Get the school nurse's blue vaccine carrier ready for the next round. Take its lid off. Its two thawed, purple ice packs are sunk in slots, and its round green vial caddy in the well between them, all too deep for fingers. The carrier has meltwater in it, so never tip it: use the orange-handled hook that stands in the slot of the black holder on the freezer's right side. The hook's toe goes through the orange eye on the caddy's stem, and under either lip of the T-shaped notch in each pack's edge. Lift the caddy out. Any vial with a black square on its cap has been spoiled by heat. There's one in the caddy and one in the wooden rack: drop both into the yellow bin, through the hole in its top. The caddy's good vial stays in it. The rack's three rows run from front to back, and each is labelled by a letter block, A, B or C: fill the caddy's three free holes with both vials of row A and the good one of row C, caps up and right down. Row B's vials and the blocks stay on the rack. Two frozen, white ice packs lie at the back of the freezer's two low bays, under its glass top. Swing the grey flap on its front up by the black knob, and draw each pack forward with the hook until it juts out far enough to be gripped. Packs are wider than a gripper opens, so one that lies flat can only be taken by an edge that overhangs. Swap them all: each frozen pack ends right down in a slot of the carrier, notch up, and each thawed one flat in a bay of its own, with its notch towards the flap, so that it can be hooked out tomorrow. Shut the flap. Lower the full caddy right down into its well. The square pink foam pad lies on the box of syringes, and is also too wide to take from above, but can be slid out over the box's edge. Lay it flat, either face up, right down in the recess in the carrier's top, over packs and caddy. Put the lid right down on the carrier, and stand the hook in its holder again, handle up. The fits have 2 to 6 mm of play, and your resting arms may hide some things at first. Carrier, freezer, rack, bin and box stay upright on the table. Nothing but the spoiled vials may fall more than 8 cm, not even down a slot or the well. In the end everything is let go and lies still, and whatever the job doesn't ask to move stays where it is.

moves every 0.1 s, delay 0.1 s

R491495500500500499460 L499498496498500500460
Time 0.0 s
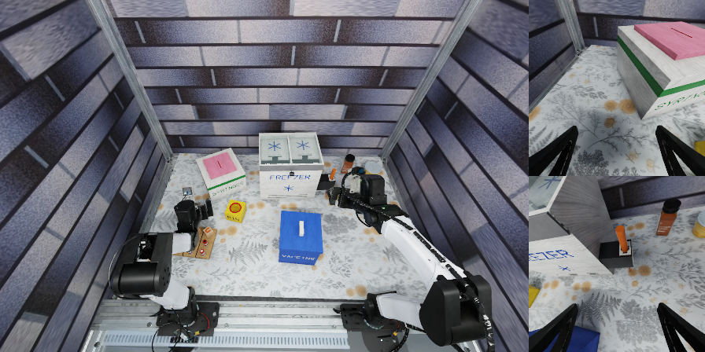C551 R571676373480564574597524506095 L427702379484543589598499518095

R482491500499500497460 L498496492496500499460
R472483500499501496462 L497493488495499499460
R466475501499502495482 L498490486494499499473
R469473501499504495491 L496491485493499498481
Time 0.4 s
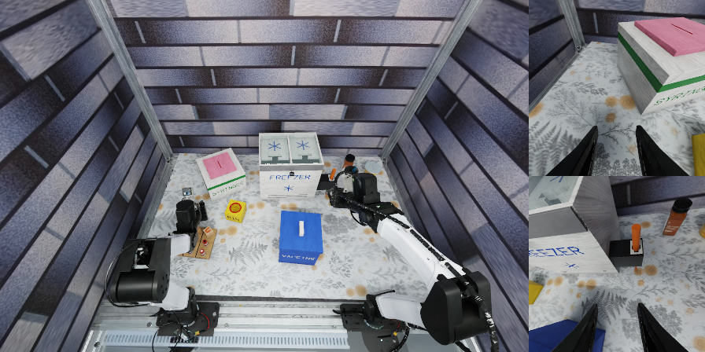C551 R564674373479565573597521509043 L427701377484547587598499518040

R472475499498506494500 L495493484492499498495
R474478497497507493500 L494493484491499498500
R474479496497507492500 L496491486492499498500
R474479496497507492500 L496488485492499498500
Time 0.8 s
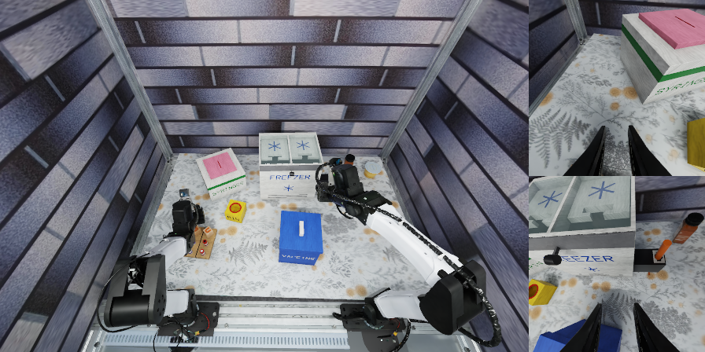C551 R551665373482566573598516510039 L426700371484554583598500519029

R474479497497507492500 L496488483491499497500
R480483497497507493500 L495489484491499497500
R480485499497507492500 L496488482490499497500
R478486500497507492500 L496489479489500497500
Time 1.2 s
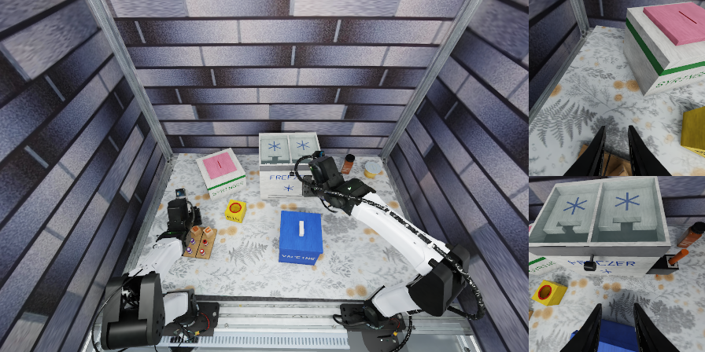C551 R539658373486568572599510509039 L425697366484560578598500520029

R484489501498506493500 L497491482491500498500
R482495506498506493500 L496489479490500497500
R481500511498506492500 L497488476488500497500
R485506519499506493500 L495484471486500497500
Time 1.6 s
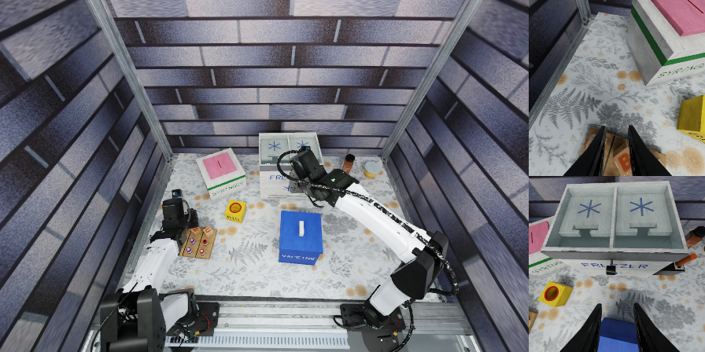C551 R529655374492570571600505507039 L424695360485568571598499522029

R493514521499505494500 L496482468485500497500
R504512512499504496500 L496484463483500497500
R506503507500503498500 L497487459481500496500
R507495506502503499500 L497487456479500496500
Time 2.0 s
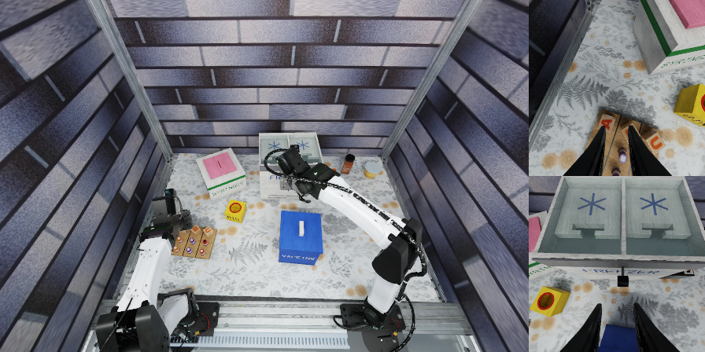C551 R524660379496572569600500506039 L422689352485577562597499524029

R507494505502503499500 L498486455479501495500
R506494504502503499500 L500490465484502496500
R506494504502503499500 L501492467485502496500
R505495504 L503494469486502496500
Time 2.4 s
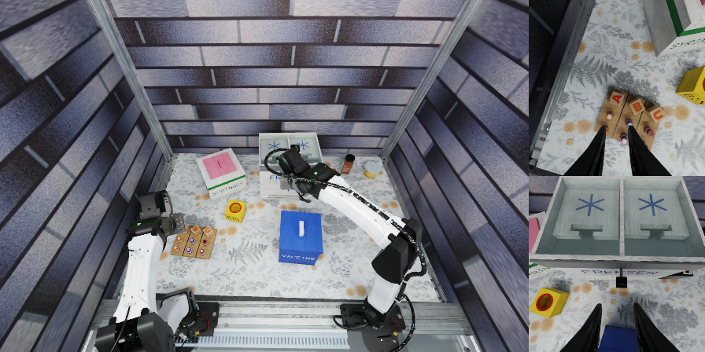C551 R525659379497572569600500505039 L419684342487587548597500526029

R504497503 L501490472487501497500
R502500501 L500490476489501497500
R501503500 L501494482492501498500
R500504500 L501495484493501498500
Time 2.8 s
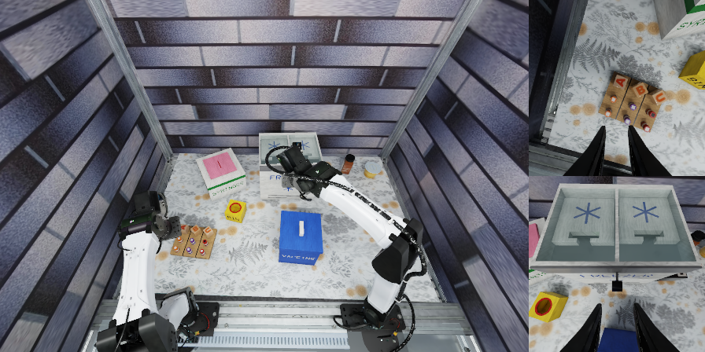C551 R526657380499571571600499503039 L419682335489592538597500526029

R499503500 L502494486494502498500
R499502500 L500491488495501498500
L500491489496501499500
L500492488496501499500
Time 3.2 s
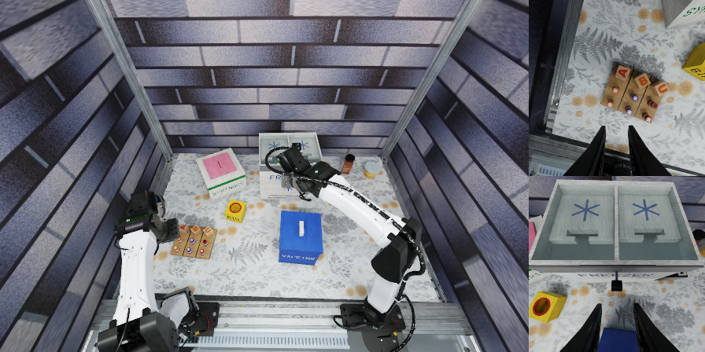C551 R526658380499571570600499503039 L419682332490594533597501526029

L500492488495501498500
L500492490496501499500
L501493494
L502495496
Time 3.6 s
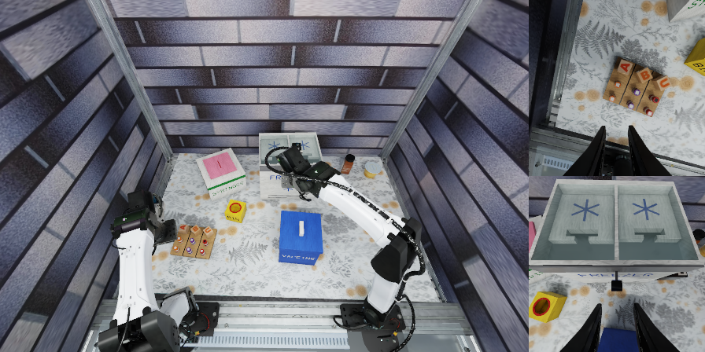C551 R526658380499571570600499502039 L418681329491595529597501526029

L501495497
L500495498
L500495498
L500495499
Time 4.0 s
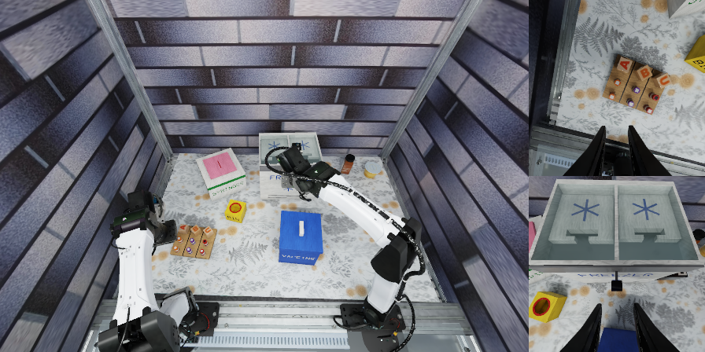C551 R526658380499571570600499502039 L419680329491595528597501525029

L500497499
hold
hold
hold
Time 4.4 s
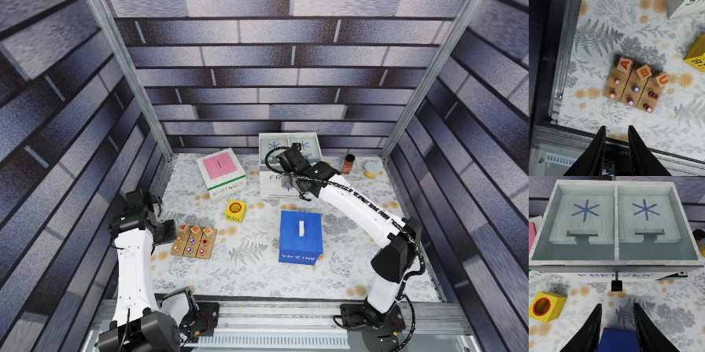C551 R526658380499571570600499502039 L419679328492596528597501525029

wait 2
R500503503
R499507507
R499512512500499501500
R498516515
R498518514
R497517509
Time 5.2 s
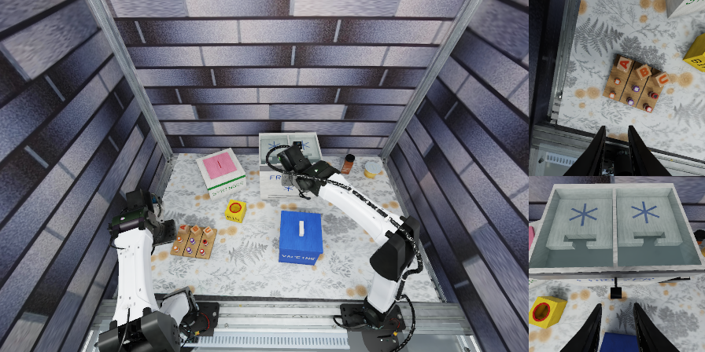C551 R526659383499570571600501501039 L419679328492596528597501525029

R497516507
R498515507
R499515508
R499517508
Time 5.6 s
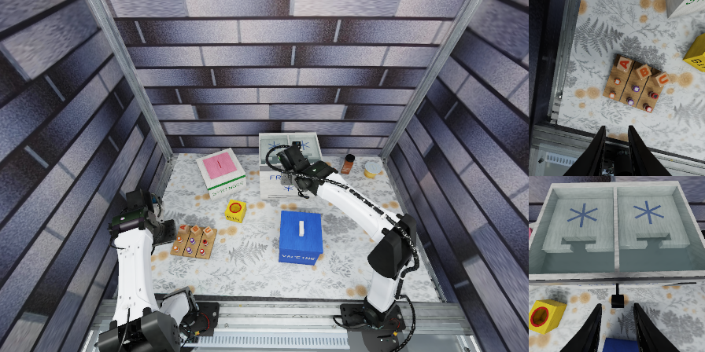C551 R526661385498570571600501501039 L419679328492596528597501525029

R499518508499498498500
R498517506499498498500
R499514504499498498500
R499511503
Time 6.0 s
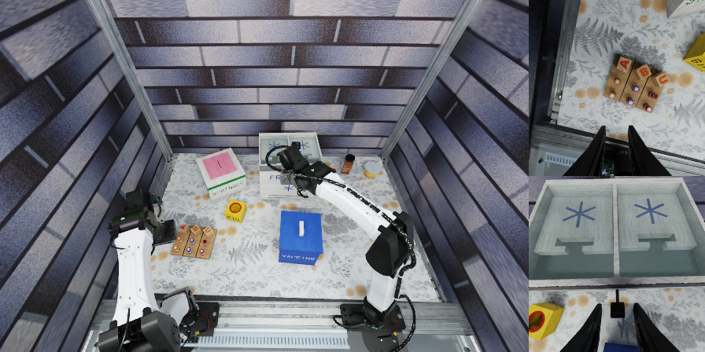C551 R526663387498570571600501501039 L419679328492596528597501525029

R500510501499498499500
R500511501498498499500
R501511501498498498500
R500508500
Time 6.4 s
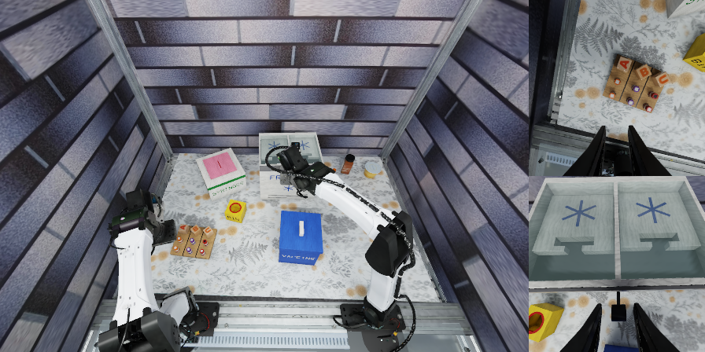C551 R526665388498570571600501502039 L419679328492596528597501525029

R500505500
R499504500
R499502500
hold
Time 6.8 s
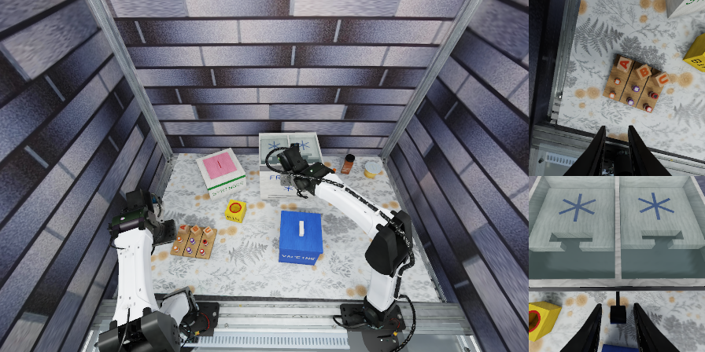C551 R526666388498571570600500503039 L419679328492596528597501525029

hold
hold
hold
R500500500500500500462
R500500500500500500462
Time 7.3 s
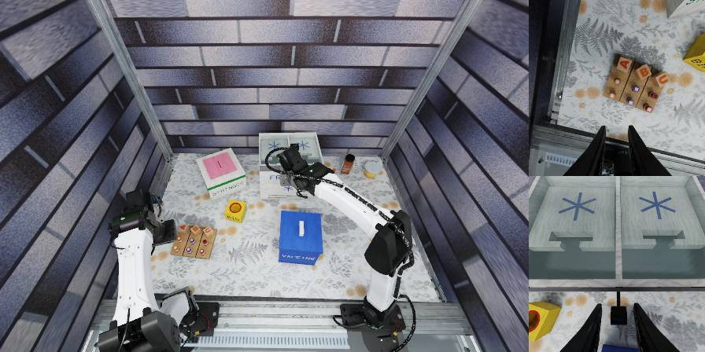C551 R526666388498571570600500503028 L419679328492596528597501525029

R500500500500500500484
R500499500500500501485
R500500500500500501485
R500500500500500501485
R499497497
R498493494
R498486492
R498480490
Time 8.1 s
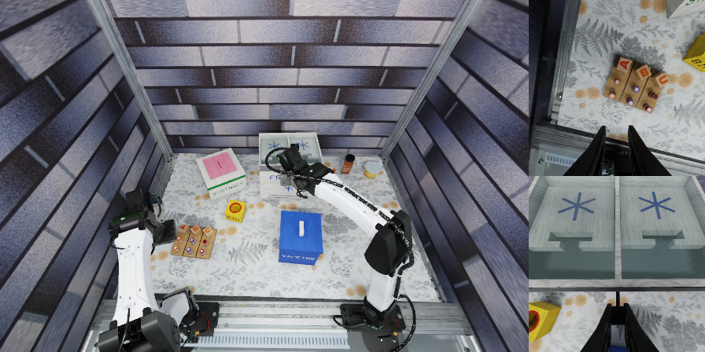C551 R526666388498571570600500503016 L419679328492596528597501525029

R501472493
R503467497
R502466504
R500467511
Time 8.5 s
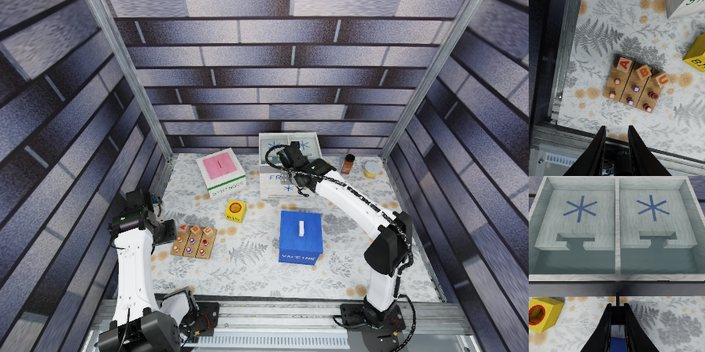C551 R526662386498573568600500503016 L419679328492596528597501525029

R500471517504500500490
R499479520504500500490
R499487519
R500494512
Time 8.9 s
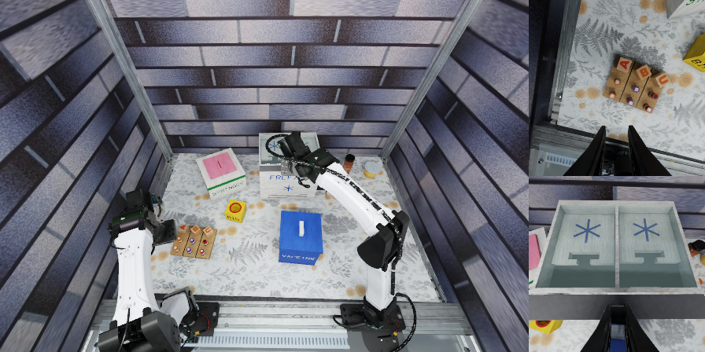C551 R526654390498571570600500503016 L419679328492596528597501525029

R500498509
R500500507
R500500508
R500501509
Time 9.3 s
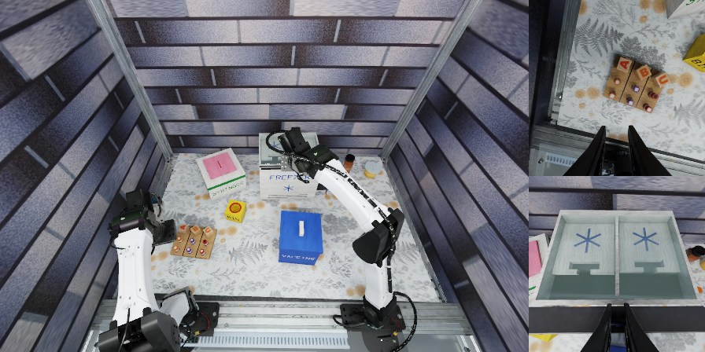C551 R526653394498570571600500503016 L419679328492596528597501525029

R500501508
R500501505
hold
hold
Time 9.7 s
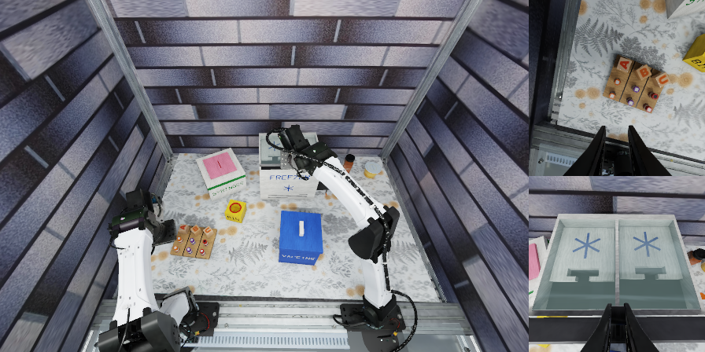C551 R525653397498570571600500503016 L419679328492596528597501525029

hold
hold
hold
hold
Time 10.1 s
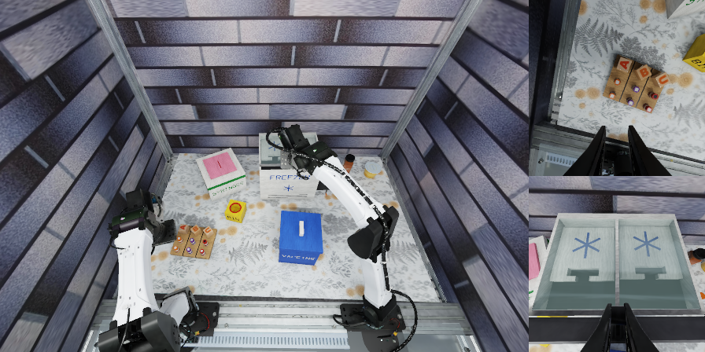C551 R525653396498571571600500503016 L419679328492596528597501525029

hold
R500500499500500500521
R500500499500500500521
R500500499500500500518
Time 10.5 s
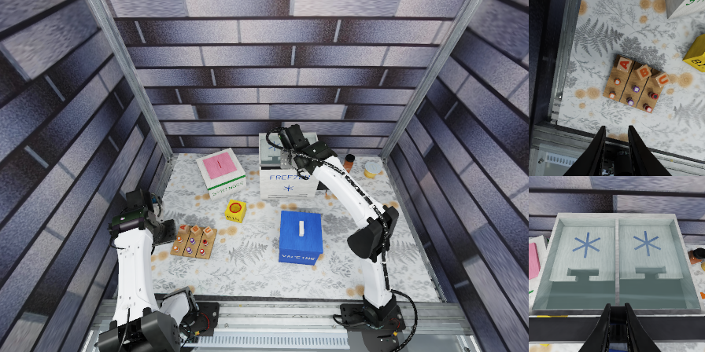C551 R525653396498571570600500503027 L419679328492596528597501525029

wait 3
R500491497
R500484493502500500500
R500472487503500500500
R500464482504500500500
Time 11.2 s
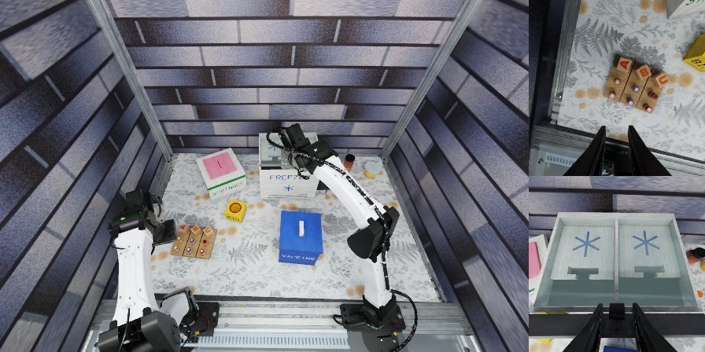C551 R526651396498571570600500503036 L419679328492596528597501525029

R502466470501500501500
R503475461496500501500
R506485461493501500500
R510486456493502502500
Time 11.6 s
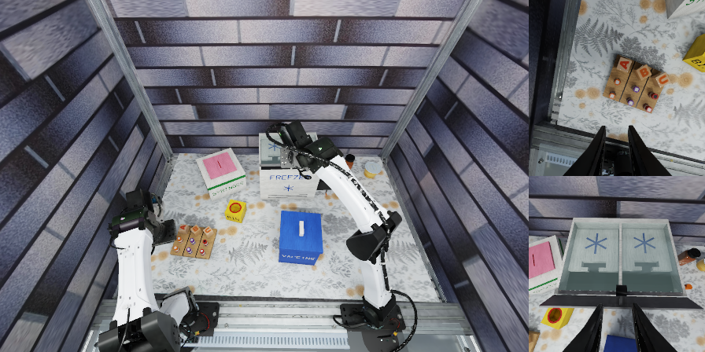C551 R524644389496571570600500505036 L419679328492596528597501525029

R510491452492502503500
R510499446489502503500
R508495459492501504500
R508498460492502504500
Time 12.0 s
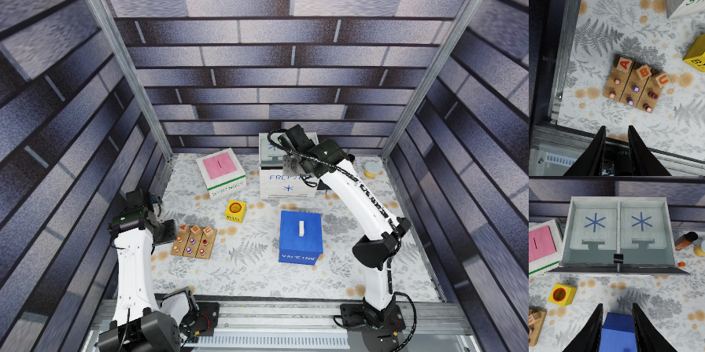C551 R526643376496577563600501505036 L419679328492596528597501525029

R508504458491503503500
R509509451490503503500
R506504460493502503500
R507504461493503503500
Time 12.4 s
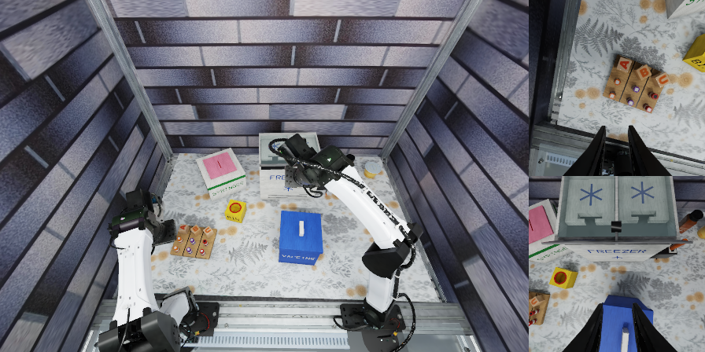C551 R527647365496583555600502503036 L419679328492596528597501525029

R508506461493504503500
R509513455490504502500
R508509463492503502500
R508509465493504502500
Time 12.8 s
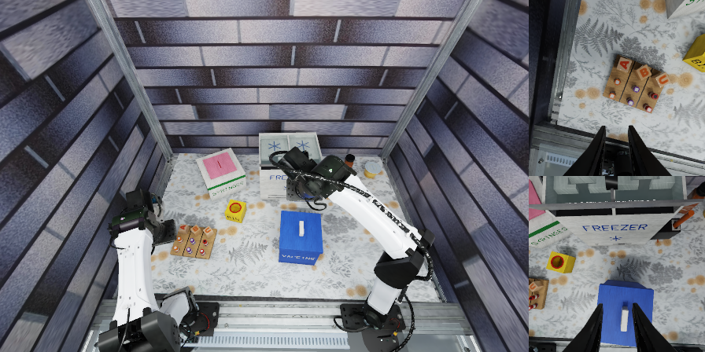C551 R528651354497588548600503501036 L419679328492596528597501525029

R509513464492505501500
R509519457490505500500
R508513466492505500500
R508514471493505500500
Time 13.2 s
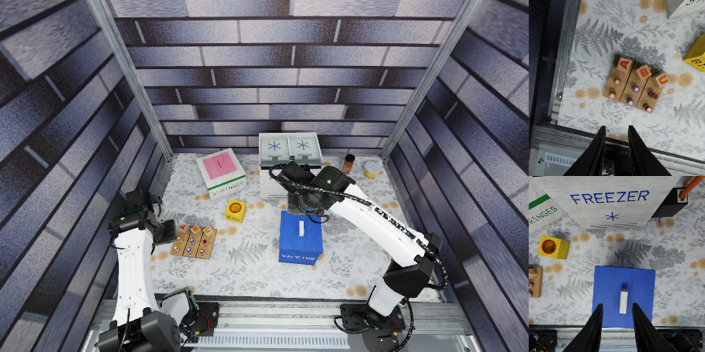C551 R529657343499591540600502498036 L419679328492596528597501525029

R509514475494505500500
R509517475494504499500
R506513478495504500500
R504508483496503501500
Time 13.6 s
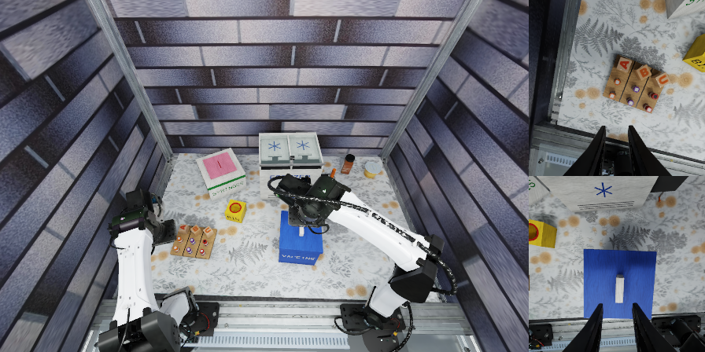C551 R531663336503594533600499495036 L419679328492596528597501525029

R504506489498503502500
R505505493499502502500
R505505496
R504504498
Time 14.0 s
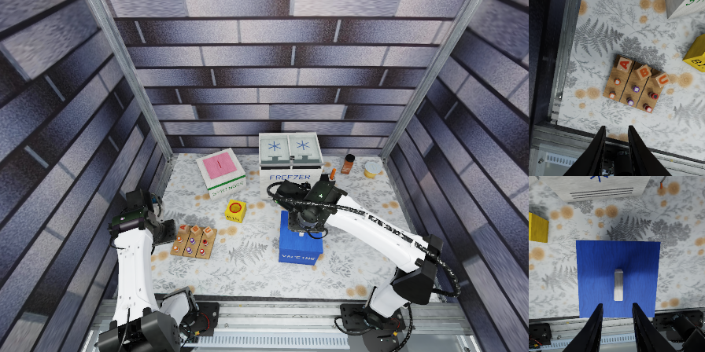C551 R531667334504595530600498493036 L419679328492596528597501525029

R504504499
R504503498
R504502498501501501500
R504499498
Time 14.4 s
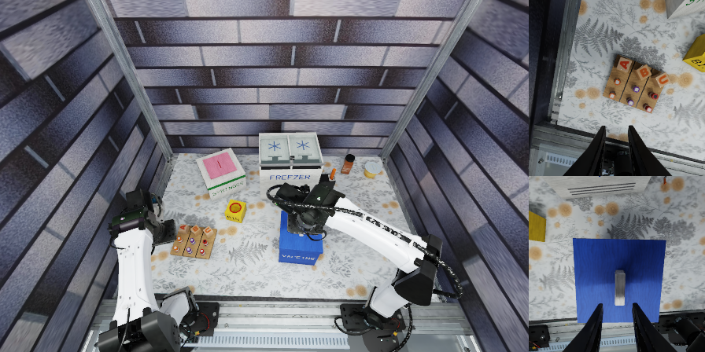C551 R531670334503595530600499493036 L419679328492596528597501525029

R505496498
R505496498
R506496497
R506496497
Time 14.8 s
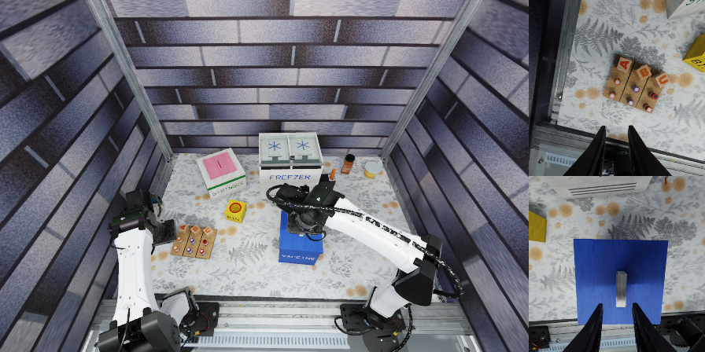C551 R530671334503595530600499493036 L419679328492596528597501525029

R506496497
R504497498
R503499499
R502501500
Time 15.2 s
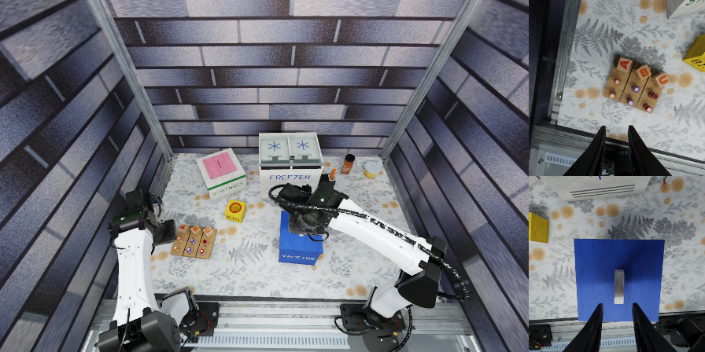C551 R531669334502595531600501492036 L419679328492596528597501525029

R502501500
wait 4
R501505502
R501509504
R500514506
R498513508
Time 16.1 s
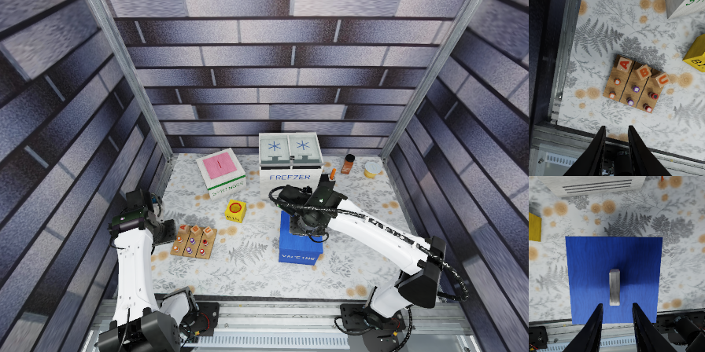C551 R533672333504596529600498492036 L419679328492596528597501525029

R496511509502500502500
R495506508502499503500
R494504507502498503500
R495505506502498503500
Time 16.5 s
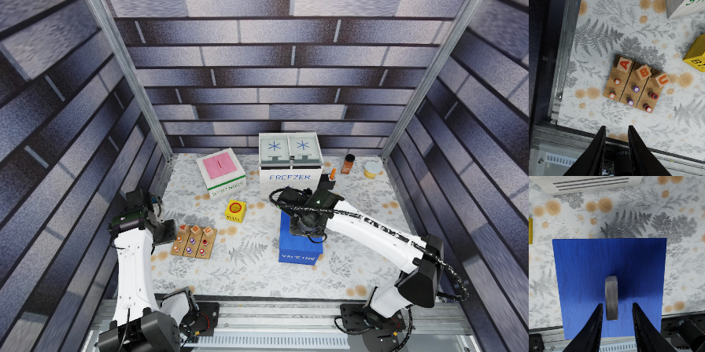C551 R533676335505596529599498490036 L419679328492596528597501525029

R495506505502498502500
R496506506502498502500
R495505506502498502500
R496503506502498502500
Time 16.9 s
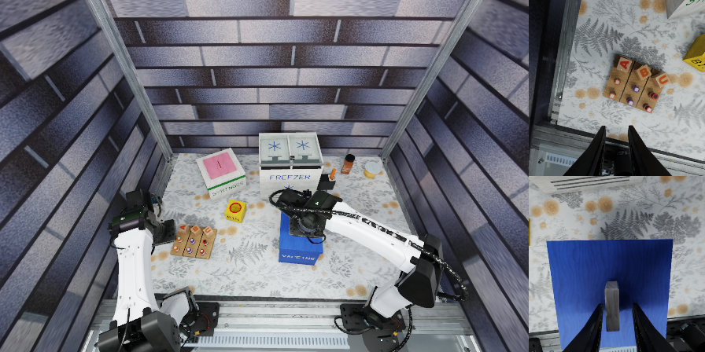C551 R533679335505596529599498489036 L419679328492596528597501525029

R496501505501498502500
R496499504501497502500
R496498503501497502500
R496498502501497502500
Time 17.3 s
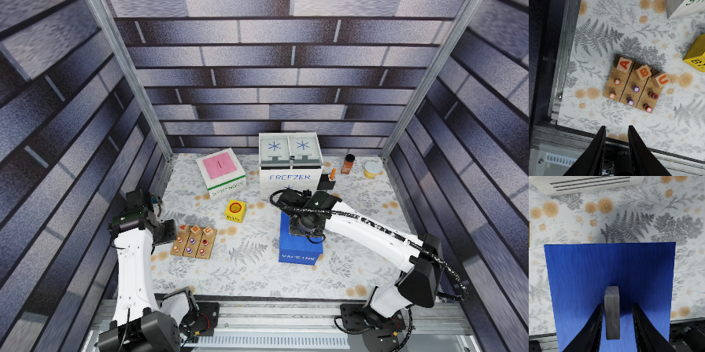C551 R533680336505595530599498489036 L419679328492596528597501525029

R496499501
R497499501
R497499500
R498499500
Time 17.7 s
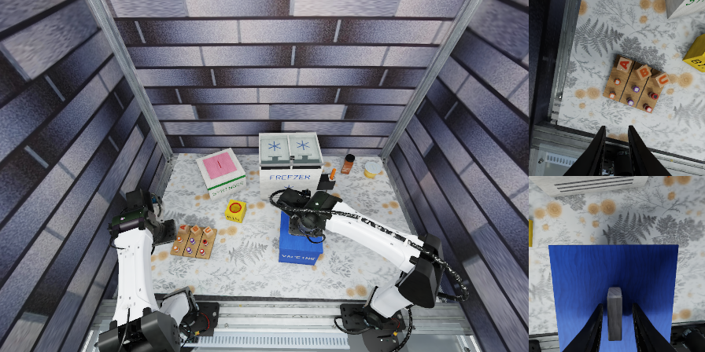C551 R533679337503595530600499491036 L419679329492596528597501525029

hold
hold
hold
hold
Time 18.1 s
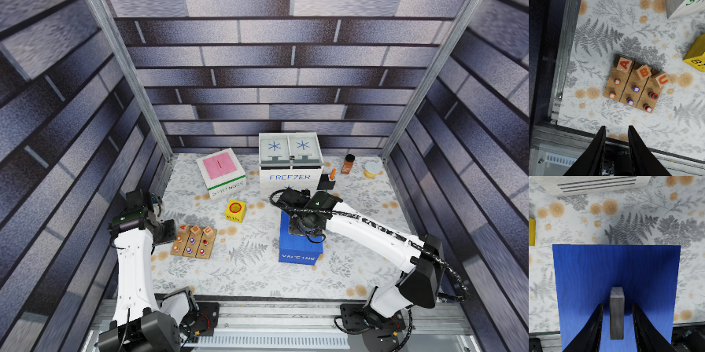C551 R532679337502595530600500492036 L419679329492596528597501525029

R500500500500501499464
R500500500500501499464
R500500500500501499485
R500500500500501499488
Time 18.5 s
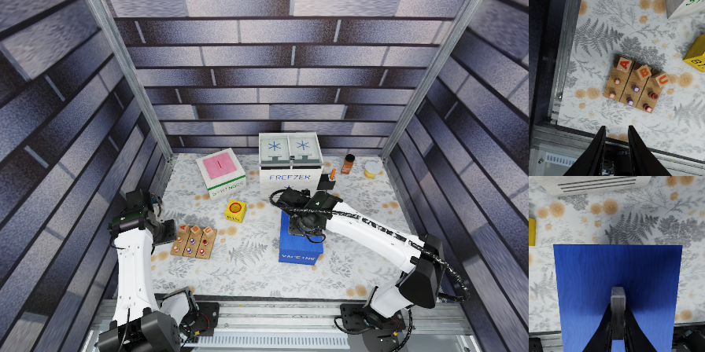C551 R532679337502595530600500492014 L419679329492596528597501525029

R500500500500500499487
R500499501500500500487
R500496501
R500493501
R500487501
R500482501
R504475500
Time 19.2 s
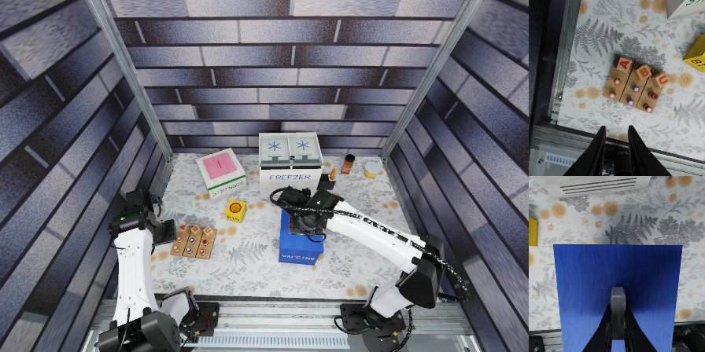C551 R532677337502595531600501492014 L419679329492596528597501525029

R508470500
R521472499499500501490
R533476499
R543480497499499502490
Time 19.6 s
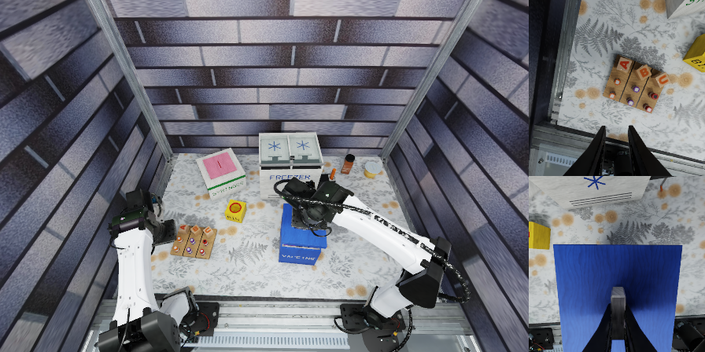C551 R534668338500595532599503490014 L419679329492596528597501525029

R546484495499498503490
R546491494499497503490
R545498494499496502490
R529502496499495501490
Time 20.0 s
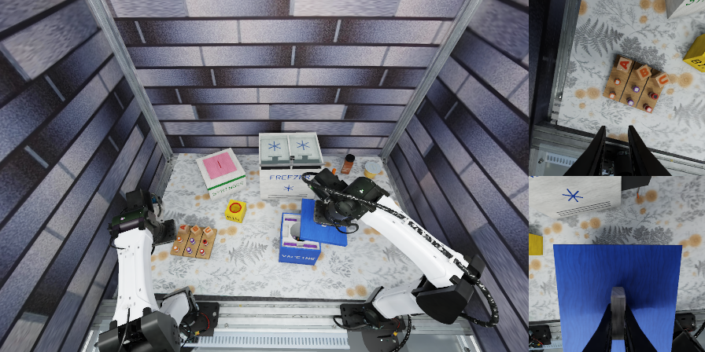C551 R550662337499595532599506486014 L419679329492596528597501525029

R526508497499494501490
R526512499500494502490
R534517500500495502490
R524510502501495502490
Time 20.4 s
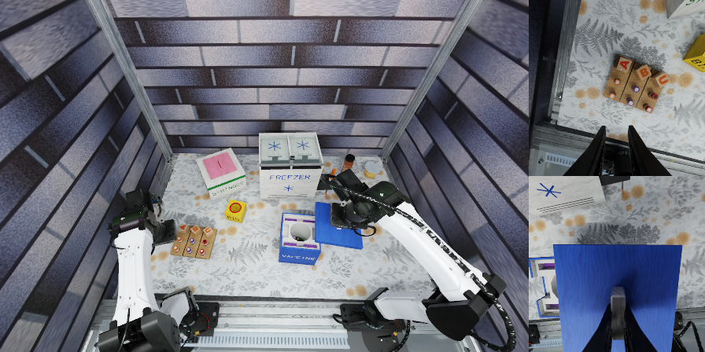C551 R562665336499596529599505486014 L419679329492596528597501525029

R518514504503493503490
R516521506503493503490
R523530505502494502490
R515520506503495502490
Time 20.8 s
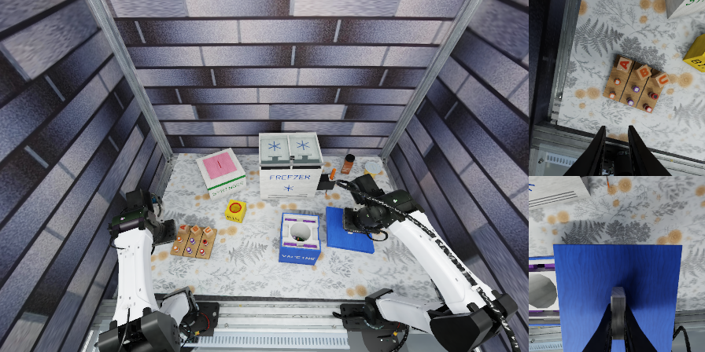C551 R572672335499596528599505486014 L419679329492596528597501525029

R509522509505494502490
R506527510505493502490
R511537509504495501490
R507526509504495501490
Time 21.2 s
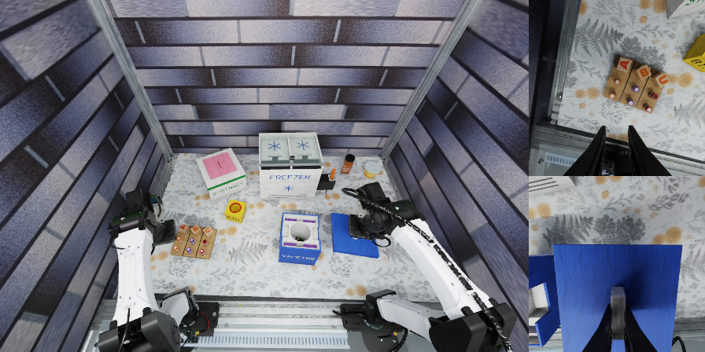C551 R578681334500596527599504487014 L419679329492596528597501525029

R501526511506495501490
R497529513507495501490
R498539511506496500490
R498529510505497500490
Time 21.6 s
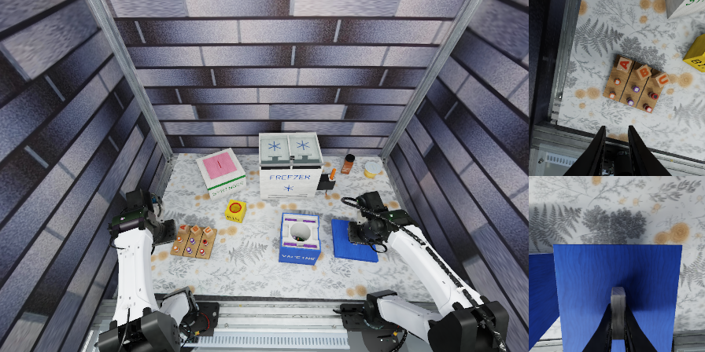C551 R581692334500597526599502489014 L419679329492596528597501525029

R496525513506498499490
R494523515506498499490
R494527512505498498490
R494523509504498498490
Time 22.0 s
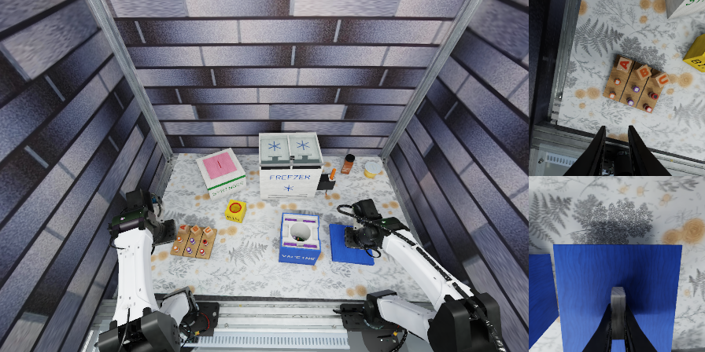C551 R581702334502596527600501491014 L419679329492596528597501525029

R495518510505499499490
R496514510505500500490
R497514509504501501490
R497510507503500501490
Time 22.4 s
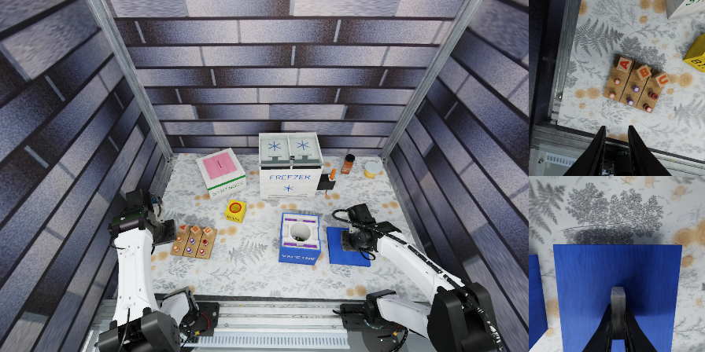C551 R580707335503596528600499492014 L419679329492596528597501525029

R497509506
R497509505
R498512504
R498513503
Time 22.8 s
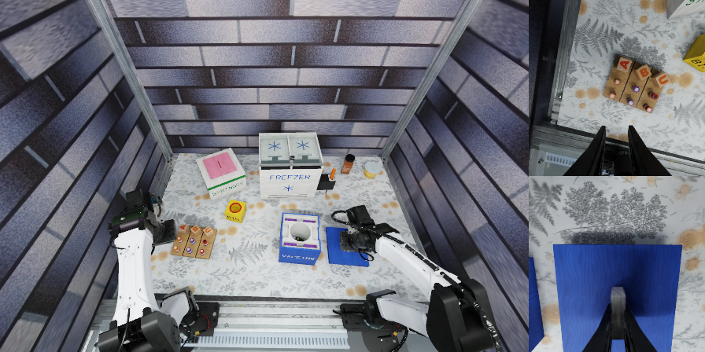C551 R580710336503596529600500492014 L419679329492596528597501525029

R498510504
R497507505
R497504505
R498503504
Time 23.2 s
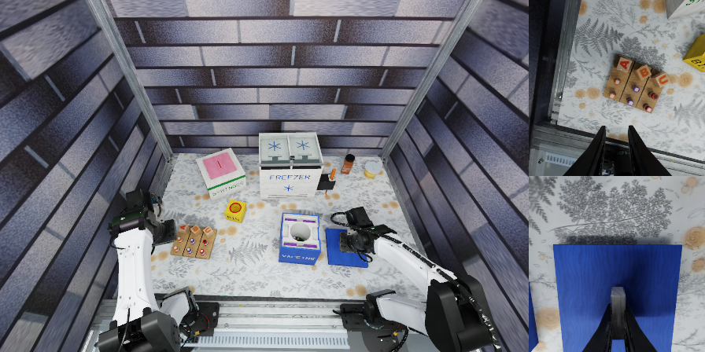C551 R580712336503596529600500492014 L419679329492596528597501525029

R498503502
R498504502
R498503501
R498502501
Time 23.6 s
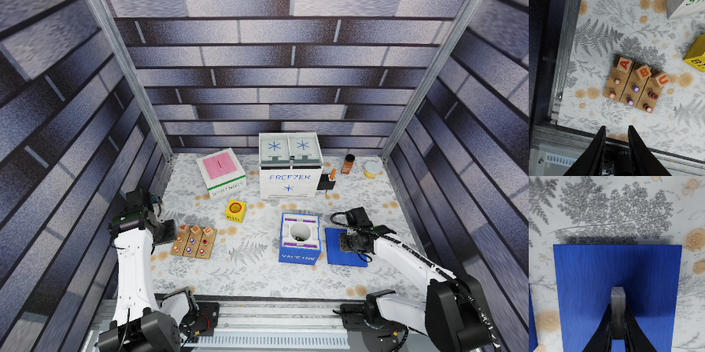C551 R580713336503595530600500492014 L419679329492596528597501525029

R499500501
hold
hold
hold
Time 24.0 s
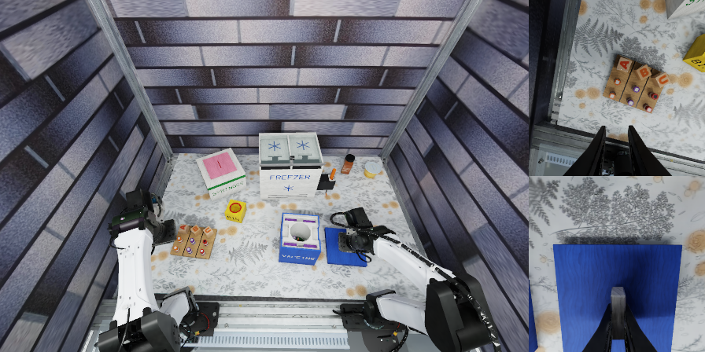C551 R579713337502595531600500492014 L419679329492596528597501525029

hold
R500500500500501500521
R500500500500501500521
R500500500500500500518
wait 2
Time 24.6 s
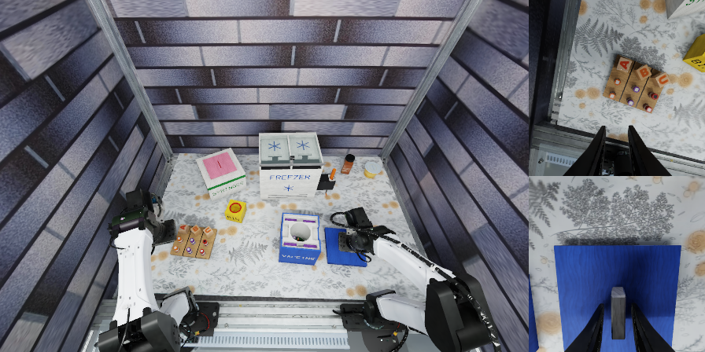C551 R579713337502595531600500492034 L419679329492596528597501525029

hold
R500493496
R500486494
R499473493
R499460496502499500500
R497449511506499500500
R497445522508499499500
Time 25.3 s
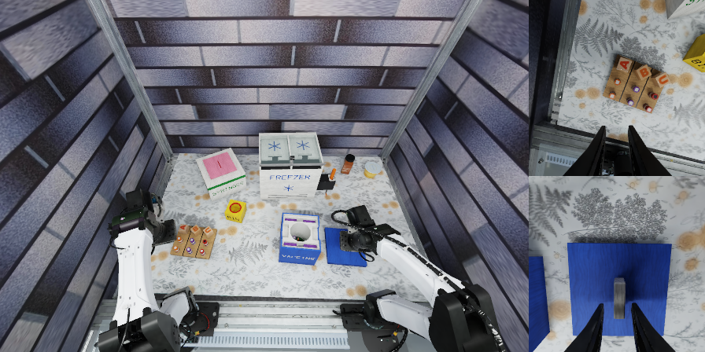C551 R579705336501595533600501493034 L419679329492596528597501525029

R496447535509498499500
R496451543510498498500
R496457550511497498500
R495460553511496497500
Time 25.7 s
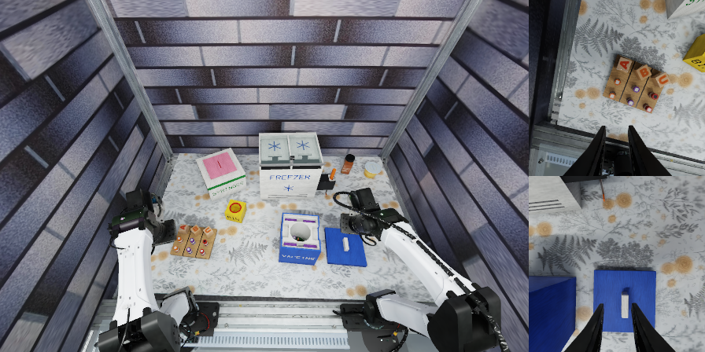C551 R576689348500590543600503494034 L419679329492596528597501525029

R496465552512496497500
R498468551512497498500
R499471548512497498500
R501478535509498498500
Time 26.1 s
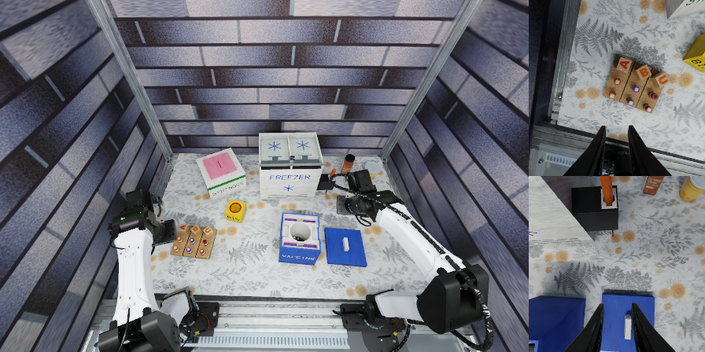C551 R574680363500586551600502498034 L419679329492596528597501525029

R499479537510498499500
R499480540510498499500
R499478549512498499500
R500480539511498499500
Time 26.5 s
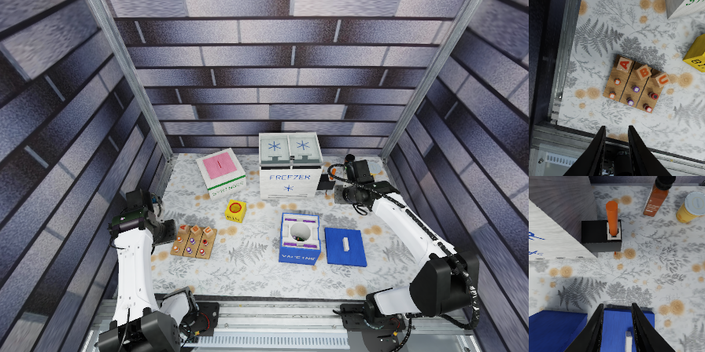C551 R573677373499583556600501500034 L419679329492596528597501525029

R500483537510498499500
R500486535510498499500
R499487538510498499500
R500489534509498500500
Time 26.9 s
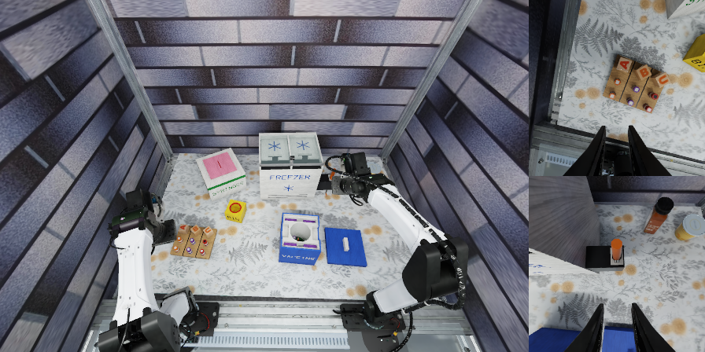C551 R572675383499579561600500501034 L419679329492596528597501525029

R501487529508498500500
R501488525508499500500
R501491521507499500500
R500494519506499500500
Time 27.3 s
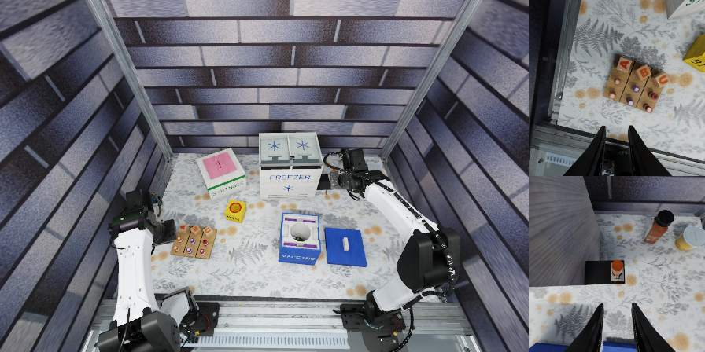C551 R571675389499577564600500502034 L419679329492596528597501525029

R501496518505499500500
R501497517504499500500
R502496517505499500500
R502494516505499500500
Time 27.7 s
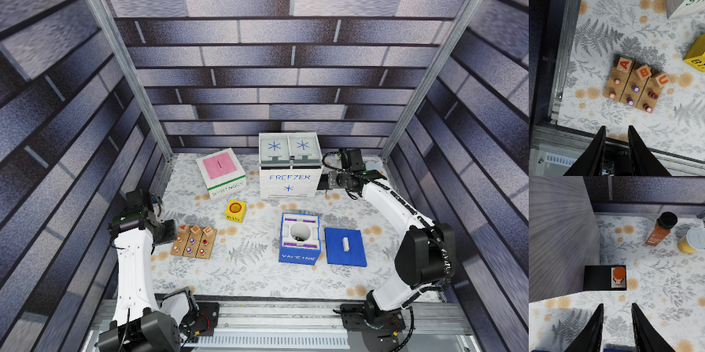C551 R571678391499577564600500502034 L419679329492596528597501525029

R502491514505499500500
R502491512504499500500
R502490511504499501500
R502490510504499501500
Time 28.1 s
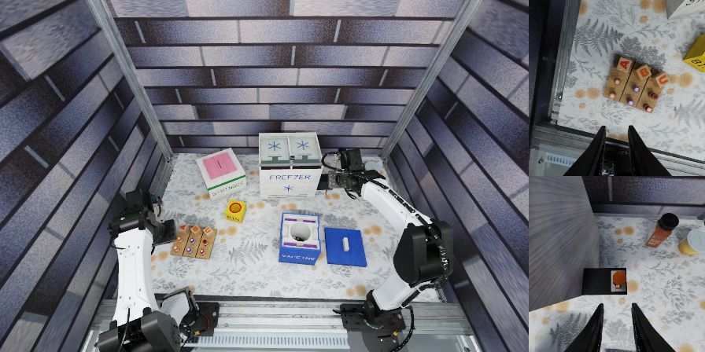C551 R571678392499576565600499502034 L419679329492596528597501525029

R502490510504499501500
R501490509504499500500
R501492508504499500500
R500495505
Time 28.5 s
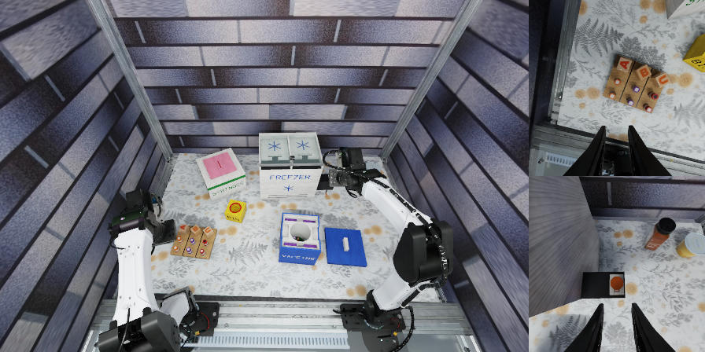C551 R572677394499575566600500502034 L419679329492596528597501525029

R500498503
hold
hold
hold
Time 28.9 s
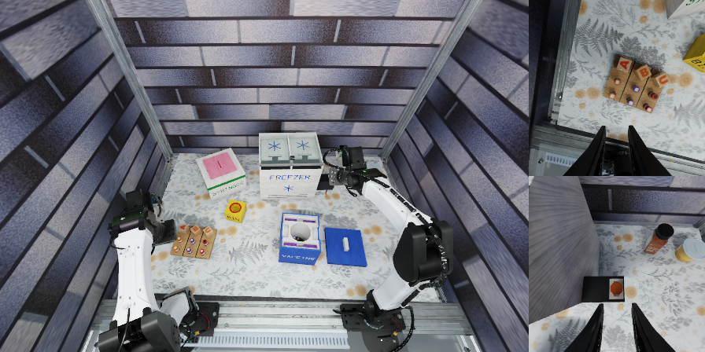C551 R572676395499574568600499503034 L419679329492596528597501525029

hold
R500504502
R499507505
R499512509
R499514511
R499512511
R500507507
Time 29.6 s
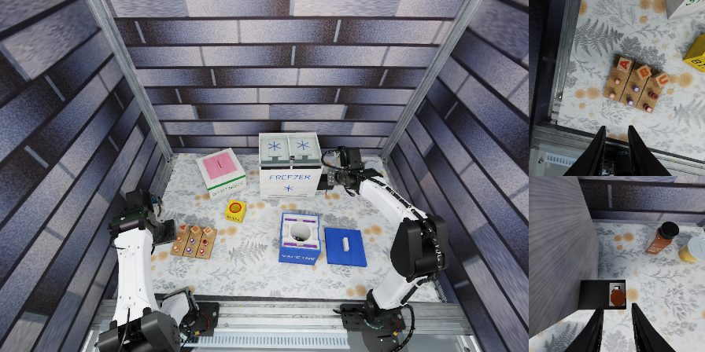C551 R571680398499574567600499503034 L419679329492596528597501525029

R500503507
R500502507
R500505507
R500507507
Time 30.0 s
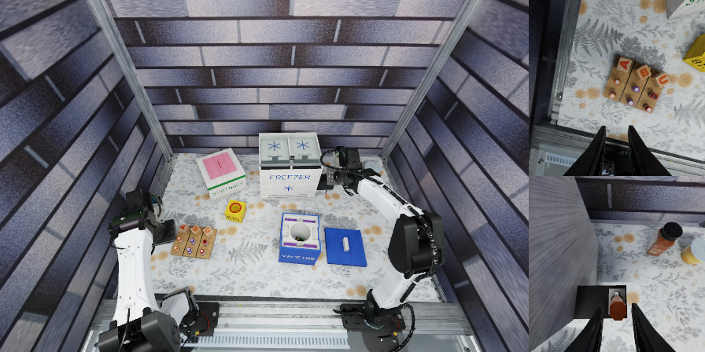C551 R571681400499574567600499502034 L419679329492596528597501525029

R500507507
R499504505
R499501504
R500499502
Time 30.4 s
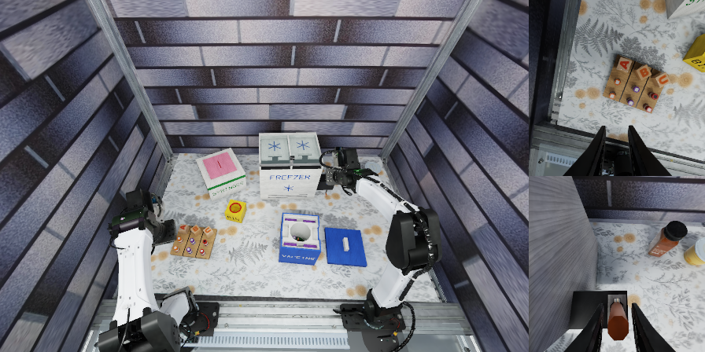C551 R571684401499574567600499502034 L419679329492596528597501525029

hold
hold
hold
hold
R500501500499500500466
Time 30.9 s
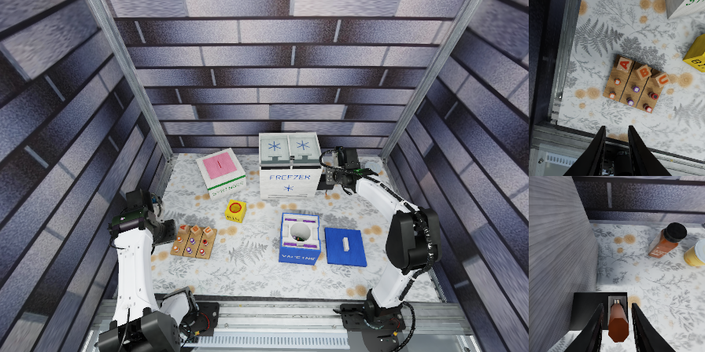C551 R571683402499574568600499503034 L419679329492596528597501525029

R500501500499500500466
R500501500499500500486
R500501498499500500488
R500501498499500500488
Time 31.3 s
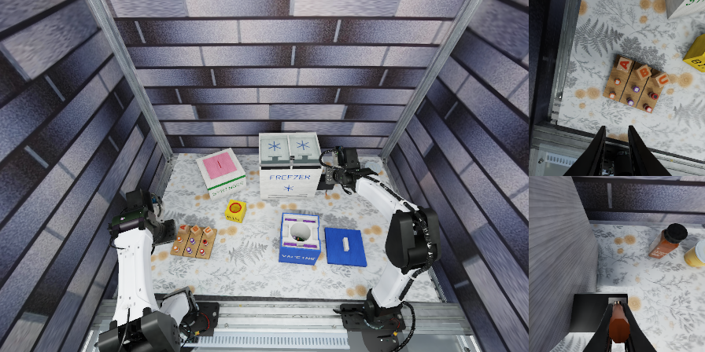C551 R571683402499574568600499503013 L419679329492596528597501525029

R500501498499500500488
R500497498
R500493498
R500486500
R500481501
R500479503
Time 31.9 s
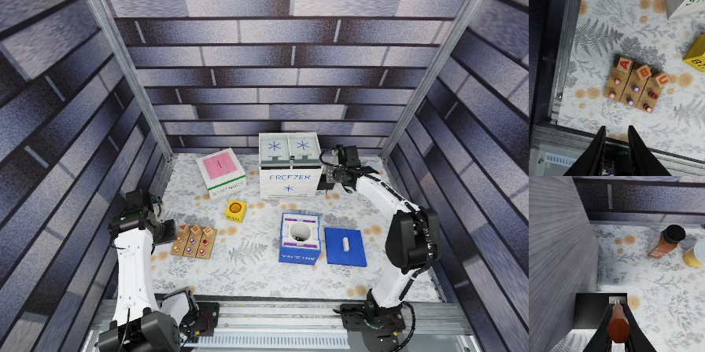C551 R571681402499574567600499503013 L419679329492596528597501525029

R501482503
R501485501
R501488499
R500492499
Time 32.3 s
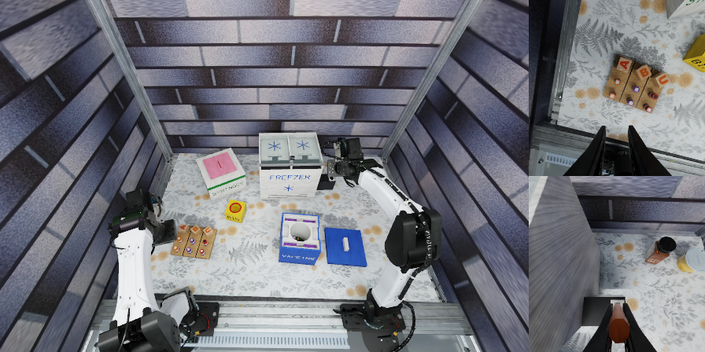C551 R571674404498573568600500503013 L419679329492596528597501525029

R500497499
hold
R500503499
R500502499
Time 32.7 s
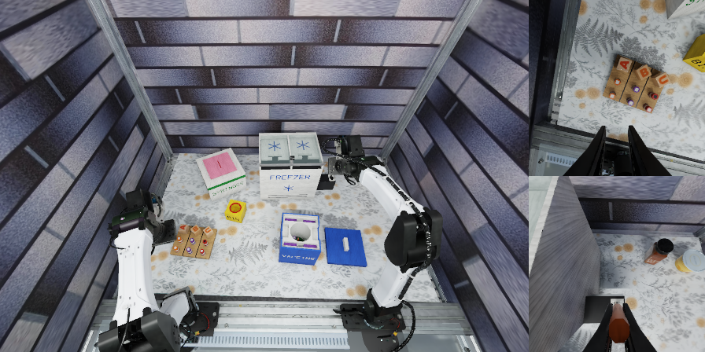C551 R571672404498574567600500503013 L419679329492596528597501525029

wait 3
R500499500
R500497500
R500493500
R500489501
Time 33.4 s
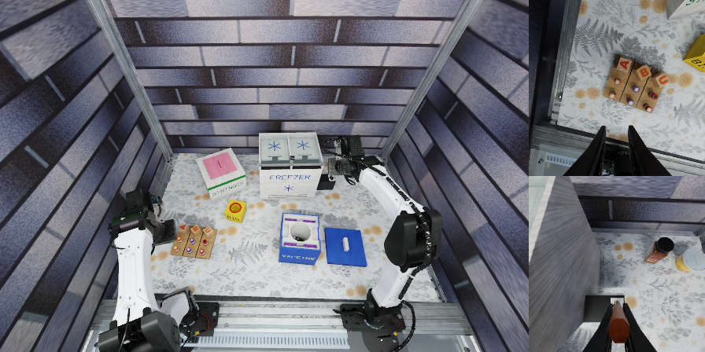C551 R571672404498574567600500503013 L419679329492596528597501525029

R500480500
R500474499
R500464498
R501458498
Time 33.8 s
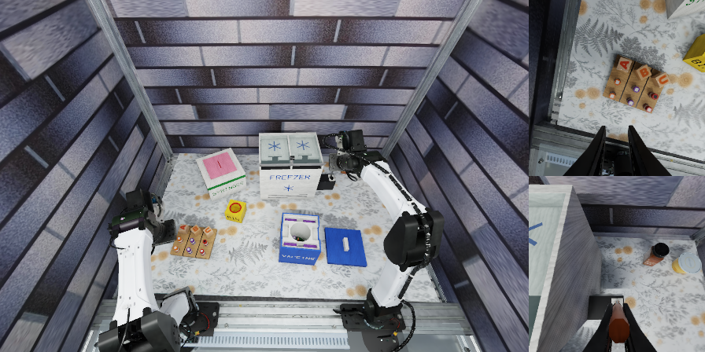C551 R571665404498574567600500503013 L419679329492596528597501525029

R499455494499499500490
R497454490499498500490
R491463479499494500490
R485475468498490499490
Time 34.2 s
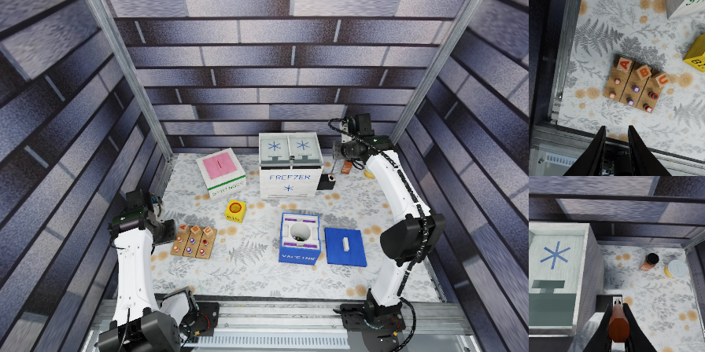C551 R571649404497572569600500504014 L419679329492596528597501525029

R481487458495487498490
R484489464496490499490
R482483461499489500490
R482482459500489500490
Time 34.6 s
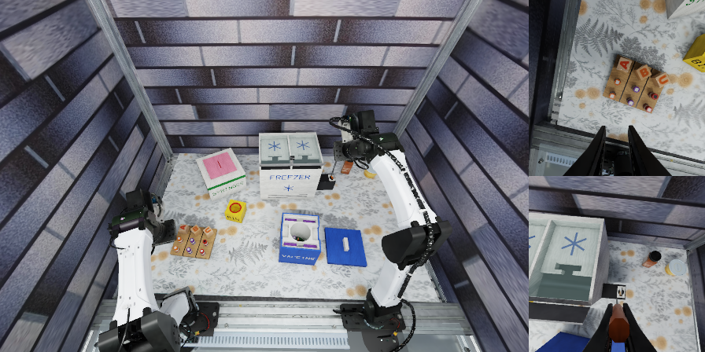C551 R567645397492575566599499512014 L419679329492596528597501525029

R479482453500487500490
R483484463501489501490
R483486462501489501490
R482490460500489500490
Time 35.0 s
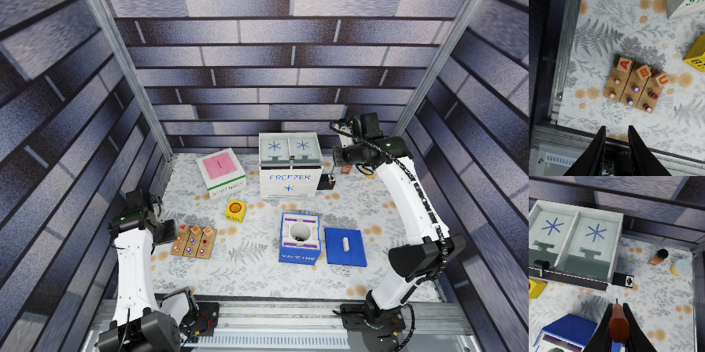C551 R562640386485574565597499523014 L419679329492596528597501525029

R479492454499487500490
R482492462500489500490
R484491462500489501490
R483493460500489501490
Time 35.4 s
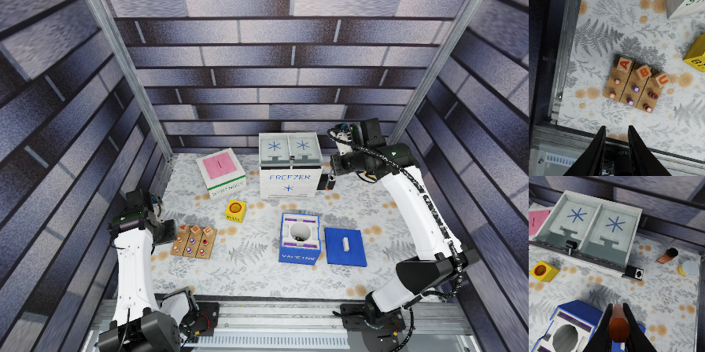C551 R557637376479574563594499533014 L419679329492596528597501525029

R479495454499487500490
R483495462500490500490
R485495462500490501490
R485498460500490501490
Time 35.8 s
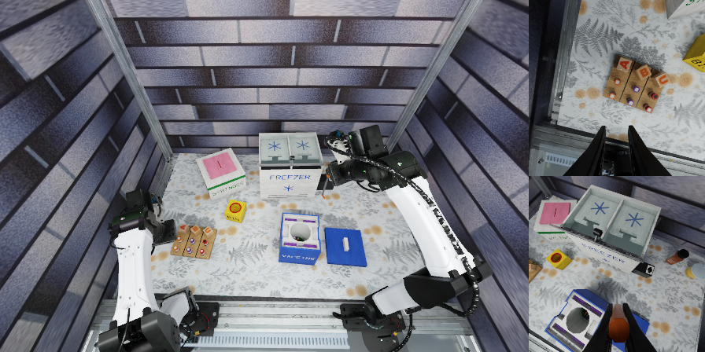C551 R551635366472574561590499543014 L419679329492596528597501525029

R481500454499488500490
R485498463500490500490
R486498464500490501490
R486502462500490500490
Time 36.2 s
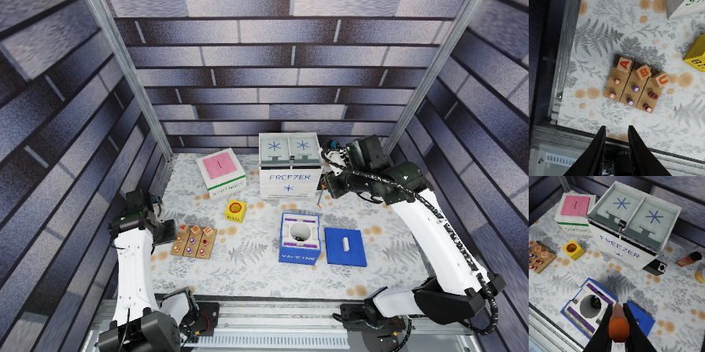C551 R545634355465574557585499553014 L419679329492596528597501525029

R483506455499488500490
R487503464500491500490
R491505469500493501490
R492508473500494501490
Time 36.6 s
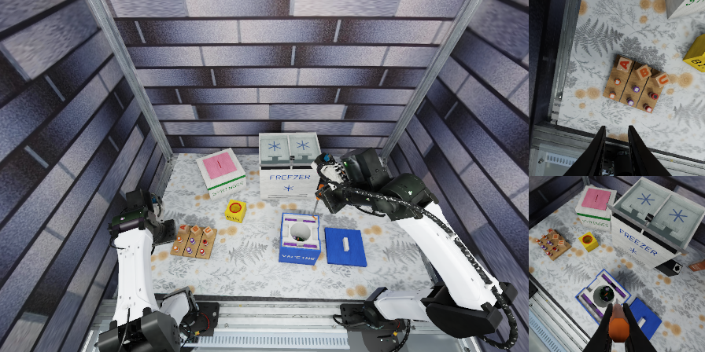C551 R539635344458574552577499563014 L419679329492596528597501525029

R491511473500494500490
R490507476501495501490
R493502483502497502490
R497504490502500503490
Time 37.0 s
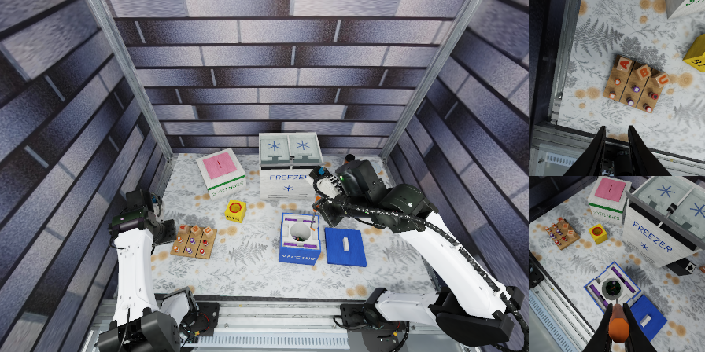C551 R536639336455576547571499570014 L419679329492596528597501525029

R499506495502501503490
R499507497501502503490
R498506498502502503490
R498505498502501503490
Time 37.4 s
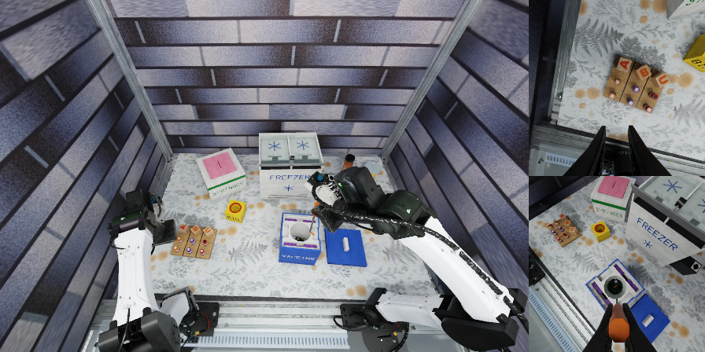C551 R536642334455576546571499571014 L419679329492596528597501525029

R499505497502501503490
R499503497502501503490
R499500498502501503490
R499498498502501503490
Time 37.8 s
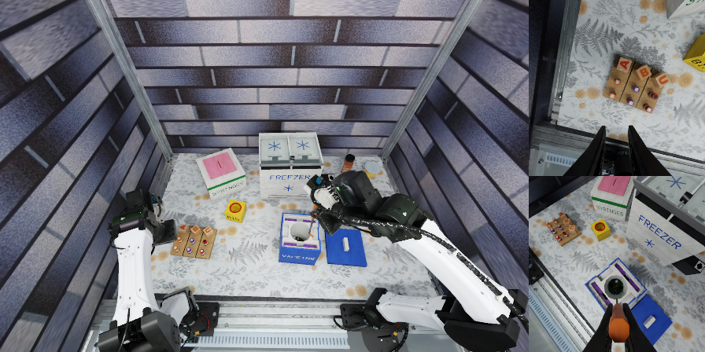C551 R536645333455576546570499571014 L419679329492596528597501525029

R499497499502501503490
R500498498502502503490
R500498498501502503490
R500498498
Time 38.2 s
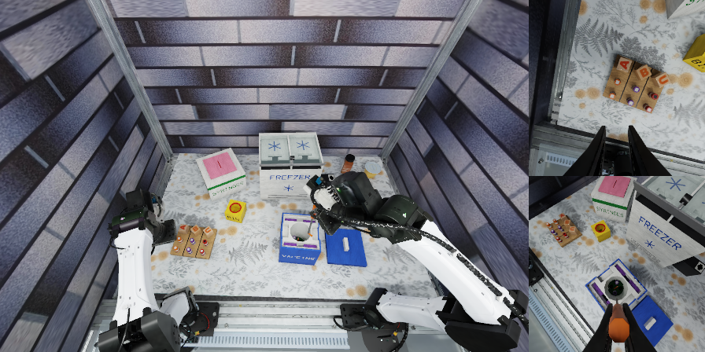C551 R535645333454576547571499571014 L419679329492596528597501525029

R500497500
hold
hold
hold
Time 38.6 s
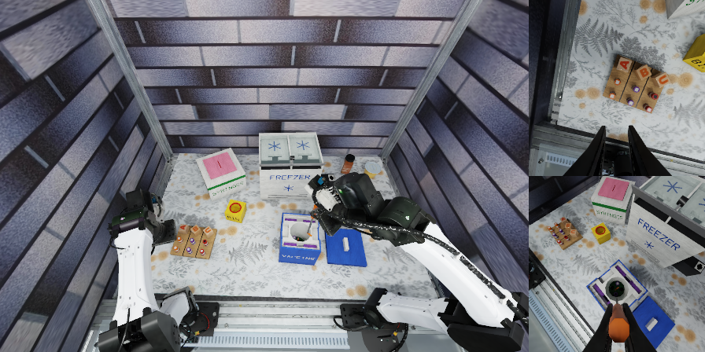C551 R535644333453574548572500570014 L419679329492596528597501525029

hold
R496502503500496499490
R492503506501492499490
R483505513501485500490
R475508519501478500490
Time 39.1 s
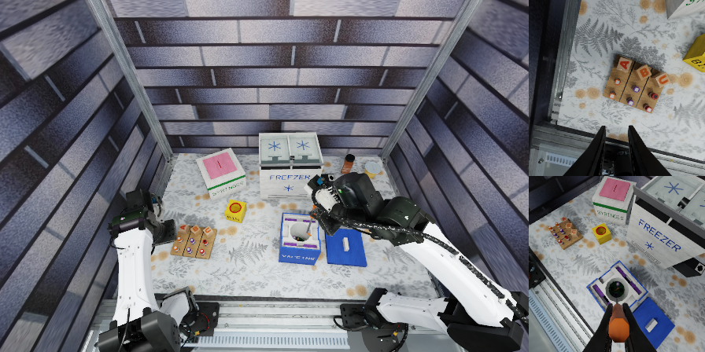C551 R535644334452574547570500572013 L419679329492596528597501525029

R475510518501476500490
R476507513502474501490
R482503504503475502490
R487503499503476503490
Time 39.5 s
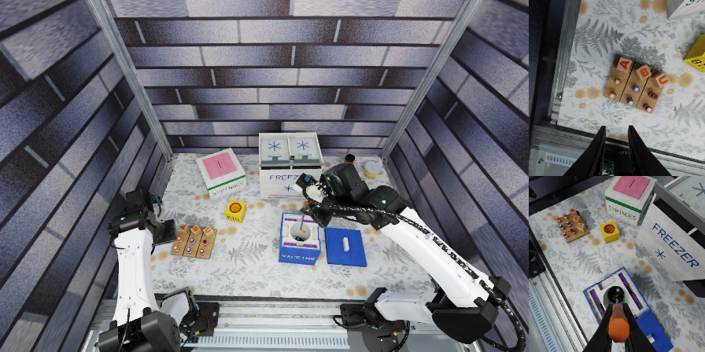C551 R529650339446576537556500583013 L419679329492596528597501525029

R490506497502477503490
R492512496501478502490
R493518495500478501490
R493520494499478500490
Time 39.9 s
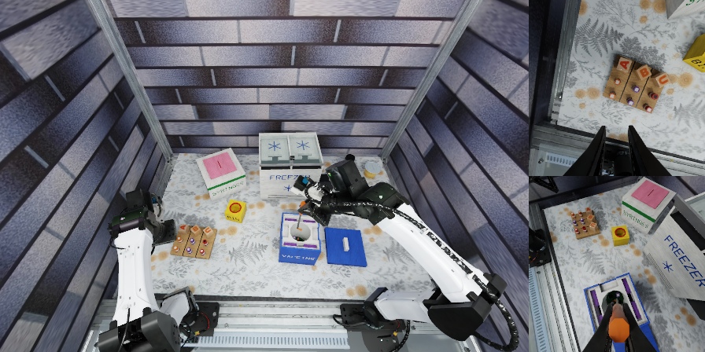C551 R528651340439574528540499592013 L419679329492596528597501525029

R493523495499481501490
R493524496499484501490
R493525496499487501490
R494516498500490502490
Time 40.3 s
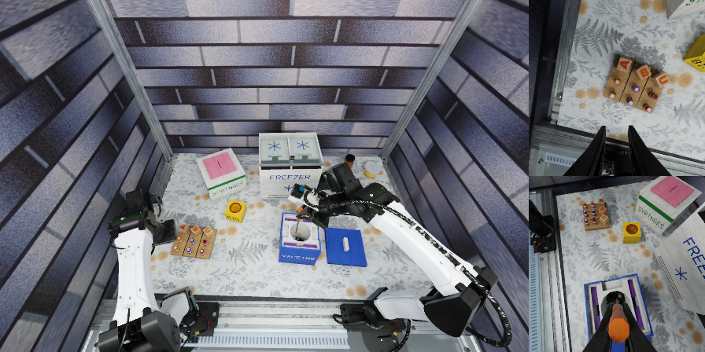C551 R526658338436575518526499596013 L419679329492596528597501525029

R494512499500493502490
R495511499499495502490
R496512499499496502490
R496511498498496502490
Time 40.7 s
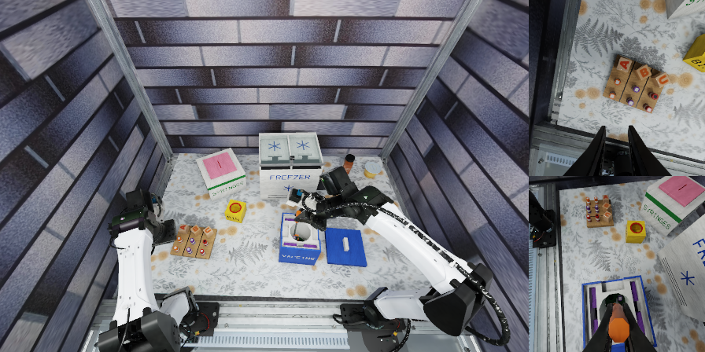C551 R525663339436575516522498597013 L419679329492596528597501525029

R496510498499496502490
R496508498499496502490
R496509498499496502490
R497506497499496502490
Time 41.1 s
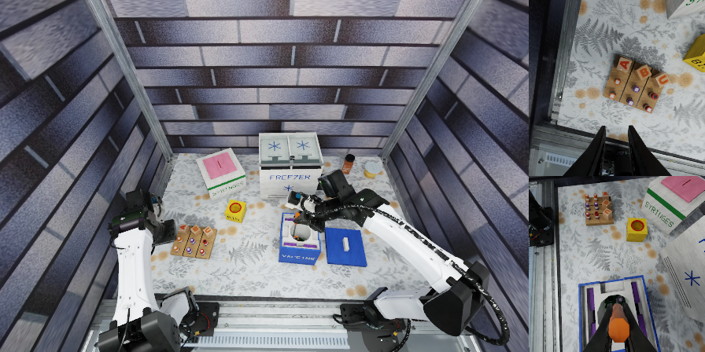C551 R525666339435575516522498597013 L419679329492596528597501525029

R497503497499497502490
R497500496499497501490
R497500496498497501490
R499500496498497501490
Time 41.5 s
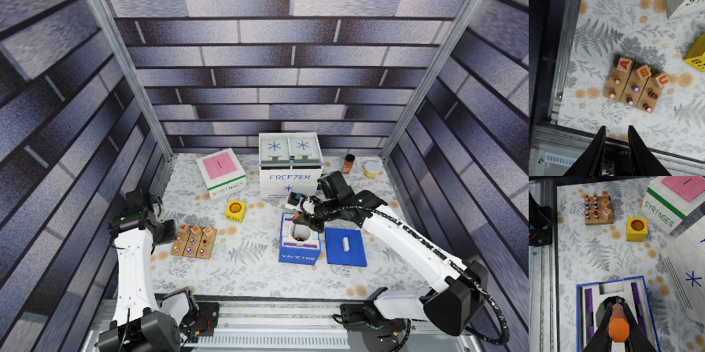C551 R525667339435574516522498598013 L419679329492596528597501525029

R499500497498497501490
R499500496498497501490
R499500496498497501490
R499501497
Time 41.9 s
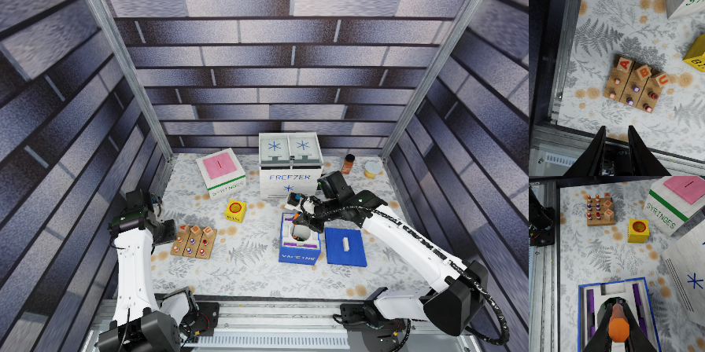C551 R524667338434574515520498598013 L419679329492596528597501525029

R500501499
hold
hold
R501499502
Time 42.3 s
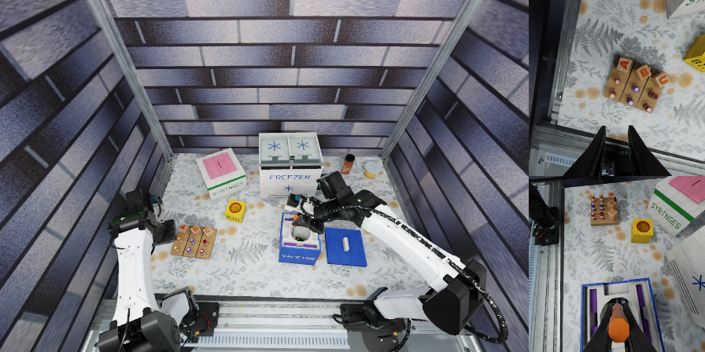C551 R524668338434574512518500598013 L419679329492596528597501525029

R501498502
R500498502
R500498501
R500498501
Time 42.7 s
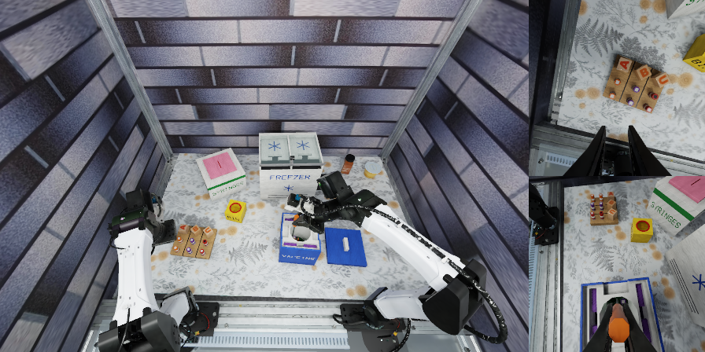C551 R524668338434574512518500598013 L419679329492596528597501525029

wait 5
R500503501
R500506501
R500509501
R500512501
R501515501
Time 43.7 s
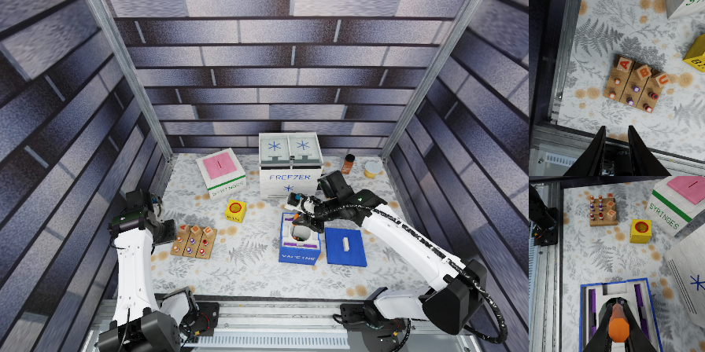C551 R524667338433573513519500598013 L419679329492596528597501525029

R501514500
R502513501500501500490
R503512501
R503511500
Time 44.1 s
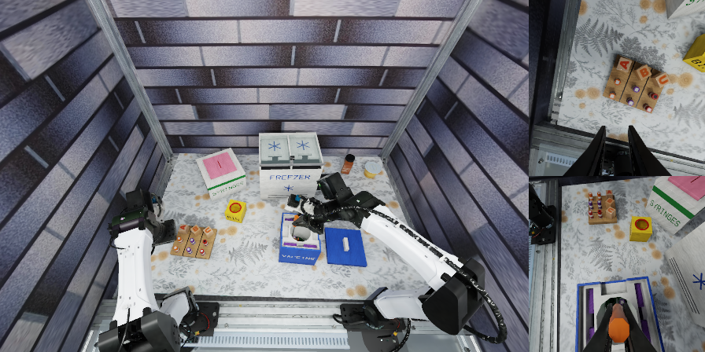C551 R525670339434574513519500598013 L419679329492596528597501525029

R502507500
R501504499
R501503498
R501504498
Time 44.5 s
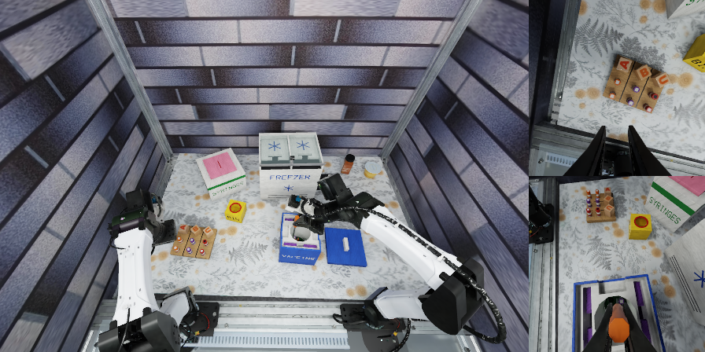C551 R525671339434574513520500598013 L419679329492596528597501525029

R501504498
R501502498
hold
R500498499
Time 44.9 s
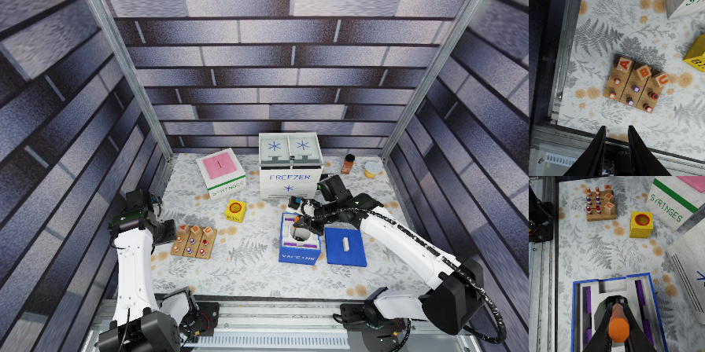C551 R525673339434574513520500598013 L419679329492596528597501525029

hold
hold
hold
hold
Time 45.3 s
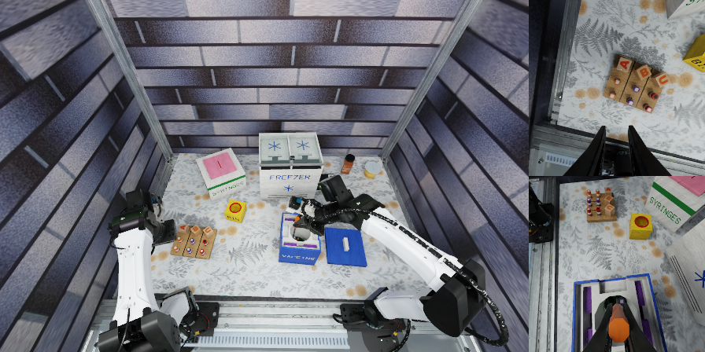C551 R525672339434573514520500598013 L419679329492596528597501525029

R501501499
R503501498
R503501499
R502500499
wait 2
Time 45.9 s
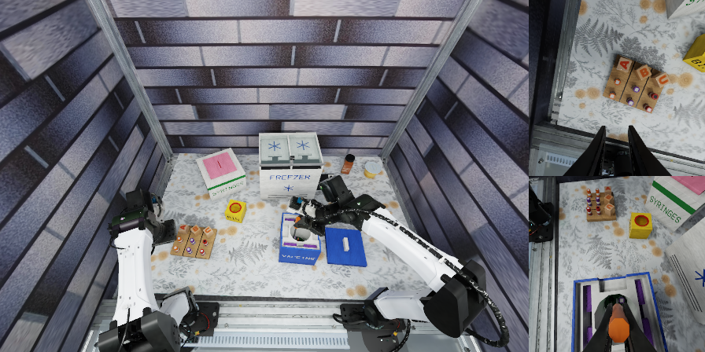C551 R526672338434574514520500598013 L419679329492596528597501525029

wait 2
R502500498
R504500498
R506501498
R508501498
R507502497
R506500497
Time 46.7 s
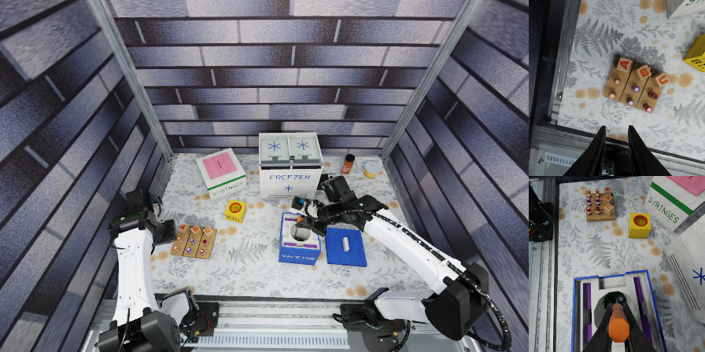C551 R528672339433573515520499598013 L419679329492596528597501525029

R505499497
R504499497
R503499498
R501499498
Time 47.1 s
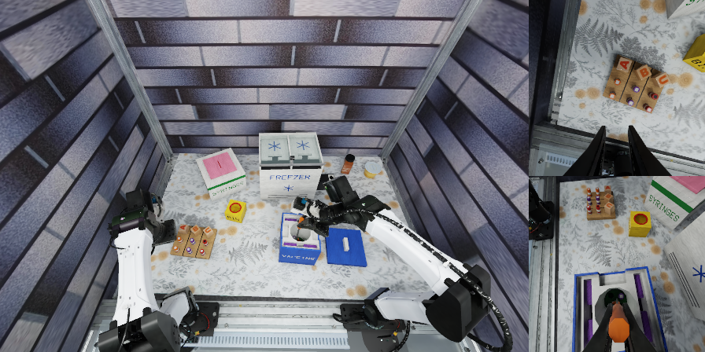C551 R529672338433573514520499598013 L419679329492596528597501525029

hold
hold
hold
hold
hold
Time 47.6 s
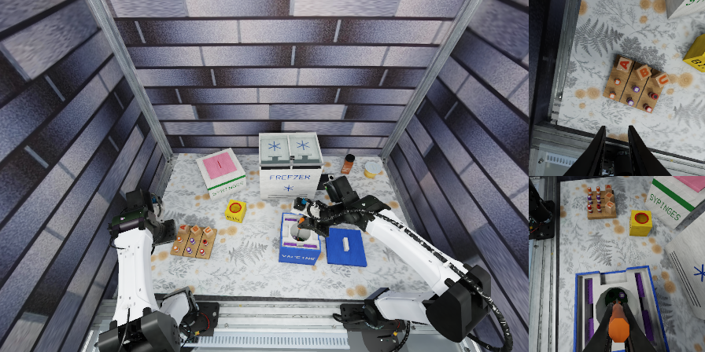C551 R529672338434574514520500598013 L419679329492596528597501525029

R500498501
R500497501
R500498501
R500498501
R500498501
R500498501
R500498501
hold
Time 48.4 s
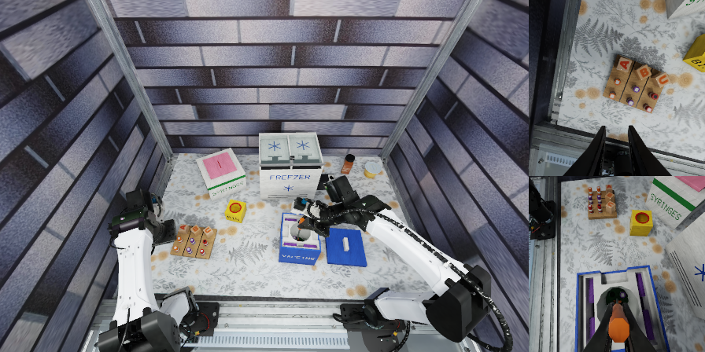C551 R529672337434574513520500598013 L419679329492596528597501525029

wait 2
R500498500
R501496500
R502492500
R503489499
R502482498
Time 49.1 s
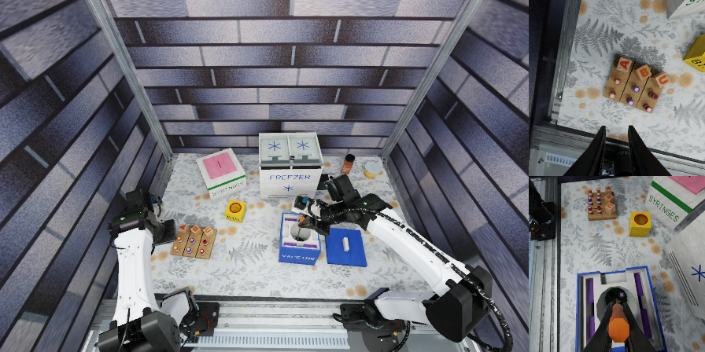C551 R530670338434574514520500598013 L419679329492596528597501525029

R501476498
R498465499
R498461499
R497461499
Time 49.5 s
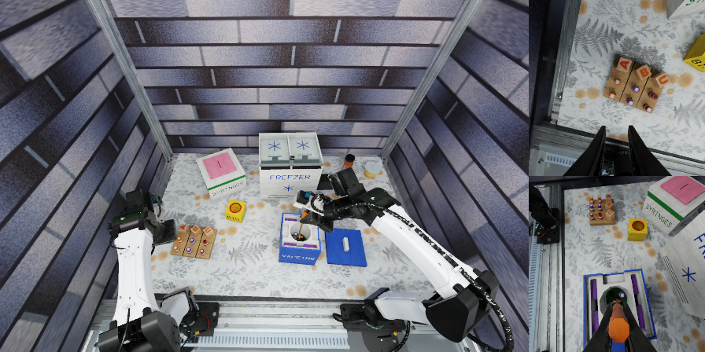C551 R530661338433573515520498598013 L419679329492596528597501525029

R497464498497501498490
R498470498496506498490
R499473498496510498490
R500476499496515498490
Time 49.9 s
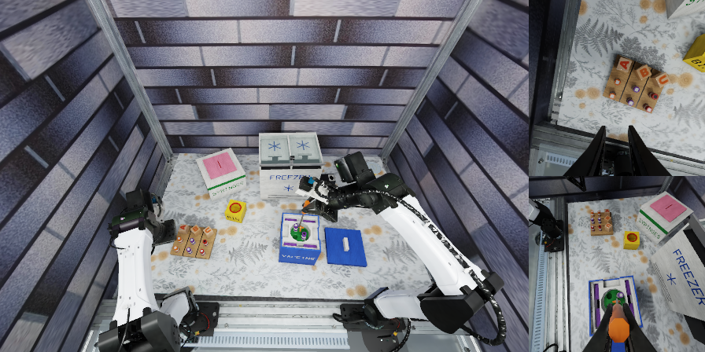C551 R530646338433572518522497598013 L419679329492596528597501525029

R500477502496517498490
R500477505496519498490
R500477506496520498490
R491479505499511497490
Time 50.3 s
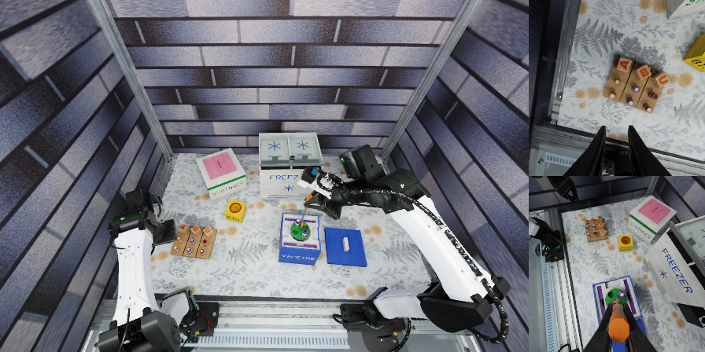C551 R530636337435572526534497594013 L419679329492596528597501525029

R484482504503501497490
R474486504506491497490
R469489503508485496490
R461491502510480497490
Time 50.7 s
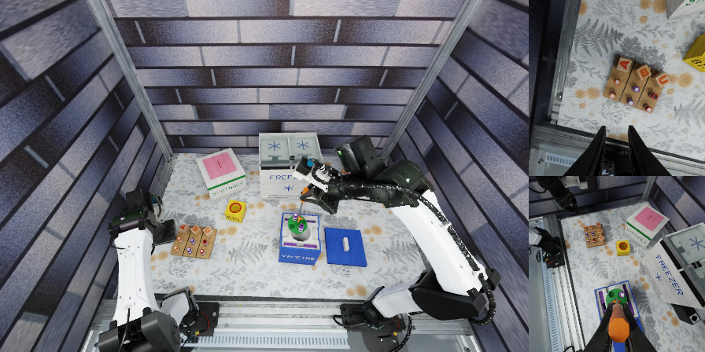C551 R525627337436571528534494594013 L419679329492596528597501525029

R456493501511478497490
R466498500508483498490
R464503500507484499490
R461506499506484499490
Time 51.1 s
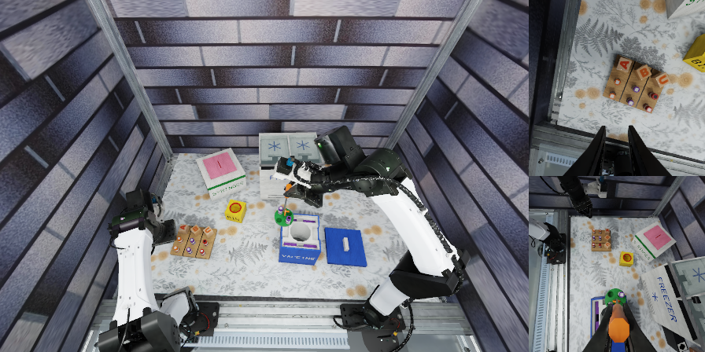C551 R514625337433571521515485598013 L419679329492596528597501525029

R455505499506483500490
R451511500505484501490
R452518500504486501490
R451520500504487501490
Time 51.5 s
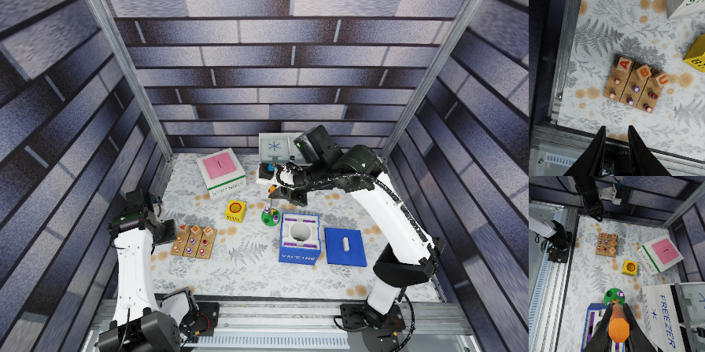C551 R503627336431571514500481598013 L419679329492596528597501525029

R460514502504491502490
R462520504502493502490
R462523504501495503490
R459527503500495504490
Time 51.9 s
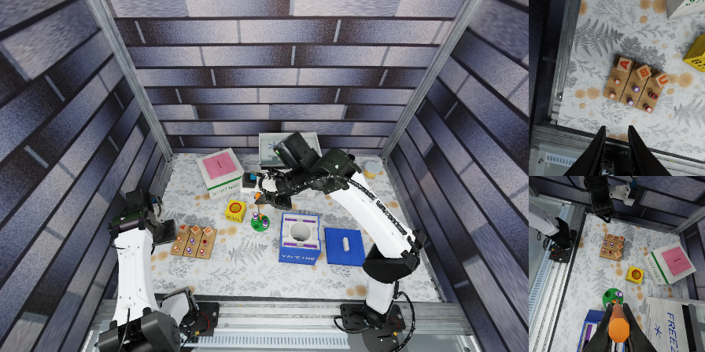C551 R493633336432573508491481598013 L419679329492596528597501525029

R461536502498497503490
R465542502495500502490
R469539502495502503490
R475534501494505504490
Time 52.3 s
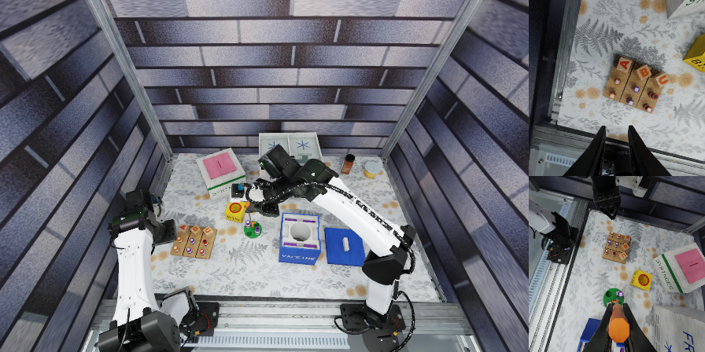C551 R486646335434575502488486598013 L419679329492596528597501525029

R479530502493507505490
R484527500493508504490
R487510499496506506490
R489503498498506507490
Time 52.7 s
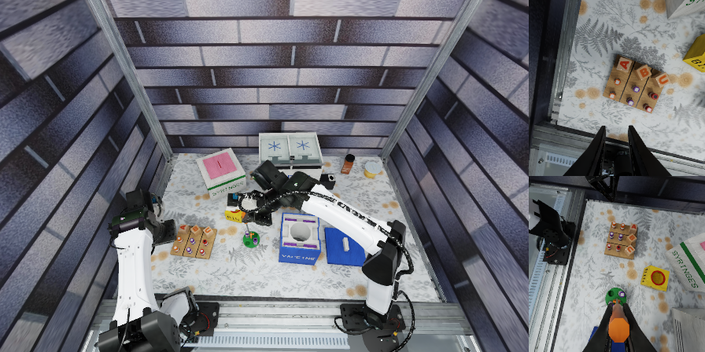C551 R483662336437577499493496600013 L419679329492596528597501525029

R490501498498505507490
R492504497498505506490
R492505497498504505490
R493506497499503504490
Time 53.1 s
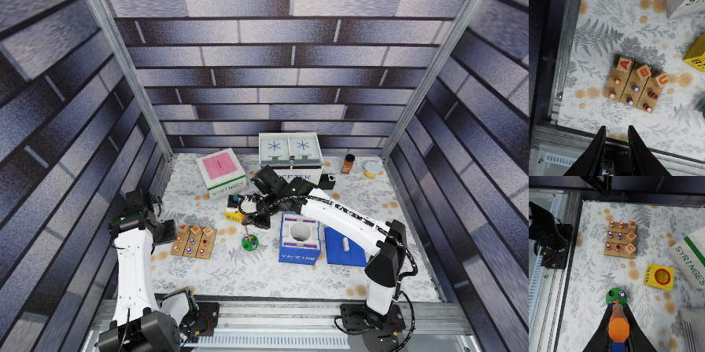C551 R482666336436577500498499600013 L419679329492596528597501525029

R493502497500502505490
R492500497501501505490
R493499497501501505490
R493499497501501505490
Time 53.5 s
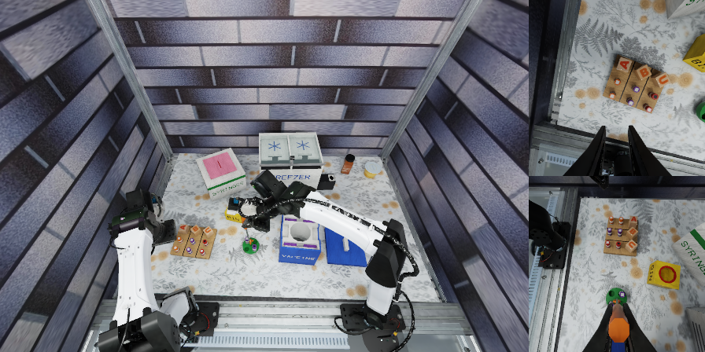C551 R482670336436577499500501600013 L419679329492596528597501525029

R493499497501501505490
R493497497501500505490
R494494496502500505490
R494492496502500505490
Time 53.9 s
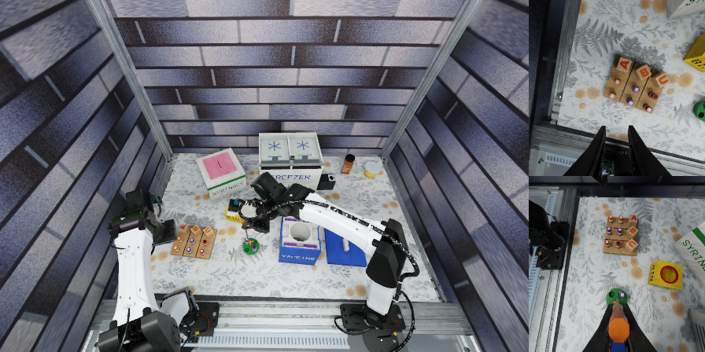C551 R482672336435576500500501600013 L419679329492596528597501525029

R495493496501500504490
R495492496501500504490
R495493496501500504490
R495494496501500503490
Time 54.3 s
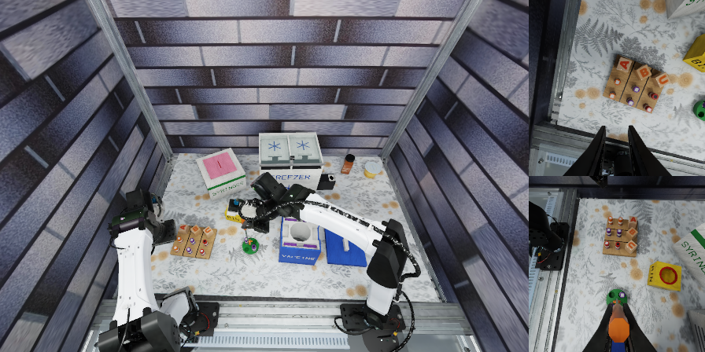C551 R482671336435576500500500600013 L419679329492596528597501525029

R496495497
R498497500
hold
hold
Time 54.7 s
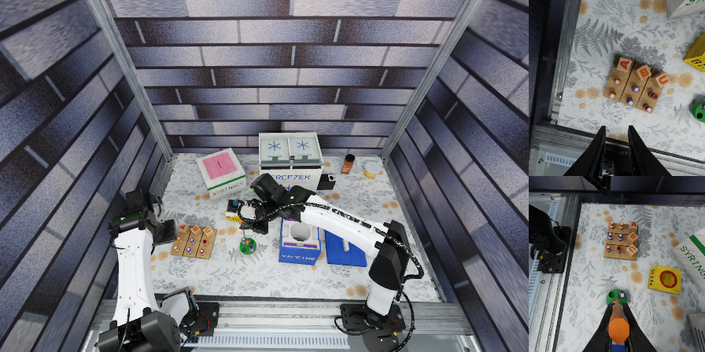C551 R480670335433574501500499600013 L419679329492596528597501525029

hold
R500501501
R500502500
R500502500
R500502500
R500502500
R500503500
R500502500
R501502500
R500503500
R500505500
R500506500
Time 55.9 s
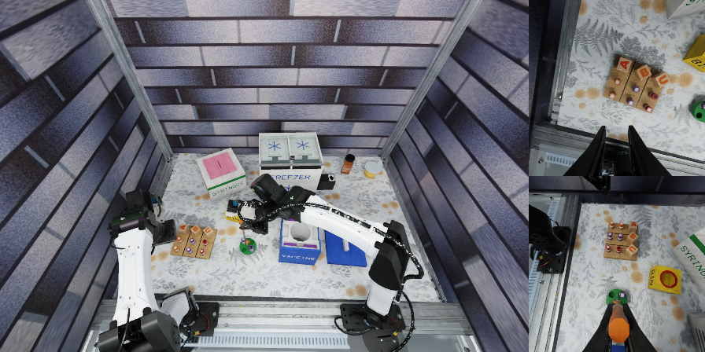C551 R480671335433574501500499600013 L419679329492596528597501525029

R500507500
R499507501
R500509500
R500509500
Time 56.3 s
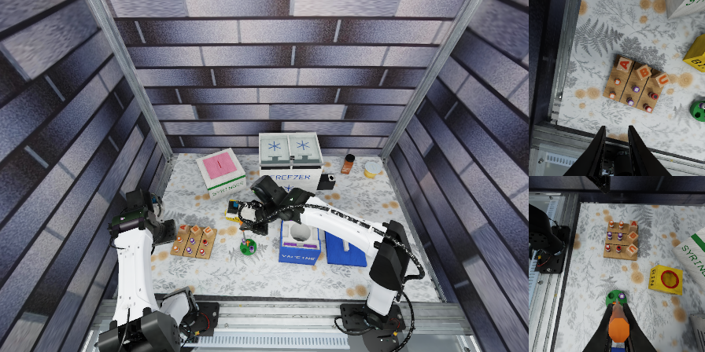C551 R480672335432573501500499600013 L419679329492596528597501525029

R501508500
R500506499
R500506499
R500507499
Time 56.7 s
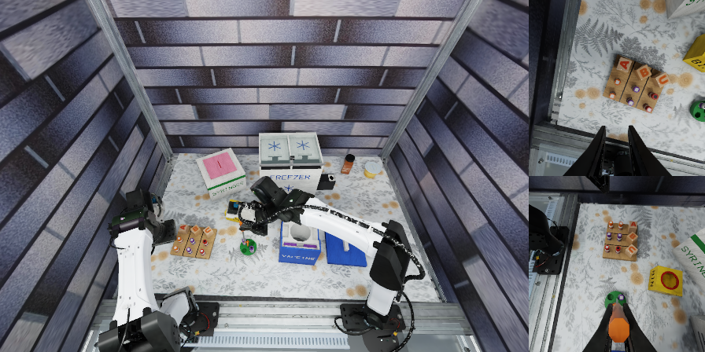C551 R480673335432573501500498600013 L419679329492596528597501525029

R500507499
R500507499
R500506499
R500507499
R500506499
R498506499
R495506499
R491506500
R489506501
R489505504
R489504504
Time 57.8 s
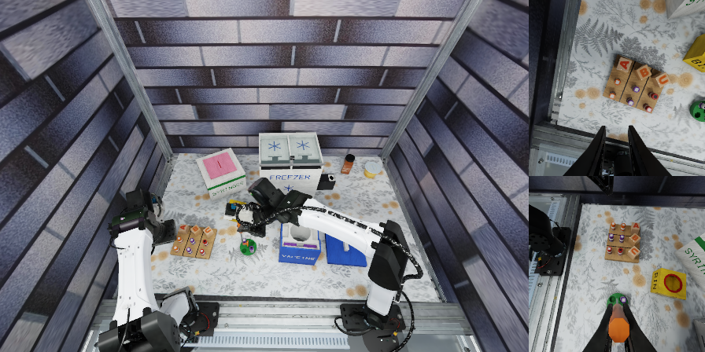C551 R478673334431573500499499600013 L419679329492596528597501525029

R490503505
R490503505
R491505505
R494507504500501497490
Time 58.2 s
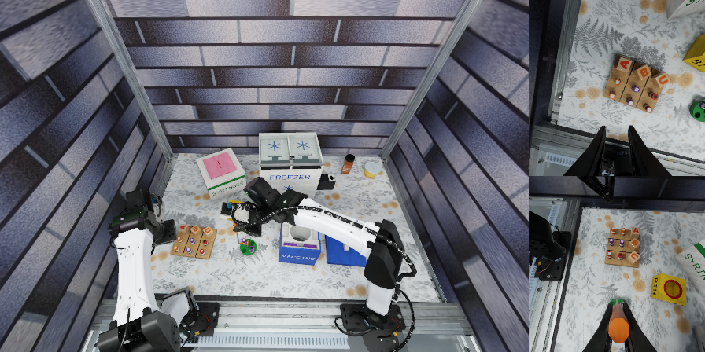C551 R474672334430572500499499600013 L419679329492596528597501525029

R497508504499502497490
R500509504499502497490
R500508504499502497490
R500508504500501497490
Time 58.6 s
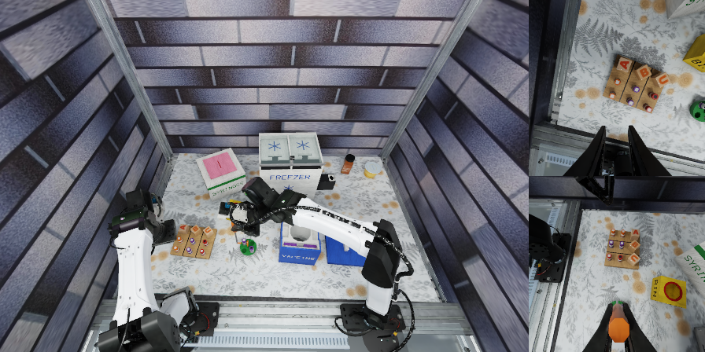C551 R473672334430572500499499600013 L419679329492596528597501525029

R500508504500501497490
R500507504500501497490
R500505503
R501502502
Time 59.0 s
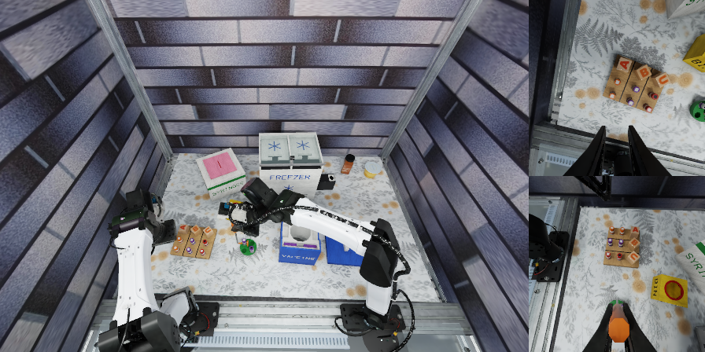C551 R473674335432573501500499600013 L419679329492596528597501525029

hold
hold
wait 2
R498491500
R497483500
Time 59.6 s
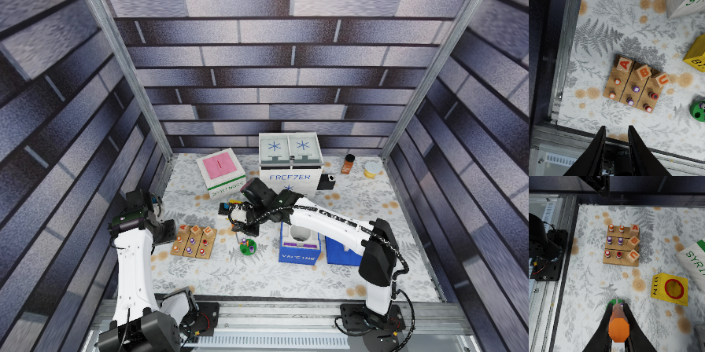C551 R473674335433574501500499600013 L419679329492596528597501525029

R495471500
R496466498501500500490
R503474498507500499490
R509485498513501497490
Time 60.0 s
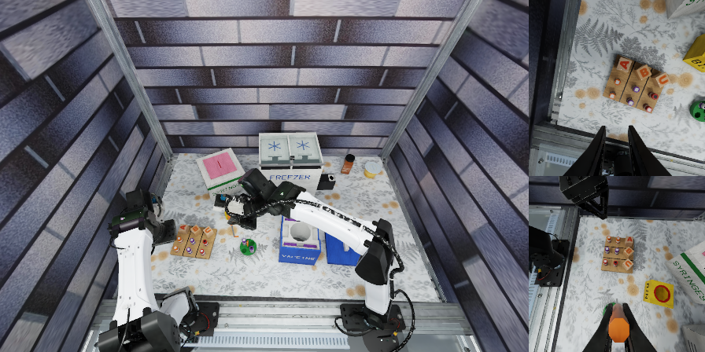C551 R471663336430571504501496600013 L419679329492596528597501525029

R517496499519501496490
R522492501524501498490
R523485504528501502490
R520478509531500505490
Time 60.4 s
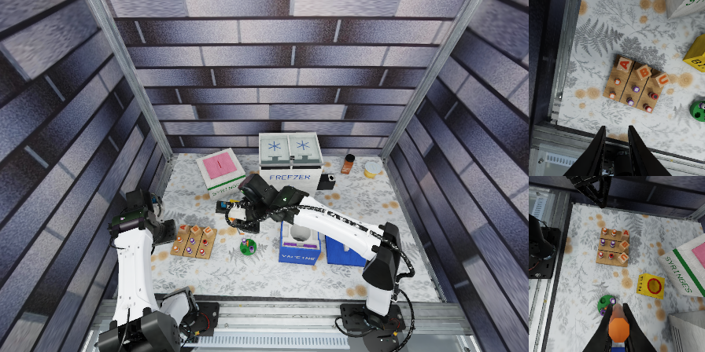C551 R476664335435575514501482598013 L419679329492596528597501525029

R518479511533500506490
R517482512533500506490
R517485512533500506490
R517484512533500506490
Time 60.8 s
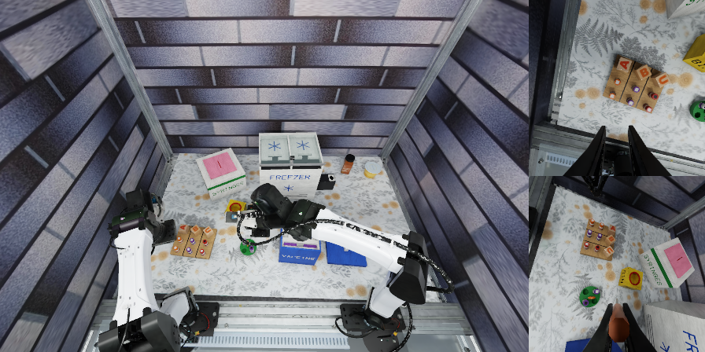C551 R483663336434568532500457590013 L419679329492596528597501525029

R517482512533500506490
R517480512533500507490
R518480513533500507490
R519481514534500507490
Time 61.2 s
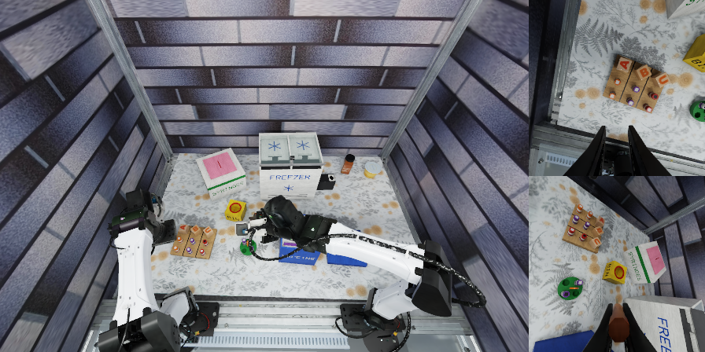C551 R489664338433557548498435576013 L419679329492596528597501525028

R520481514534500507490
R521481515534500507490
R521479515534500507490
R522478516534501507490
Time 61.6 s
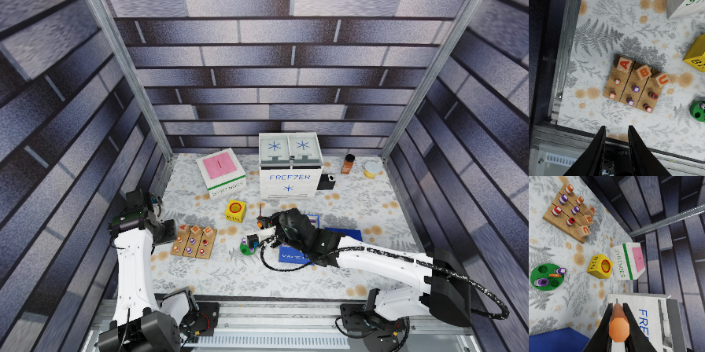C551 R496667339431542559496417555013 L419679329492596528597501525028

R523477518533501507490
R523478517533501507490
R522477518532501506490
R521477516532500506490
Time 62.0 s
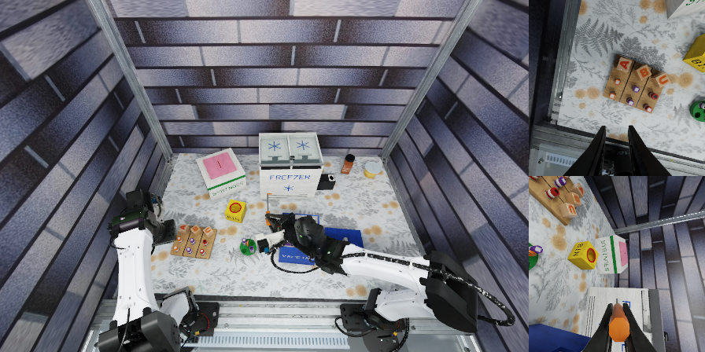C551 R503669344432526568495405532013 L419679329492596528597501525028

R516476518529499506490
R512479518524498506490
R508483515519498504490
R505484511514498504490
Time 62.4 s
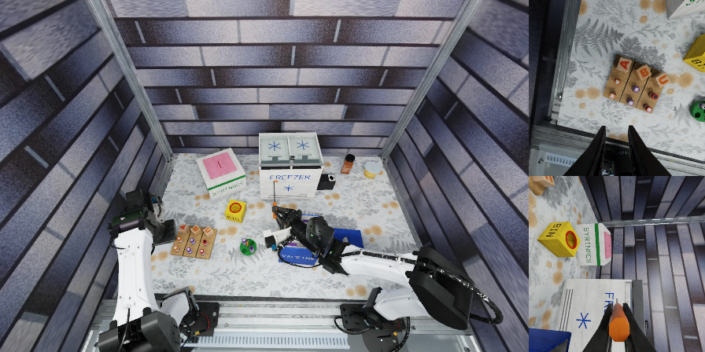C551 R508667351432510573497401510013 L419679329492596528597501525028

R502486507510498504490
R502490507507498503490
R502491507505499503490
R502489508505499503490
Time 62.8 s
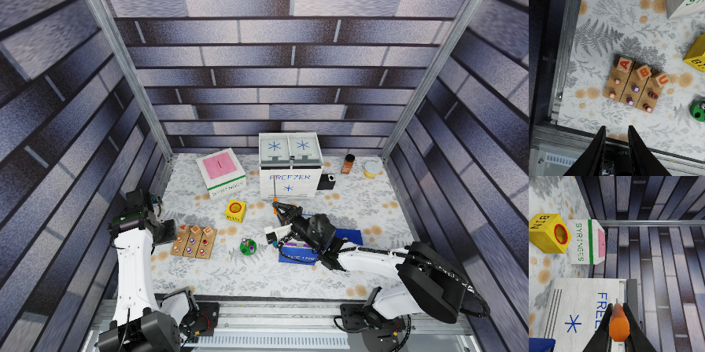C551 R508666354431505572497400504013 L419679329492596528597501525028

R501487508505499504490
R501486508505499504490
R501486505504499504490
R501487502504499503490
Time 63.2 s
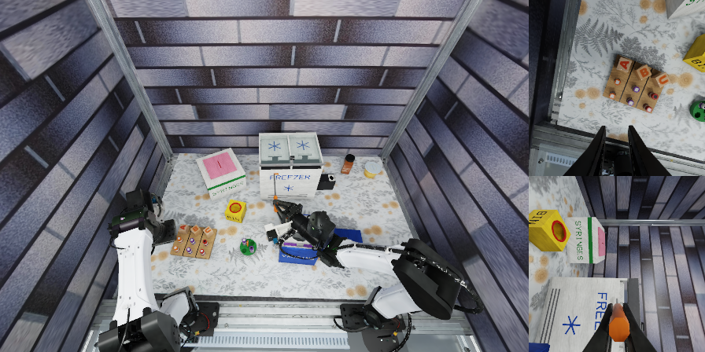C551 R508666357431504572497400503013 L419679329492596528597501525028

R501487501504500503490
R501489501504500503490
R502489501504500503490
R502490501504500503490
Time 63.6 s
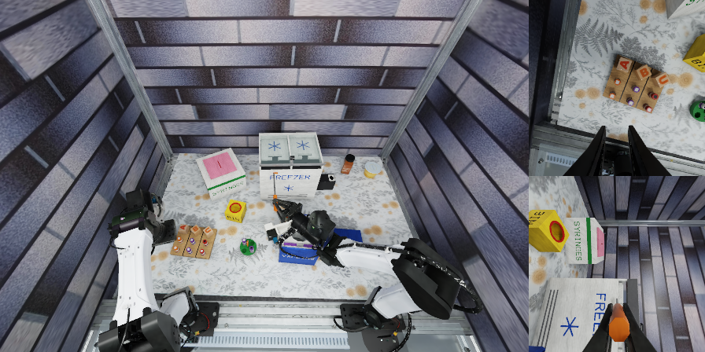C551 R508665357430504572498400503013 L419679329492596528597501525028

R502491501503500503490
R502493500502500502490
R501496500
hold
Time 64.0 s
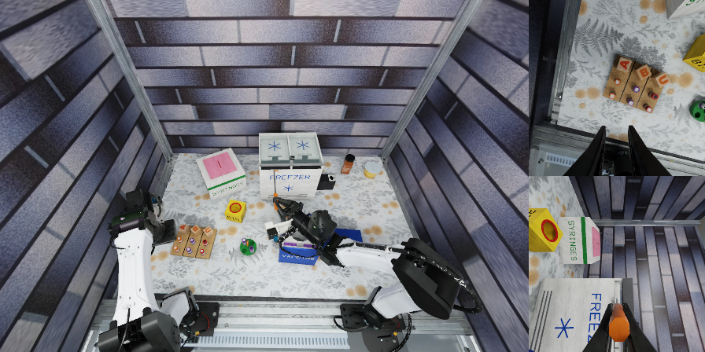C551 R508663357430500572500400500013 L419679329492596528597501525028

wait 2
R500499501
R500499502
R500499504
R500498506
R499499505
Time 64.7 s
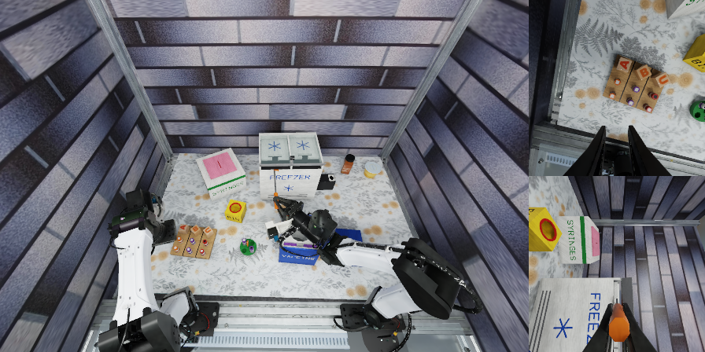C551 R509663358430500572500400500013 L419679329492596528597501525028

R498501503
R498504501
R498505501
R498505501
R498505501
R498504501
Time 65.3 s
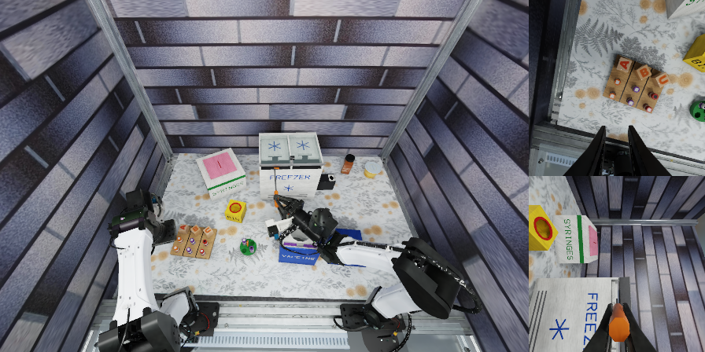C551 R509662359430499572501400499013 L419679329492596528597501525028

R499502501
R499501503
R499501506
R500501512
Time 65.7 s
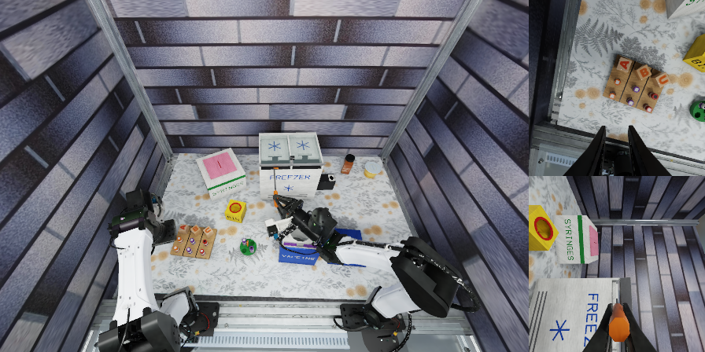C551 R508662359430499572501400499013 L419679329492596528597501525028

R500500516
R500499519
R499499519
R498502519
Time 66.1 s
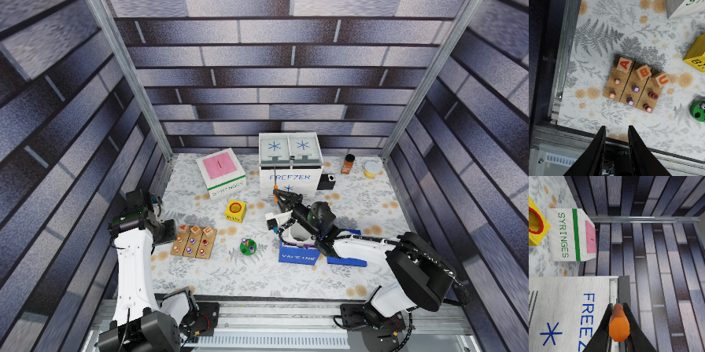C551 R509661365431498572501400499013 L419679329492596528597501525028

R498502518
R498502518
R498502517
R498502517
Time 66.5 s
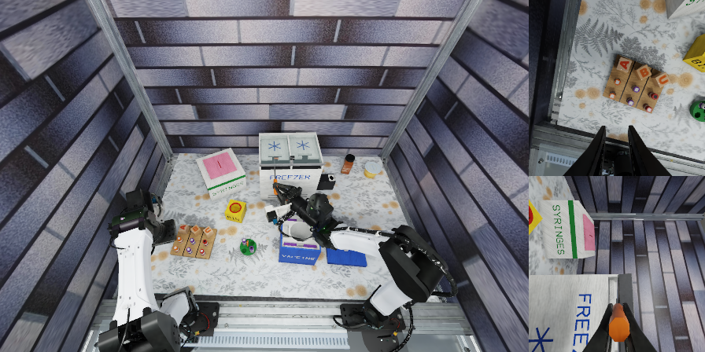C551 R508661372431499572501400499013 L419679329492596528597501525028

R498502515
R499502511
R499503506
R499503502
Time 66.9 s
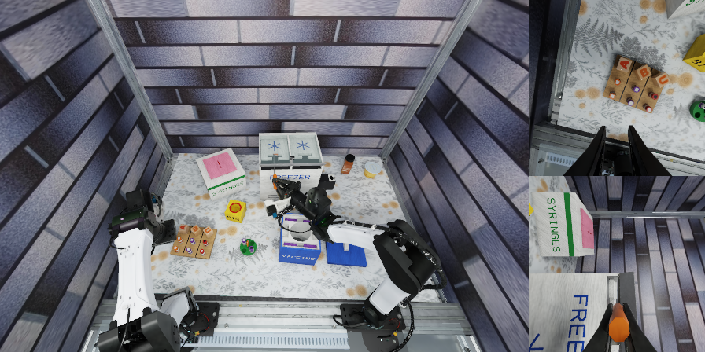C551 R508661377431499572501400499013 L419679329492596528597501525028

R499503500
R500503500
R501504500
R503505500500500500490
R505507500
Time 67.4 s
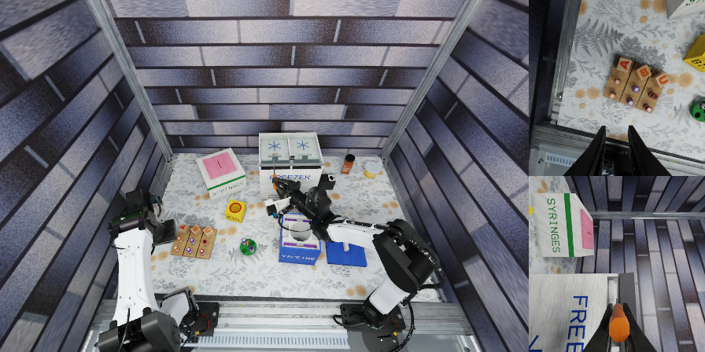C551 R508661377430499572501400499013 L419679329492596528597501525028

R507509500
R506508499
R507510498
R507512497
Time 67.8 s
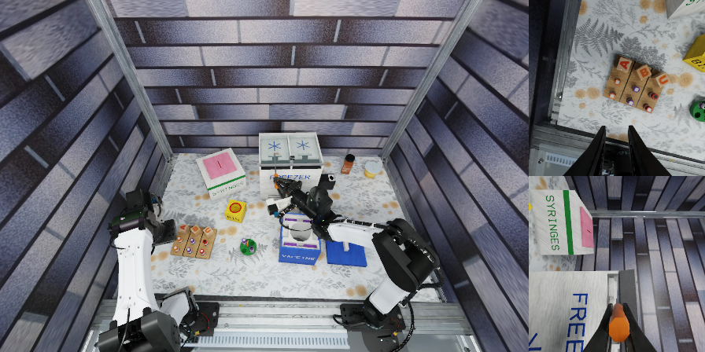C551 R509661378430498572501400499013 L419679329492596528597501525028

R507512497
R506511497
R504509497
R503508497
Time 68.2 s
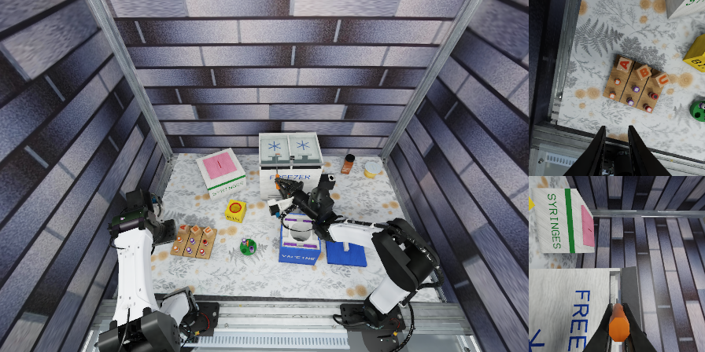C551 R510662378430498572501400498013 L419679329492596528597501525028

R502509497
R502509497
R502509497
R502508498
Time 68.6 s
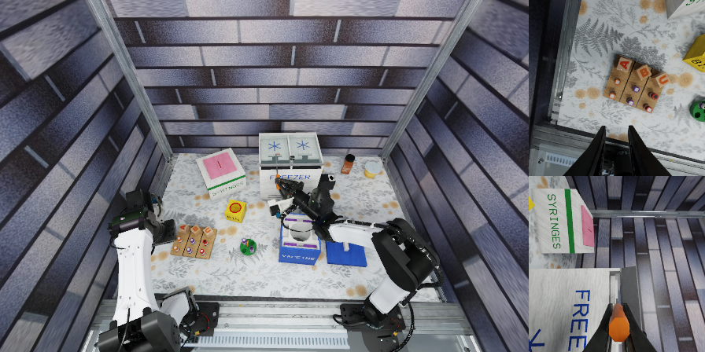C551 R511662378430498572501400498014 L419679329492596528597501525028

R501505499
hold
hold
hold
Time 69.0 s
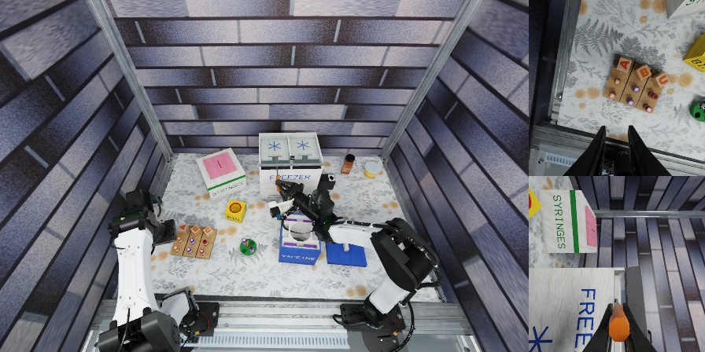C551 R511664377430499572501400499014 L419679329492596528597501525028

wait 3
R500500498
R500500497
R499500495
R498498493
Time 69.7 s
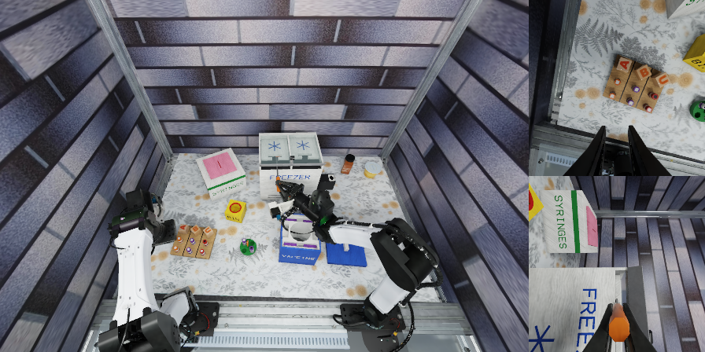C551 R511665377430499572500400499014 L419679329492596528597501525028

R498497493
R499496495
R499496496
R499496496
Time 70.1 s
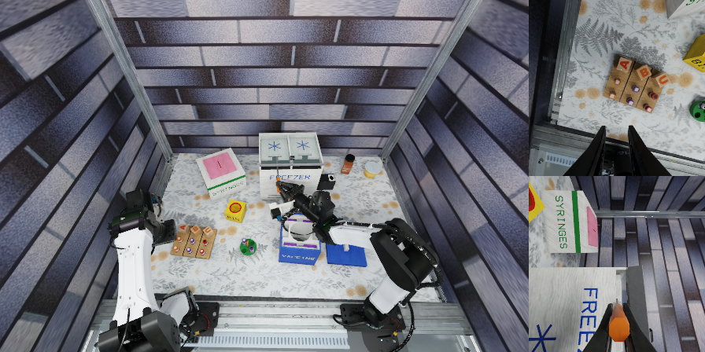C551 R511665376430499572501400499014 L419679329492596528597501525028

R499496496
R499496496
R499496492
R500496490
R500497485
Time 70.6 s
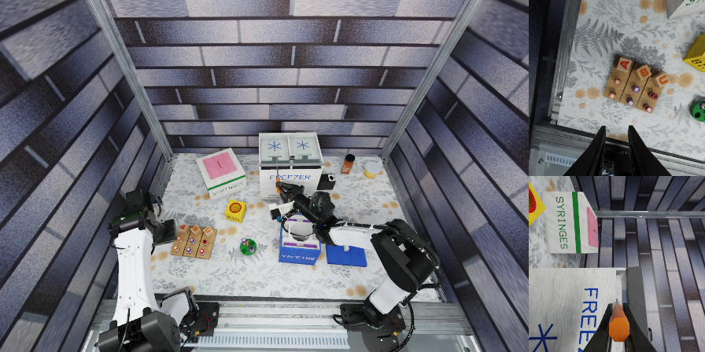C551 R511665375430499572500400499014 L419679329492596528597501525028

R501497482
R500497480
R500496482
R500496486
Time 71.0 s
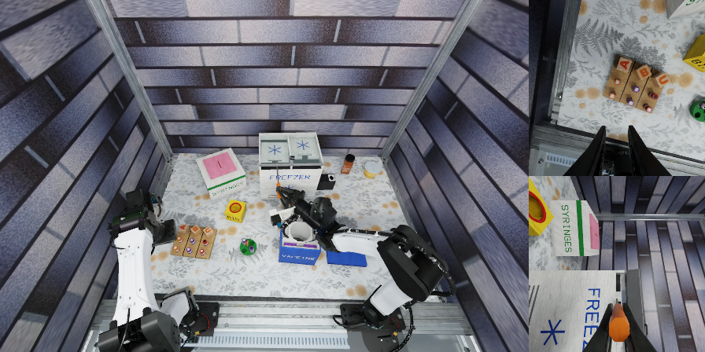C551 R511665369430500572500400500013 L419679329492596528597501525028

R501496492
R501497493
R501497493
R500497491
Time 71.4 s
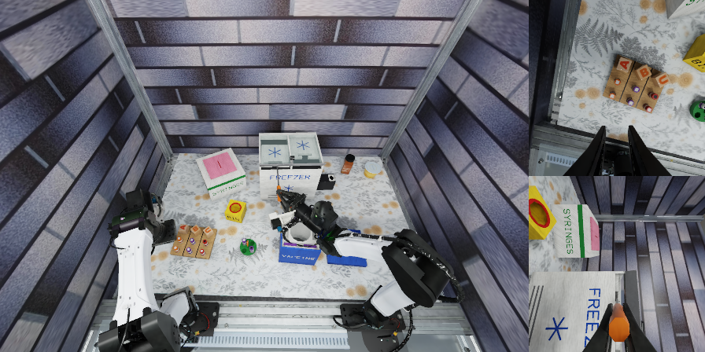C551 R512665366430500572500400500013 L419679329492596528597501525028

R500496490
R500496492
R500497495
R499497497
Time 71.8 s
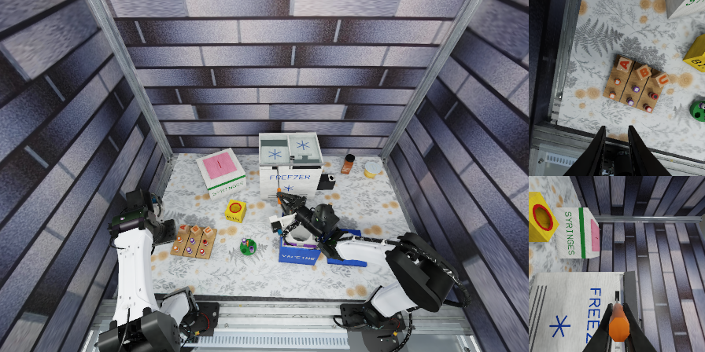C551 R512664364430499572500400499013 L419679329492596528597501525028

R499498498
R499498499
R500498499
R500497499
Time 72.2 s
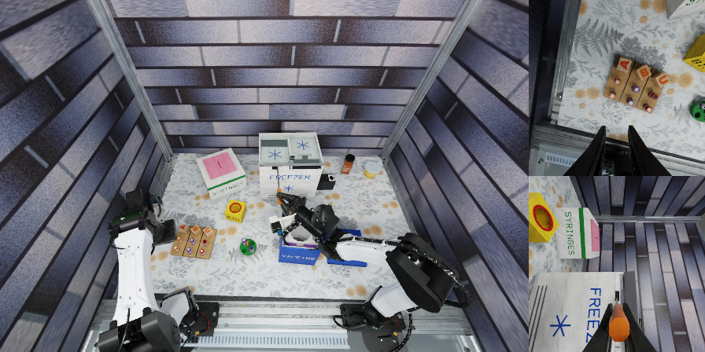C551 R512664363431499572500400499013 L419679329492596528597501525028

R500497499
R499498499
R499498499
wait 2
R500499498
R500499496
R500499492
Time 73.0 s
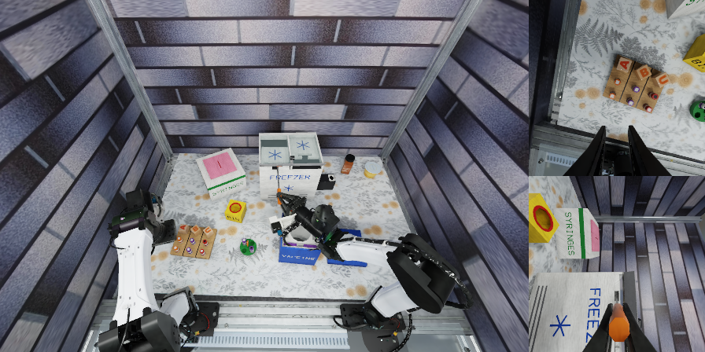C551 R512664363431499572500400499013 L419679329492596528597501525028

R500499490
R500499489
R501500489
R501501489
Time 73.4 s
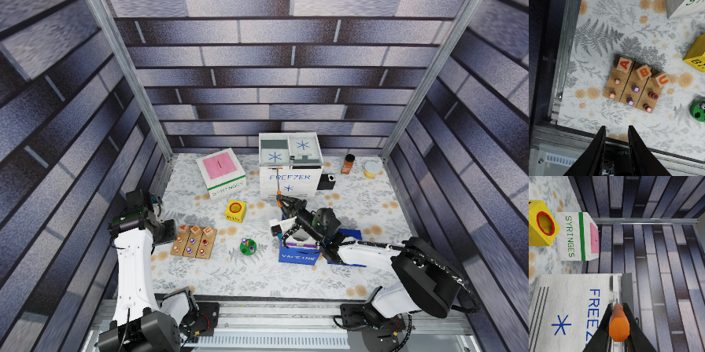C551 R511663359430499571501400499013 L419679329492596528597501525028

R501502489
R501503490
R502503491
R502503494
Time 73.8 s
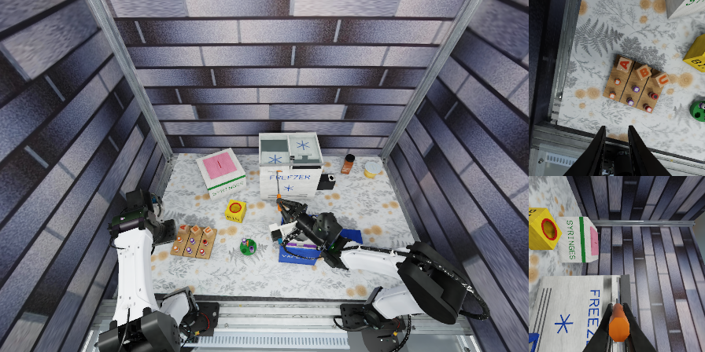C551 R511663355430498571501400498013 L419679329492596528597501525028

R502503494
R501504494
R501504494498501498490
R502505497
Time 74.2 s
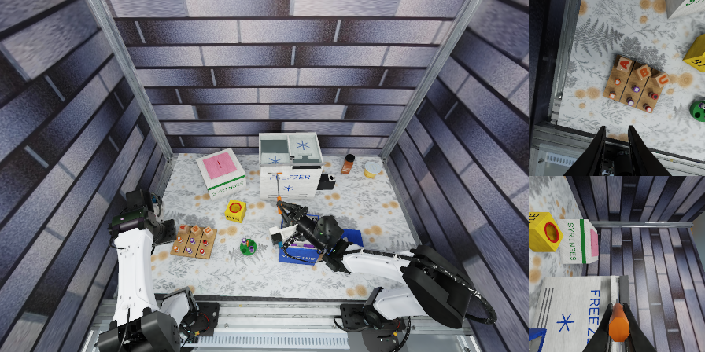C551 R511662353430498571502400498013 L419679329492596528597501525028

R502505500
R502506502
R501506502
R501505502
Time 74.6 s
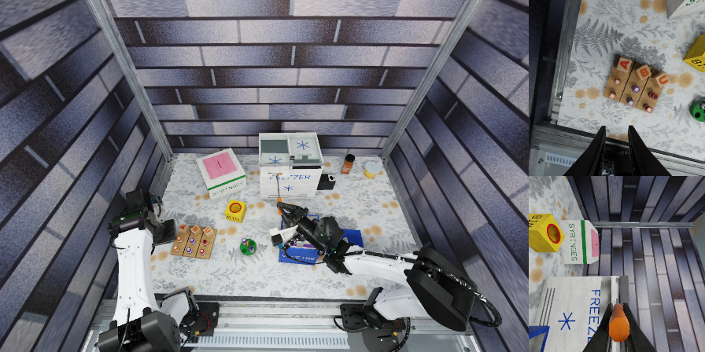C551 R511662352430498571501400499013 L419679329492596528597501525028

R501505502
R501505502
R501505502
R501504502
R501504502
R501504501
R500504501
R500504501
R500503501
R500503501
R500503500
R500503500
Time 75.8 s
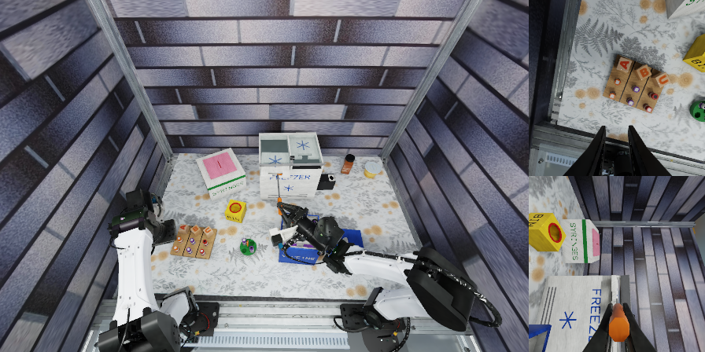C551 R512663352430499571500400499013 L419679329492596528597501525028

R500502500
hold
hold
hold
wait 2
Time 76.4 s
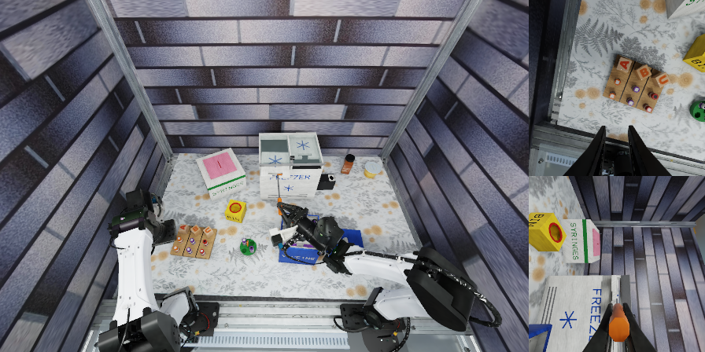C551 R512663352430500572500400499013 L419679329492596528597501525028

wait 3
R499496500
R499491500
R499482501
R499474501
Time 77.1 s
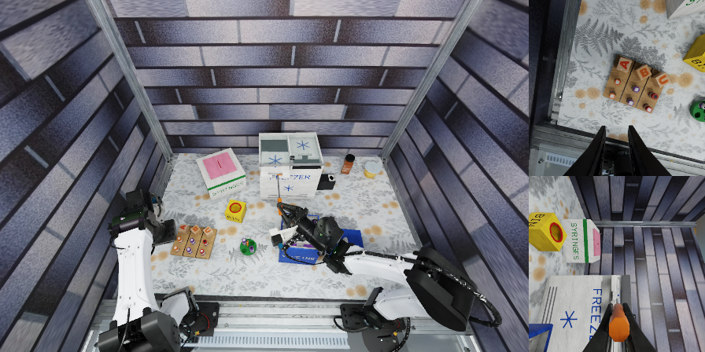C551 R512663352430500572500400500013 L419679329492596528597501525028

R499475501
R499478501
R499483500502500503490
R499481500503500504490
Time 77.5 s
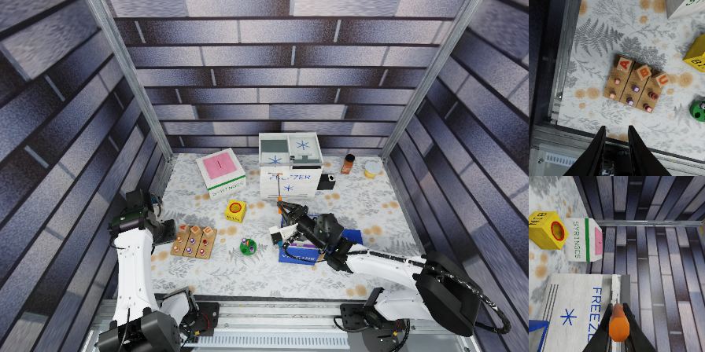C551 R512662352431504572497400502013 L419679329492596528597501525028

R499476493503500504490
R499473487503500504490
R508473479503500504490
R518475476503500504490
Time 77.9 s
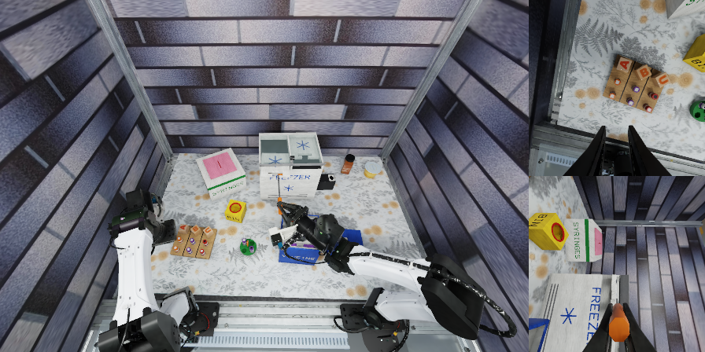C551 R512660350431504572497400502013 L419679329492596528597501525028

R532486483503500504490
R540500490
R539509495
R538511502
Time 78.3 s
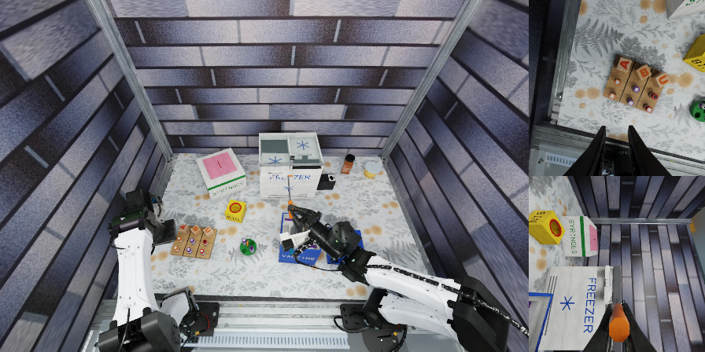C551 R522657345433501574499400501013 L419679329492596528597501525028

R533508504502496502490
R529506506503494502490
R516500500503493503490
R508492502505492504490
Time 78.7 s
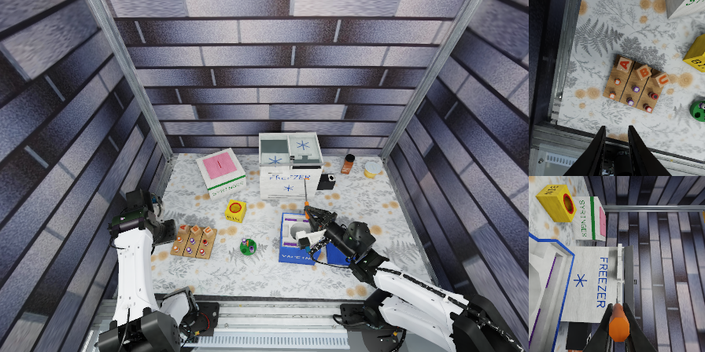C551 R536665350436506577496400504013 L419679329492596528597501525028

R503486505506492504490
R505487509506493504490
R504488509506495504490
R499482506507494504490
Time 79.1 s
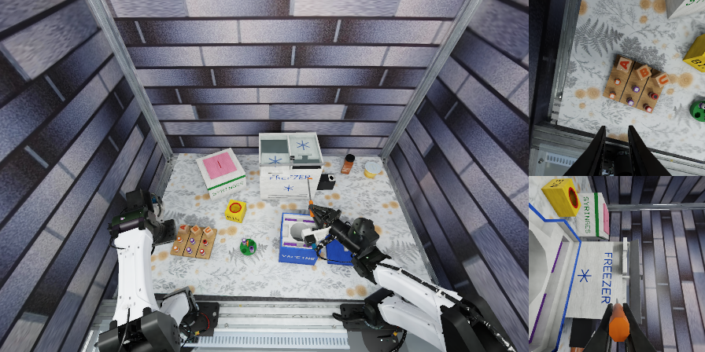C551 R540668353435507575496400506013 L419679329492596528597501525028

R496479505508494504490
R496477507508495504490
R495476508508496504490
R496474509508497504490
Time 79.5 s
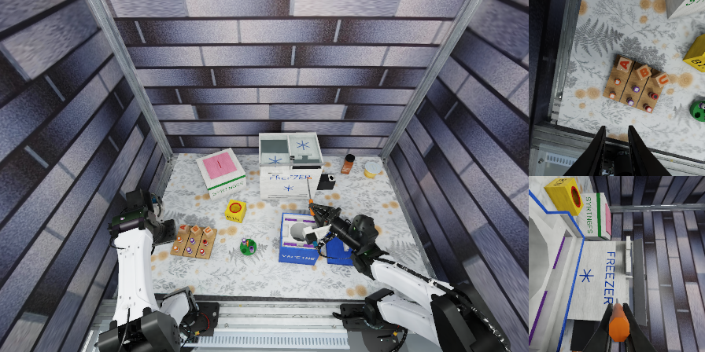C551 R540669356433507574496400507013 L419679329492596528597501525028

R496475509508497504490
R497476507508497504490
R497477504508497504490
R498477501507497504490
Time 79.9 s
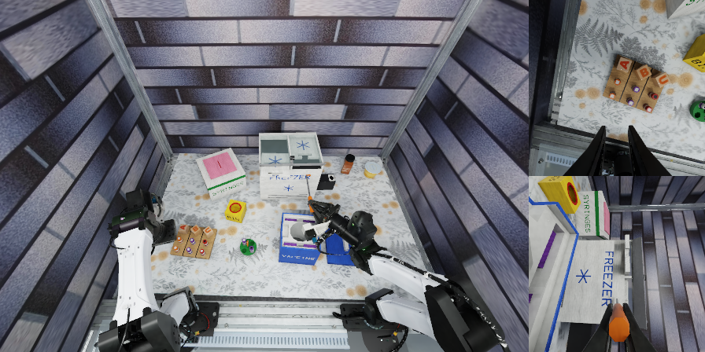C551 R540669358432507573497400506013 L419679329492596528597501525028

R498477501507498504490
R498478501507498504490
R498478501507498504490
R498480501506498503490
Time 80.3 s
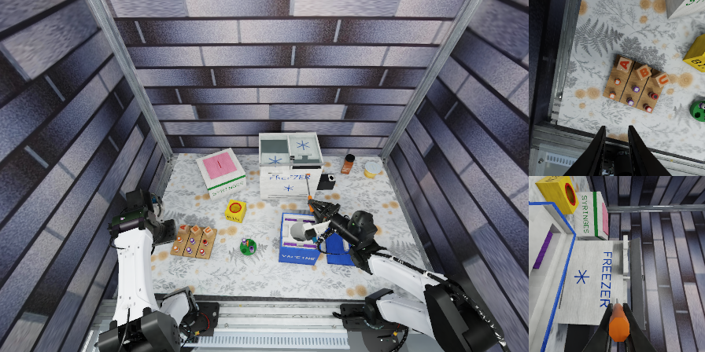C551 R539667358432505573498400504013 L419679329492596528597501525028

R499487500504499502490
R499494499
hold
hold
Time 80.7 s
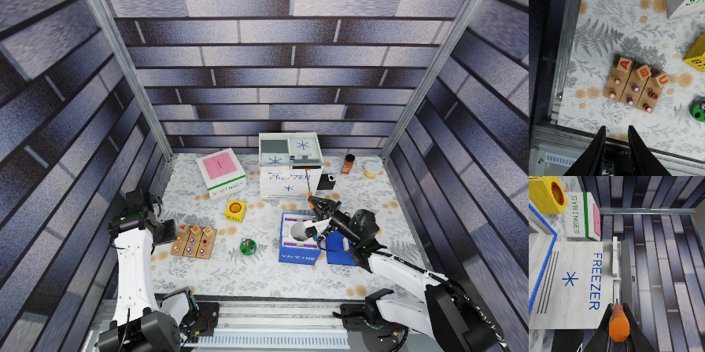C551 R539663359431500572500400500013 L419679329492596528597501525028

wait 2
R500501500
R500501502
R500501504
R499501506
R499501505
R500501505
R500500504
R500500503
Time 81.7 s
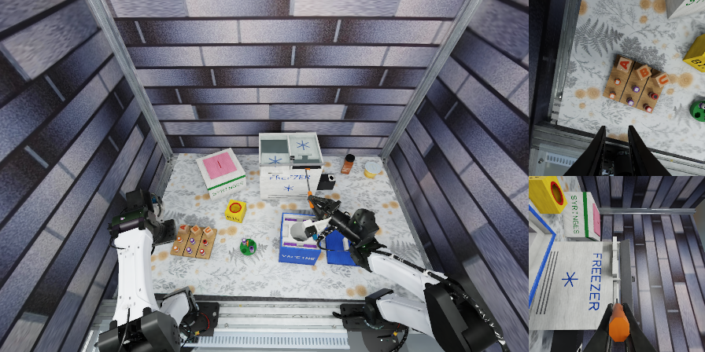C551 R539663359431500572500400500013 L419679329492596528597501525028

R500500503
R500501504
R500501503
R500501502
R500499504
R500499507
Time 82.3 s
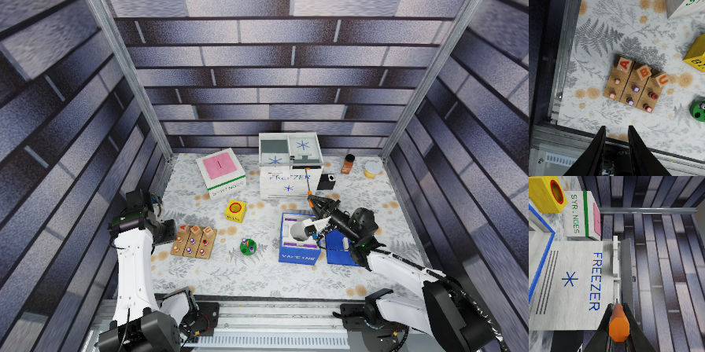C551 R539663360431500572500400500013 L419679329492596528597501525028

R500498513
R500498516
R499497519
R498496520
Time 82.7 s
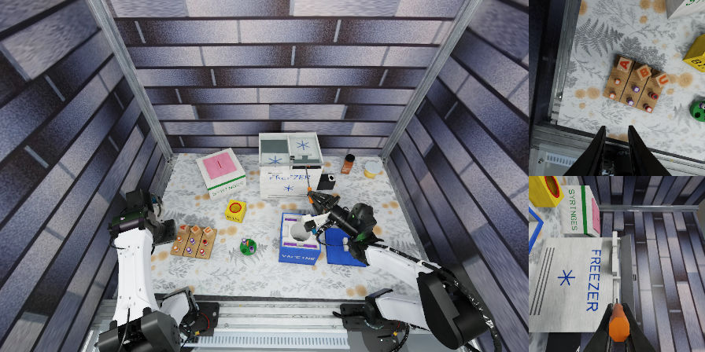C551 R539662365431500573500400500013 L419679329492596528597501525028

R498497520
R498498519
R499499519
R498500518
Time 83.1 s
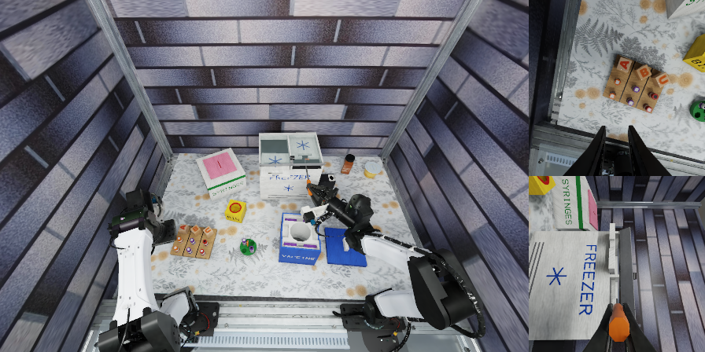C551 R539661372431500573500400500013 L419679329492596528597501525028

R499501518
R498501516
R499502511
R499502506
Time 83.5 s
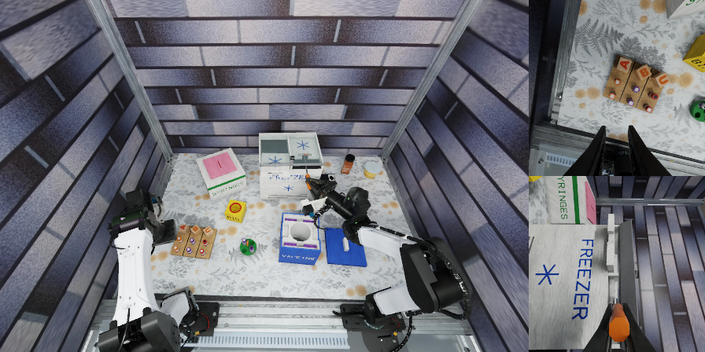C551 R538661378431499573500400499013 L419679329492596528597501525028

R499502501
R499503500
R499503500
R501504500
R502505500
R504506500
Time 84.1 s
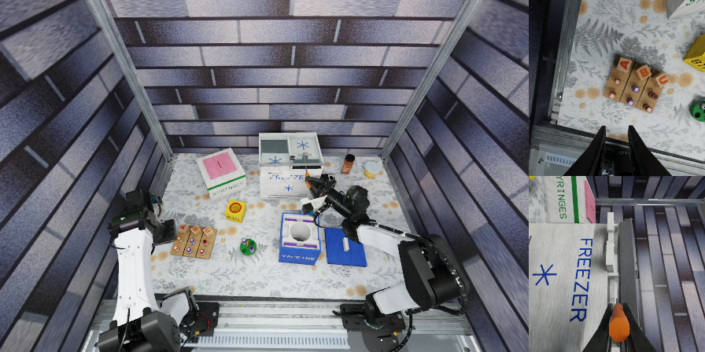C551 R538661379431499572500400499013 L419679329492596528597501525028

R506508500
R505508499
R505510499
R505512497
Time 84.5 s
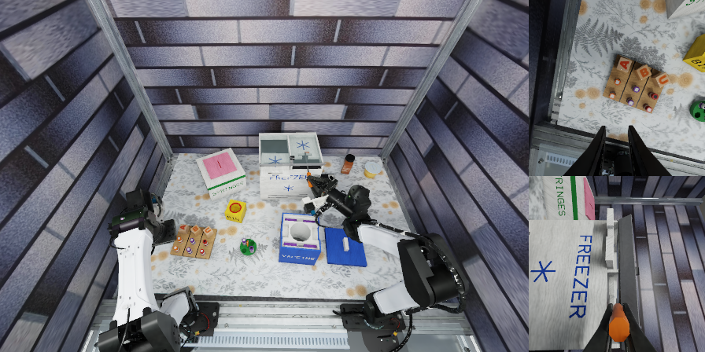C551 R540661380431498572501400498013 L419679329492596528597501525028

R505513497
R504512497
R502511496
R501511496
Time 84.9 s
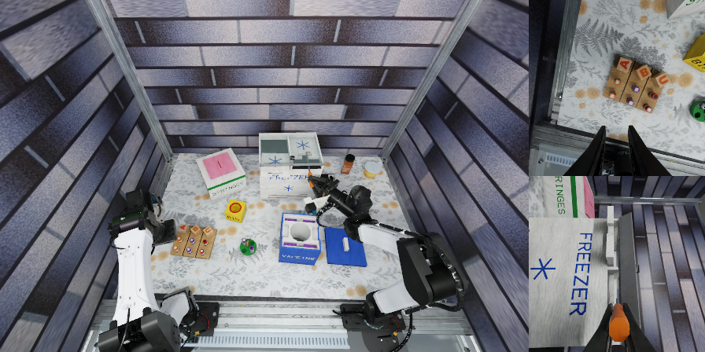C551 R541661380431498572501400498013 L419679329492596528597501525028

R501511496
R501511496
R501510497
R501506499
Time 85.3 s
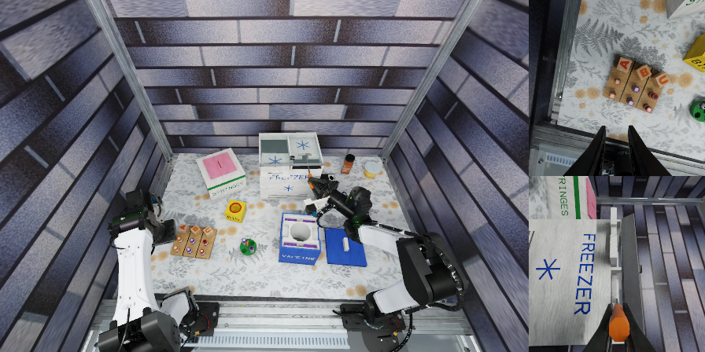C551 R541663379431499572501400499013 L419679329492596528597501525028

R501502500
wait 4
R499501499
R499501497
R499501495
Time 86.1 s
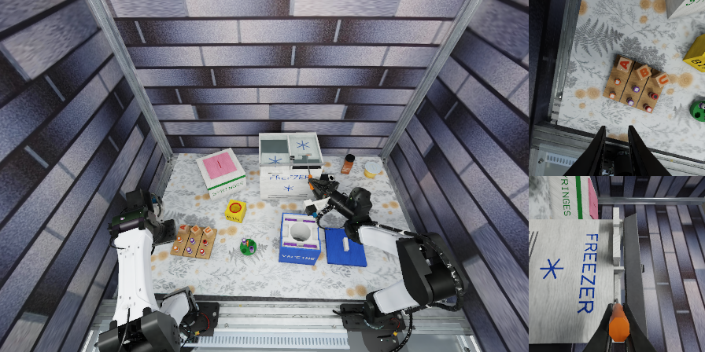C551 R541664379431500572500400500013 L419679329492596528597501525028

R499500493
R499498494
R498497495
R498497496
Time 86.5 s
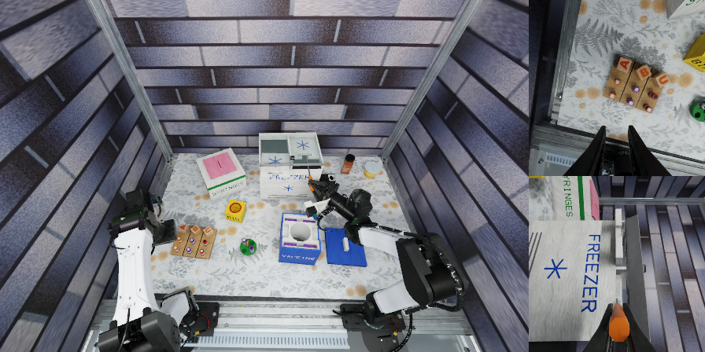C551 R542665378431500572500400500013 L419679329492596528597501525028

R498497497
R499497497
R499497497
R499497493
R499497490
R500498484
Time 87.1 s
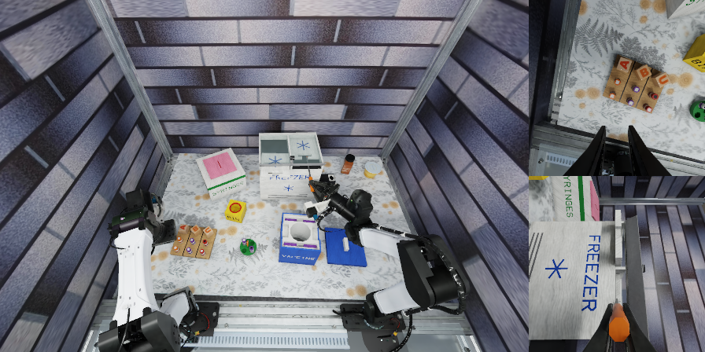C551 R542665377431500572500400500013 L419679329492596528597501525028

R499498480
R500498480
R499498482
R500499487
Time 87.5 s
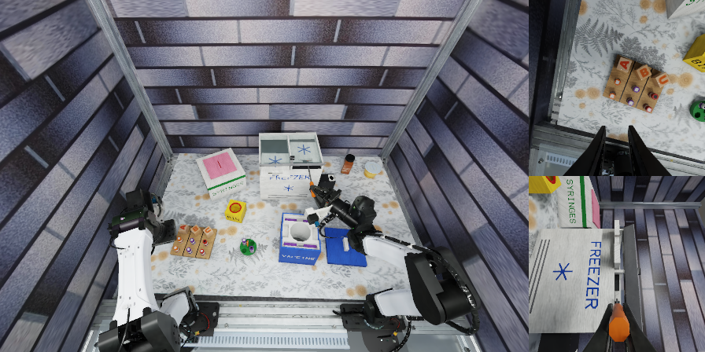C551 R542664370430500572500400500013 L419679329492596528597501525028

R499500492
R500500494
R499500494
R499500492
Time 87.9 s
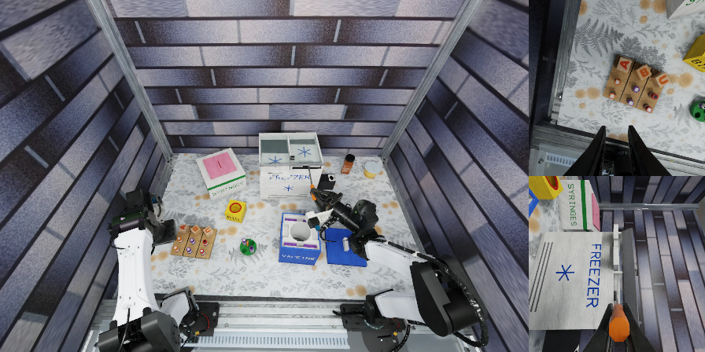C551 R542664367431499572500400500013 L419679329492596528597501525028

R499500491
R499500491
R499501494
R499501498
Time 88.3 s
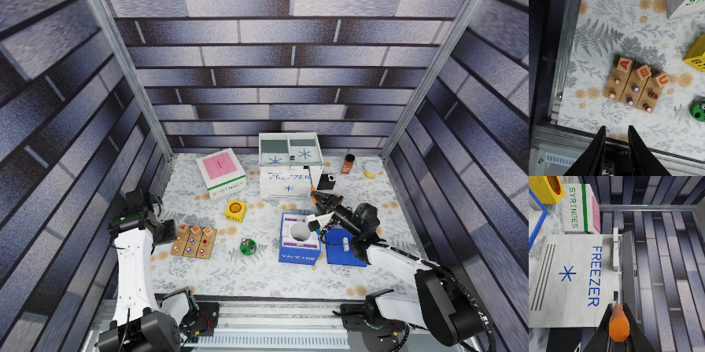C551 R542663364431499572500400500013 L419679329492596528597501525028

hold
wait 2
R499501498
R500501496
R500500493
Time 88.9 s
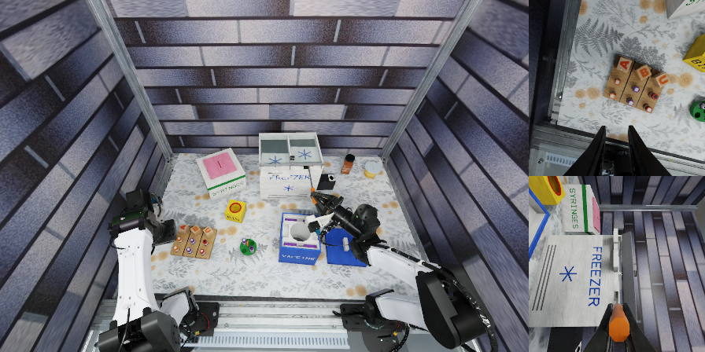C551 R542664363431500572500400500013 L419679329492596528597501525028

R500499490
R500499489
R500500488
R500500488
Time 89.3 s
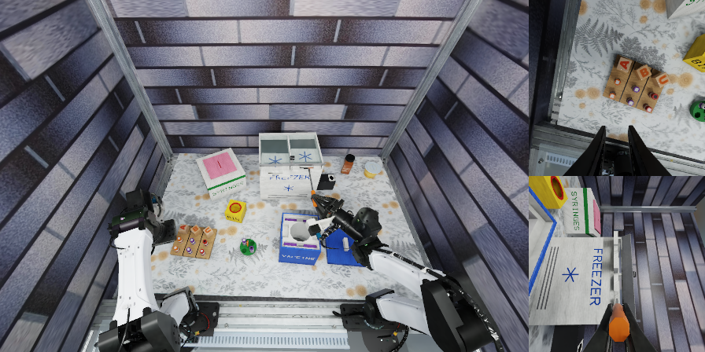C551 R542663360431499572500400500013 L419679329492596528597501525028

R500500488
R500500493
R501501494
R501502494
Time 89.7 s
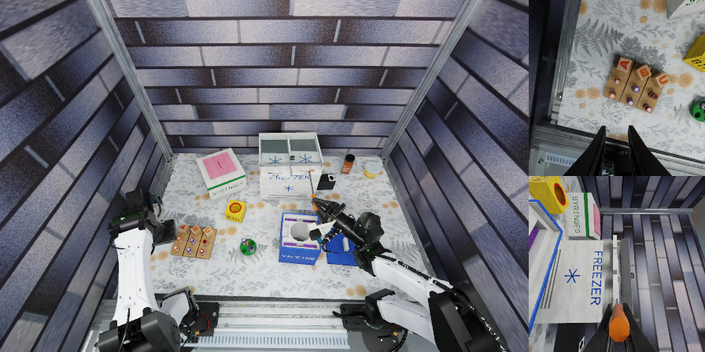C551 R542663357431499572501400499013 L419679329492596528597501525028

R500501493
R500501492
R500501493
R501501493
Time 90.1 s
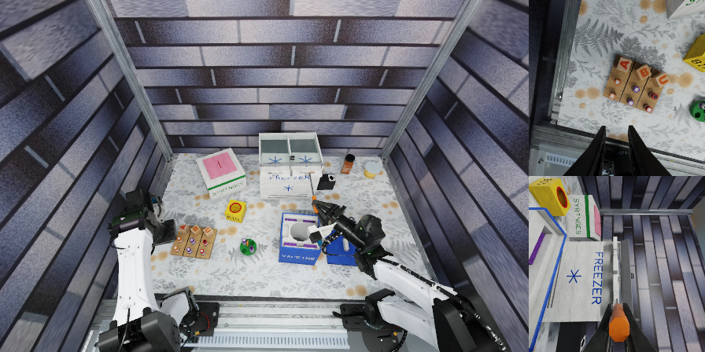C551 R542663354431499572501400500013 L419679329492596528597501525028

R500501496
hold
hold
hold
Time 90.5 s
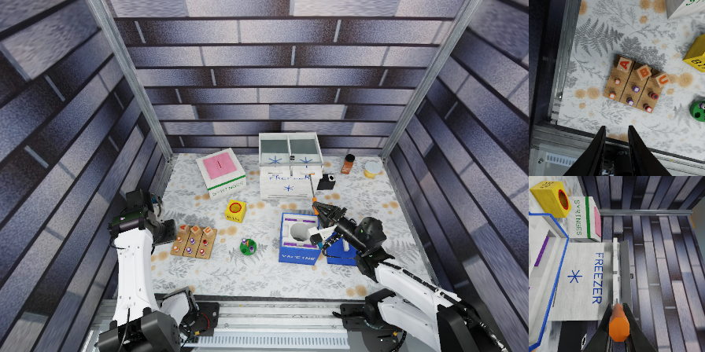C551 R542663353431499572501400500013 L419679329492596528597501525028

hold
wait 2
R499495501 L507505503498503499500
R499490501 L514509505496506499500
R497482501 L525516509491510499500
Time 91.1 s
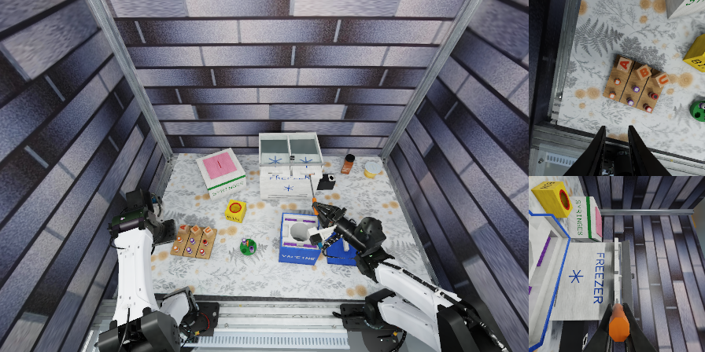C551 R542664353431500572500400501013 L419680329492596528597501524028

R496473502 L533521511488513499500
R496472503 L527519509489510499500
R498479503 L526520508489509500500
R499489503 L527520509489509501500
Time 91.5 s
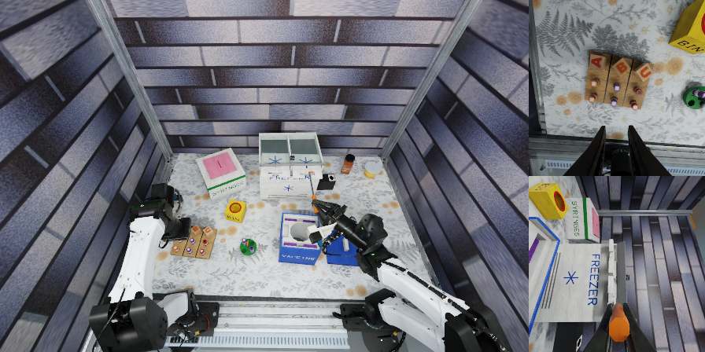C551 R541659353431500572500400500013 L430685332499598518600500508028

R500493502 L525519510490509501500
R499490502 L524523511490510500500
R499489502503499501490 L521526511490511500500
R499488502503499501490 L516521510493509501500
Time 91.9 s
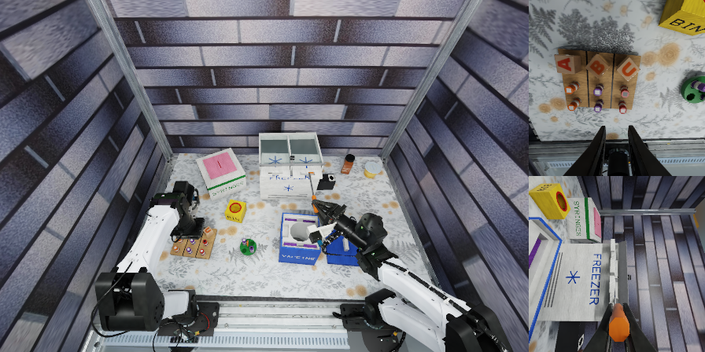C551 R541660353431502572500400502013 L438693334501600505600499496028

R500485494503499501490 L512523507496506501500
R500484486 L506524505499503500500
R503484480497502502490 L502520501
R504486478491504504490 L501515499
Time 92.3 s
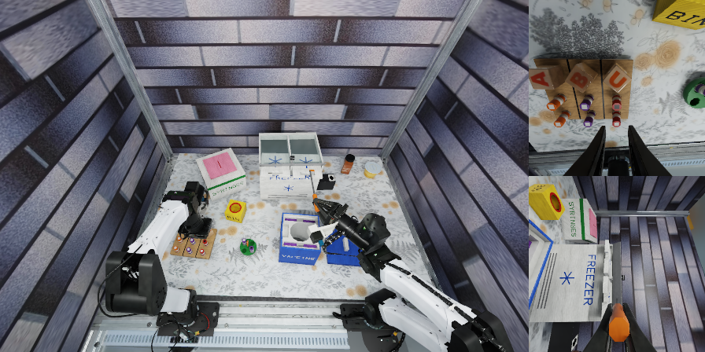C551 R541655350430499572501400499013 L442699337501600501599499490028

R509492485483508506490 L501507500
R513499493476511508490 L501504499
R516506499471512509490 L501504497
R517509501469513509490 L501504496
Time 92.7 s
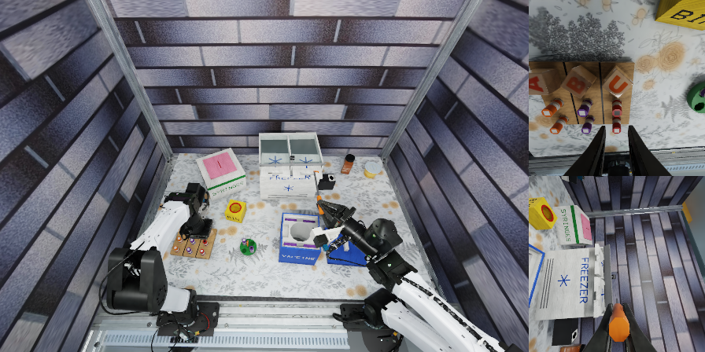C551 R542647344434500575508401507013 L442701337501600501599499490028

R519509502468513510490 L501504497
R519508501468513510490 L501502498
R519507501469513511490
R519508501470513511490
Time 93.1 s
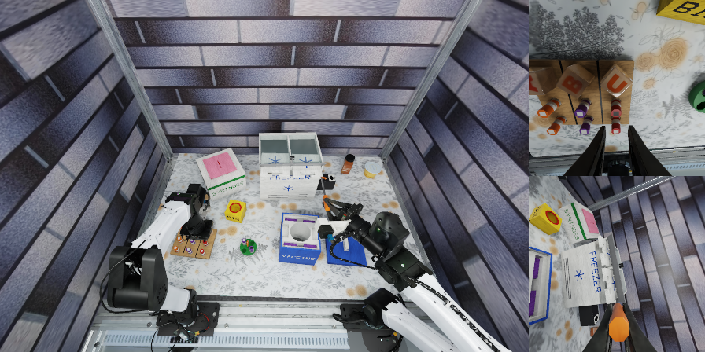C551 R547644344441514580519406530013 L442702337501600500599499489028

R519508501470513512490
R520509503469513512490
R519510503469513512490
R518509502469512512490
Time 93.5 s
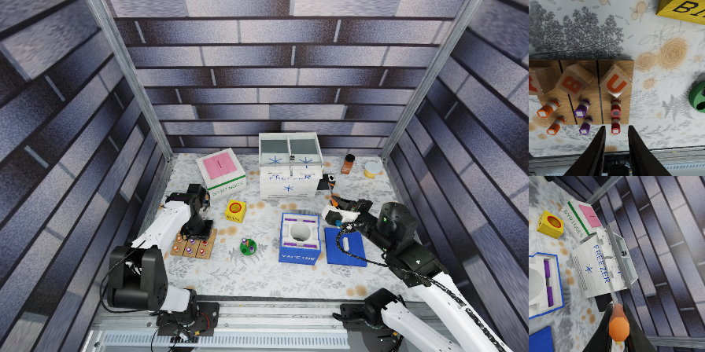C551 R552641345449527582533419547013 L442702337501600500599499489028

R516509500470512512490
R515508498470511513490
R514507497470510513490
R514507496470510513490
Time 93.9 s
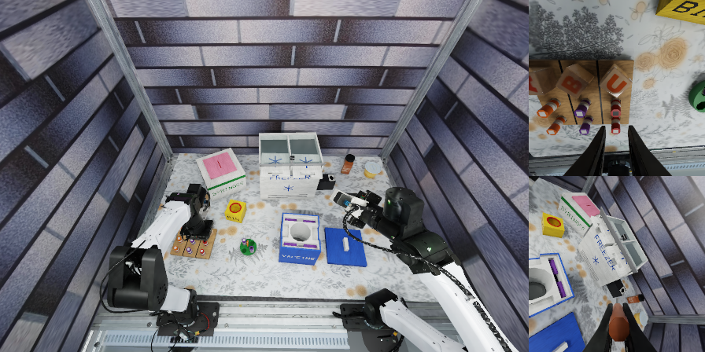C551 R558639347456542580548436560013 L442702337501600500599499489028

R513506496470510514490
R511507494470509514490
R511507493470510514490
R510507492471509514490
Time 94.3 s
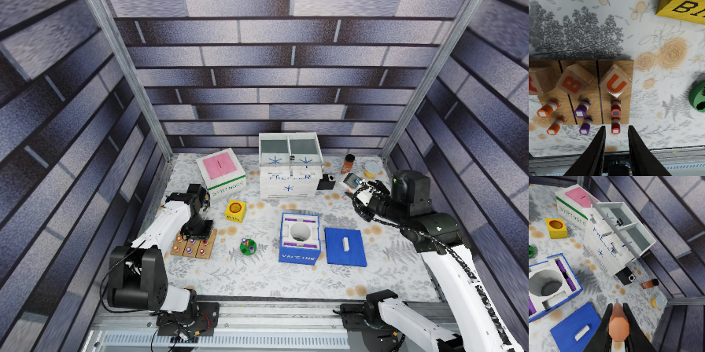C551 R563638349460556573562458566013 L442702337501600500599499489028

R506507490477506511490
R504508490479505510490
R503508490481504510490
R504505492481505510490
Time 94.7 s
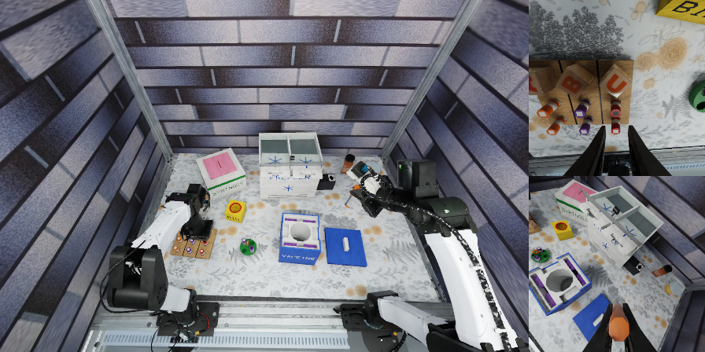C551 R567637348461566565570476567013 L442702337501600500599499489028

R503505493484505509490
R502504493484505509490
R503504493483505509490
R502504494486504508490
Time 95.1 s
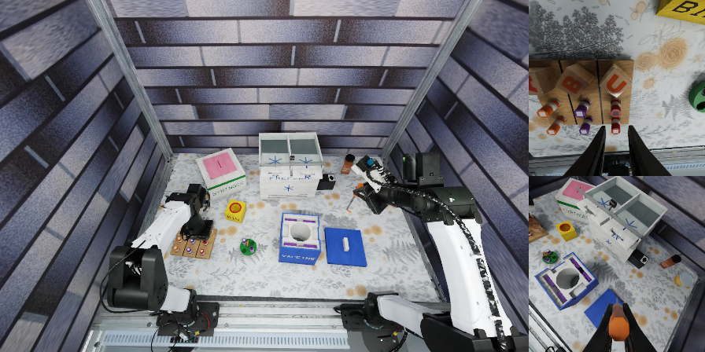C551 R569636348460571559575488565013 L442702337501600500599499489028

R500506494489502507490
R497508492492501505490
R497506494494500505490
R497505496495500504490
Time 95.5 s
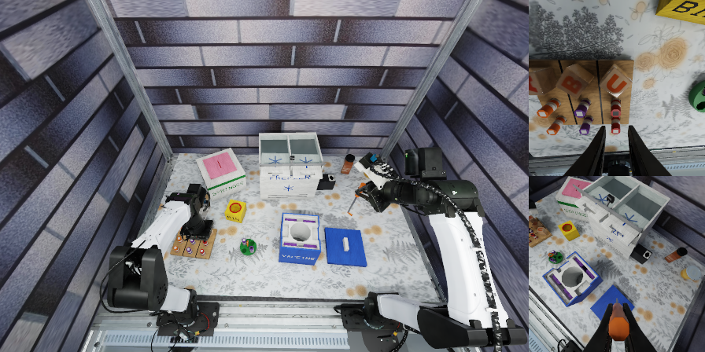C551 R570636347460573555577494564013 L442702337501600500599499489028

R497504496495500504490
R498504497496500503490
R499503499497500502490
R499502500
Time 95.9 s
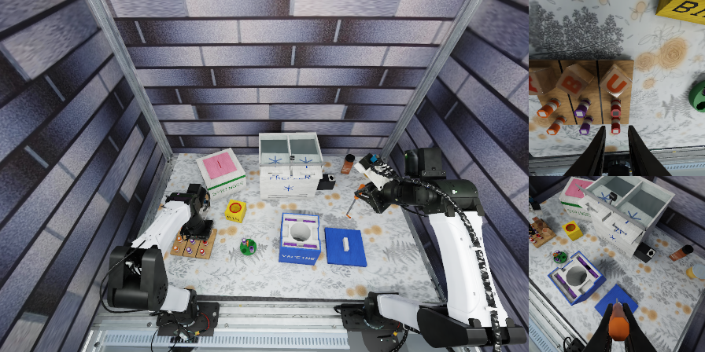C551 R569637346458574553577498564013 L442702337501600500599499489028

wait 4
L499503500
L499505500
L499510499
L499516498499500501500
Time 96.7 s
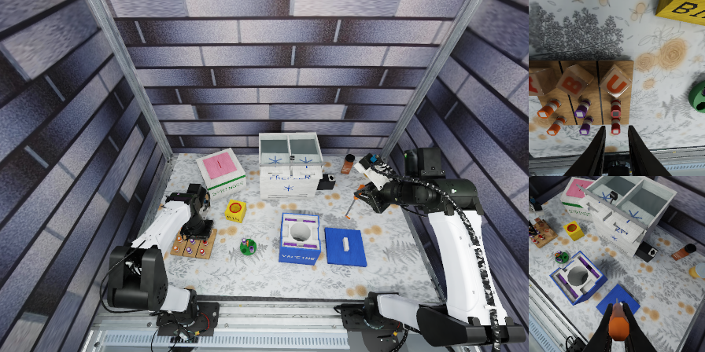C551 R569637346457574552577500564013 L442702337501600500599499489028

L499519497
L499517499
L498515500
L498511501
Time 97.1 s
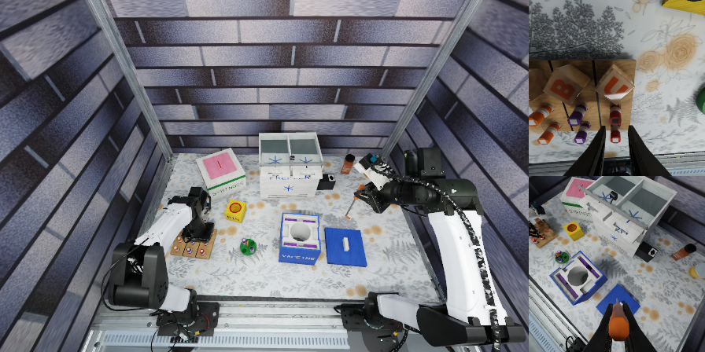C551 R569637346457574552577500564013 L442707336501600499599499489028

L498511500
L498511499
L498513498
L498513498
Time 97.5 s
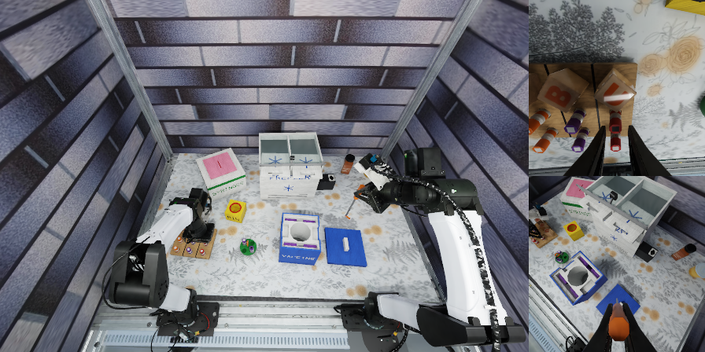C551 R569637346457574552577500564013 L442709337501600500599499489028

L498510498
L498507498
L498505498
L498504497
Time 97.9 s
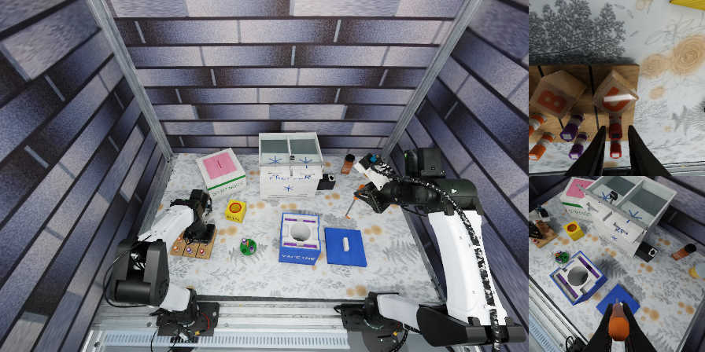C551 R569637346457574552577500564013 L442710337501600500599499489028

L498504497
L498504497
L498503498
L499502499
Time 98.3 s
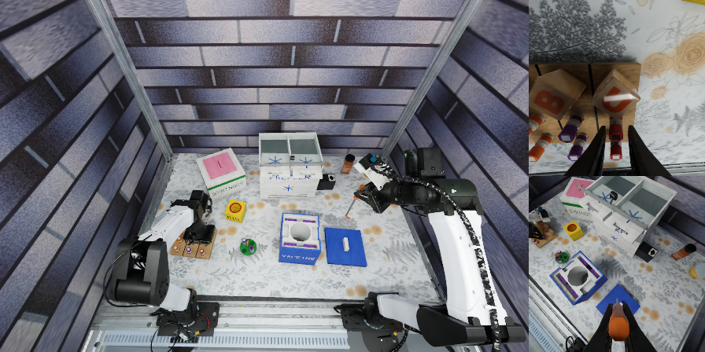C551 R569637346457574552577500564013 L442711336500600499599500489028

hold
hold
hold
L500500500500500500472
L500499500500500500472
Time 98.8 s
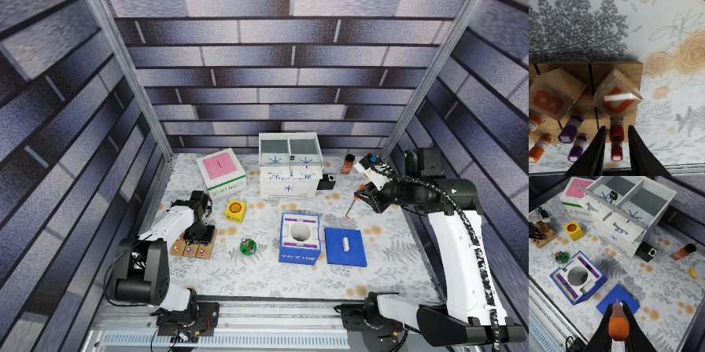C551 R569637346457574552577500564013 L442712336500600499599500489021

L500500500500500500487
L500500500500500500487
L500500500500500500487
L500496500
L500492500
L500483500
L500474501
L501460503
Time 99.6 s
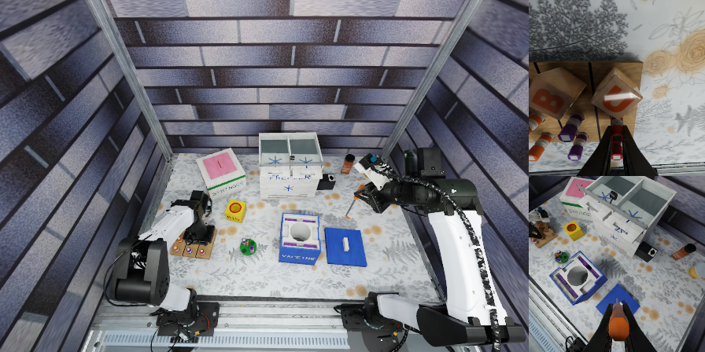C551 R569637346457574552577500564013 L442711336500600498599500489014

L502450503
L510446513502503500490
L518448520500505500490
L524460525499506500490
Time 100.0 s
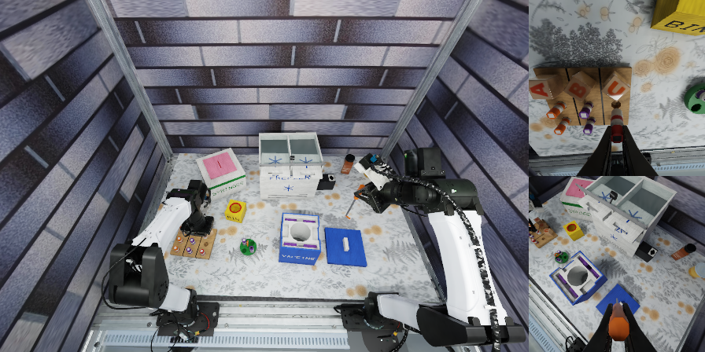C551 R569637346457574552577500564013 L443697341500600502599500487014

L524473526497505500490
L521482521496504500490
L522485524497504500490
L523486528499504500490
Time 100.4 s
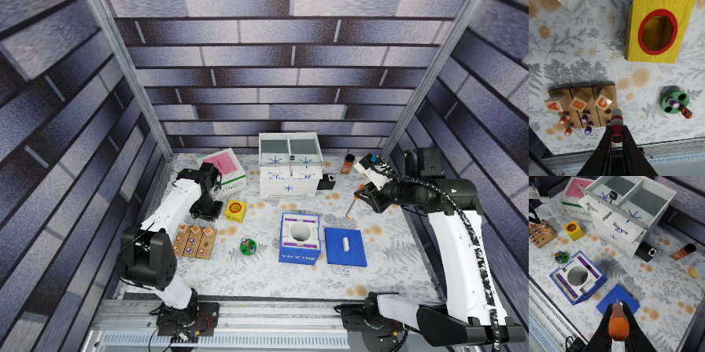C551 R569637346457574552577500564013 L451689351500600501598500479014

L523488527499504500490
L523493528499503500490
L523496529499504500490
L522498529500503500490
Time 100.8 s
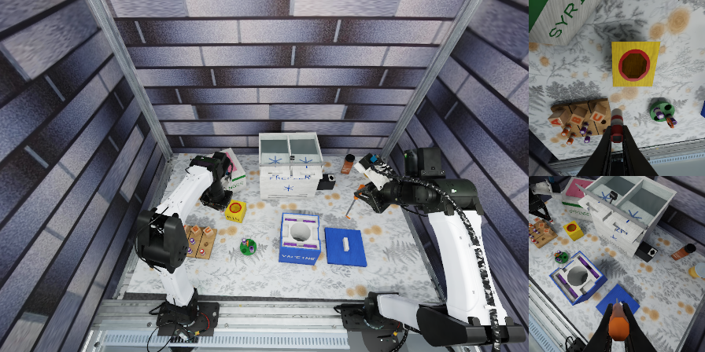C551 R569637346457574552577500564013 L459688361500600501596500474014

L520503525500503500490
L516506519500503500490
L513507515
L511507514500502500490
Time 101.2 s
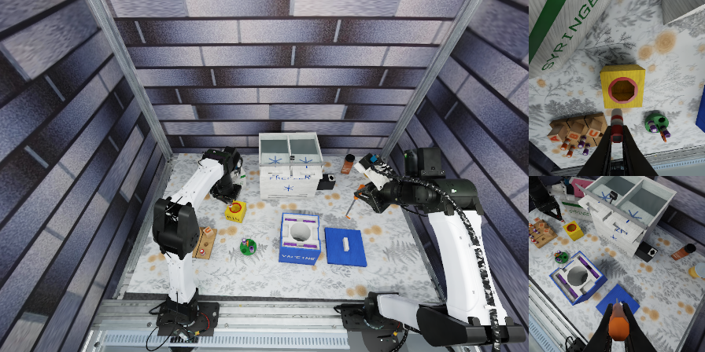C551 R569637346457574552577500564013 L465691369500600500595500470014

L508503512
L506503509
L504503506
L504504505
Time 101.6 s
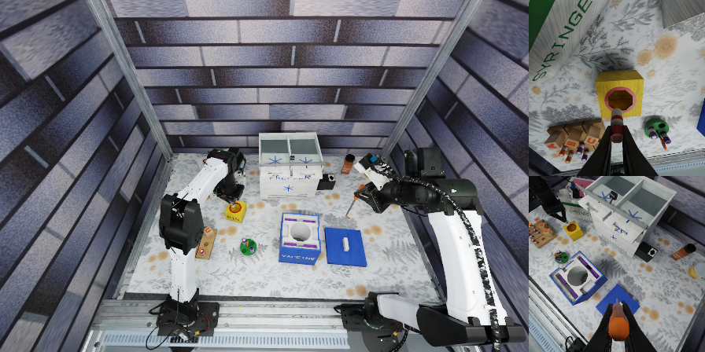C551 R569637346457574552577500564013 L467693372500600499595500469014

L503507504
L503510502
L502511502
L502509502
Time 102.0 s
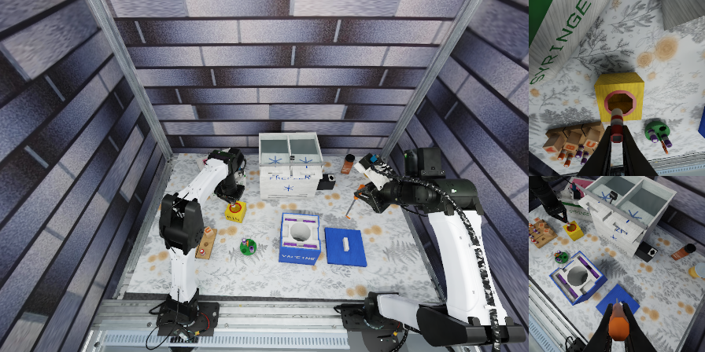C551 R569637346457574552577500564013 L467695372500600500595500469014

L503505502
L503503502
L502502501
L502502500
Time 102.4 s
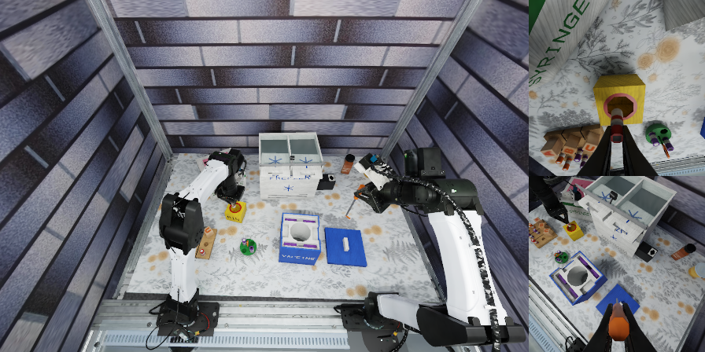C551 R569637346457574552577500564013 L467696372500600500595500469014

L502502500
L501502500
L501502500
hold
hold
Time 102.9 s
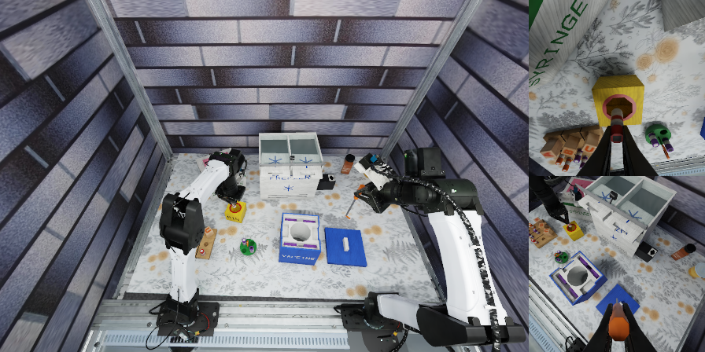C551 R569637346457574552577500564013 L468697373500600500595500468014

hold
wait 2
L498503500
L497505501
L496508501
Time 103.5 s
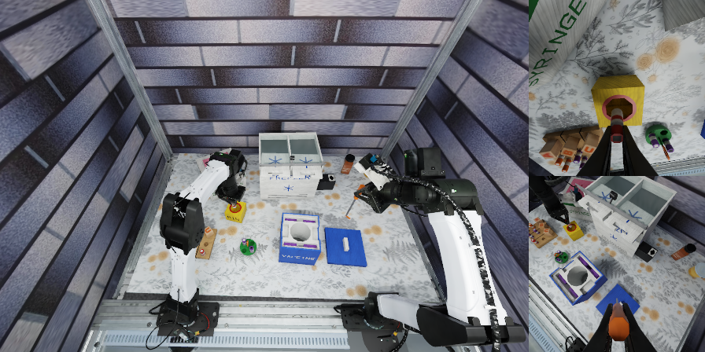C551 R569637346457574552577500564013 L468697372500600500595500468014

L495507503
L494507503
L495507504
L495508504
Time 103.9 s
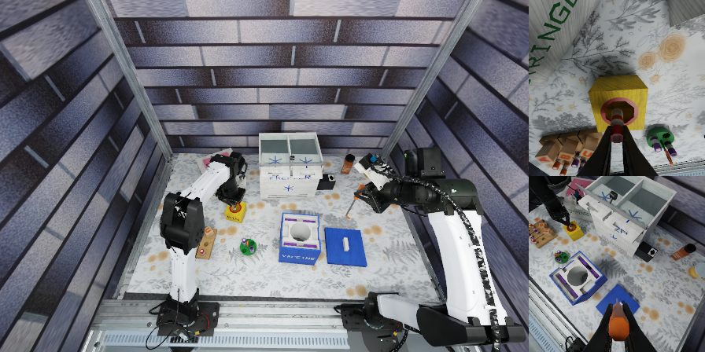C551 R569637346457574552577500564013 L467700372500600499595500468014

L495508504
L495506504
L495503504
L495500504
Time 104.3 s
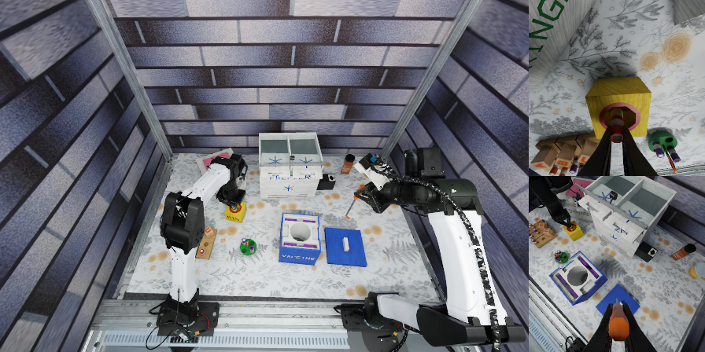C551 R569637346457574552577500564013 L467703372500600499595500468014

L495499503
L494499502
L494499502
L495499502
L498499501
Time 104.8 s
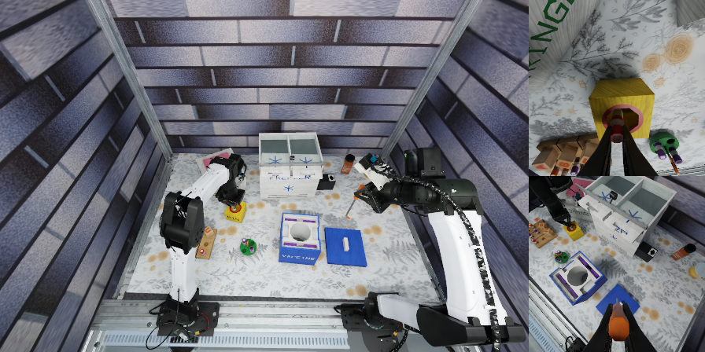C551 R569637346457574552577500564013 L466703373500600500595500468014

hold
hold
hold
L501499500500499499514
L501499500500499499512
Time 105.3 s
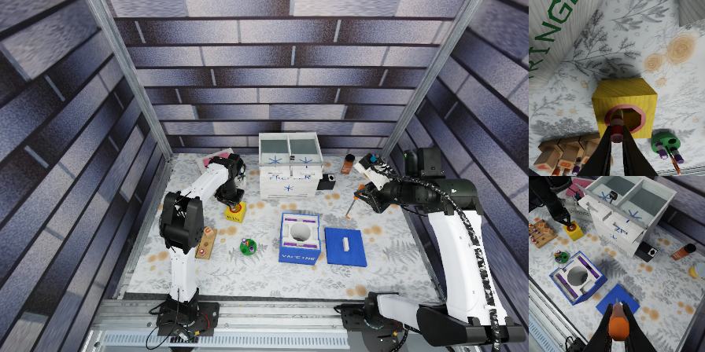C551 R569637346457574552577500564013 L466703373500600500595500468015

L501499500500499499511
hold
hold
hold
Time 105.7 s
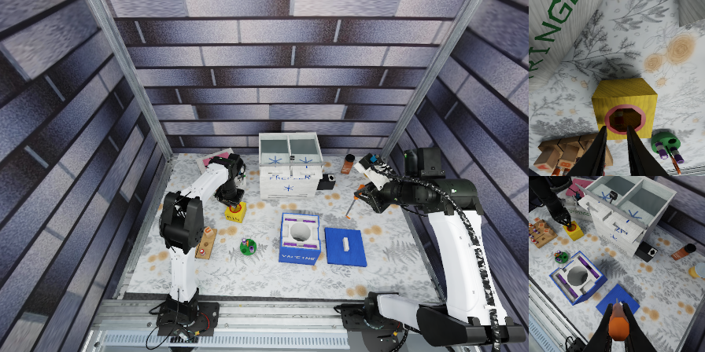C551 R569637346457574552577500564013 L466703373500600500595500468026

L500491500
L500484499
L504475494501494500500
L509469488501488500500
L513469478500481500500
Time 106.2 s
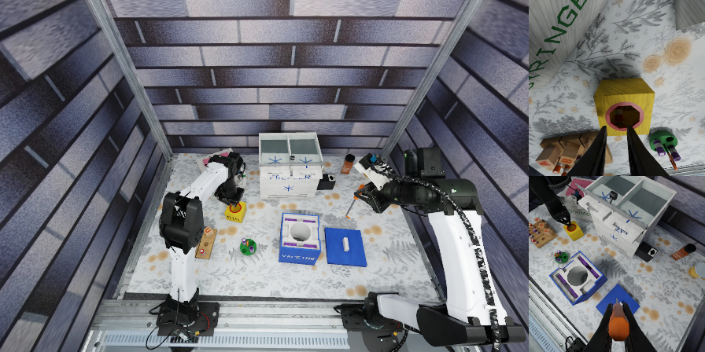C551 R569637346457574552577500564013 L466701373500600500596500471026

L517466472501477500500
L520467468502474499500
L520472464501472499500
L517481461499471500500
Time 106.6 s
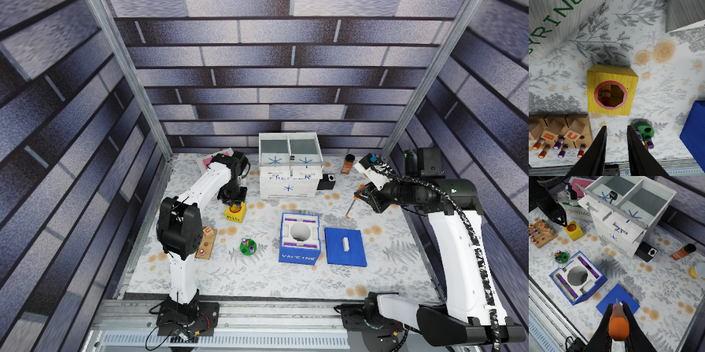C551 R569637346457574552577500564013 L471693367500600501600500491026

L517486461499470500500
L518489461499470500500
L518489462500469500500
L517490463500469499500
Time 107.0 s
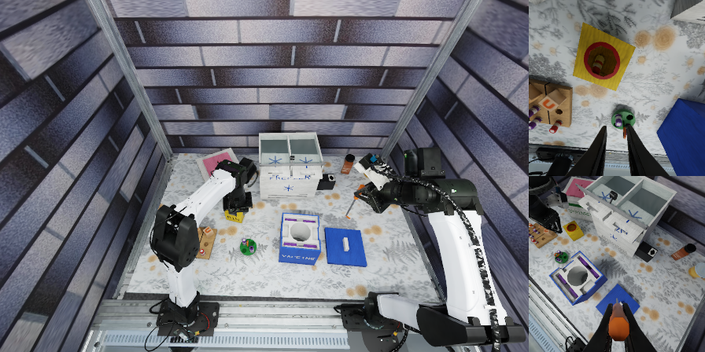C551 R569637346457574552577500564013 L477691356500600499599500517026

L516491464500469499500
L516494464500469499500
L518496465500469499500
L518499465501469499500
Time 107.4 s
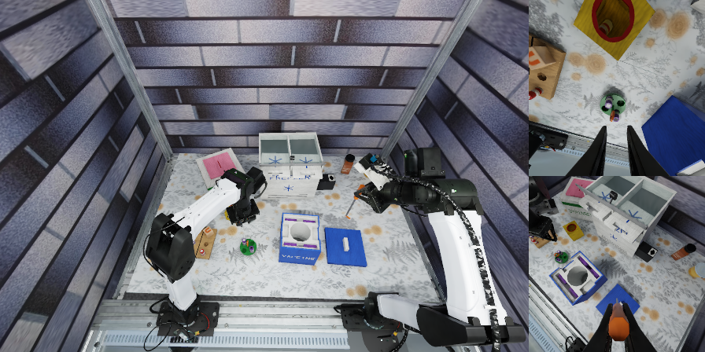C551 R569637346457574552577500564013 L483690345499600498590501543026

L518500466501468499500
L516504467501468499500
L515507470501469499500
L510505479502476499500
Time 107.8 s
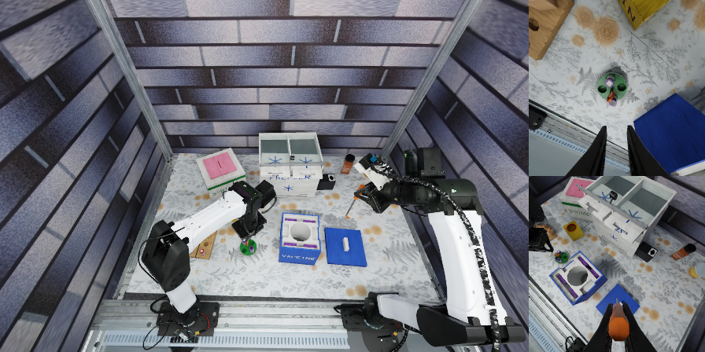C551 R569637346457574552577500564013 L488692334499600498576502565026

L506509487502481498500
L502511493502484498500
L500513494502487498500
L502507496502492498500
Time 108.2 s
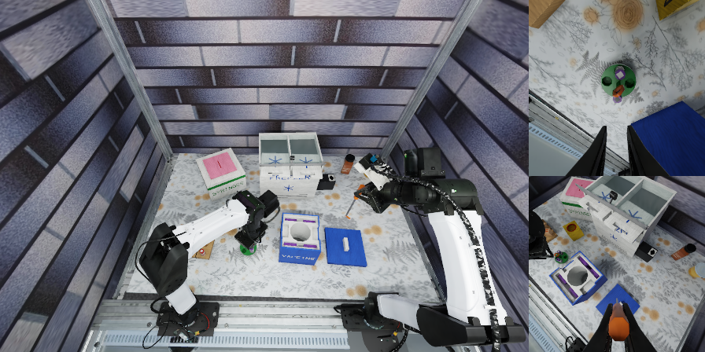C551 R569637346457574552577500564013 L489697330499600497562503579026

L502504499502495498500
L502502500502498498500
L499504499
L497505499
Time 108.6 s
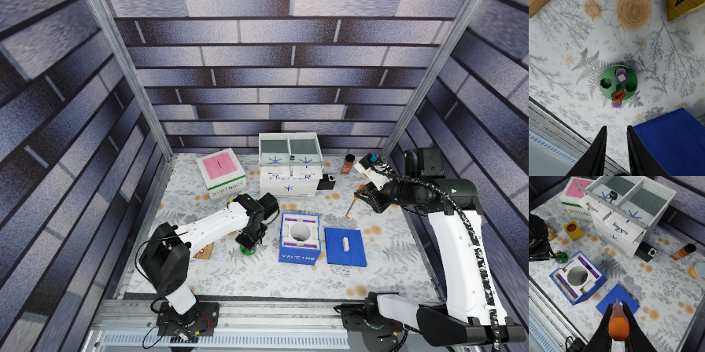C551 R569637346457574552577500564013 L490700330500600498558501582026

L497505500
L497505500
L496505500
L496503499
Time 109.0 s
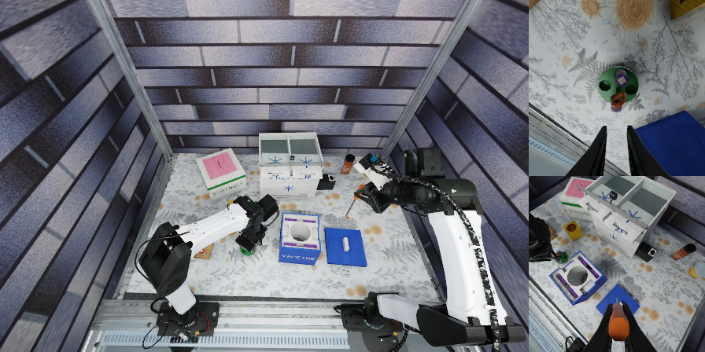C551 R569637346457574552577500564013 L490702331500600499557501582026

L497501499
L498499498
L498499498
L497499497
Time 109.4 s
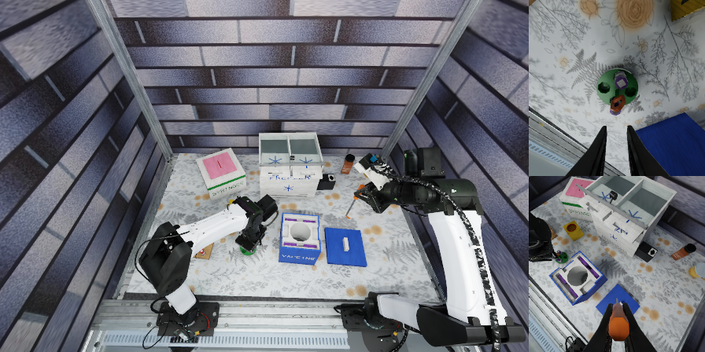C551 R569637346457574552577500564013 L489702331501600499557500582026

L497499497
L497499497
L498498498
L499497499
L499497499
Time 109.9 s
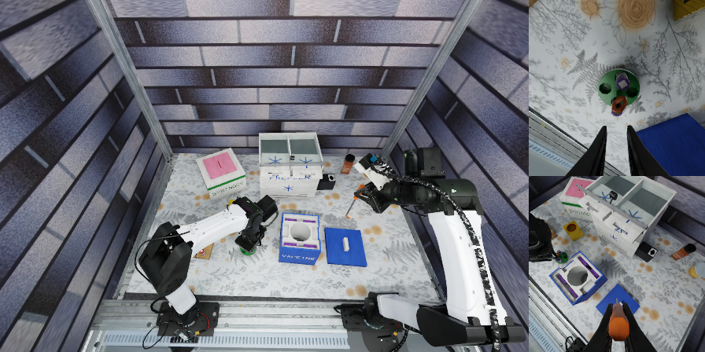C551 R569637346457574552577500564013 L489703331500600499558501582026

L499498499
L499499499
hold
hold
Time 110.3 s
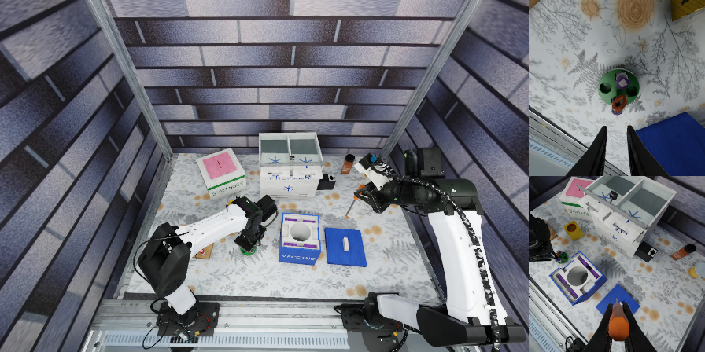C551 R569637346457574552577500564013 L489702331501600499558500582026

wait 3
L501502501
L502505502501500499500
L502505502
L502505502
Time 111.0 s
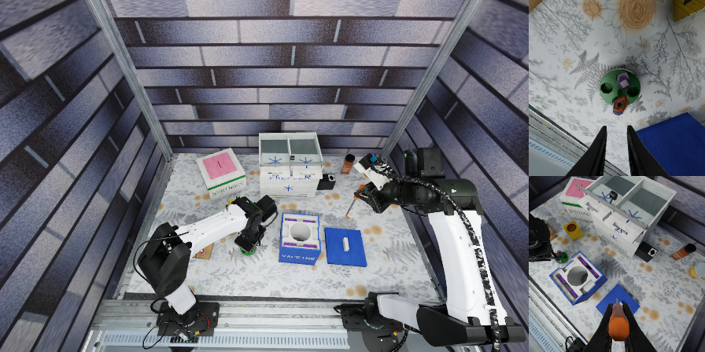C551 R569637346457574552577500564013 L489702330500600499558501582026

L502503503
L502502503
L502502502
L502501501
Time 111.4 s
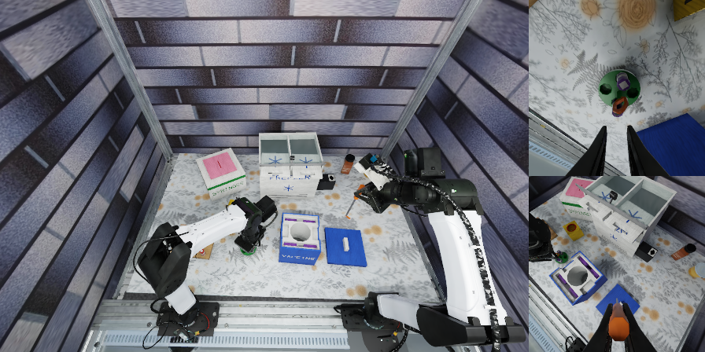C551 R569637346457574552577500564013 L489703331501600499558500582026

L501501500
hold
L500504500
L500508499
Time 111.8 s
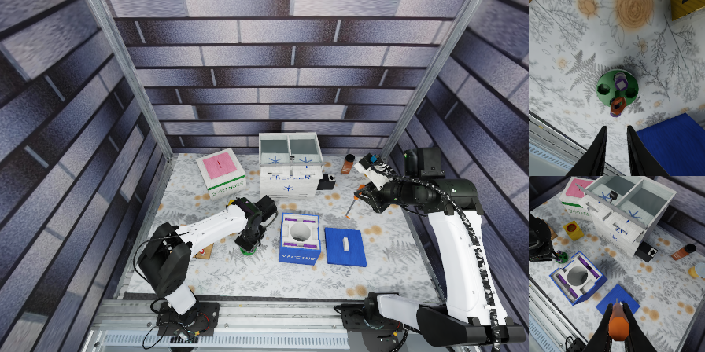C551 R569637346457574552577500564013 L489703331501600500558499582026

L500512499
L500514500
L501513501
L502510502
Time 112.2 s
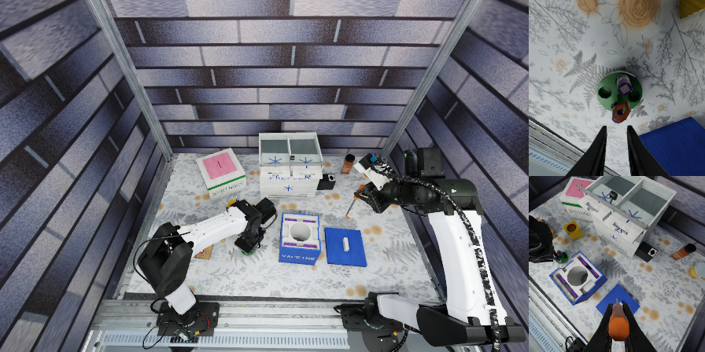C551 R569637346457574552577500564013 L489706331501600500558499582026

L502510502
L501512501
L500514500
L500515500
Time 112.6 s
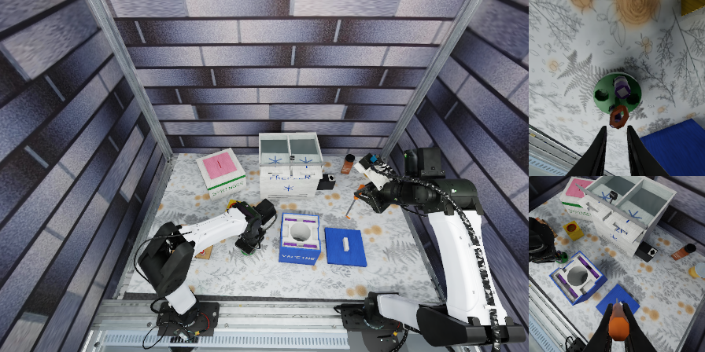C551 R569637346457574552577500564013 L489708331502600501558498582026

L501511501
L501508501
L500506500
L500505499
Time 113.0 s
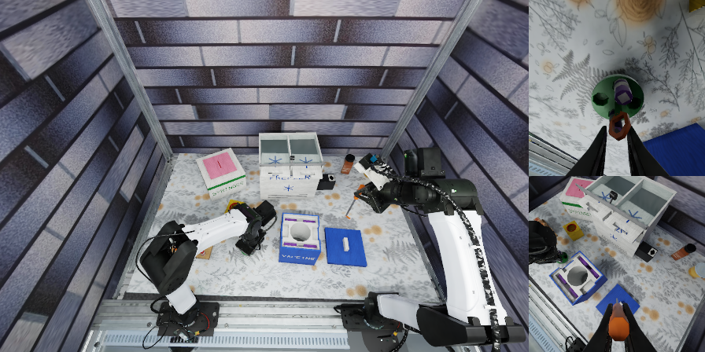C551 R569637346457574552577500564013 L489710331502600501558498582026

L499505499
L499504499
L500504499
L500502499
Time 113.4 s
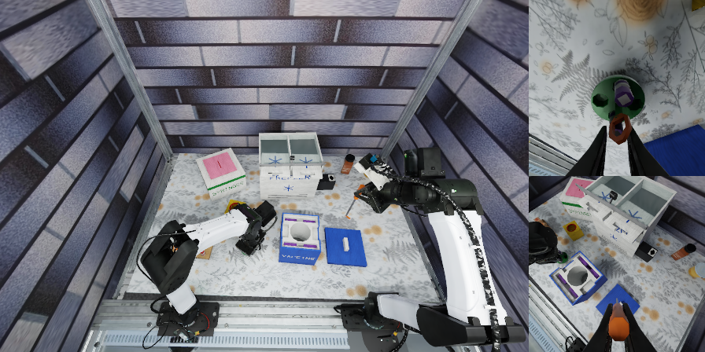C551 R569637346457574552577500564013 L489711331502600500558499582026

L500501500
hold
hold
L500500500500500500474
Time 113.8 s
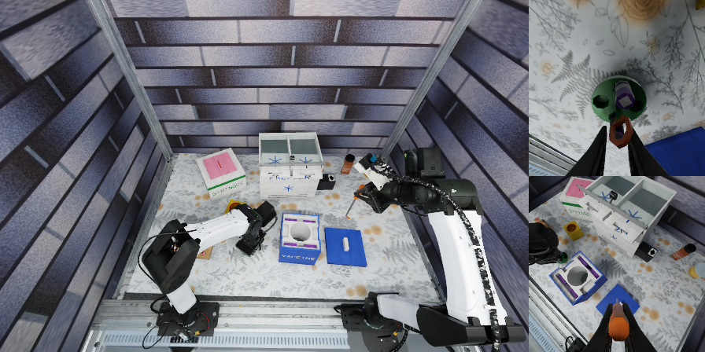C551 R569637346457574552577500564013 L489712331501600500558499582026

L500500500500500500474
L500500500500500500486
L500500500500500500486
L500500500500500500486
L500495500
L500491500
L501480499
L502470498
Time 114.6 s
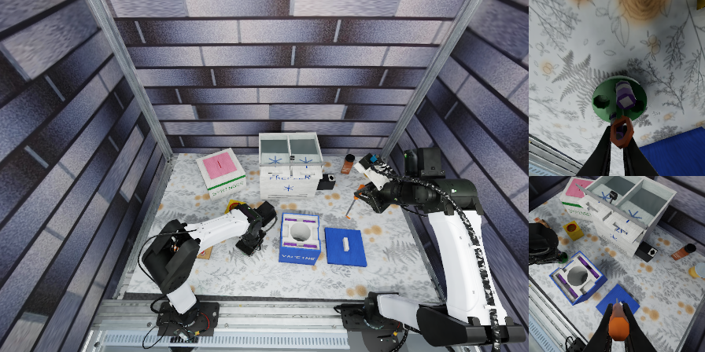C551 R569637346457574552577500564013 L489711331501600499558500582015

L505454496
L506444492
L501443498501507499490
L494447503501514500490
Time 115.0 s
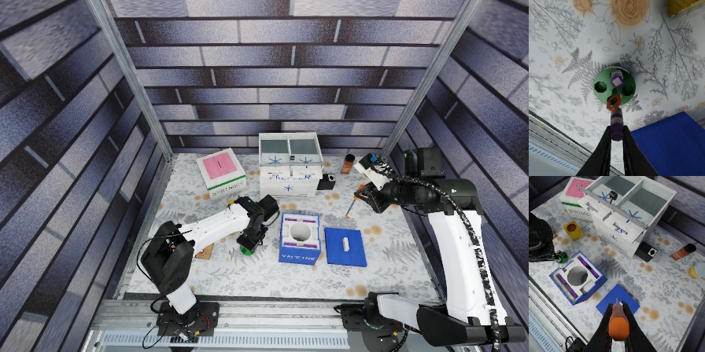C551 R569637346457574552577500564013 L491701332502600500558499581015

L486460511500521502490
L481469517499525503490
L479478523499528503490
L479484525499531503490
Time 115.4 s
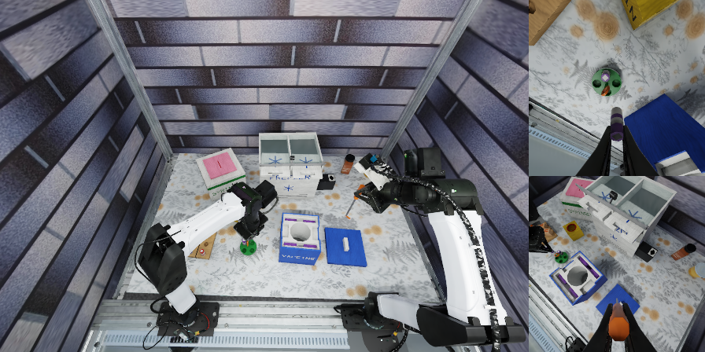C551 R569637346457574552577500564013 L489688337503600502572497570015

L480488526499532503490
L481488528500533502490
L483489529500533501490
L483491530501533501490
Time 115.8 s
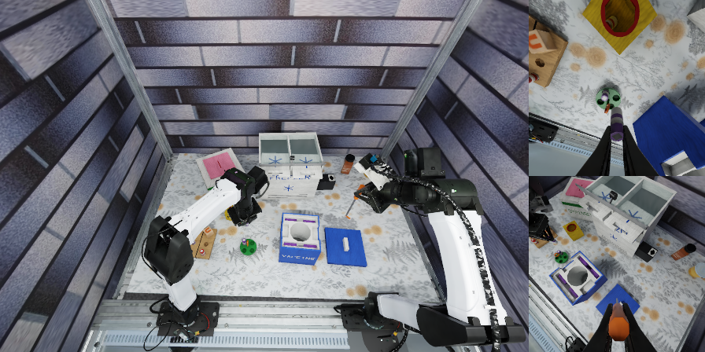C551 R569637346457574552577500564013 L483686346501600500588499548015

L483493530501533501490
L483495530501533501490
L483497531501533501490
L483498531501533501490
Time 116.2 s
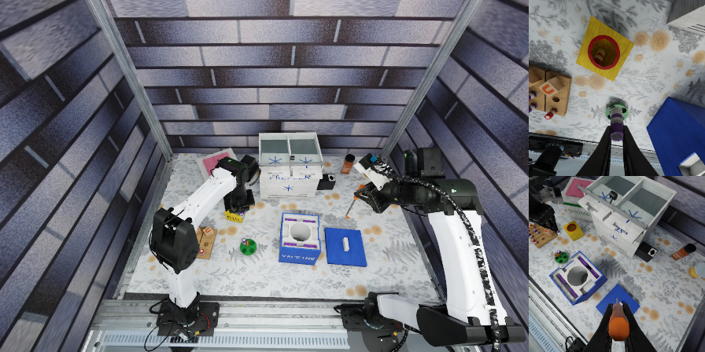C551 R569637346457574552577500564013 L478686356501600500598499520015

L484502531501533500490
L485504530502532500490
L490502521502524500490
L493504518502522500490
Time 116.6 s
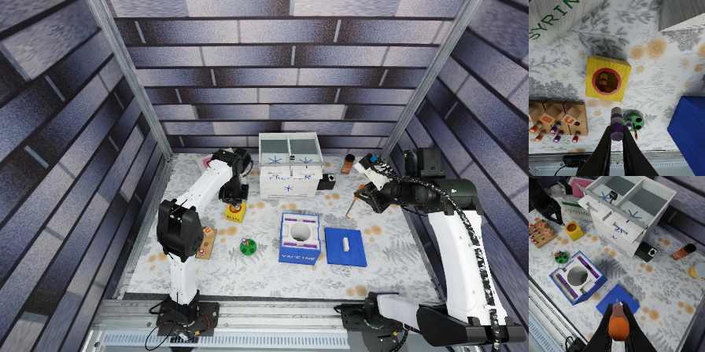C551 R569637346457574552577500564013 L472688366500600499600500492015

L496505517503520499490
L496507519503518499490
L497504517503512499490
L499504514504507499490
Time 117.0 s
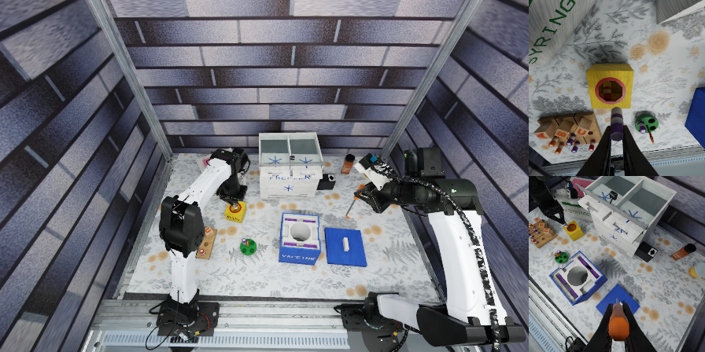C551 R569637346457574552577500564013 L470692368499600497597500474015

L501503511505504499490
L501504510505502499490
L500507507503501499490
L500507506503501499490
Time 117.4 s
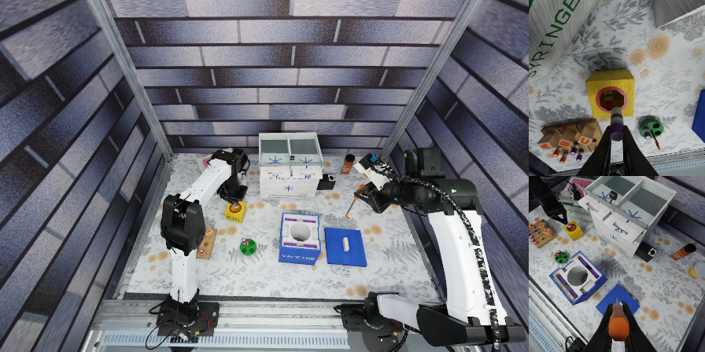C551 R569637346457574552577500564013 L470694370500600498595500469015

L500507505
L500507505
L499503506503500499490
L500499506503500499490
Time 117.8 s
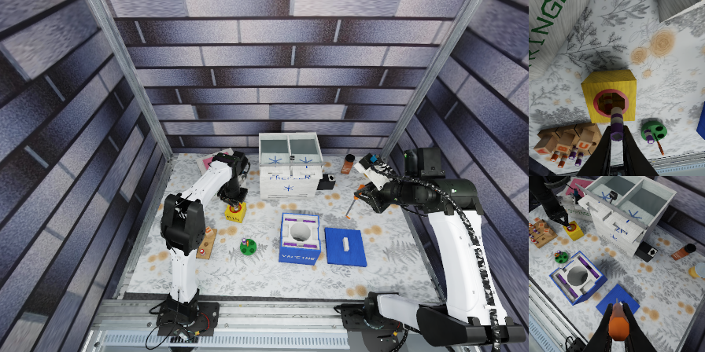C551 R569637346457574552577500564013 L470697370499600498595500468015

L500497506503500499490
L499497505
L499497505
L499497505
L499497504
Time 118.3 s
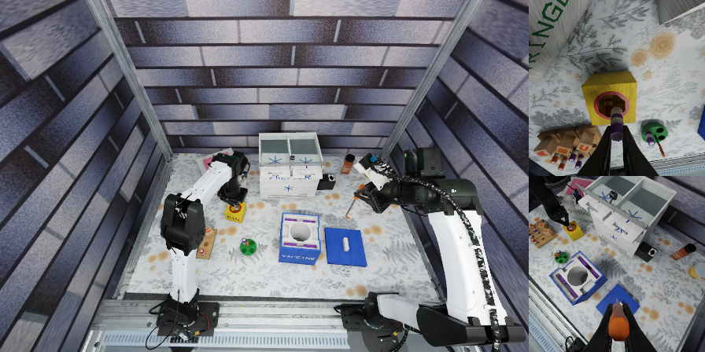C551 R569637346457574552577500564013 L470697370500600499595500468015

L500497503
L500497502
L500498501
L500498500
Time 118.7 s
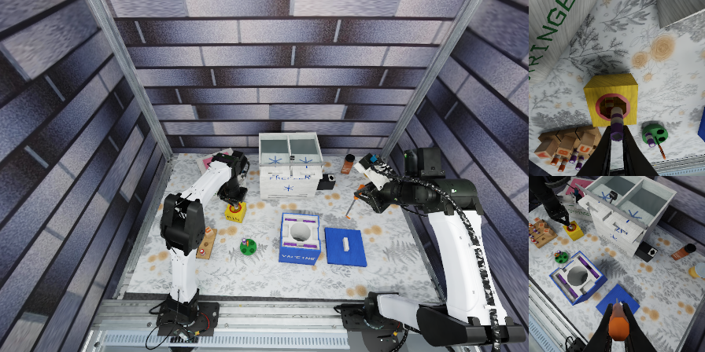C551 R569637346457574552577500564013 L470697371500600500595500468015

L500498500
L500498500
L500498499
L500498499
L500498499
L500498499
L500498499
L500501499
L501504499
L502507499
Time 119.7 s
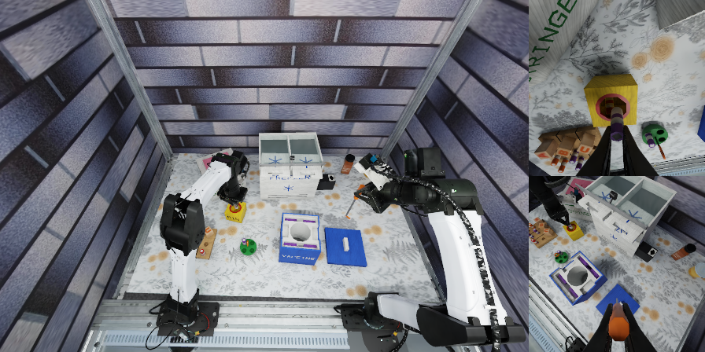C551 R569637346457574552577500564013 L470697371500600500595500468015

L504508499
L506508499
L506508500
L506508500
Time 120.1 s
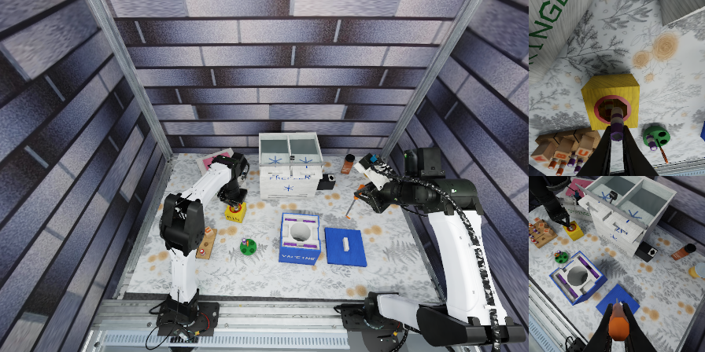C551 R569637346457574552577500564013 L469699371500600500595500468015

L505509501
L505507500
L505504500
L505503500
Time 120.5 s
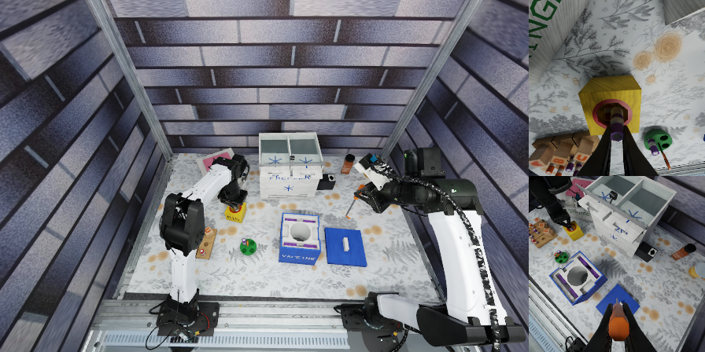C551 R569637346457574552577500564013 L470701371500600500595500468015

L505502500
L505502499
L505502499
L504502499
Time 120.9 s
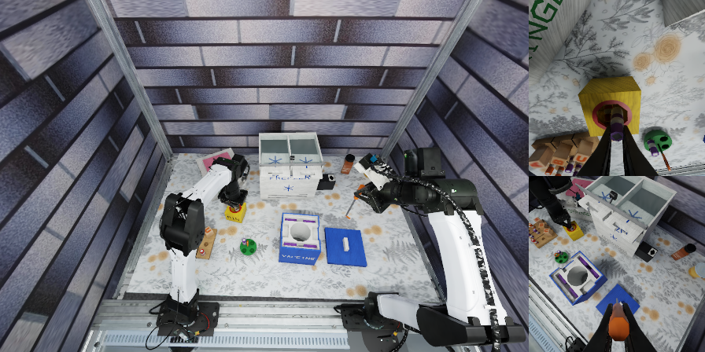C551 R569637346457574552577500564013 L470701371500600501595500469015

L503502499
L501502499
L500502499
L500502500
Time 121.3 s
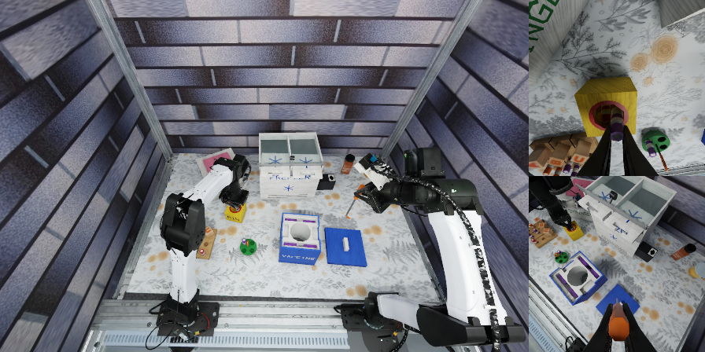C551 R569637346457574552577500564013 L471701371501600501595500469015

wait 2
L500501500500501500514
L500501500500501500512
L500501500500501500510
hold
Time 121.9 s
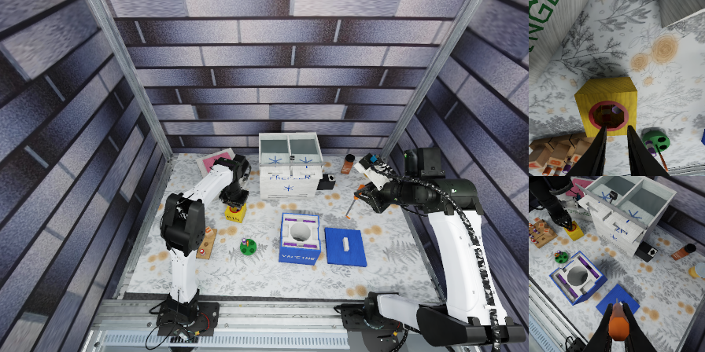C551 R569637346457574552577500564013 L471702371501600501595500469026

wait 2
L499494499
L499486499
L489476492500498500500
L479465487501497500500
L469464479501496500500
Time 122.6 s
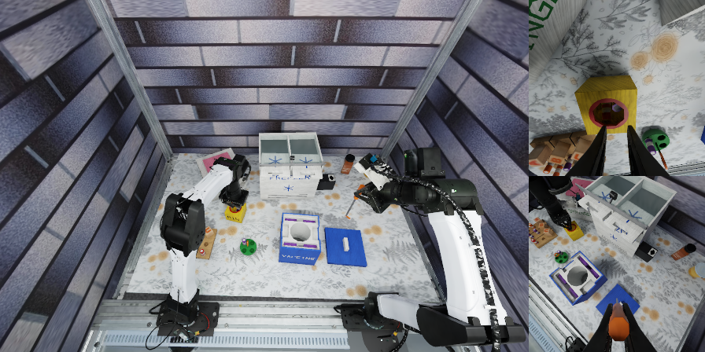C551 R569637346457574552577500564013 L470700370500600500595500469026

L461467474501495500500
L458476469499495500500
L459485468498496500500
L461490469498497500500
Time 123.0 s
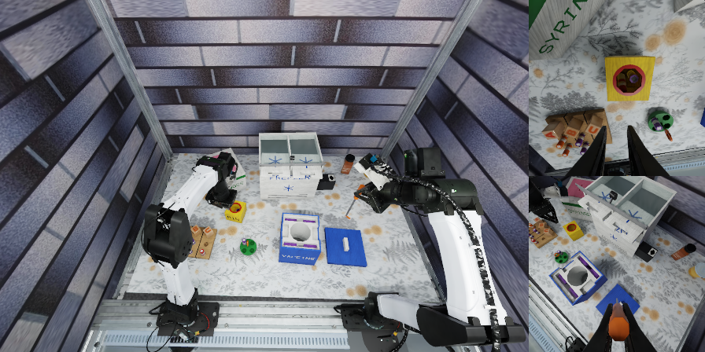C551 R569637346457574552577500564013 L460691363501600502597500474026

L461491470499498500500
L462492471500498500500
L462493471500498500500
L463495471500498500500
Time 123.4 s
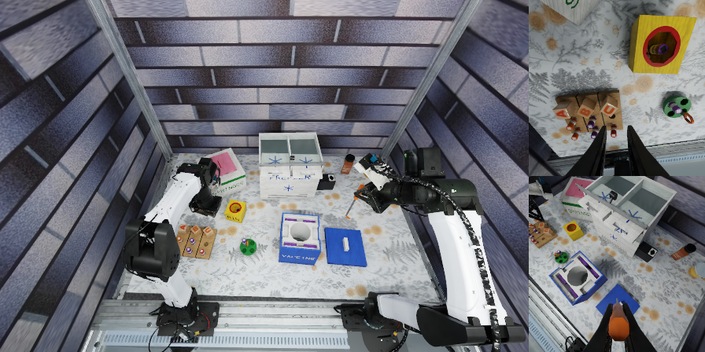C551 R569637346457574552577500564013 L447690354500600501598500479026

L463497472500498500500
L463499472500498500500
L463500472
L464503473500499500500
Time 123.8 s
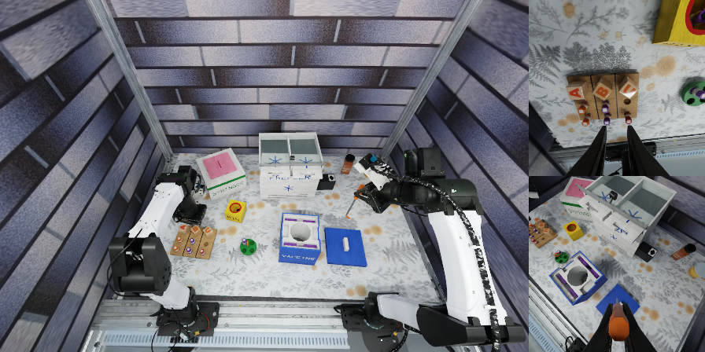C551 R569637346457574552577500564013 L435690345500600500599500484026

L464505474501499500500
L465507475
L476504484
L480506488502501500500
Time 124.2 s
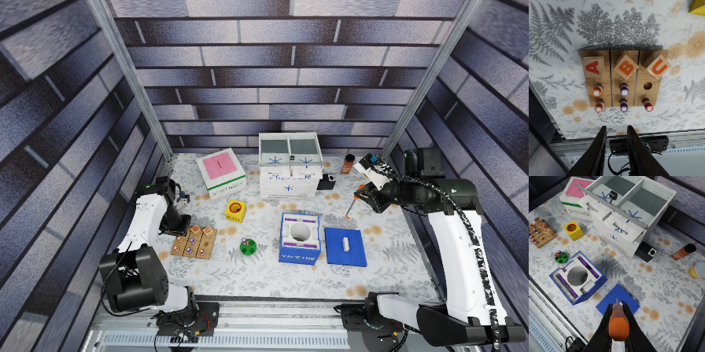C551 R569637346457574552577500564013 L423692335500600498599499488026

L483509490
L482511488
L482509490502499500500
L486505495
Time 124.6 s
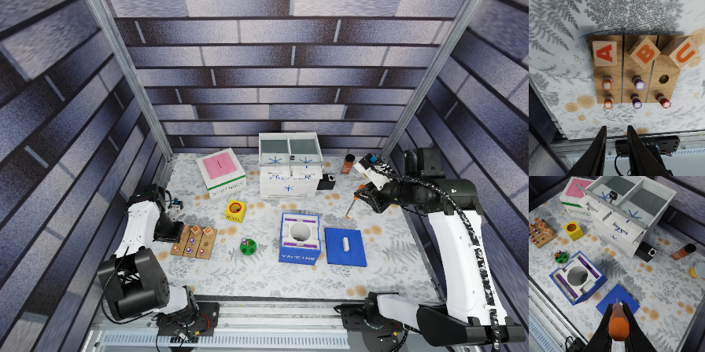C551 R569637346457574552577500564013 L418696331501600497599499489026

L491506498
L495506500
L496507500
L496506501
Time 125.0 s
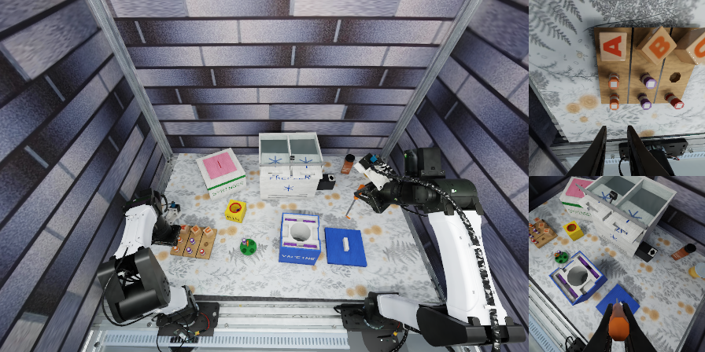C551 R569637346457574552577500564013 L416699330500600498599499488026

L496506501
L497507501
L497506501
L497503501
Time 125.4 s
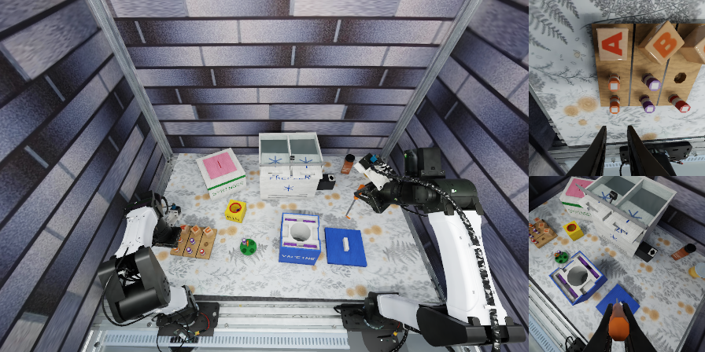C551 R569637346457574552577500564013 L415702329500600499599500488026

L497500501
L497499500
L498499500
L498499499
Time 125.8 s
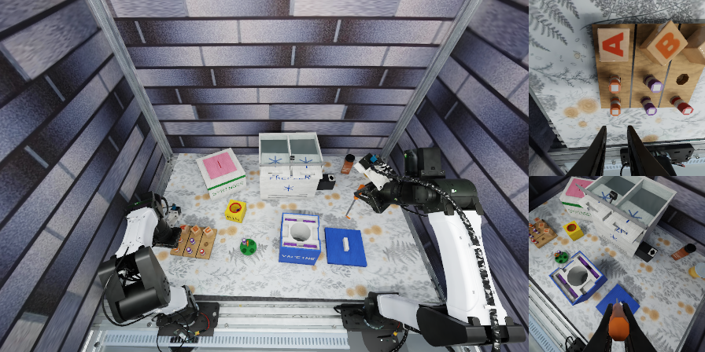C551 R569637346457574552577500564013 L415702329500600499599500488026

hold
hold
hold
hold
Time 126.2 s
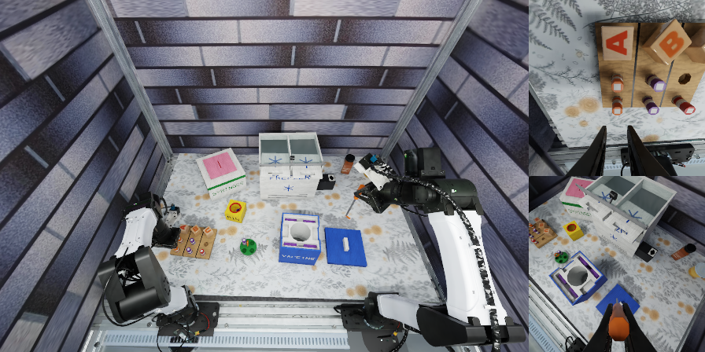C551 R569637346457574552577500564013 L414702329500600499599500488026

hold
L501502501
L500505501
L500510501
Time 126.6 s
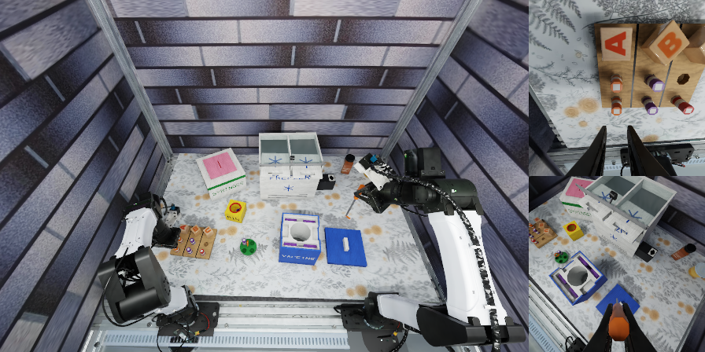C551 R569637346457574552577500564013 L415702329501600499599499488026

L500514502
L500516502
L499515503
L499514503
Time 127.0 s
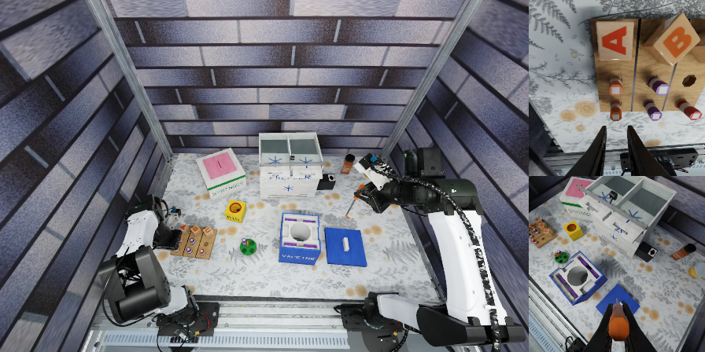C551 R569637346457574552577500564013 L415706329500600500599500488026

L499510503
L500511502
L500511502
L500513501
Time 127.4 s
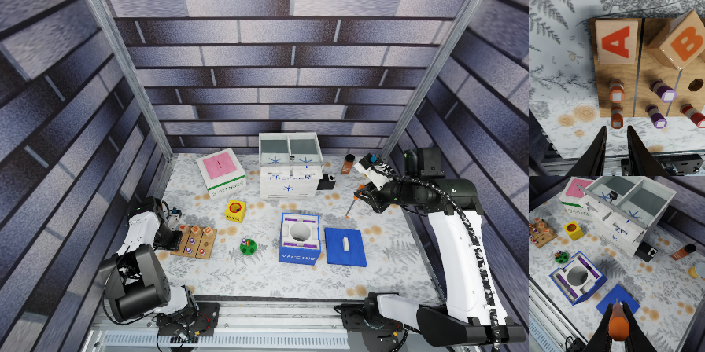C551 R569637346457574552577500564013 L415708329500600501599500488026

L500512501
L500509501
L500506501
L500505501
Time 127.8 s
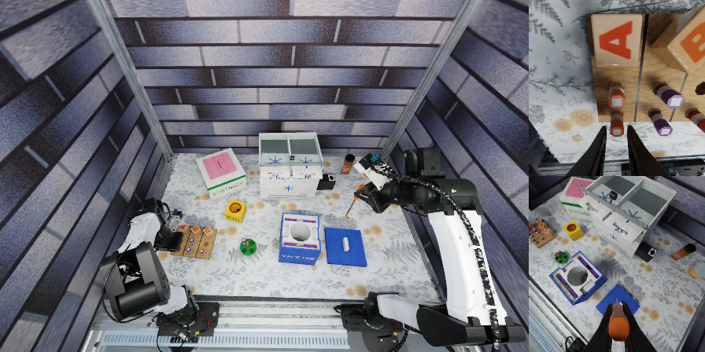C551 R569637346457574552577500564013 L415710329500600501599500488026

L501505500
L501504500
L501502500
hold
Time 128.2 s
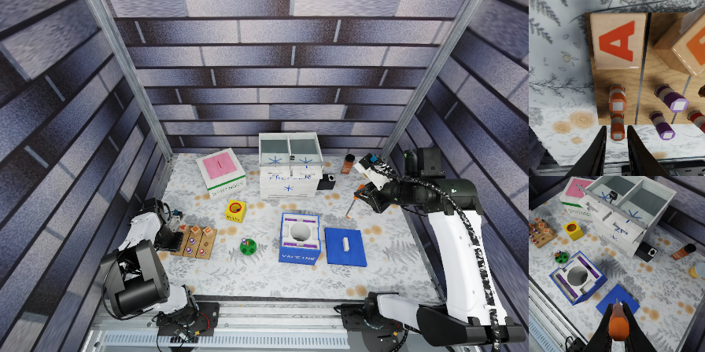C551 R569637346457574552577500564013 L415711329500600500599500488026

hold
hold
L500500500500500501474
L500500500500500501474
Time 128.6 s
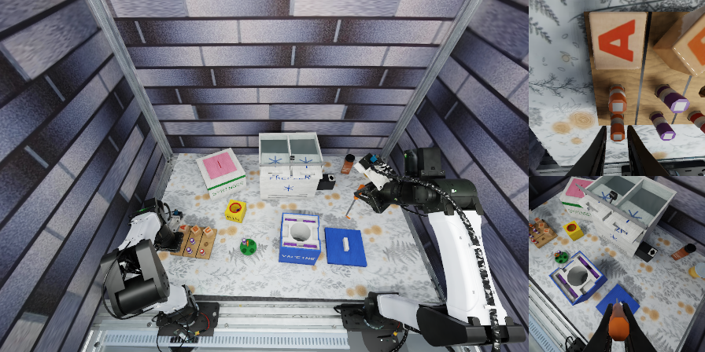C551 R569637346457574552577500564013 L415711329501600500599499488020

L500500500500500501487
L500500500500500501487
L500500500500500501487
L499496500
L499492500
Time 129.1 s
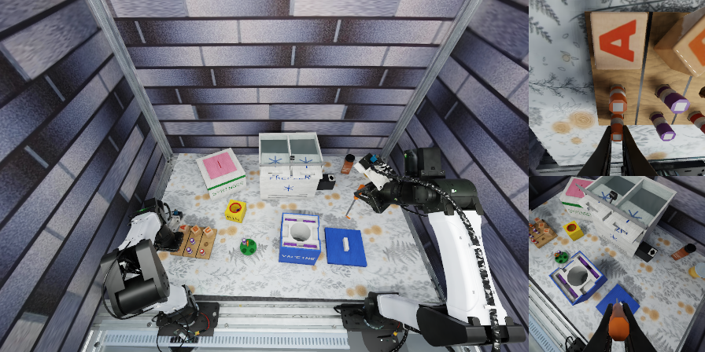C551 R569637346457574552577500564013 L415711329500600500599500489014

L499483500500500500490
L499475501
L500460501501501500490
L502450500
L519447497501508500490
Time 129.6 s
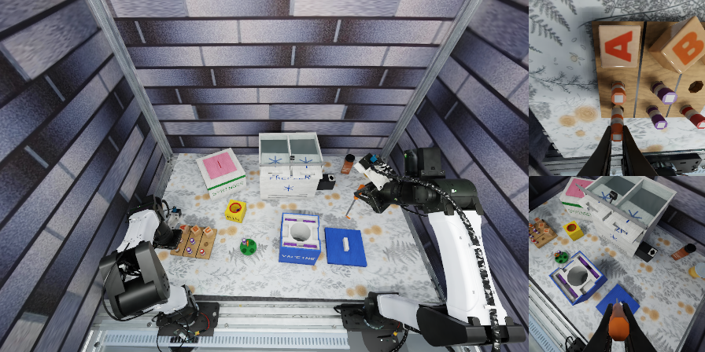C551 R569637346457574552577500564013 L414706330500600500599500489014

L537451492500515499490
L549464487498519499490
L549473485497517499490
L545480487497514499490
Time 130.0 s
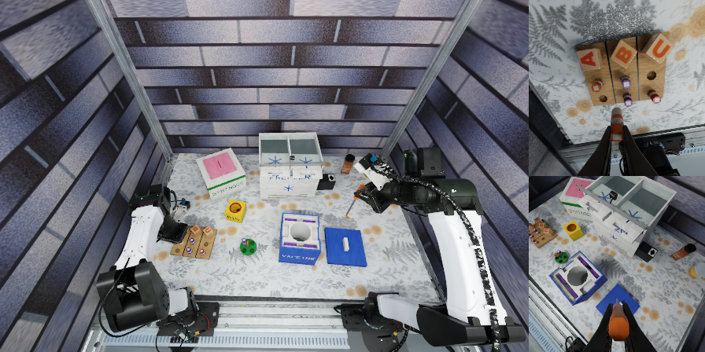C551 R569637346457574552577500564013 L425693331500600502596501472014

L542483490498513499490
L541485492500512500490
L542486493501512500490
L542488494501512500490
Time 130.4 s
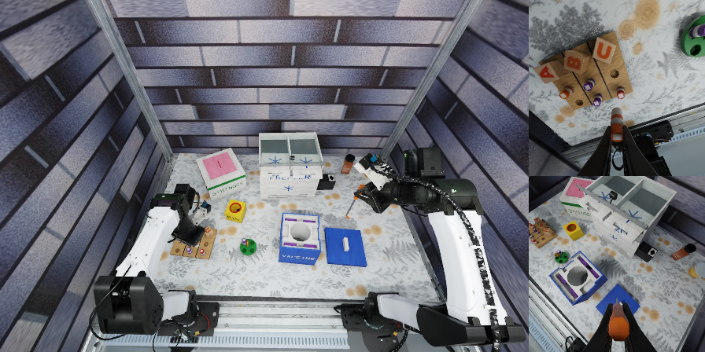C551 R569637346457574552577500564013 L440690327500600499589499454014

L542490496502512500490
L541492498502512500490
L541496500501512500490
L541499502501511500490
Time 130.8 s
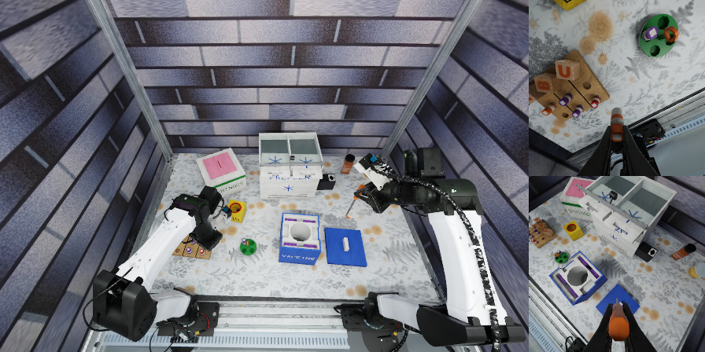C551 R569637346457574552577500564013 L455690325500600499579499439014

L542502504502511500490
L542506508503512499490
L542509512504512499490
L532507513504509499490
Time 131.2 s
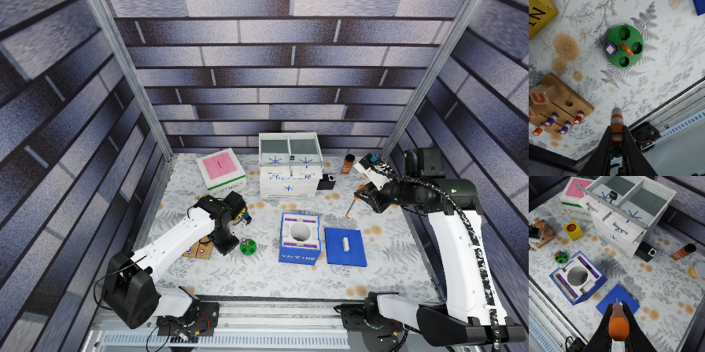C551 R569637346457574552577500564013 L468693323499600496568498427014

L524509515505505498490
L518510516505502498490
L512507514504501498490
L510511512503501499490
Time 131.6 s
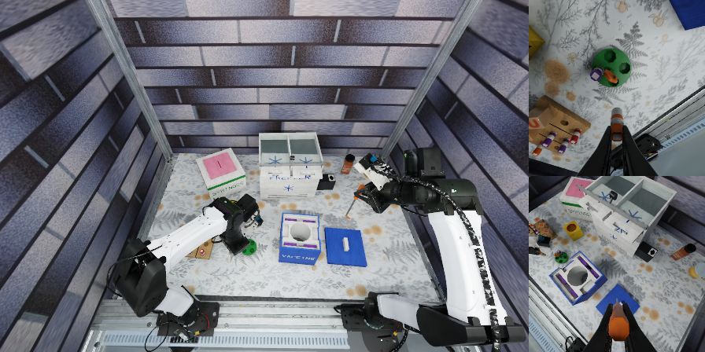C551 R569637346457574552577500564013 L475697325499600498563498422014

L507512510
L505514508
L504511506
L504509506
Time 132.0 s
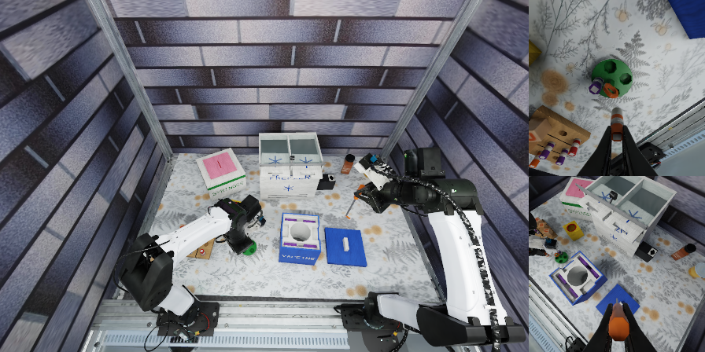C551 R569637346457574552577500564013 L477701327500600498563499422014

L504507506
L503509505
L502509505
L502509505
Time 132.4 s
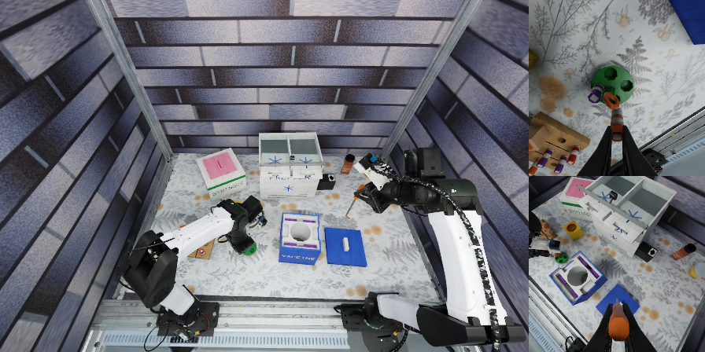C551 R569637346457574552577500564013 L478704328501600499563499422014

L502508505
L501505504
L500503502
L499501502
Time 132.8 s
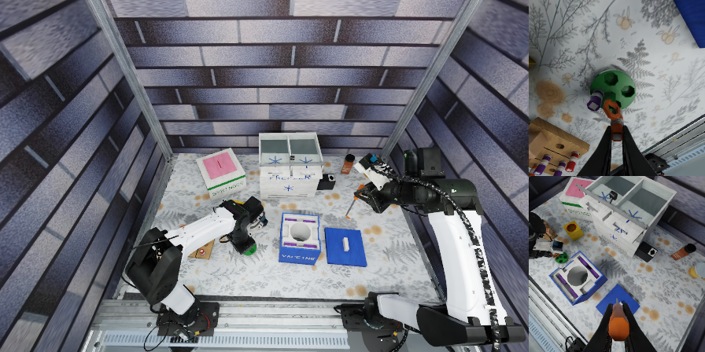C551 R569637346457574552577500564013 L479706329501600499563499422014

hold
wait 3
L499502501
L499503501
L499505502
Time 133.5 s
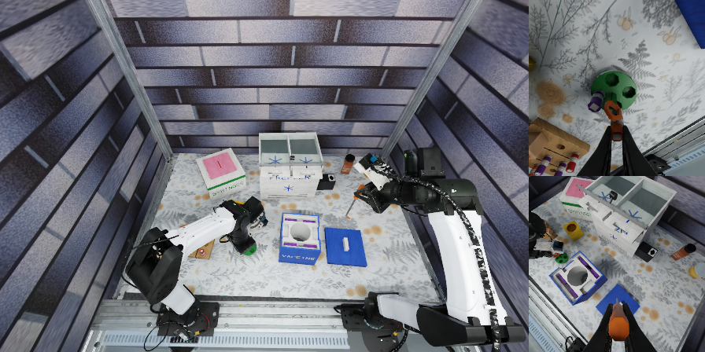C551 R569637346457574552577500564013 L479706330500600500563499422014

L499506502501500499490
L500505502
L500502501
L501499502
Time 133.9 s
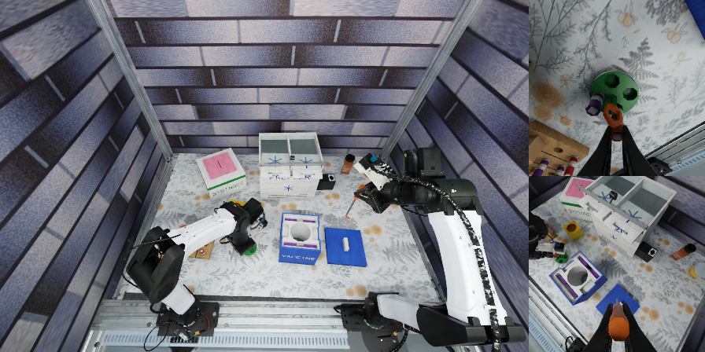C551 R569637346457574552577500564013 L479708330500600500563500422014

L501499502
hold
hold
hold
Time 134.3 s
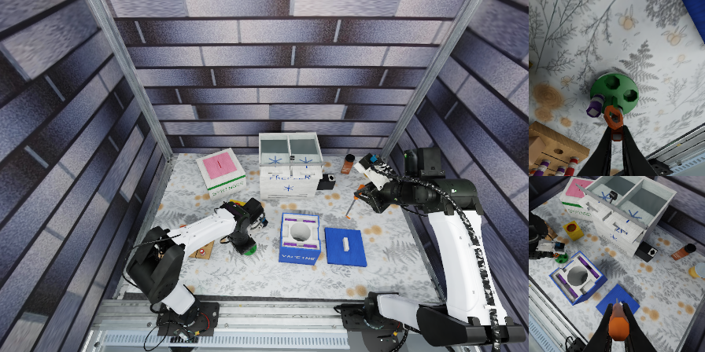C551 R569637346457574552577500564013 L479708330501600500563500422014

hold
hold
L500501500
L500502500
L500503500
L500502500
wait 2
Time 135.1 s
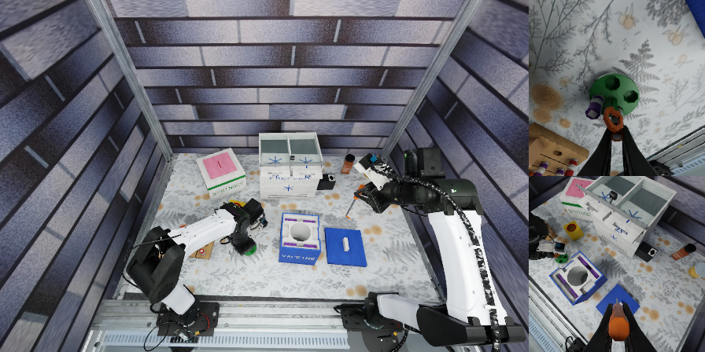C551 R569637346457574552577500564013 L479709330501600500563500422014

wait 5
L500502500
L500504500
L500506500
L500508500
L500507500
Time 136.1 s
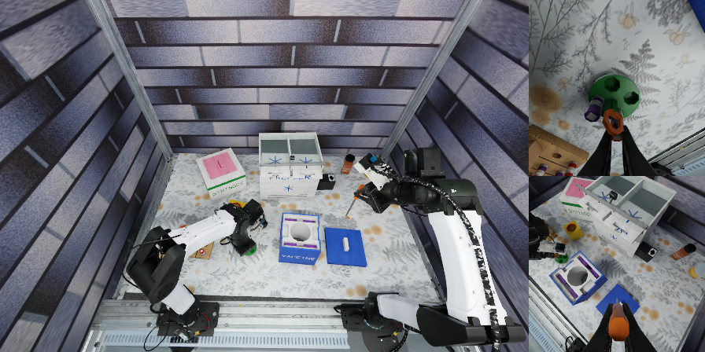C551 R569637346457574552577500564013 L479710330501600501562500422014

L501505501
L501503501
L501503501
L500502500
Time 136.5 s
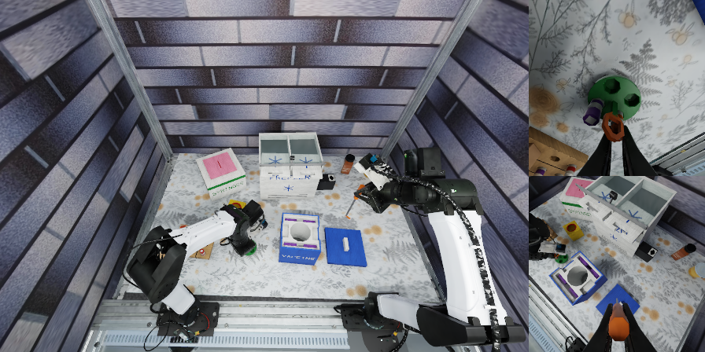C551 R569637346457574552577500564013 L479711330501600501562500422014

L500502500
hold
hold
hold
hold
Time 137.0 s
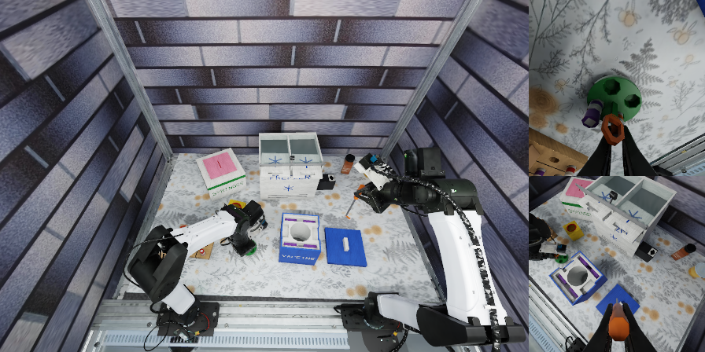C551 R569637346457574552577500564013 L479711330501600501562500422014

hold
L500500500500501500514
L500500500500501500511
L500500500500501500509
hold
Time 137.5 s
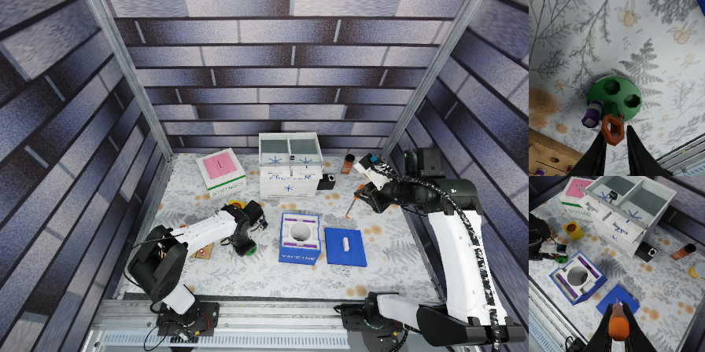C551 R569637346457574552577500564013 L479711330501600501562500422025

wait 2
L499492499
L498484498
L496471497501499500500
L496459497
L486451498502494498500
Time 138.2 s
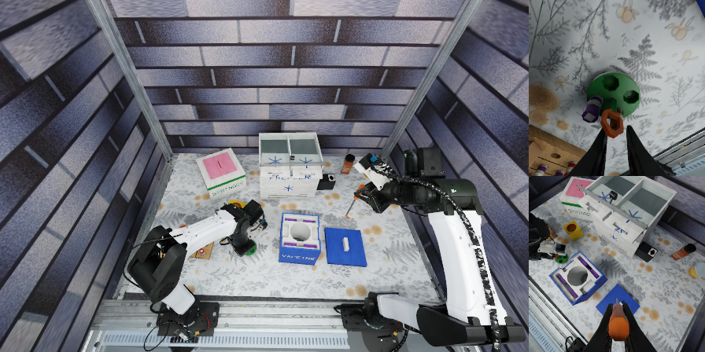C551 R569637346457574552577500564013 L479709329500600500562500421025

L474450498501490499500
L460461498499486500500
L455470499498484501500
L454476499498484501500
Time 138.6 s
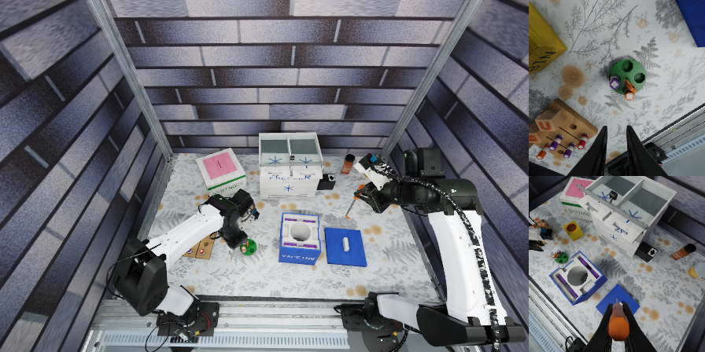C551 R569637346457574552577500564013 L471697331502600503570501428025

L467481499499489501500
L468483501500490500500
L466484503501490500500
L458484506501487499500
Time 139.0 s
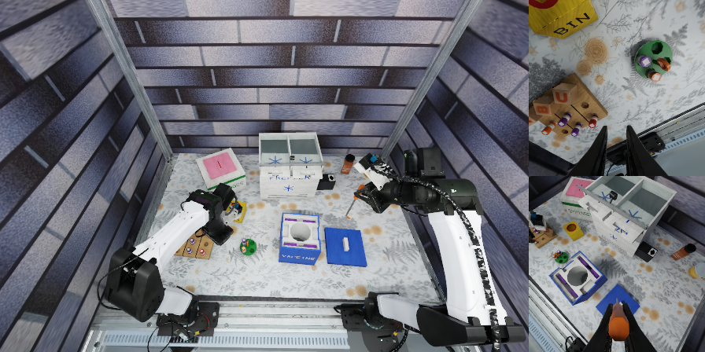C551 R569637346457574552577500564013 L459693332500600500580500440025

L468485505501490499500
L469487505502491499500
L468490506502490499500
L461491507501487499500
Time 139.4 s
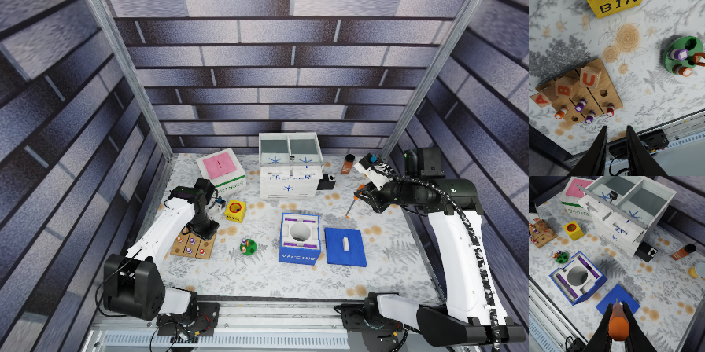C551 R569637346457574552577500564013 L447692334500600500588500452025

L469491506501490499500
L471494507501491500500
L468499508501490500500
L461501510501487500500
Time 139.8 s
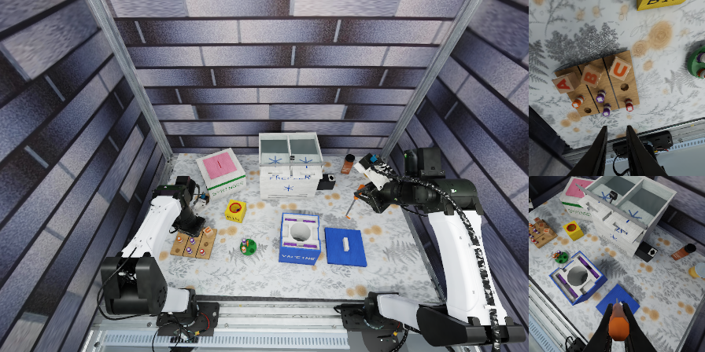C551 R569637346457574552577500564013 L435691336500600500593500464025

L468499510502490500500
L472502512502491500500
L475505512503492500500
L474507512503491500500
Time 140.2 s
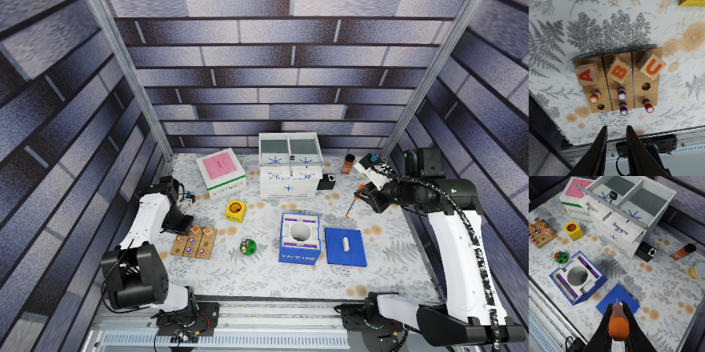C551 R569637346457574552577500564013 L425694337500600497597499477025

L477506511503492500500
L483504510503494501500
L489505508503496500500
L493506507503498500500
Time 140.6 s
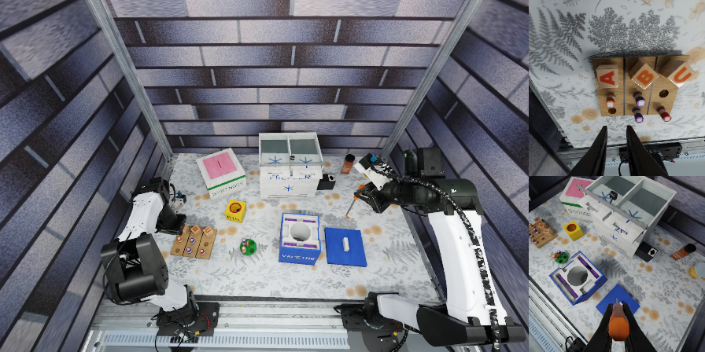C551 R569637346457574552577500564013 L418697339500600498599500485025

L495507505
L498509502
L498510501500499500500
L498510501
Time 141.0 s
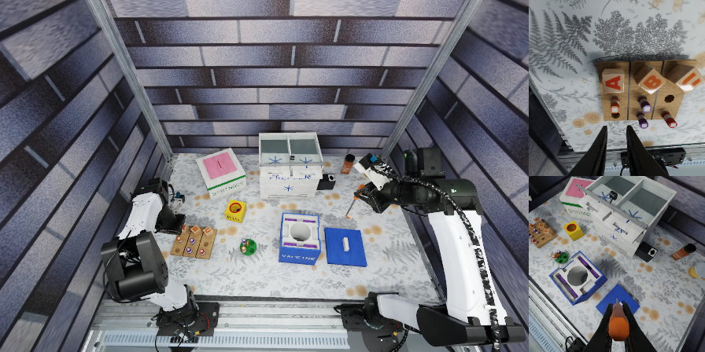C551 R569637346457574552577500564013 L417699341500600499599500486025

L498509501
L498507500
L498504500
L498502499
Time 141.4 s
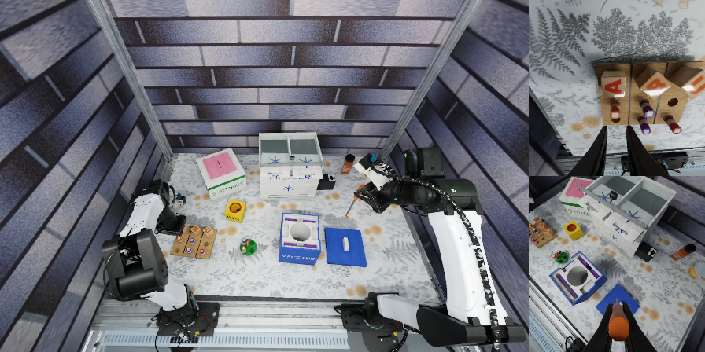C551 R569637346457574552577500564013 L417702341500600499599500486025

L499501499
L499501498
L499501498
L499501498
hold
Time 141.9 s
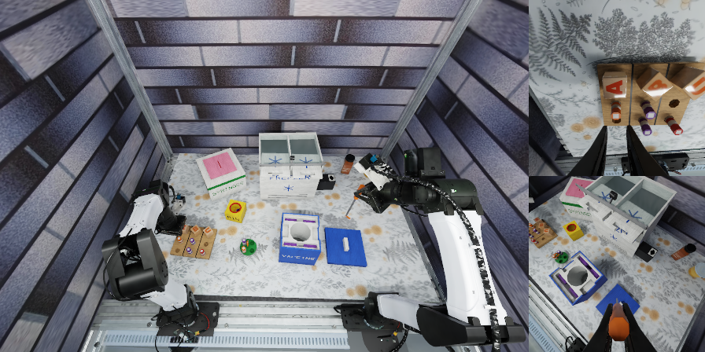C551 R569637346457574552577500564013 L416702341499600499599500487025

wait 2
L500503500500499500500
L500505500
L500510500
L499513500
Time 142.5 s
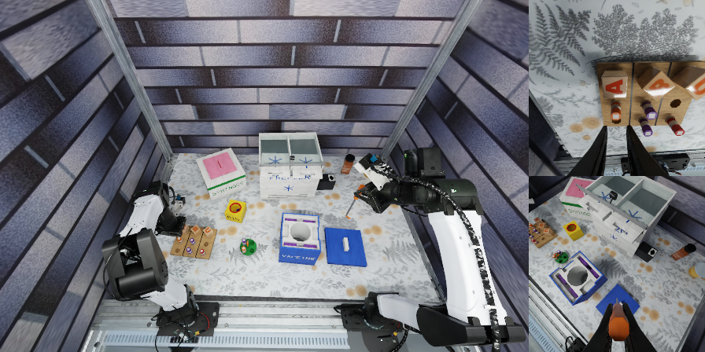C551 R569637346457574552577500564013 L416703340500600499599500487025

L499515501
L498513502
L498511504
L498506505
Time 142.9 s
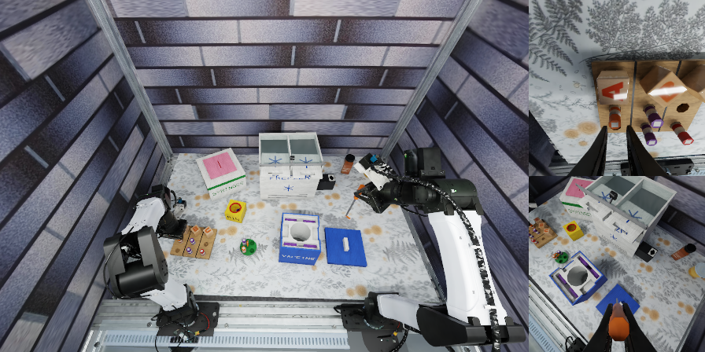C551 R569637346457574552577500564013 L416707339500600498599500487025

L499506504
L499507503
L500509502
L500509502
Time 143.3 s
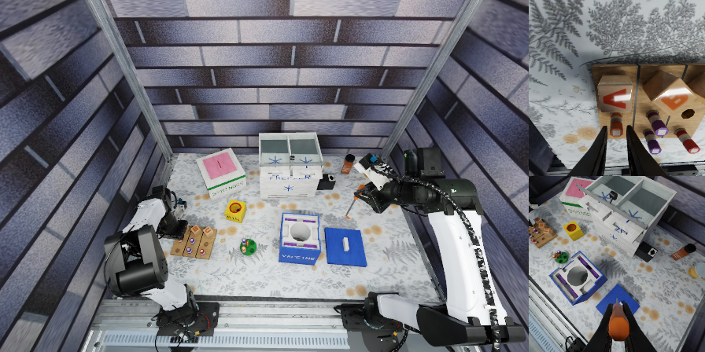C551 R569637346457574552577500564013 L416710340500600499599500487025

L500505502
L499502503
L500500502
hold
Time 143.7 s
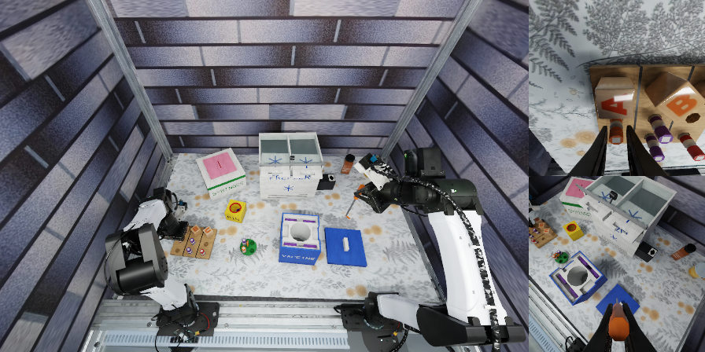C551 R569637346457574552577500564013 L416711340500600499599500487025

hold
hold
L500500501500499500476
L500500501500499500476
L500500501500499500486
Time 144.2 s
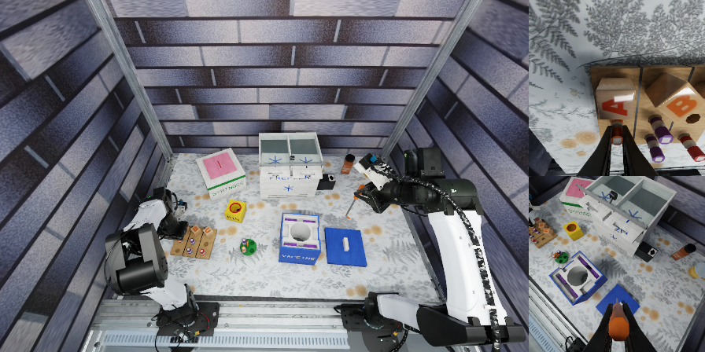C551 R569637346457574552577500564013 L416711340500600499599500487014

L500500501500499500486
L500500501500500500486
L500496500
L500492500
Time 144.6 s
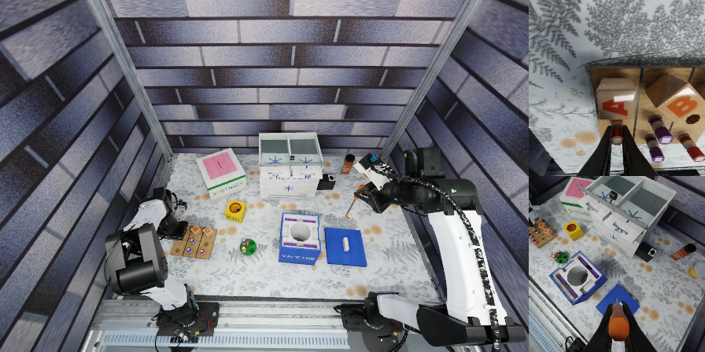C551 R569637346457574552577500564013 L416711340500600499599500488014

L500482500
L500472501
L503458502501502500490
L506447501501503500490
L526445501500509501490
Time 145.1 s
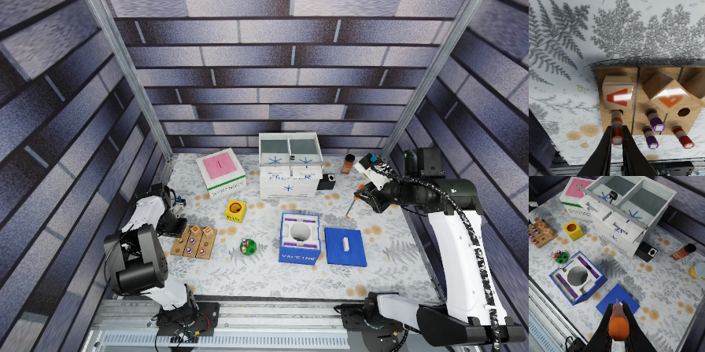C551 R569637346457574552577500564013 L416705342500600499599500488014

L545448501497514501490
L555461498495516500490
L551471496495514500490
L543478494495510500490
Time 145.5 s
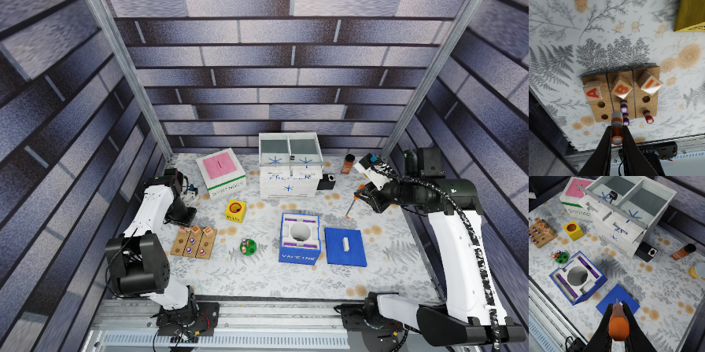C551 R569637346457574552577500564013 L429692345499600500596501472014

L528484495496506500490
L529486498497507501490
L533488500498508501490
L541487502498510501490
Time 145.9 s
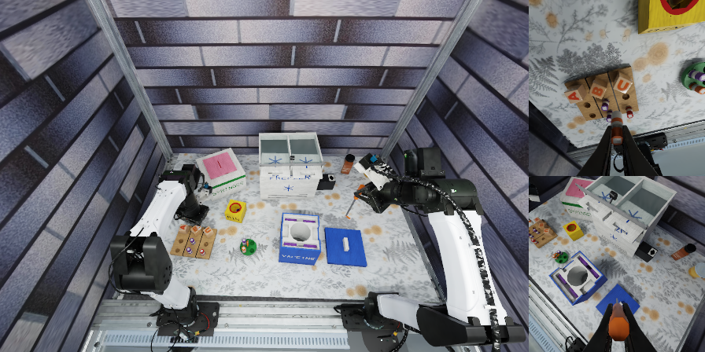C551 R569637346457574552577500564013 L440688345498600497593500463014

L532489501499508500490
L530490501499507500490
L533491500499508500490
L541491502500510500490
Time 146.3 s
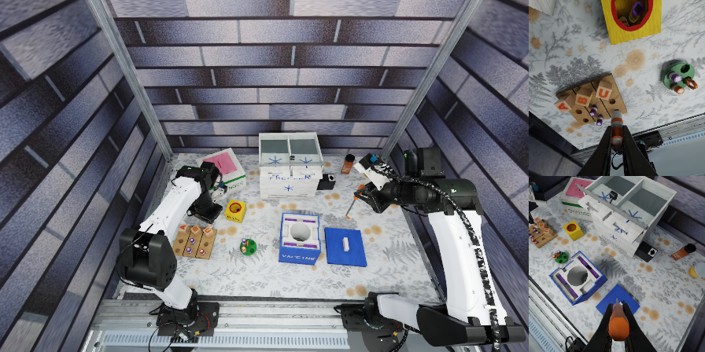C551 R569637346457574552577500564013 L451686346497600496589500454014

L533492501500508500490
L531493500500507500490
L533494500500508500490
L541495502501510500490
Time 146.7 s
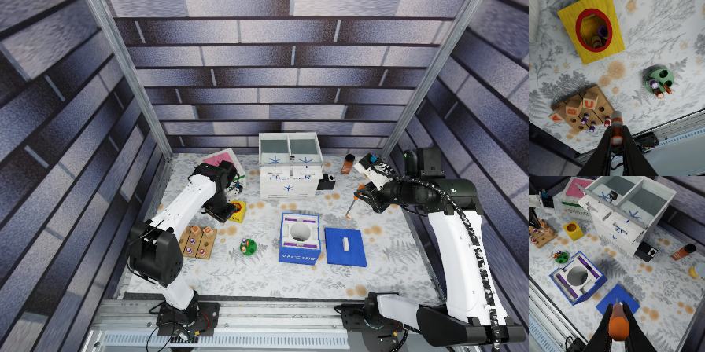C551 R569637346457574552577500564013 L462685347497600496583501445014

L534496500500509500490
L532499499501508499490
L533501498501509499490
L540503499502511498490
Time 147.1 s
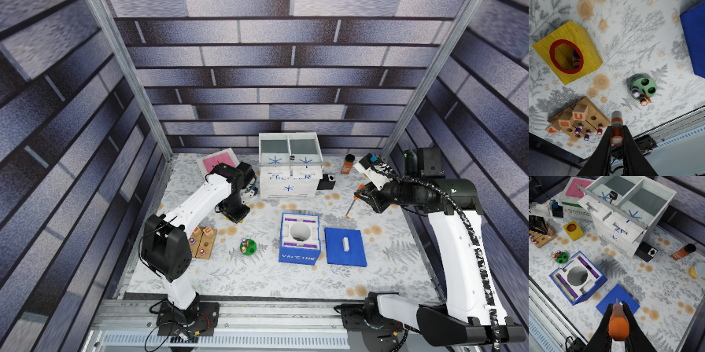C551 R569637346457574552577500564013 L474686347496600496577500436014

L535501501502509498490
L532508498503509497490
L530514495503510497490
L529517493503510497490
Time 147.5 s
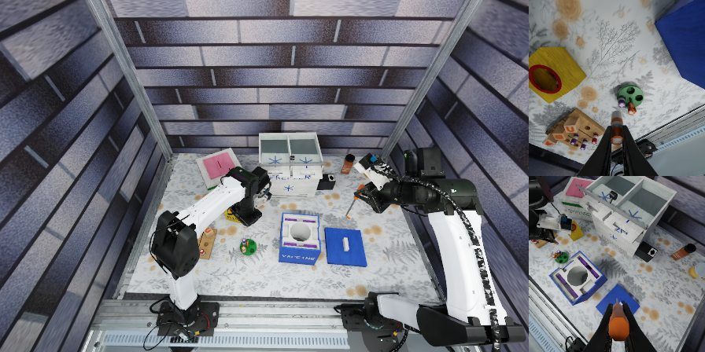C551 R569637346457574552577500564013 L484689346497600497569501428014

L522523489502509498490
L512525491502506498490
L505519495502503498490
L503513498503502497490
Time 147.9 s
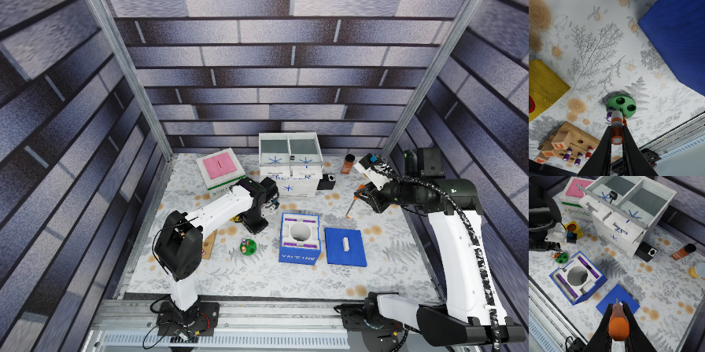C551 R569637346457574552577500564013 L489698342496600497564500423014

L503508500504502496490
L501508498503502496490
L502502498503502497490
L503498499503502496490
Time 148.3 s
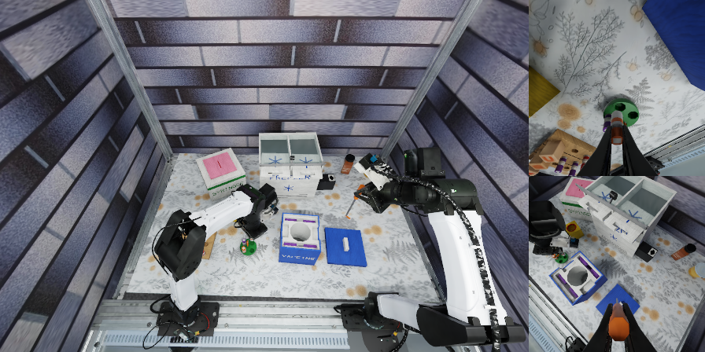C551 R569637346457574552577500564013 L488704340496600497564500423014

L503497499504502496490
L501499497503502497490
L500500497503502497490
L501499498503502497490
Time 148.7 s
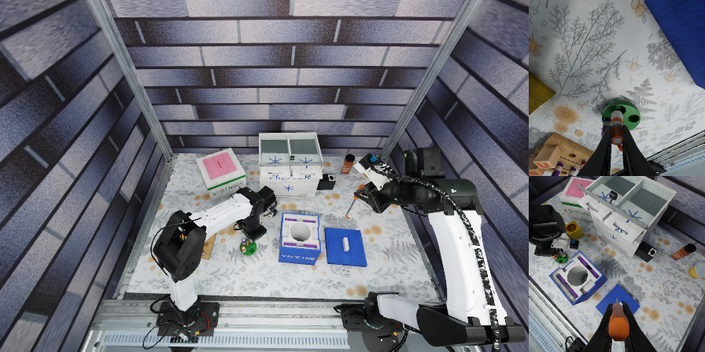C551 R569637346457574552577500564013 L487706340496600498564500423014

L501499498503502497490
L502496499503502497490
L502493500503502497490
L502492500502502497490
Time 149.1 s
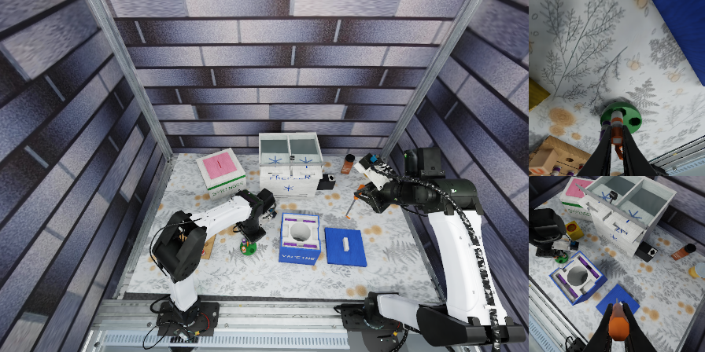C551 R569637346457574552577500564013 L487708339497600498564501423014

L502492500502502497490
L502492499502502498490
L502492499502502498490
L502493499502502498490
L501495499
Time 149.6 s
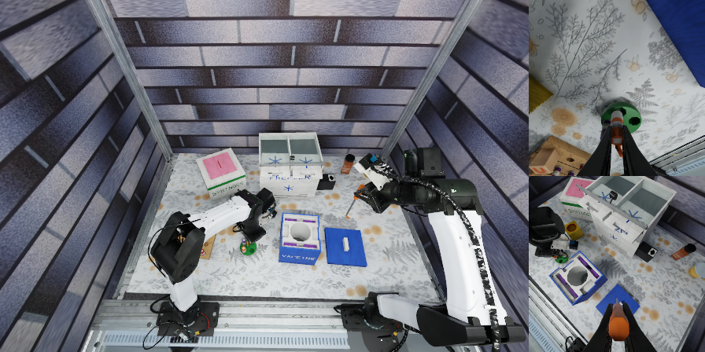C551 R569637346457574552577500564013 L487707340498600500563501423014

L501499498
hold
L501501498
hold
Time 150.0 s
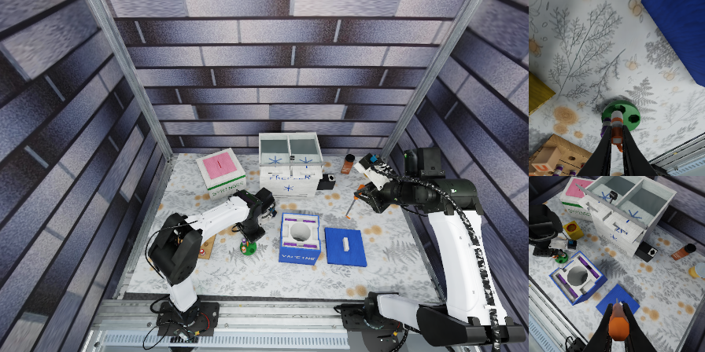C551 R569637346457574552577500564013 L487706339499600500562501422014

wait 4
L500501500
L501502500500502499490
L501502499
L501503499500503499490
L501503499500504499490
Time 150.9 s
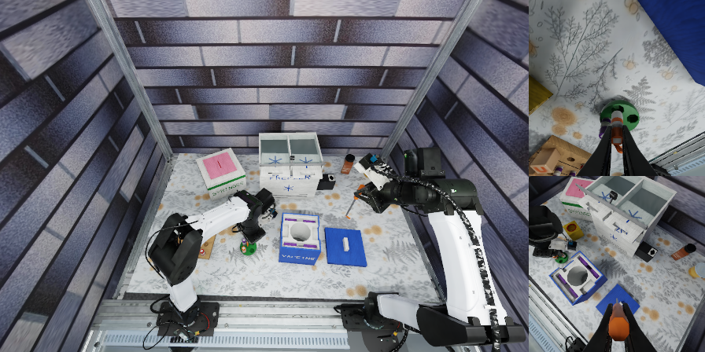C551 R569637346457574552577500564013 L487707339499600500561500421014

L502502499501504499490
L502502499501504498490
L502502499501504498490
L502501499501504498490
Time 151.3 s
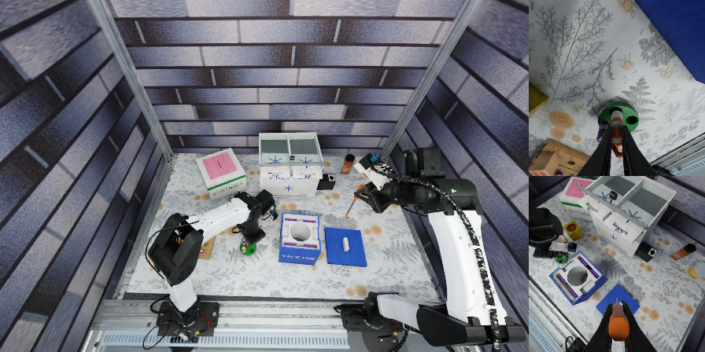C551 R569637346457574552577500564013 L487708338500600499559500419014

L502499500502503498490
L501498501502502499490
L501498501
hold
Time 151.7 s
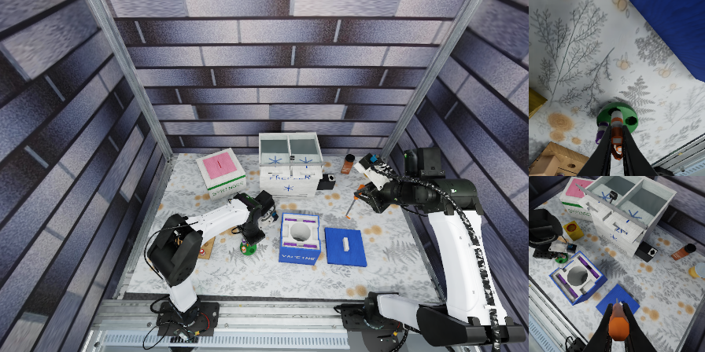C551 R569637346457574552577500564013 L488708338500600500557500418014

hold
hold
hold
hold
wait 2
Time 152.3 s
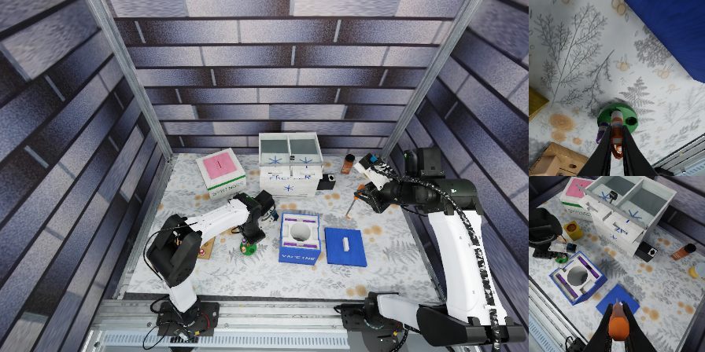C551 R569637346457574552577500564013 L488708338501600501556500417014

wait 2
L499501501500499500490
L499501501500498500490
L499501502500496500490
L498501502500495500490
L498501503500494500490
L498501503500494500490
L498501503500494500490
L498501502500495500490
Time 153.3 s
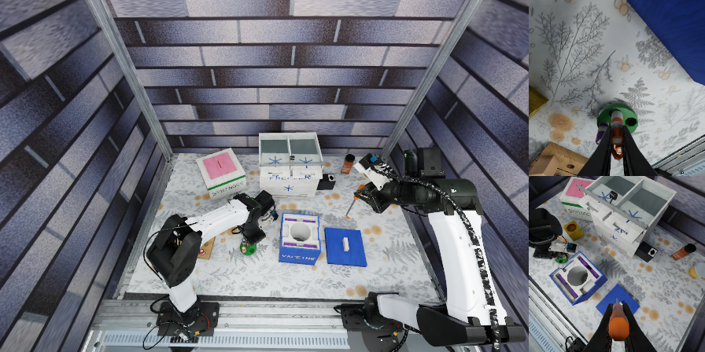C551 R569637346457574552577500564013 L488708338501600501558500419014

L498501502500496500490
L498501502500496500490
L498501502500497500490
L498501501
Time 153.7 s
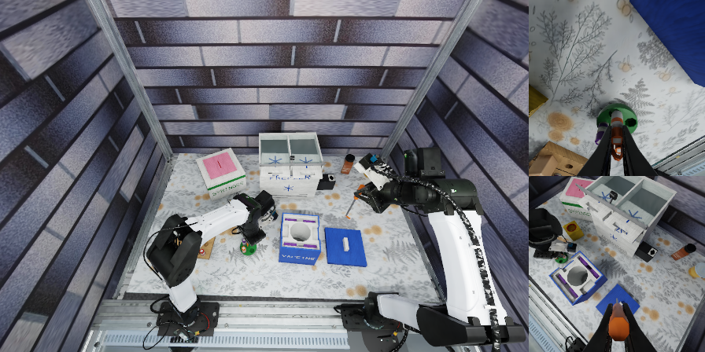C551 R569637346457574552577500564013 L488708338501600501560500420014

L498501501
hold
hold
hold
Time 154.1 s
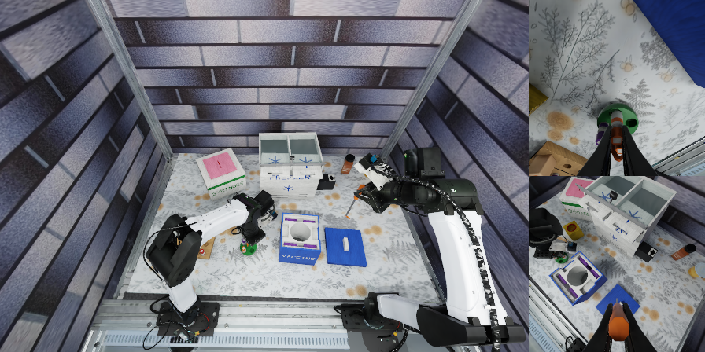C551 R569637346457574552577500564013 L488708338501600501561500421014

hold
hold
L500501500
L500503501
L500503501
L500502501
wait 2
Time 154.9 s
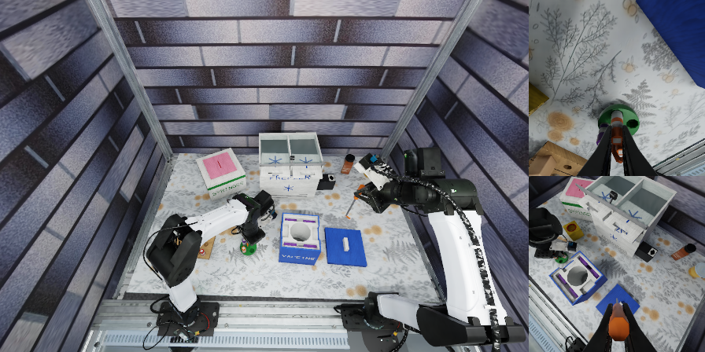C551 R569637346457574552577500564013 L488709339502600502562500421014

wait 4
L500503500
L500505500
L500508500
L500511499
L500510500
L500508500
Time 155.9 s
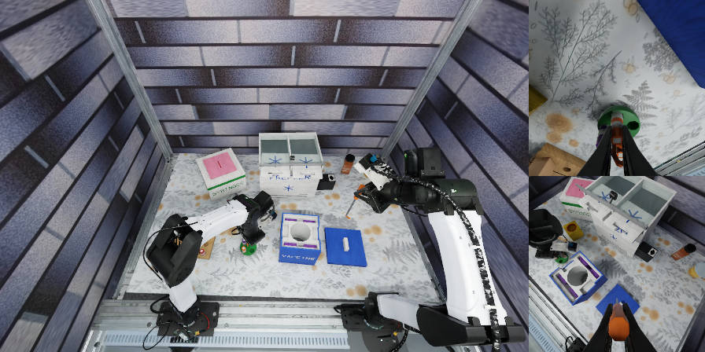C551 R569637346457574552577500564013 L488710339502600502562500421014

L500506500
L500505500
L500505500
L500505500
L500504500
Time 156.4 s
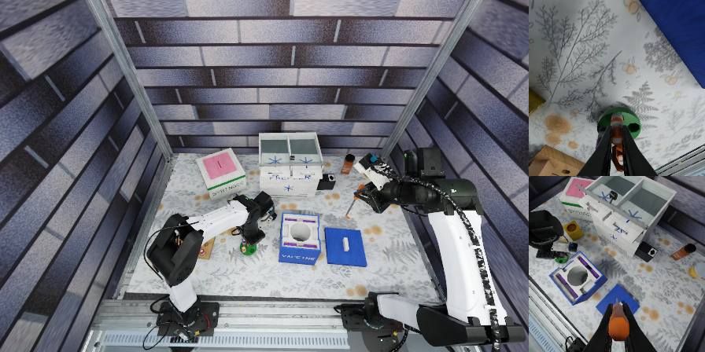C551 R569637346457574552577500564013 L488711339502600502562500421014

L500503500
hold
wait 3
L500500499500500501514
L500500499500500501511
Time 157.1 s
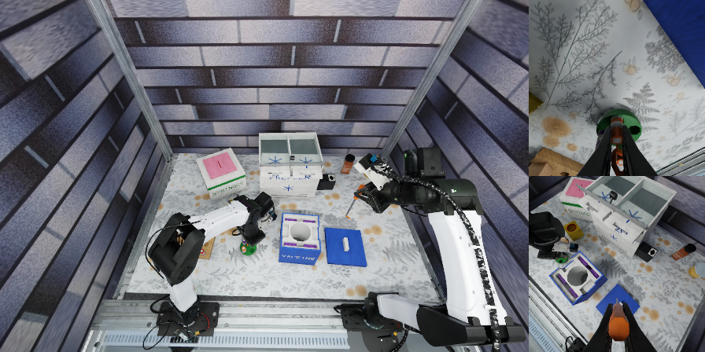C551 R569637346457574552577500564013 L488711339502600501562500421014

L500500499500500500509
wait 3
L501492500
L502484501
L504471504
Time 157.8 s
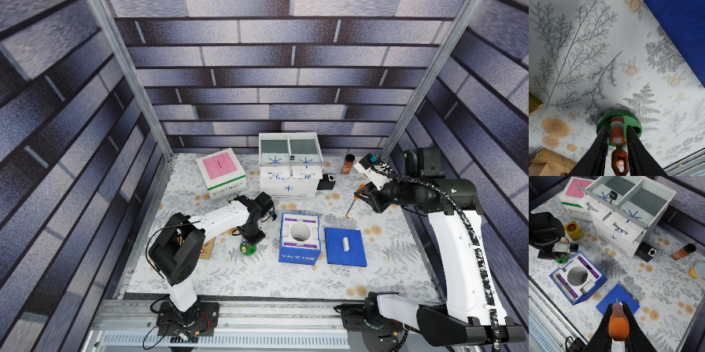C551 R569637346457574552577500564013 L488712339501600501562500421025

L507459507
L498453504501495499500
L486454498499491500500
L470461489498485501500
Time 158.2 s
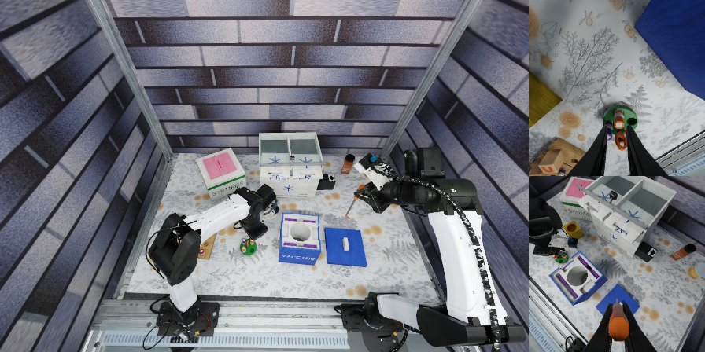C551 R569637346457574552577500564013 L490702341503600503562500422025

L460464487499481501500
L462469487500481500500
L459478484499481500500
L456486481497481501500
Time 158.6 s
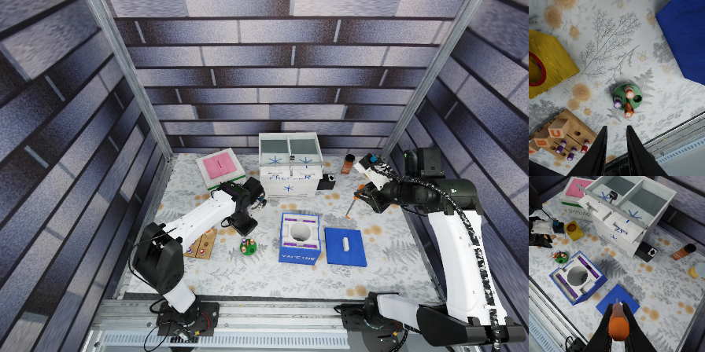C551 R569637346457574552577500564013 L480693340502600503575500433025

L458490481497481501500
L459492482498481501500
L459493482499481500500
L461495483499482500500
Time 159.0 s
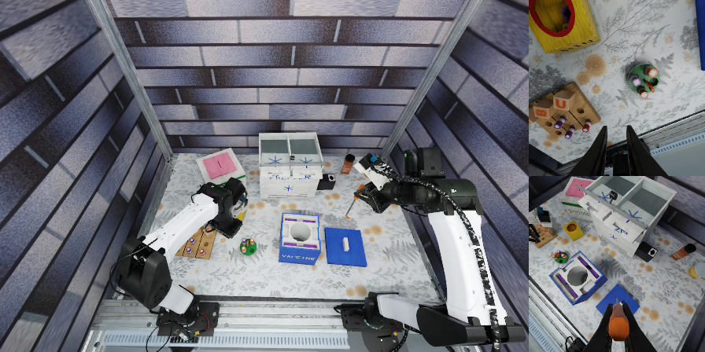C551 R569637346457574552577500564013 L466691336501600501586500449025

L460498483500482500500
L461502483500482500500
L463504484500483500500
L468507487500484500500
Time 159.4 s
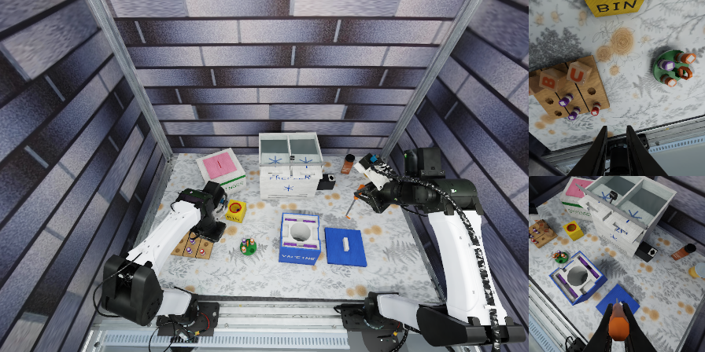C551 R569637346457574552577500564013 L453692331500600500595500467025

L474508490501486500500
L479510493501488500500
L483508496502490499500
L489504499503493499500
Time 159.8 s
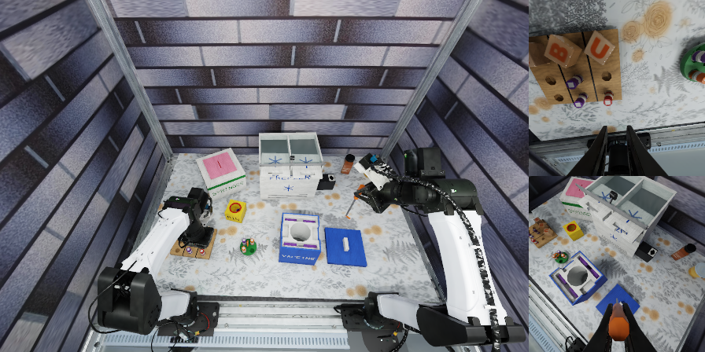C551 R569637346457574552577500564013 L444696327499600496598500482025

L494504501503496499500
L497504502504498499500
L498506502503499500500
L498506501503499500500
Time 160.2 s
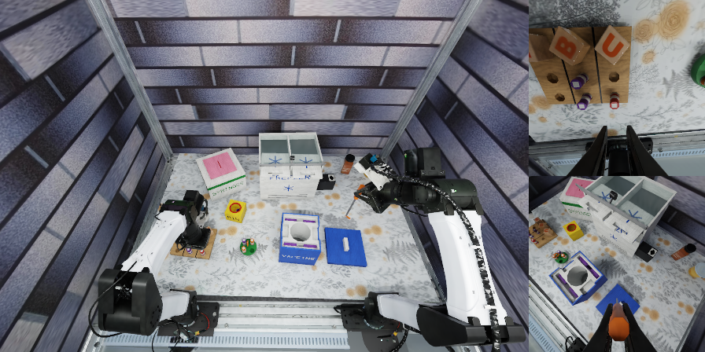C551 R569637346457574552577500564013 L441699327500600497599500487025

L499505502503499500500
L499505502503498499500
L498504503503498499500
L499502503503499499500
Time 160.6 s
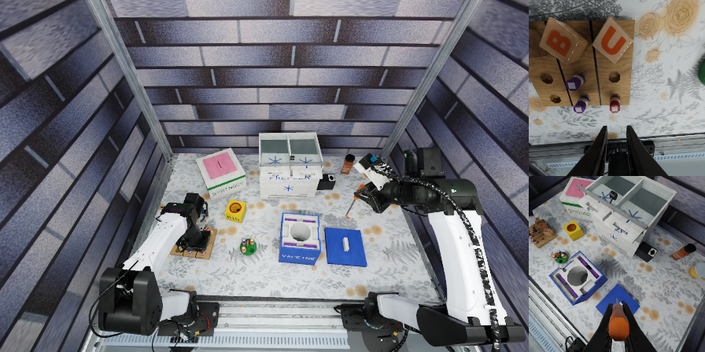C551 R569637346457574552577500564013 L441702326500600497599500487025

L500499503
L500498502
L500497501
L500498500
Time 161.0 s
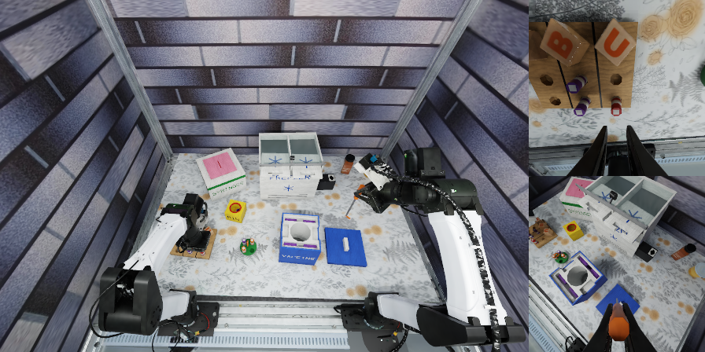C551 R569637346457574552577500564013 L441702326500600498599500488025

L500497500
L500498500
L500498500
hold
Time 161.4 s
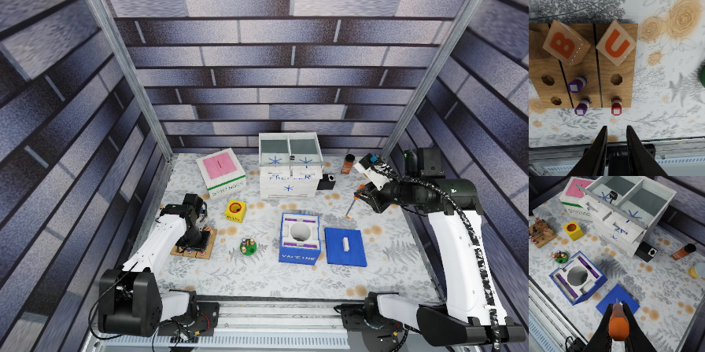C551 R569637346457574552577500564013 L441702326500600499599500488025

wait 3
L500503500
L500506500
L500510500
L500513501
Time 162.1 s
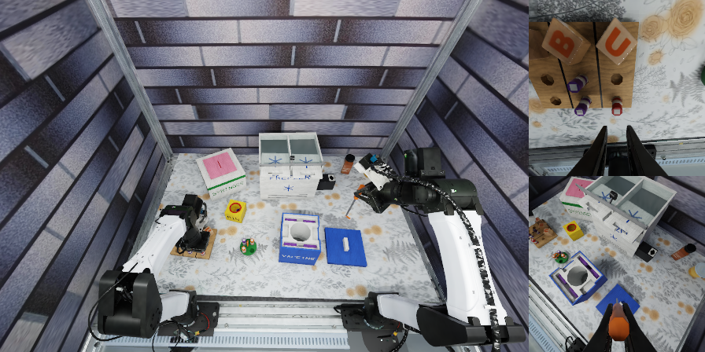C551 R569637346457574552577500564013 L440703326500600499599500488025

L501515502
L501514503
L501513504
L501509505
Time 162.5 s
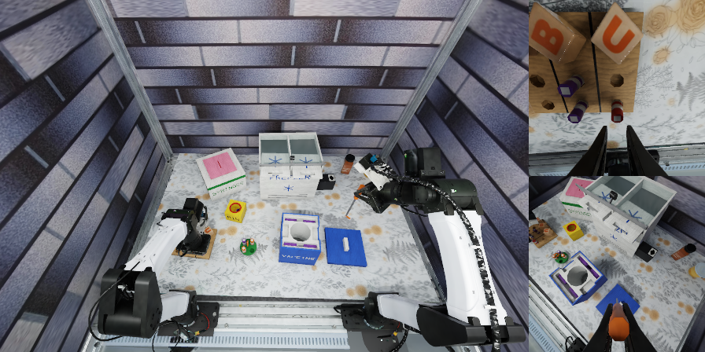C551 R569637346457574552577500564013 L440707325500600499599500488025

L501508504
L501509504
L501511502
L501511501
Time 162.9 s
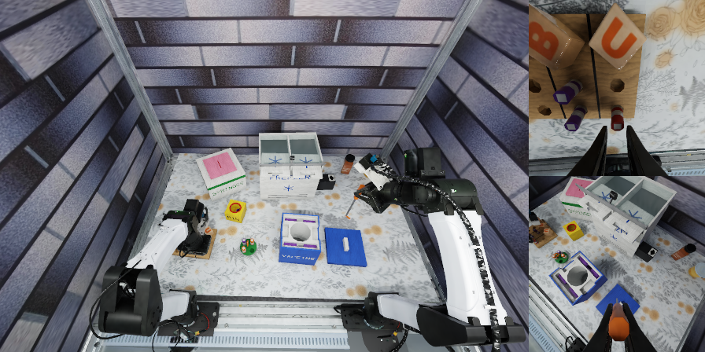C551 R569637346457574552577500564013 L440709326500600500599500488025

L501508502
L501504502
L501503502
L501503501
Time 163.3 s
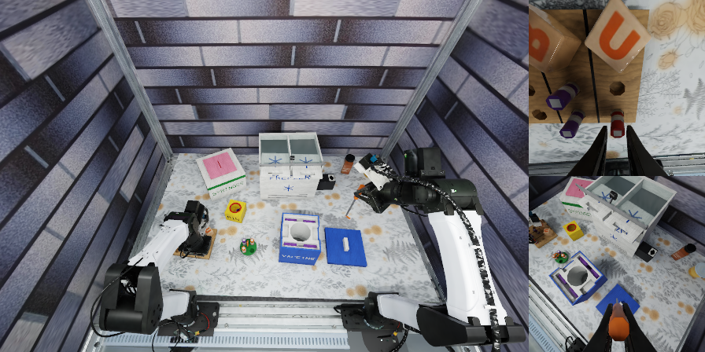C551 R569637346457574552577500564013 L440711326500600500599500488025

L501503501
L501502500
hold
hold
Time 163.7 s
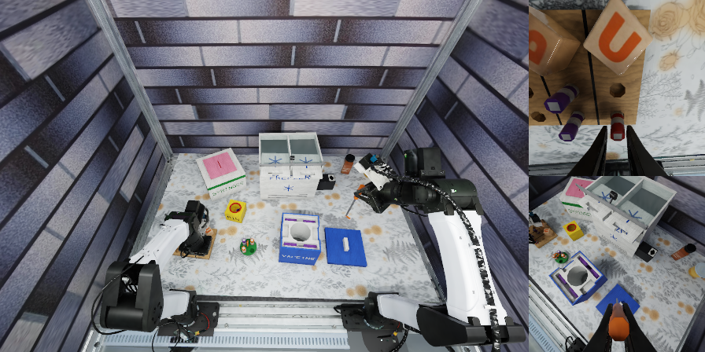C551 R569637346457574552577500564013 L440711326500600500599500488025

hold
L501500500499500500475
L500500500499500500475
L500500500499500500487
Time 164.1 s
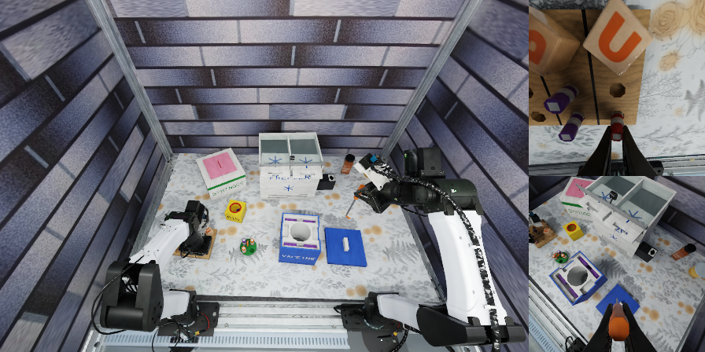C551 R569637346457574552577500564013 L440712326500600499599500488014

L500500500500499500487
L501500501500500500487
L500495501
L499491501
L499480501
L500470502
L503457501502498500490
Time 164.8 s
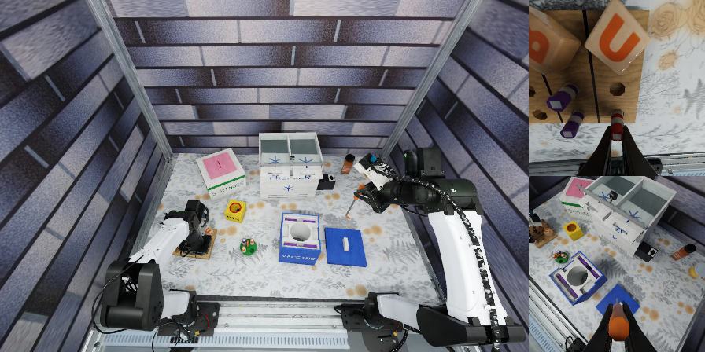C551 R569637346457574552577500564013 L440710327500600499599500488014

L506448499501496500490
L520451494499488499490
L534458489496481499490
L542470484494476498490
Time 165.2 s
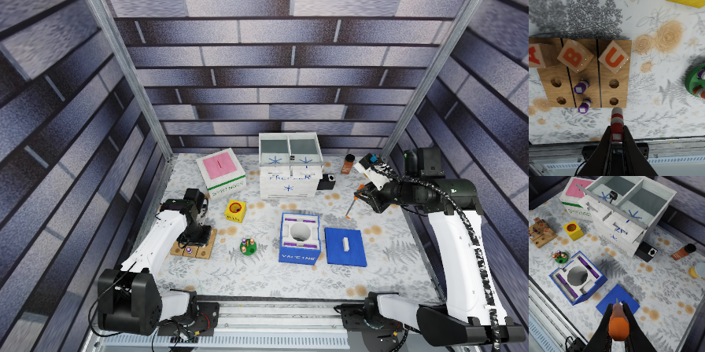C551 R569637346457574552577500564013 L444696329500600502600500492014

L542477484494471498490
L528485488495474499490
L529487491497473500490
L532487493498472500490
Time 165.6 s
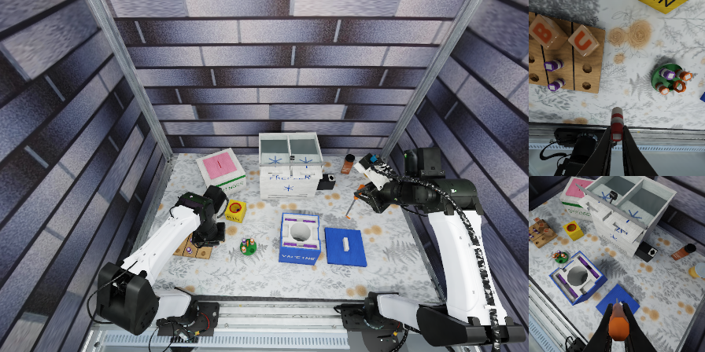C551 R569637346457574552577500564013 L458690326502600497599498511014

L528488495499477500490
L530489496500475500490
L532490496500472500490
L527491497501477501490
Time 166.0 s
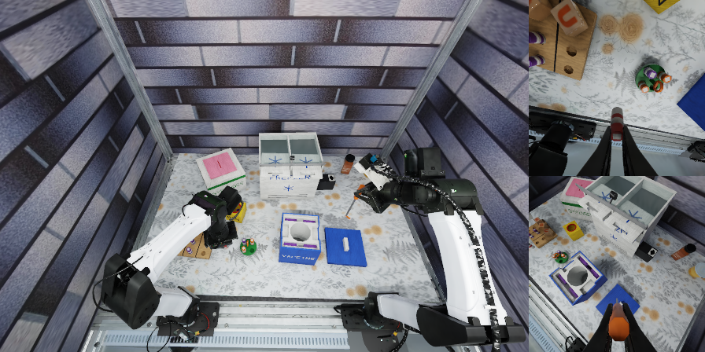C551 R569637346457574552577500564013 L468689324504600495595498531014

L531493498501475501490
L533494500502473501490
L527494502502477501490
L530498504504476501490
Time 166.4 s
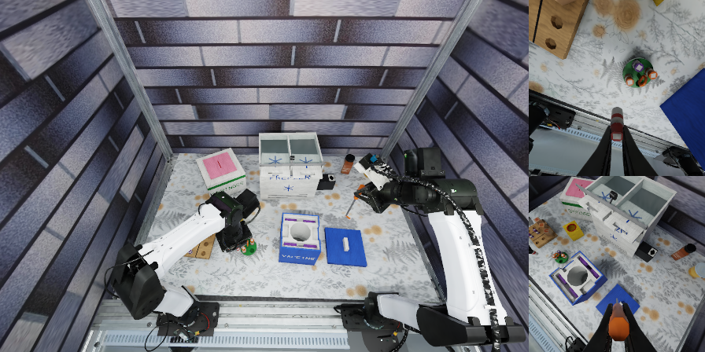C551 R569637346457574552577500564013 L479688323503600494587500549014

L532501507504473502490
L524500508504478502490
L522507511505478502490
L517512515506476503490
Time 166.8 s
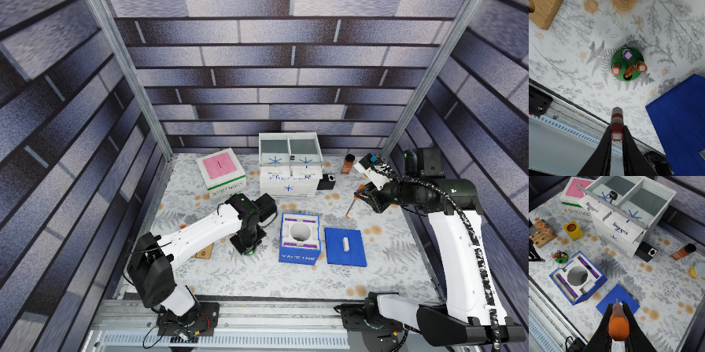C551 R569637346457574552577500564013 L489690322502600494576502565014

L510518518506479504490
L505522519505483503490
L499514516505489502490
L493514512505493502490
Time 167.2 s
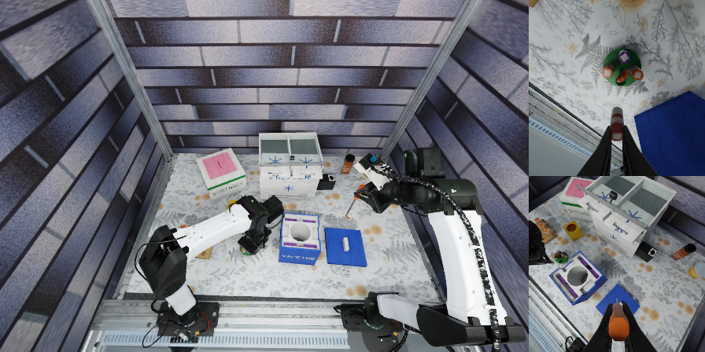C551 R569637346457574552577500564013 L493696326501600496563502578014

L490515511504496502490
L488516511503497503490
L490511510503498502490
L491509509503499502490
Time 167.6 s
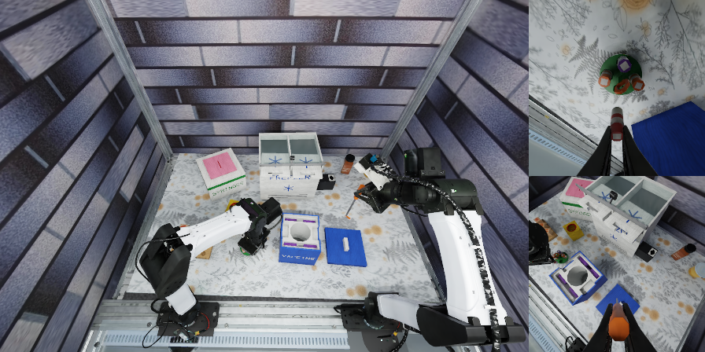C551 R569637346457574552577500564013 L492701328501600497559501580014

L491508507503500502490
L490509507502500503490
L490509507502500503490
L490509507502500503490
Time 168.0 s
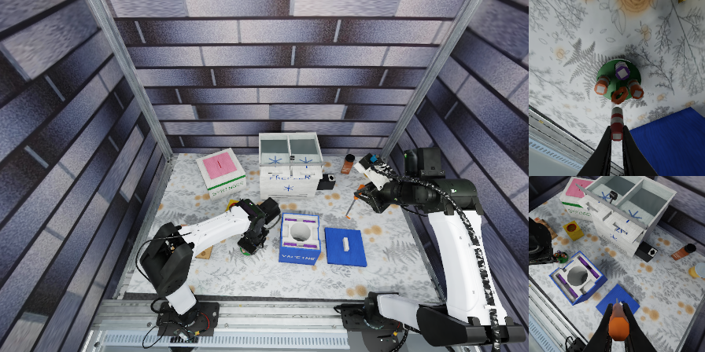C551 R569637346457574552577500564013 L492704329502600498559500581014

L490510506502501503490
L491507505502501503490
L492504504502501503490
L492502503502501503490
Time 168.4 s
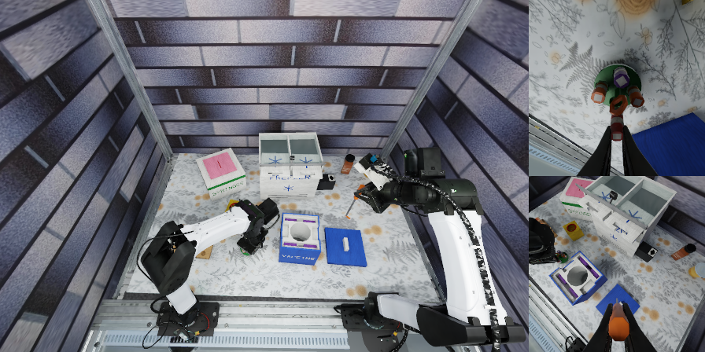C551 R569637346457574552577500564013 L491706330502600498558500581014

L492501503502500503490
L491501502502500503490
L491501502502500504490
L492500502501500503490
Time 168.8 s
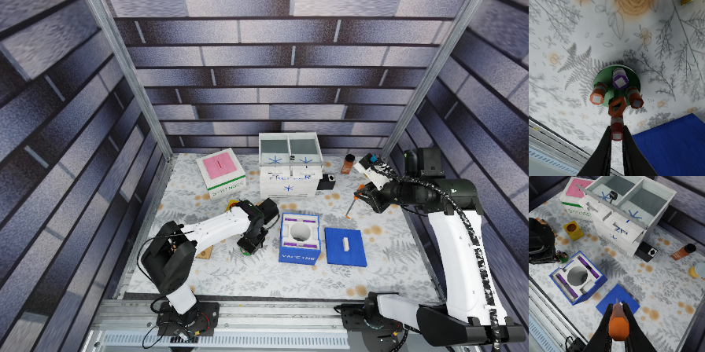C551 R569637346457574552577500564013 L491706330502600499559500581014

L495498502
L497498501
L498498499
L499498499
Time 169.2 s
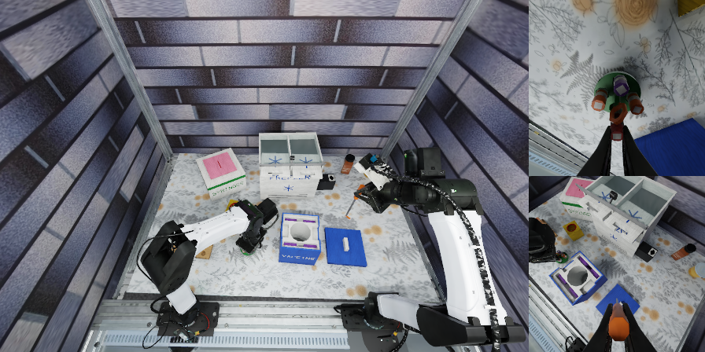C551 R569637346457574552577500564013 L489707331500600500558500581014

L500499499
L500499499
hold
hold
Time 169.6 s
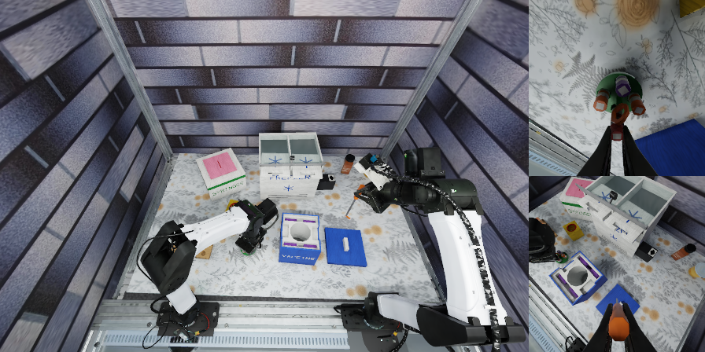C551 R569637346457574552577500564013 L489707331499600500559501581014

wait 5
L502500500
L503501499501501500490
L503503499
L503503499
L502503500
L502503500
L502503500
L502503500
L501503499
L500503499
hold
hold
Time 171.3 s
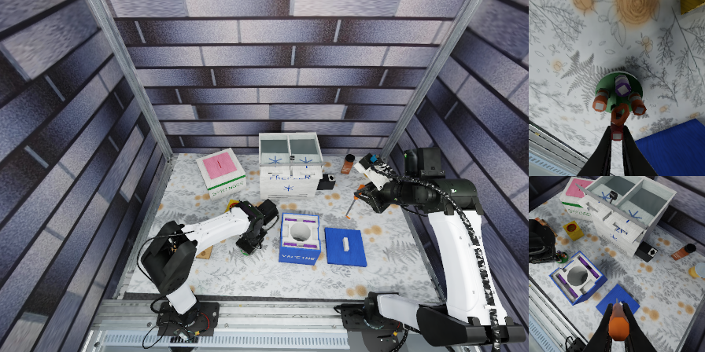C551 R569637346457574552577500564013 L489707331499600500559501581014

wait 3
L500501500
L500502500
L500504499
L500506499500499500490
L500505500
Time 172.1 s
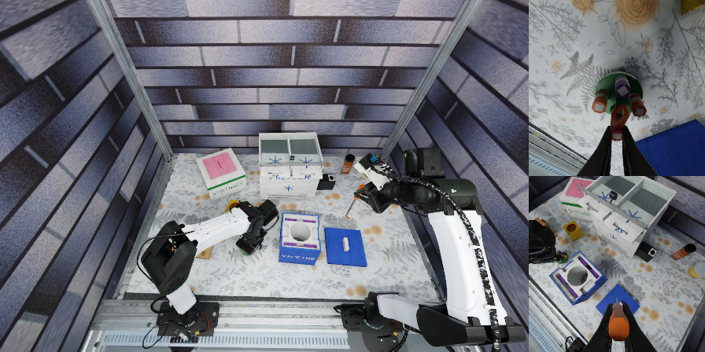C551 R569637346457574552577500564013 L489708330499600500559500581014

L500503501
hold
hold
hold
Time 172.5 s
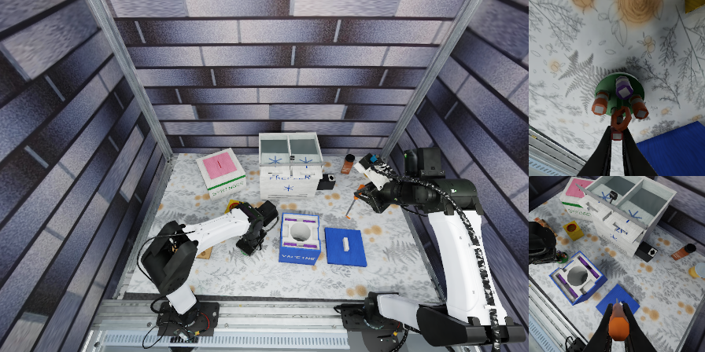C551 R569637346457574552577500564013 L489709330499600501559500581014

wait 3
L500502500
L500504500
L500507500
L500509500
L500508500
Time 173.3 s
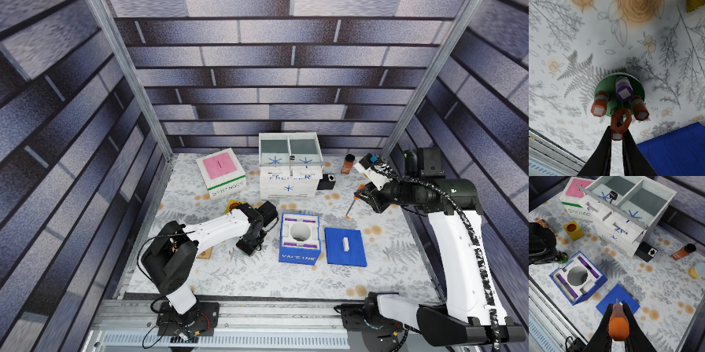C551 R569637346457574552577500564013 L489710330499600501559500581014

L500506501
L501503501
L500502501
L500502500
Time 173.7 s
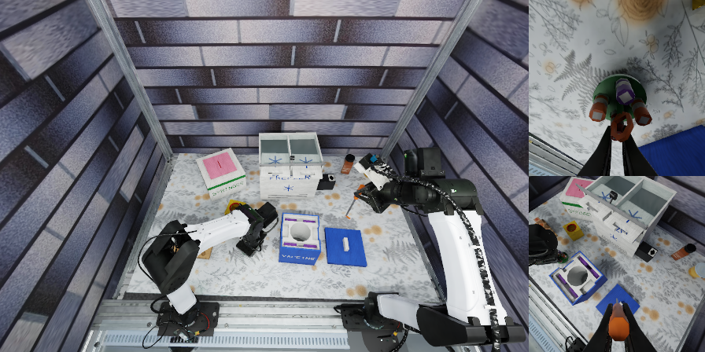C551 R569637346457574552577500564013 L489711330499600501558500581014

hold
hold
hold
hold
hold
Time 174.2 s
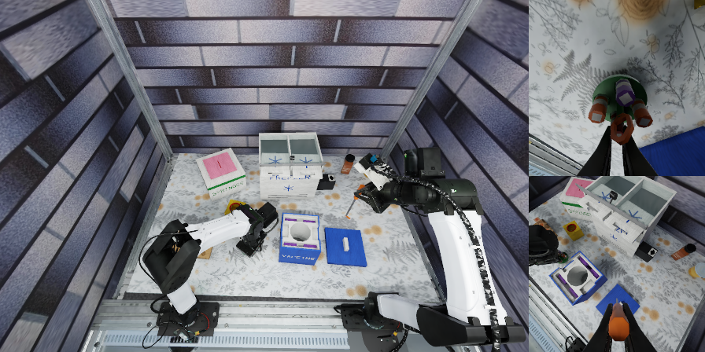C551 R569637346457574552577500564013 L489711330499600501558500581014

hold
L500500500500500500514
L500500500500500500511
L500500500500500500509
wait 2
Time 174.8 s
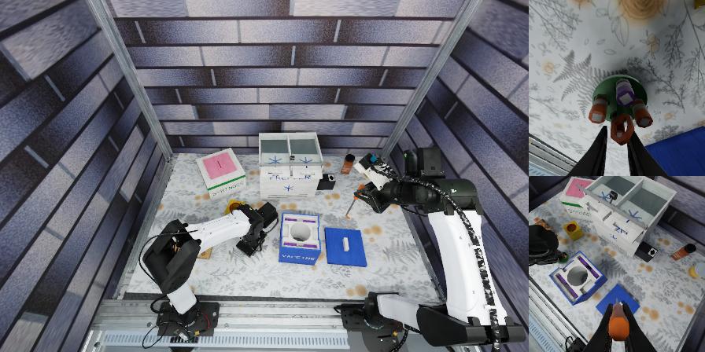C551 R569637346457574552577500564013 L489711330499600501558500581025

hold
L501492499
L502485498
L504472496
L507459496
L507456497503505497500
L504458497504509495500
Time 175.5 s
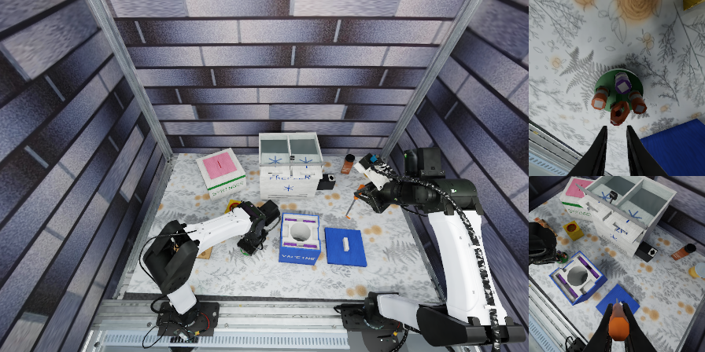C551 R569637346457574552577500564013 L491706330499600500559501581025

L501466498506516494500
L502471501508521493500
L505475504509525492500
L506477506511527491500
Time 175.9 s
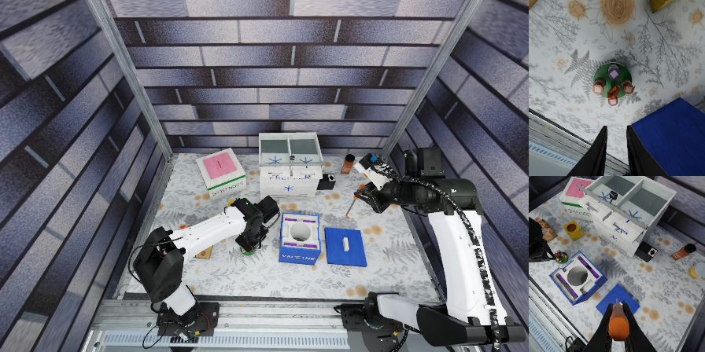C551 R569637346457574552577500564013 L491698330504600505568494573025

L508480507512528491500
L509481507512528491500
L510481509513528491500
L511481511514528491500
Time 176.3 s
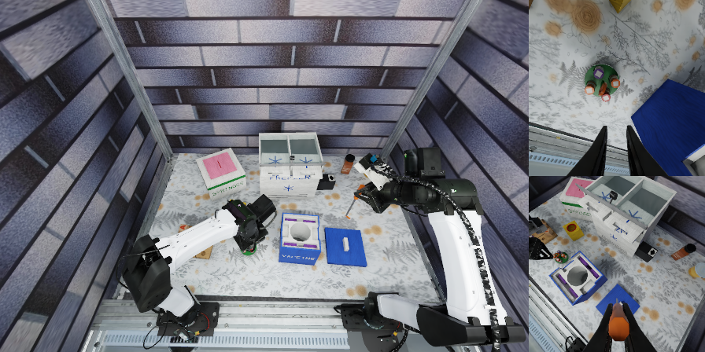C551 R569637346457574552577500564013 L492694331511599512584484553025

L511481511515528491500
L512480511516528491500
L513479512517528492500
L513479513518527492500
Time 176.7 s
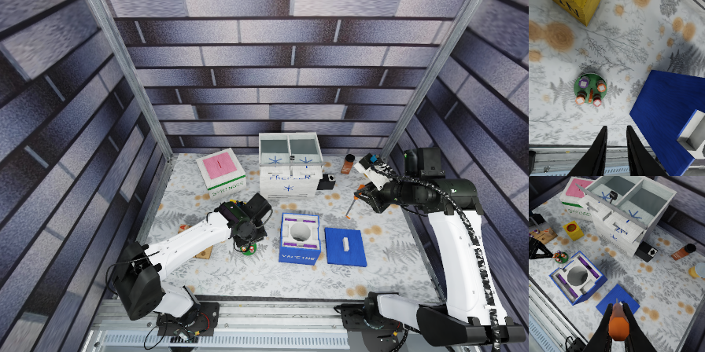C551 R569637346457574552577500564013 L493691333520596519593475528025

L514479514519527493500
L514479514520527493500
L514477514521527493500
L514477515522526493500
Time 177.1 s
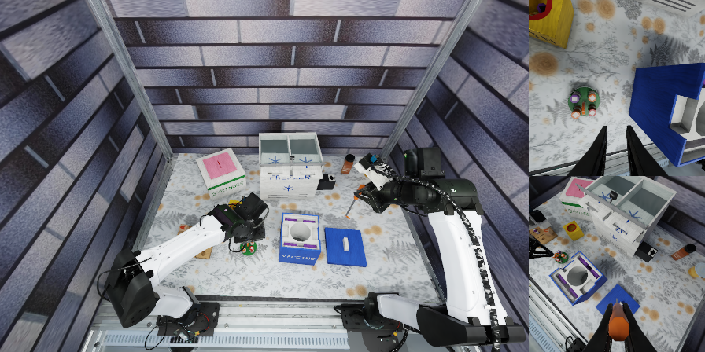C551 R569637346457574552577500564013 L495688335528592526595470502025

L515476516522526494500
L516475516523526495500
L516475517524525495500
L515475516525525495500
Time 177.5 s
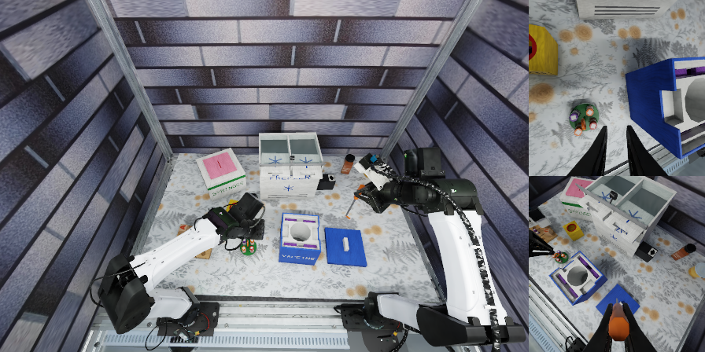C551 R569637346457574552577500564013 L496686338536587534593472475025

L515474517526524496500
L516472517527524496500
L516471518528523496500
L515471518528523496500
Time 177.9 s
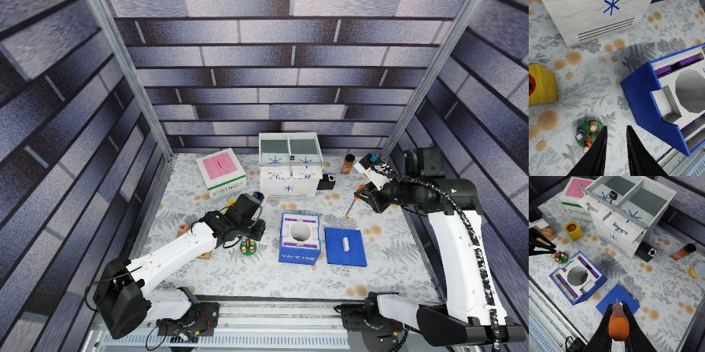C551 R569637346457574552577500564013 L498685341542581540585479452025

L515470518529522497500
L516469518530522497500
L516468517530522498500
L515467518531521498500
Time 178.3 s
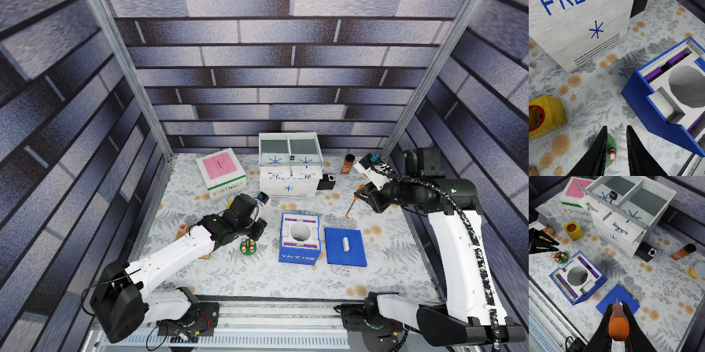C551 R569637346457574552577500564013 L499683345548574547575493434025

L515466518532520499500
L515466517532520499500
L515465517532519500500
L514464517533519500500
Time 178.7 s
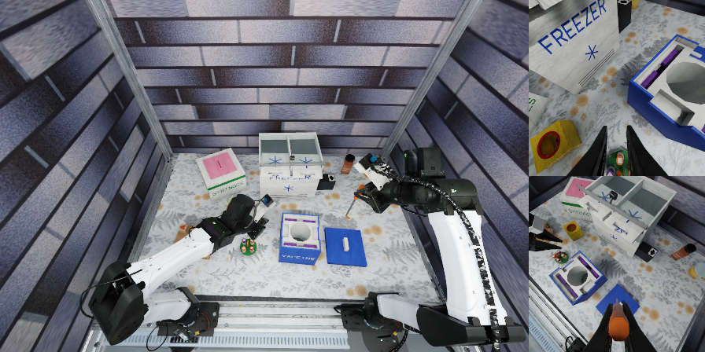C551 R569637346457574552577500564013 L501682349554566553562512423025

L514464517534518500500
L513465516534518500500
L513465516534517501500
L513464517534516501500
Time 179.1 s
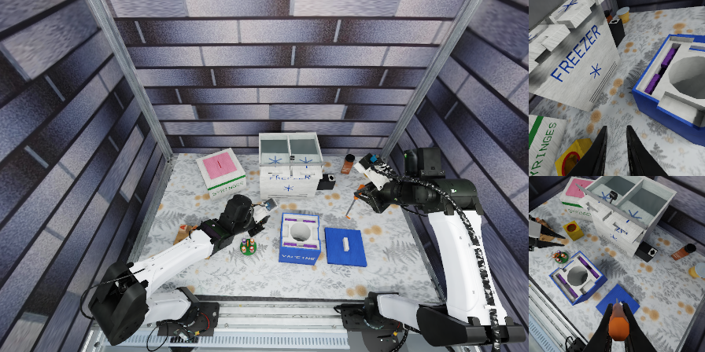C551 R569637346457574552577500564013 L502680353558556559549534420025

L513465517534515502500
L512468516534515503500
L512469515534514504500
L511468515535513504500
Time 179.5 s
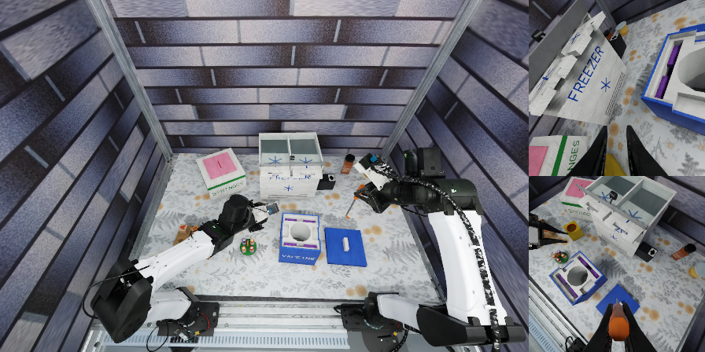C551 R569637346457574552577500564013 L504677357562545564536556426025

L511467515535513504500
L510466514535512504500
L509466514536511505500
L509466513536511505500
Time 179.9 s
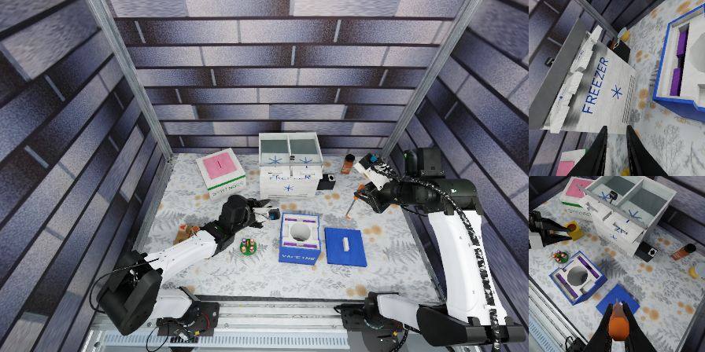C551 R569637346457574552577500564013 L505676361565535568523576439025

L508467513536510505500
L507466512536509506500
L506466511536508506500
L506465510537508506500
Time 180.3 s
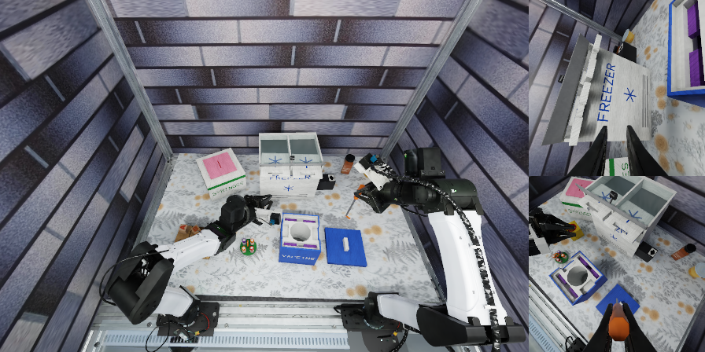C551 R569637346457574552577500564013 L506674366567524570511591459025

L505467510536507506500
L504468509535506506500
L503468509528505503500
L501469508522505500500
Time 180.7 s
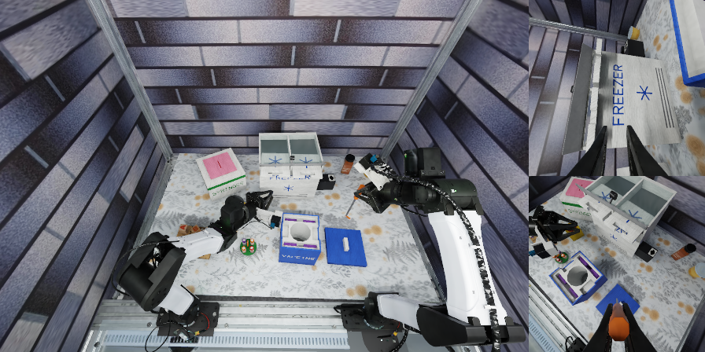C551 R569637346457574552577500564013 L507673370569513572500598482025

L500470508517504498500
L501471507514504497500
L502471507512504497500
L503470508512505496500
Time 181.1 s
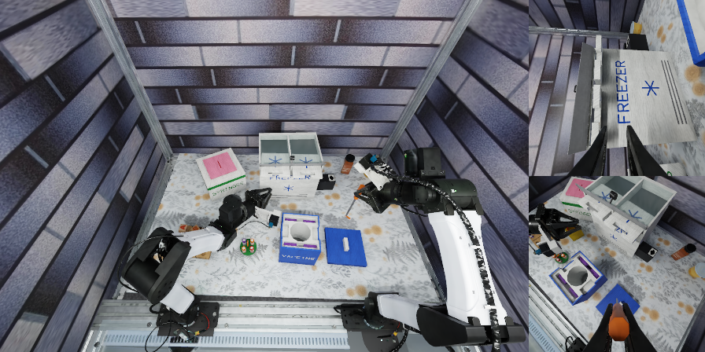C551 R569637346457574552577500564013 L505673373569510572496599490025

L503469508511504496500
L504470506511504496500
L505470502510504496500
L505471501510504495500
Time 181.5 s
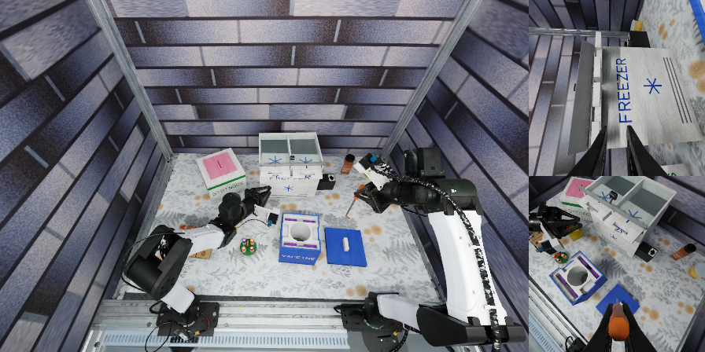C551 R569637346457574552577500564013 L505672375569509572496600492025

L504471502509504495500
L504471502509504495500
L504474501508503496500
L503483500506502497500
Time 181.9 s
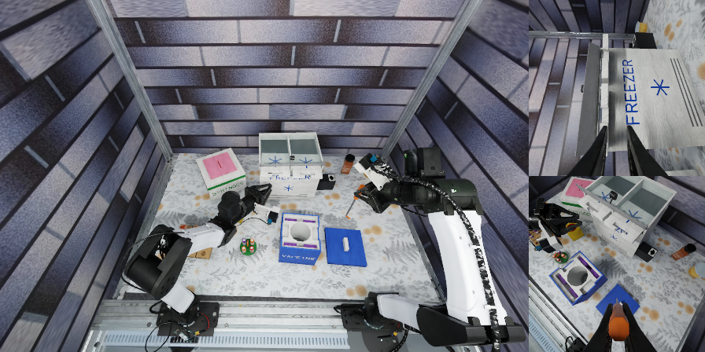C551 R569637346457574552577500564013 L506668375571504571498600496025

L501492499503501499500
L500497499
hold
hold
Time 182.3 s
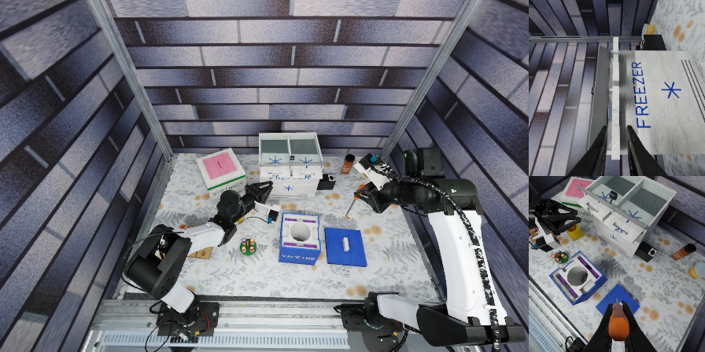C551 R569637346457574552577500564013 L506665375572500569500600500025

hold
L499499503500499500529
L498499506500499500529
L498499506500499500517
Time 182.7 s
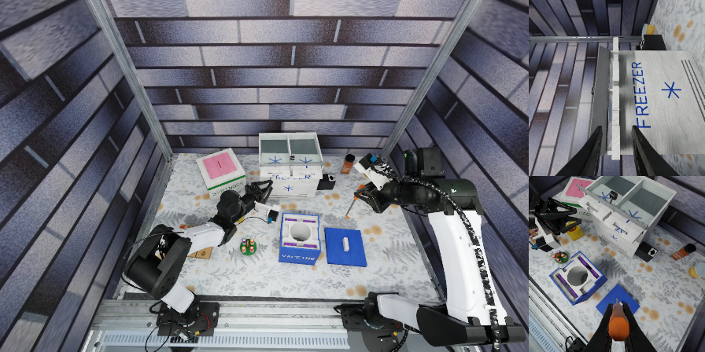C551 R569637346457574552577500564013 L506665375572500569500600500045

L498501505
L499504503
L500506502
L500505501
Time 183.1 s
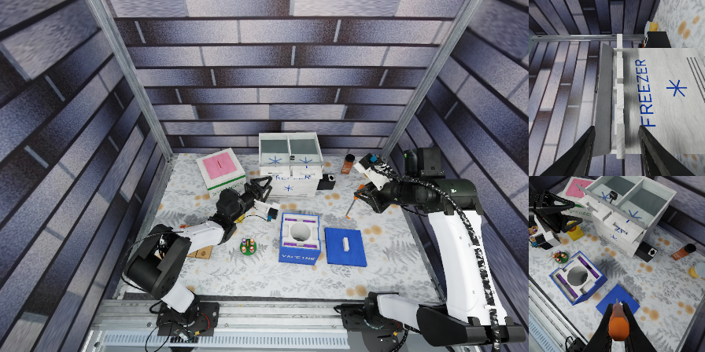C551 R569637346457574552577500564013 L506664376571499570500600501054

L500504501
L500502500
L500502500
L499502504
L498502508
L496502514
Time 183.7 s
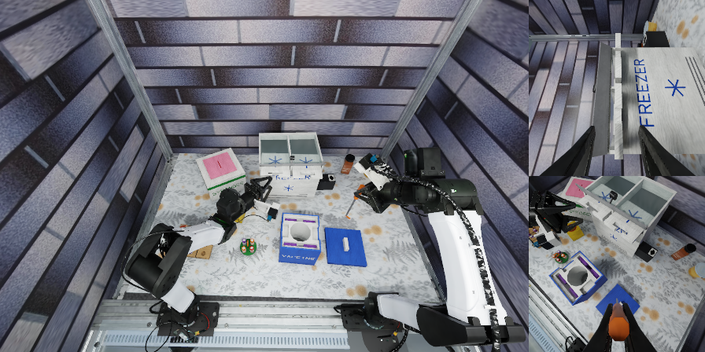C551 R569637346457574552577500564013 L506664377571499570500600501054

L494502518
L494501518
L496501516
L498502511
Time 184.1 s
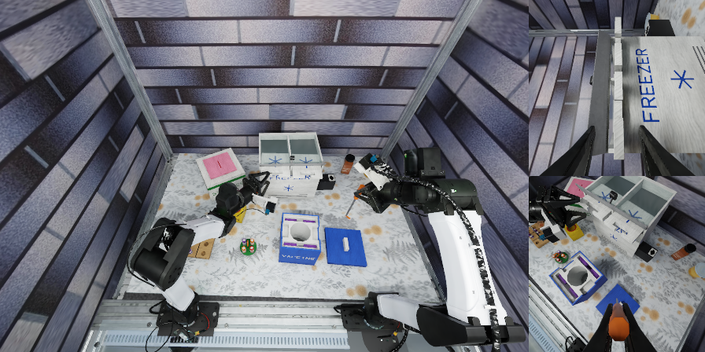C551 R569637346457574552577500564013 L503664384570499571500600501054

L500503506
L499503505
L499503506
L498502508
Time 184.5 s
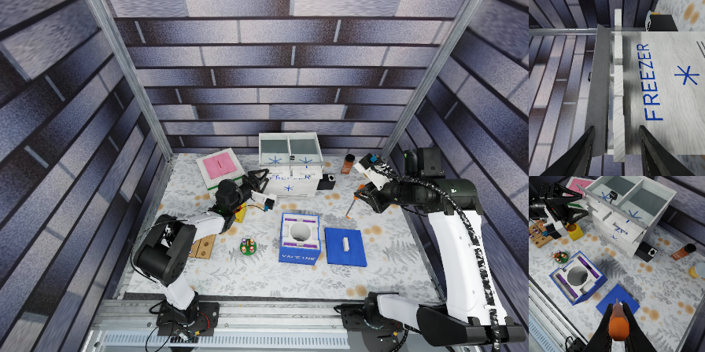C551 R569637346457574552577500564013 L503664386571499570500600501054

L498503508
L498503508
L499503505
L500503502
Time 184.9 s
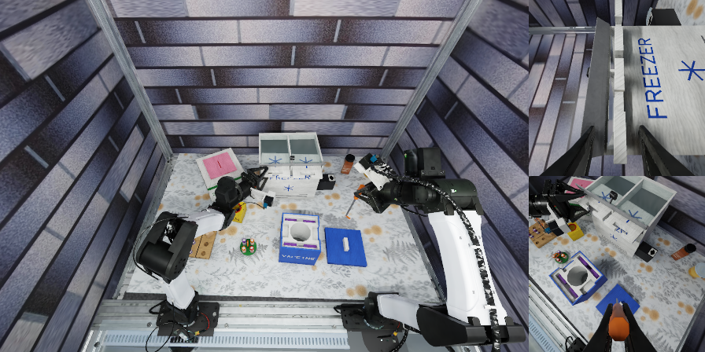C551 R569637346457574552577500564013 L502664389571499570500600501054

L500502501
hold
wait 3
L499501501500500500460
L499501501500500500460
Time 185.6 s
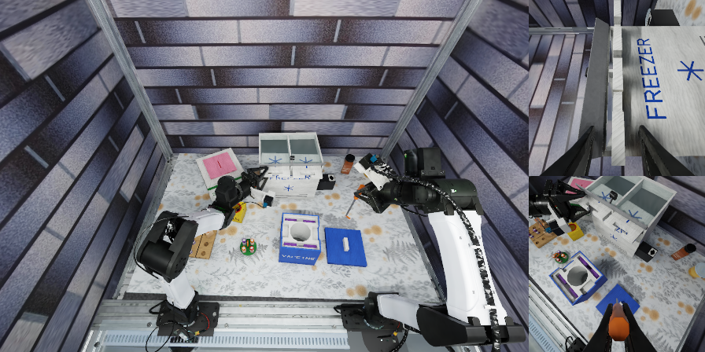C551 R569637346457574552577500564013 L502665389572500570500600501045

L499501500500500500464
L500500499500500500486
L500500499500500500489
L500500499500500500489
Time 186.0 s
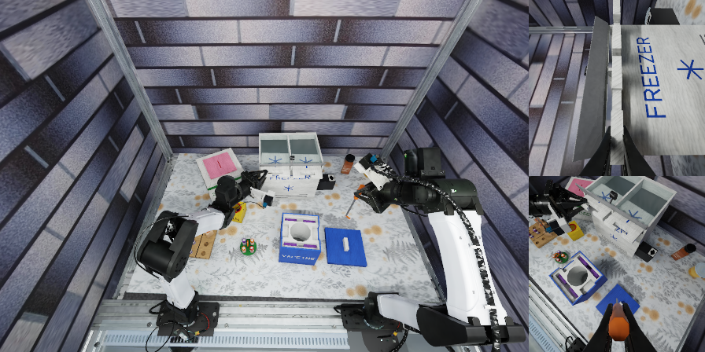C551 R569637346457574552577500564013 L502665390571500570500600501012

L500500499500500500489
L501500493
L501500486
L502500475
L501500465
L502500459
L502500458
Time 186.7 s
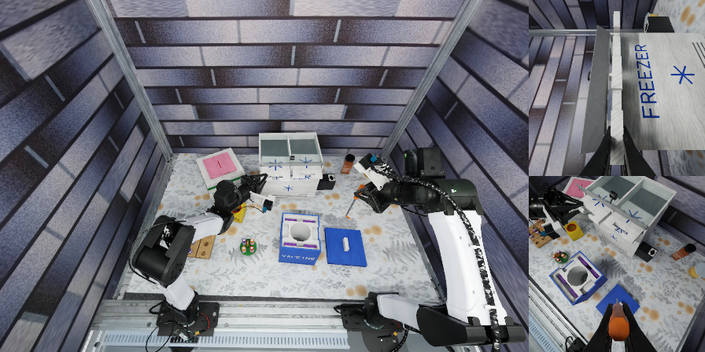C551 R569637346457574552577500564013 L502665384572500570500600500012

L502500459
L502500459
L502500459500500500490
L502500459
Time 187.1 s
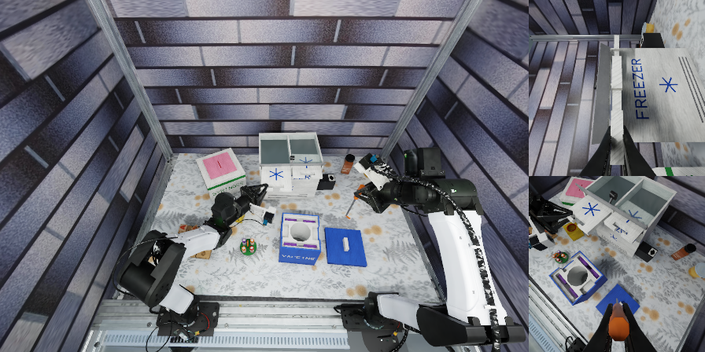C551 R569637346457574552577500564013 L502665372571500570500600500012

L502500461
L500496465
L498493477503498498490
L497492488503498498490
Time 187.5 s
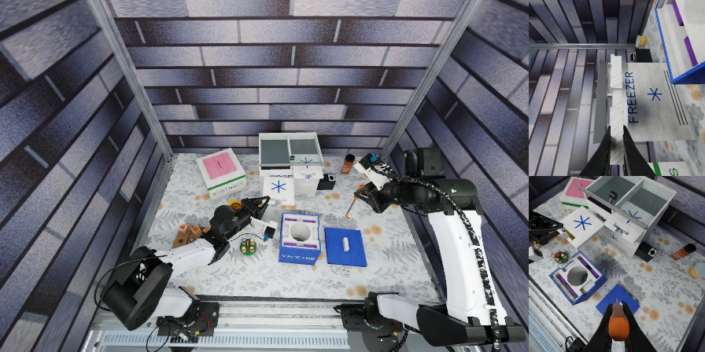C551 R569637346457574552577500564013 L504666359573503568498600498012

L494487494501498497490
L492480493499499496490
L489467490497500494490
L488456489496501492490
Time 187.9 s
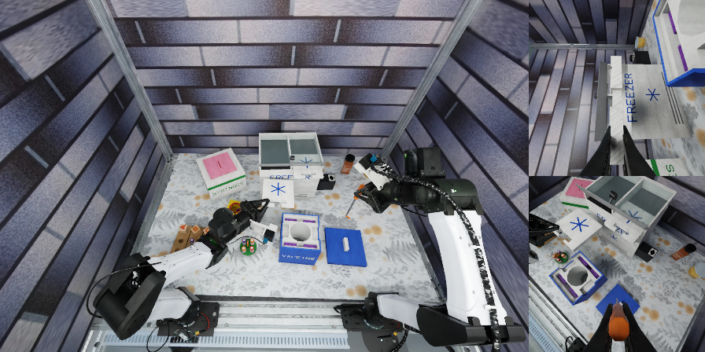C551 R569637346457574552577500564013 L503665357573504568498600496012

L486445495494502491490
L485440500492503491490
L484442512491504492490
L484447521490504493490
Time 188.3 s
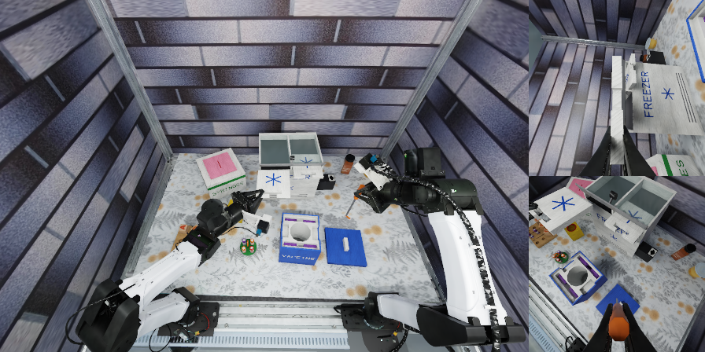C551 R569637346457574552577500564013 L498649358573501569506599492012

L487462528492504496490
L491475530493505497490
L495484529494505498490
L496488531497504499490
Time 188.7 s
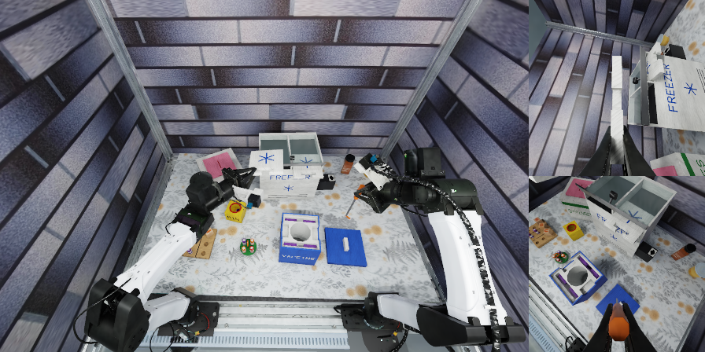C551 R569637346457574552577500564013 L492637369573503569510598484012

L496485533502503499490
L496485535504502499490
L497491535507501501490
L498494535510501502490
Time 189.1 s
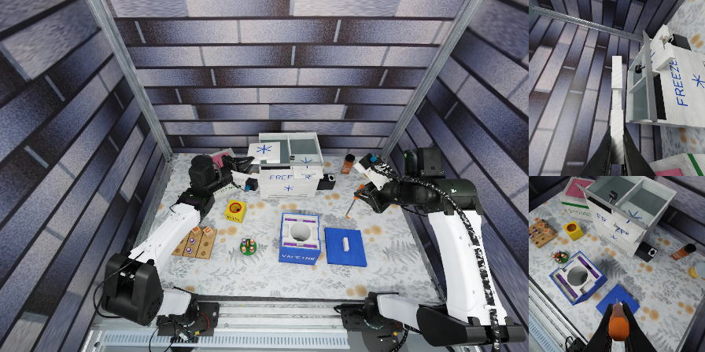C551 R569637346457574552577500564013 L490638383573508568510597479012

L499496534513500502490
L500500532515499503490
L501503530518498504490
L502503527519498505490
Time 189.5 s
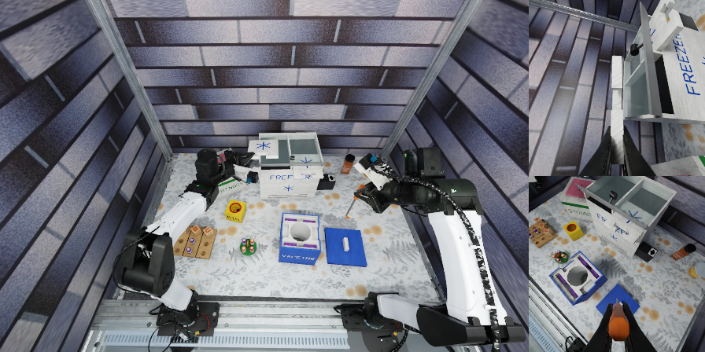C551 R569637346457574552577500564013 L490646394572510569506598480012

L502502524520497505490
L501499519520497505490
L500492513519496504490
L500486507516497502490
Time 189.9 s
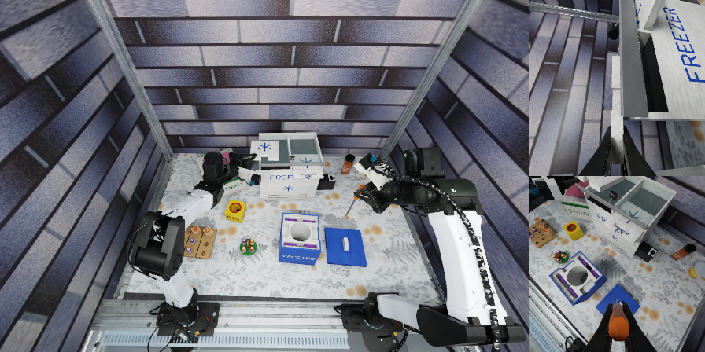C551 R569637346457574552577500564013 L491655401571508570501599488012

L500484503512498501490
L500489500509499500490
L501495500507499500490
L501501500506499500490
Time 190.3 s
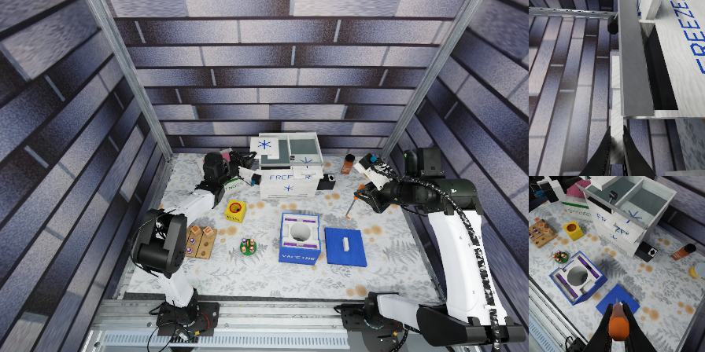C551 R569637346457574552577500564013 L491653403570504571499600495012

L501506499506499500490
L501508499505499500490
L501504499505499500490
L500500499505499500490
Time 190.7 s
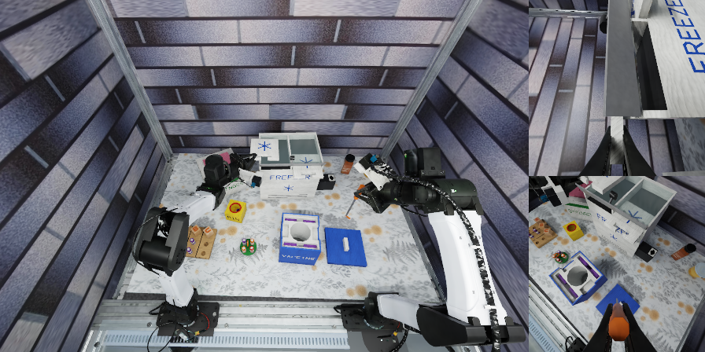C551 R569637346457574552577500564013 L491656403570504571499600496012

L500500498506499499490
L500503498505499500490
L501506499504499500490
L501504499504499500490
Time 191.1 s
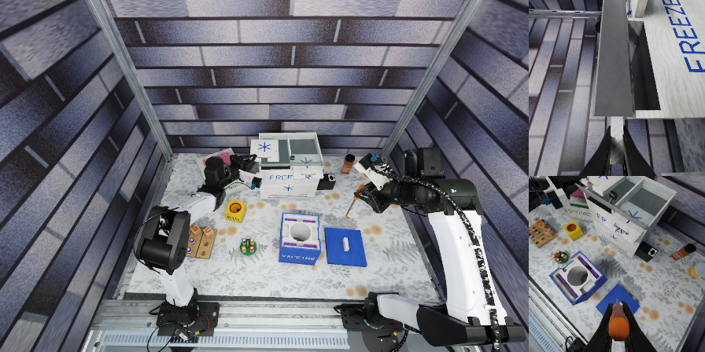C551 R569637346457574552577500564013 L491657403570502571499600498012

L501503499503499500490
L500502498503499500490
L500502498
L500502498
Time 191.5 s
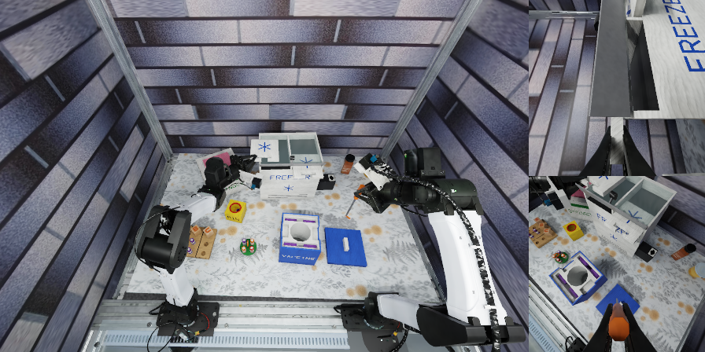C551 R569637346457574552577500564013 L491658403570501571500600499012

L501502498
hold
hold
hold
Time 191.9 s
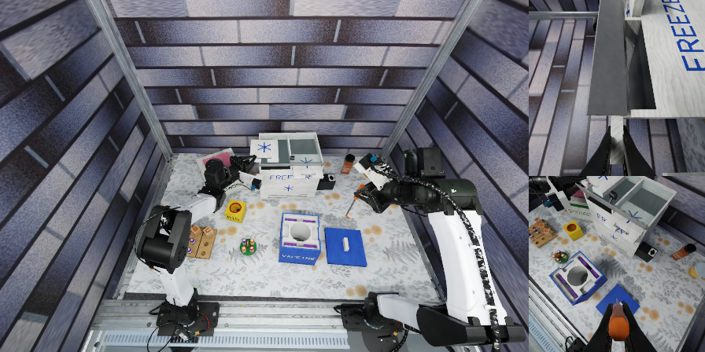C551 R569637346457574552577500564013 L491658403570500572500600500012

hold
hold
hold
hold
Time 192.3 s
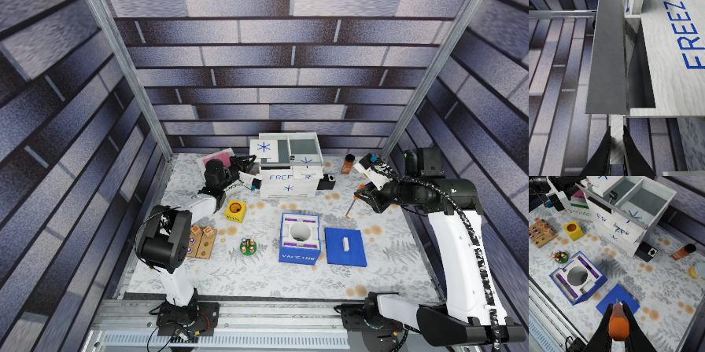C551 R569637346457574552577500564013 L490658403569500572500600501012

hold
L500500500500500500529
L500500500500500500529
L501500500500500500523
L501502500
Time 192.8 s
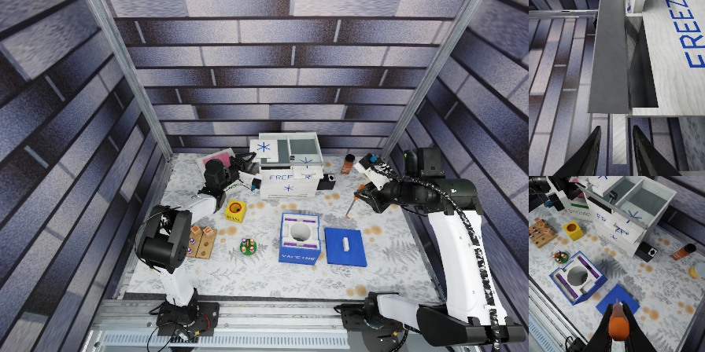C551 R569637346457574552577500564013 L490658403569499572500600502040

L501503500
L501503500
R494501500500497500490 L493503501
R488501500500494500490 L485503503
R476502501500487500490 L472503506
R466503503500481500490 L461503508498501500500
R459500504501477500490 L464502496492503500500
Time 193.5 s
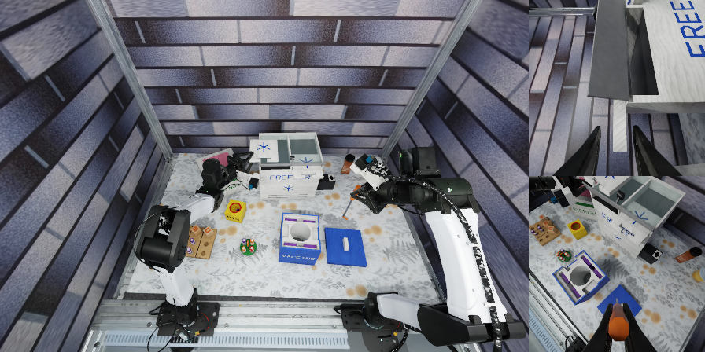C551 R565639346454575548572500569013 L486658405568499573500600502040

R457497504502476501490 L474500481485506499500
R456495502503475502490 L495500465479510498500
R456495501502474502490 L508497453475511497500
R455497500502474502490 L517500452473511496500
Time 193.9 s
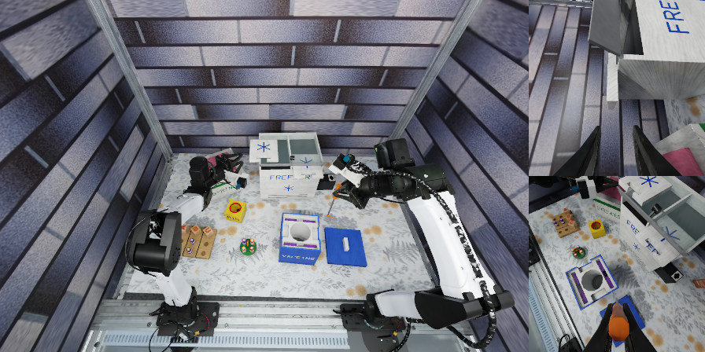C551 R552639348444575535554500584013 L477659402569508572499600490040

R455500499501473501490 L521510454469510495500
R458506497501473501490 L525519457466509495500
R460510497500473501490 L528520458465508495500
R468516496500477501490 L527516459466508496500
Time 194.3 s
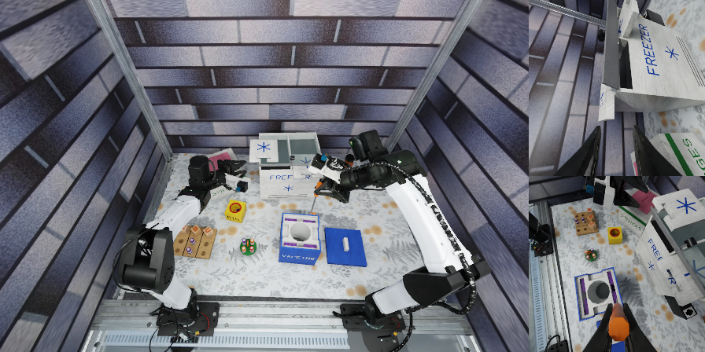C551 R538640350437574521530499595013 L483660390575522563500594467040

R474519496500480501490 L526508460468507495500
R485521495500486502490 L526501463470506495500
R491524496500491502490 L526498463471506494500
R494519497500494502490 L527497463471506494500
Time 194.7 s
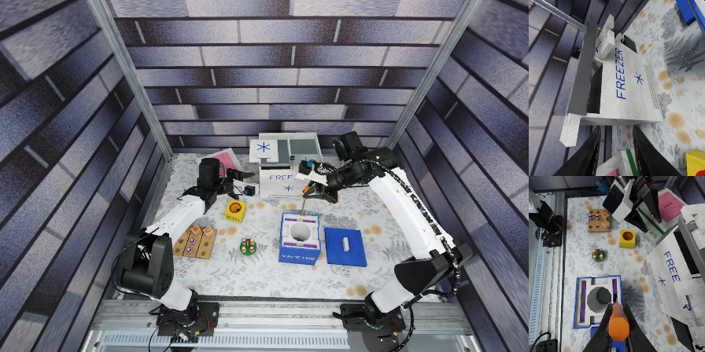C551 R531647350434575509513500599013 L491667380578538549499580440040

R496506498502496502490 L526497463470506494500
R496494498503497503490 L525497464470506494500
R497493496502497503490 L526498464469506494500
R497494495501497503490 L525502465468506495500
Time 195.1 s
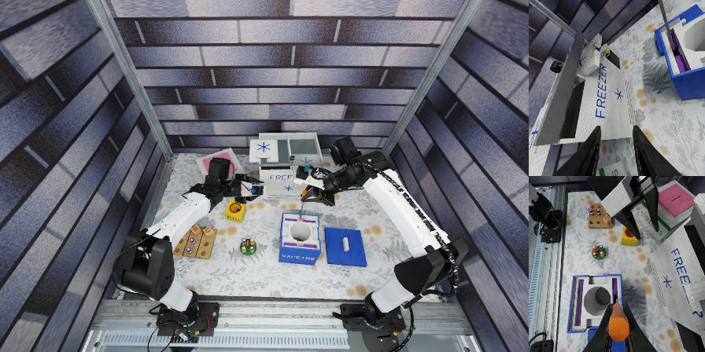C551 R530652351435575507511501599013 L499668372581547535498562422040

R497494494501498503490 L525505465467506495500
R498495495501498502490 L524504464467505495500
R499496496 L522501465468505495500
R500499497 L517497472475504495500
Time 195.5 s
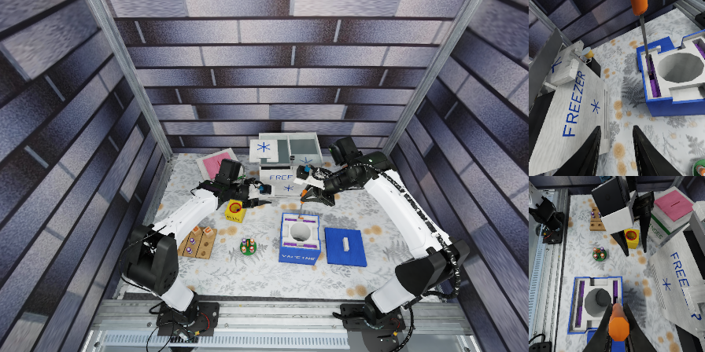C551 R530650350433574507510499600013 L506672363583553518496539408040

L514494476478504495500
R500502499 L512494478480503496500
R501502499 L513492479482504496500
R501502499 L512492480484504496500
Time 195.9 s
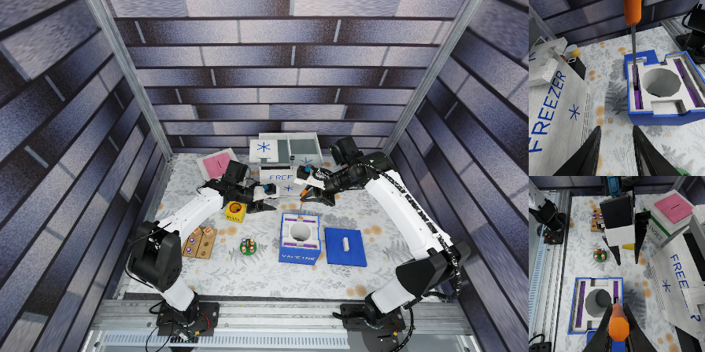C551 R530650349432573507509499600013 L510673358584554507495521402040

R501502499 L509491483487503496500
R501502499 L508491485487503496500
L508490485488503496500
L508491485488504496500
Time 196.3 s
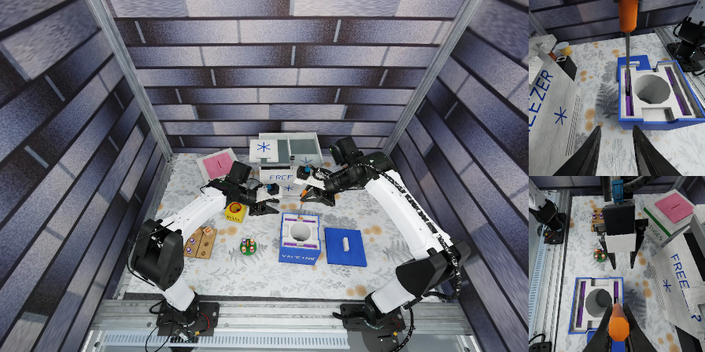C551 R530650349433574507509499600013 L513674355584554501494512401040

L508490484488504496500
L507489487490503496500
L505489489492503496500
L504488491494503496500
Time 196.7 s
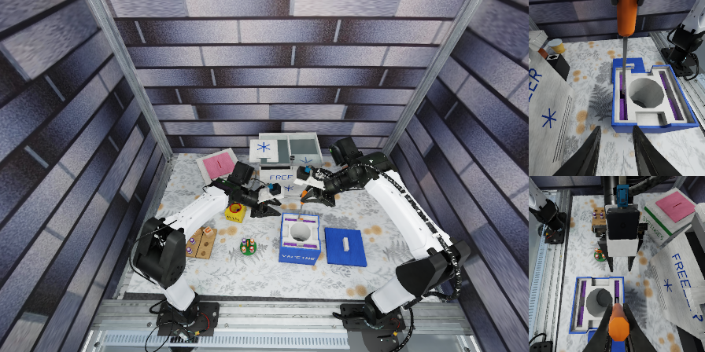C551 R530650349433574506509500600013 L514675353584554497493505400040

L503489492495503496500
L503489493496503496500
L503489493496502496500
L502490494497502497500
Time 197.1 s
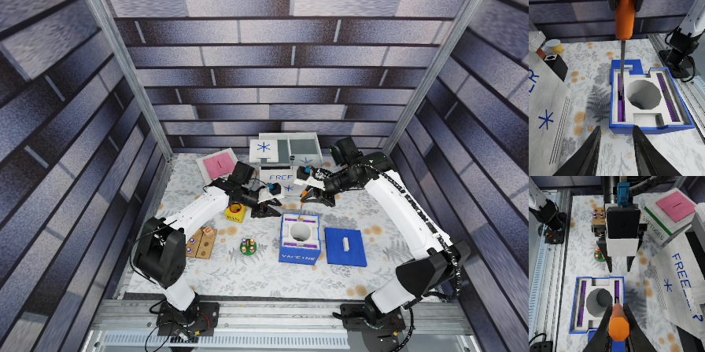C551 R530650349433574506509500600013 L514674352585553495493503400040

L501493496498501498500
L501495497
L500498499
hold
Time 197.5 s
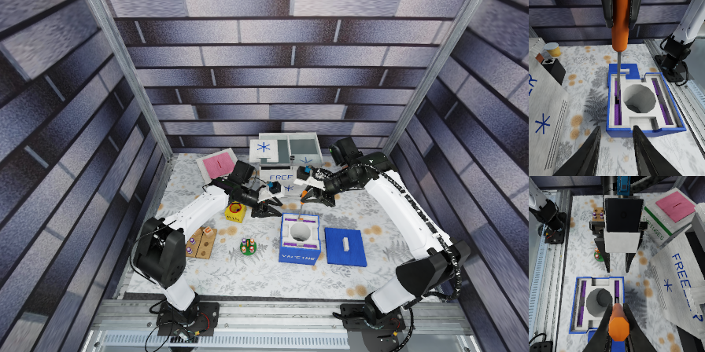C551 R530650349433574506509500600013 L515672351586550493491500400040

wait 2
R500501500
R500503500
R500504500
R500504501
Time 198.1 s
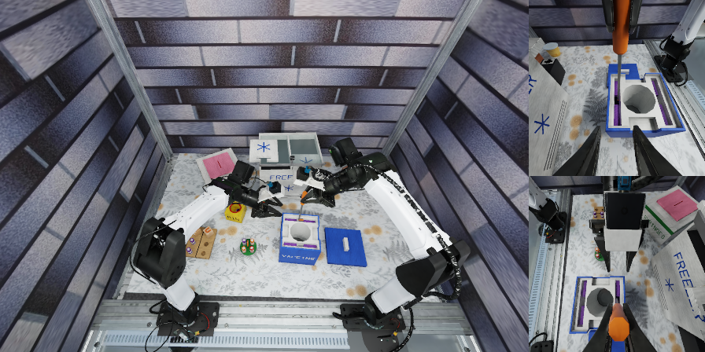C551 R530651349433574505509501600013 L515672351586550492491500400040

R499504502
R499504503
R499503503
R499500503
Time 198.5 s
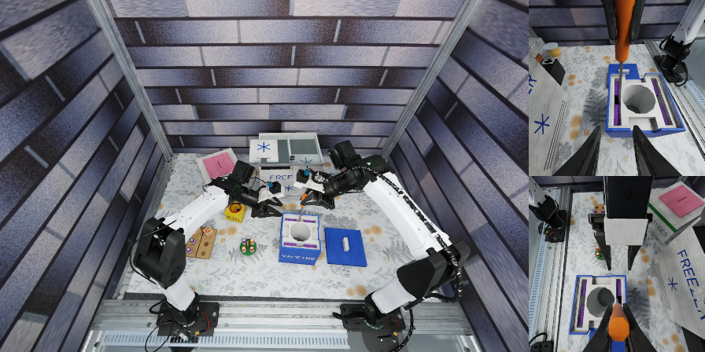C551 R530654348433574505509502600013 L515672351586550492491500400040

R499498503
R499497503
R499497502
R499497502
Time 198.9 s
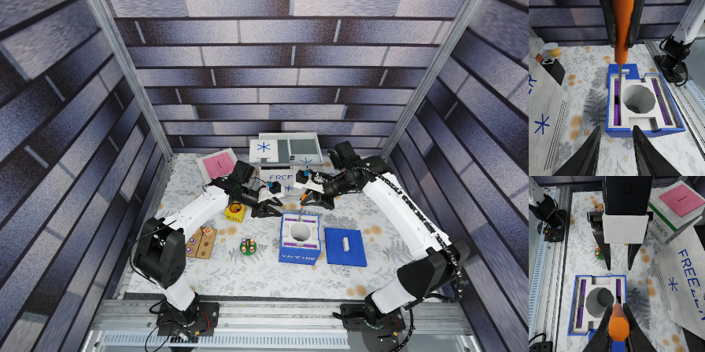C551 R530654349433574505509501600013 L515672351586550492491500400040

R499498502
hold
hold
hold
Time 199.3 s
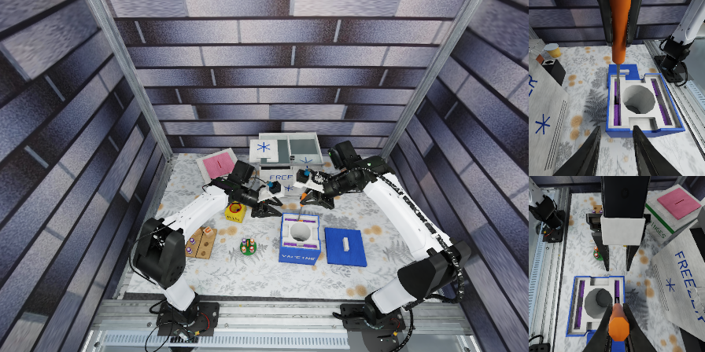C551 R530653349433574506509500600013 L515672351586550493491500400040

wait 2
R500502500
R500504500
R501507500
R501509500
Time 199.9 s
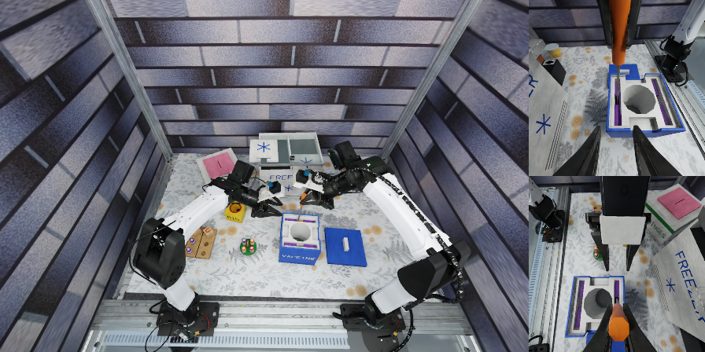C551 R530654349433574506509500600013 L515672351586550493492501400040

R500511500
R500512501
R500509502
R499504503
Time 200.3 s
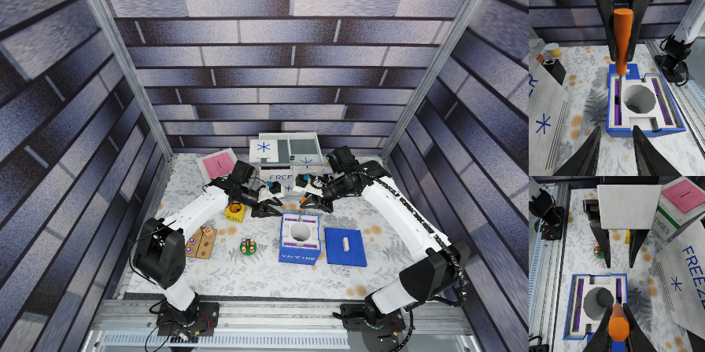C551 R530659348433574505509501600013 L515672351586550493492500400040

R499499503
R501498502
R503498501
R506499500
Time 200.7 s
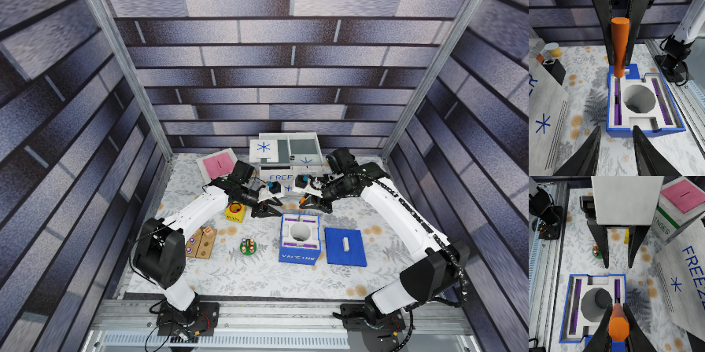C551 R530660349433574506509500600013 L515672351586550493492500400040

R509499500
R507499499
R509499500
R510500499
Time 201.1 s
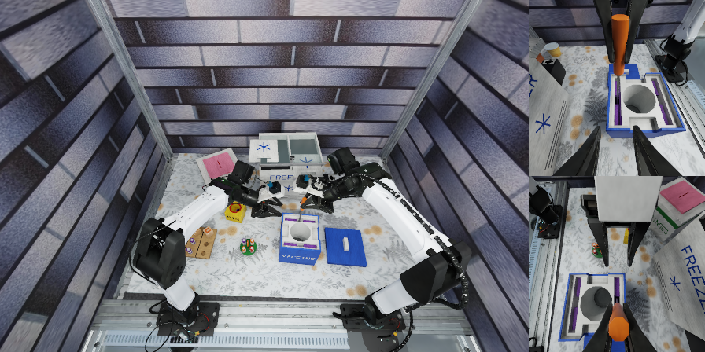C551 R531659349433574507509499600013 L515672351586550493492500400040

R510500498
R508499497
R504499496
R503499497
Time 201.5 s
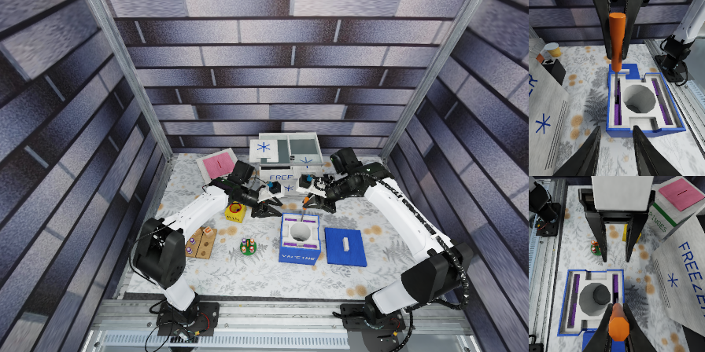C551 R533660349434574507509498600013 L515672351586550493492500400040

R502499497
R502499497
R502499498
R501499498
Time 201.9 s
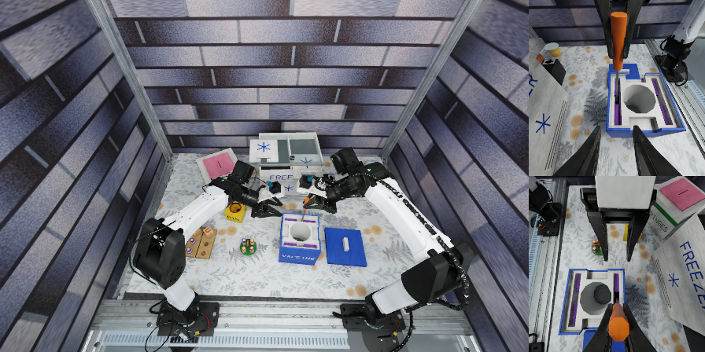C551 R533660349433574507509499600013 L515672351586550493492500400040

hold
hold
hold
hold
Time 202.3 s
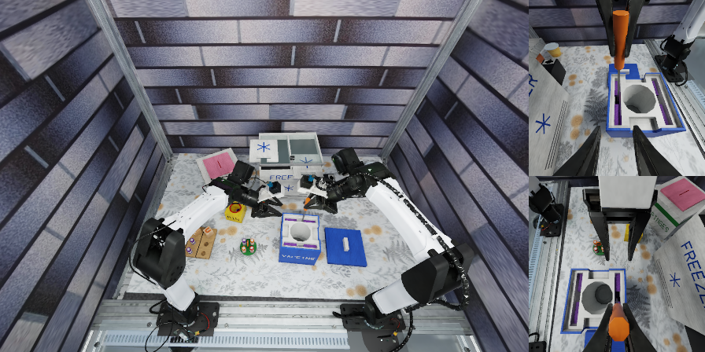C551 R533659348433574506508500600013 L515672351586550493492500400040

hold
R500499501
R500497501
R501495501
R501492502
R500491503
R500493504
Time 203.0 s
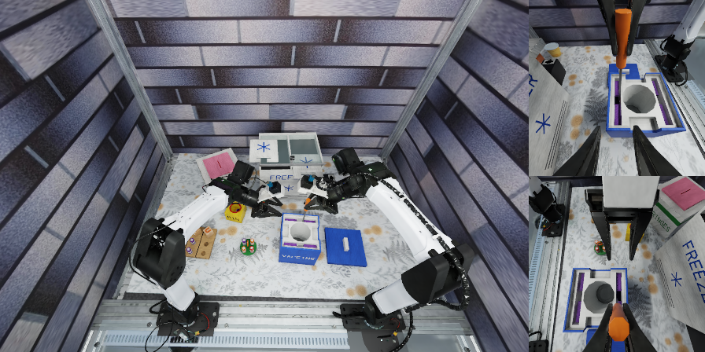C551 R534659348433574505508501600013 L515672351586550493492500400040

R500496503
R499498503
R499498504
R499498504
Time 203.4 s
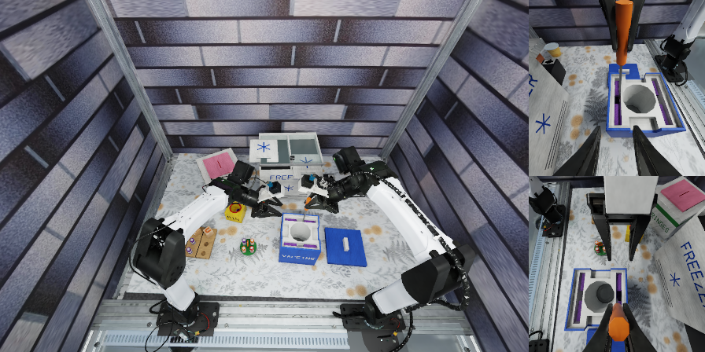C551 R534658348433574505508500600013 L515672351586550493492500400040

R499498504
R499499504
R499497504
R499494503501501500490
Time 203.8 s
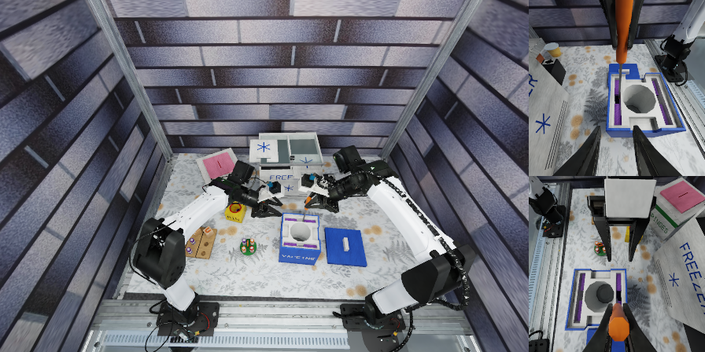C551 R534657348433574505508500600013 L515672351586550493492500400040

R500488502
R500483501
R500480501
R501481500500501500490
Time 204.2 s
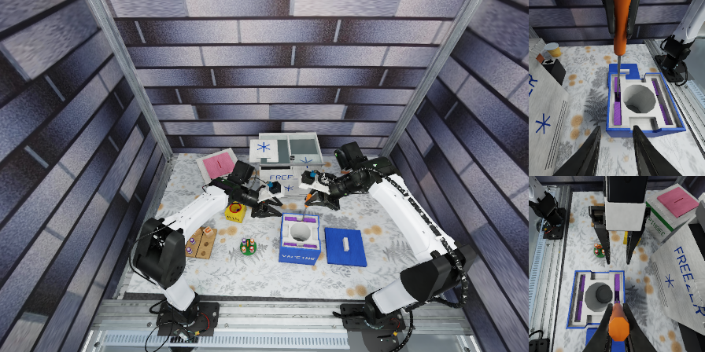C551 R534653348432573507508498600013 L515672351586550493492500400040

R501483499
R501483498
R501483497
R501484497499501499490
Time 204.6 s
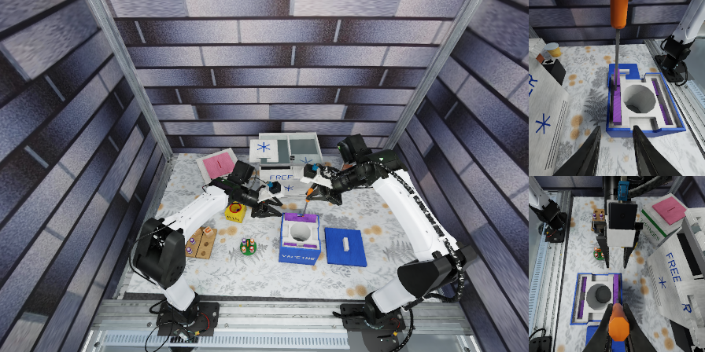C551 R534646349432573508508497600013 L515672351586550493492500400040

R502491497
R501498497
R501503498497501499490
R501504499
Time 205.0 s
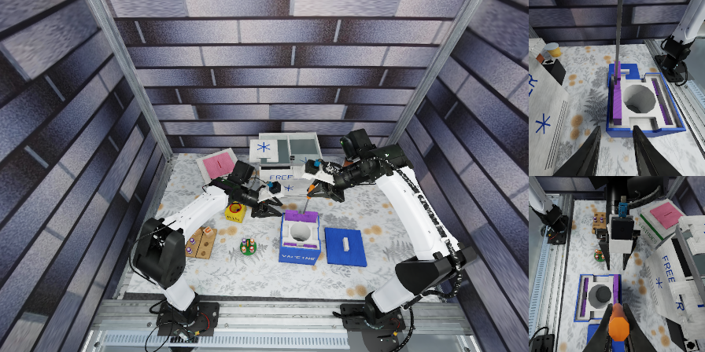C551 R534641348432572509508496600013 L515672351586550493492500400040

R500504500
R500504501
R500503501
R500503500
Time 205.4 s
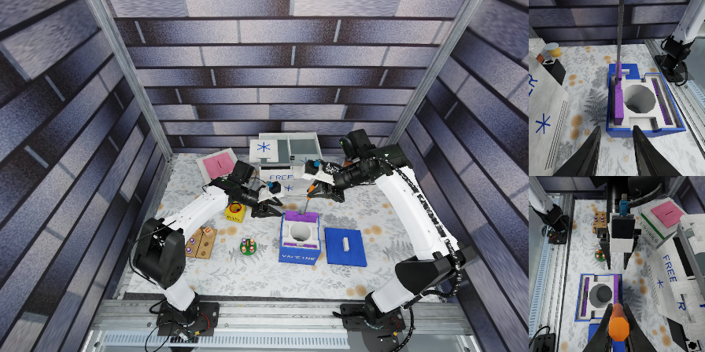C551 R534642348432573508508497600013 L515672351586550493492500400040

hold
hold
hold
L501501499500500499506
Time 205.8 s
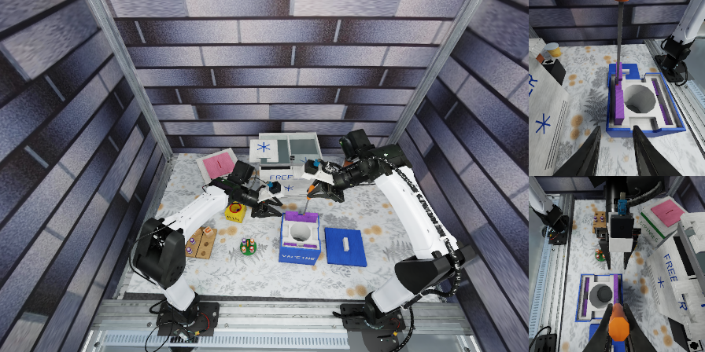C551 R534642348432573508509498600013 L515672351586550493492500400040

L501501498501500499506
L502503497503501497500
L504501497504500496500
L504499498504500496500
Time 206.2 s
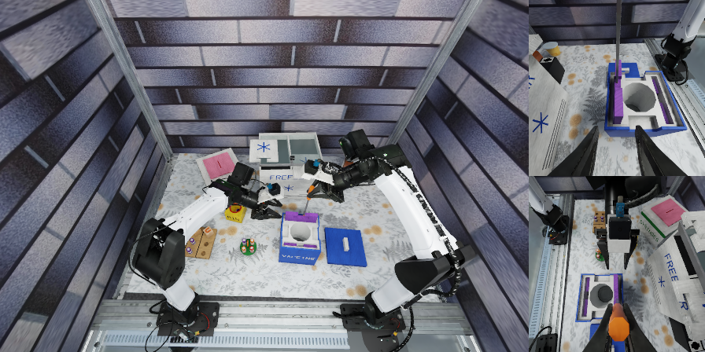C551 R534642348432573507509498600013 L515674350586550493492501400045

L504495500503501497500
L504494502503501498500
L503494501
L503494501
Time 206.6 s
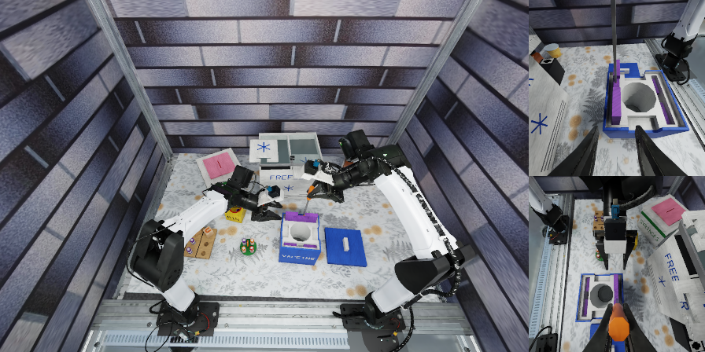C551 R534643348432573507509499600013 L515674350587549494492503400045

L503495501
L502495501
L502495501
L504497501
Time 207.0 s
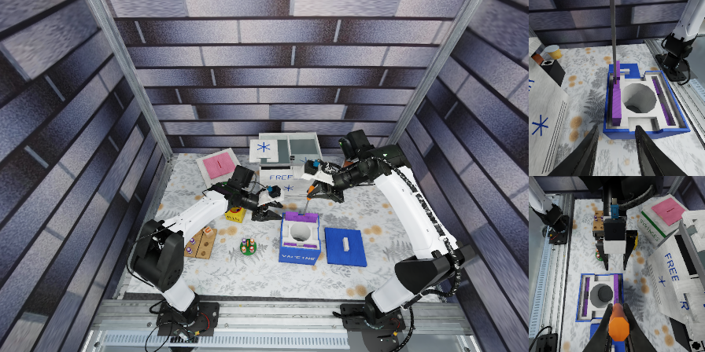C551 R534643348432573507509499600013 L515674350587549494492503400045

L507499500
L511504500
L514507500
L514511502
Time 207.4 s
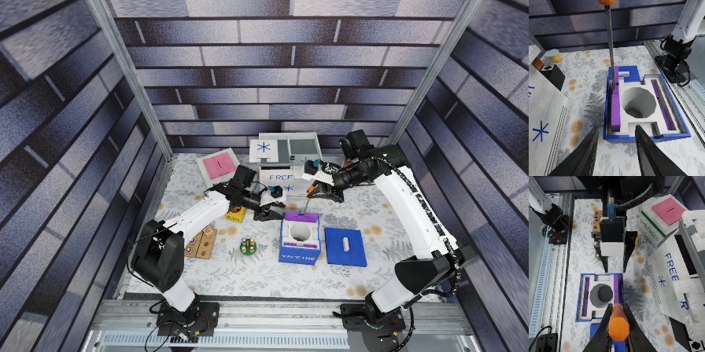C551 R534643348432573507509498600013 L518673349588547494490506401045

L513515503498498501500
L510518505497497502500
L506520505496497503500
L505522505496497504500
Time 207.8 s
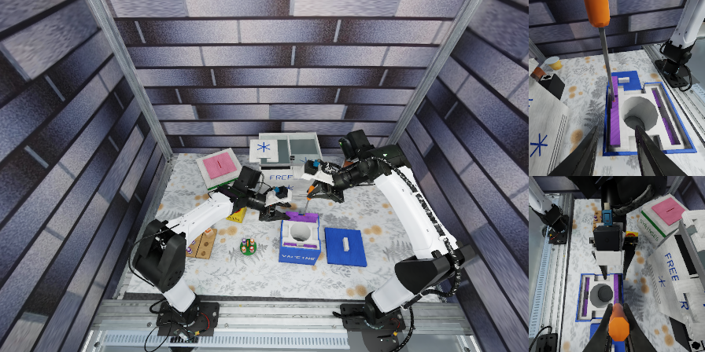C551 R534643348432573507509498600013 L522671348589545494489508401045

L505523504496497504500
L506524503497497504500
L506524503497497504500
L503523503496497504500
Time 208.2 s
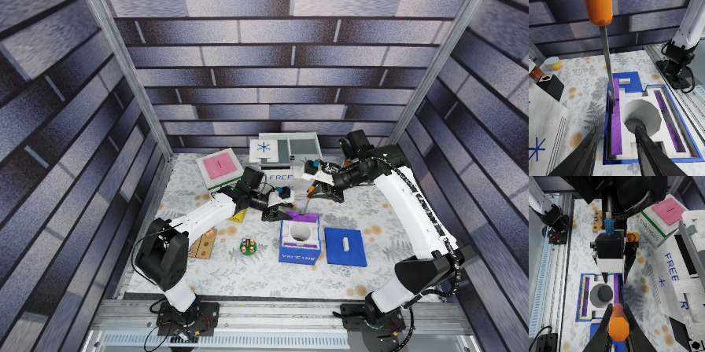C551 R534643348432573507509498600013 L525672349589545494489508401045

L501523503496497504500
L499523503496497504500
L498523503496498504500
L498522502496498504500
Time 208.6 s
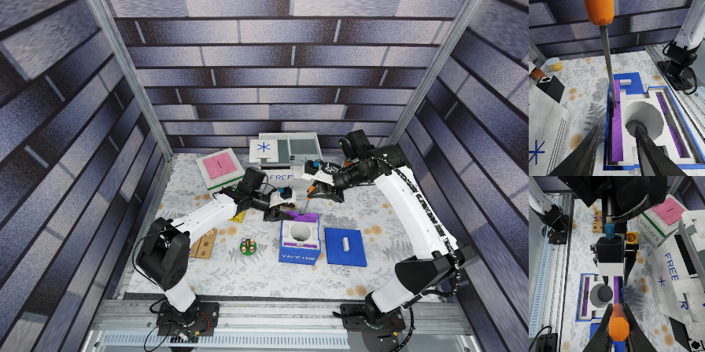C551 R534643348432573508509498600013 L526672349589544495490508401045

L498522502496498505500
L498519501496498504500
L498512501498499503500
L498505500
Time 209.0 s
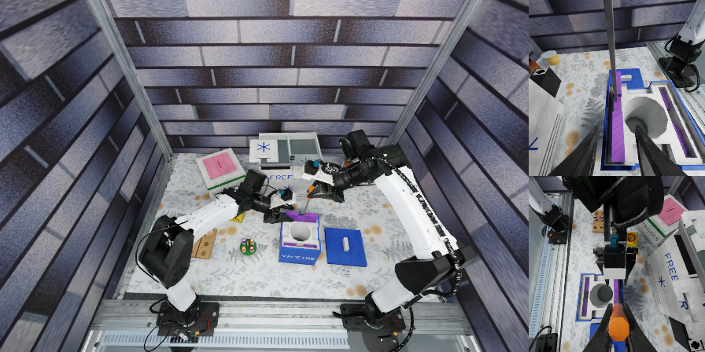C551 R534643348432573508509498600013 L525677349588547494491505401045

hold
hold
hold
L499500500499500500460
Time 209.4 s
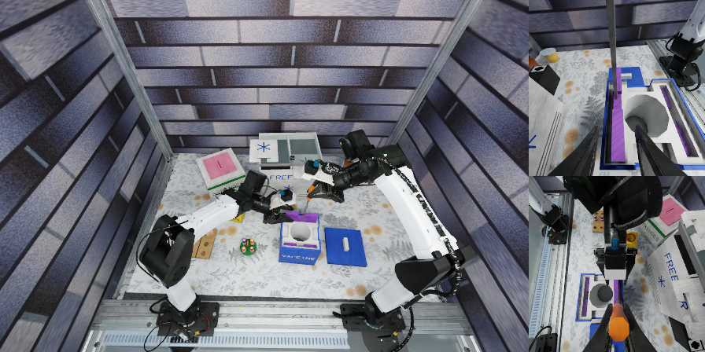C551 R534643348432573508509498600013 L525678349588548495491504400045

L499500500499500500460
L500500500500500500474
L500500500500500500489
L500499500500500500489
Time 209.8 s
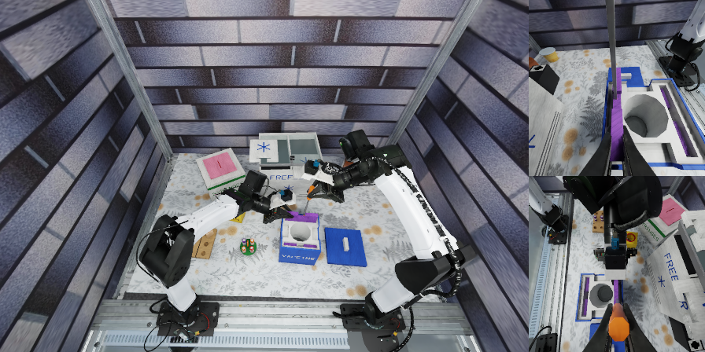C551 R534643348432573508509498600013 L525678349588548494491504400012

L500500500500500500489
R498501499
R497502497
R496503491
R496504486
R498503479498502499490
R501502475498504499490
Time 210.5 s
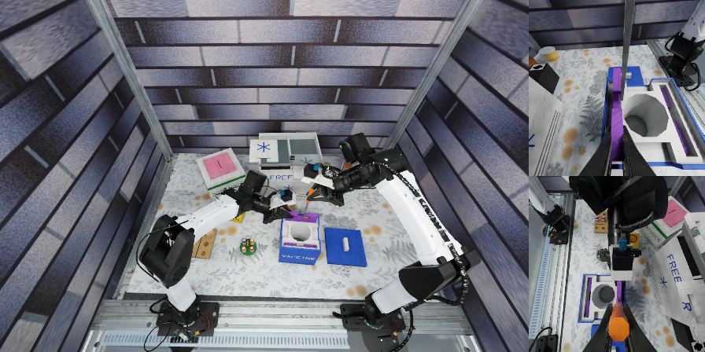C551 R533643345432573508509497600013 L525678349587548494492504400012

R513500480496512498490 L500498500
R524500486494518497490 L500497500
R534499498493524496490 L501497500
R540501506492527496490 L501497500
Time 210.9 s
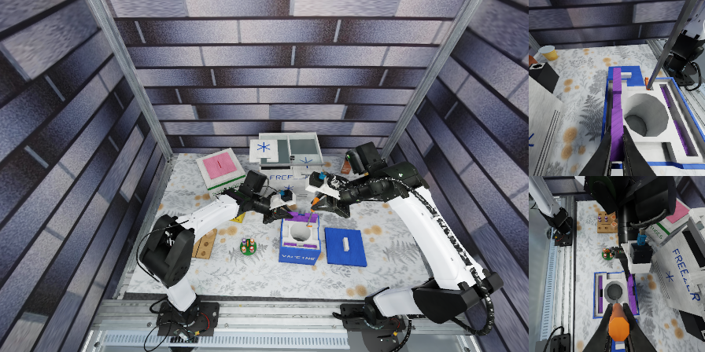C551 R537641337432573513517498599013 L525679349587549494492503400012

R544503512491529496490 L501498500
R544504513491529497490 L501498500
R543504515493528498490 L501498500
R540503514495526498490 L501498500
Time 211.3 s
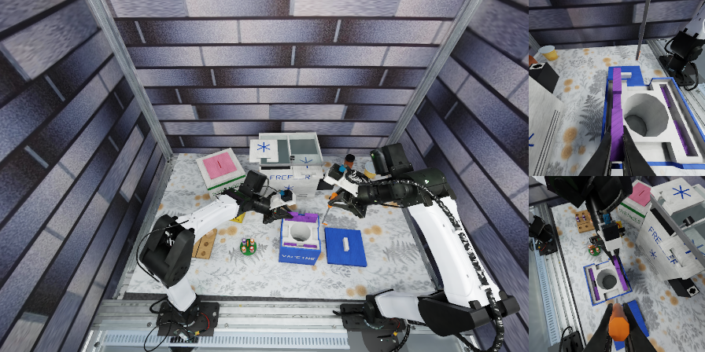C551 R550638340439574529544501590013 L525679349587549494492503400012

R530504511496520498490 L500498500
R525504510497517499490 L500498500
R523504510498515499490 L500498500
R523504512499515499490 L501498500
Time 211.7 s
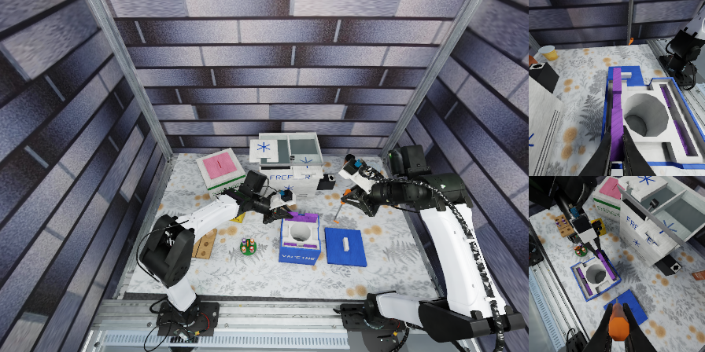C551 R559638342446574540561502580013 L525679349587549494492503400012

R520502512500513499490 L501498500
R515502511500511499490 L501498500
R513502510500509499490 L501498500
R512503509500509499490 L501498500
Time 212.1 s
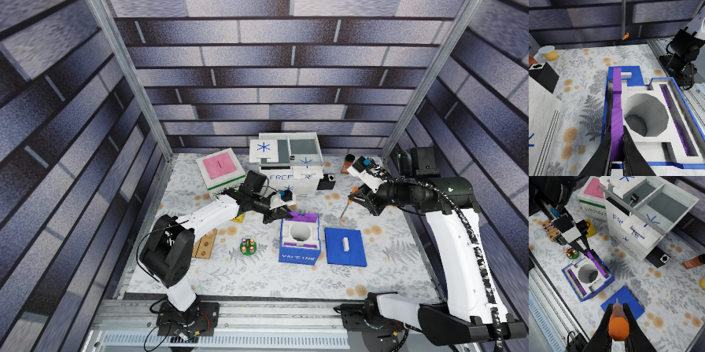C551 R564637343451574546569501573013 L525679349587549494492503400012

R513503509500509499490 L501498500
R514502510500509499490 L500498500
R514501510500509499490
R511502509500507499490
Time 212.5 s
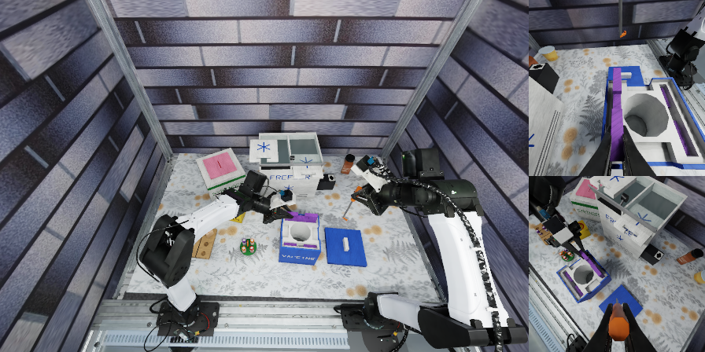C551 R567637344454574550573500568013 L525678349587548494492504400012

R508502508500505499490
R505503507500503499490
R505503506499503499490
R505504506499503499490
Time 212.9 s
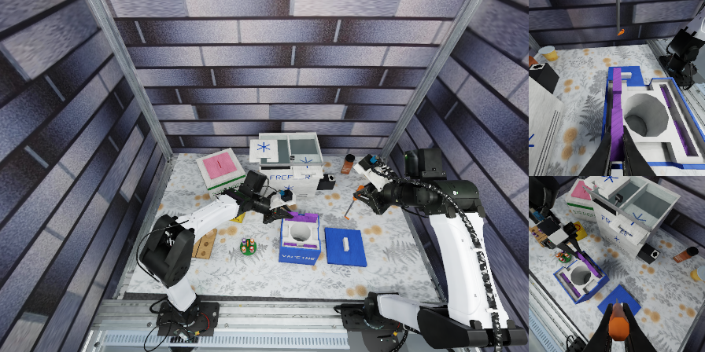C551 R568637345455573551575500566013 L525678349587548494492504400012

R505504506499503499490
R504503506
R502503505
R501503504
R501502503
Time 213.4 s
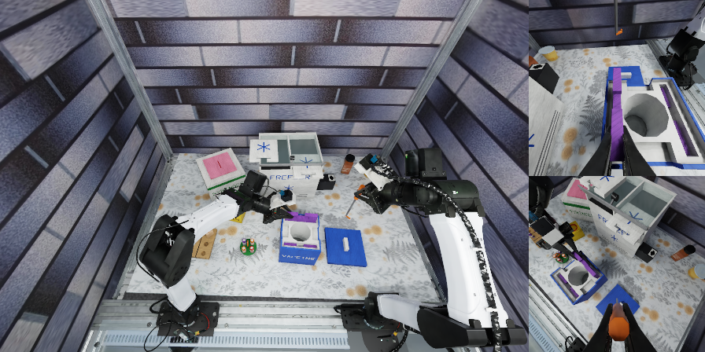C551 R569637346457574552577499564013 L525678349587548494492504400012

hold
hold
hold
hold
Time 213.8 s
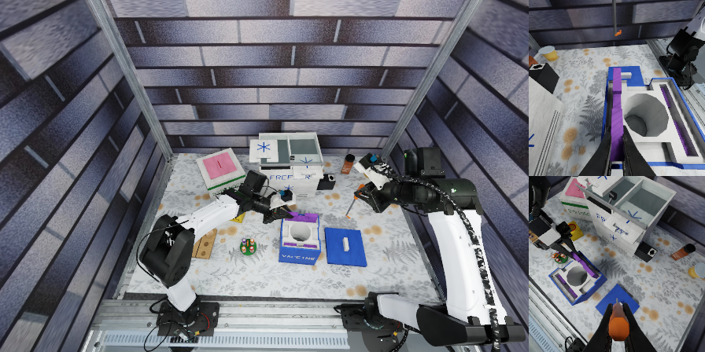C551 R569637347457574552577499564013 L525678349587548494492504400012

hold
L500492499
L499485498
L499472498
L498461497
L497453497
L496451496
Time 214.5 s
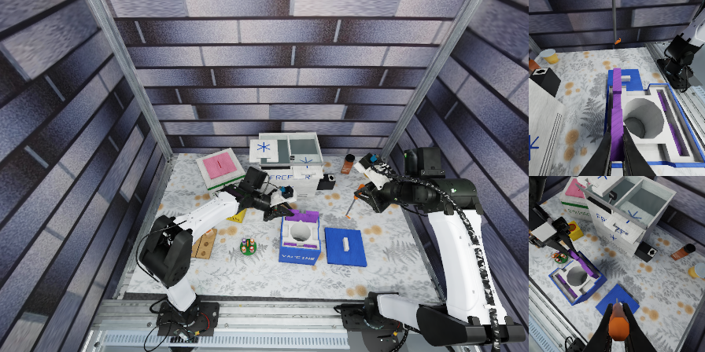C551 R569637347457574552577499564013 L526673349587548493491503400012

L497450497
L497452497
L495454500502499501490
L492459502505499501490
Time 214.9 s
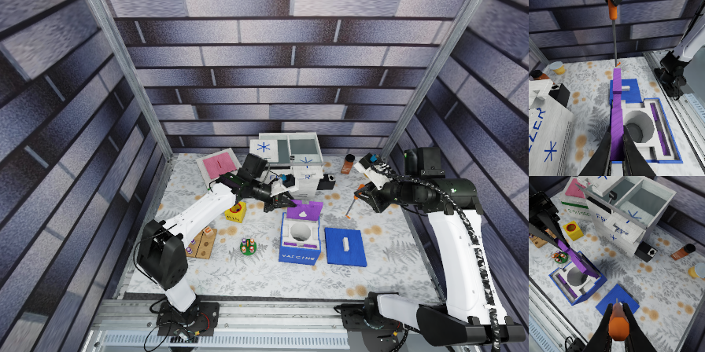C551 R569637347457574552577499564013 L526657350589546494490506401012

L487477503510499501490
L483491505515499501490
L480500507520499501490
L479503508524499501490
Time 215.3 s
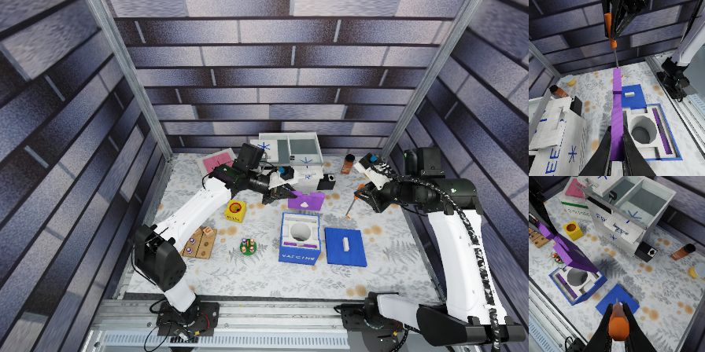C551 R569637347457574552577499564013 L525647350590543497488518402012

L481505509527499501490
L481506511529499500490
L481507512531498501490
L481508513532497501490
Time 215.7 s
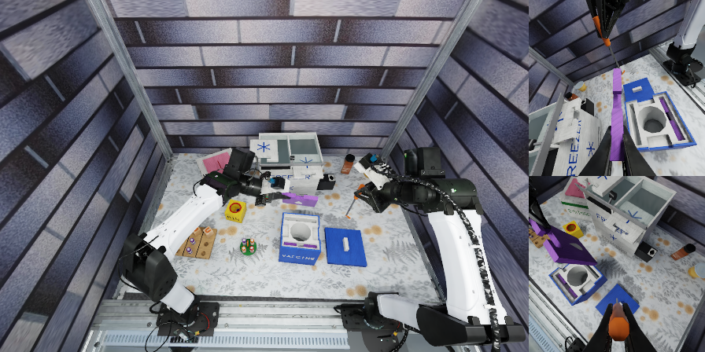C551 R569638347457574552577499564013 L520648350592540503485541410012

L481508514532496501490
L481508514532495501490
L481509516533493501490
L481509516533492502490
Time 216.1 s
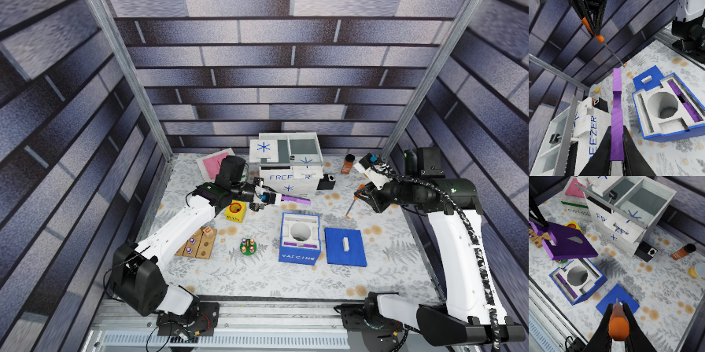C551 R569638346457574552577500564013 L515651350593536511484564425012

L481509516533491501490
L481508517533490501490
L481509518532489500490
L482509519532488500490
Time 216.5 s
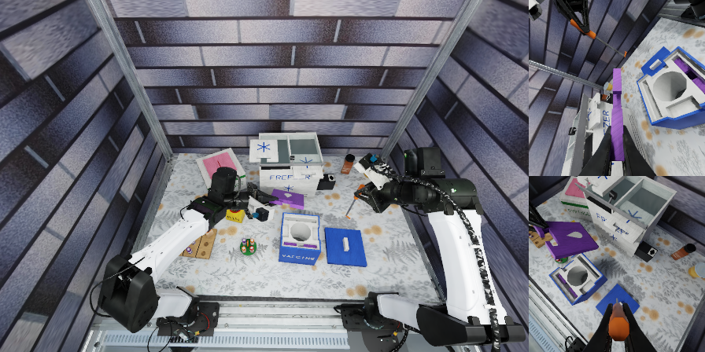C551 R569638346457574552577500564013 L510656351593530522486583446012

L483508520531487499490
L483507521531486498490
L485504521529485496490
L486502522528485495490
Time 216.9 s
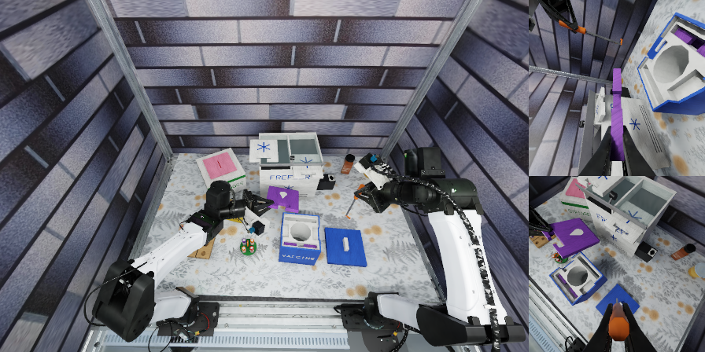C551 R569637346457574552577500564013 L507662352592522532489594468012

L490498523526485494490
L493498524524485494490
L493498529519485494490
L493497530514486495490
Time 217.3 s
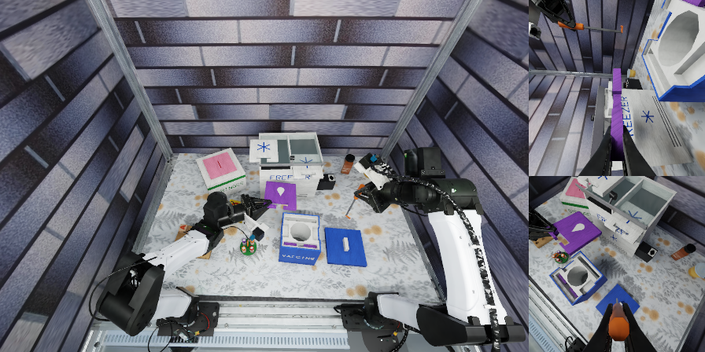C551 R569637346457574552577500564013 L506665355591509541495599489012

L492494529511487495490
L492494526507489496490
L492495524504490497490
L491495524502490498490
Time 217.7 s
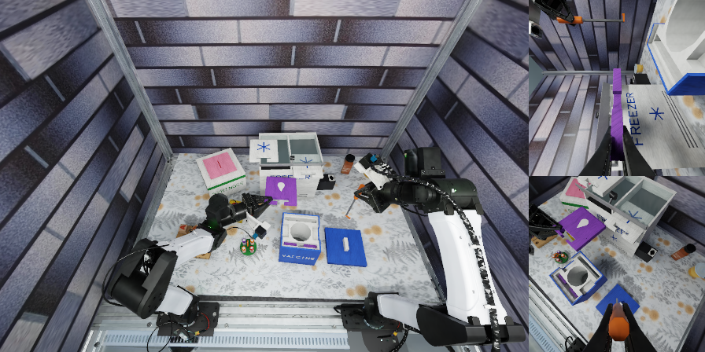C551 R569637346457574552577500564013 L507665359590502543498600499012

L491494525502490498490
L491494526501490498490
L491495526501491498490
L491495523501491498490
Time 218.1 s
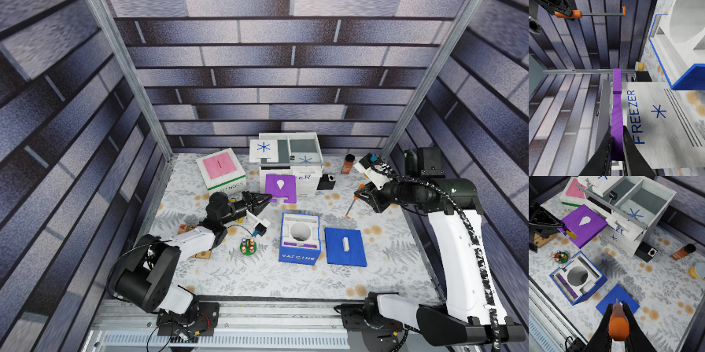C551 R569637346457574552577500564013 L506665361590502544499600500012

L491495520501491498490
L491495518501490499490
L491496517500490499490
L491496517500490499490
L491496517500490498490
L492496517500491498490
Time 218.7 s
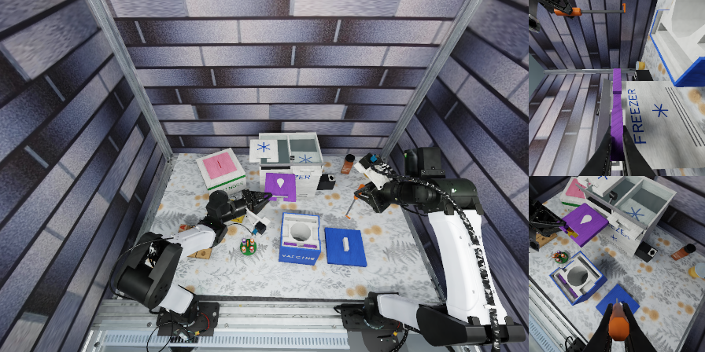C551 R569637346457574552577500564013 L506665363590501544499600500012

L492497516500491499490
L493498513499492499490
L494499509499493499490
L496500506499496499490
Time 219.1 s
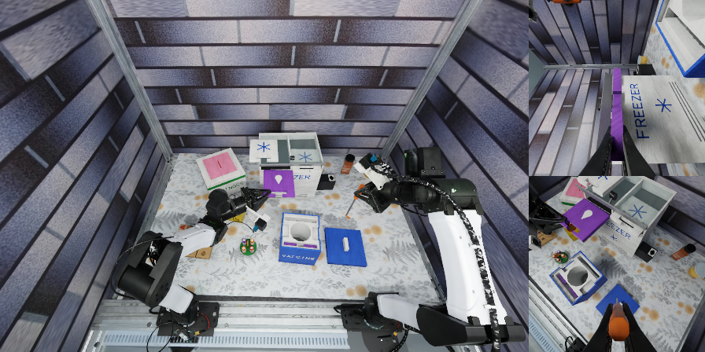C551 R569637346457574552577500564013 L504664366587500550499600501012

hold
L503501495
L504501495500503500490
L504502495500503500490
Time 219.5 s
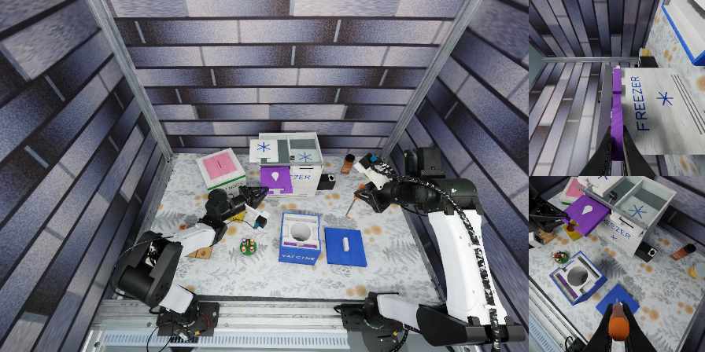C551 R569637346457574552577500564013 L503663368584500554500600500012

L503502495
L503502496
L503502496
L502503497
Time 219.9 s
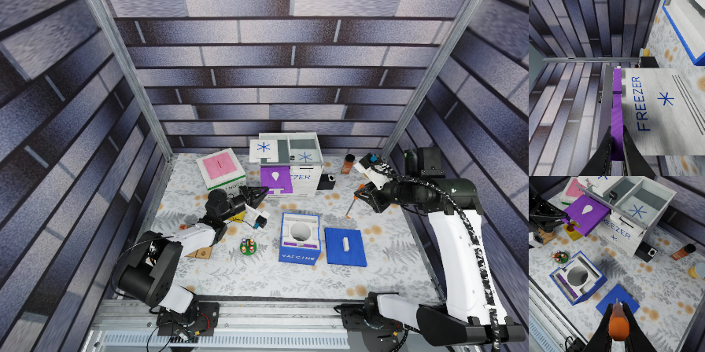C551 R569637346457574552577500564013 L503663368585499553500600501012

L501503498
L500503498
L500502499
L500502499
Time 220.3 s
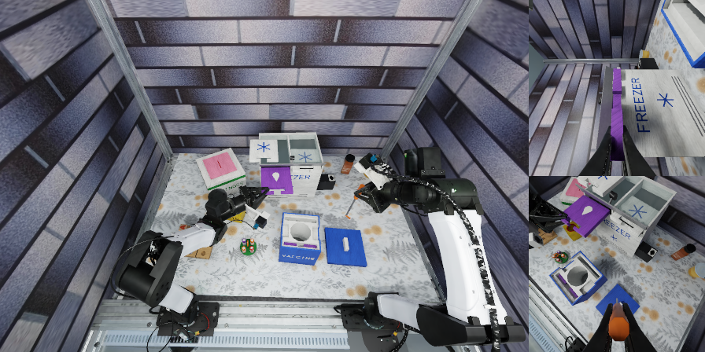C551 R569637346457574552577500564013 L504663368585499552500600501012

L500502499
L500502500
L499502501
L499503503499501500490
L499503504499502500490
L500502503
L499498503
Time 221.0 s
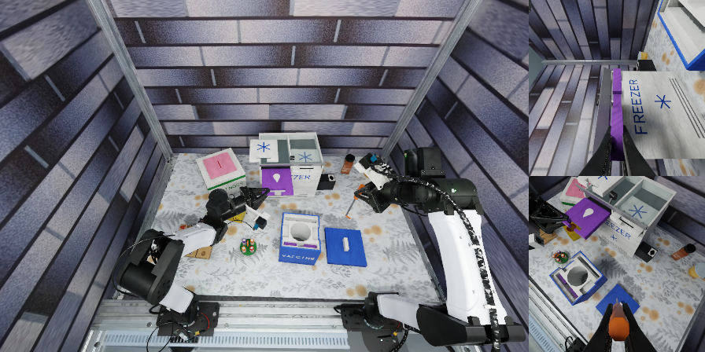C551 R569637346457574552577500564013 L504665368586500551500600499012

L499494503
L499494503
L499493503
L499494503
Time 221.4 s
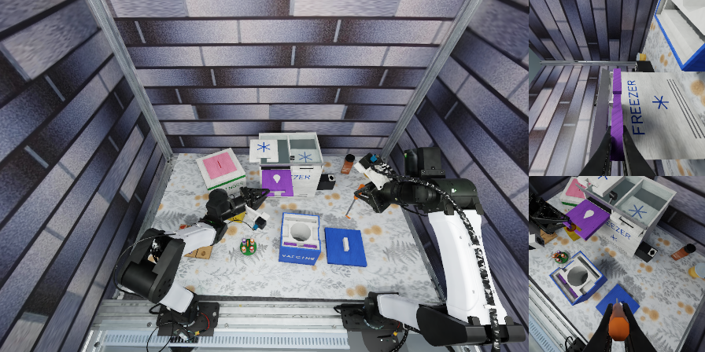C551 R569637346457574552577500564013 L504666368587501550500600499012

L500495502
L500497501
hold
hold
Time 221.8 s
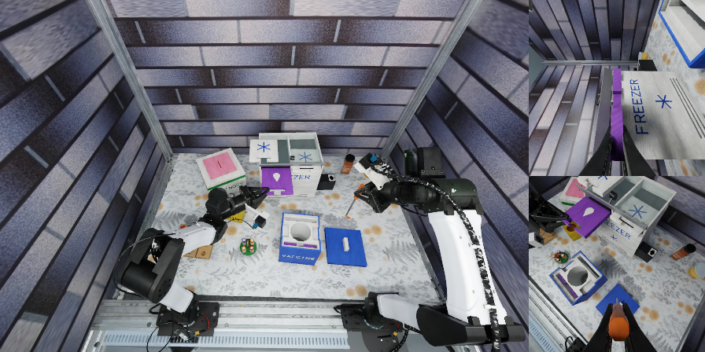C551 R569637346457574552577500564013 L504664368586500550500600500012

hold
L500499501
L499498501501499500490
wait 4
L499500501
L499500502
L499500503
L499500504
L499500504
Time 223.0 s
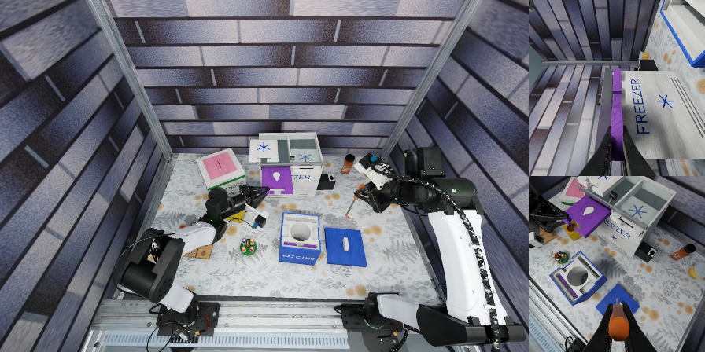C551 R569637346457574552577500564013 L504664368586499550501600500012

L500500503
L500502502
L501502502
L500502502
L500502502
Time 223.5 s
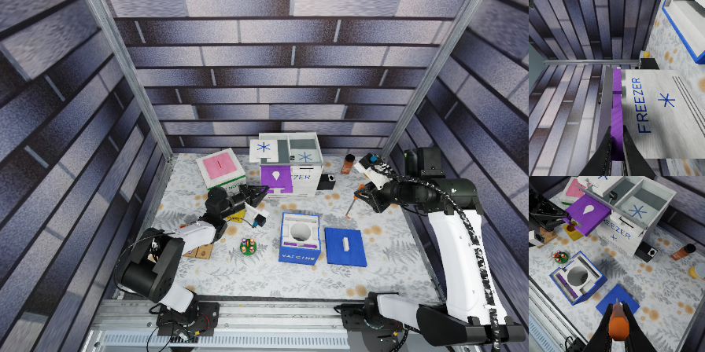C551 R569637346457574552577500564013 L503663369586499551501600501012

L500501508
L500500514
L499499523
L499499528
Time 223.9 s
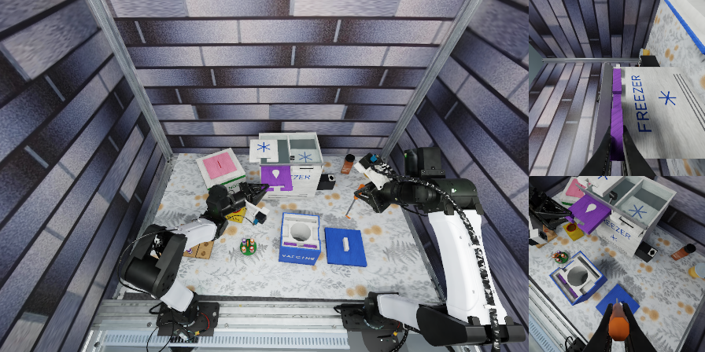C551 R569637346457574552577500564013 L503664373586499552501600500012

L500500520
L500502518
L500503515
L500503517
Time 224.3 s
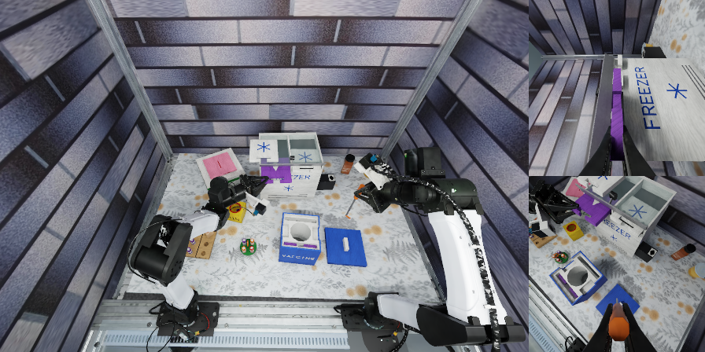C551 R569637346457574552577500564013 L503663381585498552501600502012

L500504512
L500504510
L500504508
L501503509
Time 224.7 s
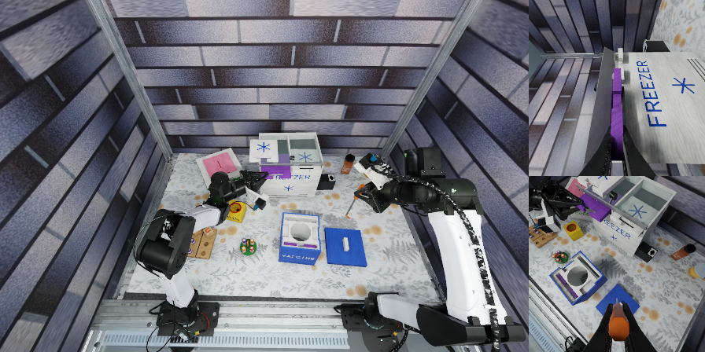C551 R569637346457574552577500564013 L503663386586498552501600502012

L501503508
L501504508
L500504508
L500504507
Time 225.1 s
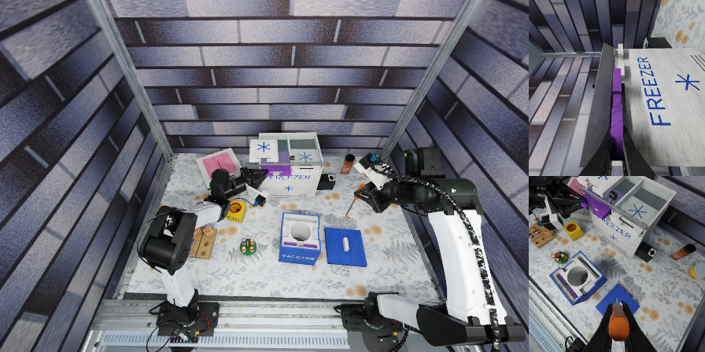C551 R569637346457574552577500564013 L503663389586498552501600502012

L500504504
L500504501
L501504500
L501504500
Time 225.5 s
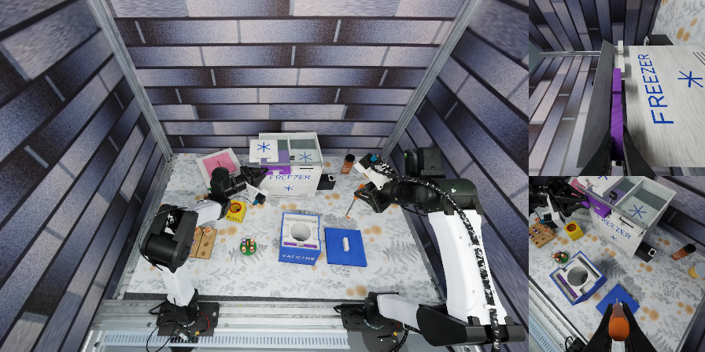C551 R569637346457574552577500564013 L503663390586498552501600503012

L501504500
L501504500
L501504499
L500504499
L500504499
L500503500
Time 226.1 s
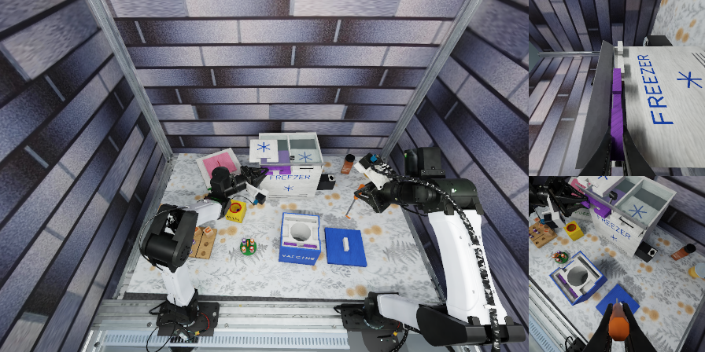C551 R569637346457574552577500564013 L503663390586498551501600502012

L500502500
hold
hold
L500500500500500500533
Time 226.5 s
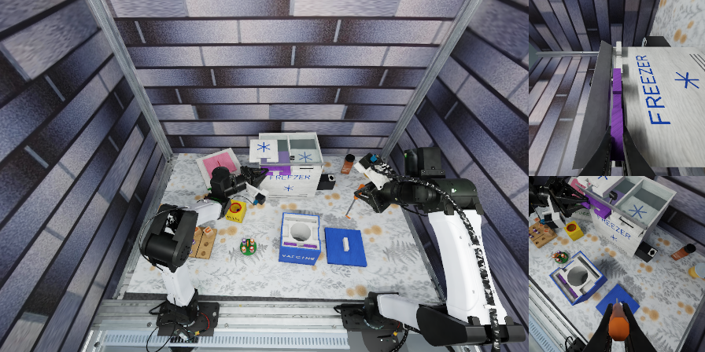C551 R569637346457574552577500564013 L503664390586499551501600501012

L500500500500500500533
L500500500500500500525
L499498501
L499497502
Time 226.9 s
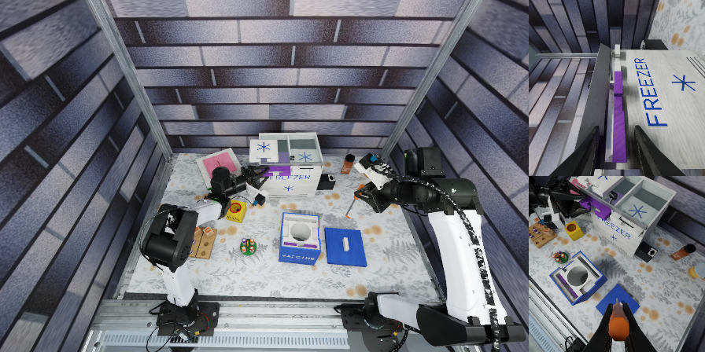C551 R569637346457574552577500564013 L503664389587500549500600500043

L499498502
L502498495
L505497488
L508498480
L509498474
L512498471
L510499476
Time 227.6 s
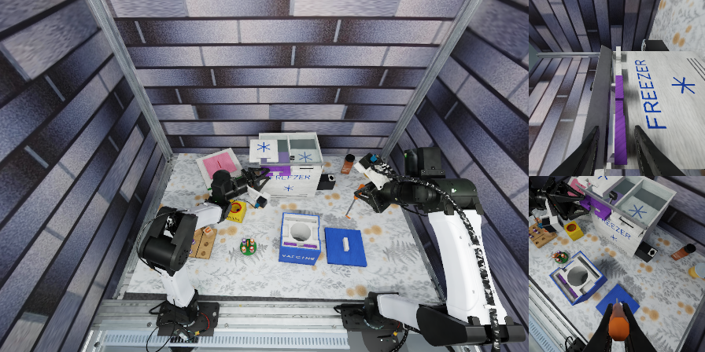C551 R569637346457574552577500564013 L505664386586499551501600501043

L507501480
L506504482
L506505481
L507504481
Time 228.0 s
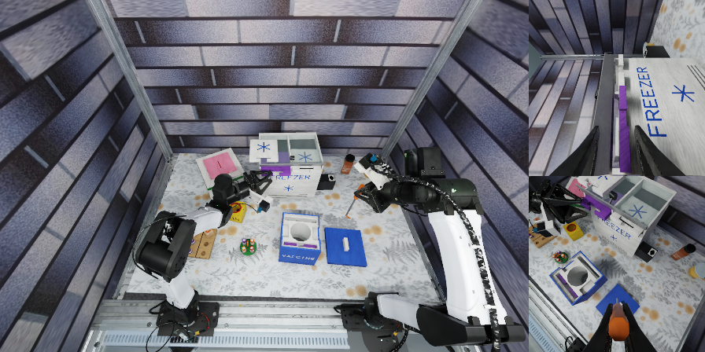C551 R569637346457574552577500564013 L506663382585498552501600502043

L506504482
L506503482
L505504483
L504504485
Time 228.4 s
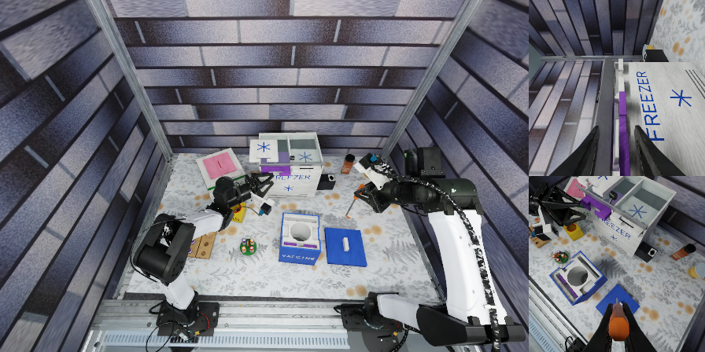C551 R569637346457574552577500564013 L508662379585498552501600502043

L503504488
L503505490
L503505490
L503505489
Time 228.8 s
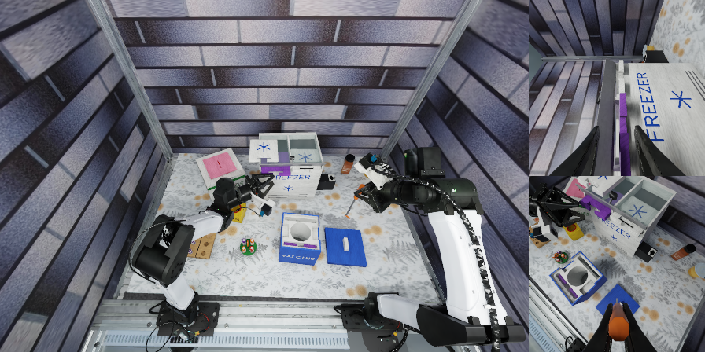C551 R569637346457574552577500564013 L508662379585498552501600502043

L503505489
L503504491
L502502495
L501502498
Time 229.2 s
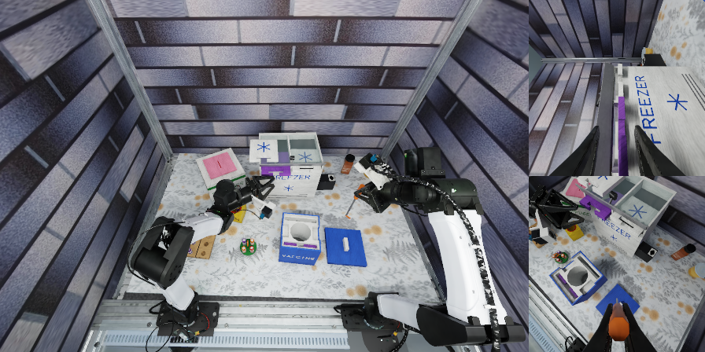C551 R569637346457574552577500564013 L509663376586498551501600501043

L500503499
L500503499
L500503499
L500502499
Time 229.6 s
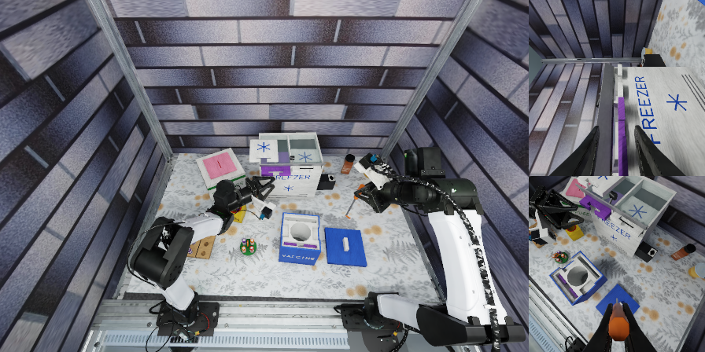C551 R569637346457574552577500564013 L509663376586499551501600502043

hold
hold
hold
L499501501500498500460
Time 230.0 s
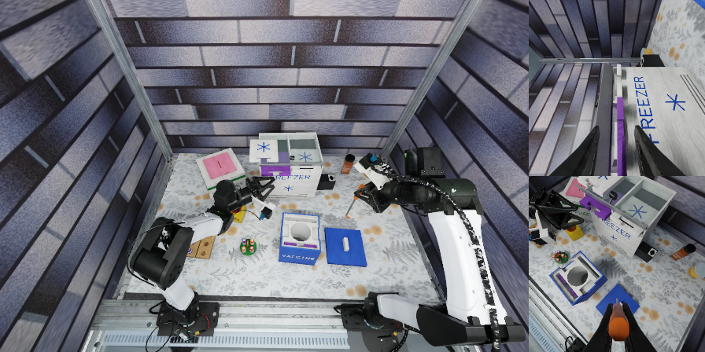C551 R569637346457574552577500564013 L508663376586499551500600501043

L499501502500495500460
L498501502500490499477
L496500504500486499500
L494499506501483499500
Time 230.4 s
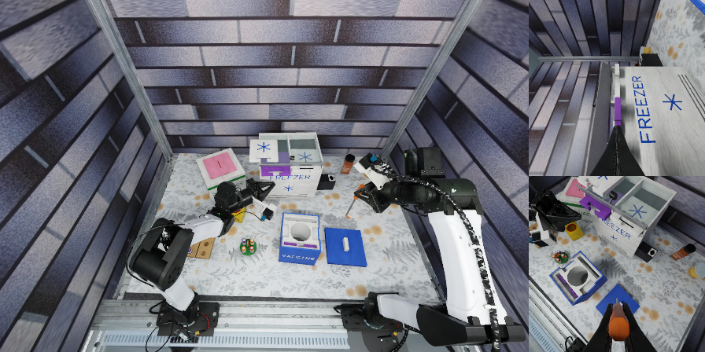C551 R569637346457574552577500564013 L509665375584500554500600500000

L492497509501481499500
L491497510502479499500
L490497510502479499500
L489498511501478499500
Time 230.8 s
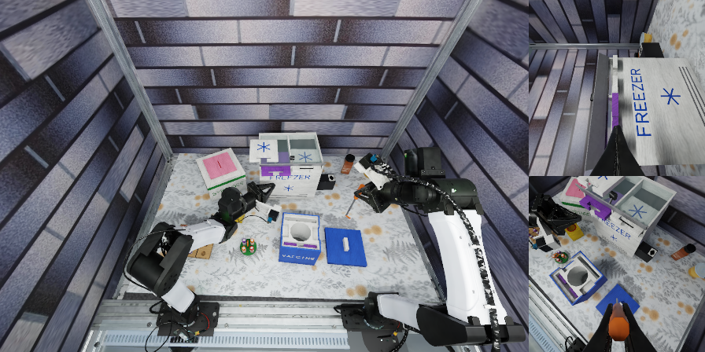C551 R569637346457574552577500564013 L509666375575501566499600499000

L488497511502478499500
L488495514502480499500
L488496516502483499500
L488495515502487498500
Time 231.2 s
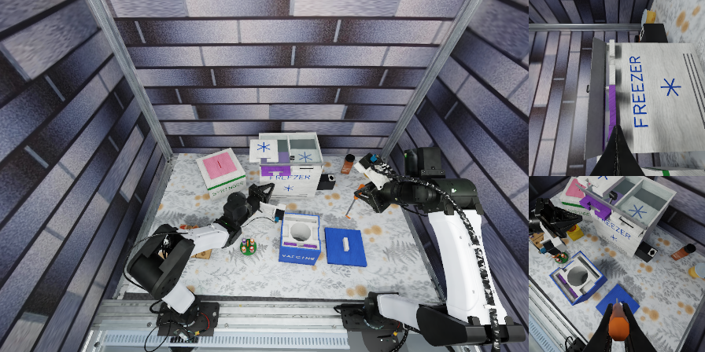C551 R569637346457574552577500564013 L507666377563502578498600499000

L491495514502491498500
L495495514502495498500
L498495515502497499500
L499495517502497498500
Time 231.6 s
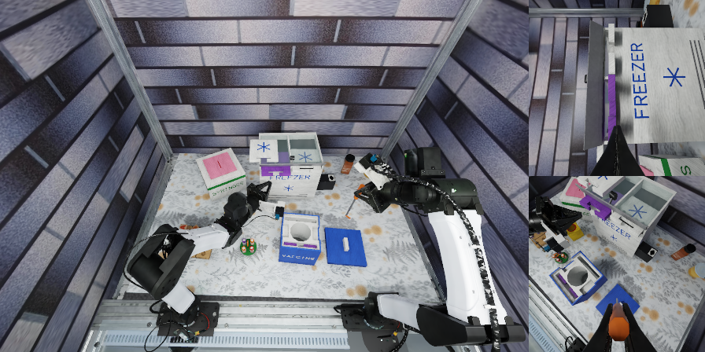C551 R569637346457574552577500564013 L505667379557502582498600499000

L500494517502498498500
L498495514502498498500
L498494512502498498500
L498494511502498498500
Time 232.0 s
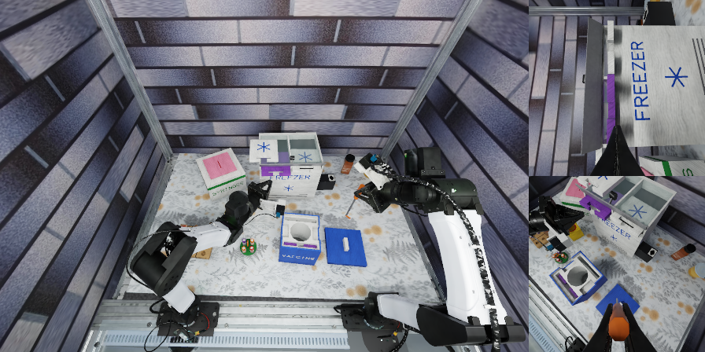C551 R569637346457574552577500564013 L505667380556502583498600499000

L499494510502498498500
L499494510502498498500
L499494510502498498500
L498494508502499499500
L498495505
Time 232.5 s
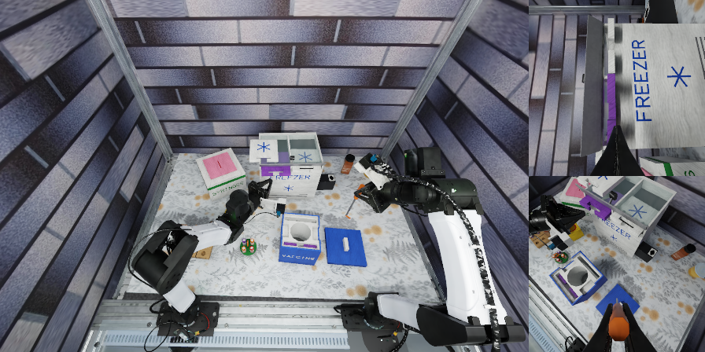C551 R569637346457574552577500564013 L506666382556502583498600499000

L498496503
L501497501
hold
hold
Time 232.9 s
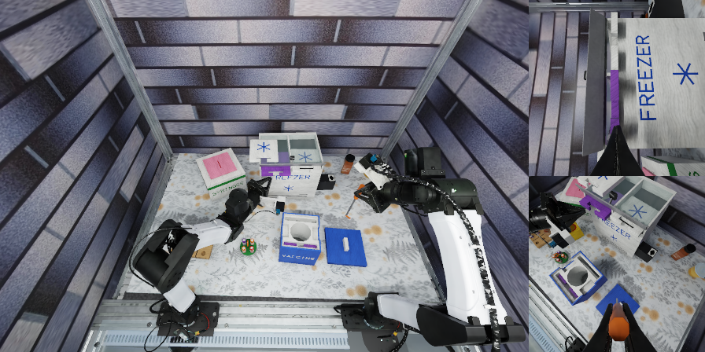C551 R569637346457574552577500564013 L505665383555500583499600500000

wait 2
L500500502
L500500505
L500501509
L500502511
L500503511
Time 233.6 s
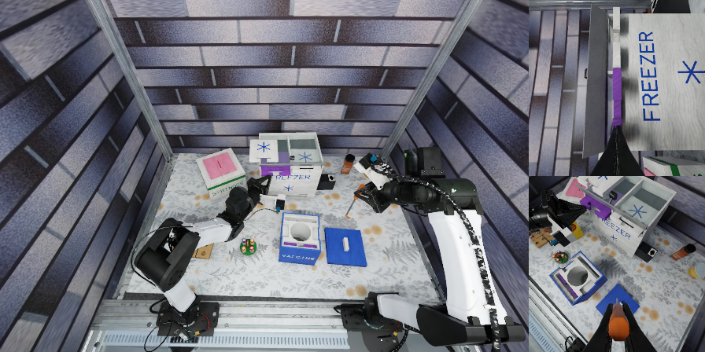C551 R569637346457574552577500564013 L505665385554500584499600501000

L500502511
L501503512
L501503511
L501503508
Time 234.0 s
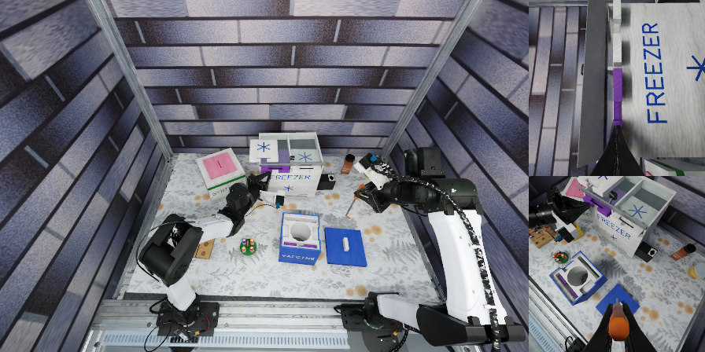C551 R569637346457574552577500564013 L505664389554499584500600501000

L501503506
L501503506
L501504506
L501504506
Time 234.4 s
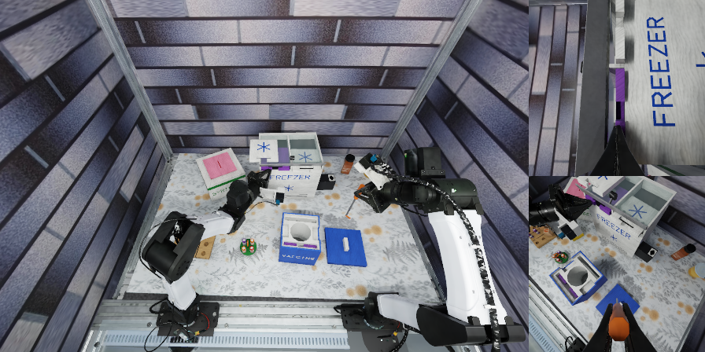C551 R569637346457574552577500564013 L505664392554498584500600502000

L501505507
L501506506
L501508504
L501509501497501501500
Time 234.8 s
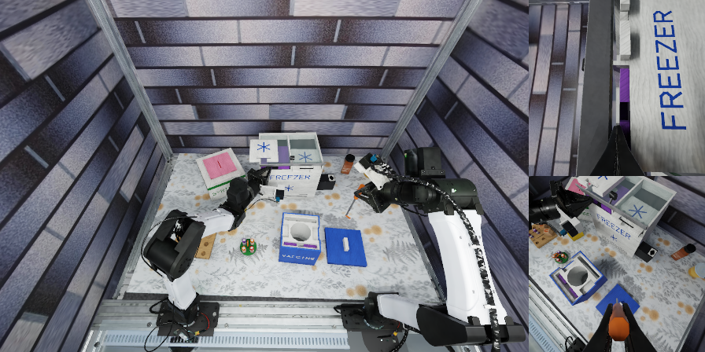C551 R569637346457574552577500564013 L505662394554497584501600503000

L501510499497501501500
L501510499497501501500
L501510499497501501500
L501510499497501501500
L501509499497501501500
L501509499497501501500
L501509499497501501500
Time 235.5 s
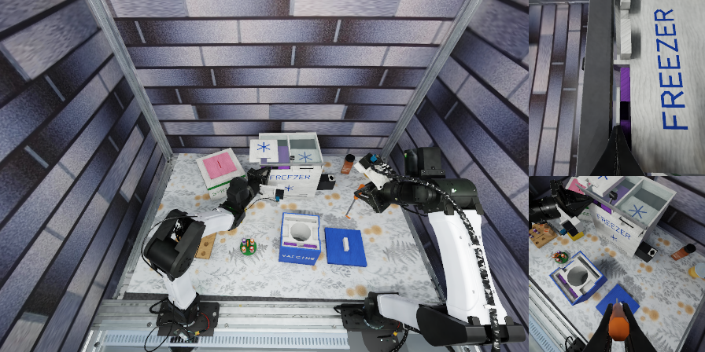C551 R569637346457574552577500564013 L504662394554497584501600503000

L501509499497500501500
L501509499497500501500
L501509500497500501500
L501509500
L501509500
L501508500
L501508500
L501508500
L500508500
L500508500
L499508500
L500508500
L500508500
L500507500
L499506500
L499506501
L499505500
L500505500
L500505500
L499505500
L499505500
L500505500
L500505500
L500505500
L500504495
L501504489
L501503483
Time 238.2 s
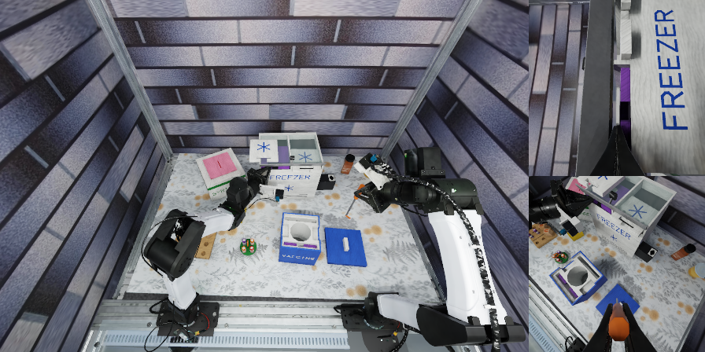C551 R569637346457574552577500564013 L504662394555497584501600503000

L501502479499500500500
L502488479503500499500
L502454487513500493500
L503428493521499489500
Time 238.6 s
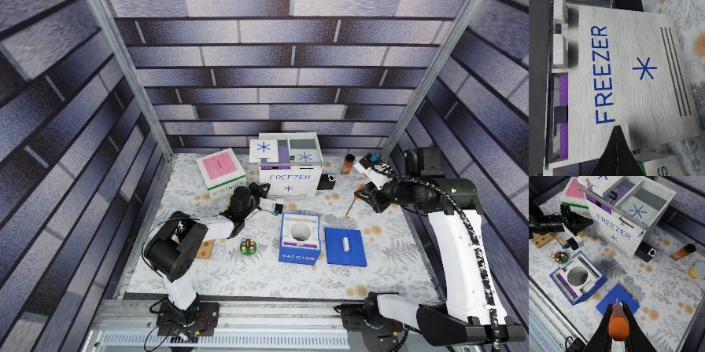C551 R569637346457574552577500564013 L504683387555520581490598483000

L502419498523499487500
L502417499524499486500
L502416501524500486500
L502417501524500486500
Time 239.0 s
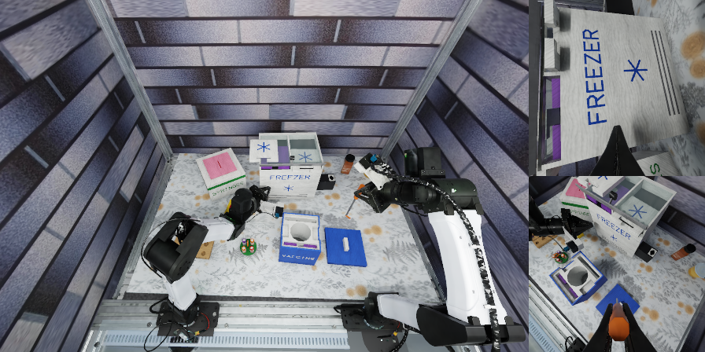C551 R569637346457574552577500564013 L504684385554522581488597481000

L502417501524500486500
L502417501524500486500
L502421501523500487500
L502431499521500488500
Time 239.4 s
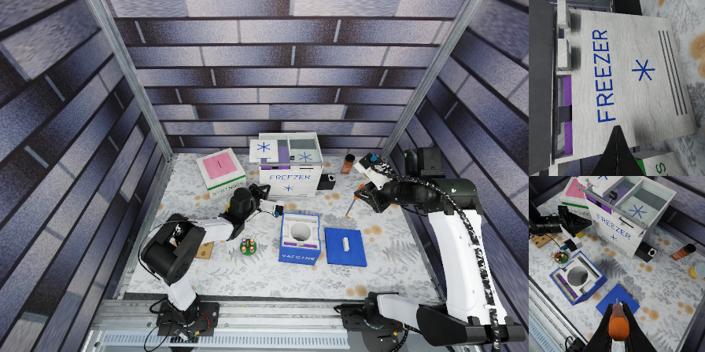C551 R569637346457574552577500564013 L504679385554518582491598485000

L503445497518500490500
L503459495514500492500
L502469493511500494500
L500473493510499494500
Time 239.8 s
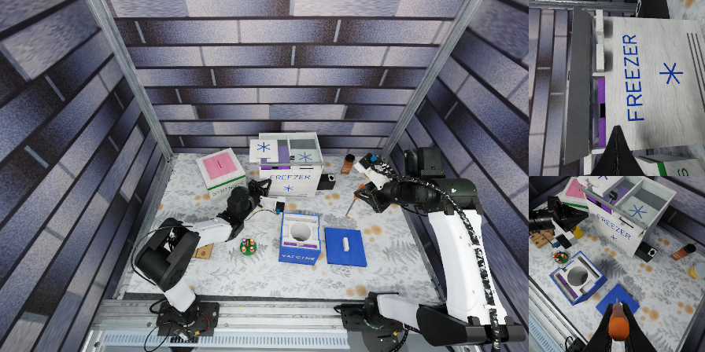C551 R569637346457574552577500564013 L505670384556508583496600493000

L499477495509499495500
L498481497508499495500
L497483499508499496500
L497483499508499496500
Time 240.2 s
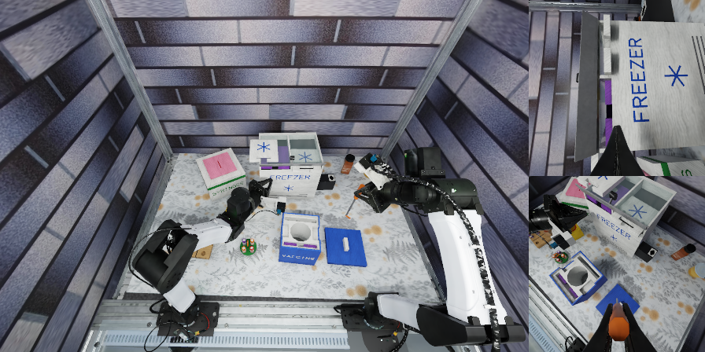C551 R569637346457574552577500564013 L506668383555506583497600495000

L498483499508500496500
L498483499507500496500
L499484500506500497500
L499488500505500497500
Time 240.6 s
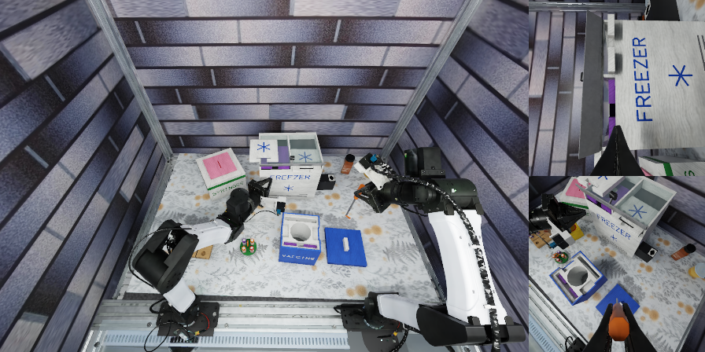C551 R569637346457574552577500564013 L506666383555502583499600498000

L499491500504500498500
L499495500
hold
hold
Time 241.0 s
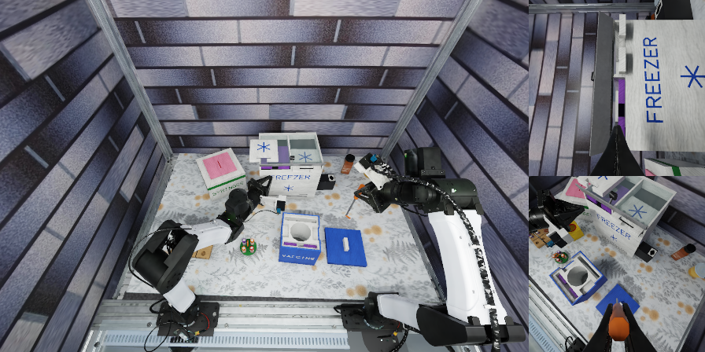C551 R569637346457574552577500564013 L506663383555497583502600502000

L501503500
L500503500
L500503500
L500503500
L501502500
L501502500
L500502501
L500502501
L498504507499499501500
L497506513498499502500
L498506513
L498507518
L500506518
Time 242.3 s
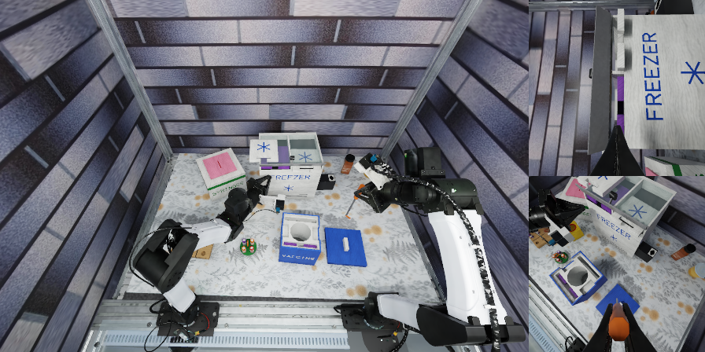C551 R569637346457574552577500564013 L504664384554498584500600502000

L500505519
L500503516
L501501515
L502501514
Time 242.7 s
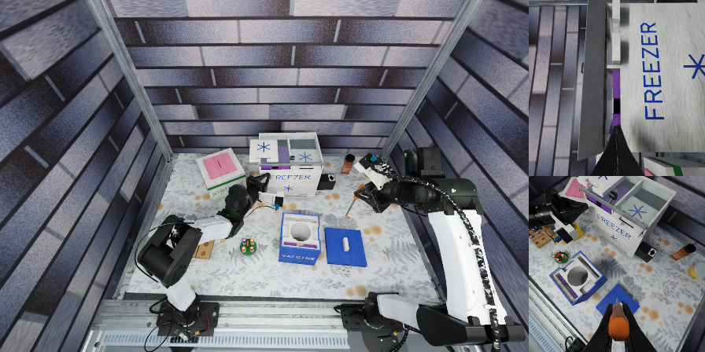C551 R569637346457574552577500564013 L503665388554499584500600501000

L503502515
L502503515
L502503512
L502502509
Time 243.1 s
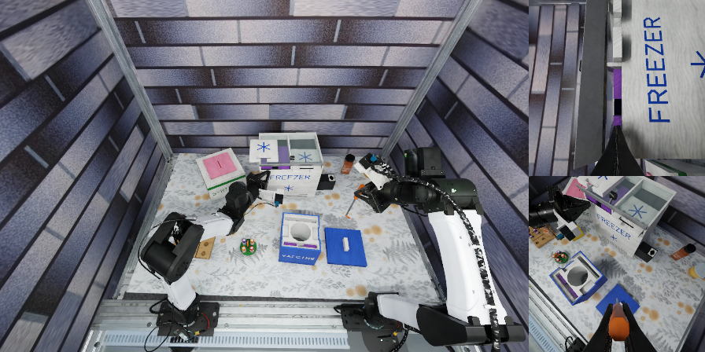C551 R569637346457574552577500564013 L504665391554498584500600502000

L502502507
L502503507
L502502507
L502502507
L501502505
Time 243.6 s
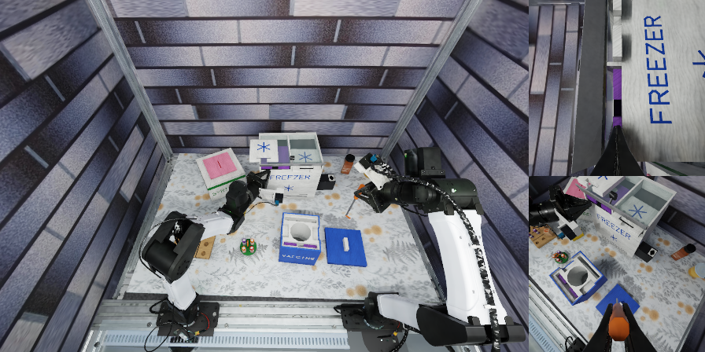C551 R569637346457574552577500564013 L504665392554499584500600502000

L500503503
L500502501
hold
hold
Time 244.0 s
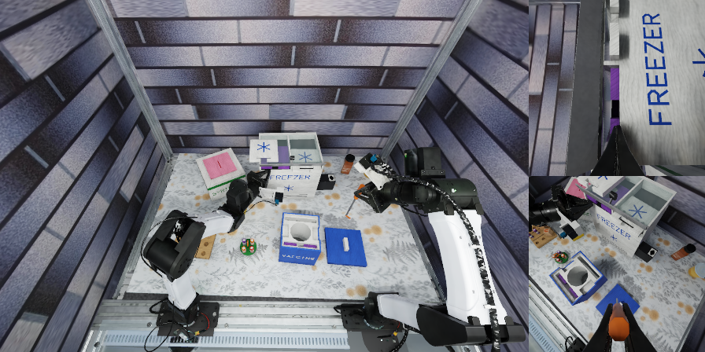C551 R569637346457574552577500564013 L504665393555500584500600501000

hold
L500499501
L500499502
L500498504
L500498505
L500498504
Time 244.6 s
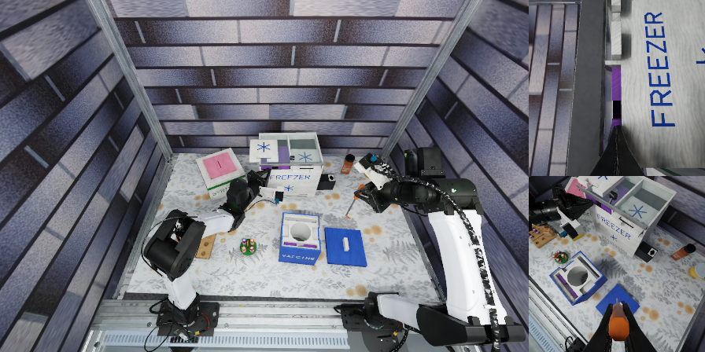C551 R569637346457574552577500564013 L504665394555499584500600501000

hold
hold
hold
hold
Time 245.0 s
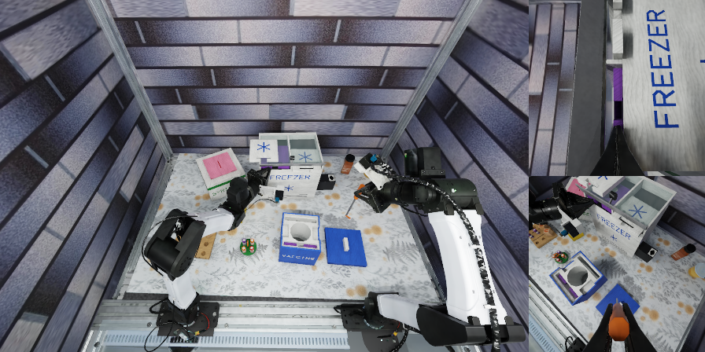C551 R569637346457574552577500564013 L504664394555499584500600501000

L500501493499500500540
L501501486499500500540
L503505475498500501540
L503505463498500501540
L510504453498503501540
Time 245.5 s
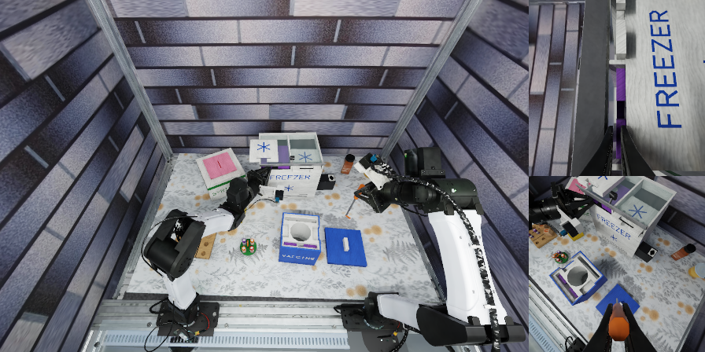C551 R569637346457574552577500564013 L504664393555499584500600502019

L519501451498504501527
L515494467
L519495473500503500500
L523499476499503500500
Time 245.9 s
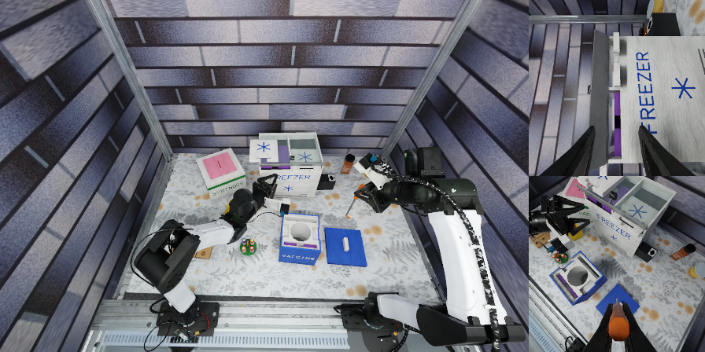C551 R569637346457574552577500564013 L511664380560500580499600500054

L528500475498504501500
L536498476499506500500
L538496481500506499500
L537494487501505498500
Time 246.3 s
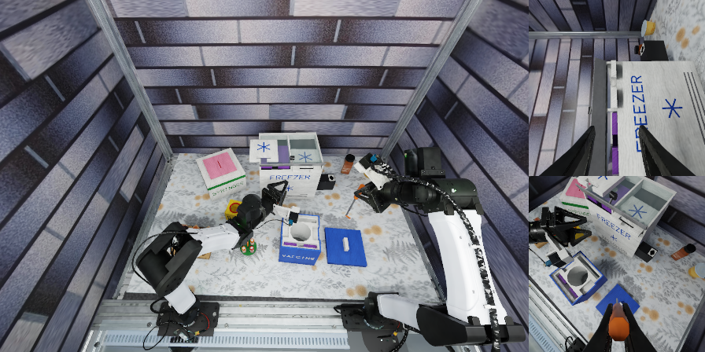C551 R569637346457574552577500564013 L521665373566503575498600499054

L535499492501504499500
L530501495501503499500
L525500498501502499500
L520498498502502498500
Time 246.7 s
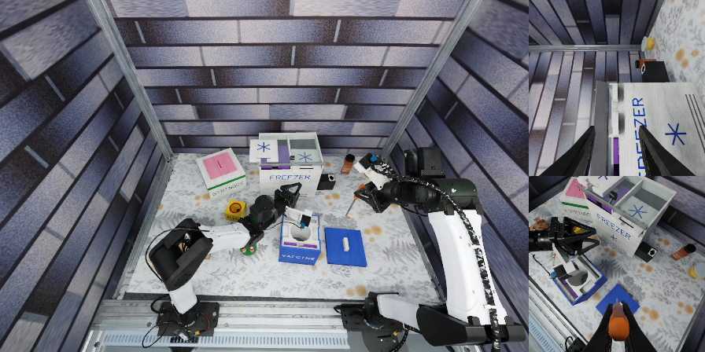C551 R569637346457574552577500564013 L532665371570502571498600499054

L515496497
L508496500
L504493503
L502492505502500498500
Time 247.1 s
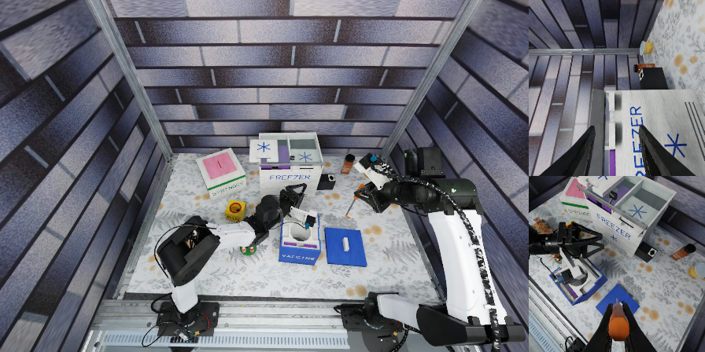C551 R569637346457574552577500564013 L536667371572503570498600499054

L501492506502500498500
L499494507
L498497508
L498498505
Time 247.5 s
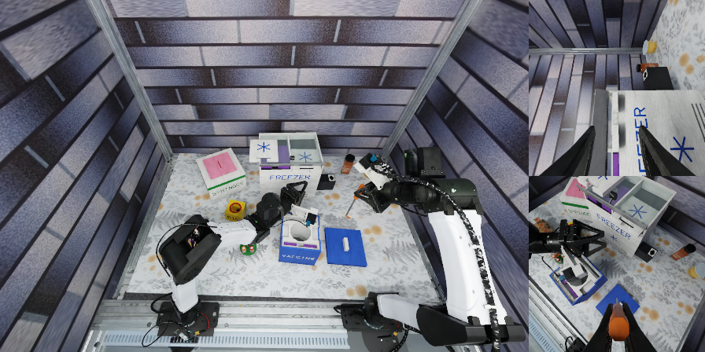C551 R569637346457574552577500564013 L537665373571501570499600500054

L500498502
L502497499
L502497499
L501498499
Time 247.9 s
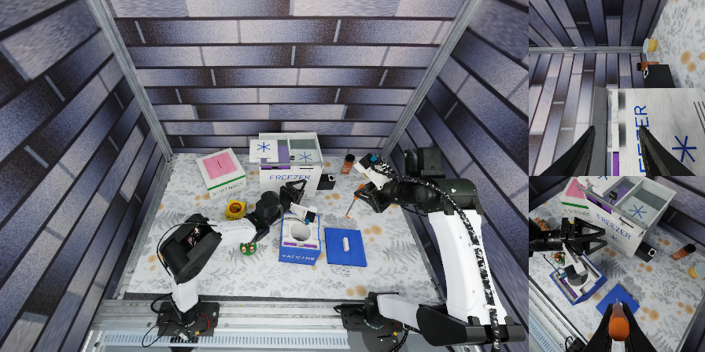C551 R569637346457574552577500564013 L536665374571501570499600500054

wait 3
L500499502
L500499505
L500499509
L499497513
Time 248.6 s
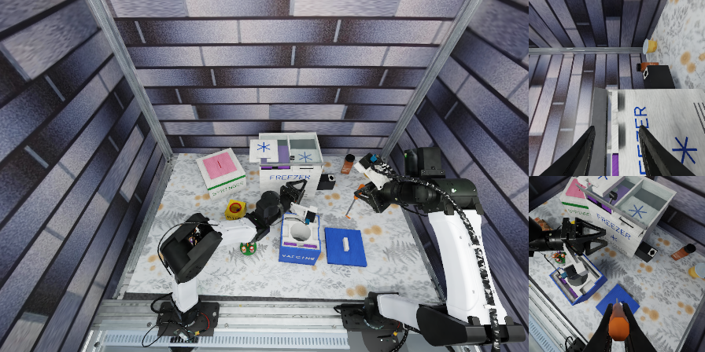C551 R569637346457574552577500564013 L537666375572501570499600500054

L499497515
L499497516
L499499516
L499501515
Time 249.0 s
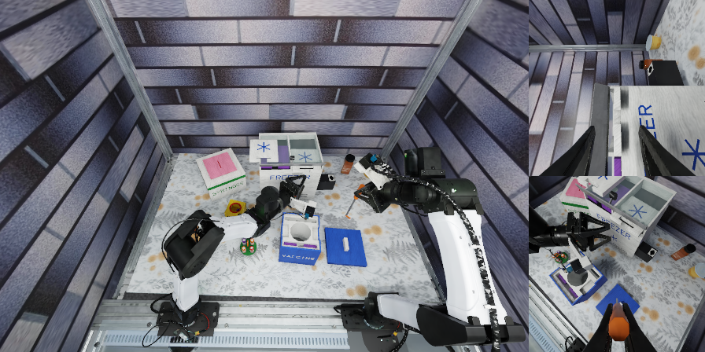C551 R569637346457574552577500564013 L536664380571499570500600501054

L500503510
L500504505
L501503501
L500503500
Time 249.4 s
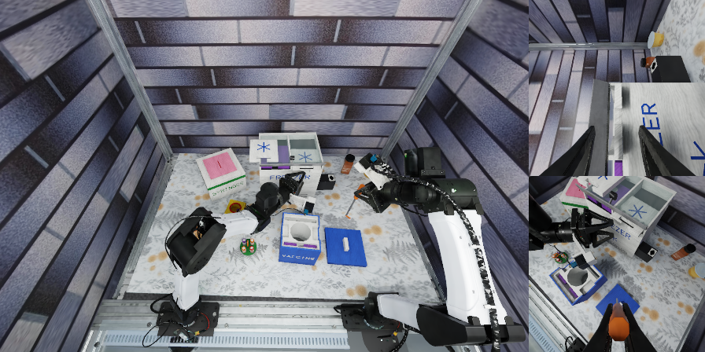C551 R569637346457574552577500564013 L536664383571499570500600501054

L500502500
L500502501
hold
hold
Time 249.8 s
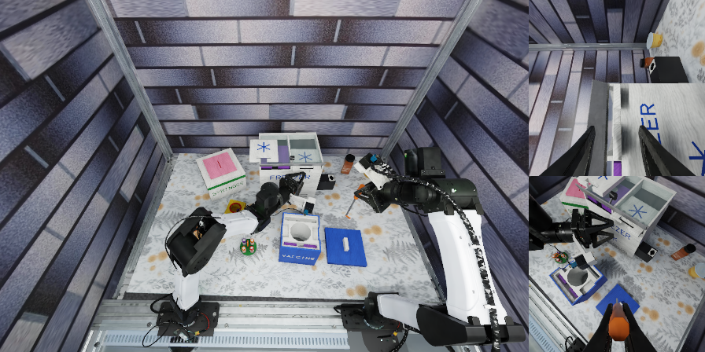C551 R569637346457574552577500564013 L536665383572500570500600501054

L498500504
L497500508
L495500514
L494501519
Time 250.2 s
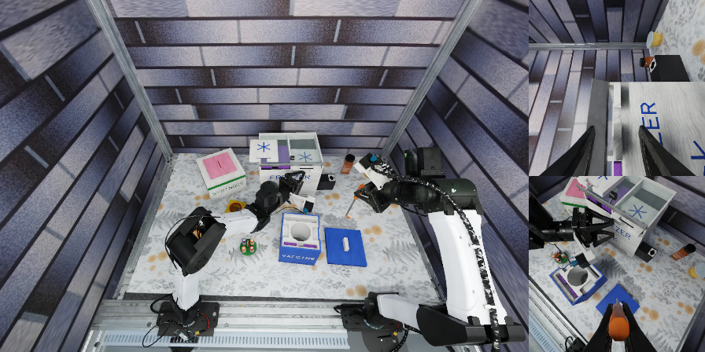C551 R569637346457574552577500564013 L536664384572500570500600501054

L495502519
L496502516
L497502512
L499501507
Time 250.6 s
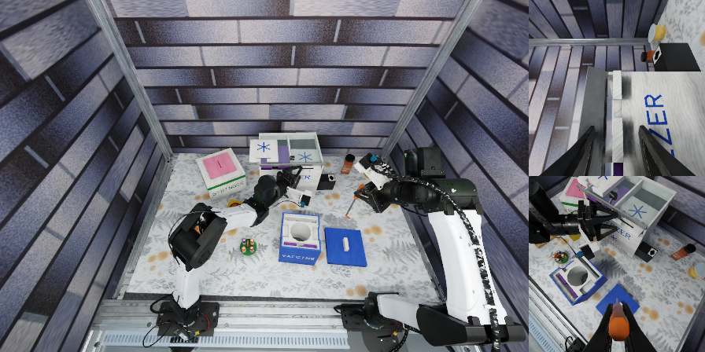C551 R569637346457574552577500564013 L534665390572500570499600500054

L497499509
L495497511
L494496513
L492495515502497499500
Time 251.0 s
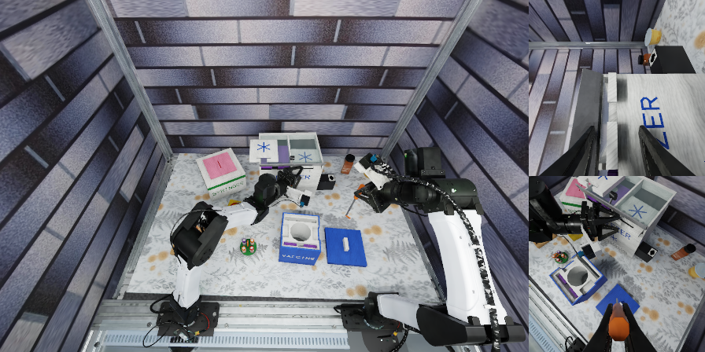C551 R569637346457574552577500564013 L535666391574502567498600499054

L490493516502496498500
L489491515503495498500
L489489514503494498500
L489488513503494497500
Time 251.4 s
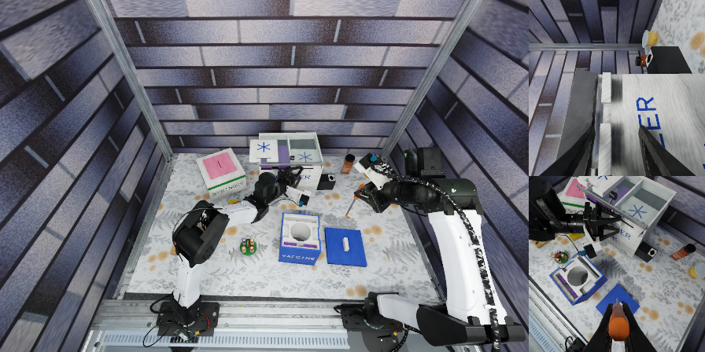C551 R569637346457574552577500564013 L535668393575504566497600498054

L491486510504495497500
L491486510504495497500
L491486510504495497500
L492486510503495497500
L492487509503495497500
L492487509503495497500
L492487509503495497500
L492487509503495497500
L492487509503495497500
L492487509503495497500
L492487509503495497500
L492487509503495497500
L492487509503495497500
L494488505503496498500
L496489501503496498500
L499491494502497498500
L502493487502498498500
L505495480501498499500
L508497474501500499500
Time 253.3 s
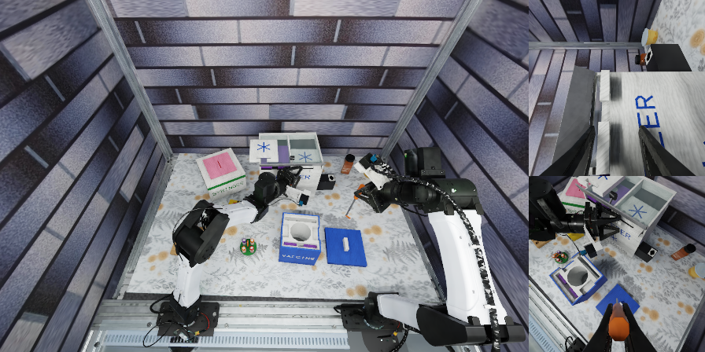C551 R569637346457574552577500564013 L535668393574504567497600498054

L508498473
L509498470500503500500
L512498467499505500500
L513499466499506500500
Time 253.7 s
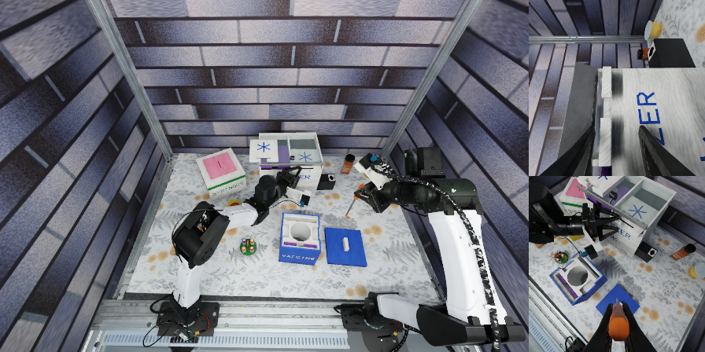C551 R569637346457574552577500564013 L534668392570502571498600499054

L513501467498506501500
L509500470499504500500
L506497471500502500500
L506497473
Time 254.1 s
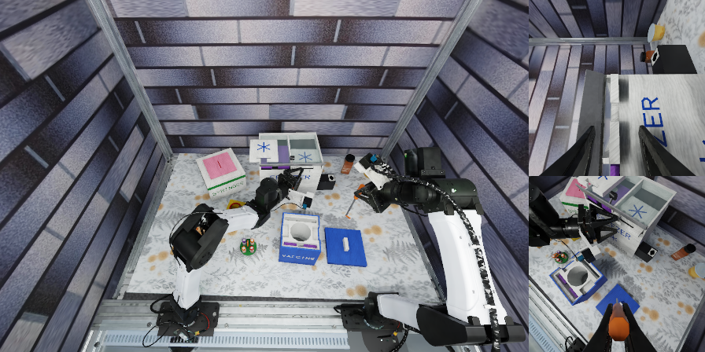C551 R569637346457574552577500564013 L535665389570500572500600501054

L507499475500503500500
L508502477499505501500
L509507478498506502500
L509508478497506502500
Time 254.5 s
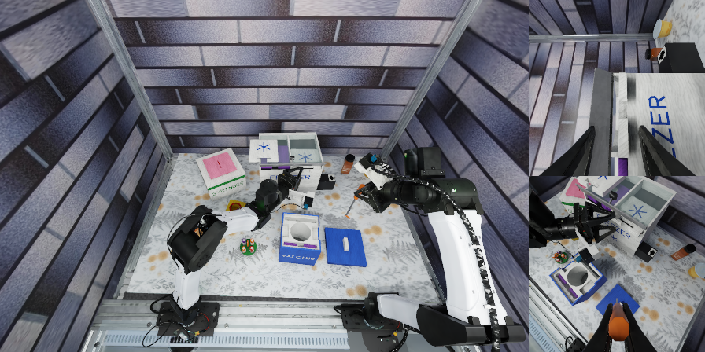C551 R569637346457574552577500564013 L534663388567497574501600503054

L509508478497506502500
L509507481498506502500
L507504487499505501500
L503504494499503501500
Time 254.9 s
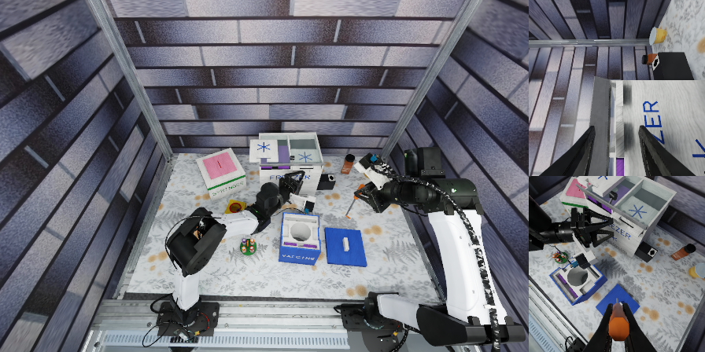C551 R569637346457574552577500564013 L536664383570498572501600502054

L501504497
L501502499
hold
hold
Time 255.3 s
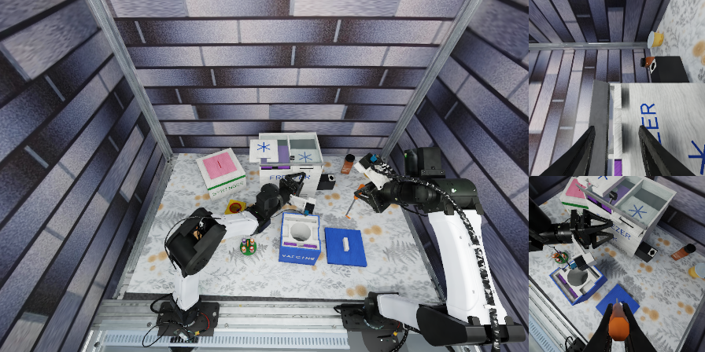C551 R569637346457574552577500564013 L536664382571499570500600501054

hold
hold
hold
hold
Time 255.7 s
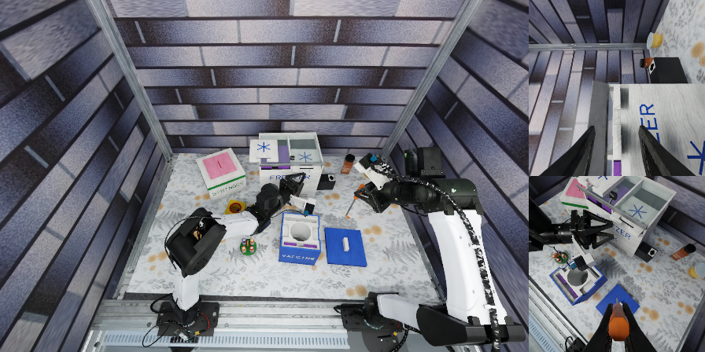C551 R569637346457574552577500564013 L537665382571499570500600501054

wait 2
L499499502
L499499502
L498499504
L498499505
L499499505
L499499505
L499499505
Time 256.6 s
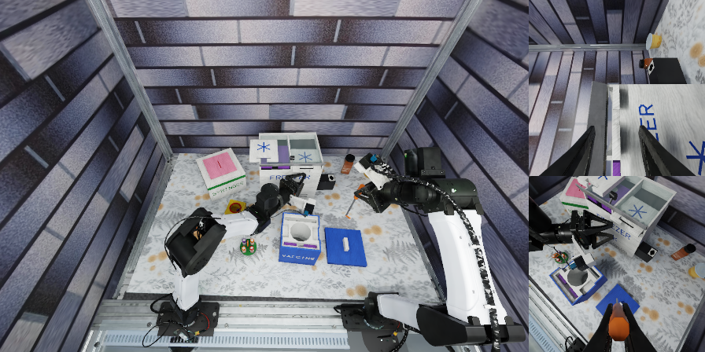C551 R569637346457574552577500564013 L537665382572500570500600501054

L499498504
L499498504
L499498505
L499498504
L500498503
L500500506
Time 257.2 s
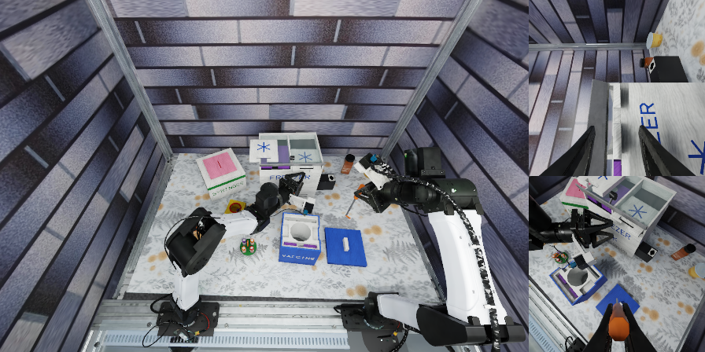C551 R569637346457574552577500564013 L536665383572500570500600501054

L499501509
L496503515
L495507519
L496512520498500502500
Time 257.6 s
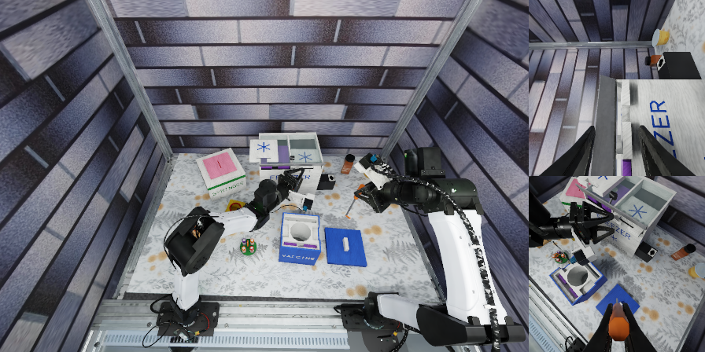C551 R569637346457574552577500564013 L535661386571496570502600503054

L498517518497500503500
L500518515496501503500
L501519510496501503500
L500519509496501503500
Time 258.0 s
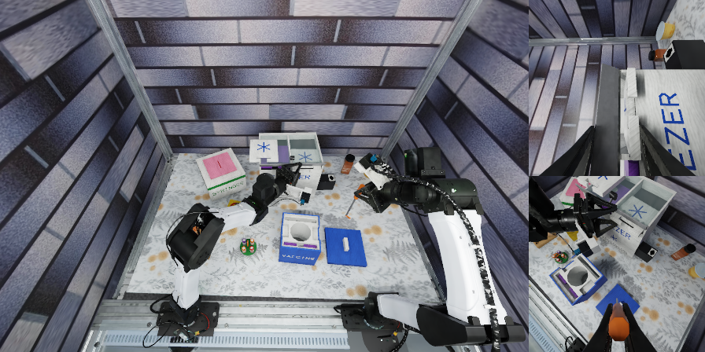C551 R569637346457574552577500564013 L533660391571496570502600504054

L500519509497501502500
L500519511497500502500
L500519512497500502500
L499519511496500502500
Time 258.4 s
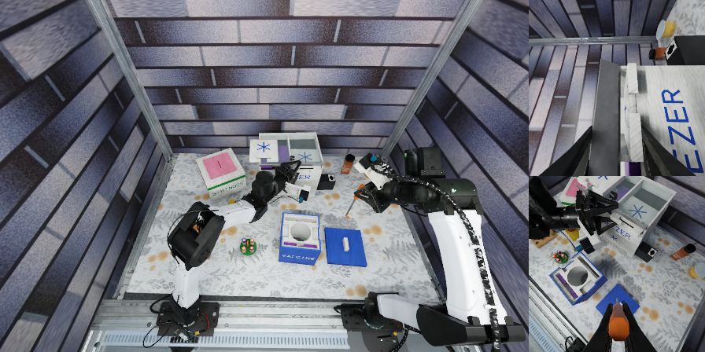C551 R569637346457574552577500564013 L533660393572496569502600504054

L499519510496499503500
L498519510496498503500
L497519510497497503500
L497519510497497502500
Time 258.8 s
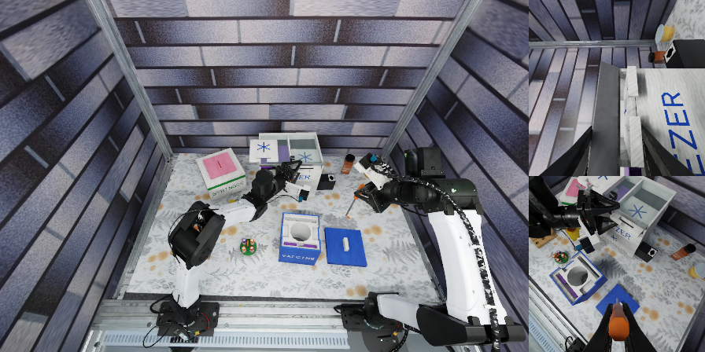C551 R569637346457574552577500564013 L534660393574496567502600503054

L496519509497496502500
L496519509497496502500
L496518509497496502500
L495518509497496503500
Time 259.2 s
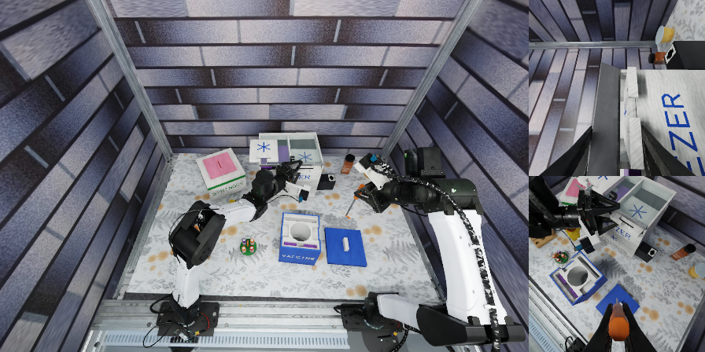C551 R569637346457574552577500564013 L534660393574496567503600503054

L495518509497496503500
L495518509497495503500
L495517509497495503500
L494517509497495503500
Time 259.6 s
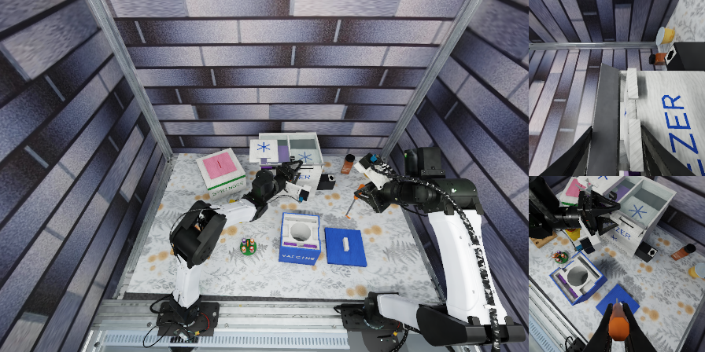C551 R569637346457574552577500564013 L534660393575495566503600504054

L494517509496495503500
L494517509496495503500
L494517509497495503500
L496516505497496503500
L498514501497496503500
L501512494497497502500
L503510487498498502500
L506508480
L508505474499500501500
L506505476
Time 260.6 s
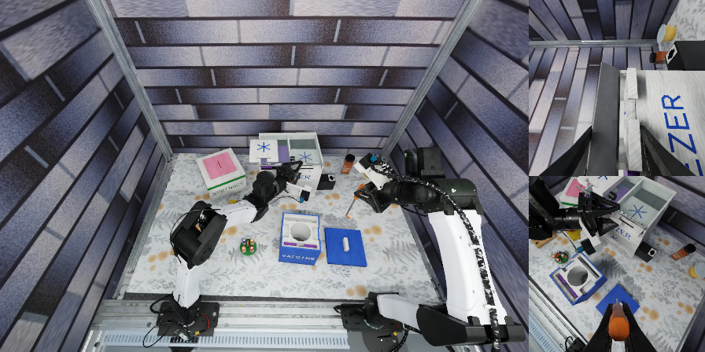C551 R569637346457574552577500564013 L534660392573495568503600504054

L508502474
L508498473
L507494472
L507490475501503499500
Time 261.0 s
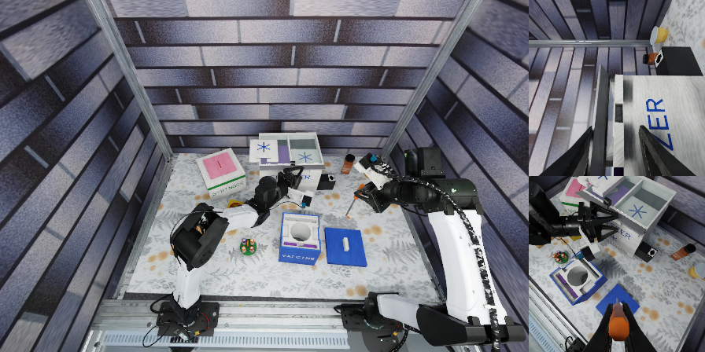C551 R569637346457574552577500564013 L536665389572498570501600501054

L505489478502503499500
L503490480502502500500
L502493480501501500500
L503494480501501500500
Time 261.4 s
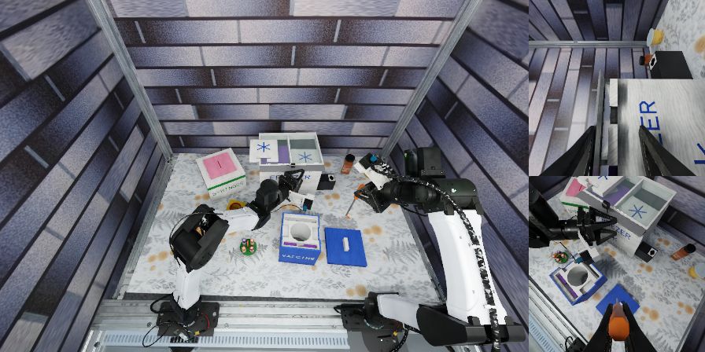C551 R569637346457574552577500564013 L536666387571500570500600500054

L503495480501501501500
L503494482
L504492482
L504490483502503500500
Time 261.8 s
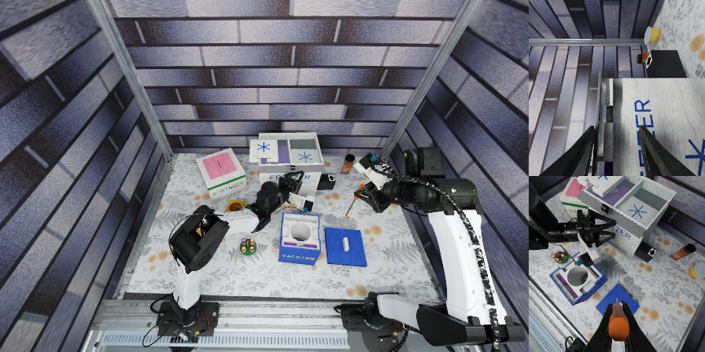C551 R569637346457574552577500564013 L536668386570501572499600499054

L504490483501503499500
L504490483501503499500
L504490483501503499500
L504489486502503499500
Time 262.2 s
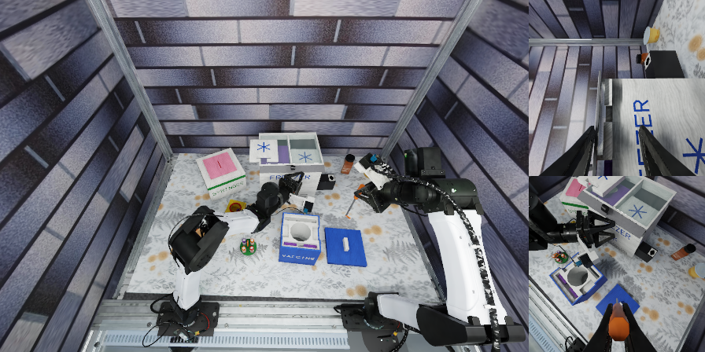C551 R569637346457574552577500564013 L536668385570502572498600499054

L502490492502502499500
L500494497
L500498499
hold
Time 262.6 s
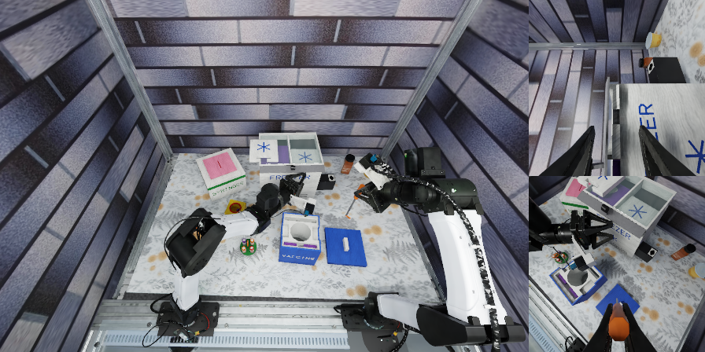C551 R569637346457574552577500564013 L536665382571500570499600500054

hold
L499500502
L499500503
L498499505
L497499507
L499499505
L499499505
L499499505
L499499505
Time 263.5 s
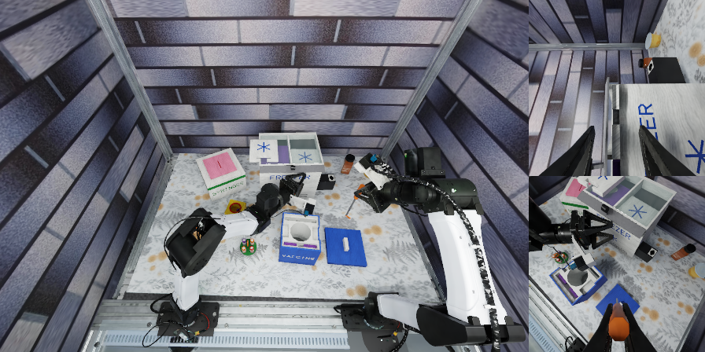C551 R569637346457574552577500564013 L536665382571501570499600500054

L499499505
L499499505
L500499504
L502499502
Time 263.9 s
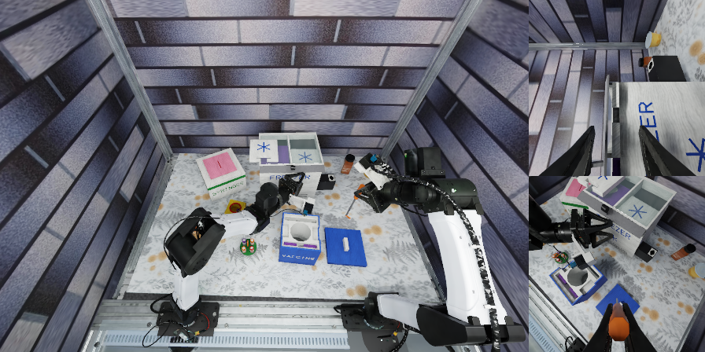C551 R569637346457574552577500564013 L536665383571500570499600500054

L501500505
L499502509
L497504515
L495507520
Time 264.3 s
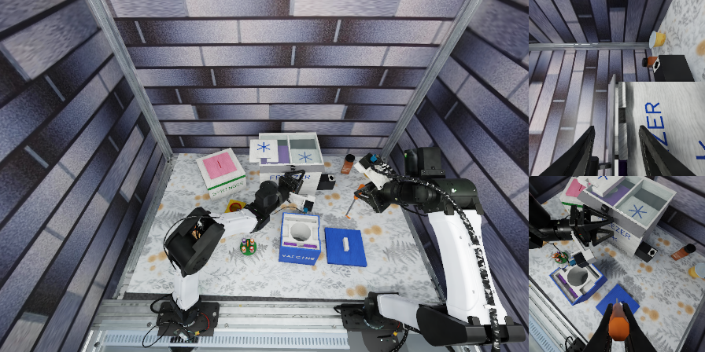C551 R569637346457574552577500564013 L536662384572498570501600502054

L495511520
L496513518
L493516519497498502500
L493519517496497503500
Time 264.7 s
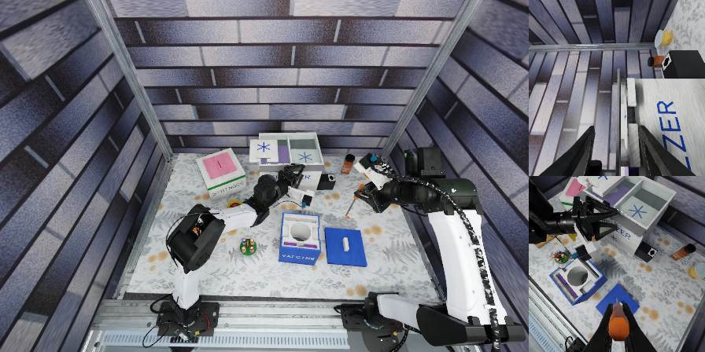C551 R569637346457574552577500564013 L536659388574495567502600505054

L492522516495496503500
L491523516495496503500
L491520517495496503500
L492515517496497502500
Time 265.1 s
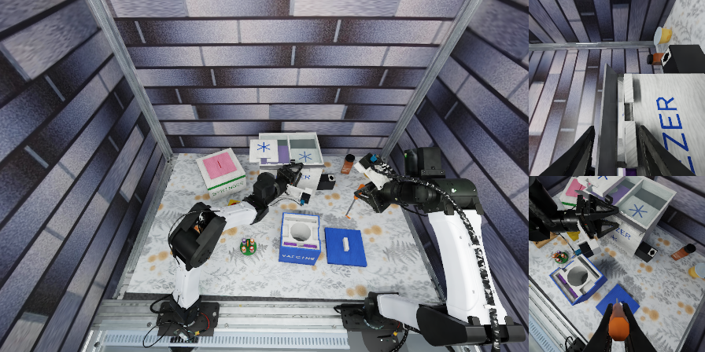C551 R569637346457574552577500564013 L535661391574496568501600504054

L493514516496497502500
L493516513496497502500
L494518511496497502500
L494519509496496502500
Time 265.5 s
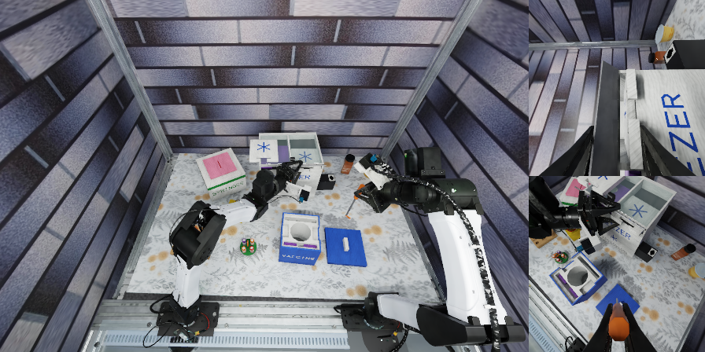C551 R569637346457574552577500564013 L534660393574496567502600504054

L494519509496496502500
L494519509496496502500
L494519510495496502500
L494518509496496502500
L494518509495496502500
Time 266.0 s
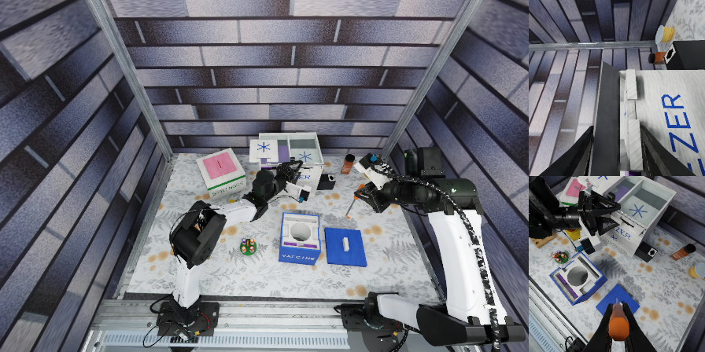C551 R569637346457574552577500564013 L535660393574495567502600505054

L493517509495496502500
L493517509495495502500
L493517509495495502500
L493517509495495502500
L493517509495495502500
L493517509495495502500
L493517509495495502500
L493517509495495502500
L500500500500500500500
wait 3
L500501501500500500512
L500501501500500500512
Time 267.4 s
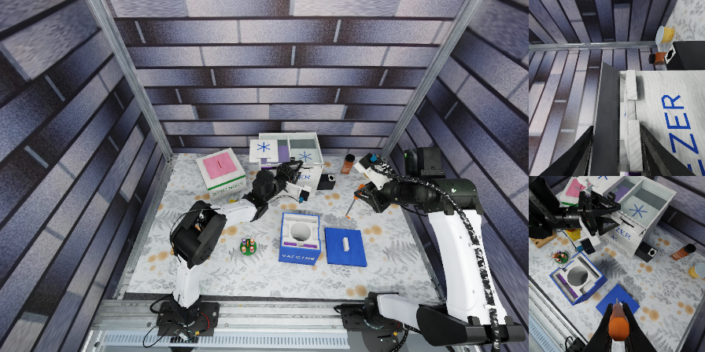C551 R569637346457574552577500564013 L535660393575495566502600505057

L499500501500499500507
L499497500
L498496500
L498496500
L502496498
L505497496
L510497492
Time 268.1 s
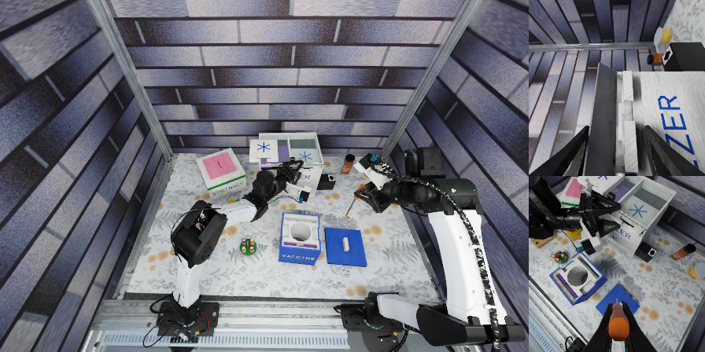C551 R569637346457574552577500564013 L535661393575496566502600504066

L515496488
L520496484
L522495482501502499500
L522494481501504499500
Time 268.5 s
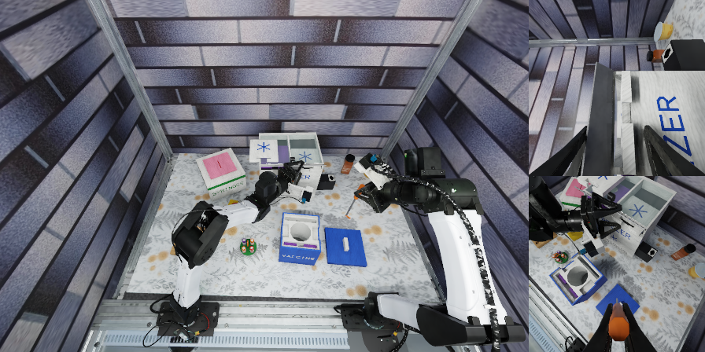C551 R569637346457574552577500564013 L536662393572497570501600503066

L519497481501504500500
L515500483500504500500
L514501483500503500500
L513500483500504500500
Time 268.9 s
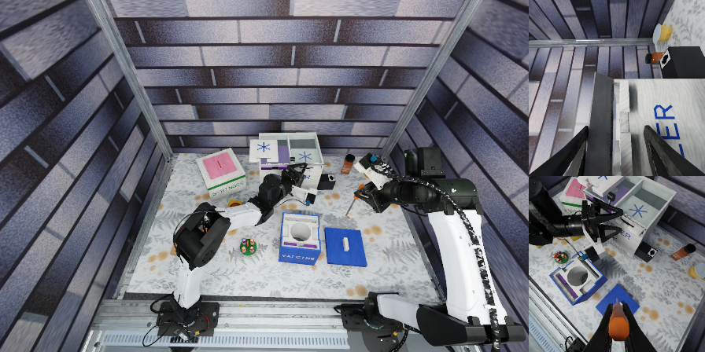C551 R569637346457574552577500564013 L538662391570498571501600503066

L511503483500504500500
L509506483499504500500
L508508482498504501500
L507509482498504501500
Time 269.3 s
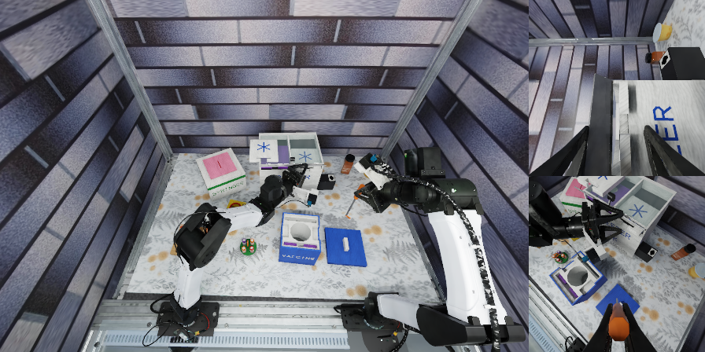C551 R569637346457574552577500564013 L539663390569498572501600503066

L507508483498504501500
L507507484498504501500
L507504485498504501500
L507503485499504500500
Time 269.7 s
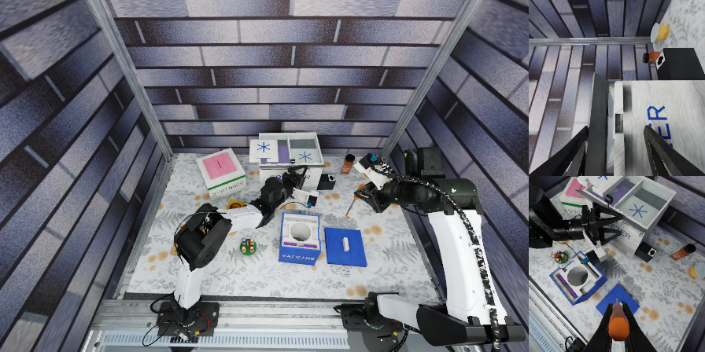C551 R569637346457574552577500564013 L539664390569499573500600502066

L508502485499505500500
L508502485499505500500
L508499486499505500500
L507494489500504499500
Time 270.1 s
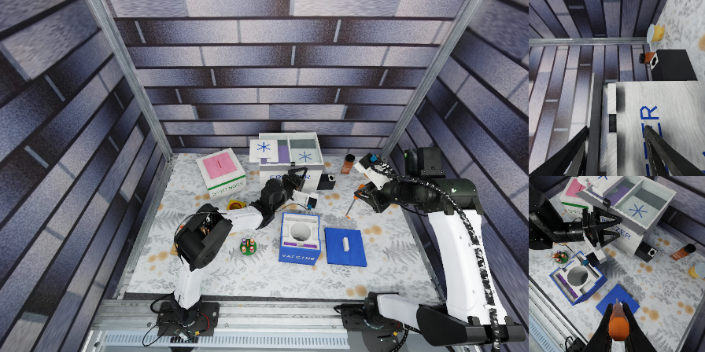C551 R569637346457574552577500564013 L539667388569501572498600500066

L504491492501503498500
L502490495501502498500
L500491498
L500493499
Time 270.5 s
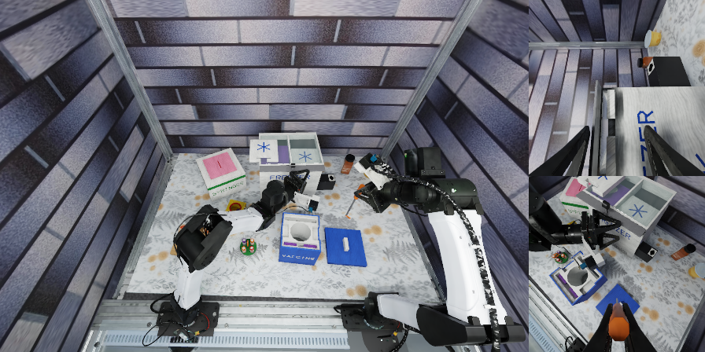C551 R569637346457574552577500564013 L540666386571501571498600499066

L500496500
L500498501
L500498501
L500498501
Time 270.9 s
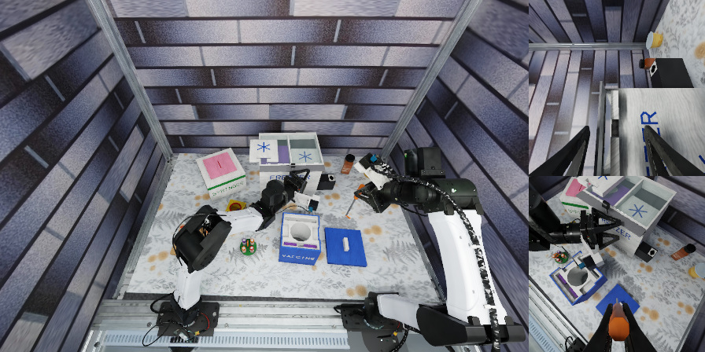C551 R569637346457574552577500564013 L540665386571501570499600500066

L500498501
L500498501
L500498501
L500498501
L500498501
L500498501
L500498501
L502498499
L505498497501499500500
L505498497
L507497496501498499500
L507497497501497499500
L507497497501496499500
L507497497501495499500
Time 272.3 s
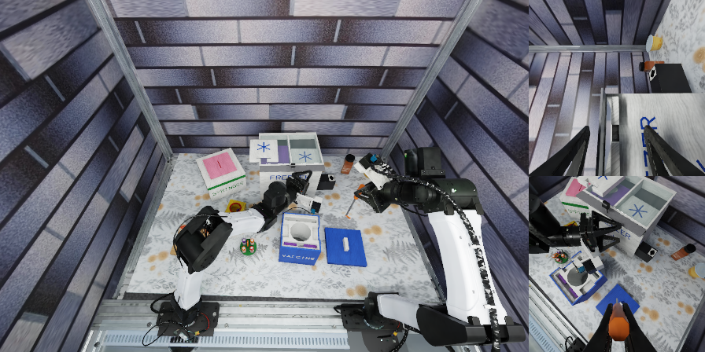C551 R569637346457574552577500564013 L543665384571501570499600500066

L504497500501496499500
L502497502501497500500
L500498504501497500500
L500498504
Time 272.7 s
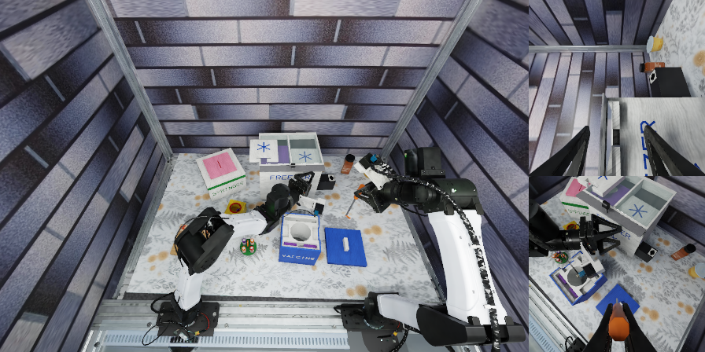C551 R569637346457574552577500564013 L544665382570500571500600500066

L500499504
L500499503
L500500503
L501502502
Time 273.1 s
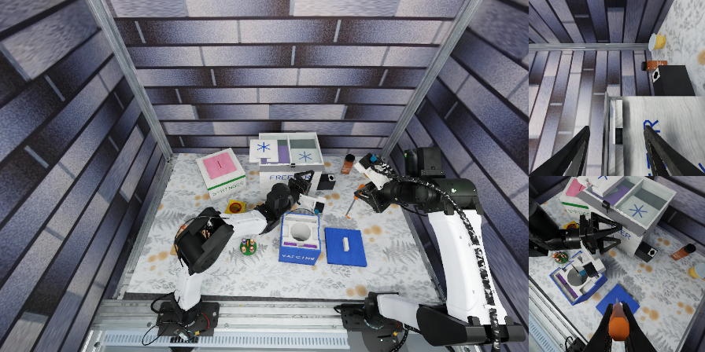C551 R569637346457574552577500564013 L544664383569499572500600501066

L501503501
L501504500
L501506500
L501506500
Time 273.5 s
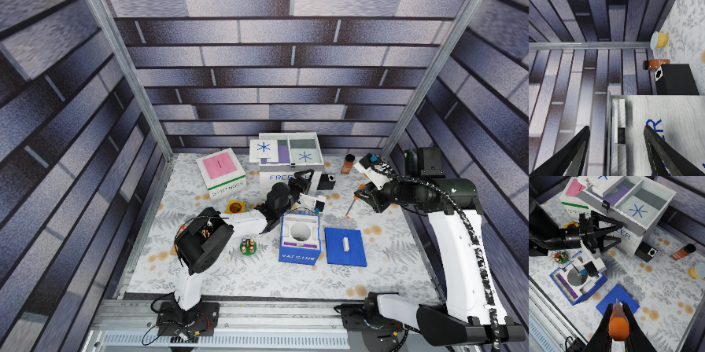C551 R569637346457574552577500564013 L544663383568499573500600501066

L501506500
L501505500499500501460
L501505500499500500460
L501504499499500500464
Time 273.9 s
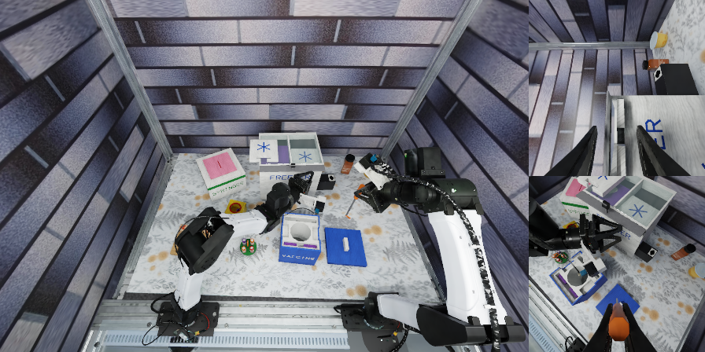C551 R569637346457574552577500564013 L544663383569499573500600501038

L500503500499500500485
L500501500500500500492
hold
hold
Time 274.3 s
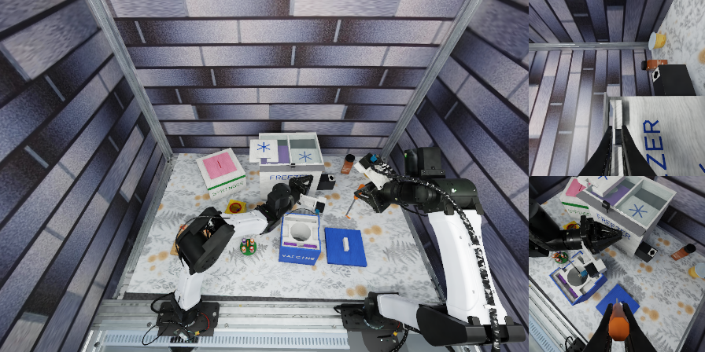C551 R569637346457574552577500564013 L544664383569499573500600501013

hold
L497501502
L494501504
L490501507
L487501509
L484502510
L483502510
L486502507
L491503502
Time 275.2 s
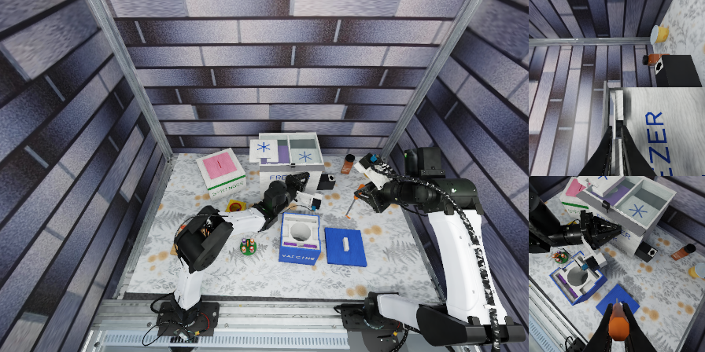C551 R569637346457574552577500564013 L540664387567499574500600501013

L492502501
L491501502
L489501504
L488501504
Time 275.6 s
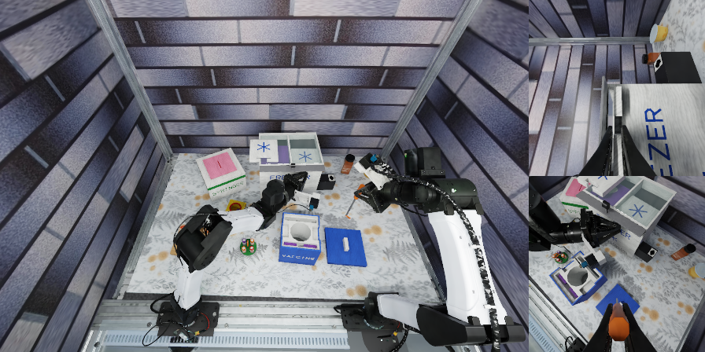C551 R569637346457574552577500564013 L539664388568499573500600501013

L490501502
L493500500
L495499499
L495499499
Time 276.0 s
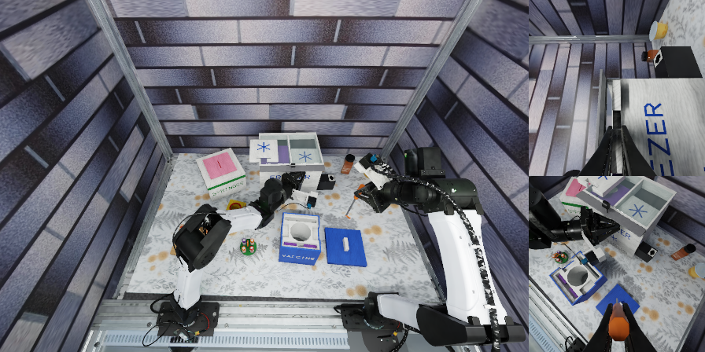C551 R569637346457574552577500564013 L538665389568499574500600501013

L495499499
L495499499
L495498499
L497496499
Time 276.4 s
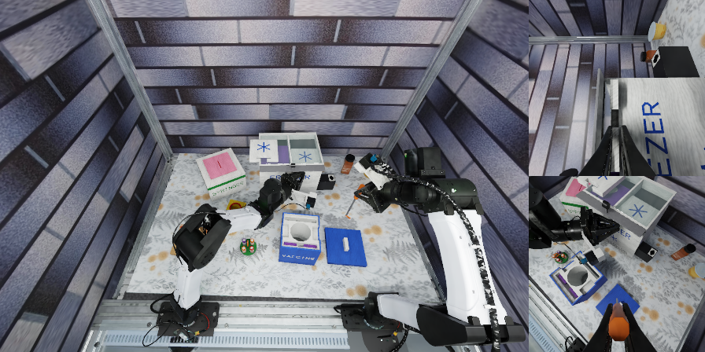C551 R569637346457574552577500564013 L537666389568500573499600501013

L498494498
L499493498
L499493498
L499492499
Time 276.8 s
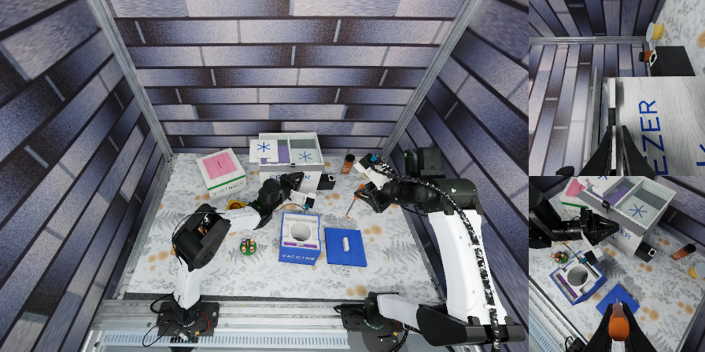C551 R569637346457574552577500564013 L537666389569501573499600500013

L499494500
L500498500
hold
hold
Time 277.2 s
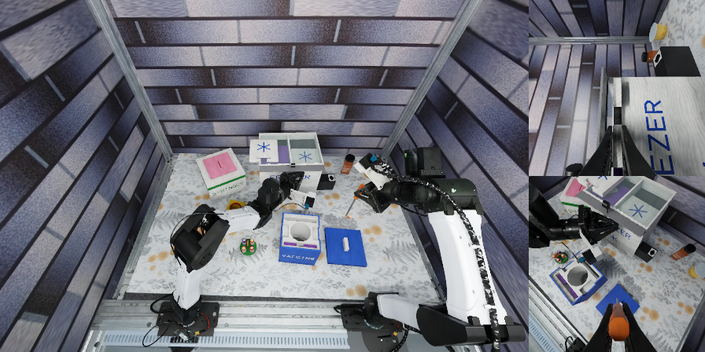C551 R569637346457574552577500564013 L536665389569499572500600501013

L500501501499499500540
L500501501499499501540
L500501501499499501539
L500500500500500501518
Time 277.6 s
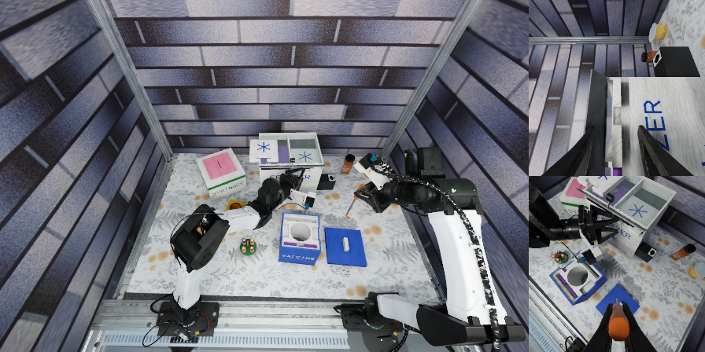C551 R569637346457574552577500564013 L536665389569500572500600500056

L500499500500500500509
hold
L500498500
L500498500
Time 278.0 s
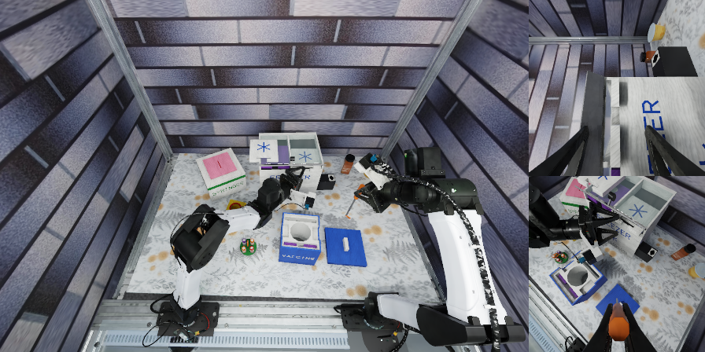C551 R569637346457574552577500564013 L536665388569500572499600500069

hold
hold
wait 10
L501500500500500500460
L501500500500500500460
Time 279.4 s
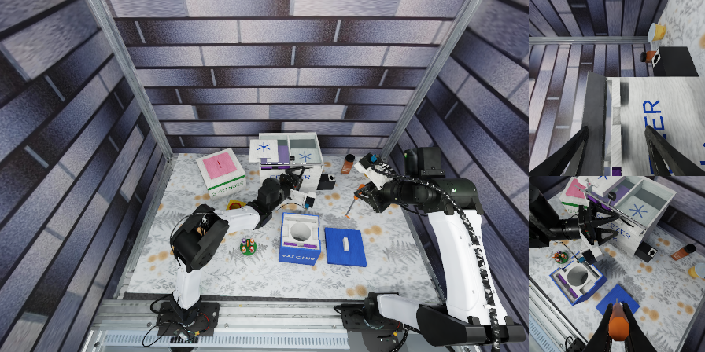C551 R569637346457574552577500564013 L536665388569500572499600500060

L501500500500500500470
L501500500500500500491
L501500500500500500495
hold
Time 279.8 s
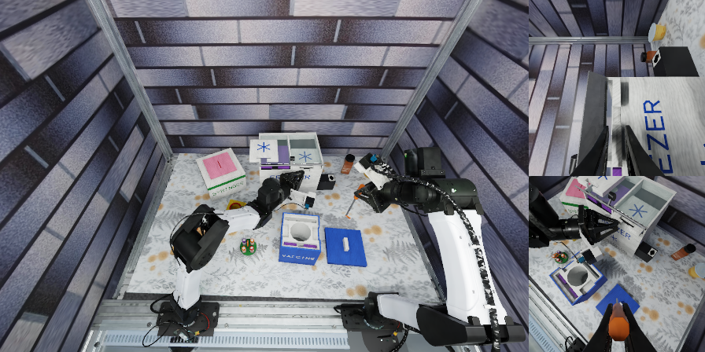C551 R569637346457574552577500564013 L536665388569500572500600500021

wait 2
L498500502
L497501503
L494501505
L491501507
L489501509
L490501508
L493501505
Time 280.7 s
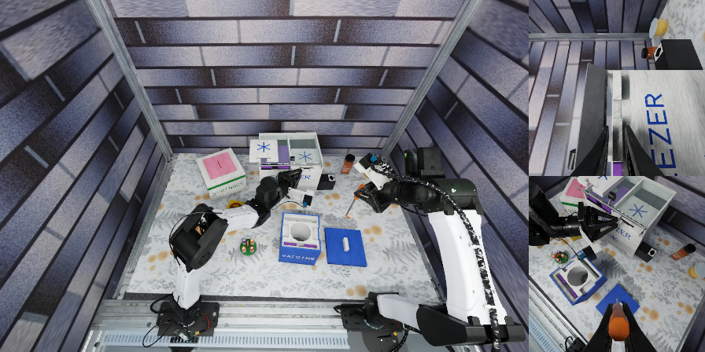C551 R569637346457574552577500564013 L534665391568500574500600500021

L494501504
L494501504
L494501504
L495502503
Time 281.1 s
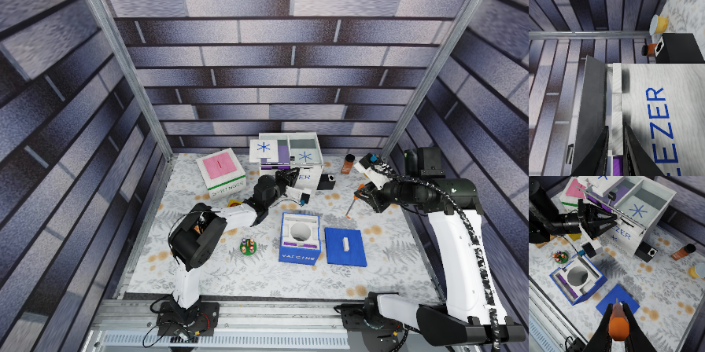C551 R569637346457574552577500564013 L532665392568500574500600500021

L498501501
hold
hold
hold
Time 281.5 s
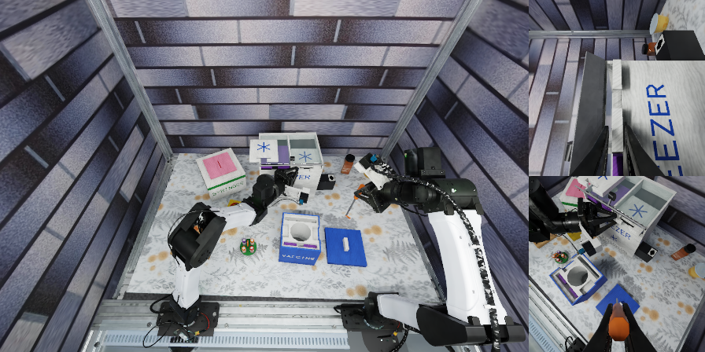C551 R569637346457574552577500564013 L531665393568500573500600500021

hold
L499501501
hold
hold
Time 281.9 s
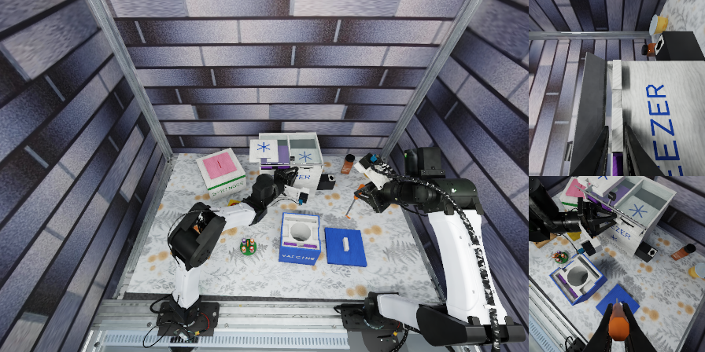C551 R569637346457574552577500564013 L531665393569500573500600500021

hold
hold
L500501500500499500479
L500501500500499500479
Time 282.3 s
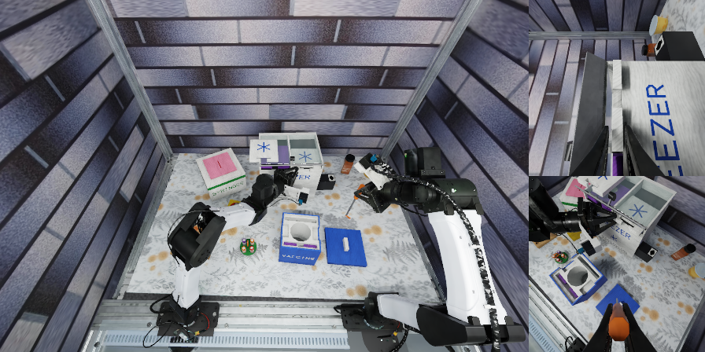C551 R569637346457574552577500564013 L531665393569500573500600500017

L500501500500499500489
L499501500500499500489
L500501500500499500489
L500501497
L501501495
L501501491
L500501488
L500501485500500500490
L500501484
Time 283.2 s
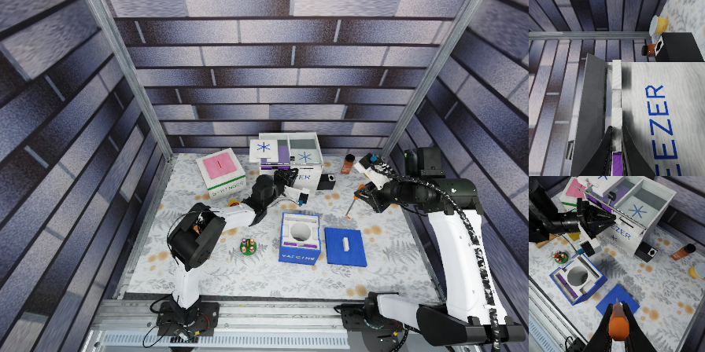C551 R569637346457574552577500564013 L531665392568500573500600500012

L500501486
L501501486
L501501486
L502501486
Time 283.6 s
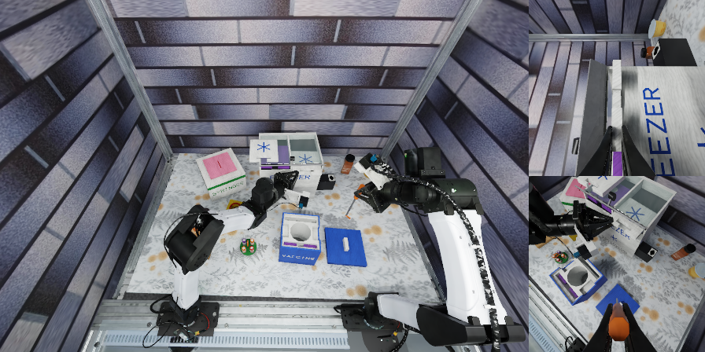C551 R569637346457574552577500564013 L531665389569500573500600500012

L502501488
L502501491
L501501493
L501501493
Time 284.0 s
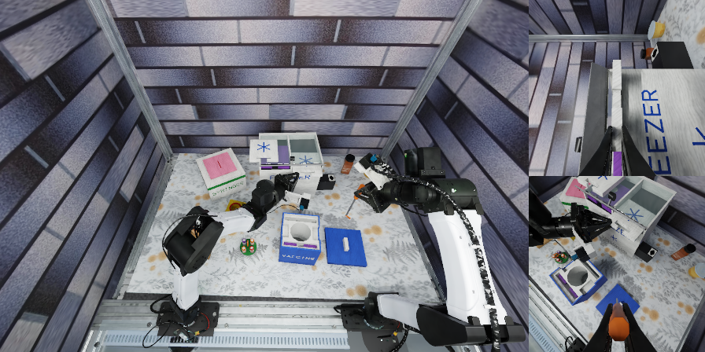C551 R569637346457574552577500564013 L531665387568500573500600500012

L501501493
L501501495
L501501497
hold
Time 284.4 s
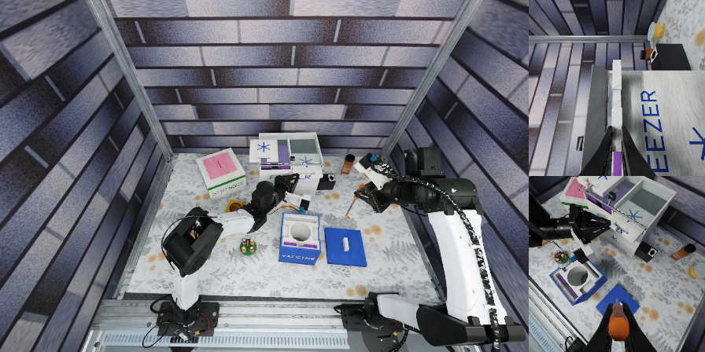C551 R569637346457574552577500564013 L531665385568500573500600500012

hold
L500500499500501501526
L500500499500501501526
L500501500500500501521
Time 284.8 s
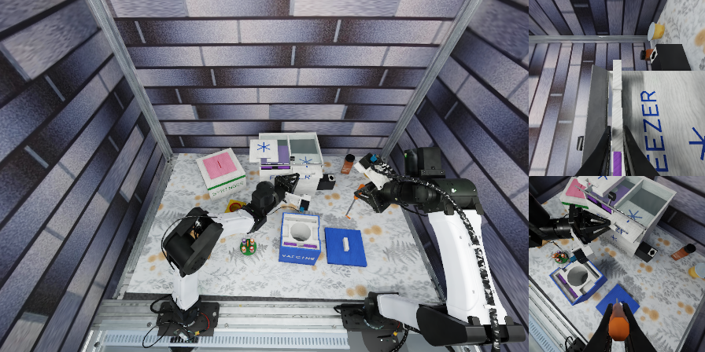C551 R569637346457574552577500564013 L531664385568500573500600501026

L500502500
L500504501
L500504501
L500504503
L501504505499501501500
L501504507
L501504510
L503503510
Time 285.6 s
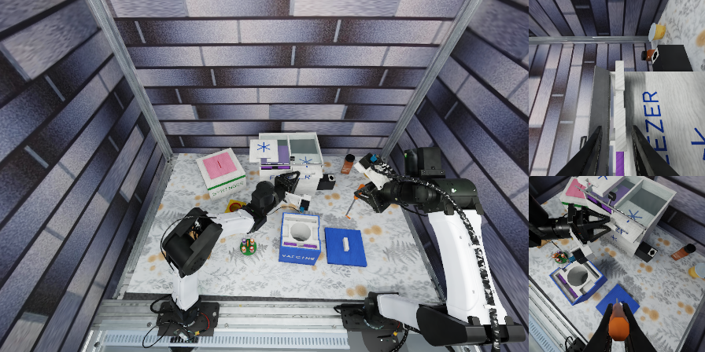C551 R569637346457574552577500564013 L532664385569499573500600501037

L503503512500502501500
L503504515
L502508515
L501510514
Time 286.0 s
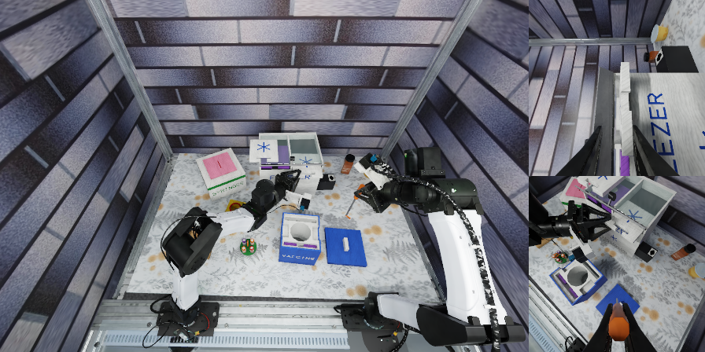C551 R569637346457574552577500564013 L532662386570498571501600502037

L501511511
L501509510
L501508510
L501508510
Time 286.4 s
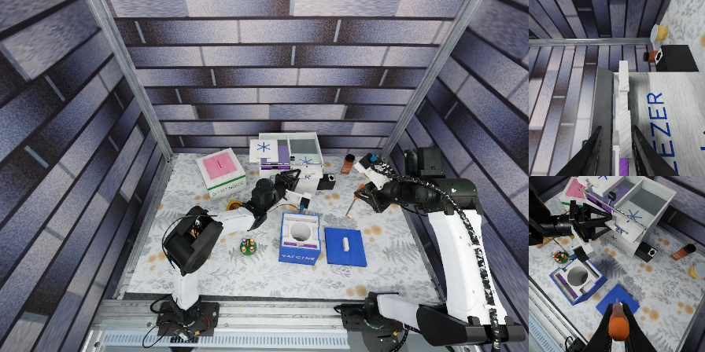C551 R569637346457574552577500564013 L532662386570498571501600502037

L501509510
L500509508
L500507504
L501502501
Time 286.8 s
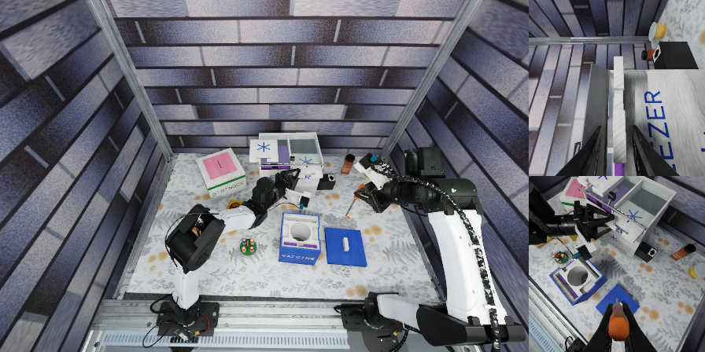C551 R569637346457574552577500564013 L532665389570500571499600501037

L501498500
L501498500
hold
hold
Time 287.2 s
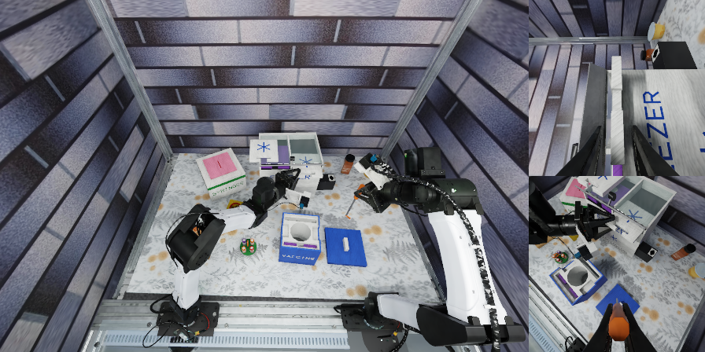C551 R569637346457574552577500564013 L533665389570500571499600501037

hold
L500500500500501500463
L500500500500501500463
L500500500500500500484
L500500500500500500489
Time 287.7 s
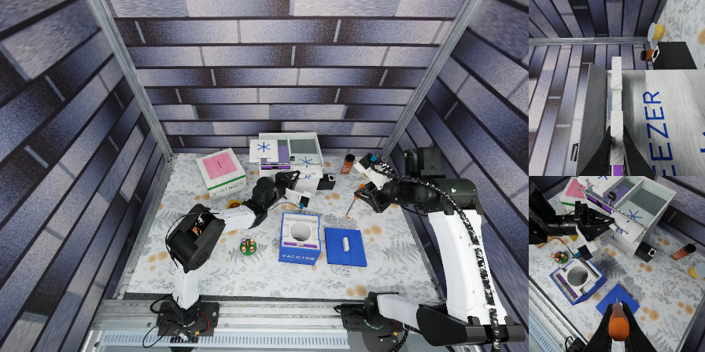C551 R569637346457574552577500564013 L533665389571500571499600501012

L500500500500500500489
L500500500500500500489
L501500492
L501500484
L502501471
L500501459
L501500450
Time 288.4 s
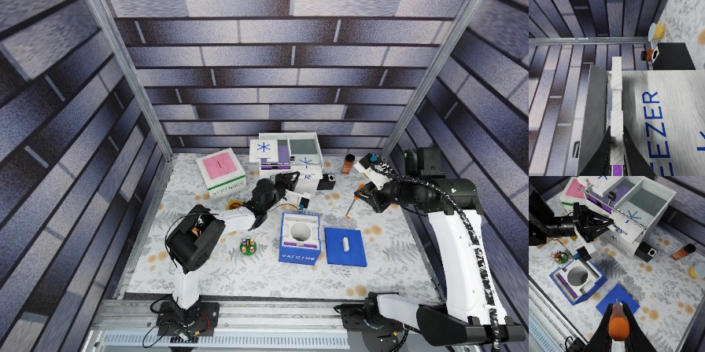C551 R569637346457574552577500564013 L532665386570499571500600501012

L502501449
L501501451
L501500451
L501500452
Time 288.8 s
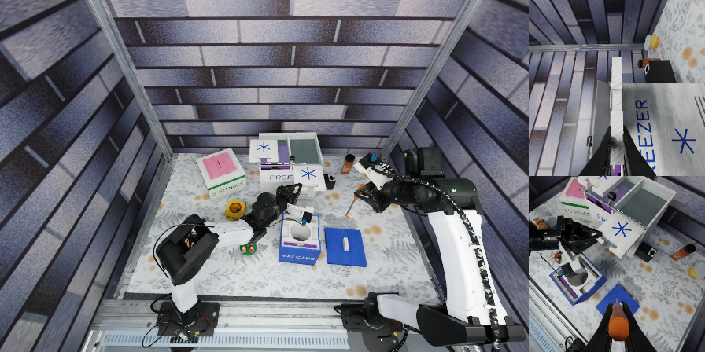C551 R569637346457574552577500564013 L533665372570500571499600501012

L500500454
L495491472501498498490
L491482488503496496490
L489479496500496495490
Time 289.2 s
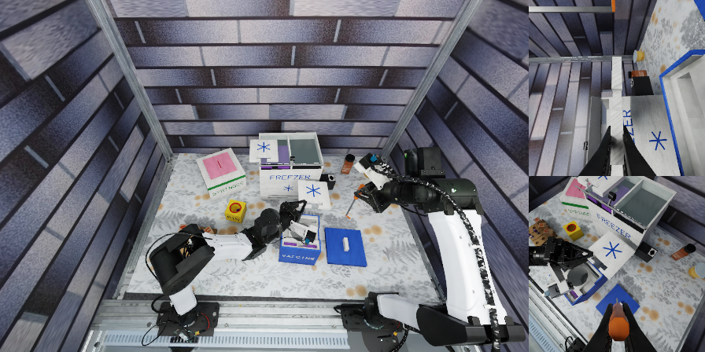C551 R569637346457574552577500564013 L536670359573505568495600498012

L488481497497497496490
L488480494490500496490
L488478493486501496490
L489476494482502496490
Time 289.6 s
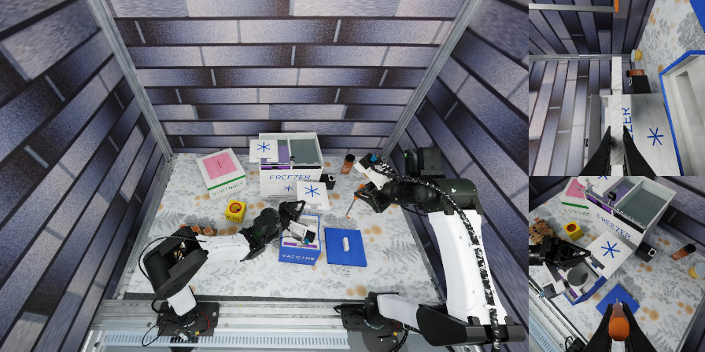C551 R569637346457574552577500564013 L534669358572510568493599492012

L492474494480503496490
L493476493478504496490
L493480491476505497490
L493483490474505497490
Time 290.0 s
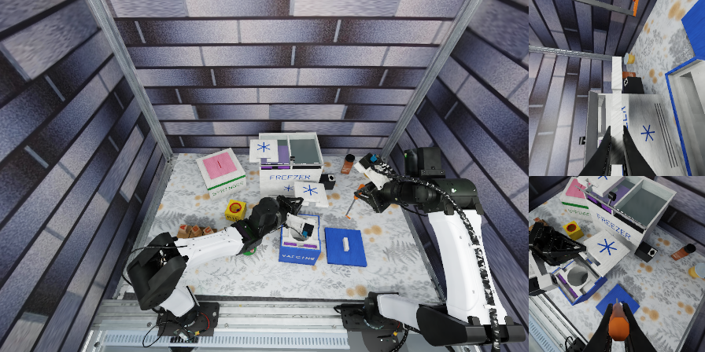C551 R569637346457574552577500564013 L532664358574523564493596473012

L493483489473504498490
L493482488472504497490
L493481488472503497490
L493481487472503497490
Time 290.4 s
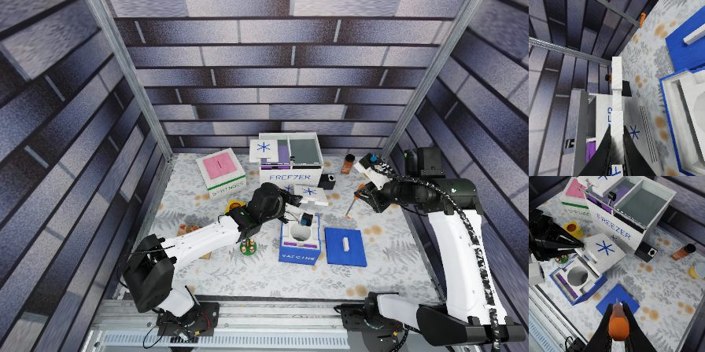C551 R569637346457574552577500564013 L531661357575538554492586450012

L493483487471502498490
L494487487470502499490
L495493487469502501490
L494498487469502502490
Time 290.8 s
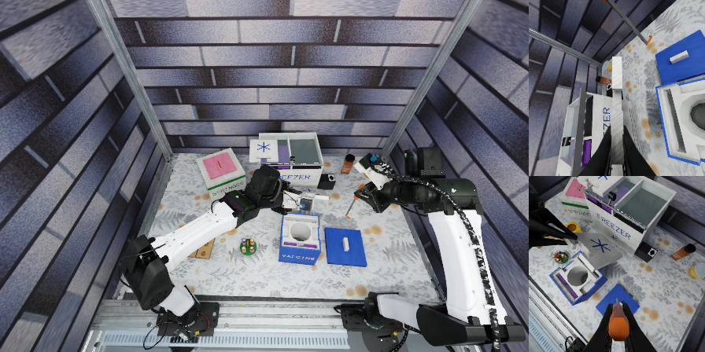C551 R569637346457574552577500564013 L530654357576549542493571430012

L493498485468502502490
L493496484469501502490
L493493483469501502490
L493493482469501503490
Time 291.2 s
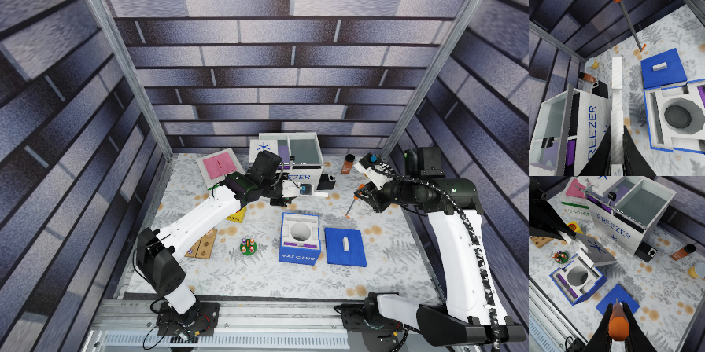C551 R569637346457574552577500564013 L529652356575561528491550414012

L492494481468501504490
L490498480468501504490
L488501477468501505490
L488504475471501505490
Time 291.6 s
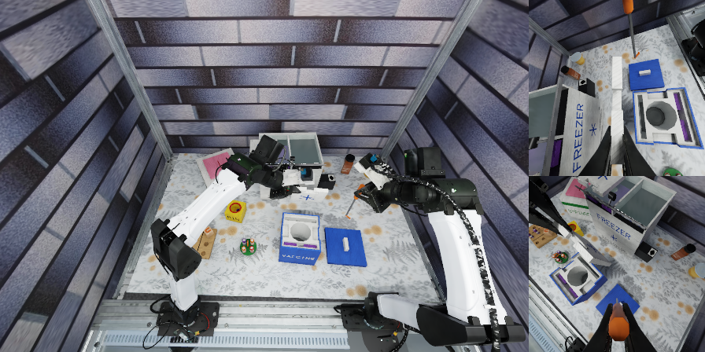C551 R569637346457574552577500564013 L528649356572568512491526404012

L490503476474501504490
L493502478481501502490
L495500481487501501490
L497504485491501500490
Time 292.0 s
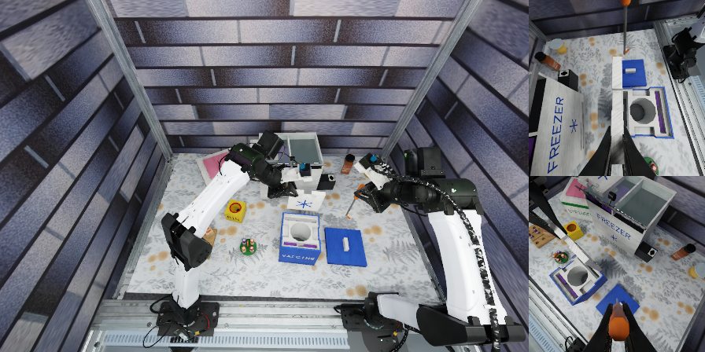C551 R569637346457574552577500564013 L526651353569573499491507401012

L498506488494502499490
L499506490495502498490
L500507491496501498490
L500502493499501496490
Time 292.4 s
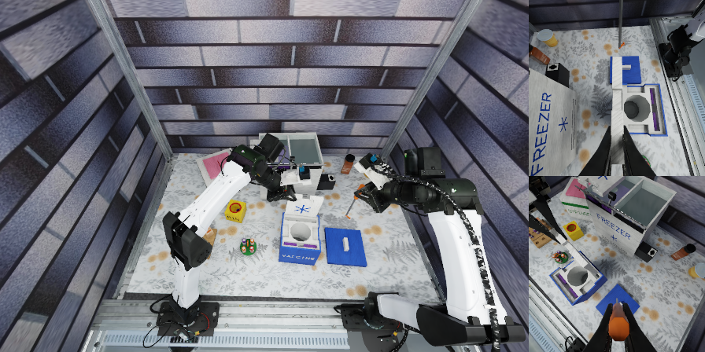C551 R569637346457574552577500564013 L525655351567574494491501400012

L501499493500501496490
L500496493501501495490
L500491493502501494490
L499492492501501495490
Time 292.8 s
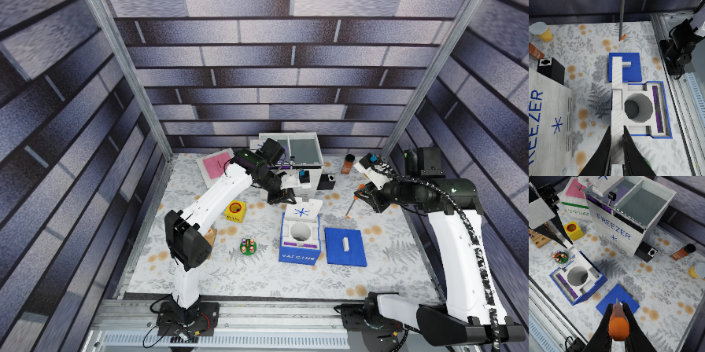C551 R569637346457574552577500564013 L525660352566575493491499400012

L499492492500501496490
L499491492500501496490
L499491492500501496490
L498491491500501497490
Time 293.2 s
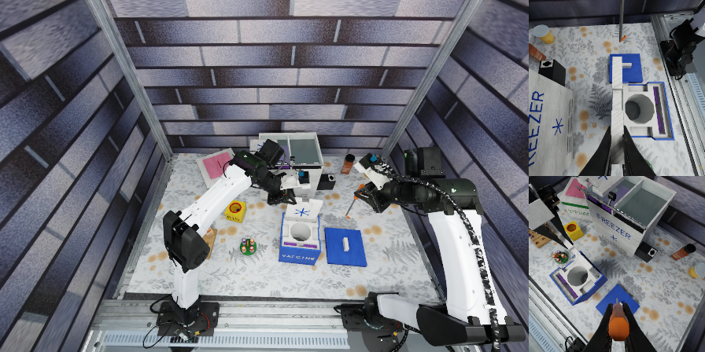C551 R569637346457574552577500564013 L526660352567574494491500400012

L498491491499501497490
L498491491
L498491492
L499491493
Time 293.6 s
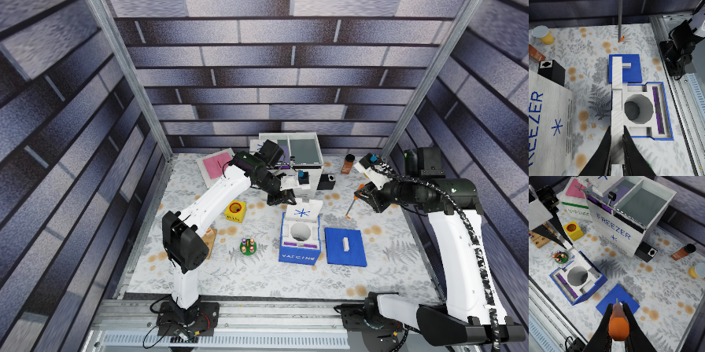C551 R569637346457574552577500564013 L525660351568573494490500400012

L499493495
L499498497
L500501499
L500503501
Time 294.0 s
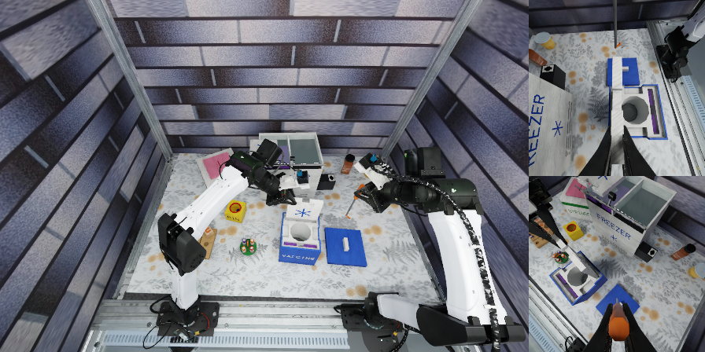C551 R569637346457574552577500564013 L525657350570572493490501401012

L500502501
L500502501
L500502501
L500502501
L500502501
L500502501
L500502501
L500502501
L501503502
L501504502501499500490
L501506502
L501508502
L501507502
L502506503
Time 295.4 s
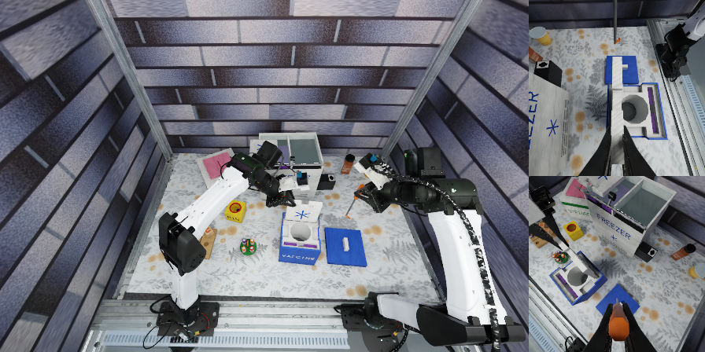C551 R569637346457574552577500564013 L525660349569572492490498400012

L502503502503500498490
L501502502
hold
L499497500
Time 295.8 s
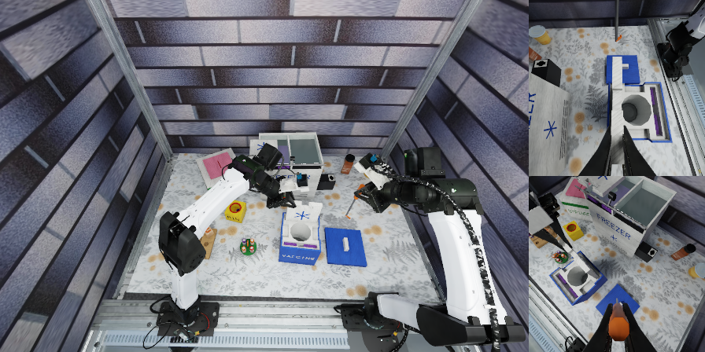C551 R569637346457574552577500564013 L525662350569572492490498400012

L499497500
L500497500
L500495500
L500494500
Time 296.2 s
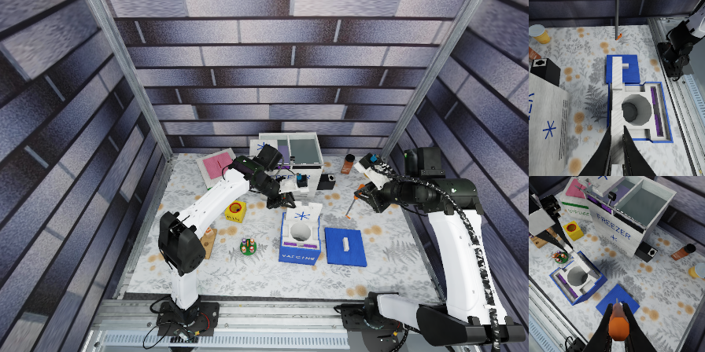C551 R569637346457574552577500564013 L525663350569572492490498400012

L500495500
L500498500
hold
L500503500
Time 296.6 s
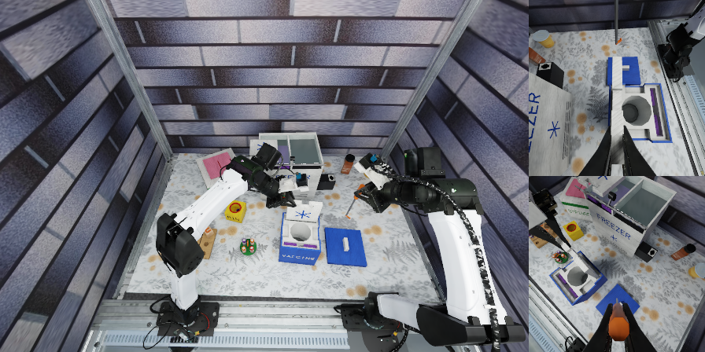C551 R569637346457574552577500564013 L525661350570571494490501400012

L500502501
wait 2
L500502500
L500503500
L500504500
L500505499
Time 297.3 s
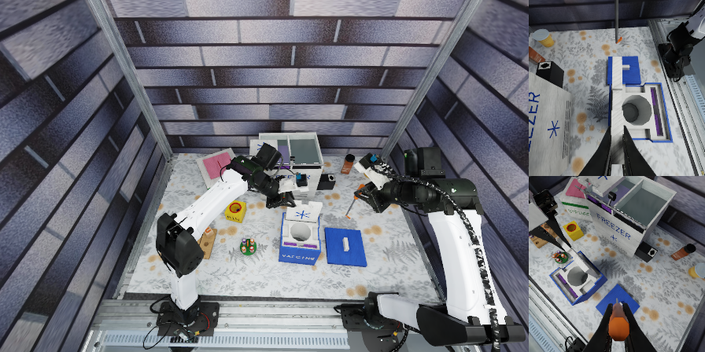C551 R569637346457574552577500564013 L525661350570571494490501400012

L500504499
hold
hold
hold
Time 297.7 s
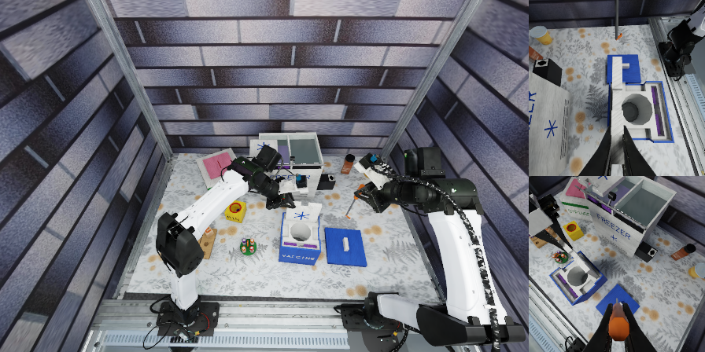C551 R569637346457574552577500564013 L525663350570572493491500400012

hold
hold
L500503500
L500509500
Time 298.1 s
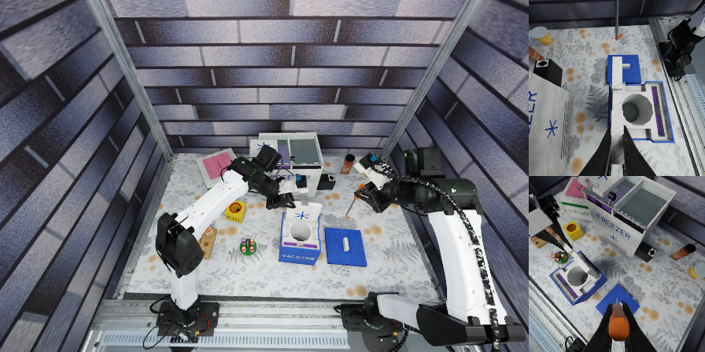C551 R569637346457574552577500564013 L525663350570571494491500400012

L500518500
L501524501
L501528502
L501529502
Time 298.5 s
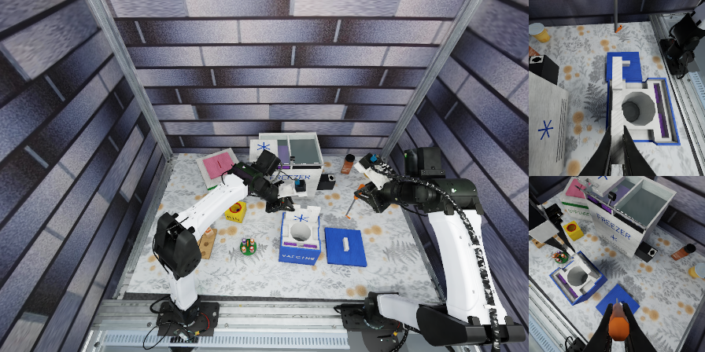C551 R569637346457574552577500564013 L525668350570571494490500400012

L501520502
L501517502
L501515501500500501490
L501516501
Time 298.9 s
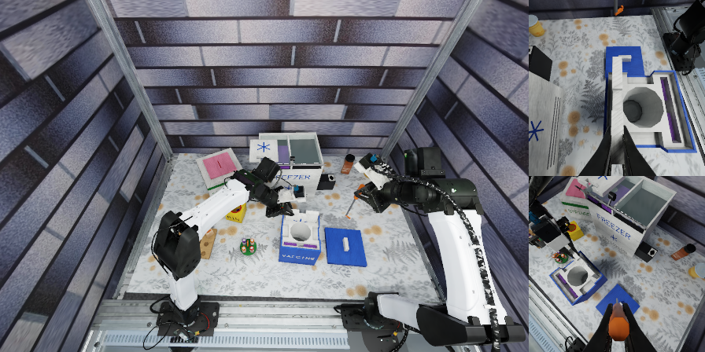C551 R569637346457574552577500564013 L525676350570571493490500400012

L501512501
L501513502
L500513502
L500514501
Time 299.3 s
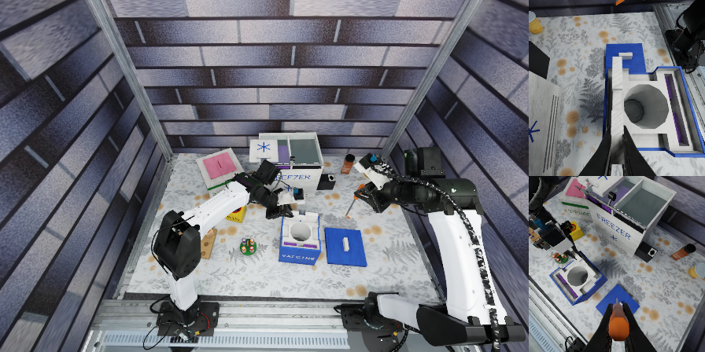C551 R569637346457574552577500564013 L525679350570572494491501400012

L500514501
L500514501
L500513501
L500511501
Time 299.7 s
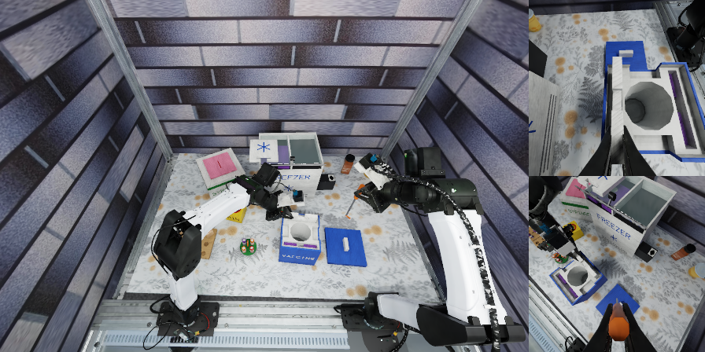C551 R569637346457574552577500564013 L525681350570571494491501400012

L500508501
L500507501
L501507501
L501507500
L500506501
L500506501
L500506501
L501506501
L500506501
L500506501
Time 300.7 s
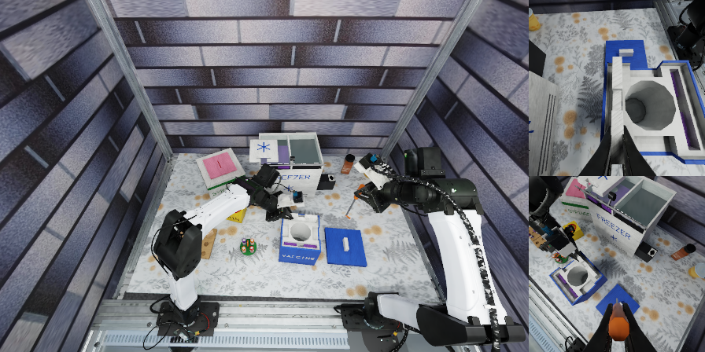C551 R569637346457574552577500564013 L525682350570571494491501400012

L500504501
L500502500
hold
hold
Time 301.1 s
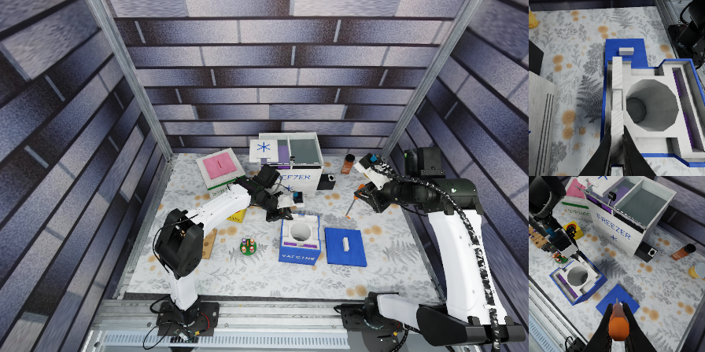C551 R569637346457574552577500564013 L525684350569572494491500400012

hold
L500500500500499500514
L500500500500499500507
L500500500500499500505
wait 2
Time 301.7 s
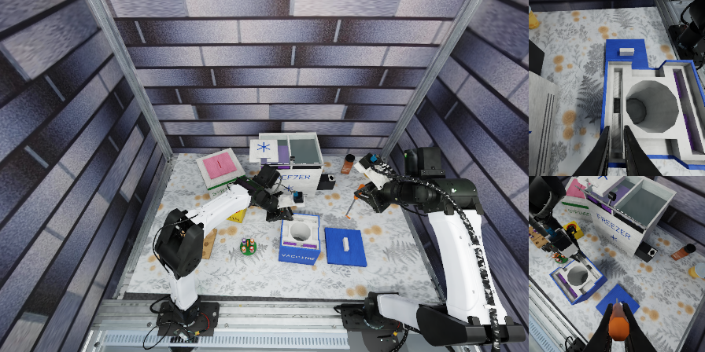C551 R569637346457574552577500564013 L525684350570572494491500400019

hold
hold
R493501496500497500490 L492495500
R486501492500493500490 L486489501
R474502486500487500490 L477479499
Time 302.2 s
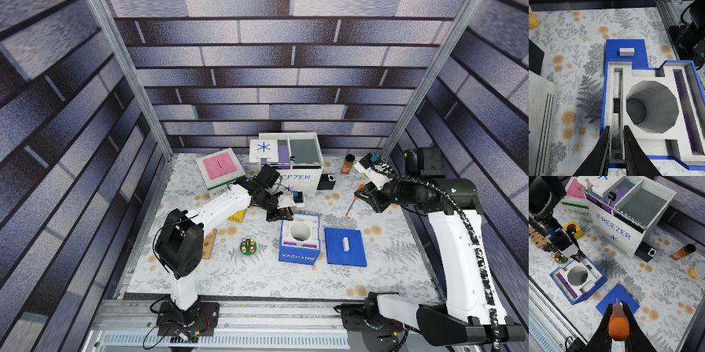C551 R569637346457574552576500564013 L525684350570572494491500400018

R464502480500481500490 L469469497500501499500
R472502483500485500490 L474468497
R472501481500484500490 L481468481501503493500
R470501479500483500490 L488470465500504488500
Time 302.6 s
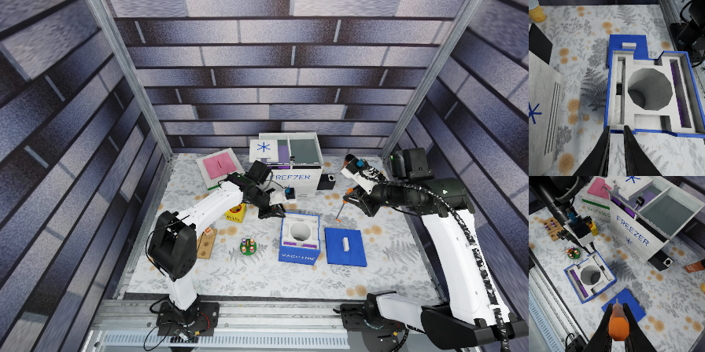C551 R559638343450574545566499575013 L517680352569573496494500400018

R472501481500484501490 L491475462499505487500
R469501479499482501490 L497476460499505484500
R467501479499482501490 L503478461499504481500
R472501482499484500490 L503484465498504483500
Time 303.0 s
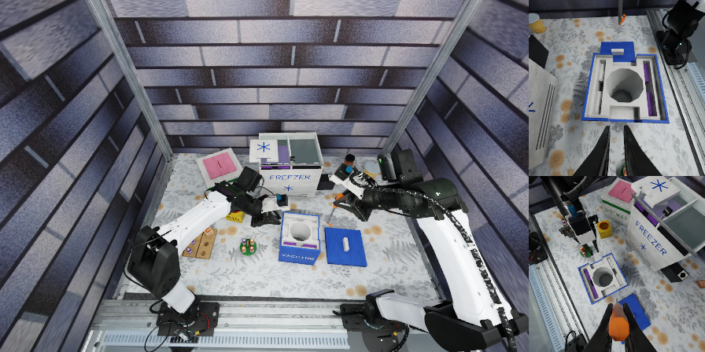C551 R551638338443574536553499585013 L513677341574567495493500400018

R468502480499482500490 L504480466499503483500
R466503481499481500490 L507476466500504482500
R472501484500484501490 L507480470500504484500
R471504484501483501490 L507480481500504488500
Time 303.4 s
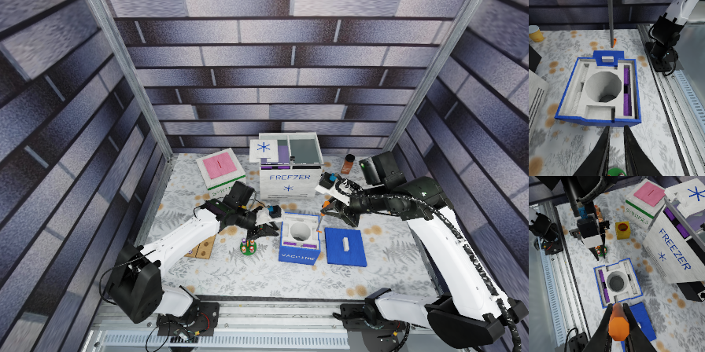C551 R540639332438575524536500593013 L511677331581558494493500400018

R473505486501483502490 L508481493500503491500
R473507487501484502490 L507485495500503494500
R476514489500485501490 L505487494499504495500
R482516492500488501490 L504489493499504495500
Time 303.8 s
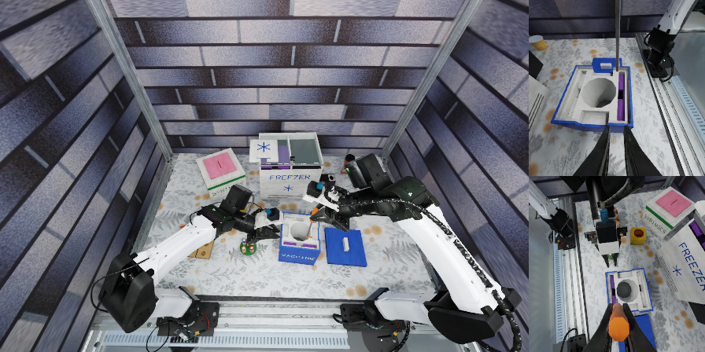C551 R533641327435574514521500598013 L512675329584554495493501400018

R486515494501490501490 L504490494500503496500
R488511496501492502490 L503491496500502497500
R490509497501494502490 L502493498
R493508498501495502490 L500495500
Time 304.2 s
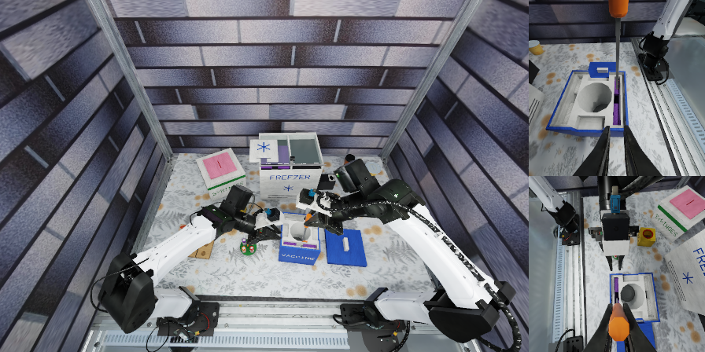C551 R530646326434575509514500599013 L513673327585551492491499400018

R494508497501496502490 L500496501
R495508497501497502490 L500497502
R496507496501497502490 L500497502
R497504496501497502490 L500498502
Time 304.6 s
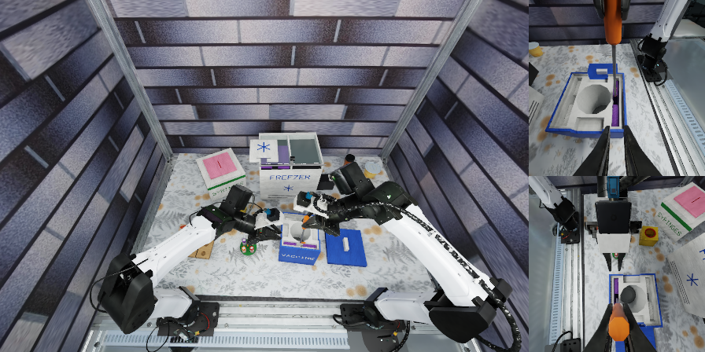C551 R529650327435575508513501599013 L513672327586550491490500400018

R497500496501497502490
R497498496501497502490
R497497495501497502490
R498498495501497502490
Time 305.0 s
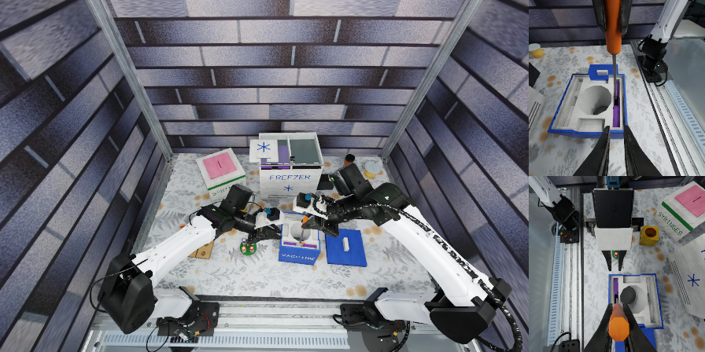C551 R528651327434575508512500599013 L513672327586550491490500400018

R498498495501498502490
R498498495
R498498496
R499499499
hold
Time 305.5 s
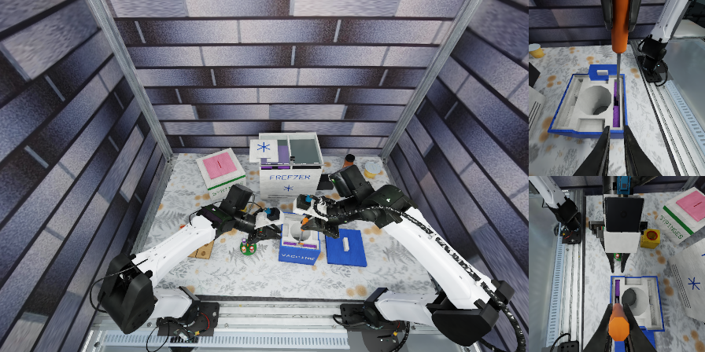C551 R528650325433574507510499599013 L513672327586550492490500400018

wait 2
R500502502
R500503503
R500505502
R500506502
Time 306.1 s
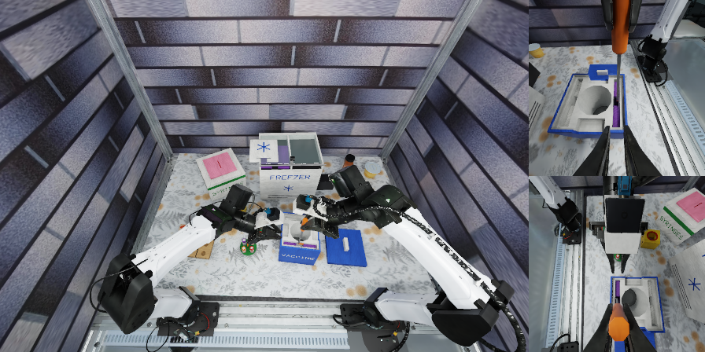C551 R528650325433574507510499599013 L513672327586550491490500400018

R499508501
R499508501
R499506501
R500502501
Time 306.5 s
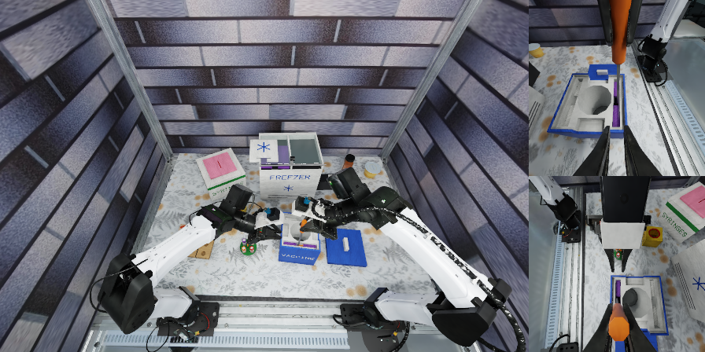C551 R527654326434574506510501599013 L513672327586550491490500400018

hold
R500498500
hold
hold
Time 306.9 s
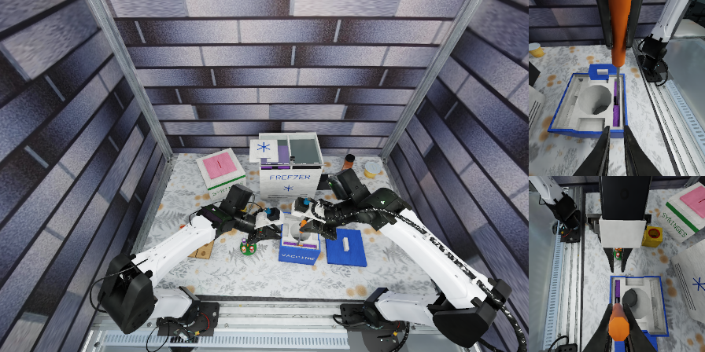C551 R527654326433574507510500600013 L513672327586551492490500400018

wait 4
R500502501
R501503501500501500490
R500507501
R500508501
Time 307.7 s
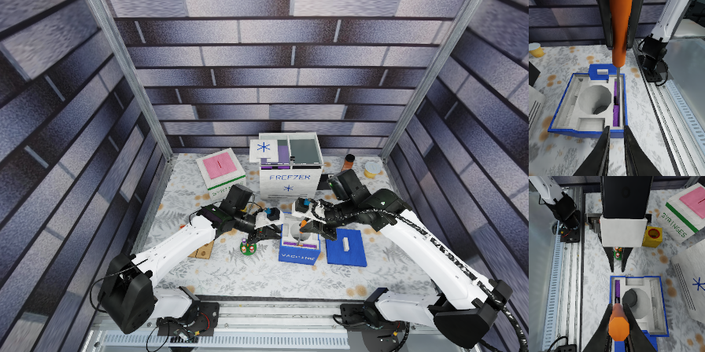C551 R527655326433574507510500600013 L513672327586551492490500400018

R500511501
R500513502
R499511502
R499505502
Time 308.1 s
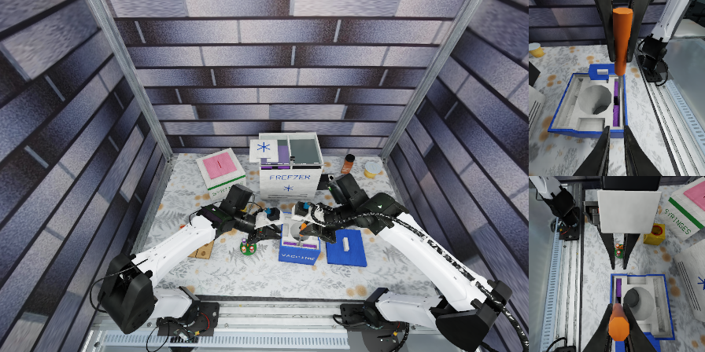C551 R528659325433574506510500600013 L513672327586551492490500400018

R498500503
R501498502
R503499501
R506500501
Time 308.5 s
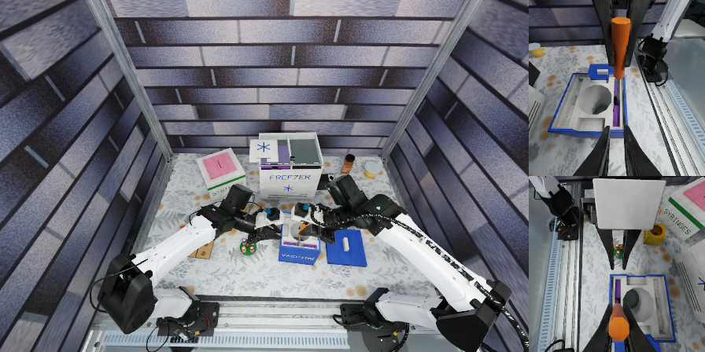C551 R527659325433574507510500599013 L513672327586551492490500400018

R509501501
R511501500499501500490
R511502499
R509502497
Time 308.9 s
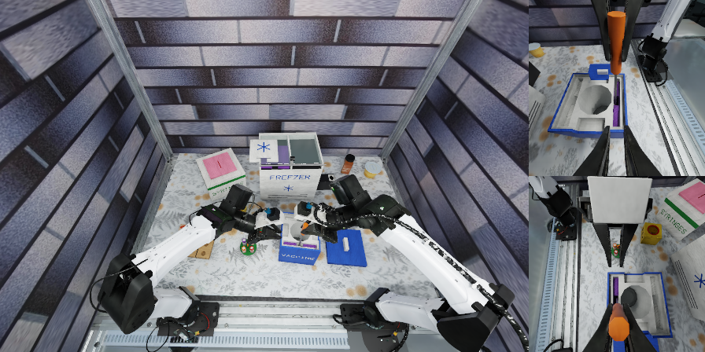C551 R529659326432573509512499599013 L513672327586551492490500400018

R506502497
R504503497
R503503498
R503503498
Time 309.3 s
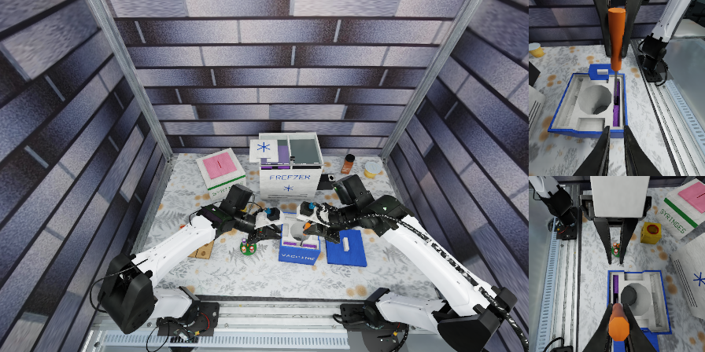C551 R531659326432573509511499599013 L513672327586551492490500400018

R503503498
R502502498
R502502499
hold
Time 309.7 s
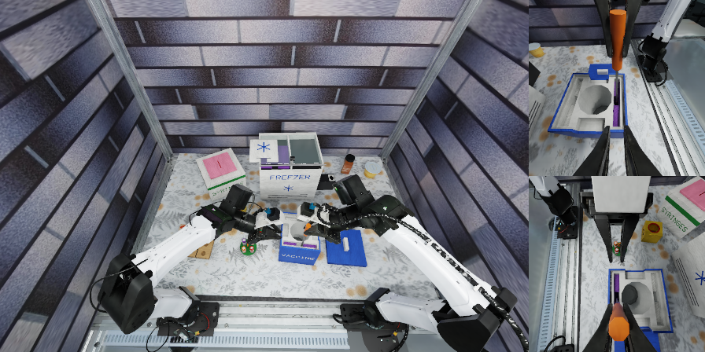C551 R531659326432573508511500599013 L513672327586551492490500400018

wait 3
R499499500
R499497500
R498495499
R498492499
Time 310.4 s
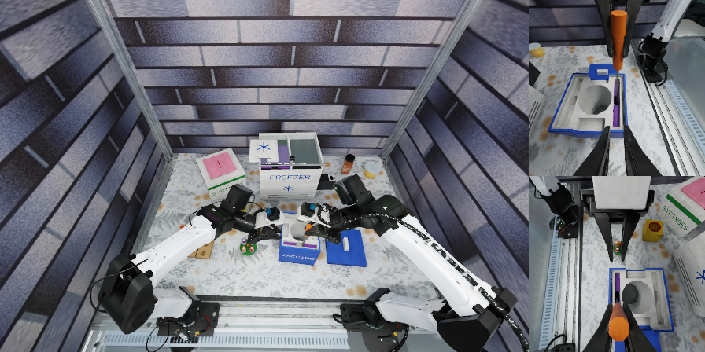C551 R532659325433574507511500599013 L513672327586551492490500400018

R498492500
R498492501
R498493501
R498495501
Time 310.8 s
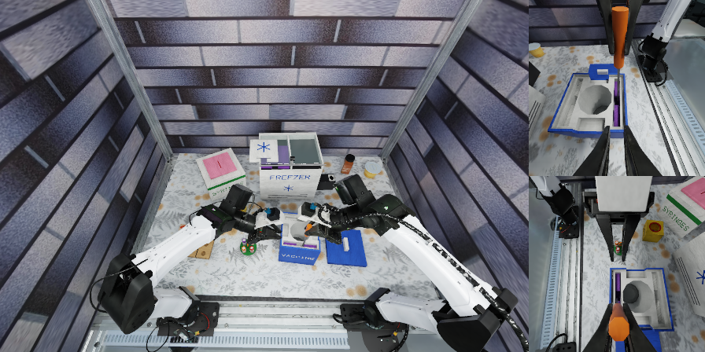C551 R532659325433574507511500599013 L513672327586551492490500400018

R498495501
R498496502
R499498502
R499499501
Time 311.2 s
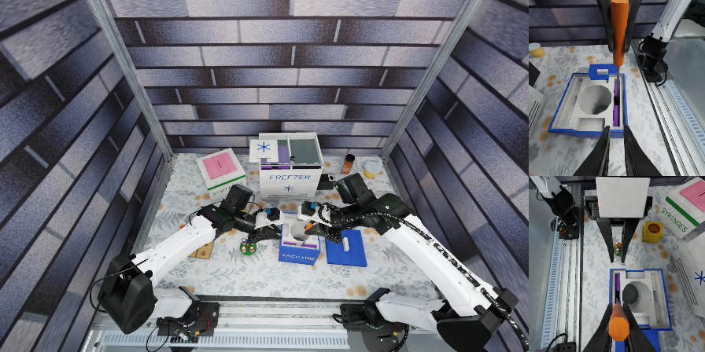C551 R532658325433573507511500599013 L513672327586551492490500400018

R499495501
R499492501
R499486501
R500483501
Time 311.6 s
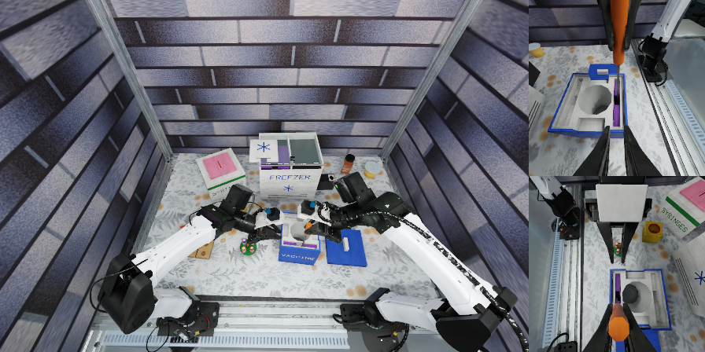C551 R531656325433574507511501599013 L513672327586551492490500400018

R501480500
R501480500
R501480500
R501481499
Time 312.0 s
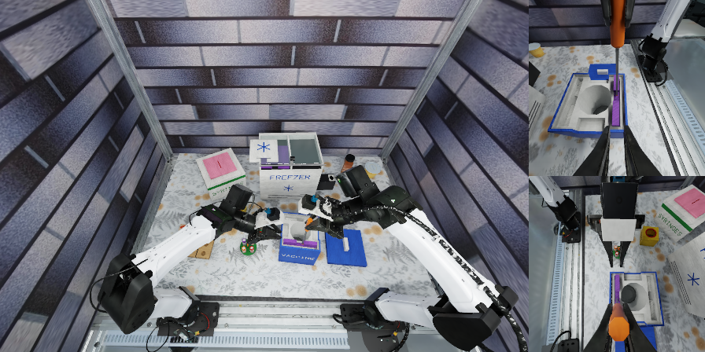C551 R531650326432573508511500599013 L513672327586551492490500400018

R502481499
R502481498
R502488498
R502496498
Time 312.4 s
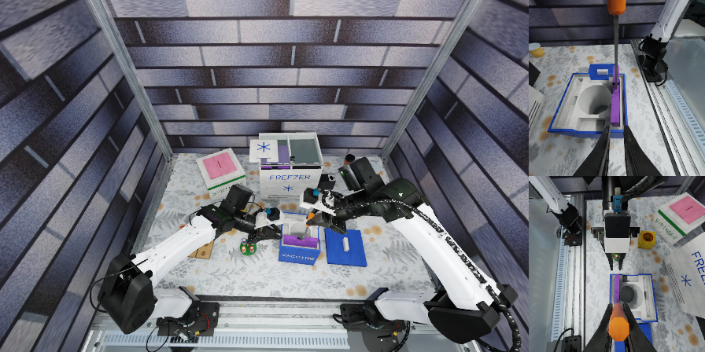C551 R531643326432573508511499599013 L513672327586551492490500400018

R501501499
hold
hold
hold
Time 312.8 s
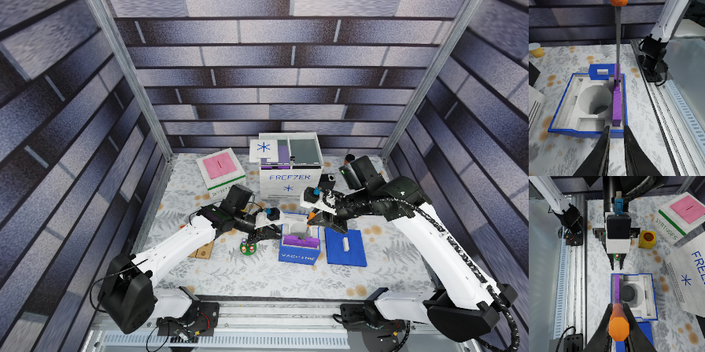C551 R531643325433574508511500599013 L513672327586551492490500400018

hold
hold
L503502500501501500528
L506505500501501499528
L510508500502501499515
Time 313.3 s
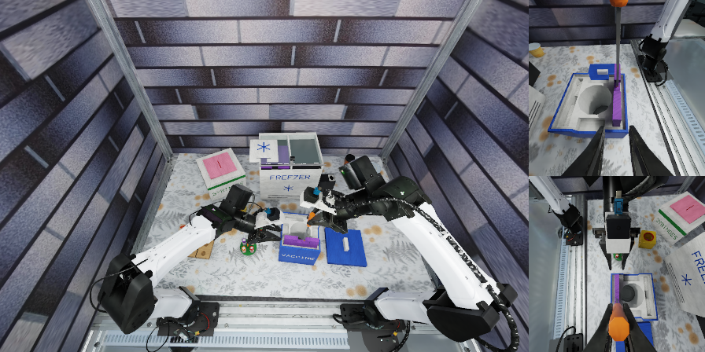C551 R531643325433574508511500599013 L513672327586550492490500400038

L515512499
L517516499
L515518499
L512517500
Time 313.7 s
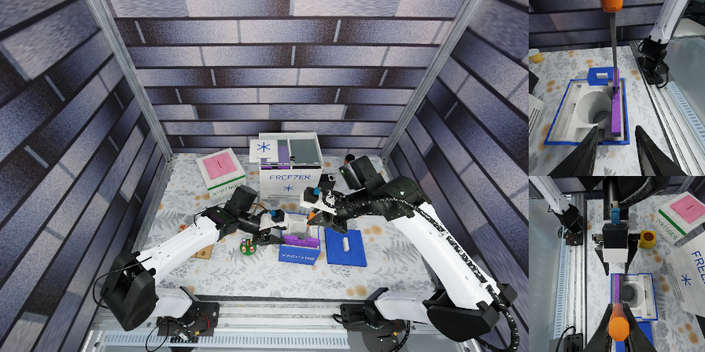C551 R531643326433574508512500599013 L518672327587549491488503401046

L507514501
L506513501
L507514500
L508515498
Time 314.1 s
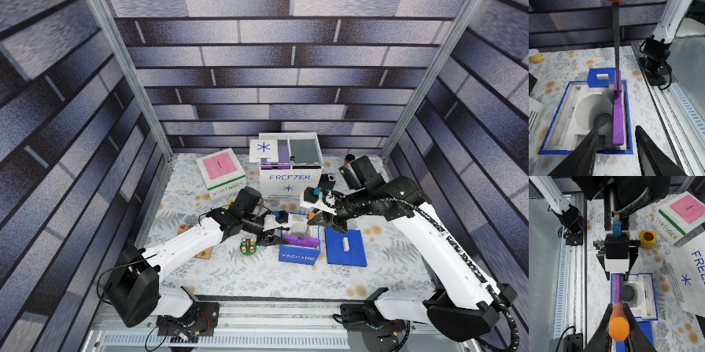C551 R531643326433574508512500599013 L520674327587549492489503401046

L509516498
L506514499
L503513499
L501512499
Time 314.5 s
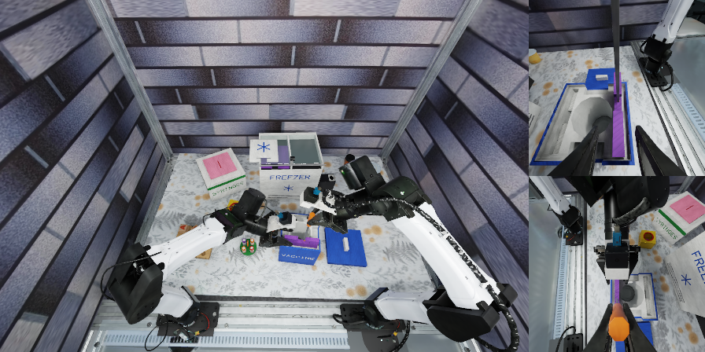C551 R531643326433574508512500599013 L523675327587549492489503401046

L500511499
L500511498
L500511498
L500510498
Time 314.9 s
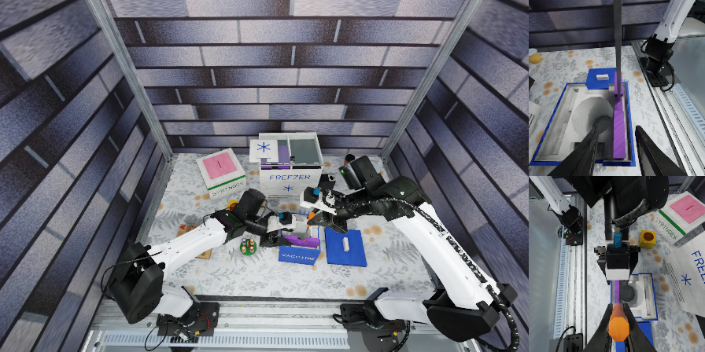C551 R531643326433574508512500599013 L523676327587549492489503401046

L501506499
L501502500
hold
hold
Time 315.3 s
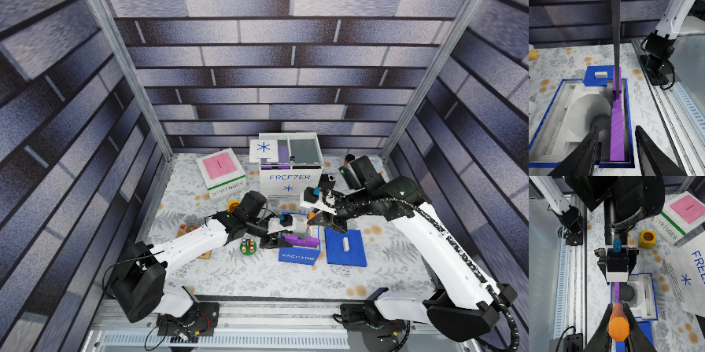C551 R531643326433574508512500599013 L523678327586550492489502401046

hold
hold
L499500500500501500460
L499500500500501500460
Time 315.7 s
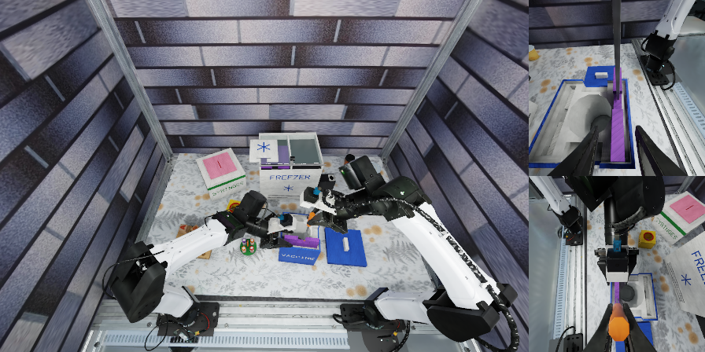C551 R531643326433574508512500599013 L523678327586550492490502401036

L499501500500501500475
L499500500500501500489
L500500500500500500489
L500500500500501500489
R499501498
R497503497
R496503491
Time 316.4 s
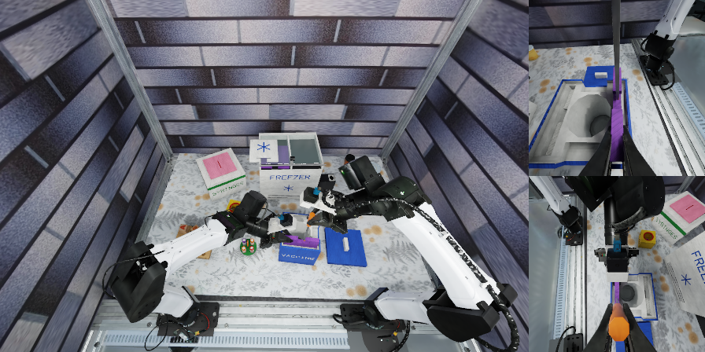C551 R531643325433574508512500599013 L523678327586550492489502401012

R496503486
R497500479499502501490
R498496475498504502490 L500498500
R502486482494510504490 L500498500
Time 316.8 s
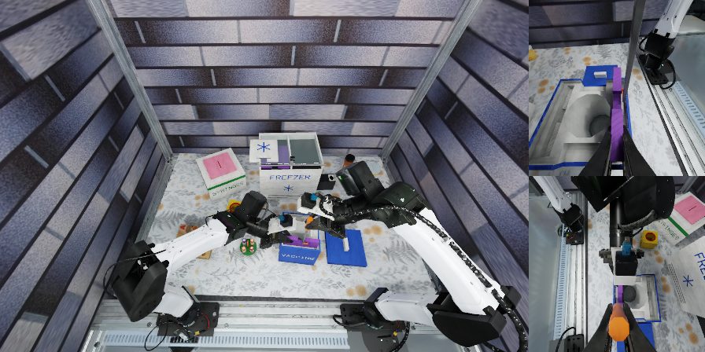C551 R529643321433574509511498599013 L523679326586550491488502401012

R506482493491516503490 L500496499
R513481508489522503490 L500496499
R519480514488524503490 L500496499
R529486520488526502490 L500496499
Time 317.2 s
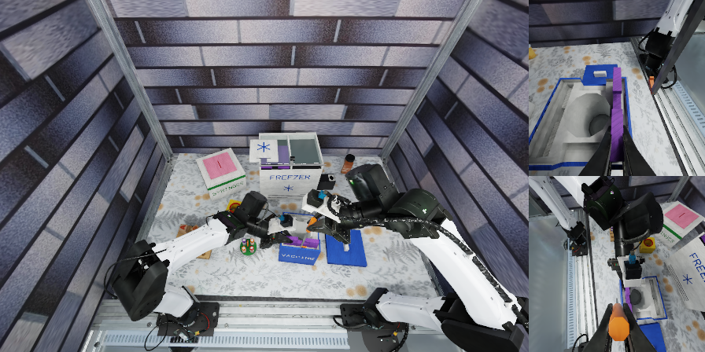C551 R530634318429569514522503597013 L523679326586551491488502401012

R535491523488526501490 L500496499
R526500515490518500490 L500496499
R526504515491516500490 L500496499
R529507517491515500490 L500496499
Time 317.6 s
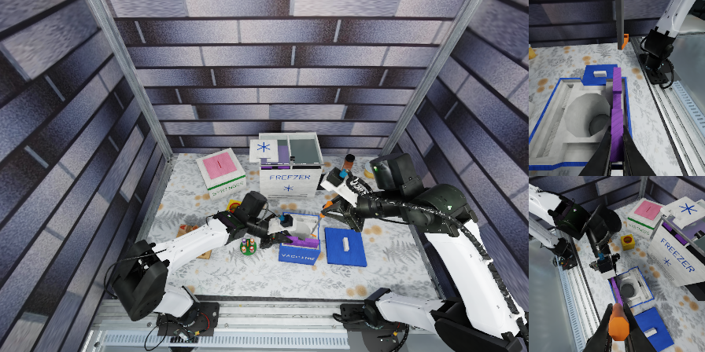C551 R539628326431567528546509589013 L523679326586551491488502401012

R530506518493515500490 L500496500
R530507519495514499490 L500496500
R529509519497511498490 L500496499
R533511522498512498490 L500496499
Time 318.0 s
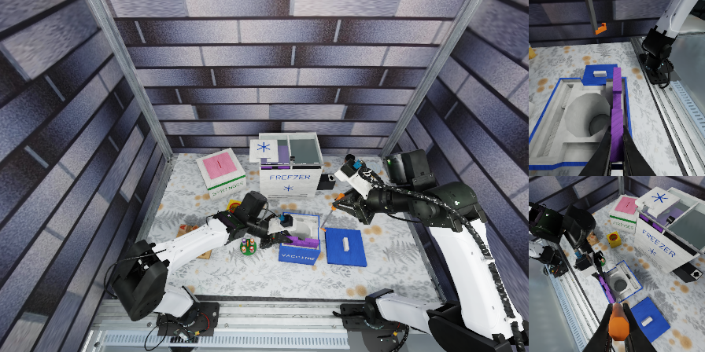C551 R549629333437568538561512578013 L523679326586551491488501401012

R533514523499511495490 L501497500
R529517520499508494490 L501498500
R524519518499505493490 L501498500
R522520517499504493490 L501498500
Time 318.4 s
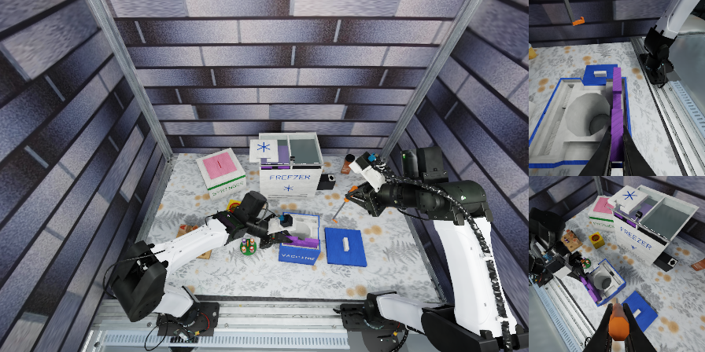C551 R559630339445569547572510569013 L523679326586551491489502401012

R517518514500503494490 L501498500
R515517512500503494490 L501498500
R513516511500502494490 L501498500
R513514510500502494490 L501498500
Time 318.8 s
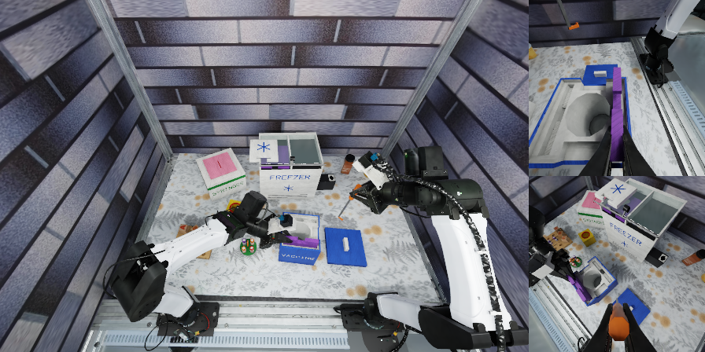C551 R564633343450571550574506566013 L523679326586551491489502401012

R513514509500502494490
R512514508499502495490
R512515508499502495490
R511515508499502495490
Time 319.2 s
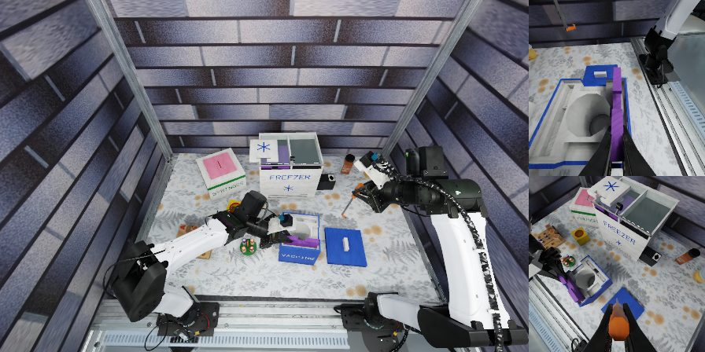C551 R566634345453571552576502565013 L523678326586551491488502401012

R509514507498501496490
R507512505498501496490
R506511503498501497490
R505510503498501497490
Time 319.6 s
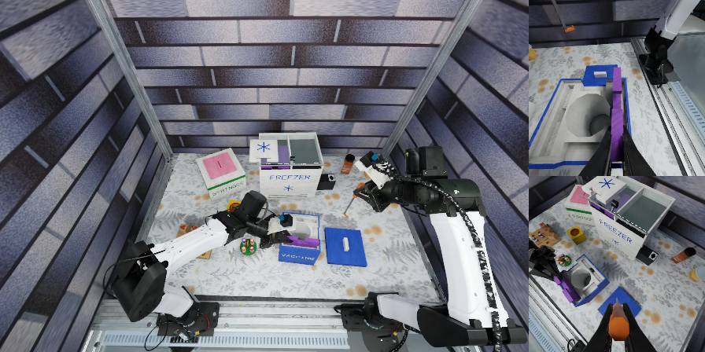C551 R568635346455572553577500564013 L523678326586551491488502401012

R505510502498500498490
R504510502498500498490
R504509501
R502506501
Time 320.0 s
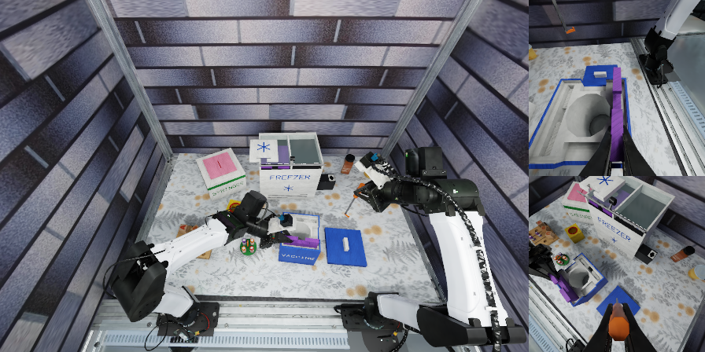C551 R569636346456573553577500564013 L523678326586550491488502401012

R502503501
hold
hold
hold
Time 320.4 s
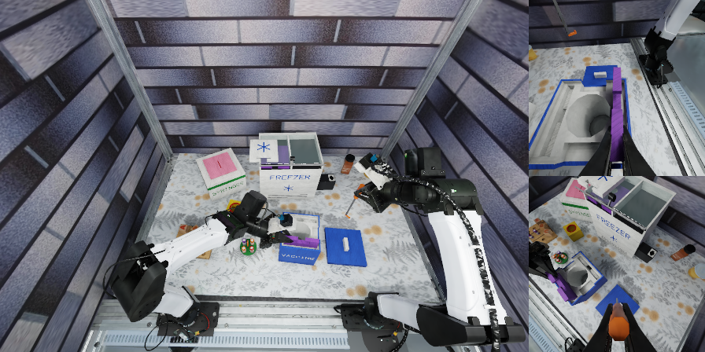C551 R569637347457574552577499564013 L523678326586550491488502401012

hold
L500494499
L499487498
L499476498
L498467498
L497460499
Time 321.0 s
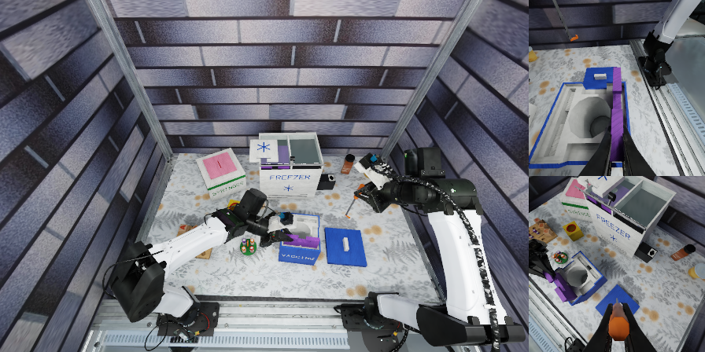C551 R569638347457574552577500564013 L523674326586550490488501401012

L496459499
L496461500
L496462499
L497461502502498502490
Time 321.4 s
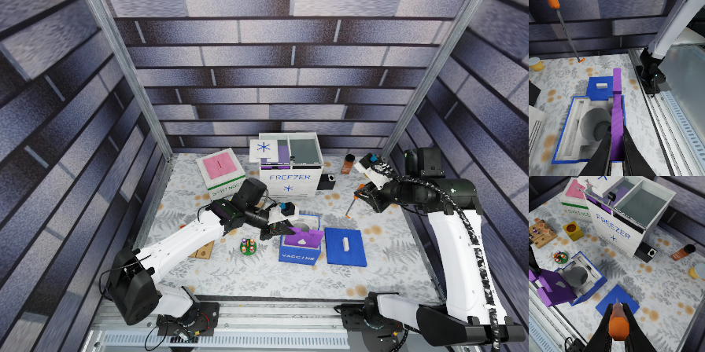C551 R569638347457574552577500564013 L524660326587548489487502401012

L497462504504497502490
L498479509509497503490
L499495513515497503490
L501510519520496504490
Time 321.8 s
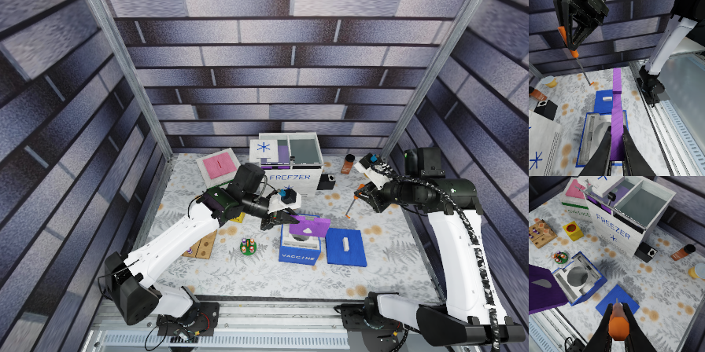C551 R569638347457574552577500564013 L525644327590543491486510402012

L503513524525495503490
L506514528529494502490
L507517530530494501490
L507518531531493501490
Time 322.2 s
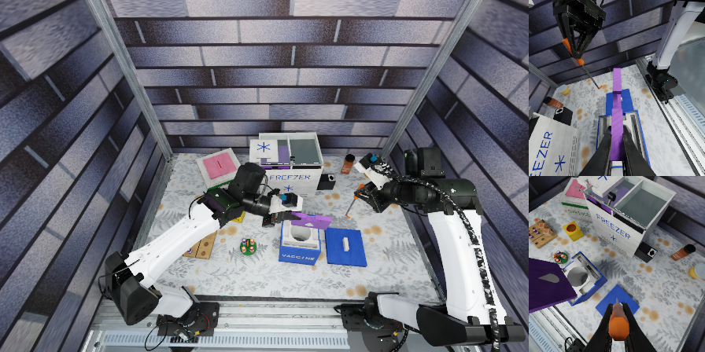C551 R569638347457574552577500564013 L526645330591542497484528405012

L506517532533492501490
L506516532533492501490
L506515533534491500490
L506514533534491500490
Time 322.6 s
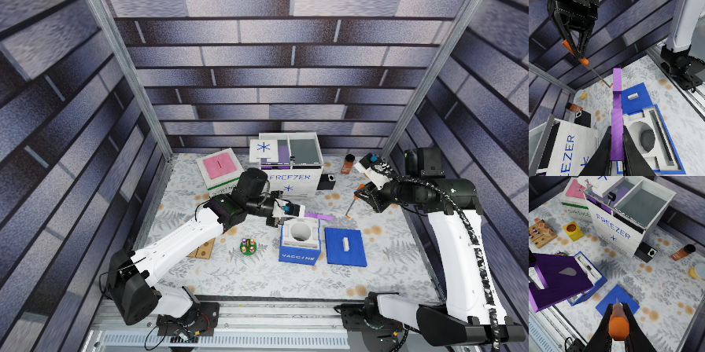C551 R569638347457574552577500564013 L529649335592539507485552416012

L505515534534490500490
L505515534534489500490
L505516535534488500490
L505518535533487500490
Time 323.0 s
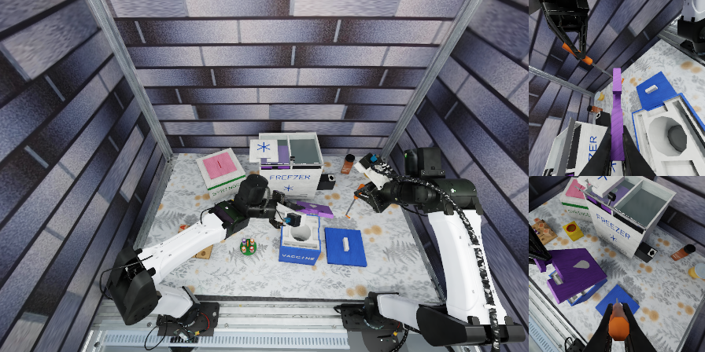C551 R569638347457574552577500564013 L531652340593532518487574433012

L505519536533487500490
L504520537532485500490
L503518537532484500490
L501516537532484499490
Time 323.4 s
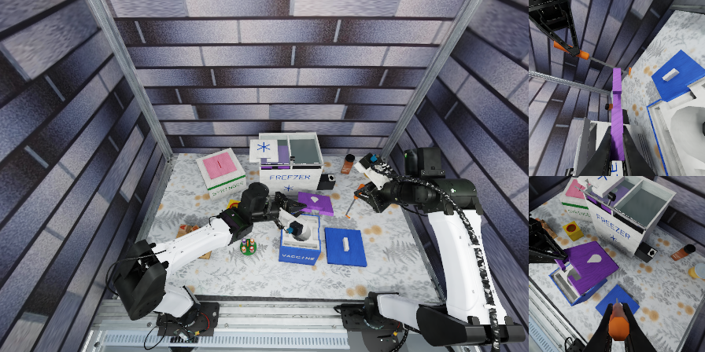C551 R569638347457574552577500564013 L534658346593524529491589456012

L500514537532483498490
L497512537531482497490
L495511537530481496490
L493505537524483496490
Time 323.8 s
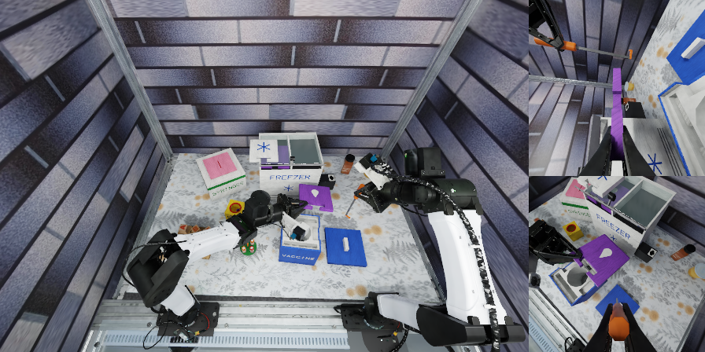C551 R569638347457574552577500564013 L536663353591513539494598480012

L491500535518484496490
L489497532513486496490
L488497528509487497490
L488499528506487498490
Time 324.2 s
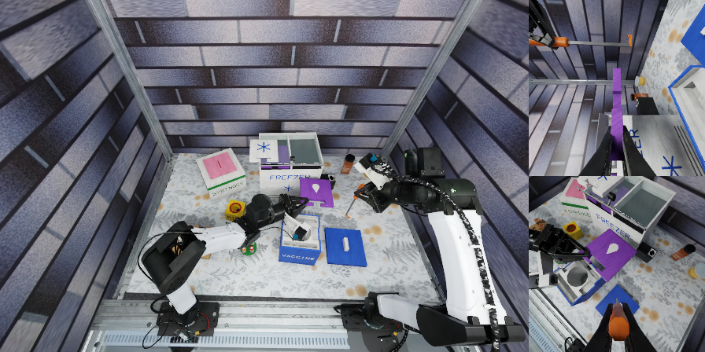C551 R569638347457574552577500564013 L537664358590504543498600496012

L489500527504488499490
L490499527503488499490
L490499528503488499490
L491501527502489499490
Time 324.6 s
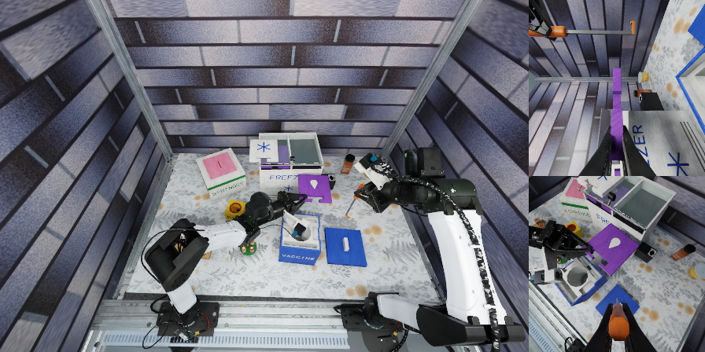C551 R569638347457574552577500564013 L537664361589502545499600499012

L491502525502490499490
L491503522501490499490
L491503519501490499490
L492502517501491499490
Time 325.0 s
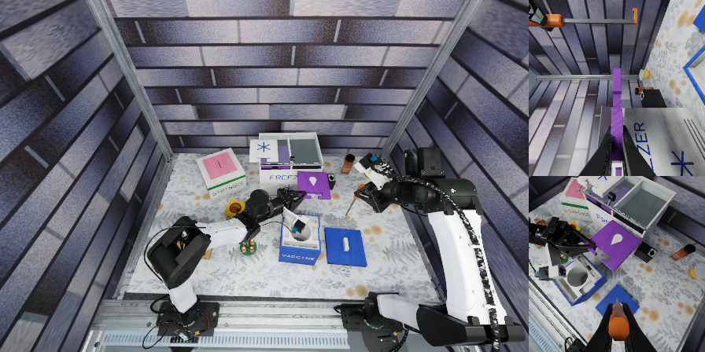C551 R569638347457574552577500564013 L536664364589501546499600499012

L492502516501491499490
L492502516501490500490
L492502517501490500490
L492502516501490500490
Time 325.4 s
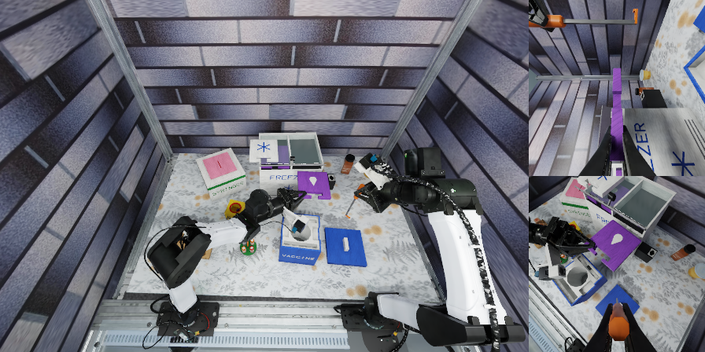C551 R569638347457574552577500564013 L536664364589501546499600500012

L493502514501491500490
L494500510501493500490
L496499506501495499490
L498499503
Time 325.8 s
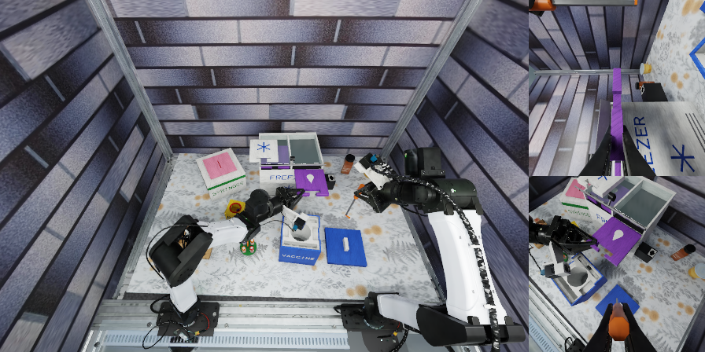C551 R569638347457574552577500564013 L535664367586501551499600500012

hold
L500502500
L501503499
L501503498
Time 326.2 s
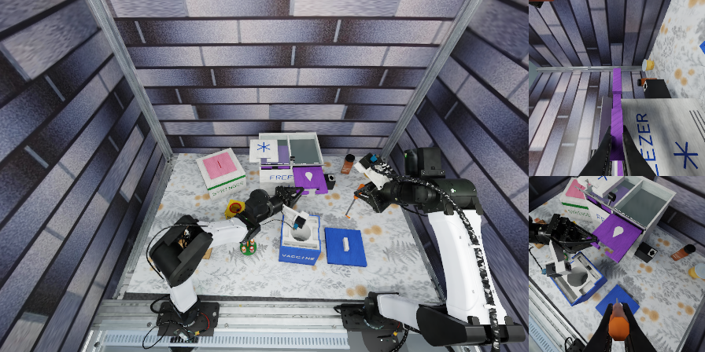C551 R569638347457574552577500564013 L534664368584499554500600501012

L501503498
L501502498
L500502498
L500502498
L500502498
L500502498
L500502499
L499502501499501501490
L499502502499502500490
L499501503499503500490
L499501503
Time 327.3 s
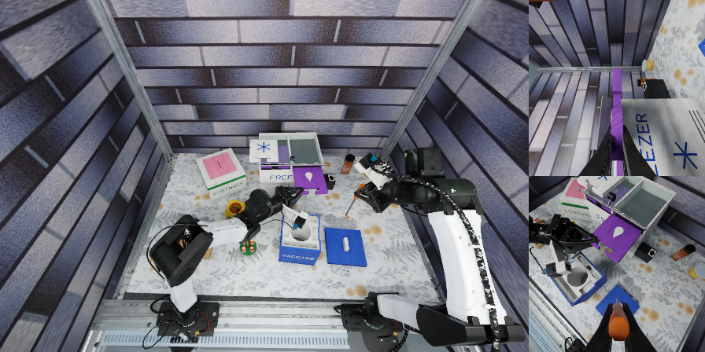C551 R569638347457574552577500564013 L534664368585499553500600501012

L500500502
L501498501
L501497501
L501497501
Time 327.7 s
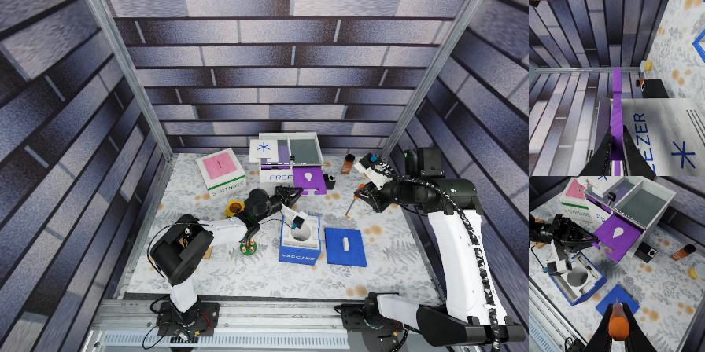C551 R569638347457574552577500564013 L534665369585500552499600501012

L501497502
L501497502
L500498501
hold
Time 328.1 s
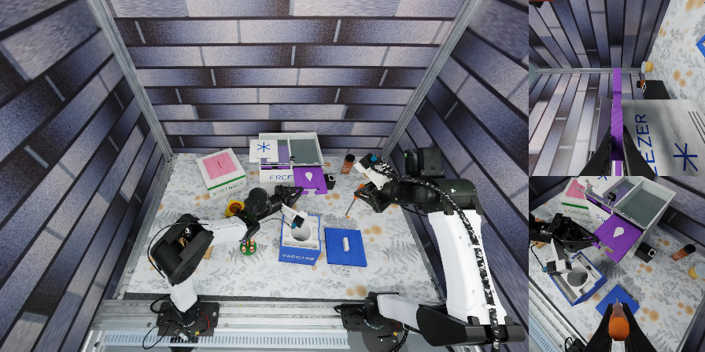C551 R569638347457574552577500564013 L534664369586499551500600501012

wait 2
L500501501
L500501502
L500501503
L500501504499499501490
L500501503
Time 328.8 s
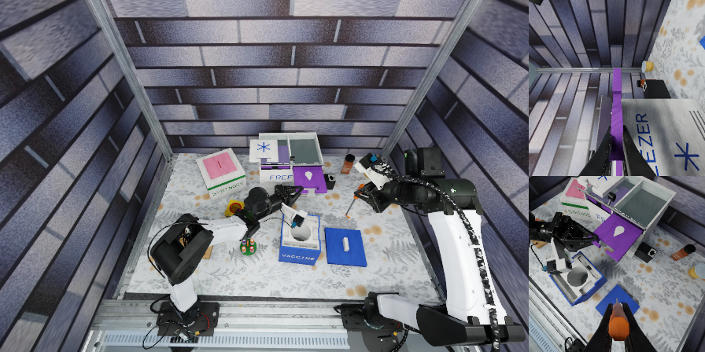C551 R569638347457574552577500564013 L534664370586499552500600501012

L500502502
L500502502
L500501502
hold
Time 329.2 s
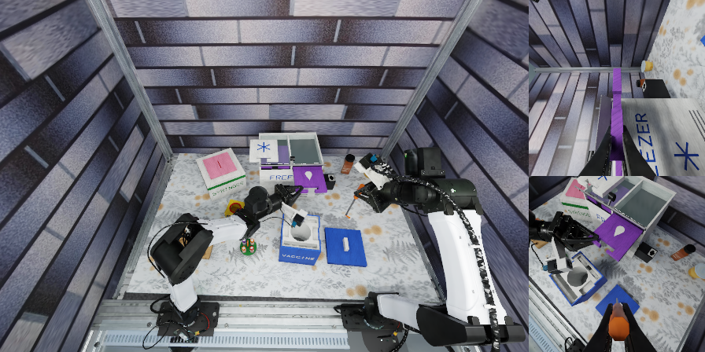C551 R569638347457574552577500564013 L534664370586500552500600500012

hold
L500501507
L499501514
L499501524
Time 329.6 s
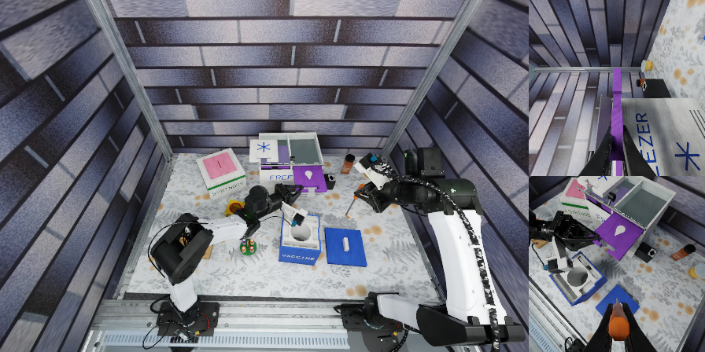C551 R569638347457574552577500564013 L534664371585500552500600500012

L498501529
L500501520
L500502518
L500501516
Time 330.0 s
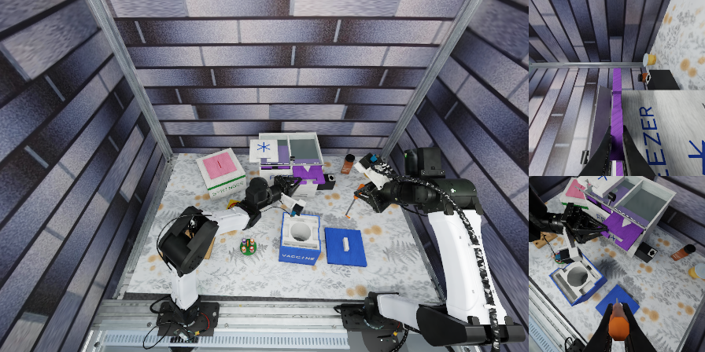C551 R569638347457574552577500564013 L534664380585500553500600500012

L500501518
L500502513
L500503510
L500503508
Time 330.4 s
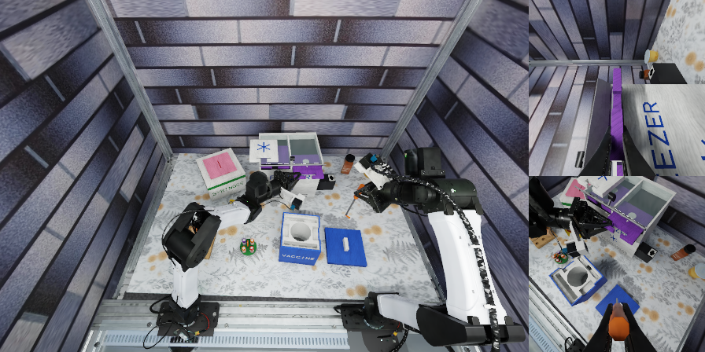C551 R569638347457574552577500564013 L533663386585500553500600500012

L501502509
L501502508
L501502508
L501502507
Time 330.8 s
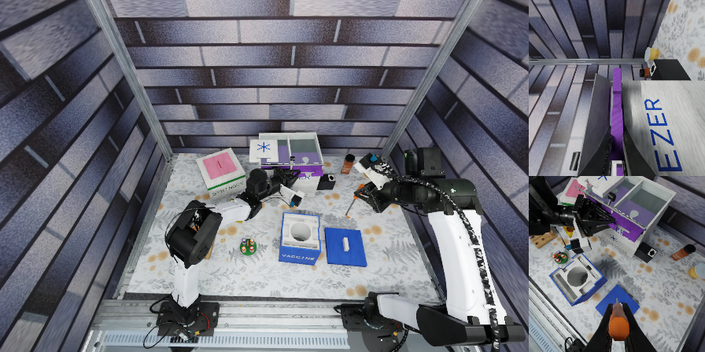C551 R569638347457574552577500564013 L533663389585500553500600500012

L501502506
L501502503
L501502500
L501503499
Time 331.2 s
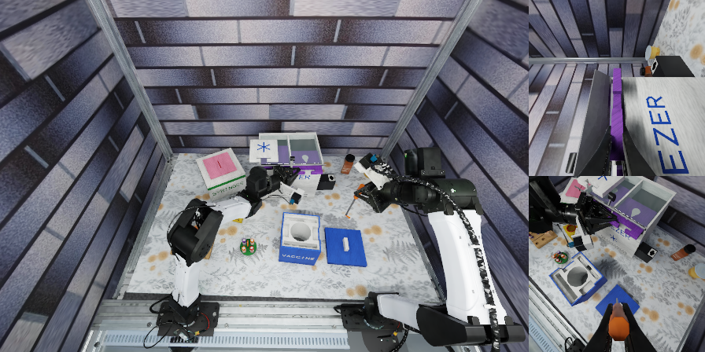C551 R569638347457574552577500564013 L533663391585500553500600500012

L501502499
L501502499
L501502499
L501502499
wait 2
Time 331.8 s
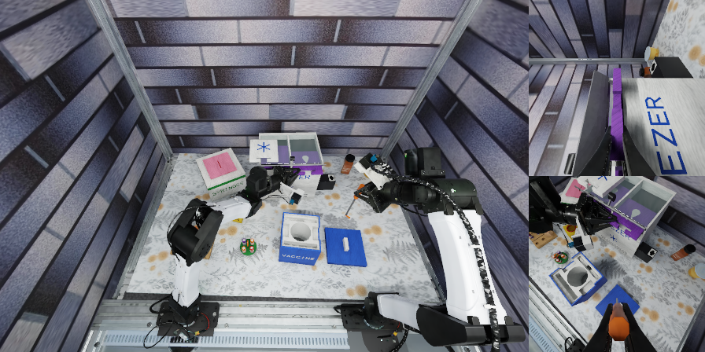C551 R569638347457574552577500564013 L533664391585500552500600500012

hold
hold
L500500500501500500533
L500500500501500500533
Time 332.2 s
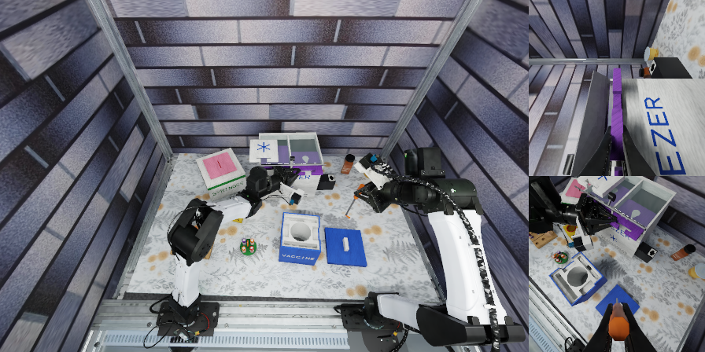C551 R569638347457574552577500564013 L533664391585501552500600500015

L500500500501500500525
L499498501
L499498501
L499498501
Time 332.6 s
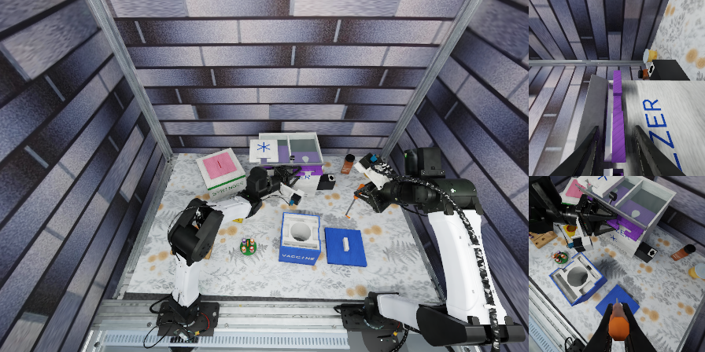C551 R569638347457574552577500564013 L534665390586501551499600499044

L502498495
L505498488
L508499479
L509500475
L510500471
L507496475
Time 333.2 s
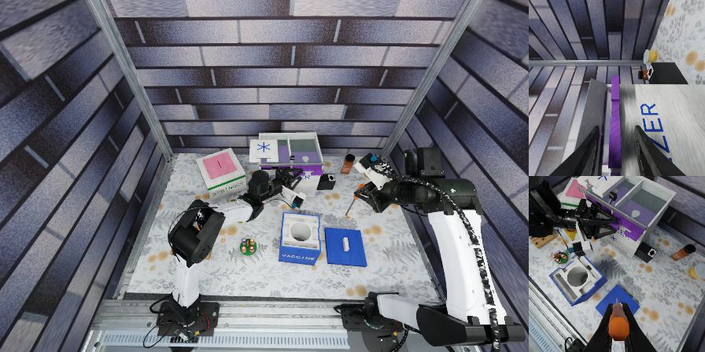C551 R569638347457574552577500564013 L536666387585500552500600500044

L504494479500500500500
L502496482
L503499482
L503501481
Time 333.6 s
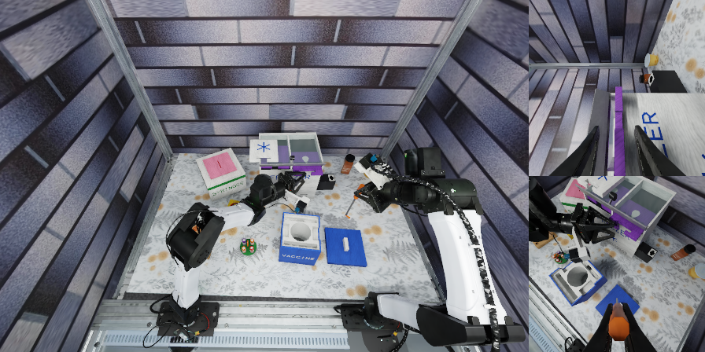C551 R569638347457574552577500564013 L538664383585499552501600501044

L503501481
L503500482
L503499483
L502499486
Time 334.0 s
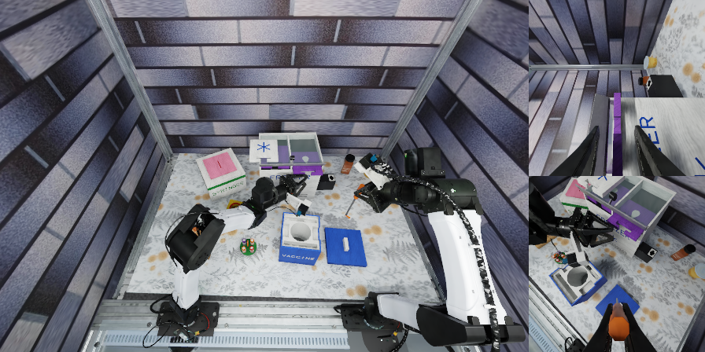C551 R569638347457574552577500564013 L539665380585499552501600501044

L500499488
L499500489
L499500489
L499500489
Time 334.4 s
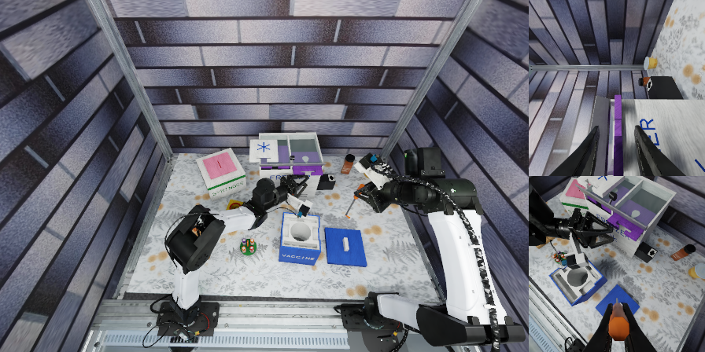C551 R569638347457574552577500564013 L539664379585499552501600501044

L499500490
L500499491
L501501495
L500504498
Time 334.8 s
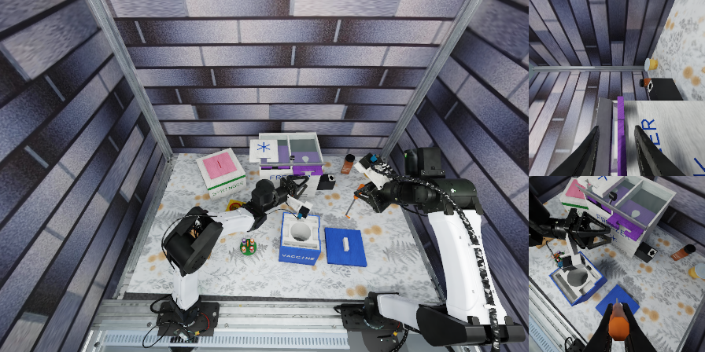C551 R569638347457574552577500564013 L539663377585498552501600501044

L500507500
L500506500
L500504500
L500503500
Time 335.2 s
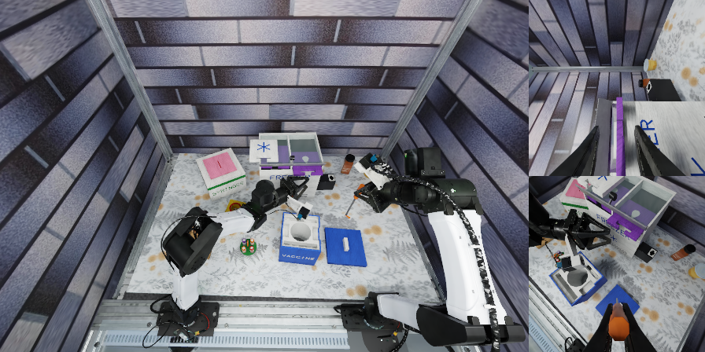C551 R569638347457574552577500564013 L539664377585500552500600500044

hold
hold
hold
hold
L500500501499497500460
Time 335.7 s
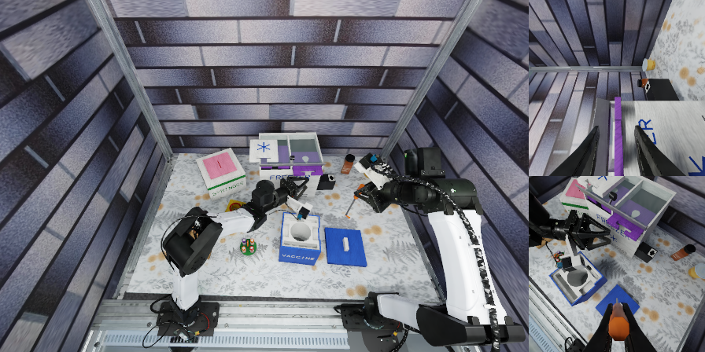C551 R569638347457574552577500564013 L539664377585500552500600500044

L499500501500494500460
L498501502500490500477
L496500503500487500500
L494497505501484499500
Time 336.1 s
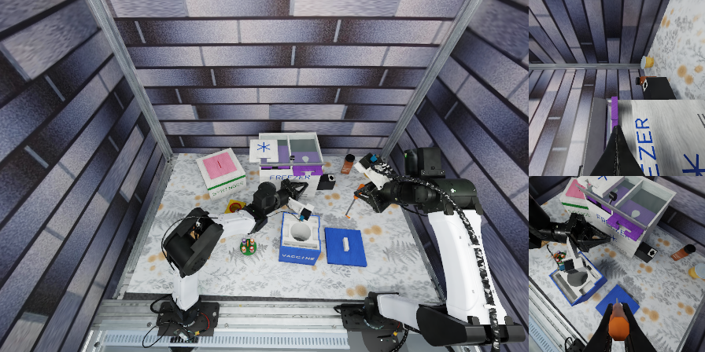C551 R569638347457574552577500564013 L539666376583502556499600499000

L492494506501482498500
L491494507502481498500
L490494507502480498500
L489492508502480498500
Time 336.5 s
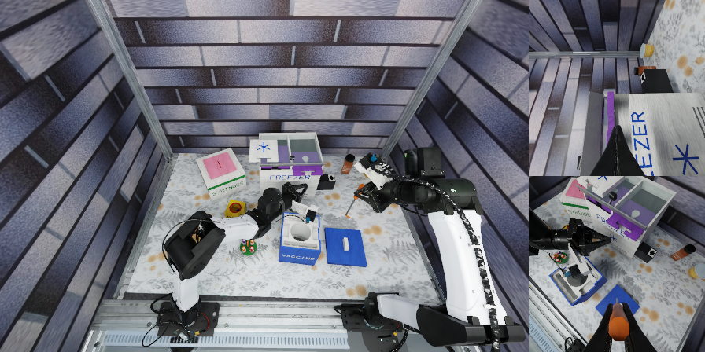C551 R569638347457574552577500564013 L539667376573503568497600498000

L489492508503480497500
L489491512503482497500
L490492514503485497500
L492492514503490497500
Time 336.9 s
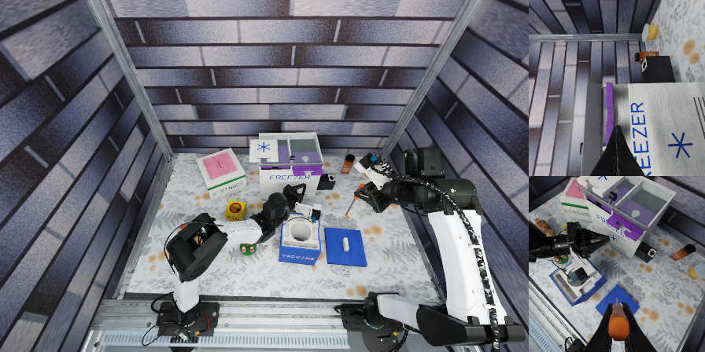C551 R569638347457574552577500564013 L537667377561503579497600498000

L495492515503493497500
L499492515502496497500
L500492516502498497500
L502494516502499498500
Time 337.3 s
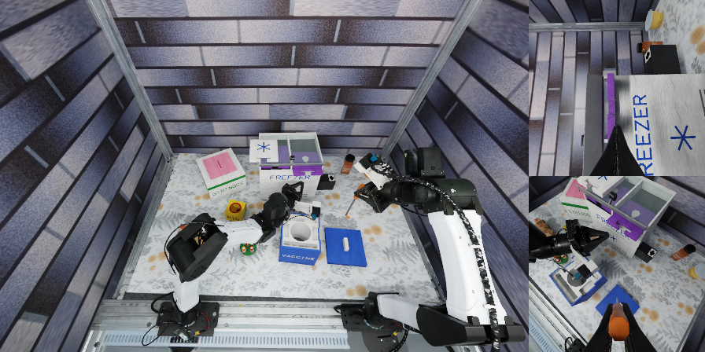C551 R569638347457574552577500564013 L535666379556502583497600499000

L501499516
L501501514
L501502512
L502501509
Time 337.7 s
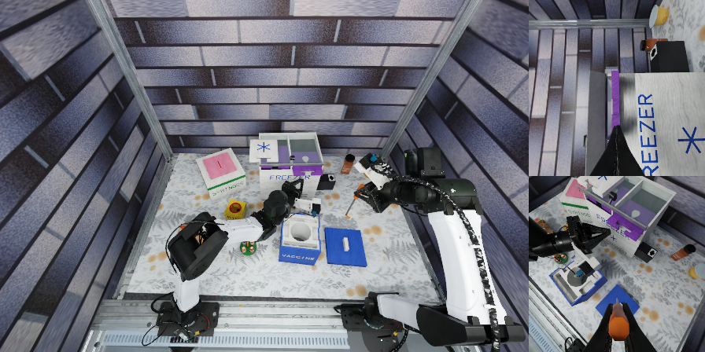C551 R569638347457574552577500564013 L535665381555501584498600500000

L502501509
L502501509
L502501509
L502500507
L502499504
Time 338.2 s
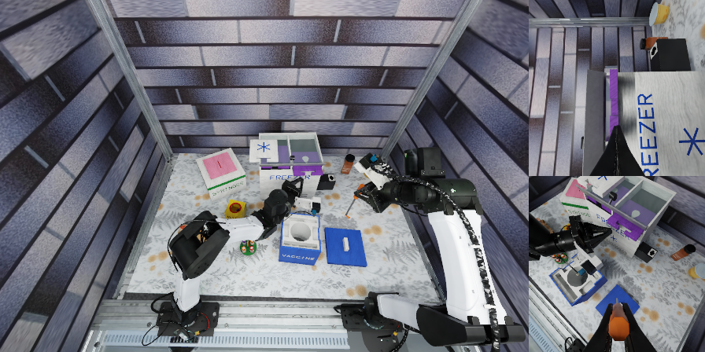C551 R569638347457574552577500564013 L535666383554501584498600500000

L502497501
L502497500
hold
hold
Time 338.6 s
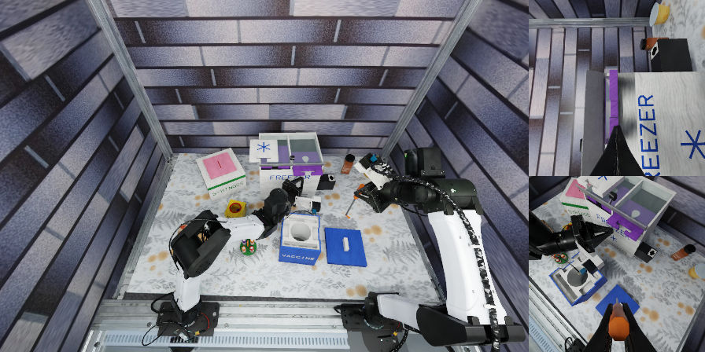C551 R569638347457574552577500564013 L535666383555501584498600500000

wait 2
L499499502
L499499504
L499499507
L499500510
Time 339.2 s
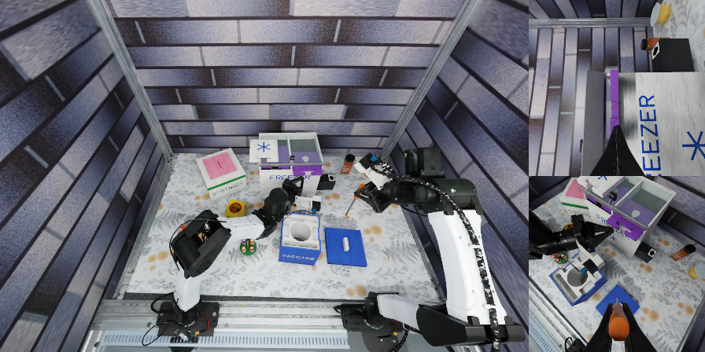C551 R569638347457574552577500564013 L535665384555500584499600500000

L500500511
L500501511500500500500
L499502511
L499504511
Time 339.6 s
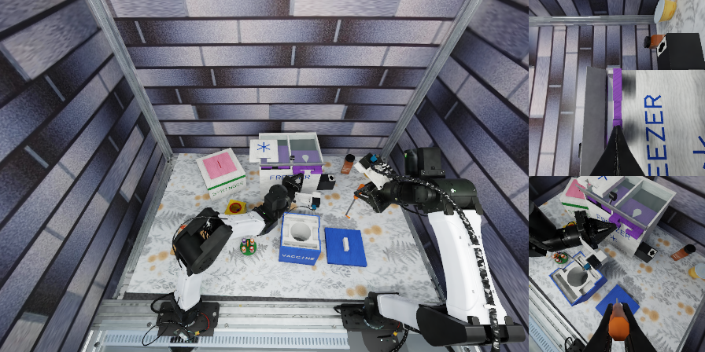C551 R569638347457574552577500564013 L535665388555499584500600501000

L499504512
L499503511
L499503508
L499504507
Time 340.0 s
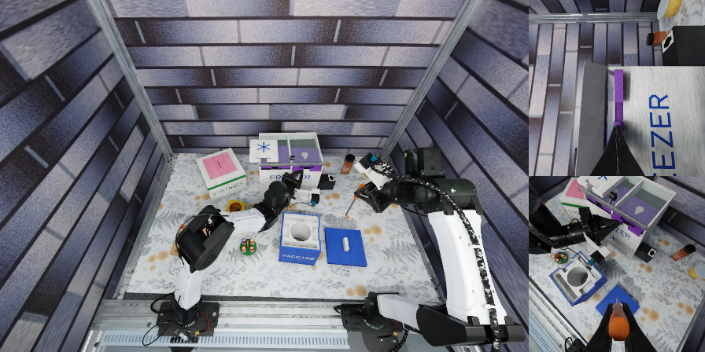C551 R569638347457574552577500564013 L535664391555498584501600502000

L499504507
L499505509
L499505510
L499507507497499502500
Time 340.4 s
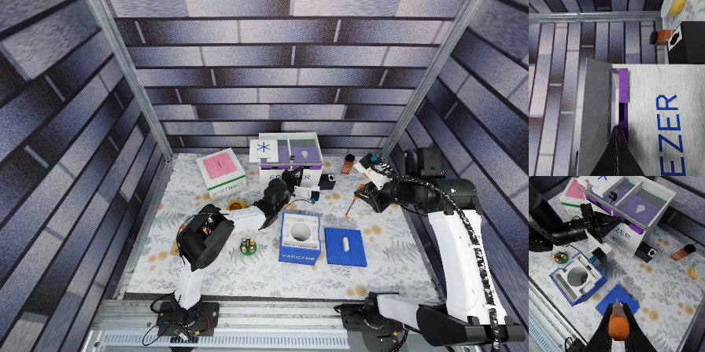C551 R569638347457574552577500564013 L535663393555497583501600503000

L499508504497499502500
L499510501497500502500
L500510501497500502500
L500510501497500502500
L500510501497500502500
L499509501497500502500
L500509501497500502500
L500509501497500502500
L499509501497499502500
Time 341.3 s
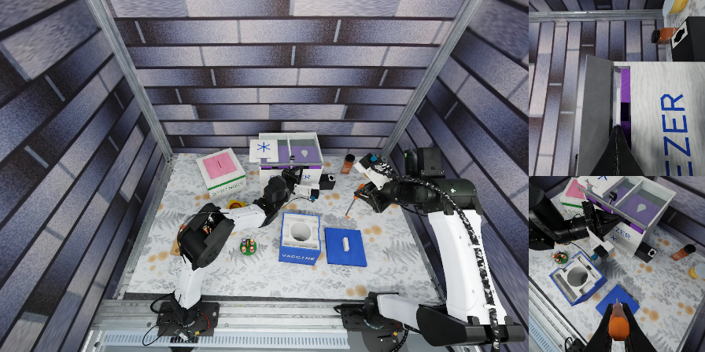C551 R569638347457574552577500564013 L535662395555497583501600503000

L499509500
L499509500
L499509500
L499508500
L499508500
L500508500
L500508500
L501507492498500501540
L502506484499500501540
L502503472499500501540
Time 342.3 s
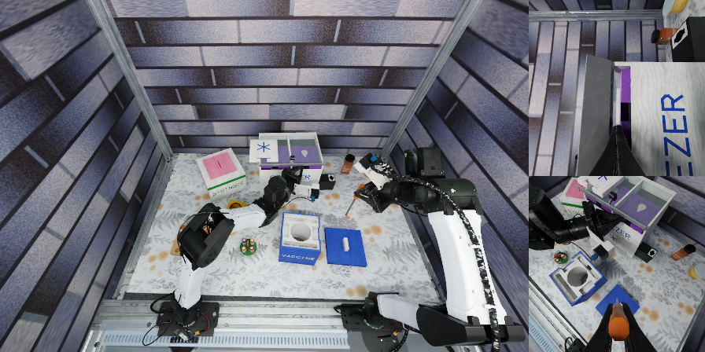C551 R569638347457574552577500564013 L535662395555497583502600503001

L500501461500500501540
L491480458502502501528
L479441466509502496500
L480420478514501491500
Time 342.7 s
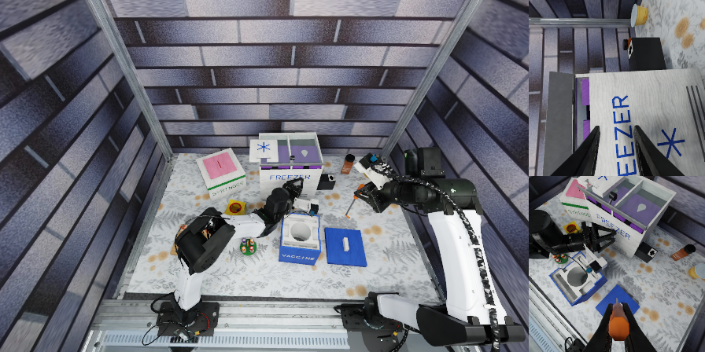C551 R569638347457574552577500564013 L535676385556513582490599491043

L487422487515501488500
L477431492513503491500
L463437493511504495500
L466438492511504495500
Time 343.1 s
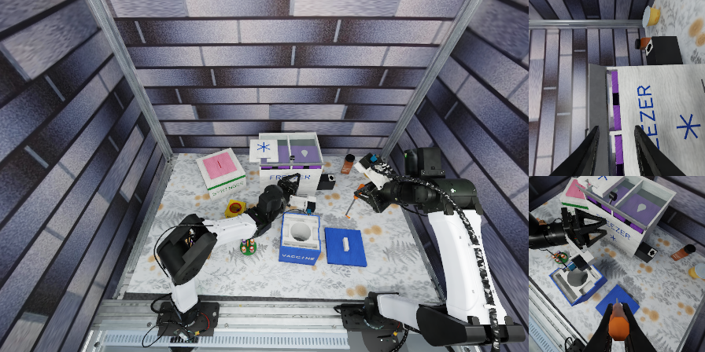C551 R569638347457574552577500564013 L529664382556509582493600494044

L467431493513505493500
L472439493513508493500
L469449495511509496500
L475455495511507496500
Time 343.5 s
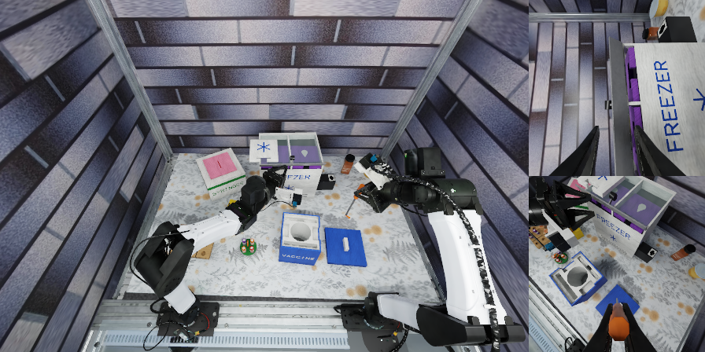C551 R569638347457574552577500564013 L517654383557508582494600495044

L475454495512507496500
L475456496512508495500
L468456499512509496500
L473456498513507495500
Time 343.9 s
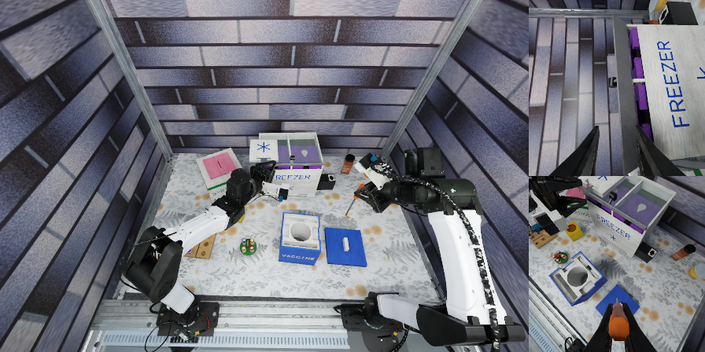C551 R569638347457574552577500564013 L506652387559509580494600493044

L476457497514508496500
L477459498514509496500
L471460502514509496500
L475459501514506496500
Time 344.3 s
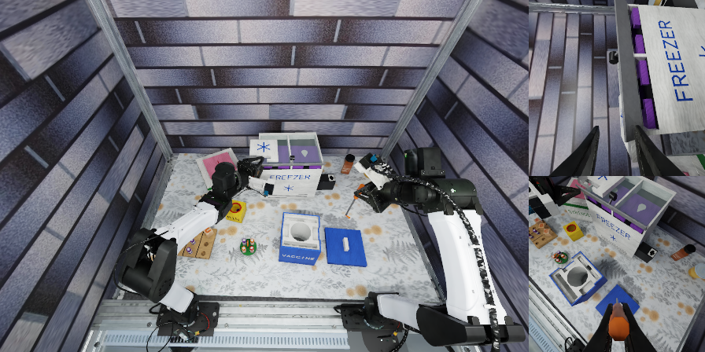C551 R569638347457574552577500564013 L497652390563510577495599491044

L472460507516504496500
L477463508516507497500
L475467511515508497500
L482465508516507497500
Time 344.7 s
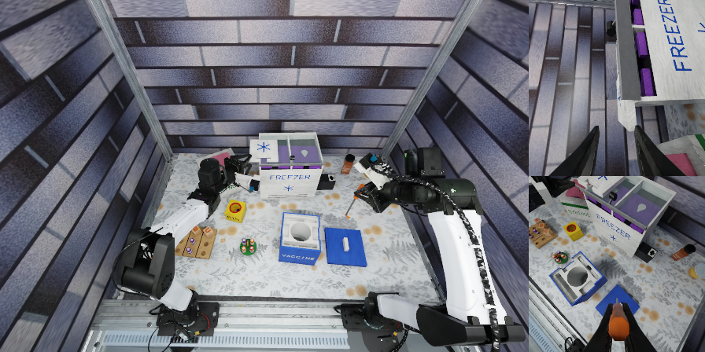C551 R569638347457574552577500564013 L485653395562511577496599489044

L486466508517507497500
L488469510517508497500
L483474515517508497500
L485471512517506498500
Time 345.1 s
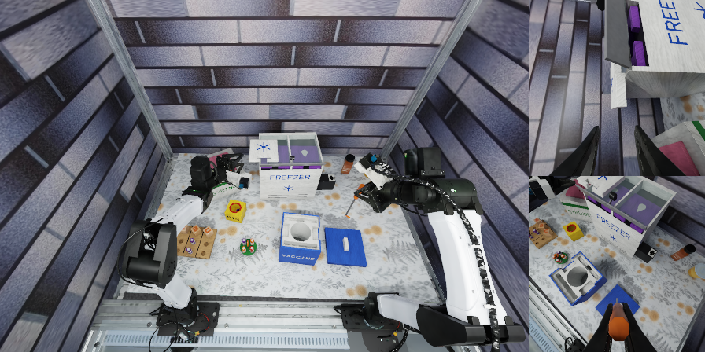C551 R569638347457574552577500564013 L477658401564512576497599487044

L492473508517506498500
L501471505518507498500
L501473507518507499500
L499475508517506499500
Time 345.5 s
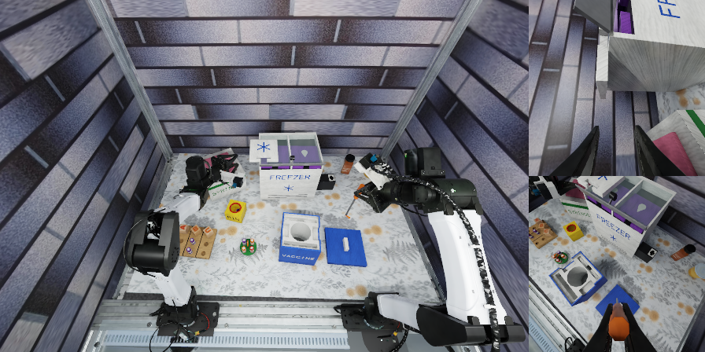C551 R569638347457574552577500564013 L472664405566512574499599485044

L498471506518505499500
L505465502518504499500
L511461499519504500500
L514459497518504500500
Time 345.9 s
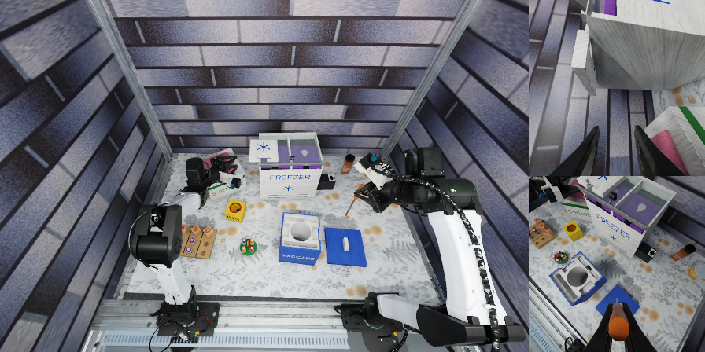C551 R569638347457574552577500564013 L470668407567512573499599485044

L515461497518504500500
L516463497517503500500
L518463497517503500500
L514465498516502500500
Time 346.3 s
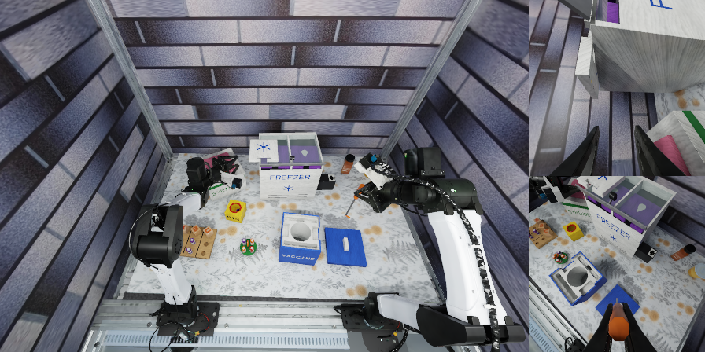C551 R569638347457574552577500564013 L472667407568510573499599487044

L510465498516502500500
L507465499516501500500
L506465499516501499500
L506465499516501500500
L506466499515501500500
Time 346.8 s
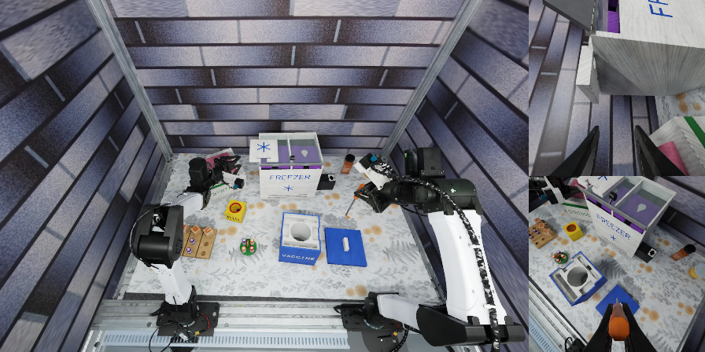C551 R569638347457574552577500564013 L474667406569510572499599488044

L506468499514501500500
L504471499513501500500
L501473499511501500500
L500477499509500500500
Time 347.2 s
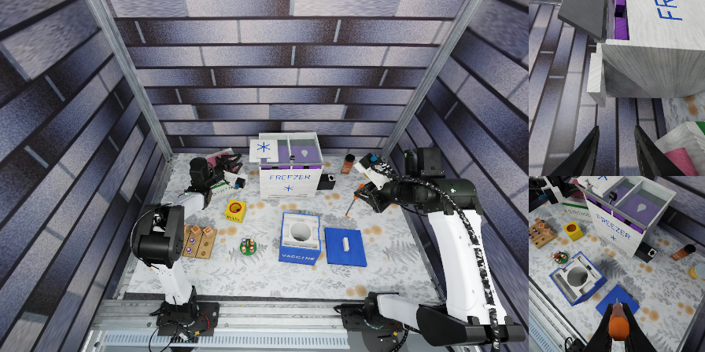C551 R569638347457574552577500564013 L476664406569505572499600493044

L500483499507500500500
L499489498504500500500
L499494499
hold
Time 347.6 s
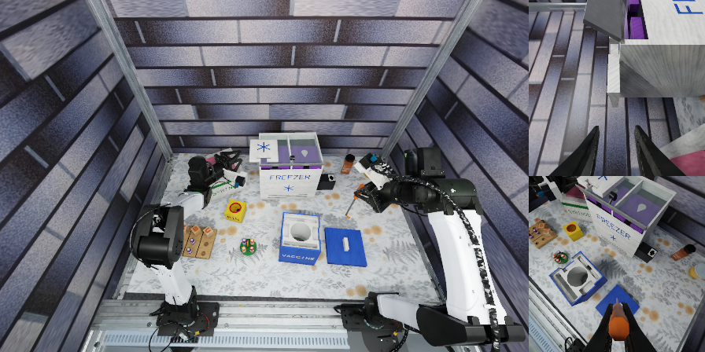C551 R569638347457574552577500564013 L476659406569500572500600501044

hold
L500502500
L500502500
L500502500
L500502500
L500502500
L500502500
L500502500
L500502500
hold
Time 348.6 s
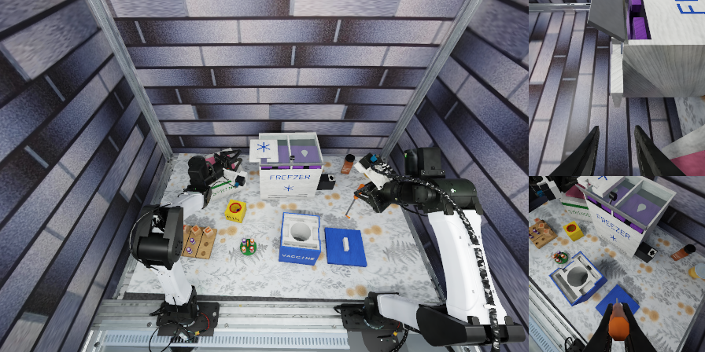C551 R569638347457574552577500564013 L476658406569500572499600501044

hold
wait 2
L504500499
L509500498
L518500496
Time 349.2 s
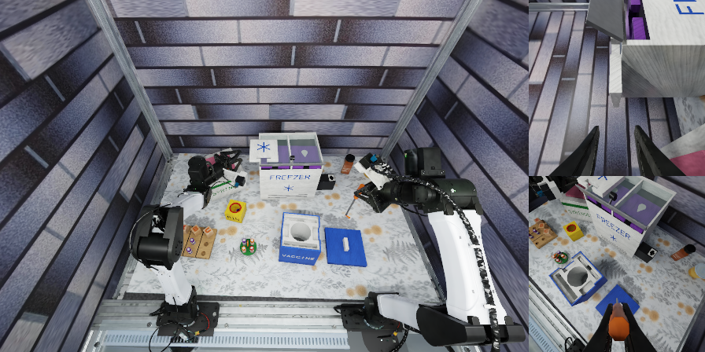C551 R569638347457574552577500564013 L476659406570500572499600500044

L524500495
L518501496
L514502497
L511504498
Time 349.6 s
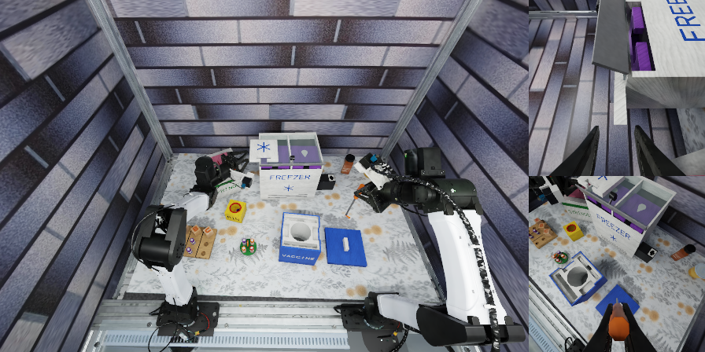C551 R569638347457574552577500564013 L483657404571499570500600501044

L511505498
L510505497
L508506497
L506506498
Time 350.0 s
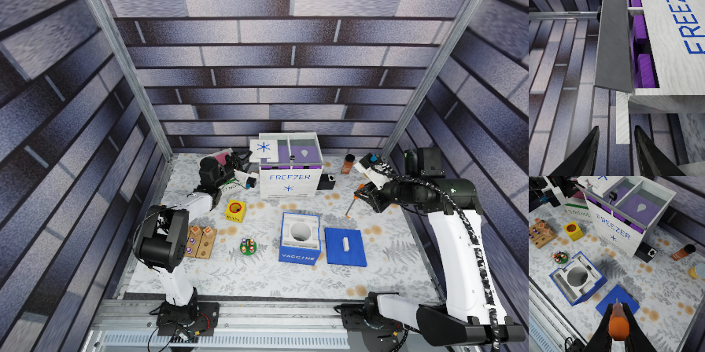C551 R569638347457574552577500564013 L487657404571499571500600501044

L508506497
L509507497
L509507497
L507507497
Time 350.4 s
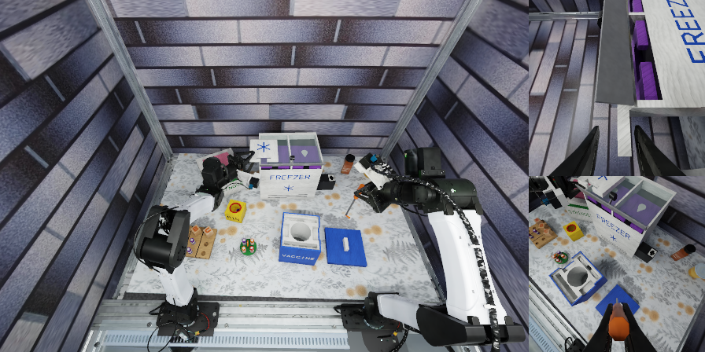C551 R569638347457574552577500564013 L489657403570499571500600501044

L504507498
L501507498
L500507499
L500507499
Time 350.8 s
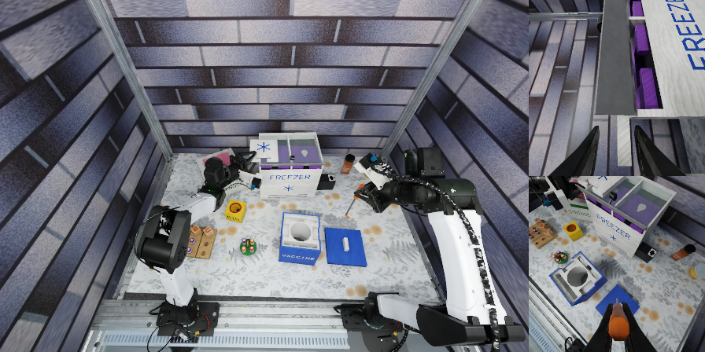C551 R569638347457574552577500564013 L491657403570499571500600501044

L500507498
L500507498
L500507498
L501506498
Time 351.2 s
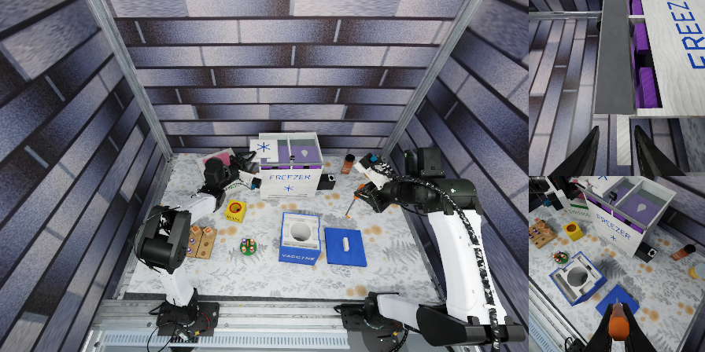C551 R569638347457574552577500564013 L491657403570500572499600501044

L500505499
L500502500
hold
hold
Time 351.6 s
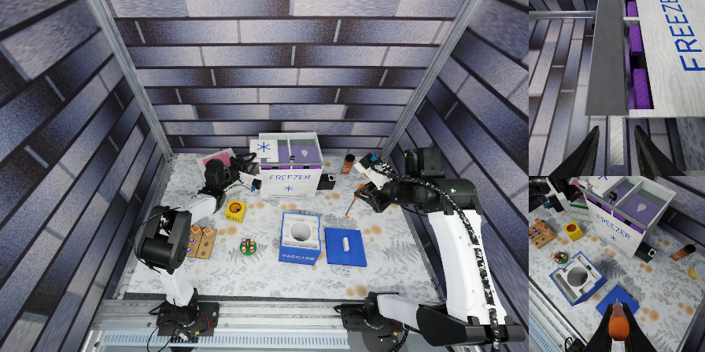C551 R569638347457574552577500564013 L491658403570501572499600500044

hold
L500500500501500499460
L500500500501500499460
L500500500501500499477
L500502501499500500489
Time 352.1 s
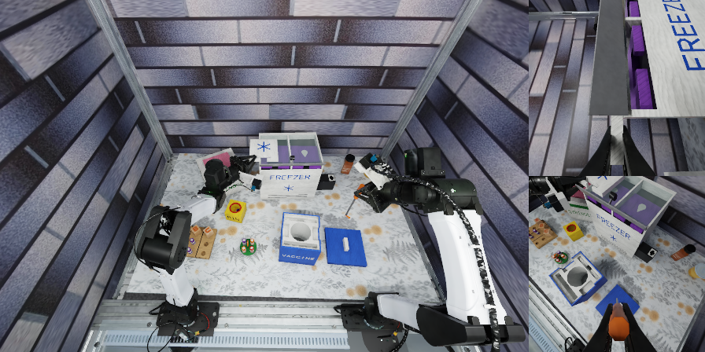C551 R569638347457574552577500564013 L491658402569500572499600501012

L500501501500500500489
L500501501500500500489
L500493501
L500486501
L500473500
L501461500499500500490
L503449492498502499490
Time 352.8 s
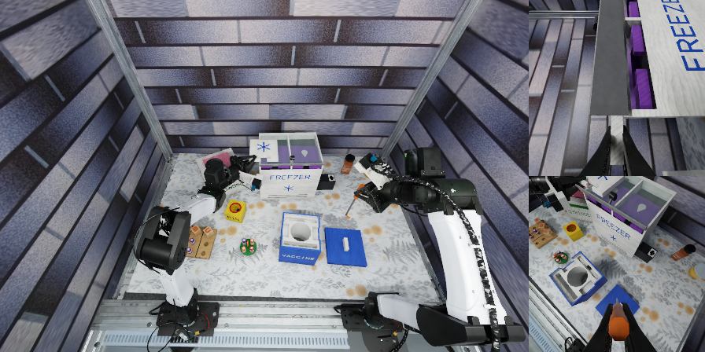C551 R569638347457574552577500564013 L491657403569502572499600499012

L505440483498504498490
L509444471496506497490
L514453463493507496490
L517464458489509496490
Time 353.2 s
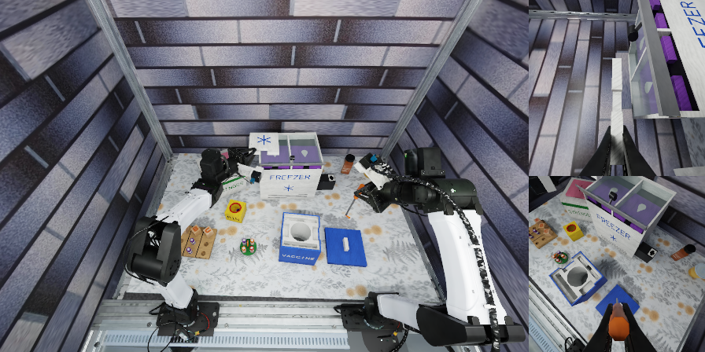C551 R569638347457574552577500564013 L491644398570504571500600495012

L514476469491508496490
L514479468489507496490
L515480465488506496490
L518477458486506496490
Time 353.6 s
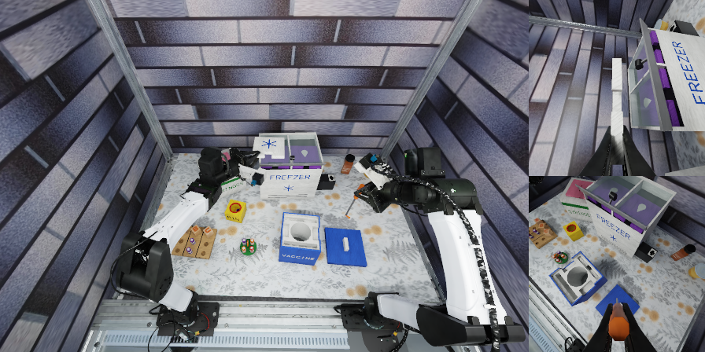C551 R569638347457574552577500564013 L496640388575510566501599484012

L519474454485505496490
L517475455483503496490
L513481463484502497490
L512488463481501498490
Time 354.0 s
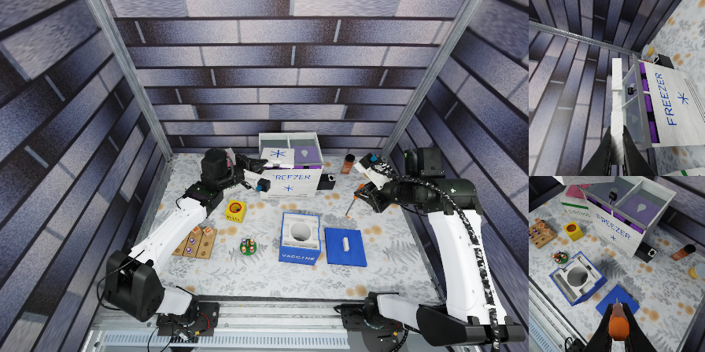C551 R569638347457574552577500564013 L503636374579518559502595468012

L512493462479500499490
L509492470483500499490
L510492468482500499490
L510492466480499499490
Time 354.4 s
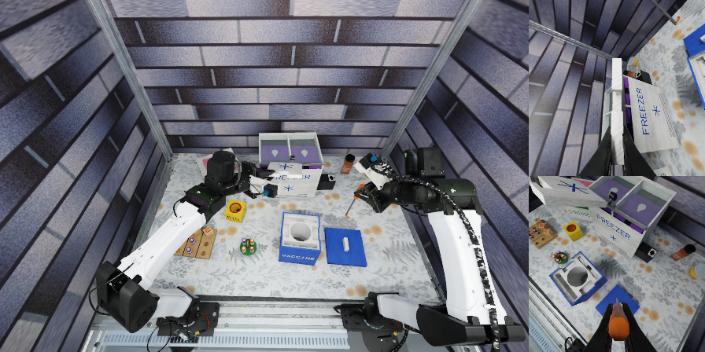C551 R569638347457574552577500564013 L508637364580530552500587450012

L513494462477499500490
L514494458475500500490
L511496461474499501490
L509499463474498502490
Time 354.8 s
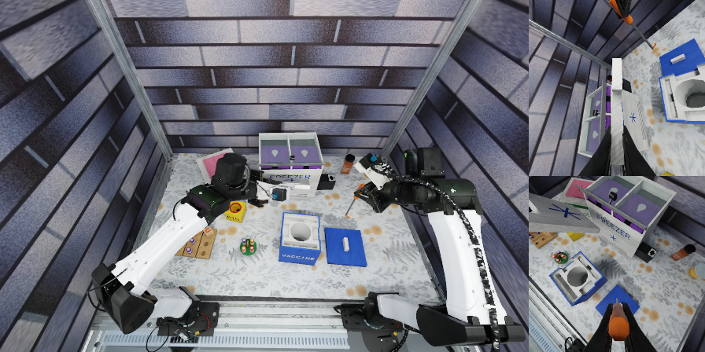C551 R569638347457574552577500564013 L513637352580542543498573432012

L510505465473499503490
L511511468472499504490
L512516470471500505490
L511516471471500506490
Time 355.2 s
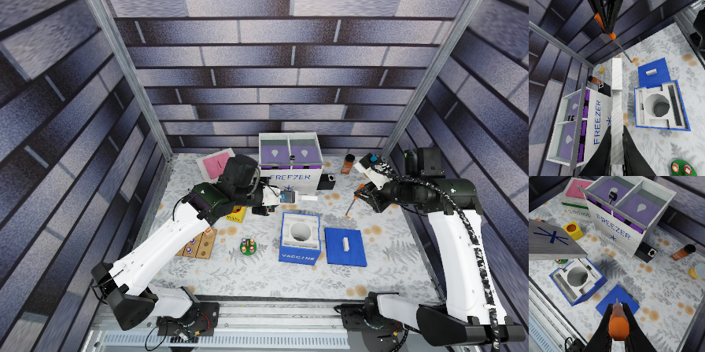C551 R569638347457574552577500564013 L517639342578555531496554416012

L511514471471501505490
L511513470471502504490
L511514470471503504490
L511515470471504503490
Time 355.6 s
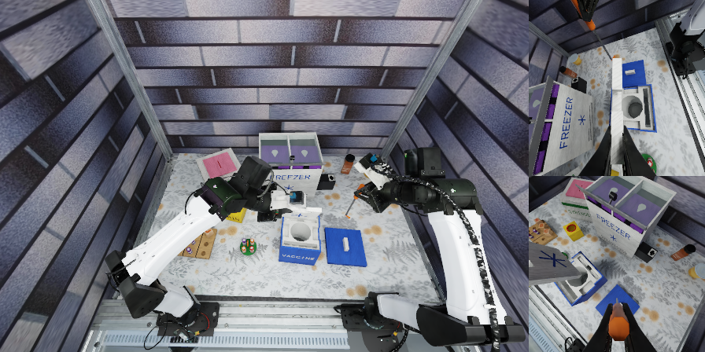C551 R569638347457574552577500564013 L520645335572567516494530405012

L510512473474505502490
L508508476477505501490
L506500482484504499490
L505494486490504498490
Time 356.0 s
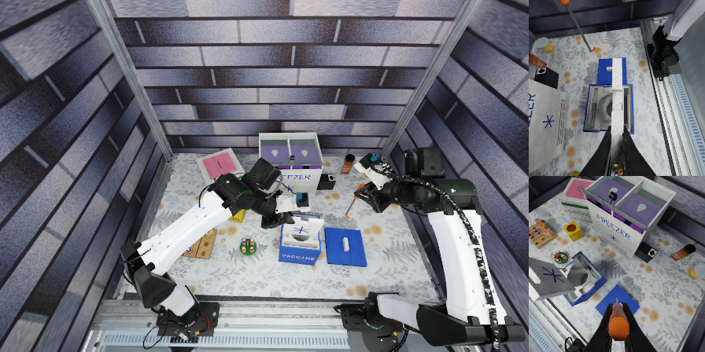C551 R569638347457574552577500564013 L522652330568573500492507401012

L504496489494503497490
L505500491496503496490
L505502491496503496490
L504504492497504496490
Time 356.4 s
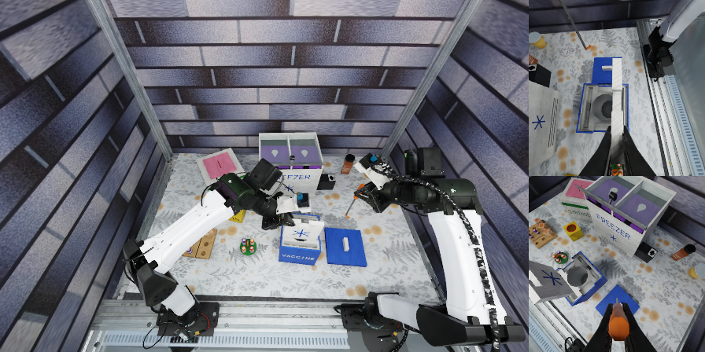C551 R569638347457574552577500564013 L522654328567574497492503400012

L505500492498504495490
L505498493499504495490
L505497493499504495490
L504497493499504494490
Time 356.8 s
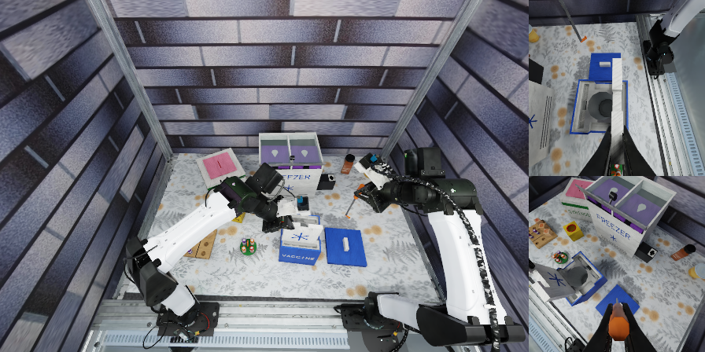C551 R569638347457574552577500564013 L522658328566575495492501400012

L504498493499503494490
L504497493499503495490
L503496493499503496490
L503493493499503496490
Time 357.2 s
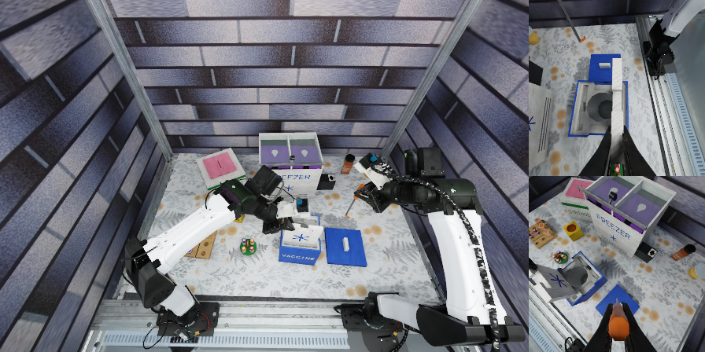C551 R569638347457574552577500564013 L522659328568574495491501400012

L503493493499503496490
L503493493499503496490
L503492493499503496490
L502492494499503496490
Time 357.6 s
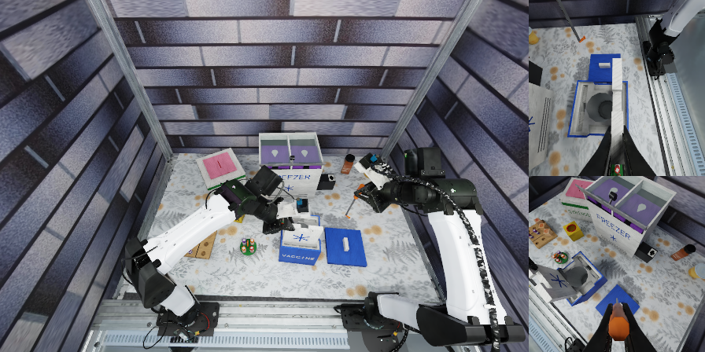C551 R569638347457574552577500564013 L522659328568573495491501400012

L502493495499502497490
L501495497
L501497499
hold
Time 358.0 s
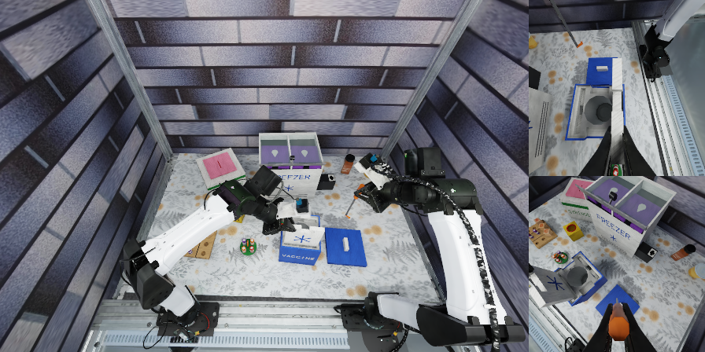C551 R569638347457574552577500564013 L523658326570571493489500401012

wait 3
L500501501
L500503501501500499490
L500504501
L500506500
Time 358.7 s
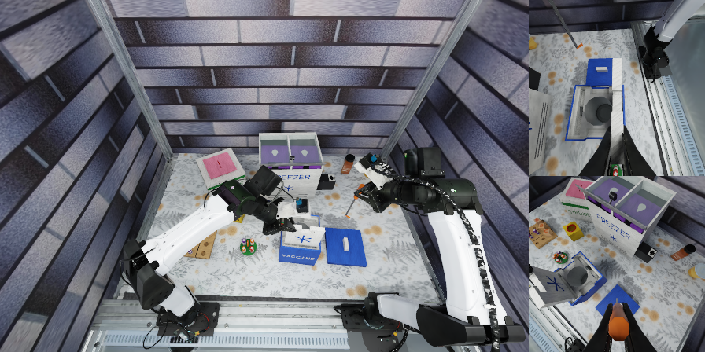C551 R569638347457574552577500564013 L523658326570571493489501401012

L500508500
L500510500
L499508500
L499506500
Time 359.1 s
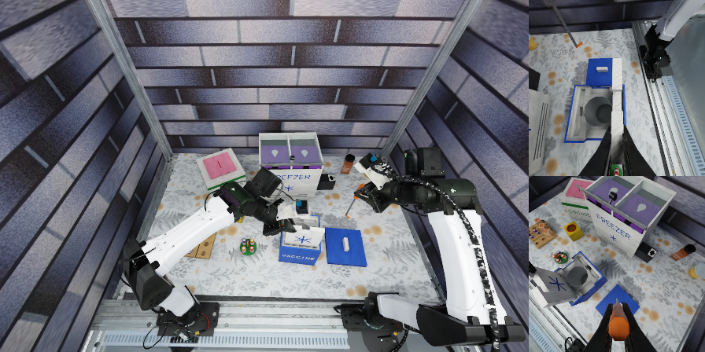C551 R569638347457574552577500564013 L523659326570571493489501401012

L499503500
L499502499
L499503499
L499503499
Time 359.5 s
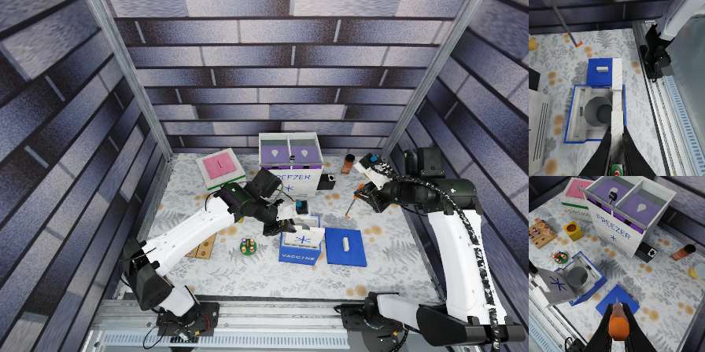C551 R569638347457574552577500564013 L523660327571570493489501401012

L499503499
L499502500
hold
hold
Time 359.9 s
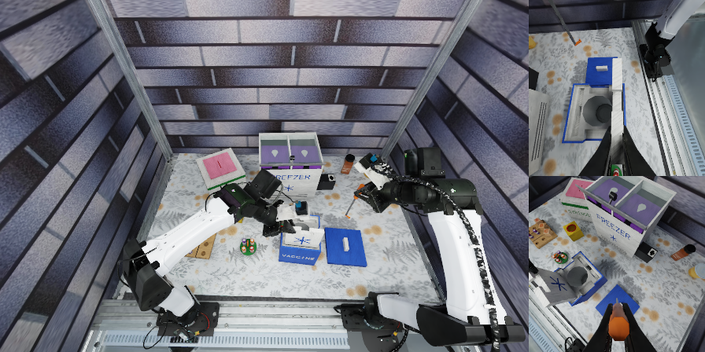C551 R569638347457574552577500564013 L523661326570571493489501401012

hold
L500501500
L500502500
L500503500
L500504500500499500490
L500503500
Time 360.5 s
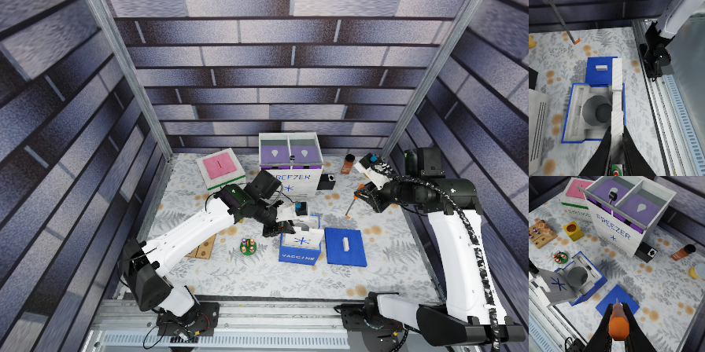C551 R569638347457574552577500564013 L523661326570571493489501401012

hold
hold
hold
hold
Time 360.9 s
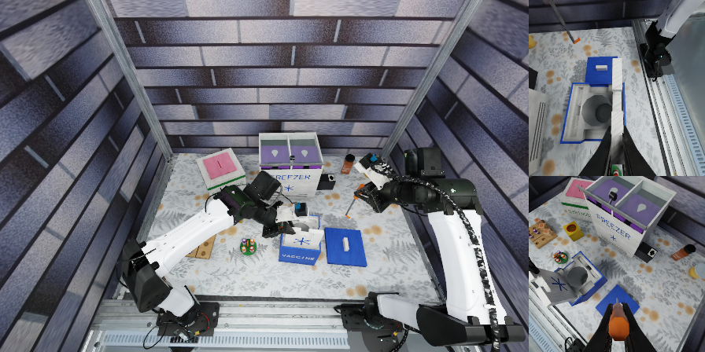C551 R569638347457574552577500564013 L523662326571571493489501401012

hold
L500505500
L500510501
L499519501
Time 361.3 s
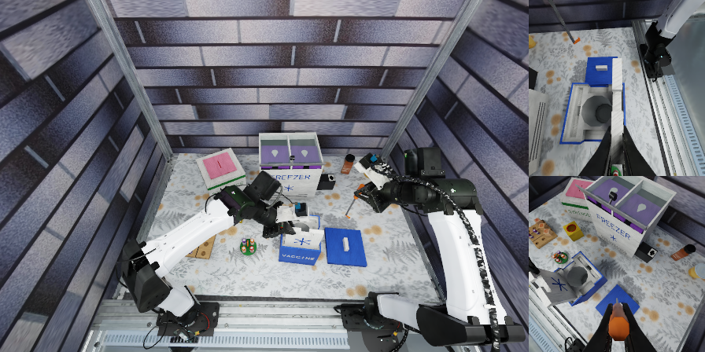C551 R569638347457574552577500564013 L523662326571570493489501401012

L500525501
L500529501
L500529501
L501520501
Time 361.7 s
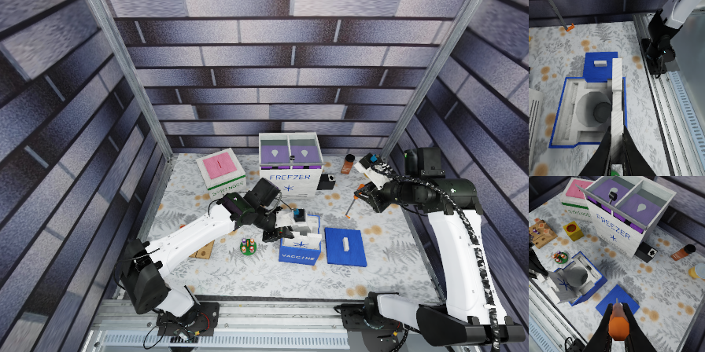C551 R569638347457574552577500564013 L523670326570571494490501401012

L501517501
L501515501
L501517501
L501512501
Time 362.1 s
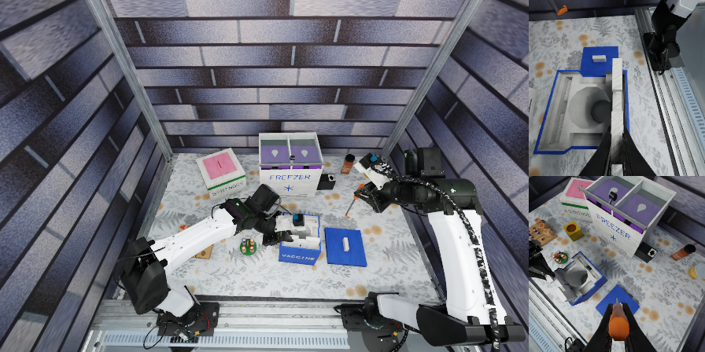C551 R569638347457574552577500564013 L523677326570571494490501401012

L501510501
L501510501
L501511501
L501511501
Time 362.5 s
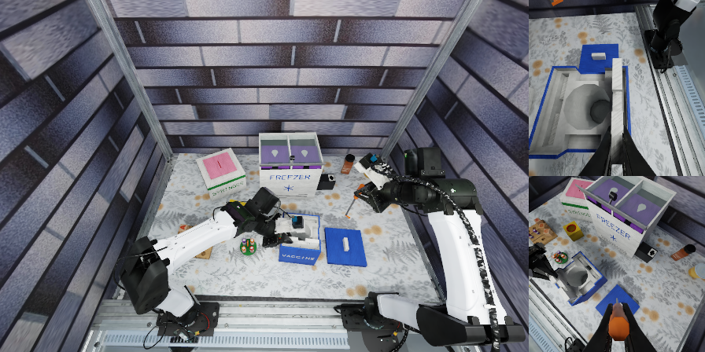C551 R569638347457574552577500564013 L523680326571571494490502401012

L501511501
L501511501
L501509501
L501507501
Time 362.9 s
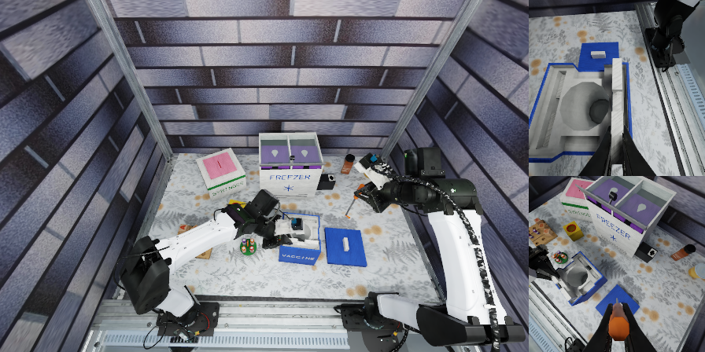C551 R569638347457574552577500564013 L523682326571570494490502401012

L501505501
L501505500
L500505500
L500505500
L500505500
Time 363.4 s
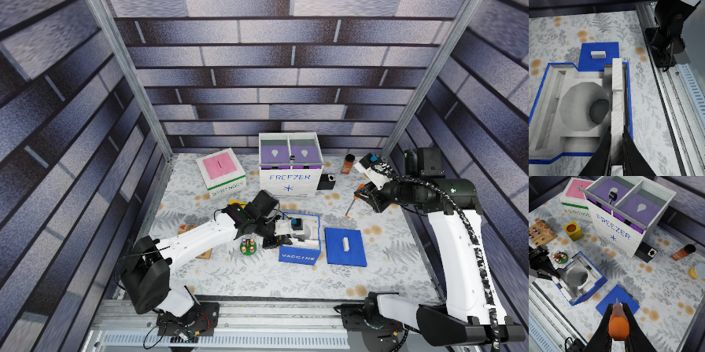C551 R569638347457574552577500564013 L523682326571570494490502401012

L500503500
hold
hold
hold
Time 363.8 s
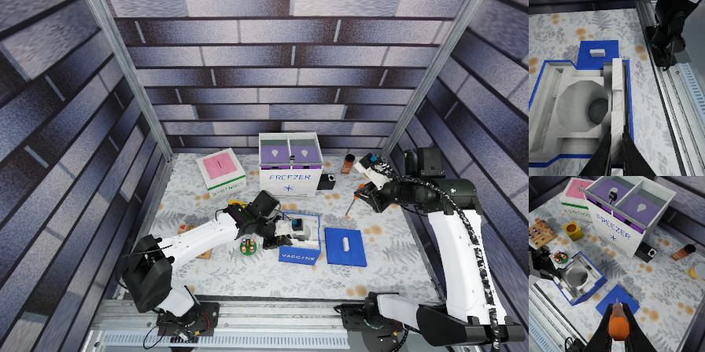C551 R569638347457574552577500564013 L523683326570571494490501401012

hold
L500500500500500500514
L500500500500500500507
L500500500501500500505
L498501499
L498502500
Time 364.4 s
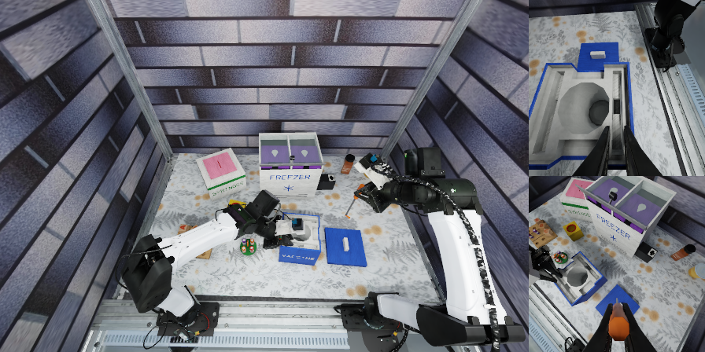C551 R569638347457574552577500564013 L523683326571570494489502401019

L498502500
L498502500
R489500498499497501490 L493496500
R479501497499494501490 L487491501
R466502495499491502490 L480485502500499501500
R459503495499489502490 L475478502
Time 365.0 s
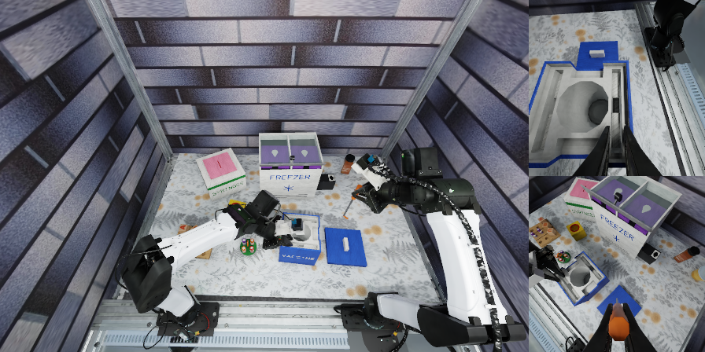C551 R566638346454574550574500567013 L522683326570571493490501401018

R459504497499490502490 L475474502
R459505499498491501490 L472476503501499499500
R459506500498492501490 L467480504501498498500
R457505500499492501490 L461484504501497498500
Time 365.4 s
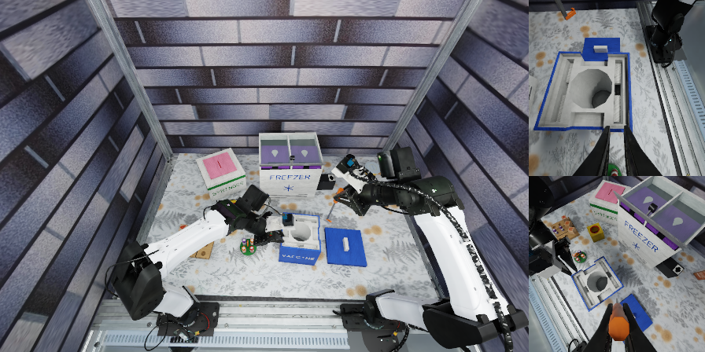C551 R551638343446573541562503578013 L514678328570571495493500400018

R457503501500492501490 L457492504500496498500
R457502501500492502490 L455502501499497499500
R457501501500492502490 L454508500498497499500
R470497503502495502490 L469506497
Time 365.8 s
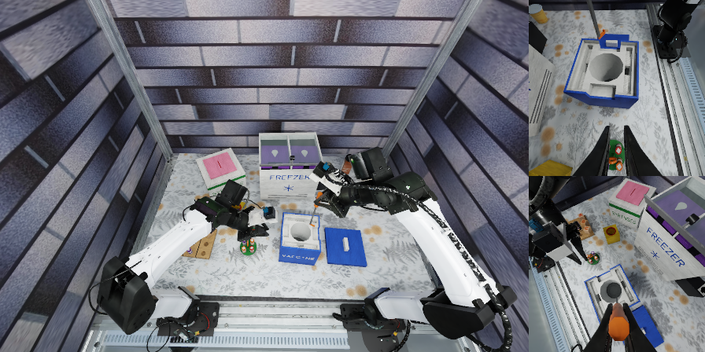C551 R537641341441574531552506585013 L501676332572570502501502400018

R469495502503495502490 L470506497500499498500
R466495501503494502490 L469507498500499498500
R457497501503492502490 L460510500500497498500
R466498501502494501490 L471507500
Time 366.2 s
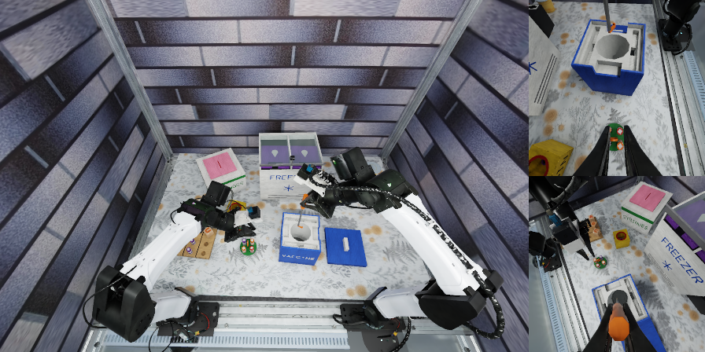C551 R526642340438574525544506590013 L490679334572569505506501400018

R467499502502494501490 L472508498500500498500
R465498501503494502490 L470510498500500497500
R457498499503492502490 L462513500500498497500
R466499499503494502490 L473511498499499497500
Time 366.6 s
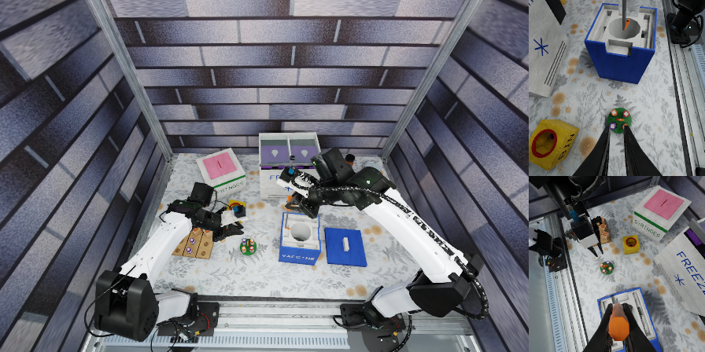C551 R515644339436574519535507593013 L479682336572569510512502401018

R467500501503494501490 L475511497499500497500
R465501500503493501490 L473513498498500497500
R457502500503491502490 L464516500498497496500
R466503499503493501490 L474512497498499497500
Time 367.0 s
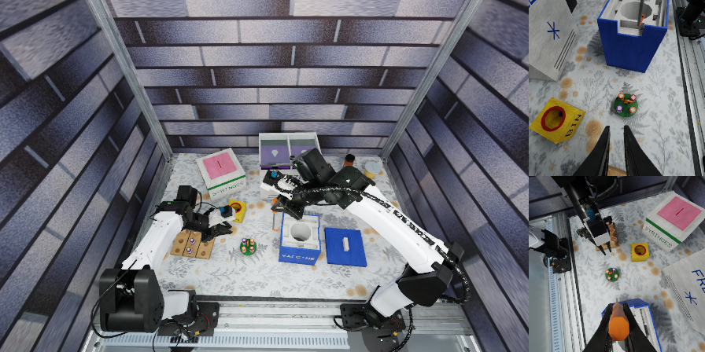C551 R505645338434574514527506596013 L468686339572568515517503402018

R467506498503493501490 L476511496499500496500
R464505497504491502490 L474511497499499496500
R456506496505489502490 L465514499498497495500
R453514496505488502490 L468512499498497496500
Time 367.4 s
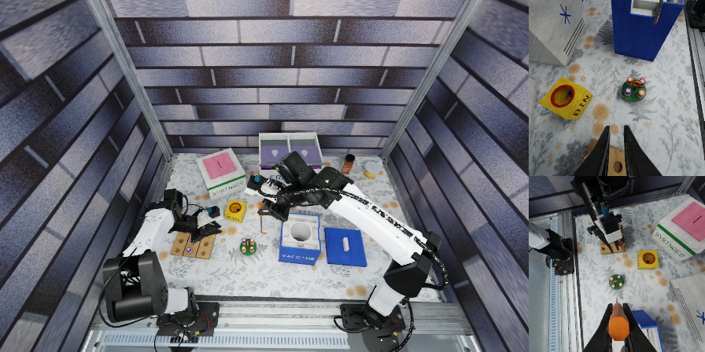C551 R494649337434574508519506598013 L458691341572567518522503403018

R455519496505488501490 L476508497499499496500
R459520496505488502490 L482502498500500496500
R469510498505491503490 L488498498500500496500
R475510498505492503490 L495495499500501497500
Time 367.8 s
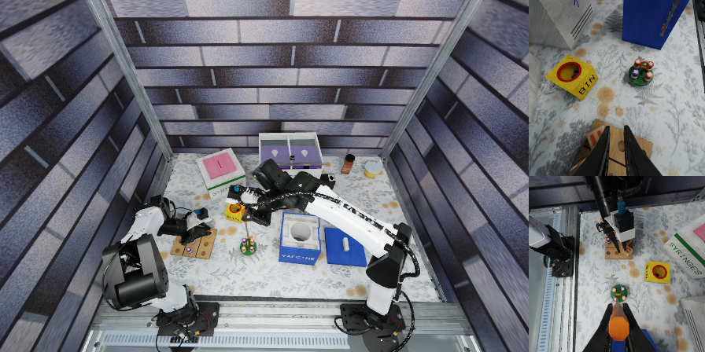C551 R482657335435576502509504600013 L448696342571567521526502404018

R479510498504493504490 L501493498500501497500
R480513498504492503490 L502492498499501497500
R482519497503493502490 L502493498499500496500
R486519496502494501490 L502493498499500496500
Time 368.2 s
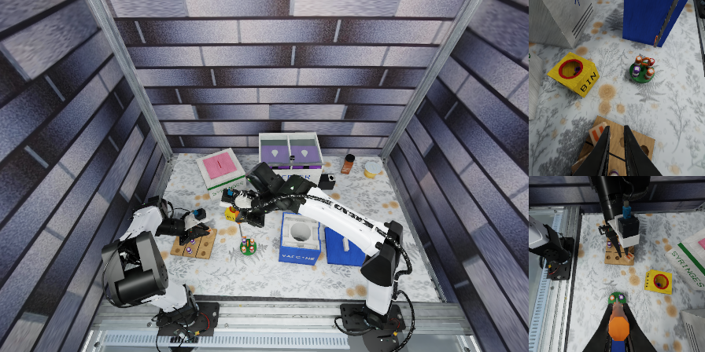C551 R478660335433574502503501600013 L447696342572567521526503403018

R491518496501495500490 L502494498498500497500
R493514497501496501490 L501496498
R494513498501497501490 L500498499
R496514498
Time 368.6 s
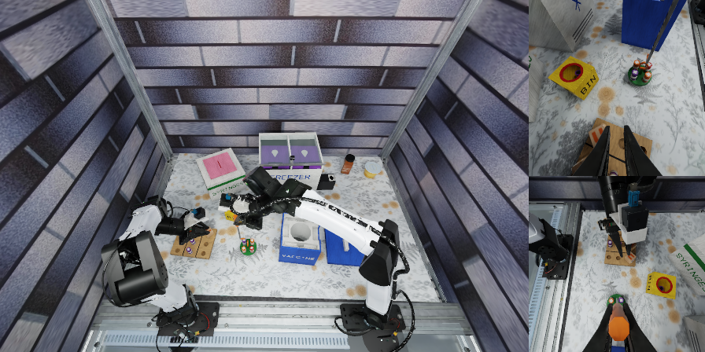C551 R476664335433574500501500600013 L448694341573565520525501403018

R497512499
R497510499
R497507499
R497502498501498502490
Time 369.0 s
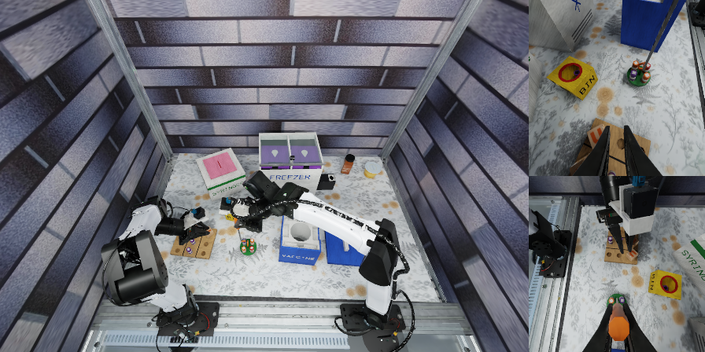C551 R476669335434575499500501600013 L448694341574565519525500403018

R497498498501498502490
R497497497501498502490
R498497497
R498497497
R498498498
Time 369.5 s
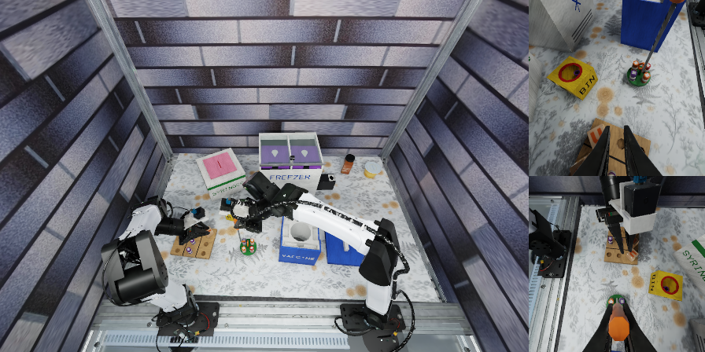C551 R476669335433575499500501600013 L448694341574565519525500403018

R499498498
R500498499
hold
hold
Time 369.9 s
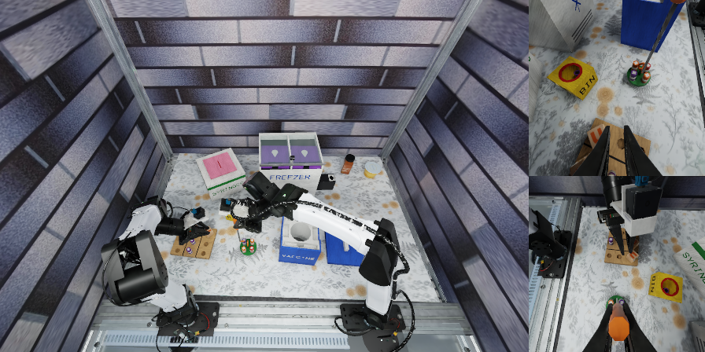C551 R475669335433574499499500600013 L448694341574565519525500403018

R500498499
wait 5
R501501500
R502504500
R502507500
R502508501
R501508502
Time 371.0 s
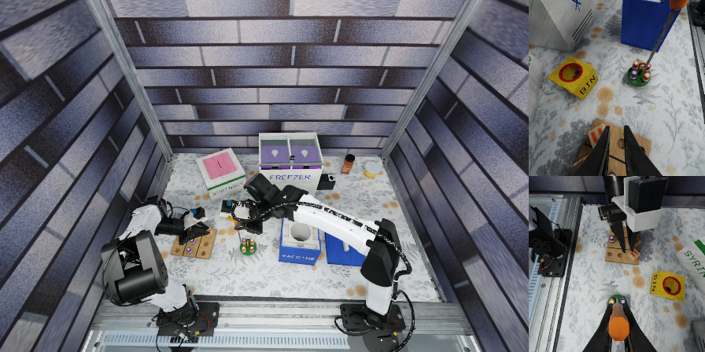C551 R476671334433574499499500600013 L448694341574565520525500403018

R500504502
R501503502
R502503502502499501490
R503503501
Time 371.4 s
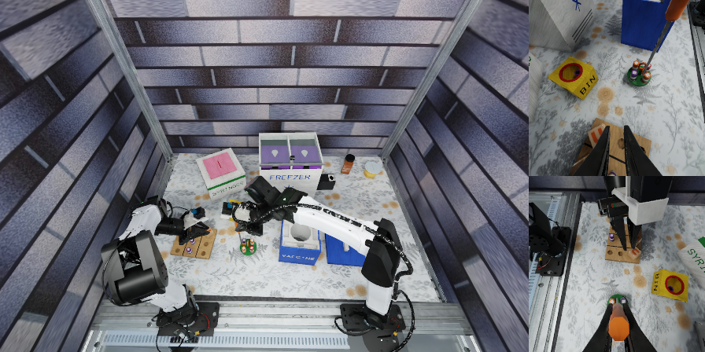C551 R477673334433574499498500600013 L448694341574565520525500403018

R501501501
R500499502
R500499502
hold
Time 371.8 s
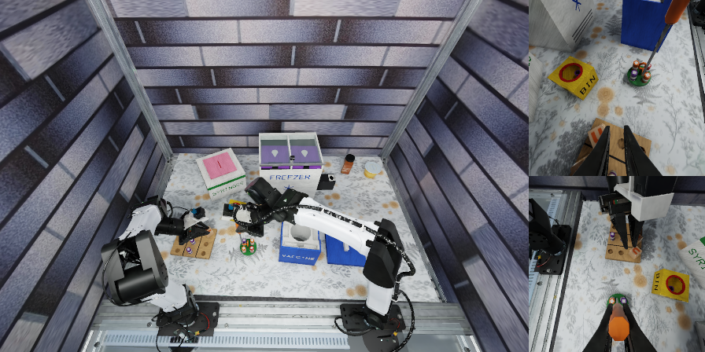C551 R477674334433574499497500600013 L448694341574565520525500403018

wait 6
R501500501
R502500501
R503500501500501500490
R504500501500502501490
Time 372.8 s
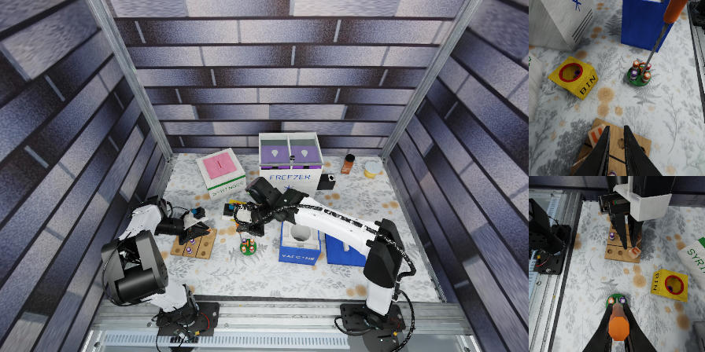C551 R477674334433574499497499600013 L448694341574565520525500403018

R503500501
hold
R499498502
hold
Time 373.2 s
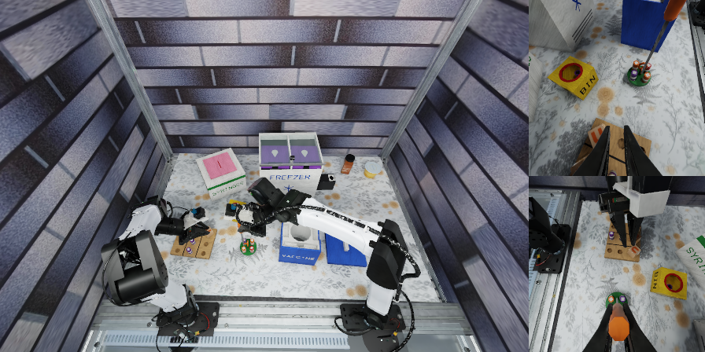C551 R478674334432574500498499600013 L448694341574565520525500403018

hold
hold
R501500501
R503501501
R506501501
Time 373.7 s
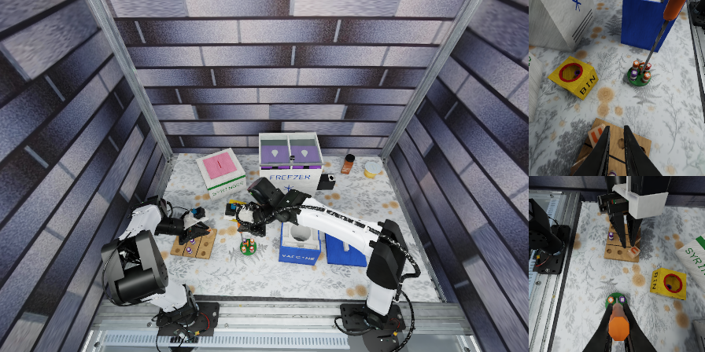C551 R478674335432573500498499600013 L448694341574565520525500403018

R509501500
R507500499
R505498499
R504497498
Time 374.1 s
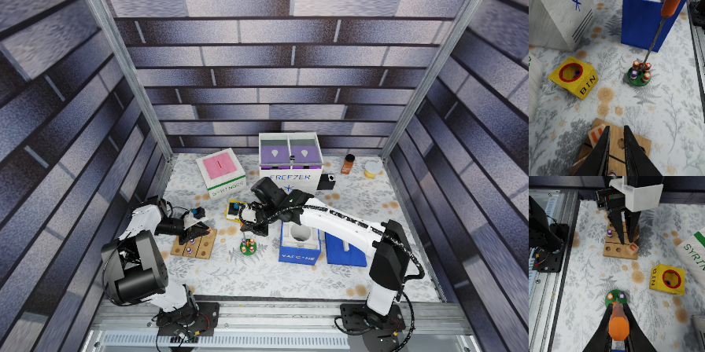C551 R481674335432574501500499600013 L448694341574565520525500403018

R503498498
R503499498
R502501497
R502501497
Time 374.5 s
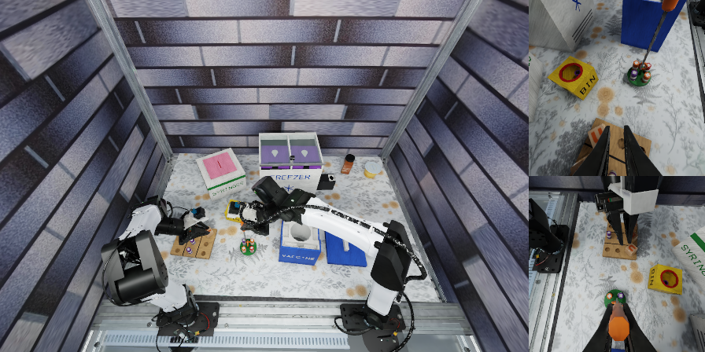C551 R481673335432573501500498600013 L448694341574565520525500403018

R502502497
R502502497
R502502497
R501501498
R501501498
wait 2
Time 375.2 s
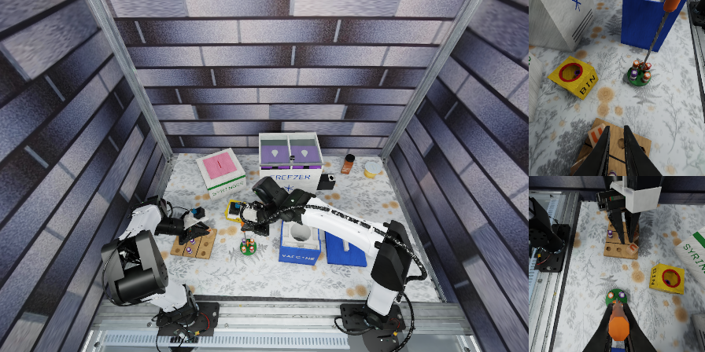C551 R481673335432573500499499600013 L448694341574565520525500403018

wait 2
R500497500
R501495500
R502490500
R502486500
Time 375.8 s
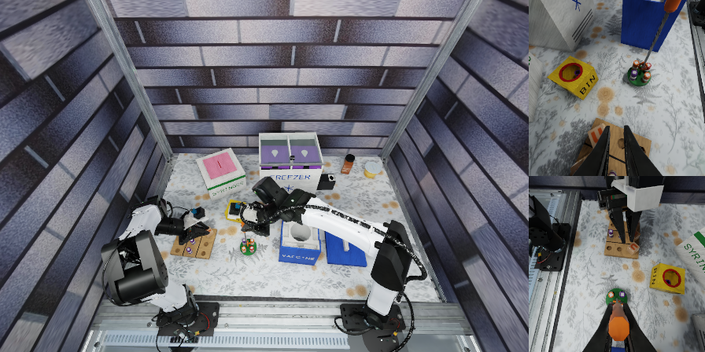C551 R482673335432574500499499600013 L448694341574565520525500403018

R500476500
R498467501
R497453502498500503490
R496445504497499506490
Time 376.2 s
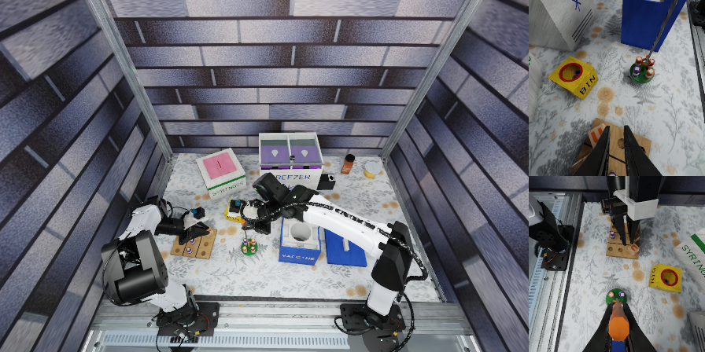C551 R482667334433574499498500600013 L448694341574565520525500403018

R503439506494501510490
R512441506491502511490
R527447504490505509490
R537444502491508508490
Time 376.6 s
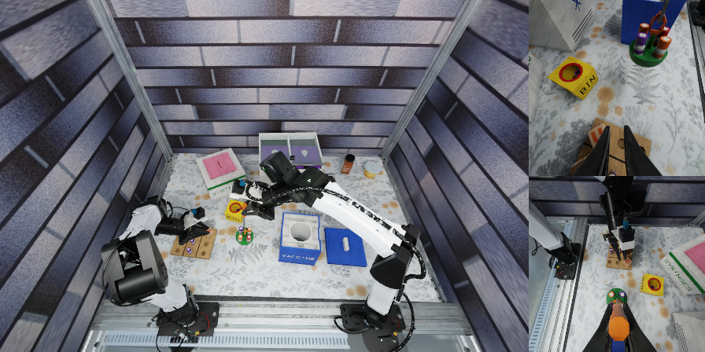C551 R485647337426567499500501600013 L448694341574565520525500403018

R541449498493510506490
R541452495496511506490
R539458495498512505490
R528471497498509504490
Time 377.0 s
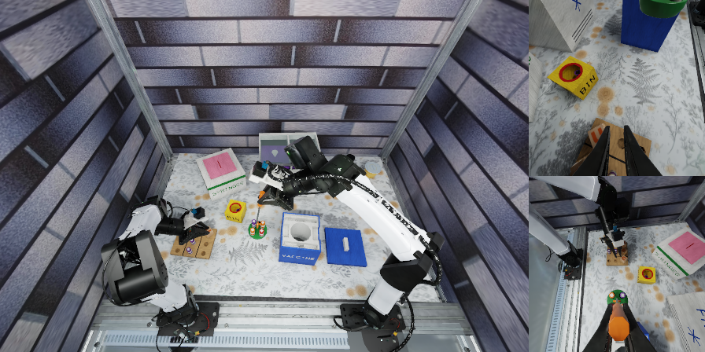C551 R498635338423564504510506599013 L448694341574565520525500403018

R528480501499511501490
R532485504499514498490
R538485506500517497490
R544488506501521495490
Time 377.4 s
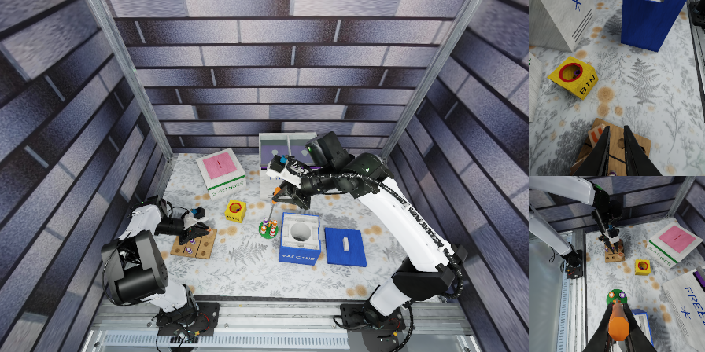C551 R508629337424565510520508598013 L448694341574565520525500403018

R544491506502522494490
R536497506501519494490
R529507508500519493490
R523513510500518493490
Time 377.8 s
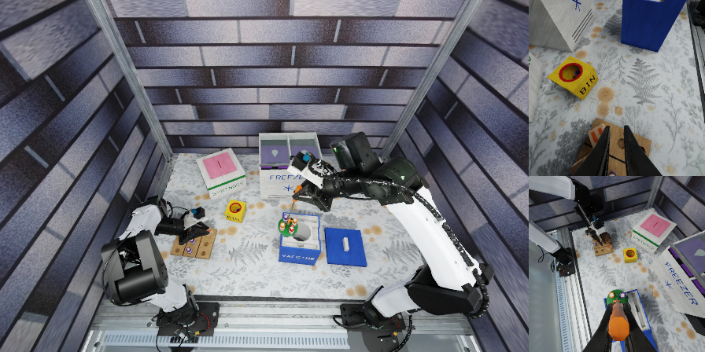C551 R522625335431568524537504593013 L448694341574565520525500403018

R520515511500517493490
R516509511501515495490
R510505510502512497490
R505505510503509499490
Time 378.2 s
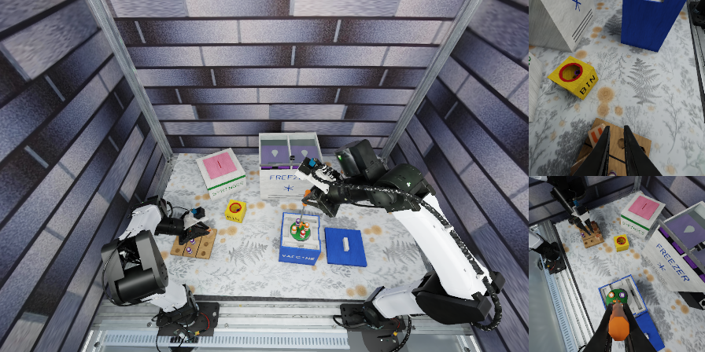C551 R528630336440574531548502587013 L448694341574565520525500403018

R502506510503507500490
R500505511503506501490
R498501511504505502490
R496499512505505503490
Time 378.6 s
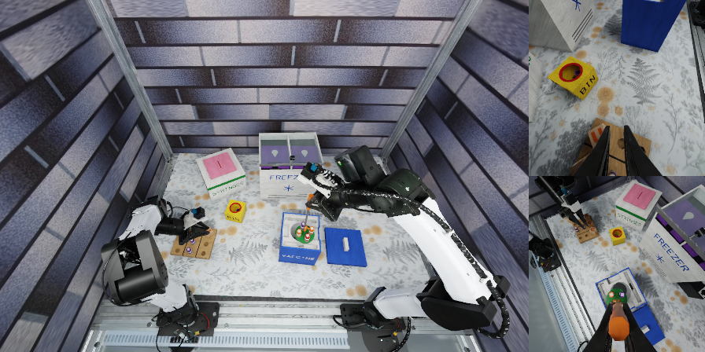C551 R531635335445577532552502585013 L448694341574565520525500403018

R496497511505505503490
R495495511505504503490
R495493511505504503490
R495492511504504503490
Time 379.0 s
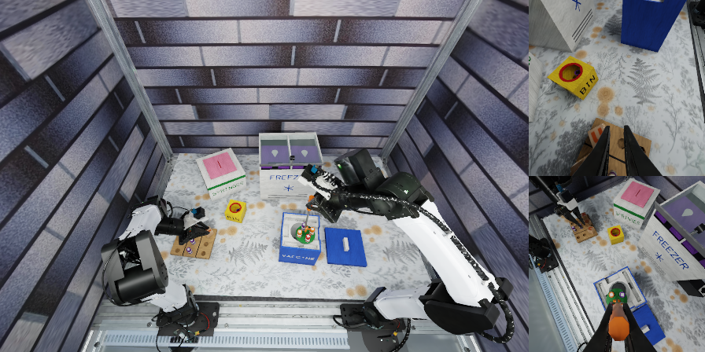C551 R532636335445577534554501584013 L448694341574565520525500403018

R495493511504503503490
R495493510504503503490
R495493509504503502490
R496495507503502502490
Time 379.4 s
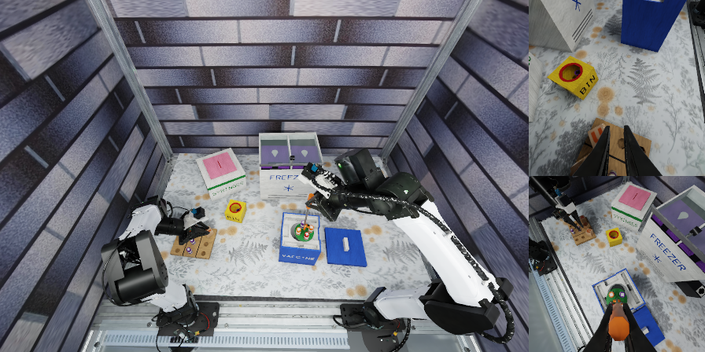C551 R531635337445575536555500583013 L448694341574565520525500403018

R497497504
R498499502
hold
hold
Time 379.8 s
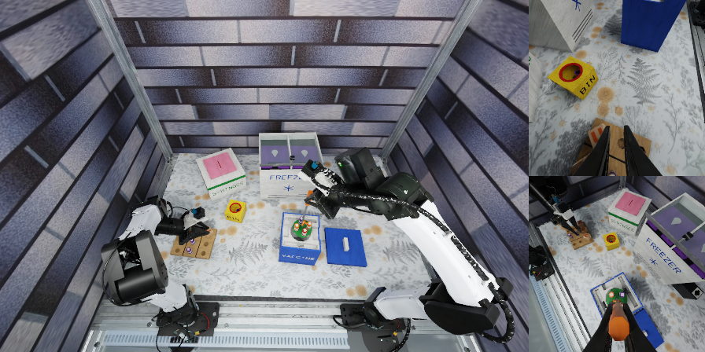C551 R531634338444573539557499582013 L448694341574565520525500403018

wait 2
R499504499
R499506499
R499509499
R500510499499500499490
R500506499
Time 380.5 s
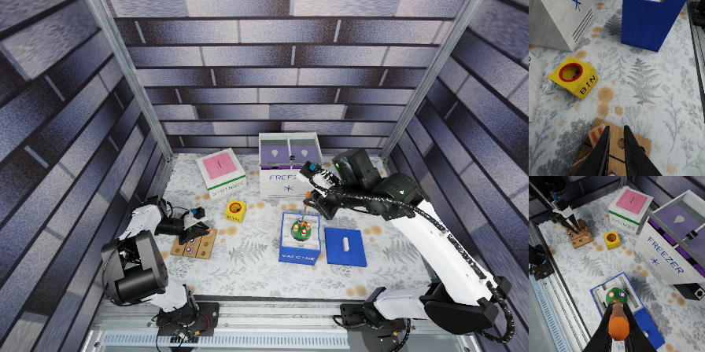C551 R530637339445574538556500583013 L448694341574565520525500403018

R501501499
R501499499
R502499498
R502499498
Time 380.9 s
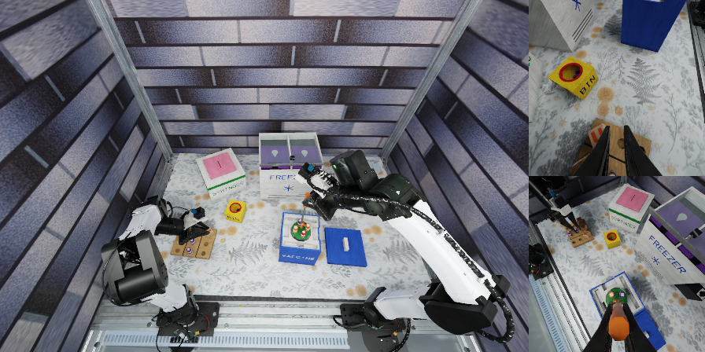C551 R529638339445575538556500583013 L448694341574565520525500403018

R503499497
R502499498
R502499498
hold
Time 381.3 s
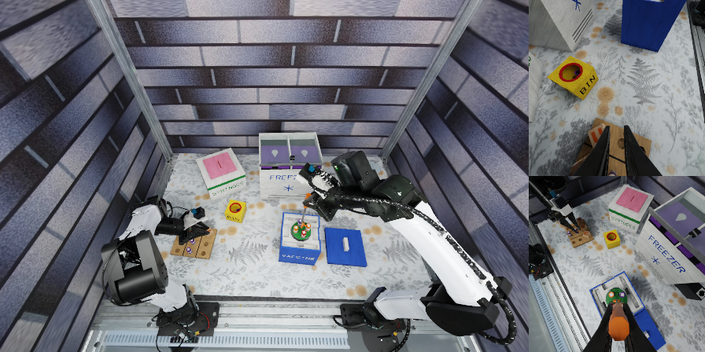C551 R530638338445574538556499583013 L448694341574565520525500403018

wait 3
R500503501
R501505501
R501507501
R501507501
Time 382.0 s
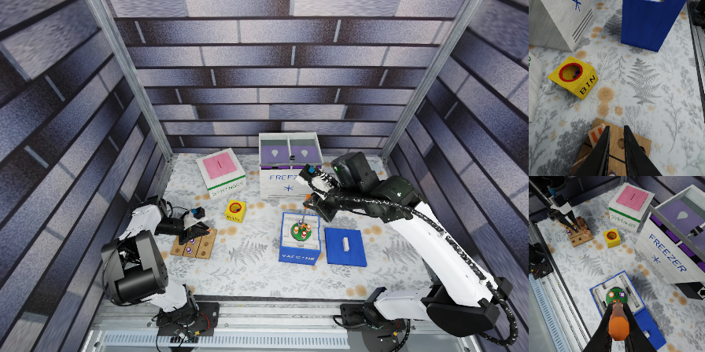C551 R530639338445575538556500583013 L448694341574565520525500403018

R500504501
hold
R500499502
hold
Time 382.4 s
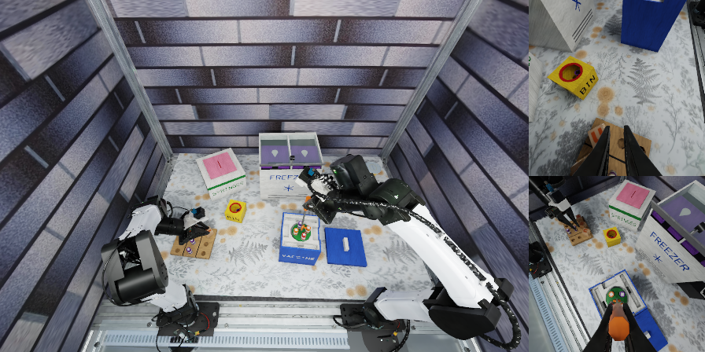C551 R530641338445575538556500583013 L448694341574565520525500403018

hold
hold
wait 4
R500507500
R500514500
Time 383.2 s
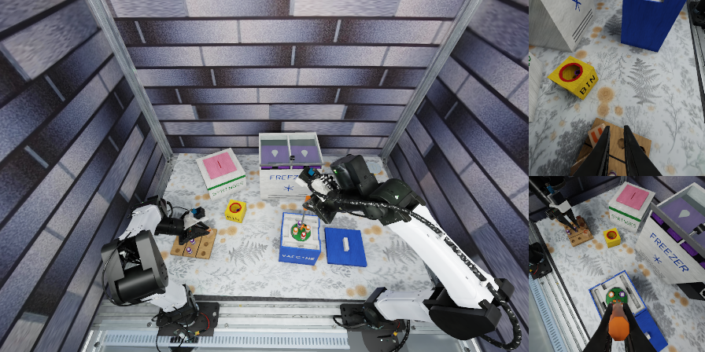C551 R530641338445574538556500583013 L448694341574565520525500403018

R500525500
R499530502
R499533503
R498533504
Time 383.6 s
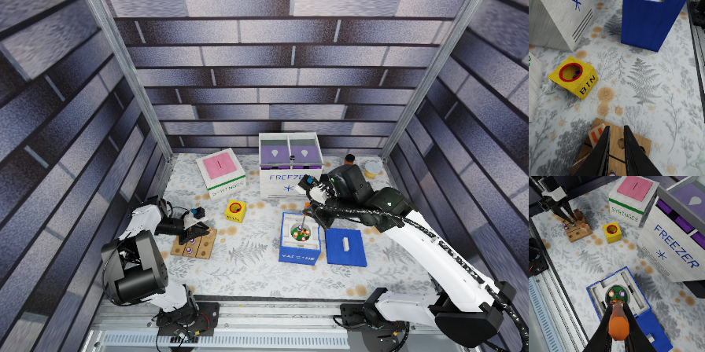C551 R531650337446575537556500583013 L448694341574565520525500403018

R497532504
R497530504502500502490
R497519504502500502490
R497515504502500502490
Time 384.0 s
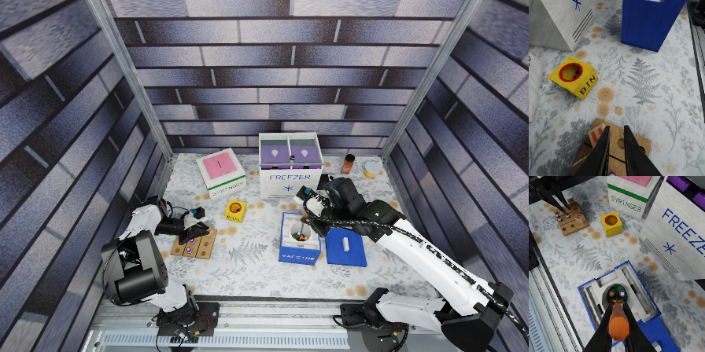C551 R531662337446576537556500583013 L448694341574565520525500403018

R497512504502500502490
R498514502
R499511502
R498508502
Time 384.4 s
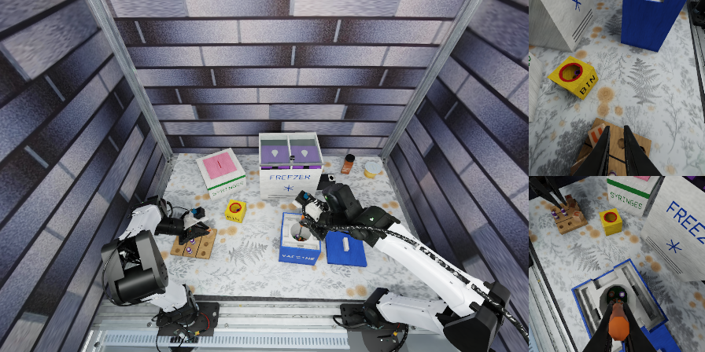C551 R531667338445575537556500583013 L448694341574565520525500403018

R499506502
R499507501
R499508501
R499508501
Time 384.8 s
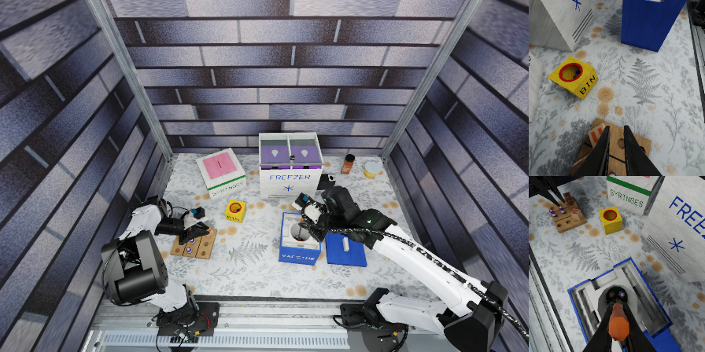C551 R530670338445574538556500583013 L448694341574565520525500403018

R500509501
R501510500
R502509499
R502508499
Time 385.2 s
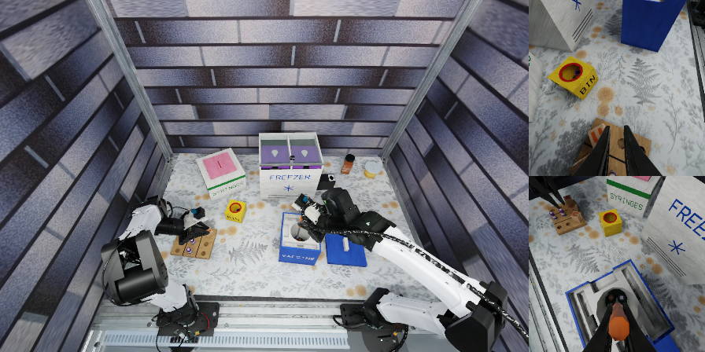C551 R530671339443572539556499583013 L448694341574565520525500403018

R502507499
R502507499
R503507499
R503507498498500498490
R503507498
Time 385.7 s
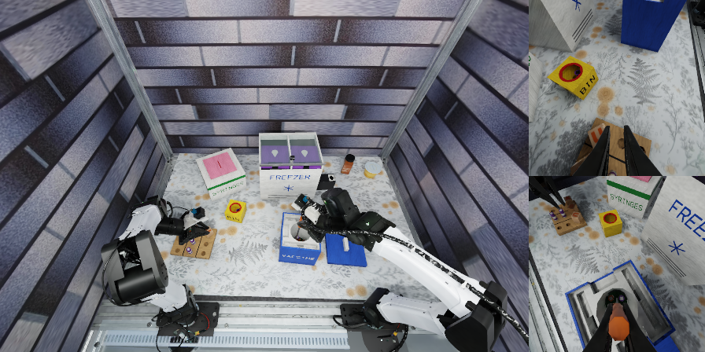C551 R530671339443572539556499583013 L448694341574565520525500403018

R502506498
R501503499
R501503499
R501503499
R500502499
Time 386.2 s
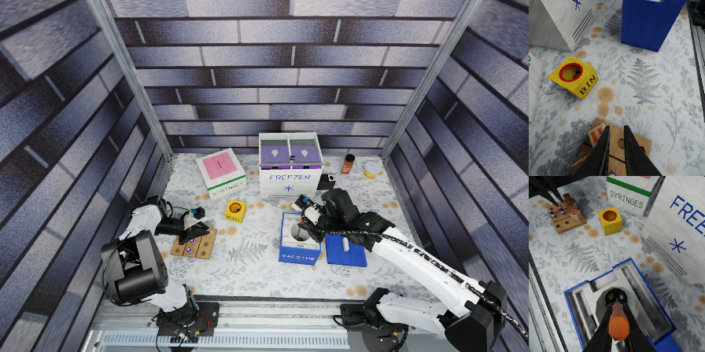C551 R530672339444573539556500583013 L448694341574565520525500403018

hold
hold
hold
hold
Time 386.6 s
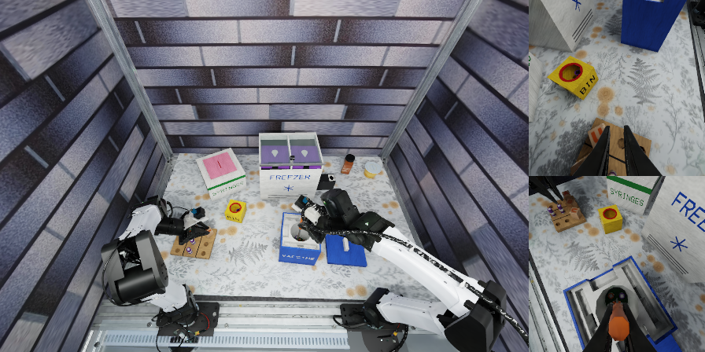C551 R530673338444574538556500583013 L448694341574565520525500403018

hold
hold
R498500500 L501496506501496500526
R496500500 L501493512502493500526
R497500500 L501485524504486501514
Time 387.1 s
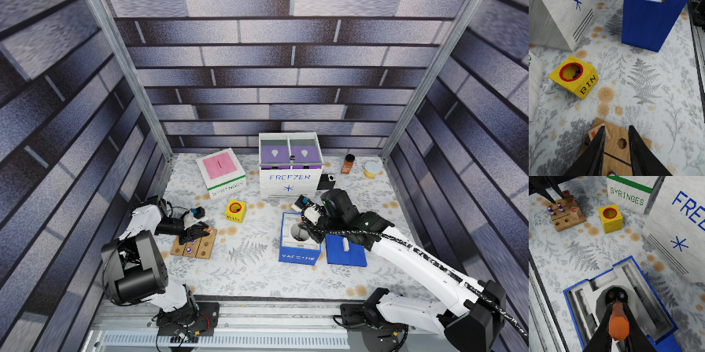C551 R530673338444574538556500583013 L447694342573565520527500404036

R498500501 L501478533506480501500
R498500501 L501474541507476501500
R498500501 L500475545506474501500
R498500501 L497479547504472500500
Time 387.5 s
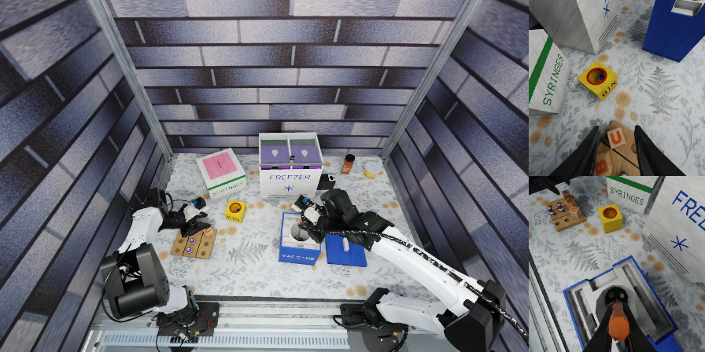C551 R530673338444574538556500583013 L447688350567565536543505410044

R498500501 L495480549504471501500
L494485537504478501500
R498500502 L493483539505477502500
R497500503 L492480543505475502500
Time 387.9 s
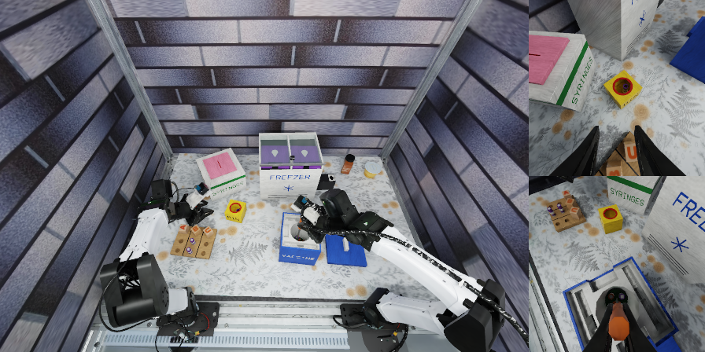C551 R530673339444574538556500583013 L447684361556566550563506422044

R497500503 L495481536506480502500
R496500503 L493476542507479503500
R494500504 L490473548508476503500
R495500504 L492475543508481503500
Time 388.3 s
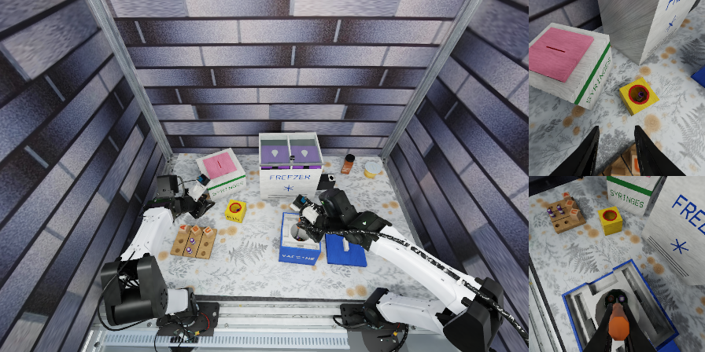C551 R529673339444573538556499583013 L447682369545567559576506435044

R494499504 L491476546508479502500
R494498505 L489476548507476502500
R495493504 L492477542507480502500
R496490504 L492475545508478502500
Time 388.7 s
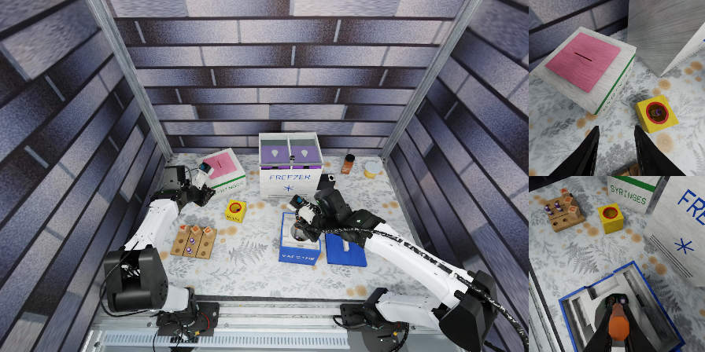C551 R527675340445575537556500583013 L446679380532568566586508450044

R498489503 L489474547508476502500
R498490502 L491476542508480502500
R499491502 L491476545508478501500
R499491502 L490477546507476501500
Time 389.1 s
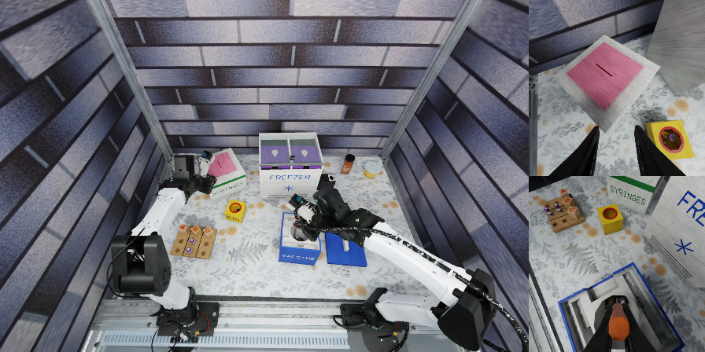C551 R527675341445575537556500583013 L445677391518569570594509466044

R499492502 L492478541507479500500
R499495501 L492481542506478500500
R500498500 L490484541505476499500
L491484538505479500500
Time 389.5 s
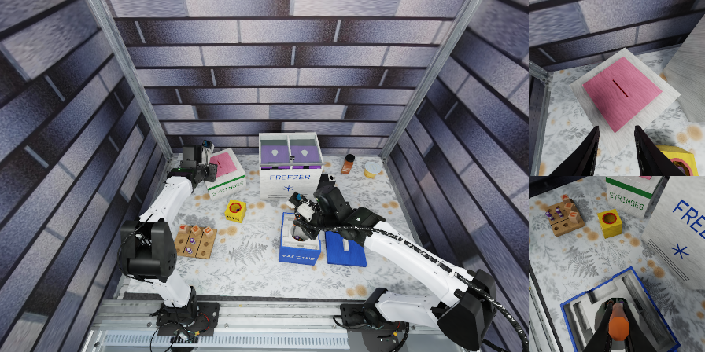C551 R526673341444574538556500583013 L444674403505568573598510484044

L492487538505478499500
L491489539504477499500
L492488532504481499500
L493492532504481499500
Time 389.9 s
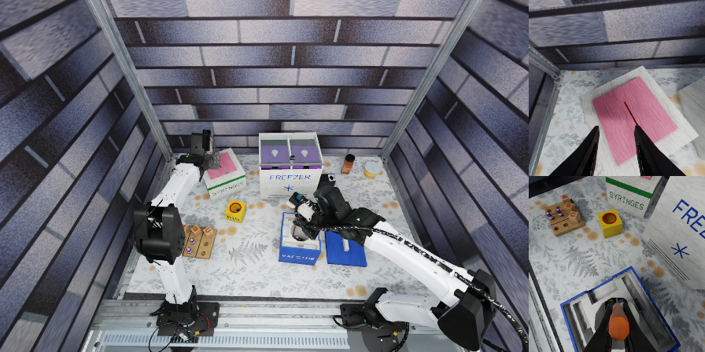C551 R526673341444574538556500583013 L443672415492567574600508503044

L492495530503480498500
L492495537504478498500
L493500536504478498500
L493505530503479498500
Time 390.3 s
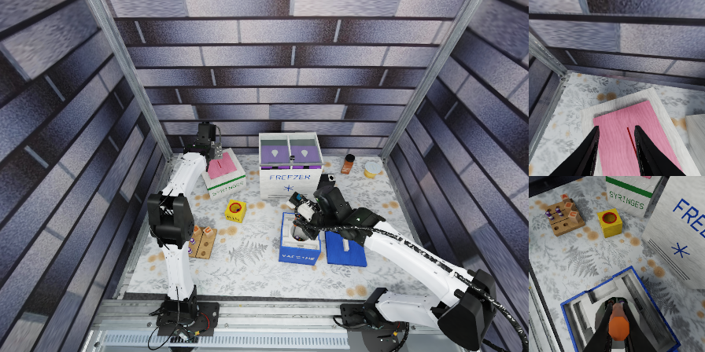C551 R526673341444574538556500583013 L441672426482567572598505519044

L493507526503480498500
L494503516503485499500
L495504513503487499500
L496504512503488500500
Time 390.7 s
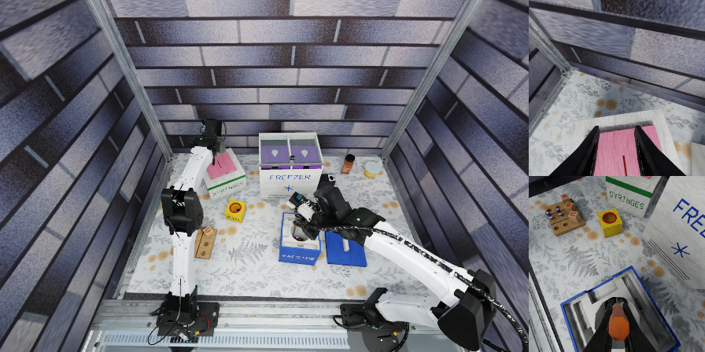C551 R526673341444574538556500583013 L440675434473568568594502534044

L498502515504489500500
L499506511503492501500
L500509505502494501500
L500508504502495502500
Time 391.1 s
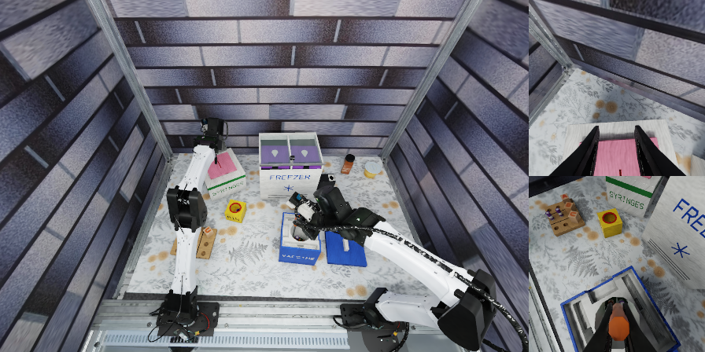C551 R526673341444574538556500583013 L439677437470568567591500541044

L500507505503496502500
L500509506503496502500
L501511506503497502500
L501507507505497502500
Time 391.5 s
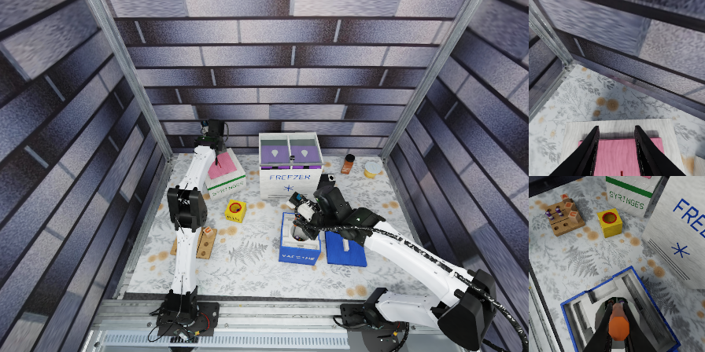C551 R526673341444574538556500583013 L438680436469570565590501543044

L501503508505497503500
L501495508506497503500
L501488509508497503500
L502489509507498502500
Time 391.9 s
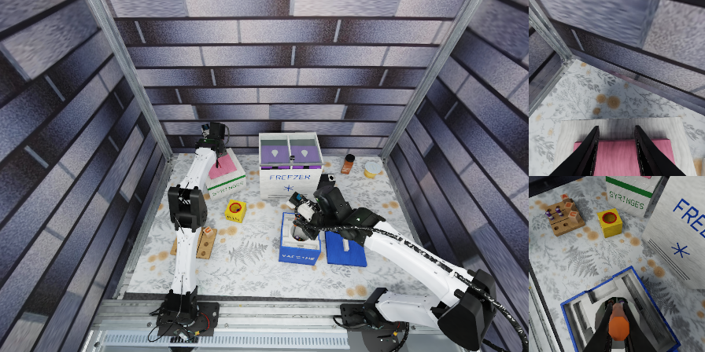C551 R526673341444574538556500583013 L438684436468571563590502543044

L502489509507498502500
L502491507506498502500
L501493505504499501500
L500496503
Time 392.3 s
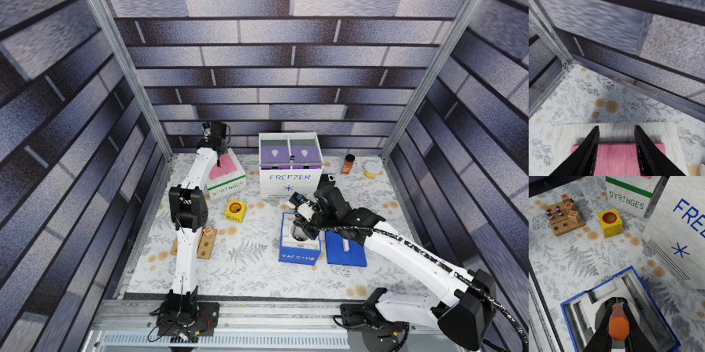C551 R526673341444574538556500583013 L439682438466567566590501544044

hold
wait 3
R500495499
R501490499
R501482499
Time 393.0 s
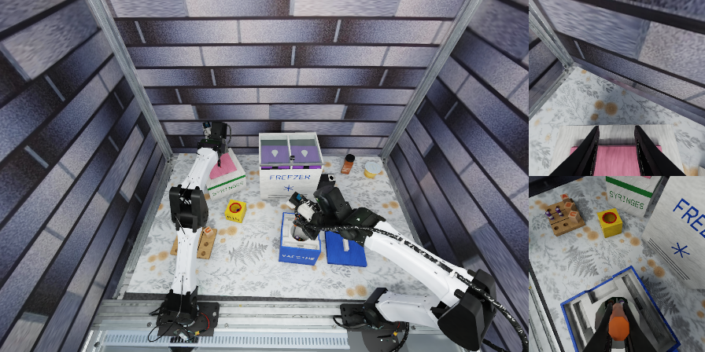C551 R526672341444574538556500583013 L439681438466566567589501545044

R501477499
R502469498
R504466497
R506461496
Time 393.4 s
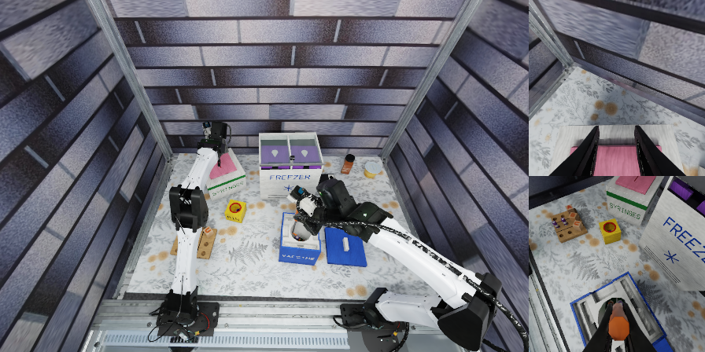C551 R526662342443572540556499583013 L439681438466566567589501545044

R507461495497500497490
R512466501495503495490 L500502499
R517470507494506494490 L500502499
R525483518493511493490 L500503499
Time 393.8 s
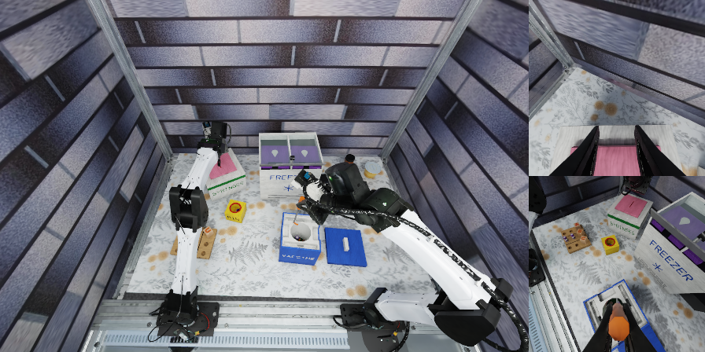C551 R527643342441569543557498582013 L439681438466566567589501545044

R530494526493514493490 L501502499
R532502530493516493490 L501502499
R522508522493512494490 L501502499
R521507524494512495490 L501502500
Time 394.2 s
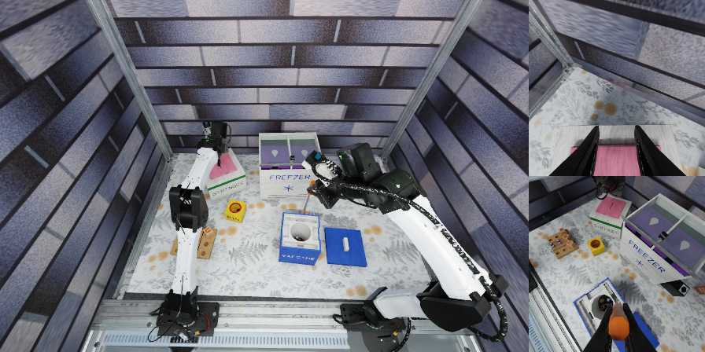C551 R535636350450572549568497574013 L439681438466566567589501545044

R522506528495513496490
R527503536496516497490
R521505528496513498490
R520507528496513498490
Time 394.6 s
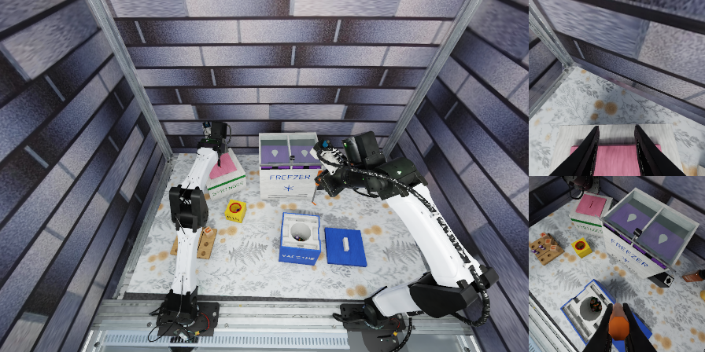C551 R542635359459574554577497564013 L439681438466566567590501544044

R522507531496514498490
R526506539497516499490
R521508531497513499490
R521511530497513499490
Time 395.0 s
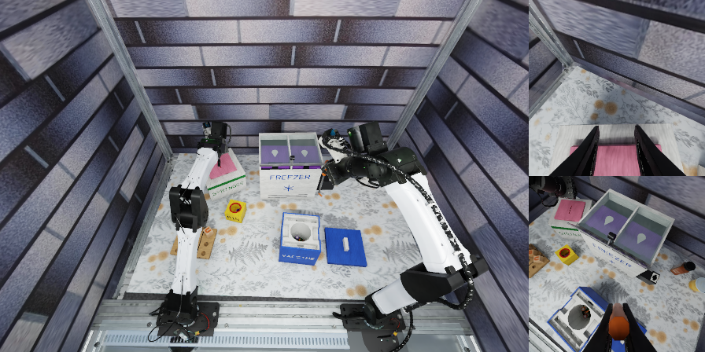C551 R549634368467574558585497553013 L439681438466566567590501544044

R521510532497514499490
R525508540498516500490
R520510533498513500490
R521513532497513500490
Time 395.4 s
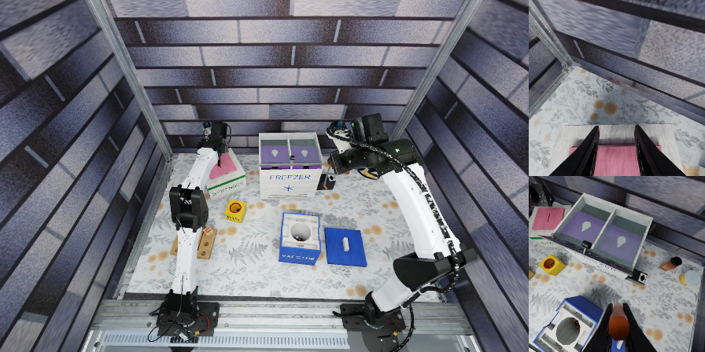C551 R555634377474574562591497541013 L439681438466566567590501544044

R521513534498514500490
R525512542499517501490
R521514534499514500490
R520517535499514501490
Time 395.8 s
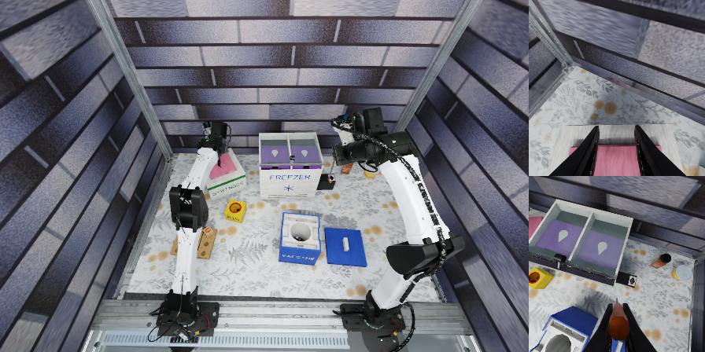C551 R561636386482575564596498529013 L439681438466566567590501544044

R520517536500515501490
R522517541502516502490
R519516535502514501490
R516519530501512501490
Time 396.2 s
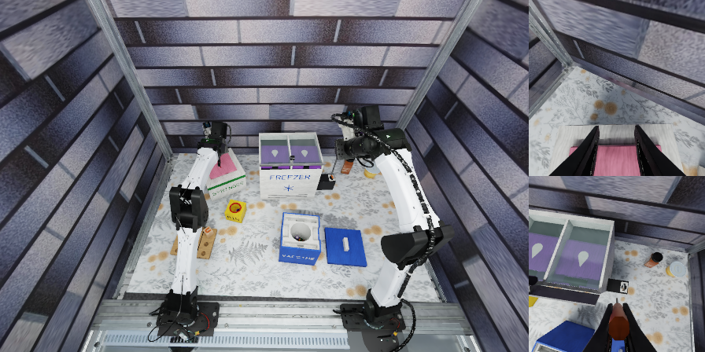C551 R566640395490575565599499516013 L439681438466566567590501544044

R512519525501510501490
R511521523501509501490
R511524522500508500490
R509522517499506500490
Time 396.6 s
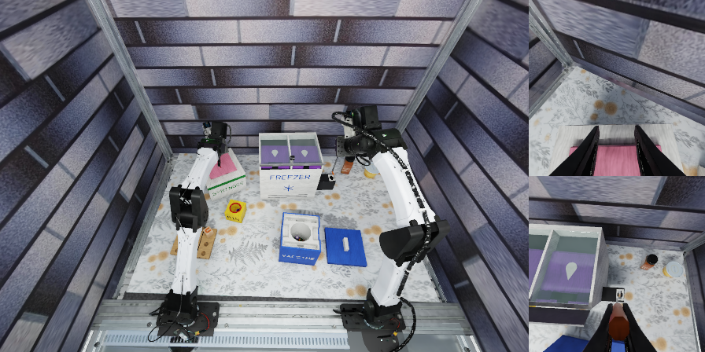C551 R569642400494573568600500508013 L439681438466566567590501544044

R507522514499505500490
R505522511499504500490
R505523509498503499490
R505519508
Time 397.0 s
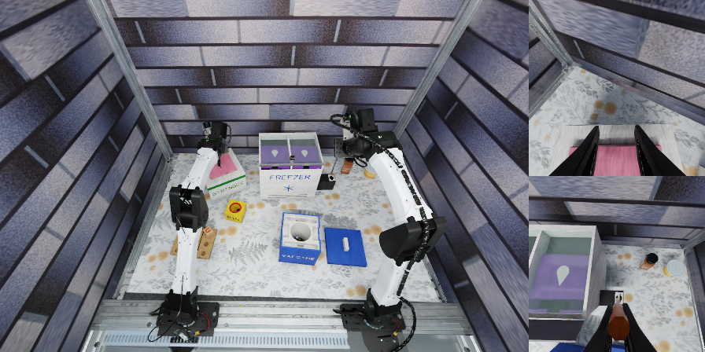C551 R570647402496574567600500505013 L439681438466566567590501544044

R505515507
R505515507
R505511505
R505504504
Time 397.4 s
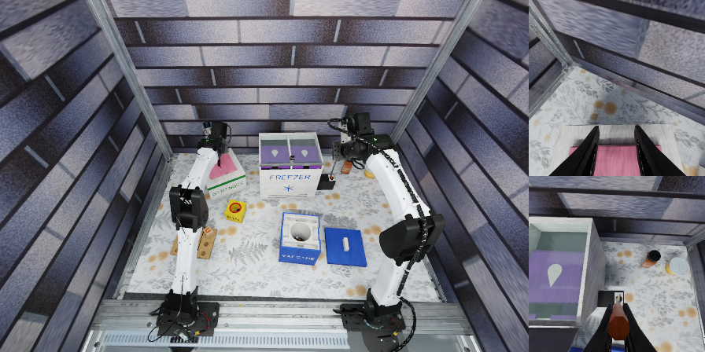C551 R570651403497575566600500505013 L439681438466566567590501544044

R505501504
R505501503
R506502502
R505502502
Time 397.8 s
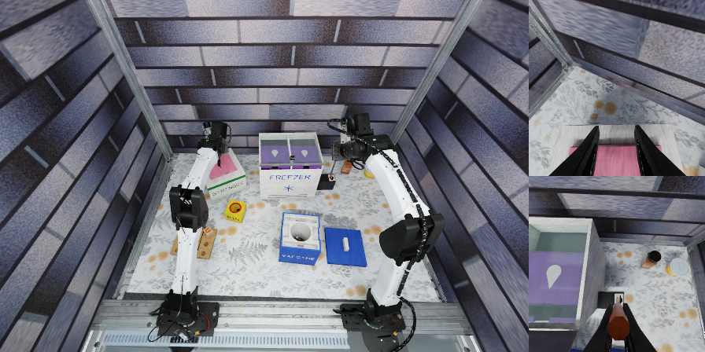C551 R570652403497575566600500505013 L439681438466566567590501544044

R505502501
R504500501
R502498500
R501497500
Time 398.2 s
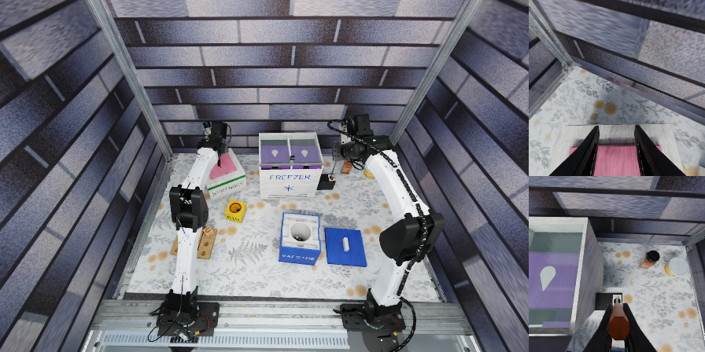C551 R571653404498575567600500504013 L439681438466566567590501544044

R500498499
hold
hold
hold
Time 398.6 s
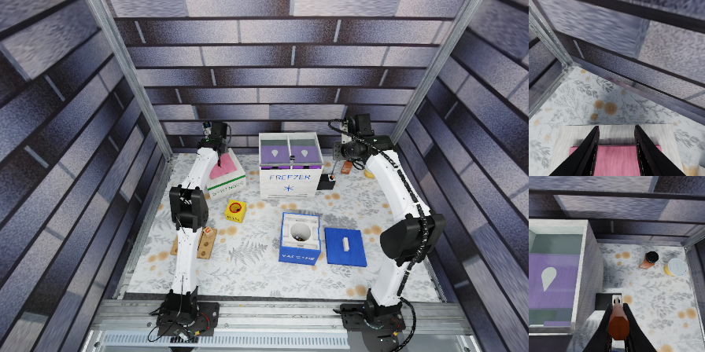C551 R571652404498574567600500503013 L439681438466566567590501544044

hold
R500502500
R500503500
R500505499
R501505499501500501490
R501502500
R500498501
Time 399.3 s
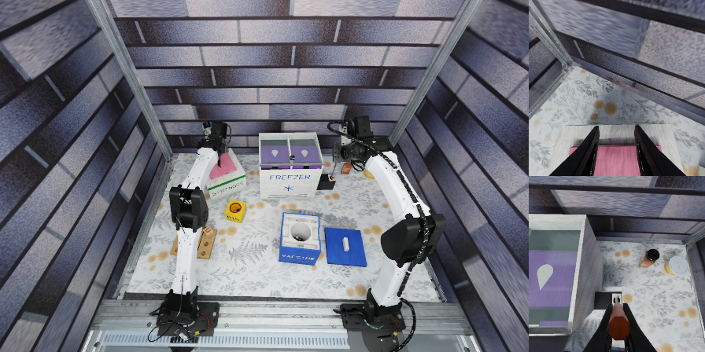C551 R571654403498575567600500503013 L439681438466566567590501544044

R499498502
R499499502
R499500501
hold
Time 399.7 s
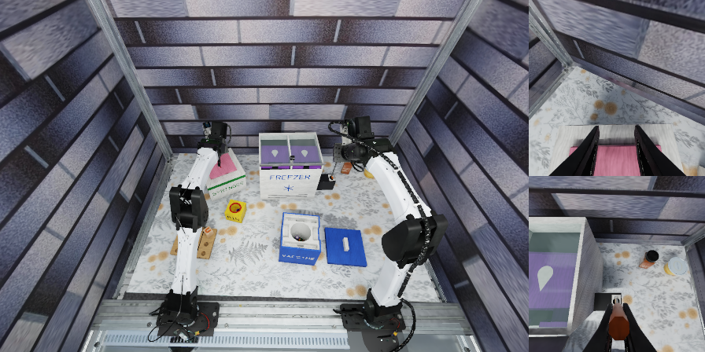C551 R572653403498574568600500503013 L439681438466566567590501544044

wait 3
R498501500
R498502500
R498502500
R498501499
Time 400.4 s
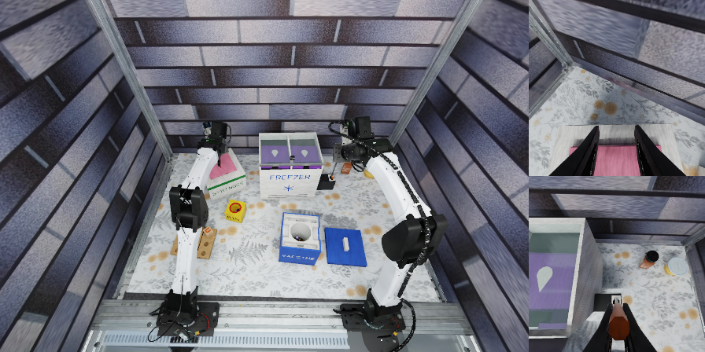C551 R572654404498574568600500503013 L439681438466566567590501544044

hold
R498499499
R498499499
R498499500
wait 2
R499501500
R498503500
R498507500499500500490
R498510500
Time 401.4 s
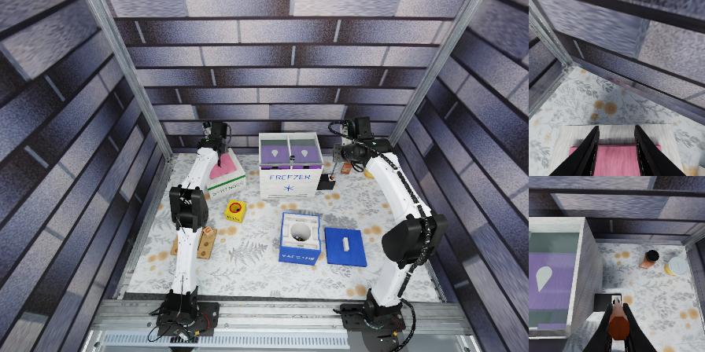C551 R572654403498574568600500502013 L439681438466566567590501544044

R498518500
R498524501
R498529501
R498531502
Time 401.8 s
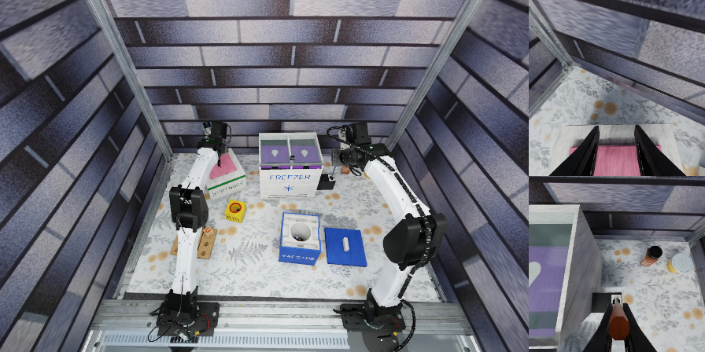C551 R572660403499574567600500502013 L439681438466566567590501544044

R498533502
R498533502
R498527500
R498521498
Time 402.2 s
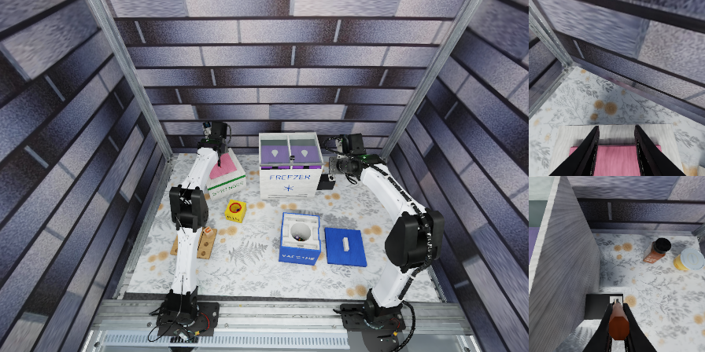C551 R572672403499575566600500502013 L439681438466566567590501544044

R498513499
R497508500503499500490
R497508501503499500490
R497509502
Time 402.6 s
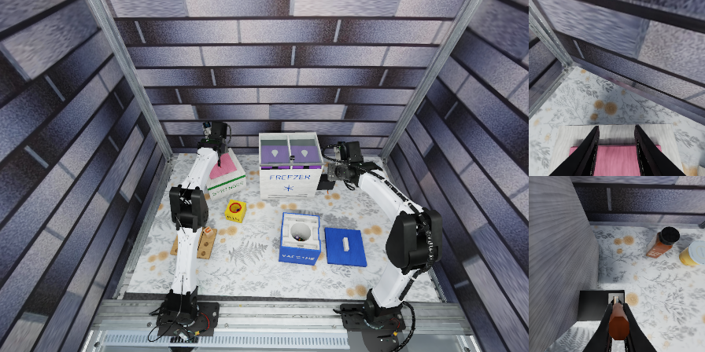C551 R572678401498575566600500502013 L439681438466566567590501544044

R498508501
R498504501
R498501502
R498500501
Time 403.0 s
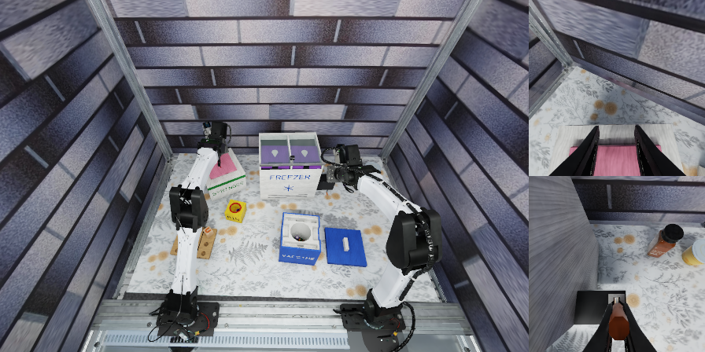C551 R572681402498575566600500502013 L439681438466566567590501544044

hold
hold
R498501499
R499502500
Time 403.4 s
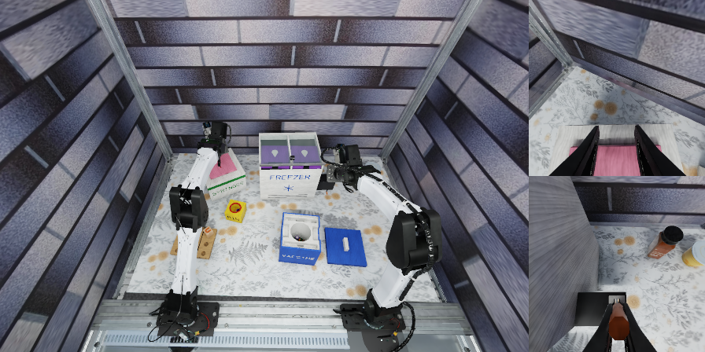C551 R571680402498574567600501502013 L439681438466566567590501544044

R499503500
R500505500
R500508500
R500509500
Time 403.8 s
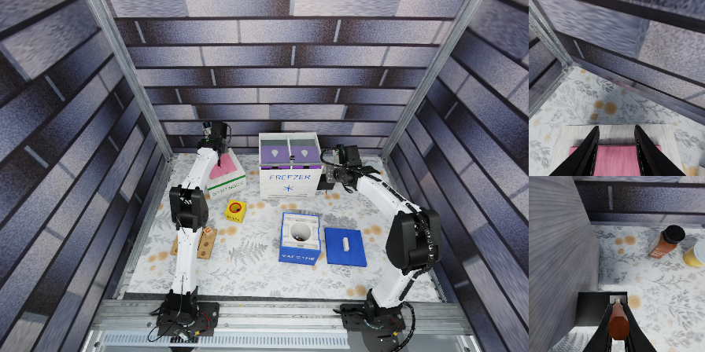C551 R571681402498574567600501503013 L439681438466566567590501544044

R500509501
R500506501
R500504502
R500503502
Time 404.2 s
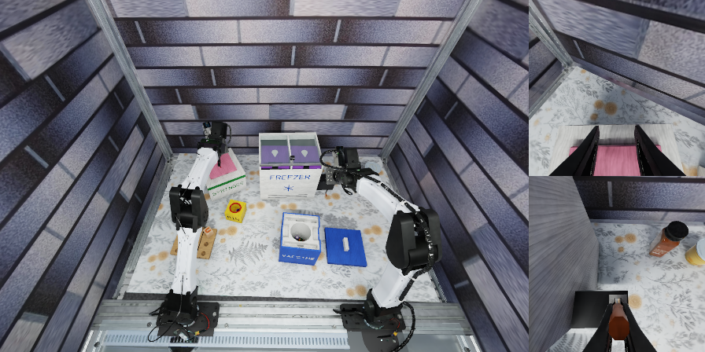C551 R571683401498574567600501503013 L439681438466566567590501544044

R500503501
R500503501
R500503500
R500503500
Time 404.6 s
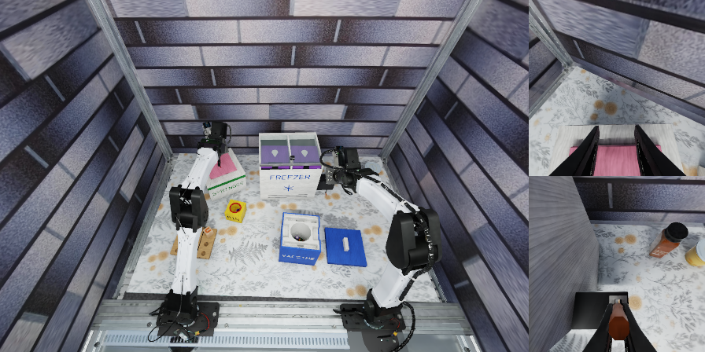C551 R571683402498574567600501503013 L439681438466566567590501544044

R500503500
R500503500
R500503500
R500503500
R500503500
R500503500
R500503500
R500503500
R500503500
R501502500
R501502500500500500522
R501502500500500500522
R501502501500500500518
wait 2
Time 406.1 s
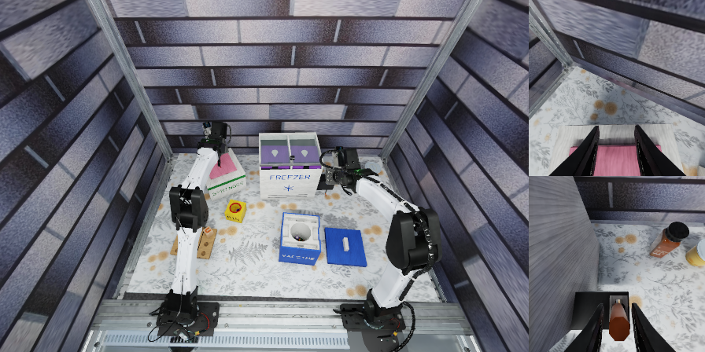C551 R571683402498574568600501503034 L439681438466566567590501544044

hold
R500495495
R500489490
R500479481
R501469473
R502450472500501504500
R503437475500503508500
R497428479499503511500
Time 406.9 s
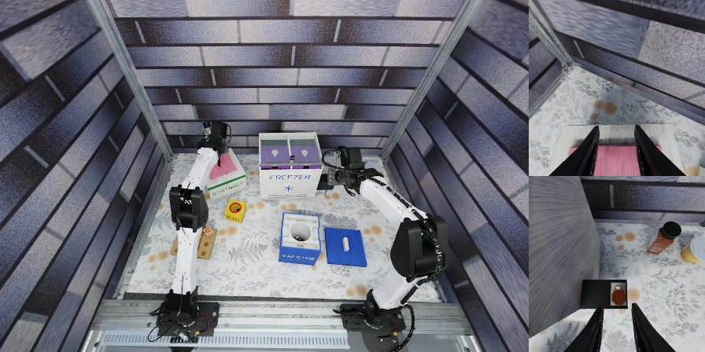C551 R571677397497574567600501503034 L439681438466566567590501544044

R489424479498503513500
R479428475497503512500
R472436471495503510500
R458452469494502507500
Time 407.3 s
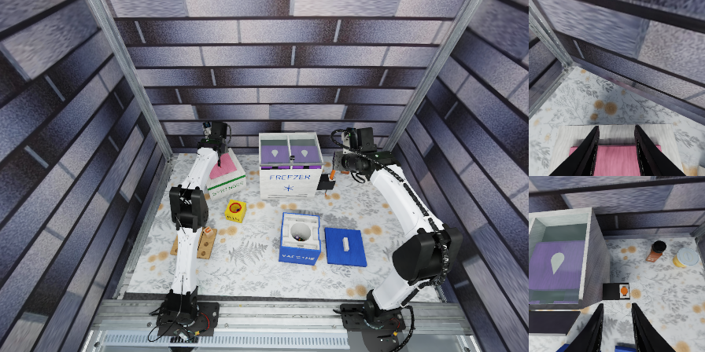C551 R568652395492571570599510502034 L439681438466566567590501544044

R450467471493502504500
R453489476492503500500
R460500482493505497500
R468503486495506496500
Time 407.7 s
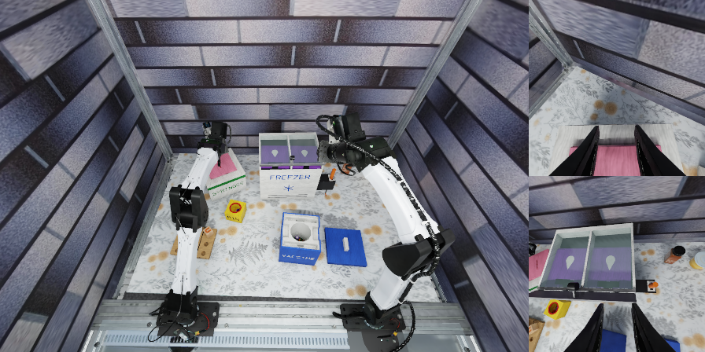C551 R548638389485570569599515507034 L439681438466566567590501544044

R484500491497507497500
R483501494500506496500
R479504496501505494500
R471507499503505493500
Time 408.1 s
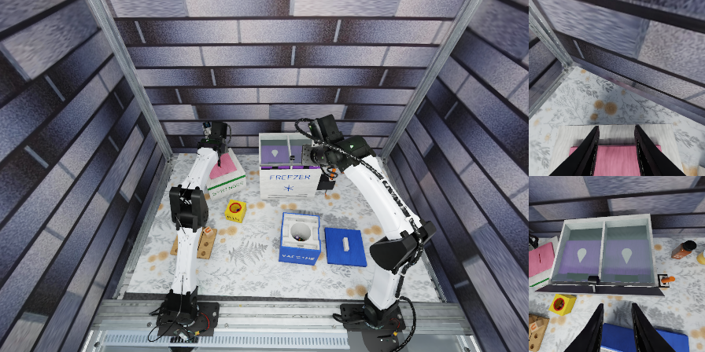C551 R538640387488573568599511505034 L439681438466566567590501544044

R467511501503503492500
R472513502503504491500
R488506503503505494500
R500498502503505497500
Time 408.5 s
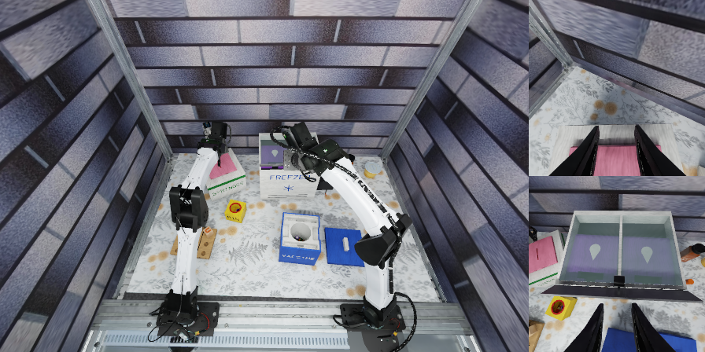C551 R525646387493572569600503508034 L439681438466566567590501544044

R508493500502505499500
R508493502502504500500
R507496504502504500500
R507500508502504500500
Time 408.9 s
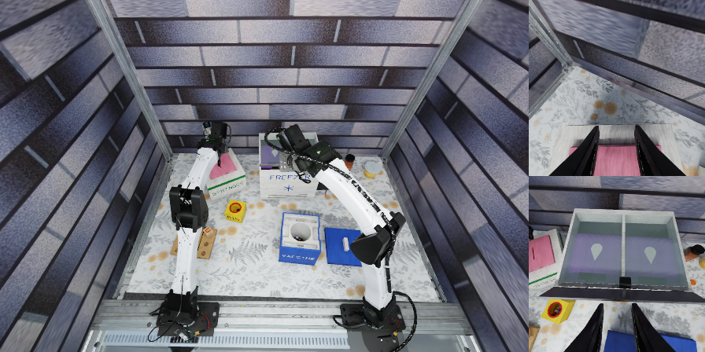C551 R523647387495572569600500507034 L439681438466566567590501544044

R507505512502504500500
R507509515501504500500
R507511516500503500500
R506509515501503500500
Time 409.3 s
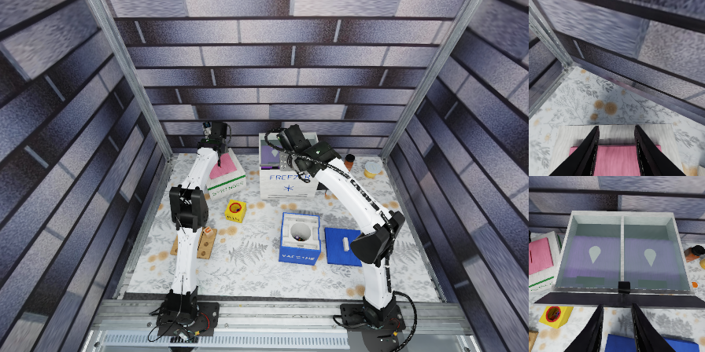C551 R524648390496571570600501505034 L439681438466566567590501544044

R504506510
R503506508
R503505508
R504507509
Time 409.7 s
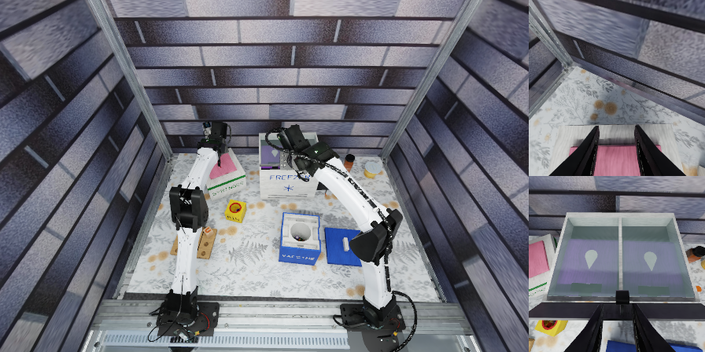C551 R524650393496571571600501504034 L439681438466566567590501544044

R505508510
R504508508
R504506506
R503505504
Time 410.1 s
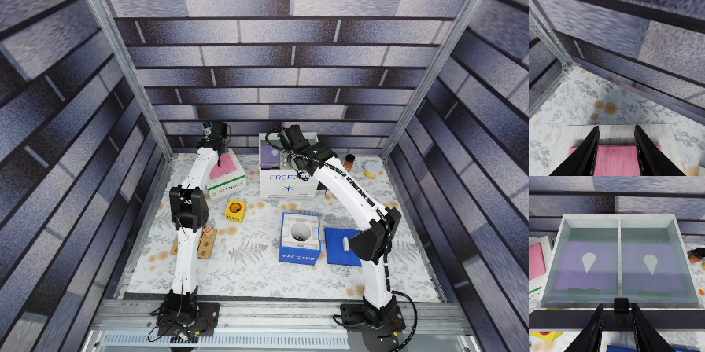C551 R525652395497570571600501504034 L439681438466566567590501544044

R503503503
R503503502
R504504502
R504503502
R503503501
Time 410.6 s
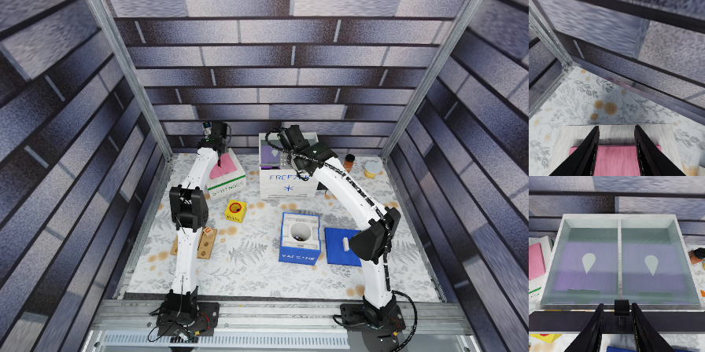C551 R525652395497570571600501504034 L439681438466566567590501544044

R502502501
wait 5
R501501501
R501502503
R501502503
R500501503
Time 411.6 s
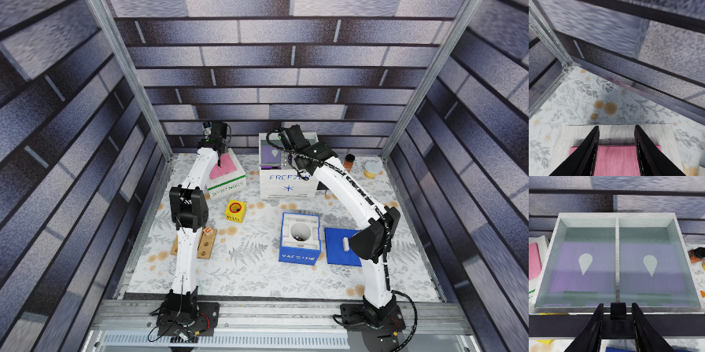C551 R526653396498571571600500503034 L439681438466566567590501544044

R500498501
R499498501
R499498501
R499497500
R499497501
R499497500
R499497500
R500497499
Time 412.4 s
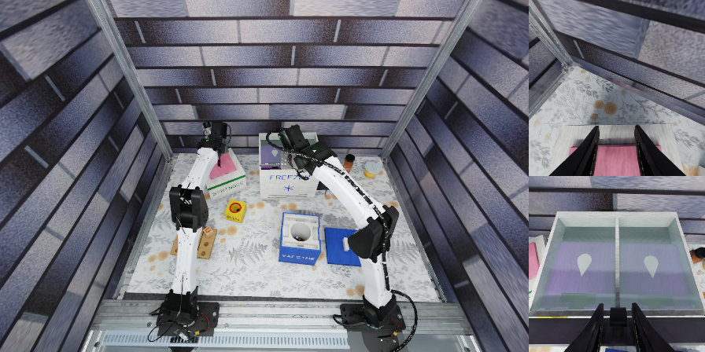C551 R525654397498571570600500503034 L439681438466566567590501544044

R500497499
R501498499
R501498499
R501498499500501500466
R501498499500501500466
R501498499500501500486
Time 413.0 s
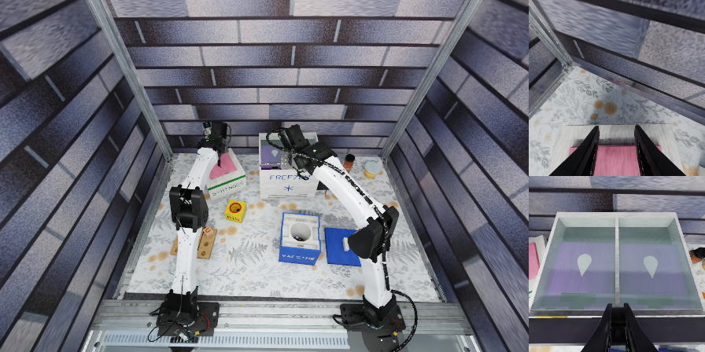C551 R526653397498571570600500503015 L439681438466566567590501544044

R500498500500501500485
R500498500500500500485
R499498496
R497497492
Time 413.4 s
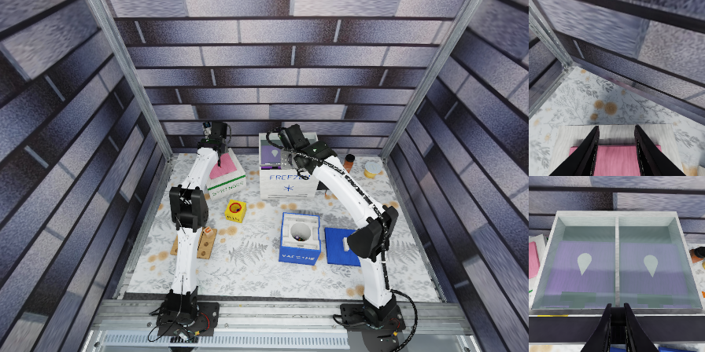C551 R525653396498572570600500503016 L439681438466566567590501544044

R498499485
R500500479
R501505473
R501511472
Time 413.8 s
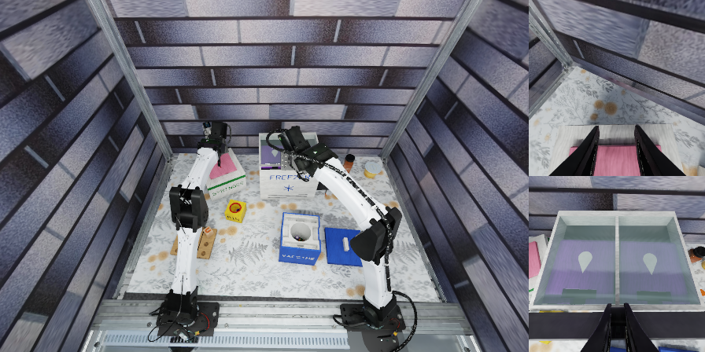C551 R526653394498571571600500503016 L439681438466566567590501544044

R501518477
R500521483
R500515491
R500513497
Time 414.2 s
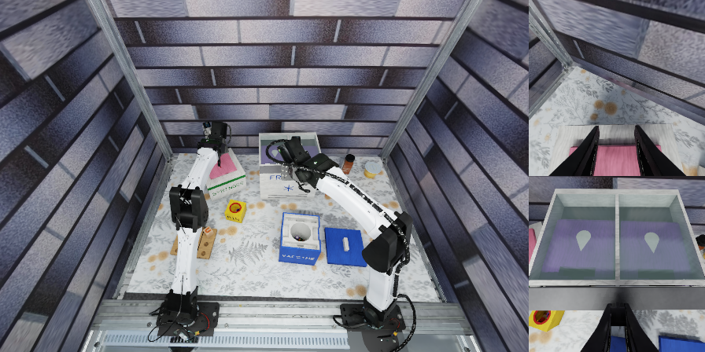C551 R526659387498572569600500503016 L439681438466566567590501544044

R500511501
R501511502503501501490
R501507502503501501490
R501503503503500501490
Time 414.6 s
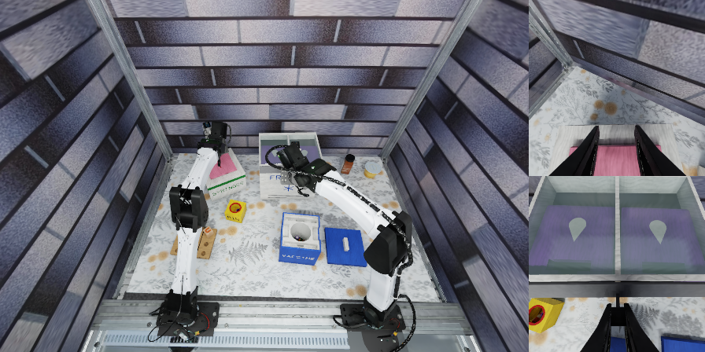C551 R526664386498573568600500503016 L439681438466566567590501544044

R501501503503500501490
R501502504503500501490
R500504504503500501490
R499504505
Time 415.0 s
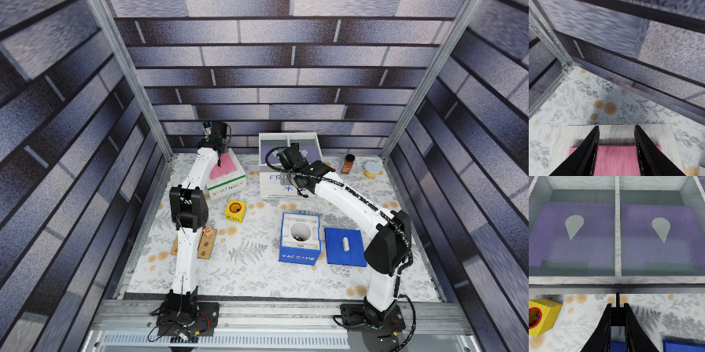C551 R526666387498573569600500503016 L439681438466566567590501544044

R499503504
R500502503
R500501502
R499501502
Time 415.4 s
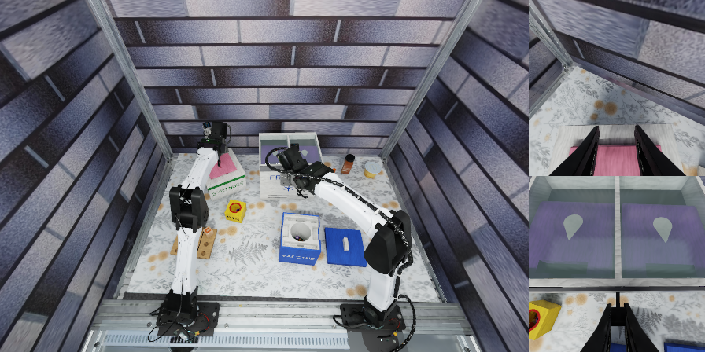C551 R526667388498572569600500503016 L439681438466566567590501544044

hold
hold
hold
hold
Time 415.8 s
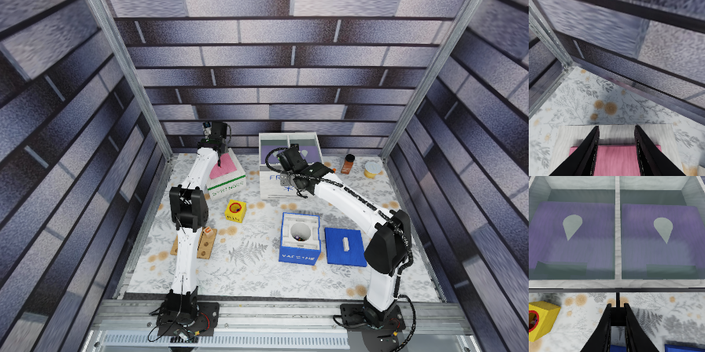C551 R526667388498572570600500503016 L439681438466566567590501544044

hold
hold
hold
R500499500500500501521
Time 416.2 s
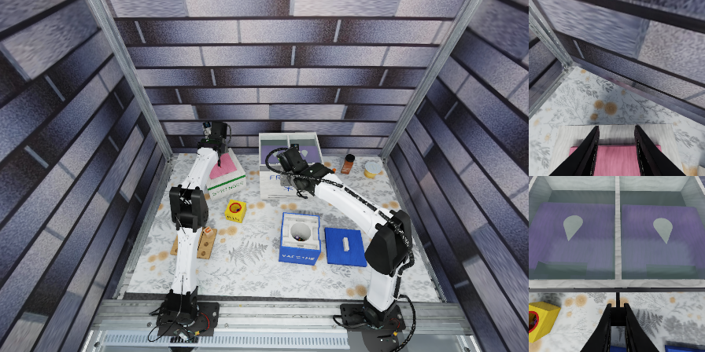C551 R526667388498571570600500503016 L439681438466566567590501544044

R500499500500500501521
R500499500500500500518
R501499499
R502500498
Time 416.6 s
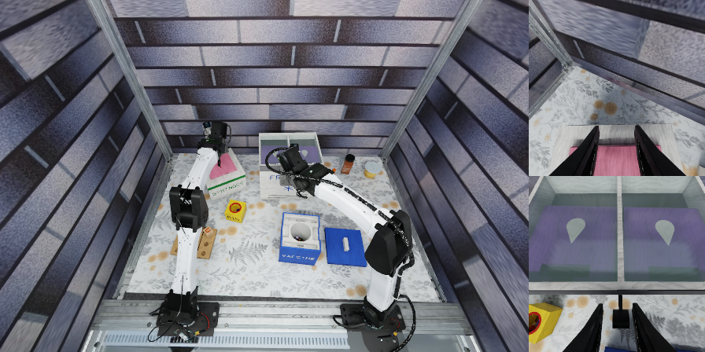C551 R525667389497570571600501503036 L439681438466566567590501544044

R502500498
R502495492 L498505501
R502490487 L497511501
R501480478499500499500 L497516502500499500500
R501469471 L498519501
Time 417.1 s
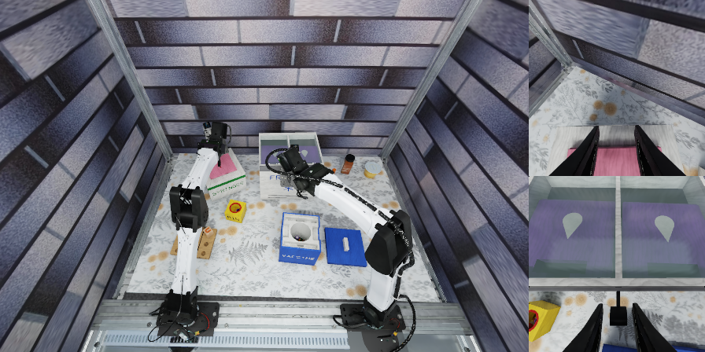C551 R526667387498572569600499503036 L439683438466566567590501544044

R507464466501495501500 L499513501
R514464464503489502500 L499513501
R523475464503483502500 L499506500
R525487465503478501500 L499504498
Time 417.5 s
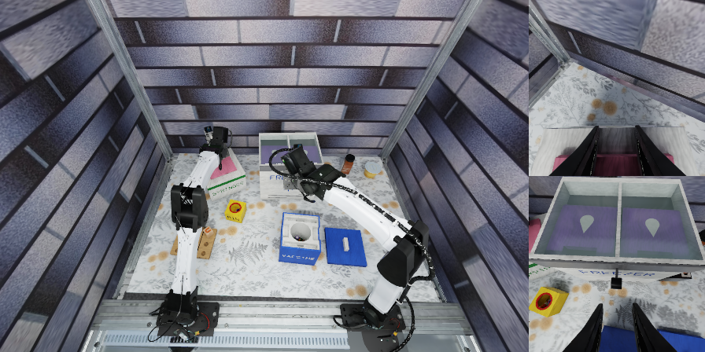C551 R528658377493571570600501509036 L439688439466566567589501545044

R524496471504474501500 L500503496
R521499474505472502500 L500504495
R519500475505470502500 L500503495
R517498476506468503500 L500503495
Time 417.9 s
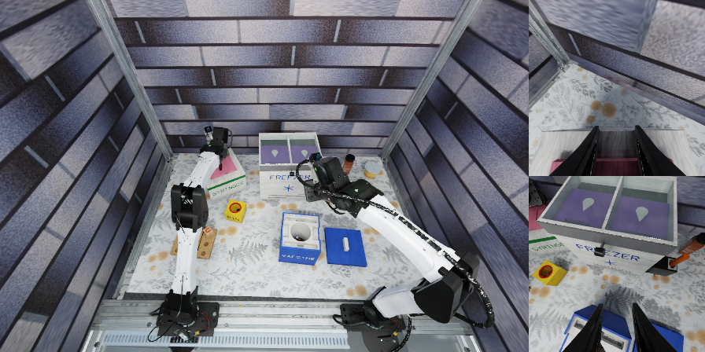C551 R541657366478570568596502529036 L439688440465565568589500545044

R516499476507467503500 L500503495
R516502475507466503500 L500503495
R515504473506465503500 L500504495
R515505472506465503500 L500503496
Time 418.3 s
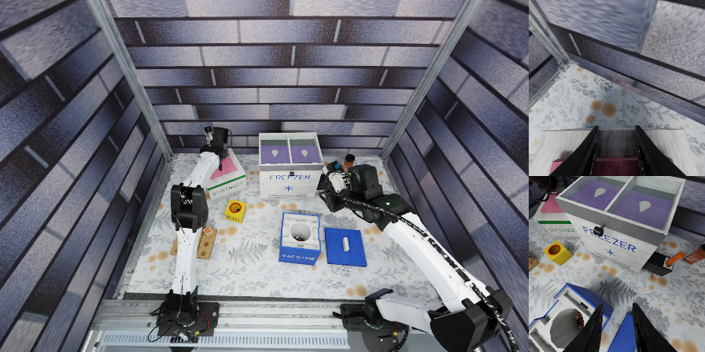C551 R552658360461567564587503550036 L439688439465565568589500545044

R515506470506464503500 L500503497
R515509466505463503500 L500503497
R513509465504463503500 L500503497
R509509465503466504500 L500503498
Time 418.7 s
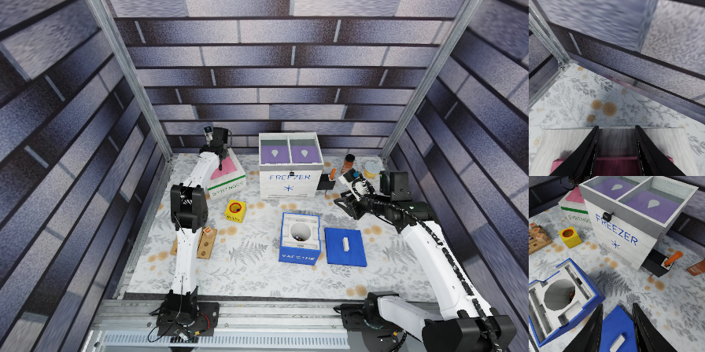C551 R564659355446563556572500570036 L439688439466565568589500545044

R501507470501471504500 L500503498
R498503474501475505500 L500503499
R498497478502478505500 L500503499
R500496480502482505500 L500503499
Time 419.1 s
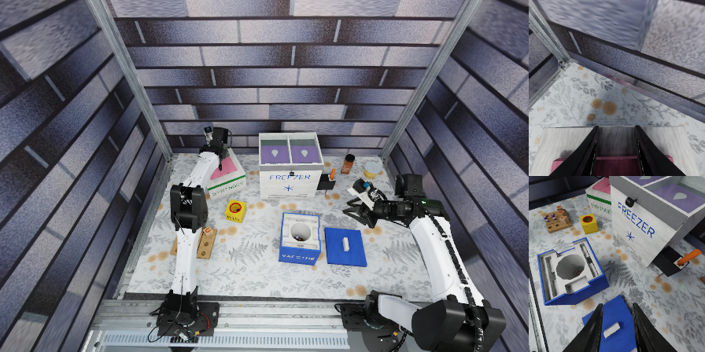C551 R569663348434562543554500584036 L439688439466565567589500545044

R499497482501485505500 L500503499
R498497483500487505500 L500503499
R498496485500488506500 L500503499
R499496487500490506500 L500503499
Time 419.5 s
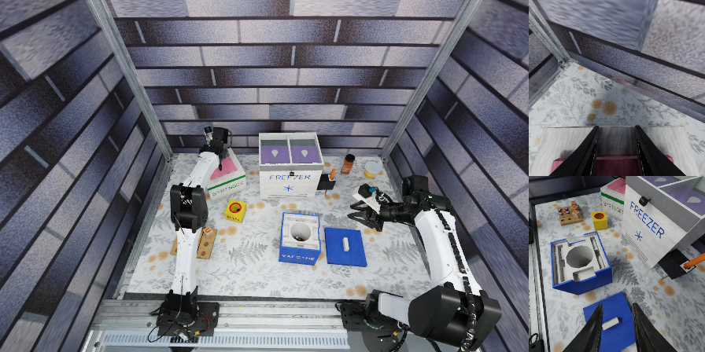C551 R571663345430561536544497590036 L439688439466566567589500545044

R499496487499490506500 L500503499
R498496488499491506500 L500502499
R496495490499493506500 L500502499
R494495492498495506500 L500502499
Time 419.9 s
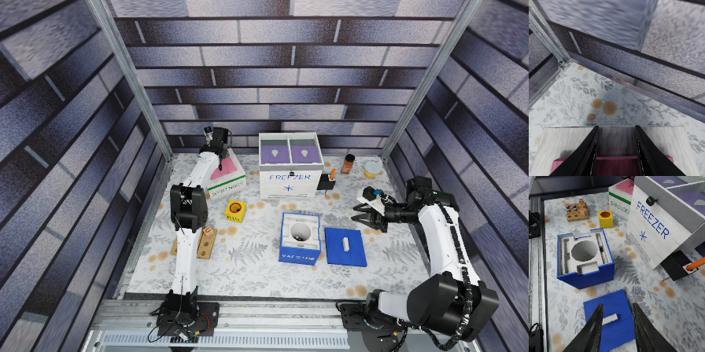C551 R573663343427561532538496593036 L439688439466566567589500545044

R493494493498497506500 L500502499
R493494495497498506500 L500502500
R494494496497498506500 L500502500
R494494496497499506500
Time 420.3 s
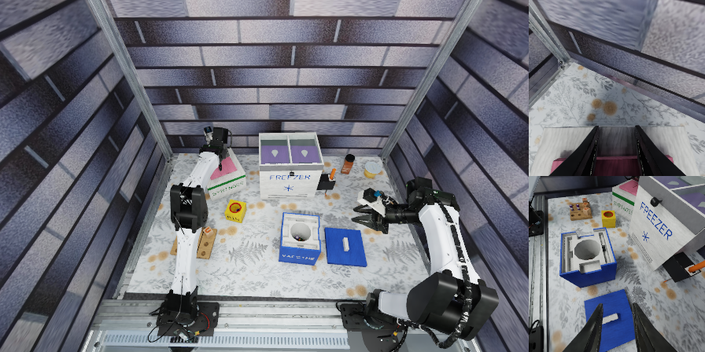C551 R573663342426560531535496593036 L439688439466566567589500545044

R495495497498499505500
R496497497498499503500
R498498498
hold
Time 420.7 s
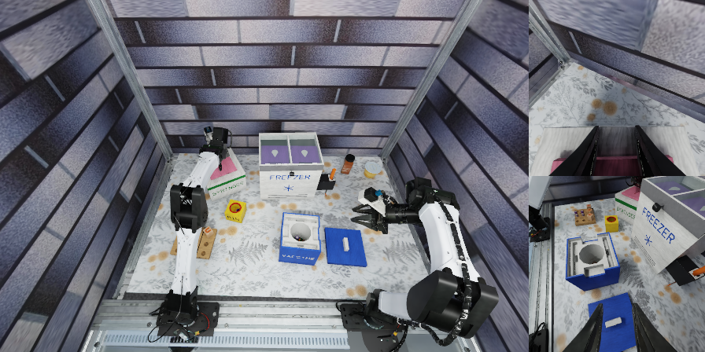C551 R572662342424558529535499594036 L439688439466566567589500545044

hold
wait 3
L500501499
L499502497
L498503494500499500500
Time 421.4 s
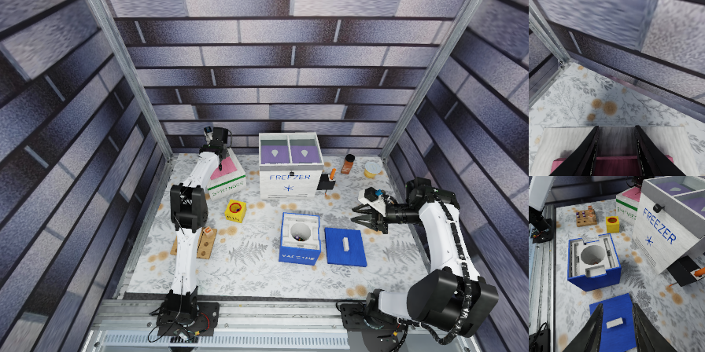C551 R572662341423558528534500594036 L439688439466565567589500545044

L497505490499498501500
L497504492
L498504494
L498504496
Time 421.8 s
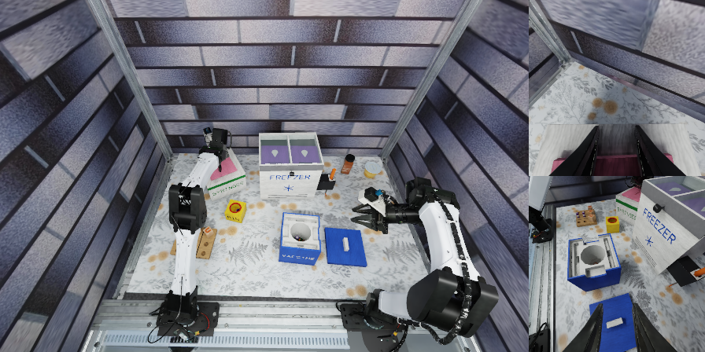C551 R572662341423558528534500594036 L439688438466565568589499545044

L498505496
L500505493497499500500
L501505489496499500500
L505505484494499499500
L507505480492500498500
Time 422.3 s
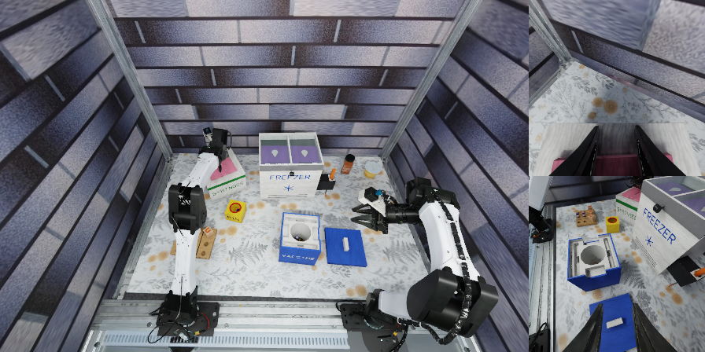C551 R572662341423558528534500594036 L439688437466565567589499546044

L509505478491500497500
L511505476491500497500
L511505481493501498500
L513505482493501498500
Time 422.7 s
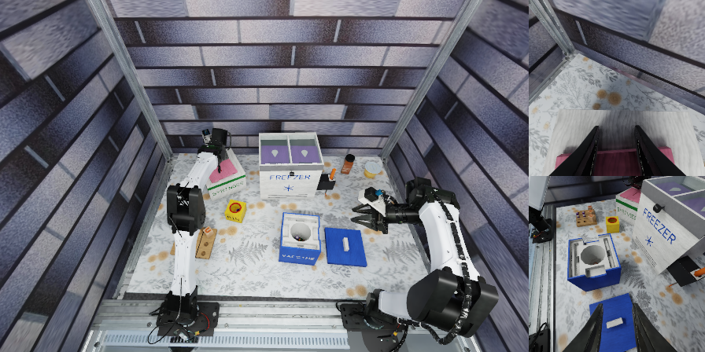C551 R572662341423558528534500594036 L439688432466570563588500548044

L514505484493502497500
L514505484493502497500
L513505486494502498500
L514505486494503498500
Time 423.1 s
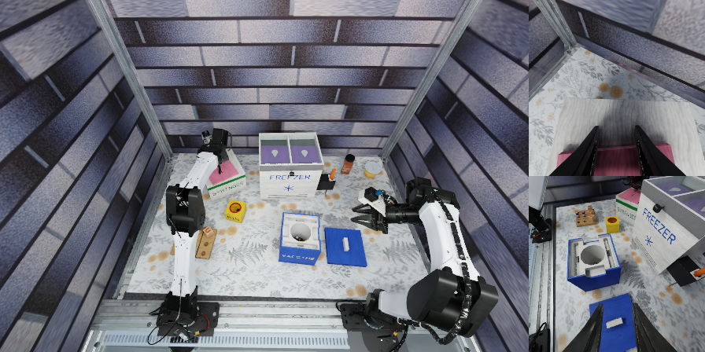C551 R572662341423558528534500594036 L440688429466572560587500549044

L515505486494503498500
L516505486493504498500
L516505485493504498500
L515505487494504498500
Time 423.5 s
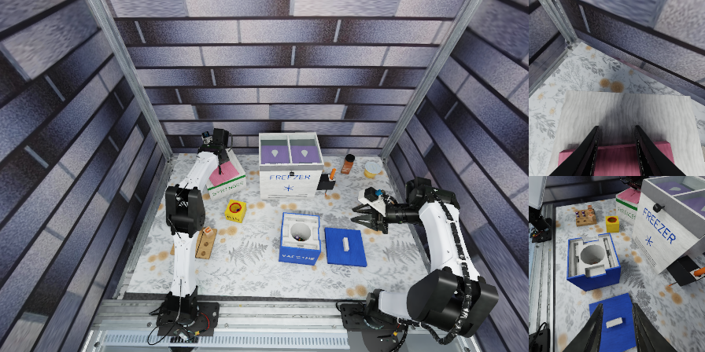C551 R572662341423558528534499594036 L441688427467574558587500550044

L514505489495504499500
L513505492495504499500
L513505493496505499500
L512505494496505499500
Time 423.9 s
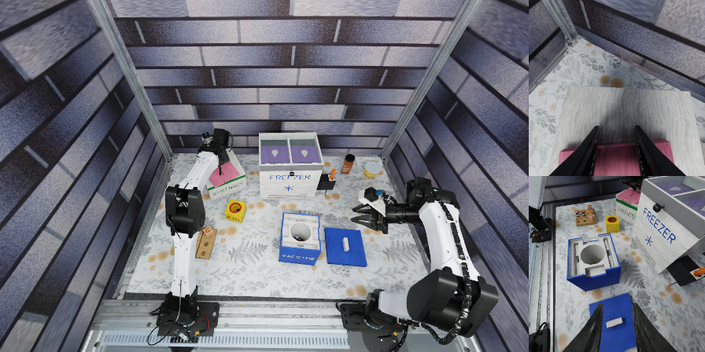C551 R572662341423558528534499594036 L441688425467575557586500550044

L512505494496505500500
L512505494496504500500
L511505495497504500500
L509505497497504500500
L507505498497503500500
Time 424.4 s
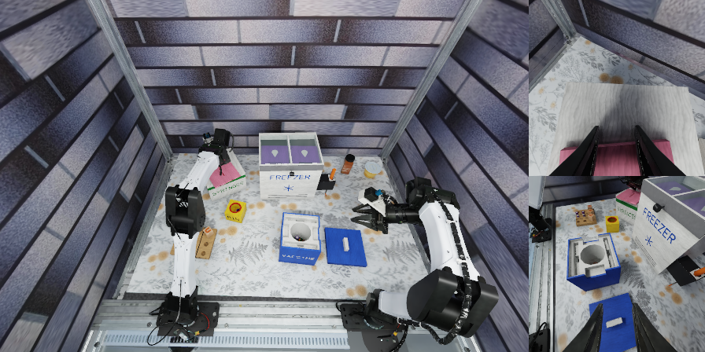C551 R572662341423558528534499594036 L442688424468576556587500549044

L506505499498503500500
L505505499498502500500
L505505499
L505505499
L504504499
L504504499
L504505499
L504504499
L504504499
L504505499
L504505499
L504501501500502499500
L503497502501501499500
L502491504504501499500
L502485506506500499500
L501479508509500498500
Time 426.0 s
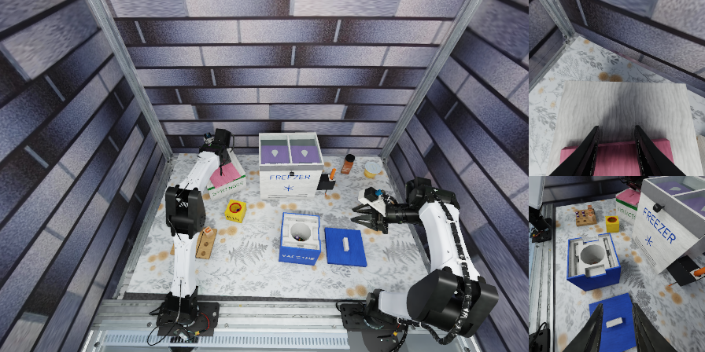C551 R572662341423558528534499594036 L443688424469576556588501548044

L499473511511499498500
L497464509511497500500
L494455507511495502500
L493437503512492505500
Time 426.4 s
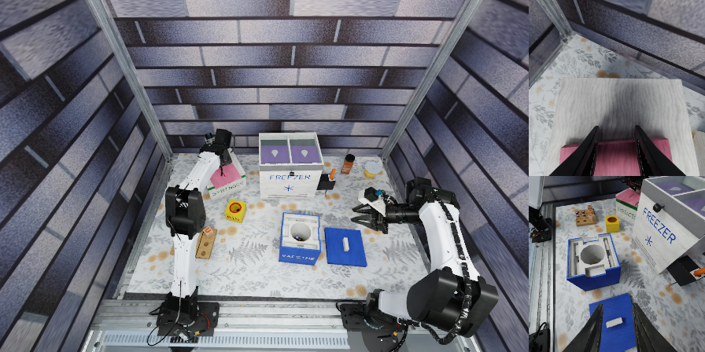C551 R572662341423558528534499594036 L445687423470578556589500547044

L490421501514489507500
L484427507516488507500
L483435500519480504500
L486450491518474500500
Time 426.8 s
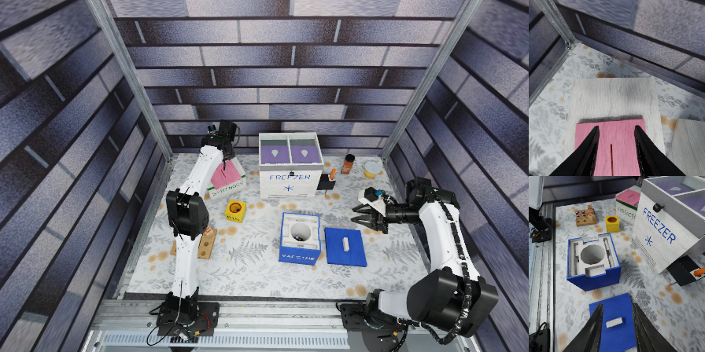C551 R572662341423558528534499594036 L450674419469577556589502546044

L495452484522470495500
L502443483528469492500
L503441483533470489500
L500438484537470487500
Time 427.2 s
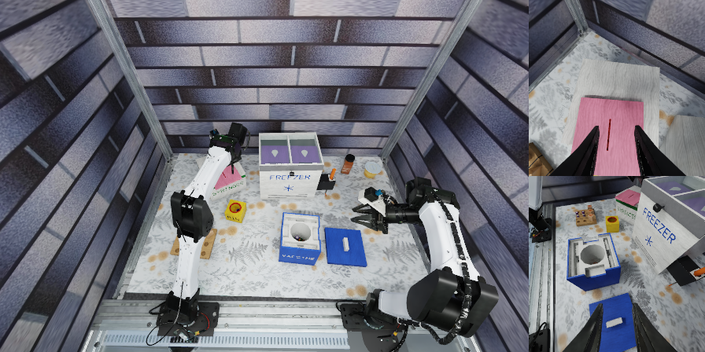C551 R572662341423558528534499594036 L456674411462577551581501559044

L498440488540471485500
L500442495543472484500
L502448499544474482500
L504452502545475482500
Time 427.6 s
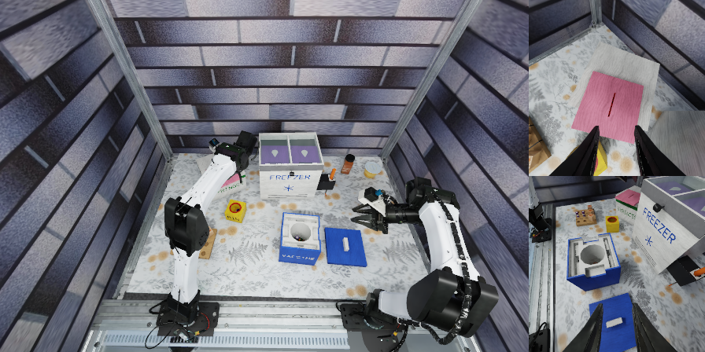C551 R572662341423558528534499594036 L462670399460574554568485571044

L504454505546476481500
L504454507548477480500
L503454509549477479500
L502454510549478479500
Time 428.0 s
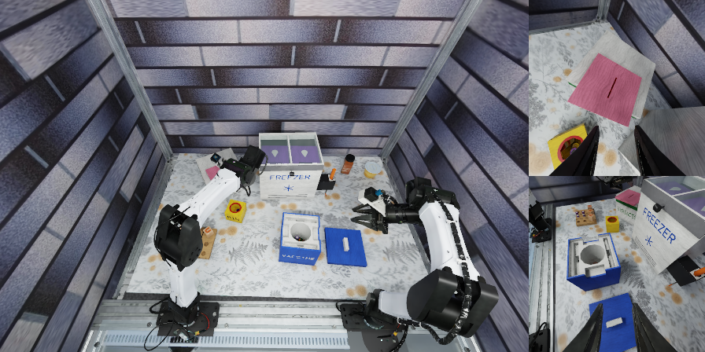C551 R572662341423558528534499594036 L468673392461568563556463574044

L502454512550478479500
L501456512550479479500
L499457513549479478500
L498456513549479478500
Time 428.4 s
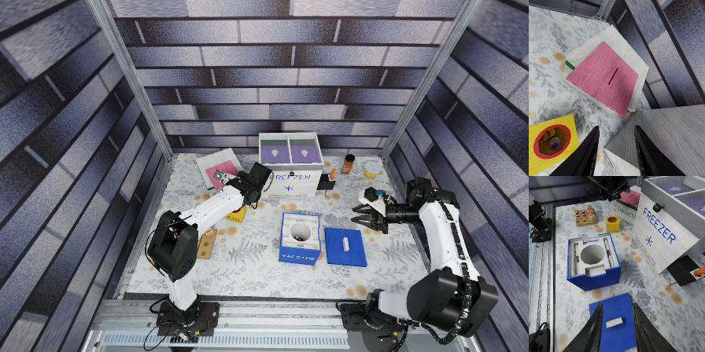C551 R572662341423558528534499594036 L472678388462556573544441568044

L496454514548480478500
L495454513547480478500
L493454513546481479500
L492454512545481479500
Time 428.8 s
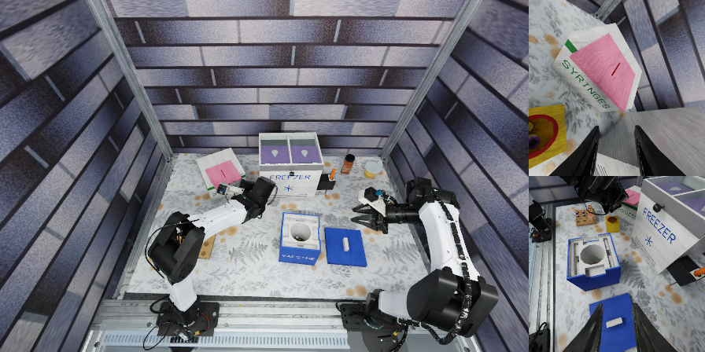C551 R572662341423558528534499594036 L475682387461542582533423555044

L491458511542482480500
L490463511540482481500
L489467510537482481500
L488469508535482482500
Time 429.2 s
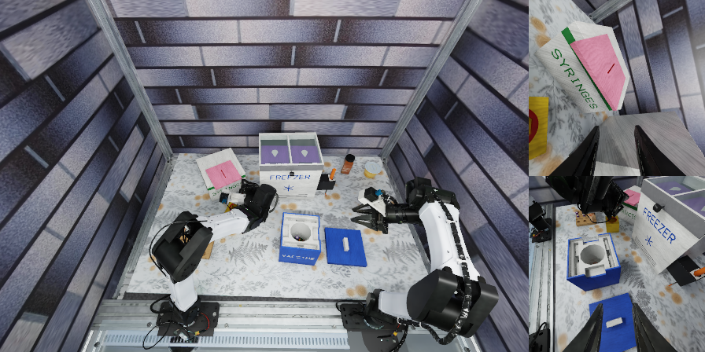C551 R572662341423558528534499594036 L477682388460527587523410538044

L487467506534483483500
L486468505533484483500
L485469504531484484500
L484469503530484484500
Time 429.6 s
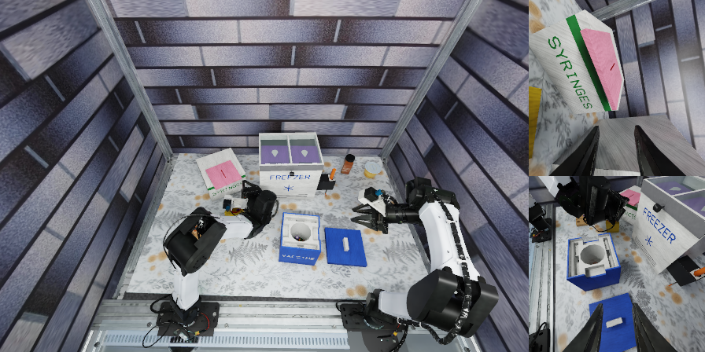C551 R572662341423558528534499594036 L478685389456515589516404524044

L484467501526486485500
L483466500522487485500
L483466499519488486500
L483468500516489487500
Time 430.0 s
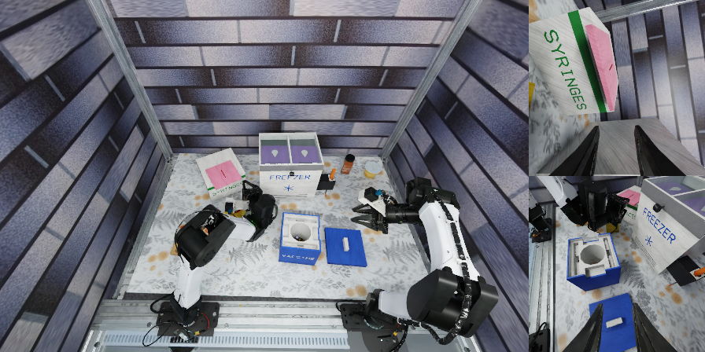C551 R572662341423558528534499594036 L478684390454507588512402514044

L484476500515490488500
L484483500514490489500
L486491501513491489500
L486499501512492491500
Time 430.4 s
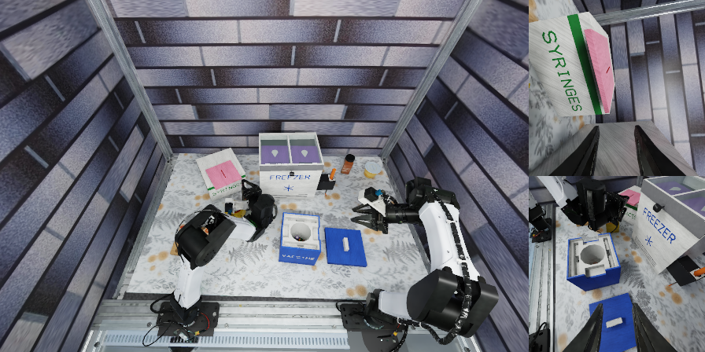C551 R572662341423558528534499594036 L477683389452505587509401510044

L487500500511492491500
L487495500511493491500
L487491500511493490500
L486489500512493490500
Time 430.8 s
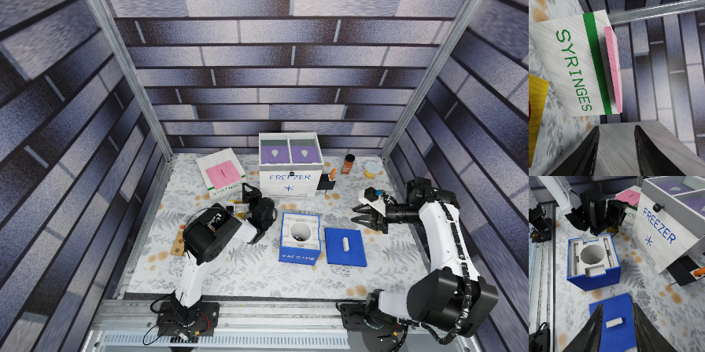C551 R572662341423558528534499594036 L477689390451505587509401511044

L487492500511493491500
L487494500511493491500
L487494501510493491500
L487492501510493491500
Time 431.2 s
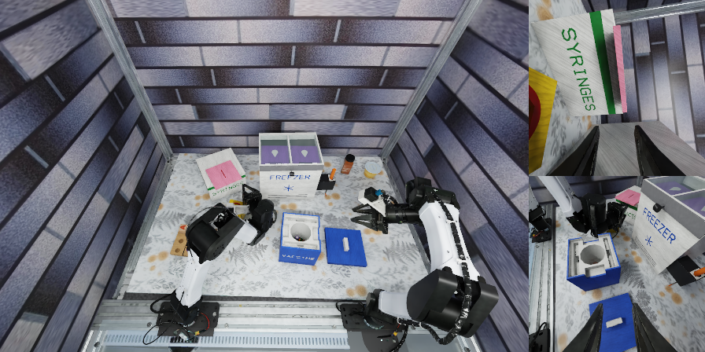C551 R572662341423558528534499594036 L477691389451504587508401510044

L487489501510493491500
L487487500511493491500
L487485500511493491500
L487485500511493491500
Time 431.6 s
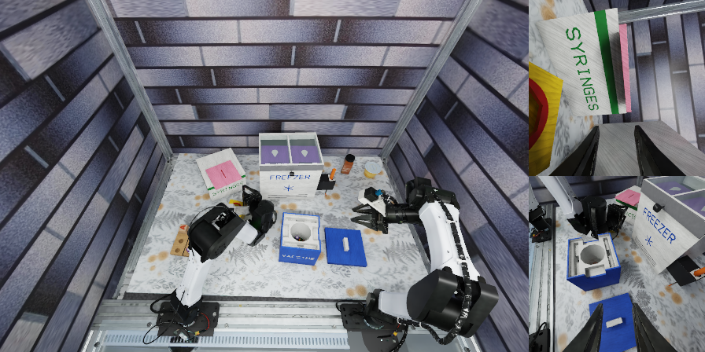C551 R572662341423558528534499594036 L477692389451504587508401510044

L487485501510493491500
L487485501510493492500
L490486500509494492500
L492488501508495493500
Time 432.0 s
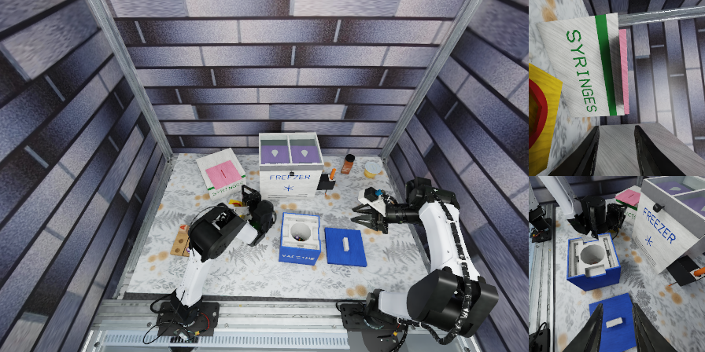C551 R572662341423558528534499594036 L476691389449503586506400507044

L495490502506497494500
L498492502505499496500
L501494502504500497500
L502496502
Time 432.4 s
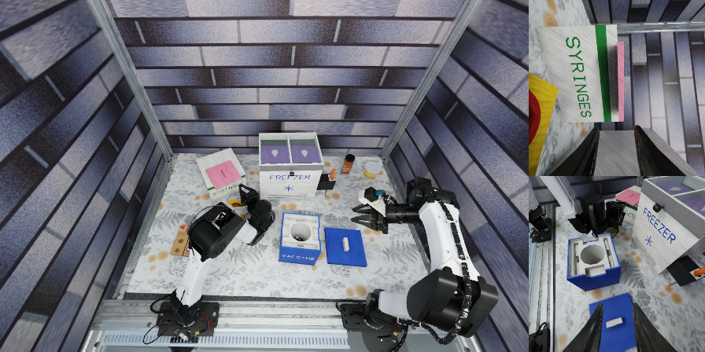C551 R572662341423558528534499594036 L474689389446501584501400502044

L502498502
hold
hold
hold
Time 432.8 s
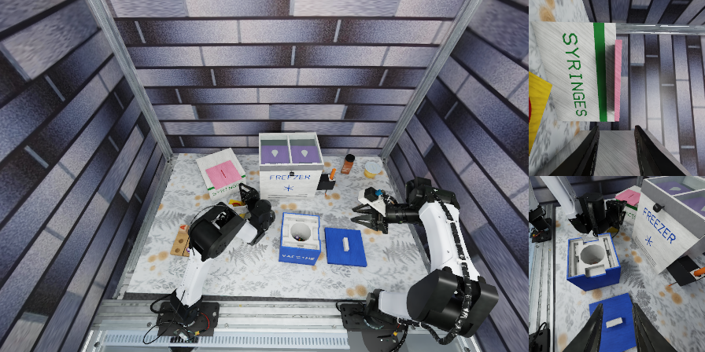C551 R572662341423558528534499594036 L475688389446500584499400499044

hold
hold
L499501500499501501492
L497501499499501501492
L493500498499502500500
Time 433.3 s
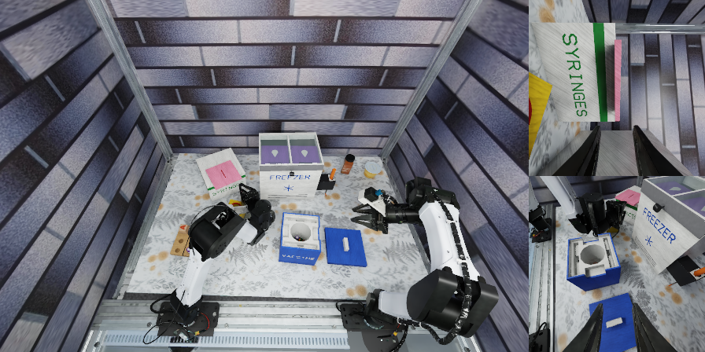C551 R572662341423558528534499594036 L474688389446500584500400500038

L491500497499503500500
L493499496499503500500
L496495497
L500491498502503498500
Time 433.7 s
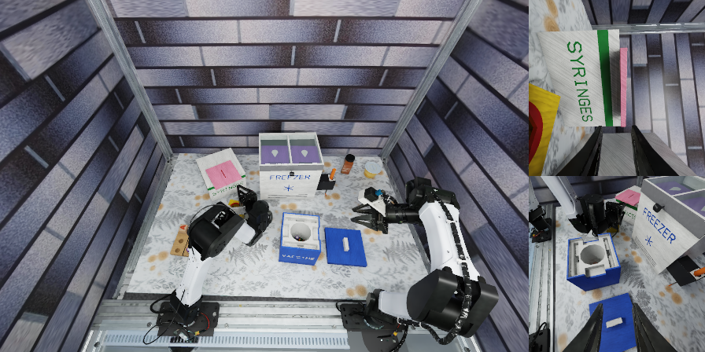C551 R572662341423558528534499594036 L472691389446501584502400503036

L500491498502502498500
L499491497502502498500
L499491497502502498500
L499492498502501498500
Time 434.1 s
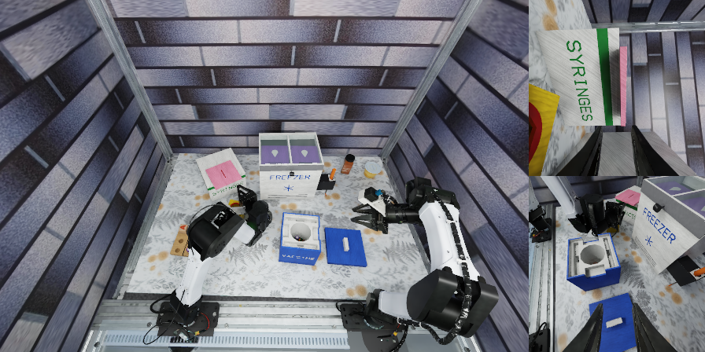C551 R572662341423558528534499594036 L472690389447501585502400503036

L500494499
L496498502
L492500504
L486500508
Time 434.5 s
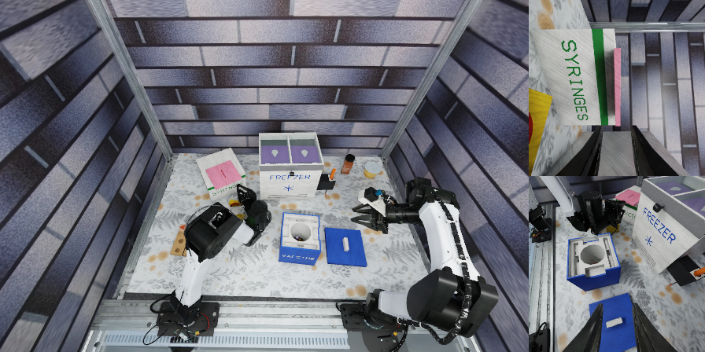C551 R572662341423558528534499594036 L472688389448501585501400501036

L482499510
L482499511
L484499510
L488500508
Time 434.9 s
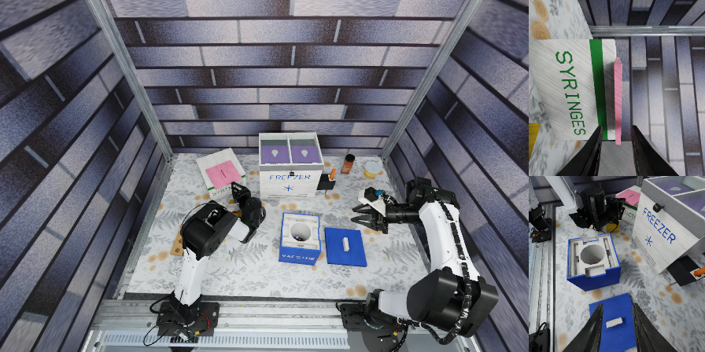C551 R572662341423558528534499594036 L465688392447501585501400501036

L494500505
L496500504
L496499504
L493499505
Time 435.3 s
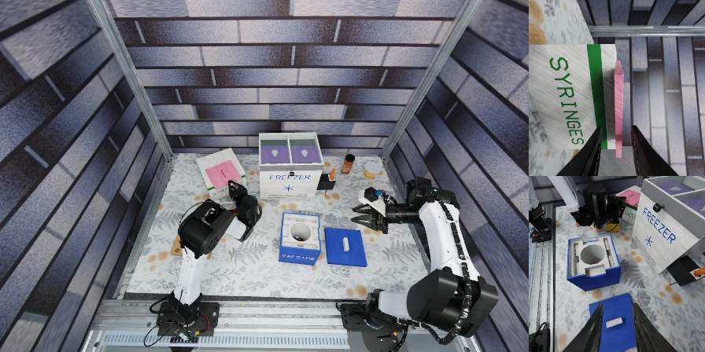C551 R572662341423558528534499594036 L463689394448501585501400501036

L492499505
L492500505
L495500503
L497500502
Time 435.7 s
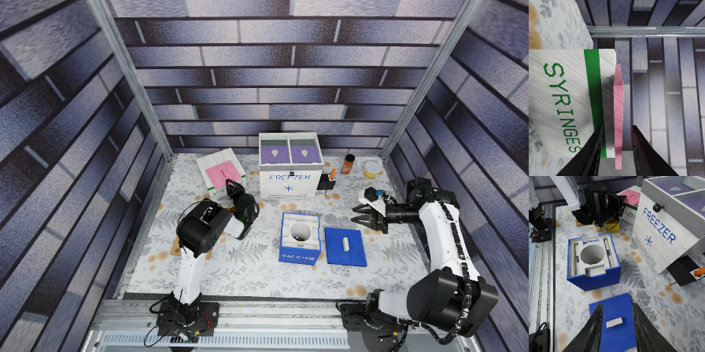C551 R572662341423558528534499594036 L460688396447501585500400501036

hold
hold
hold
L500500500500500500464
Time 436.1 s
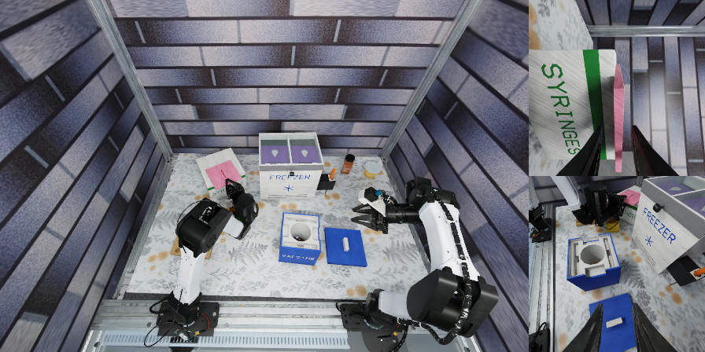C551 R572662341423558528534499594036 L460689396448501585500400501036

L500500499500500500464
L500500500500500500485
L500502500500500501493
L500501500500500500493
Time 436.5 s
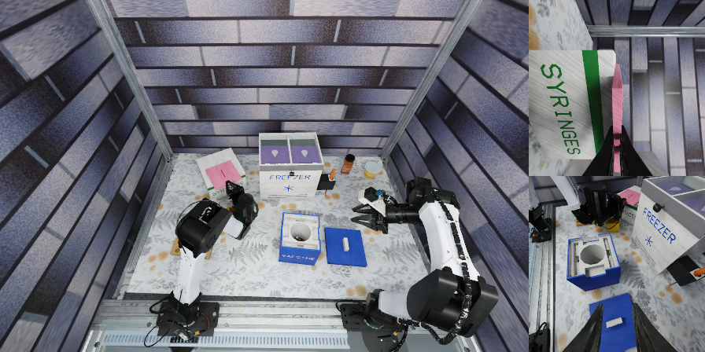C551 R572662341423558528534499594036 L460688396448501585500400501008

L500501500500500500493
L500495500
L500489500
L502479498
L503470496
L508464487501502500493
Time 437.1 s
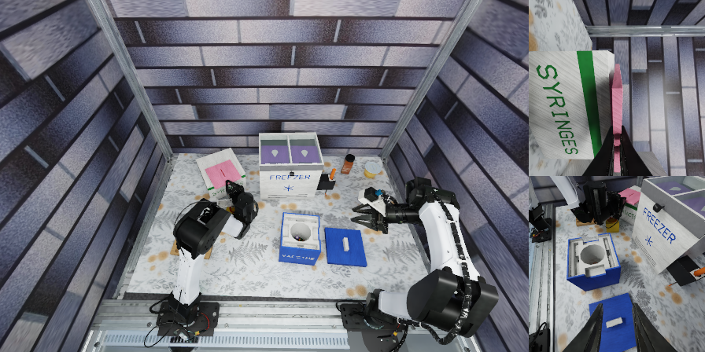C551 R572662341423558528534499594036 L460686396448501585500400501008

L514463477501504500493
L509474474502510500493
L504483474504517500493
L497489478506521499493
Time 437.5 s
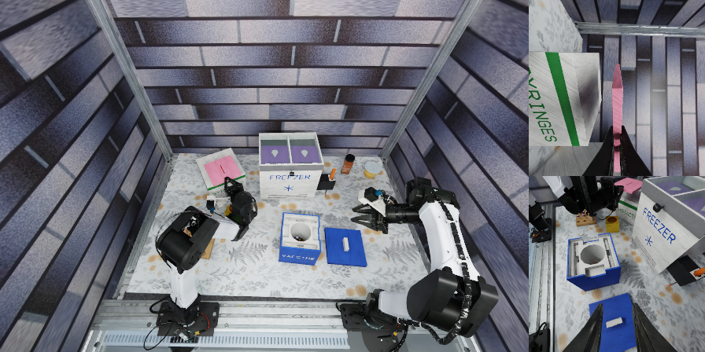C551 R572662341423558528534499594036 L461675389453499588499400499008

L498487481509524497493
L501479483512526495493
L506475482514528493493
L509473480514530492493
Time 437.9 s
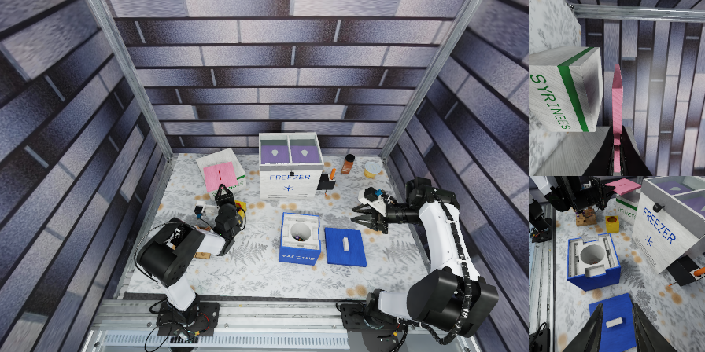C551 R572662341423558528534499594036 L457675381472498596498400497008

L512473479513530492493
L515473477512531492493
L518473476512532492493
L521475474511532492493
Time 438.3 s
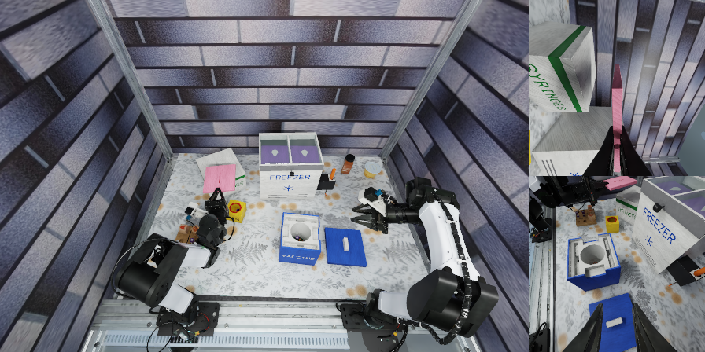C551 R572662341423558528534499594036 L456672374497492600490401492008

L524476473510532492493
L528477472509533492493
L530477472508533493493
L533479471506532494493
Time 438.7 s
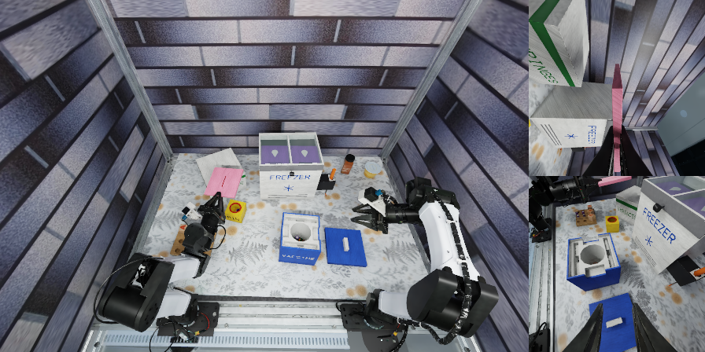C551 R572662341423558528534499594036 L460668367523486596480402491008

L535481471506532495493
L537486472504532496493
L536491473502532496493
L538489473503531497493
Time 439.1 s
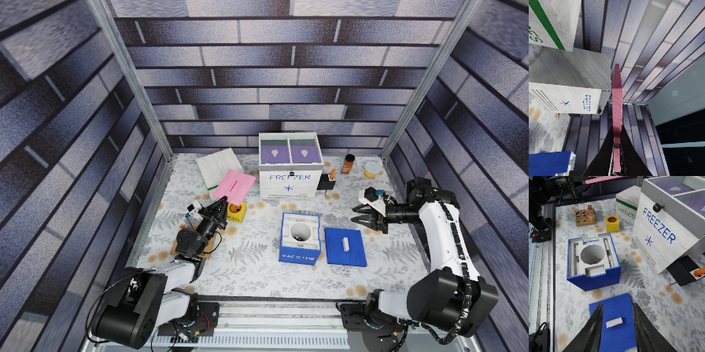C551 R572662341423558528534499594036 L468664359548483586473404495008

L539487472504531497493
L541487474505530498493
L542487475505530499493
L544485477506530500493
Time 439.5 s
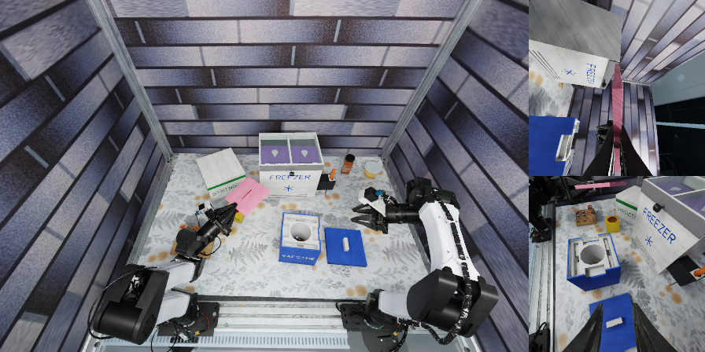C551 R572662341423558528534499594036 L478666352570484570471404507008

L545481478508530500493
L545483480509530501493
L545486481509529502493
L546490482510528504493
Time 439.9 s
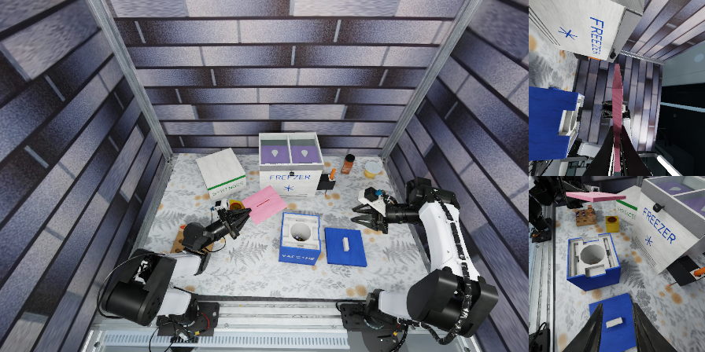C551 R572662341423558528534499594036 L491666347587485546476404515008

L546492482511527505493
L546496484512526506493
L546502486512525508493
L546509489512524510493
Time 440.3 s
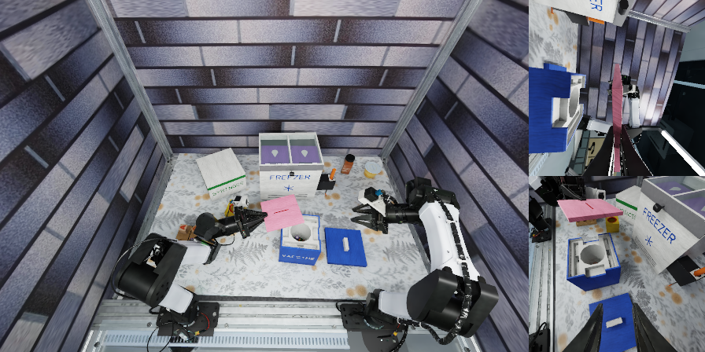C551 R572662341423558528534499594036 L504665342597488519485402514008

L544513490513522510493
L531512494510516508493
L525514495509512507493
L522513496509511506493
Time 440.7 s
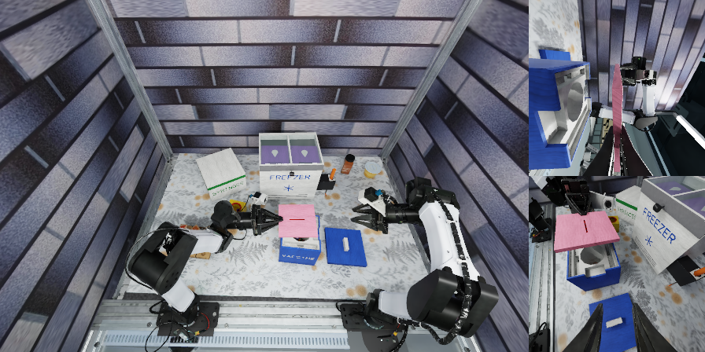C551 R572662341423558528534499594036 L516668339600496498496400507008

L519508498508509504493
L513505499506506502493
L507505500504503501493
L506507500504502500493
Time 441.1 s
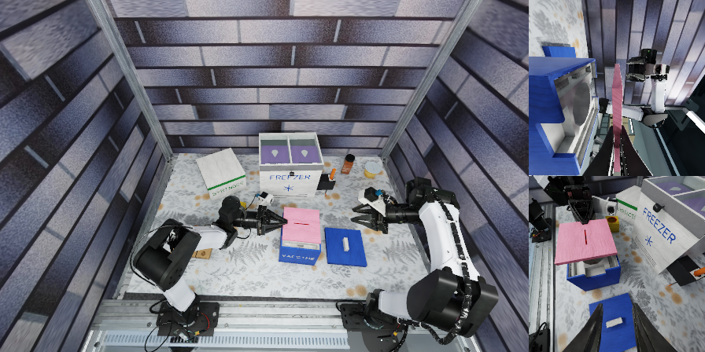C551 R572662341423558528534499594036 L519671338600501491501400503008

L506511500503502499493
L505513500503501499493
L505512499504501498493
L504506498505501498493
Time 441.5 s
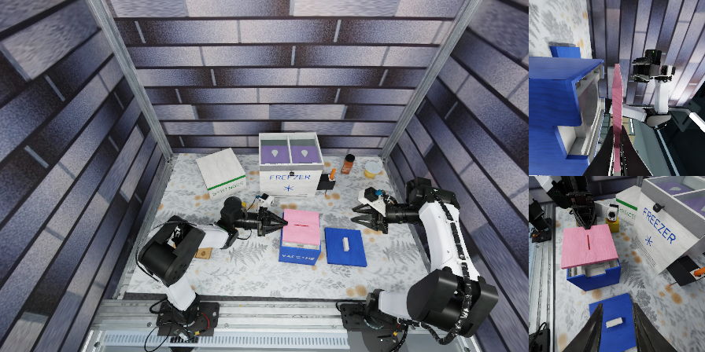C551 R572662341423558528534499594036 L520675339600502491502400504008

L504504498505501498493
L504504498505501498493
L504507498504501498493
L504510498504501498493
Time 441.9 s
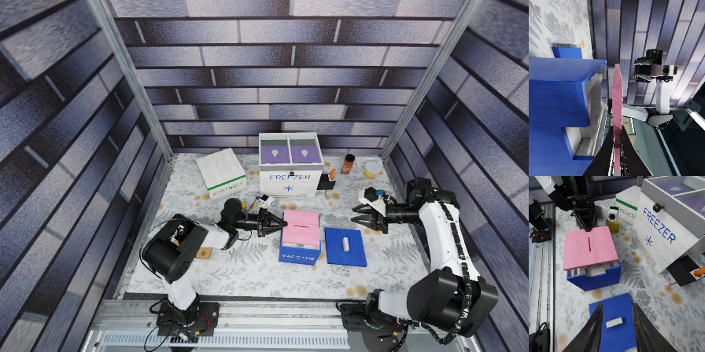C551 R572662341423558528534499594036 L520677339600501491502400503008

L504509497504501498493
L504505497504501498493
L504501497504501498493
L504499498504501498493
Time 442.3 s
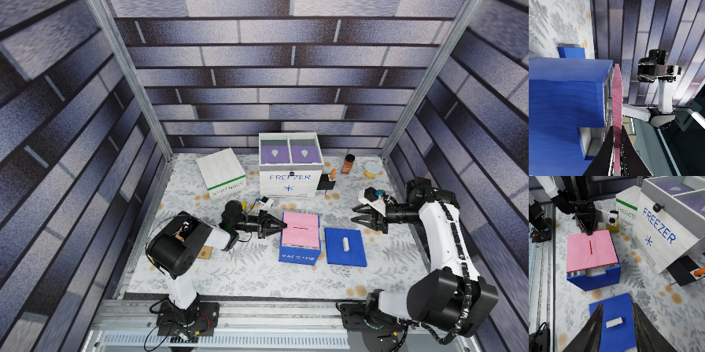C551 R572662341423558528534499594036 L520680339600501491502400503008

L504500498503501499493
L504500498503501499493
L504500498503501499493
L503500498503501499493
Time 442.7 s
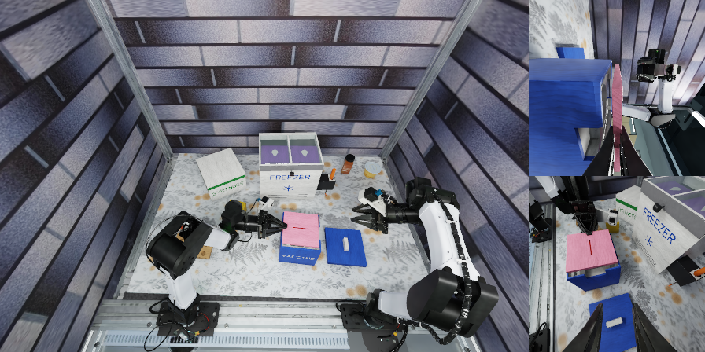C551 R572662341423558528534499594036 L520679339600501490501400502008

L502500499
hold
hold
hold
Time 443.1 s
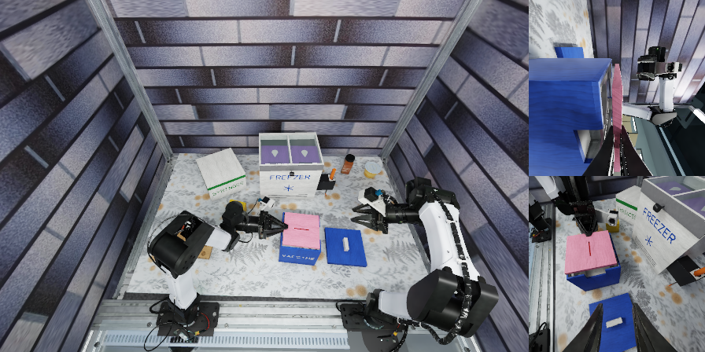C551 R572662341423558528534499594036 L521680338599501489501400500008

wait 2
L500501501
L500502501
L500504502
L499505502501499501493
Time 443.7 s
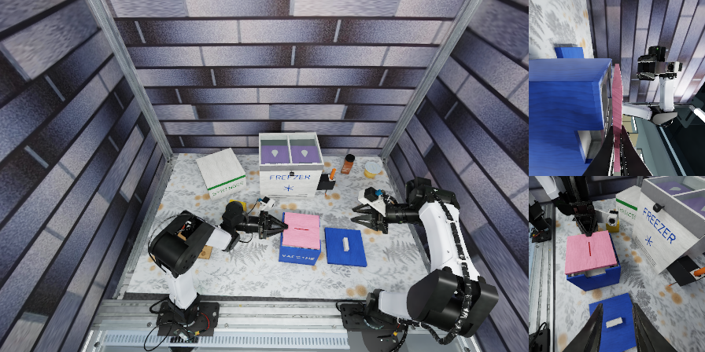C551 R572662341423558528534499594036 L521680338599501489501400500008

L499503501
hold
hold
hold
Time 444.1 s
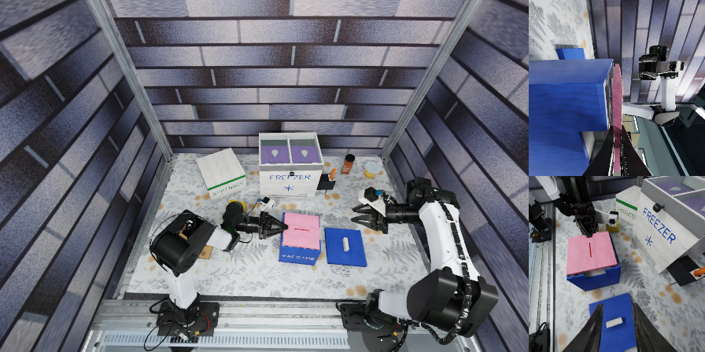C551 R572662341423558528534499594036 L521681338599501489501400498008

hold
L498501501498499501493
L498501501498498501493
L498501501
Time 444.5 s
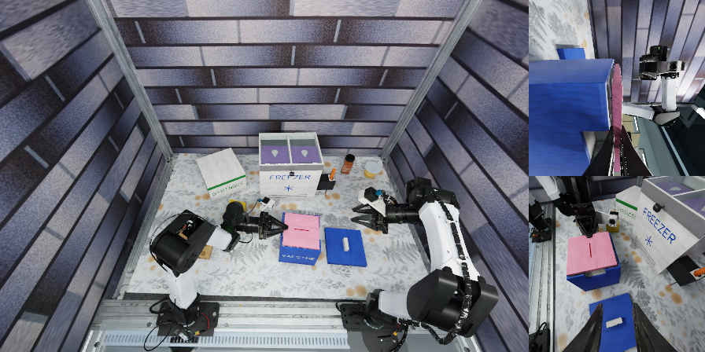C551 R572662341423558528534499594036 L521681338599501489501400498008

hold
L498498501
L499497501
L499496500
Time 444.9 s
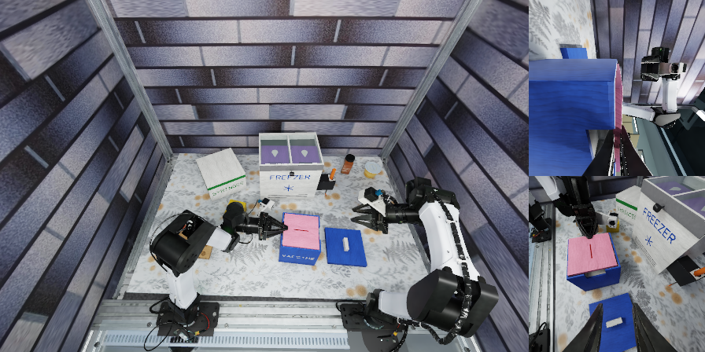C551 R572662341423558528534499594036 L521682338599502490502400500008

L499496500
L499497500
hold
hold
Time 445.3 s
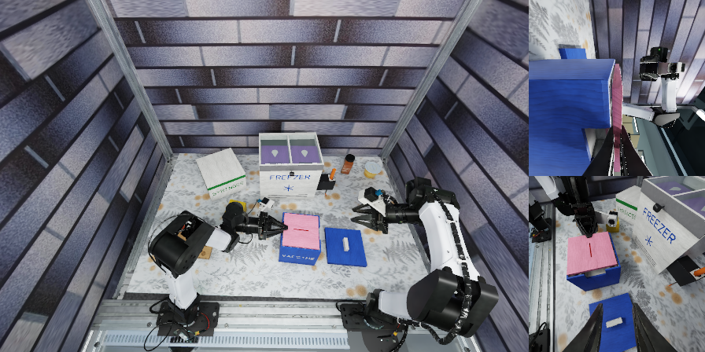C551 R572662341423558528534499594036 L520681338600502491502400499008

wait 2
L500501501
L500502501
L500503501
L500503501
L500503501
L501503501
L500503501
L500503501
L501503501
L500505501
L500506500
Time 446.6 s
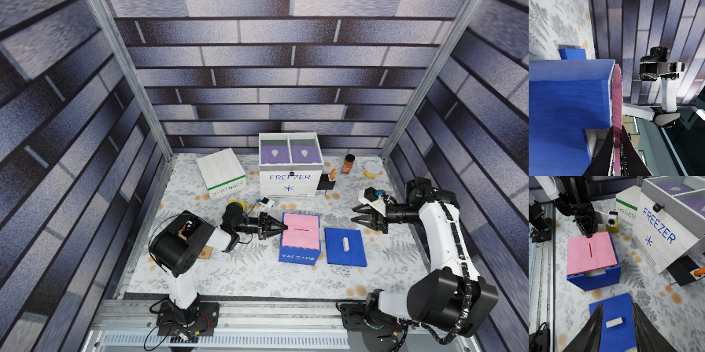C551 R572662341423558528534499594036 L520682338600502491502400499008

L500506500
L500506500
L500505500
L500504500
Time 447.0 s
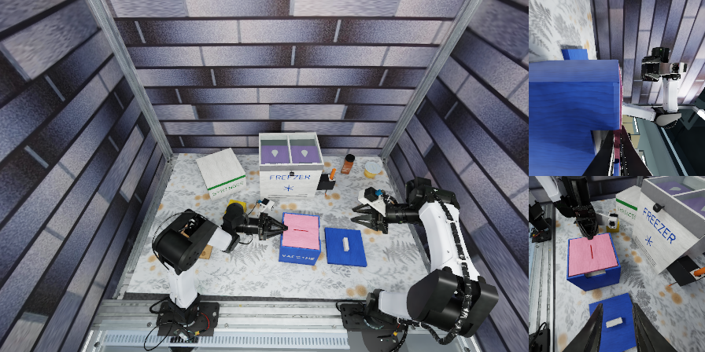C551 R572662341423558528534499594036 L521683338600502491502400499008

hold
L500502499
L500502499
L500502499
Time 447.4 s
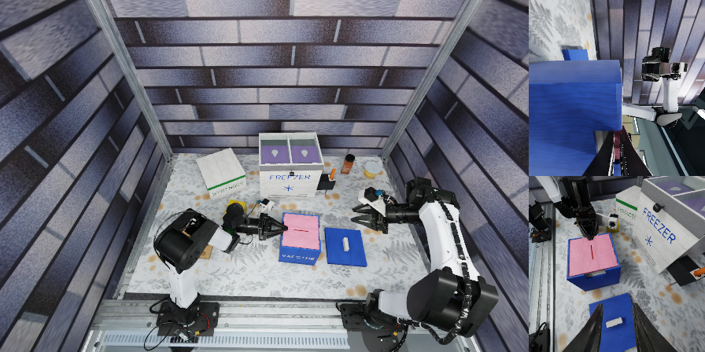C551 R572662341423558528534499594036 L521684339600501491501400499008

L500502499
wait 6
L499501500500500500514
L499501500500500500506
hold
hold
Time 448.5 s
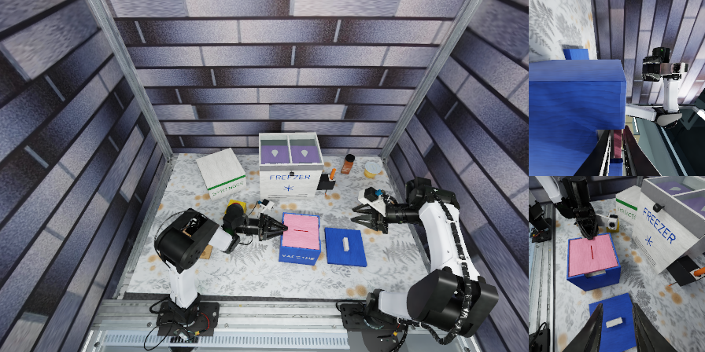C551 R572662341423558528534499594036 L520684338600502491502400499016

hold
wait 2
R500504499499503499500 L496499503
R500507499497506498500 L492499504
R502514497494513496500 L485499507
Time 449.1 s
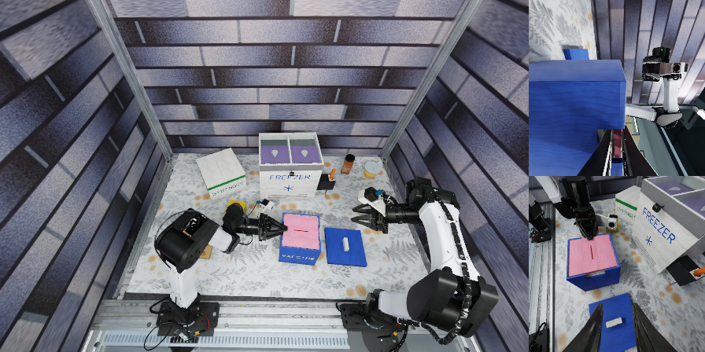C551 R572662342424558529535500594036 L520684339600501491501400499014

R504518496492518494500 L481499508
R506522495490522493500 L480499506503502501500
R508523498489524492500 L481498503505503501500
R510524500489526492500 L485497499510505503500
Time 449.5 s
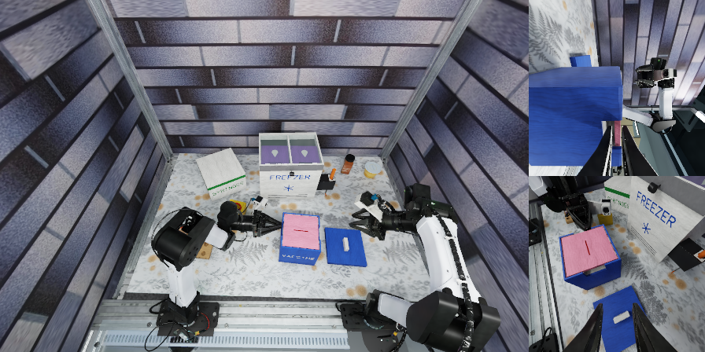C551 R572667338431564535548505587036 L515684343600502494502400498014

R511524501489527492500 L487494497514505504500
R512524501489528492500 L490490495518505504500
R513523502489528492500 L491489497519505504500
R513523502490529492500 L492492498519505504500
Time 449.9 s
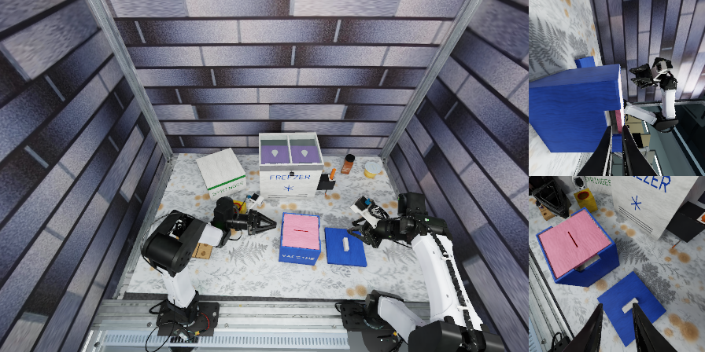C551 R573674335444573540567511574036 L510684343600506492505401486014

R514524502490529491500 L491493498518505504500
R514523502491530491500 L491493497517505504500
R515522503491530491500 L491491495517505504500
R516522504492531491500 L491489494519505504500
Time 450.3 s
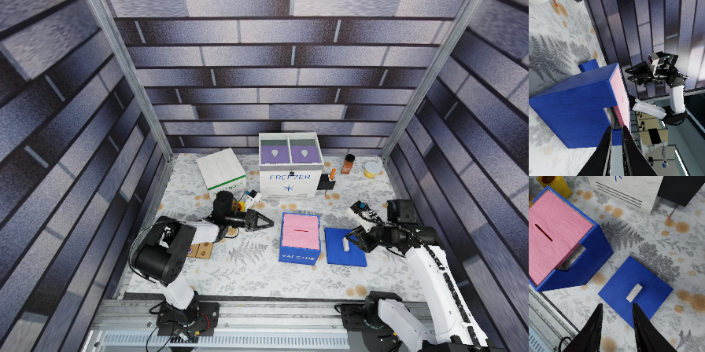C551 R574681333459582541582513555036 L508683343599512491509405469014

R516522504492531491500 L491488493519506504500
R516522505493531491500 L490487493521506505500
R516521506494531491500 L489487493522506505500
R515522507494531491500 L488487491524505506500
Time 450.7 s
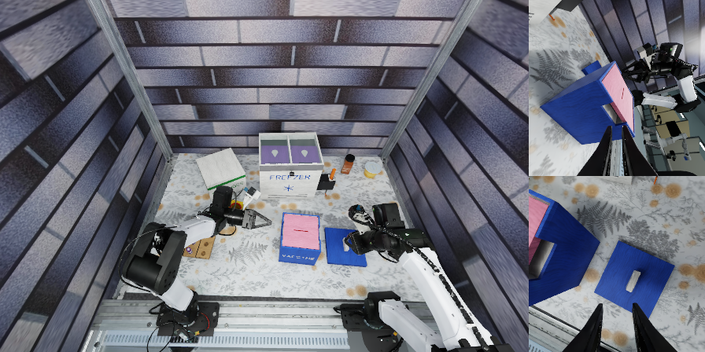C551 R575689331476589538594511533036 L506681343598518490511414451014

R514522507494531491500 L488487490525505506500
R513521508494530491500 L488486490526505507500
R513520509495529491500 L488484492527505507500
R513523513498523493500 L487484492528505507500
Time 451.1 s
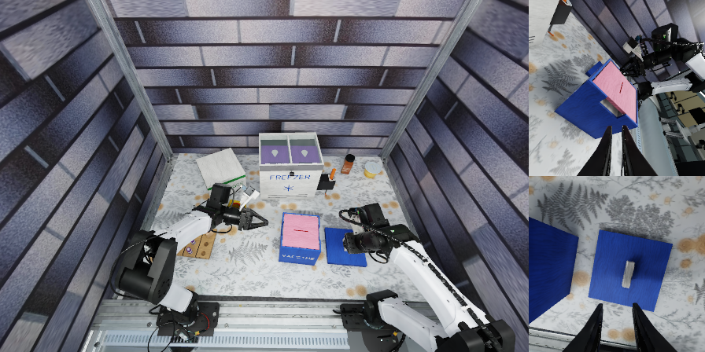C551 R576696330491595530599506509036 L503678341596525491513429431014

R512525515502517495500 L487484491527504507500
R510518514504511496500 L490487492520503505500
R506508513505507497500 L491486492521504505500
R504500513506504498500 L490485494522504505500
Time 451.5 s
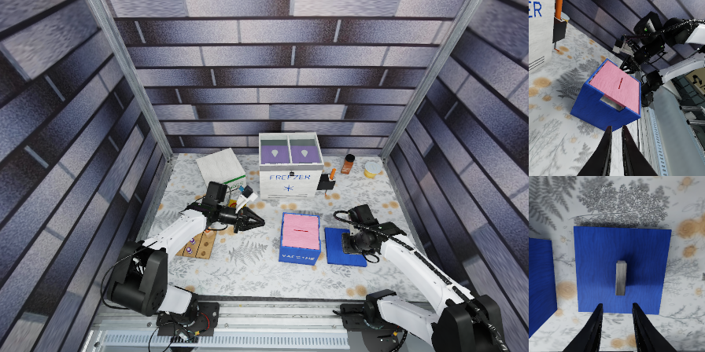C551 R578703331499597525600502495036 L500675340594533495513449415014

R504499511506503498500 L489482494526504506500
R505499509505503498500 L488480494527504506500
R505500507504503497500 L491482494521503504500
R504500505503502498500 L492485495518503504500
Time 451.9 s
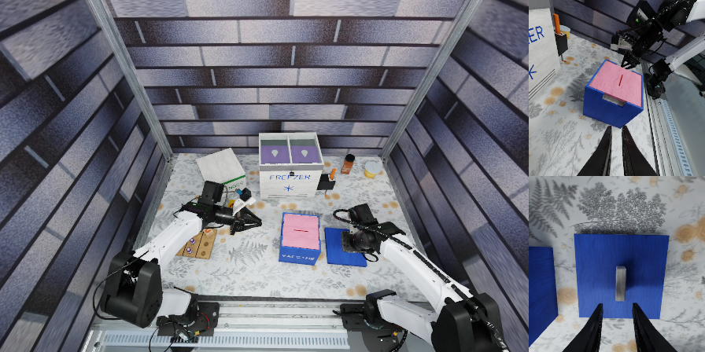C551 R578703333500596528600502494036 L497673339593538500512471405014

R503500503502501498500 L492487495515503504500
R502500502 L492486495516503504500
L493485496514502503500
L493484495514502503500
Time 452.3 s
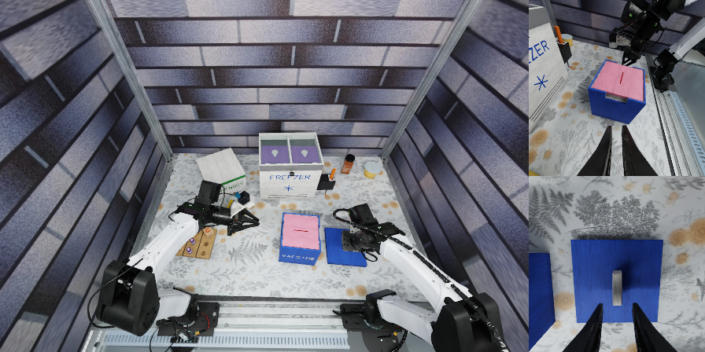C551 R579703334502595530600500492036 L495671339591541504511486402014

L493484495514502503500
L494486496511502502500
L496487497507501501500
L497489497504501500500
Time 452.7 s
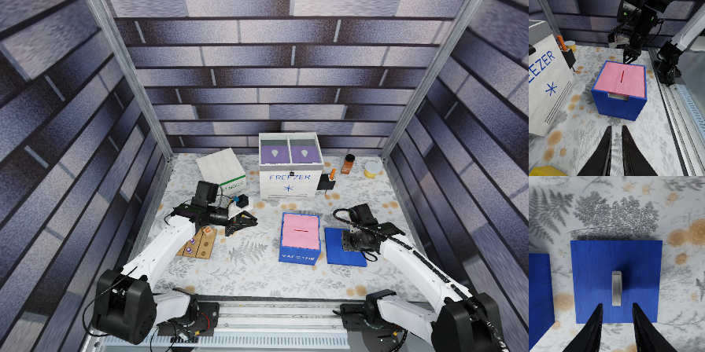C551 R579703334503595531600500492036 L494670338590543507509498400014

L498490497
L498490496
L498489496
L499490497
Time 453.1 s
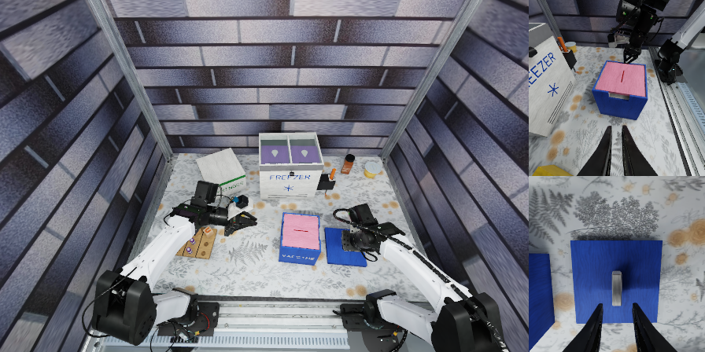C551 R579703334503595531600500492036 L493669338590543508509500400014

L499493498
L500497498
hold
hold
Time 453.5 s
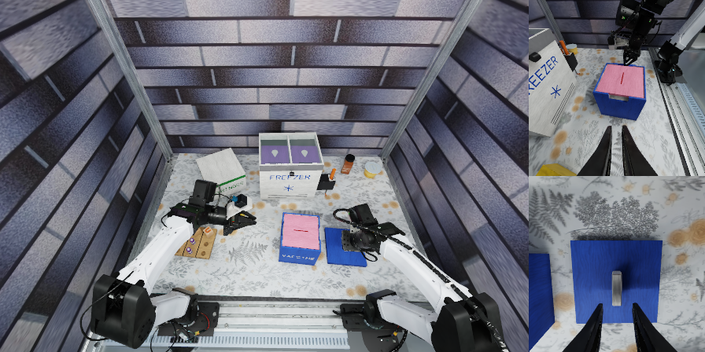C551 R579703334503595531600500492036 L493667338590543508509501400014

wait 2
R500504500
R500508502
R500514504
R499516507
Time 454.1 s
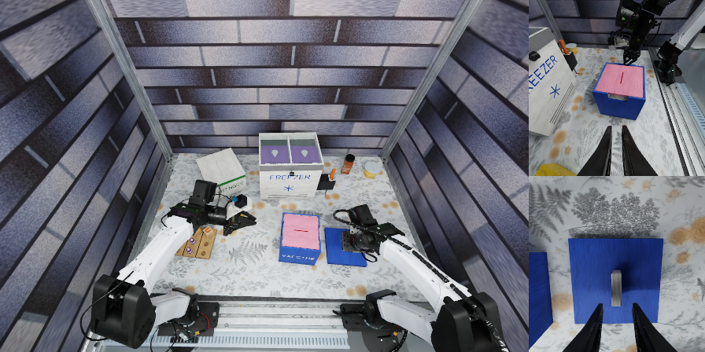C551 R580705334503595530600499492036 L493668338590543508509501400014

R499514509
R499508510
R499505510503500502500
R499506509503500502500
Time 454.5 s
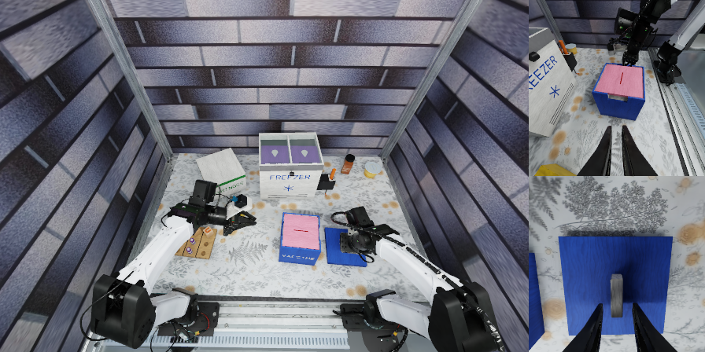C551 R579709334503596529600499492036 L493667337590543508509501400014

R499508507
R499509507
R500509508
R500506508
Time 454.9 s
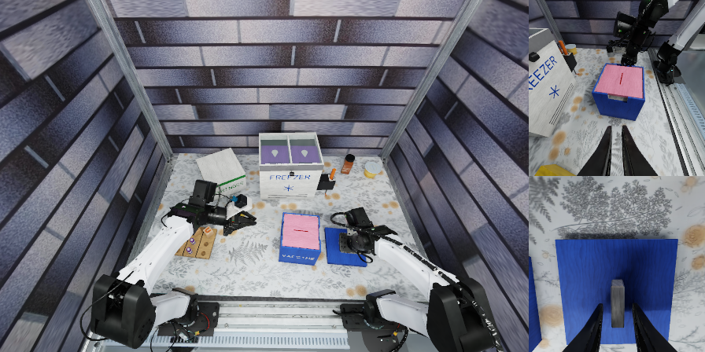C551 R579712335502596529600500491036 L493667337590542508508501400014

R500503507
R499501505
R500500504
R500500503
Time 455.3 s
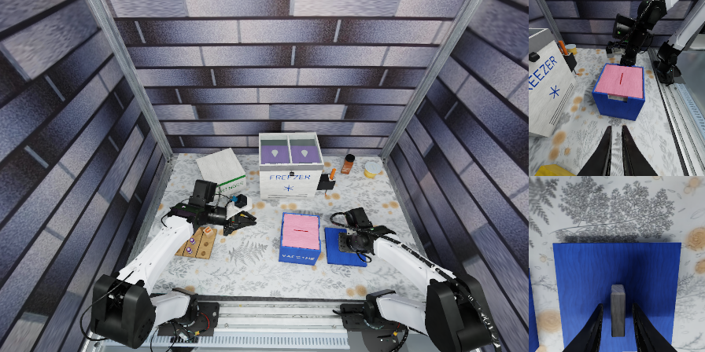C551 R579713336502595530600500491036 L493667337590542508508501400014

R500500503
hold
hold
hold
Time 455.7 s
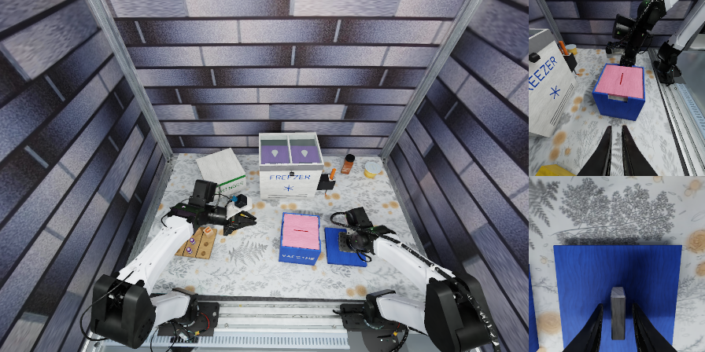C551 R579713337502595531600501492036 L493667337590542508508501400014

hold
R500500500500500500464
R500500500500500500464
R500500500500500500485
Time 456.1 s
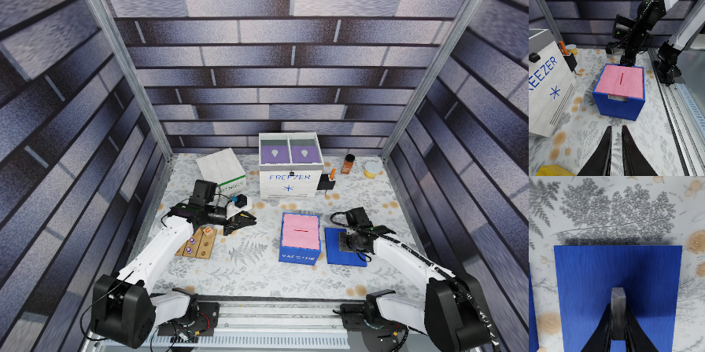C551 R579713337502595531600501492015 L493667337590542508508501400014

R500500500500500500487
R500500500500500500487
R500500500500500500487
R500492500
R500484500
R502466499501500501490
R503449501503501502490
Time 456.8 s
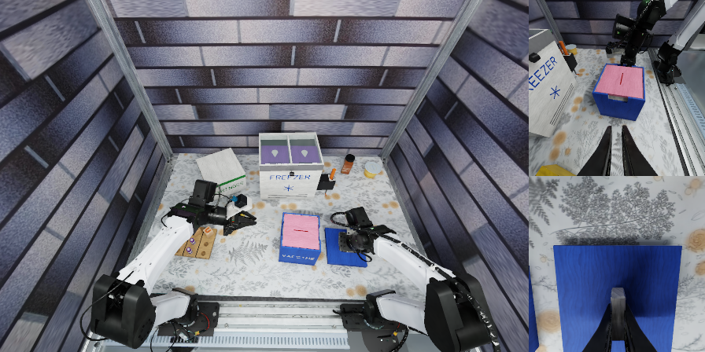C551 R580712336502596529600501492014 L493667337590542508508501400014

R501431502506501503490
R499425499506500504490
R492426493503500503490
R487429489501500503490
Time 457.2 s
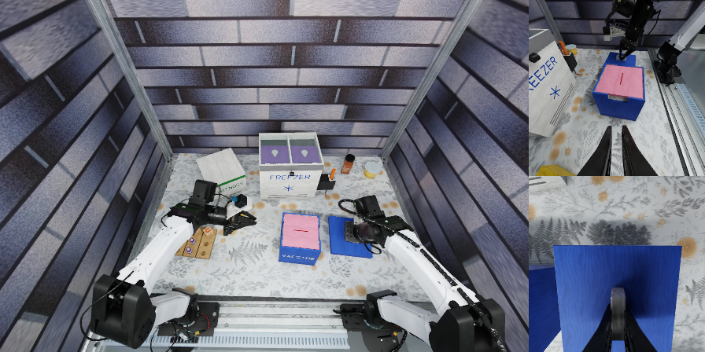C551 R579692339499593537600505491014 L493667337590542508508501400014

R475434488
R467439488
R464455489496504500490
R468468489496507498490
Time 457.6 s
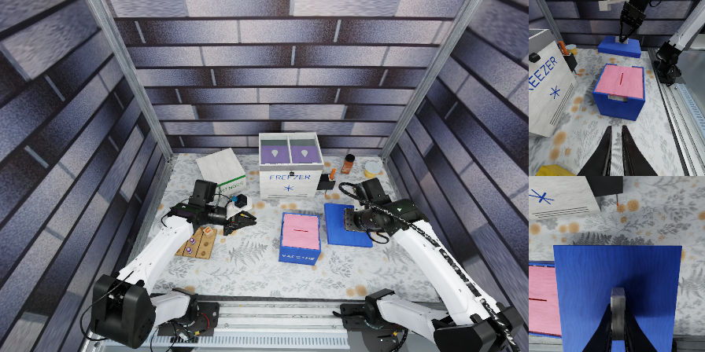C551 R569670339493592540600509497014 L493667337590542508508501400014

R471476490497508498490
R483482493498508498490
R480486497500508498490
R475489497500508497490
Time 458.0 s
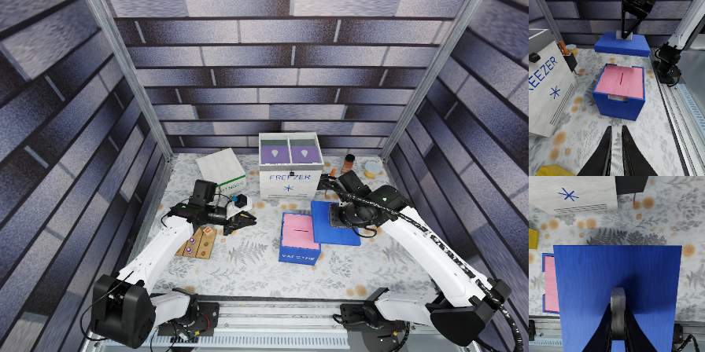C551 R558663337494593535600508496014 L493667337590542508508501400014

R465489499500507497490
R473490500501506498490
R476496501501507498490
R475501499500506497490
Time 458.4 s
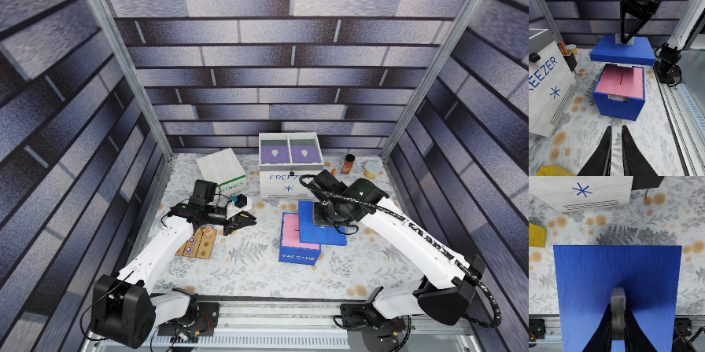C551 R546663337497595532600505495014 L493667337590542508508501400014

R470504500500505497490
R474504500500504498490
R482505501501505498490
R487504502502505499490
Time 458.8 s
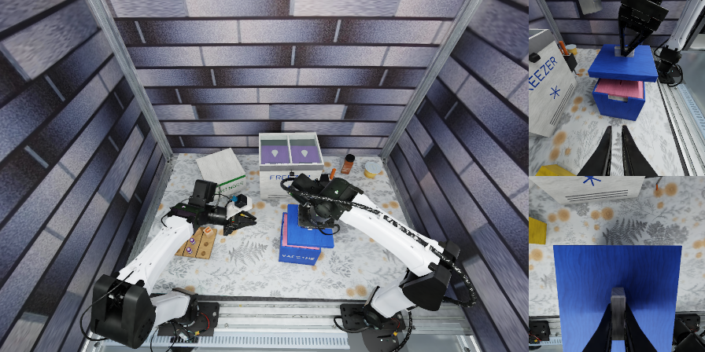C551 R537667336500596528600502494014 L493667337590542508508501400014

R487504503503504499490
R487504503503503499490
R491501503504503499490
R496501503504503500490
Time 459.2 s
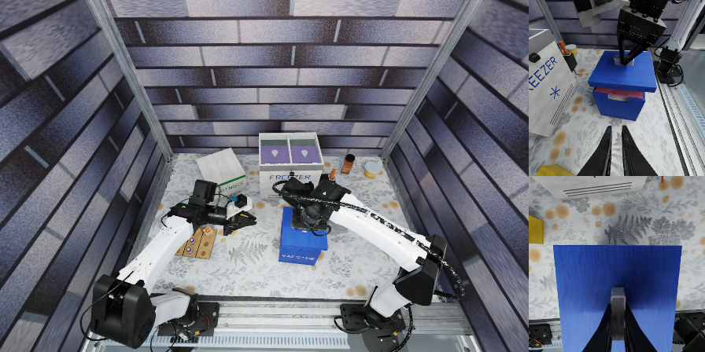C551 R533670336502596527600500492014 L493667337590542508508501400014

R499501503504503500490
R500504503504502499490
R501505502503502499490
R501505502503502499490
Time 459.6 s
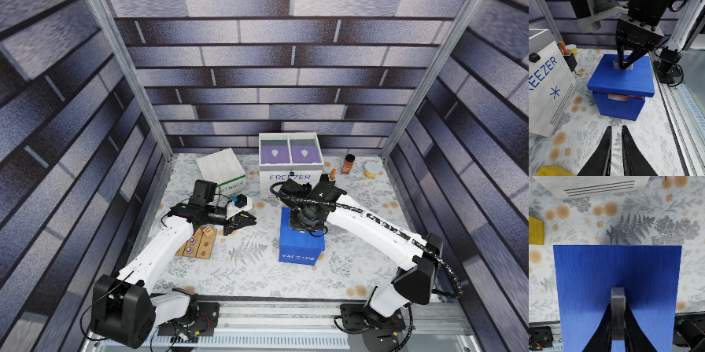C551 R532672337502596527600501491014 L493667337590542508508501400014

R501504502504502499490
R502502501504502499490
R502499501504502499490
R502495501504502500490
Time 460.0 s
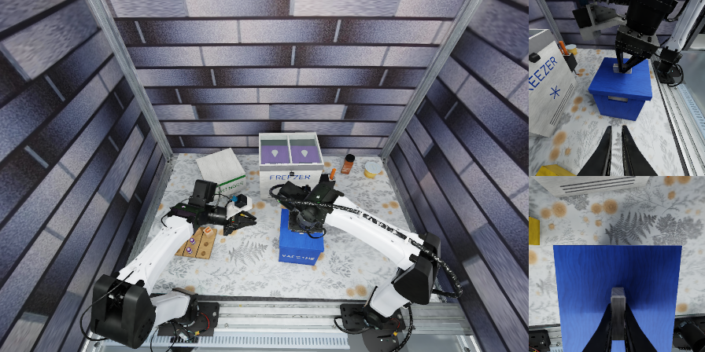C551 R532675337502596527600500491014 L493667337590542508508501400014

R502494501504502500490
R502494500504502499490
R503494500503502499490
R503494500503501499490
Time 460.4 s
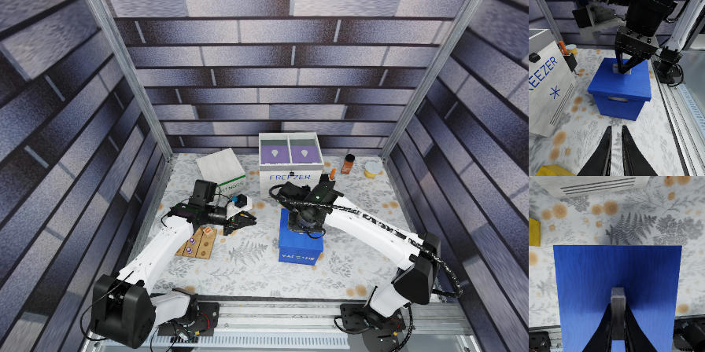C551 R531675337502596528600500490014 L493667337590542508508501400014

R503495500
R503495500
R502496499
R501497499
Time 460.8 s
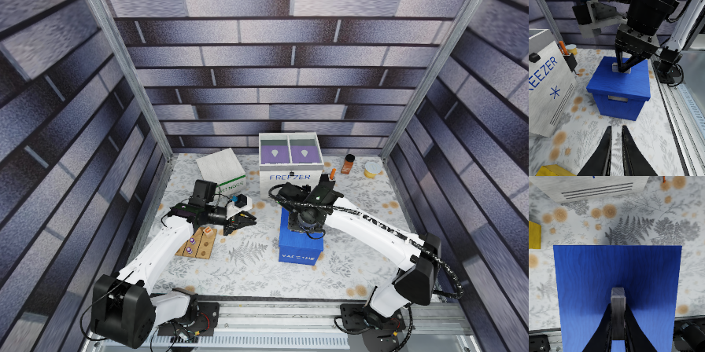C551 R532674337503595530599500489014 L493667337590542508508501400014

hold
hold
hold
hold
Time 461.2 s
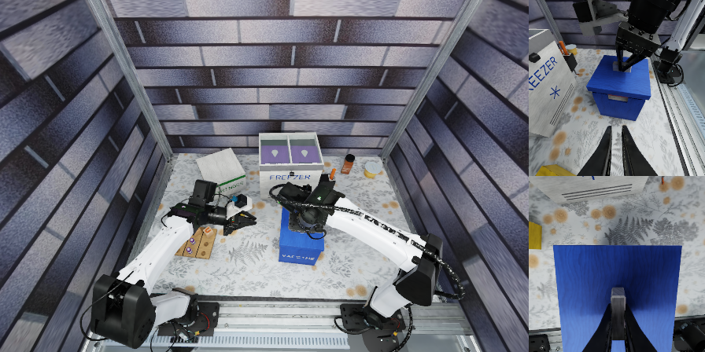C551 R532674337503595531599500489014 L493667337590542508508501400014

R499501500
R499502500
R499504500
R500506500501499500490
R500507499
R500506500
R499503501
R499503502
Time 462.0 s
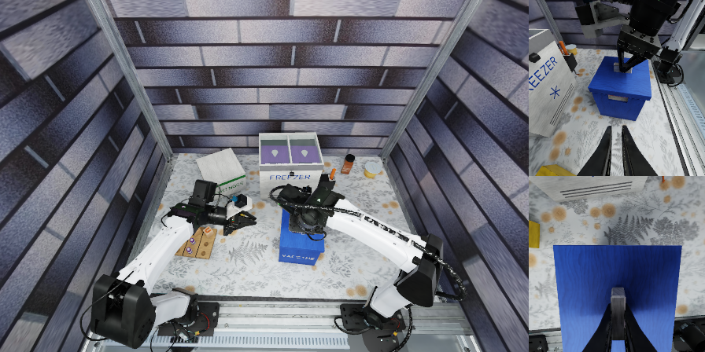C551 R532675337503595531599500490014 L493667337590542508508501400014

R500503501
R500503501
R500502501
hold
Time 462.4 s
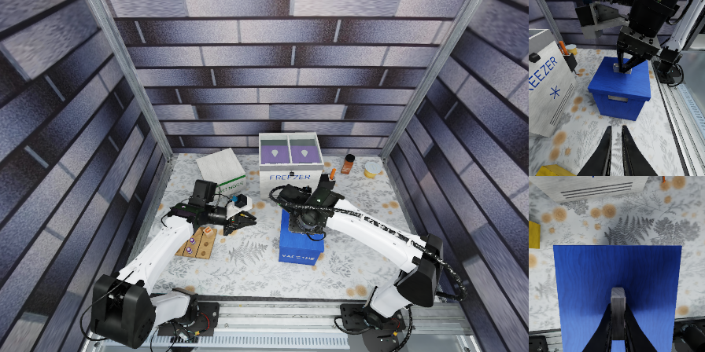C551 R532675337503595531599500490014 L493667337590542508508501400014

hold
hold
hold
hold
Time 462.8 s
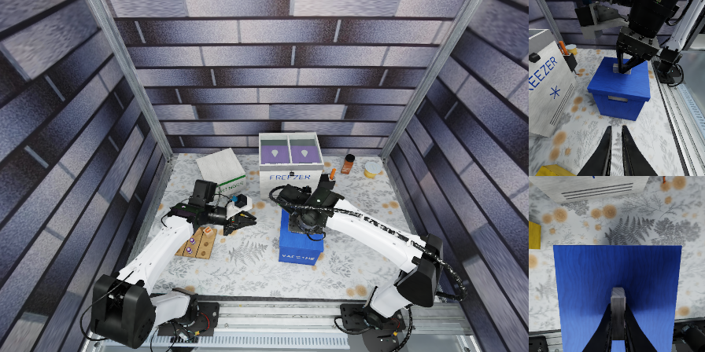C551 R532675337503595531599500490014 L493667337590542508508501400014

R501501499
R501502499
R501503499
R500504500
R499503501
hold
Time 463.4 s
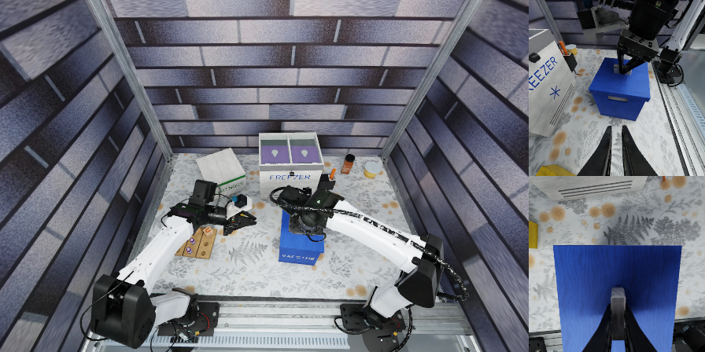C551 R532676337503595531599500490014 L493667337590542508508501400014

hold
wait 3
R500502500
R500504500
R500507500
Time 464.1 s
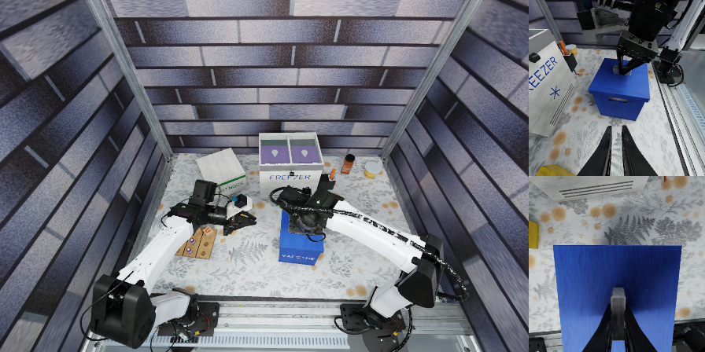C551 R532677337503595531599500490014 L493667337590542508508501400014

R500508500
R499507500
R499504500
hold
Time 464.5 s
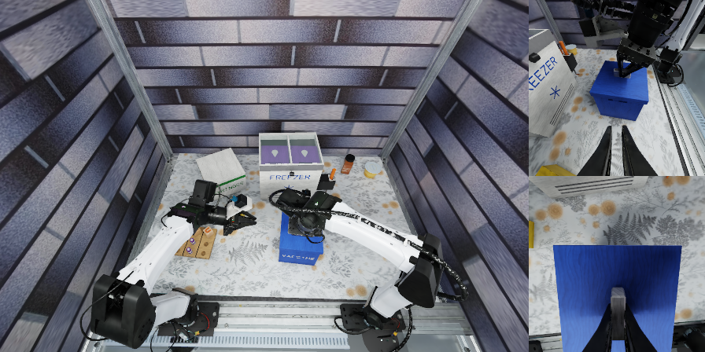C551 R532679337504595531600500490014 L493667337590542508508501400014

hold
hold
R500501500500500500523
R500501500500500500523
R500501500500500500519
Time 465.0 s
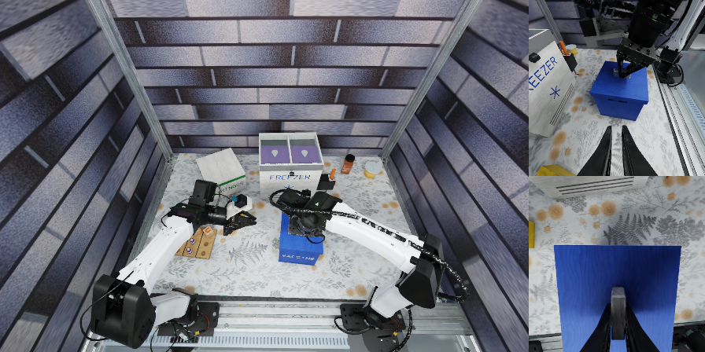C551 R532679337503595532600500490026 L493667337590542508508501400014

hold
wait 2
R501492496
R501484494501500500500
R500470490504500500500
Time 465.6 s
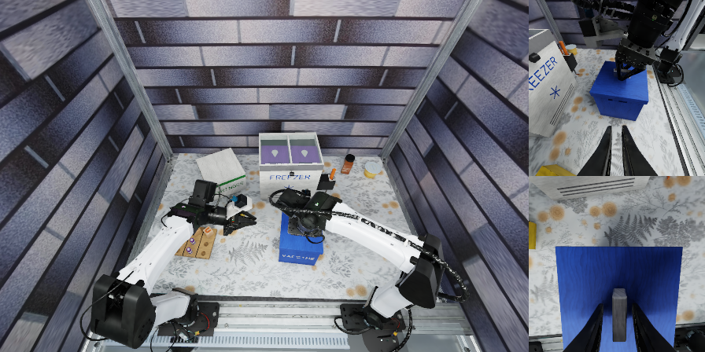C551 R532679337503595532600500490035 L493667337590542508508501400014

R499458488506500500500
R500454487507502500500
R504456487506503499500
R508473491503504498500
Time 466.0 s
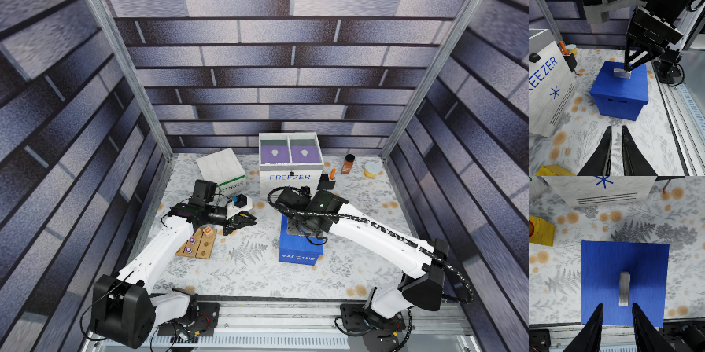C551 R529668333500593538600502494035 L493667337590542508508501400014

R509486495501504498500
R508496498500504498500
R505497499500503499500
R503497500
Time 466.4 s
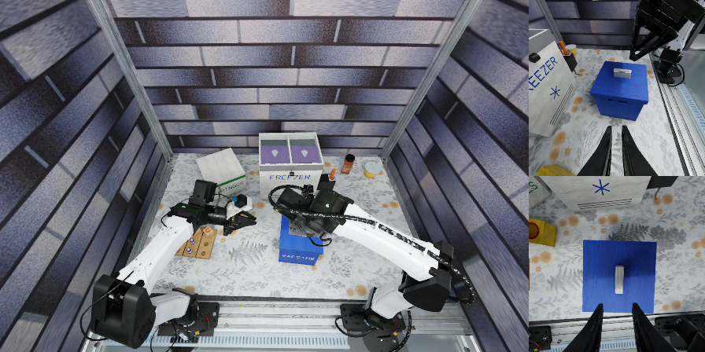C551 R531663331503592539600500492035 L493667337590542508508501400014

R502497500
R501497501
R500497501
R499498501
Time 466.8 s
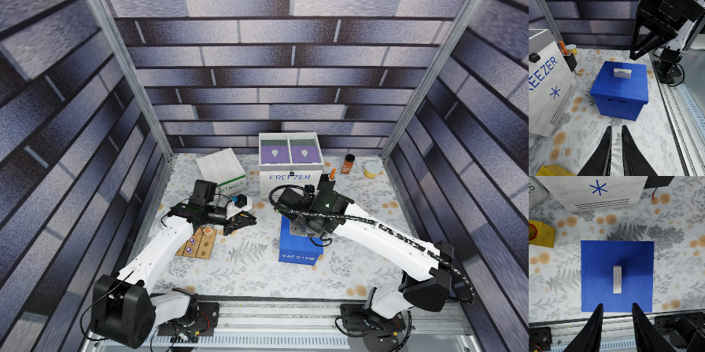C551 R532663331503592539600500491035 L493667337590542508508501400014

hold
hold
hold
hold
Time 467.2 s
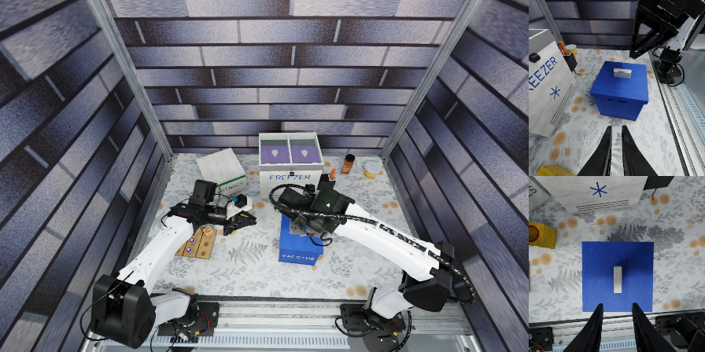C551 R531663332503592540600501490035 L493667337590542508508501400014

hold
hold
hold
hold
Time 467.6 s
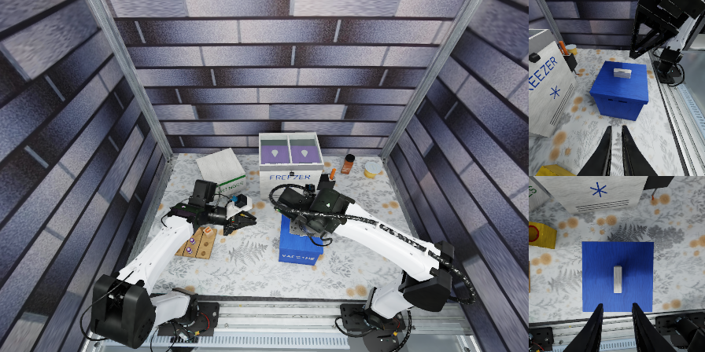C551 R531663332503592540600501490035 L493667337590542508508501400014

hold
hold
hold
hold
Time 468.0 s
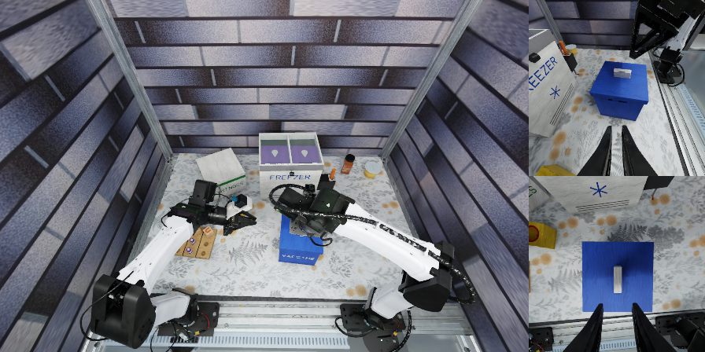C551 R531663332503592540600501490035 L493667337590542508508501400014

hold
hold
hold
hold
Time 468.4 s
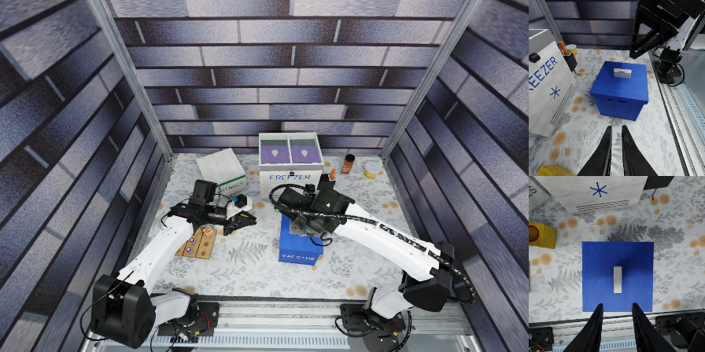C551 R531663332503592540600501490035 L493667337590542508508501400014

done
